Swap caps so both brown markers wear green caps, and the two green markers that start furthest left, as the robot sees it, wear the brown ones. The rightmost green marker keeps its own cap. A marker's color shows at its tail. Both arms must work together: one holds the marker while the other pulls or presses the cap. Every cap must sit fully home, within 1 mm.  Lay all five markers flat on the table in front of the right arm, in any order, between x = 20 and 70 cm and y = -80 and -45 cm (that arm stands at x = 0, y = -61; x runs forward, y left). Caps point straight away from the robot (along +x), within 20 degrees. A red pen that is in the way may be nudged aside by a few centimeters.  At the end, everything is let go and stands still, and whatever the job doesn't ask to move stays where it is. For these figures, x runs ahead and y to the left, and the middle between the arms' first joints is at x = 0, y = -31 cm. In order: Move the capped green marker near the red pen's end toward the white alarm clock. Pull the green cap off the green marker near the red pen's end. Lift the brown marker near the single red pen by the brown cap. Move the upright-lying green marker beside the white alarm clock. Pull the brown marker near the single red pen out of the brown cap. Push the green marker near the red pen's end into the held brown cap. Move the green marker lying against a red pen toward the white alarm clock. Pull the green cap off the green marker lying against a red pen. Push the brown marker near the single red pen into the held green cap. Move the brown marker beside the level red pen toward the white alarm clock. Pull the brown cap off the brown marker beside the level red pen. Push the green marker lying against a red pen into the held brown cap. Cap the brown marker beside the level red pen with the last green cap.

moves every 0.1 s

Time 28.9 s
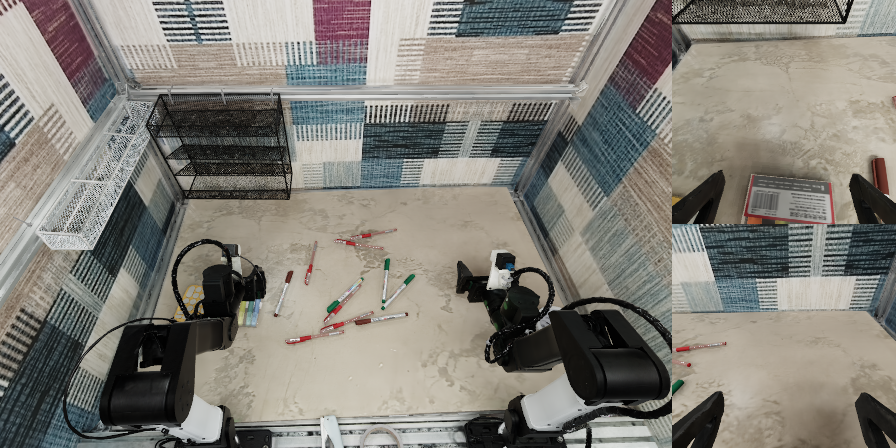C551 R590693372493515599600505507094 L438704375499549587600501500094

R494501500496499502460
R488503500492498503460
R479503501486497506460
R471504504481496508476
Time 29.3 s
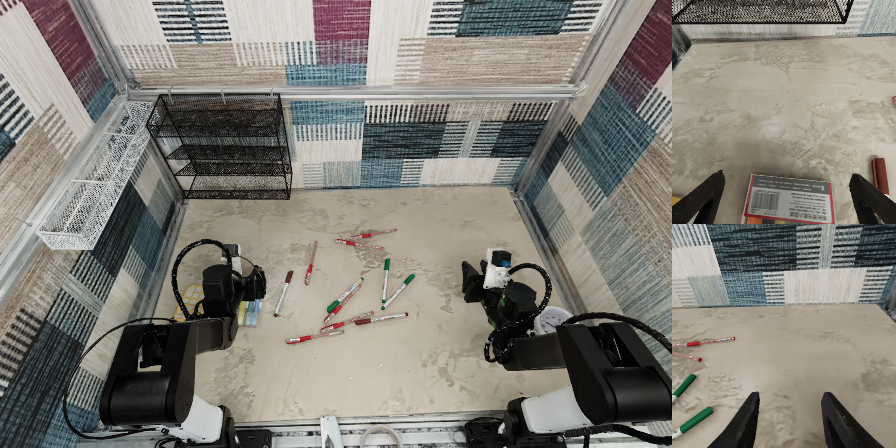C551 R585692372489521597599509510039 L438704375499549587600501500094

R468511503475497509486
R468520500470498509500
R469527496467499507500
R470527494466500506500
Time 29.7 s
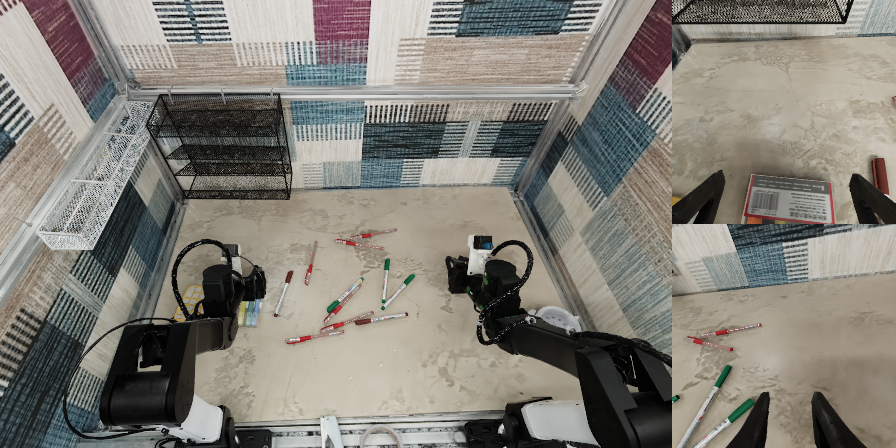C551 R573693374480540589597519513031 L438704375499549587600501500094

R470524493467500505500
R470522493467501504500
R470525492466501502500
R470526491466502500500
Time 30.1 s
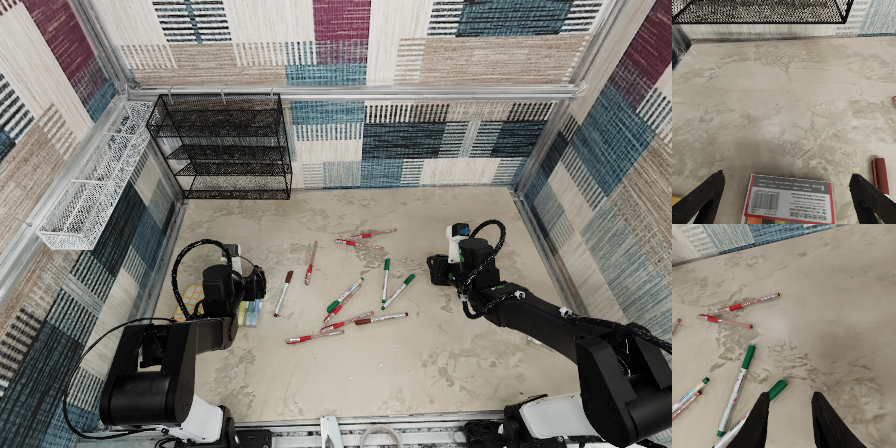C551 R562696375476563574596527508031 L438704375499549587600501500094

R470524490467503499500
R471523489468503498500
R471522488468503496500
R472521488468504494500
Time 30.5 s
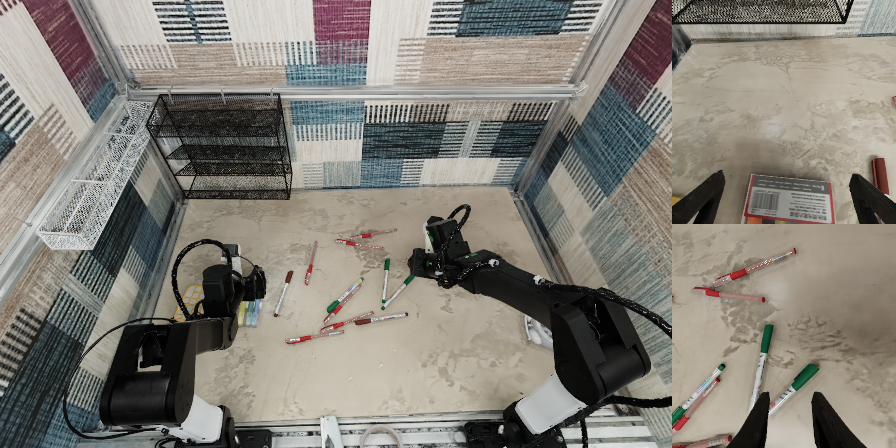C551 R550701376476581553596528500031 L438704375499549587600501500094

R471520487468504492500
R472520486469504491500
R475522484470504489500
R479522482471504488500
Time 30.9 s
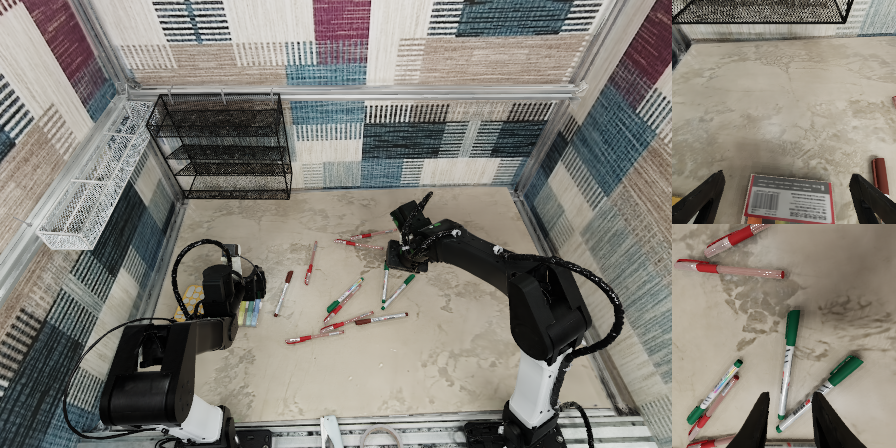C551 R538705378482593531597521493031 L438704375499549587600501500094

R487519480476503489500
R492516480479503489500
R496514481482503490500
R495512485484503491500
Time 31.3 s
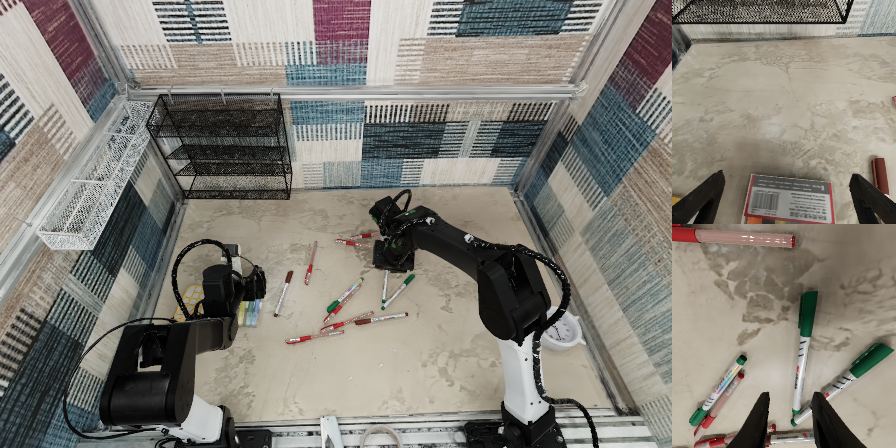C551 R532709376489598516598513488031 L438704375499549587600501500094

R498511485487502492500
R500510485488501492500
R500510486489501493500
R499510489490501493500
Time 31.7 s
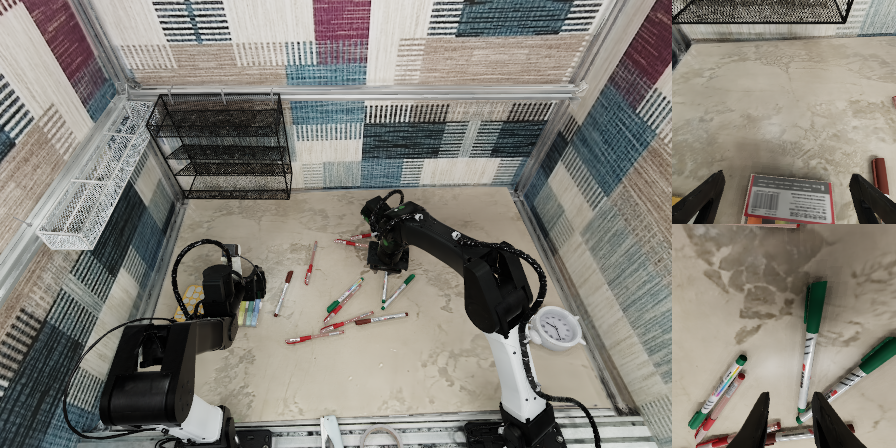C551 R531711376493599509599508486031 L438704375499549587600501500094

R500510489491501494500
R501510488491501494500
R502510488491500494500
R502508490493500494500
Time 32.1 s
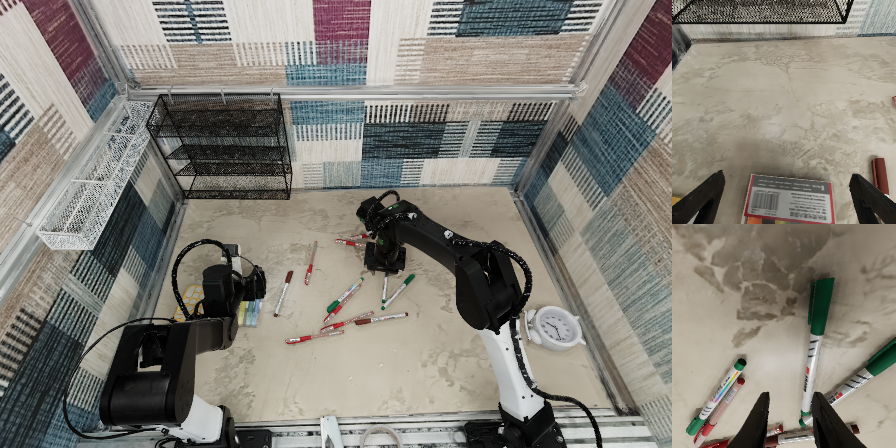C551 R530713376496600505599505485031 L438704375499549587600501500094

R503506490494500495500
R504504489495500496500
R503503490495500496500
R503503491496500496500
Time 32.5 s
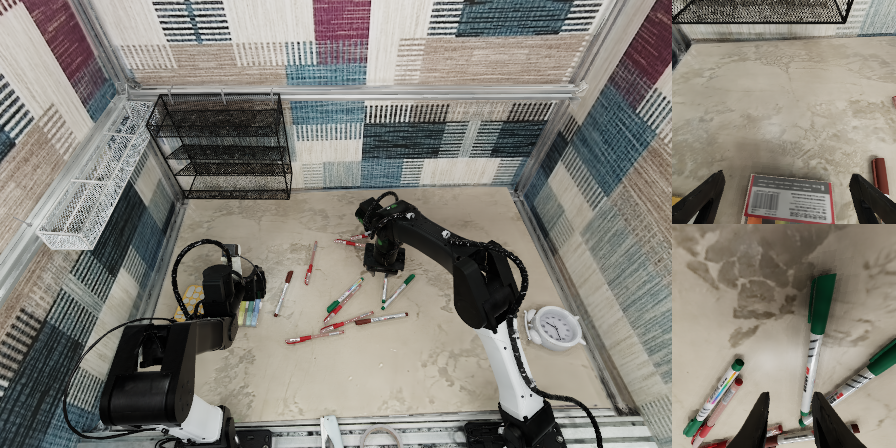C551 R530714375497600503599503485031 L438704375499549587600501500094

R503503492496500497500
R503503493497500497500
R502503495497500498500
R502502498
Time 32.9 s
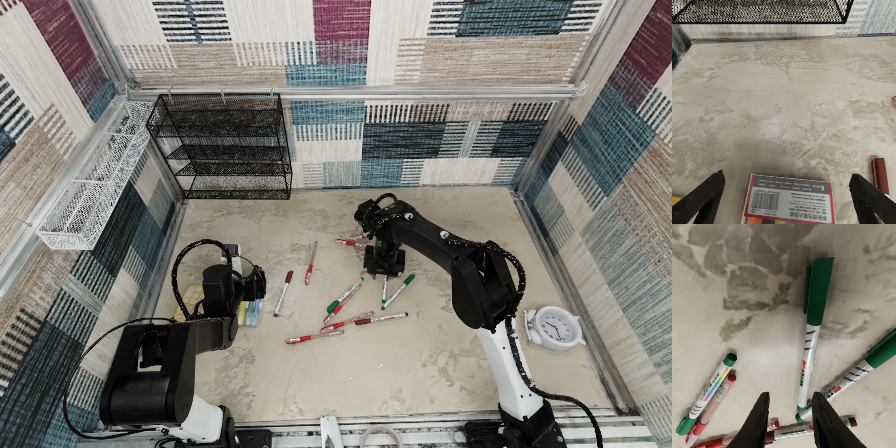C551 R530715373499600499599501485031 L438704375499549587600501500094

hold
hold
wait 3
R504502500501501500500
R508505498501503500500
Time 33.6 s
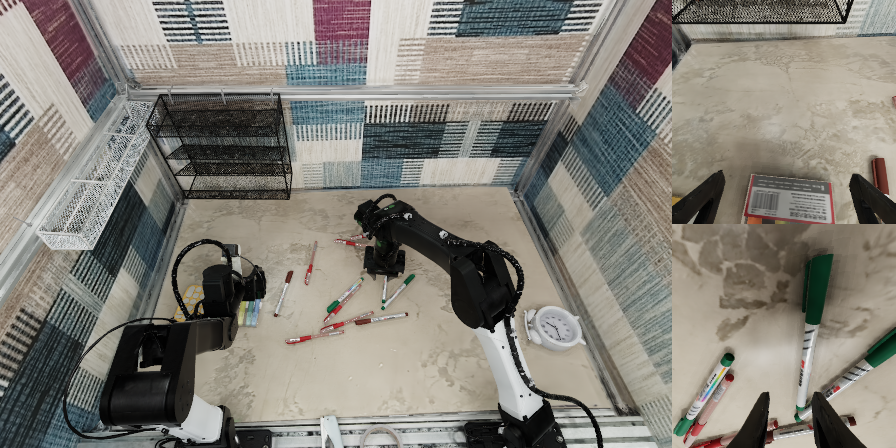C551 R530715373500600499599500485031 L438704375499549587600501500094

R510506497501503500500
R512504497501504500500
R507499501503503501500
R504496505505502502500
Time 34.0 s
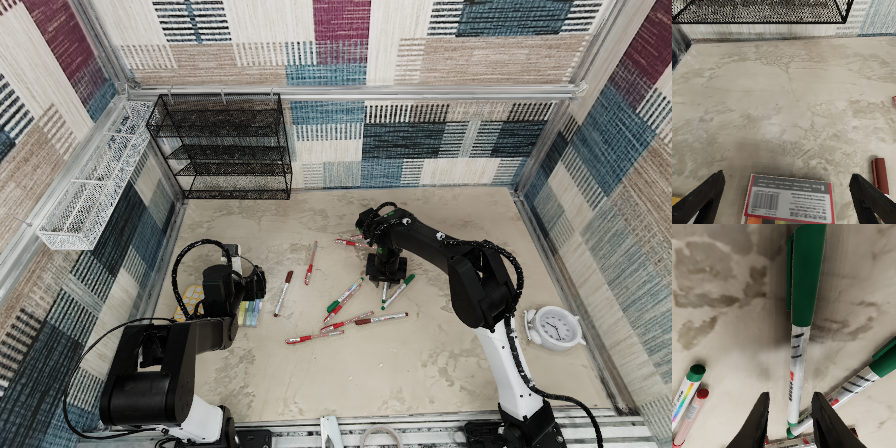C551 R533721370502600496599497483031 L438704375499549587600501500094

R503495505505502503500
R502494505504501503500
R502494504504501503500
R501494504504501502500
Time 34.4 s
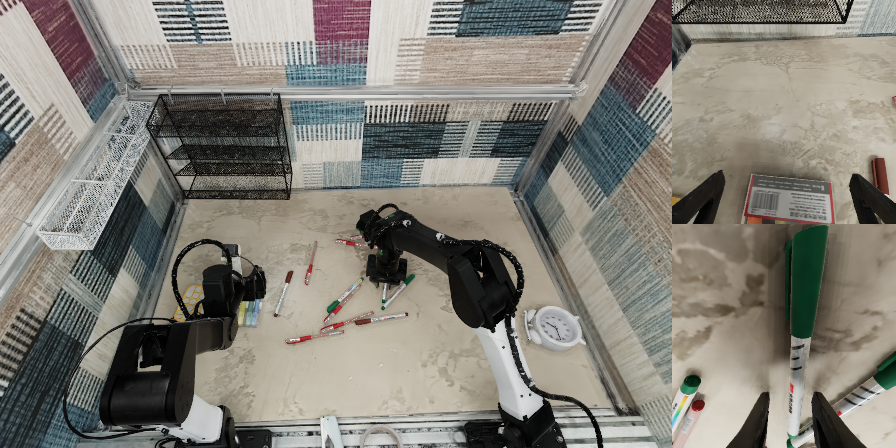C551 R533722371502600497598498483031 L438704375499549587600501500094

R502497503503501502500
R502497503503501502500
R502499502503501502500
R502501501
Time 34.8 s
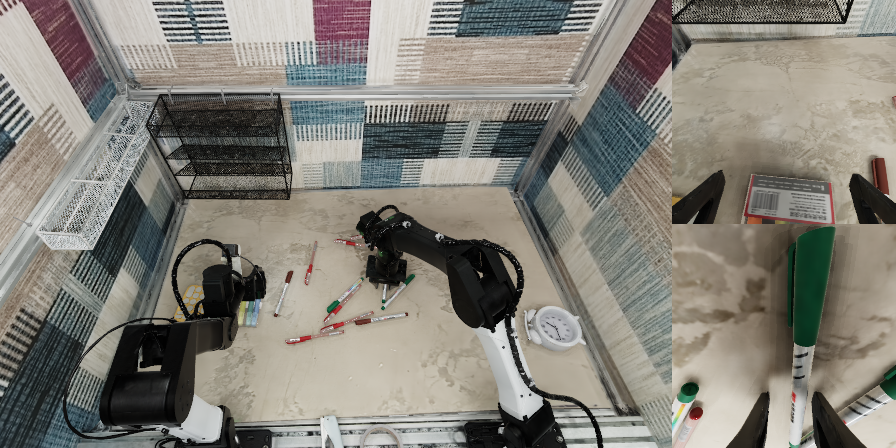C551 R533724371501600498598499483031 L438704375499549587600501500094

R502501501
R503503502
R503504502
R503504501
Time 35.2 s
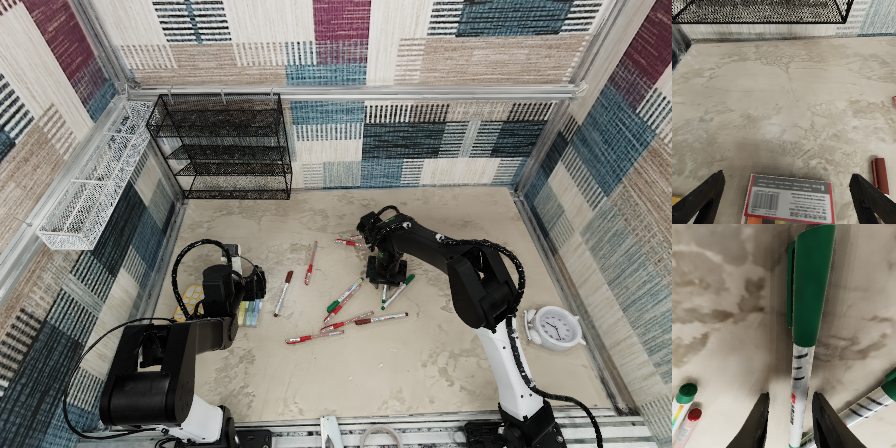C551 R533724371501600499598499483031 L438704375499549587600501500094

R503504500
R503504501
R503504501
R503504500
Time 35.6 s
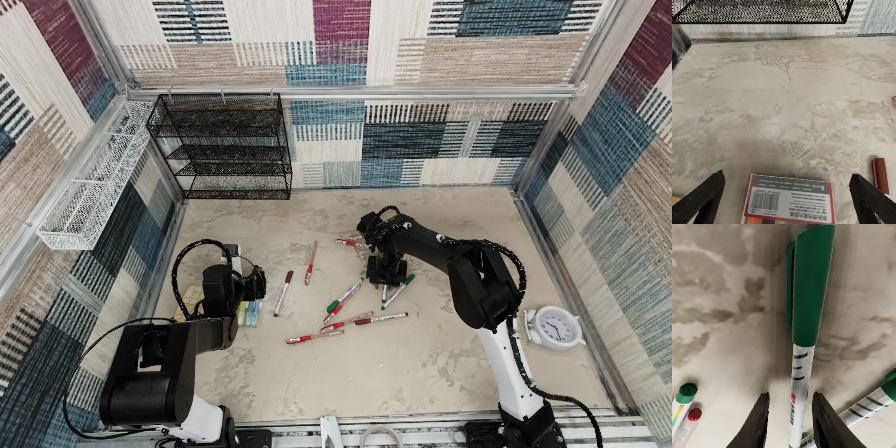C551 R533724371500600499598500483031 L438704375499549587600501500094

R503504500
R503503500
R503503500
R503503500
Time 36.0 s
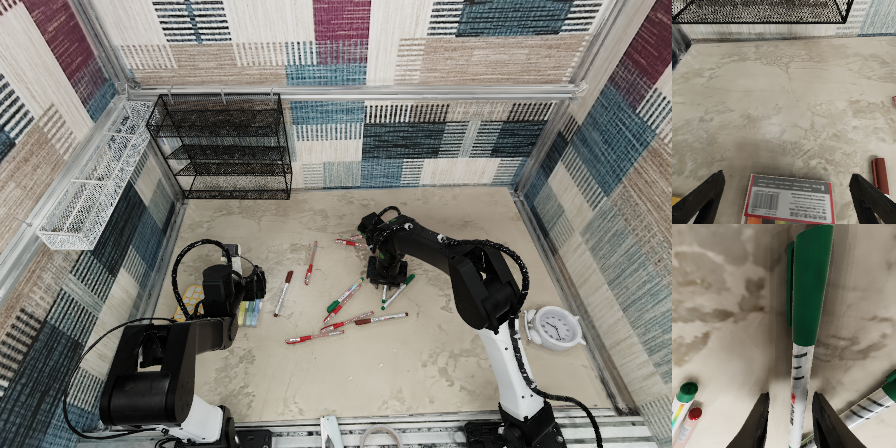C551 R533724371499600500598501482031 L438704375499549587600501500094

R503503500
R503503500
R503503500
R503503500
R503502500
R503501500
R503501500499501499468
R503501500499500499468
R501501499499500499488
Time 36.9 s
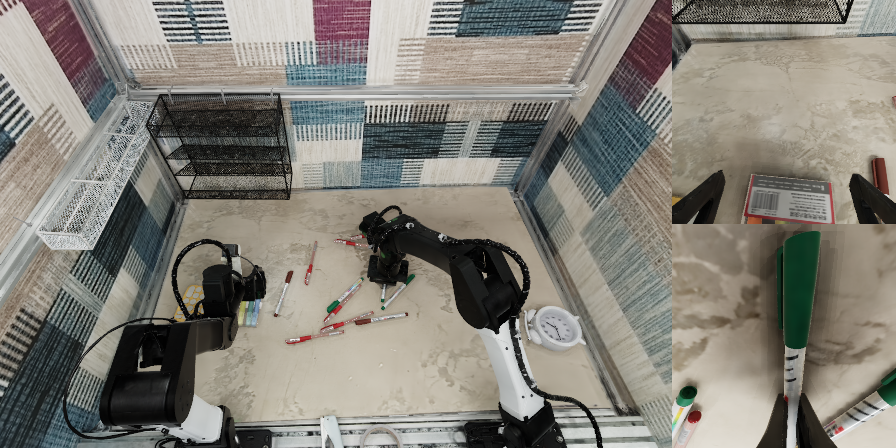C551 R533724372499600501598501482009 L438704375499549587600501500094

R500501499499500499492
R500501499499500499492
R500501499499500499492
R500491499 L508498500498503497460
R500481499 L516495499497505493460
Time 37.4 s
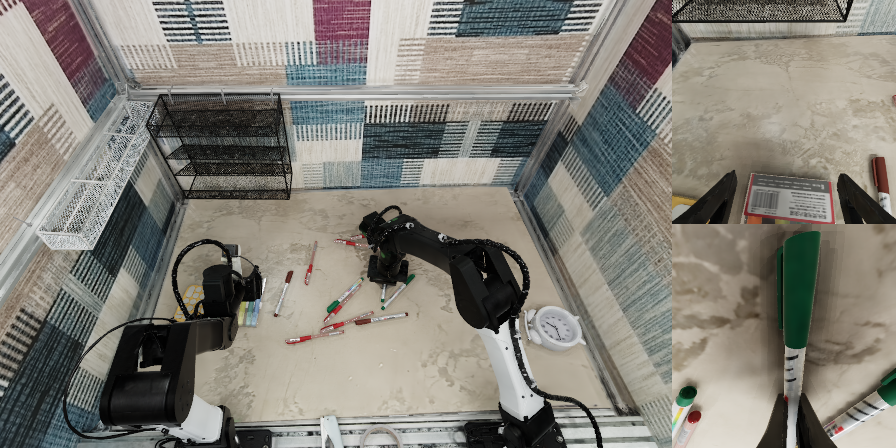C551 R533724372499600501598501481009 L438705375499550587600501500075

R500470499 L530490499493509488467
R499461500 L541481501492512483487
R499467500 L535481503495510486493
R498469497501498506492 L537485499492510484500
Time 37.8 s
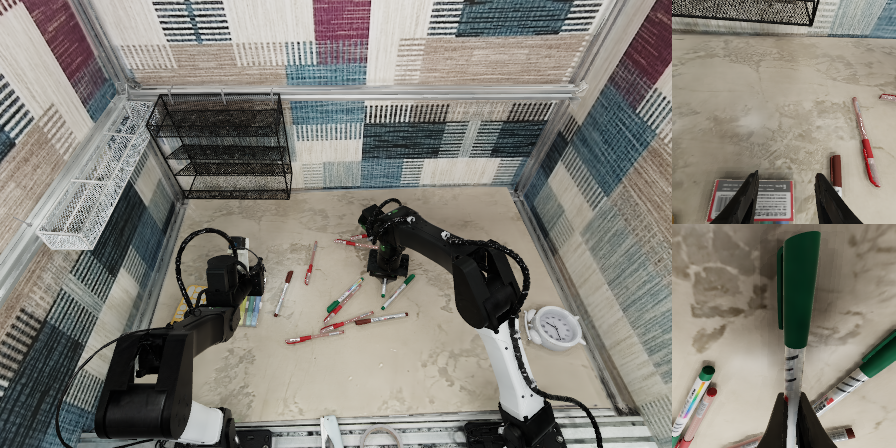C551 R533718372500600499598500481009 L447701375514554583599489491042

R498471494501497512492 L540492495488511482500
R493467490502496520492 L548489495485513480500
R487461490505494525492 L552483496485514479500
R480459490507493529492 L553485494483513479500
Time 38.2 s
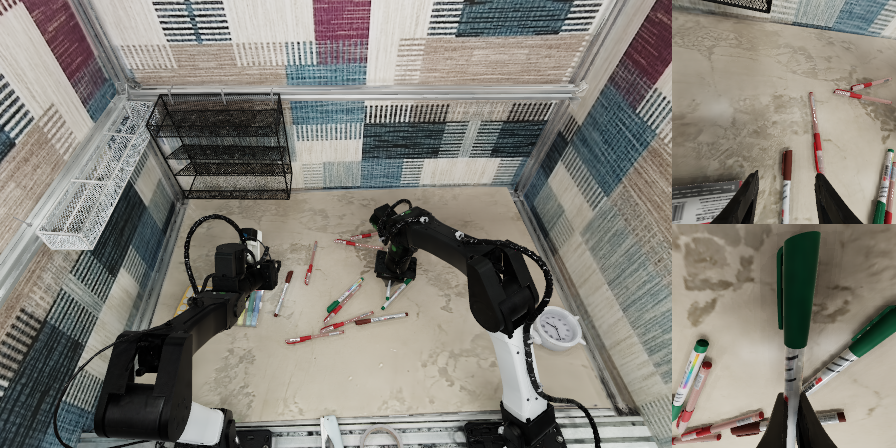C551 R535714368489599497598511482009 L460697375533559573594471482042

R474461491508492531492 L552490491480513479500
R472465489507491532492 L552496490477512480500
R471467489507491532492 L551499490475512480500
R470466489507491532492 L551499489474512481500
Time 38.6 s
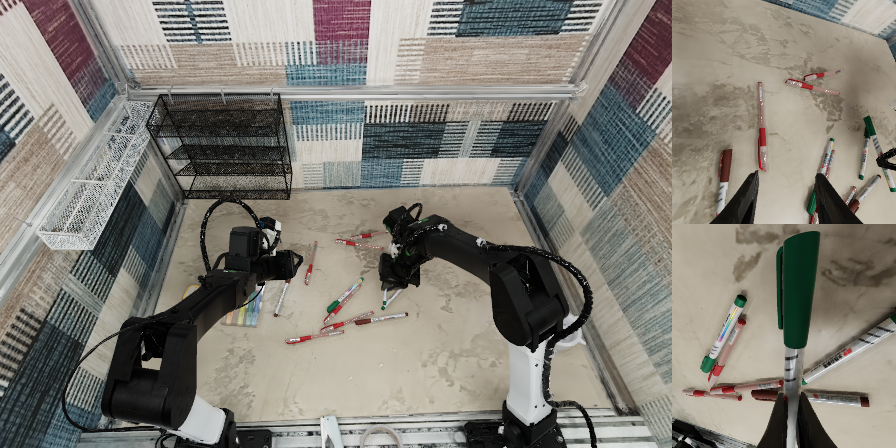C551 R531710362466594497593534486009 L476694375552563557584451478042

R471465490508492533492 L551497488474511482500
R471463489509492533492 L551497488473511483500
R471463488509491534492 L551497487473510484500
R472463490510491532492 L550498488472510485500
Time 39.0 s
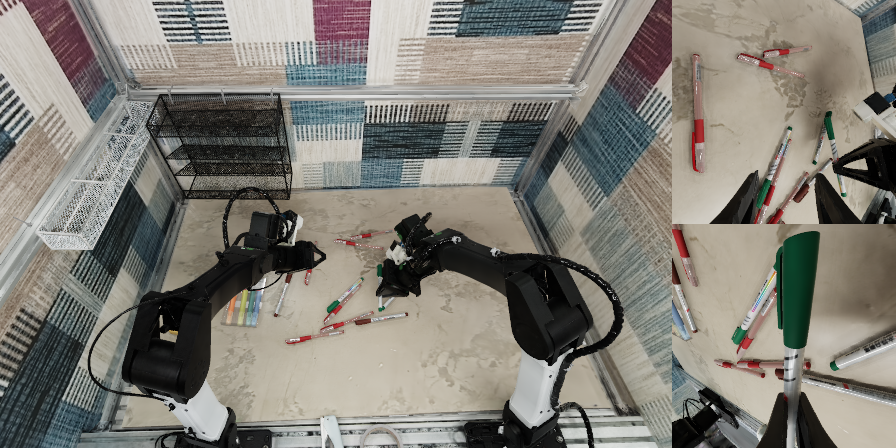C551 R526708357444583497582556490009 L491692375567565537573434482042

R473463493510492530492 L549499487471510485500
R476464495510493526492 L549501487470510486500
R478465497509494523492 L547502486470509488500
R483467500508495518492 L533502486476507491500
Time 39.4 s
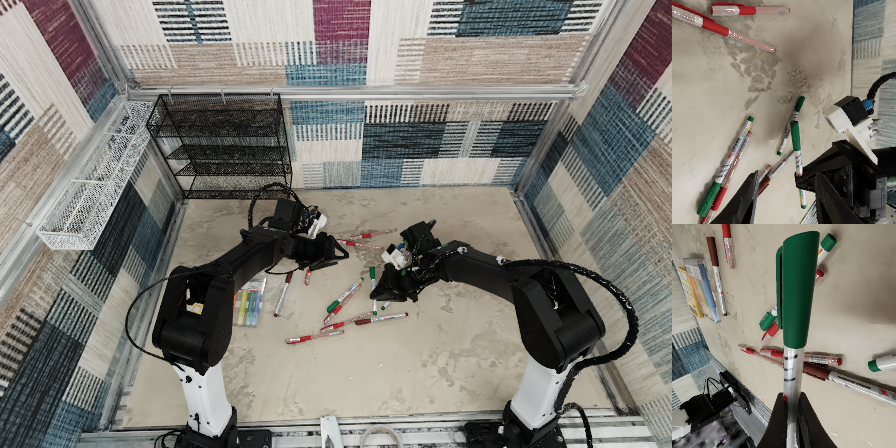C551 R522705354430572497572570494009 L506692374577562515564423492042

R486470500507496515492 L529502486481505493500
R489472500507496513492 L526502488484503495500
R491474499506497511492 L527503492486503495500
R492474500506497510492 L526504493490503496500
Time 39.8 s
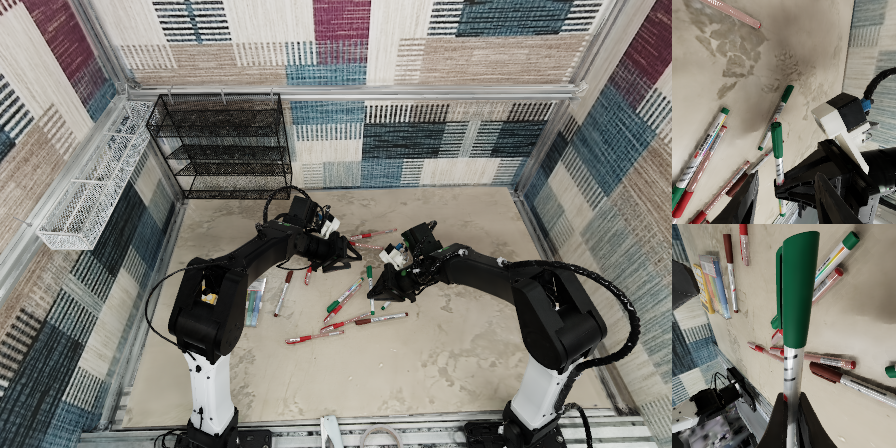C551 R521704354426568497568573496009 L513694372579561505561421500042

R492474500506497509492 L520505494492502497500
R493475500505497508492 L516504496494501498500
R493476500505498508492 L515502498496501498500
R494479500505498507492 L515501500498501498500
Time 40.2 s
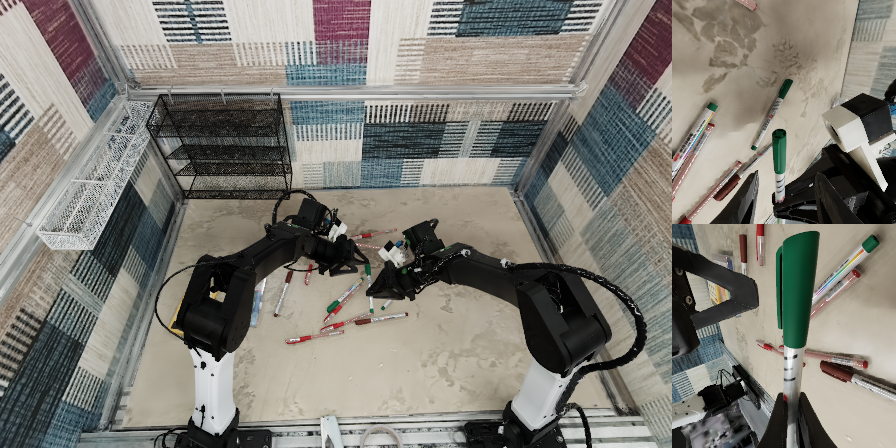C551 R520701354424565498565576498009 L517695371579561502561421503042

R496487500503499504492 L512500501
R498496500 L511501502
L511503503
R500503500 L511503502
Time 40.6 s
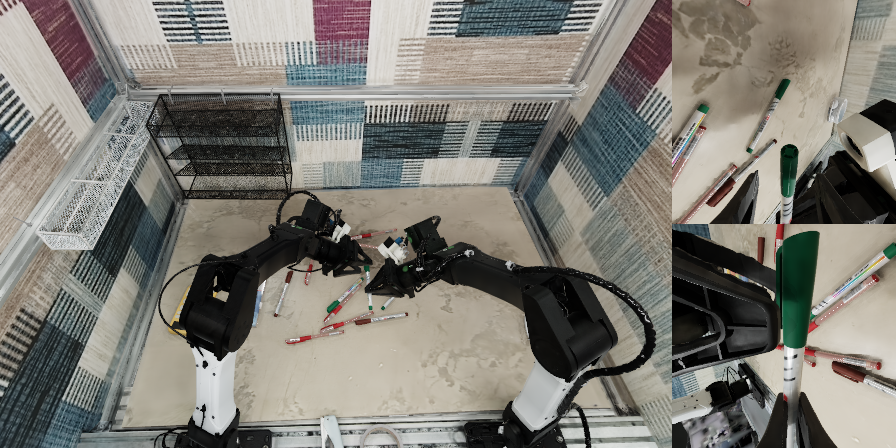C551 R519697354421562499562579502009 L519696370580560501560420504042

R500503500 L509503502
R501503500 L507501502
R501503500 L505500503
R501503500 L504501503
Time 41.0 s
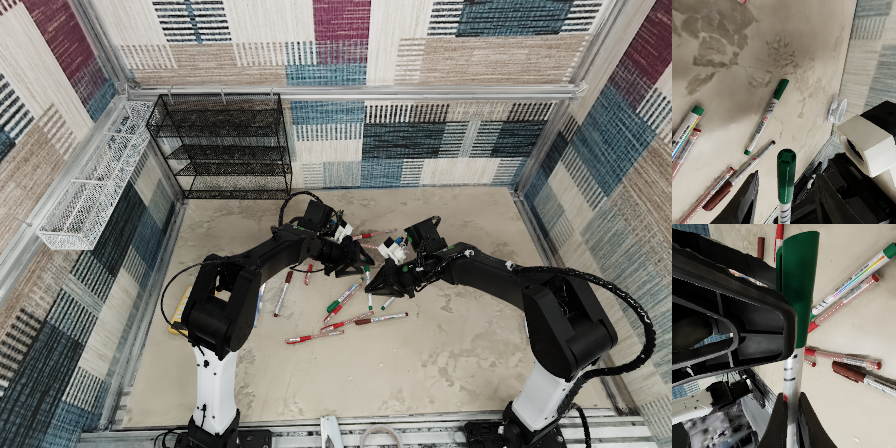C551 R519697354421562499562579501009 L520696370580560501560420503042

R500503500 L504501502
R501502500 L504501502
R501502500 L504500501
R501502500 L503500501
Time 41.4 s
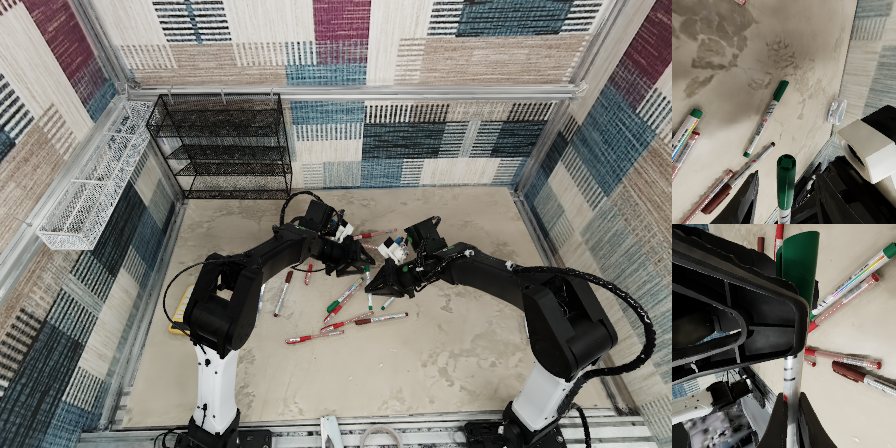C551 R519697354421562499562579501009 L521697371580560501560420504042

R500502500
R500502500
R501502501
R501502501
hold
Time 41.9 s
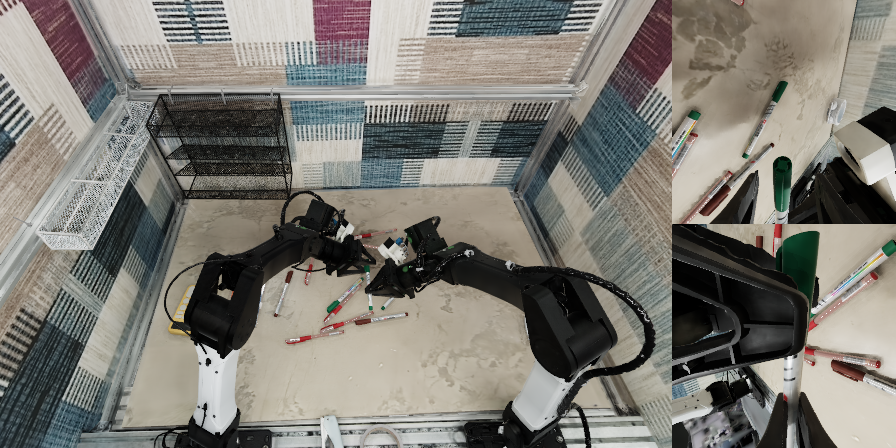C551 R519697354422562499562578501009 L521697371580560501559420504042

hold
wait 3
L499502500
L498504502
L498504502
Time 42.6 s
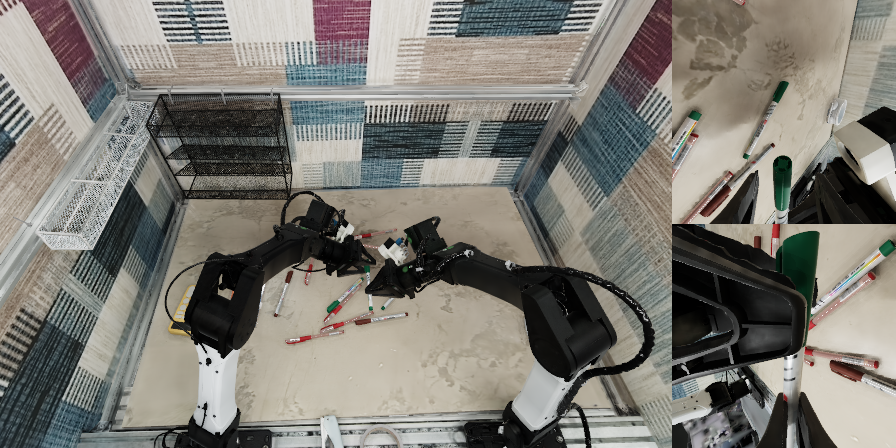C551 R519698354422562499562578501009 L521697371580560501560420504042

L498503501
hold
L499498501
L498499501
L498499500
hold
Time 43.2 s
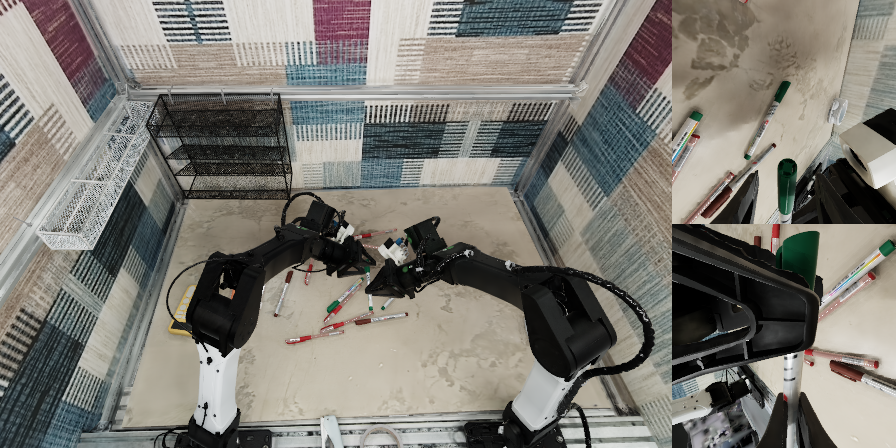C551 R519698354422562499562578501009 L522698371580560500560420504042

hold
L499499500501500500460
L499500500500500500460
L499500500500500500480
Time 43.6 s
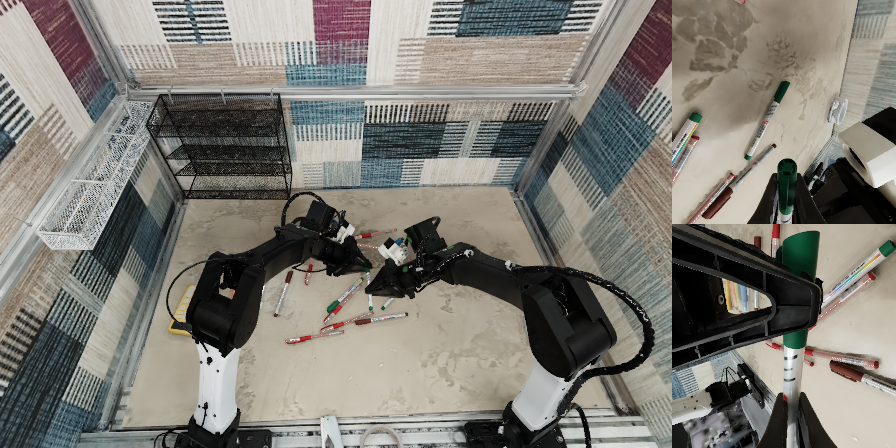C551 R519698354422562499562578501009 L522698371580559500559420503011

L499499500499499500490
L499499500499499500490
L499499500499499500490
R499499498 L498501502
R500499496 L497502504
R500499495 L497501505
R501500495 L498501507
R501500493 L498502507
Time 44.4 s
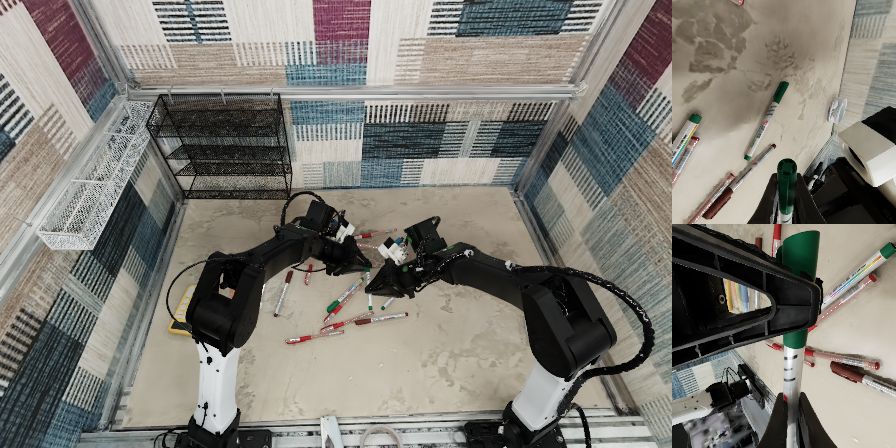C551 R519698354422562499562578501009 L522698372581559500559419502011

R502500492 L498502508
R502500490 L498502508
R502500489 L497501508
R501499488 L497501509
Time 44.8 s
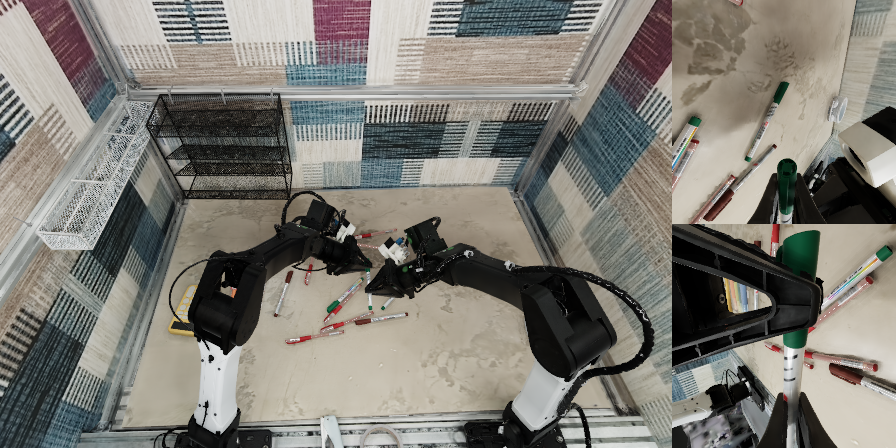C551 R519698354422562500562578500009 L522698372581559499559419502011

R501499486 L497500510
R501498485 L497500511
R501499484 L496500512499497501490
R501499483 L495501513499496501490
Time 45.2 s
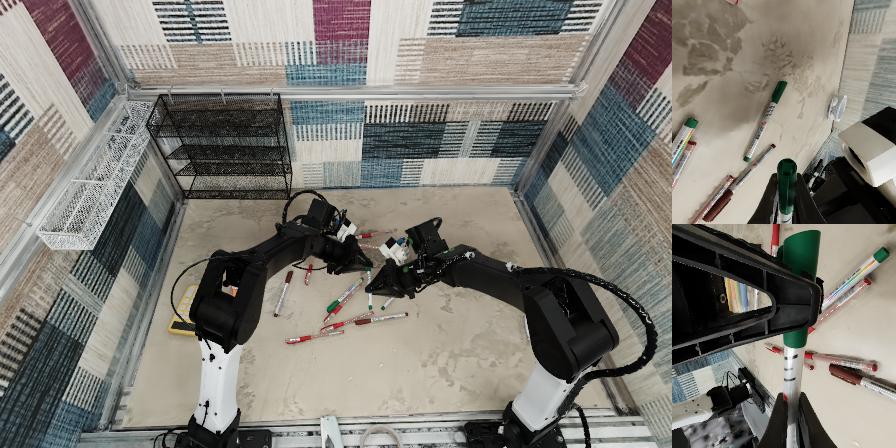C551 R519698355422562502562578500009 L522698372581558498558419501011

R501499481499497500492 L495501514499496501490
R501499479499496500492 L494501515499496501490
R500500478499496500492 L494501517499495502490
R500499476499496500492 L493501519500494502490
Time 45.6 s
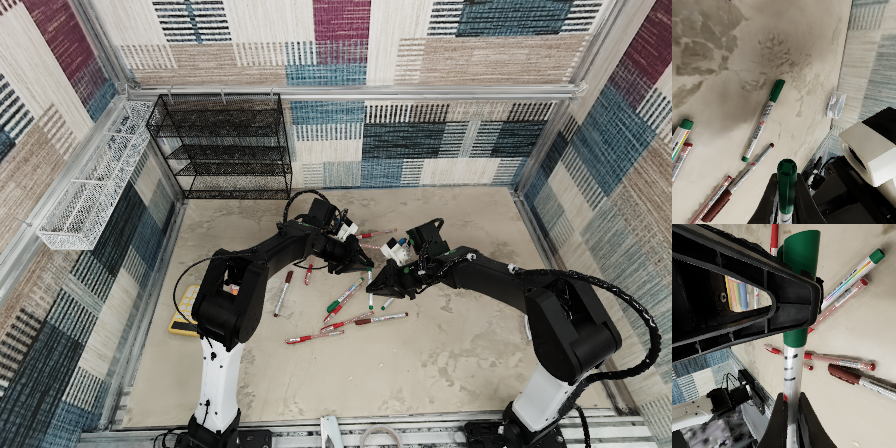C551 R520698354422562503562578499008 L523698372582557496557418500011

R499500474499495500492 L492501521500494502490
R499500472498495500492 L492502523500494503490
R498500471497494500492 L491502525500493503490
R497500470497493501492 L490502524501493503490
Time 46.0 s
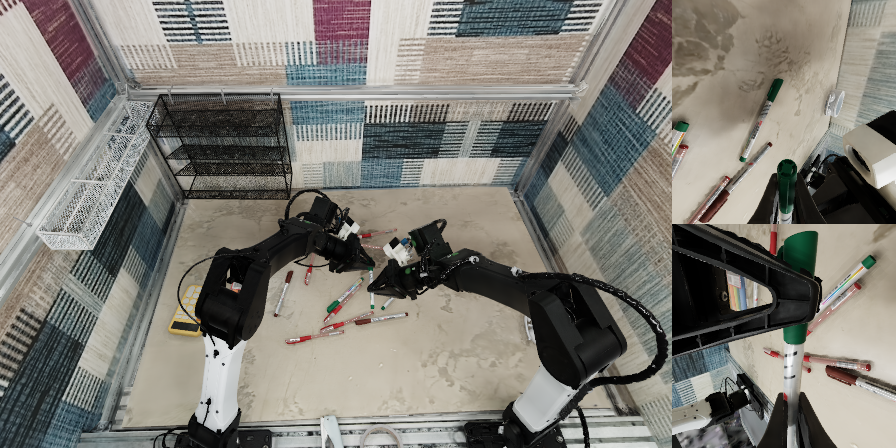C551 R521698355422563507563578499008 L524698372582557493557418501011

R496500469496492501492 L490502523502492503490
R496500469496492501492 L489502523502492503490
R496500470496492501492 L489502524502492503490
R496500470496492501492 L489502524502492503490
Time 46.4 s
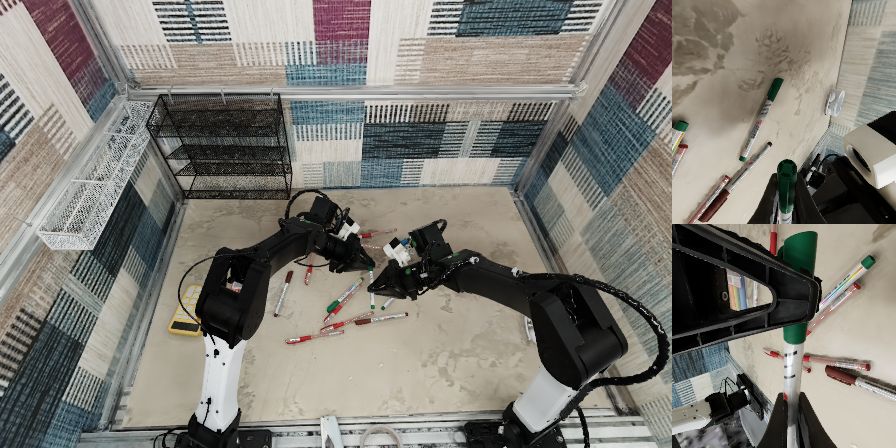C551 R521698354422563507563578500009 L524698373582557493557418501011

R496500470496492501492 L489502524502492503490
R496500475496493501492 L491501520502493502490
R501499496 L502500502
R503497509501503501492 L512502488500504501490
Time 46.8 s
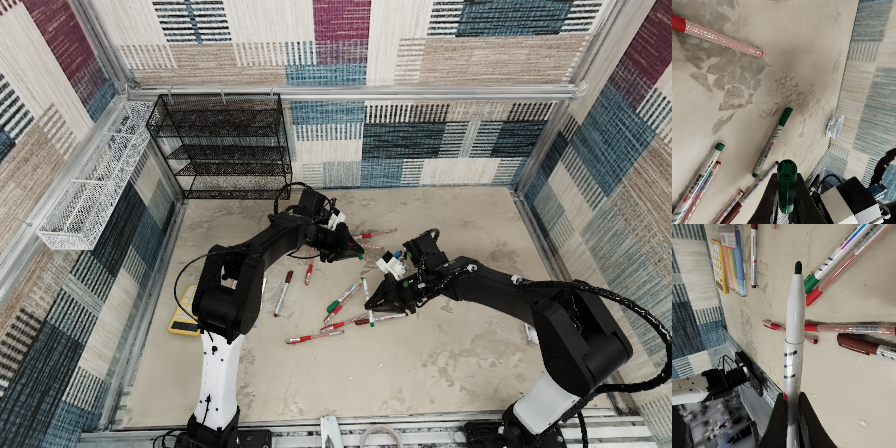C551 R518698344422562495562578501009 L518698382581559504559419506011

R503497512503504501492 L512502485499505500490
R502497511503503500492 L507502488499504500490
R500497508502502500492 L500502494
R499498506 L497502496
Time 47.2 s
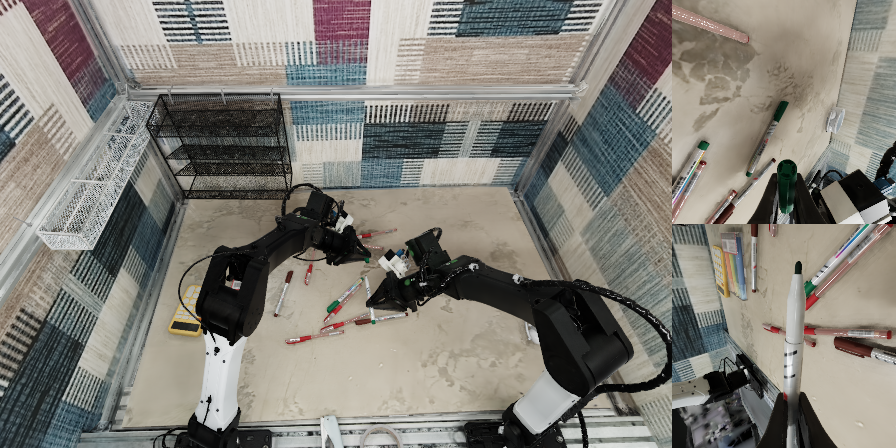C551 R519698345422562496562578501009 L521698380581559502559419503011

R499498506 L497502496
R499498505 L497502496
R499498505 L498502496
R499498504 L498501497
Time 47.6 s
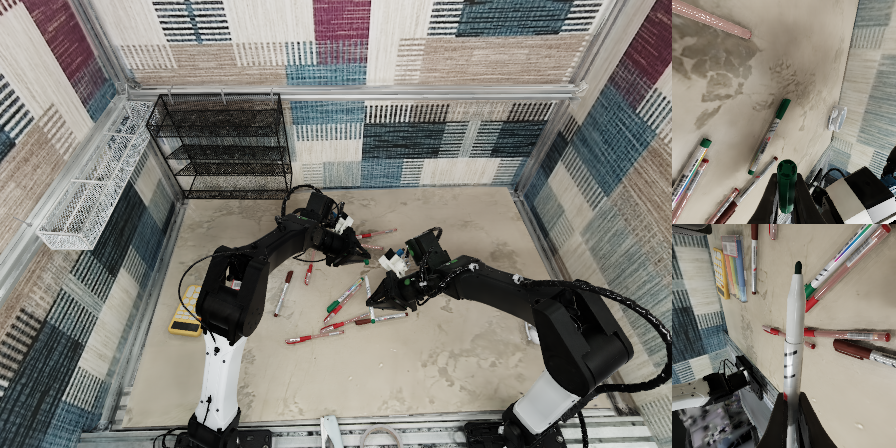C551 R519698346422562498562578501009 L521699379580559500559420503011

R499498503 L499499499
R499499502 L499498500
L499498501
L499498501
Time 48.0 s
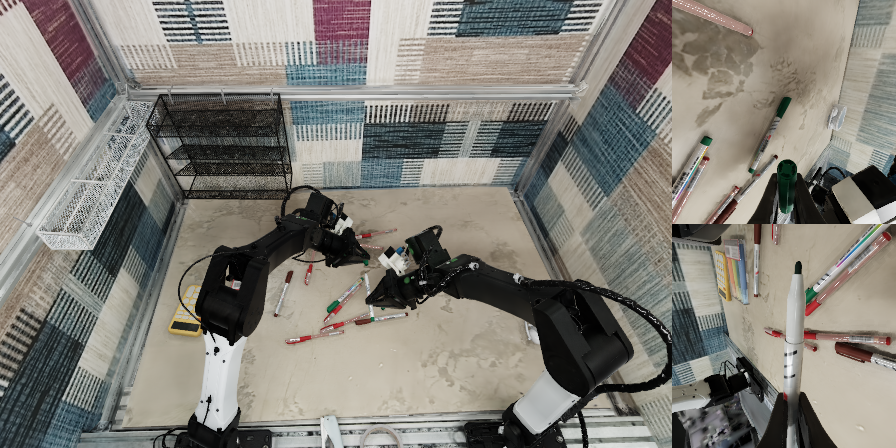C551 R519697347422562498562578502009 L521699378581559500559419504011

hold
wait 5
R508502501500500496492 L496500499500500504490
R516503503500500492492 L491501499500500508490
R529506506500500485492 L482503499500500516490
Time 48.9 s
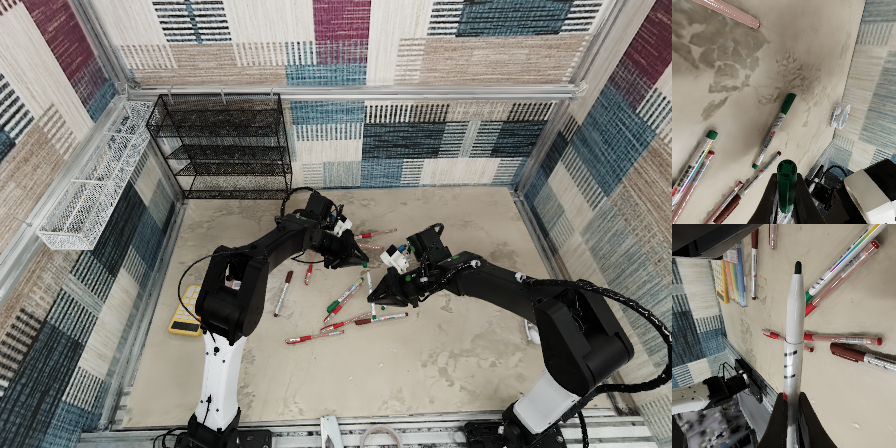C551 R520697348423564499564577501009 L520700377579561498561421505011

R538509506500499480492 L476503501502499522490
R545514504499498475492 L471506502503499526490
R548519500498498473492 L467512499501499528490
R550523497496497471492 L466515496500499530490
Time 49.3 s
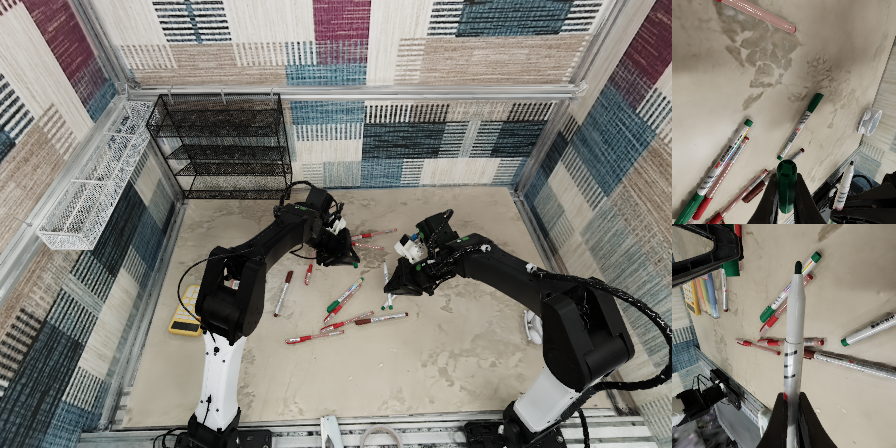C551 R531696354435576504576565502009 L514700377566575499575434504011

R551524496496497471492 L466516496500500530490
R551524497496497470492 L467520496499500531490
R551524497496498471492 L467524496499500531490
R550525497496498471492 L469529495498500532490
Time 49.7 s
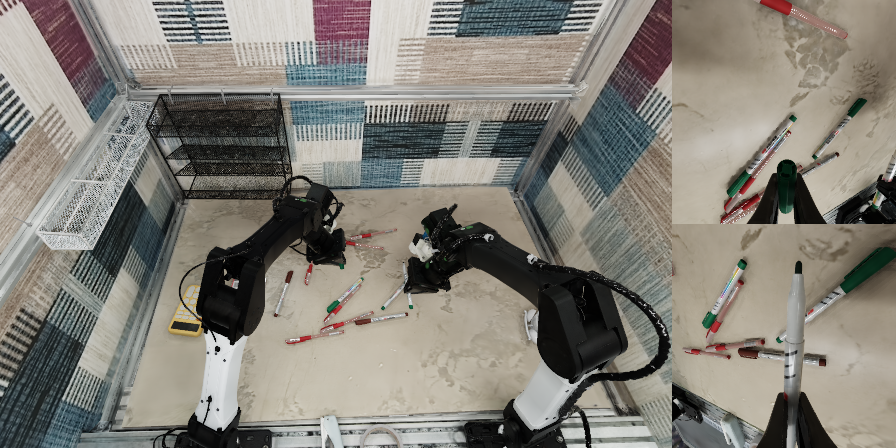C551 R546702356460592503592540501009 L504703377543590501590457504011

R550526498497498471492 L471533493497500532490
R546530499497498471492 L474534494498501532490
R543533499497498471492 L476533496498501532490
R533532498497498474492 L481529498499500529490
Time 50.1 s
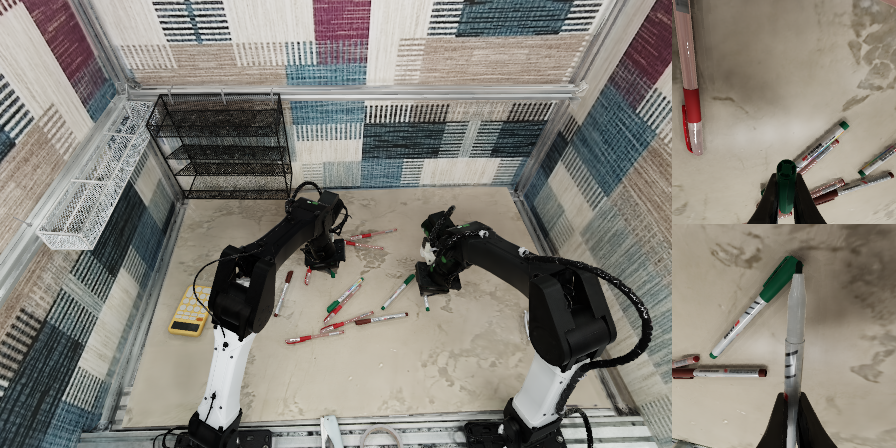C551 R556709358481598503598519501009 L498710375522598499598478504011

R525529497498498478492 L486525500500500525490
R517523496498498485492 L488522499500499518490
R510520494498498491492 L490520500500498513490
R507520492498499494492 L491519500500498509490
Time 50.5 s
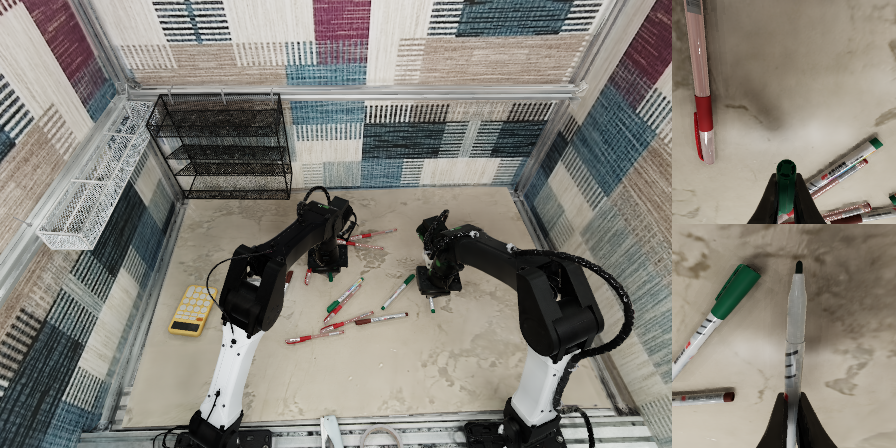C551 R561715360496600504600504501009 L496715376506600499600494502011

R506521490497499495492 L493521500499498507490
R505521487495499496492 L494522499499498507490
R505520487495499496492 L495523499499498506490
R504518487495499496492 L495522499499498506490
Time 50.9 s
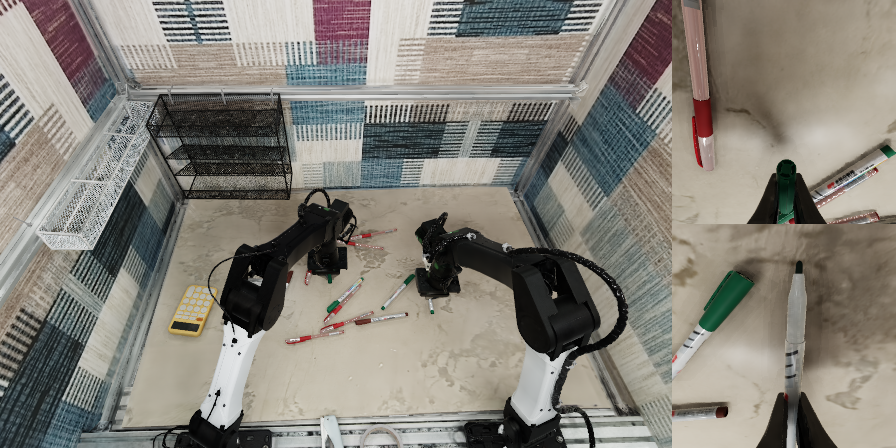C551 R561719360497600504600503501009 L496718375505600499600495502011

R505517486495499496492 L495520499499499506490
R505515486495499497492 L496518499499499506490
R505513485495499497492 L495516498499499506490
R505512485495499497517 L495515498499499506524
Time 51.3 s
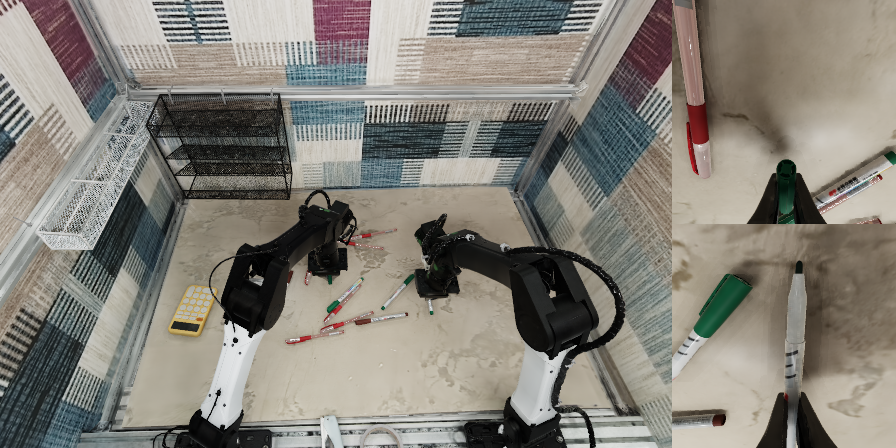C551 R561720361497600504600503501009 L496719376505600499600495503011

R505511484494499496517 L495514498499499506524
R505510484494499496514 L495513498499499506519
R505509484494499496500 L495513498499499506500
R505508486495499497500 L496510497499499505500
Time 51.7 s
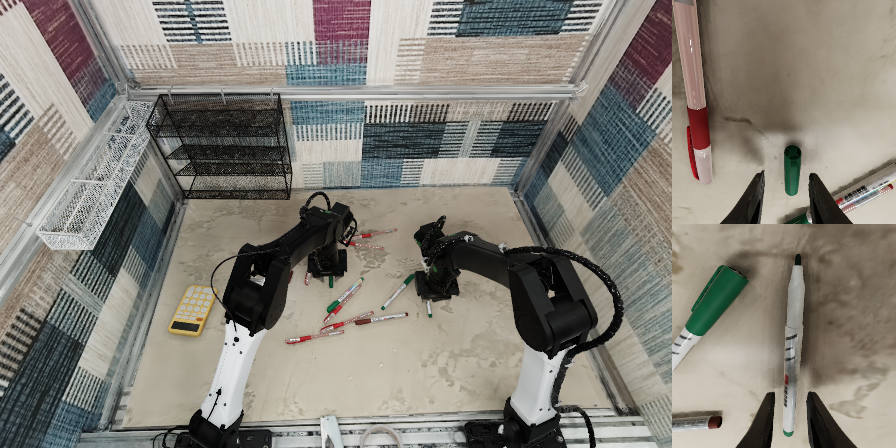C551 R562721359498600503600502502024 L495721376502600499600498503034

R504505489496499498500 L498506498500499503500
R503493492497499498500 L499491499
R503482493497500498500 L500479500
R502471494 L500468500
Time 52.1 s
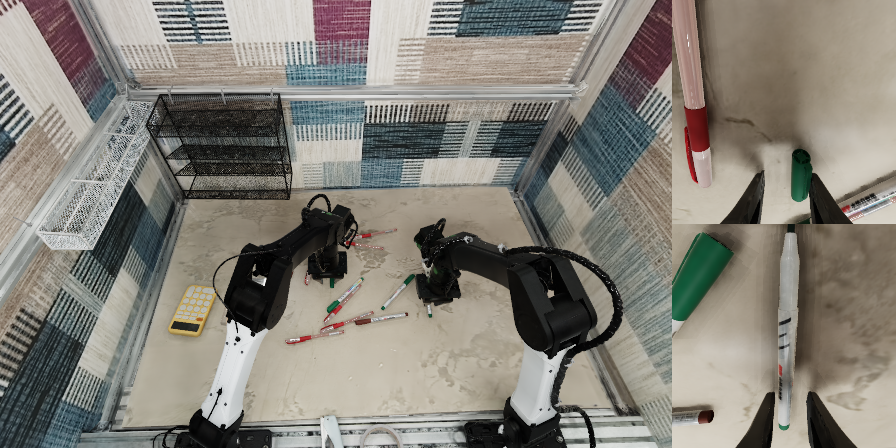C551 R563721357499600499600501502024 L495722375500600498600500503034

R500461499 L501458501
R494461504502506500507 L487458499501503500500
R489466505503512501507 L472462495501507500500
R490476503502512500500 L471469494500507500500
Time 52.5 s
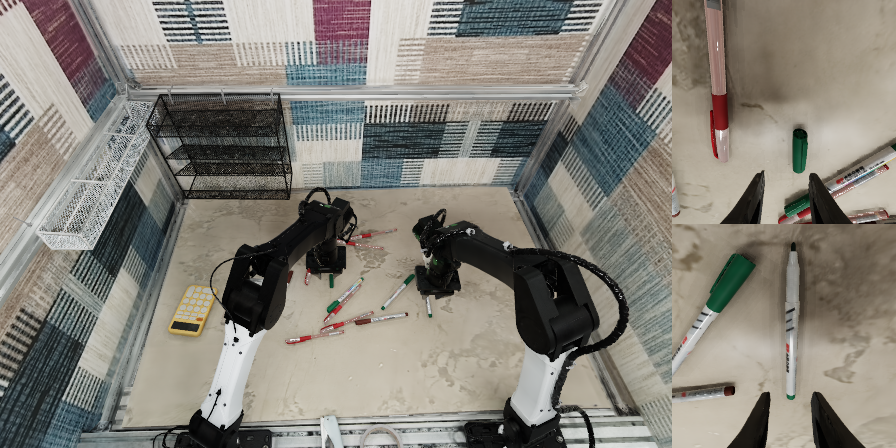C551 R560714358500600499600500497030 L492715375500600497600500501034

R488484503501515500500 L463474495501508500500
R485488505501518500500 L460479498503510499500
R483490507501519500500 L457484495503512499500
R479496509500523500500 L457487500504513498500
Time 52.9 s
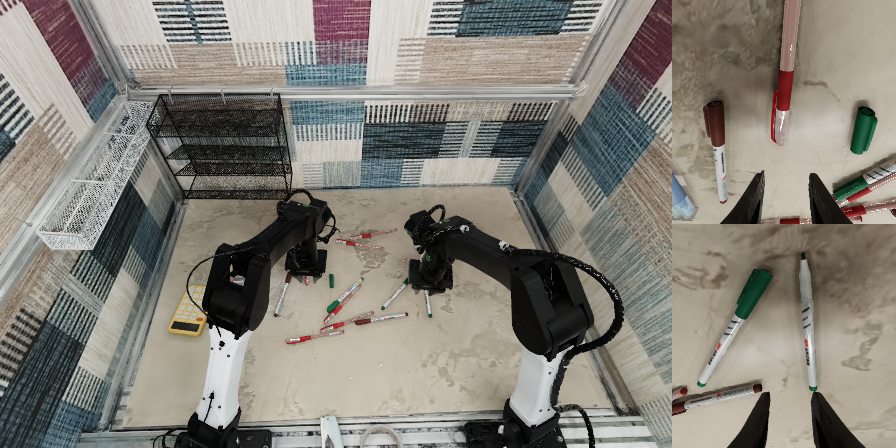C551 R556711360499600501599501485030 L481715372498600493600502495034

R479500508499525500500 L461488505506513497500
R483500507499521499500 L473488506507511497500
R482500507500522500500 L480490506506510497500
R482500507500522500500 L486490506507509497500
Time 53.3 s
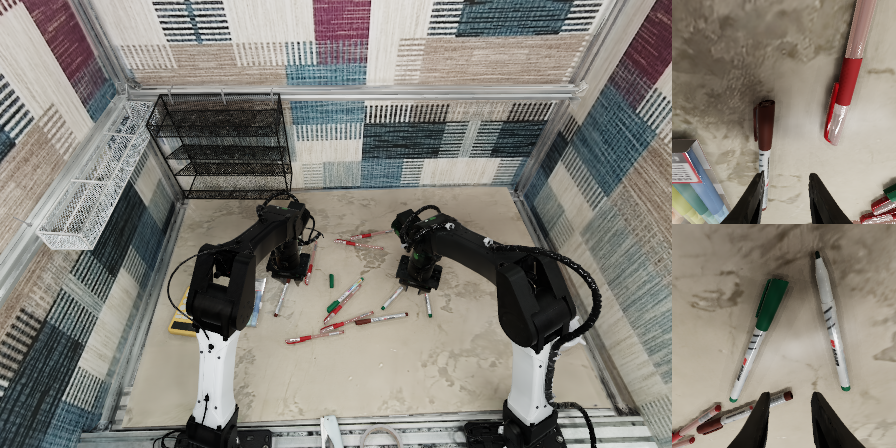C551 R549712362499600500593501463030 L469717371498600493599501486034

R484500507500521500500 L488490506506508497500
R486501507500519500500 L490489506506506498500
R488502505500517499500 L494487508506505498500
R490501505500515499500 L496487507506504498500
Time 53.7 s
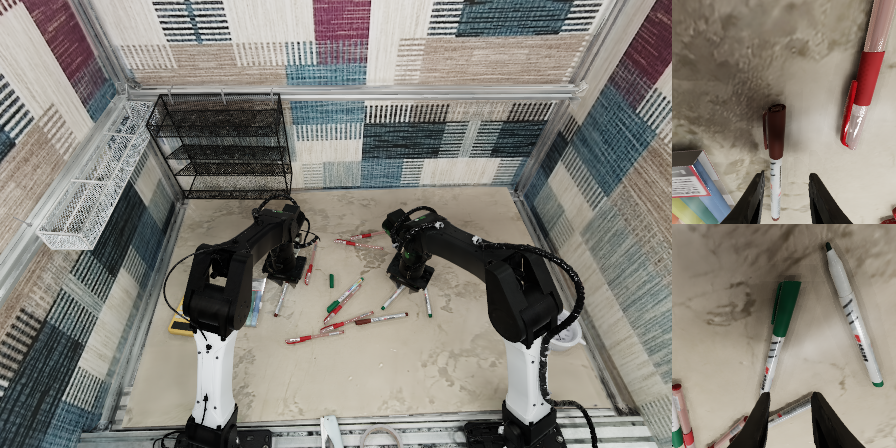C551 R545714364499600500585501448030 L467719371499600494598500480034

R492500504500512499500 L497487506506503498500
R494500504500510499500 L497486505505502498500
R495501504500510499500 L497484506505501498500
R494502503500509499500 L498482506505501498500
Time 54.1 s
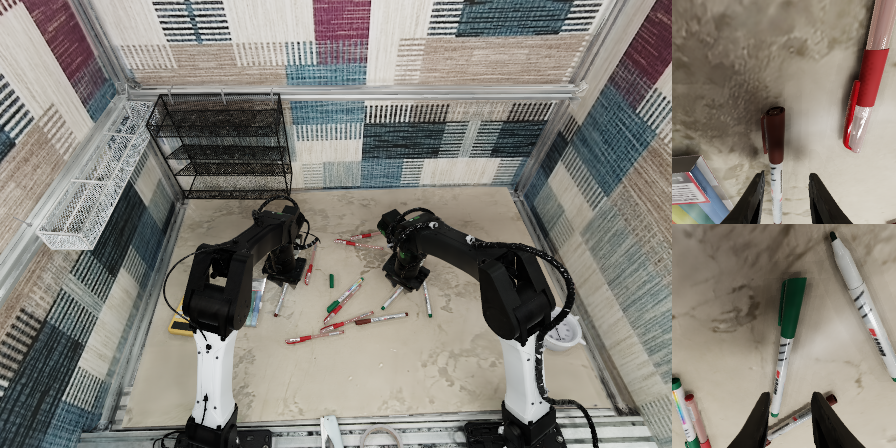C551 R543715365499600500580500440030 L467720371499600494598500479034

R495503502500508499500 L498482506505500498500
R496502503501507500500 L498482506505500498500
R498500504501505500500 L498484505505500498500
R498499504501504500500 L499489504503500499500
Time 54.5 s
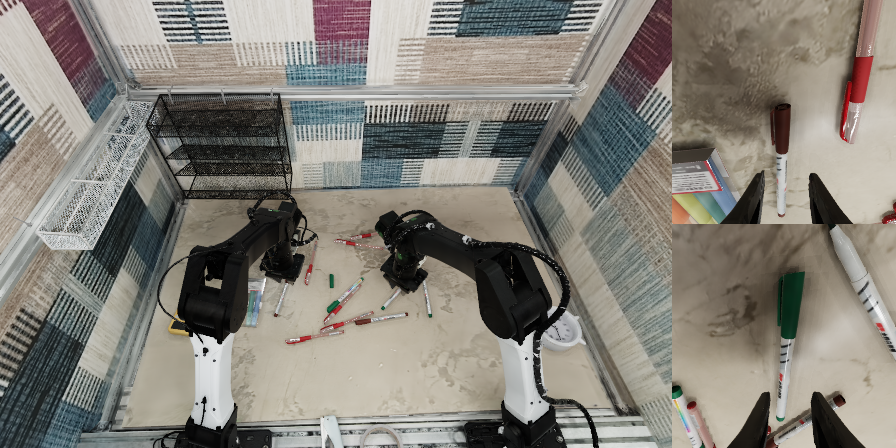C551 R542716365500600499577500436030 L466717372500600498598500479034

R499498503 L501496501
R499498503 L501502499
R499498503 L501502499
R499498503 L501502499
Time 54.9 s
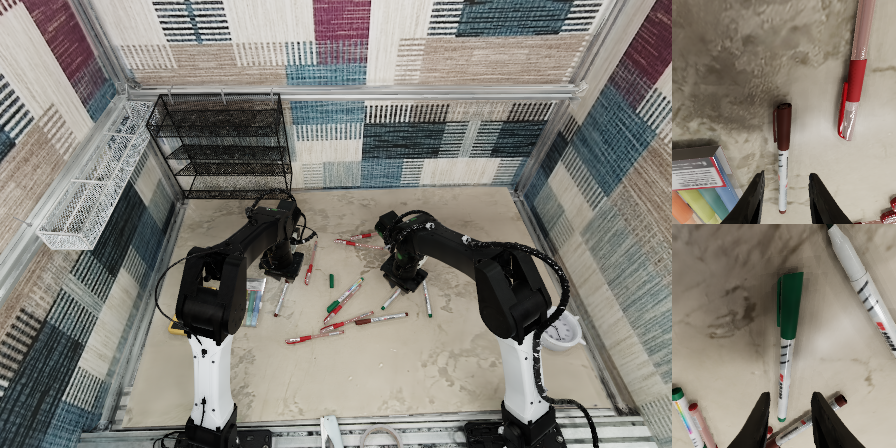C551 R542716365500600499576500434030 L466715372500600499598500479034

R499498503 L501503499
R500498501 L501502499
R500499500 L501502499
L501502499
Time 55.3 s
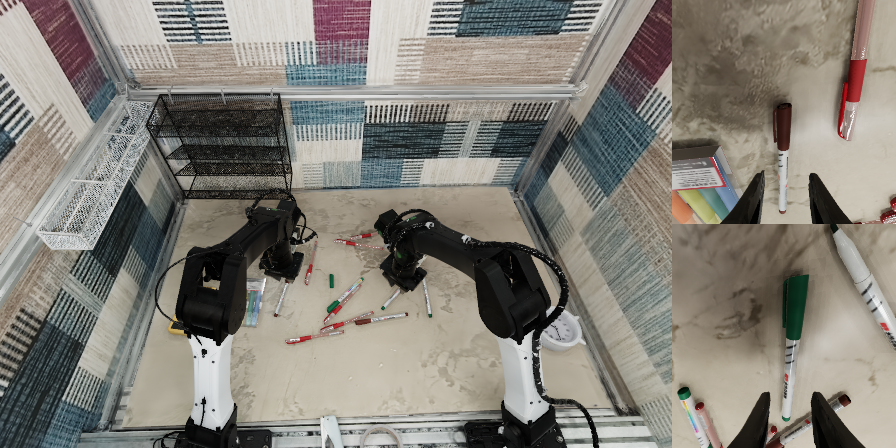C551 R541716366499600500575500434030 L466715372500600499598500479034

L501502499
L500502500
L500502500
R500505500500502500500 L501504507499501500500
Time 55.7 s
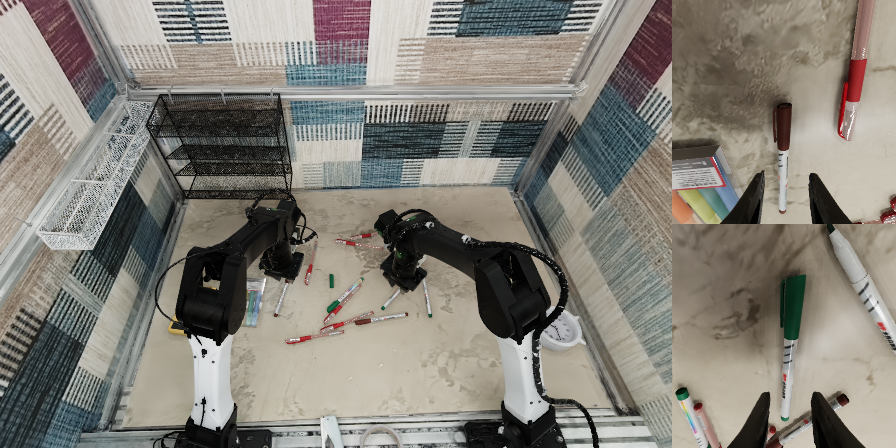C551 R542716365500600500575500434030 L466715373500600499598500479034

R499509502500504500500 L501505514
R499512502500504500500 L501507518
R499513502500503500500 L500508515499502500500
R499513501 L498509507
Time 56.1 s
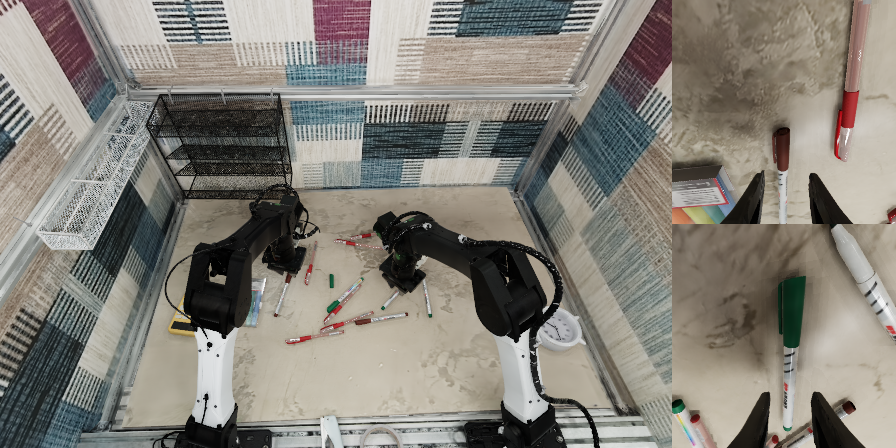C551 R541718366500600499573499432030 L467716378500600500597500477034

R500513501 L497510503
R500514499 L497511500
R501516498 L497511501
R502517497 L497513501
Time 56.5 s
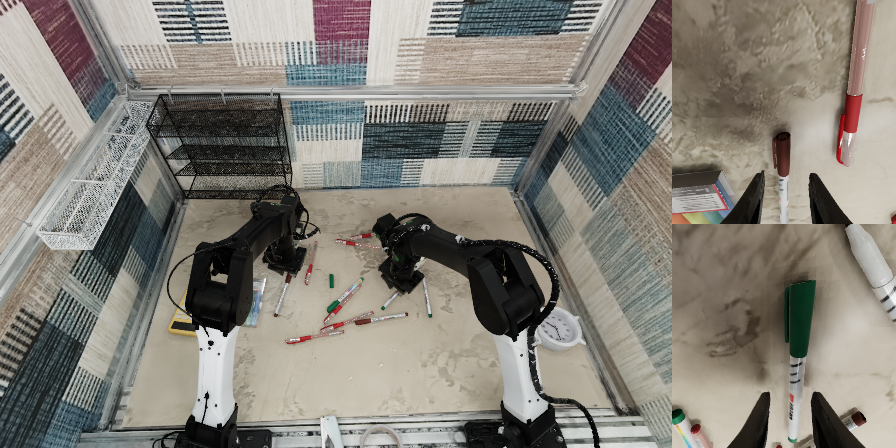C551 R541721366500600500572500431030 L467717378500600499597500476034

R502518497 L497515501
R502514497 L497516500
R502511497 L497517499
R501507498 L497518499
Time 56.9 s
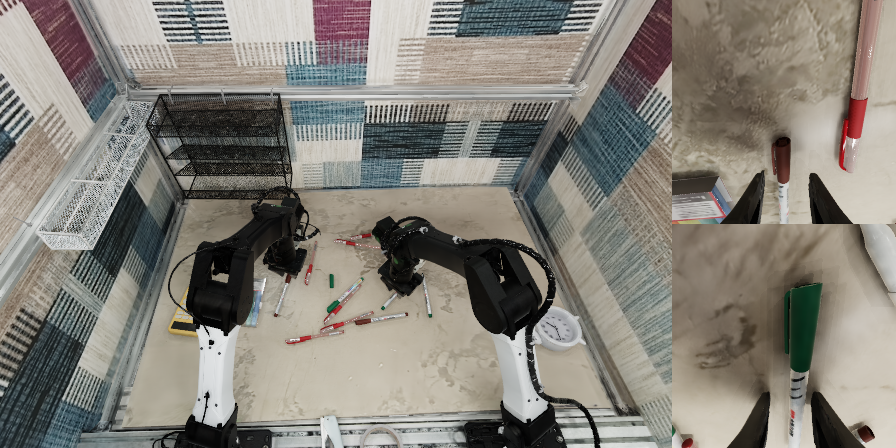C551 R541723366500600500572500431030 L467719378500600499597500476034

R502506497 L497518499
R502506497 L497519499
R502506496 L497519499
R502505497 L497517499
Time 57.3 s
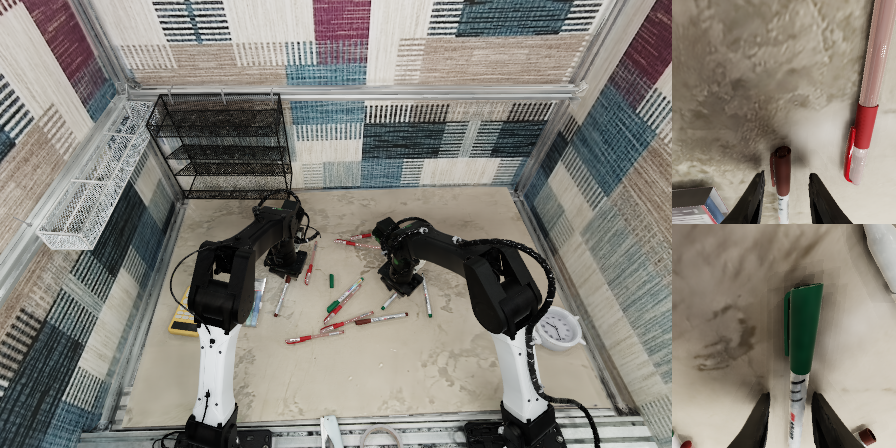C551 R541724366500600500572500431030 L467722378500600499597500476034

R502504497 L497514499
R502504497 L497512499
R502504497 L497510499
R502504497 L497510498
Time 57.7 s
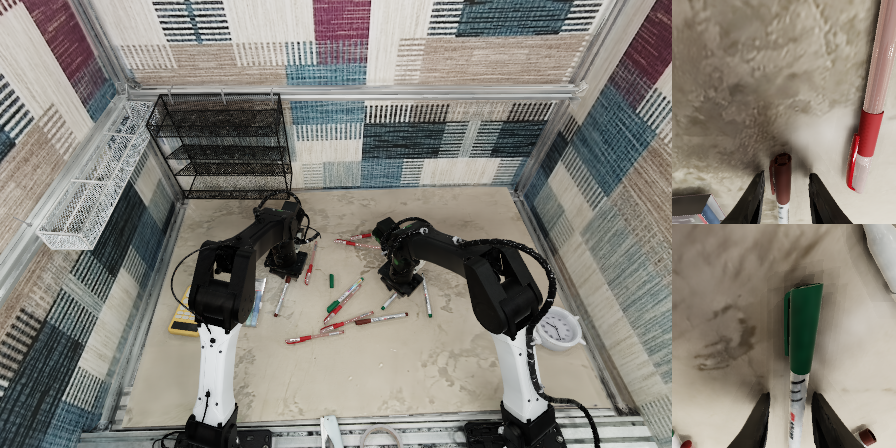C551 R541724366500600500572500431030 L467723378500600499597500476034

R502504497 L497509498
R502504497 L498506498
R502504497 L499502500
R502504497 L499502500
R502504497 L499502500
R502504497 L499502500
R502504497 L499502499
R502504497 L499502500
R502504497 L499502499
R502504497 L499502500
R502504497 L500502499
R502504497 L500502499
R502503497
R502501497 L500501500
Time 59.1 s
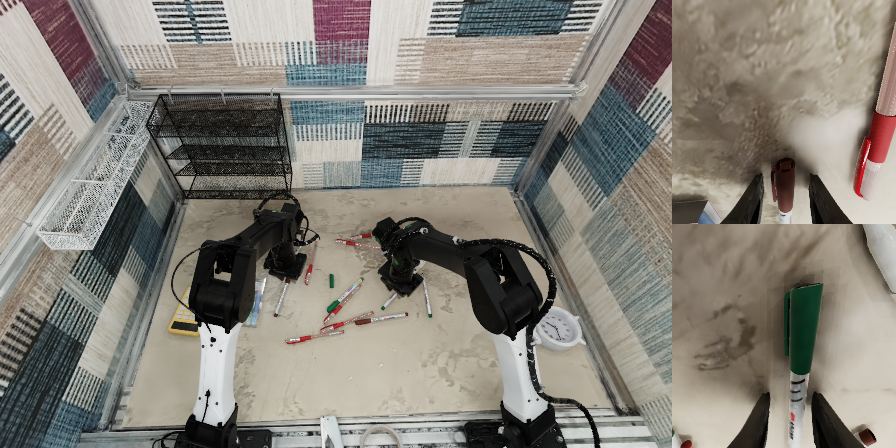C551 R541724366500600500572500431030 L466724378500600498597499477034

R502501497499500500469 L500502499500500500466
R502501497499500500469 L500501500500500500466
R501501498500500500488 L500501498499500500486
R501501498499500500492 L500501498499500500487
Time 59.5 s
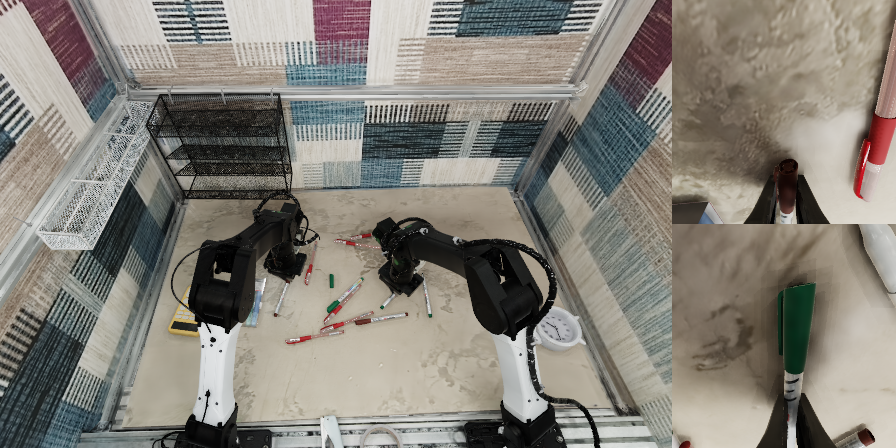C551 R541724366500600500572500431009 L466724378500600499597499477014

R501501498499500500492 L500501498499500500487
R501501498499500500492 L500501498
R501491498 L499491498
R501481498 L499481498
R501470498 L499471499
R501460498 L500460500
R512451501501494501492 L509452502501498494490
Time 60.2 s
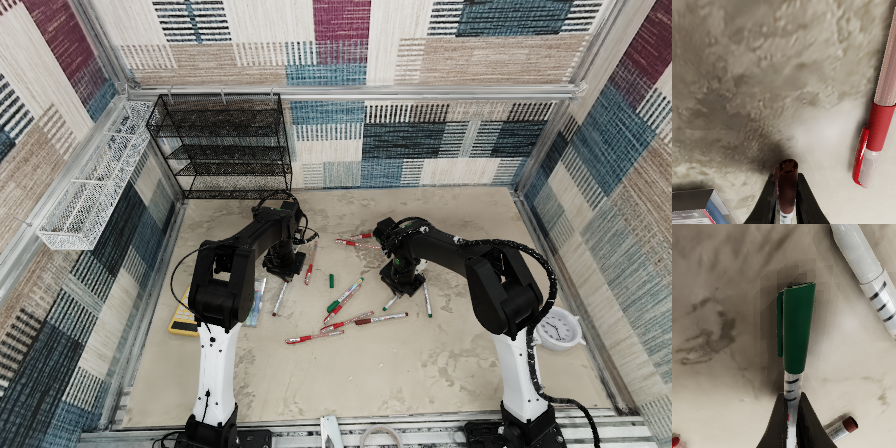C551 R542723364502600496572496431009 L466722377500600496597500477014

R525445504503488503492 L518449501501497487490
R537449503504484503492 L527453497500496483490
R545458503504483503492 L532454496501495481490
R546471498502482502492 L536454497502494481490
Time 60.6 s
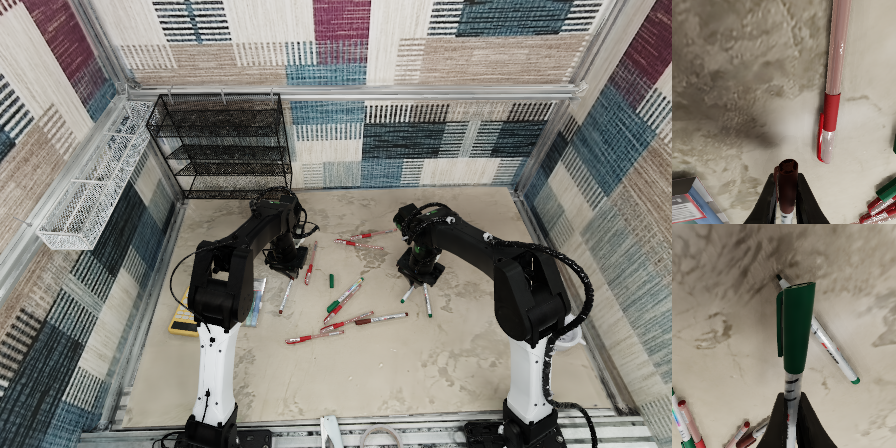C551 R552711365501600499578499438009 L470718377510599493597489480014

R530480498501484501492 L530457500503495485490
R529482499501484501492 L532457501504495484490
R531481501503483502492 L536457501504495483490
R540480500503481502492 L542456499504495481490
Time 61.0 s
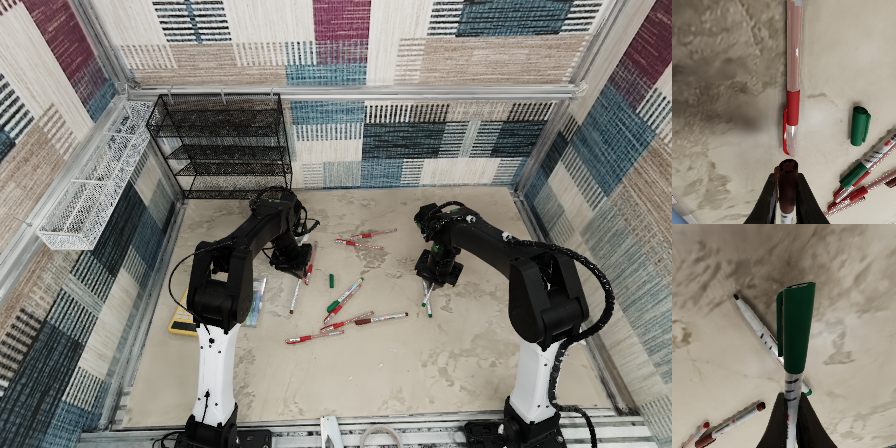C551 R565710363502600496587496450009 L478714375525597491596474487014

R531479503504485503492 L536458501505496484490
R530481504505484503492 L536459501505496483490
R531484502504483502492 L537461500505496482490
R538486501504481502492 L541462498504495480490
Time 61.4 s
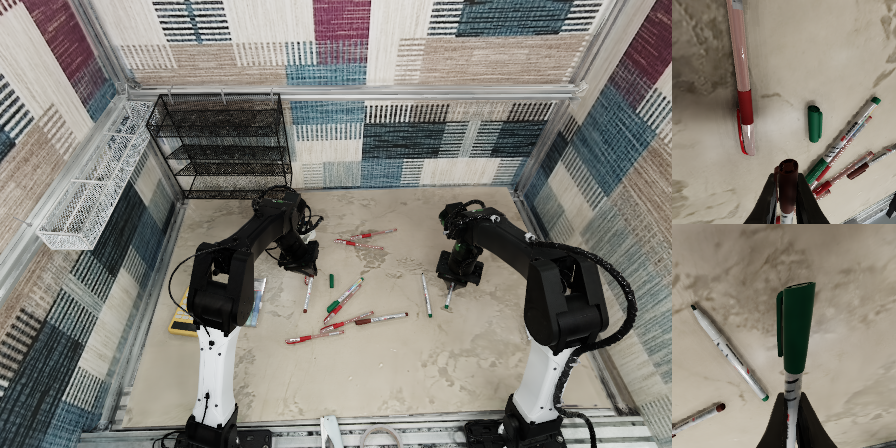C551 R577709362502600495592497462009 L486711374537593491592462491014

R530485505505485502492 L535464499505497484490
R530486506506484503492 L537462500505496483490
R531488506506483503492 L538461501505496482490
R538490505506481502492 L542460500505495480490
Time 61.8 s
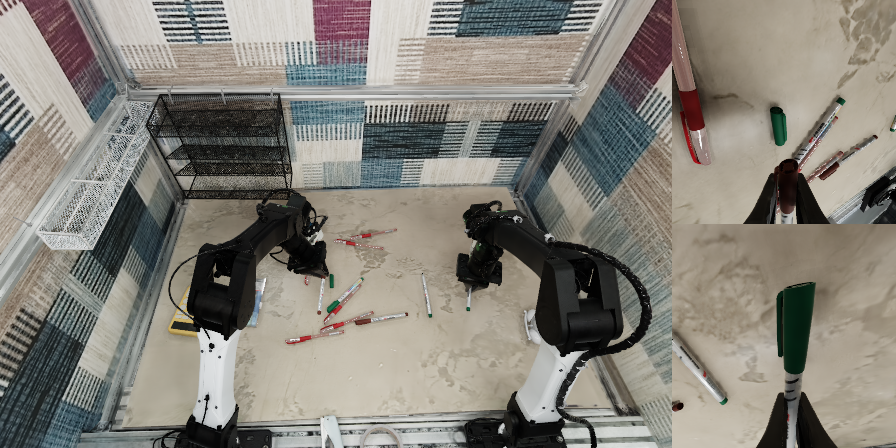C551 R586710361501600495596498472009 L492710373547588492588453495014

R530489507506485502492 L535461501505497483490
R528493507506484502492 L537461501505497482490
R529497508506482502492 L539460502505496480490
R536501507506481502492 L542460500505495479490
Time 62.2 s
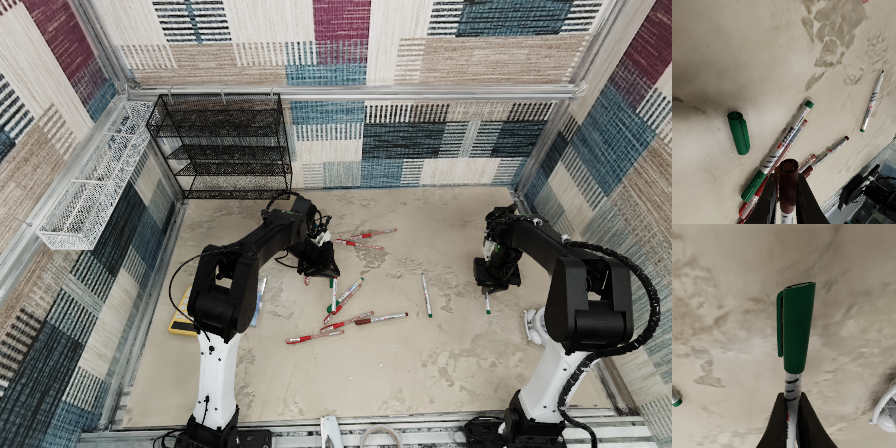C551 R599712360500600495599499485009 L501709372559581493581441501014

R529498508506485501492 L536460501505497482490
R520505509506485501492 L538457503506497481490
R512513509505484501492 L541456504506496479490
R507515509504487501492 L540458502506496479490
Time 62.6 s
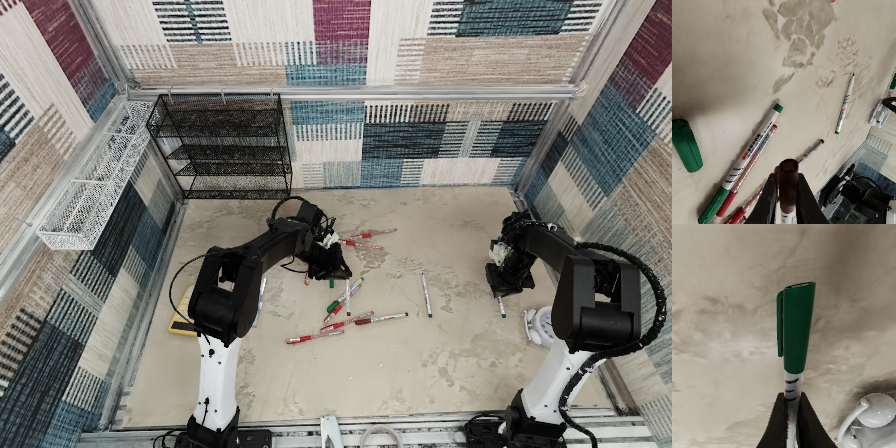C551 R606716359501600496600499497009 L510708371569573495573432506014

R505514510504492501492 L539457502506497480490
R503509511505495501492 L533456505507498482490
R502507511505497501492 L527455506508499485490
R502505510504498501492 L520456506508500488490
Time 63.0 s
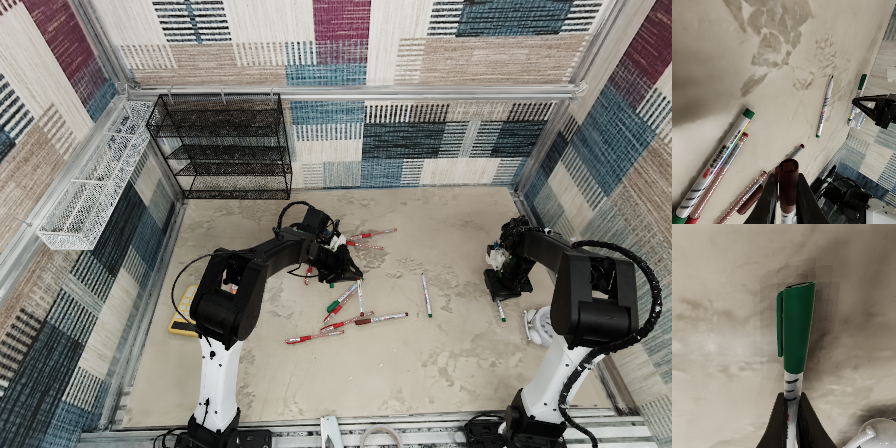C551 R607721359501600497600499502009 L516708370575566497566425510014

R502505510504499501492 L516458504508501490490
R501503509503499501492 L514460502507501491490
R501502509503499501492 L512462501507502492490
R501500508503499501492 L512462501507502493490
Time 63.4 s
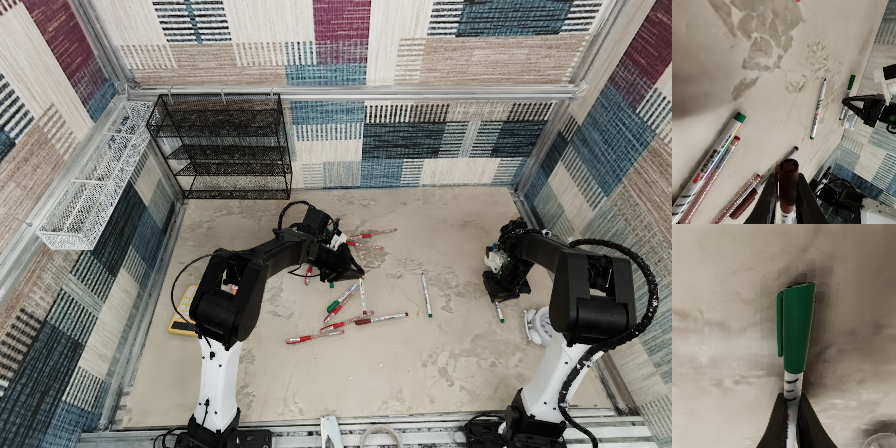C551 R607723360501600498600499502009 L517707371577563499563423510014

R501498508503499501492 L511462501507502493490
R501497507503499501523 L510466501507502494490
R501496507503499501523 L508475502505502496490
R501496506503499501518 L504488503503501498490
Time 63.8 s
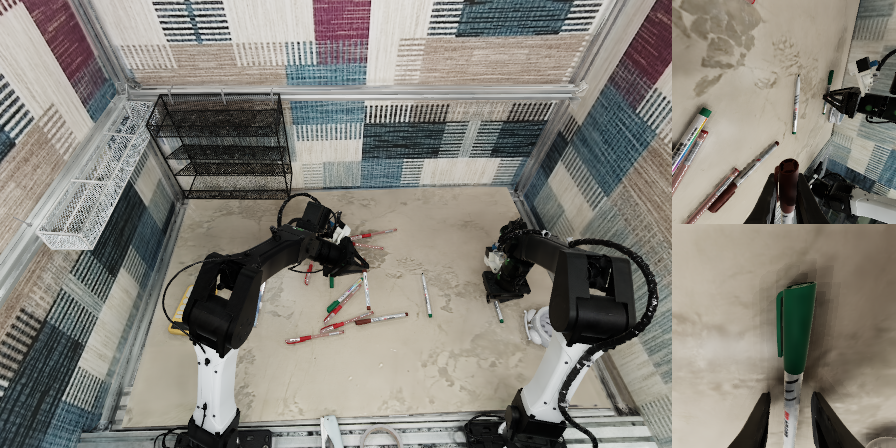C551 R607724360501600498600499502030 L520698371581559501559419504014

R501495507 L501497503
R501494506 L500502502
R500494505 L499502501
R500484505 L499502501
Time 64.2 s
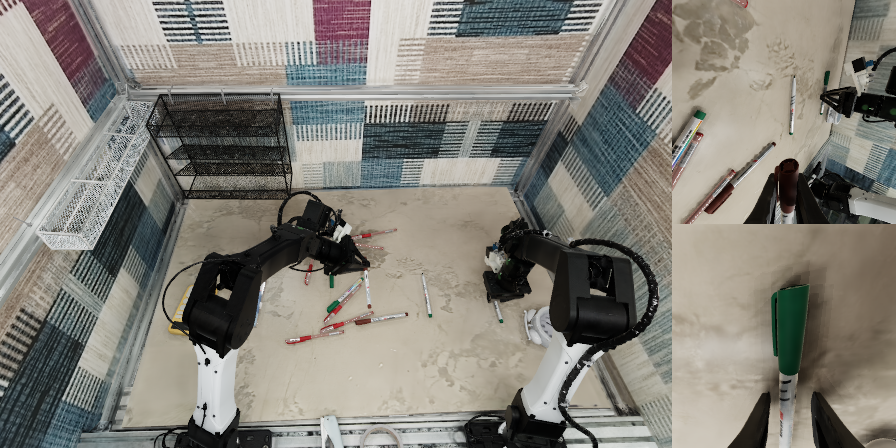C551 R607724360500600499600500503030 L520697371581559501559419503014

R499474505 L499502501
R500464505 L499503501
R500457504 L499503500
R487456500501501505511 L499504500
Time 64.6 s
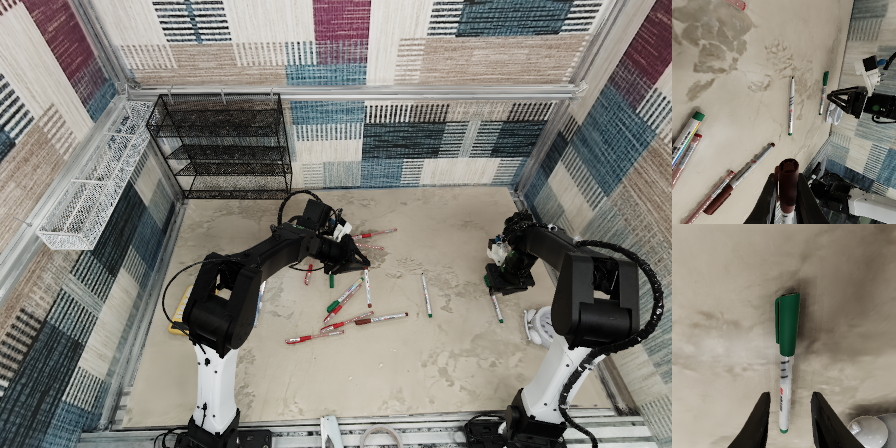C551 R607716363500600501600500503033 L520696372581558501558419503014

R475459496500501511511 L499505499
R472468492499501512506 L499504500
R464473491498501513500 L499504500
R457474492498501515500 L499504500
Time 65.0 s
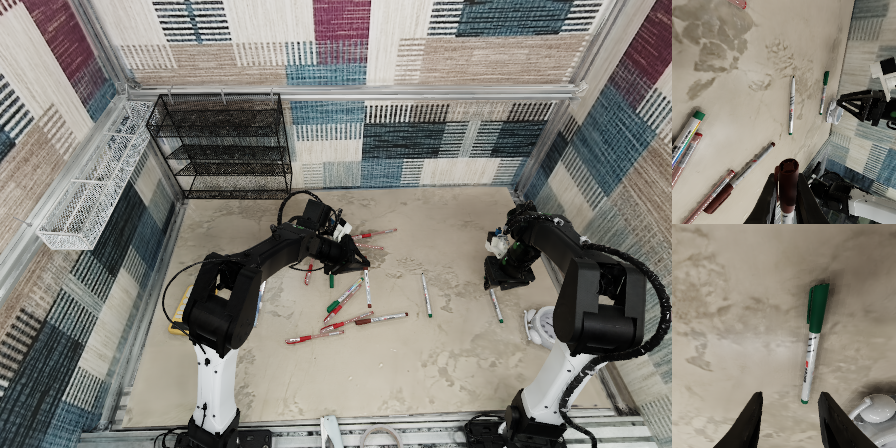C551 R600709361490599499599510504041 L520696372581559501559419503014

R451473494499501516500 L499504500
R464476496501502513500 L499504500
R463477496501502513500 L500503500
R460477496501503514500 L500503500
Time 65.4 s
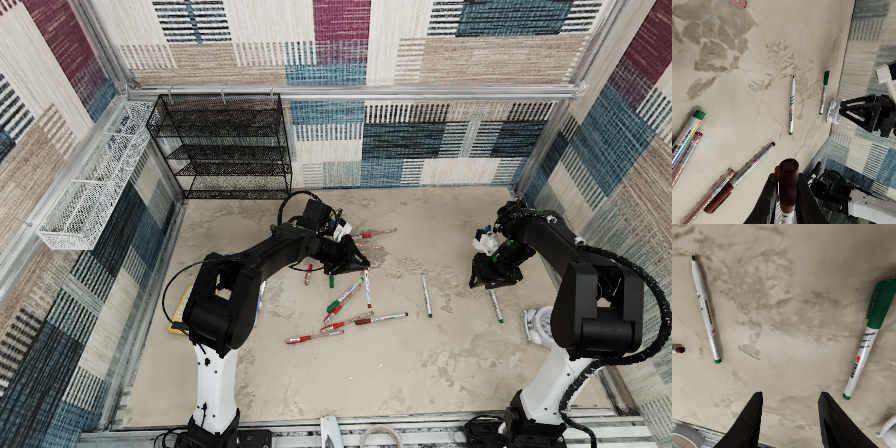C551 R589705360477597499597523504041 L520696371581559501559419503014

R452476496500502516500 L499503500
R462479497501502513500 L499503500
R462479497501503513500 L499503500
R459479497501503514500 L500502500
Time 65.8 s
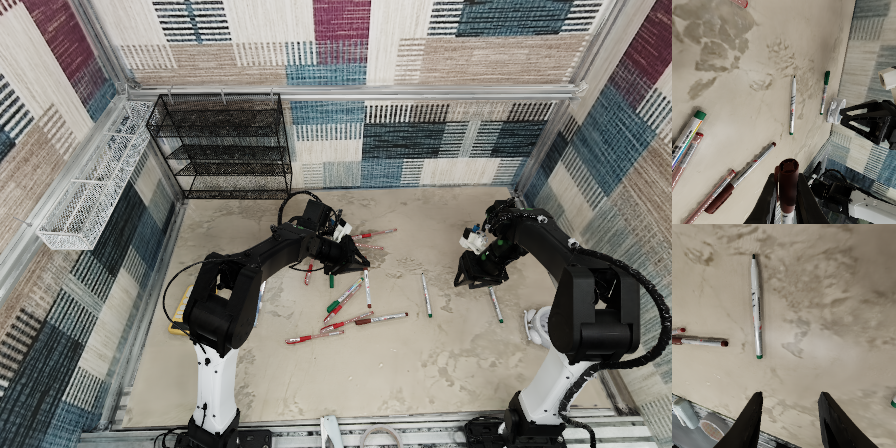C551 R578701359465594498594535503041 L520697371581559501559419503014

R451478496501502516500
R462482497501502513500
R462484497500503514500
R459486496500503515500
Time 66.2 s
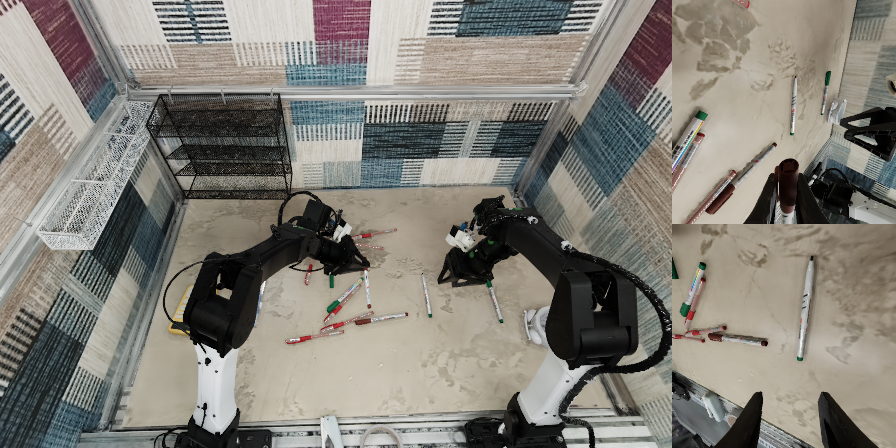C551 R567698359454589499589546503041 L520697372581559501559419503014

R451486494500502517500
R461487495500501514500
R461487497500502515500
R459487498500503516500
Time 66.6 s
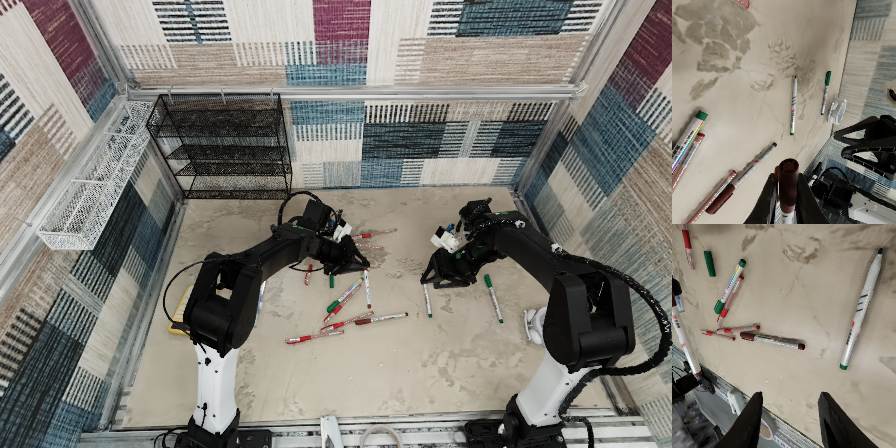C551 R555696358444583497583556502041 L520697372581559501559419503014

R451488496500502517500
R461488496501501514500
R461488499501502515500
R459488500501503516500
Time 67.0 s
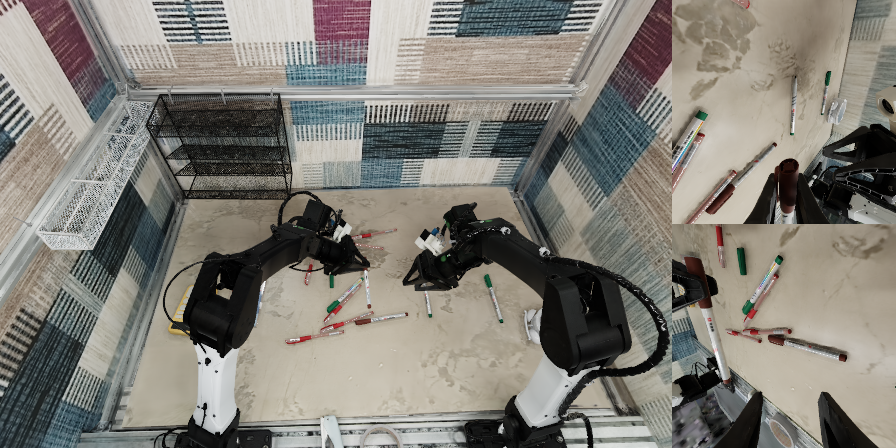C551 R544696357434575497575566501041 L520697372581559501559419503014

R451490498501502518500
R460489498502501515500
R464490501502502513500
R468490504503502510500
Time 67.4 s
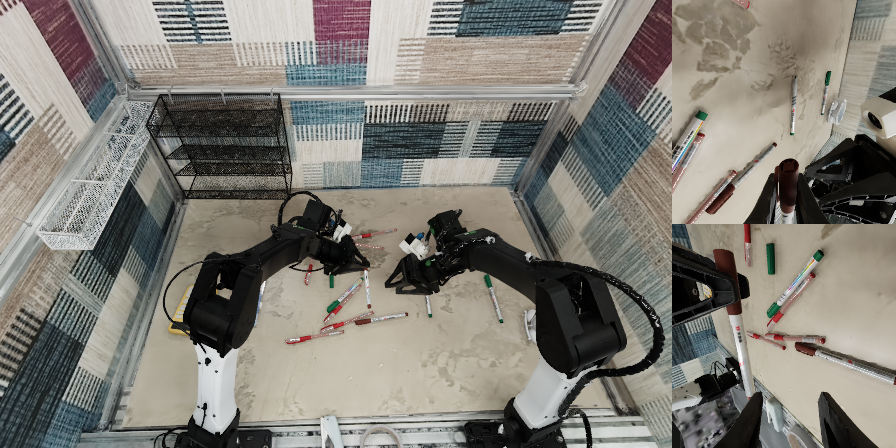C551 R533697355426568497568574500041 L520697372581559501559419503014

R467493502502501509500
R472494500502501507500
R478498501501501506500
R482501501500501504500
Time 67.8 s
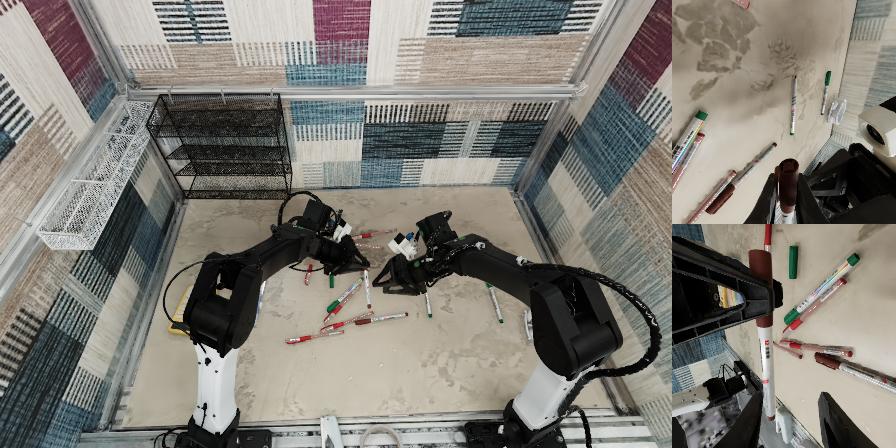C551 R525696356423564499564577502041 L520697372581559501559419503014

R483502501500501503500
R484505500
R486506499
R488508499
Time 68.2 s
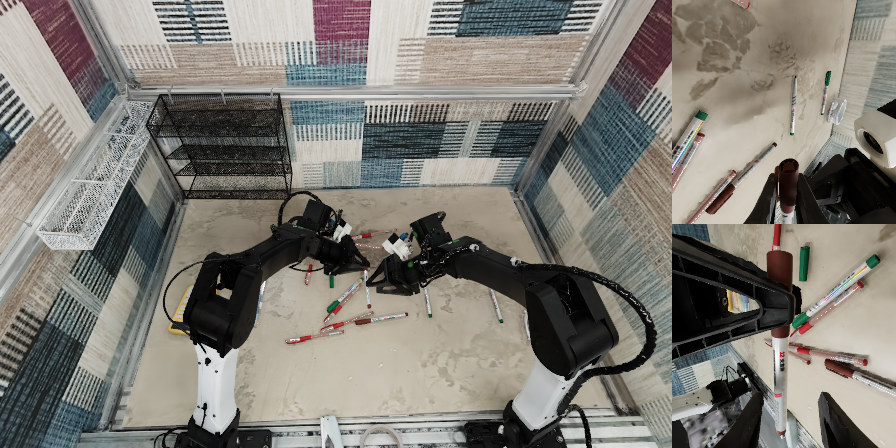C551 R522696356422562499562578502041 L520697372581559501559419503014

R489508500
R490508500
R492507500
R495506500
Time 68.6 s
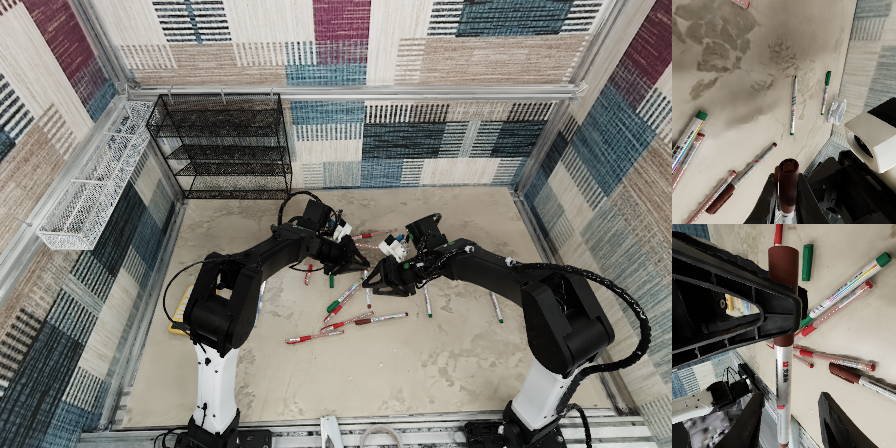C551 R520697356421562499562579501041 L520697372581559501559419503014

R496505500
R497505500
R497505500
R497505500
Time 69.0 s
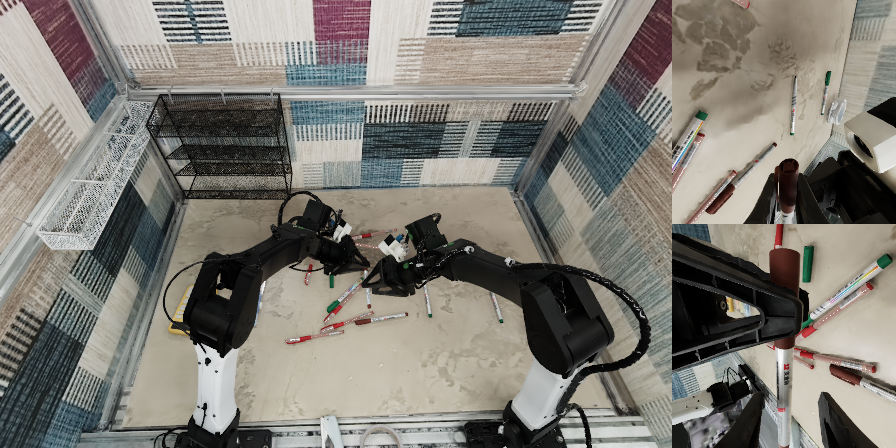C551 R519697356421562499562579501041 L520697372581559501559419503014

R498505500
R498503500
hold
hold
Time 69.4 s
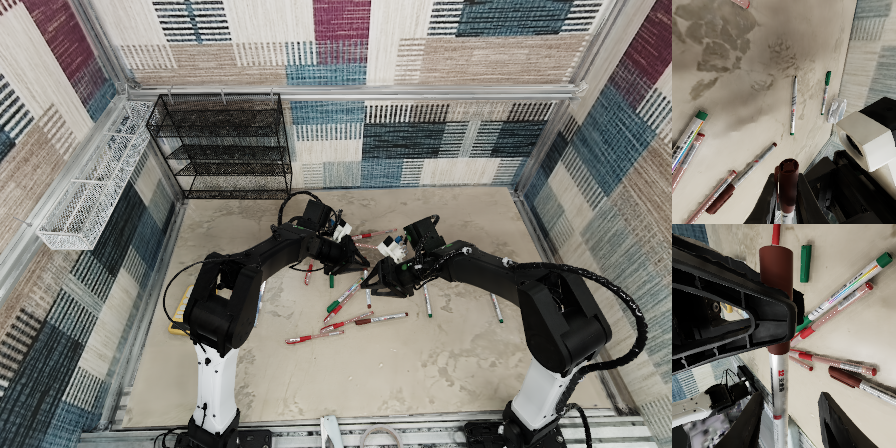C551 R519698356422562499562578501041 L520697372581559501559419503014

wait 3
R499498501
R497496502
R497496502
R497496502
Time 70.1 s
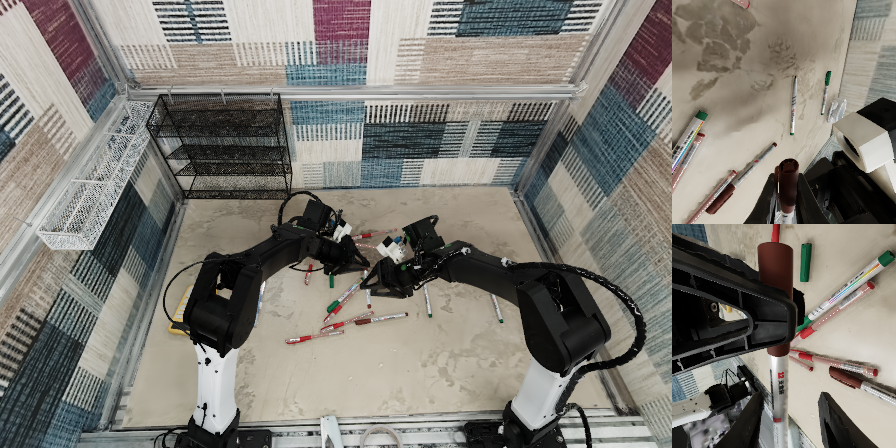C551 R518698355422562499562578501041 L520697372581559501559419503014

R498495503
R498494504
R498494504
R498494504
R498494503
R499496502
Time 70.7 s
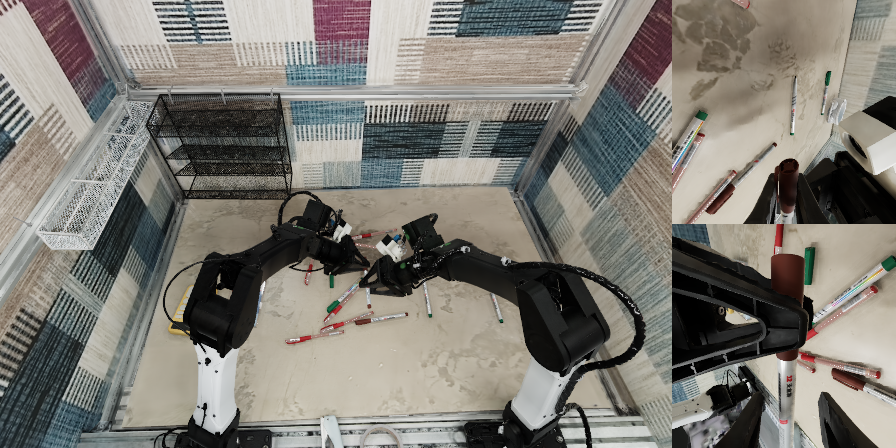C551 R518698356422562499562578501041 L520697372581559501559419503014

hold
hold
hold
hold
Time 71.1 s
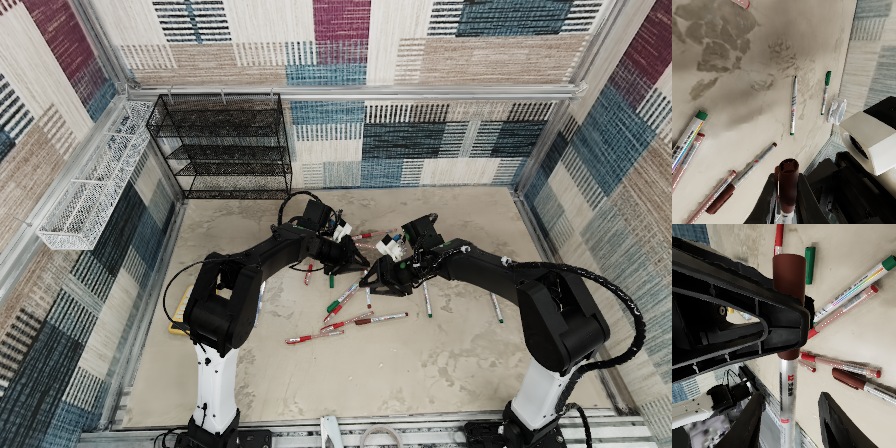C551 R518697356422562499562578501041 L520697372581559501559419503014

hold
R500499500500500500460
R500499500500500500460
R500500500500500500481
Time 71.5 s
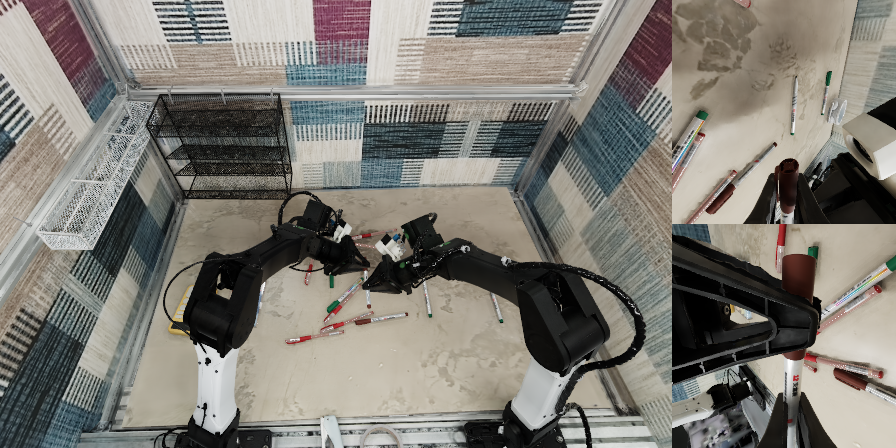C551 R517697356422562499562578502008 L520697371581559501559419504014

R501501500500500500492
R501501501500500500492
R501501500499500500492
R501500498 L500500502
R500499497 L500500504
R500499495 L500500505
R500499494 L501500506
R500499493 L500499507
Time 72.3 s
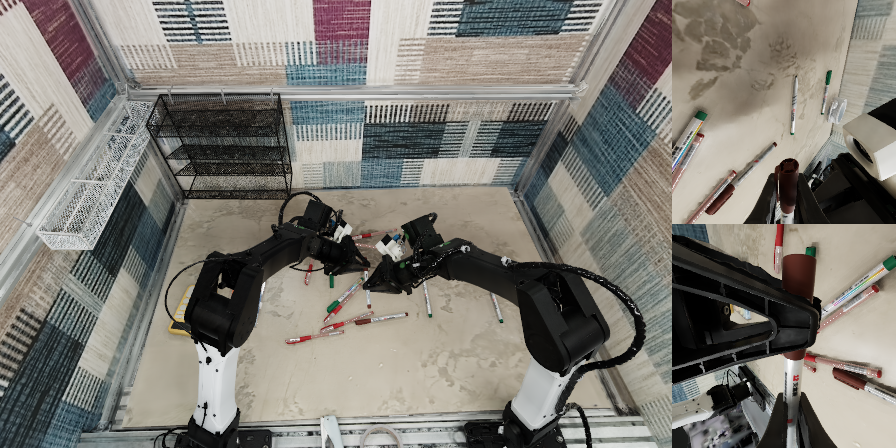C551 R518697356422563499563578501009 L520698372581559500559419504014

R500499492 L500499508
R500498490 L500498508
R500498489 L499498509
R499498488 L499497510
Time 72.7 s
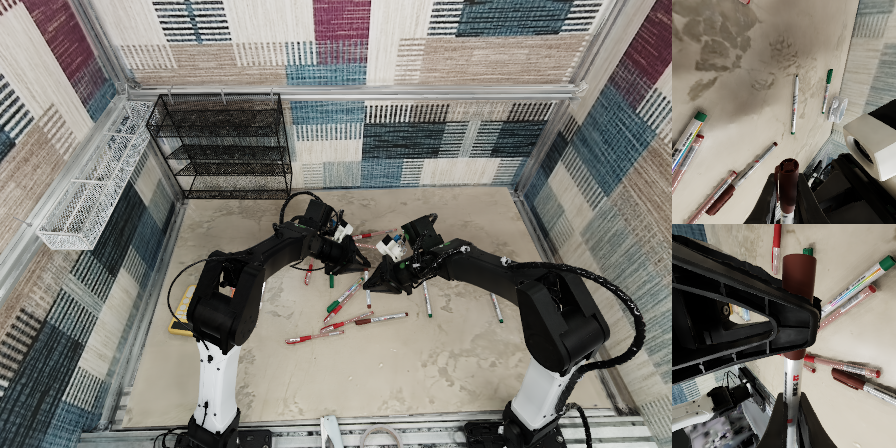C551 R518698356422563499563578500009 L521698372581559498559419504014

R499497487 L499497511
R500497486 L499496512
R500496485 L498496512
R499496483 L498495514502498500490
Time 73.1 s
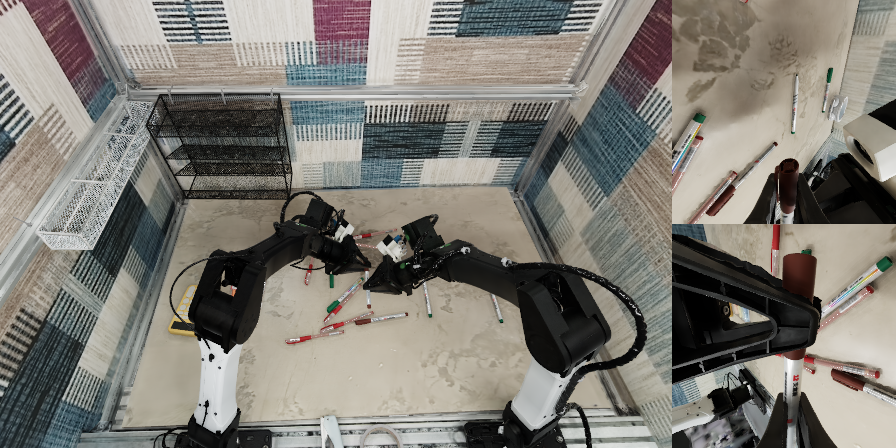C551 R518698356422563501563578499009 L521698372581559497559419503014

R499497482501497501492 L498496515502497500490
R499497480500497501492 L497496517502497500490
R499497478500496501492 L496497517502496500490
R498497477500495501492 L495497520502495501490
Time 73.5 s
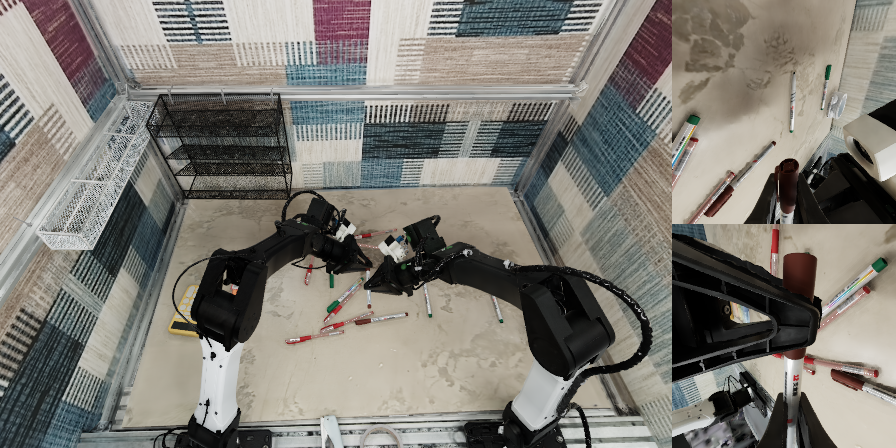C551 R518698356422563503563578498009 L522698372581558495558419502014

R498497475500494501492 L494497522502495501490
R497498473500494501492 L494497524502494501490
R497498471499493501492 L493497525502494501490
R496498470499492501492 L492497525503493501490
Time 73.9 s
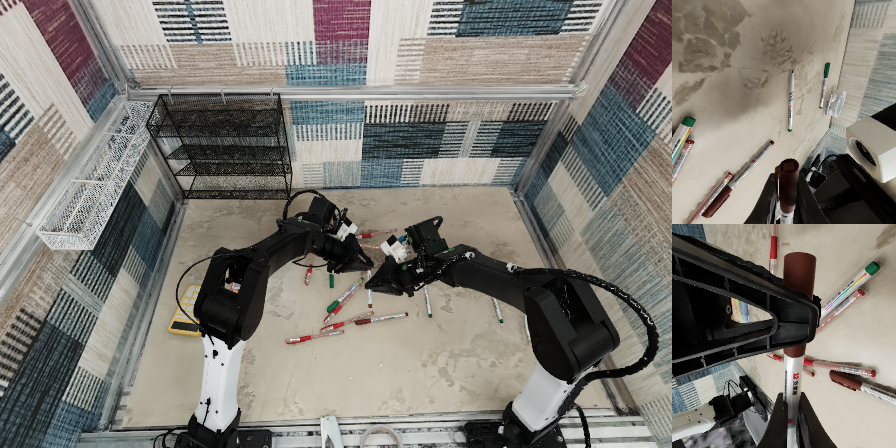C551 R519697357423563506563577497008 L522698372582557493558418502014

R496498470499491501492 L492497524503493502490
R495498470498490502492 L491497524504493502490
R495499470498490502492 L491497524504493502490
R495499470498490502492 L491497524504493501490
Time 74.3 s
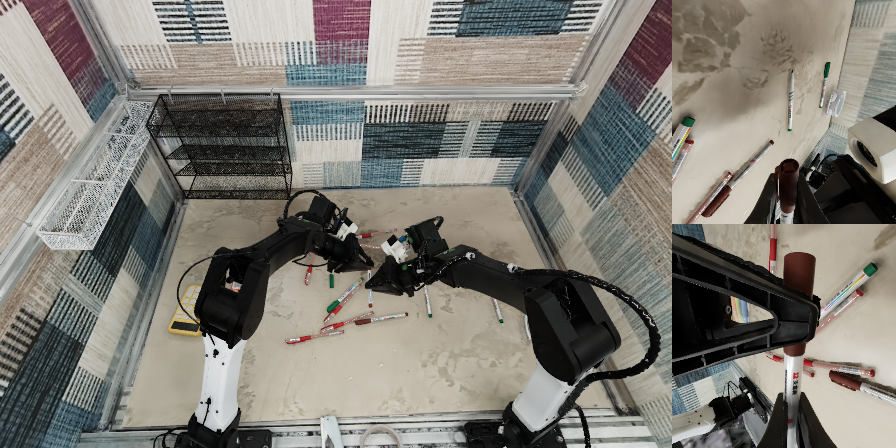C551 R519697356423563506563577497008 L522698373581558493558419503014

R495499470498490502492 L491497524504493501490
R495498475499491502492 L492496520504494501490
R500497496 L502495504
R504497510502503501492 L510498492501504499490
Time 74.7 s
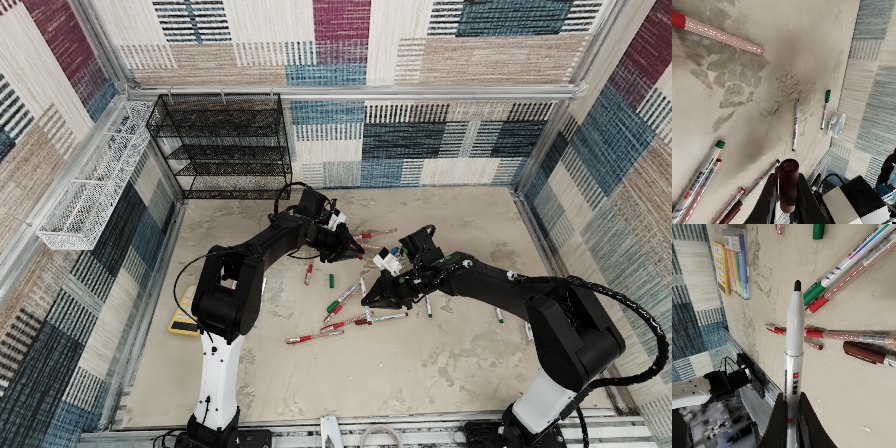C551 R516697346422562494562578502009 L517698382580560504559420506014

R504498512502504500492 L510499488499504499490
R503498511502504500492 L506499490499504499490
R501498509502503500492 L502499493
R499498507 L499499495
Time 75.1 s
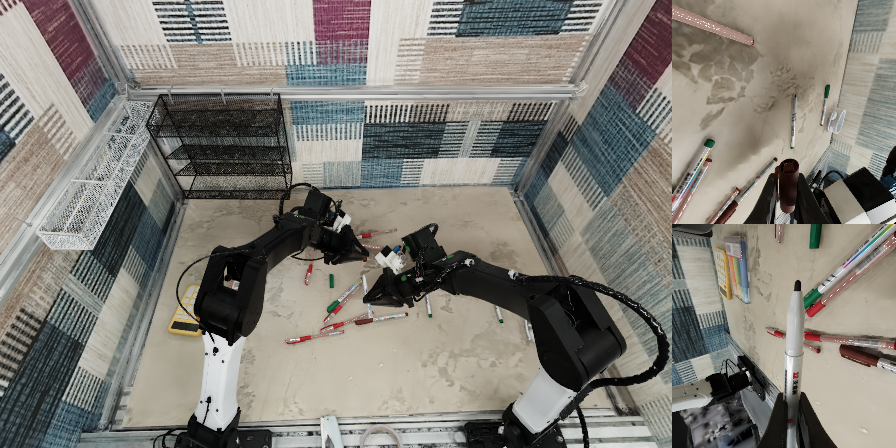C551 R517697347421562496562579502009 L520698380580559502559420504014

R500498505 L499500496
R500499504 L498500496
R500499503 L498500497
R500499502 L499500498
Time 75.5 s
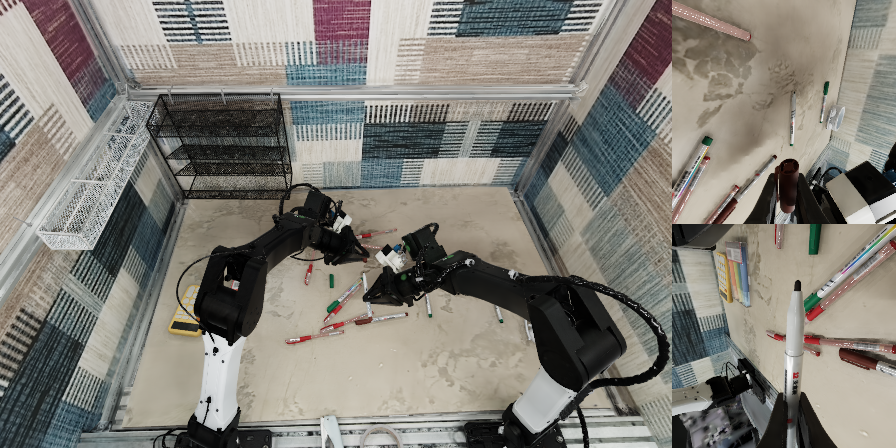C551 R517697348422562498562578501009 L520697379581559501559419503014

hold
hold
hold
hold
R509500502500500496492
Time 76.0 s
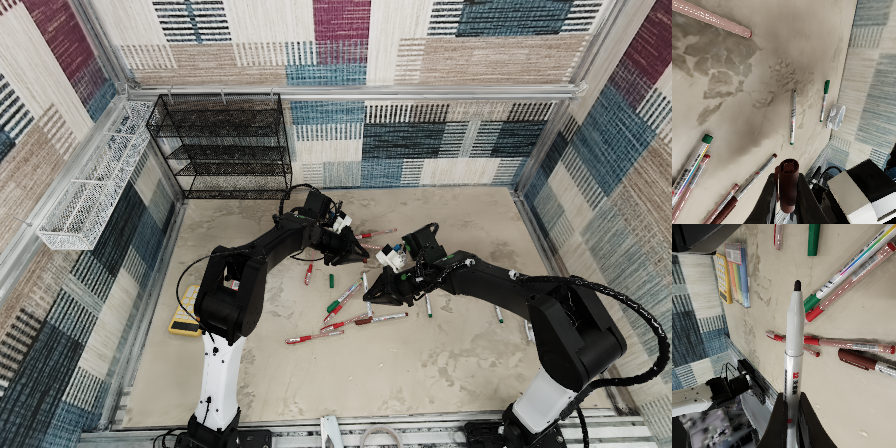C551 R518697348422563498563578501009 L520698379581559500559419504014

R519501504500500492492
R532502506501499486492
R541504506501498482492
R537506501500497483492
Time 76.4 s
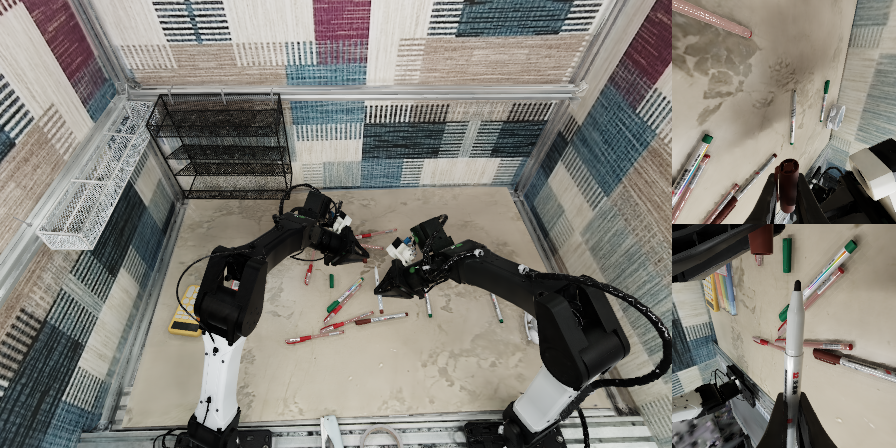C551 R526696353429570502570571501009 L520698379581559500559419504014

R540510497499497481492
R544513495498497479492
R538511495497497482492
R541511497498497481492
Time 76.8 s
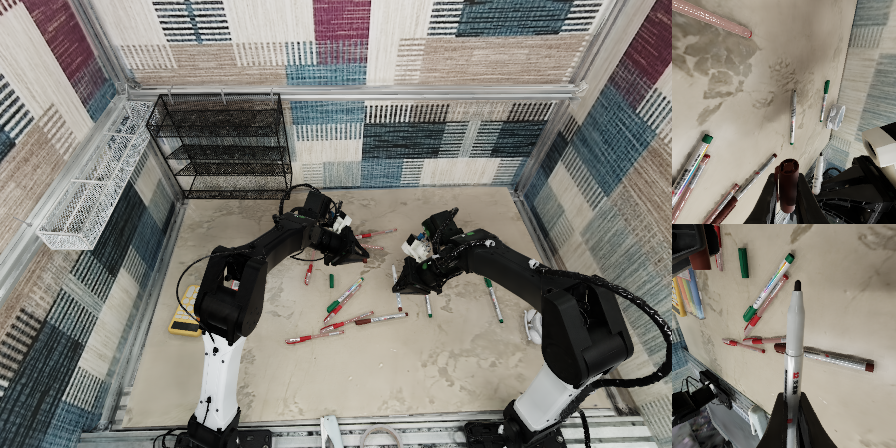C551 R537698355442581503581558501009 L520698379581559500559419504014

R544513498497497480492
R538514497497497482492
R541516498496497480492
R543520497495497479492
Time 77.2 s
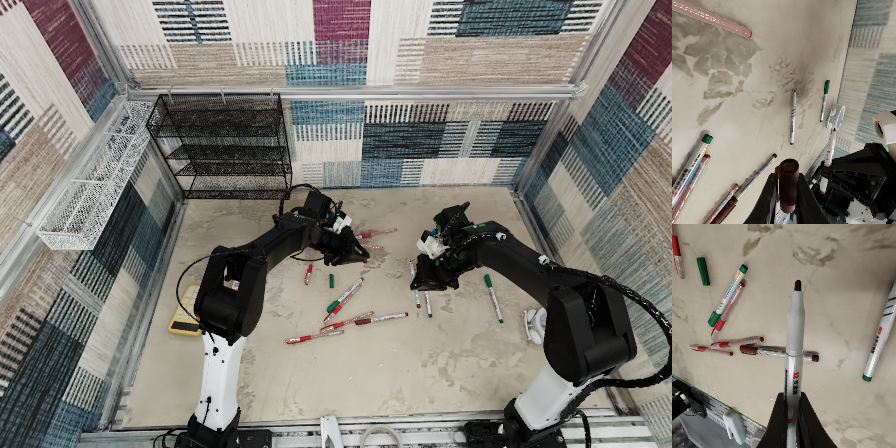C551 R549699357456589505590544501009 L520698379581559500559419504014

R538519497495497481492
R540523497494497480492
R543525497494497479492
R537524497494497481492
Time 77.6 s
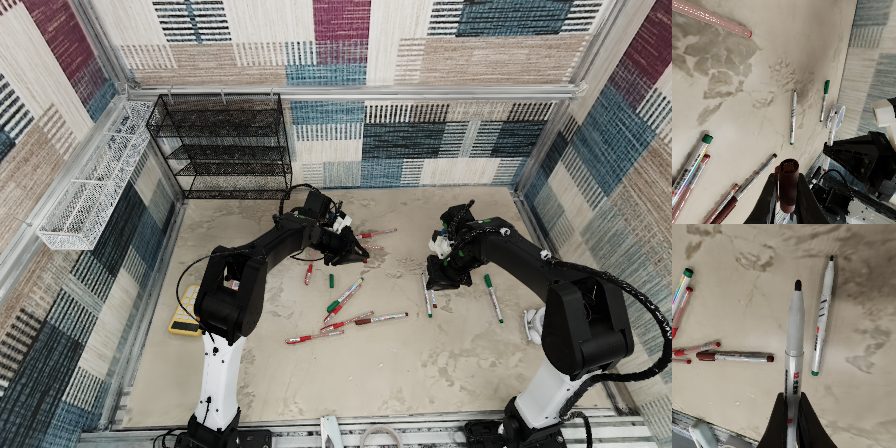C551 R560703359472596505596528501009 L520698379581559500559419504014

R538528498495497480492
R537532498495497479492
R532530497495498481492
R525533494494498483492
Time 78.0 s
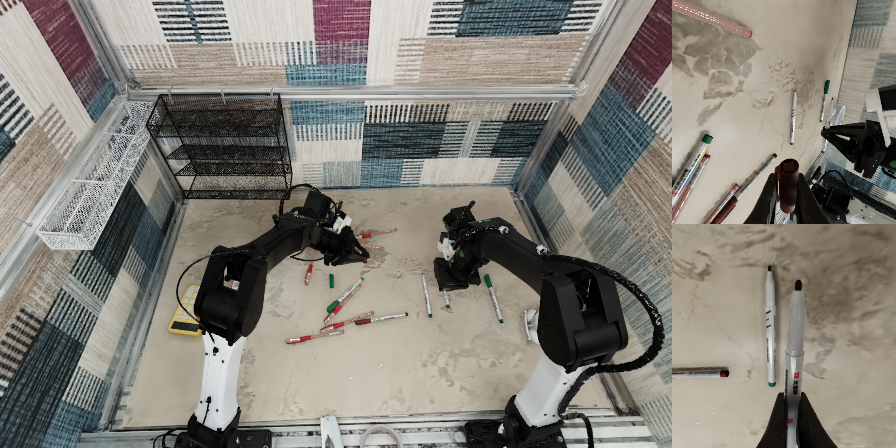C551 R569708361488599505599512502009 L520698379581559500559419504014

R520536492494498484492
R514536489493498488492
R511534489493499491492
R506529489493499494492
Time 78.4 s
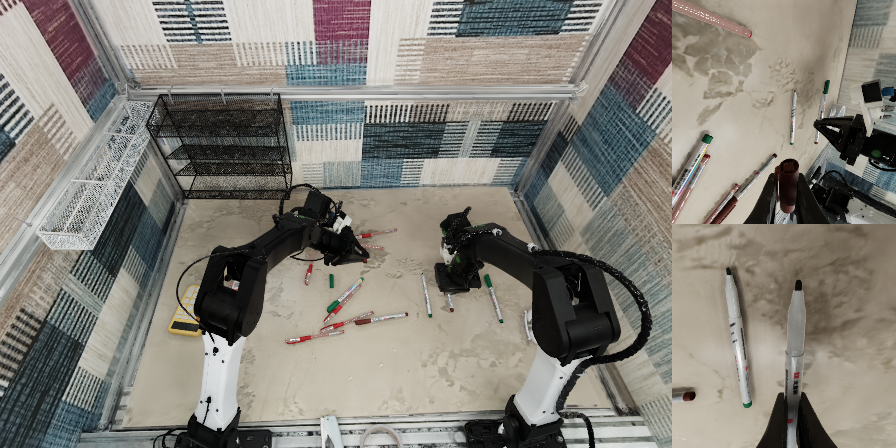C551 R573714361496600505600503501009 L520698379581559500559419504014

R504527489494499496492
R503526488494498497492
R503525486493498497492
R503523486493499497492
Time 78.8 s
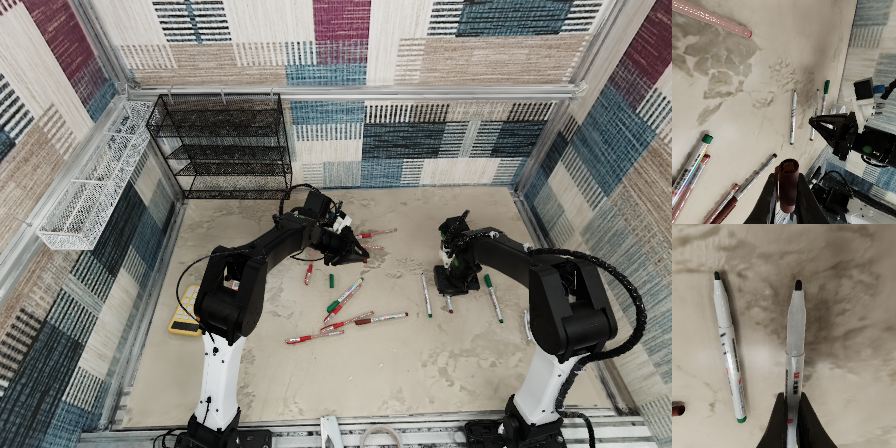C551 R573718362497600506600503501009 L520698379581559500559419504014

R502522487493499497492
R503520486492498497492
R503518485492498497492
R503517485492499497523
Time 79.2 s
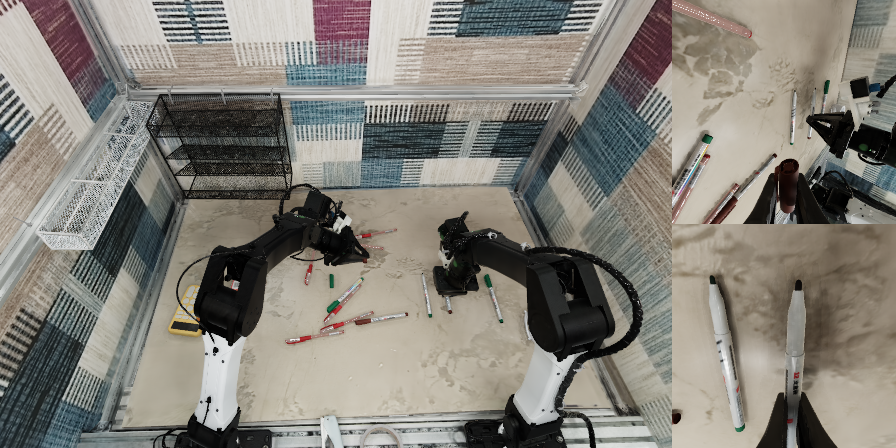C551 R573719362497600506600503501010 L520698379581559500559419504014

R503515485492499497523
R503515484492499497518
R503515484492499497500
R502512485493499497500
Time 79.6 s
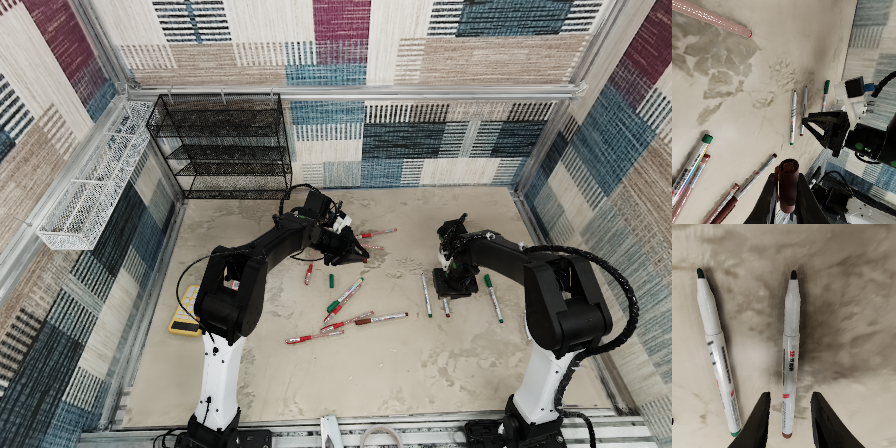C551 R573721361498600503600502501030 L520698379581559500559419504014

R501507489495499498500
R501492494497499499500
R501480496
R501469497
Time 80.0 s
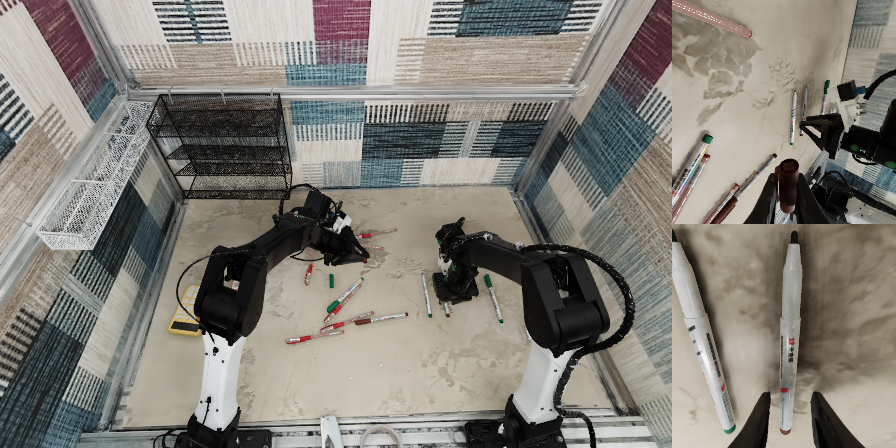C551 R574722358500600498600500502030 L520698379581559500559419504014

R500459501
R489465506
R482474507
R477485506
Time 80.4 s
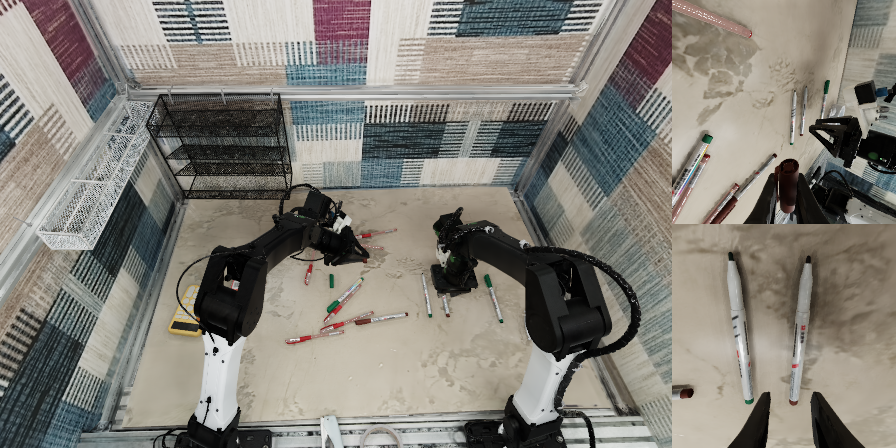C551 R571715360500600500600500503030 L520698379581559500559419504014

R480492504
R486498504
R490502504
R492502504
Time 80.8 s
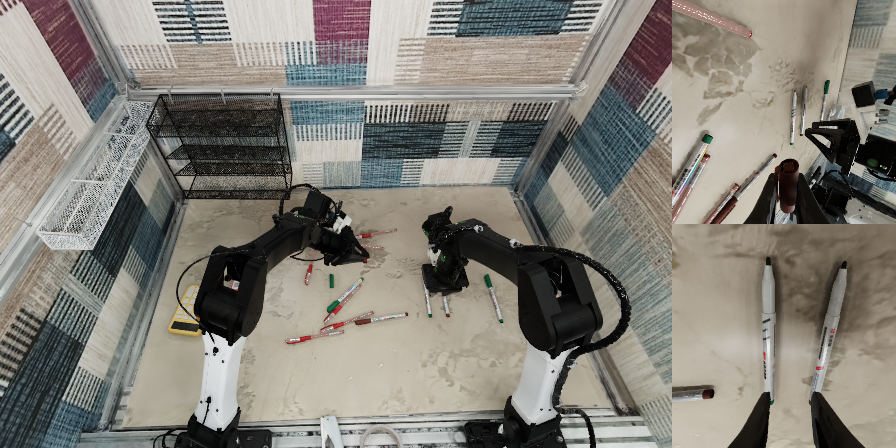C551 R566715360500600499600500504030 L520698379581559500559419504014

R491501505
R491500507
R490500508
R491499509503501501500
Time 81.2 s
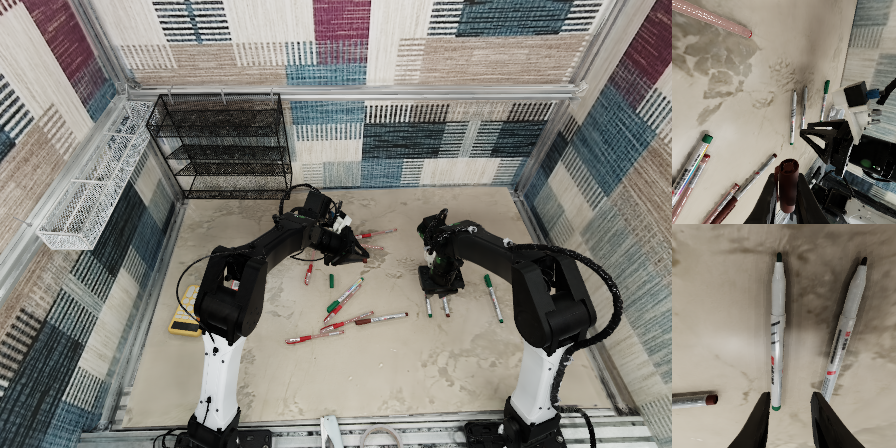C551 R564716360500600498600500504030 L520698379581559500559419504014

R493498509503501501500
R495496508503502501500
R496496507
R497496507
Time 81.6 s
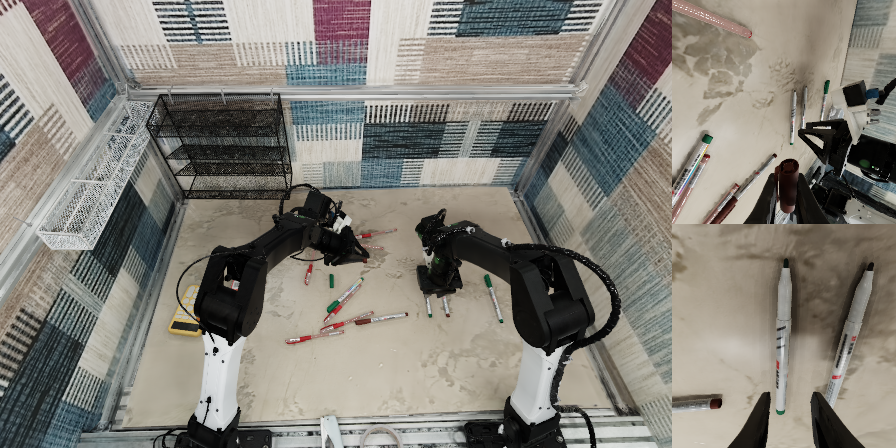C551 R563717360500600499600500503030 L520697379581559500559419504014

R497496506
R497496505
R498498503
hold
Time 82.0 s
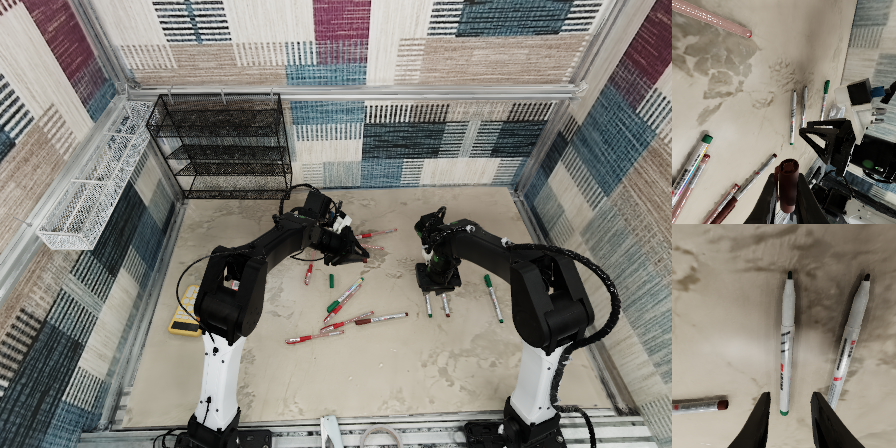C551 R562716362499600500600501502030 L520697379581559500559419504014

hold
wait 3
R498504505
R496509510499502500500
R497509509
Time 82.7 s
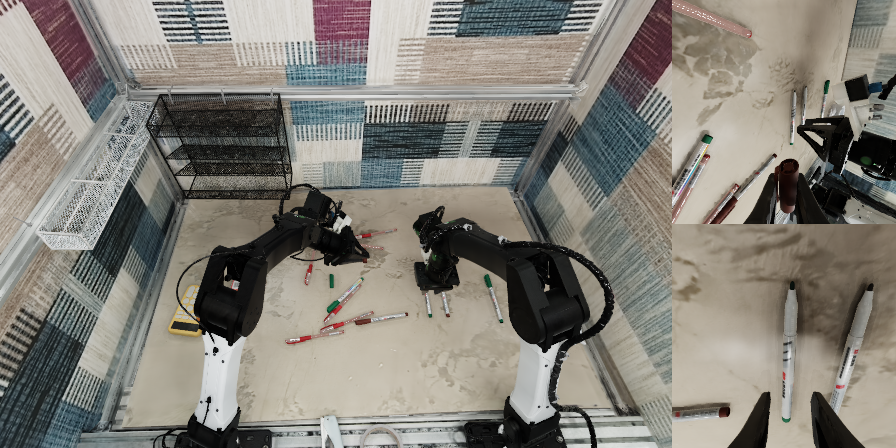C551 R562717364500600500600500501030 L520697379581559500559419504014

R498509505
R500508500
R500509500
R501512498
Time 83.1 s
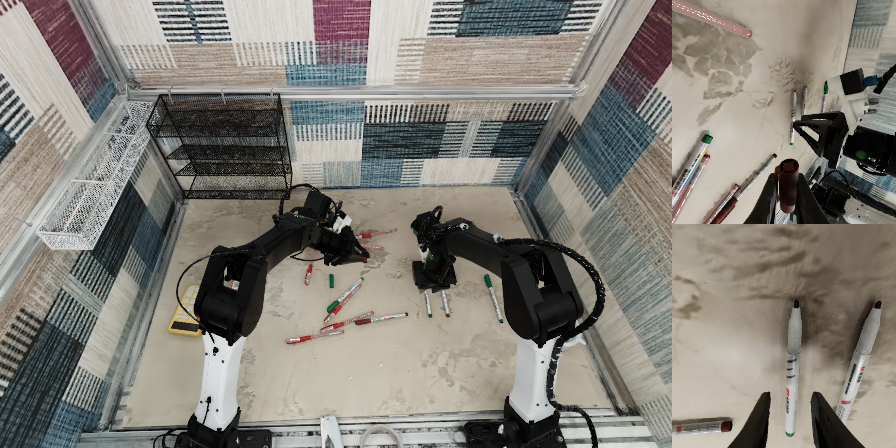C551 R561719366499600501600501500030 L520697379581559500559419504014

R502514496
R502515494
R503516493
R503516493
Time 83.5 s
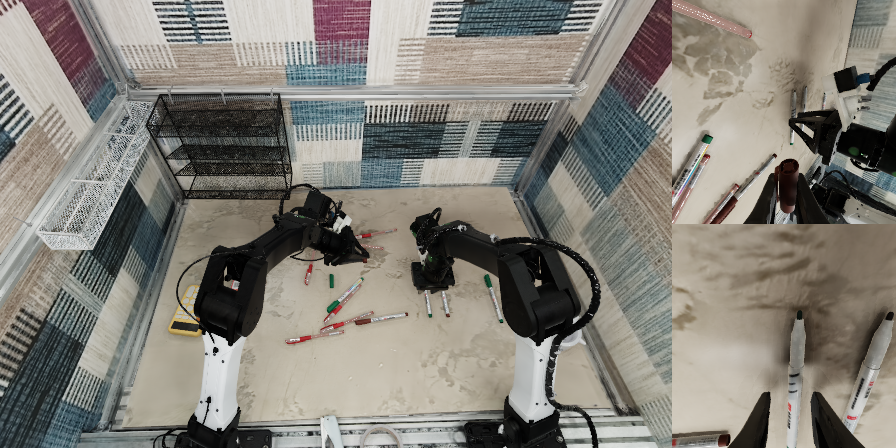C551 R561721366499600501600501500030 L520697379581559500559419504014

R503515493
R503512493
R503509493
R503507493
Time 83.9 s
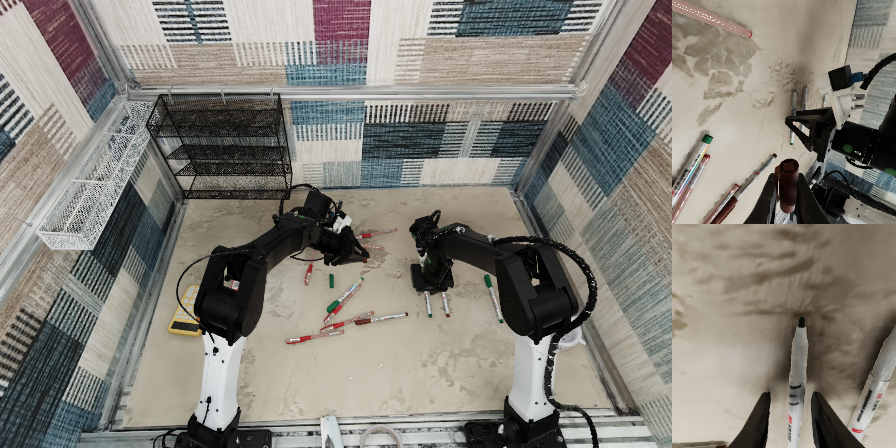C551 R561724366499600502600501500030 L520697379581559500559419504014

R503506492
R503506492
R503505493
R503505494
R503505493
R503505494
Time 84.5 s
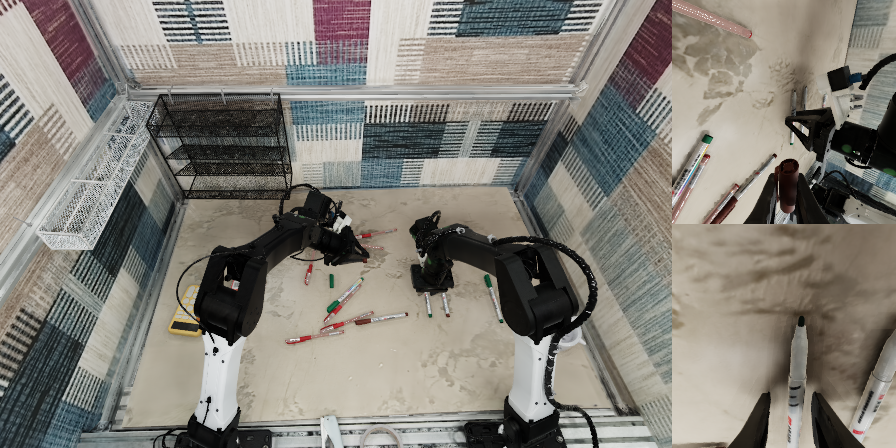C551 R561724366499600502600501500030 L520697379581559500559419504014

R503505494
R503505494
R503505494
R502505493
R503505494
R503505494
R503505494
R503503494
R503501494
R503501494498500499469
R503501494498500499469
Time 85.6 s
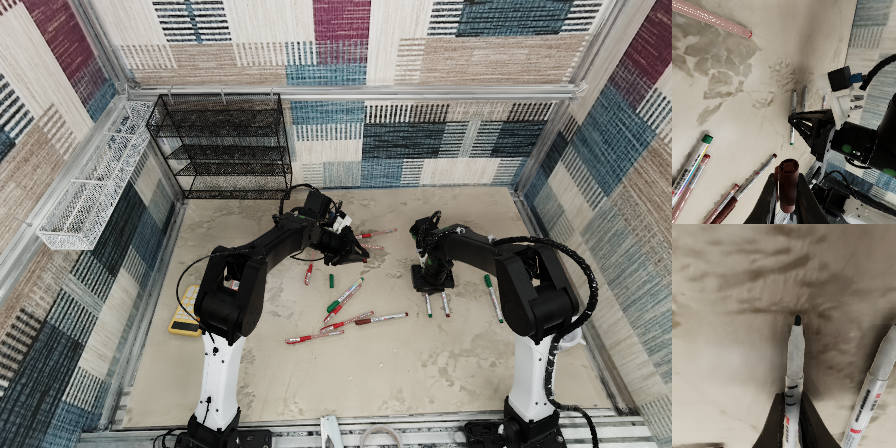C551 R561724366500600502600500500010 L520697379581559500559419504014

R502501494498500500488
R501501494498500500492
R501501494498500500492
R501501494498500500492
R501491494
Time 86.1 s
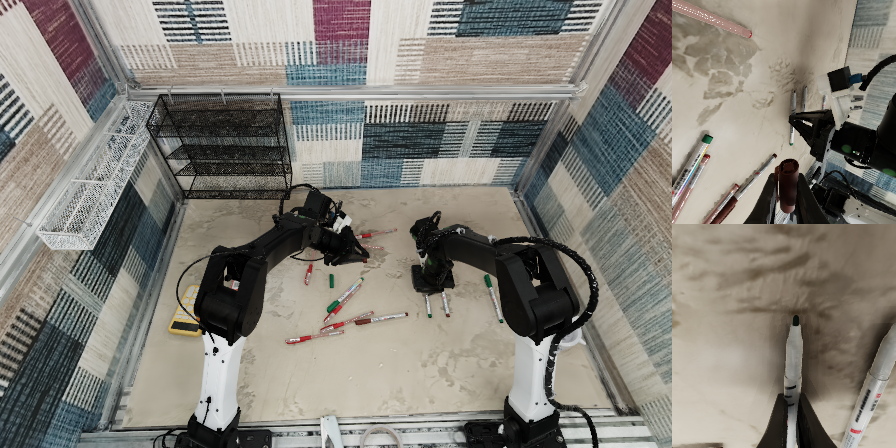C551 R561724366500600502600500500009 L520697379581559500559419504014

R501481495
R501470495
R500460499
R492452502503500507492
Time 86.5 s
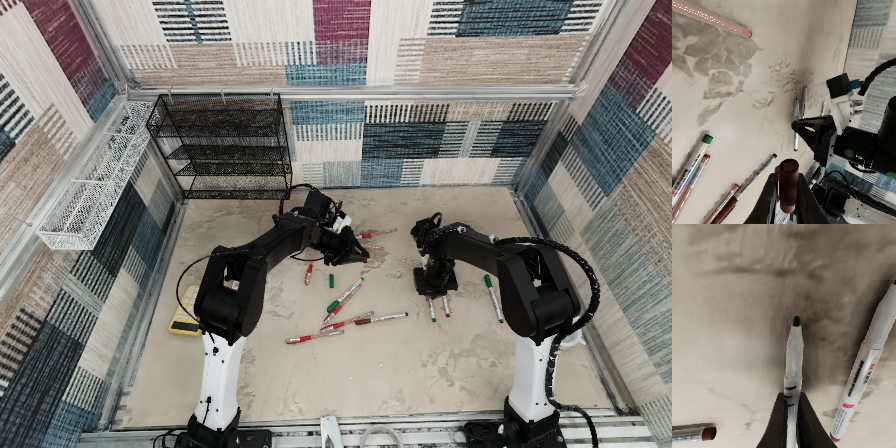C551 R563721362502600495600498500009 L520697379581559500559419504014

R485448504505500514492
R475451499505500521492
R467455495505499525492
R460461492504499527492
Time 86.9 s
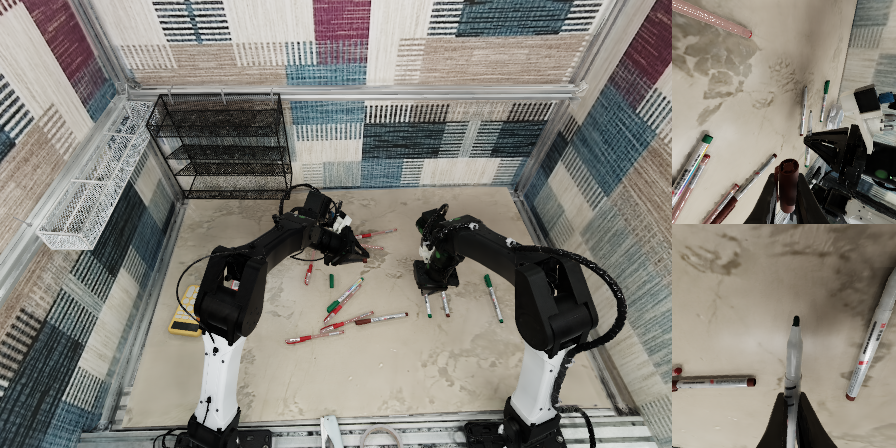C551 R556711359486599496599514500009 L520697379581559500559419504014

R457466488504499528492
R454470491504500529492
R449470492505500529492
R446469497505500530492
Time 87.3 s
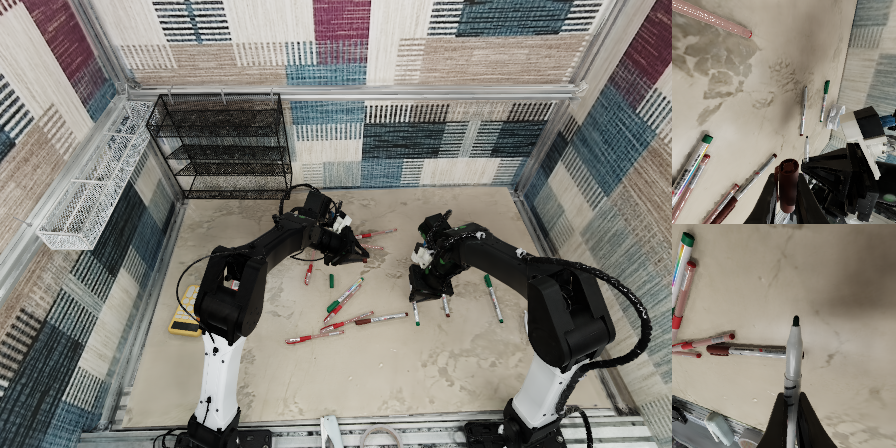C551 R546707352464593494593536498009 L520697379581559500559419504014

R445468499506500531492
R445468504507500531492
R449469507507500529492
R456470511507500525492
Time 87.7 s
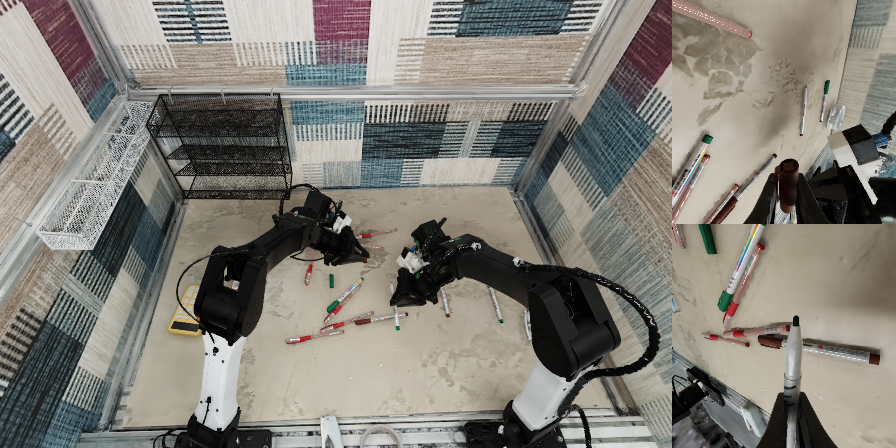C551 R534705349444583494583556497009 L520697379581559500559419504014

R462470514508500523492
R466472515508500520492
R469474514507499518492
R474475514507499516492
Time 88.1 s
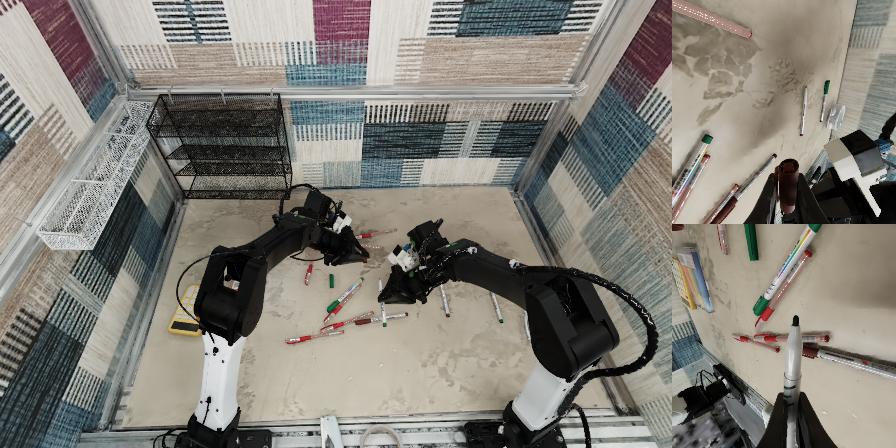C551 R526702351433574496574567496009 L520697379581559500559419504014

R477478514507499514492
R480482513506499512492
R481484512505498512492
R482485512505498511492
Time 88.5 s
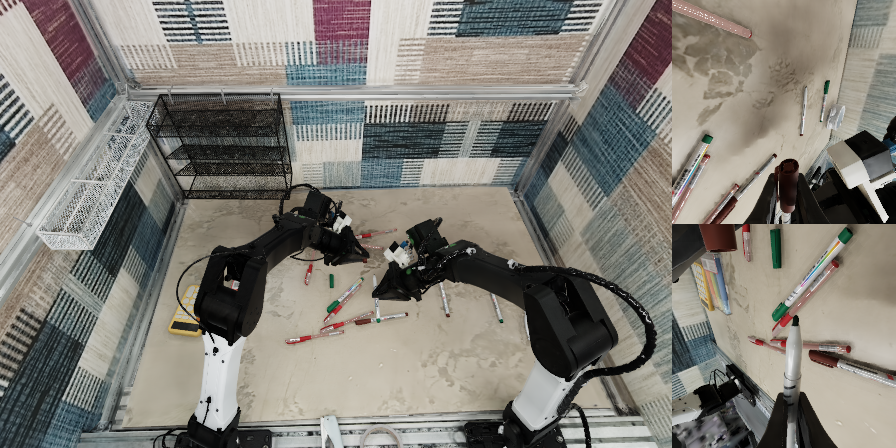C551 R523700352428569497569572497009 L520697379581559500559419504014

R483486512505498510492
R484486512505498510492
R486486511505498509492
R487486510505498507492
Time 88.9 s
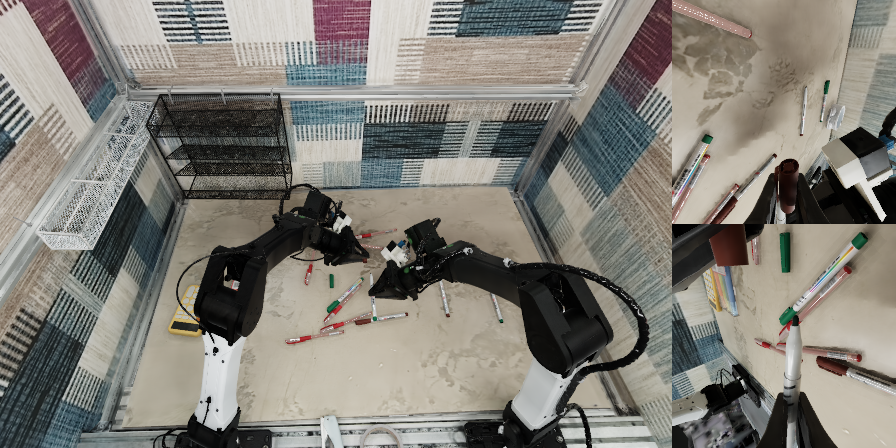C551 R521701353425566497566575496009 L520697379581559500559419504014

R489486509505498506492
R490486508505498506492
R490485508506498506492
R490485508506498506492
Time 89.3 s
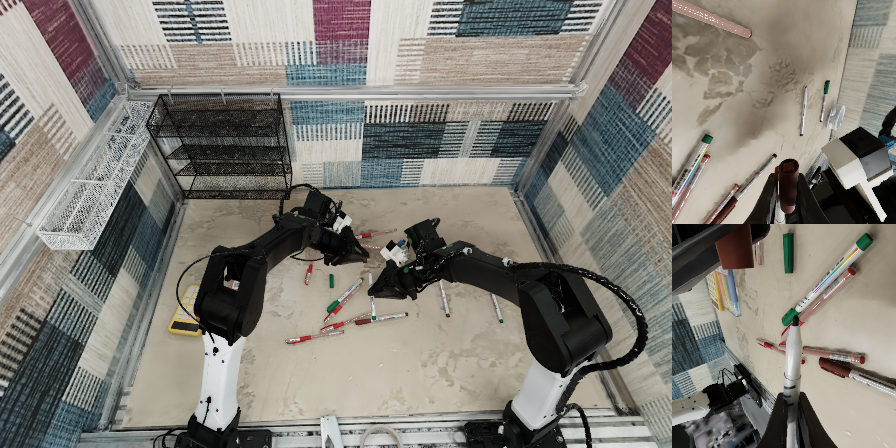C551 R521700354424565497565576497009 L520697379581559500559419504014

R492487508505498505492
R494489507504499504492
R495491506503499502492
R497494504
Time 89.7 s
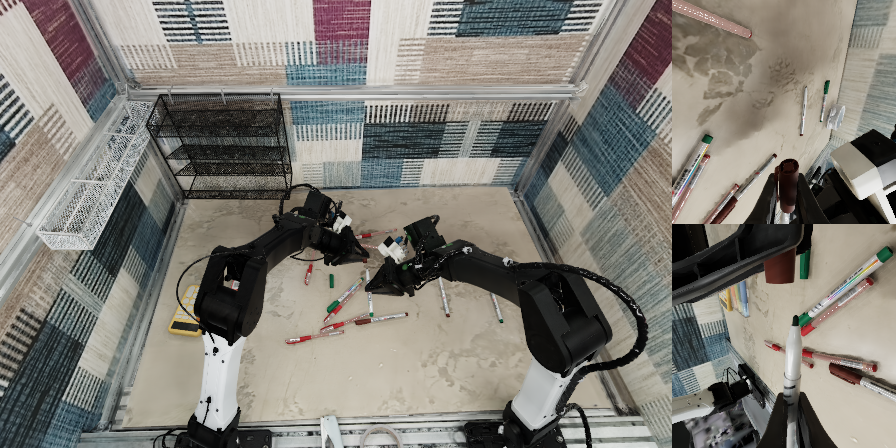C551 R519698355422562498562578500009 L520697379581559500559419504014

R499497502
hold
hold
hold
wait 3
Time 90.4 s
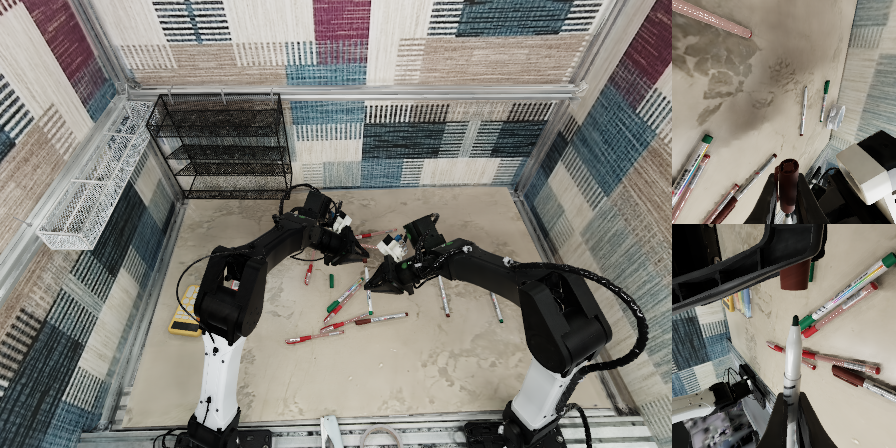C551 R519697356421562498562579501009 L520697379581559500559419504014

R501501503
R500500506
R500499508
R501499506
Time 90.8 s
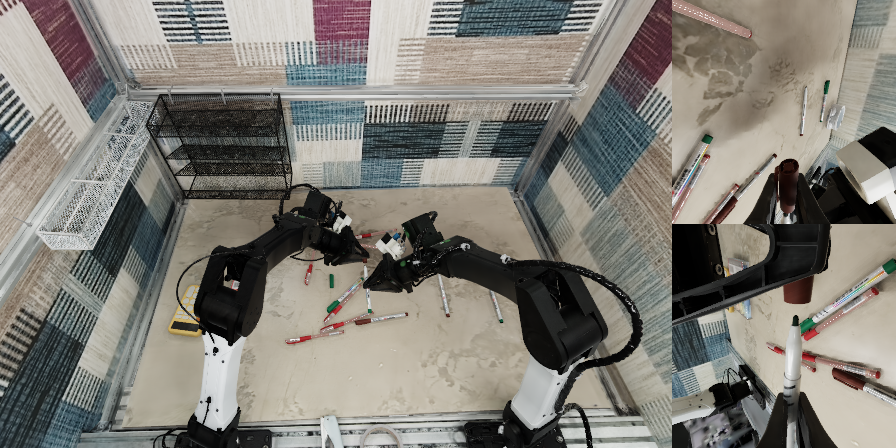C551 R518697357422562498562578501009 L520697379581559500559419504014

R503500503
R503501502
R503501501
R502501501
R502500502
R502500501
hold
R502500503
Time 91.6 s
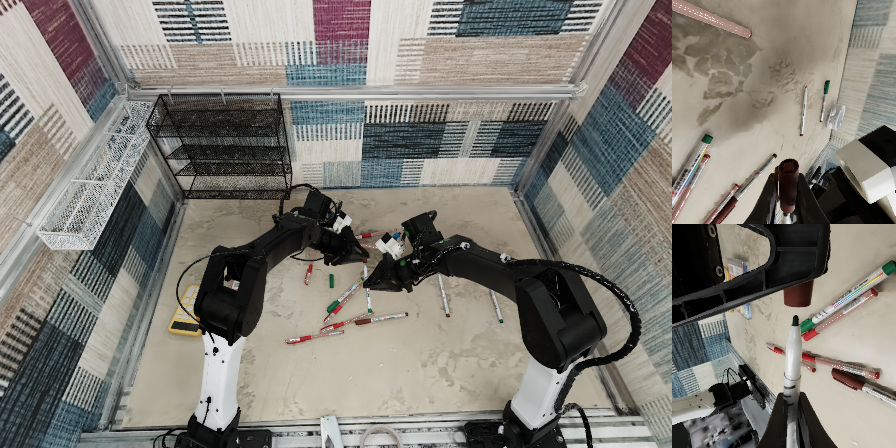C551 R518697357422562498562578501009 L520697379581559500559419504014

R503499504
R502499506
R501498506
R500499506
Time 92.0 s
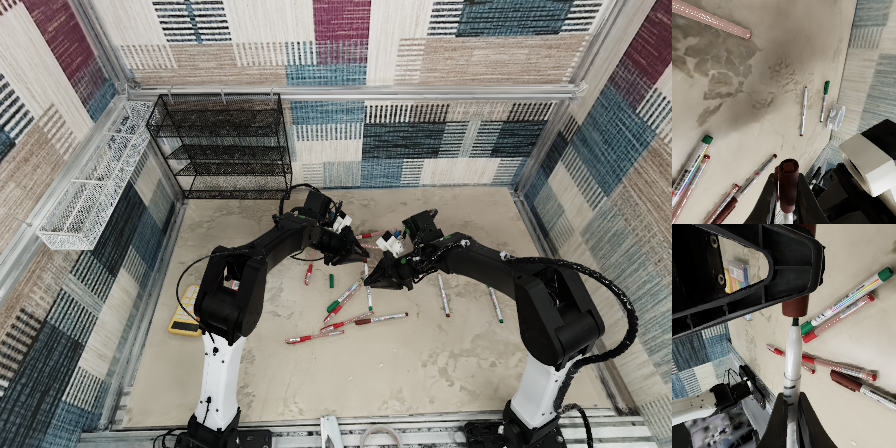C551 R518697359422562497562578501009 L520697379581559500559419503014

R501500507
R501500506
R501500504
R502500502
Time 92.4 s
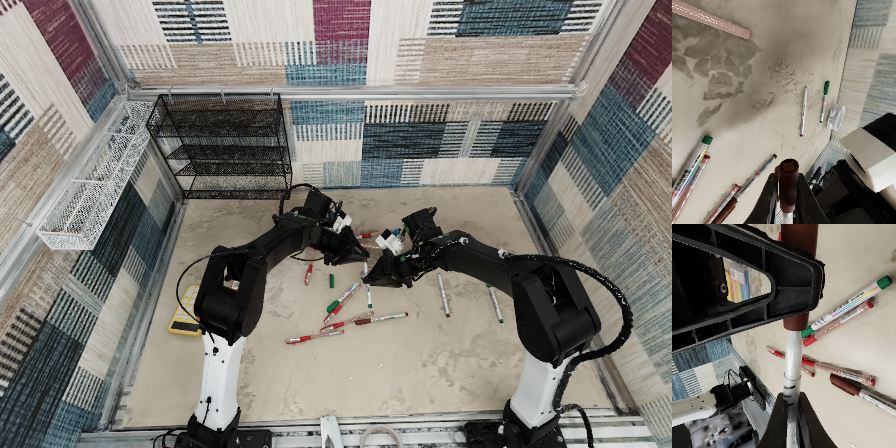C551 R518697360422562497562578502009 L520697379581559500559419503014

R502500501
R501500501
R501500501
R501500502
R501500502
R501500501
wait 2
R501500503
R501500505
R501500508
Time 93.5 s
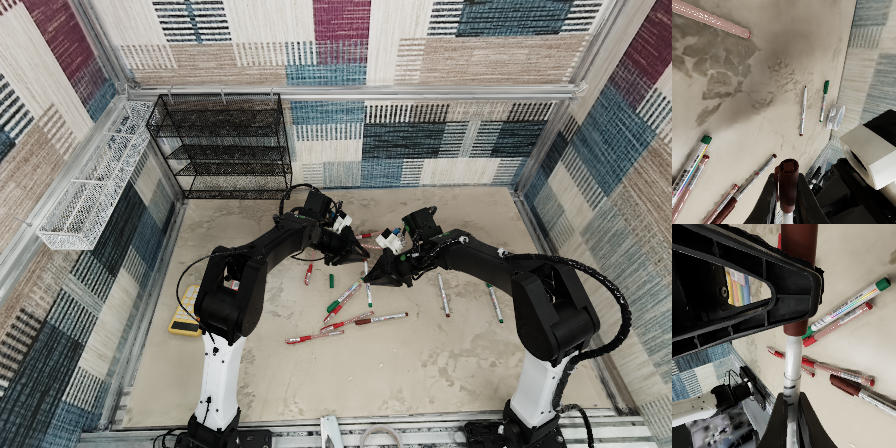C551 R518697361422562497562578501009 L520697379581559500559419503014

R501500509
R501500509
R501500508
R500500507
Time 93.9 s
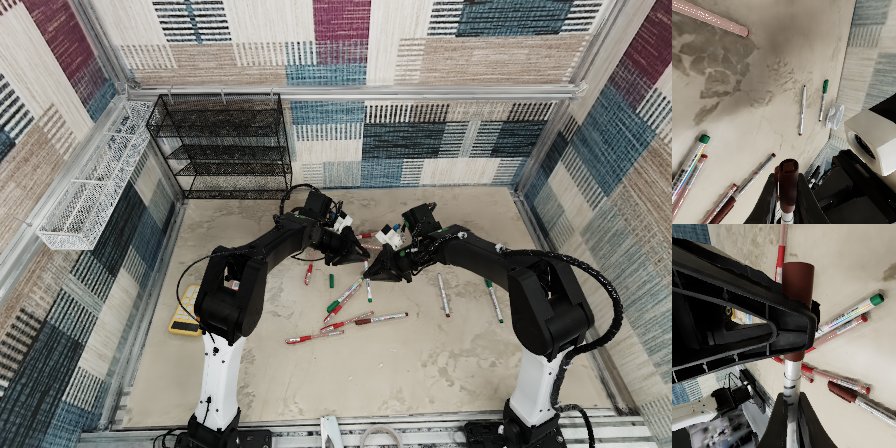C551 R518697364422562498562578502009 L521697378581558500558419504014

R500500507
R500500506
R500500505
R500500505 L499501498
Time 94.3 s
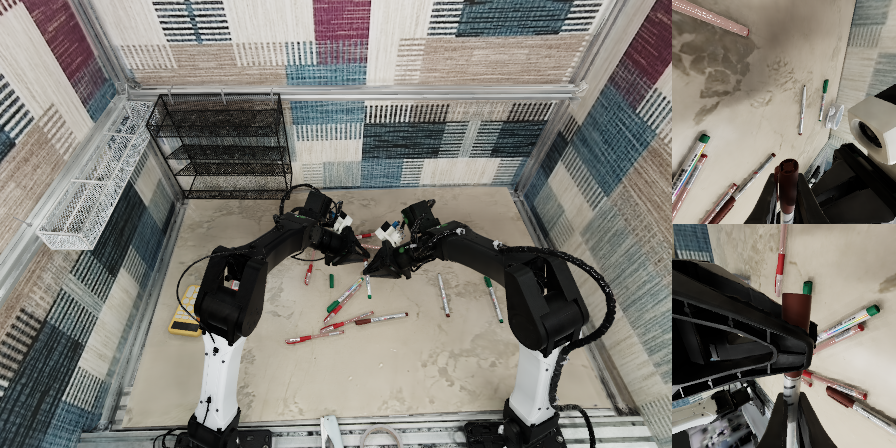C551 R518697366422562498562578502009 L520697378581559500559419504014

R500500506 L499501496
R501500507 L499501493
R501499508 L500500491
R501498509 L500499489
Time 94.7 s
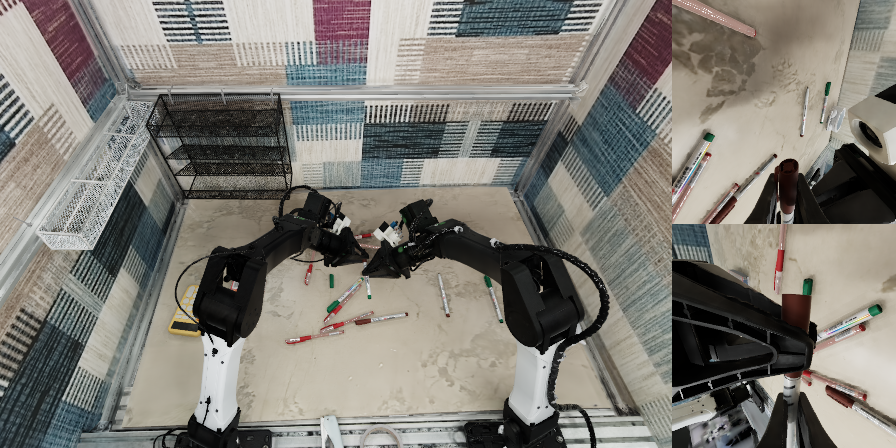C551 R518697366422562495562578503009 L520698378580559501559420506014

R502497512501503501492 L500498489
R502498512501504500492 L501499489
R503499512501504500492 L502500490
R503499512501505500492 L502500490500503500490
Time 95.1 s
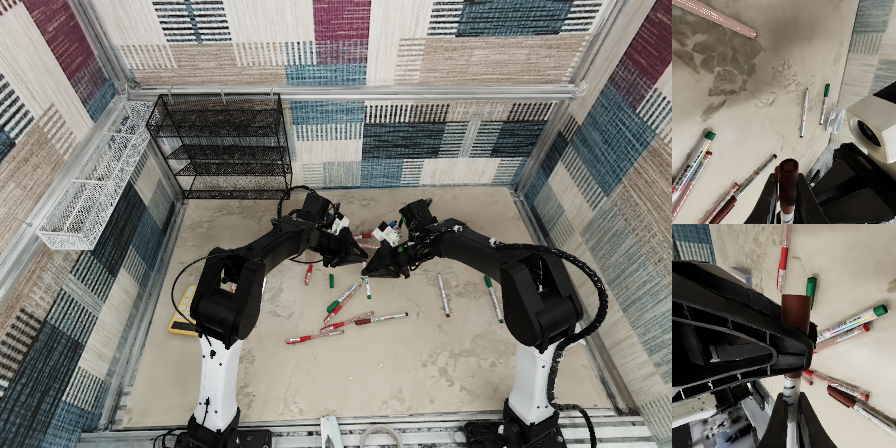C551 R517697366421562494561579504009 L519698378580559503559420506014

R503499512501505500492 L502500490500503500490
R503499512501505500492 L502500490500503500490
R503499512501505499492 L502500490500503500490
R503499512501505499492 L502500491500503500490
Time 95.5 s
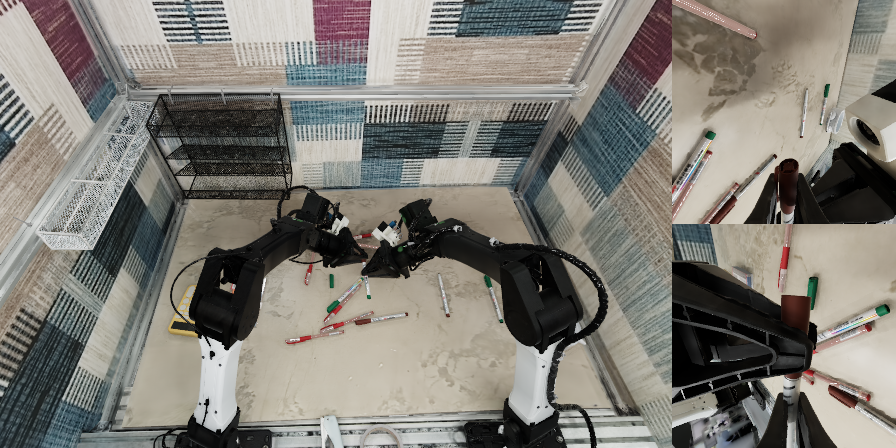C551 R517697366421561494561579503009 L519697378580559504559420505014

R504499512501505499492 L503501491499503500490
R504500511501504499492 L503502491499503500490
R504500511501504499492 L503502491499503500490
R504500511501504499492 L503502491499503500490
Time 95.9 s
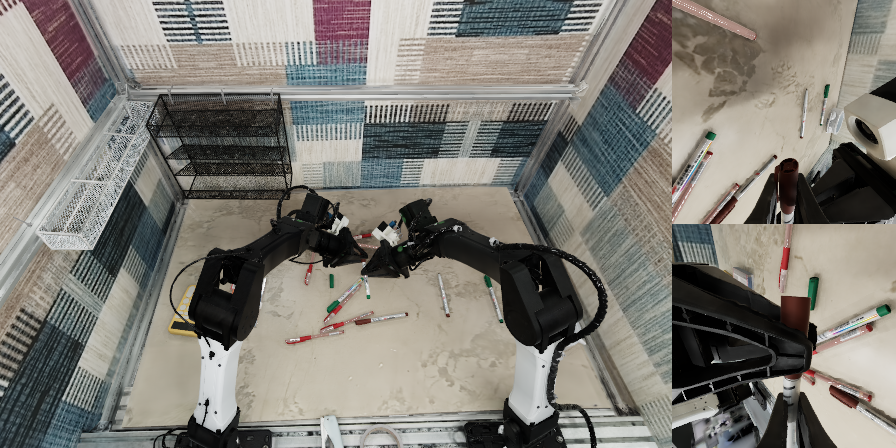C551 R517697366421561494561579503009 L519697378580559504559419505014

R504499511501504499492 L503501491499503500490
R504499511501504499492 L503501491499503500490
R504499511501504499492 L503501491498503500490
R504500510501504499492 L503502490498504500490
R504500510501504499492 L503502490498504500490
R504500509501503499492 L503501492498503499490
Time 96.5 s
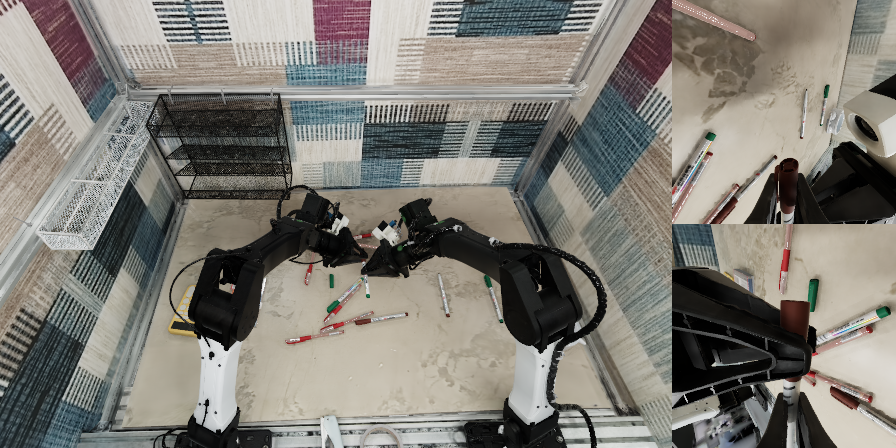C551 R517696366421561494561579502009 L519697378580559504559419504014

R504500509501503499492 L503501492499503499490
R504500509502503499492 L503501492499503499490
R504500509502503499492 L503501491498503499490
R504500509502503499492 L503501491498503499490
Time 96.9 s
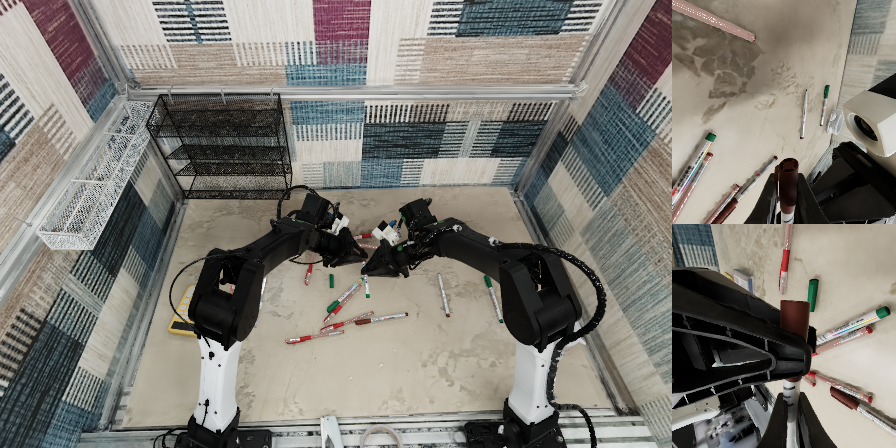C551 R517697366421561494561579502009 L519697378580559505559419504014

R504500509502503499492 L503501491498503499490
R504500508502503499492 L503501491498503499490
R504500508502503499492 L503501491498503499490
R504500508502503499492 L503501491498503499490
R504500508502503499492 L503501491498503500490
R504500504502503499492 L503501496498503500490
R504500499502503499492 L502501501498503500490
R505500499502503499492 L502501501498503500523
R505501499502503498492 L503501500498503499523
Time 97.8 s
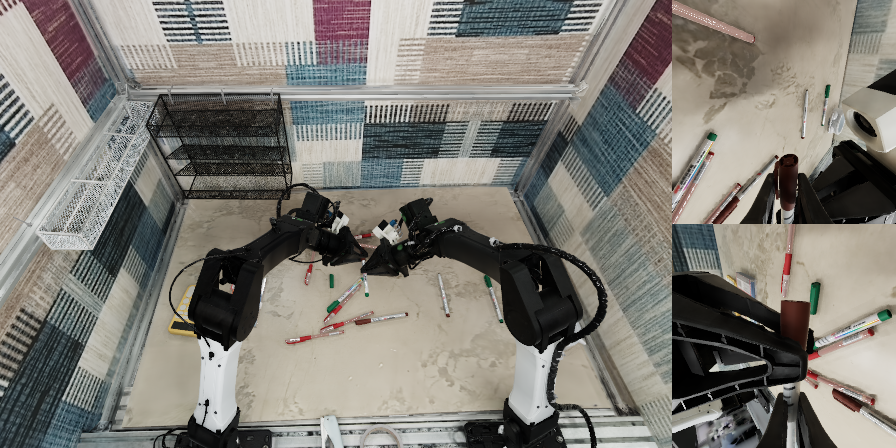C551 R518696369421561498561579500009 L519697378580560504560420503026

R506502498501502498492 L503504499496503498518
R498501486500497499492 L503502505497500498500
R492500479500493500492 L503502509498499498500
R490499477500492501492 L503501511499498497500
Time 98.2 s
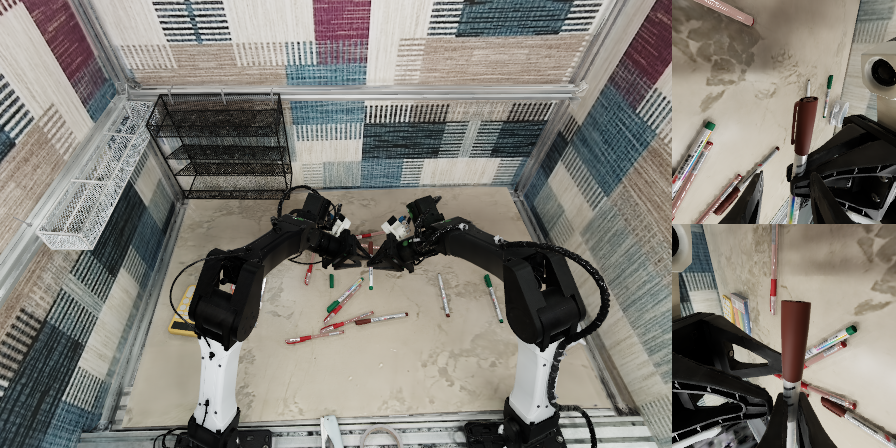C551 R521698372422563503563578497009 L519696376580560500560420502035

R492498479500493501492 L495496510499498498500
R495496485501494501492 L485493507
R511495491501496497492 L478487505
R525497495501498493492 L472483505
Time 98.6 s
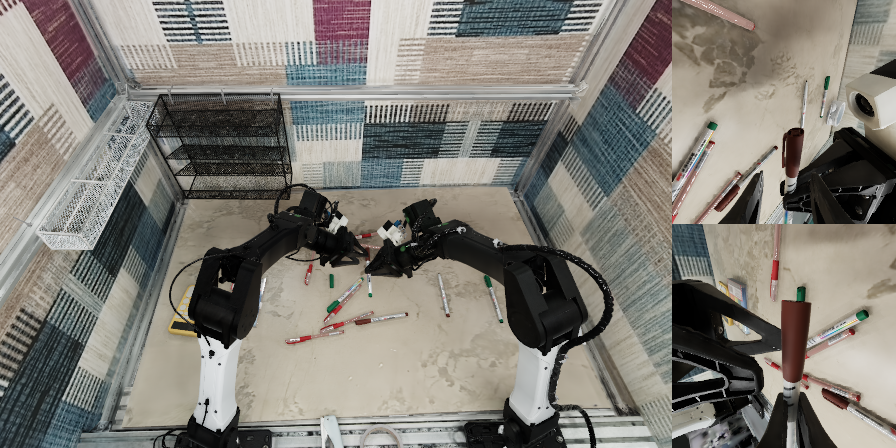C551 R520698368423563499563577501009 L517696377580559499559420504035

R538501496500499489492 L472484502501499501500
R548503499500500485492 L476485499502500502500
R552505500500501483492 L478484496502501504500
R537503500500500487492 L484483497503501503500
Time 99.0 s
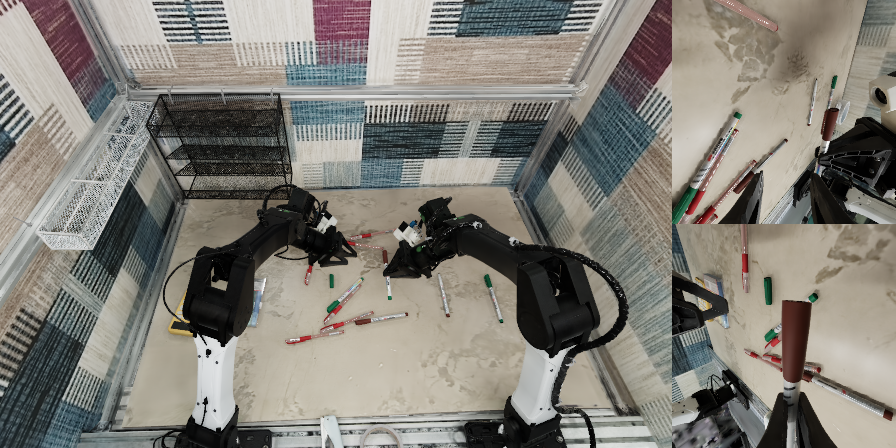C551 R533698366431572498572569500009 L510696377579562498562422507035

R536502499501499486492 L478482498504500505500
R540502500501499485492 L470483497504499507500
R547503500502499483492 L461485497504499510500
R538501502501500487492 L468486499504499508500
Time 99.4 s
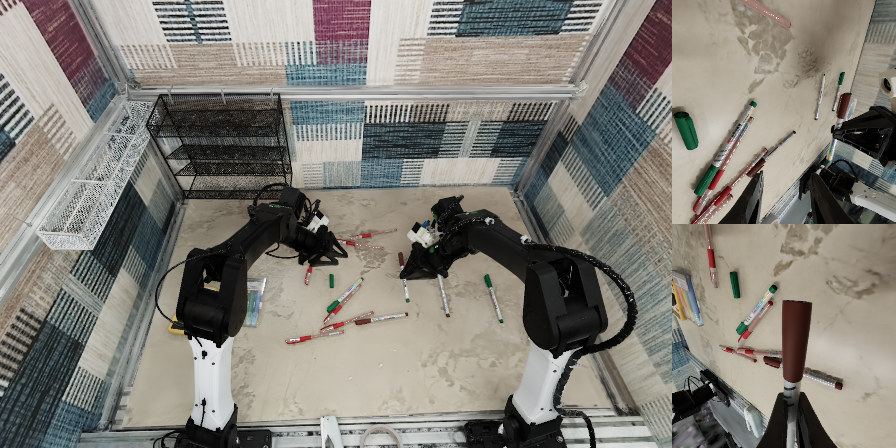C551 R544700365440580498580560501009 L503694376576565497565425506035

R540502501501500486492 L467487497504499509500
R542503501501500485492 L466489495504500511500
R548504500501500483492 L461489493503500512500
R538502500501500487492 L468488496503499510500
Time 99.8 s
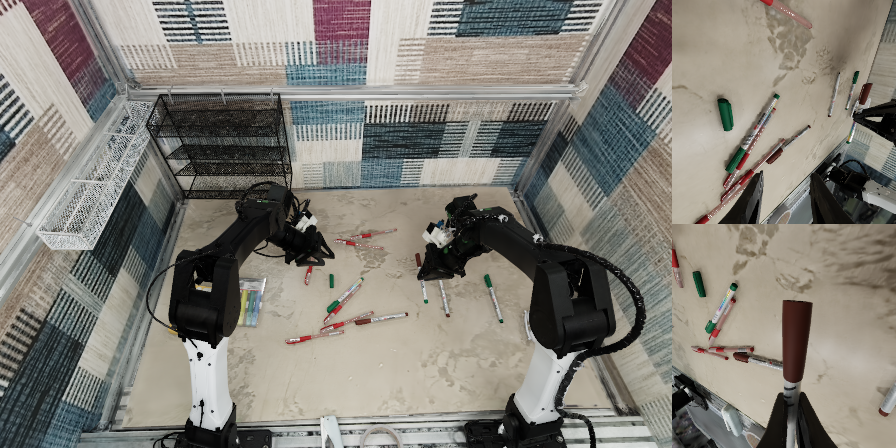C551 R555701365451587499587549502009 L494694375570571497571430506035

R540503500500500486492 L472488496503499509500
R542505499500499485492 L476489496503500508500
R548507498500500482492 L475489495503500508500
R538505499500500486492 L478489498503499507500
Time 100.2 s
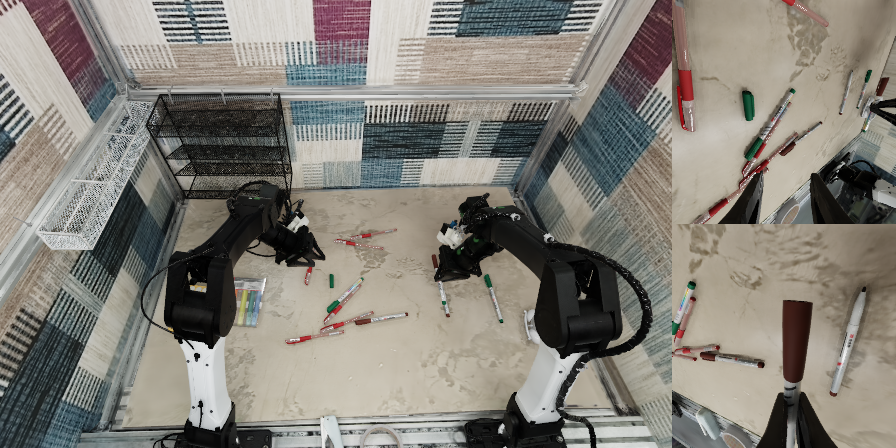C551 R565703365460592500592540503009 L489694374567574497574433505035

R540506498500500485492 L484489498503499505500
R543510496499500484492 L490488499504500504500
R550513495498500482492 L492488499504500503500
R540512494497501486492 L492488500504499503500
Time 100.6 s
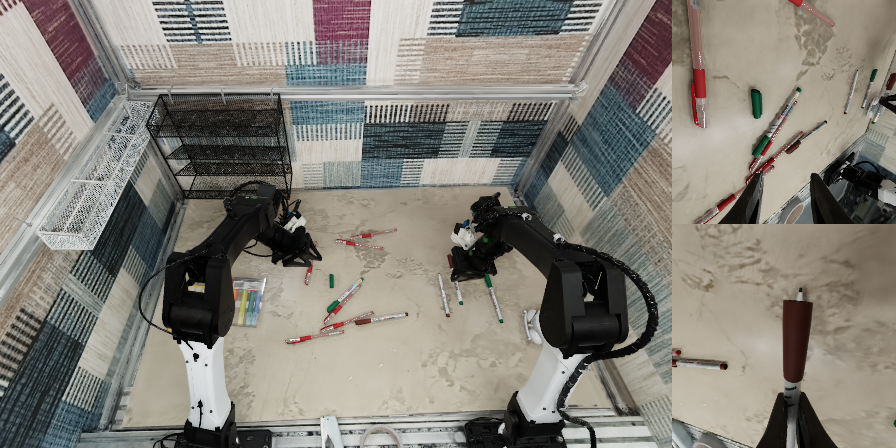C551 R576704365473596502596527504009 L487694374565576497576435505035

R540515493497500485492 L493488501503499503500
R541519493497500484492 L494489501503499502500
R546524493497500482492 L495494501
R536519496498501486492 L497500500
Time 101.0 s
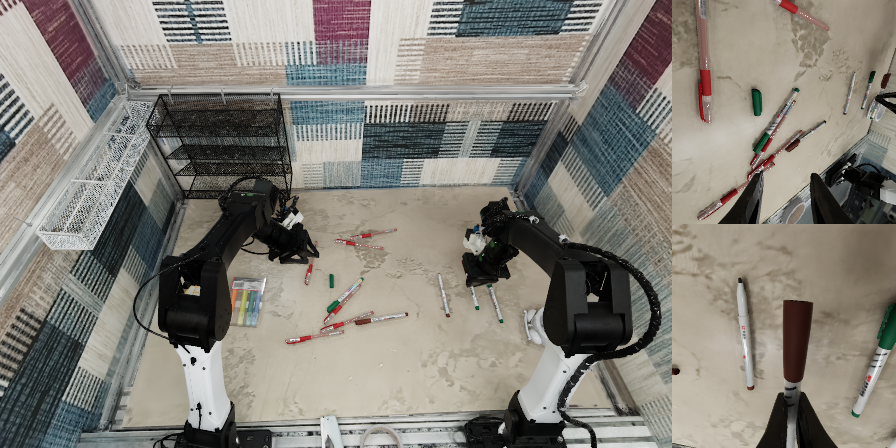C551 R587709364485599501599515504009 L485691374564577500577436503035

R530522498499501487491 L499502499
R524528498499500487491 L500503499
R518529498498500489492 L501503499
R514527499498501492492 L501502499
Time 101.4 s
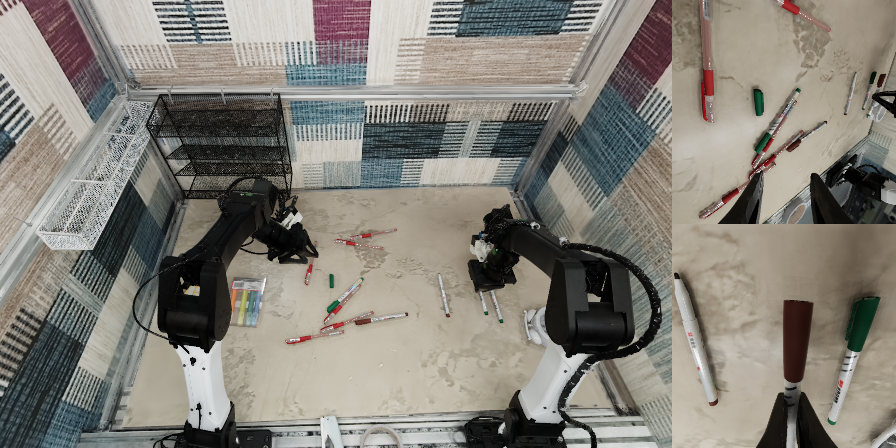C551 R594714363495600502600505503009 L485691374563577500577437503035

R510524501498501495491 L501503499
R507524499497502496491 L501502499
R506523497496502497492 L501502499
R506522496496502497492 L501503499
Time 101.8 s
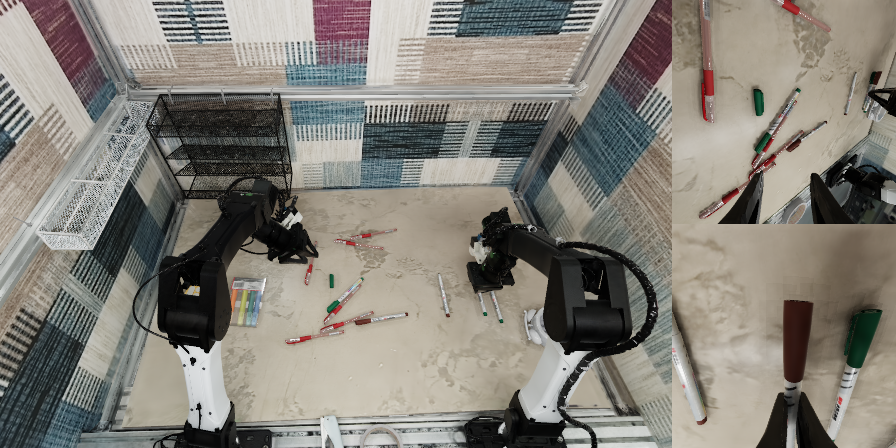C551 R595718364497600504600503504009 L485691374563577500577437503035

R505520496496502498491 L500502499
R505519496495502498491 L500502499
R505517495495502498492 L501502499
R505516495495502498492 L501502499
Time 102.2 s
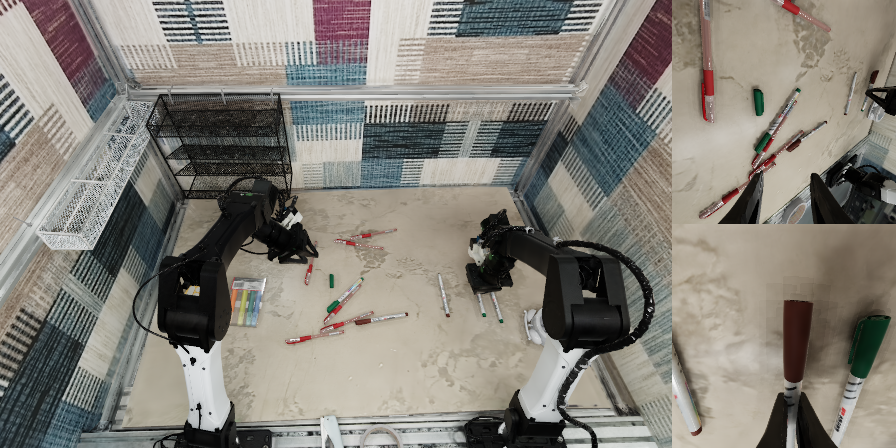C551 R595720365497600504600502504009 L485691374563577500577437503035

R505513494495502498522 L500502499
R505513493495502498523 L500502499
R505512493495502498518
R505512493495502497500
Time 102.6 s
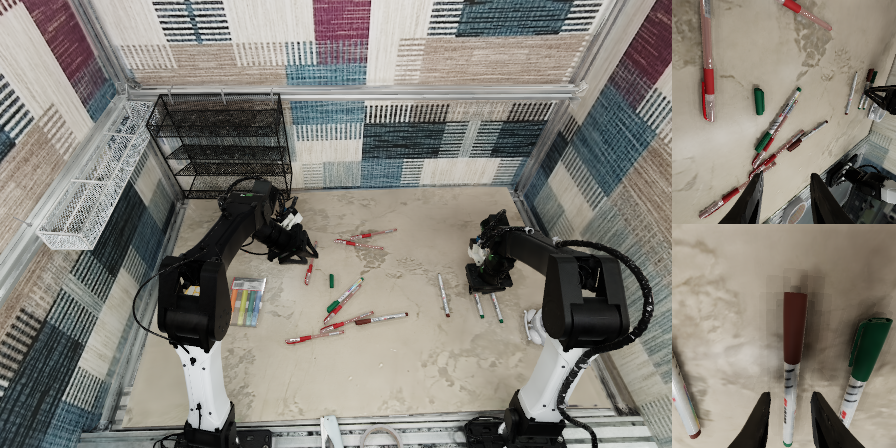C551 R595720365498600504600502504030 L485691374563577500577437503035

R505510494495502498500
R505507495496502498500
R504497495496502498500
R503485496497501499500
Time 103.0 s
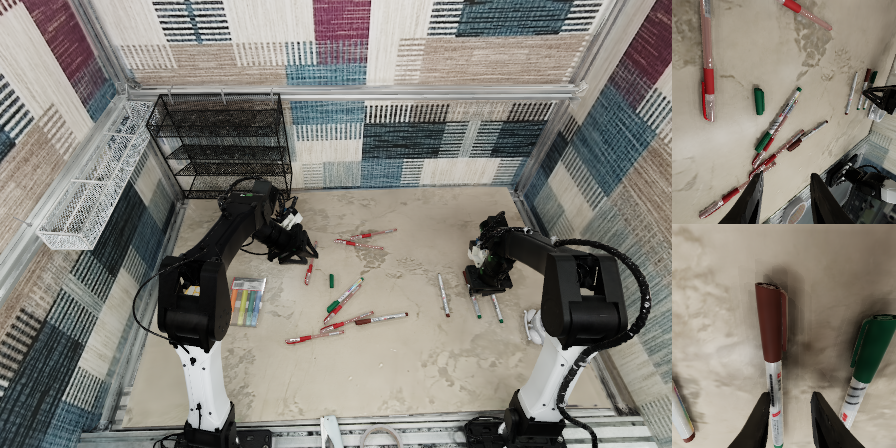C551 R595721363498600501600501504030 L485691374563578500577437504035

R503473497497501499500
R503463501
R497462503501495499495
R492464501501488499495
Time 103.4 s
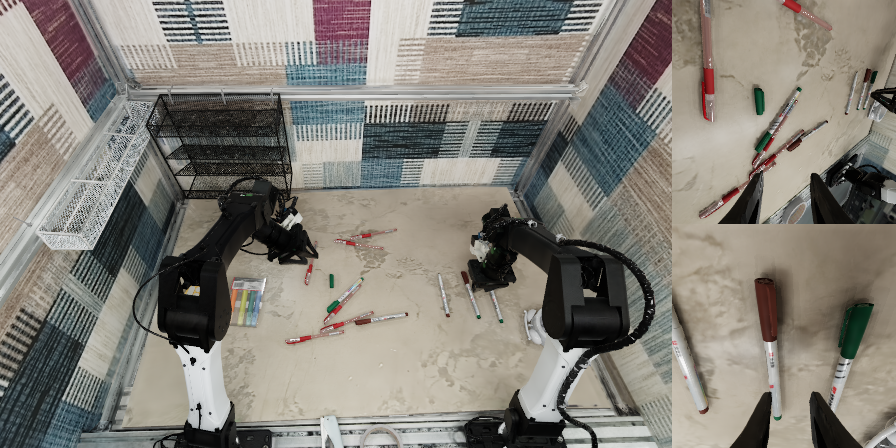C551 R595714364499600500600501505027 L485691374563578500577437504035

R484472500501481499500
R476477501500475499500
R471480503501473499500
R471481505501472499500
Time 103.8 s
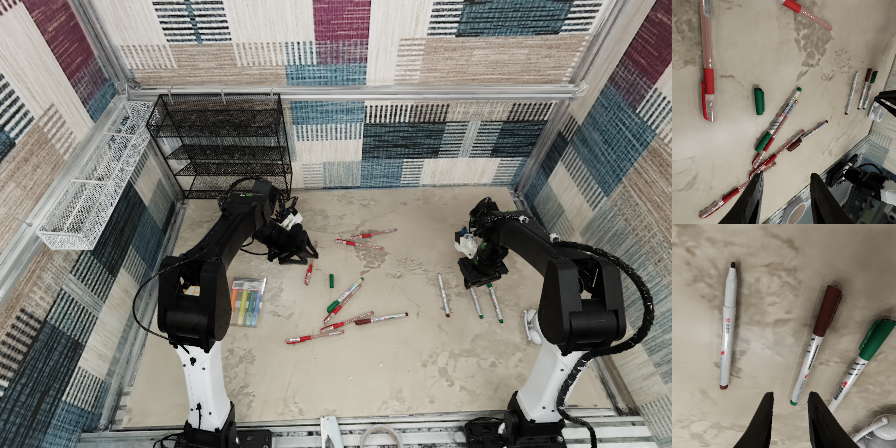C551 R587710364499600500596501529026 L485691374563578500577437503035

R471485506502472499500
R472488506501472499500
R471491506500472499500
R471494506500472499500
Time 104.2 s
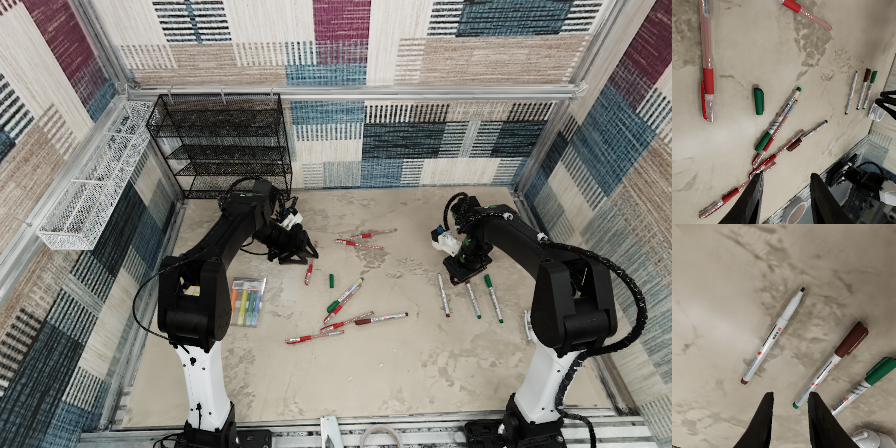C551 R579706366499600502586500551026 L485691374563577500577437503035

R471497506500472499500
R471499504499472498500
R470499505499472498500
R470498506500472498500
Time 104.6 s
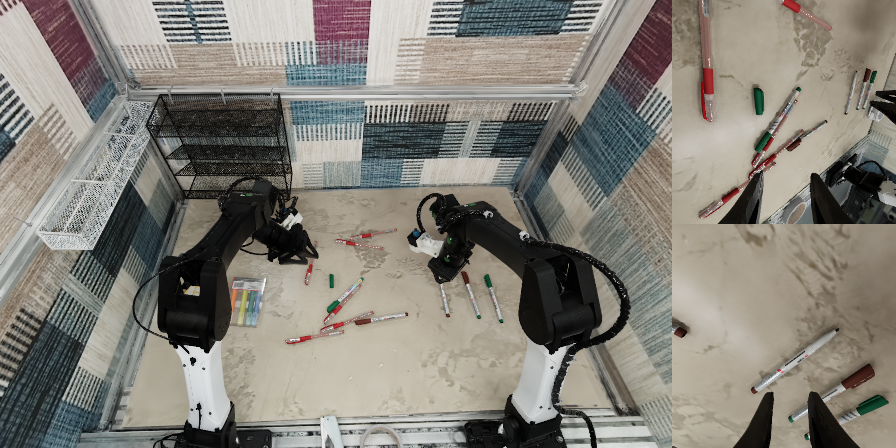C551 R567706368499600503565499576026 L485691374563577500577437503035

R470499506500472499500
R471500505499472499500
R471501506499472498500
R470501505499472498500
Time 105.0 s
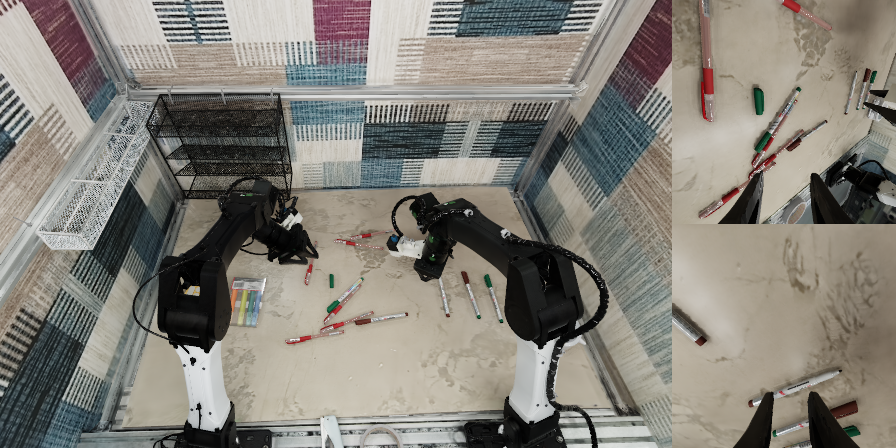C551 R557706370498600503541498591026 L485691374563577500577437503035

R470501504499471498500
R470501504499471498500
R470502504500471498500
R471503504499472498500
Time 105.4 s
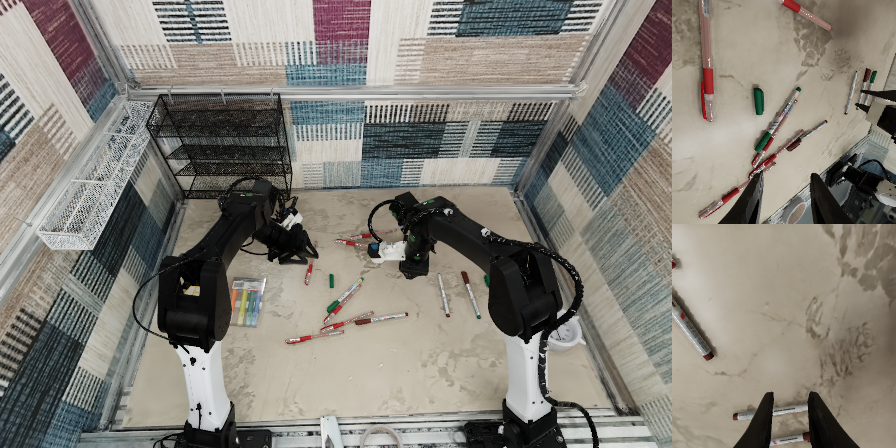C551 R548707372498600504517496598026 L485691374563577500577437503035

R471504503499472498500
R471505504499471498500
R471506503499471498500
R471506502499471498500
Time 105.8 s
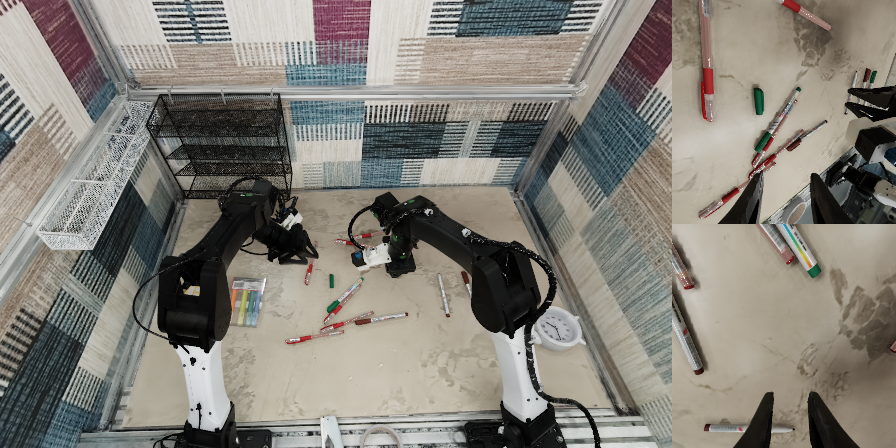C551 R537708374497600505486495599026 L485691374563577500577437503035

R471507502499471498500
R471508502499471498500
R473509502499472497500
R476509501499474497500
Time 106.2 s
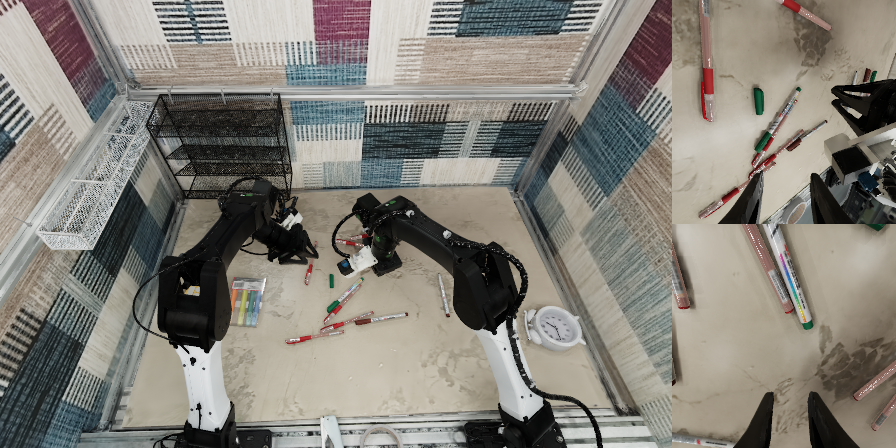C551 R526710376496600505459493591026 L485691374563577500577437503035

R483508499498479497500
R487508498498482497500
R490508498498485497500
R491509498498487498500
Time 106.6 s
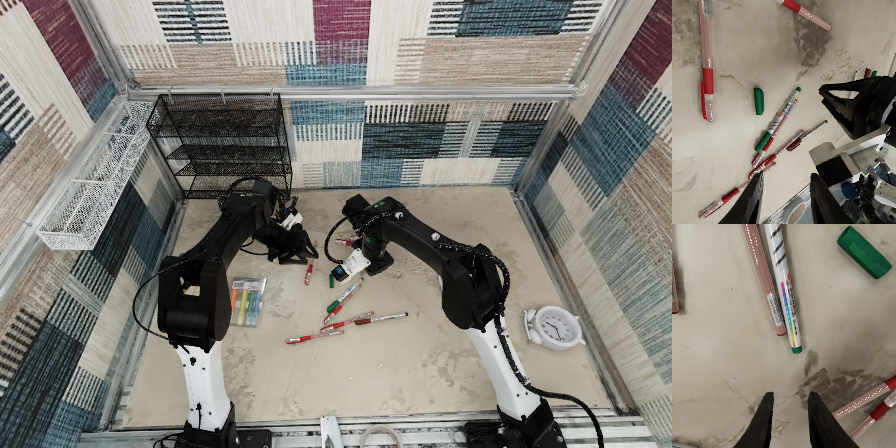C551 R521712377496600505444493582026 L485691374563577500577437503035

R493508497498489498500
R494508497498491498500
R494508497498491498500
R494509497498491498500
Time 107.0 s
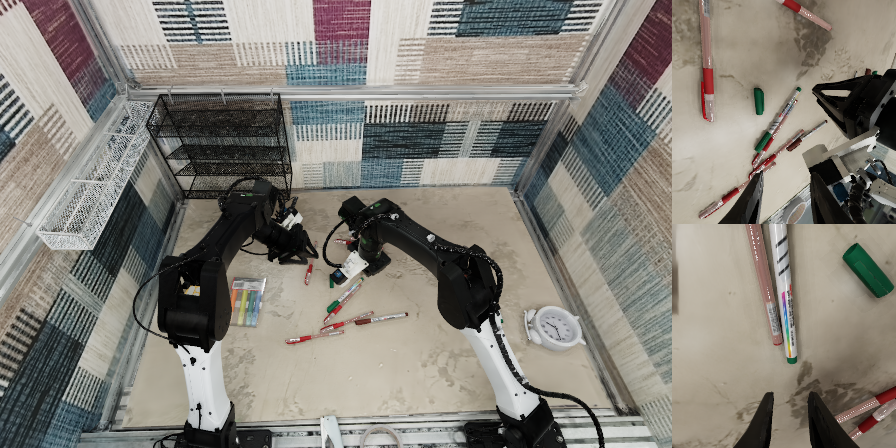C551 R520713377496600505436493577026 L485691374563577499577437503035

R495510497498492498500
R497510497498493498500
R498507497499495498500
R498505498499497499500
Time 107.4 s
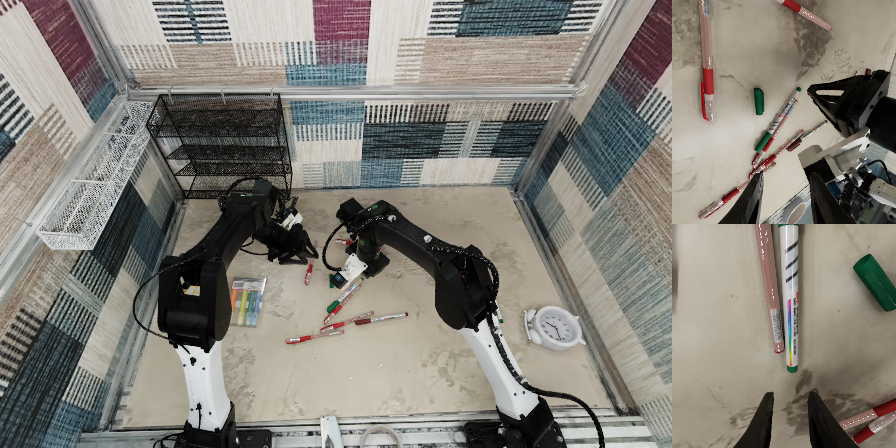C551 R519715377496600504432494573026 L485691374563577500577437503035

R498505498
R499505498
R499505498
R499505497
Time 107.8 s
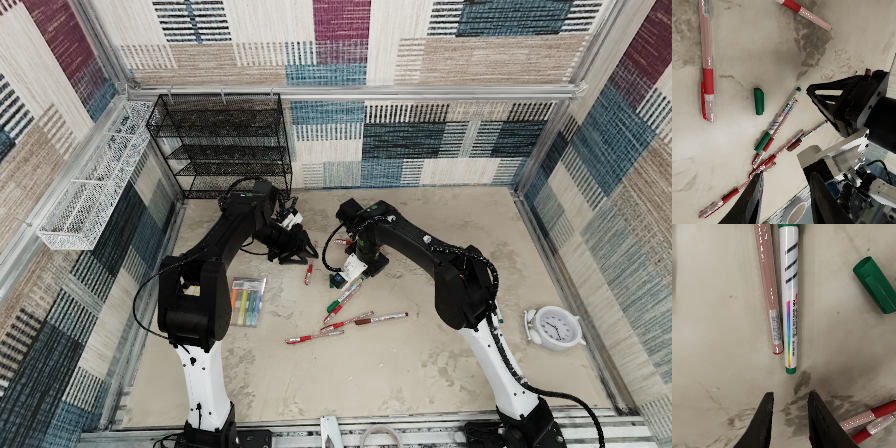C551 R519716377496600504431494572026 L485691374563577500577437503035

R499504498
hold
R501498500
R501497500
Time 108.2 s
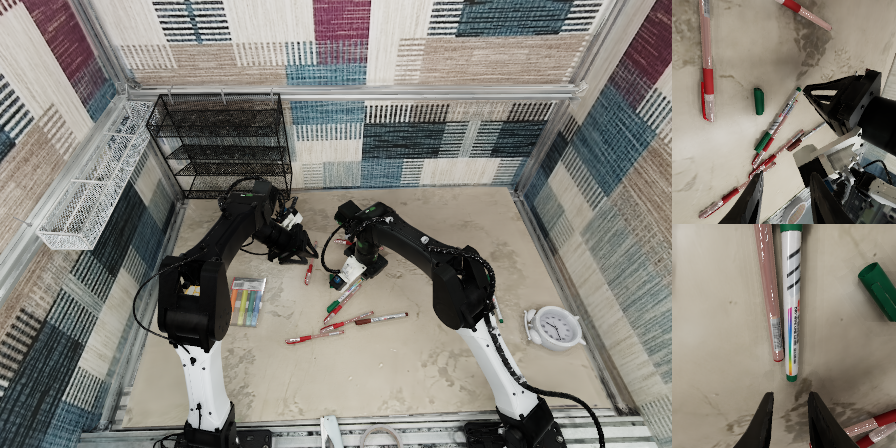C551 R518717377497600504431495572026 L485691374563577500577437503035

R501498500
R501498500
hold
hold
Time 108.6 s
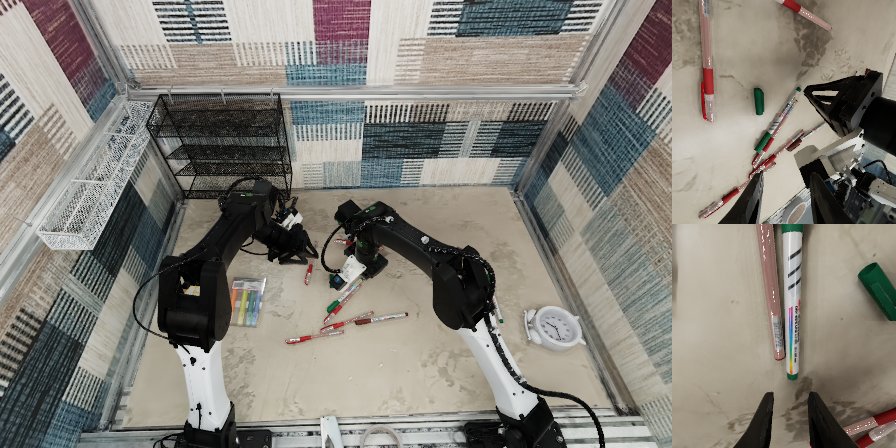C551 R518716376497600503431495572026 L485691374563577500577437503035

hold
R500502503500498500500
R500505507500496500500
R499507507500496500500
R501510504
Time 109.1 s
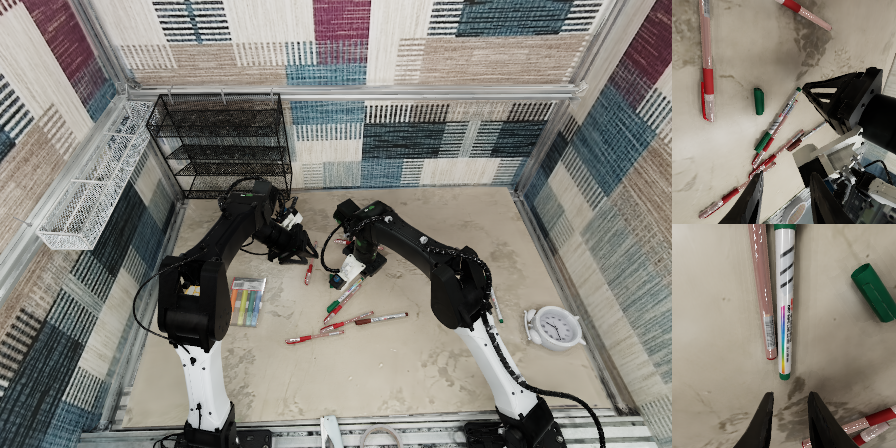C551 R517717378496600504429495570026 L485691374563577500577437503035

R502510501
R502509501
R502511501
R502513501
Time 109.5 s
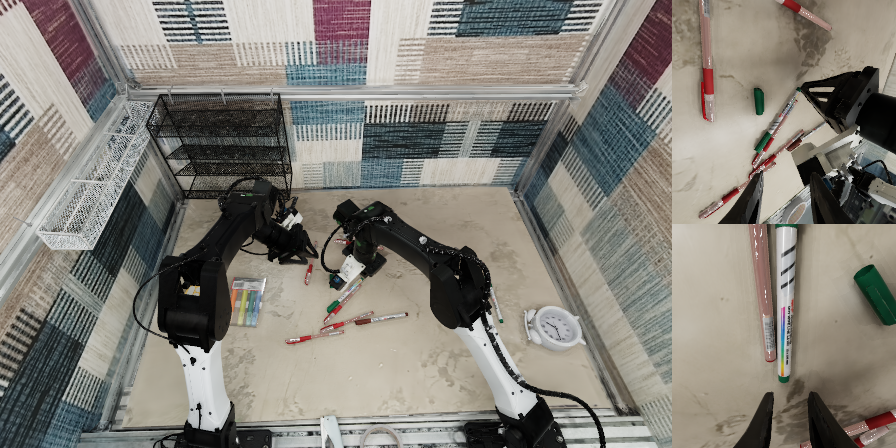C551 R517717378496600504428494569026 L485691374563577500577437503035

R502515500
R503515500
R502516500
R502516500
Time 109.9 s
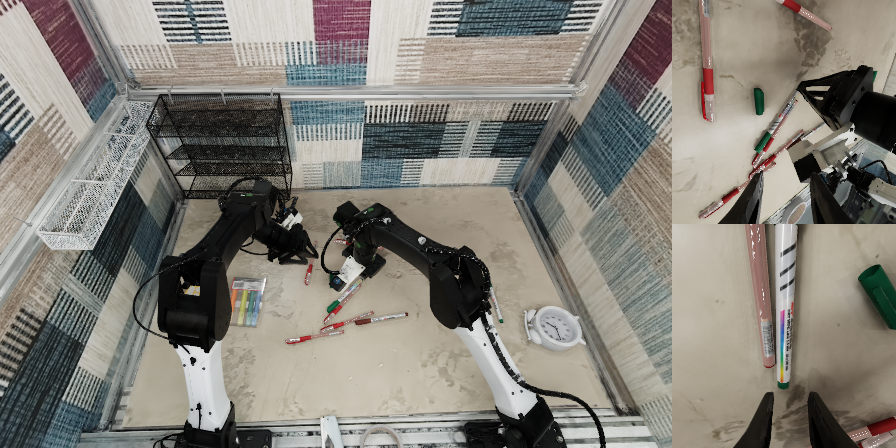C551 R517719378496600504428494569026 L485691374563577500577437503035

R502516500
R503516500
R503514500
R503513500
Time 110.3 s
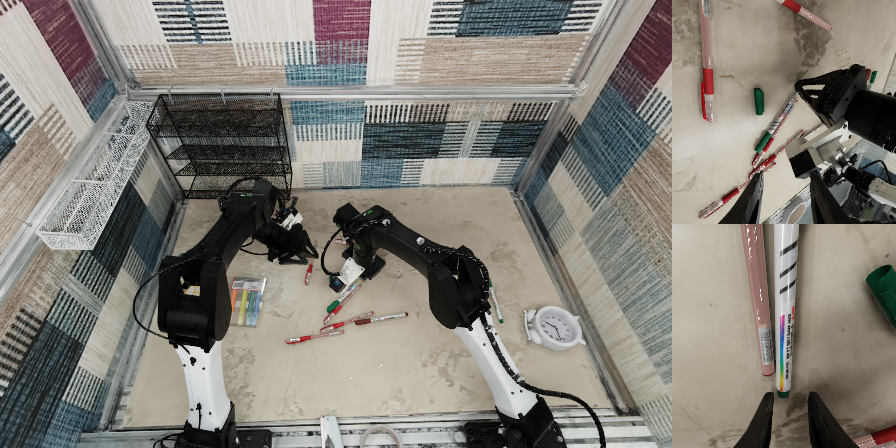C551 R517721378496600504428494569026 L485691374563577500577437503035

R501511498
R499511496
R498510494
R497509493
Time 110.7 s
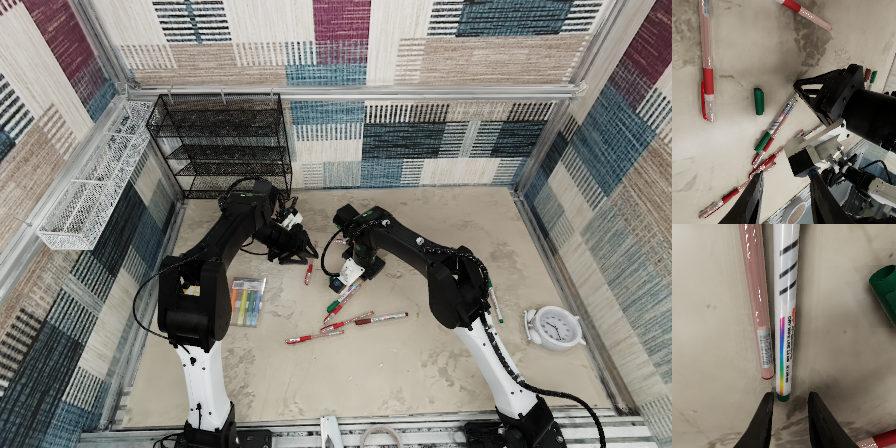C551 R517721378496600504428494569026 L485691374563577500577437503035

R495508492
R494508491
R495507492
R498507495
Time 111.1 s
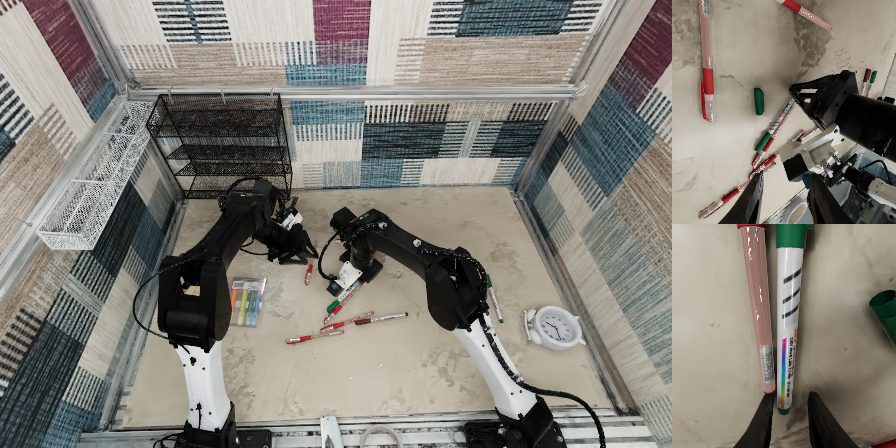C551 R515722376497600504427495568026 L485691374563577500577437503035

R500508497
R500511498
R500511498
R500509498
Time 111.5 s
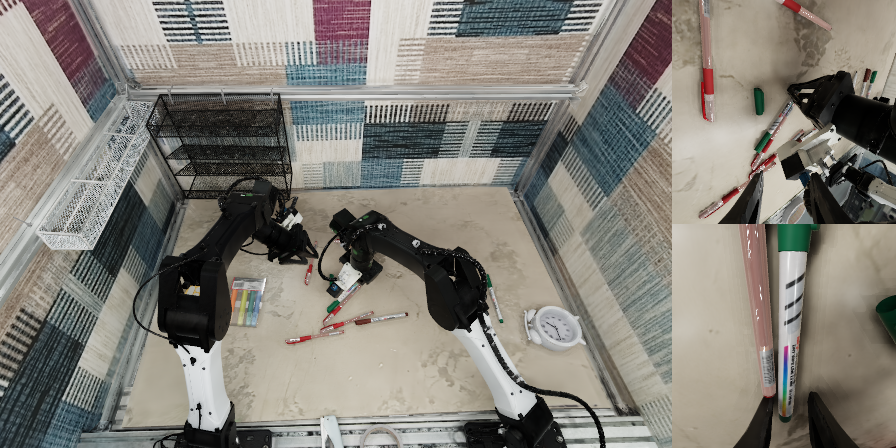C551 R515723376497600504427495568026 L485691374563577500577437503035

R500507498
R501507498
R501507498
R500506498
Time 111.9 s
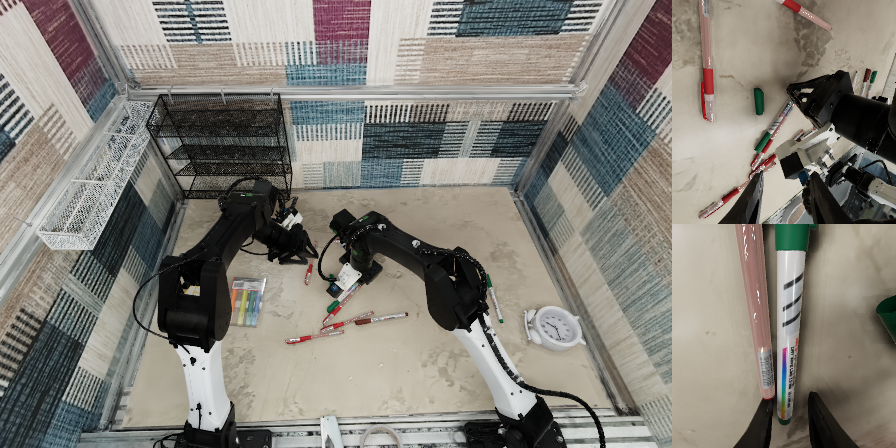C551 R515724376496600504427495569026 L485691374563577500577437503035

R500505498
R501505498
R500505498
R500505498
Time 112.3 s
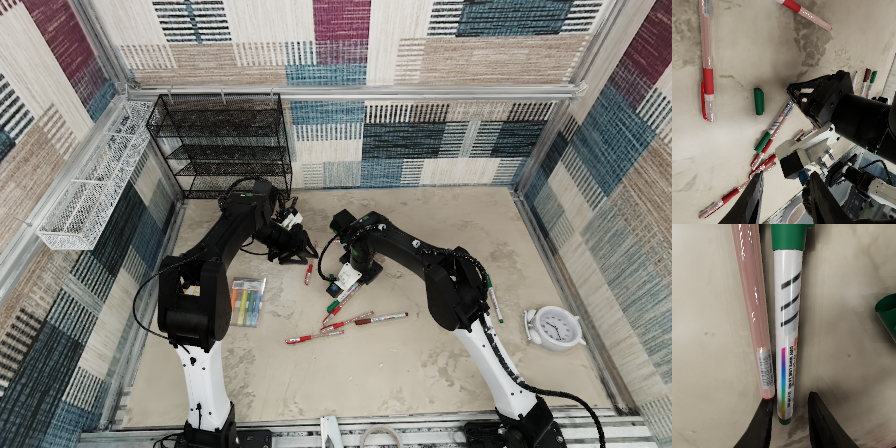C551 R515724376496600504428494569026 L485691374563577500577437503035

R500505498
R500505498
R500505498
R500505498
R500505498
R500503498
R500502498
R500501498499500499474
R500502498499500499474
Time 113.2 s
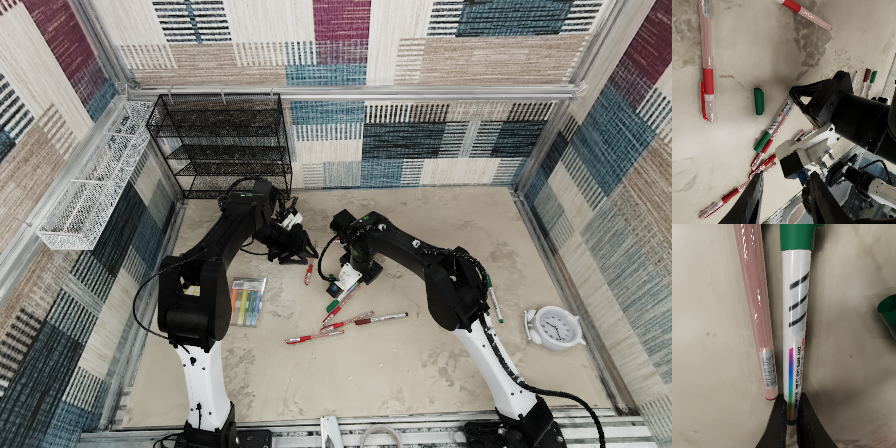C551 R515724376497600504428495570009 L485691374563577500577437503035

R500501499499500500490
R500501499499499500492
R500501499499499500492
R500501499500499500492
R500491499
R500481499
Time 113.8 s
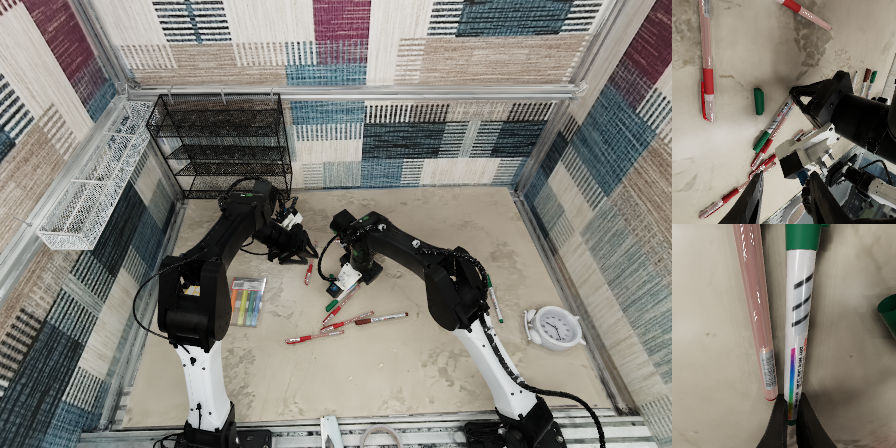C551 R515724376497600504429495570009 L485691374563577500577437503035

R500470499
R499460500
R498463500500506503492
R500472497499512505492
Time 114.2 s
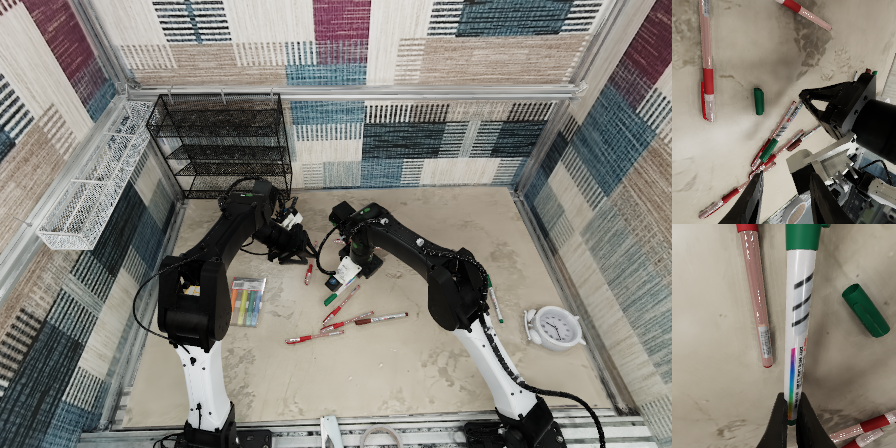C551 R515717376496600504430494571009 L485691374563577500577437503035

R502479493497519507492
R502477492497524510492
R500469495499527513492
R496461498501529516492
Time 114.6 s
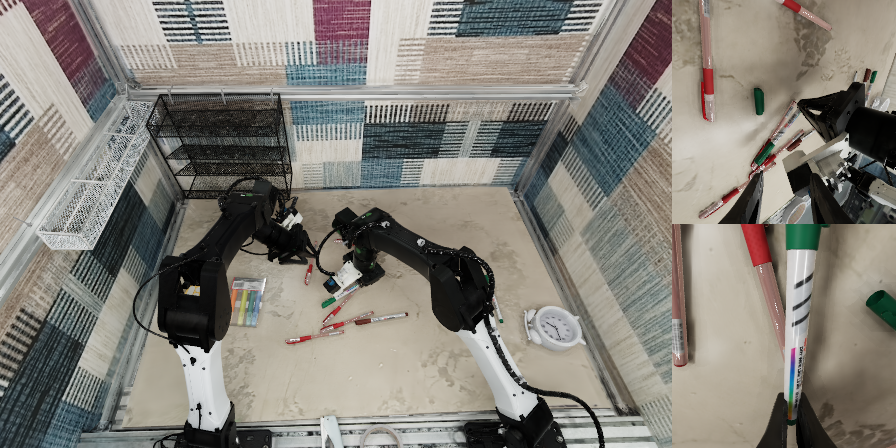C551 R516718370494600497445499584009 L485691374563577500577437503035

R494459501502530517492
R494462501501530517492
R494466500500529517492
R494469499499529517492
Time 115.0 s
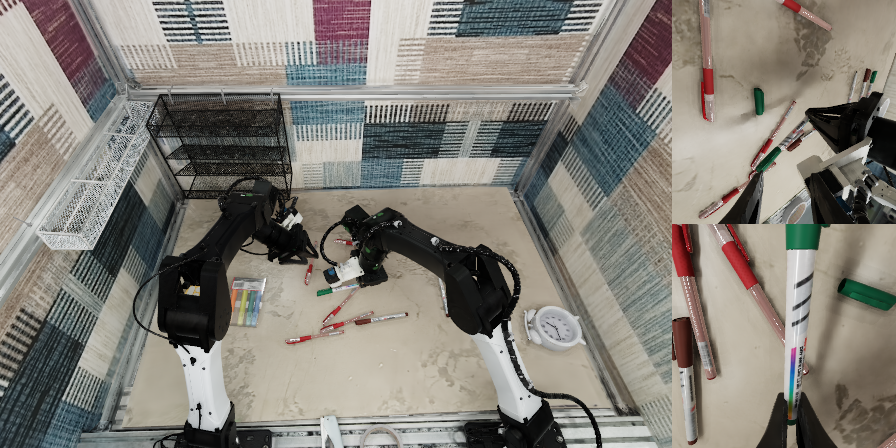C551 R517714367484599497471498596009 L485691374563577500577437503035

R494469499498529517492
R493467500498529517492
R493467500498529517492
R493467500497529517492
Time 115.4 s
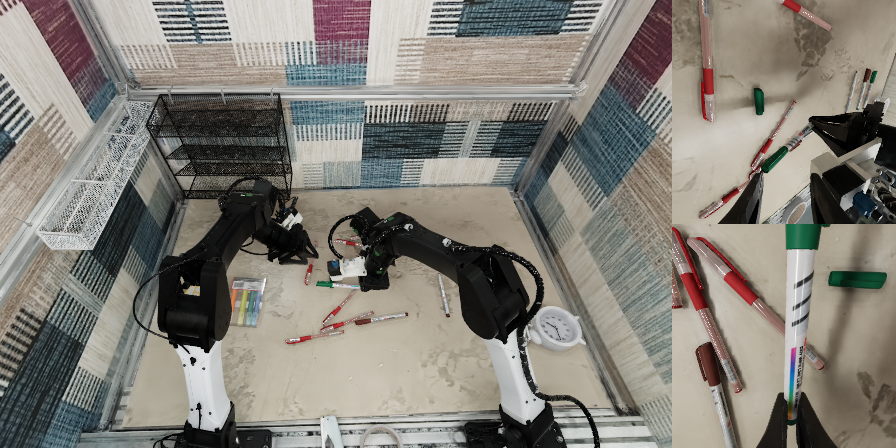C551 R518713364475597496497504600009 L485691374563577500577437503035

R493467499496529517492
R493467500496529517492
R493468500495528517492
R493468499495527517492
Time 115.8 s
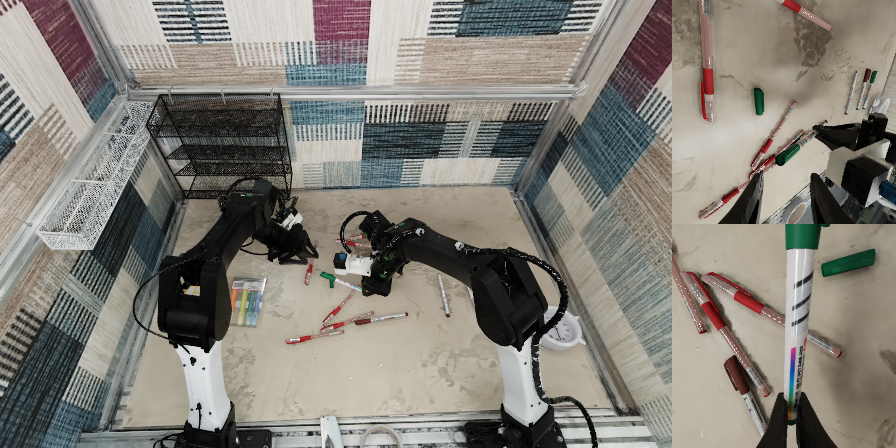C551 R518711360466594495524514596009 L485691374563577500577437503035

R493468499494527518492
R494468499494527518492
R493468499493527518492
R493468500493526518492
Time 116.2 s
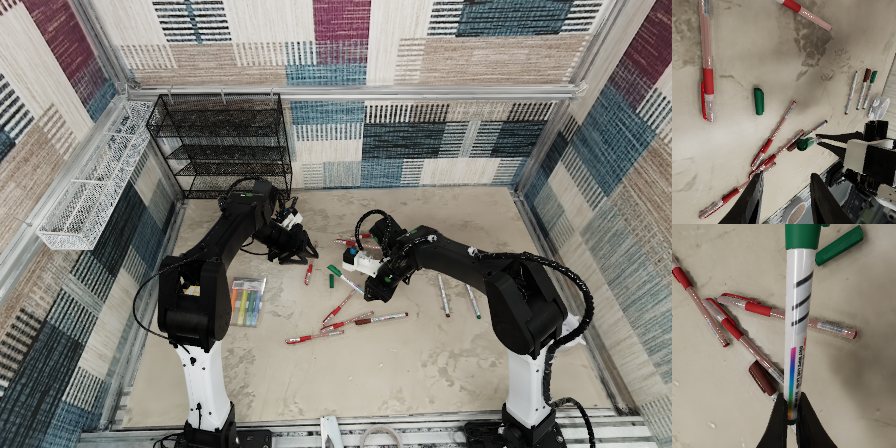C551 R519709356456590495546527585009 L485691374563577500577437503035

R492468500492525518492
R492468500491525517492
R493468500491525517492
R493468499490524517492
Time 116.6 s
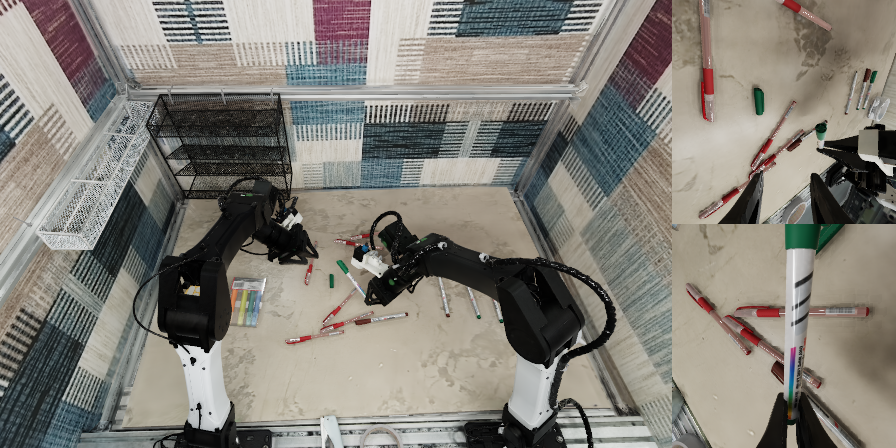C551 R519708352448585494560541569009 L485691374563577500577437503035

R494469499490524517492
R493469500489523517492
R493469499489523517492
R494469499488522517492
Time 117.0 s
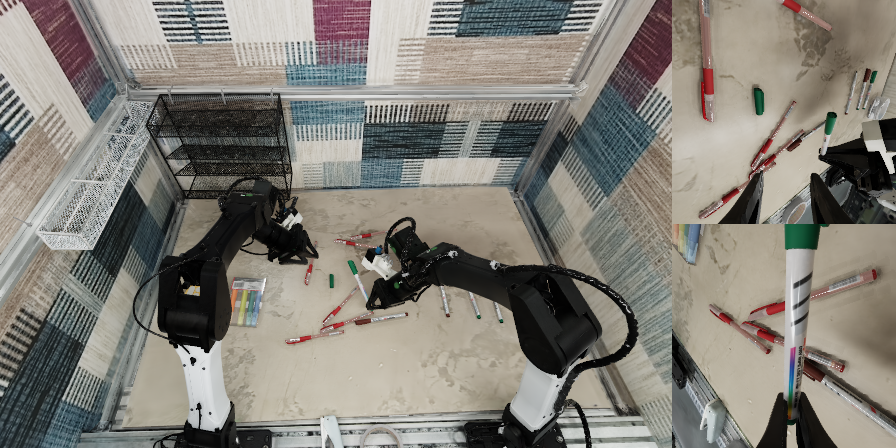C551 R520707347439579494570558542009 L485691374563577500577437503035

R494468499488521517492 L511498499500500498506
R494468500488521518492 L522495497500500495506
R494469501490518516492 L536495495500500492500
R494470502492515515492 L547495493500500490500
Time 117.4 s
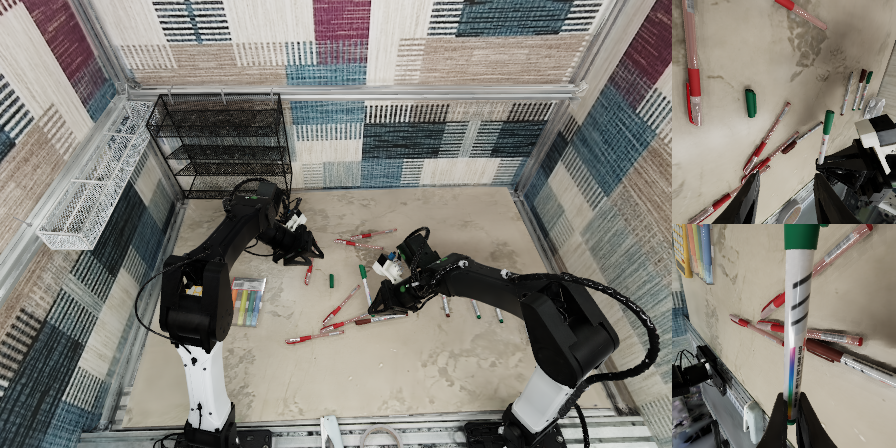C551 R521705344431572493571569516009 L490692373566575499575434504041

R493471505496511513492 L548493494501500489500
R494472506498509512492 L548492498502499488500
R495473506499507511492 L547492501504498487500
R496474507501506510492 L544493502504498488500
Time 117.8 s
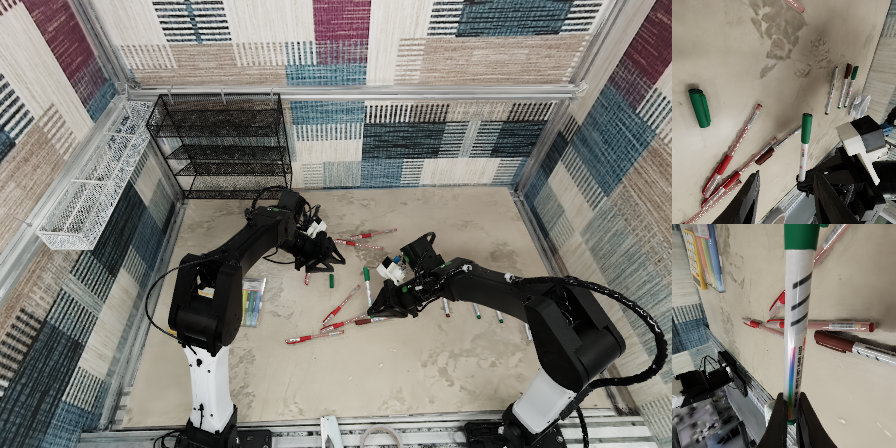C551 R520704342427568493568573503009 L503695370572569497569428506041

R496474507503505509492 L542495503504498488500
R496475508504504508492 L536494505505498489500
R496475508505503508492 L531496506504498490500
R496476509506502507492 L524496505503499492500
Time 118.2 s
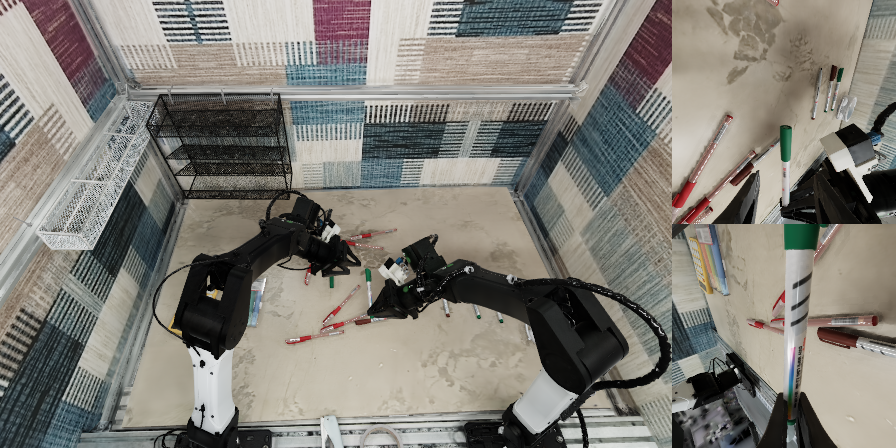C551 R520703342426566493567574497009 L513696370577563499563423506041

R496477508506501507492 L521497504503500494500
R497477509507501507492 L519500503502500495500
R497477509508500507492 L517504501501500497500
R497480508507500506492 L516506499
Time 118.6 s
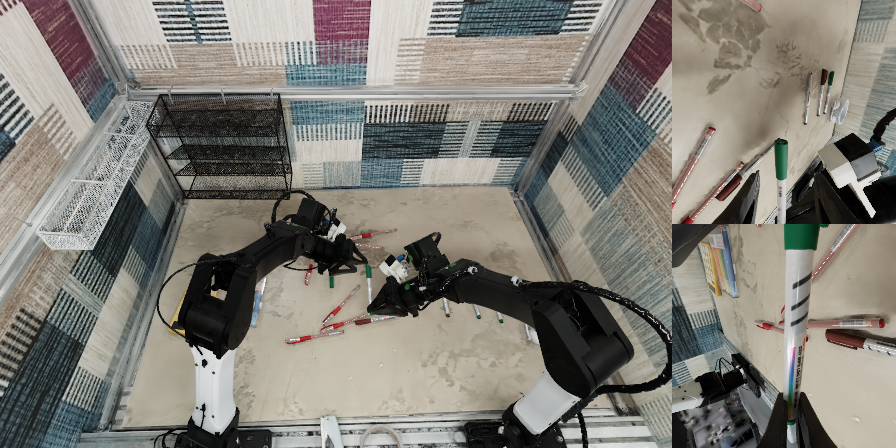C551 R520700343423564496564577499009 L517696371580561501561421505041

R497487505505500504492 L514505499
R498495502 L513504500
L513505500
L511505500
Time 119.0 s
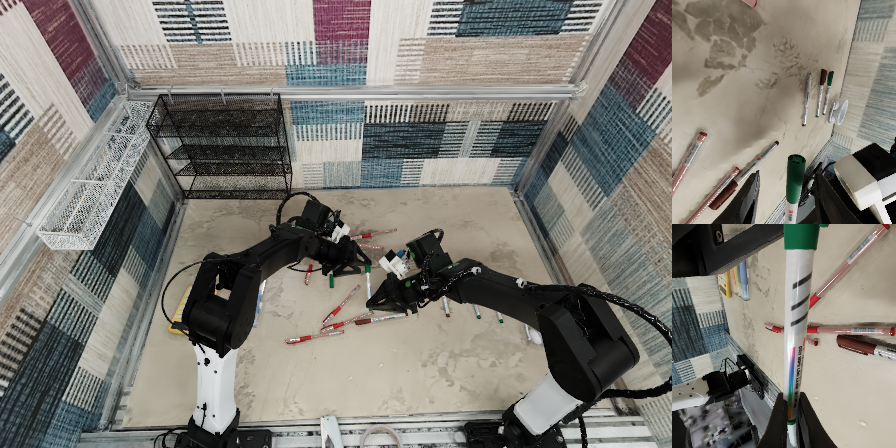C551 R519697344421562498562579501009 L519698371580560501560420505041

L509503500
L507502500
L506501500
L505502500
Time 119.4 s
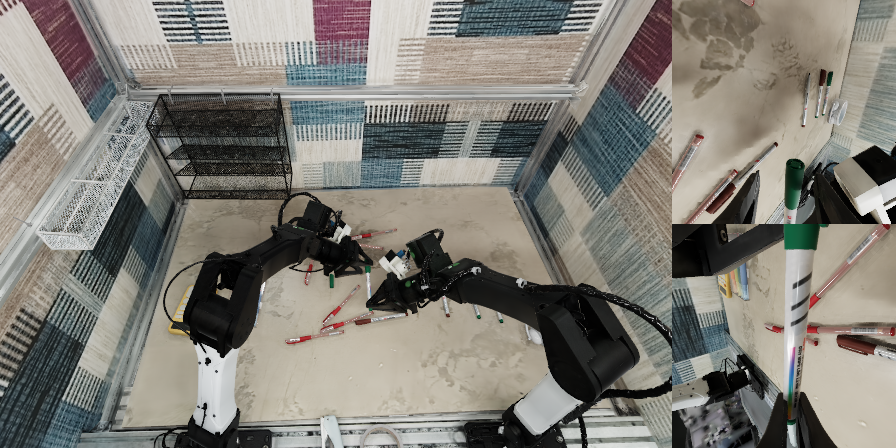C551 R519697344421562498562579501009 L520698371580560501559420505041

L505502500
L504502500
L503502500
hold
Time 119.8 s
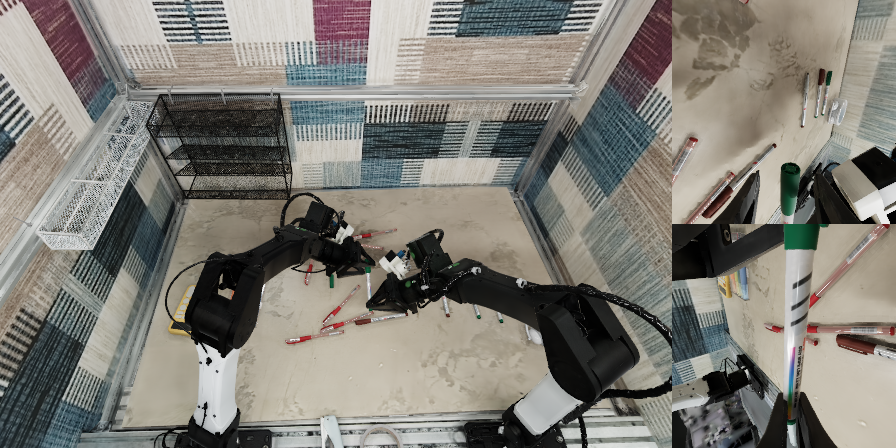C551 R519697344421562498562579501009 L521698371581559501559420504041

hold
hold
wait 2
L500500497
L500499495
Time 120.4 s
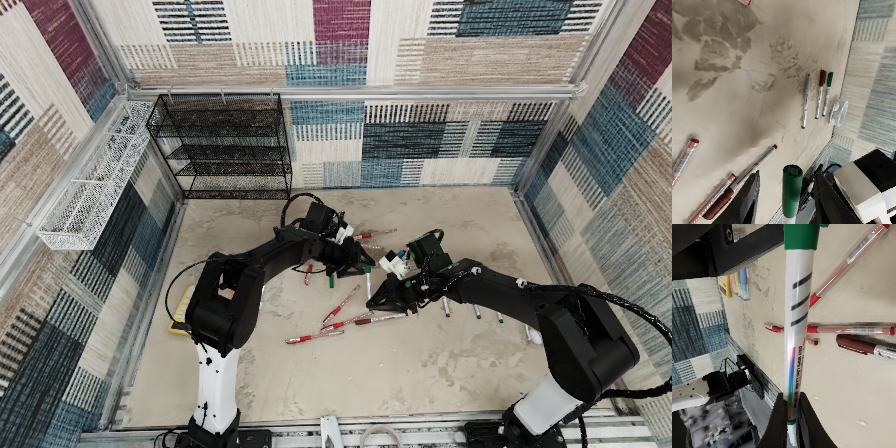C551 R519697344421562498562579501009 L521699371580560501560420505041

L500498495
L501495498
L501492500
L501491501
L501491500
L501491500
L501492500
L500492501
L500492501
L500492501
L500492500
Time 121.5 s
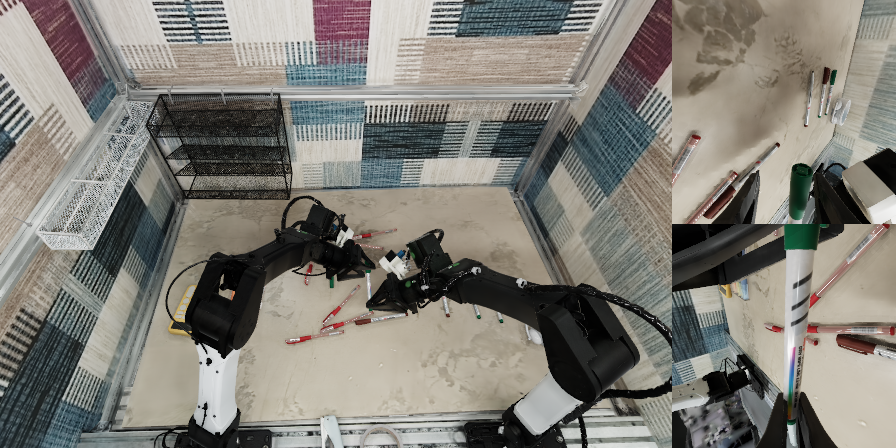C551 R519697344421562498562579501009 L521700370580560500560420505041

L500494500
L500496500
hold
hold
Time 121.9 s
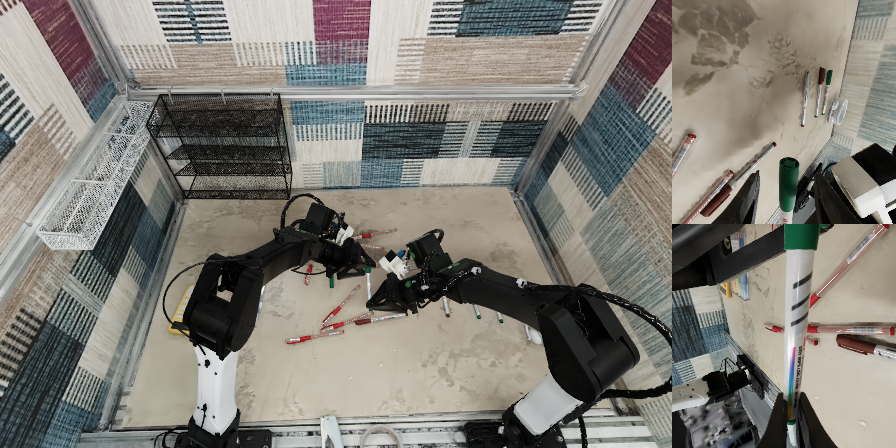C551 R519697344421562498562579501009 L521698370580560501559420504041

hold
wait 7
L500502500500500499460
L500502500500500499460
L500501500499500499481
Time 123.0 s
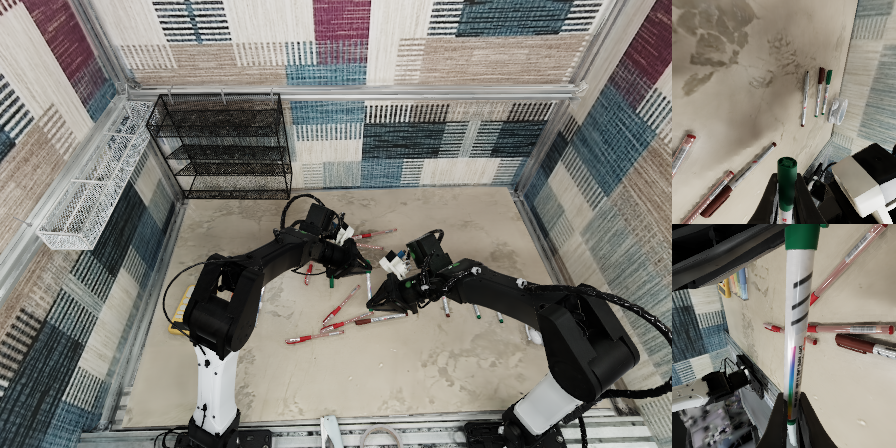C551 R519698344421562498562579501009 L521698370581559501559419504011

L499501500499500500490
L499500501499500500490
L499500501499500500490
R500500499 L499500502
R500500497 L500500504
R500500495 L500500505
R500500495 L500500507
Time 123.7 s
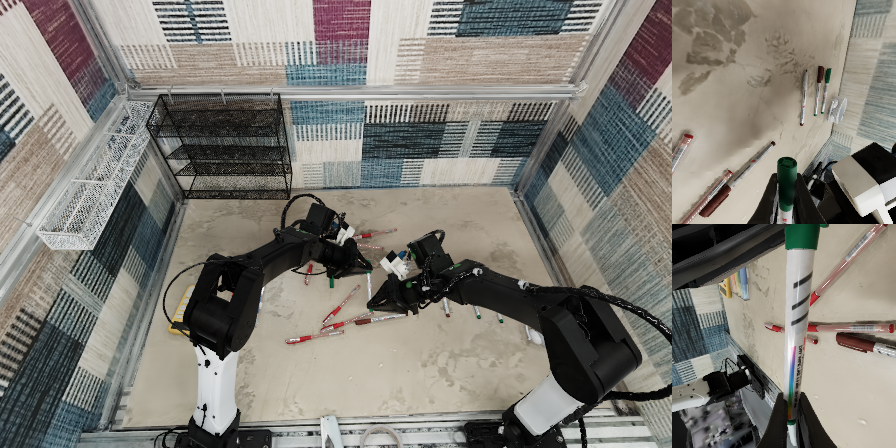C551 R519697344421561499561579501009 L522697370581559501559419503011

R501501495 L500502508
R501503494 L499504508
R501505492 L499506509
R500505492 L498506510
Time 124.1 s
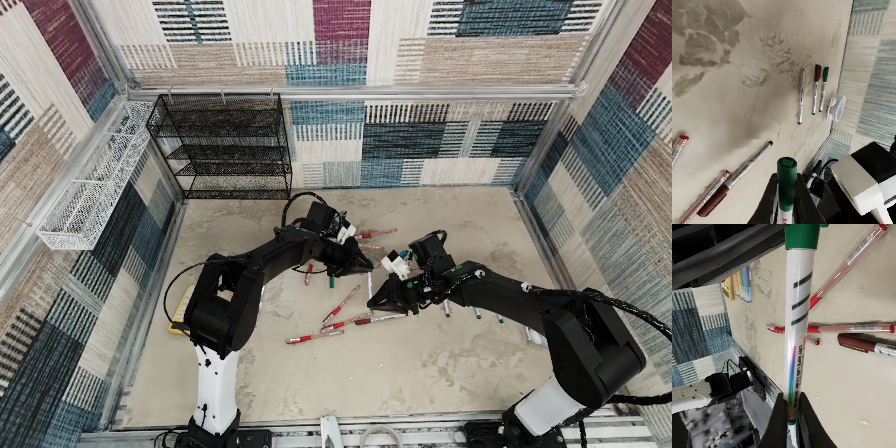C551 R520696344421561500561579500008 L522697370581558500558419502011

R500505491 L498506511
R500504490499498498492 L497505512
R500504489499497498492 L497505513499497501490
R500505487499497498492 L496506514499497501490
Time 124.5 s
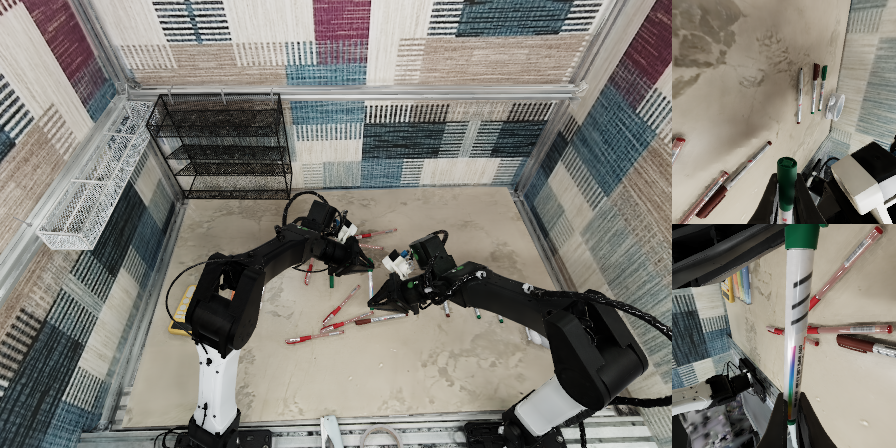C551 R520696344421561502561579500008 L523696370582558499558418501011

R499506485498496499492 L495507515498497502490
R499506484498496499492 L495508516498496502490
R499506483498496499492 L494507517499496502490
R498505481498495499492 L494507519499495502490
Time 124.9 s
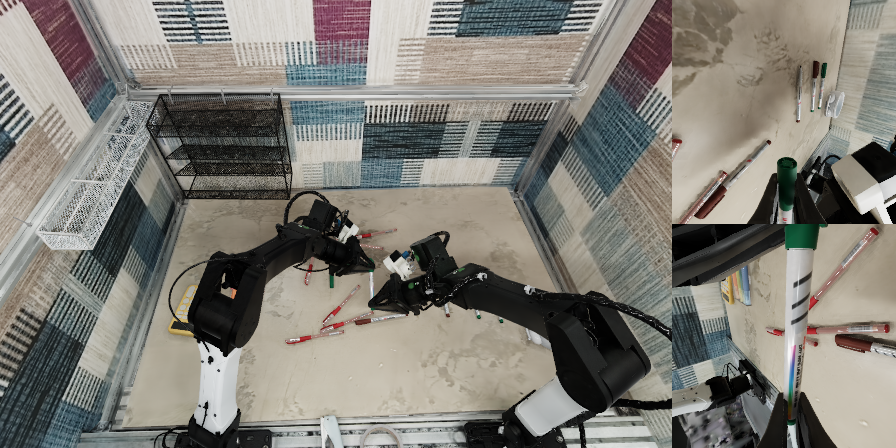C551 R520696344421561503561579500008 L524696370582557496557418500011

R498505480498495499492 L493506521499495502490
R498505478497495499492 L492507523500494503490
R497506476497494499492 L492507525500494503490
R496506474497493499492 L491507526500493503490
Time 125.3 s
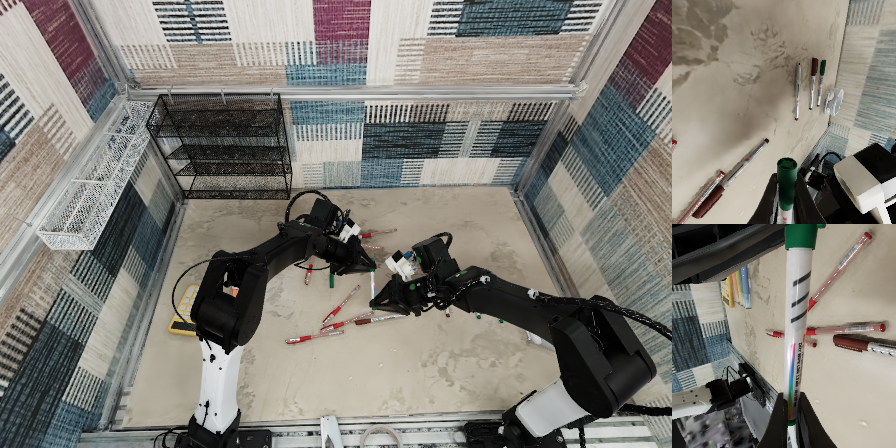C551 R521696344421562506562579499008 L524696370582557494557418501011

R496506474496492499492 L491507526501493503490
R495506474495491499492 L490506526502493502490
R494505474495491500492 L490505526502493502490
R494505474495491500492 L490505526503493502490
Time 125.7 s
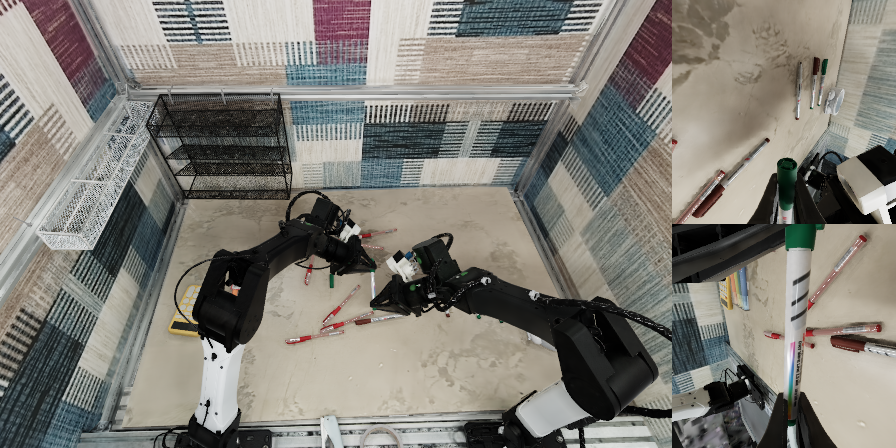C551 R521696344422562507562578499008 L524697370582557493558418502011

R494505474495491500492 L490505526503492502490
R495505474495491500492 L490505526503492502490
R495504477496492501492 L491504524503493502490
R499501495498498501492 L503499506
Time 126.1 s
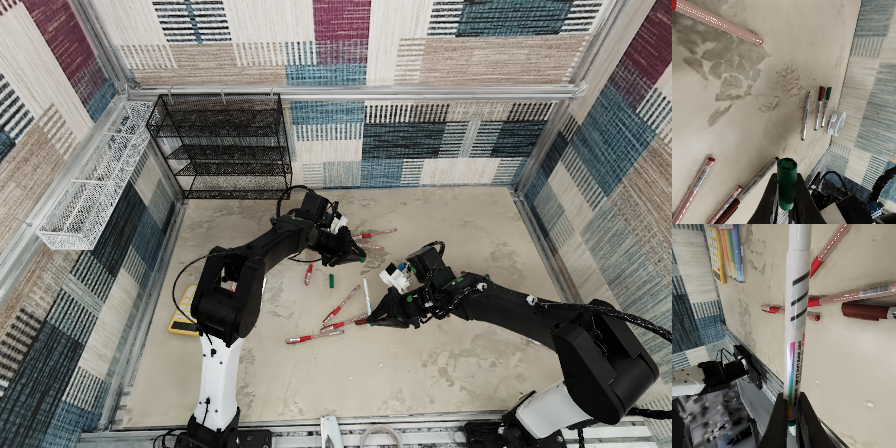C551 R519698334422562495562578501009 L518698380580560505559420506011

R502498510 L511500491500504499490
R501497513503503500492 L511503485498505500490
R500498512503503500492 L506504488498504500490
R500498511503503500492 L500504492498502500490
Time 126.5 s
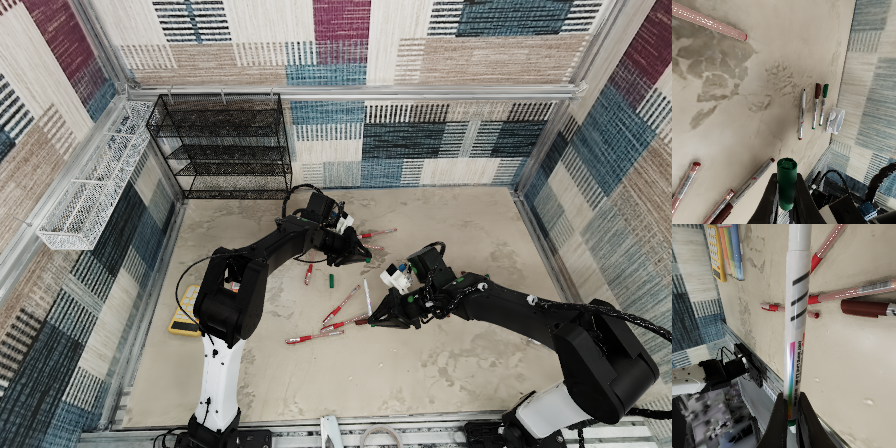C551 R520698334422562495562578501009 L522697379581559503559419503011

R499498510503502500492 L497504494
R499498508 L497504495
R499498506 L498503495
R499499504 L498502496
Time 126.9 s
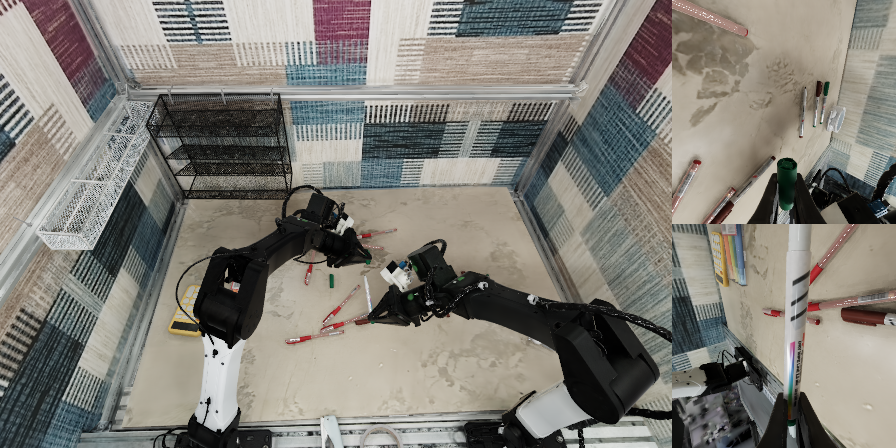C551 R520697336422562497562578502009 L522698378581559502559419503011

R499500502 L499502497
L499501498
hold
hold
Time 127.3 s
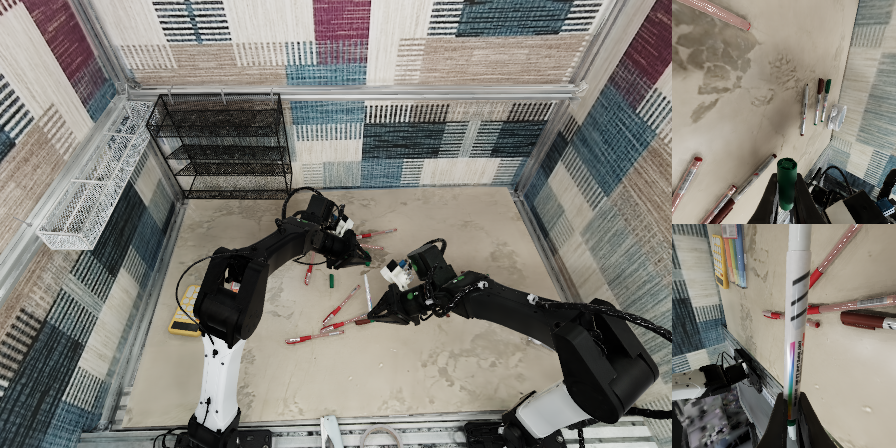C551 R519697337422562498562578502009 L522699377581559501559420504011

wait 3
R508501502499500496492
R515502504499500492492
R528505506500500485492
R539510505500499479492
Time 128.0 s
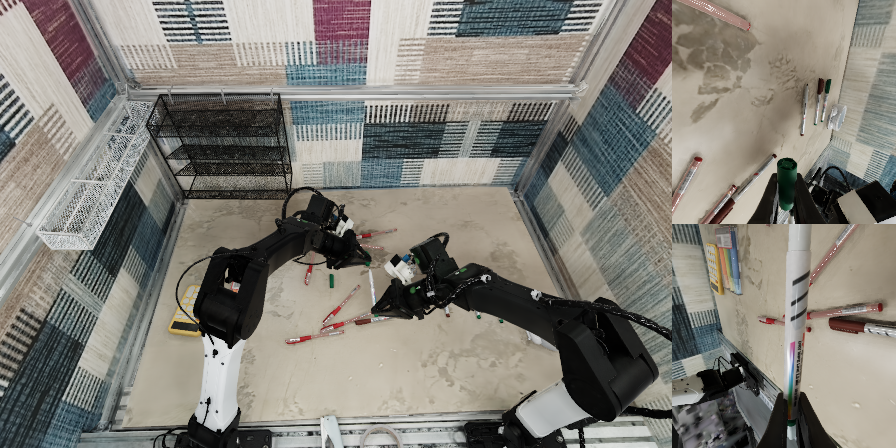C551 R523696340426567501567574501009 L522699377581559501559420504011

R546515502499498475492
R550518500498497473492
R551521497497497472492
R552521497496497471492
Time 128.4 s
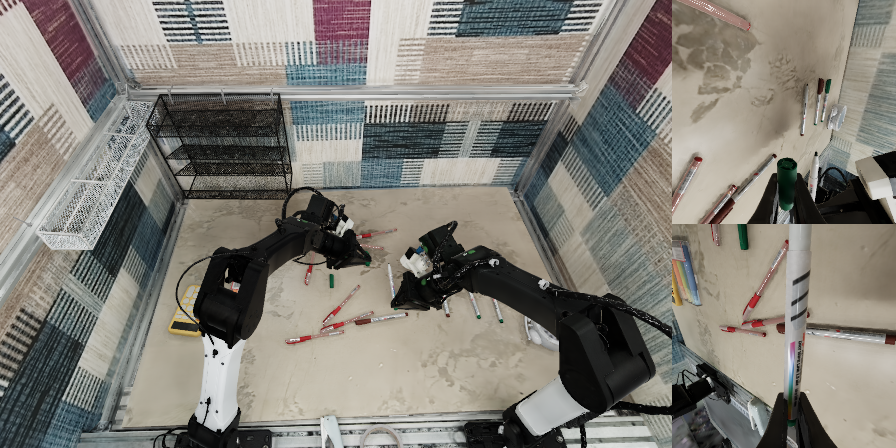C551 R536699345443582502582557501009 L522699377581559501559420504011

R552521497496497471492
R552521498497497471492
R551523497497497471492
R550524497497497471492
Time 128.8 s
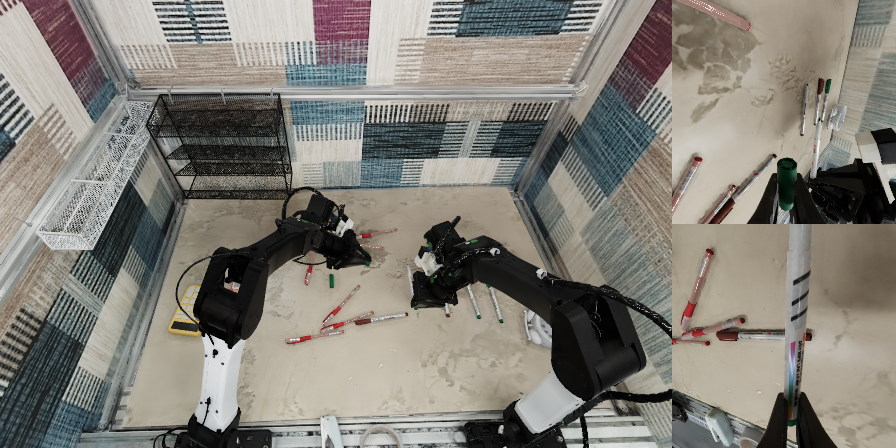C551 R549705347466594502594534501009 L522699377581559501559420504011

R546528497497497471492
R544531498497497471492
R534529497498498475492
R526526496498498478492
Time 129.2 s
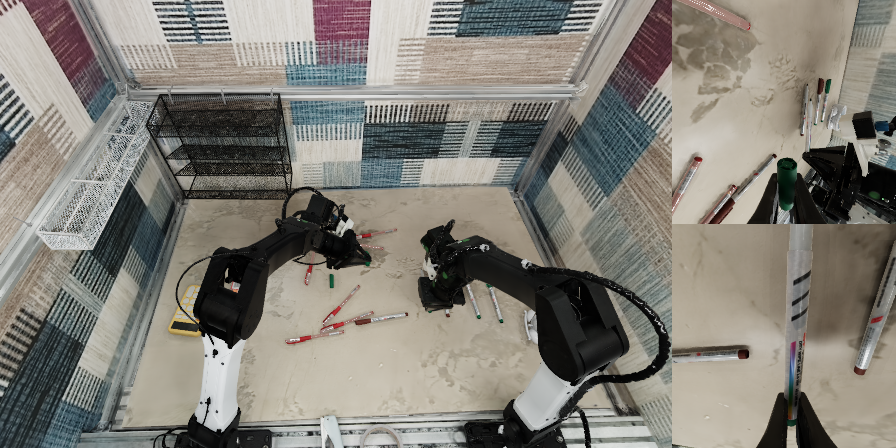C551 R559713349489599501599511501009 L522699377581559501559420504011

R517521494498498485492
R511519492498498490492
R508518491497499494492
R508519488497500496492
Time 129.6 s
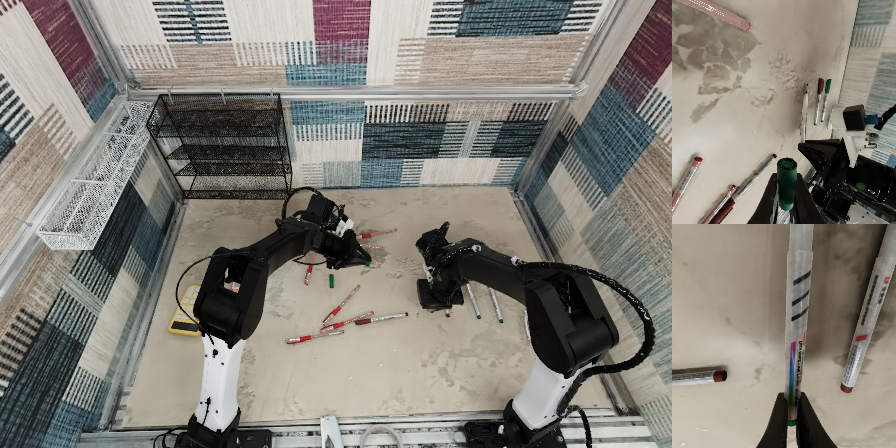C551 R561717351496600503600504502009 L522699377581559501559420504011

R507519486496500496492
R507517486496500496492
R506514487496500496492
R506513487496499497492
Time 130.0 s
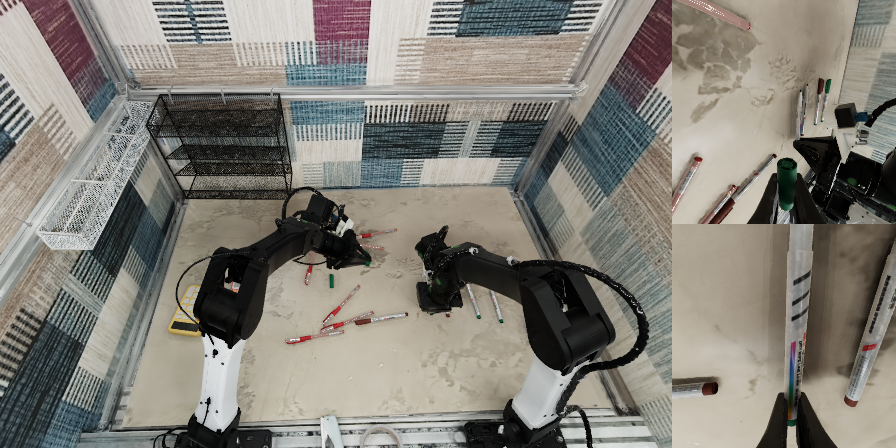C551 R561720351497600503600503502009 L522699377581559501559420504011

R506512486495499497492
R507511485495499497492
R507509484494499496523
R507508484494499496523
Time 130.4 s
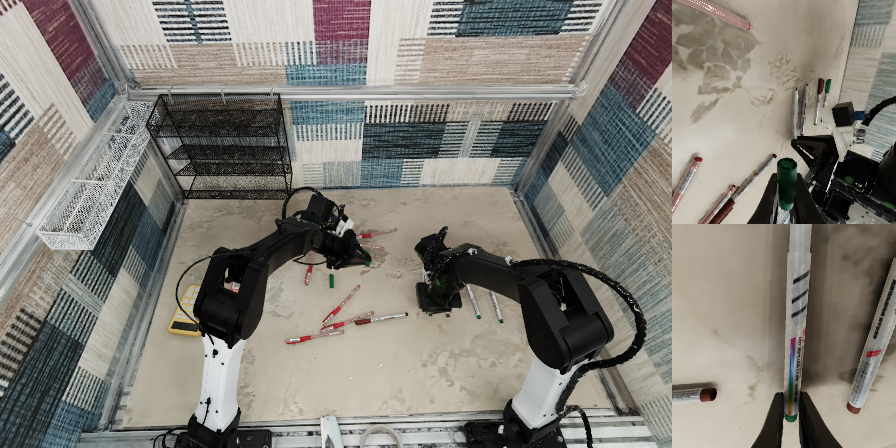C551 R561721352497600504600503502012 L522699377581559501559420504011

R507507484494499496518
R507506485495499497500
R506505485495499497500
R505503488496499497500
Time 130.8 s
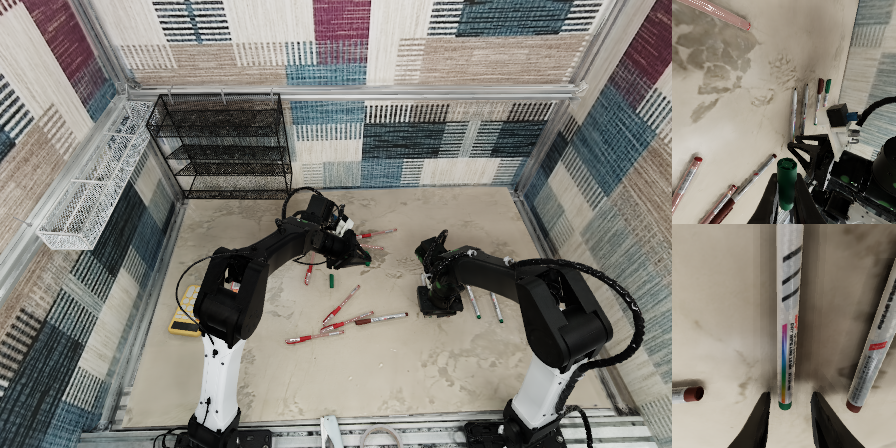C551 R562723349498600501600502502030 L522699377581559501559420504011

R502490493
R501479497
R500468500
R498458506503500501500
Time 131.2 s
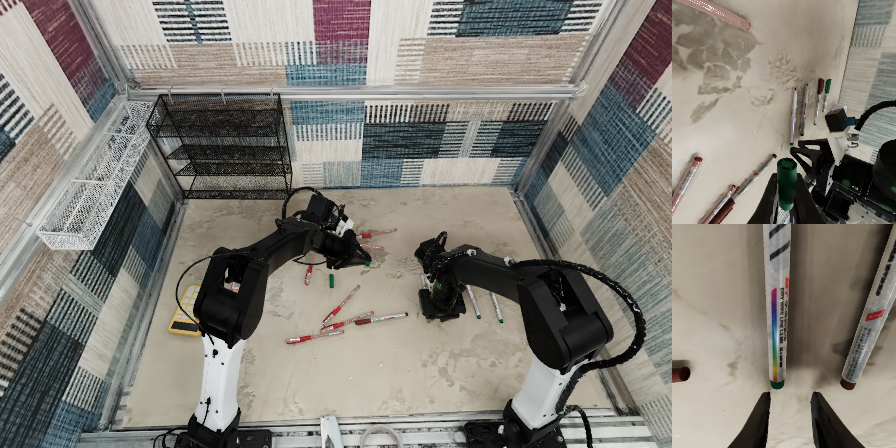C551 R563720346502600495600498503030 L522699377581559501559420504011

R504460518504500502500
R513468526504501502500
R519483529
R521494527
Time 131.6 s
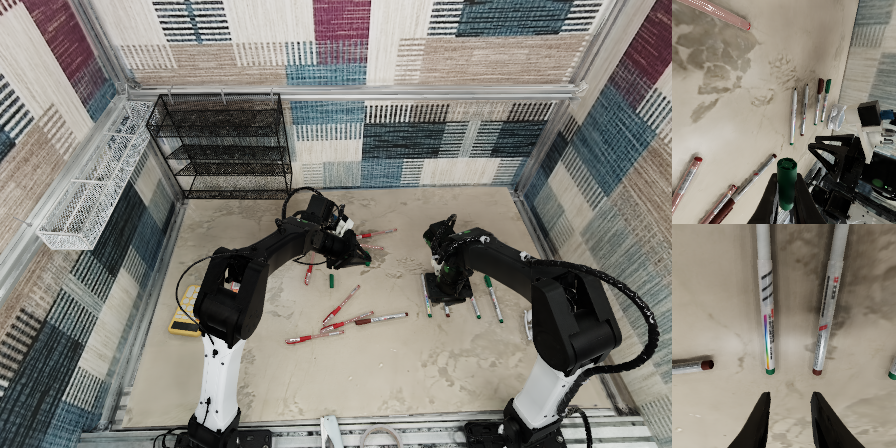C551 R567712353500600499600500500030 L522699377581559501559420504011

R516502522
R512503519
R508499518502497501500
R505498518503498501500
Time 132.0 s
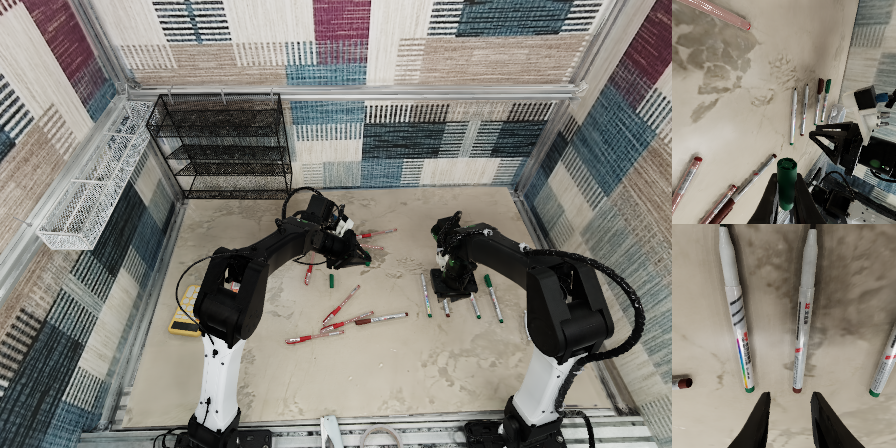C551 R571714356501600497600499502030 L522699377581559501559420504011

R504499517503499502500
R504501516503499501500
R504501516504499502500
R503501518504500502500
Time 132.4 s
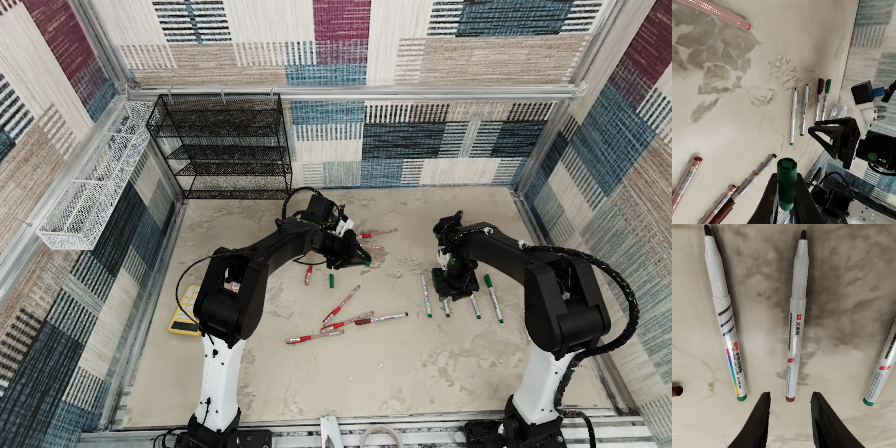C551 R573716358501600496600499503030 L522699377581559501559420504011

R503500518504500502500
R502499516504500502500
R500497514504500502500
R499495513504500502500
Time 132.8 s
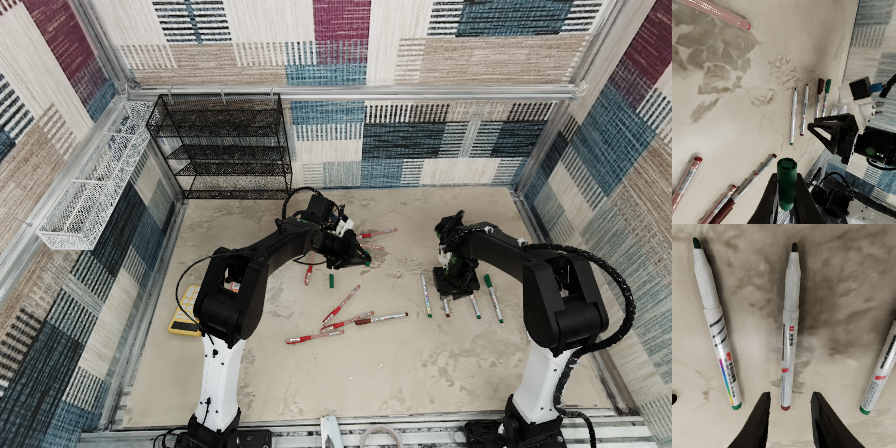C551 R573717359501600496600499503030 L522699377581559501559420504011

R499495513504500502500
R499495513504500502500
R499495512504500502500
R499496510504500501500
R499498506
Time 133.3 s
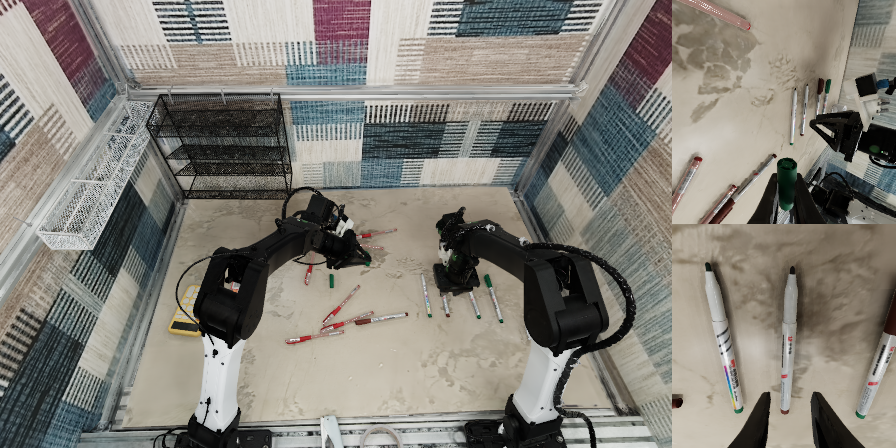C551 R574716361500600499600500503030 L522699377581559501559420504011

R499499503
hold
hold
hold
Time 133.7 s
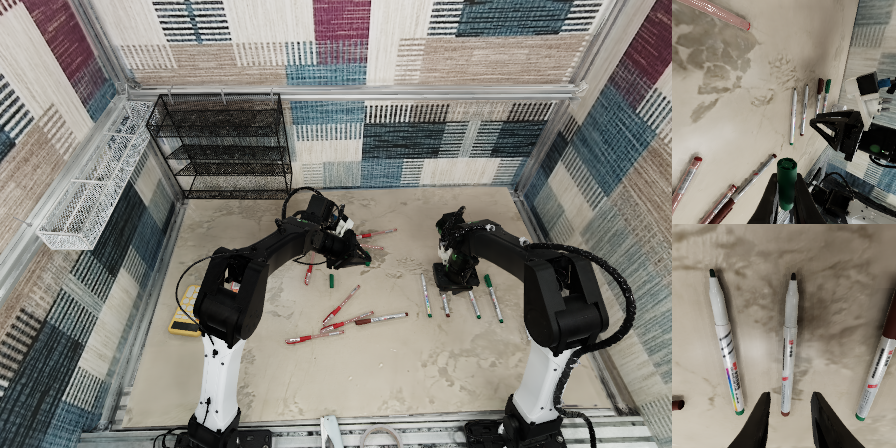C551 R573716362500600500600500503030 L522698377581559501559420504011

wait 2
R499504504500502500500
R499509509500503501500
R499512509
R500514505
R500513501
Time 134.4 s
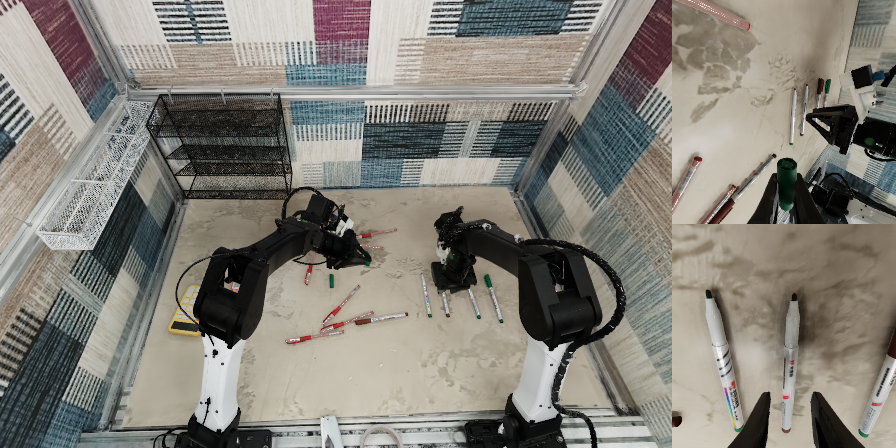C551 R573719365500600501600500502030 L522698377581559501559419504011

R500513499
R501515497
R501517494497502500500
R502518492497502499500
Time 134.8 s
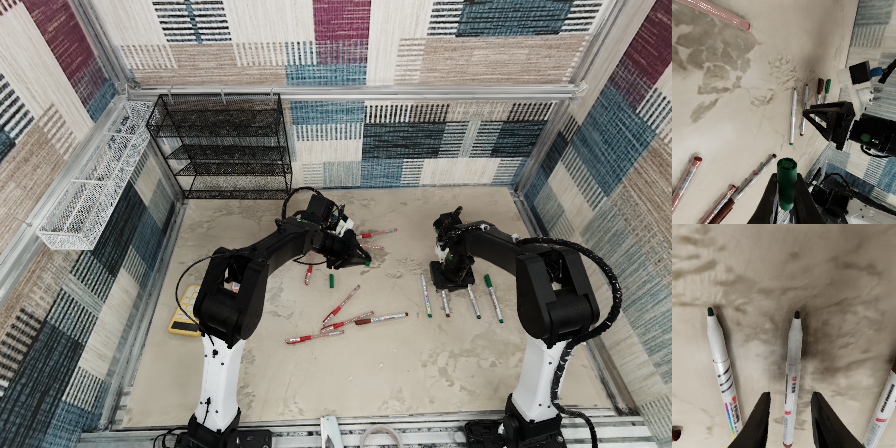C551 R573721367500600503600500502030 L522698377581559501559419504011

R502518492497502499500
R502516491497502499500
R502513492497502500500
R502510491497502500500
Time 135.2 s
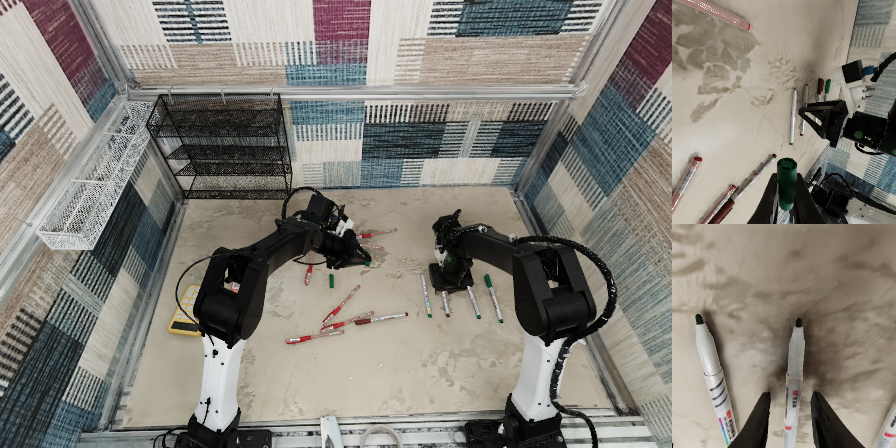C551 R573723367500600503600500502030 L522698377581559501559419504011

R502509491497502500500
R502508491497502499500
R502508490497502499500
R502507491497502499500
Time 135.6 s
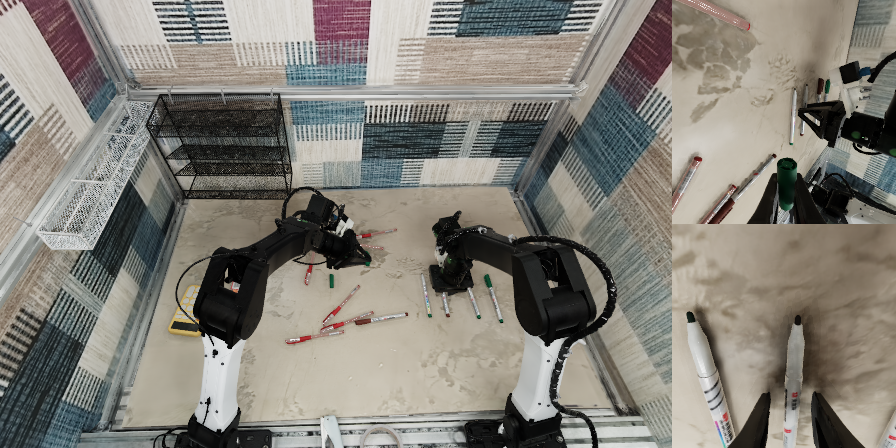C551 R573724366500600502600500501030 L522698377581559501559419504011

R502505494
R502505494
R501505494
R501505494
R501505494
R502505494
R501505494
R501505494
R501505494
R502505494
R502503494
R501501494
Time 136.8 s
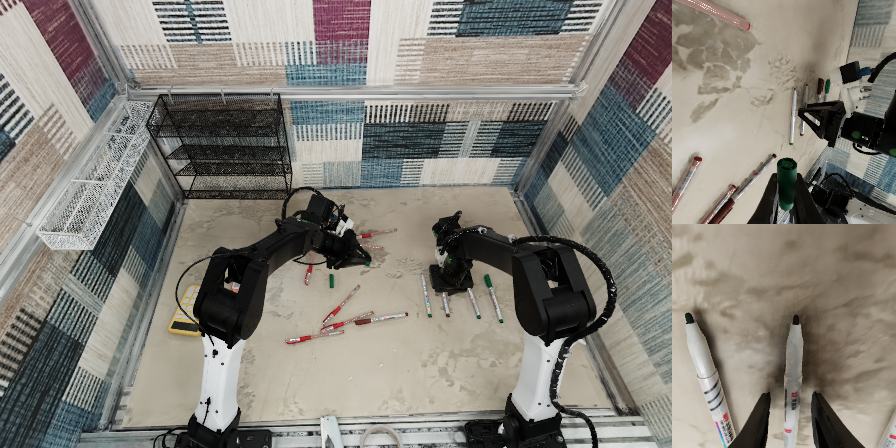C551 R573724366500600502600500500030 L522698377581559501559419504011

R501501494498500500469
R501501494498500500469
R501502494498500500488
R501502495498500500492
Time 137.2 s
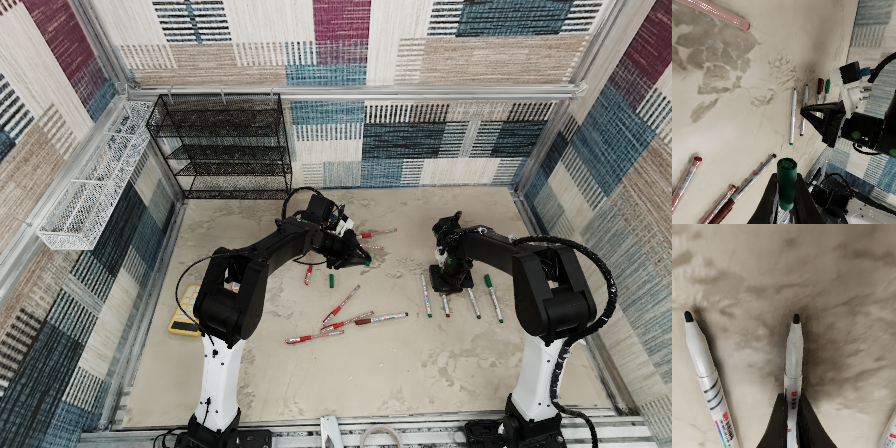C551 R573724366500600502600500500009 L522698377581559501559419504011

R501502495498500500492
R501502495498500500492
R501492495
R501481495
R501471495
R501460496
R491452500502499506492
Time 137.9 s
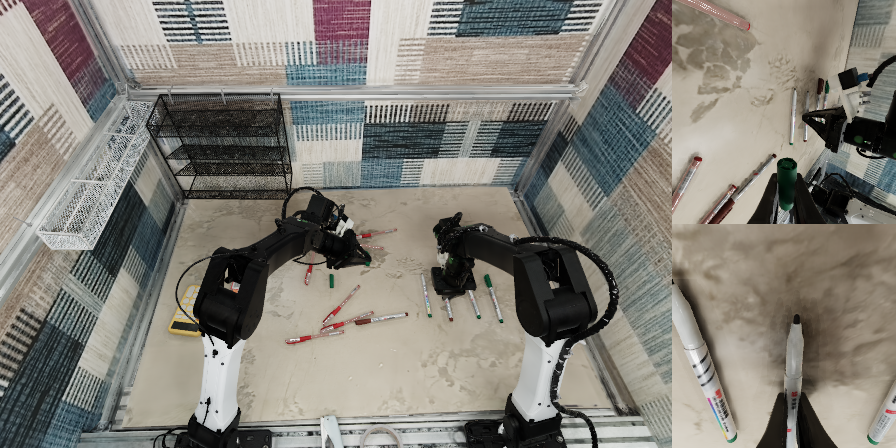C551 R574721362501600495600499500009 L522698377581559501559419504011

R482447503505499513492
R470450499505500519492
R461456494504499522492
R465465496504499519492
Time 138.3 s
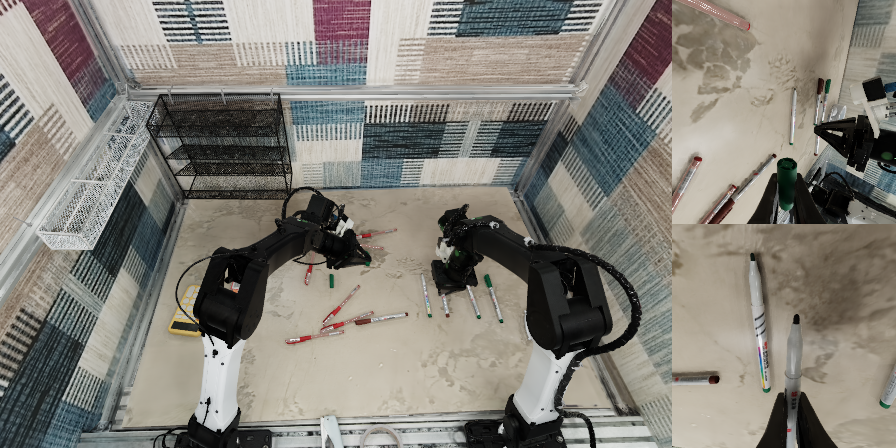C551 R568711360486599496599514499009 L522698377581559501559419504011

R461470495504500520492
R456472492504499521491
R461476493504499518492
R457474495505499520491
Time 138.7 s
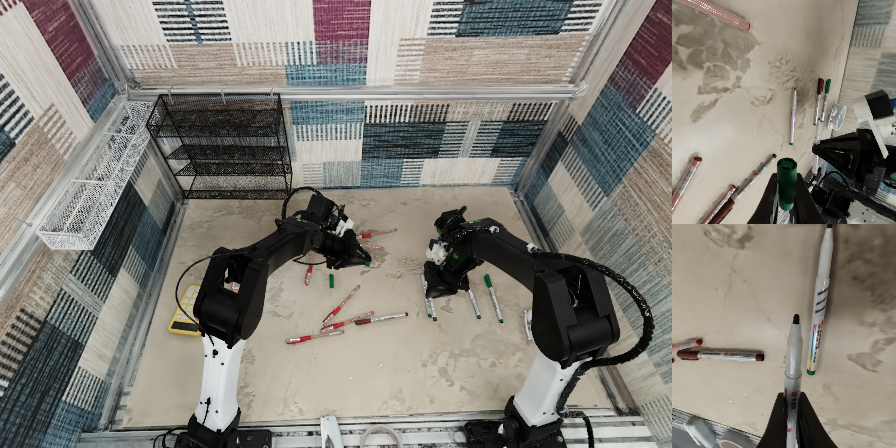C551 R559708356473596494596527499009 L522698377581559501559419504011

R454474497506500522492
R459475499506500520492
R455474499506500521491
R451473501506500523491
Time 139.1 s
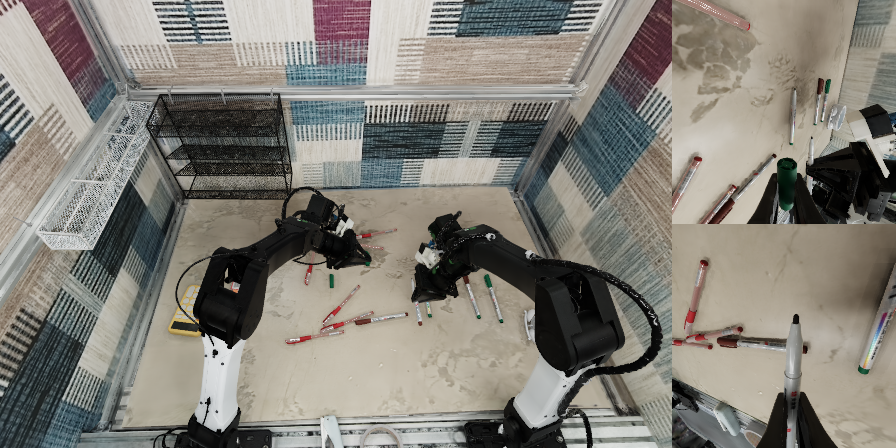C551 R547706352456590494590543498009 L522698377581559501559419504011

R457475503507500521491
R453474504507500522491
R453473507507500523491
R456473508507500522492
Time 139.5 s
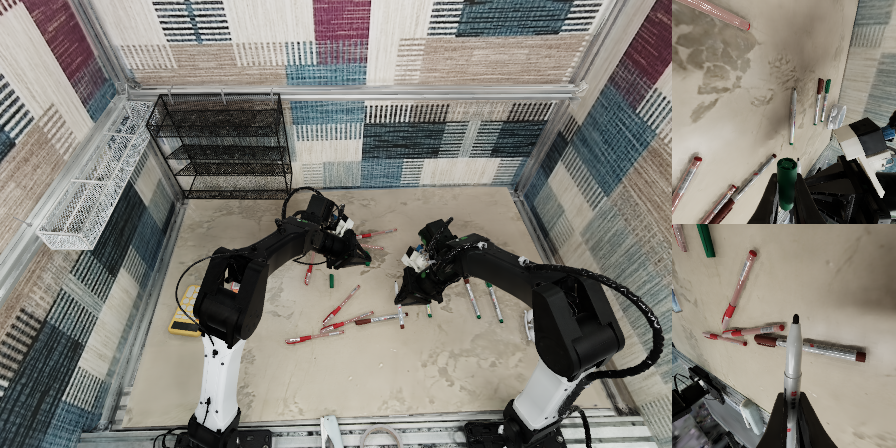C551 R536705349443582494582557496009 L522698377581559501559419504011

R458473510507500521492
R463474512508500519492
R466474513508499517491
R472477512507499515492
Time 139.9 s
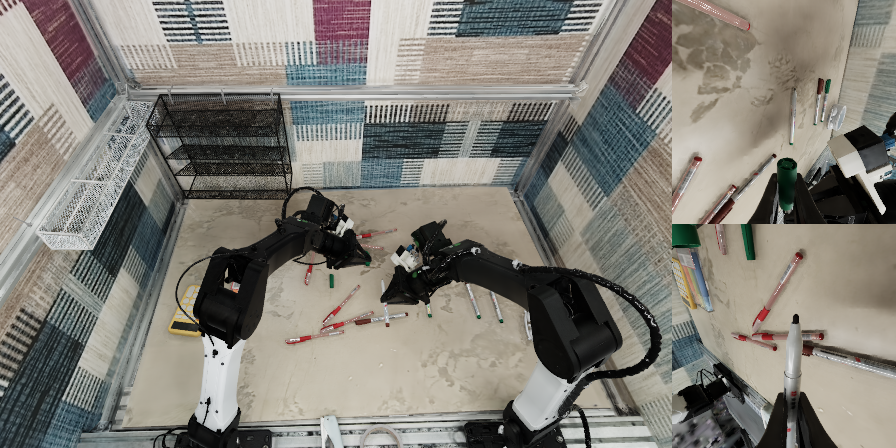C551 R528702350432574496574567496009 L522698377581559501559419504011

R475479512506499513491
R478482512506498511492
R479485510505498510492
R480486510505498510492
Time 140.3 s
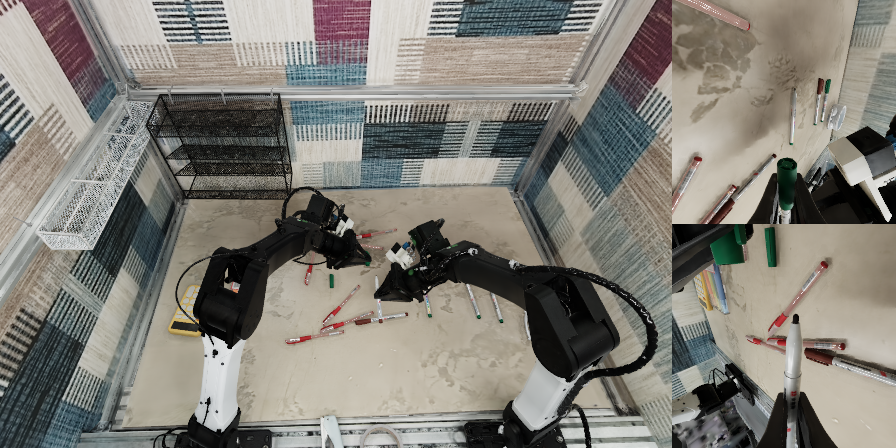C551 R524701352428569497569572496009 L522698377581559501559419504011

R482485510505498509491
R483485511505498509492
R483486511505498509492
R484486510506498508492
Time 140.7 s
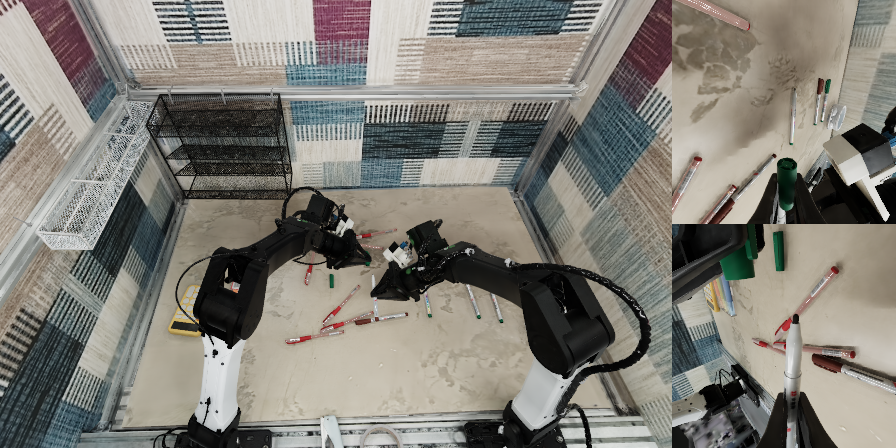C551 R522701353425566497566575495009 L522698377581559501559419504011

R486484509506498507491
R488484508506497506491
R489485507506497506492
R490485507506497505491
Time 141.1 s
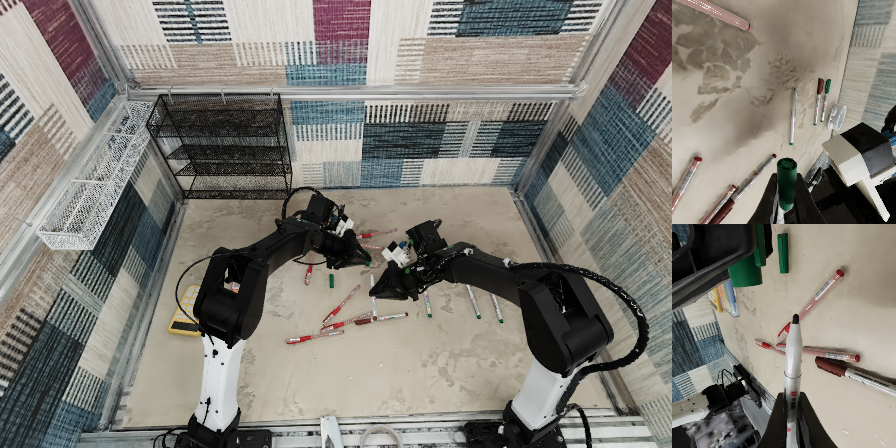C551 R522701354424565497566575495009 L522698377581559501559419504011

R490485507506497505492
R491486507506498505491
R492488507505498504491
R495491506504499503492
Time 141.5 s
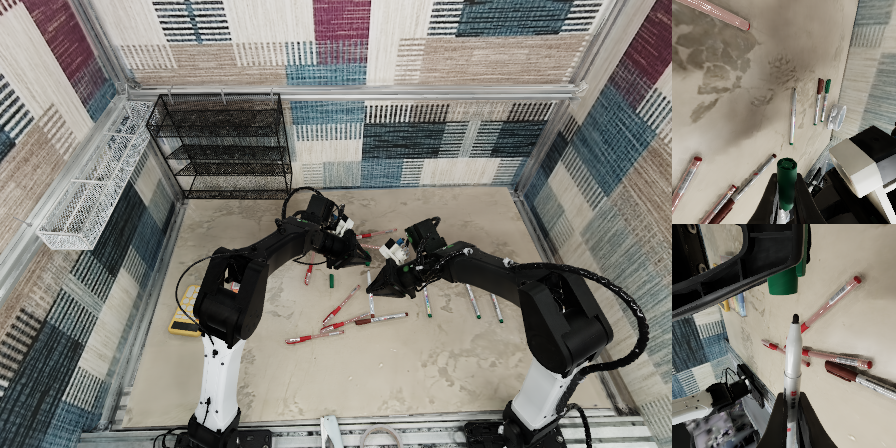C551 R520699355422563498563578499009 L522698377581559501559419504011

R497494504503499501491
R499498501
hold
hold
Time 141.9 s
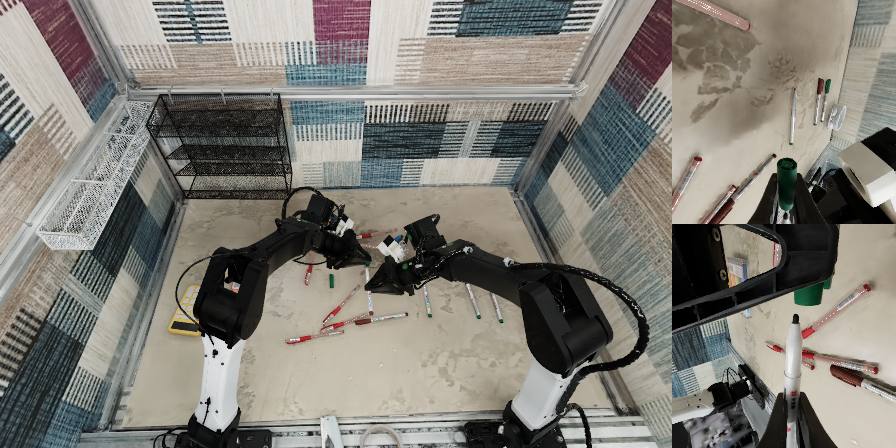C551 R519697355421562499562579501009 L522698377581559501559419504011

hold
hold
hold
hold
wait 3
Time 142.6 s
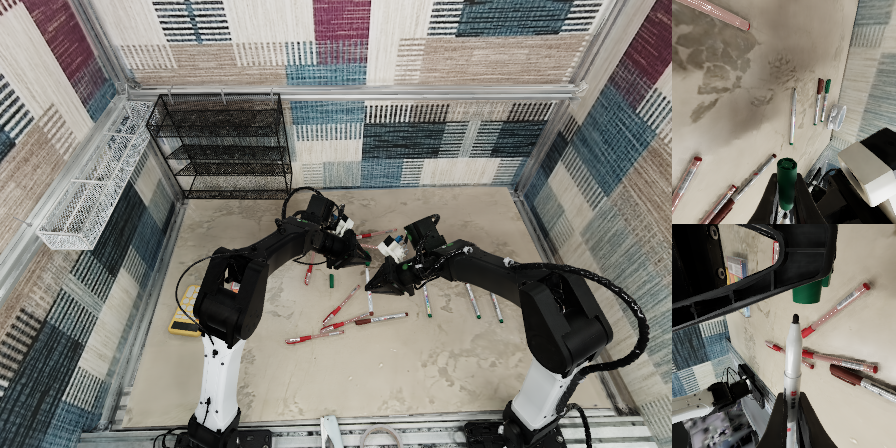C551 R519697355421562498562579501009 L522698377581559501559419504011

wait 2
R503500502
R505500504
R504500504
R504500504
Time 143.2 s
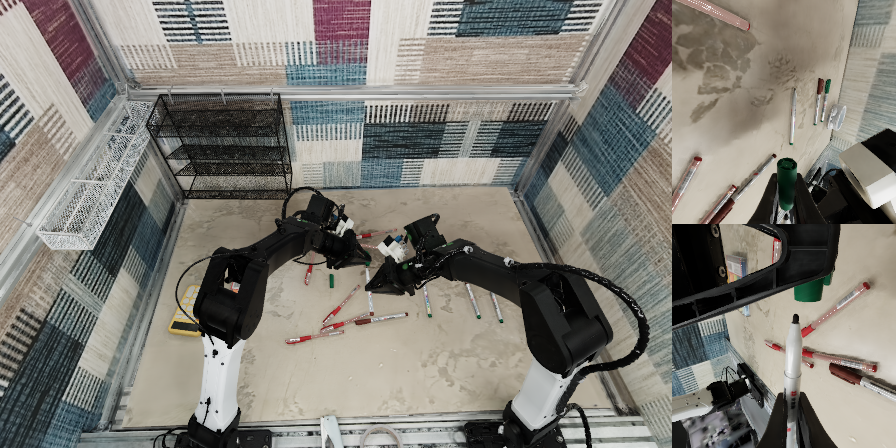C551 R519697355422562498562578502009 L522698377581559501559419504011

R503501502
R503502502
R503502502
R503502502
R502502502
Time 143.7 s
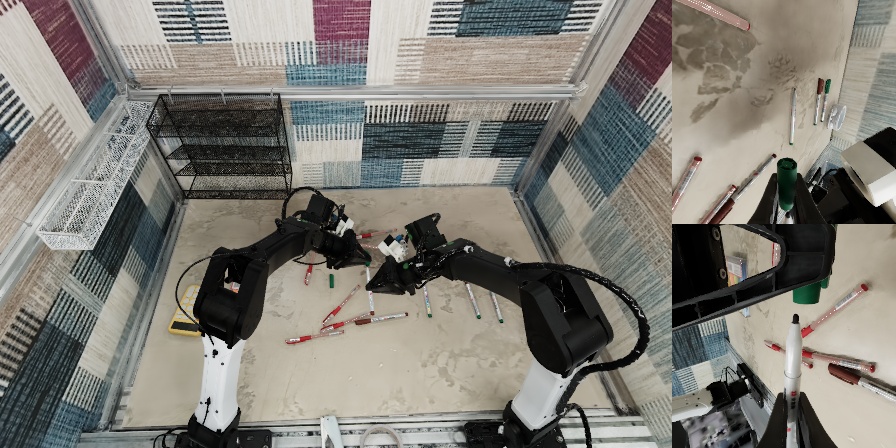C551 R520697356422562498562578502009 L522698377581559501559419504011

R501502501
hold
hold
hold
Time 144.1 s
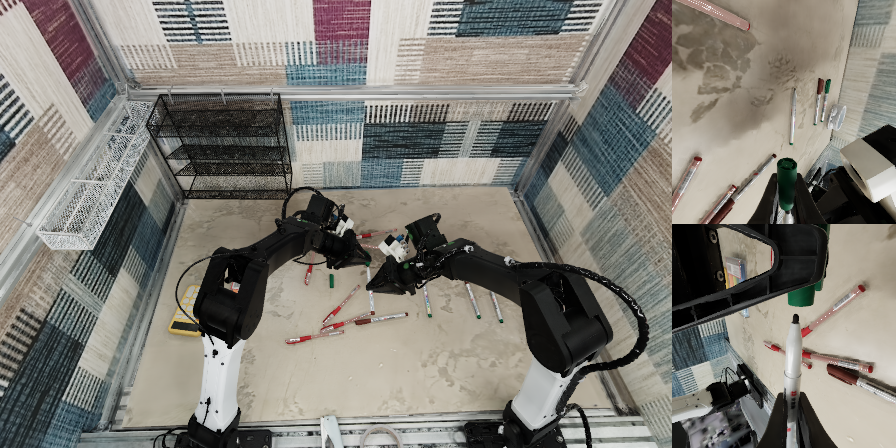C551 R520698356422562498562578502009 L522698377581559501559419504011

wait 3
R500500501
R500501502
R500500503
R499499505
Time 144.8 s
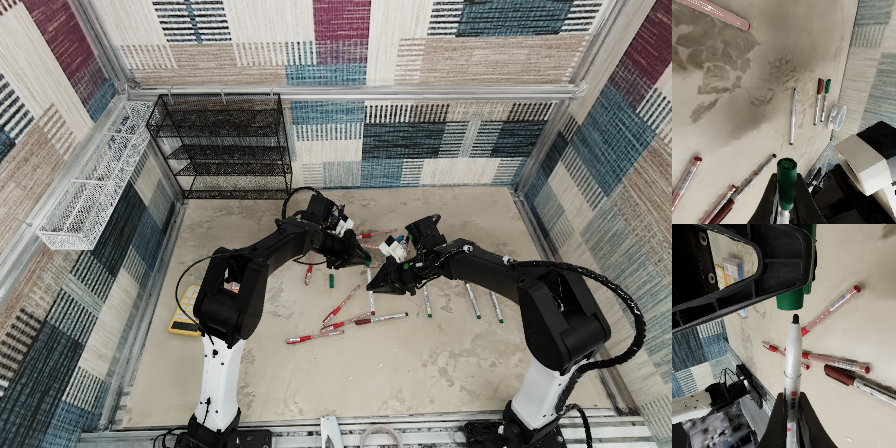C551 R520698356422563498563578501009 L522698377580559501559420504011

R499497506
R499497508
R500499505
R500499502
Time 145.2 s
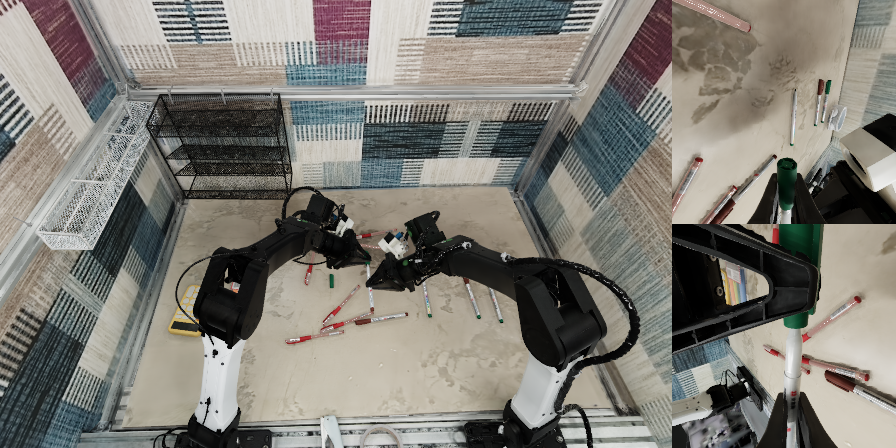C551 R520698358422562499562578502009 L522698377580560501559420504011

hold
hold
R501498502
R501498505
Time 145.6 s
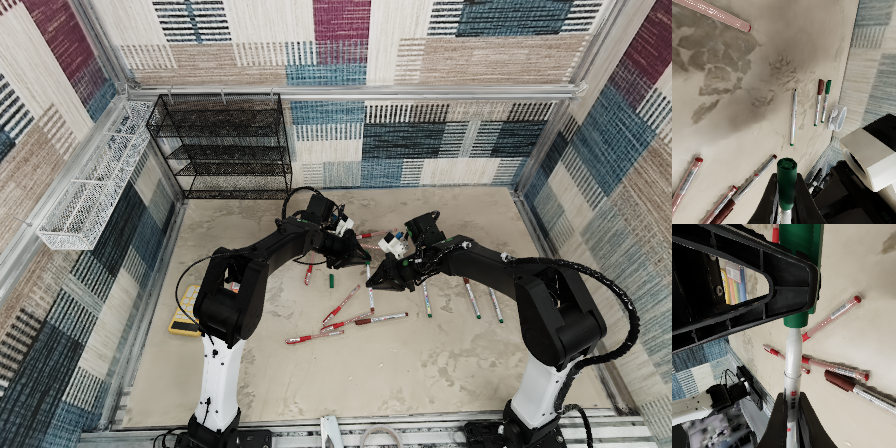C551 R520698358422562498562578502009 L522698377580560501559420504011

R501498509
R501498510
R501498510
R501498509
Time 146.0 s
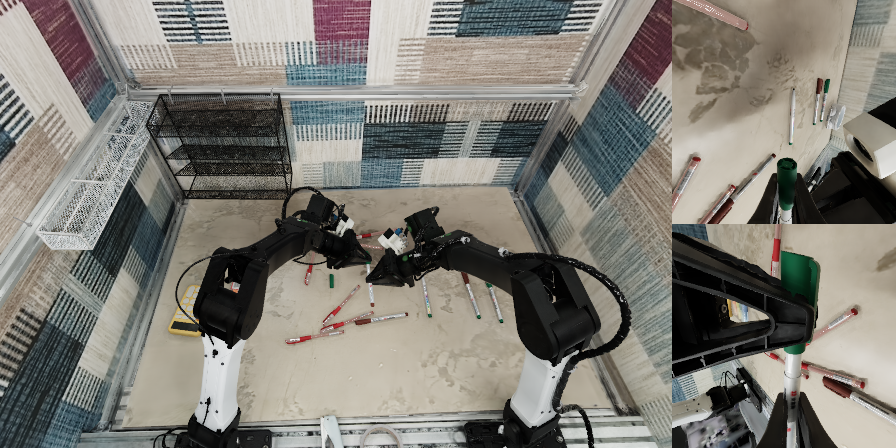C551 R520698361422562499562578503009 L522698377581559501559419504011

R500498507
R500499508
R500499510
R501499511
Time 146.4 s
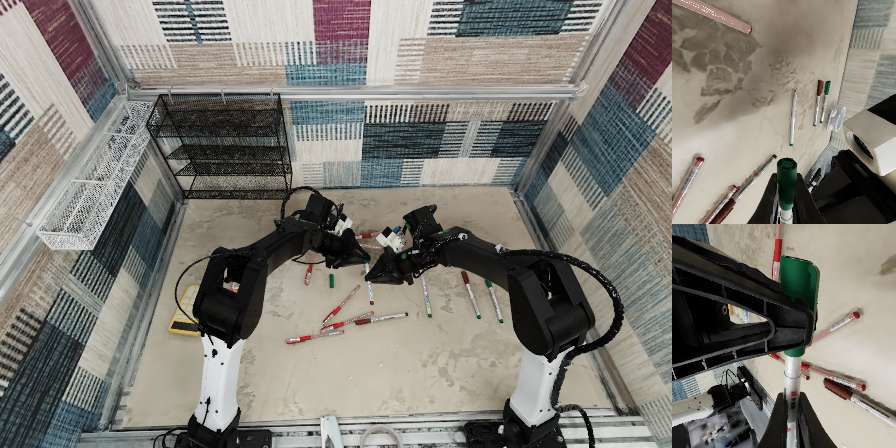C551 R519698362422562496562578503009 L521698378581559502559419504011

R502499512 L501501497
R503498513500503500492 L502500494
R502498514500503500492 L502500491
R502498515501504500492 L502500488
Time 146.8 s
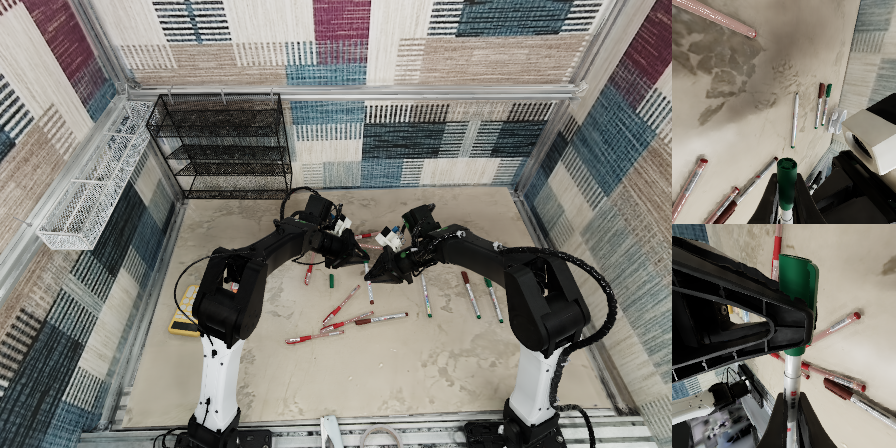C551 R519698363422562494562579502009 L520699378580560503560420505011

R503497517502504500492 L503499486
R503497519502505500492 L504498485499503499490
R504497519503505499492 L504498485499504499490
R504498519503506499492 L505498486498504499490
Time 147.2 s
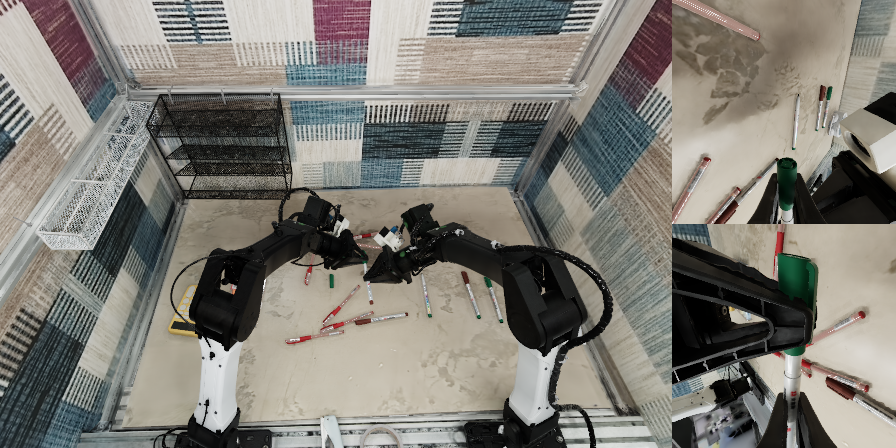C551 R518698362421561492561579503009 L520699378580560505560420505011

R505498519503506499492 L506498485498505499490
R505498519503506499492 L506498485498505499490
R505498519503506499492 L506499485498505499490
R505498518503506499492 L506499485498505499490
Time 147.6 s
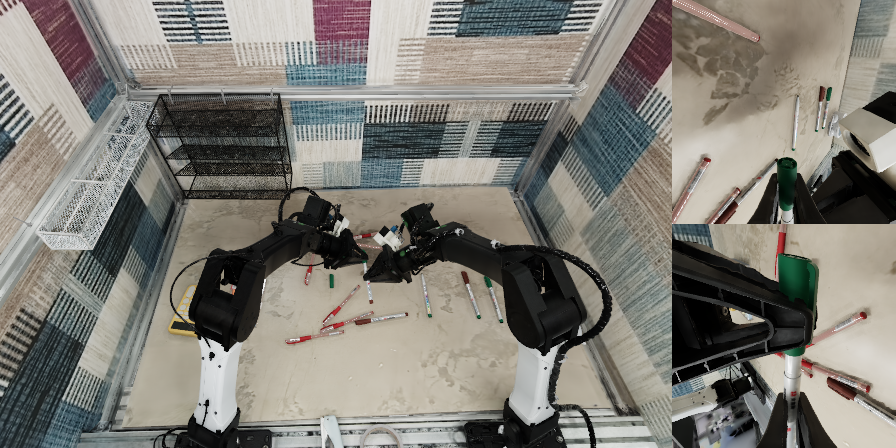C551 R518698363421560492560580502009 L520699378580560506560420505011

R504498517503506499492 L506500485497505499490
R504499516503506498492 L506500484497505499490
R504499516503506498492 L506500484497505499490
R505499516503506498492 L506501484497505499490
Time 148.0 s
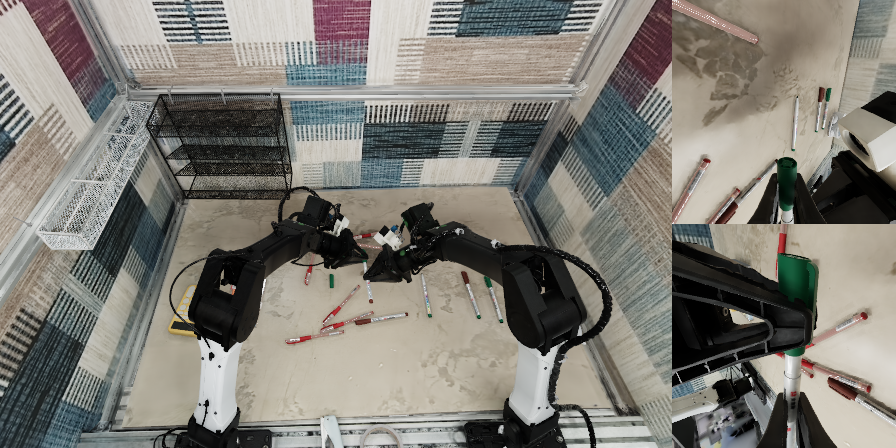C551 R518697363421560492560580502009 L520698378580560507560420505011

R505499516503506498492 L505501484497505499490
R505499516503505498492 L505501484496505499490
R505499516503505498492 L505501484496505499490
R505500516503505498492 L506501484496505499490
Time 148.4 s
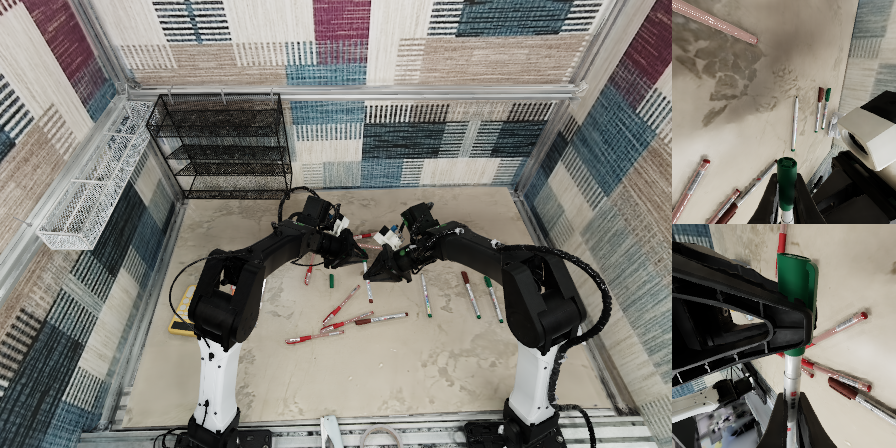C551 R518697363421560492560580502009 L520698378580560507560420504011

R505500516504505498492 L506501484496505499490
R505500516504505499492 L506501484496505499490
R505500508504505499492 L505501489496505499490
R505500500504505499492 L505501493496505499490
R505500494504506498492 L505501495496505499490
R506500490503506498492 L506501498497505499490
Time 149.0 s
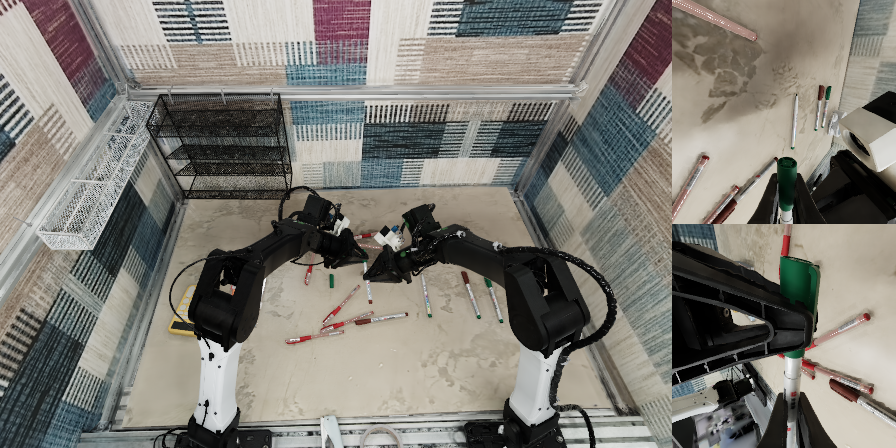C551 R518697363420559494559581503009 L520698378580560506560420505011

R506501489501505497492 L505503498497505498490
R505504485499502497492 L502505504
R503504485499500497492 L499506507
R503505485499500497492 L499507507
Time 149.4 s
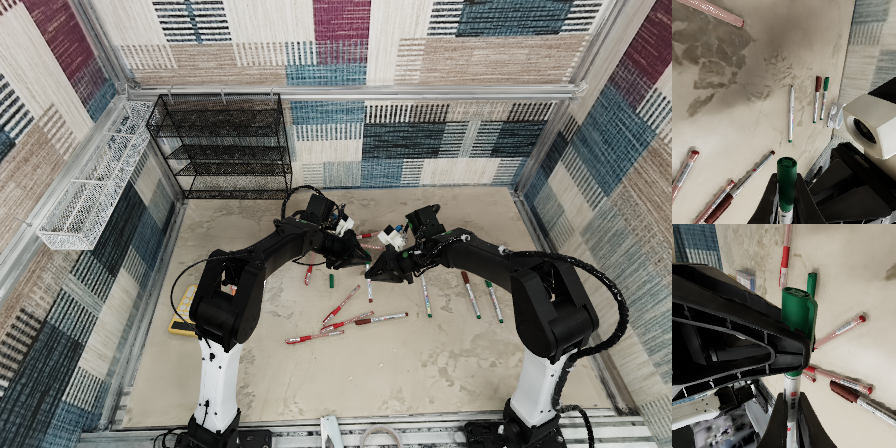C551 R519696363419559499559581502009 L521696375580560502560420502011

R503506487499499496492 L499508507497499499490
R503505490499499496492 L499508508497499499490
R503505492499499496492 L499507507
R502504493499498497492 L499506505
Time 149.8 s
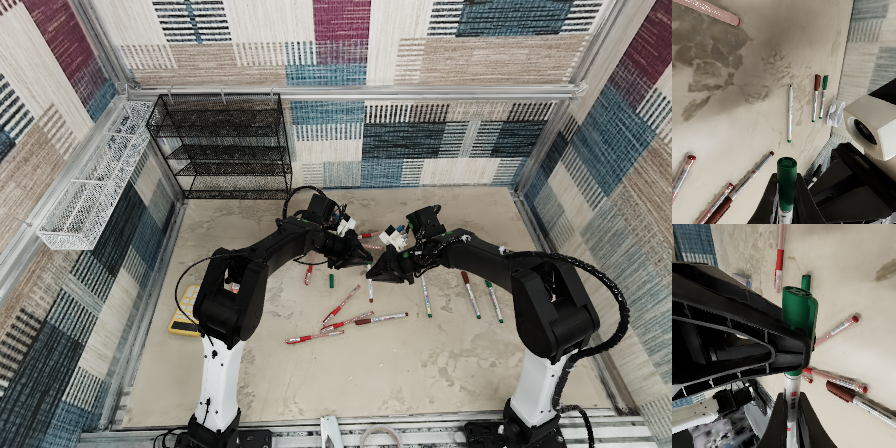C551 R520697364421561500561579500009 L523697376581558499558419501011

R500503494499498498492 L497504504
R499503495499497498492 L496504504499497501490
R499503497500497499492 L496504504499497502490
R499503498500497498492 L496505503499498502490
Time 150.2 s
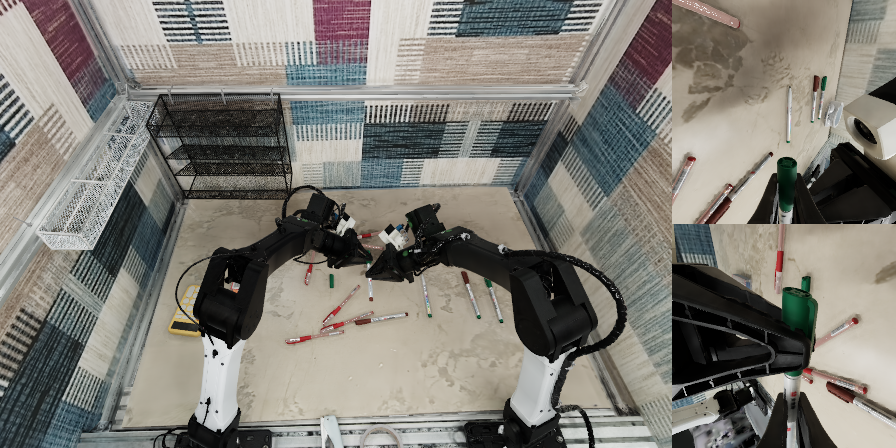C551 R520697364421561500561579500009 L522697376582558500558418502011

R500503500 L498505502
R501503502 L498504501
R501502503 L499503498
R501502503 L500502495
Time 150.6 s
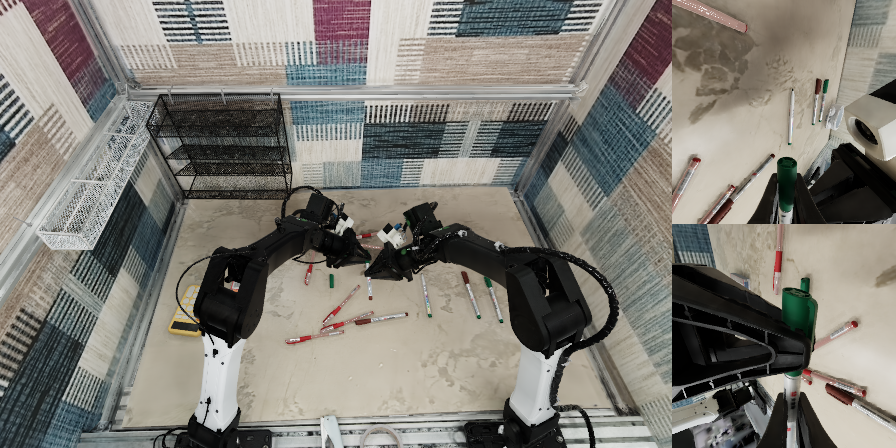C551 R519697365421562498562579500009 L522698377581559501558419504011

R502501504 L501502492
R502501504 L501501488
R502500505 L501501486
R502499506 L500500485
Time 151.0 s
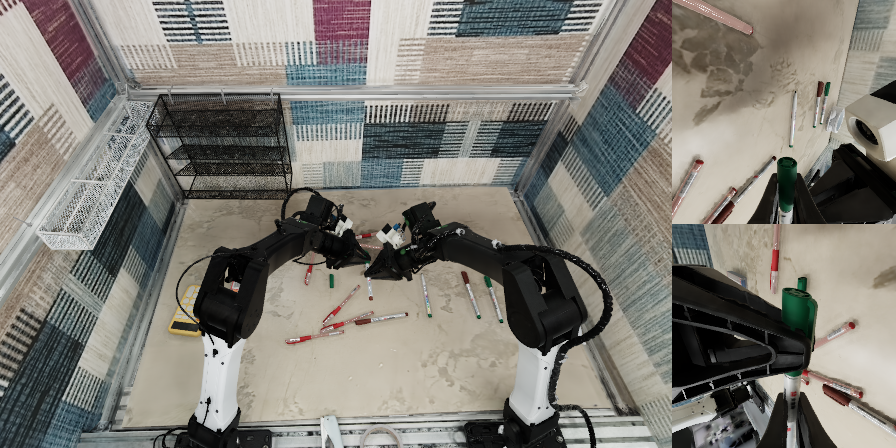C551 R519699365422562496562578500009 L521699378581559502558419506011

R502497507 L500497485
R502495507 L500495486
R502494507503502501492 L500494486
R501494507503502501492 L500493486501503501490
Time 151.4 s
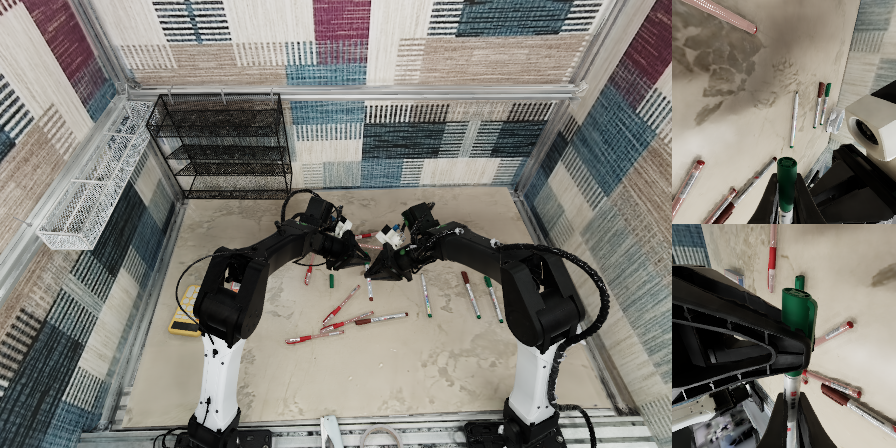C551 R519699365422562495563578500009 L521700378581558502558419507011

R501493507503502501492 L500493486501503501490
R501494507503502501492 L500494486501503501490
R502494508503502500492 L501494488502503501490
R503495508503502500492 L502495489502504500490
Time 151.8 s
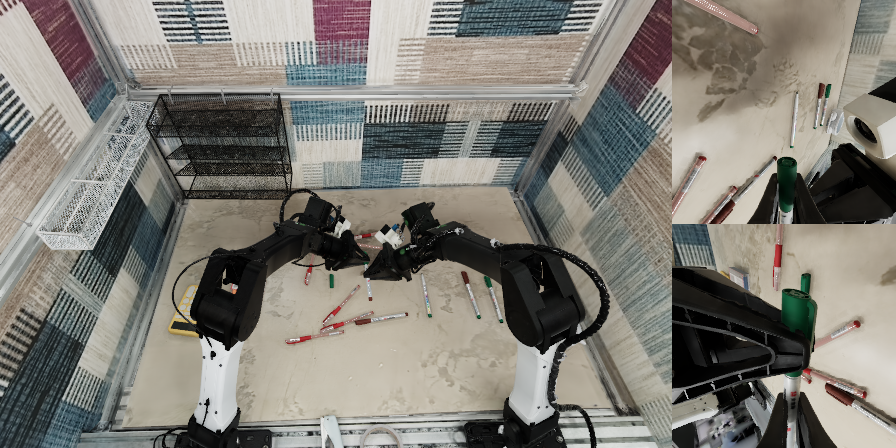C551 R519698365421561494561579501009 L521699377581559504559419507011

R503496508503503499492 L503496489501504500490
R504497507503503499492 L503497489501504500490
R504497508503503499492 L503497489501504500490
R504497507503503499492 L503497489501505500490
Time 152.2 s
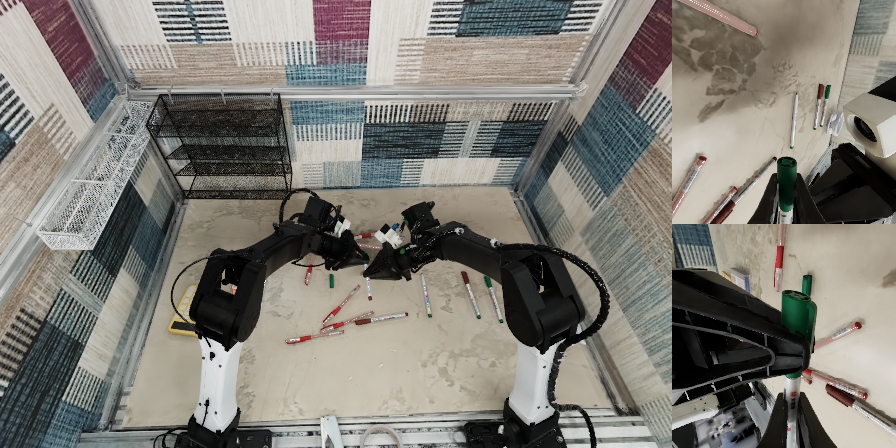C551 R518698365420560495560580501008 L520699377580559505559419506011

R504498507502503498492 L503498489500505500490
R504498506502502498492 L503498489500504499490
R504498506502502498492 L503498489500504499490
R504498506502502498492 L504498489500504499490
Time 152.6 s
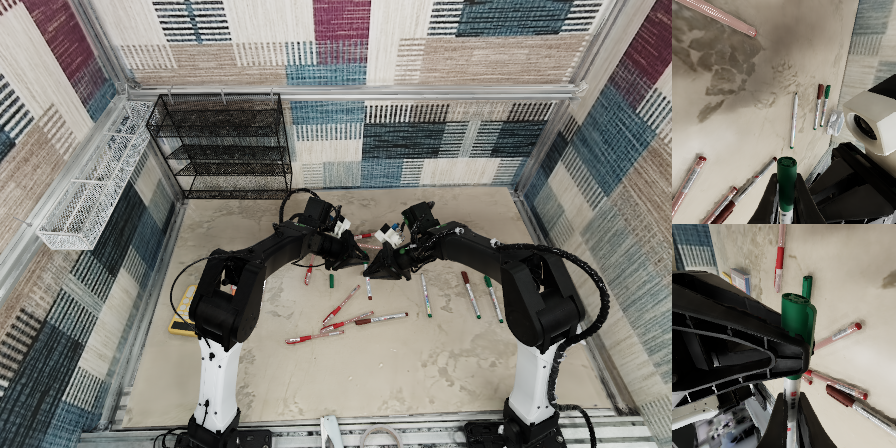C551 R518698366420560495560580501008 L520699377581559505559419506011

R504498506502502498492 L504498489499505500490
R504498506502502498492 L503498489499505500490
R504498506502502498492 L503498489499505500490
R504498506502502498492 L503498489499505500490
R504498506502502498492 L503498489499505500490
R504498506502502498492 L503498489499505500490
R504498501502502498492 L503499494499505500490
R504498497502502498492 L503499499499505500490
R504499497502502498492 L503499499499505500526
R505501496502502498492 L504501498499504499526
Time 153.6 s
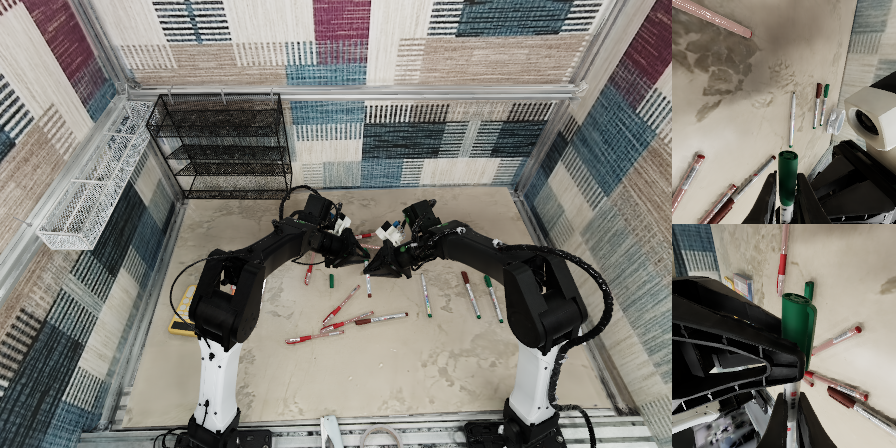C551 R520697368421561499561579501009 L520697377580560503560420505025

R504504494 L503505497498503499520
R498504481497497499492 L504503503
R493503476497494500492 L505502505501502498500
R492503473496493501492 L505502506502501497500
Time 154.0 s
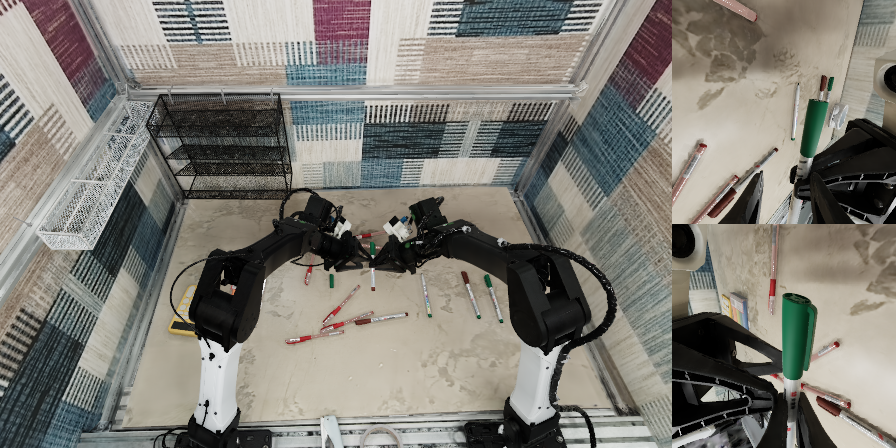C551 R522697371422563505563578500009 L520698375579561500561421506035

R492502475496493501492 L497496507502501498500
R494500481497494501492 L488489507502501498500
R508500488498496497492 L480482507503500498500
R521501493498498493492 L474477507
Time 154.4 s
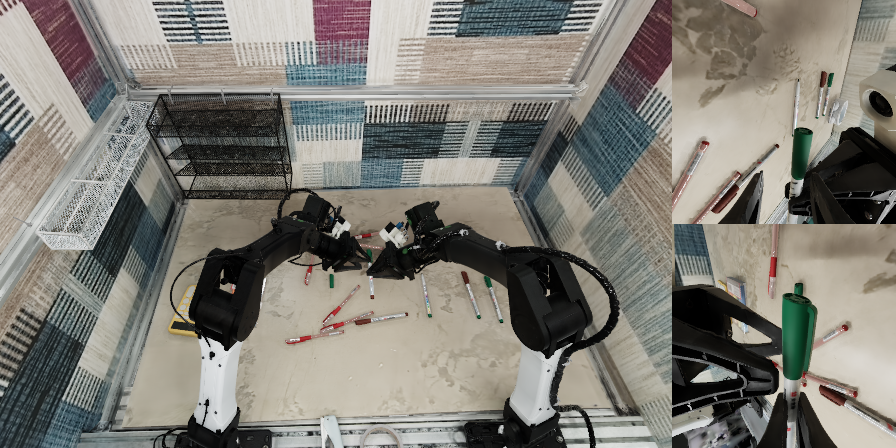C551 R521698366422563500563578501009 L519698374580560498560420505035

R536503496499499488492 L479478506
R546504499500500484492 L487478504503499499500
R545503502501501483492 L496476503505500498500
R546502502502500481492 L498476504505500498500
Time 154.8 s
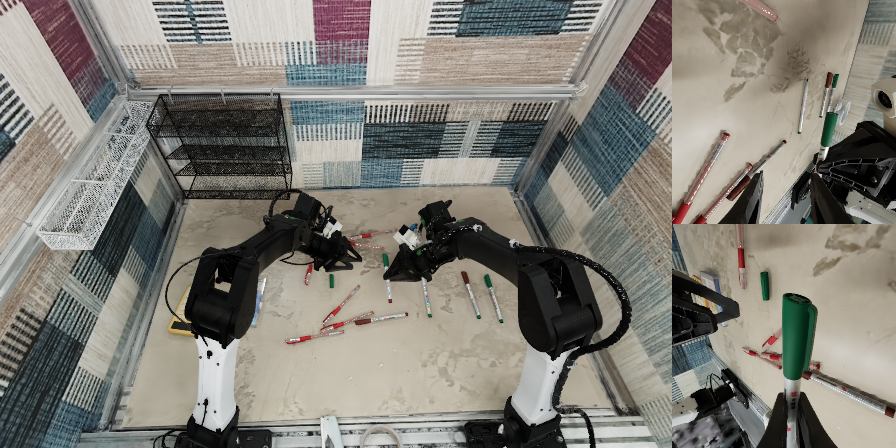C551 R533699364431573498573569499009 L513699375579561498561421508035

R547504501502499480492 L499475505506500498500
R545504501502499481492 L499476506506500498500
R547506500501499481492 L499479505505500498500
R550507500501500480492 L500487503503500498500
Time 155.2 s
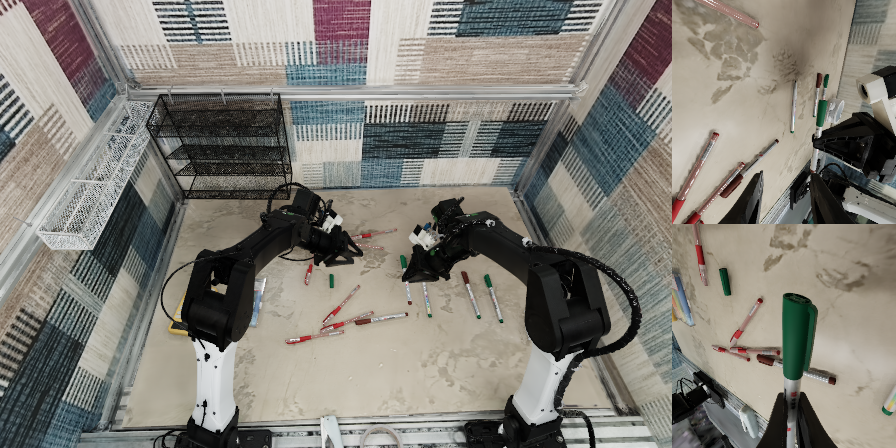C551 R545701363444583498583556501009 L514692376581559500559420504035

R547505501501500481492 L499497501
R548506501502499480492 L498503500
R550507501502499479492 L498505500
R547507501501499480492 L498505500
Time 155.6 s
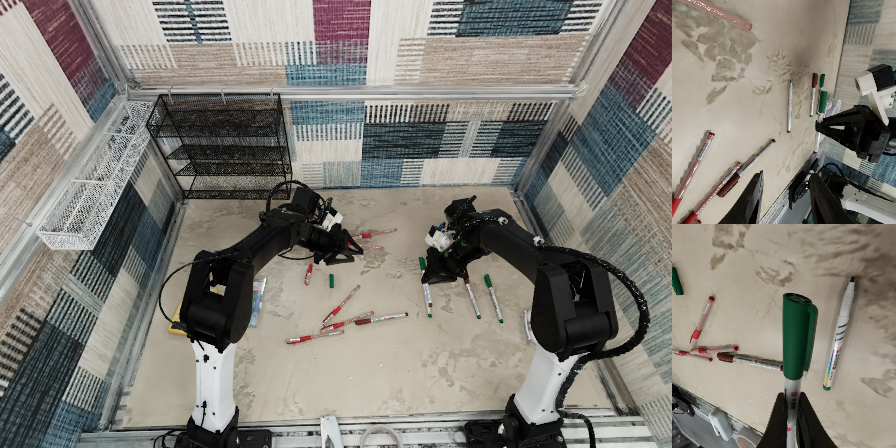C551 R558703363459591499591541502009 L514691376581559500559419503035

R549509501501500480492 L498505500
R550512500500500479492 L499504500
R547512499500500480492 L500504500
R547518497499500479492 L500504499
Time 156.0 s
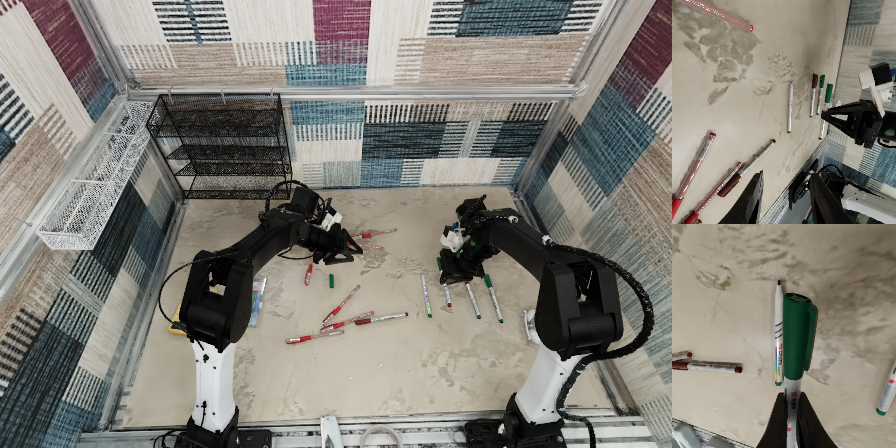C551 R570706364474597501597526503009 L514691376581559501559419503035

R548524494498500479492 L500504499
R544524495498500480492 L500504499
R537526498499500481492 L500504499
R528528501500500483492 L500504499
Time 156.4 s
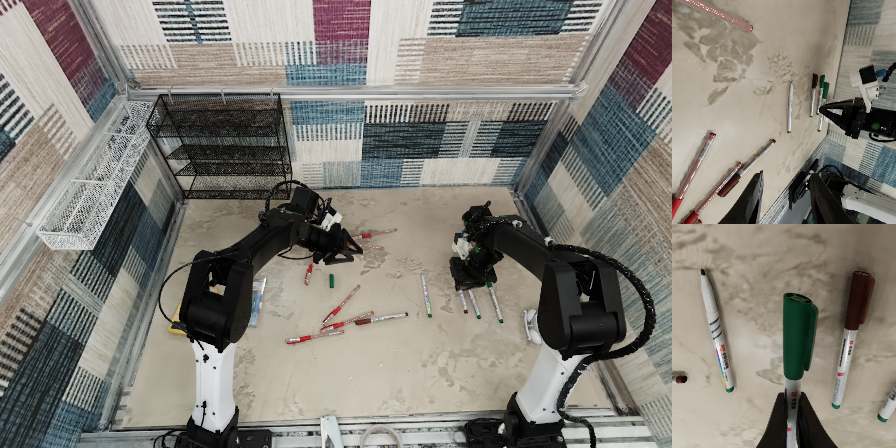C551 R580711362489599500599511502009 L514691376581559501559419503035

R520528501500500487492 L500504499
R514527501499501491492 L500504499
R510525501498501494492 L500504500
R507525501497501495492 L500504500
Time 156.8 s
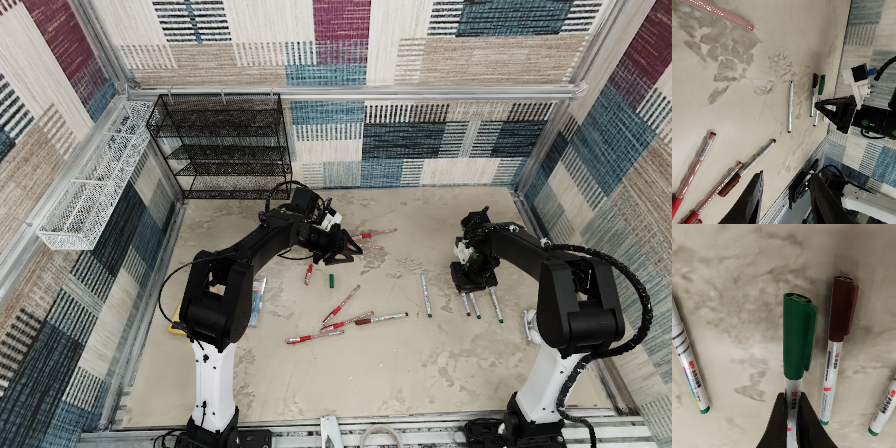C551 R583716363496600503600504503009 L514691376581559500559419503035

R506523499497501496492 L500503500
R506522498496501496492 L500503500
R506520497496501496492 L500503500
R506519497496501496492 L500503500
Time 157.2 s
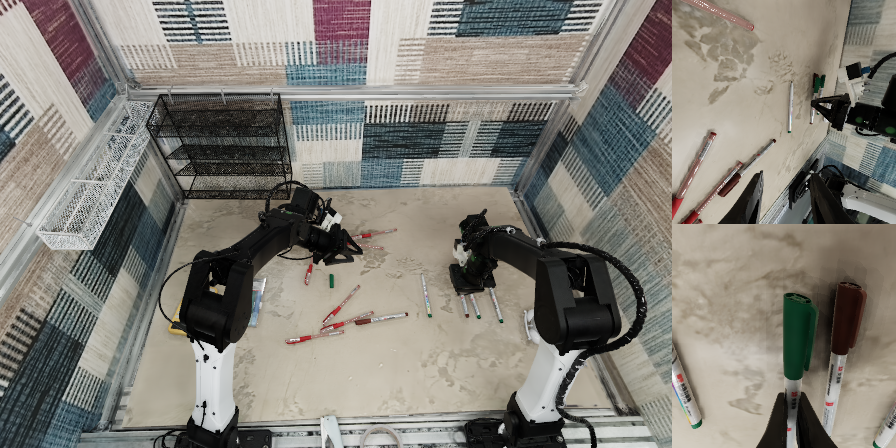C551 R584719363496600503600504503009 L514692376581559500559419503035

R506517496496501496492 L500503500
R505515495496501496492
R505514495496501496523
R505513494495501496523
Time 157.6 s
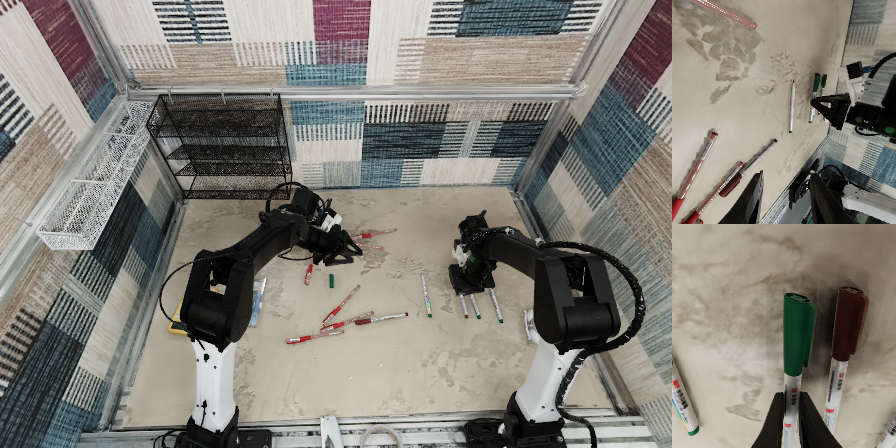C551 R584720364497600504600503503012 L514692376581559500559419504035

R506512494495501497518
R506512495495501497500
R505509495496501497500
R504504497497501498500
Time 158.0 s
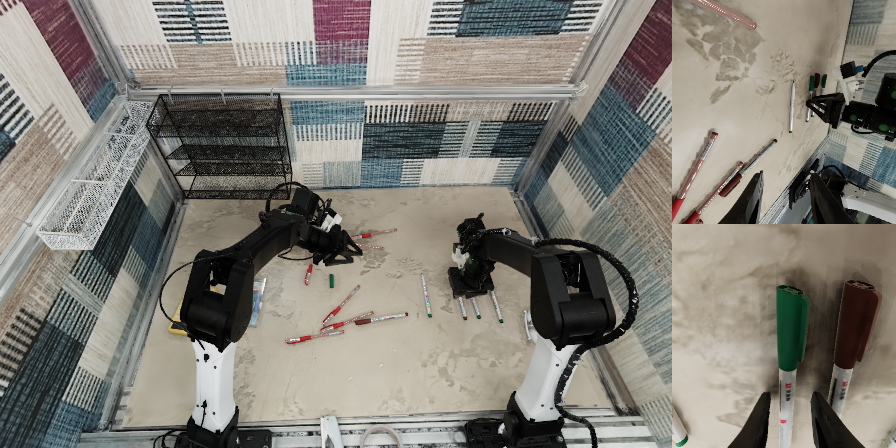C551 R584723363499600501600501503030 L514692376581559500559419504035

R503490498
R502479499
R501468500
R500459504
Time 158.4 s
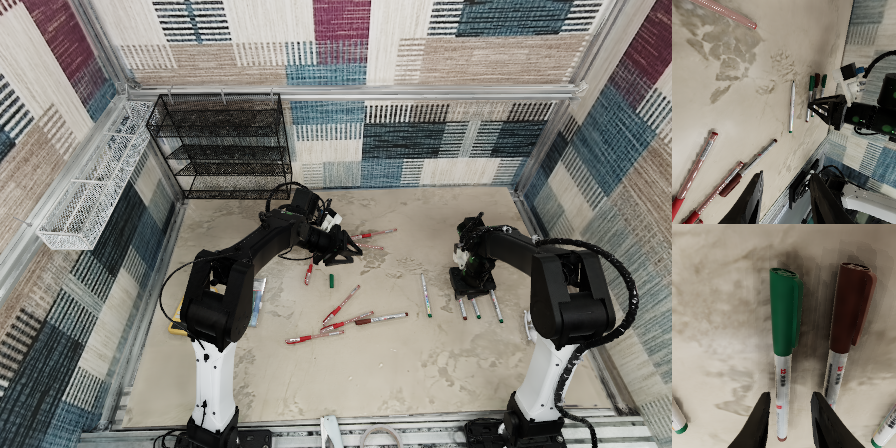C551 R585720362500600497600500503030 L514692376581559500559419504035

R496458503503494500500
R492461500503487501500
R483468496502480501500
R477474494502475501500
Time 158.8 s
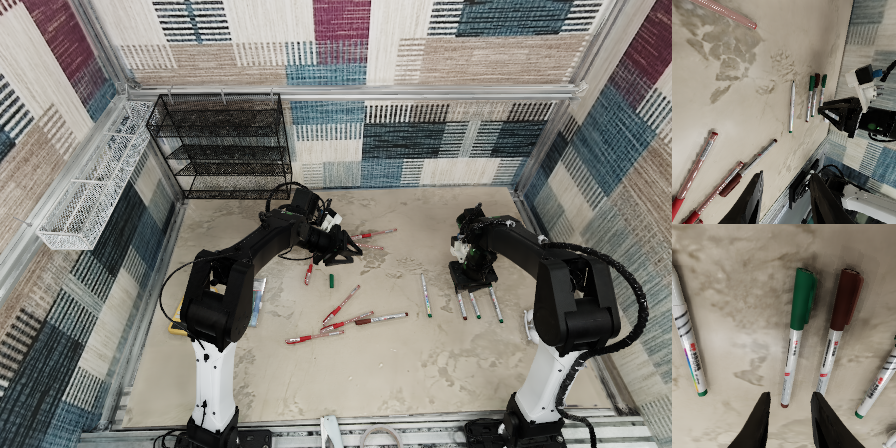C551 R583713362500600498599500511030 L514692376581559500559419504035

R473477494502472501500
R472478495503471501500
R472480496503471501500
R472481497504471502500
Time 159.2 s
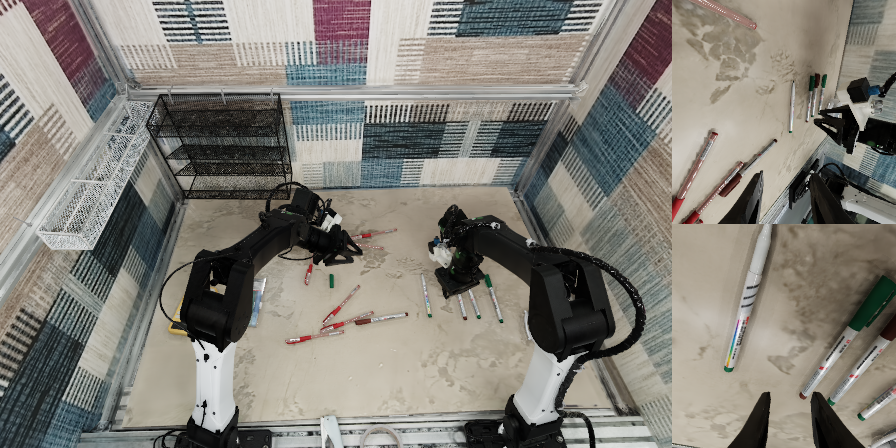C551 R573711358501600496591501542030 L514692376581559500559419504035

R471482497504471502500
R471483497504471502500
R470484498504471503500
R470484498504471503500
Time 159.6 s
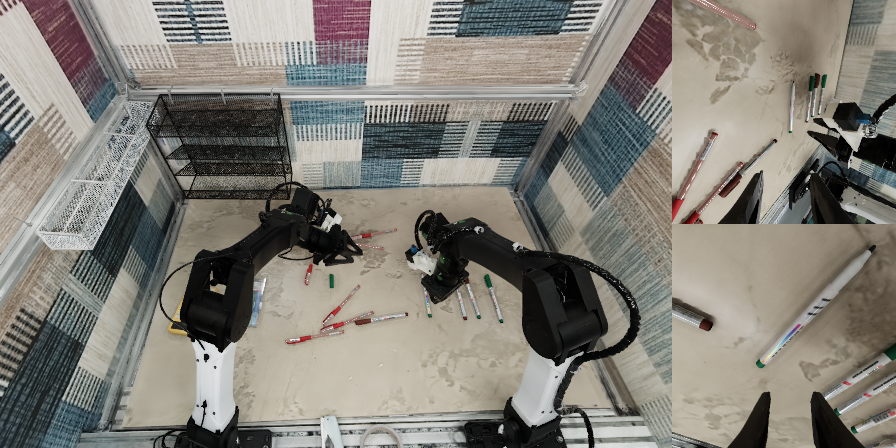C551 R565711356502600496577501563030 L514692376581559500559419504035

R471486498504471503500
R470488497503471503500
R470490497503471502500
R469491497502471502500
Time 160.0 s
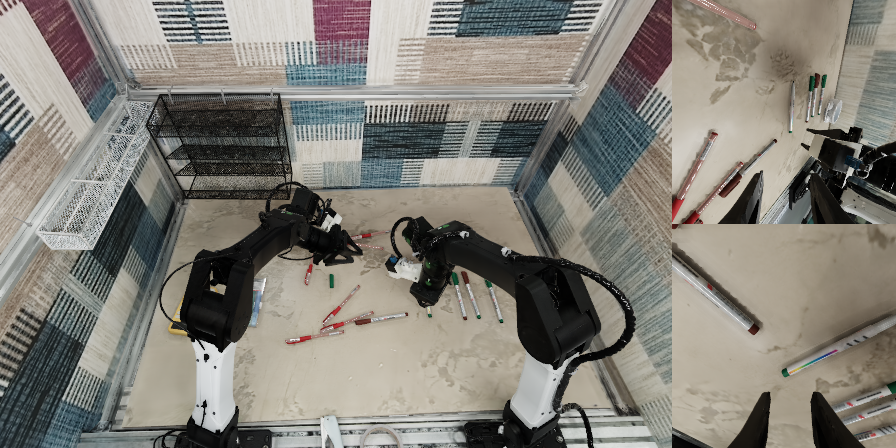C551 R555709353501600498553501585030 L514692376581559500559419504035

R470494497502471502500
R470498496501471502500
R471501496500471502500
R470502497500471502500
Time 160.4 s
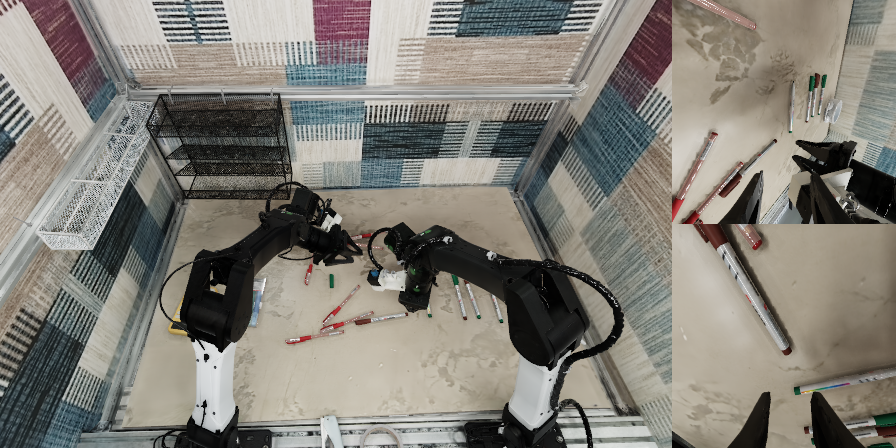C551 R546710350502600498527501596030 L514692376581559500559419504035

R470502499501471502500
R472502499501473503500
R477501500502479503500
R481502502502482503500
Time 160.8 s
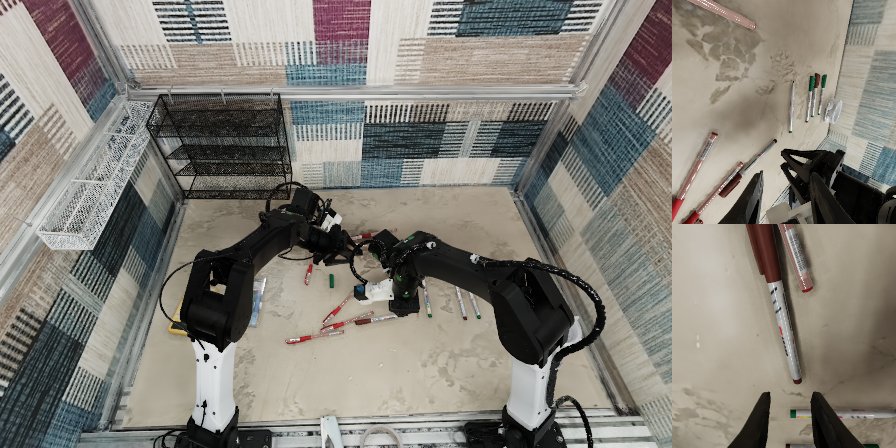C551 R539712348502600498502502600030 L514692376581559500559419504035

R483502502501485503500
R484502502501486502500
R487501503501489502500
R488500503501490502500
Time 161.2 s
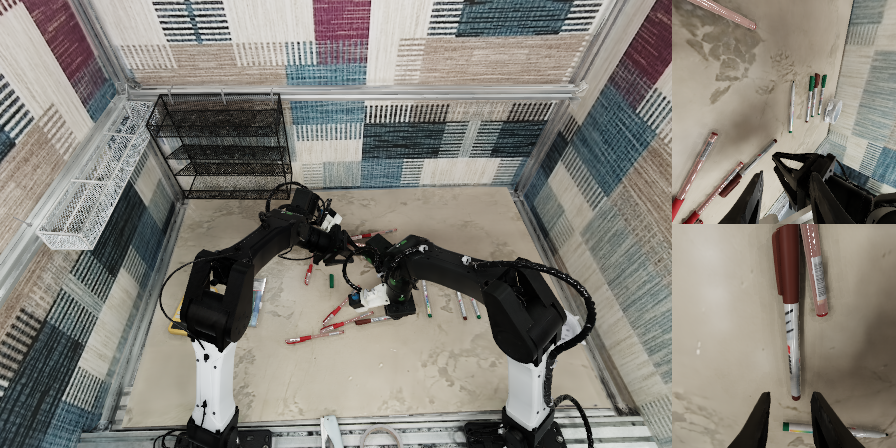C551 R537714348502600498491502600030 L514692376581559500559419504035

R489501504501491503500
R489501504501491503500
R490502503501492503500
R492501503501492502500
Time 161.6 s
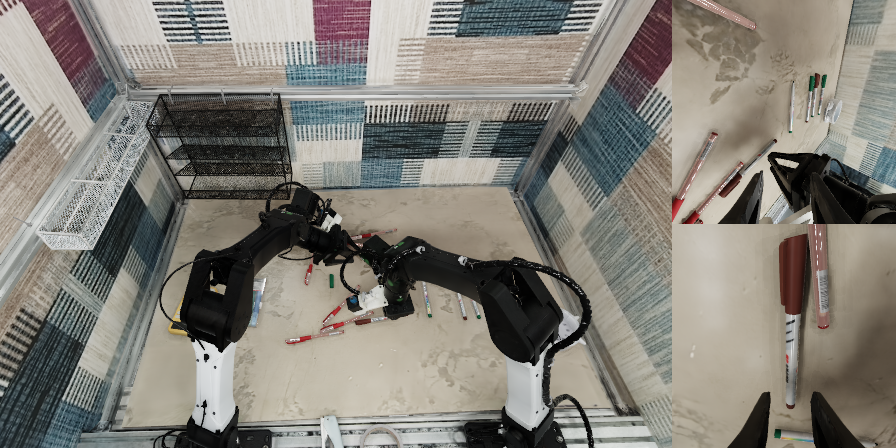C551 R535716348502600499483501599030 L514692376581559500559419504035

R493500502501494502500
R495500501500496502500
R495499501
R496499500
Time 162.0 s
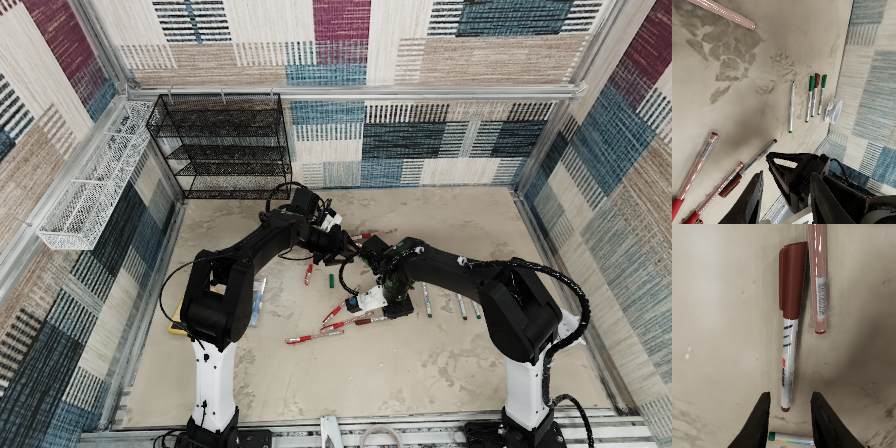C551 R535716349501600500480500598030 L514692376581559500559419504035

R496499500
R497499500
R497499500
R496498500
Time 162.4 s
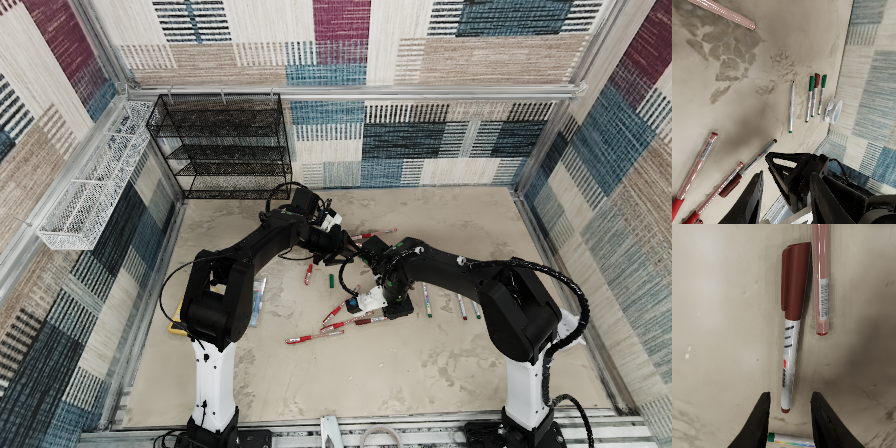C551 R534716349501600500479501598030 L514692376581559500559419504035

R497498500
R497499500
R499499500
hold
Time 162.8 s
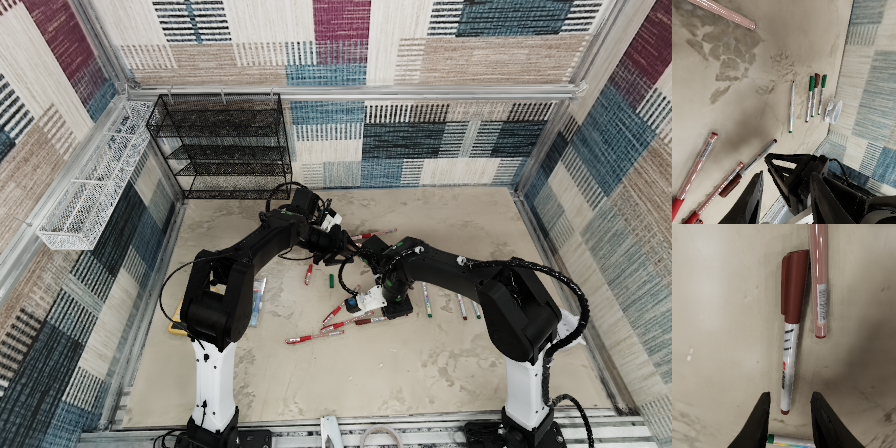C551 R534716349500600499479501598030 L514692376581559500559419504035

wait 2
R501504499500502500500
R502508498500504500500
R502511498500504499500
R503515497499504499500
R504517495499503498500
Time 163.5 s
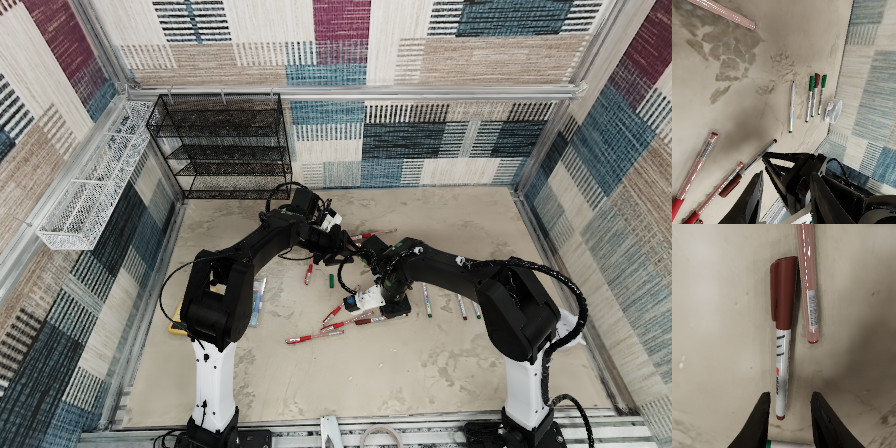C551 R533717350498600501480499598030 L514692376581559500559419504035

R505519495499502498500
R505517495
R505516496
R505516496
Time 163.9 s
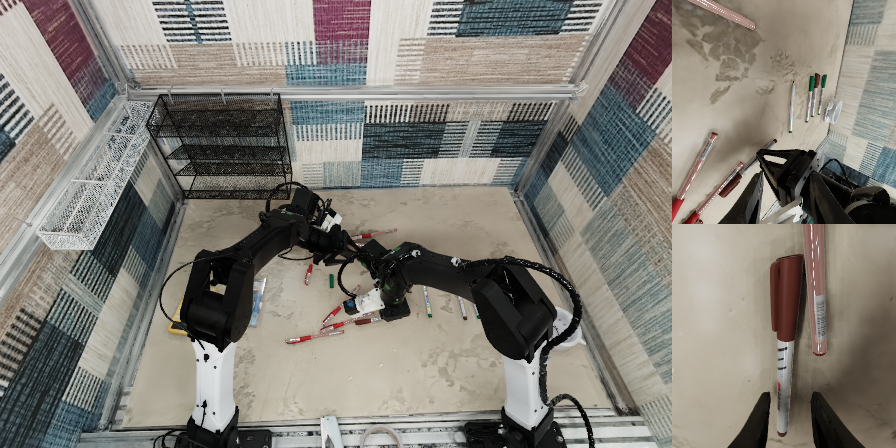C551 R533720349499600500480499598030 L514692376581559500559419504035

R505516496
R505515495
R506512495
R506509495
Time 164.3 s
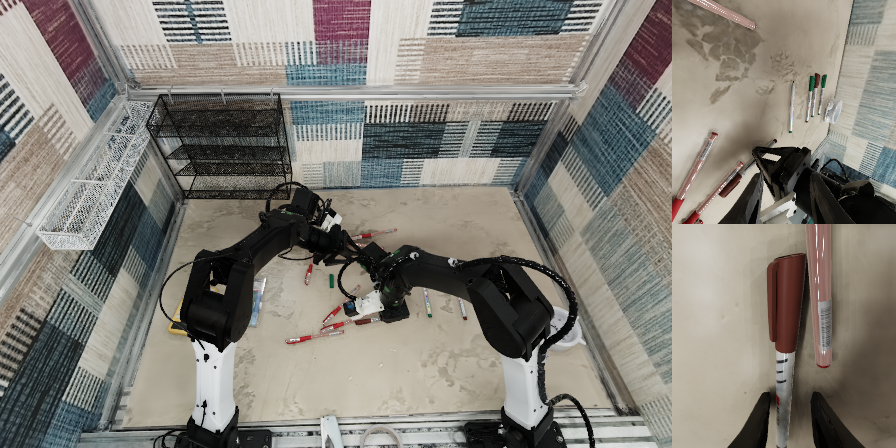C551 R533723349498600501480499598030 L514692376581559500559419504035

R506507495
R506507495499502498500
R506507495498502498500
R506506496
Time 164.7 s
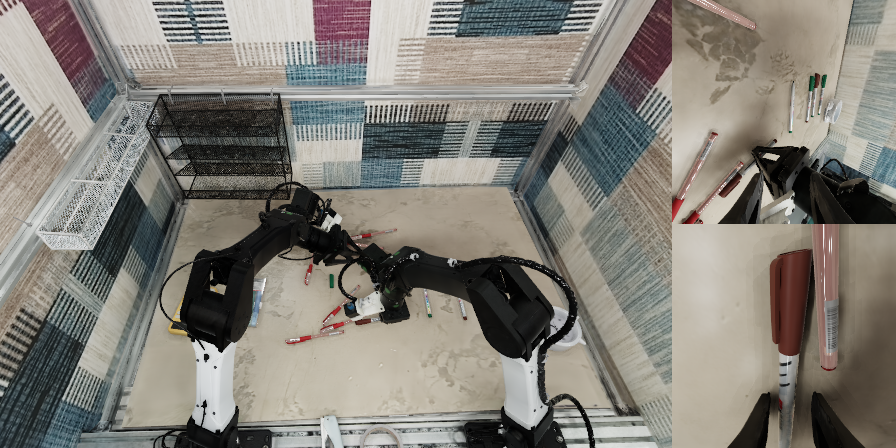C551 R533724349499600500481499598030 L514692376581559500559419504035

R504504497
R504504497
R504504497
R504504497
R504504497
R504504497
R504504497
R504504497
R504504497
R504504497
R504503497
R504501497
R504501497499500499469
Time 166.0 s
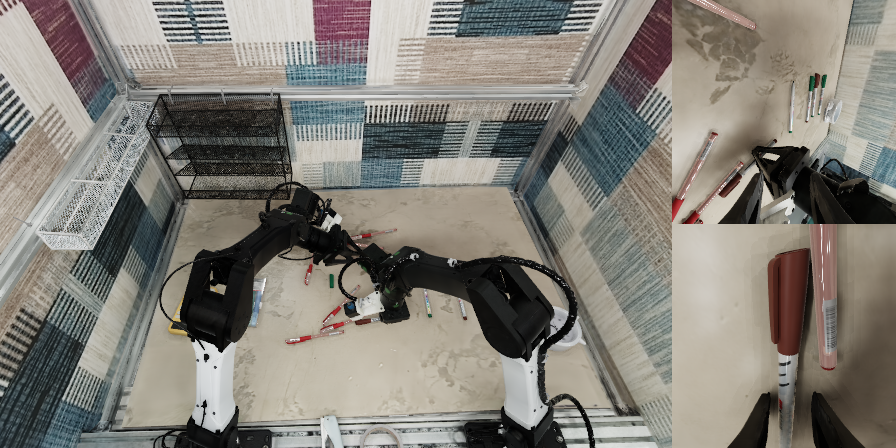C551 R533724349499600500482500598021 L514692376581559500559419504035

R504501497499500499469
R503500499500500499488
R503500499500500499492
R503500499500500499492
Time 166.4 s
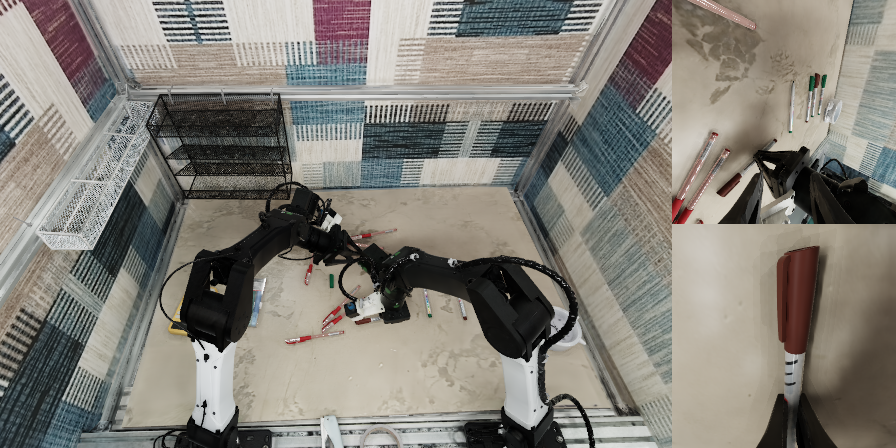C551 R533724348499600500482500598009 L514692376581559500559419504035

R503500499500500499492
R503490499 L493499499500500502500
R503480499 L486499498500500504500
R503470499 L473499496500500508500
R502459499 L463498495500500511500
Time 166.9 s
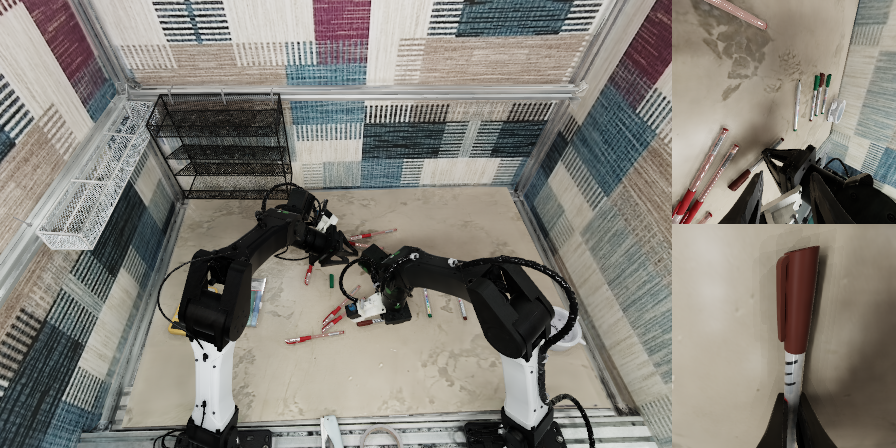C551 R535723347501600497482504598009 L509694376579561499561421506035

R499458504501506503492 L464495494501500511500
R495460507503511508492 L468491494503501510500
R494466507503517511492 L481486495504502507500
R492470506501521513492 L490484496505502505500
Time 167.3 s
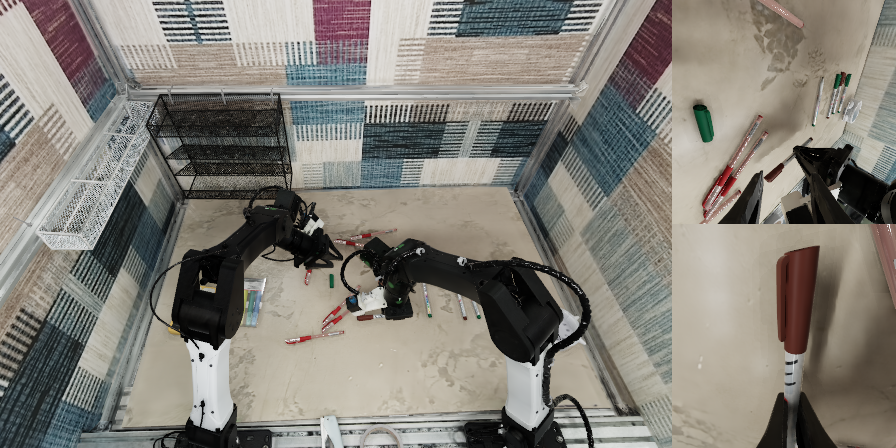C551 R535717347499600496489504599009 L501696375575567498566426508035

R492474506500524514492 L496483498505502504500
R490476506499525515492 L497484499505501503500
R489476506499525516492 L498484500505501502500
R486475508499525517492 L498484500504501502500
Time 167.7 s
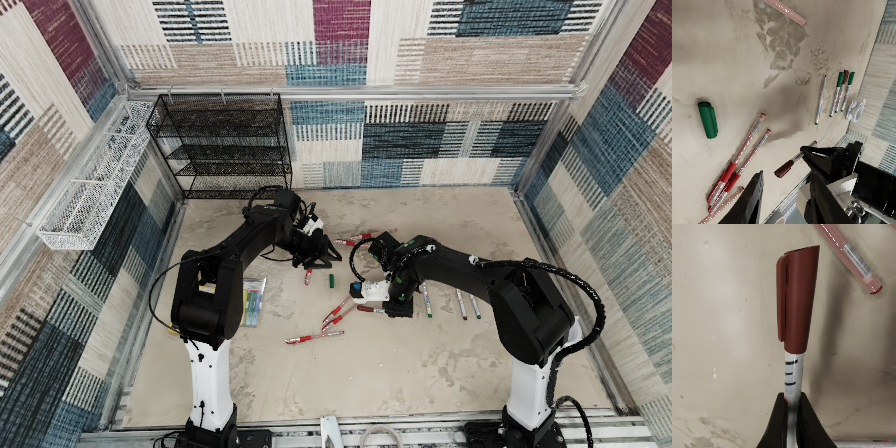C551 R534714347488599494515508598009 L500695374573568498568427507035

R485474509499525517492 L499485501504500501500
R484474510498525517492 L500490501
R484474510498525517492 L500497499
R484474510497525518492 L500503499
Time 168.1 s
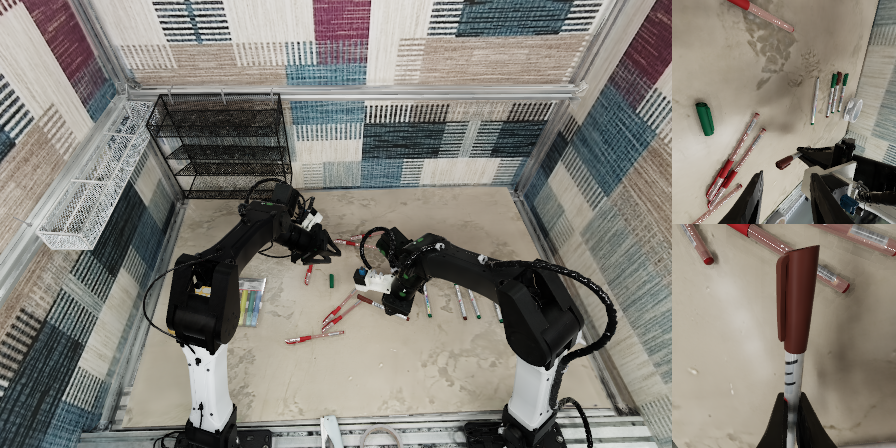C551 R533712347478597493535515592009 L500691375573568501568427503035

R484473510497525518492 L500504499
R483472511497524518492 L500504499
R482472512496524518492 L500504499
R482472512496523518492 L500503499
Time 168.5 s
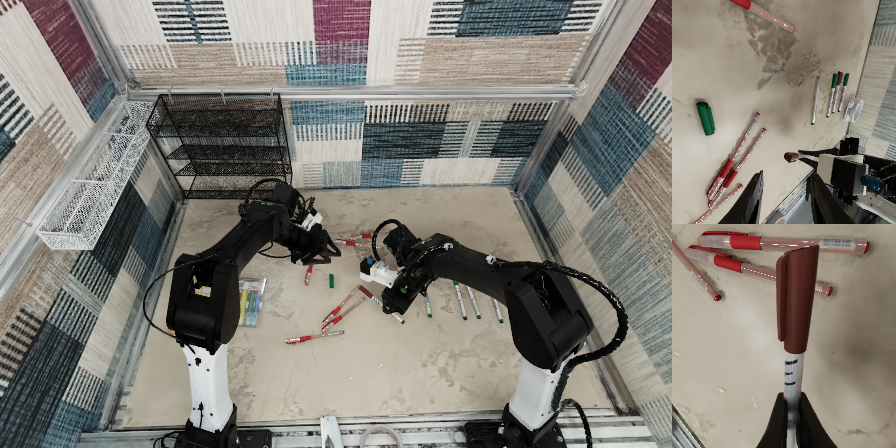C551 R531710348465593492556528578009 L499691375573569501569427504035

R482472512495523518492 L500503499
R483471512495523518492 L500503499
R482470513494523519492 L500503499
R482470514494522519492 L500503499
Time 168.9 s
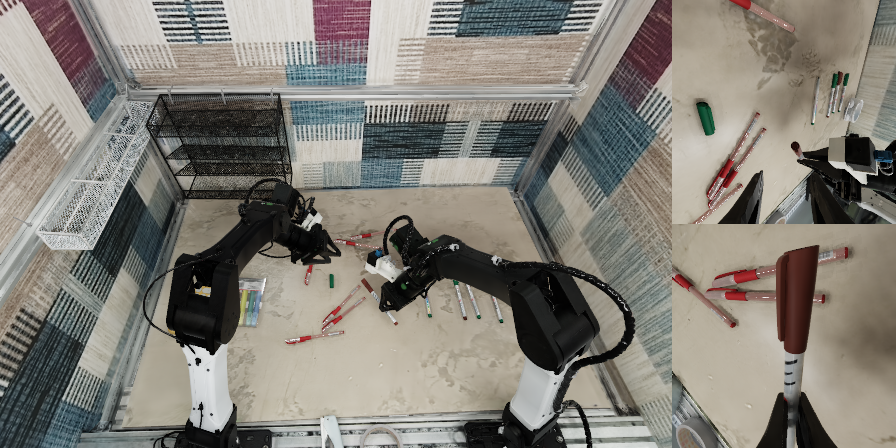C551 R529709348455589492568540562009 L499691375573569501569427504035

R482470514494522519492 L500503499
R482469514493521519492 L500503499
R482468514493520519492 L500503499
R481467516492520519492 L501502500
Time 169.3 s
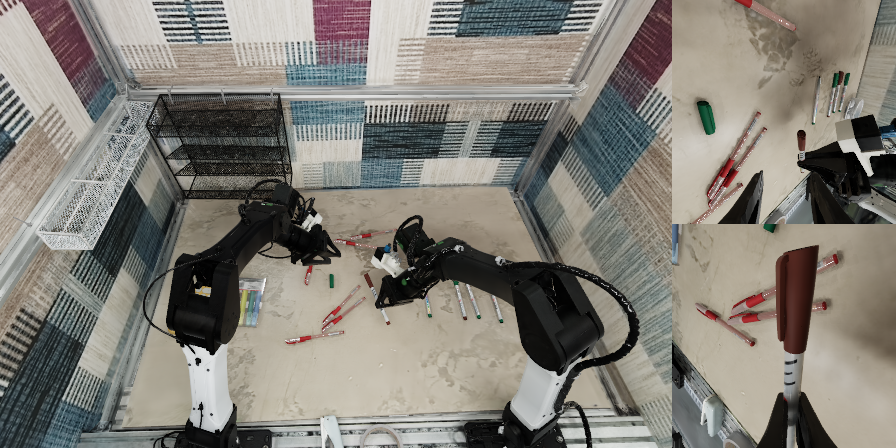C551 R526707349444582492574554539009 L499692374573569501569427504035

R482467516492519520492
R482467515491519520492
R483468514492517519492
R483467514494514517492
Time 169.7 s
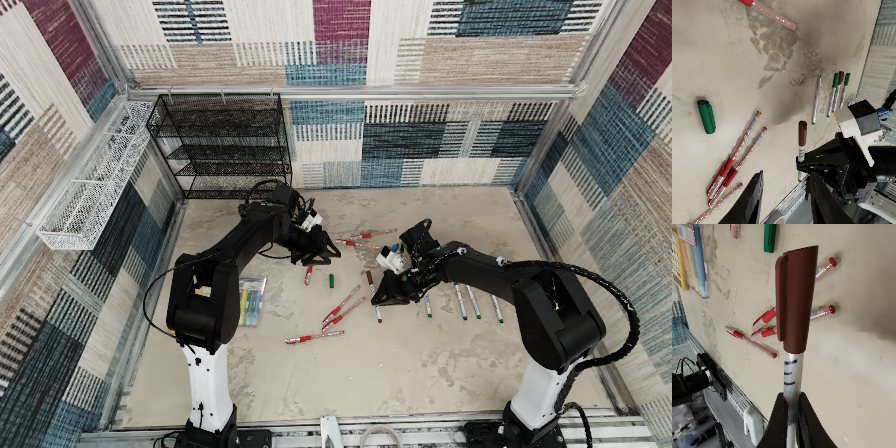C551 R523706351432573493572568512009 L499692374573569500569427505036

R485467515497511516492
R487468515499509514492
R489471513501507512492 L512501497500501498506
R491472512502505511492 L524501493500501496506
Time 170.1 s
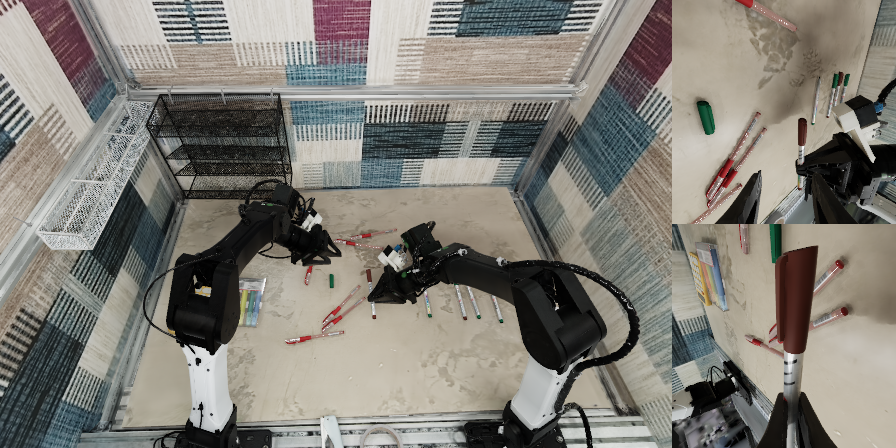C551 R521704352427568494568573499009 L500692374573569501568427505039

R492473511504503509492 L536505491500501494500
R493474511506501508492 L540506490500501492500
R494475510507500507492 L537502495502500491500
R494475510508500507492 L530499500503499491500
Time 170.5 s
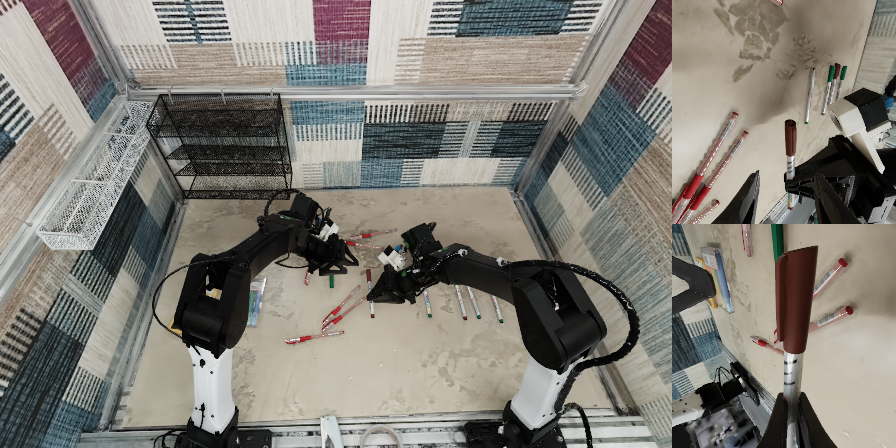C551 R520703352425566494566575495009 L511696370576565498565424505041

R495475510508500506492 L523497503503498493500
R495478509508499506492 L520497504503499494500
R496484507506499504492 L517498503502499495500
R497491506504499502492 L515501502502500496500
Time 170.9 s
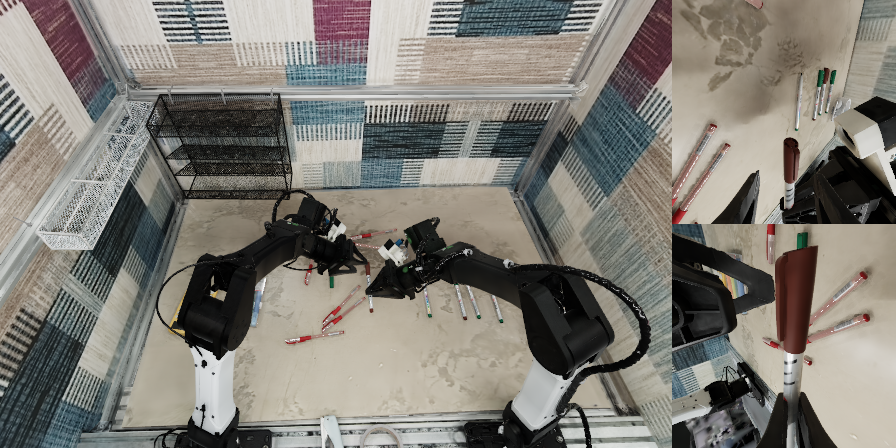C551 R519699353422563497563578499009 L516696371579562501562421505041

R498495504 L513504500501500497500
R499496503 L512506500
R499498502 L511508499
L511509500500501498500
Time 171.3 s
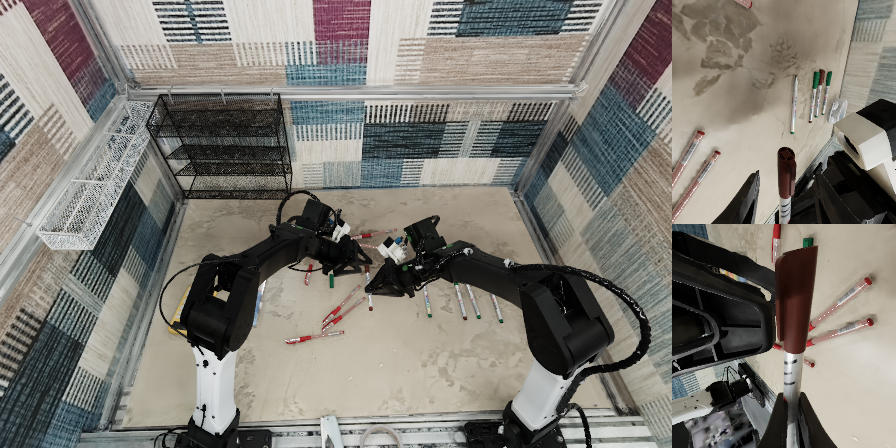C551 R519697354422562498562578501009 L519696371580560502560420504041

L509508499
L506506499
L504504499
L503504499
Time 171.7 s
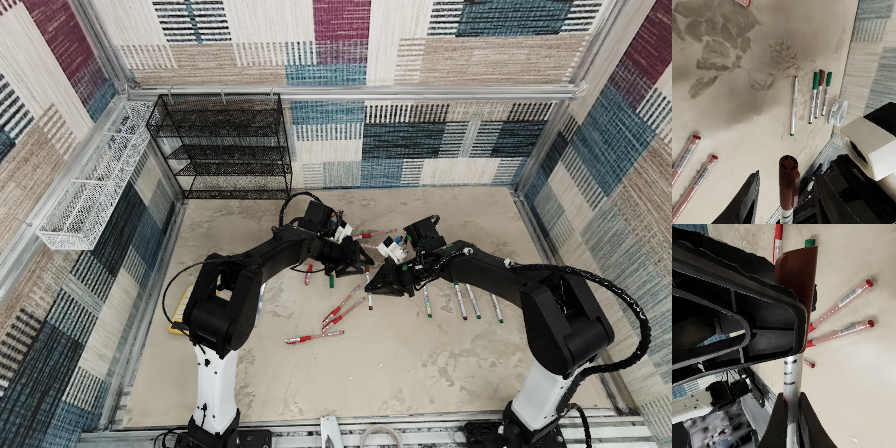C551 R519697354422562498562578502009 L520697371580560502560420504041

L503504499
L503504499
L503504498
L502503498
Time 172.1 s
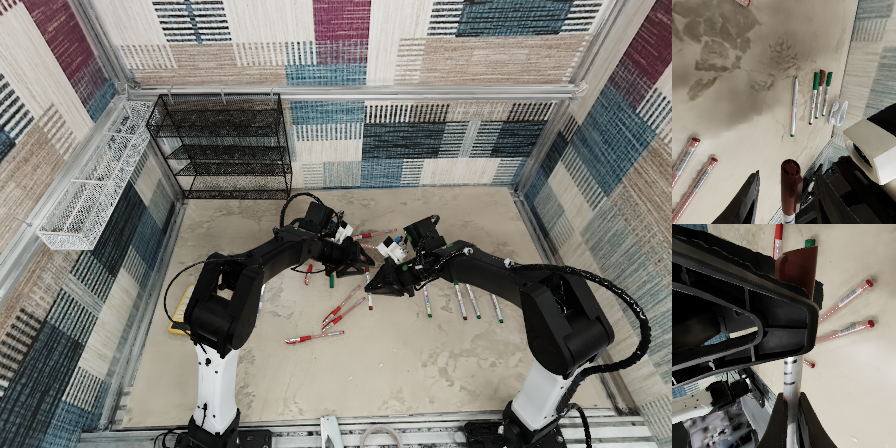C551 R519697354422562498562578502009 L521698371580559501559420504041

L501501499
hold
hold
hold
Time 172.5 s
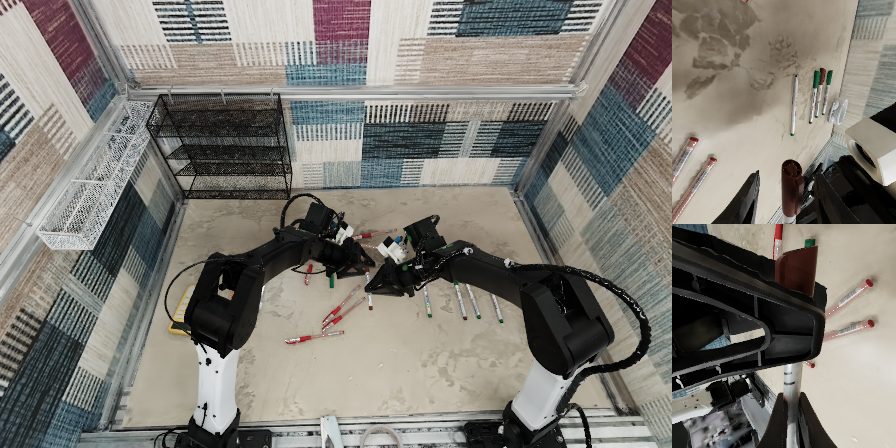C551 R519697354422562498562578501009 L521698371581559501559419504041

L500499500500500500460
L500499501500500500460
L500499501500500500480
L499500501500499501489
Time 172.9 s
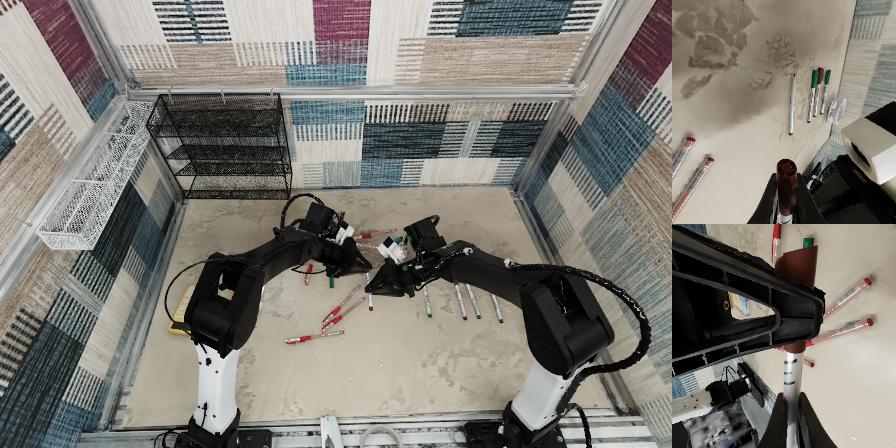C551 R519697354422562498562578501009 L522698371581558500558419504011

L499501501500499501489
L499501501500499501489
R500500499 L499500503
R500500497 L500499505
R500500496 L500499506
R501500495 L499499507
R501500493 L499499507
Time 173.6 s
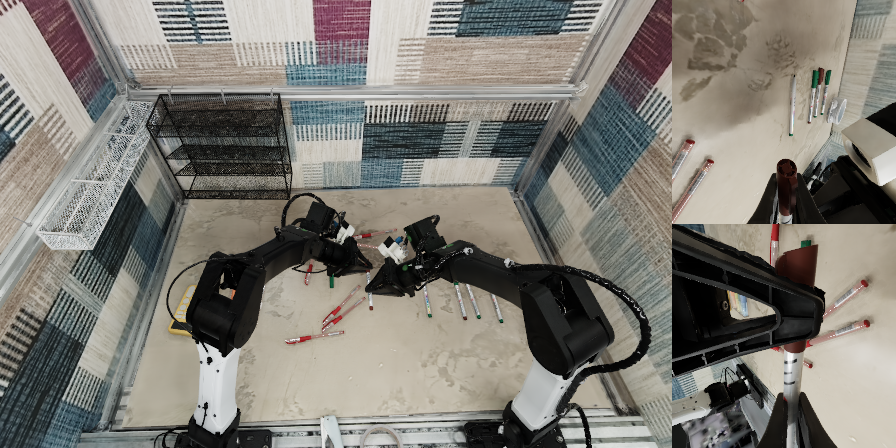C551 R519698355422563499563578501009 L522698371581559500559419504011

R501499492 L499499507
R501499491 L499499507
R500499490 L498498508
R499499489 L498499509
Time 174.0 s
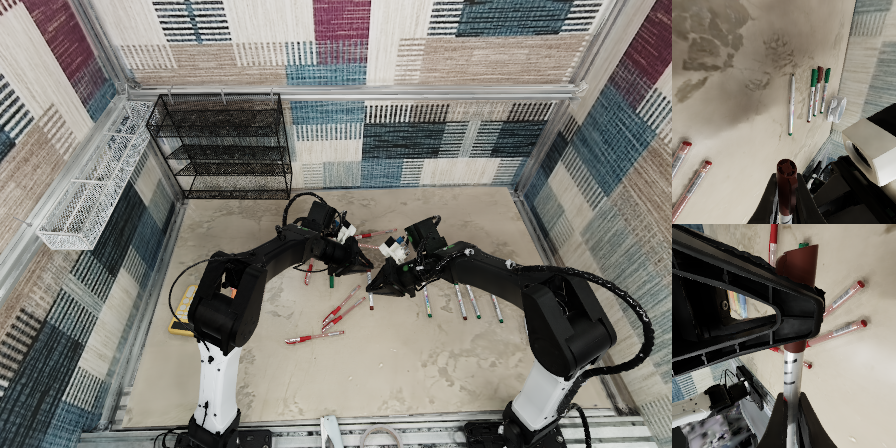C551 R520698355423563500563577500009 L523698371581558499558419503011

R499499488 L497499510
R499500487 L497499511
R499500486499498502492 L496499512500497501490
R499500484499497502492 L496499513500497502490
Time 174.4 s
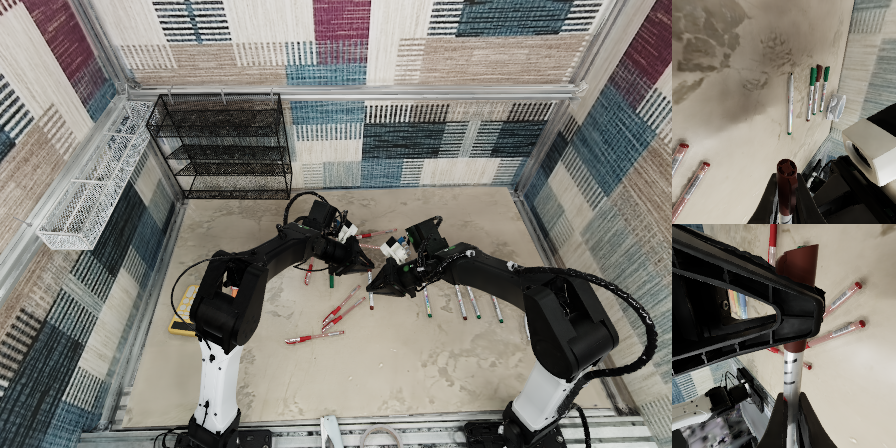C551 R520698355423563501563577500009 L523698371582558497558419502011

R498500482499497502492 L495499514500496502490
R498500481499496501492 L494499516501496502490
R498500479499495501492 L493500517501495501490
R497500478498495501492 L493500519501494502490
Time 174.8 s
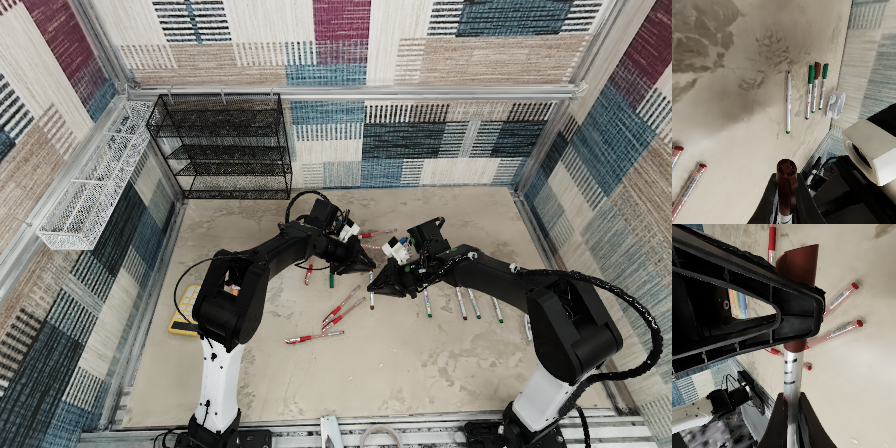C551 R520697355423563504563577498008 L524698371582557496557418501011

R497501475498494502492 L492501521500494502490
R496501474498494502492 L491500523500494502490
R496501472498493502492 L490500524501493502490
R495501471498492502492 L489500524501492503490
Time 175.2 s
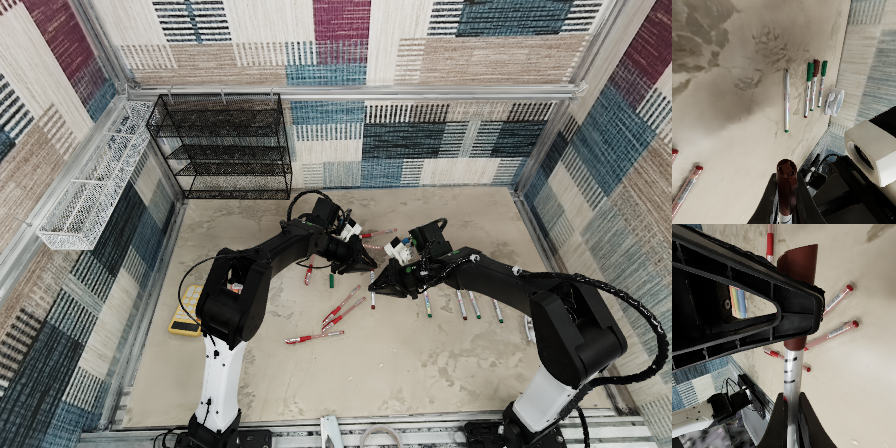C551 R521697355423564507563577497008 L525698371582557493557418501011

R494501471497491502492 L489500524502492503490
R494502471497491502492 L488500524502492503490
R494502471497490502492 L488501523502491503490
R494502471497490502492 L488501523502491503490
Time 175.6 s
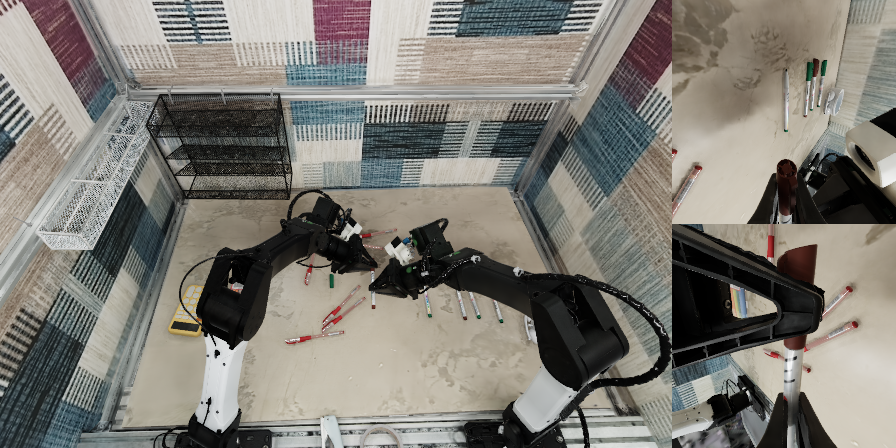C551 R521697355423563508563577497008 L525698371582557492557418501011

R493502471497490502492 L488501523502491503490
R494501474497491502492 L488501523502491503490
R498499494499497502492 L497497511502497500490
R504501508 L505494500
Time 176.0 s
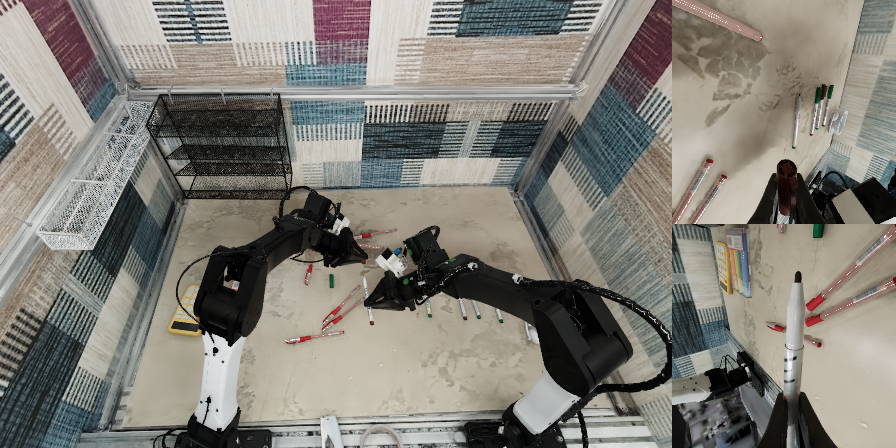C551 R518697345421561495561579503009 L520699379580560502560420506011

R504502510500504499492 L507495495501503498490
R504503510500504498492 L506497494501503499490
R503503508500504499492 L505498494
R501502506500503499492 L502498496
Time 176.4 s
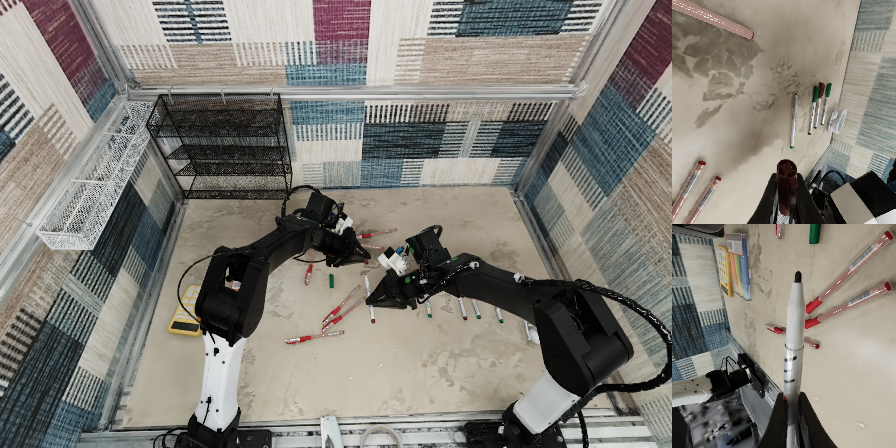C551 R519697346421561497561579502009 L521699379580560502560420505011

R500503505 L500498497
R500503504 L499498498
R500502503 L499498498
R500502502 L499499498
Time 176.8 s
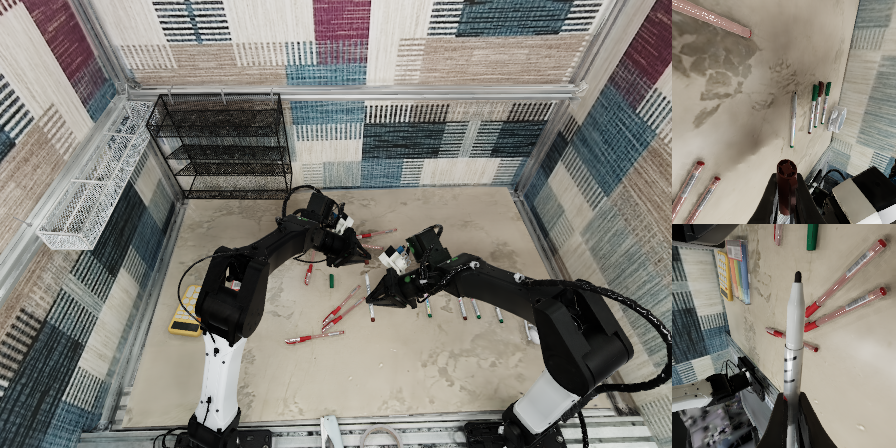C551 R519697347421562498562579501009 L522698378580560501559420504011

R500502501 L499499498
hold
hold
hold
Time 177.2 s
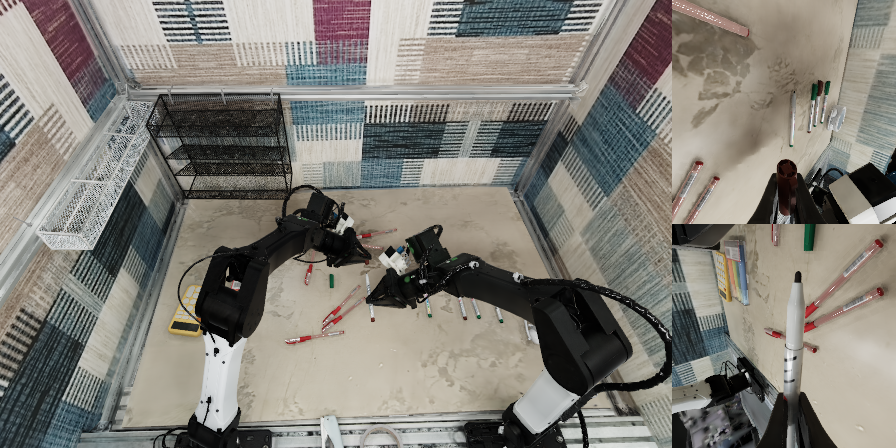C551 R519697347422562498562578501009 L522698378581559501559419503011

hold
hold
hold
hold
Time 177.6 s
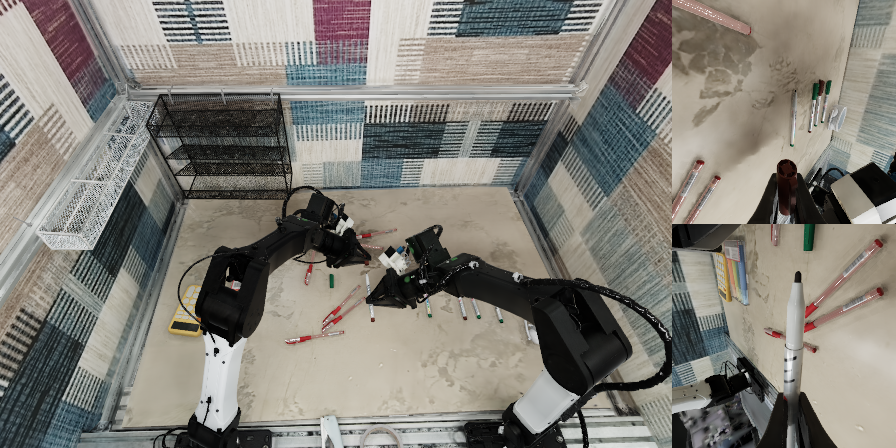C551 R519697347422562498562578501009 L522699378580559500559420504011

L500498500
L500498500
R509500502500500496492 L500498500
R518501504500500492492 L500498500
R532503507501500486492 L500498500
R541505506500499481492 L500498500
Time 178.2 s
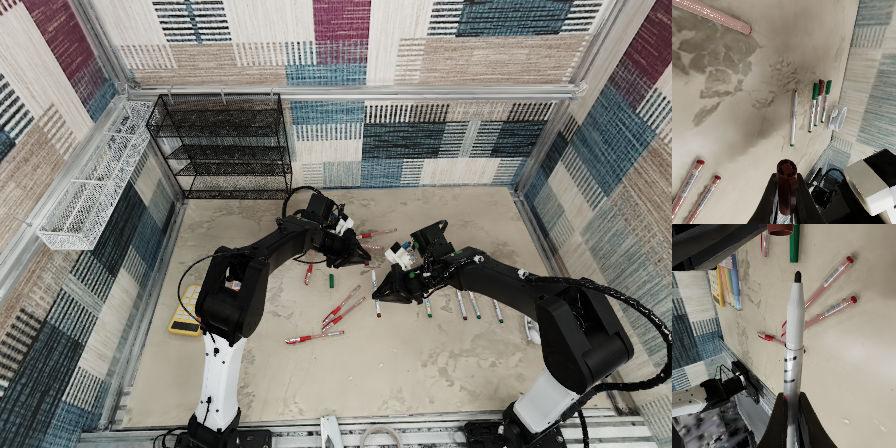C551 R525697350426567501567574500009 L522699378580559500559420504011

R537507501499498482492 L500498500
R539510497498497480492 L500498500
R543513495498497479492 L500498500
R537512495497497481492 L500498500
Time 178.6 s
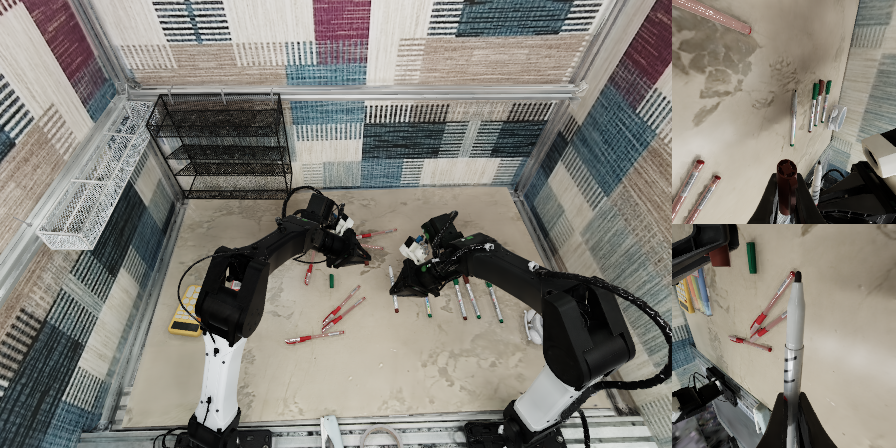C551 R536698353438579502579562501009 L522699378580559501559420504011

R541511497498497480492
R543511498498497479492
R538510497498497482492
R541511498498497481492
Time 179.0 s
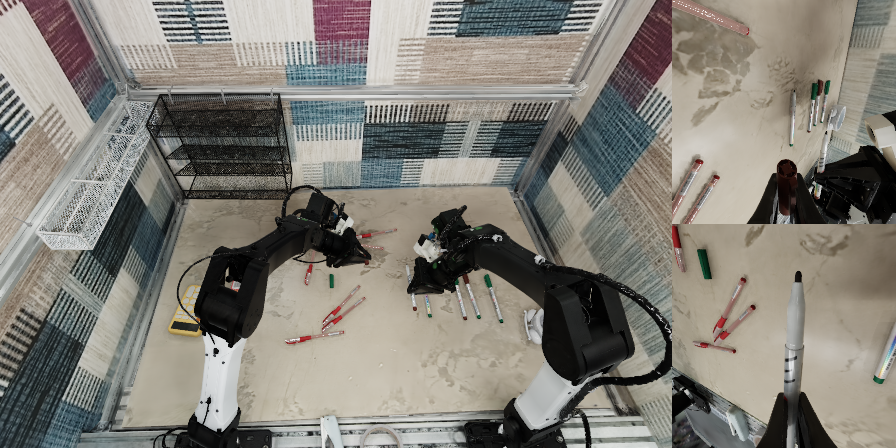C551 R546700355451587502587549501009 L522698378581559501559419503011

R543513498497497479492
R537511497497497482492
R539513498498498480492
R542514498498498479492
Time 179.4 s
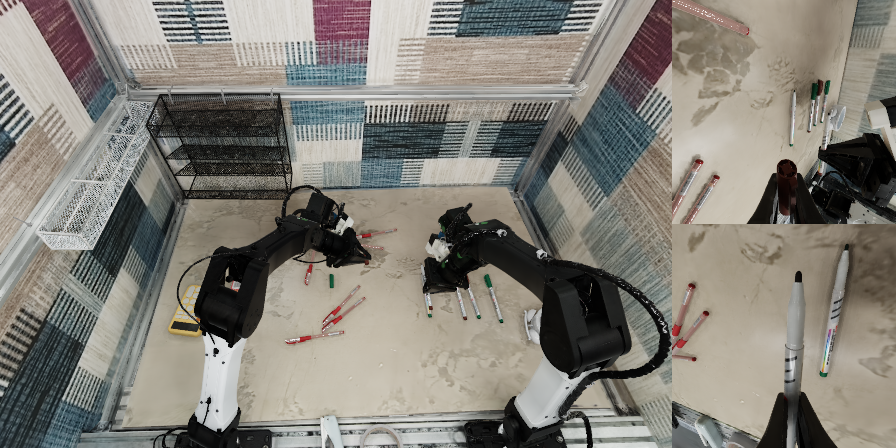C551 R558704357468595502595532501009 L522698378581559501559419503011

R536512498498498482492
R537518499498498481492
R537522500498498479492
R531521499498498482492
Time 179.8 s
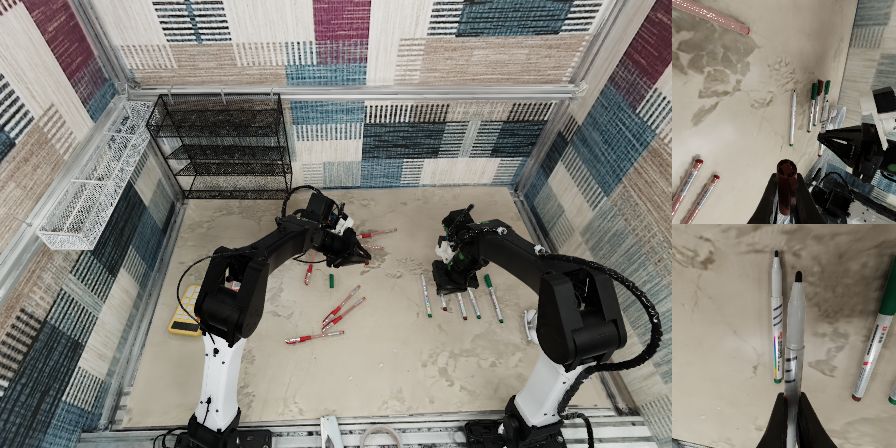C551 R568710359485599502599515501009 L522698378581559501559419504011

R525523497497498483492
R519523495498498485492
R513523492497499488492
R510522490497499492492
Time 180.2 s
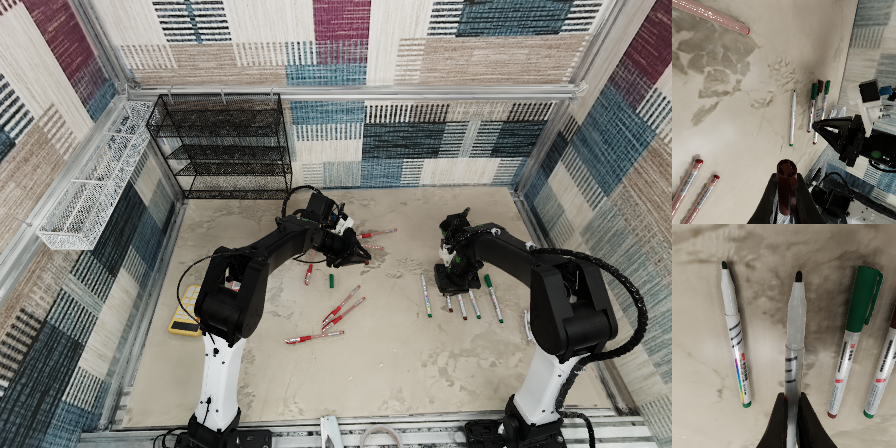C551 R573716361496600502600504501009 L522698378581559501559419504011

R505519490497499495492
R503518490497499496492
R503516490497499497492
R502515489497499497492
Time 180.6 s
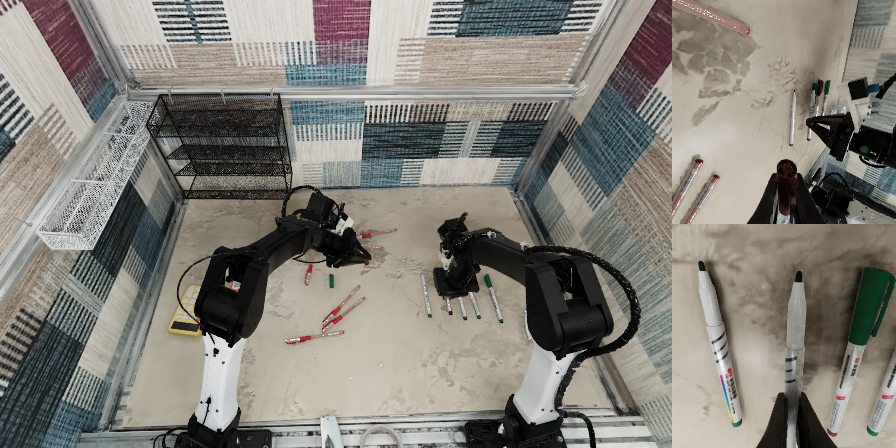C551 R573720361498600503600502501009 L522698378581559501559419504011

R502513489496499497492
R502511489496499498492
R502510489496499498492
R502508488496499498492
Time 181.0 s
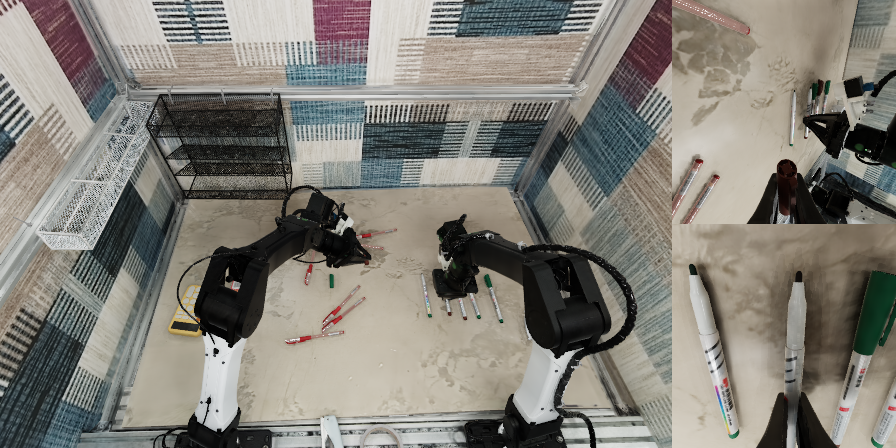C551 R573721361498600504600502502009 L522698378581559501559419504011

R502506487496499498523
R502506486495499497523
R502505486495499497518
R502504488496499498500
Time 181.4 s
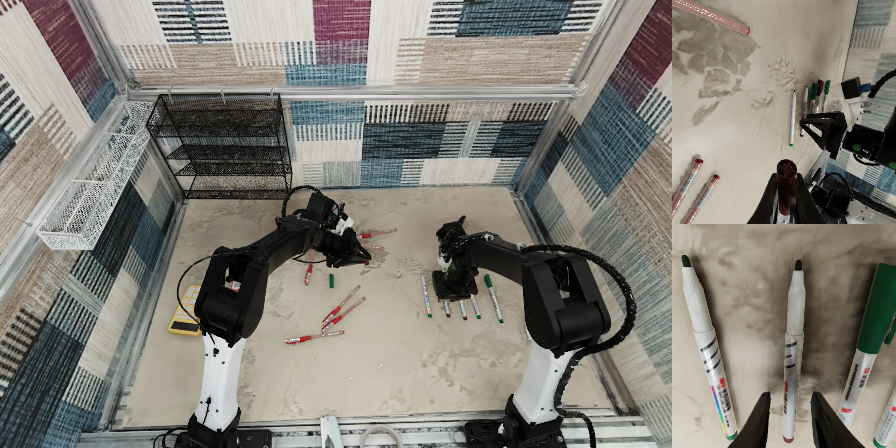C551 R573722360498600502600502502030 L522698378581559501559419504011

R502502490496500498500
R502500493
R501489497
R500479499
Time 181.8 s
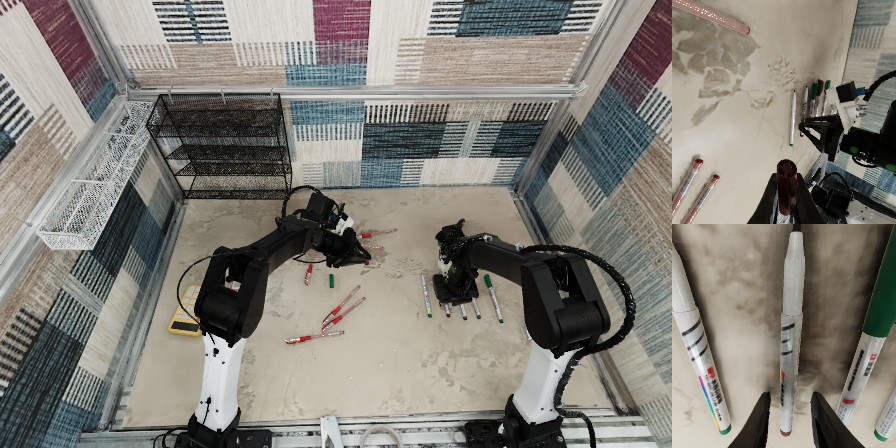C551 R574723357500600498600500502030 L522698378581559501559419504011

R499468502
R498458507503500501500
R488464512505500501500
R481473512505500501500
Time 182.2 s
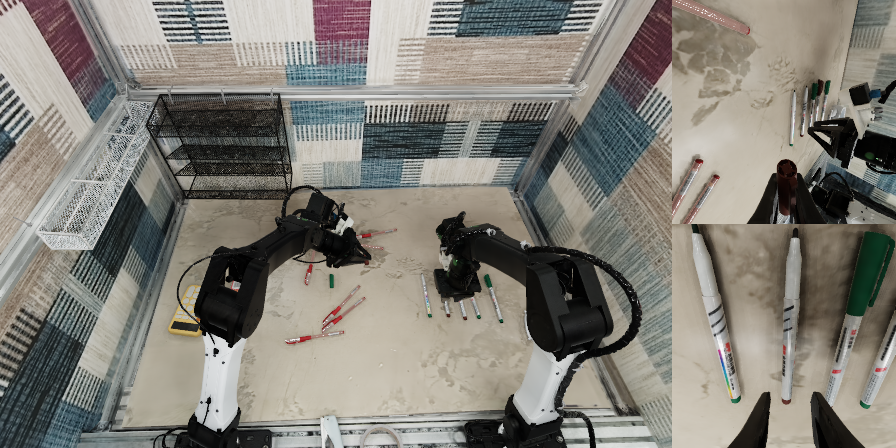C551 R573716358501600497600499503030 L522698378581559501559419504011

R476484512504501501500
R479490510502502501500
R485497511502503501500
R489501510501503501500
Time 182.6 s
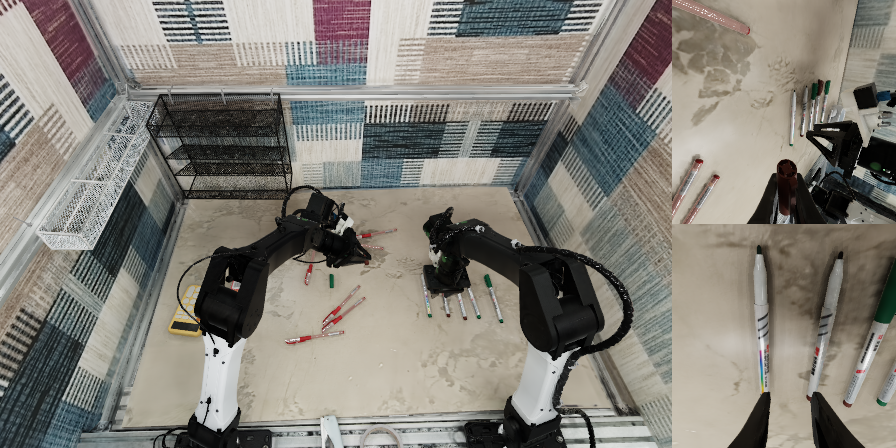C551 R567714359501600498600499504030 L522698378581559501559419504011

R490501509502502501500
R490500511503502502500
R489499512504502502500
R489499514504502502500
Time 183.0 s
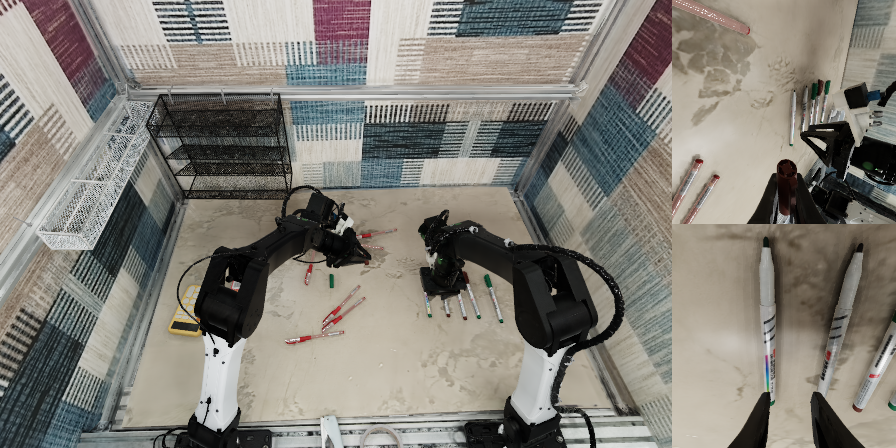C551 R565716358502600496600499504030 L522698378581559501559419504011

R489499514504502502500
R490497513504501502500
R493495512505501502500
R494494512505501502500
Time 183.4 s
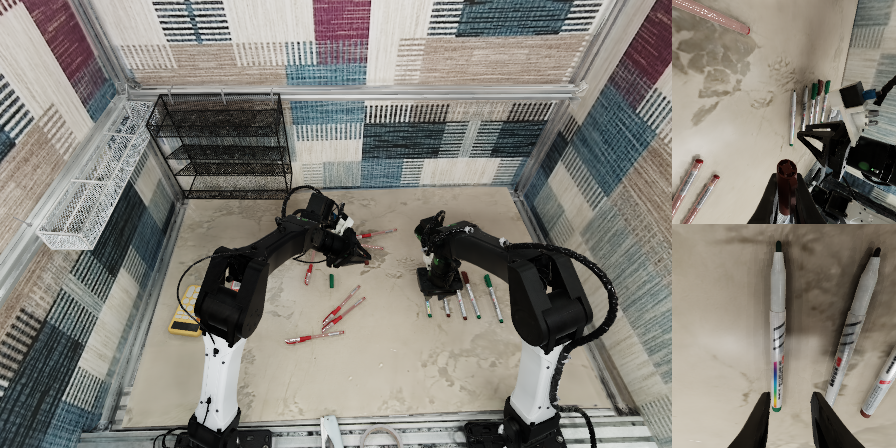C551 R564717359502600496600499504030 L522698378581559501559419504011

R495494512504502502500
R495494511504502502500
R496494511504501502500
R496495509503501502500
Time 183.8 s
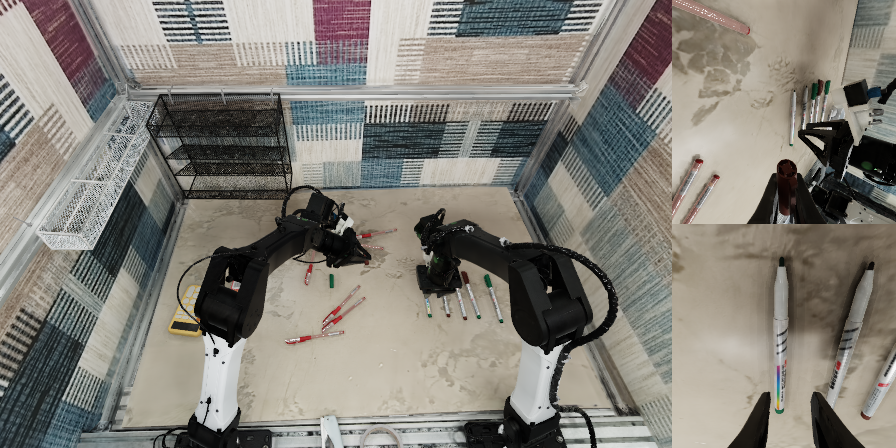C551 R563717361501600498600499503030 L522698378581559501559419504011

R497497506
R498498504
hold
hold
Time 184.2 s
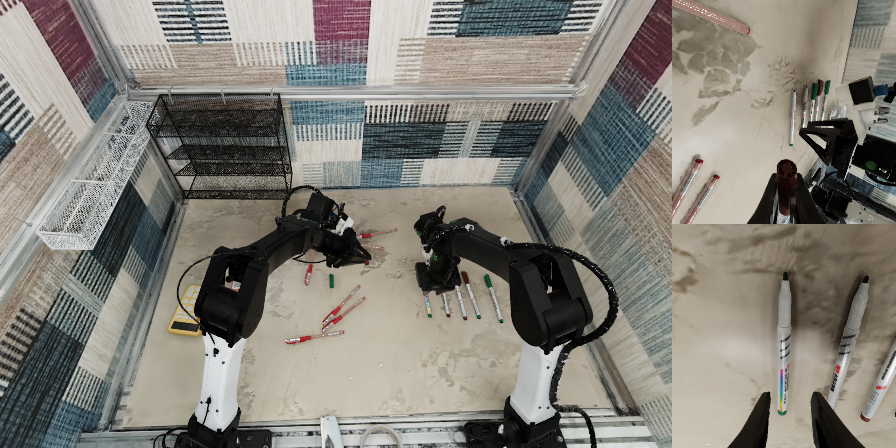C551 R562716362500600500600500502030 L522698378581559501559419504011

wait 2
R499502503
R497503506500501500500
R496503507
R496503506
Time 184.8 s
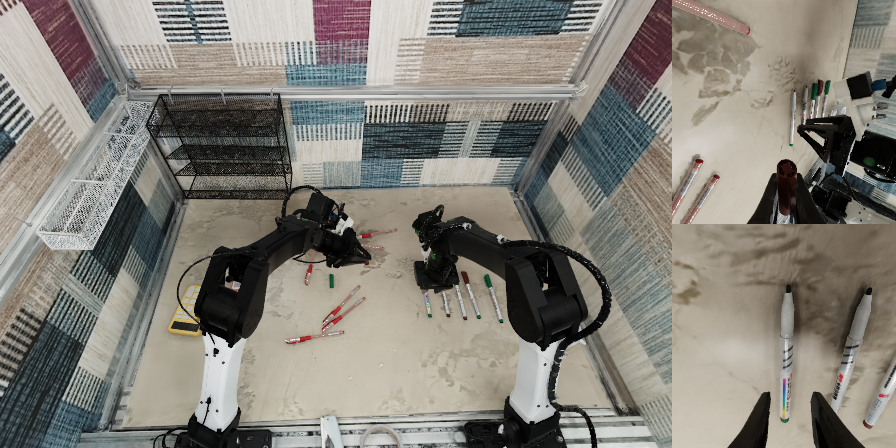C551 R562717364500600500600500502030 L521698378581559501559419504011

R497504503
R498506501
R498507499
R499508498
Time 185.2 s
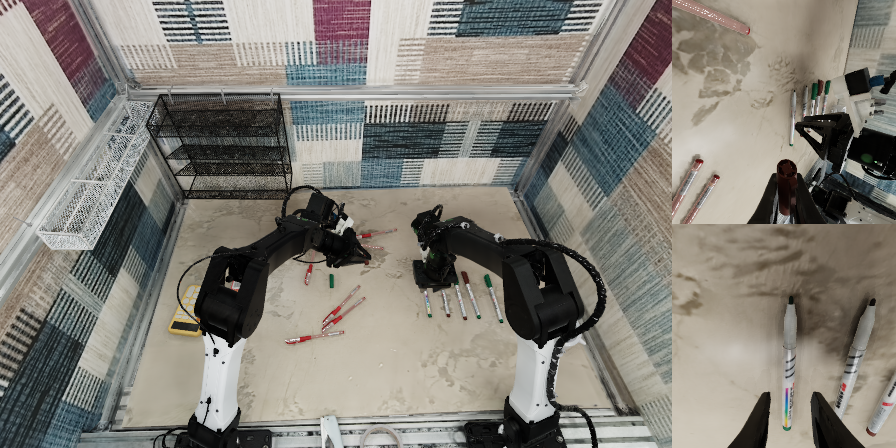C551 R561718365500600500600500501030 L521698378581559501559419504011

R499509497
R500511496
R501513494
R501514493
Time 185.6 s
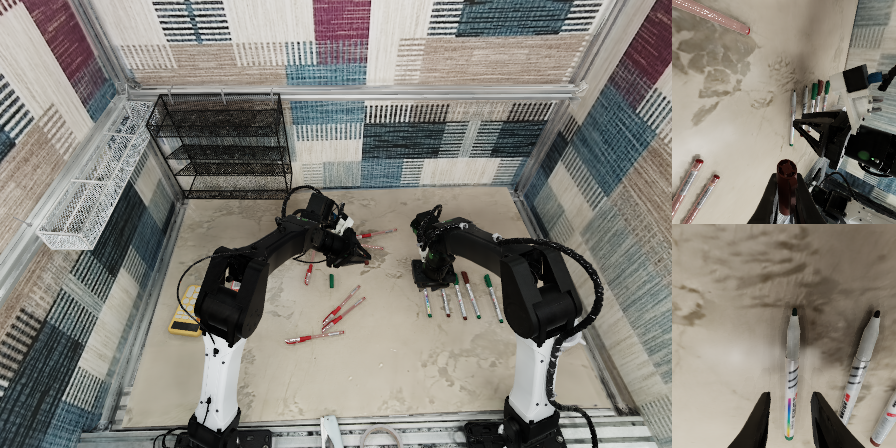C551 R561719367499600502600500501030 L521698378581559501559419504011

R501515492
R501515492
R501515492
R501515492
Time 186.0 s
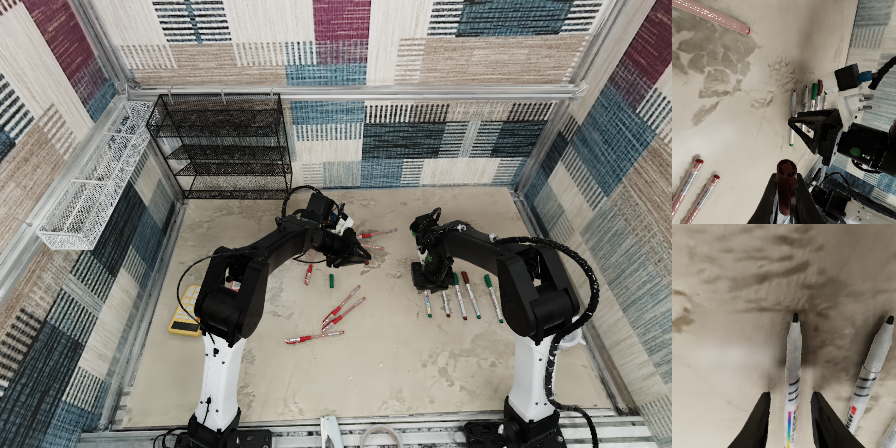C551 R561722366500600501600500501030 L521698378581559501559419504011

R501513492
R502510492
R501508492
R501506492
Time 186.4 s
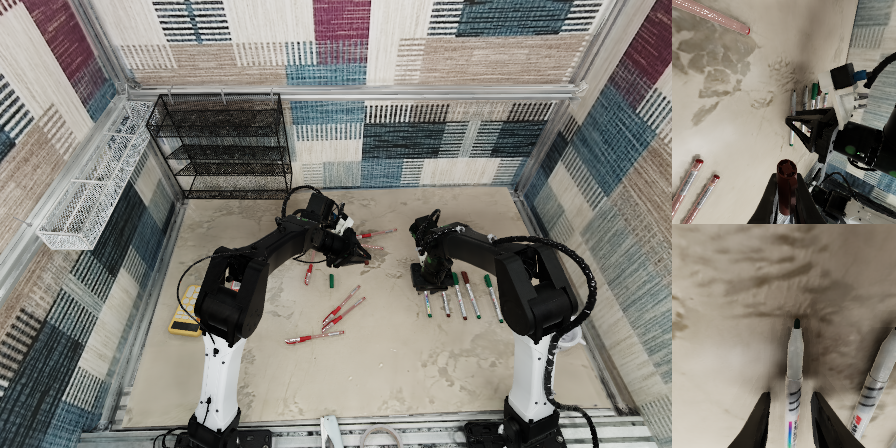C551 R561723367499600502600501501030 L521698378581559501559419504011

R502506491
R502507491
R501505492
R501504494
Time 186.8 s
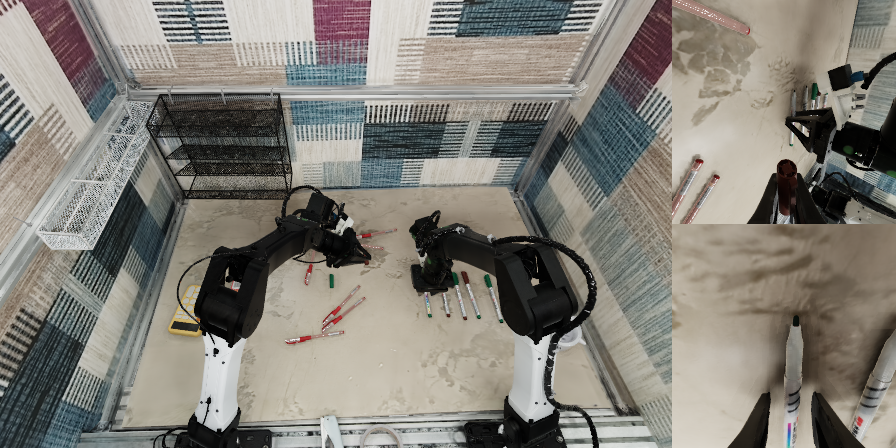C551 R561724366500600501600500501030 L521698378581559501559419504011

R501504494
R501504494
R501504494
R501504494
R501504494
R501504494
R501504494
R501504494
R501504494
R501502494
R501501494
R501501494498500499469
R501501494498500499469
R501498495498500499488
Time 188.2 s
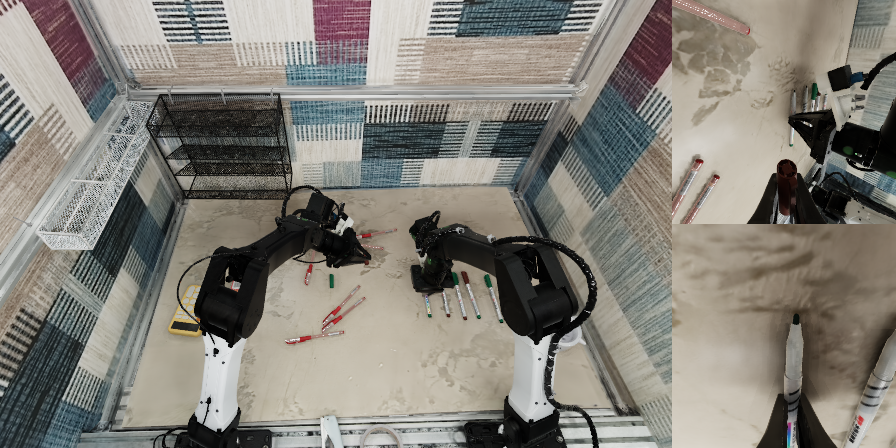C551 R561724366500600501600500501008 L521698378581559501559420504011

R501498495498500499492
R501498495498500499492
R501498495498500499492
R501488495
R501478495
R501467497
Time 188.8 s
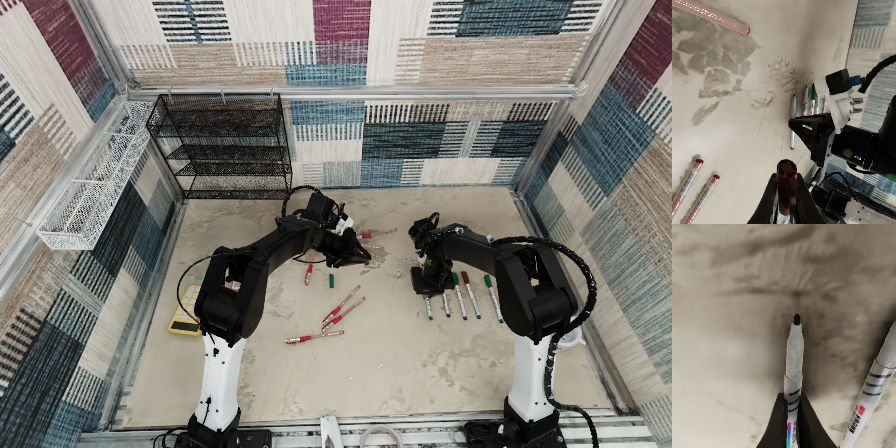C551 R561723363502600497600499501009 L521698378581559501559420504011

R500457503
R493452505505501508492
R488451503506501514492
R479455495505501520492
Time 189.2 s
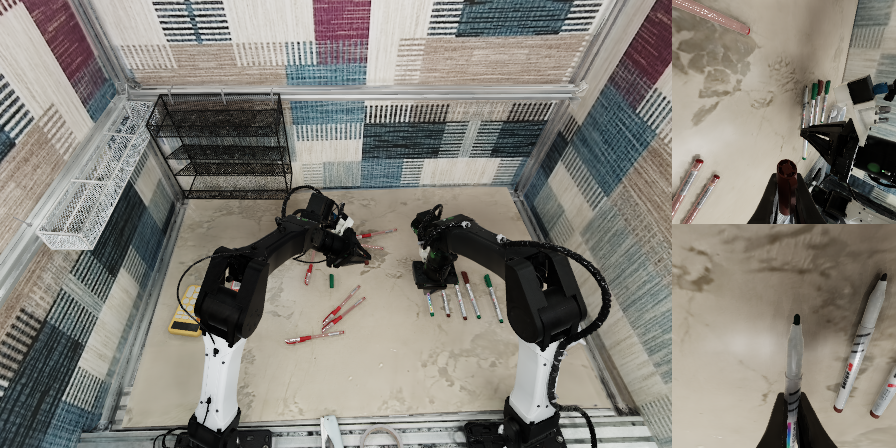C551 R559714362496600497600504501009 L521698378581559501559420504011

R472460491503500524492
R465467487502500526492
R462472485501500527492
R458474487502501528492
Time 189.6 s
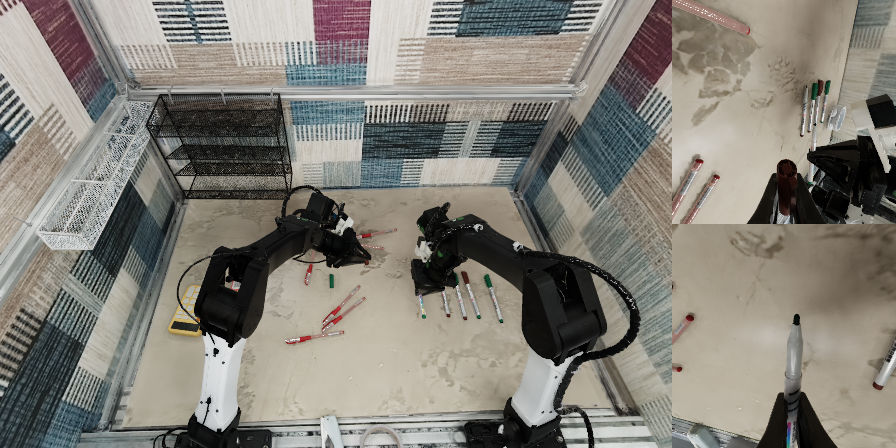C551 R551707356475597495597525500009 L521698378581559501559420504011

R454473490504501529492
R451472494505501530492
R450471497506501531492
R450472503506501531492
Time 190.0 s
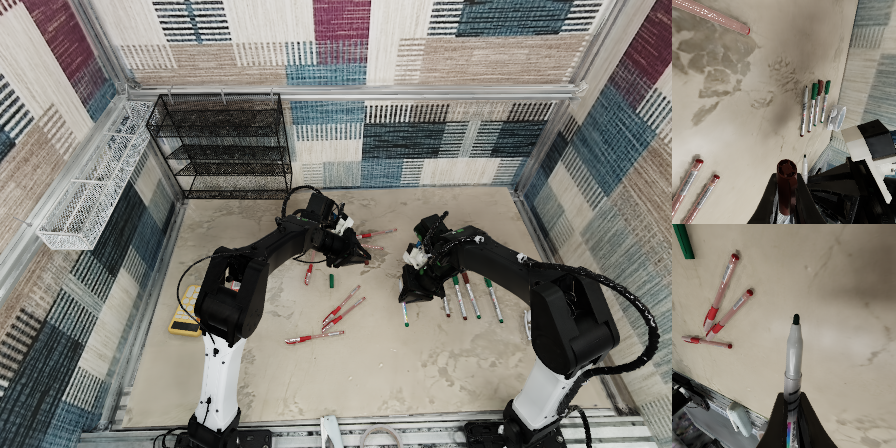C551 R539704350453588494588547498009 L521698378581559501559420504011

R452473506506501529492
R460474510507501525492
R465475513507500522492
R470475514507500520492
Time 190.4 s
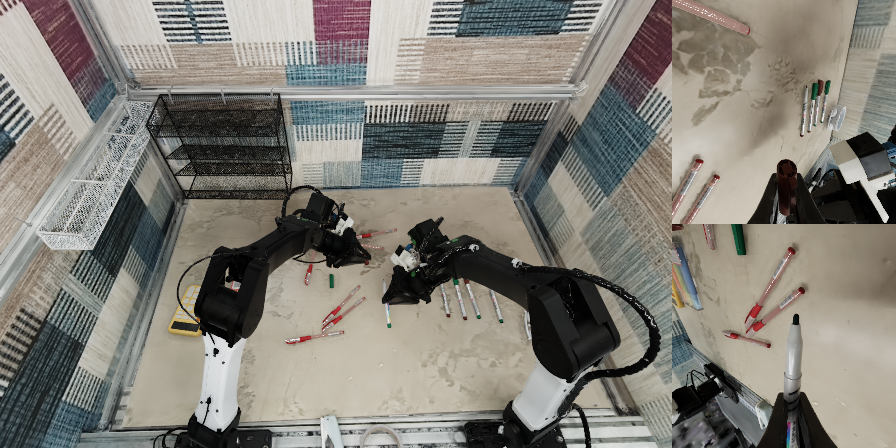C551 R529702350437578494578563497009 L521698378581559501559420504011

R473476515507500518492
R478480512506500515492
R482484512505500513492
R484486512505500512492
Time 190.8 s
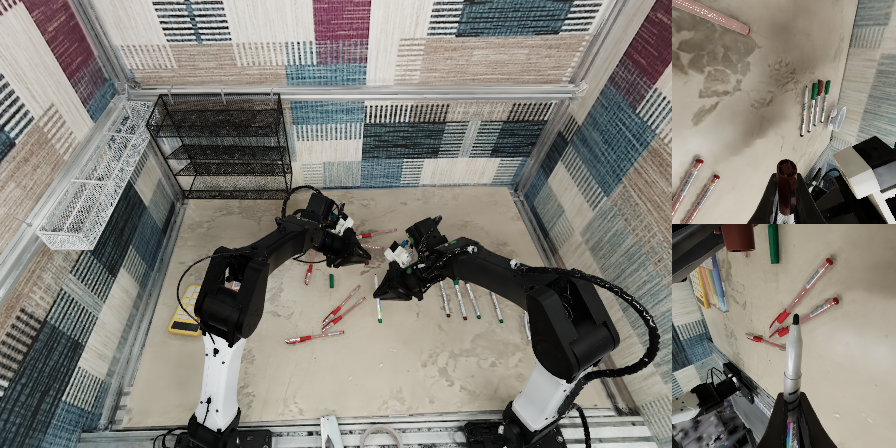C551 R524699351430572496572570497009 L521698378581559501559420504011

R485488512505499511492
R486490512505499510492
R487491511504499510492
R488490511504499509492
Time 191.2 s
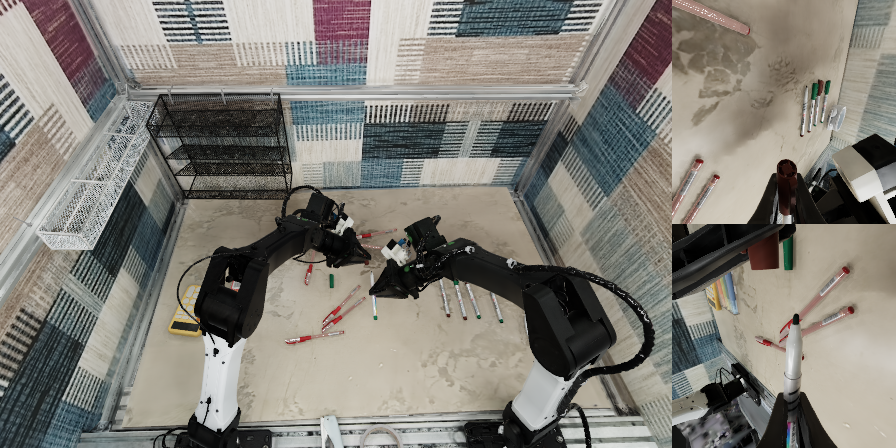C551 R521699353426567497567574497009 L521698378581559501559420504011

R490490510504499508492
R492490509505499507492
R493490508505499506492
R494490508505499506492
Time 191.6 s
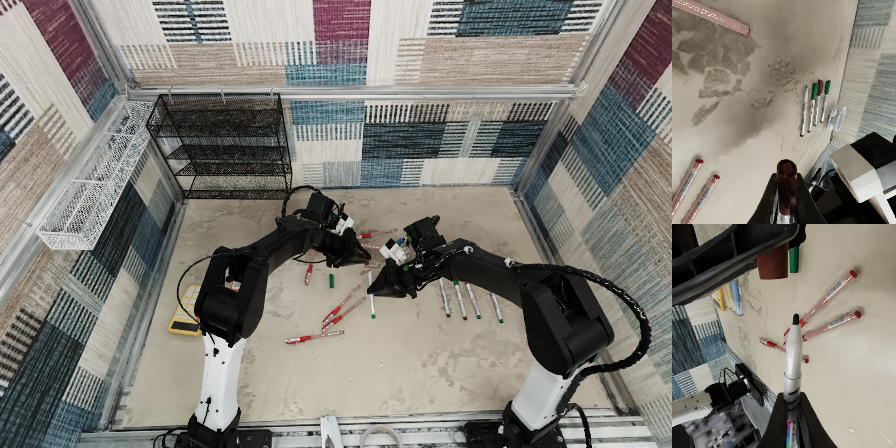C551 R520698354424565497565576497009 L521698378581559501559420504011

R495491507505499505492
R495491507504499505492
R496492506504499504492
R497494505503499503492
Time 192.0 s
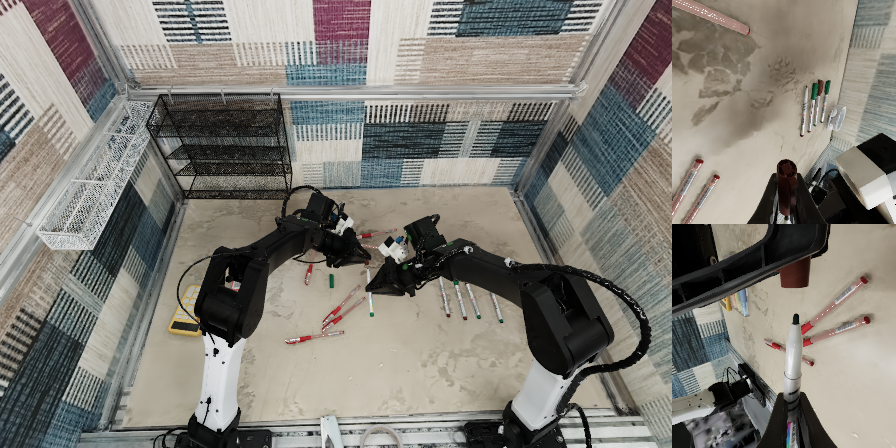C551 R519697355422563498563578499009 L521698378581559501559420504011

R499496504
R500497503
R500498502
hold
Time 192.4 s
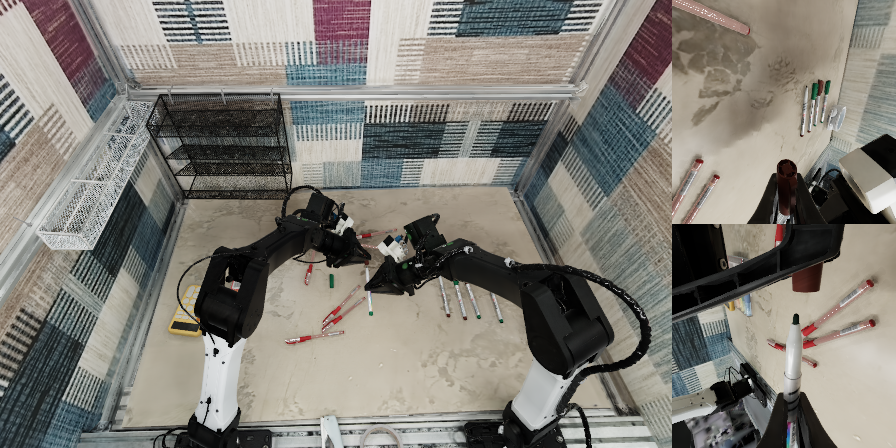C551 R519696355422562498562578500009 L521698378581559501559420504011

hold
R501499502
hold
hold
R501500503
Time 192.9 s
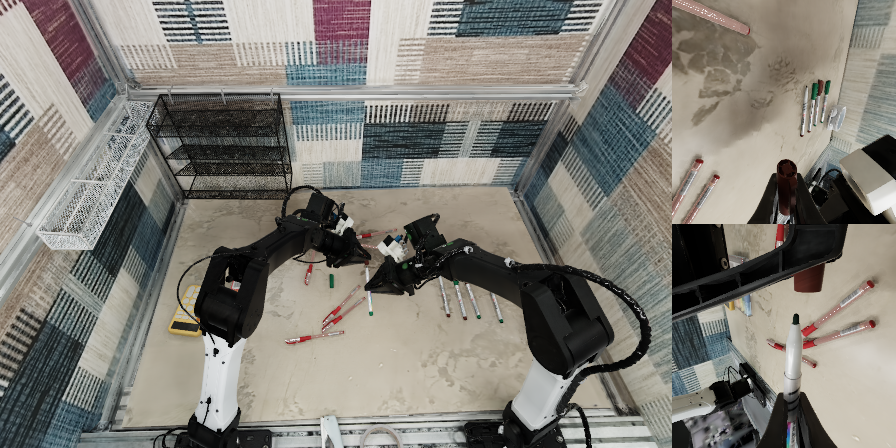C551 R519696355422562498562579501009 L521698378581559501559420504011

R502501506
R502501507
R502501506
R501501502
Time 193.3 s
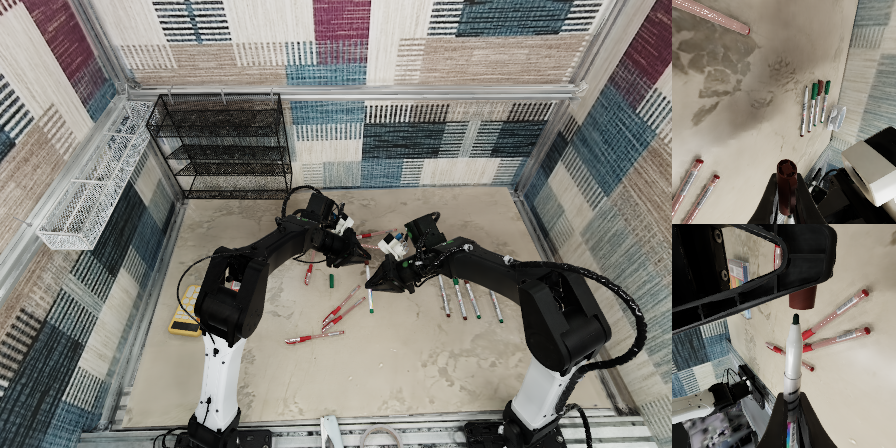C551 R519697357422562499562578502009 L521698378581559501559420504011

hold
hold
hold
R500501501
R500502501
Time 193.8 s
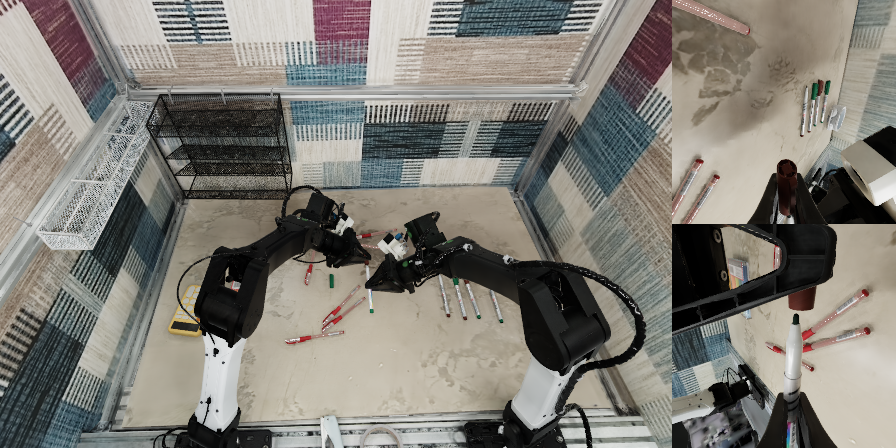C551 R519697357422562498562578501009 L521698378581559501559420504011

R500502503
R500501504
R500500506
R500500506
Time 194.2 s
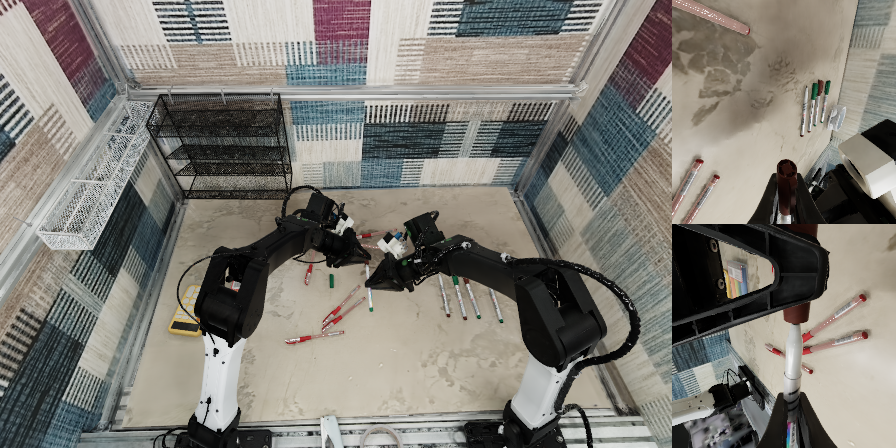C551 R519697358422562498562578501009 L521698378581559501559420504011

R500500504
R500500502
hold
hold
R500499502
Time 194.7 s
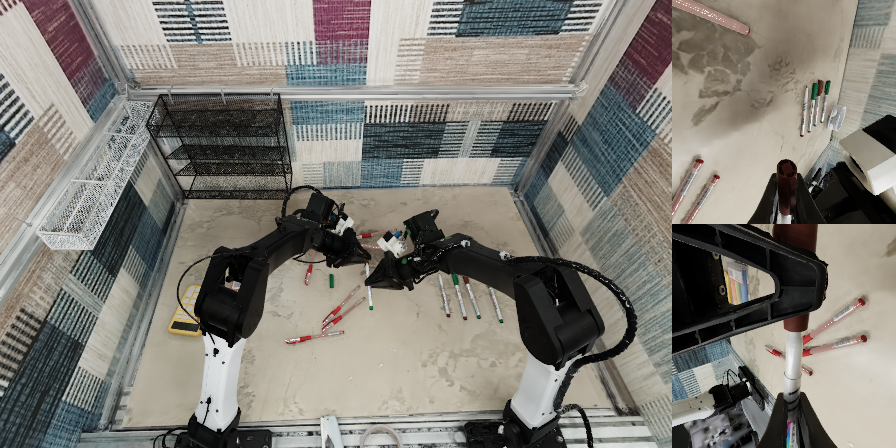C551 R519697359422562498562578501009 L521698378581559501559420504011

R500499504
R500499507
R500499509
R500499509
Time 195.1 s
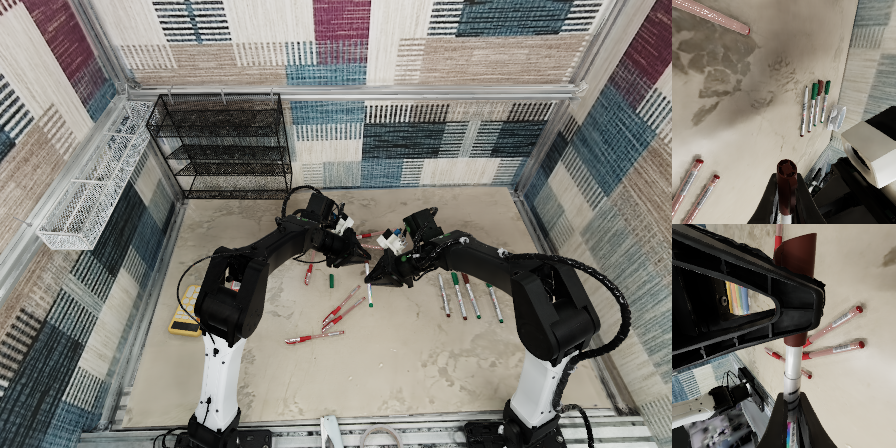C551 R519698361422562498562578502009 L521698378581559501559420504011

R500499508
R500499506
R500499507
R500499509
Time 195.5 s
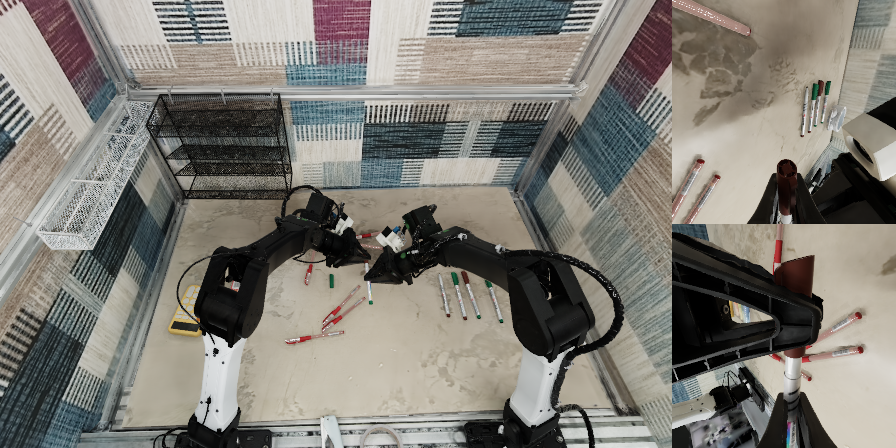C551 R519698363422562497562578502009 L521698378580559501559420504011

R500499511
R501499512 L501499497
R502499513 L502499494
R502499514501503500492 L503499491
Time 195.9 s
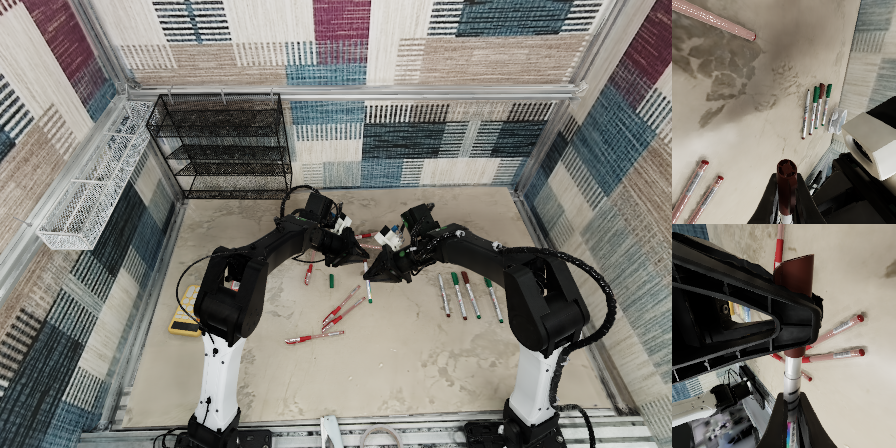C551 R518698363422562494562579502009 L520699379580560502560420505011

R502499515502503500492 L503499488
R502497516502504500492 L503497486
R502495519504504500492 L504494485
R502494520504505500492 L504493486500503499490
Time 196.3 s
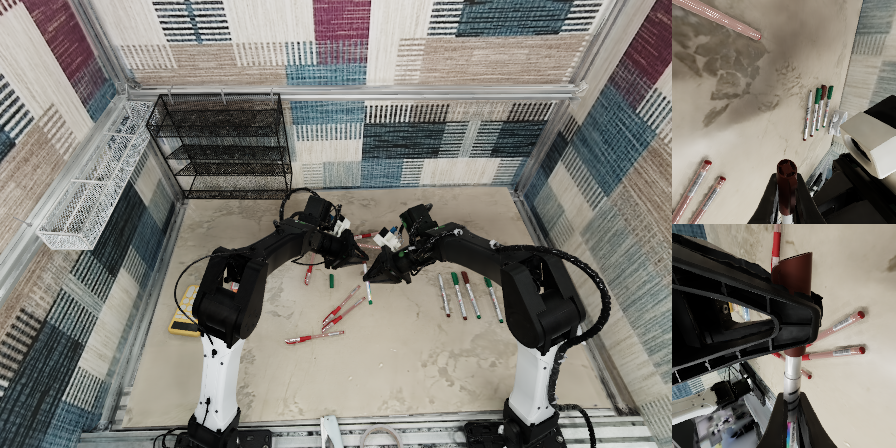C551 R518699363422562492562579501009 L520700378580560504560420506011

R503495520505505500492 L505494486500504499490
R503496519504506500492 L505495485499504499490
R503496519504506500492 L506495485499504499490
R503496519504506500492 L505495485499504499490
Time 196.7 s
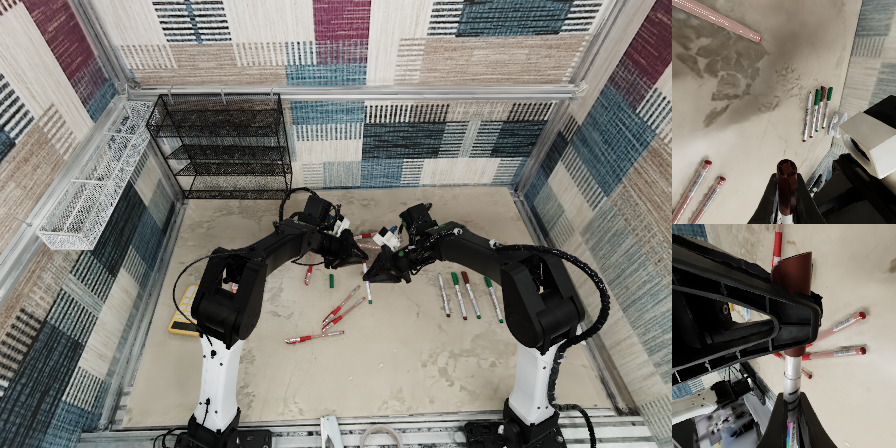C551 R518698363422561491562579501009 L520699379580560505560420506011

R503496519504506500492 L505495485499505499490
R503496519505506499492 L506496486499505499490
R503497519505506499492 L506497486498505499490
R504497519505506499492 L506497486498505499490
R504497519505506499492 L506497486498505499490
R504497518505506499492 L506497486498505499490
R504497518505506499492 L506497487498505499490
R504497518504506499492 L506497487498505499490
R504498518504506499492 L507497487498505499490
R504497518505505499492 L507497487499505498490
R504497518505505499492 L507497487499505499490
R504497510505505499492 L506497491498505499490
R504498502505505499492 L506498495498505499490
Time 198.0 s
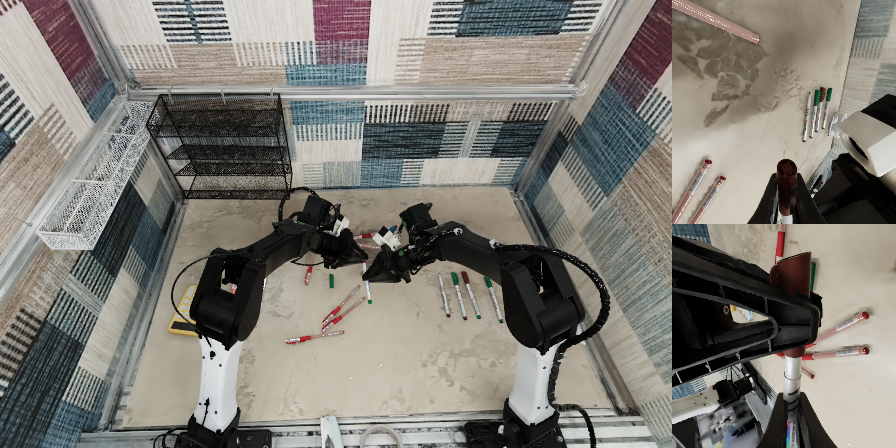C551 R518698363421561491561579501009 L520699379580560506560420505011

R504498497505505499492 L506497497498505499490
R505498491504506498492 L506498499498505498490
R505500490502505497492 L506501499498504498490
R505502489500504497492 L505503500498503498490
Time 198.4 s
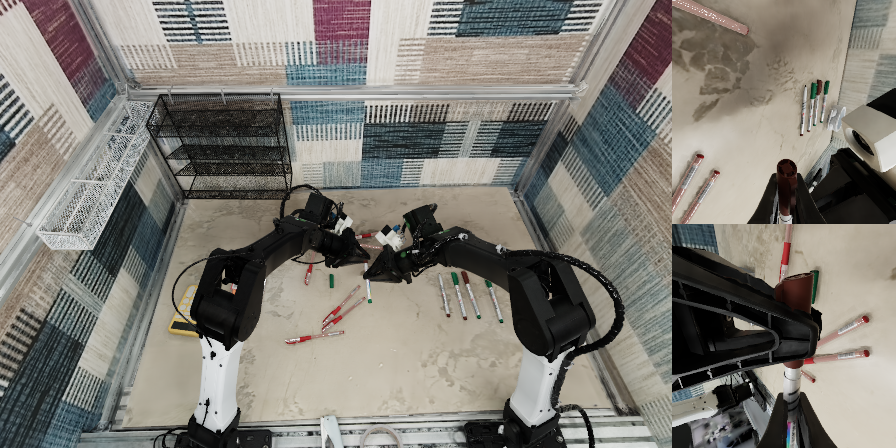C551 R518696363420560498560580503009 L521697377580560502560420502011

R504504488498502497492 L502505504
R502504486499500497492 L500505508
R502504489498500497492 L500505509498498499490
R502504491498500497492 L500505509498498499490
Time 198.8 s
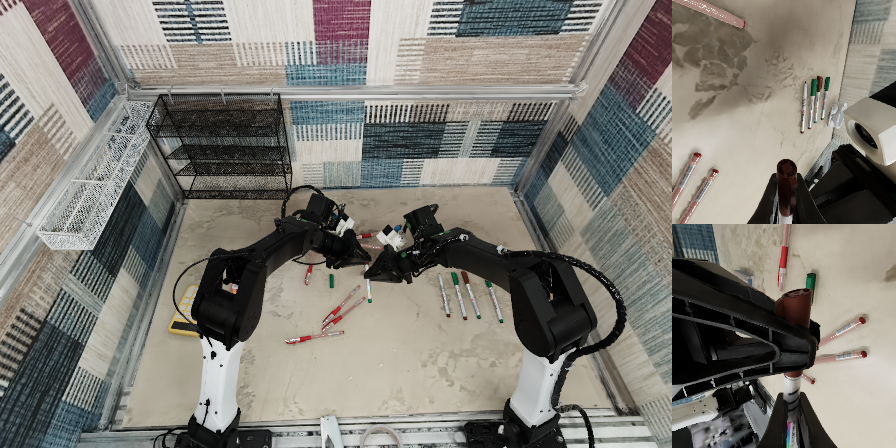C551 R519697363420560499560580502009 L522697376580560501560420501011

R502503492498500497492 L500504508
R501503493 L499504507
R500502494 L498503506
R499502495 L498503505
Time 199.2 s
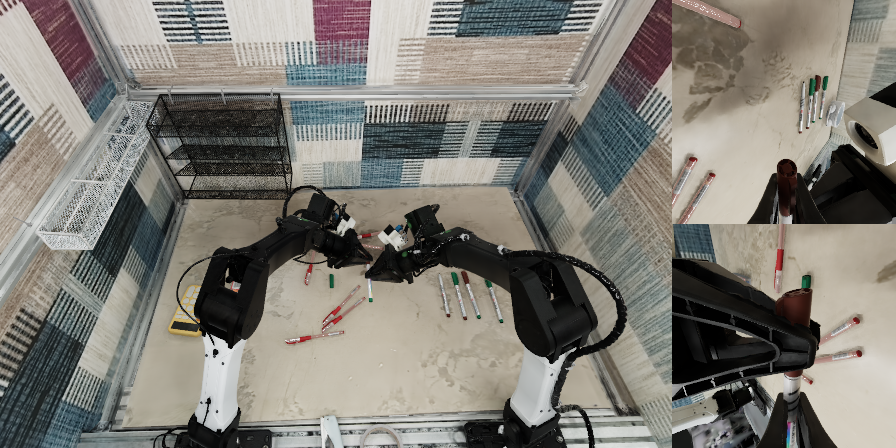C551 R519697364421561500561579501009 L522697377581558499558419502011

R499502498 L498503505
R498502499 L498503504
R499502501 L498503503
R499502502 L499502501
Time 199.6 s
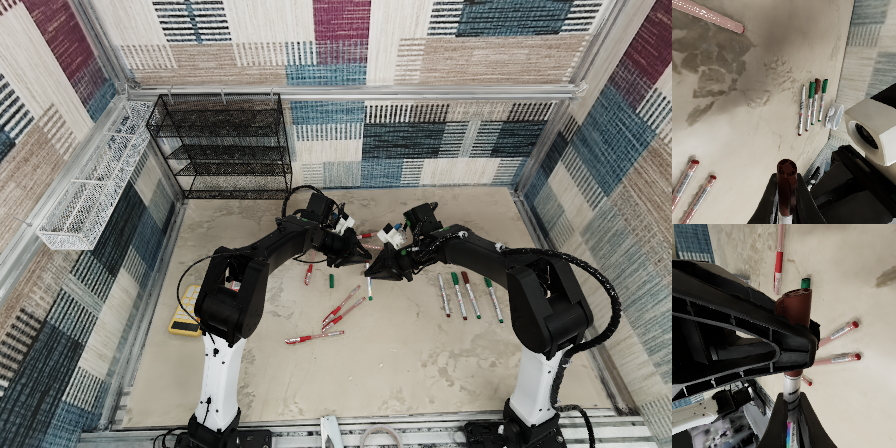C551 R519697365421562499562579501009 L522698378581558501558419503011

R499501502 L499502498
R499502503 L499502495
R500501503 L499502492
R500501503 L500502488
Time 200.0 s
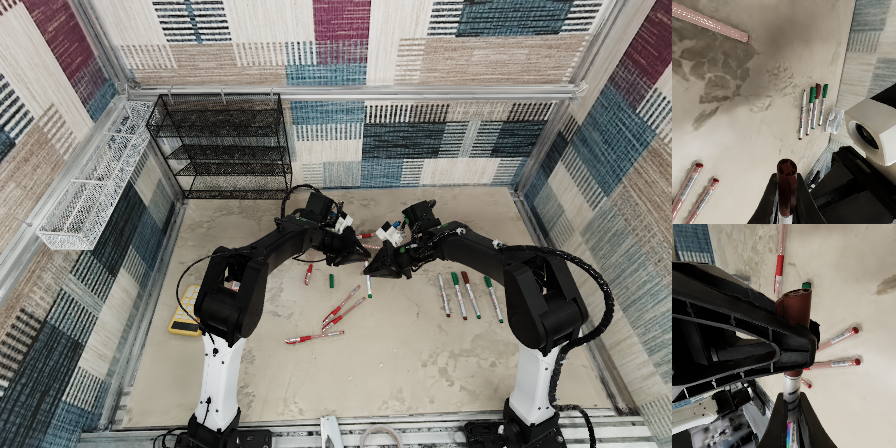C551 R519697367421562498562579501009 L521698379581558503558419504011

R501501503 L500501485
R501499504 L500500483
R501497505 L500497483500503501490
R500496505 L500495484500503501490
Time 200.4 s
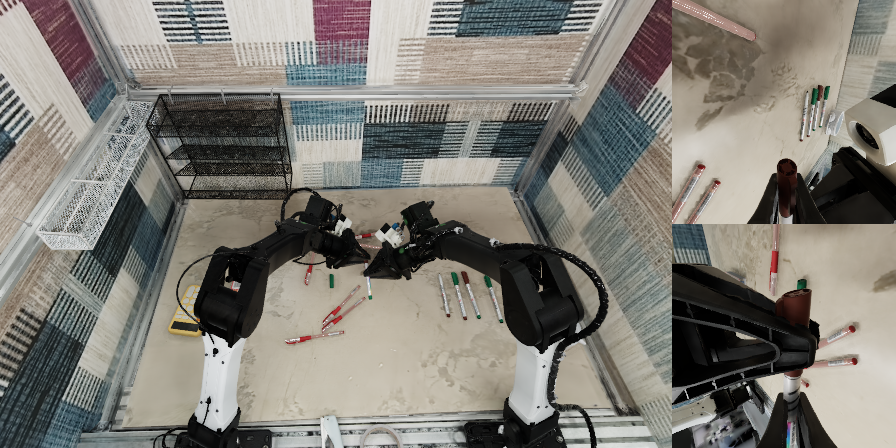C551 R519699366422562496563578501009 L521700379581558503558419506011

R500495505 L501494484500504501490
R500495505 L501494484501504501490
R500495505 L500494484501504501490
R500495505 L501494484501504501490
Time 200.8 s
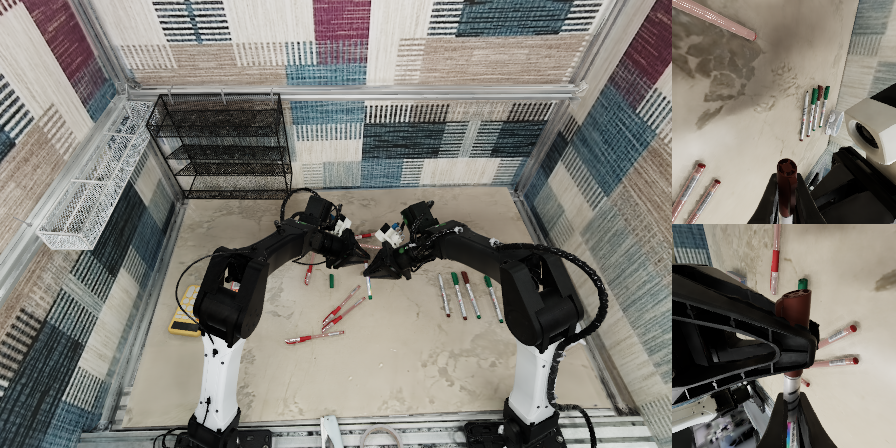C551 R518698366422562495562579501009 L521699379581558504558419506011

R501495505 L501495485500504501490
R502497506502502500492 L502496486500504501490
R503499505502502499492 L503498488500505500490
R503499505502502499492 L504499488500505500490
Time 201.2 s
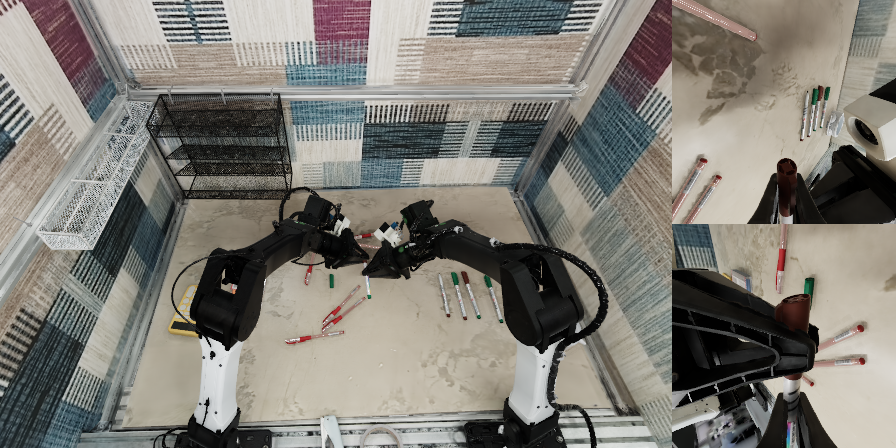C551 R518697366421561495561580501009 L520698378580559505559420506011

R503500505502502499492 L504499489500505499490
R503500505502502499492 L504499489500505499490
R503500505502502499492 L504499489500505499490
R503500505502502498492 L504499489499505499490
R503500505502502498492 L504499489499505499490
R503500505502502498492 L504499489499505499490
R503500505502502498492 L504499489499505499490
R503500505502502498492 L504499489499505499490
R503500501502502498492 L504499494500505499490
R504500496502502498492 L504499499499505499490
R504500497502502498492 L504499499499505499526
R504500497502502498492 L505499499500505499526
R505504495502501498492 L504503498499504498520
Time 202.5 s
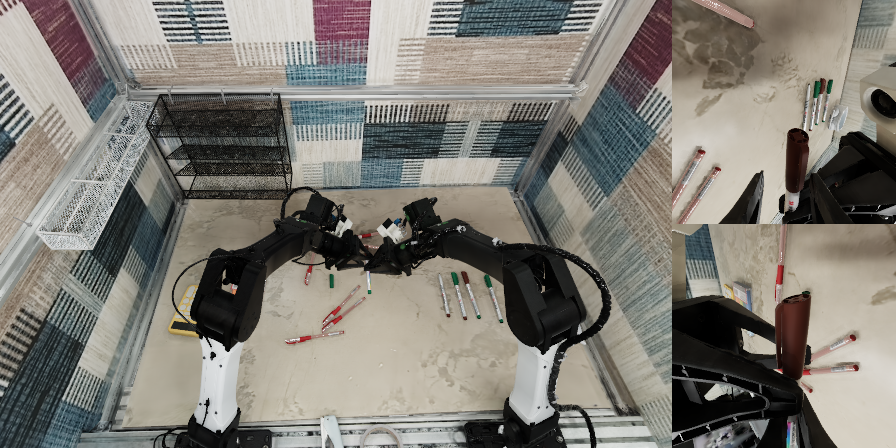C551 R519697369421562500562579499009 L521698376579561502561421505035

R500503485 L502502506
R498503484500497499492 L503501506
R498502485500496499492 L503501506
R499502486500497500492 L495495506
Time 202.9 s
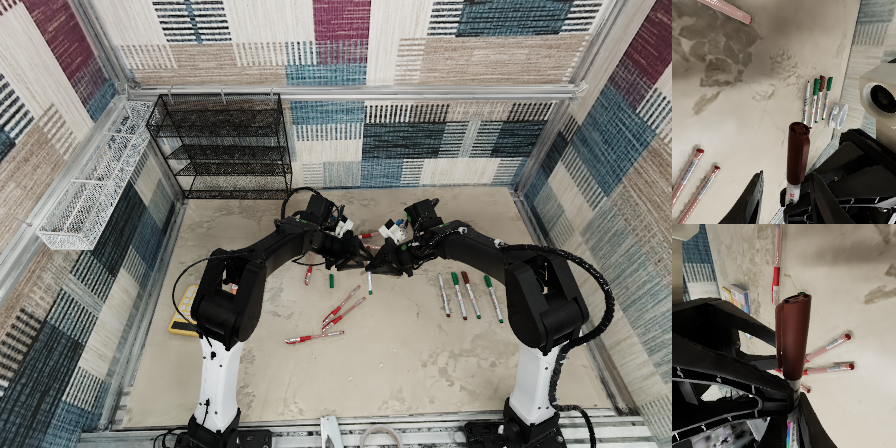C551 R520697369422562501562578499009 L521698375580560500560420504035

R498502488499497500492 L485490507
R505503488499497496492 L477484507
R512503491499497492492 L471480509
R527505491499498485492 L473483510503497504500
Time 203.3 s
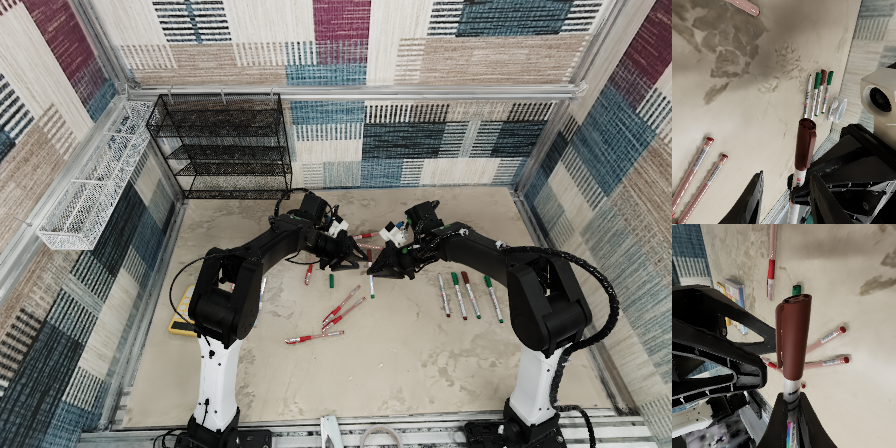C551 R522698366424565500565576501009 L516697375580560497560420506035

R537505493499499480492 L479487508504498508500
R544505494499499477492 L482495506505499515500
R548505496499499475492 L479504507505499522500
R550508493498499473492 L476513506504498527500
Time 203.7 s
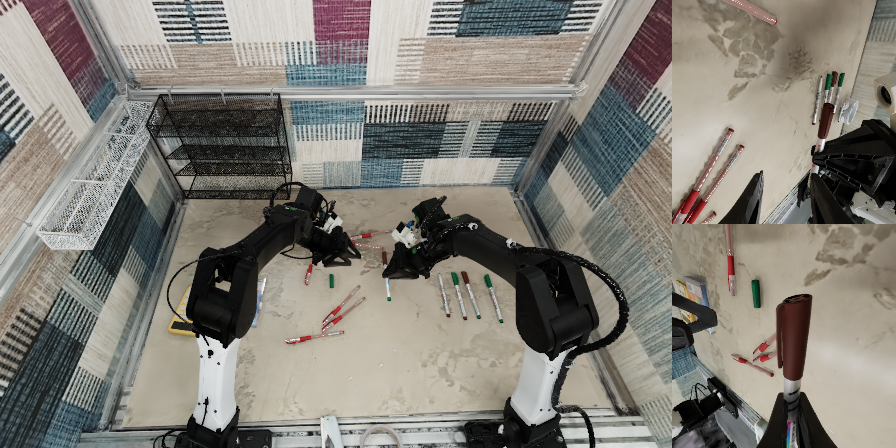C551 R533700366439579501579561502009 L512695376573568498568427504035

R550511491498499472492 L474521504503498530500
R550513490497499472492 L472530502501498532500
R550513491498499472492 L469535502499497533500
R550515492498500473492 L468535503499497533500
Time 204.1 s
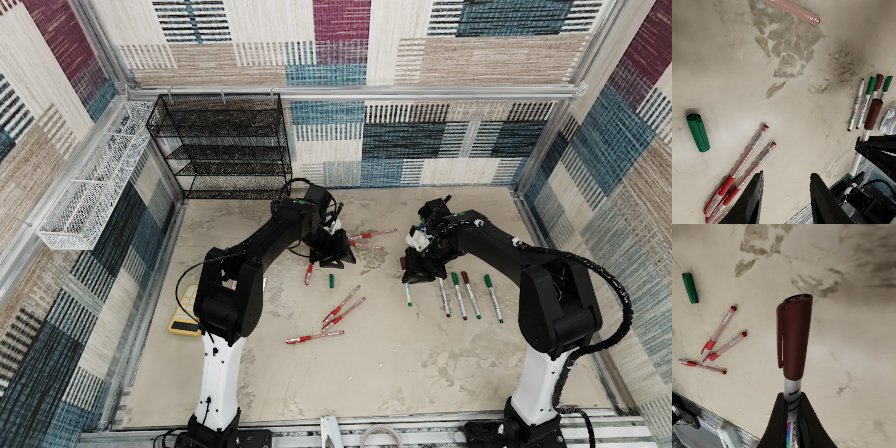C551 R546705364461592501592538503009 L508701375554584497584446503035

R549516493498500473492 L467532504500497533500
R546521493498500472492 L468530505501497533500
R544528491497500472492 L468529505502497534500
R535531489496501475492 L469527505502497531500
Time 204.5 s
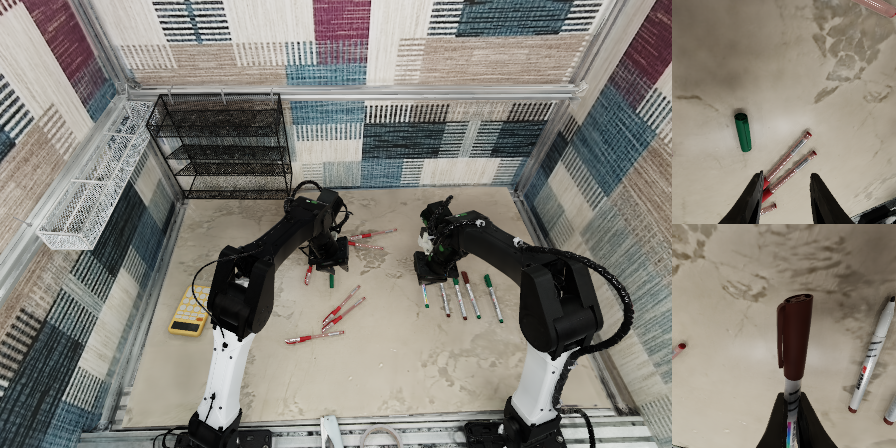C551 R557709365484599504599516503009 L503708375530595497596470501035

R527532489495501478492 L470525505501497529500
R517530491494501485491 L473520506502496525500
R510529492494501490492 L475516507502496522500
R508528491494502493491 L479512505502496518500
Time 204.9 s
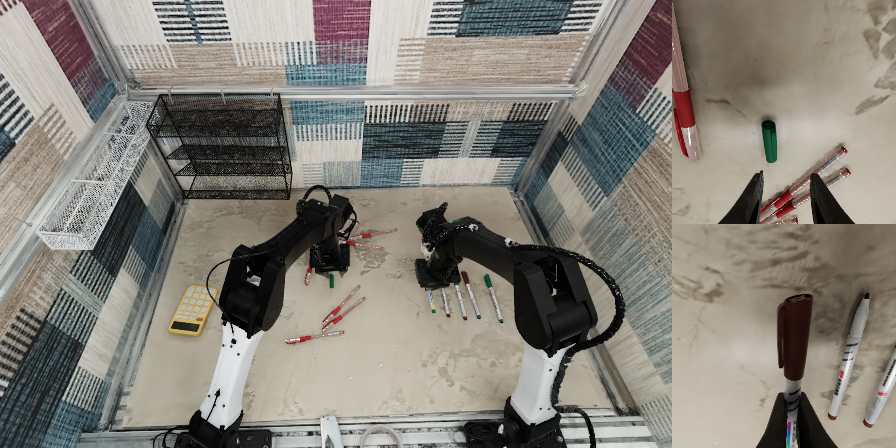C551 R561714364495600504600504504009 L499713375513599496599487500035

R507526491494502495491 L482509506502496515500
R505524491494502496491 L484507506502495511500
R504523491494501496491 L486505506502495509500
R504521490494501496491 L487505506502495507500
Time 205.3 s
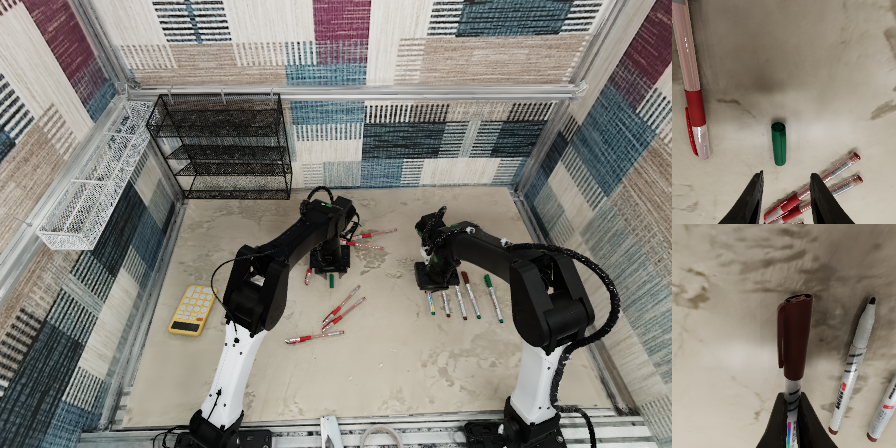C551 R561718365497600505600503504009 L498715374506600496600494500035

R505520489493502496491 L488505506502496507500
R505518489493502496491 L489504506502496506500
R505517489493502497491 L490504506502497505500
R505516488493502497522 L492502504502498504500
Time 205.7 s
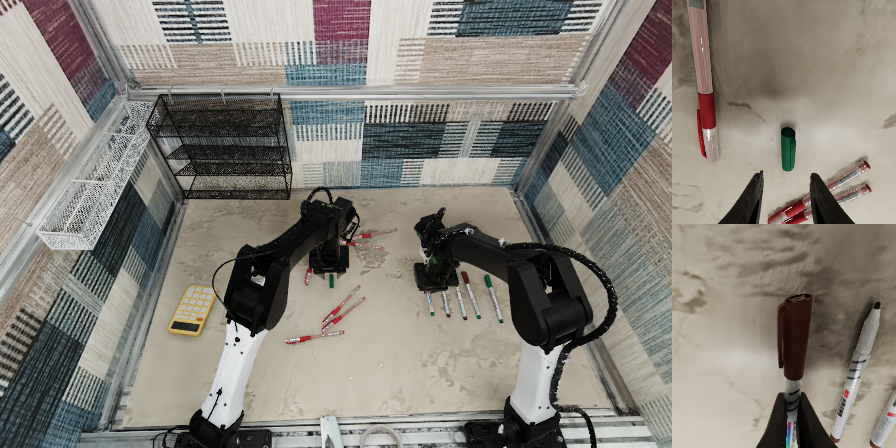C551 R561719365497600506600503504010 L496716375502600498600498502035

R505515488492502497522 L495501503501498502500
R505514488492502496518 L498500502
R505513488492502496500
R504510490494501497500
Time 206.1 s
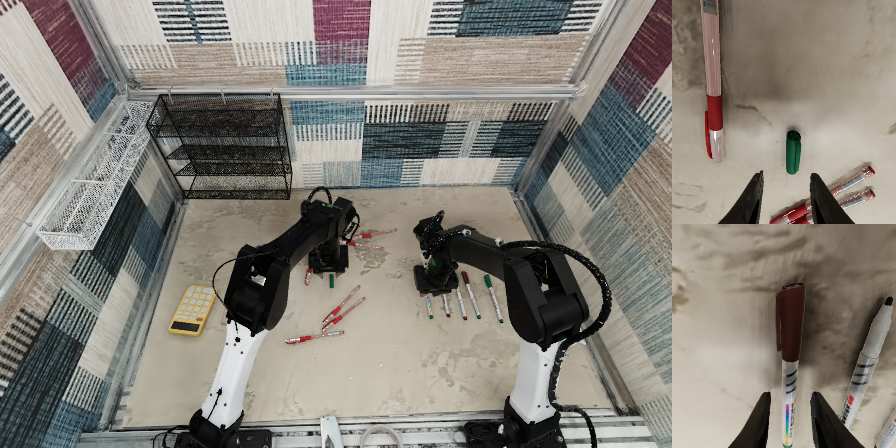C551 R562722364498600502600501503030 L495716376500600499600500504035

R503503493496501498500
R502489496
R501479498
R500468500
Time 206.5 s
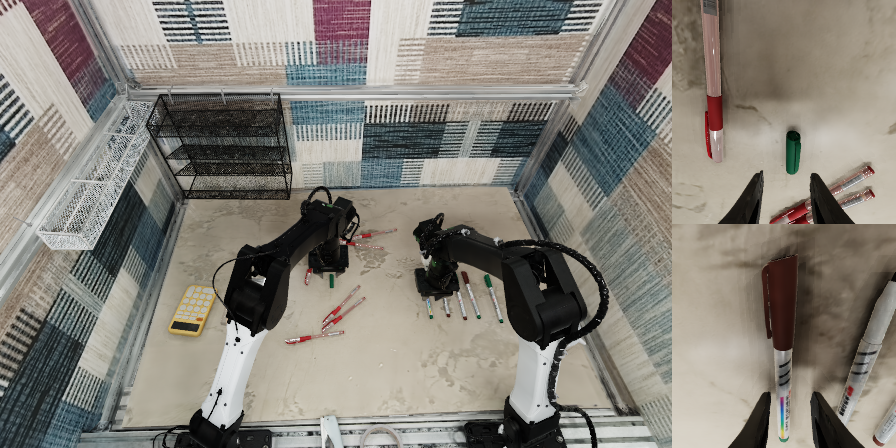C551 R563721361500600497600500502030 L495716376500600499600500504035

R499459504
R509466503
R517475501
R523485500
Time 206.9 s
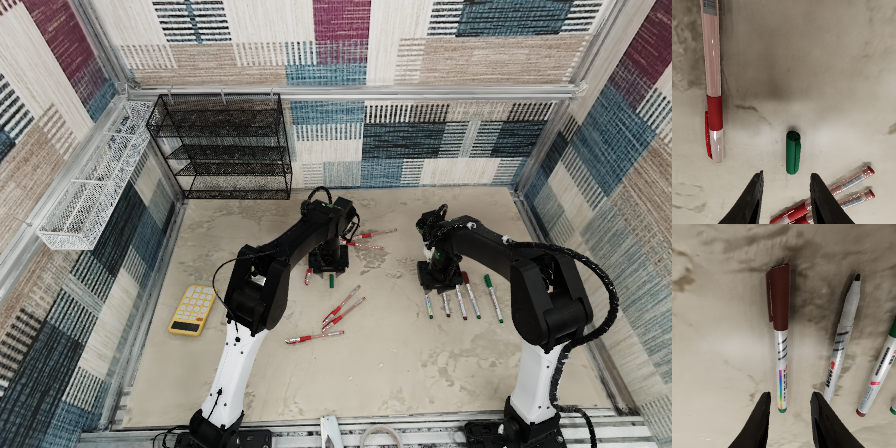C551 R564714362500600498600500501030 L495716376500600499600500504035

R523490499
R518496498
R513497498502497500500
R510497500503497501500
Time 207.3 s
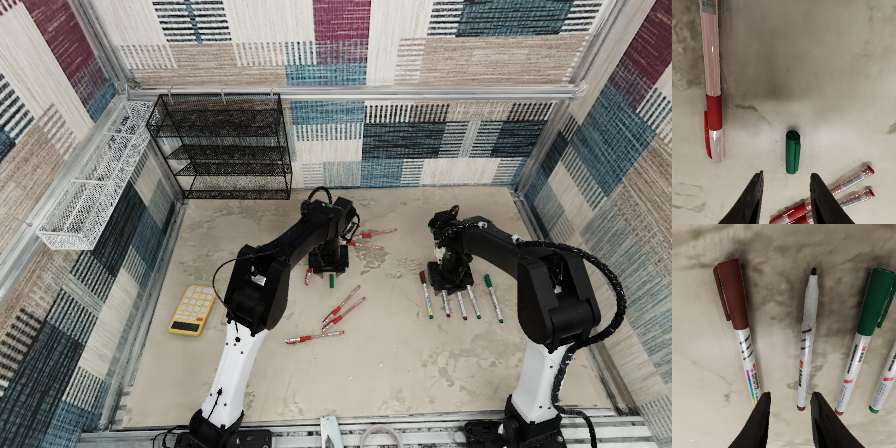C551 R570716361501600496600499500030 L495716376500600499600500504035

R509496502503497501500
R508495504504498501500
R509496505504498501500
R507496503504498501500
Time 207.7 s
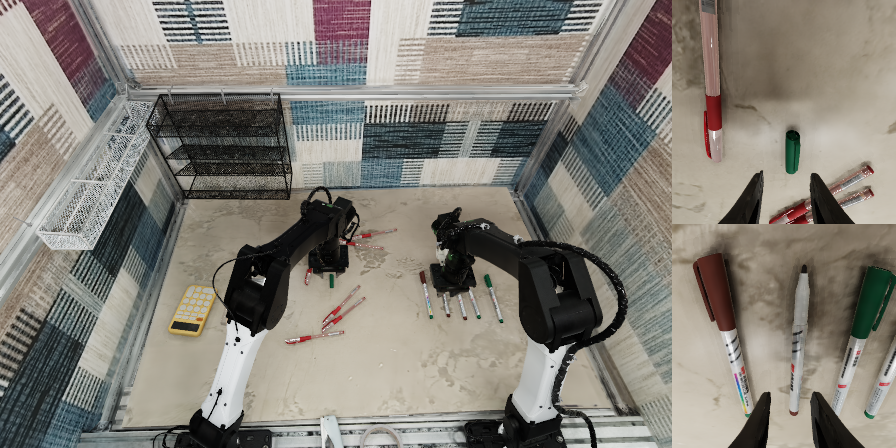C551 R572717361501600496600499501030 L495716376501600498600499504035

R505495503504498501500
R503493504504498501500
R502491504504498501500
R502491504504499501500
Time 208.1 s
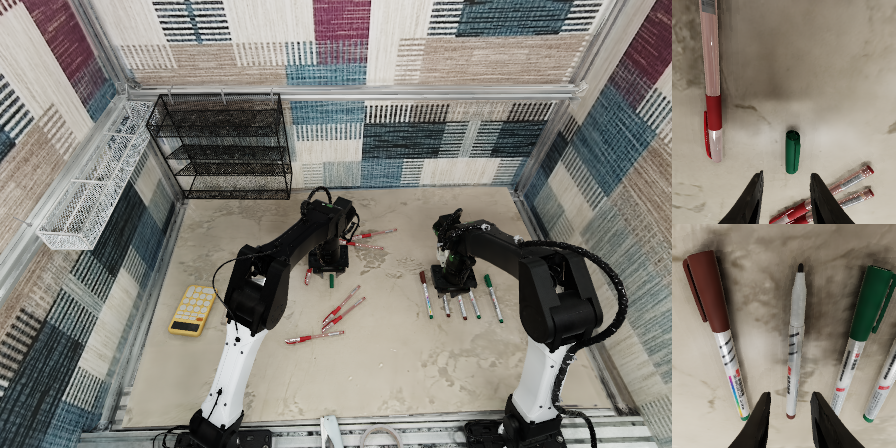C551 R573718361501600496600499502030 L495716376501600498600499504035

R502491504504499501500
R502492503503499501500
R501495502
hold
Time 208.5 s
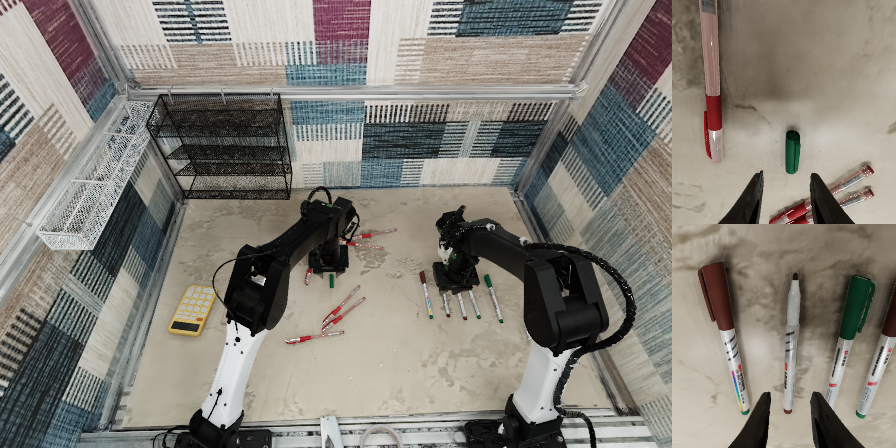C551 R573715362500600500600500502030 L495716376501600498600499504035

hold
hold
R500505504500501500500 L502504499500502500500
R501509509500502500500 L504509497
R501512508 L504512497
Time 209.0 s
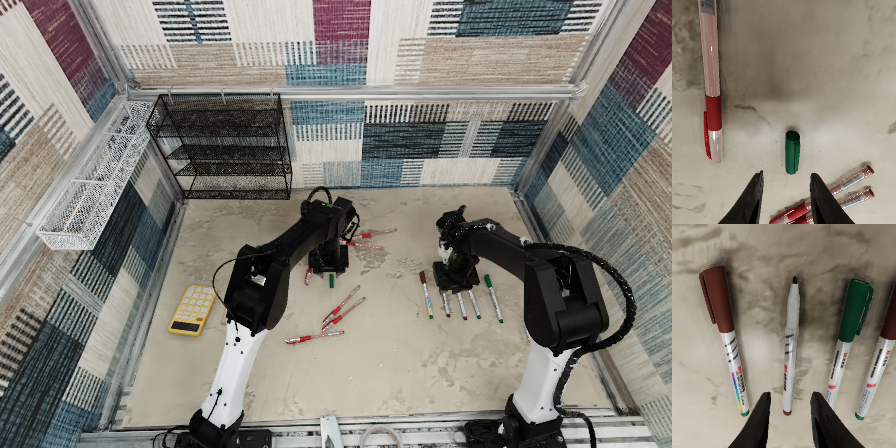C551 R573716363500600501600500502030 L495716376501600499600499503035

R500515507 L503515497
R499517505 L502518497
R499518503 L502518498
R499519501 L502517498
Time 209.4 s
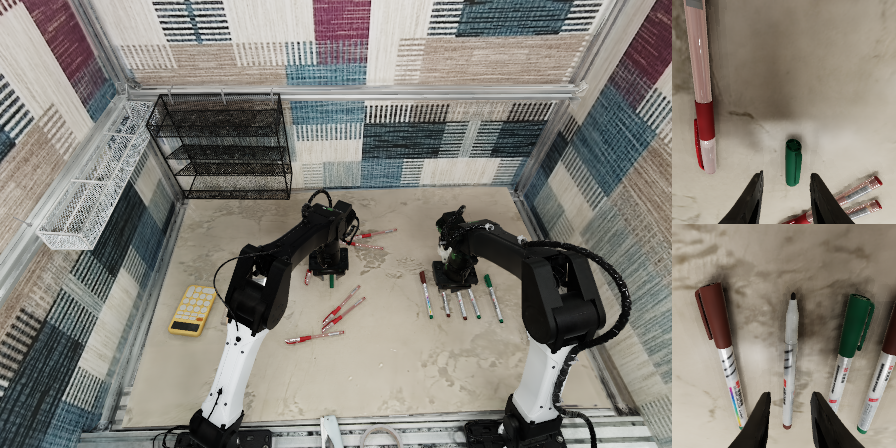C551 R573718365499600502600501502030 L495719376501600498600499503035

R500520499497501500500 L502516498
R500520498497501500500 L502516498
R500520498497501500500 L503516498
R500519498 L503515497
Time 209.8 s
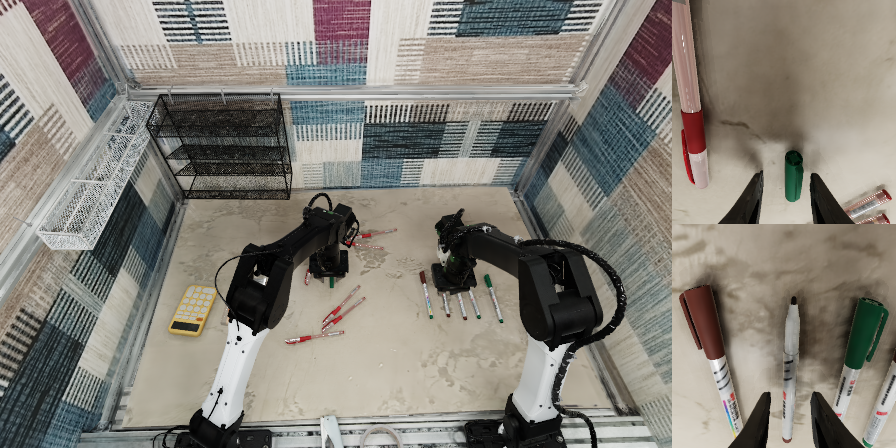C551 R573720365499600502600501502030 L496722376501600498600499503035

R500516499 L502512497
R500513499 L502509497
R500511498 L502507497
R500511497497501500500 L501507497
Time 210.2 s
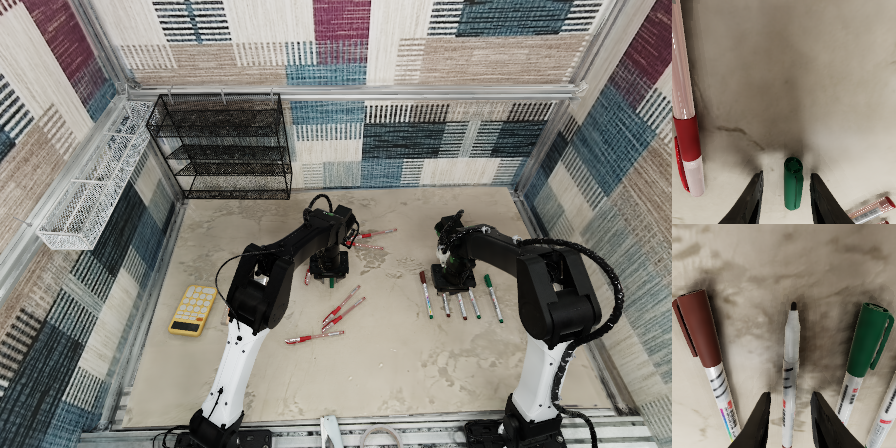C551 R573722365499600502600501502030 L496723376501600499600499503035

R500511497497501500500 L501507496
R500511497497501500500 L501505497
R500509497497501500500 L501503498
R500506497 L501502498
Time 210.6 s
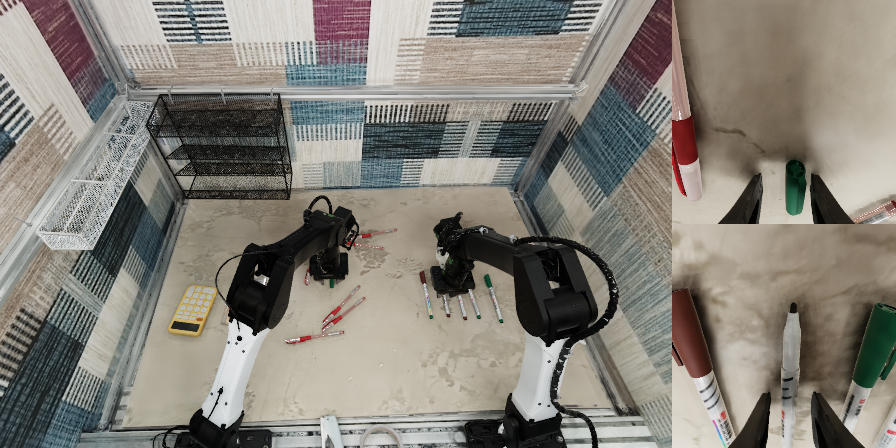C551 R574724364500600500600500502030 L495724376501600498600499503035

R500502499 L501502497
L501502497
L501502497
L501502497
L501502497
L501502497
L501502497
L501502497
L501502497
L501502497
R500500499 L501502497
R500498499 L501501497
R500498499500500499470 L501501497500501501464
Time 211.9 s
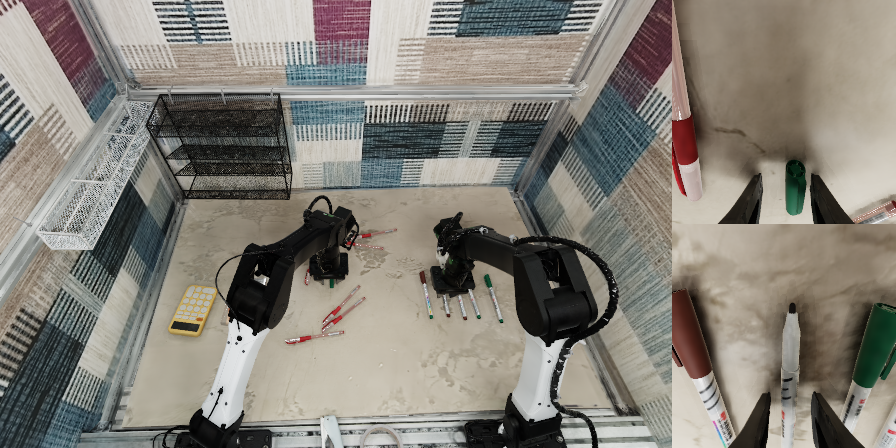C551 R574724364500600500600500501030 L495724376501600498600499503035

R500498499500500499470 L501502497500501501464
R500499499500500500488 L500501498499501501485
R500498499500500500492 L500498498500501501489
R500498499500499500492 L500498498500501501489
R500498499500499499492 L499499498499500501489
L500488499
L500478498
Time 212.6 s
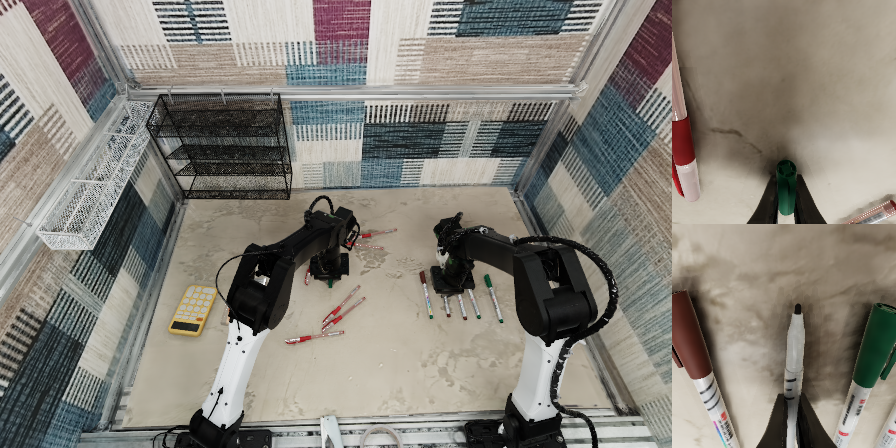C551 R574724364500600500600500500009 L496724375500600499600500502011

R500489499 L499468499
R500479499 L500459501
R500468499 L503459503502500493490
R500457503 L505461502501500487490
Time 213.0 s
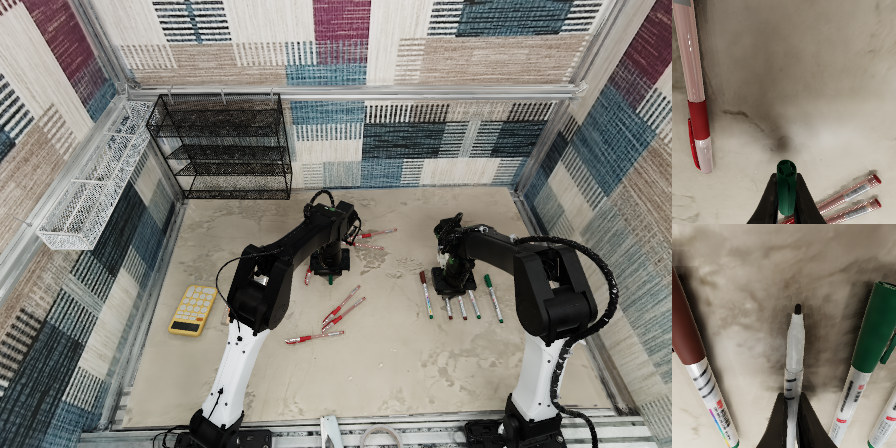C551 R574722362501600496600499500009 L497719375501600497600499501011

R491450504504500507492 L510462502502499480490
R483447500505500513492 L514457504503498475490
R471451493504500518492 L518456509505498473490
R461457489504499522492 L522457513506498472490
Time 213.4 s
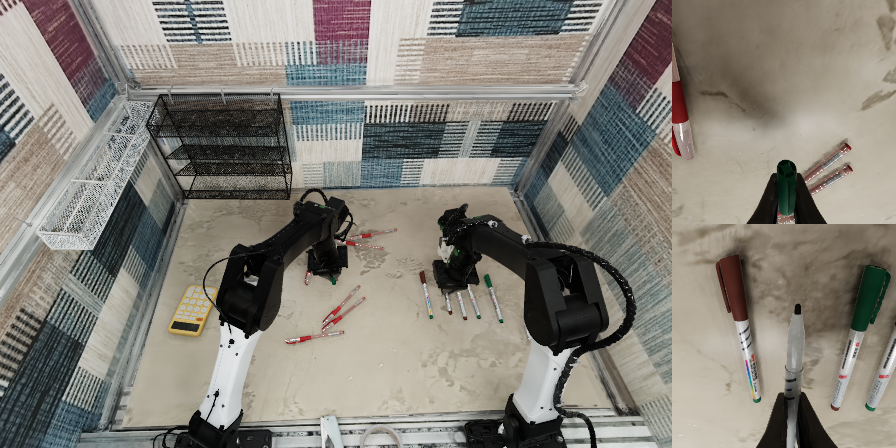C551 R570713361492600496600508500009 L500714373519598493598481503011

R464465492504500519492 L521463512506499477490
R459469490504500520492 L521465511506499477490
R456473486503500521492 L522464511506499476490
R461477488503500519492 L518463511506498478490
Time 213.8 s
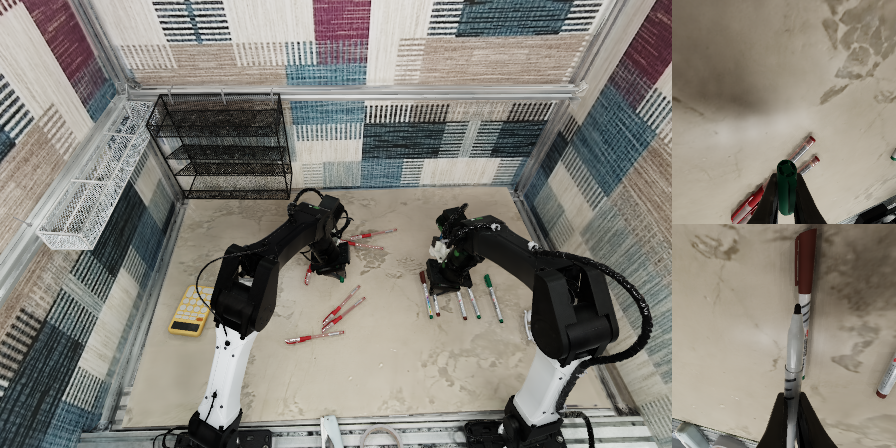C551 R560708356475597495597525499009 L505712373537593492593464504011

R458475491504500521492 L520460514507498477490
R454474493505500523492 L522459515507497475490
R459475495505500520492 L520461513507497478490
R455474495506500522492 L521460513507497476490
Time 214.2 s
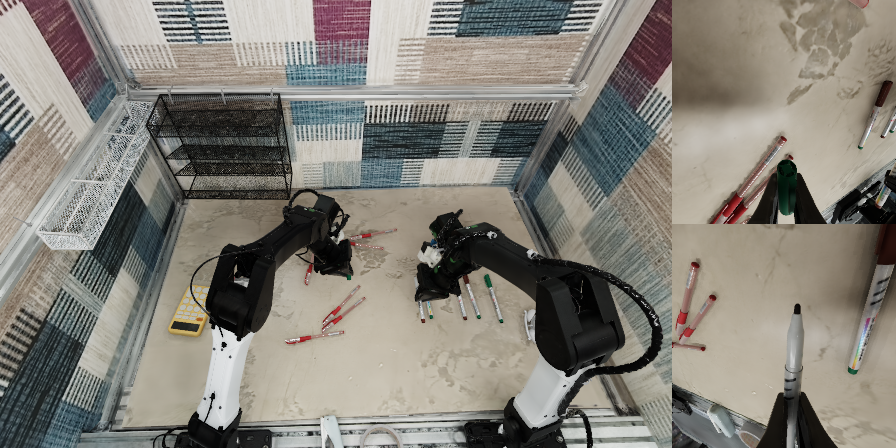C551 R550705352460592494592540498009 L510710374552585493586448505011

R452473497506500523492 L522458515507497475490
R457475498506500521492 L519458515507497477490
R453474500506500523492 L519458516508497478490
R453473503506500523492 L517458515508497479490
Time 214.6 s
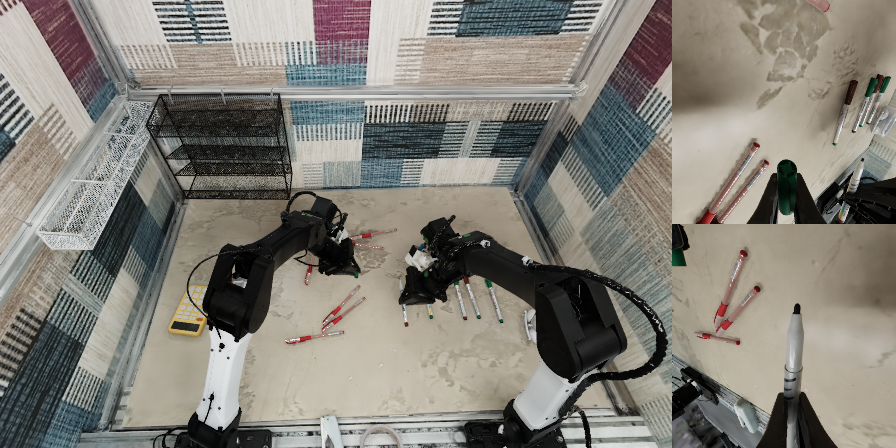C551 R539704349446584494584554497009 L515708374565576494576436507011

R456473503506500522492 L515459514507498481490
R458473506507500521492 L513459514507498482490
R463474508507500519492 L511460515508498484490
R467475509507500518492 L509463513507498486490
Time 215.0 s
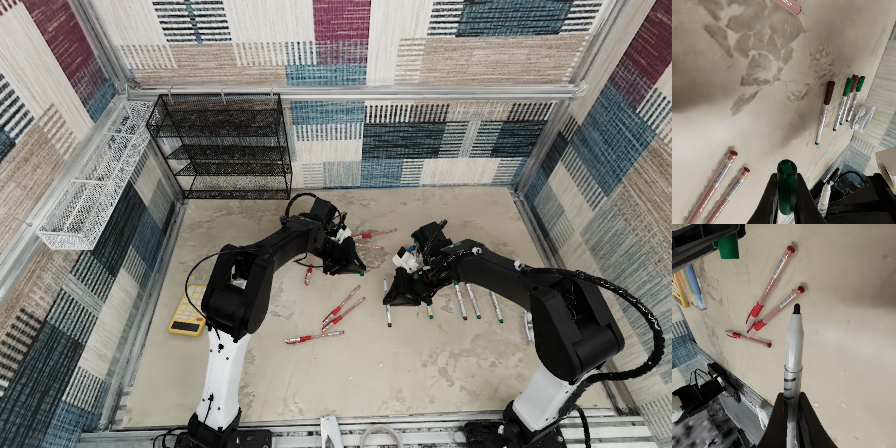C551 R529703349435576495576565496009 L519707375573568495569428508011

R472475509507499515492 L507463512507498488490
R476478509506499514492 L506462512507499489490
R479481508505499512492 L504463511507499490490
R480483508505498511492 L503464511507499491490
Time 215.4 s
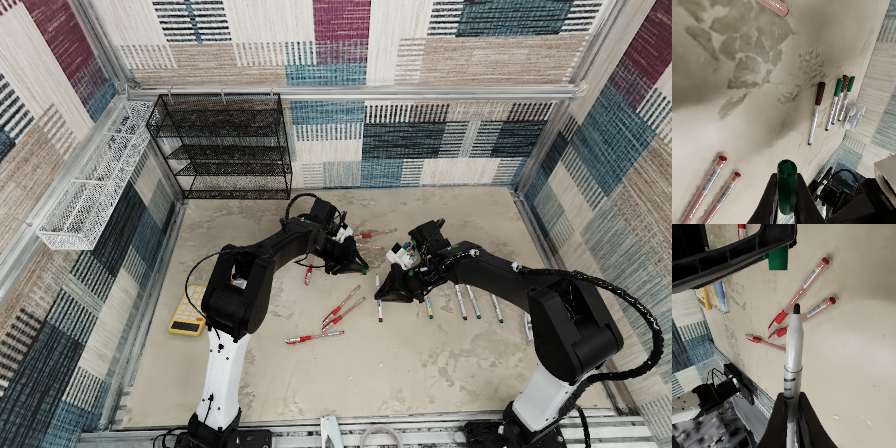C551 R524700351429570498570571496009 L520706375576565495565424508011

R481486507504498510492 L503465511507499491490
R483487506504498509492 L502465510507498492490
R484486507505498509492 L501466510506498493490
R484485507505498509492 L501466510506499493490
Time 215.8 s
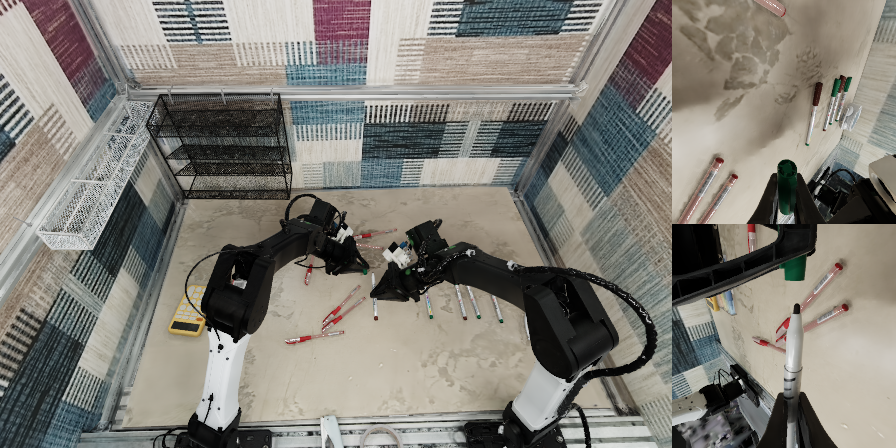C551 R522700352426567498567574496009 L520706375577564496564423508011

R485486506505498508492 L501465511507499493490
R487487504504497507492 L501465511507499493490
R489486503504497506492 L501468510507499494490
R491486503505497506492 L501476508506499496490
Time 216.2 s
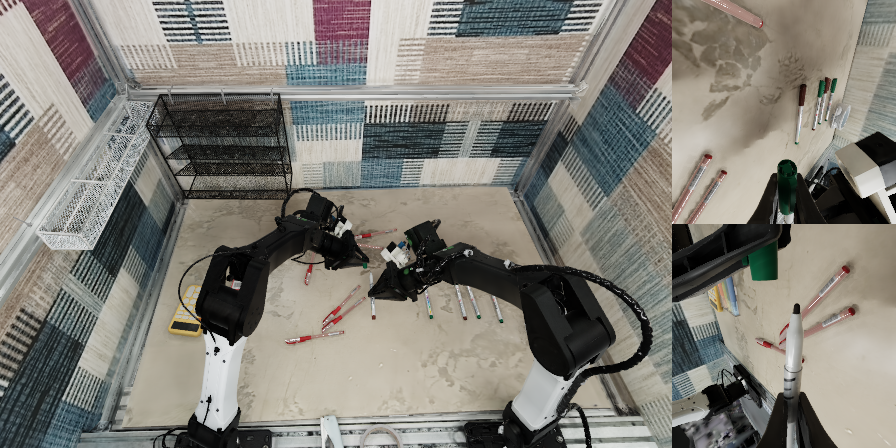C551 R521700353425566497566575496009 L520699377580560499560420505011

R491485504505498506492 L502488505503500498490
R491485504505498506492 L502498503
R492486503505498505492 L501502501
R494488502504498503492 L500505500
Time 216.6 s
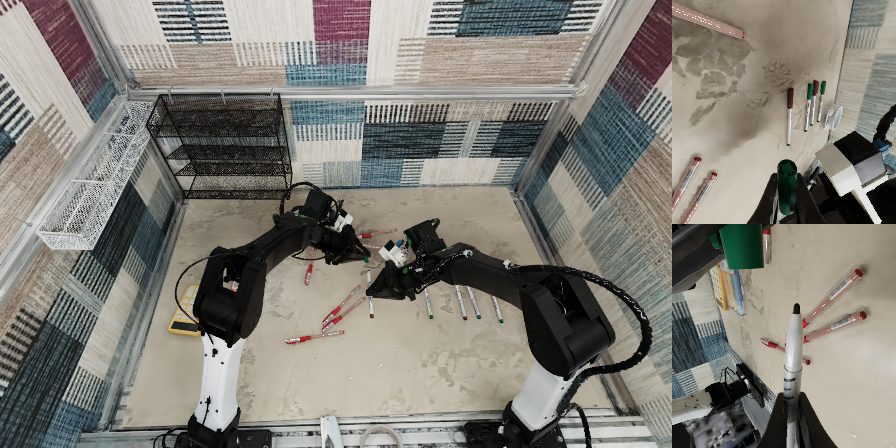C551 R520699353423564498564577498009 L521696379581558501558419503011

R496490502503499502492 L499507499
R498491503503500502492 L499507499
R499492503503500501492 L499506499
R499492503 L500506499
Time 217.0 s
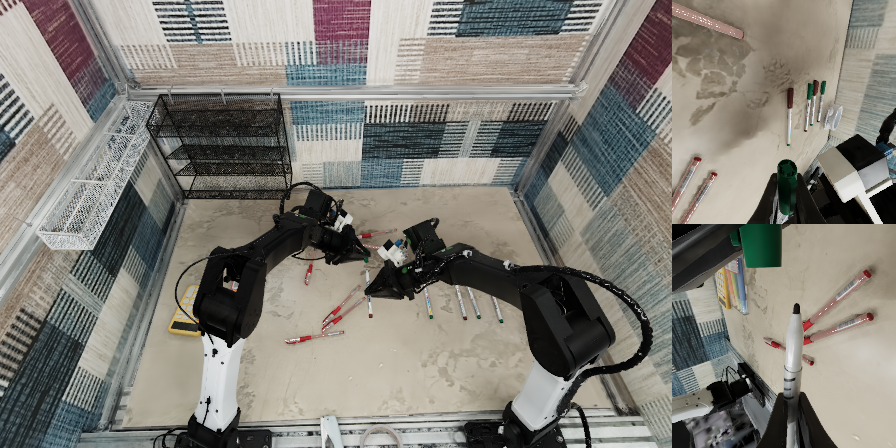C551 R519698353422562498562578499009 L521696379581559501558419503011

R500494502 L500506499
R500496502 L500506499
L499507499
L500506499
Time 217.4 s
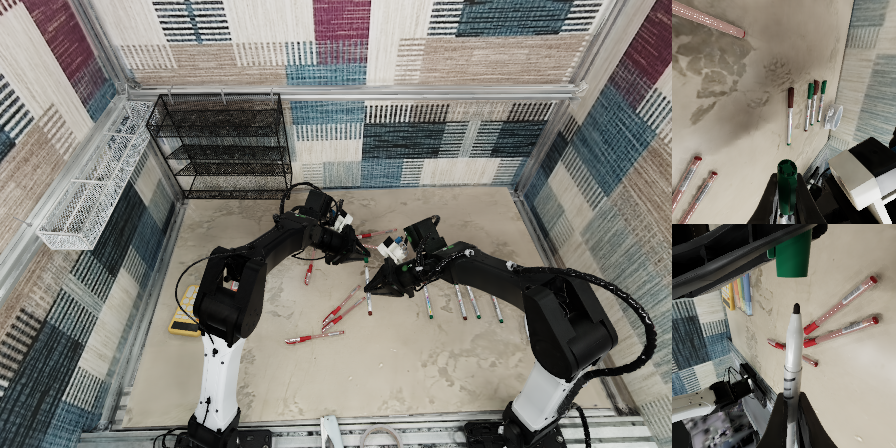C551 R518696354421562499562579501009 L521696378581559501559419504011

R501502499 L500505499
R501503499 L500503500
R501502499
R501502499
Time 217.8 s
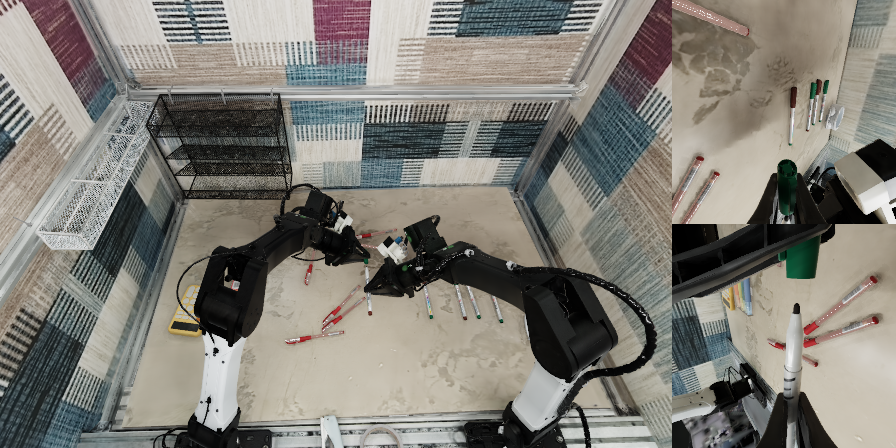C551 R518696354421562499562579501009 L521697378581559500559419504011

R501502499
R501502500
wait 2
R501502503
R502502506
R502502508
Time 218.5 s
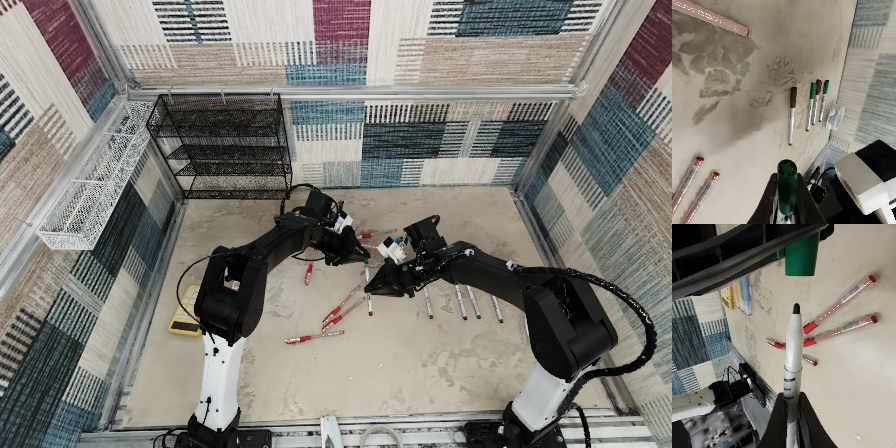C551 R518696354422562499562578501009 L521697378581559500559419504011

R502502507
R501505505
R502508502
R502508503
R502508503
R502508503
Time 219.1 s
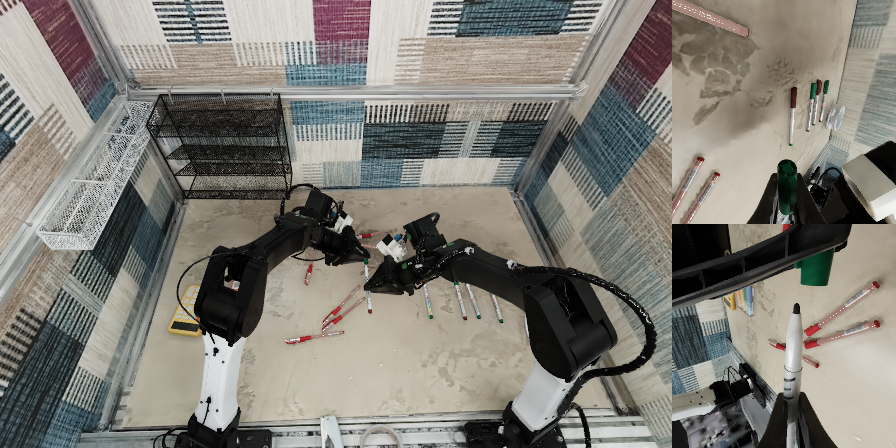C551 R518695355422562499562578502009 L521697378581559500559419504011

R502507502
R501505501
hold
hold
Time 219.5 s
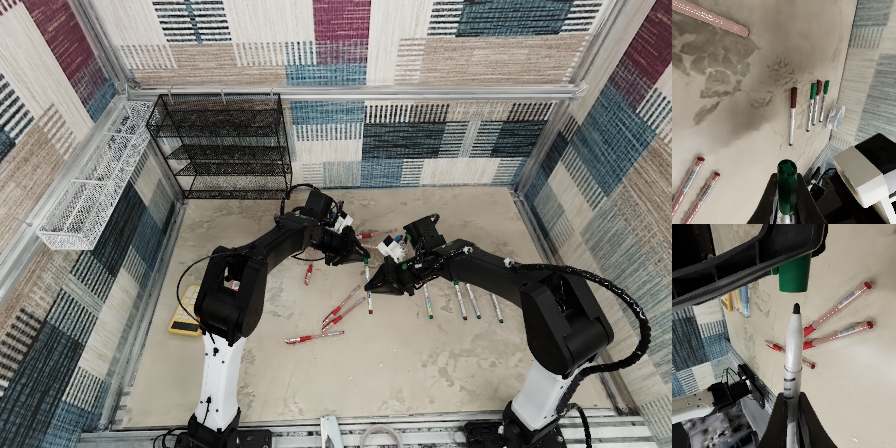C551 R519697355422563499563578501009 L521697378581559500559420504011

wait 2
R499499502
R499498503
R499498505
R499498505
R500499505
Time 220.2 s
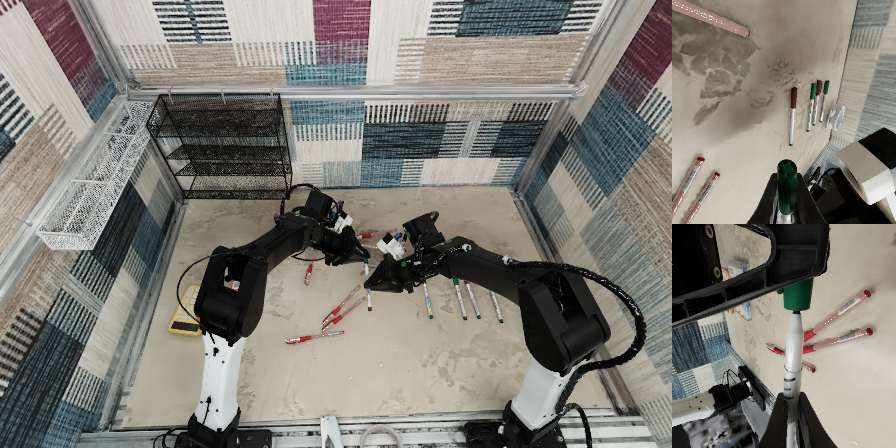C551 R518697357422563499563578501009 L521697378581559500559420504011

R500500505
R500499502
hold
hold
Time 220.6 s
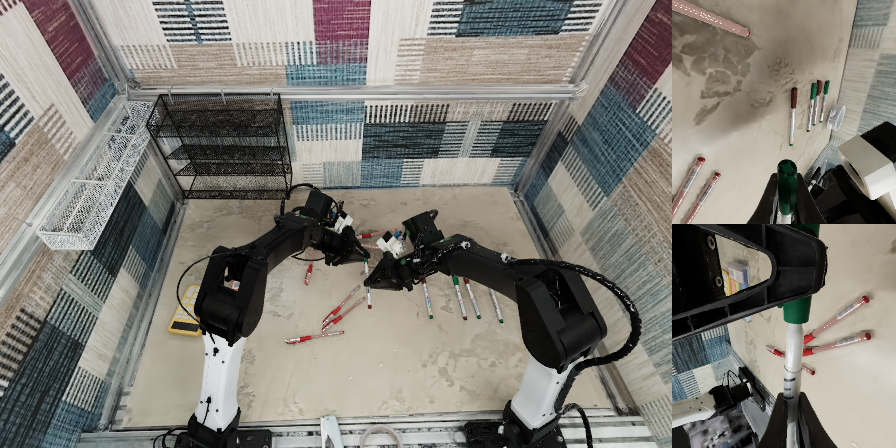C551 R518697358422563499563578501009 L521697378580559500559420504011

hold
hold
R500499501
R500499503
R500500506
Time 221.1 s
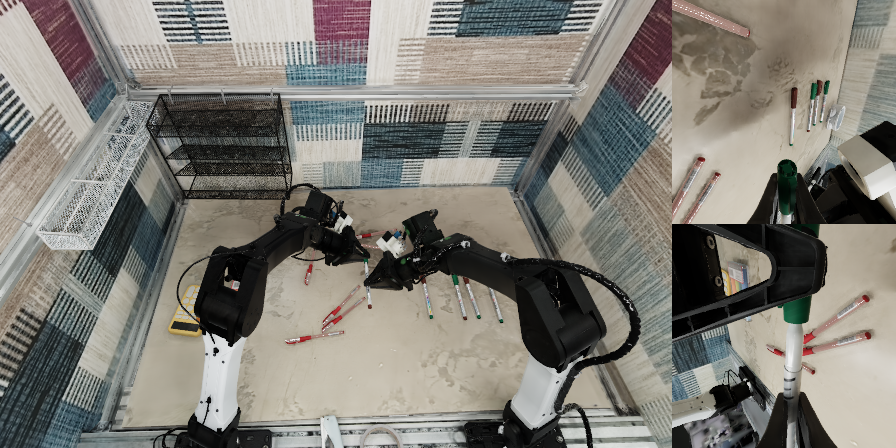C551 R518697358422563498563578501009 L521697378580559500559420504011

R499500508
R499500509
R499500508
R500500507
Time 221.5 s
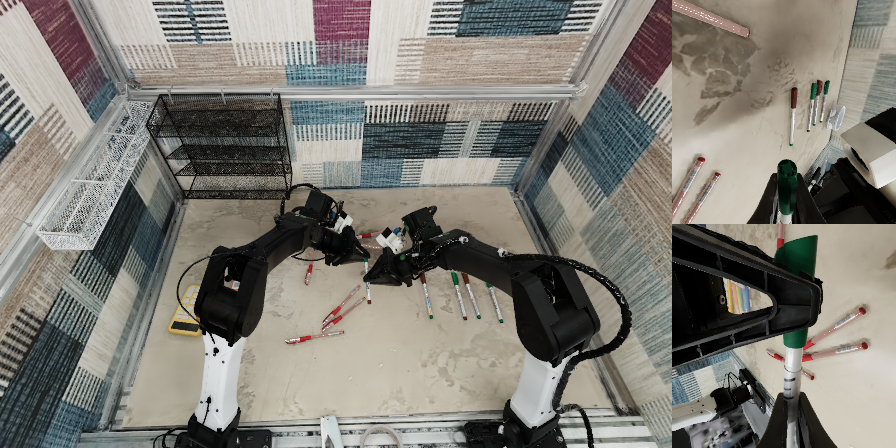C551 R518697361422563498563578501009 L521697378580559500559420504011

R500500506
R499500508
R499500510
R500500510 L500500497
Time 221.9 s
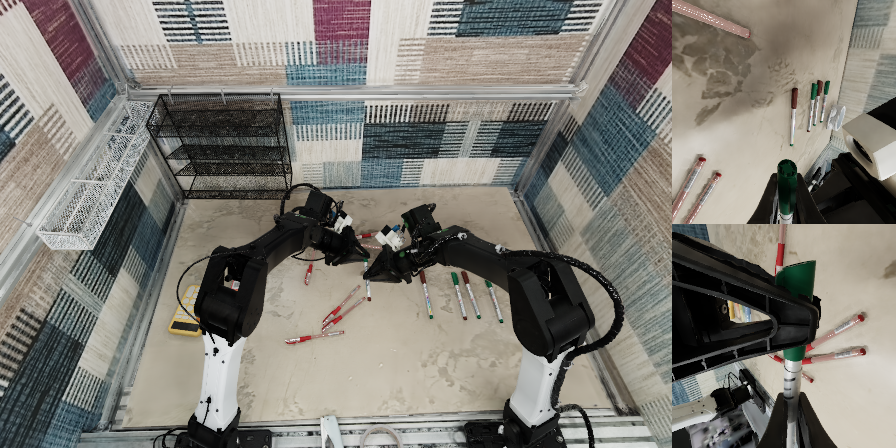C551 R518697363422562498562578502009 L521697379580559500559420503011

R500500508 L500500495
R500499507 L500500493
R500499506 L499500491
R500499507 L499499489
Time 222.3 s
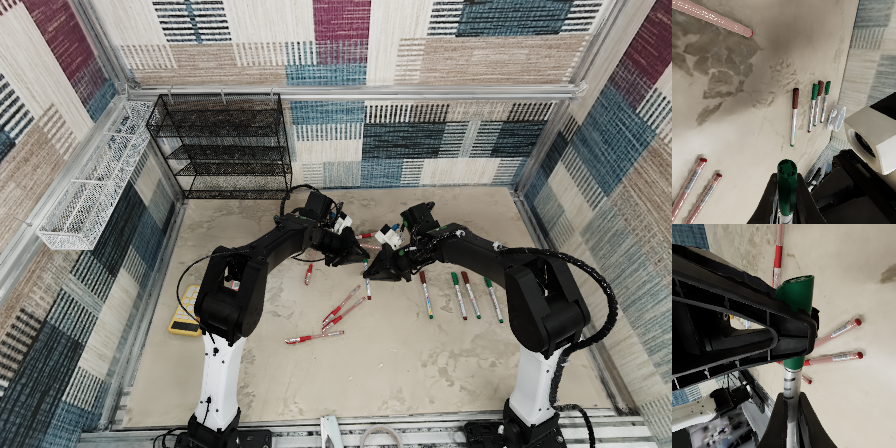C551 R518698364422563497563578501009 L521698378581559501559420505011

R499497509 L499497488
R499495510 L499495489
R499493510502502502492 L500493490
R499493511502503502492 L500492490
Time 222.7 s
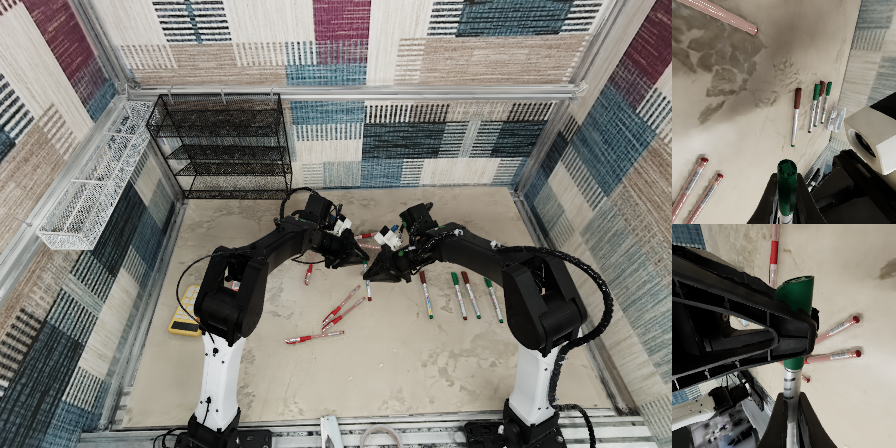C551 R518698364423563495563577501009 L520699378581559501559419506011

R499493511502503502492 L500492490
R499493510502503502492 L499492490
R499494510502503501492 L500493490
R501497510502503500492 L502496490
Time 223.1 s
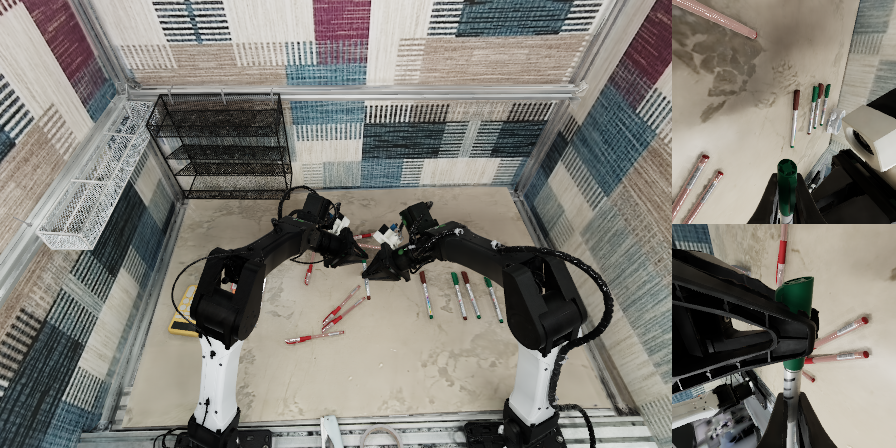C551 R518697364421561494562579501009 L520698378580560503559420506011

R502499510502503499492 L503499490500503499490
R502501508502503499492 L503500491499503499490
R503501507502503499492 L503501491498503499490
R503501507502503499492 L503501491498504500490
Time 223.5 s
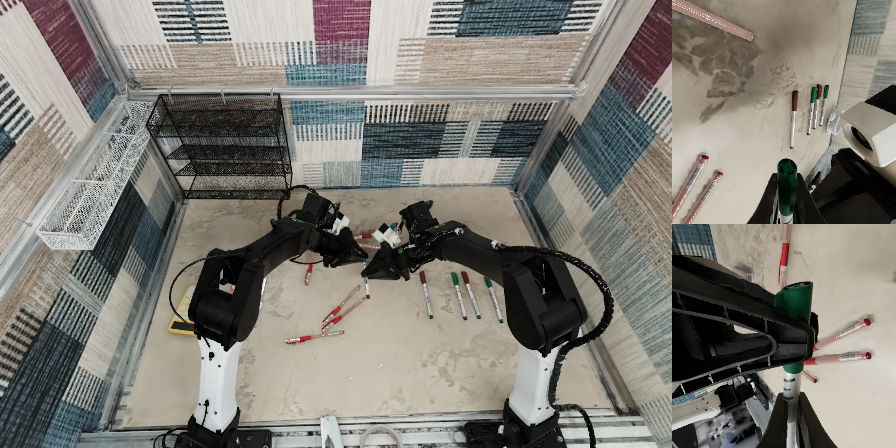C551 R517696364421561495561579501009 L519697378580559505559419504011

R503501507502503499492 L503501491498504500490
R503502507502502499492 L504501491498504499490
R503502507502502499492 L504501491498504499490
R503502507502502499492 L503501491498504500490
R503502507503502498492 L503501491498504500490
R503502507503502498492 L503501491498504499490
R503502507503502498492 L503501491498503500490
R503501502502502499492 L503501496498503500490
R503501498502502499492 L503501501498504500490
R503501498503502499492 L503501501498504499526
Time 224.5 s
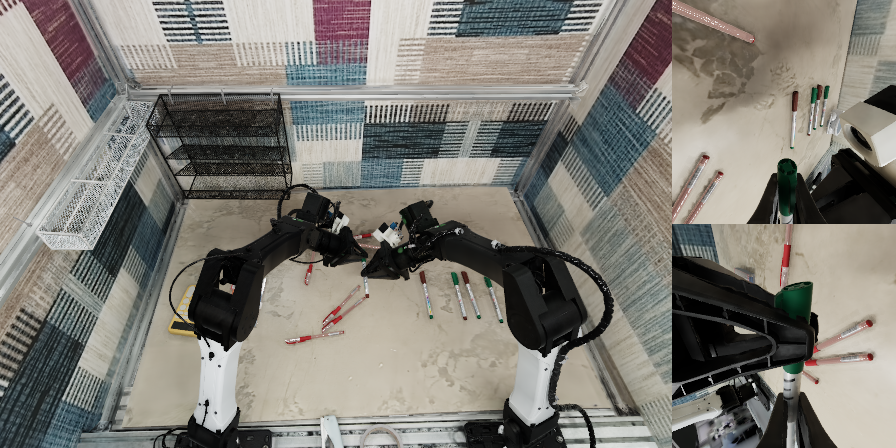C551 R517696365420560496560580501009 L519696379580560505560420503013

R504502497502502498492 L504502500498504499525
R505506494 L504506498496503498520
R502507482498497498492 L502506505
R500506480498496498492 L501506507
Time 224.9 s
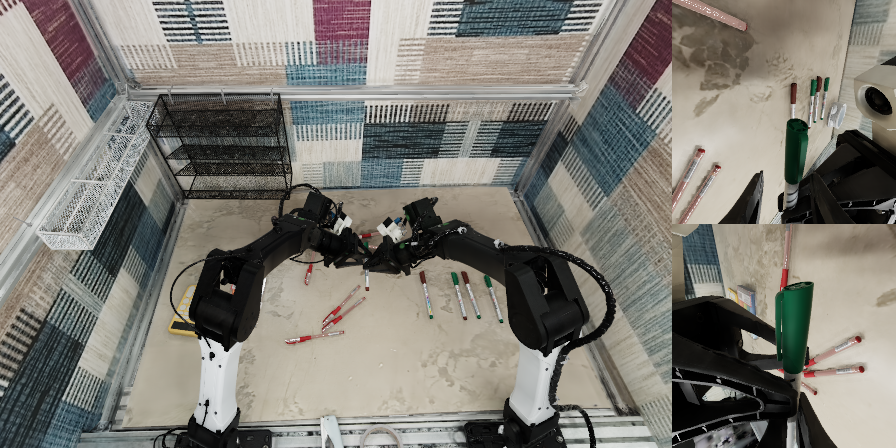C551 R518695369421561502561579499009 L520696376580560501560420502035

R500506479498495498492 L501506507497499499500
R501504482498496498492 L493500508
R499501484499496499492 L484493508
R508501486499496495492 L476485506
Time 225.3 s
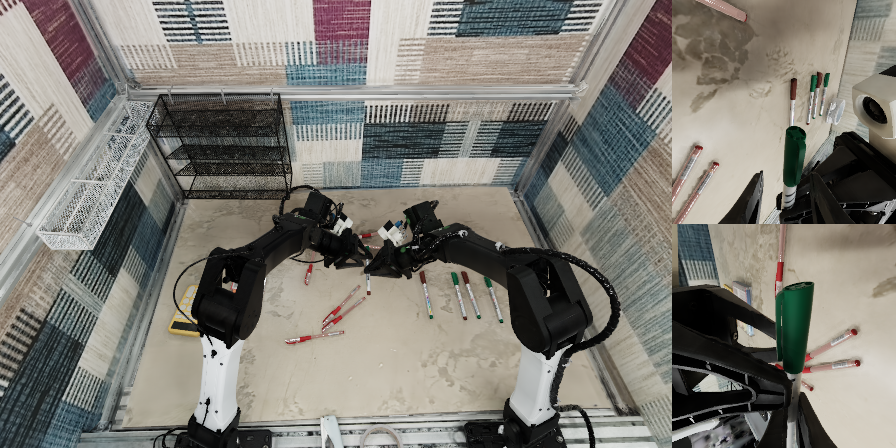C551 R519696367422562501562578500009 L519696375581559497559420504035

R518503489498497491492 L470480507
R533506493498498486492 L476480507503498500500
R543506496499499482492 L486481505504498500500
R539502500500500484492 L494481504505499499500
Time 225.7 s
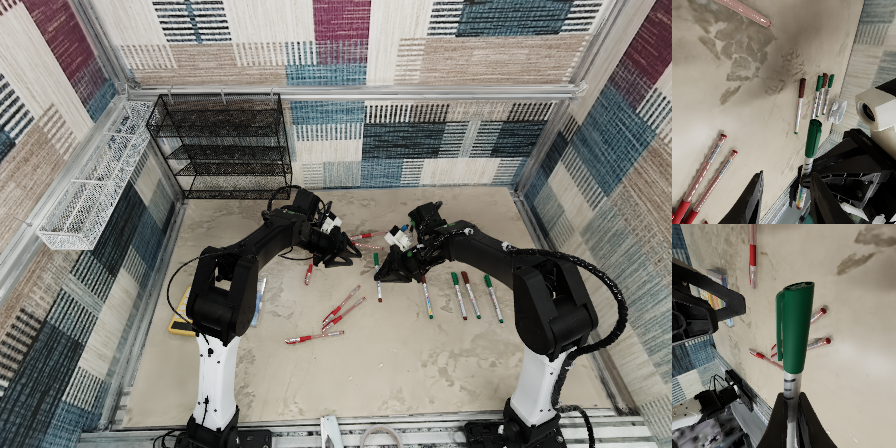C551 R525699363429570498570571500009 L513696377580560497560420508035

R540501500501500483492 L496480504505499499500
R542502498500499481492 L496480505506499499500
R536503498500499483492 L497480505506499499500
R539504498500499482492 L498482505506499499500
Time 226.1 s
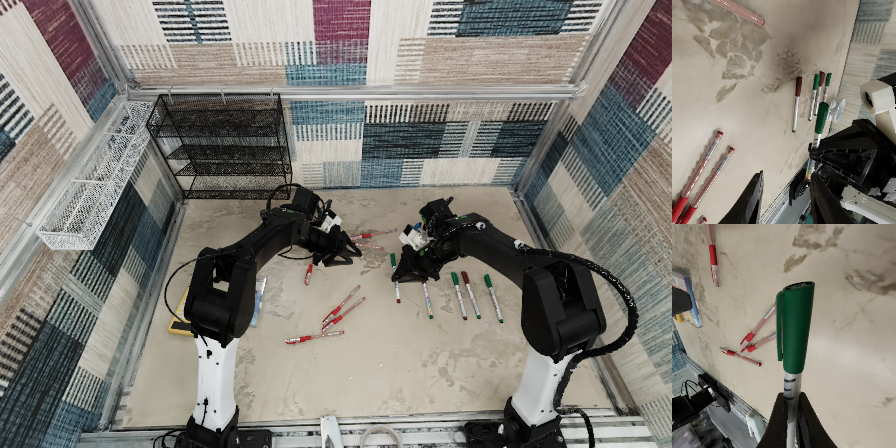C551 R538700363443582499582557502009 L513693376580559498559420506035

R544506498500500481492 L498488505504499499500
R539504499500500483492 L498497504
R541505499500500482492 L498503504
R543506499500500481492 L498504503
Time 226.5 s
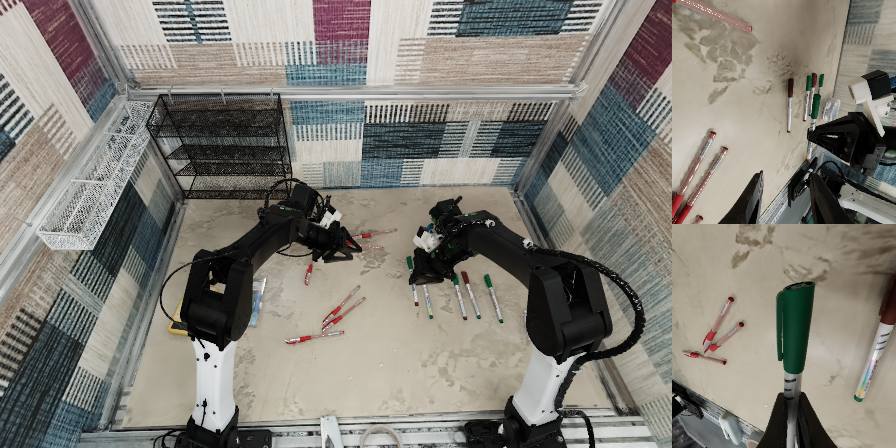C551 R549703362457590499590543502009 L513690377581559499559419503035

R537505499500500484492 L498505503
R541508499499500482492 L499504502
R543512497499500480492 L500504502
R537512496498500483492 L500504501
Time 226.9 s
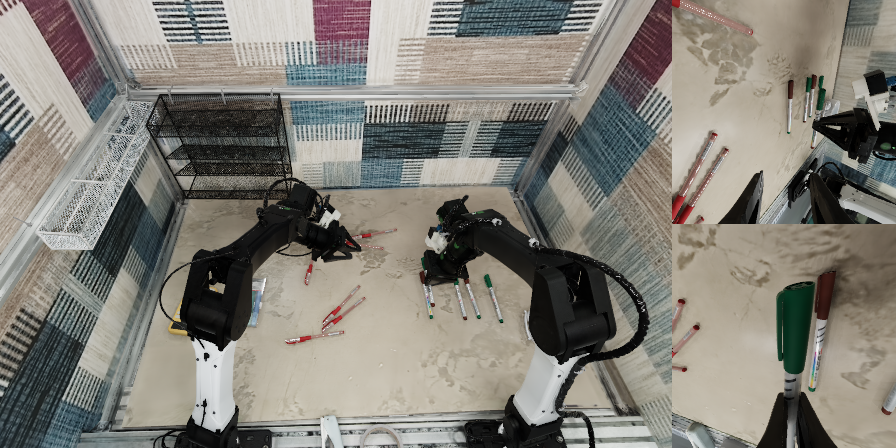C551 R560705363473596501596527503009 L513690377581559500559419503035

R538519495498500481492 L500505500
R540526493497500480492 L500505500
R534525493497501482492 L500505500
R527525496498501484492 L500505499
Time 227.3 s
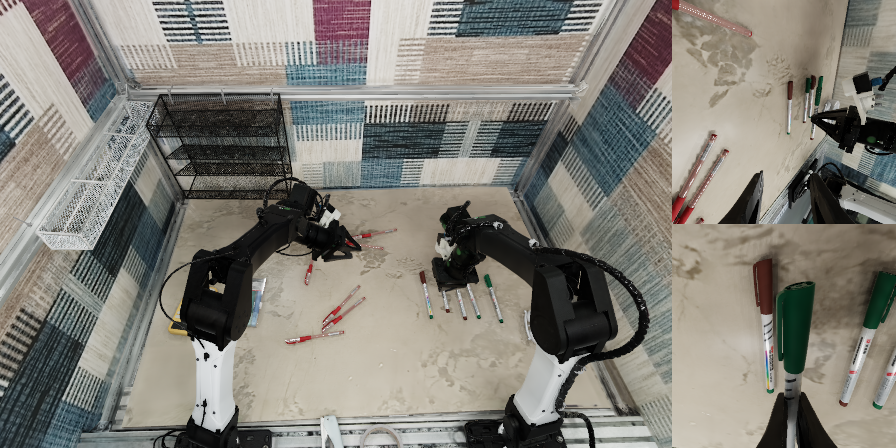C551 R569710361489599501599511504009 L513690378581558500558419503035

R520526498498501485492 L500505499
R514527499498501489492 L500505499
R510528498497502492492 L500505499
R506527496496502495492 L500505499
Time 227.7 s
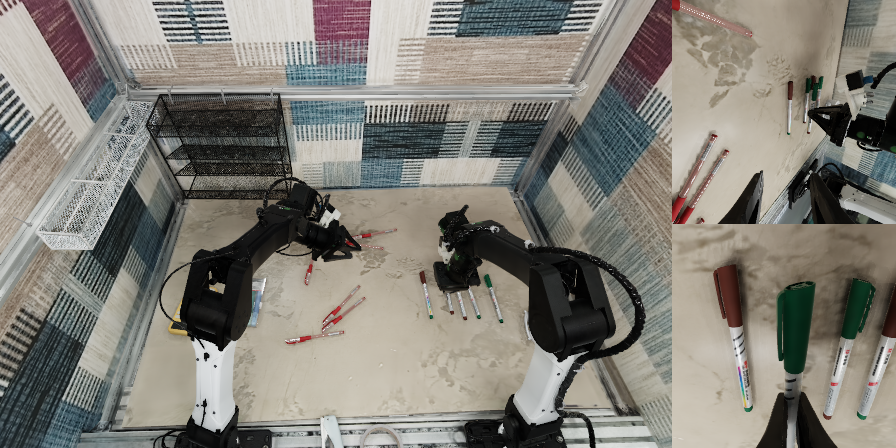C551 R573715362497600503600503504009 L513690378581559501558419503035

R504525496496502497492 L500505499
R503523496496502498492 L500504499
R503522496495502498492 L500504499
R503520495495502498492 L500503499
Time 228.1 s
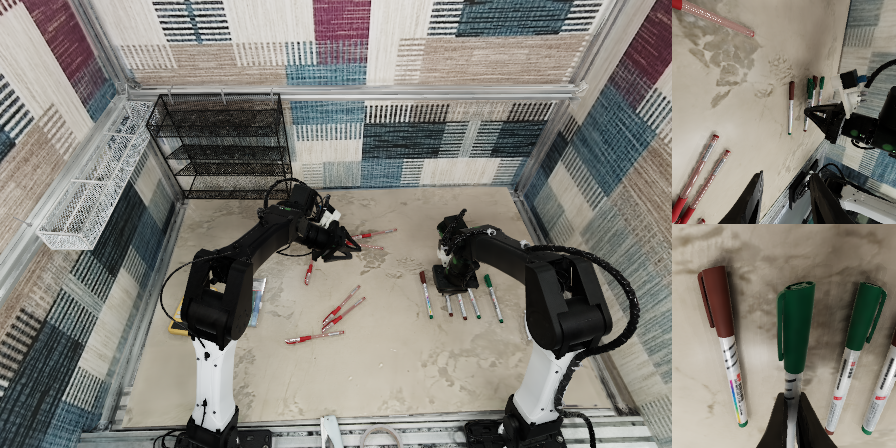C551 R573718362498600504600502504009 L513691378581559500559419503035

R503519494495502498492
R503517493495502498492
R503515494495502498492
R503514494494502498523
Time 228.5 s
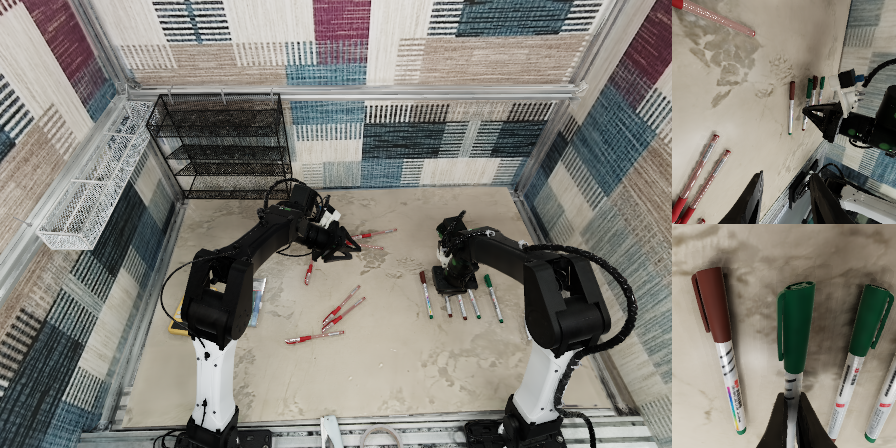C551 R573719363498600504600502504010 L513691378581559500559419503035

R504514493494502498523
R503513493494502498518
R503511493495502498500
R503509494495502498500
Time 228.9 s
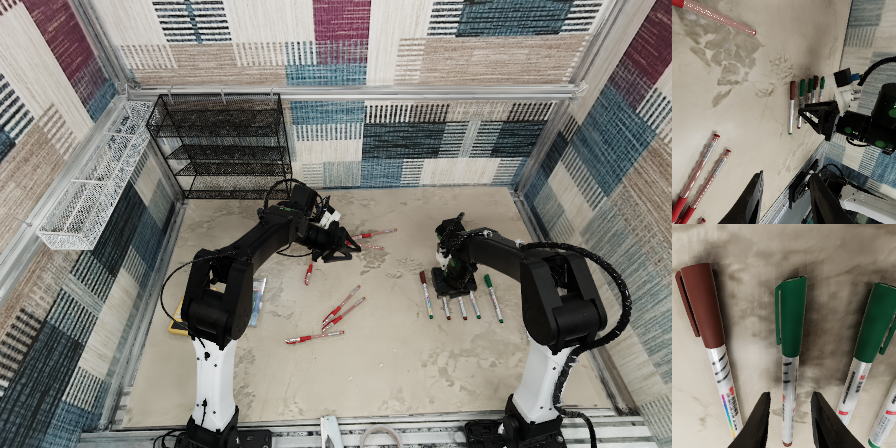C551 R573721362498600502600502504030 L513691378581559500559419504035

R503504495497501498500
R502492496497501499500
R502482496497501499500
R501471497
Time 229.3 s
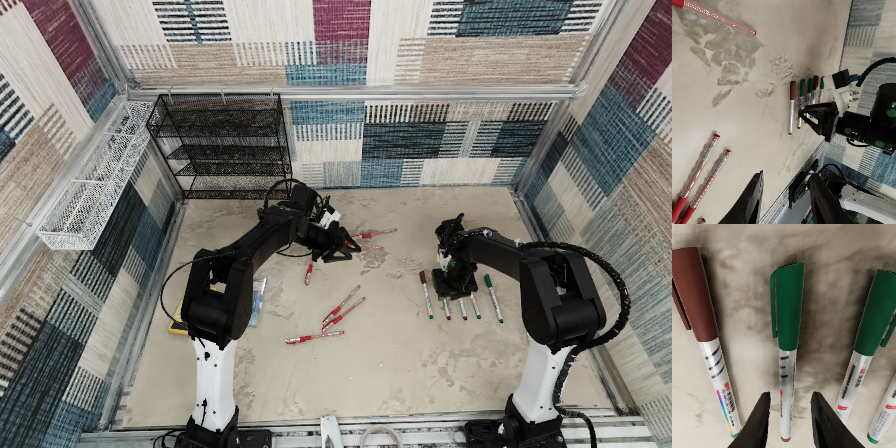C551 R573721361499600500600501503030 L513691378581559500559419504035

R501462500
R505457501
R510457499
R513462498
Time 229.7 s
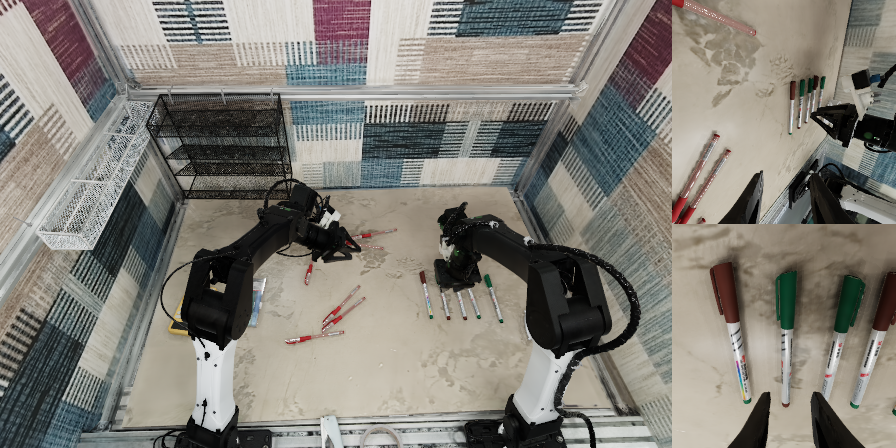C551 R574711362499600500600501503030 L513691377581559500559419504035

R513468496
R513474496
R511477497
R510479498
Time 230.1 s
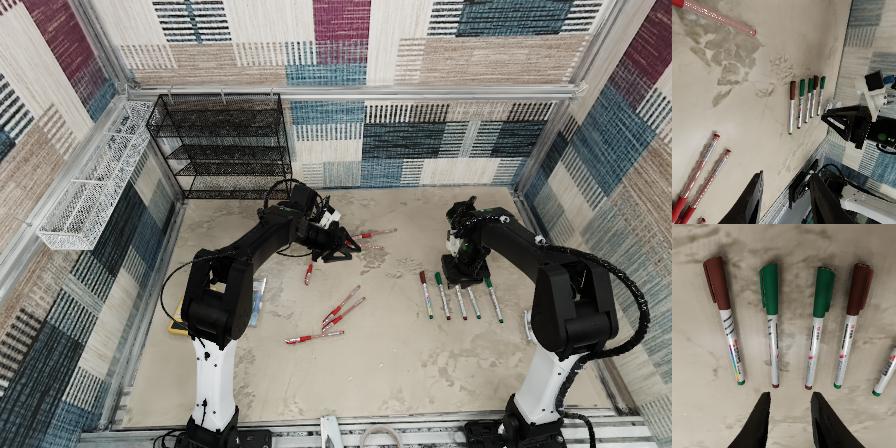C551 R577706361500600498600501502030 L513691377581559500559419504035

R509479499
R509480500
R509479501
R509480501
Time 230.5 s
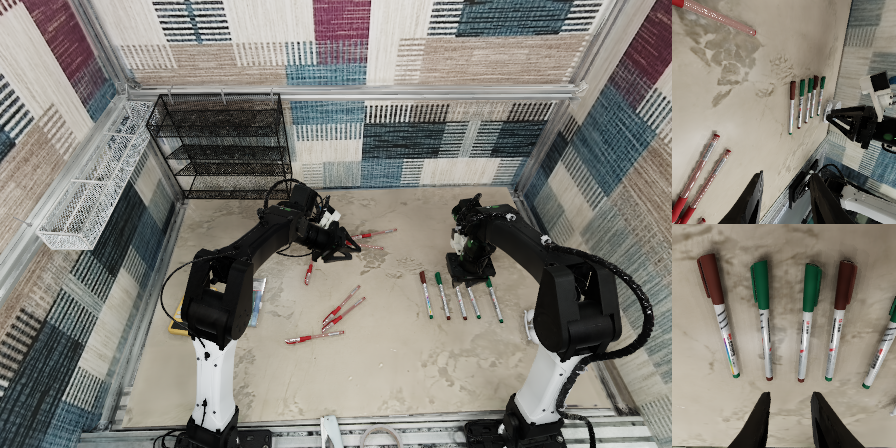C551 R579704361500600497600500502030 L513691377581559500559419504035

R506482501
R504484501
R503486501
R502487501
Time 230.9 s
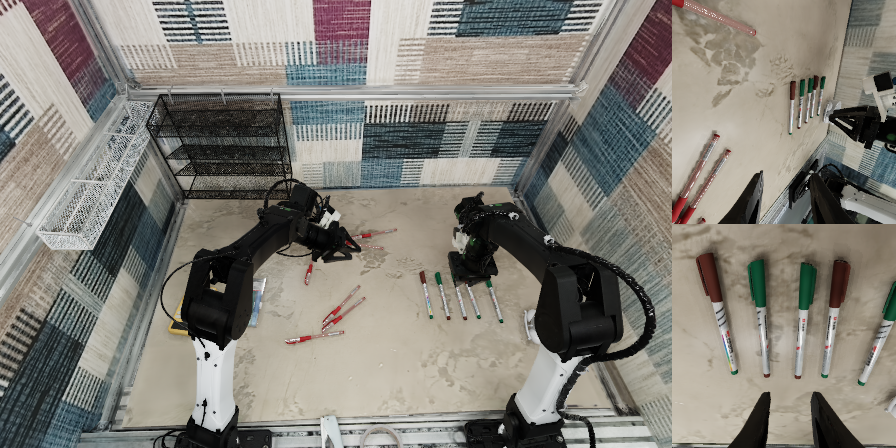C551 R580703361500600497600500503030 L513691377581559500559419504035

R502487501
R502487502
R502488502
R502492501
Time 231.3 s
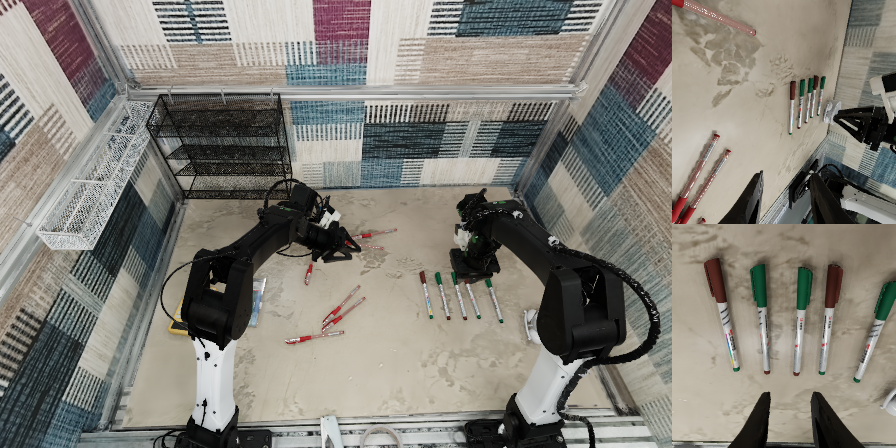C551 R580700362499600499600501503030 L513691377581559500559419504035

R501498499
hold
hold
hold
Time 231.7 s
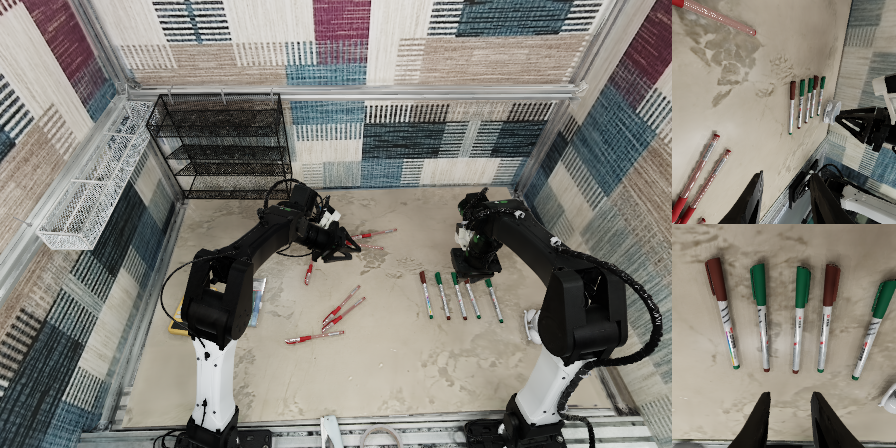C551 R581699361499600499600501503030 L513691377581559500559419504035

hold
hold
hold
hold
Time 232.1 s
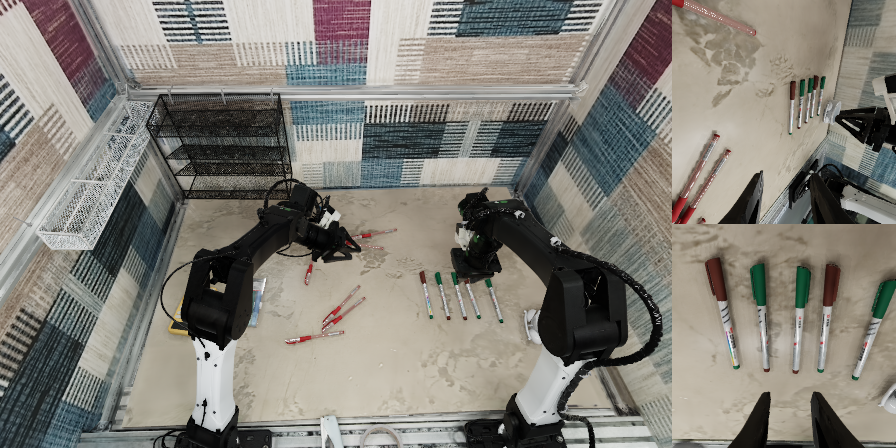C551 R581699361499600499600501503030 L513691377581559500559419504035

hold
hold
hold
hold
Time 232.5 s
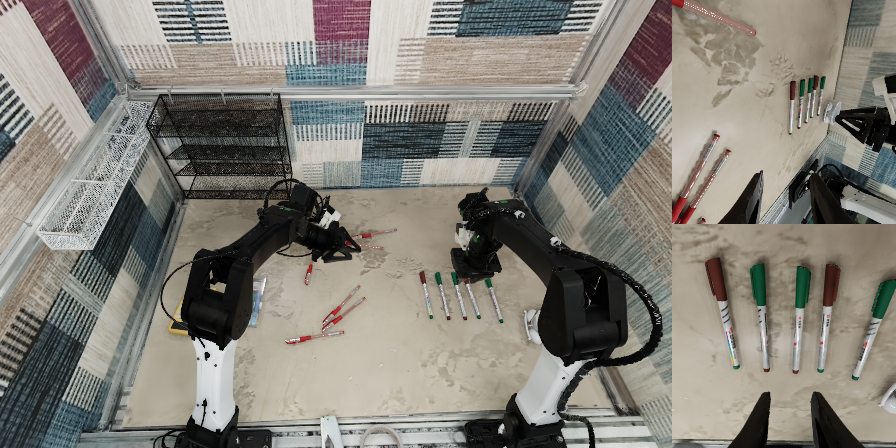C551 R581699361499600499600501503030 L513691377581559500559419504035

hold
hold
hold
hold
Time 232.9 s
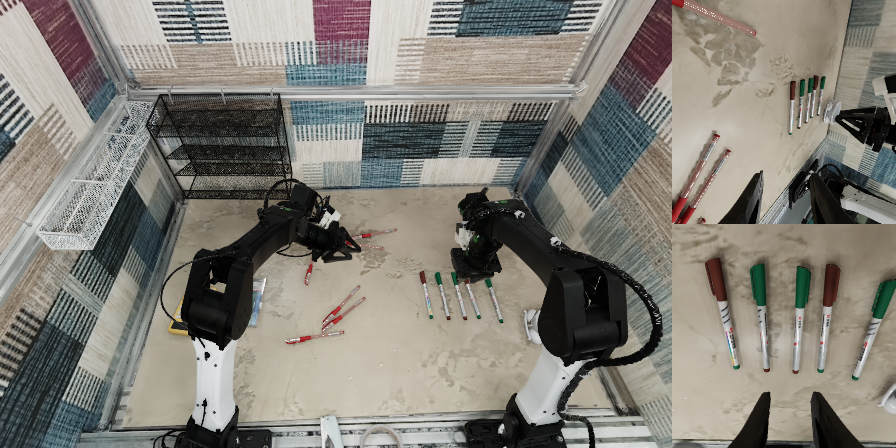C551 R581699361499600499600501503030 L513691377581559500559419504035

done
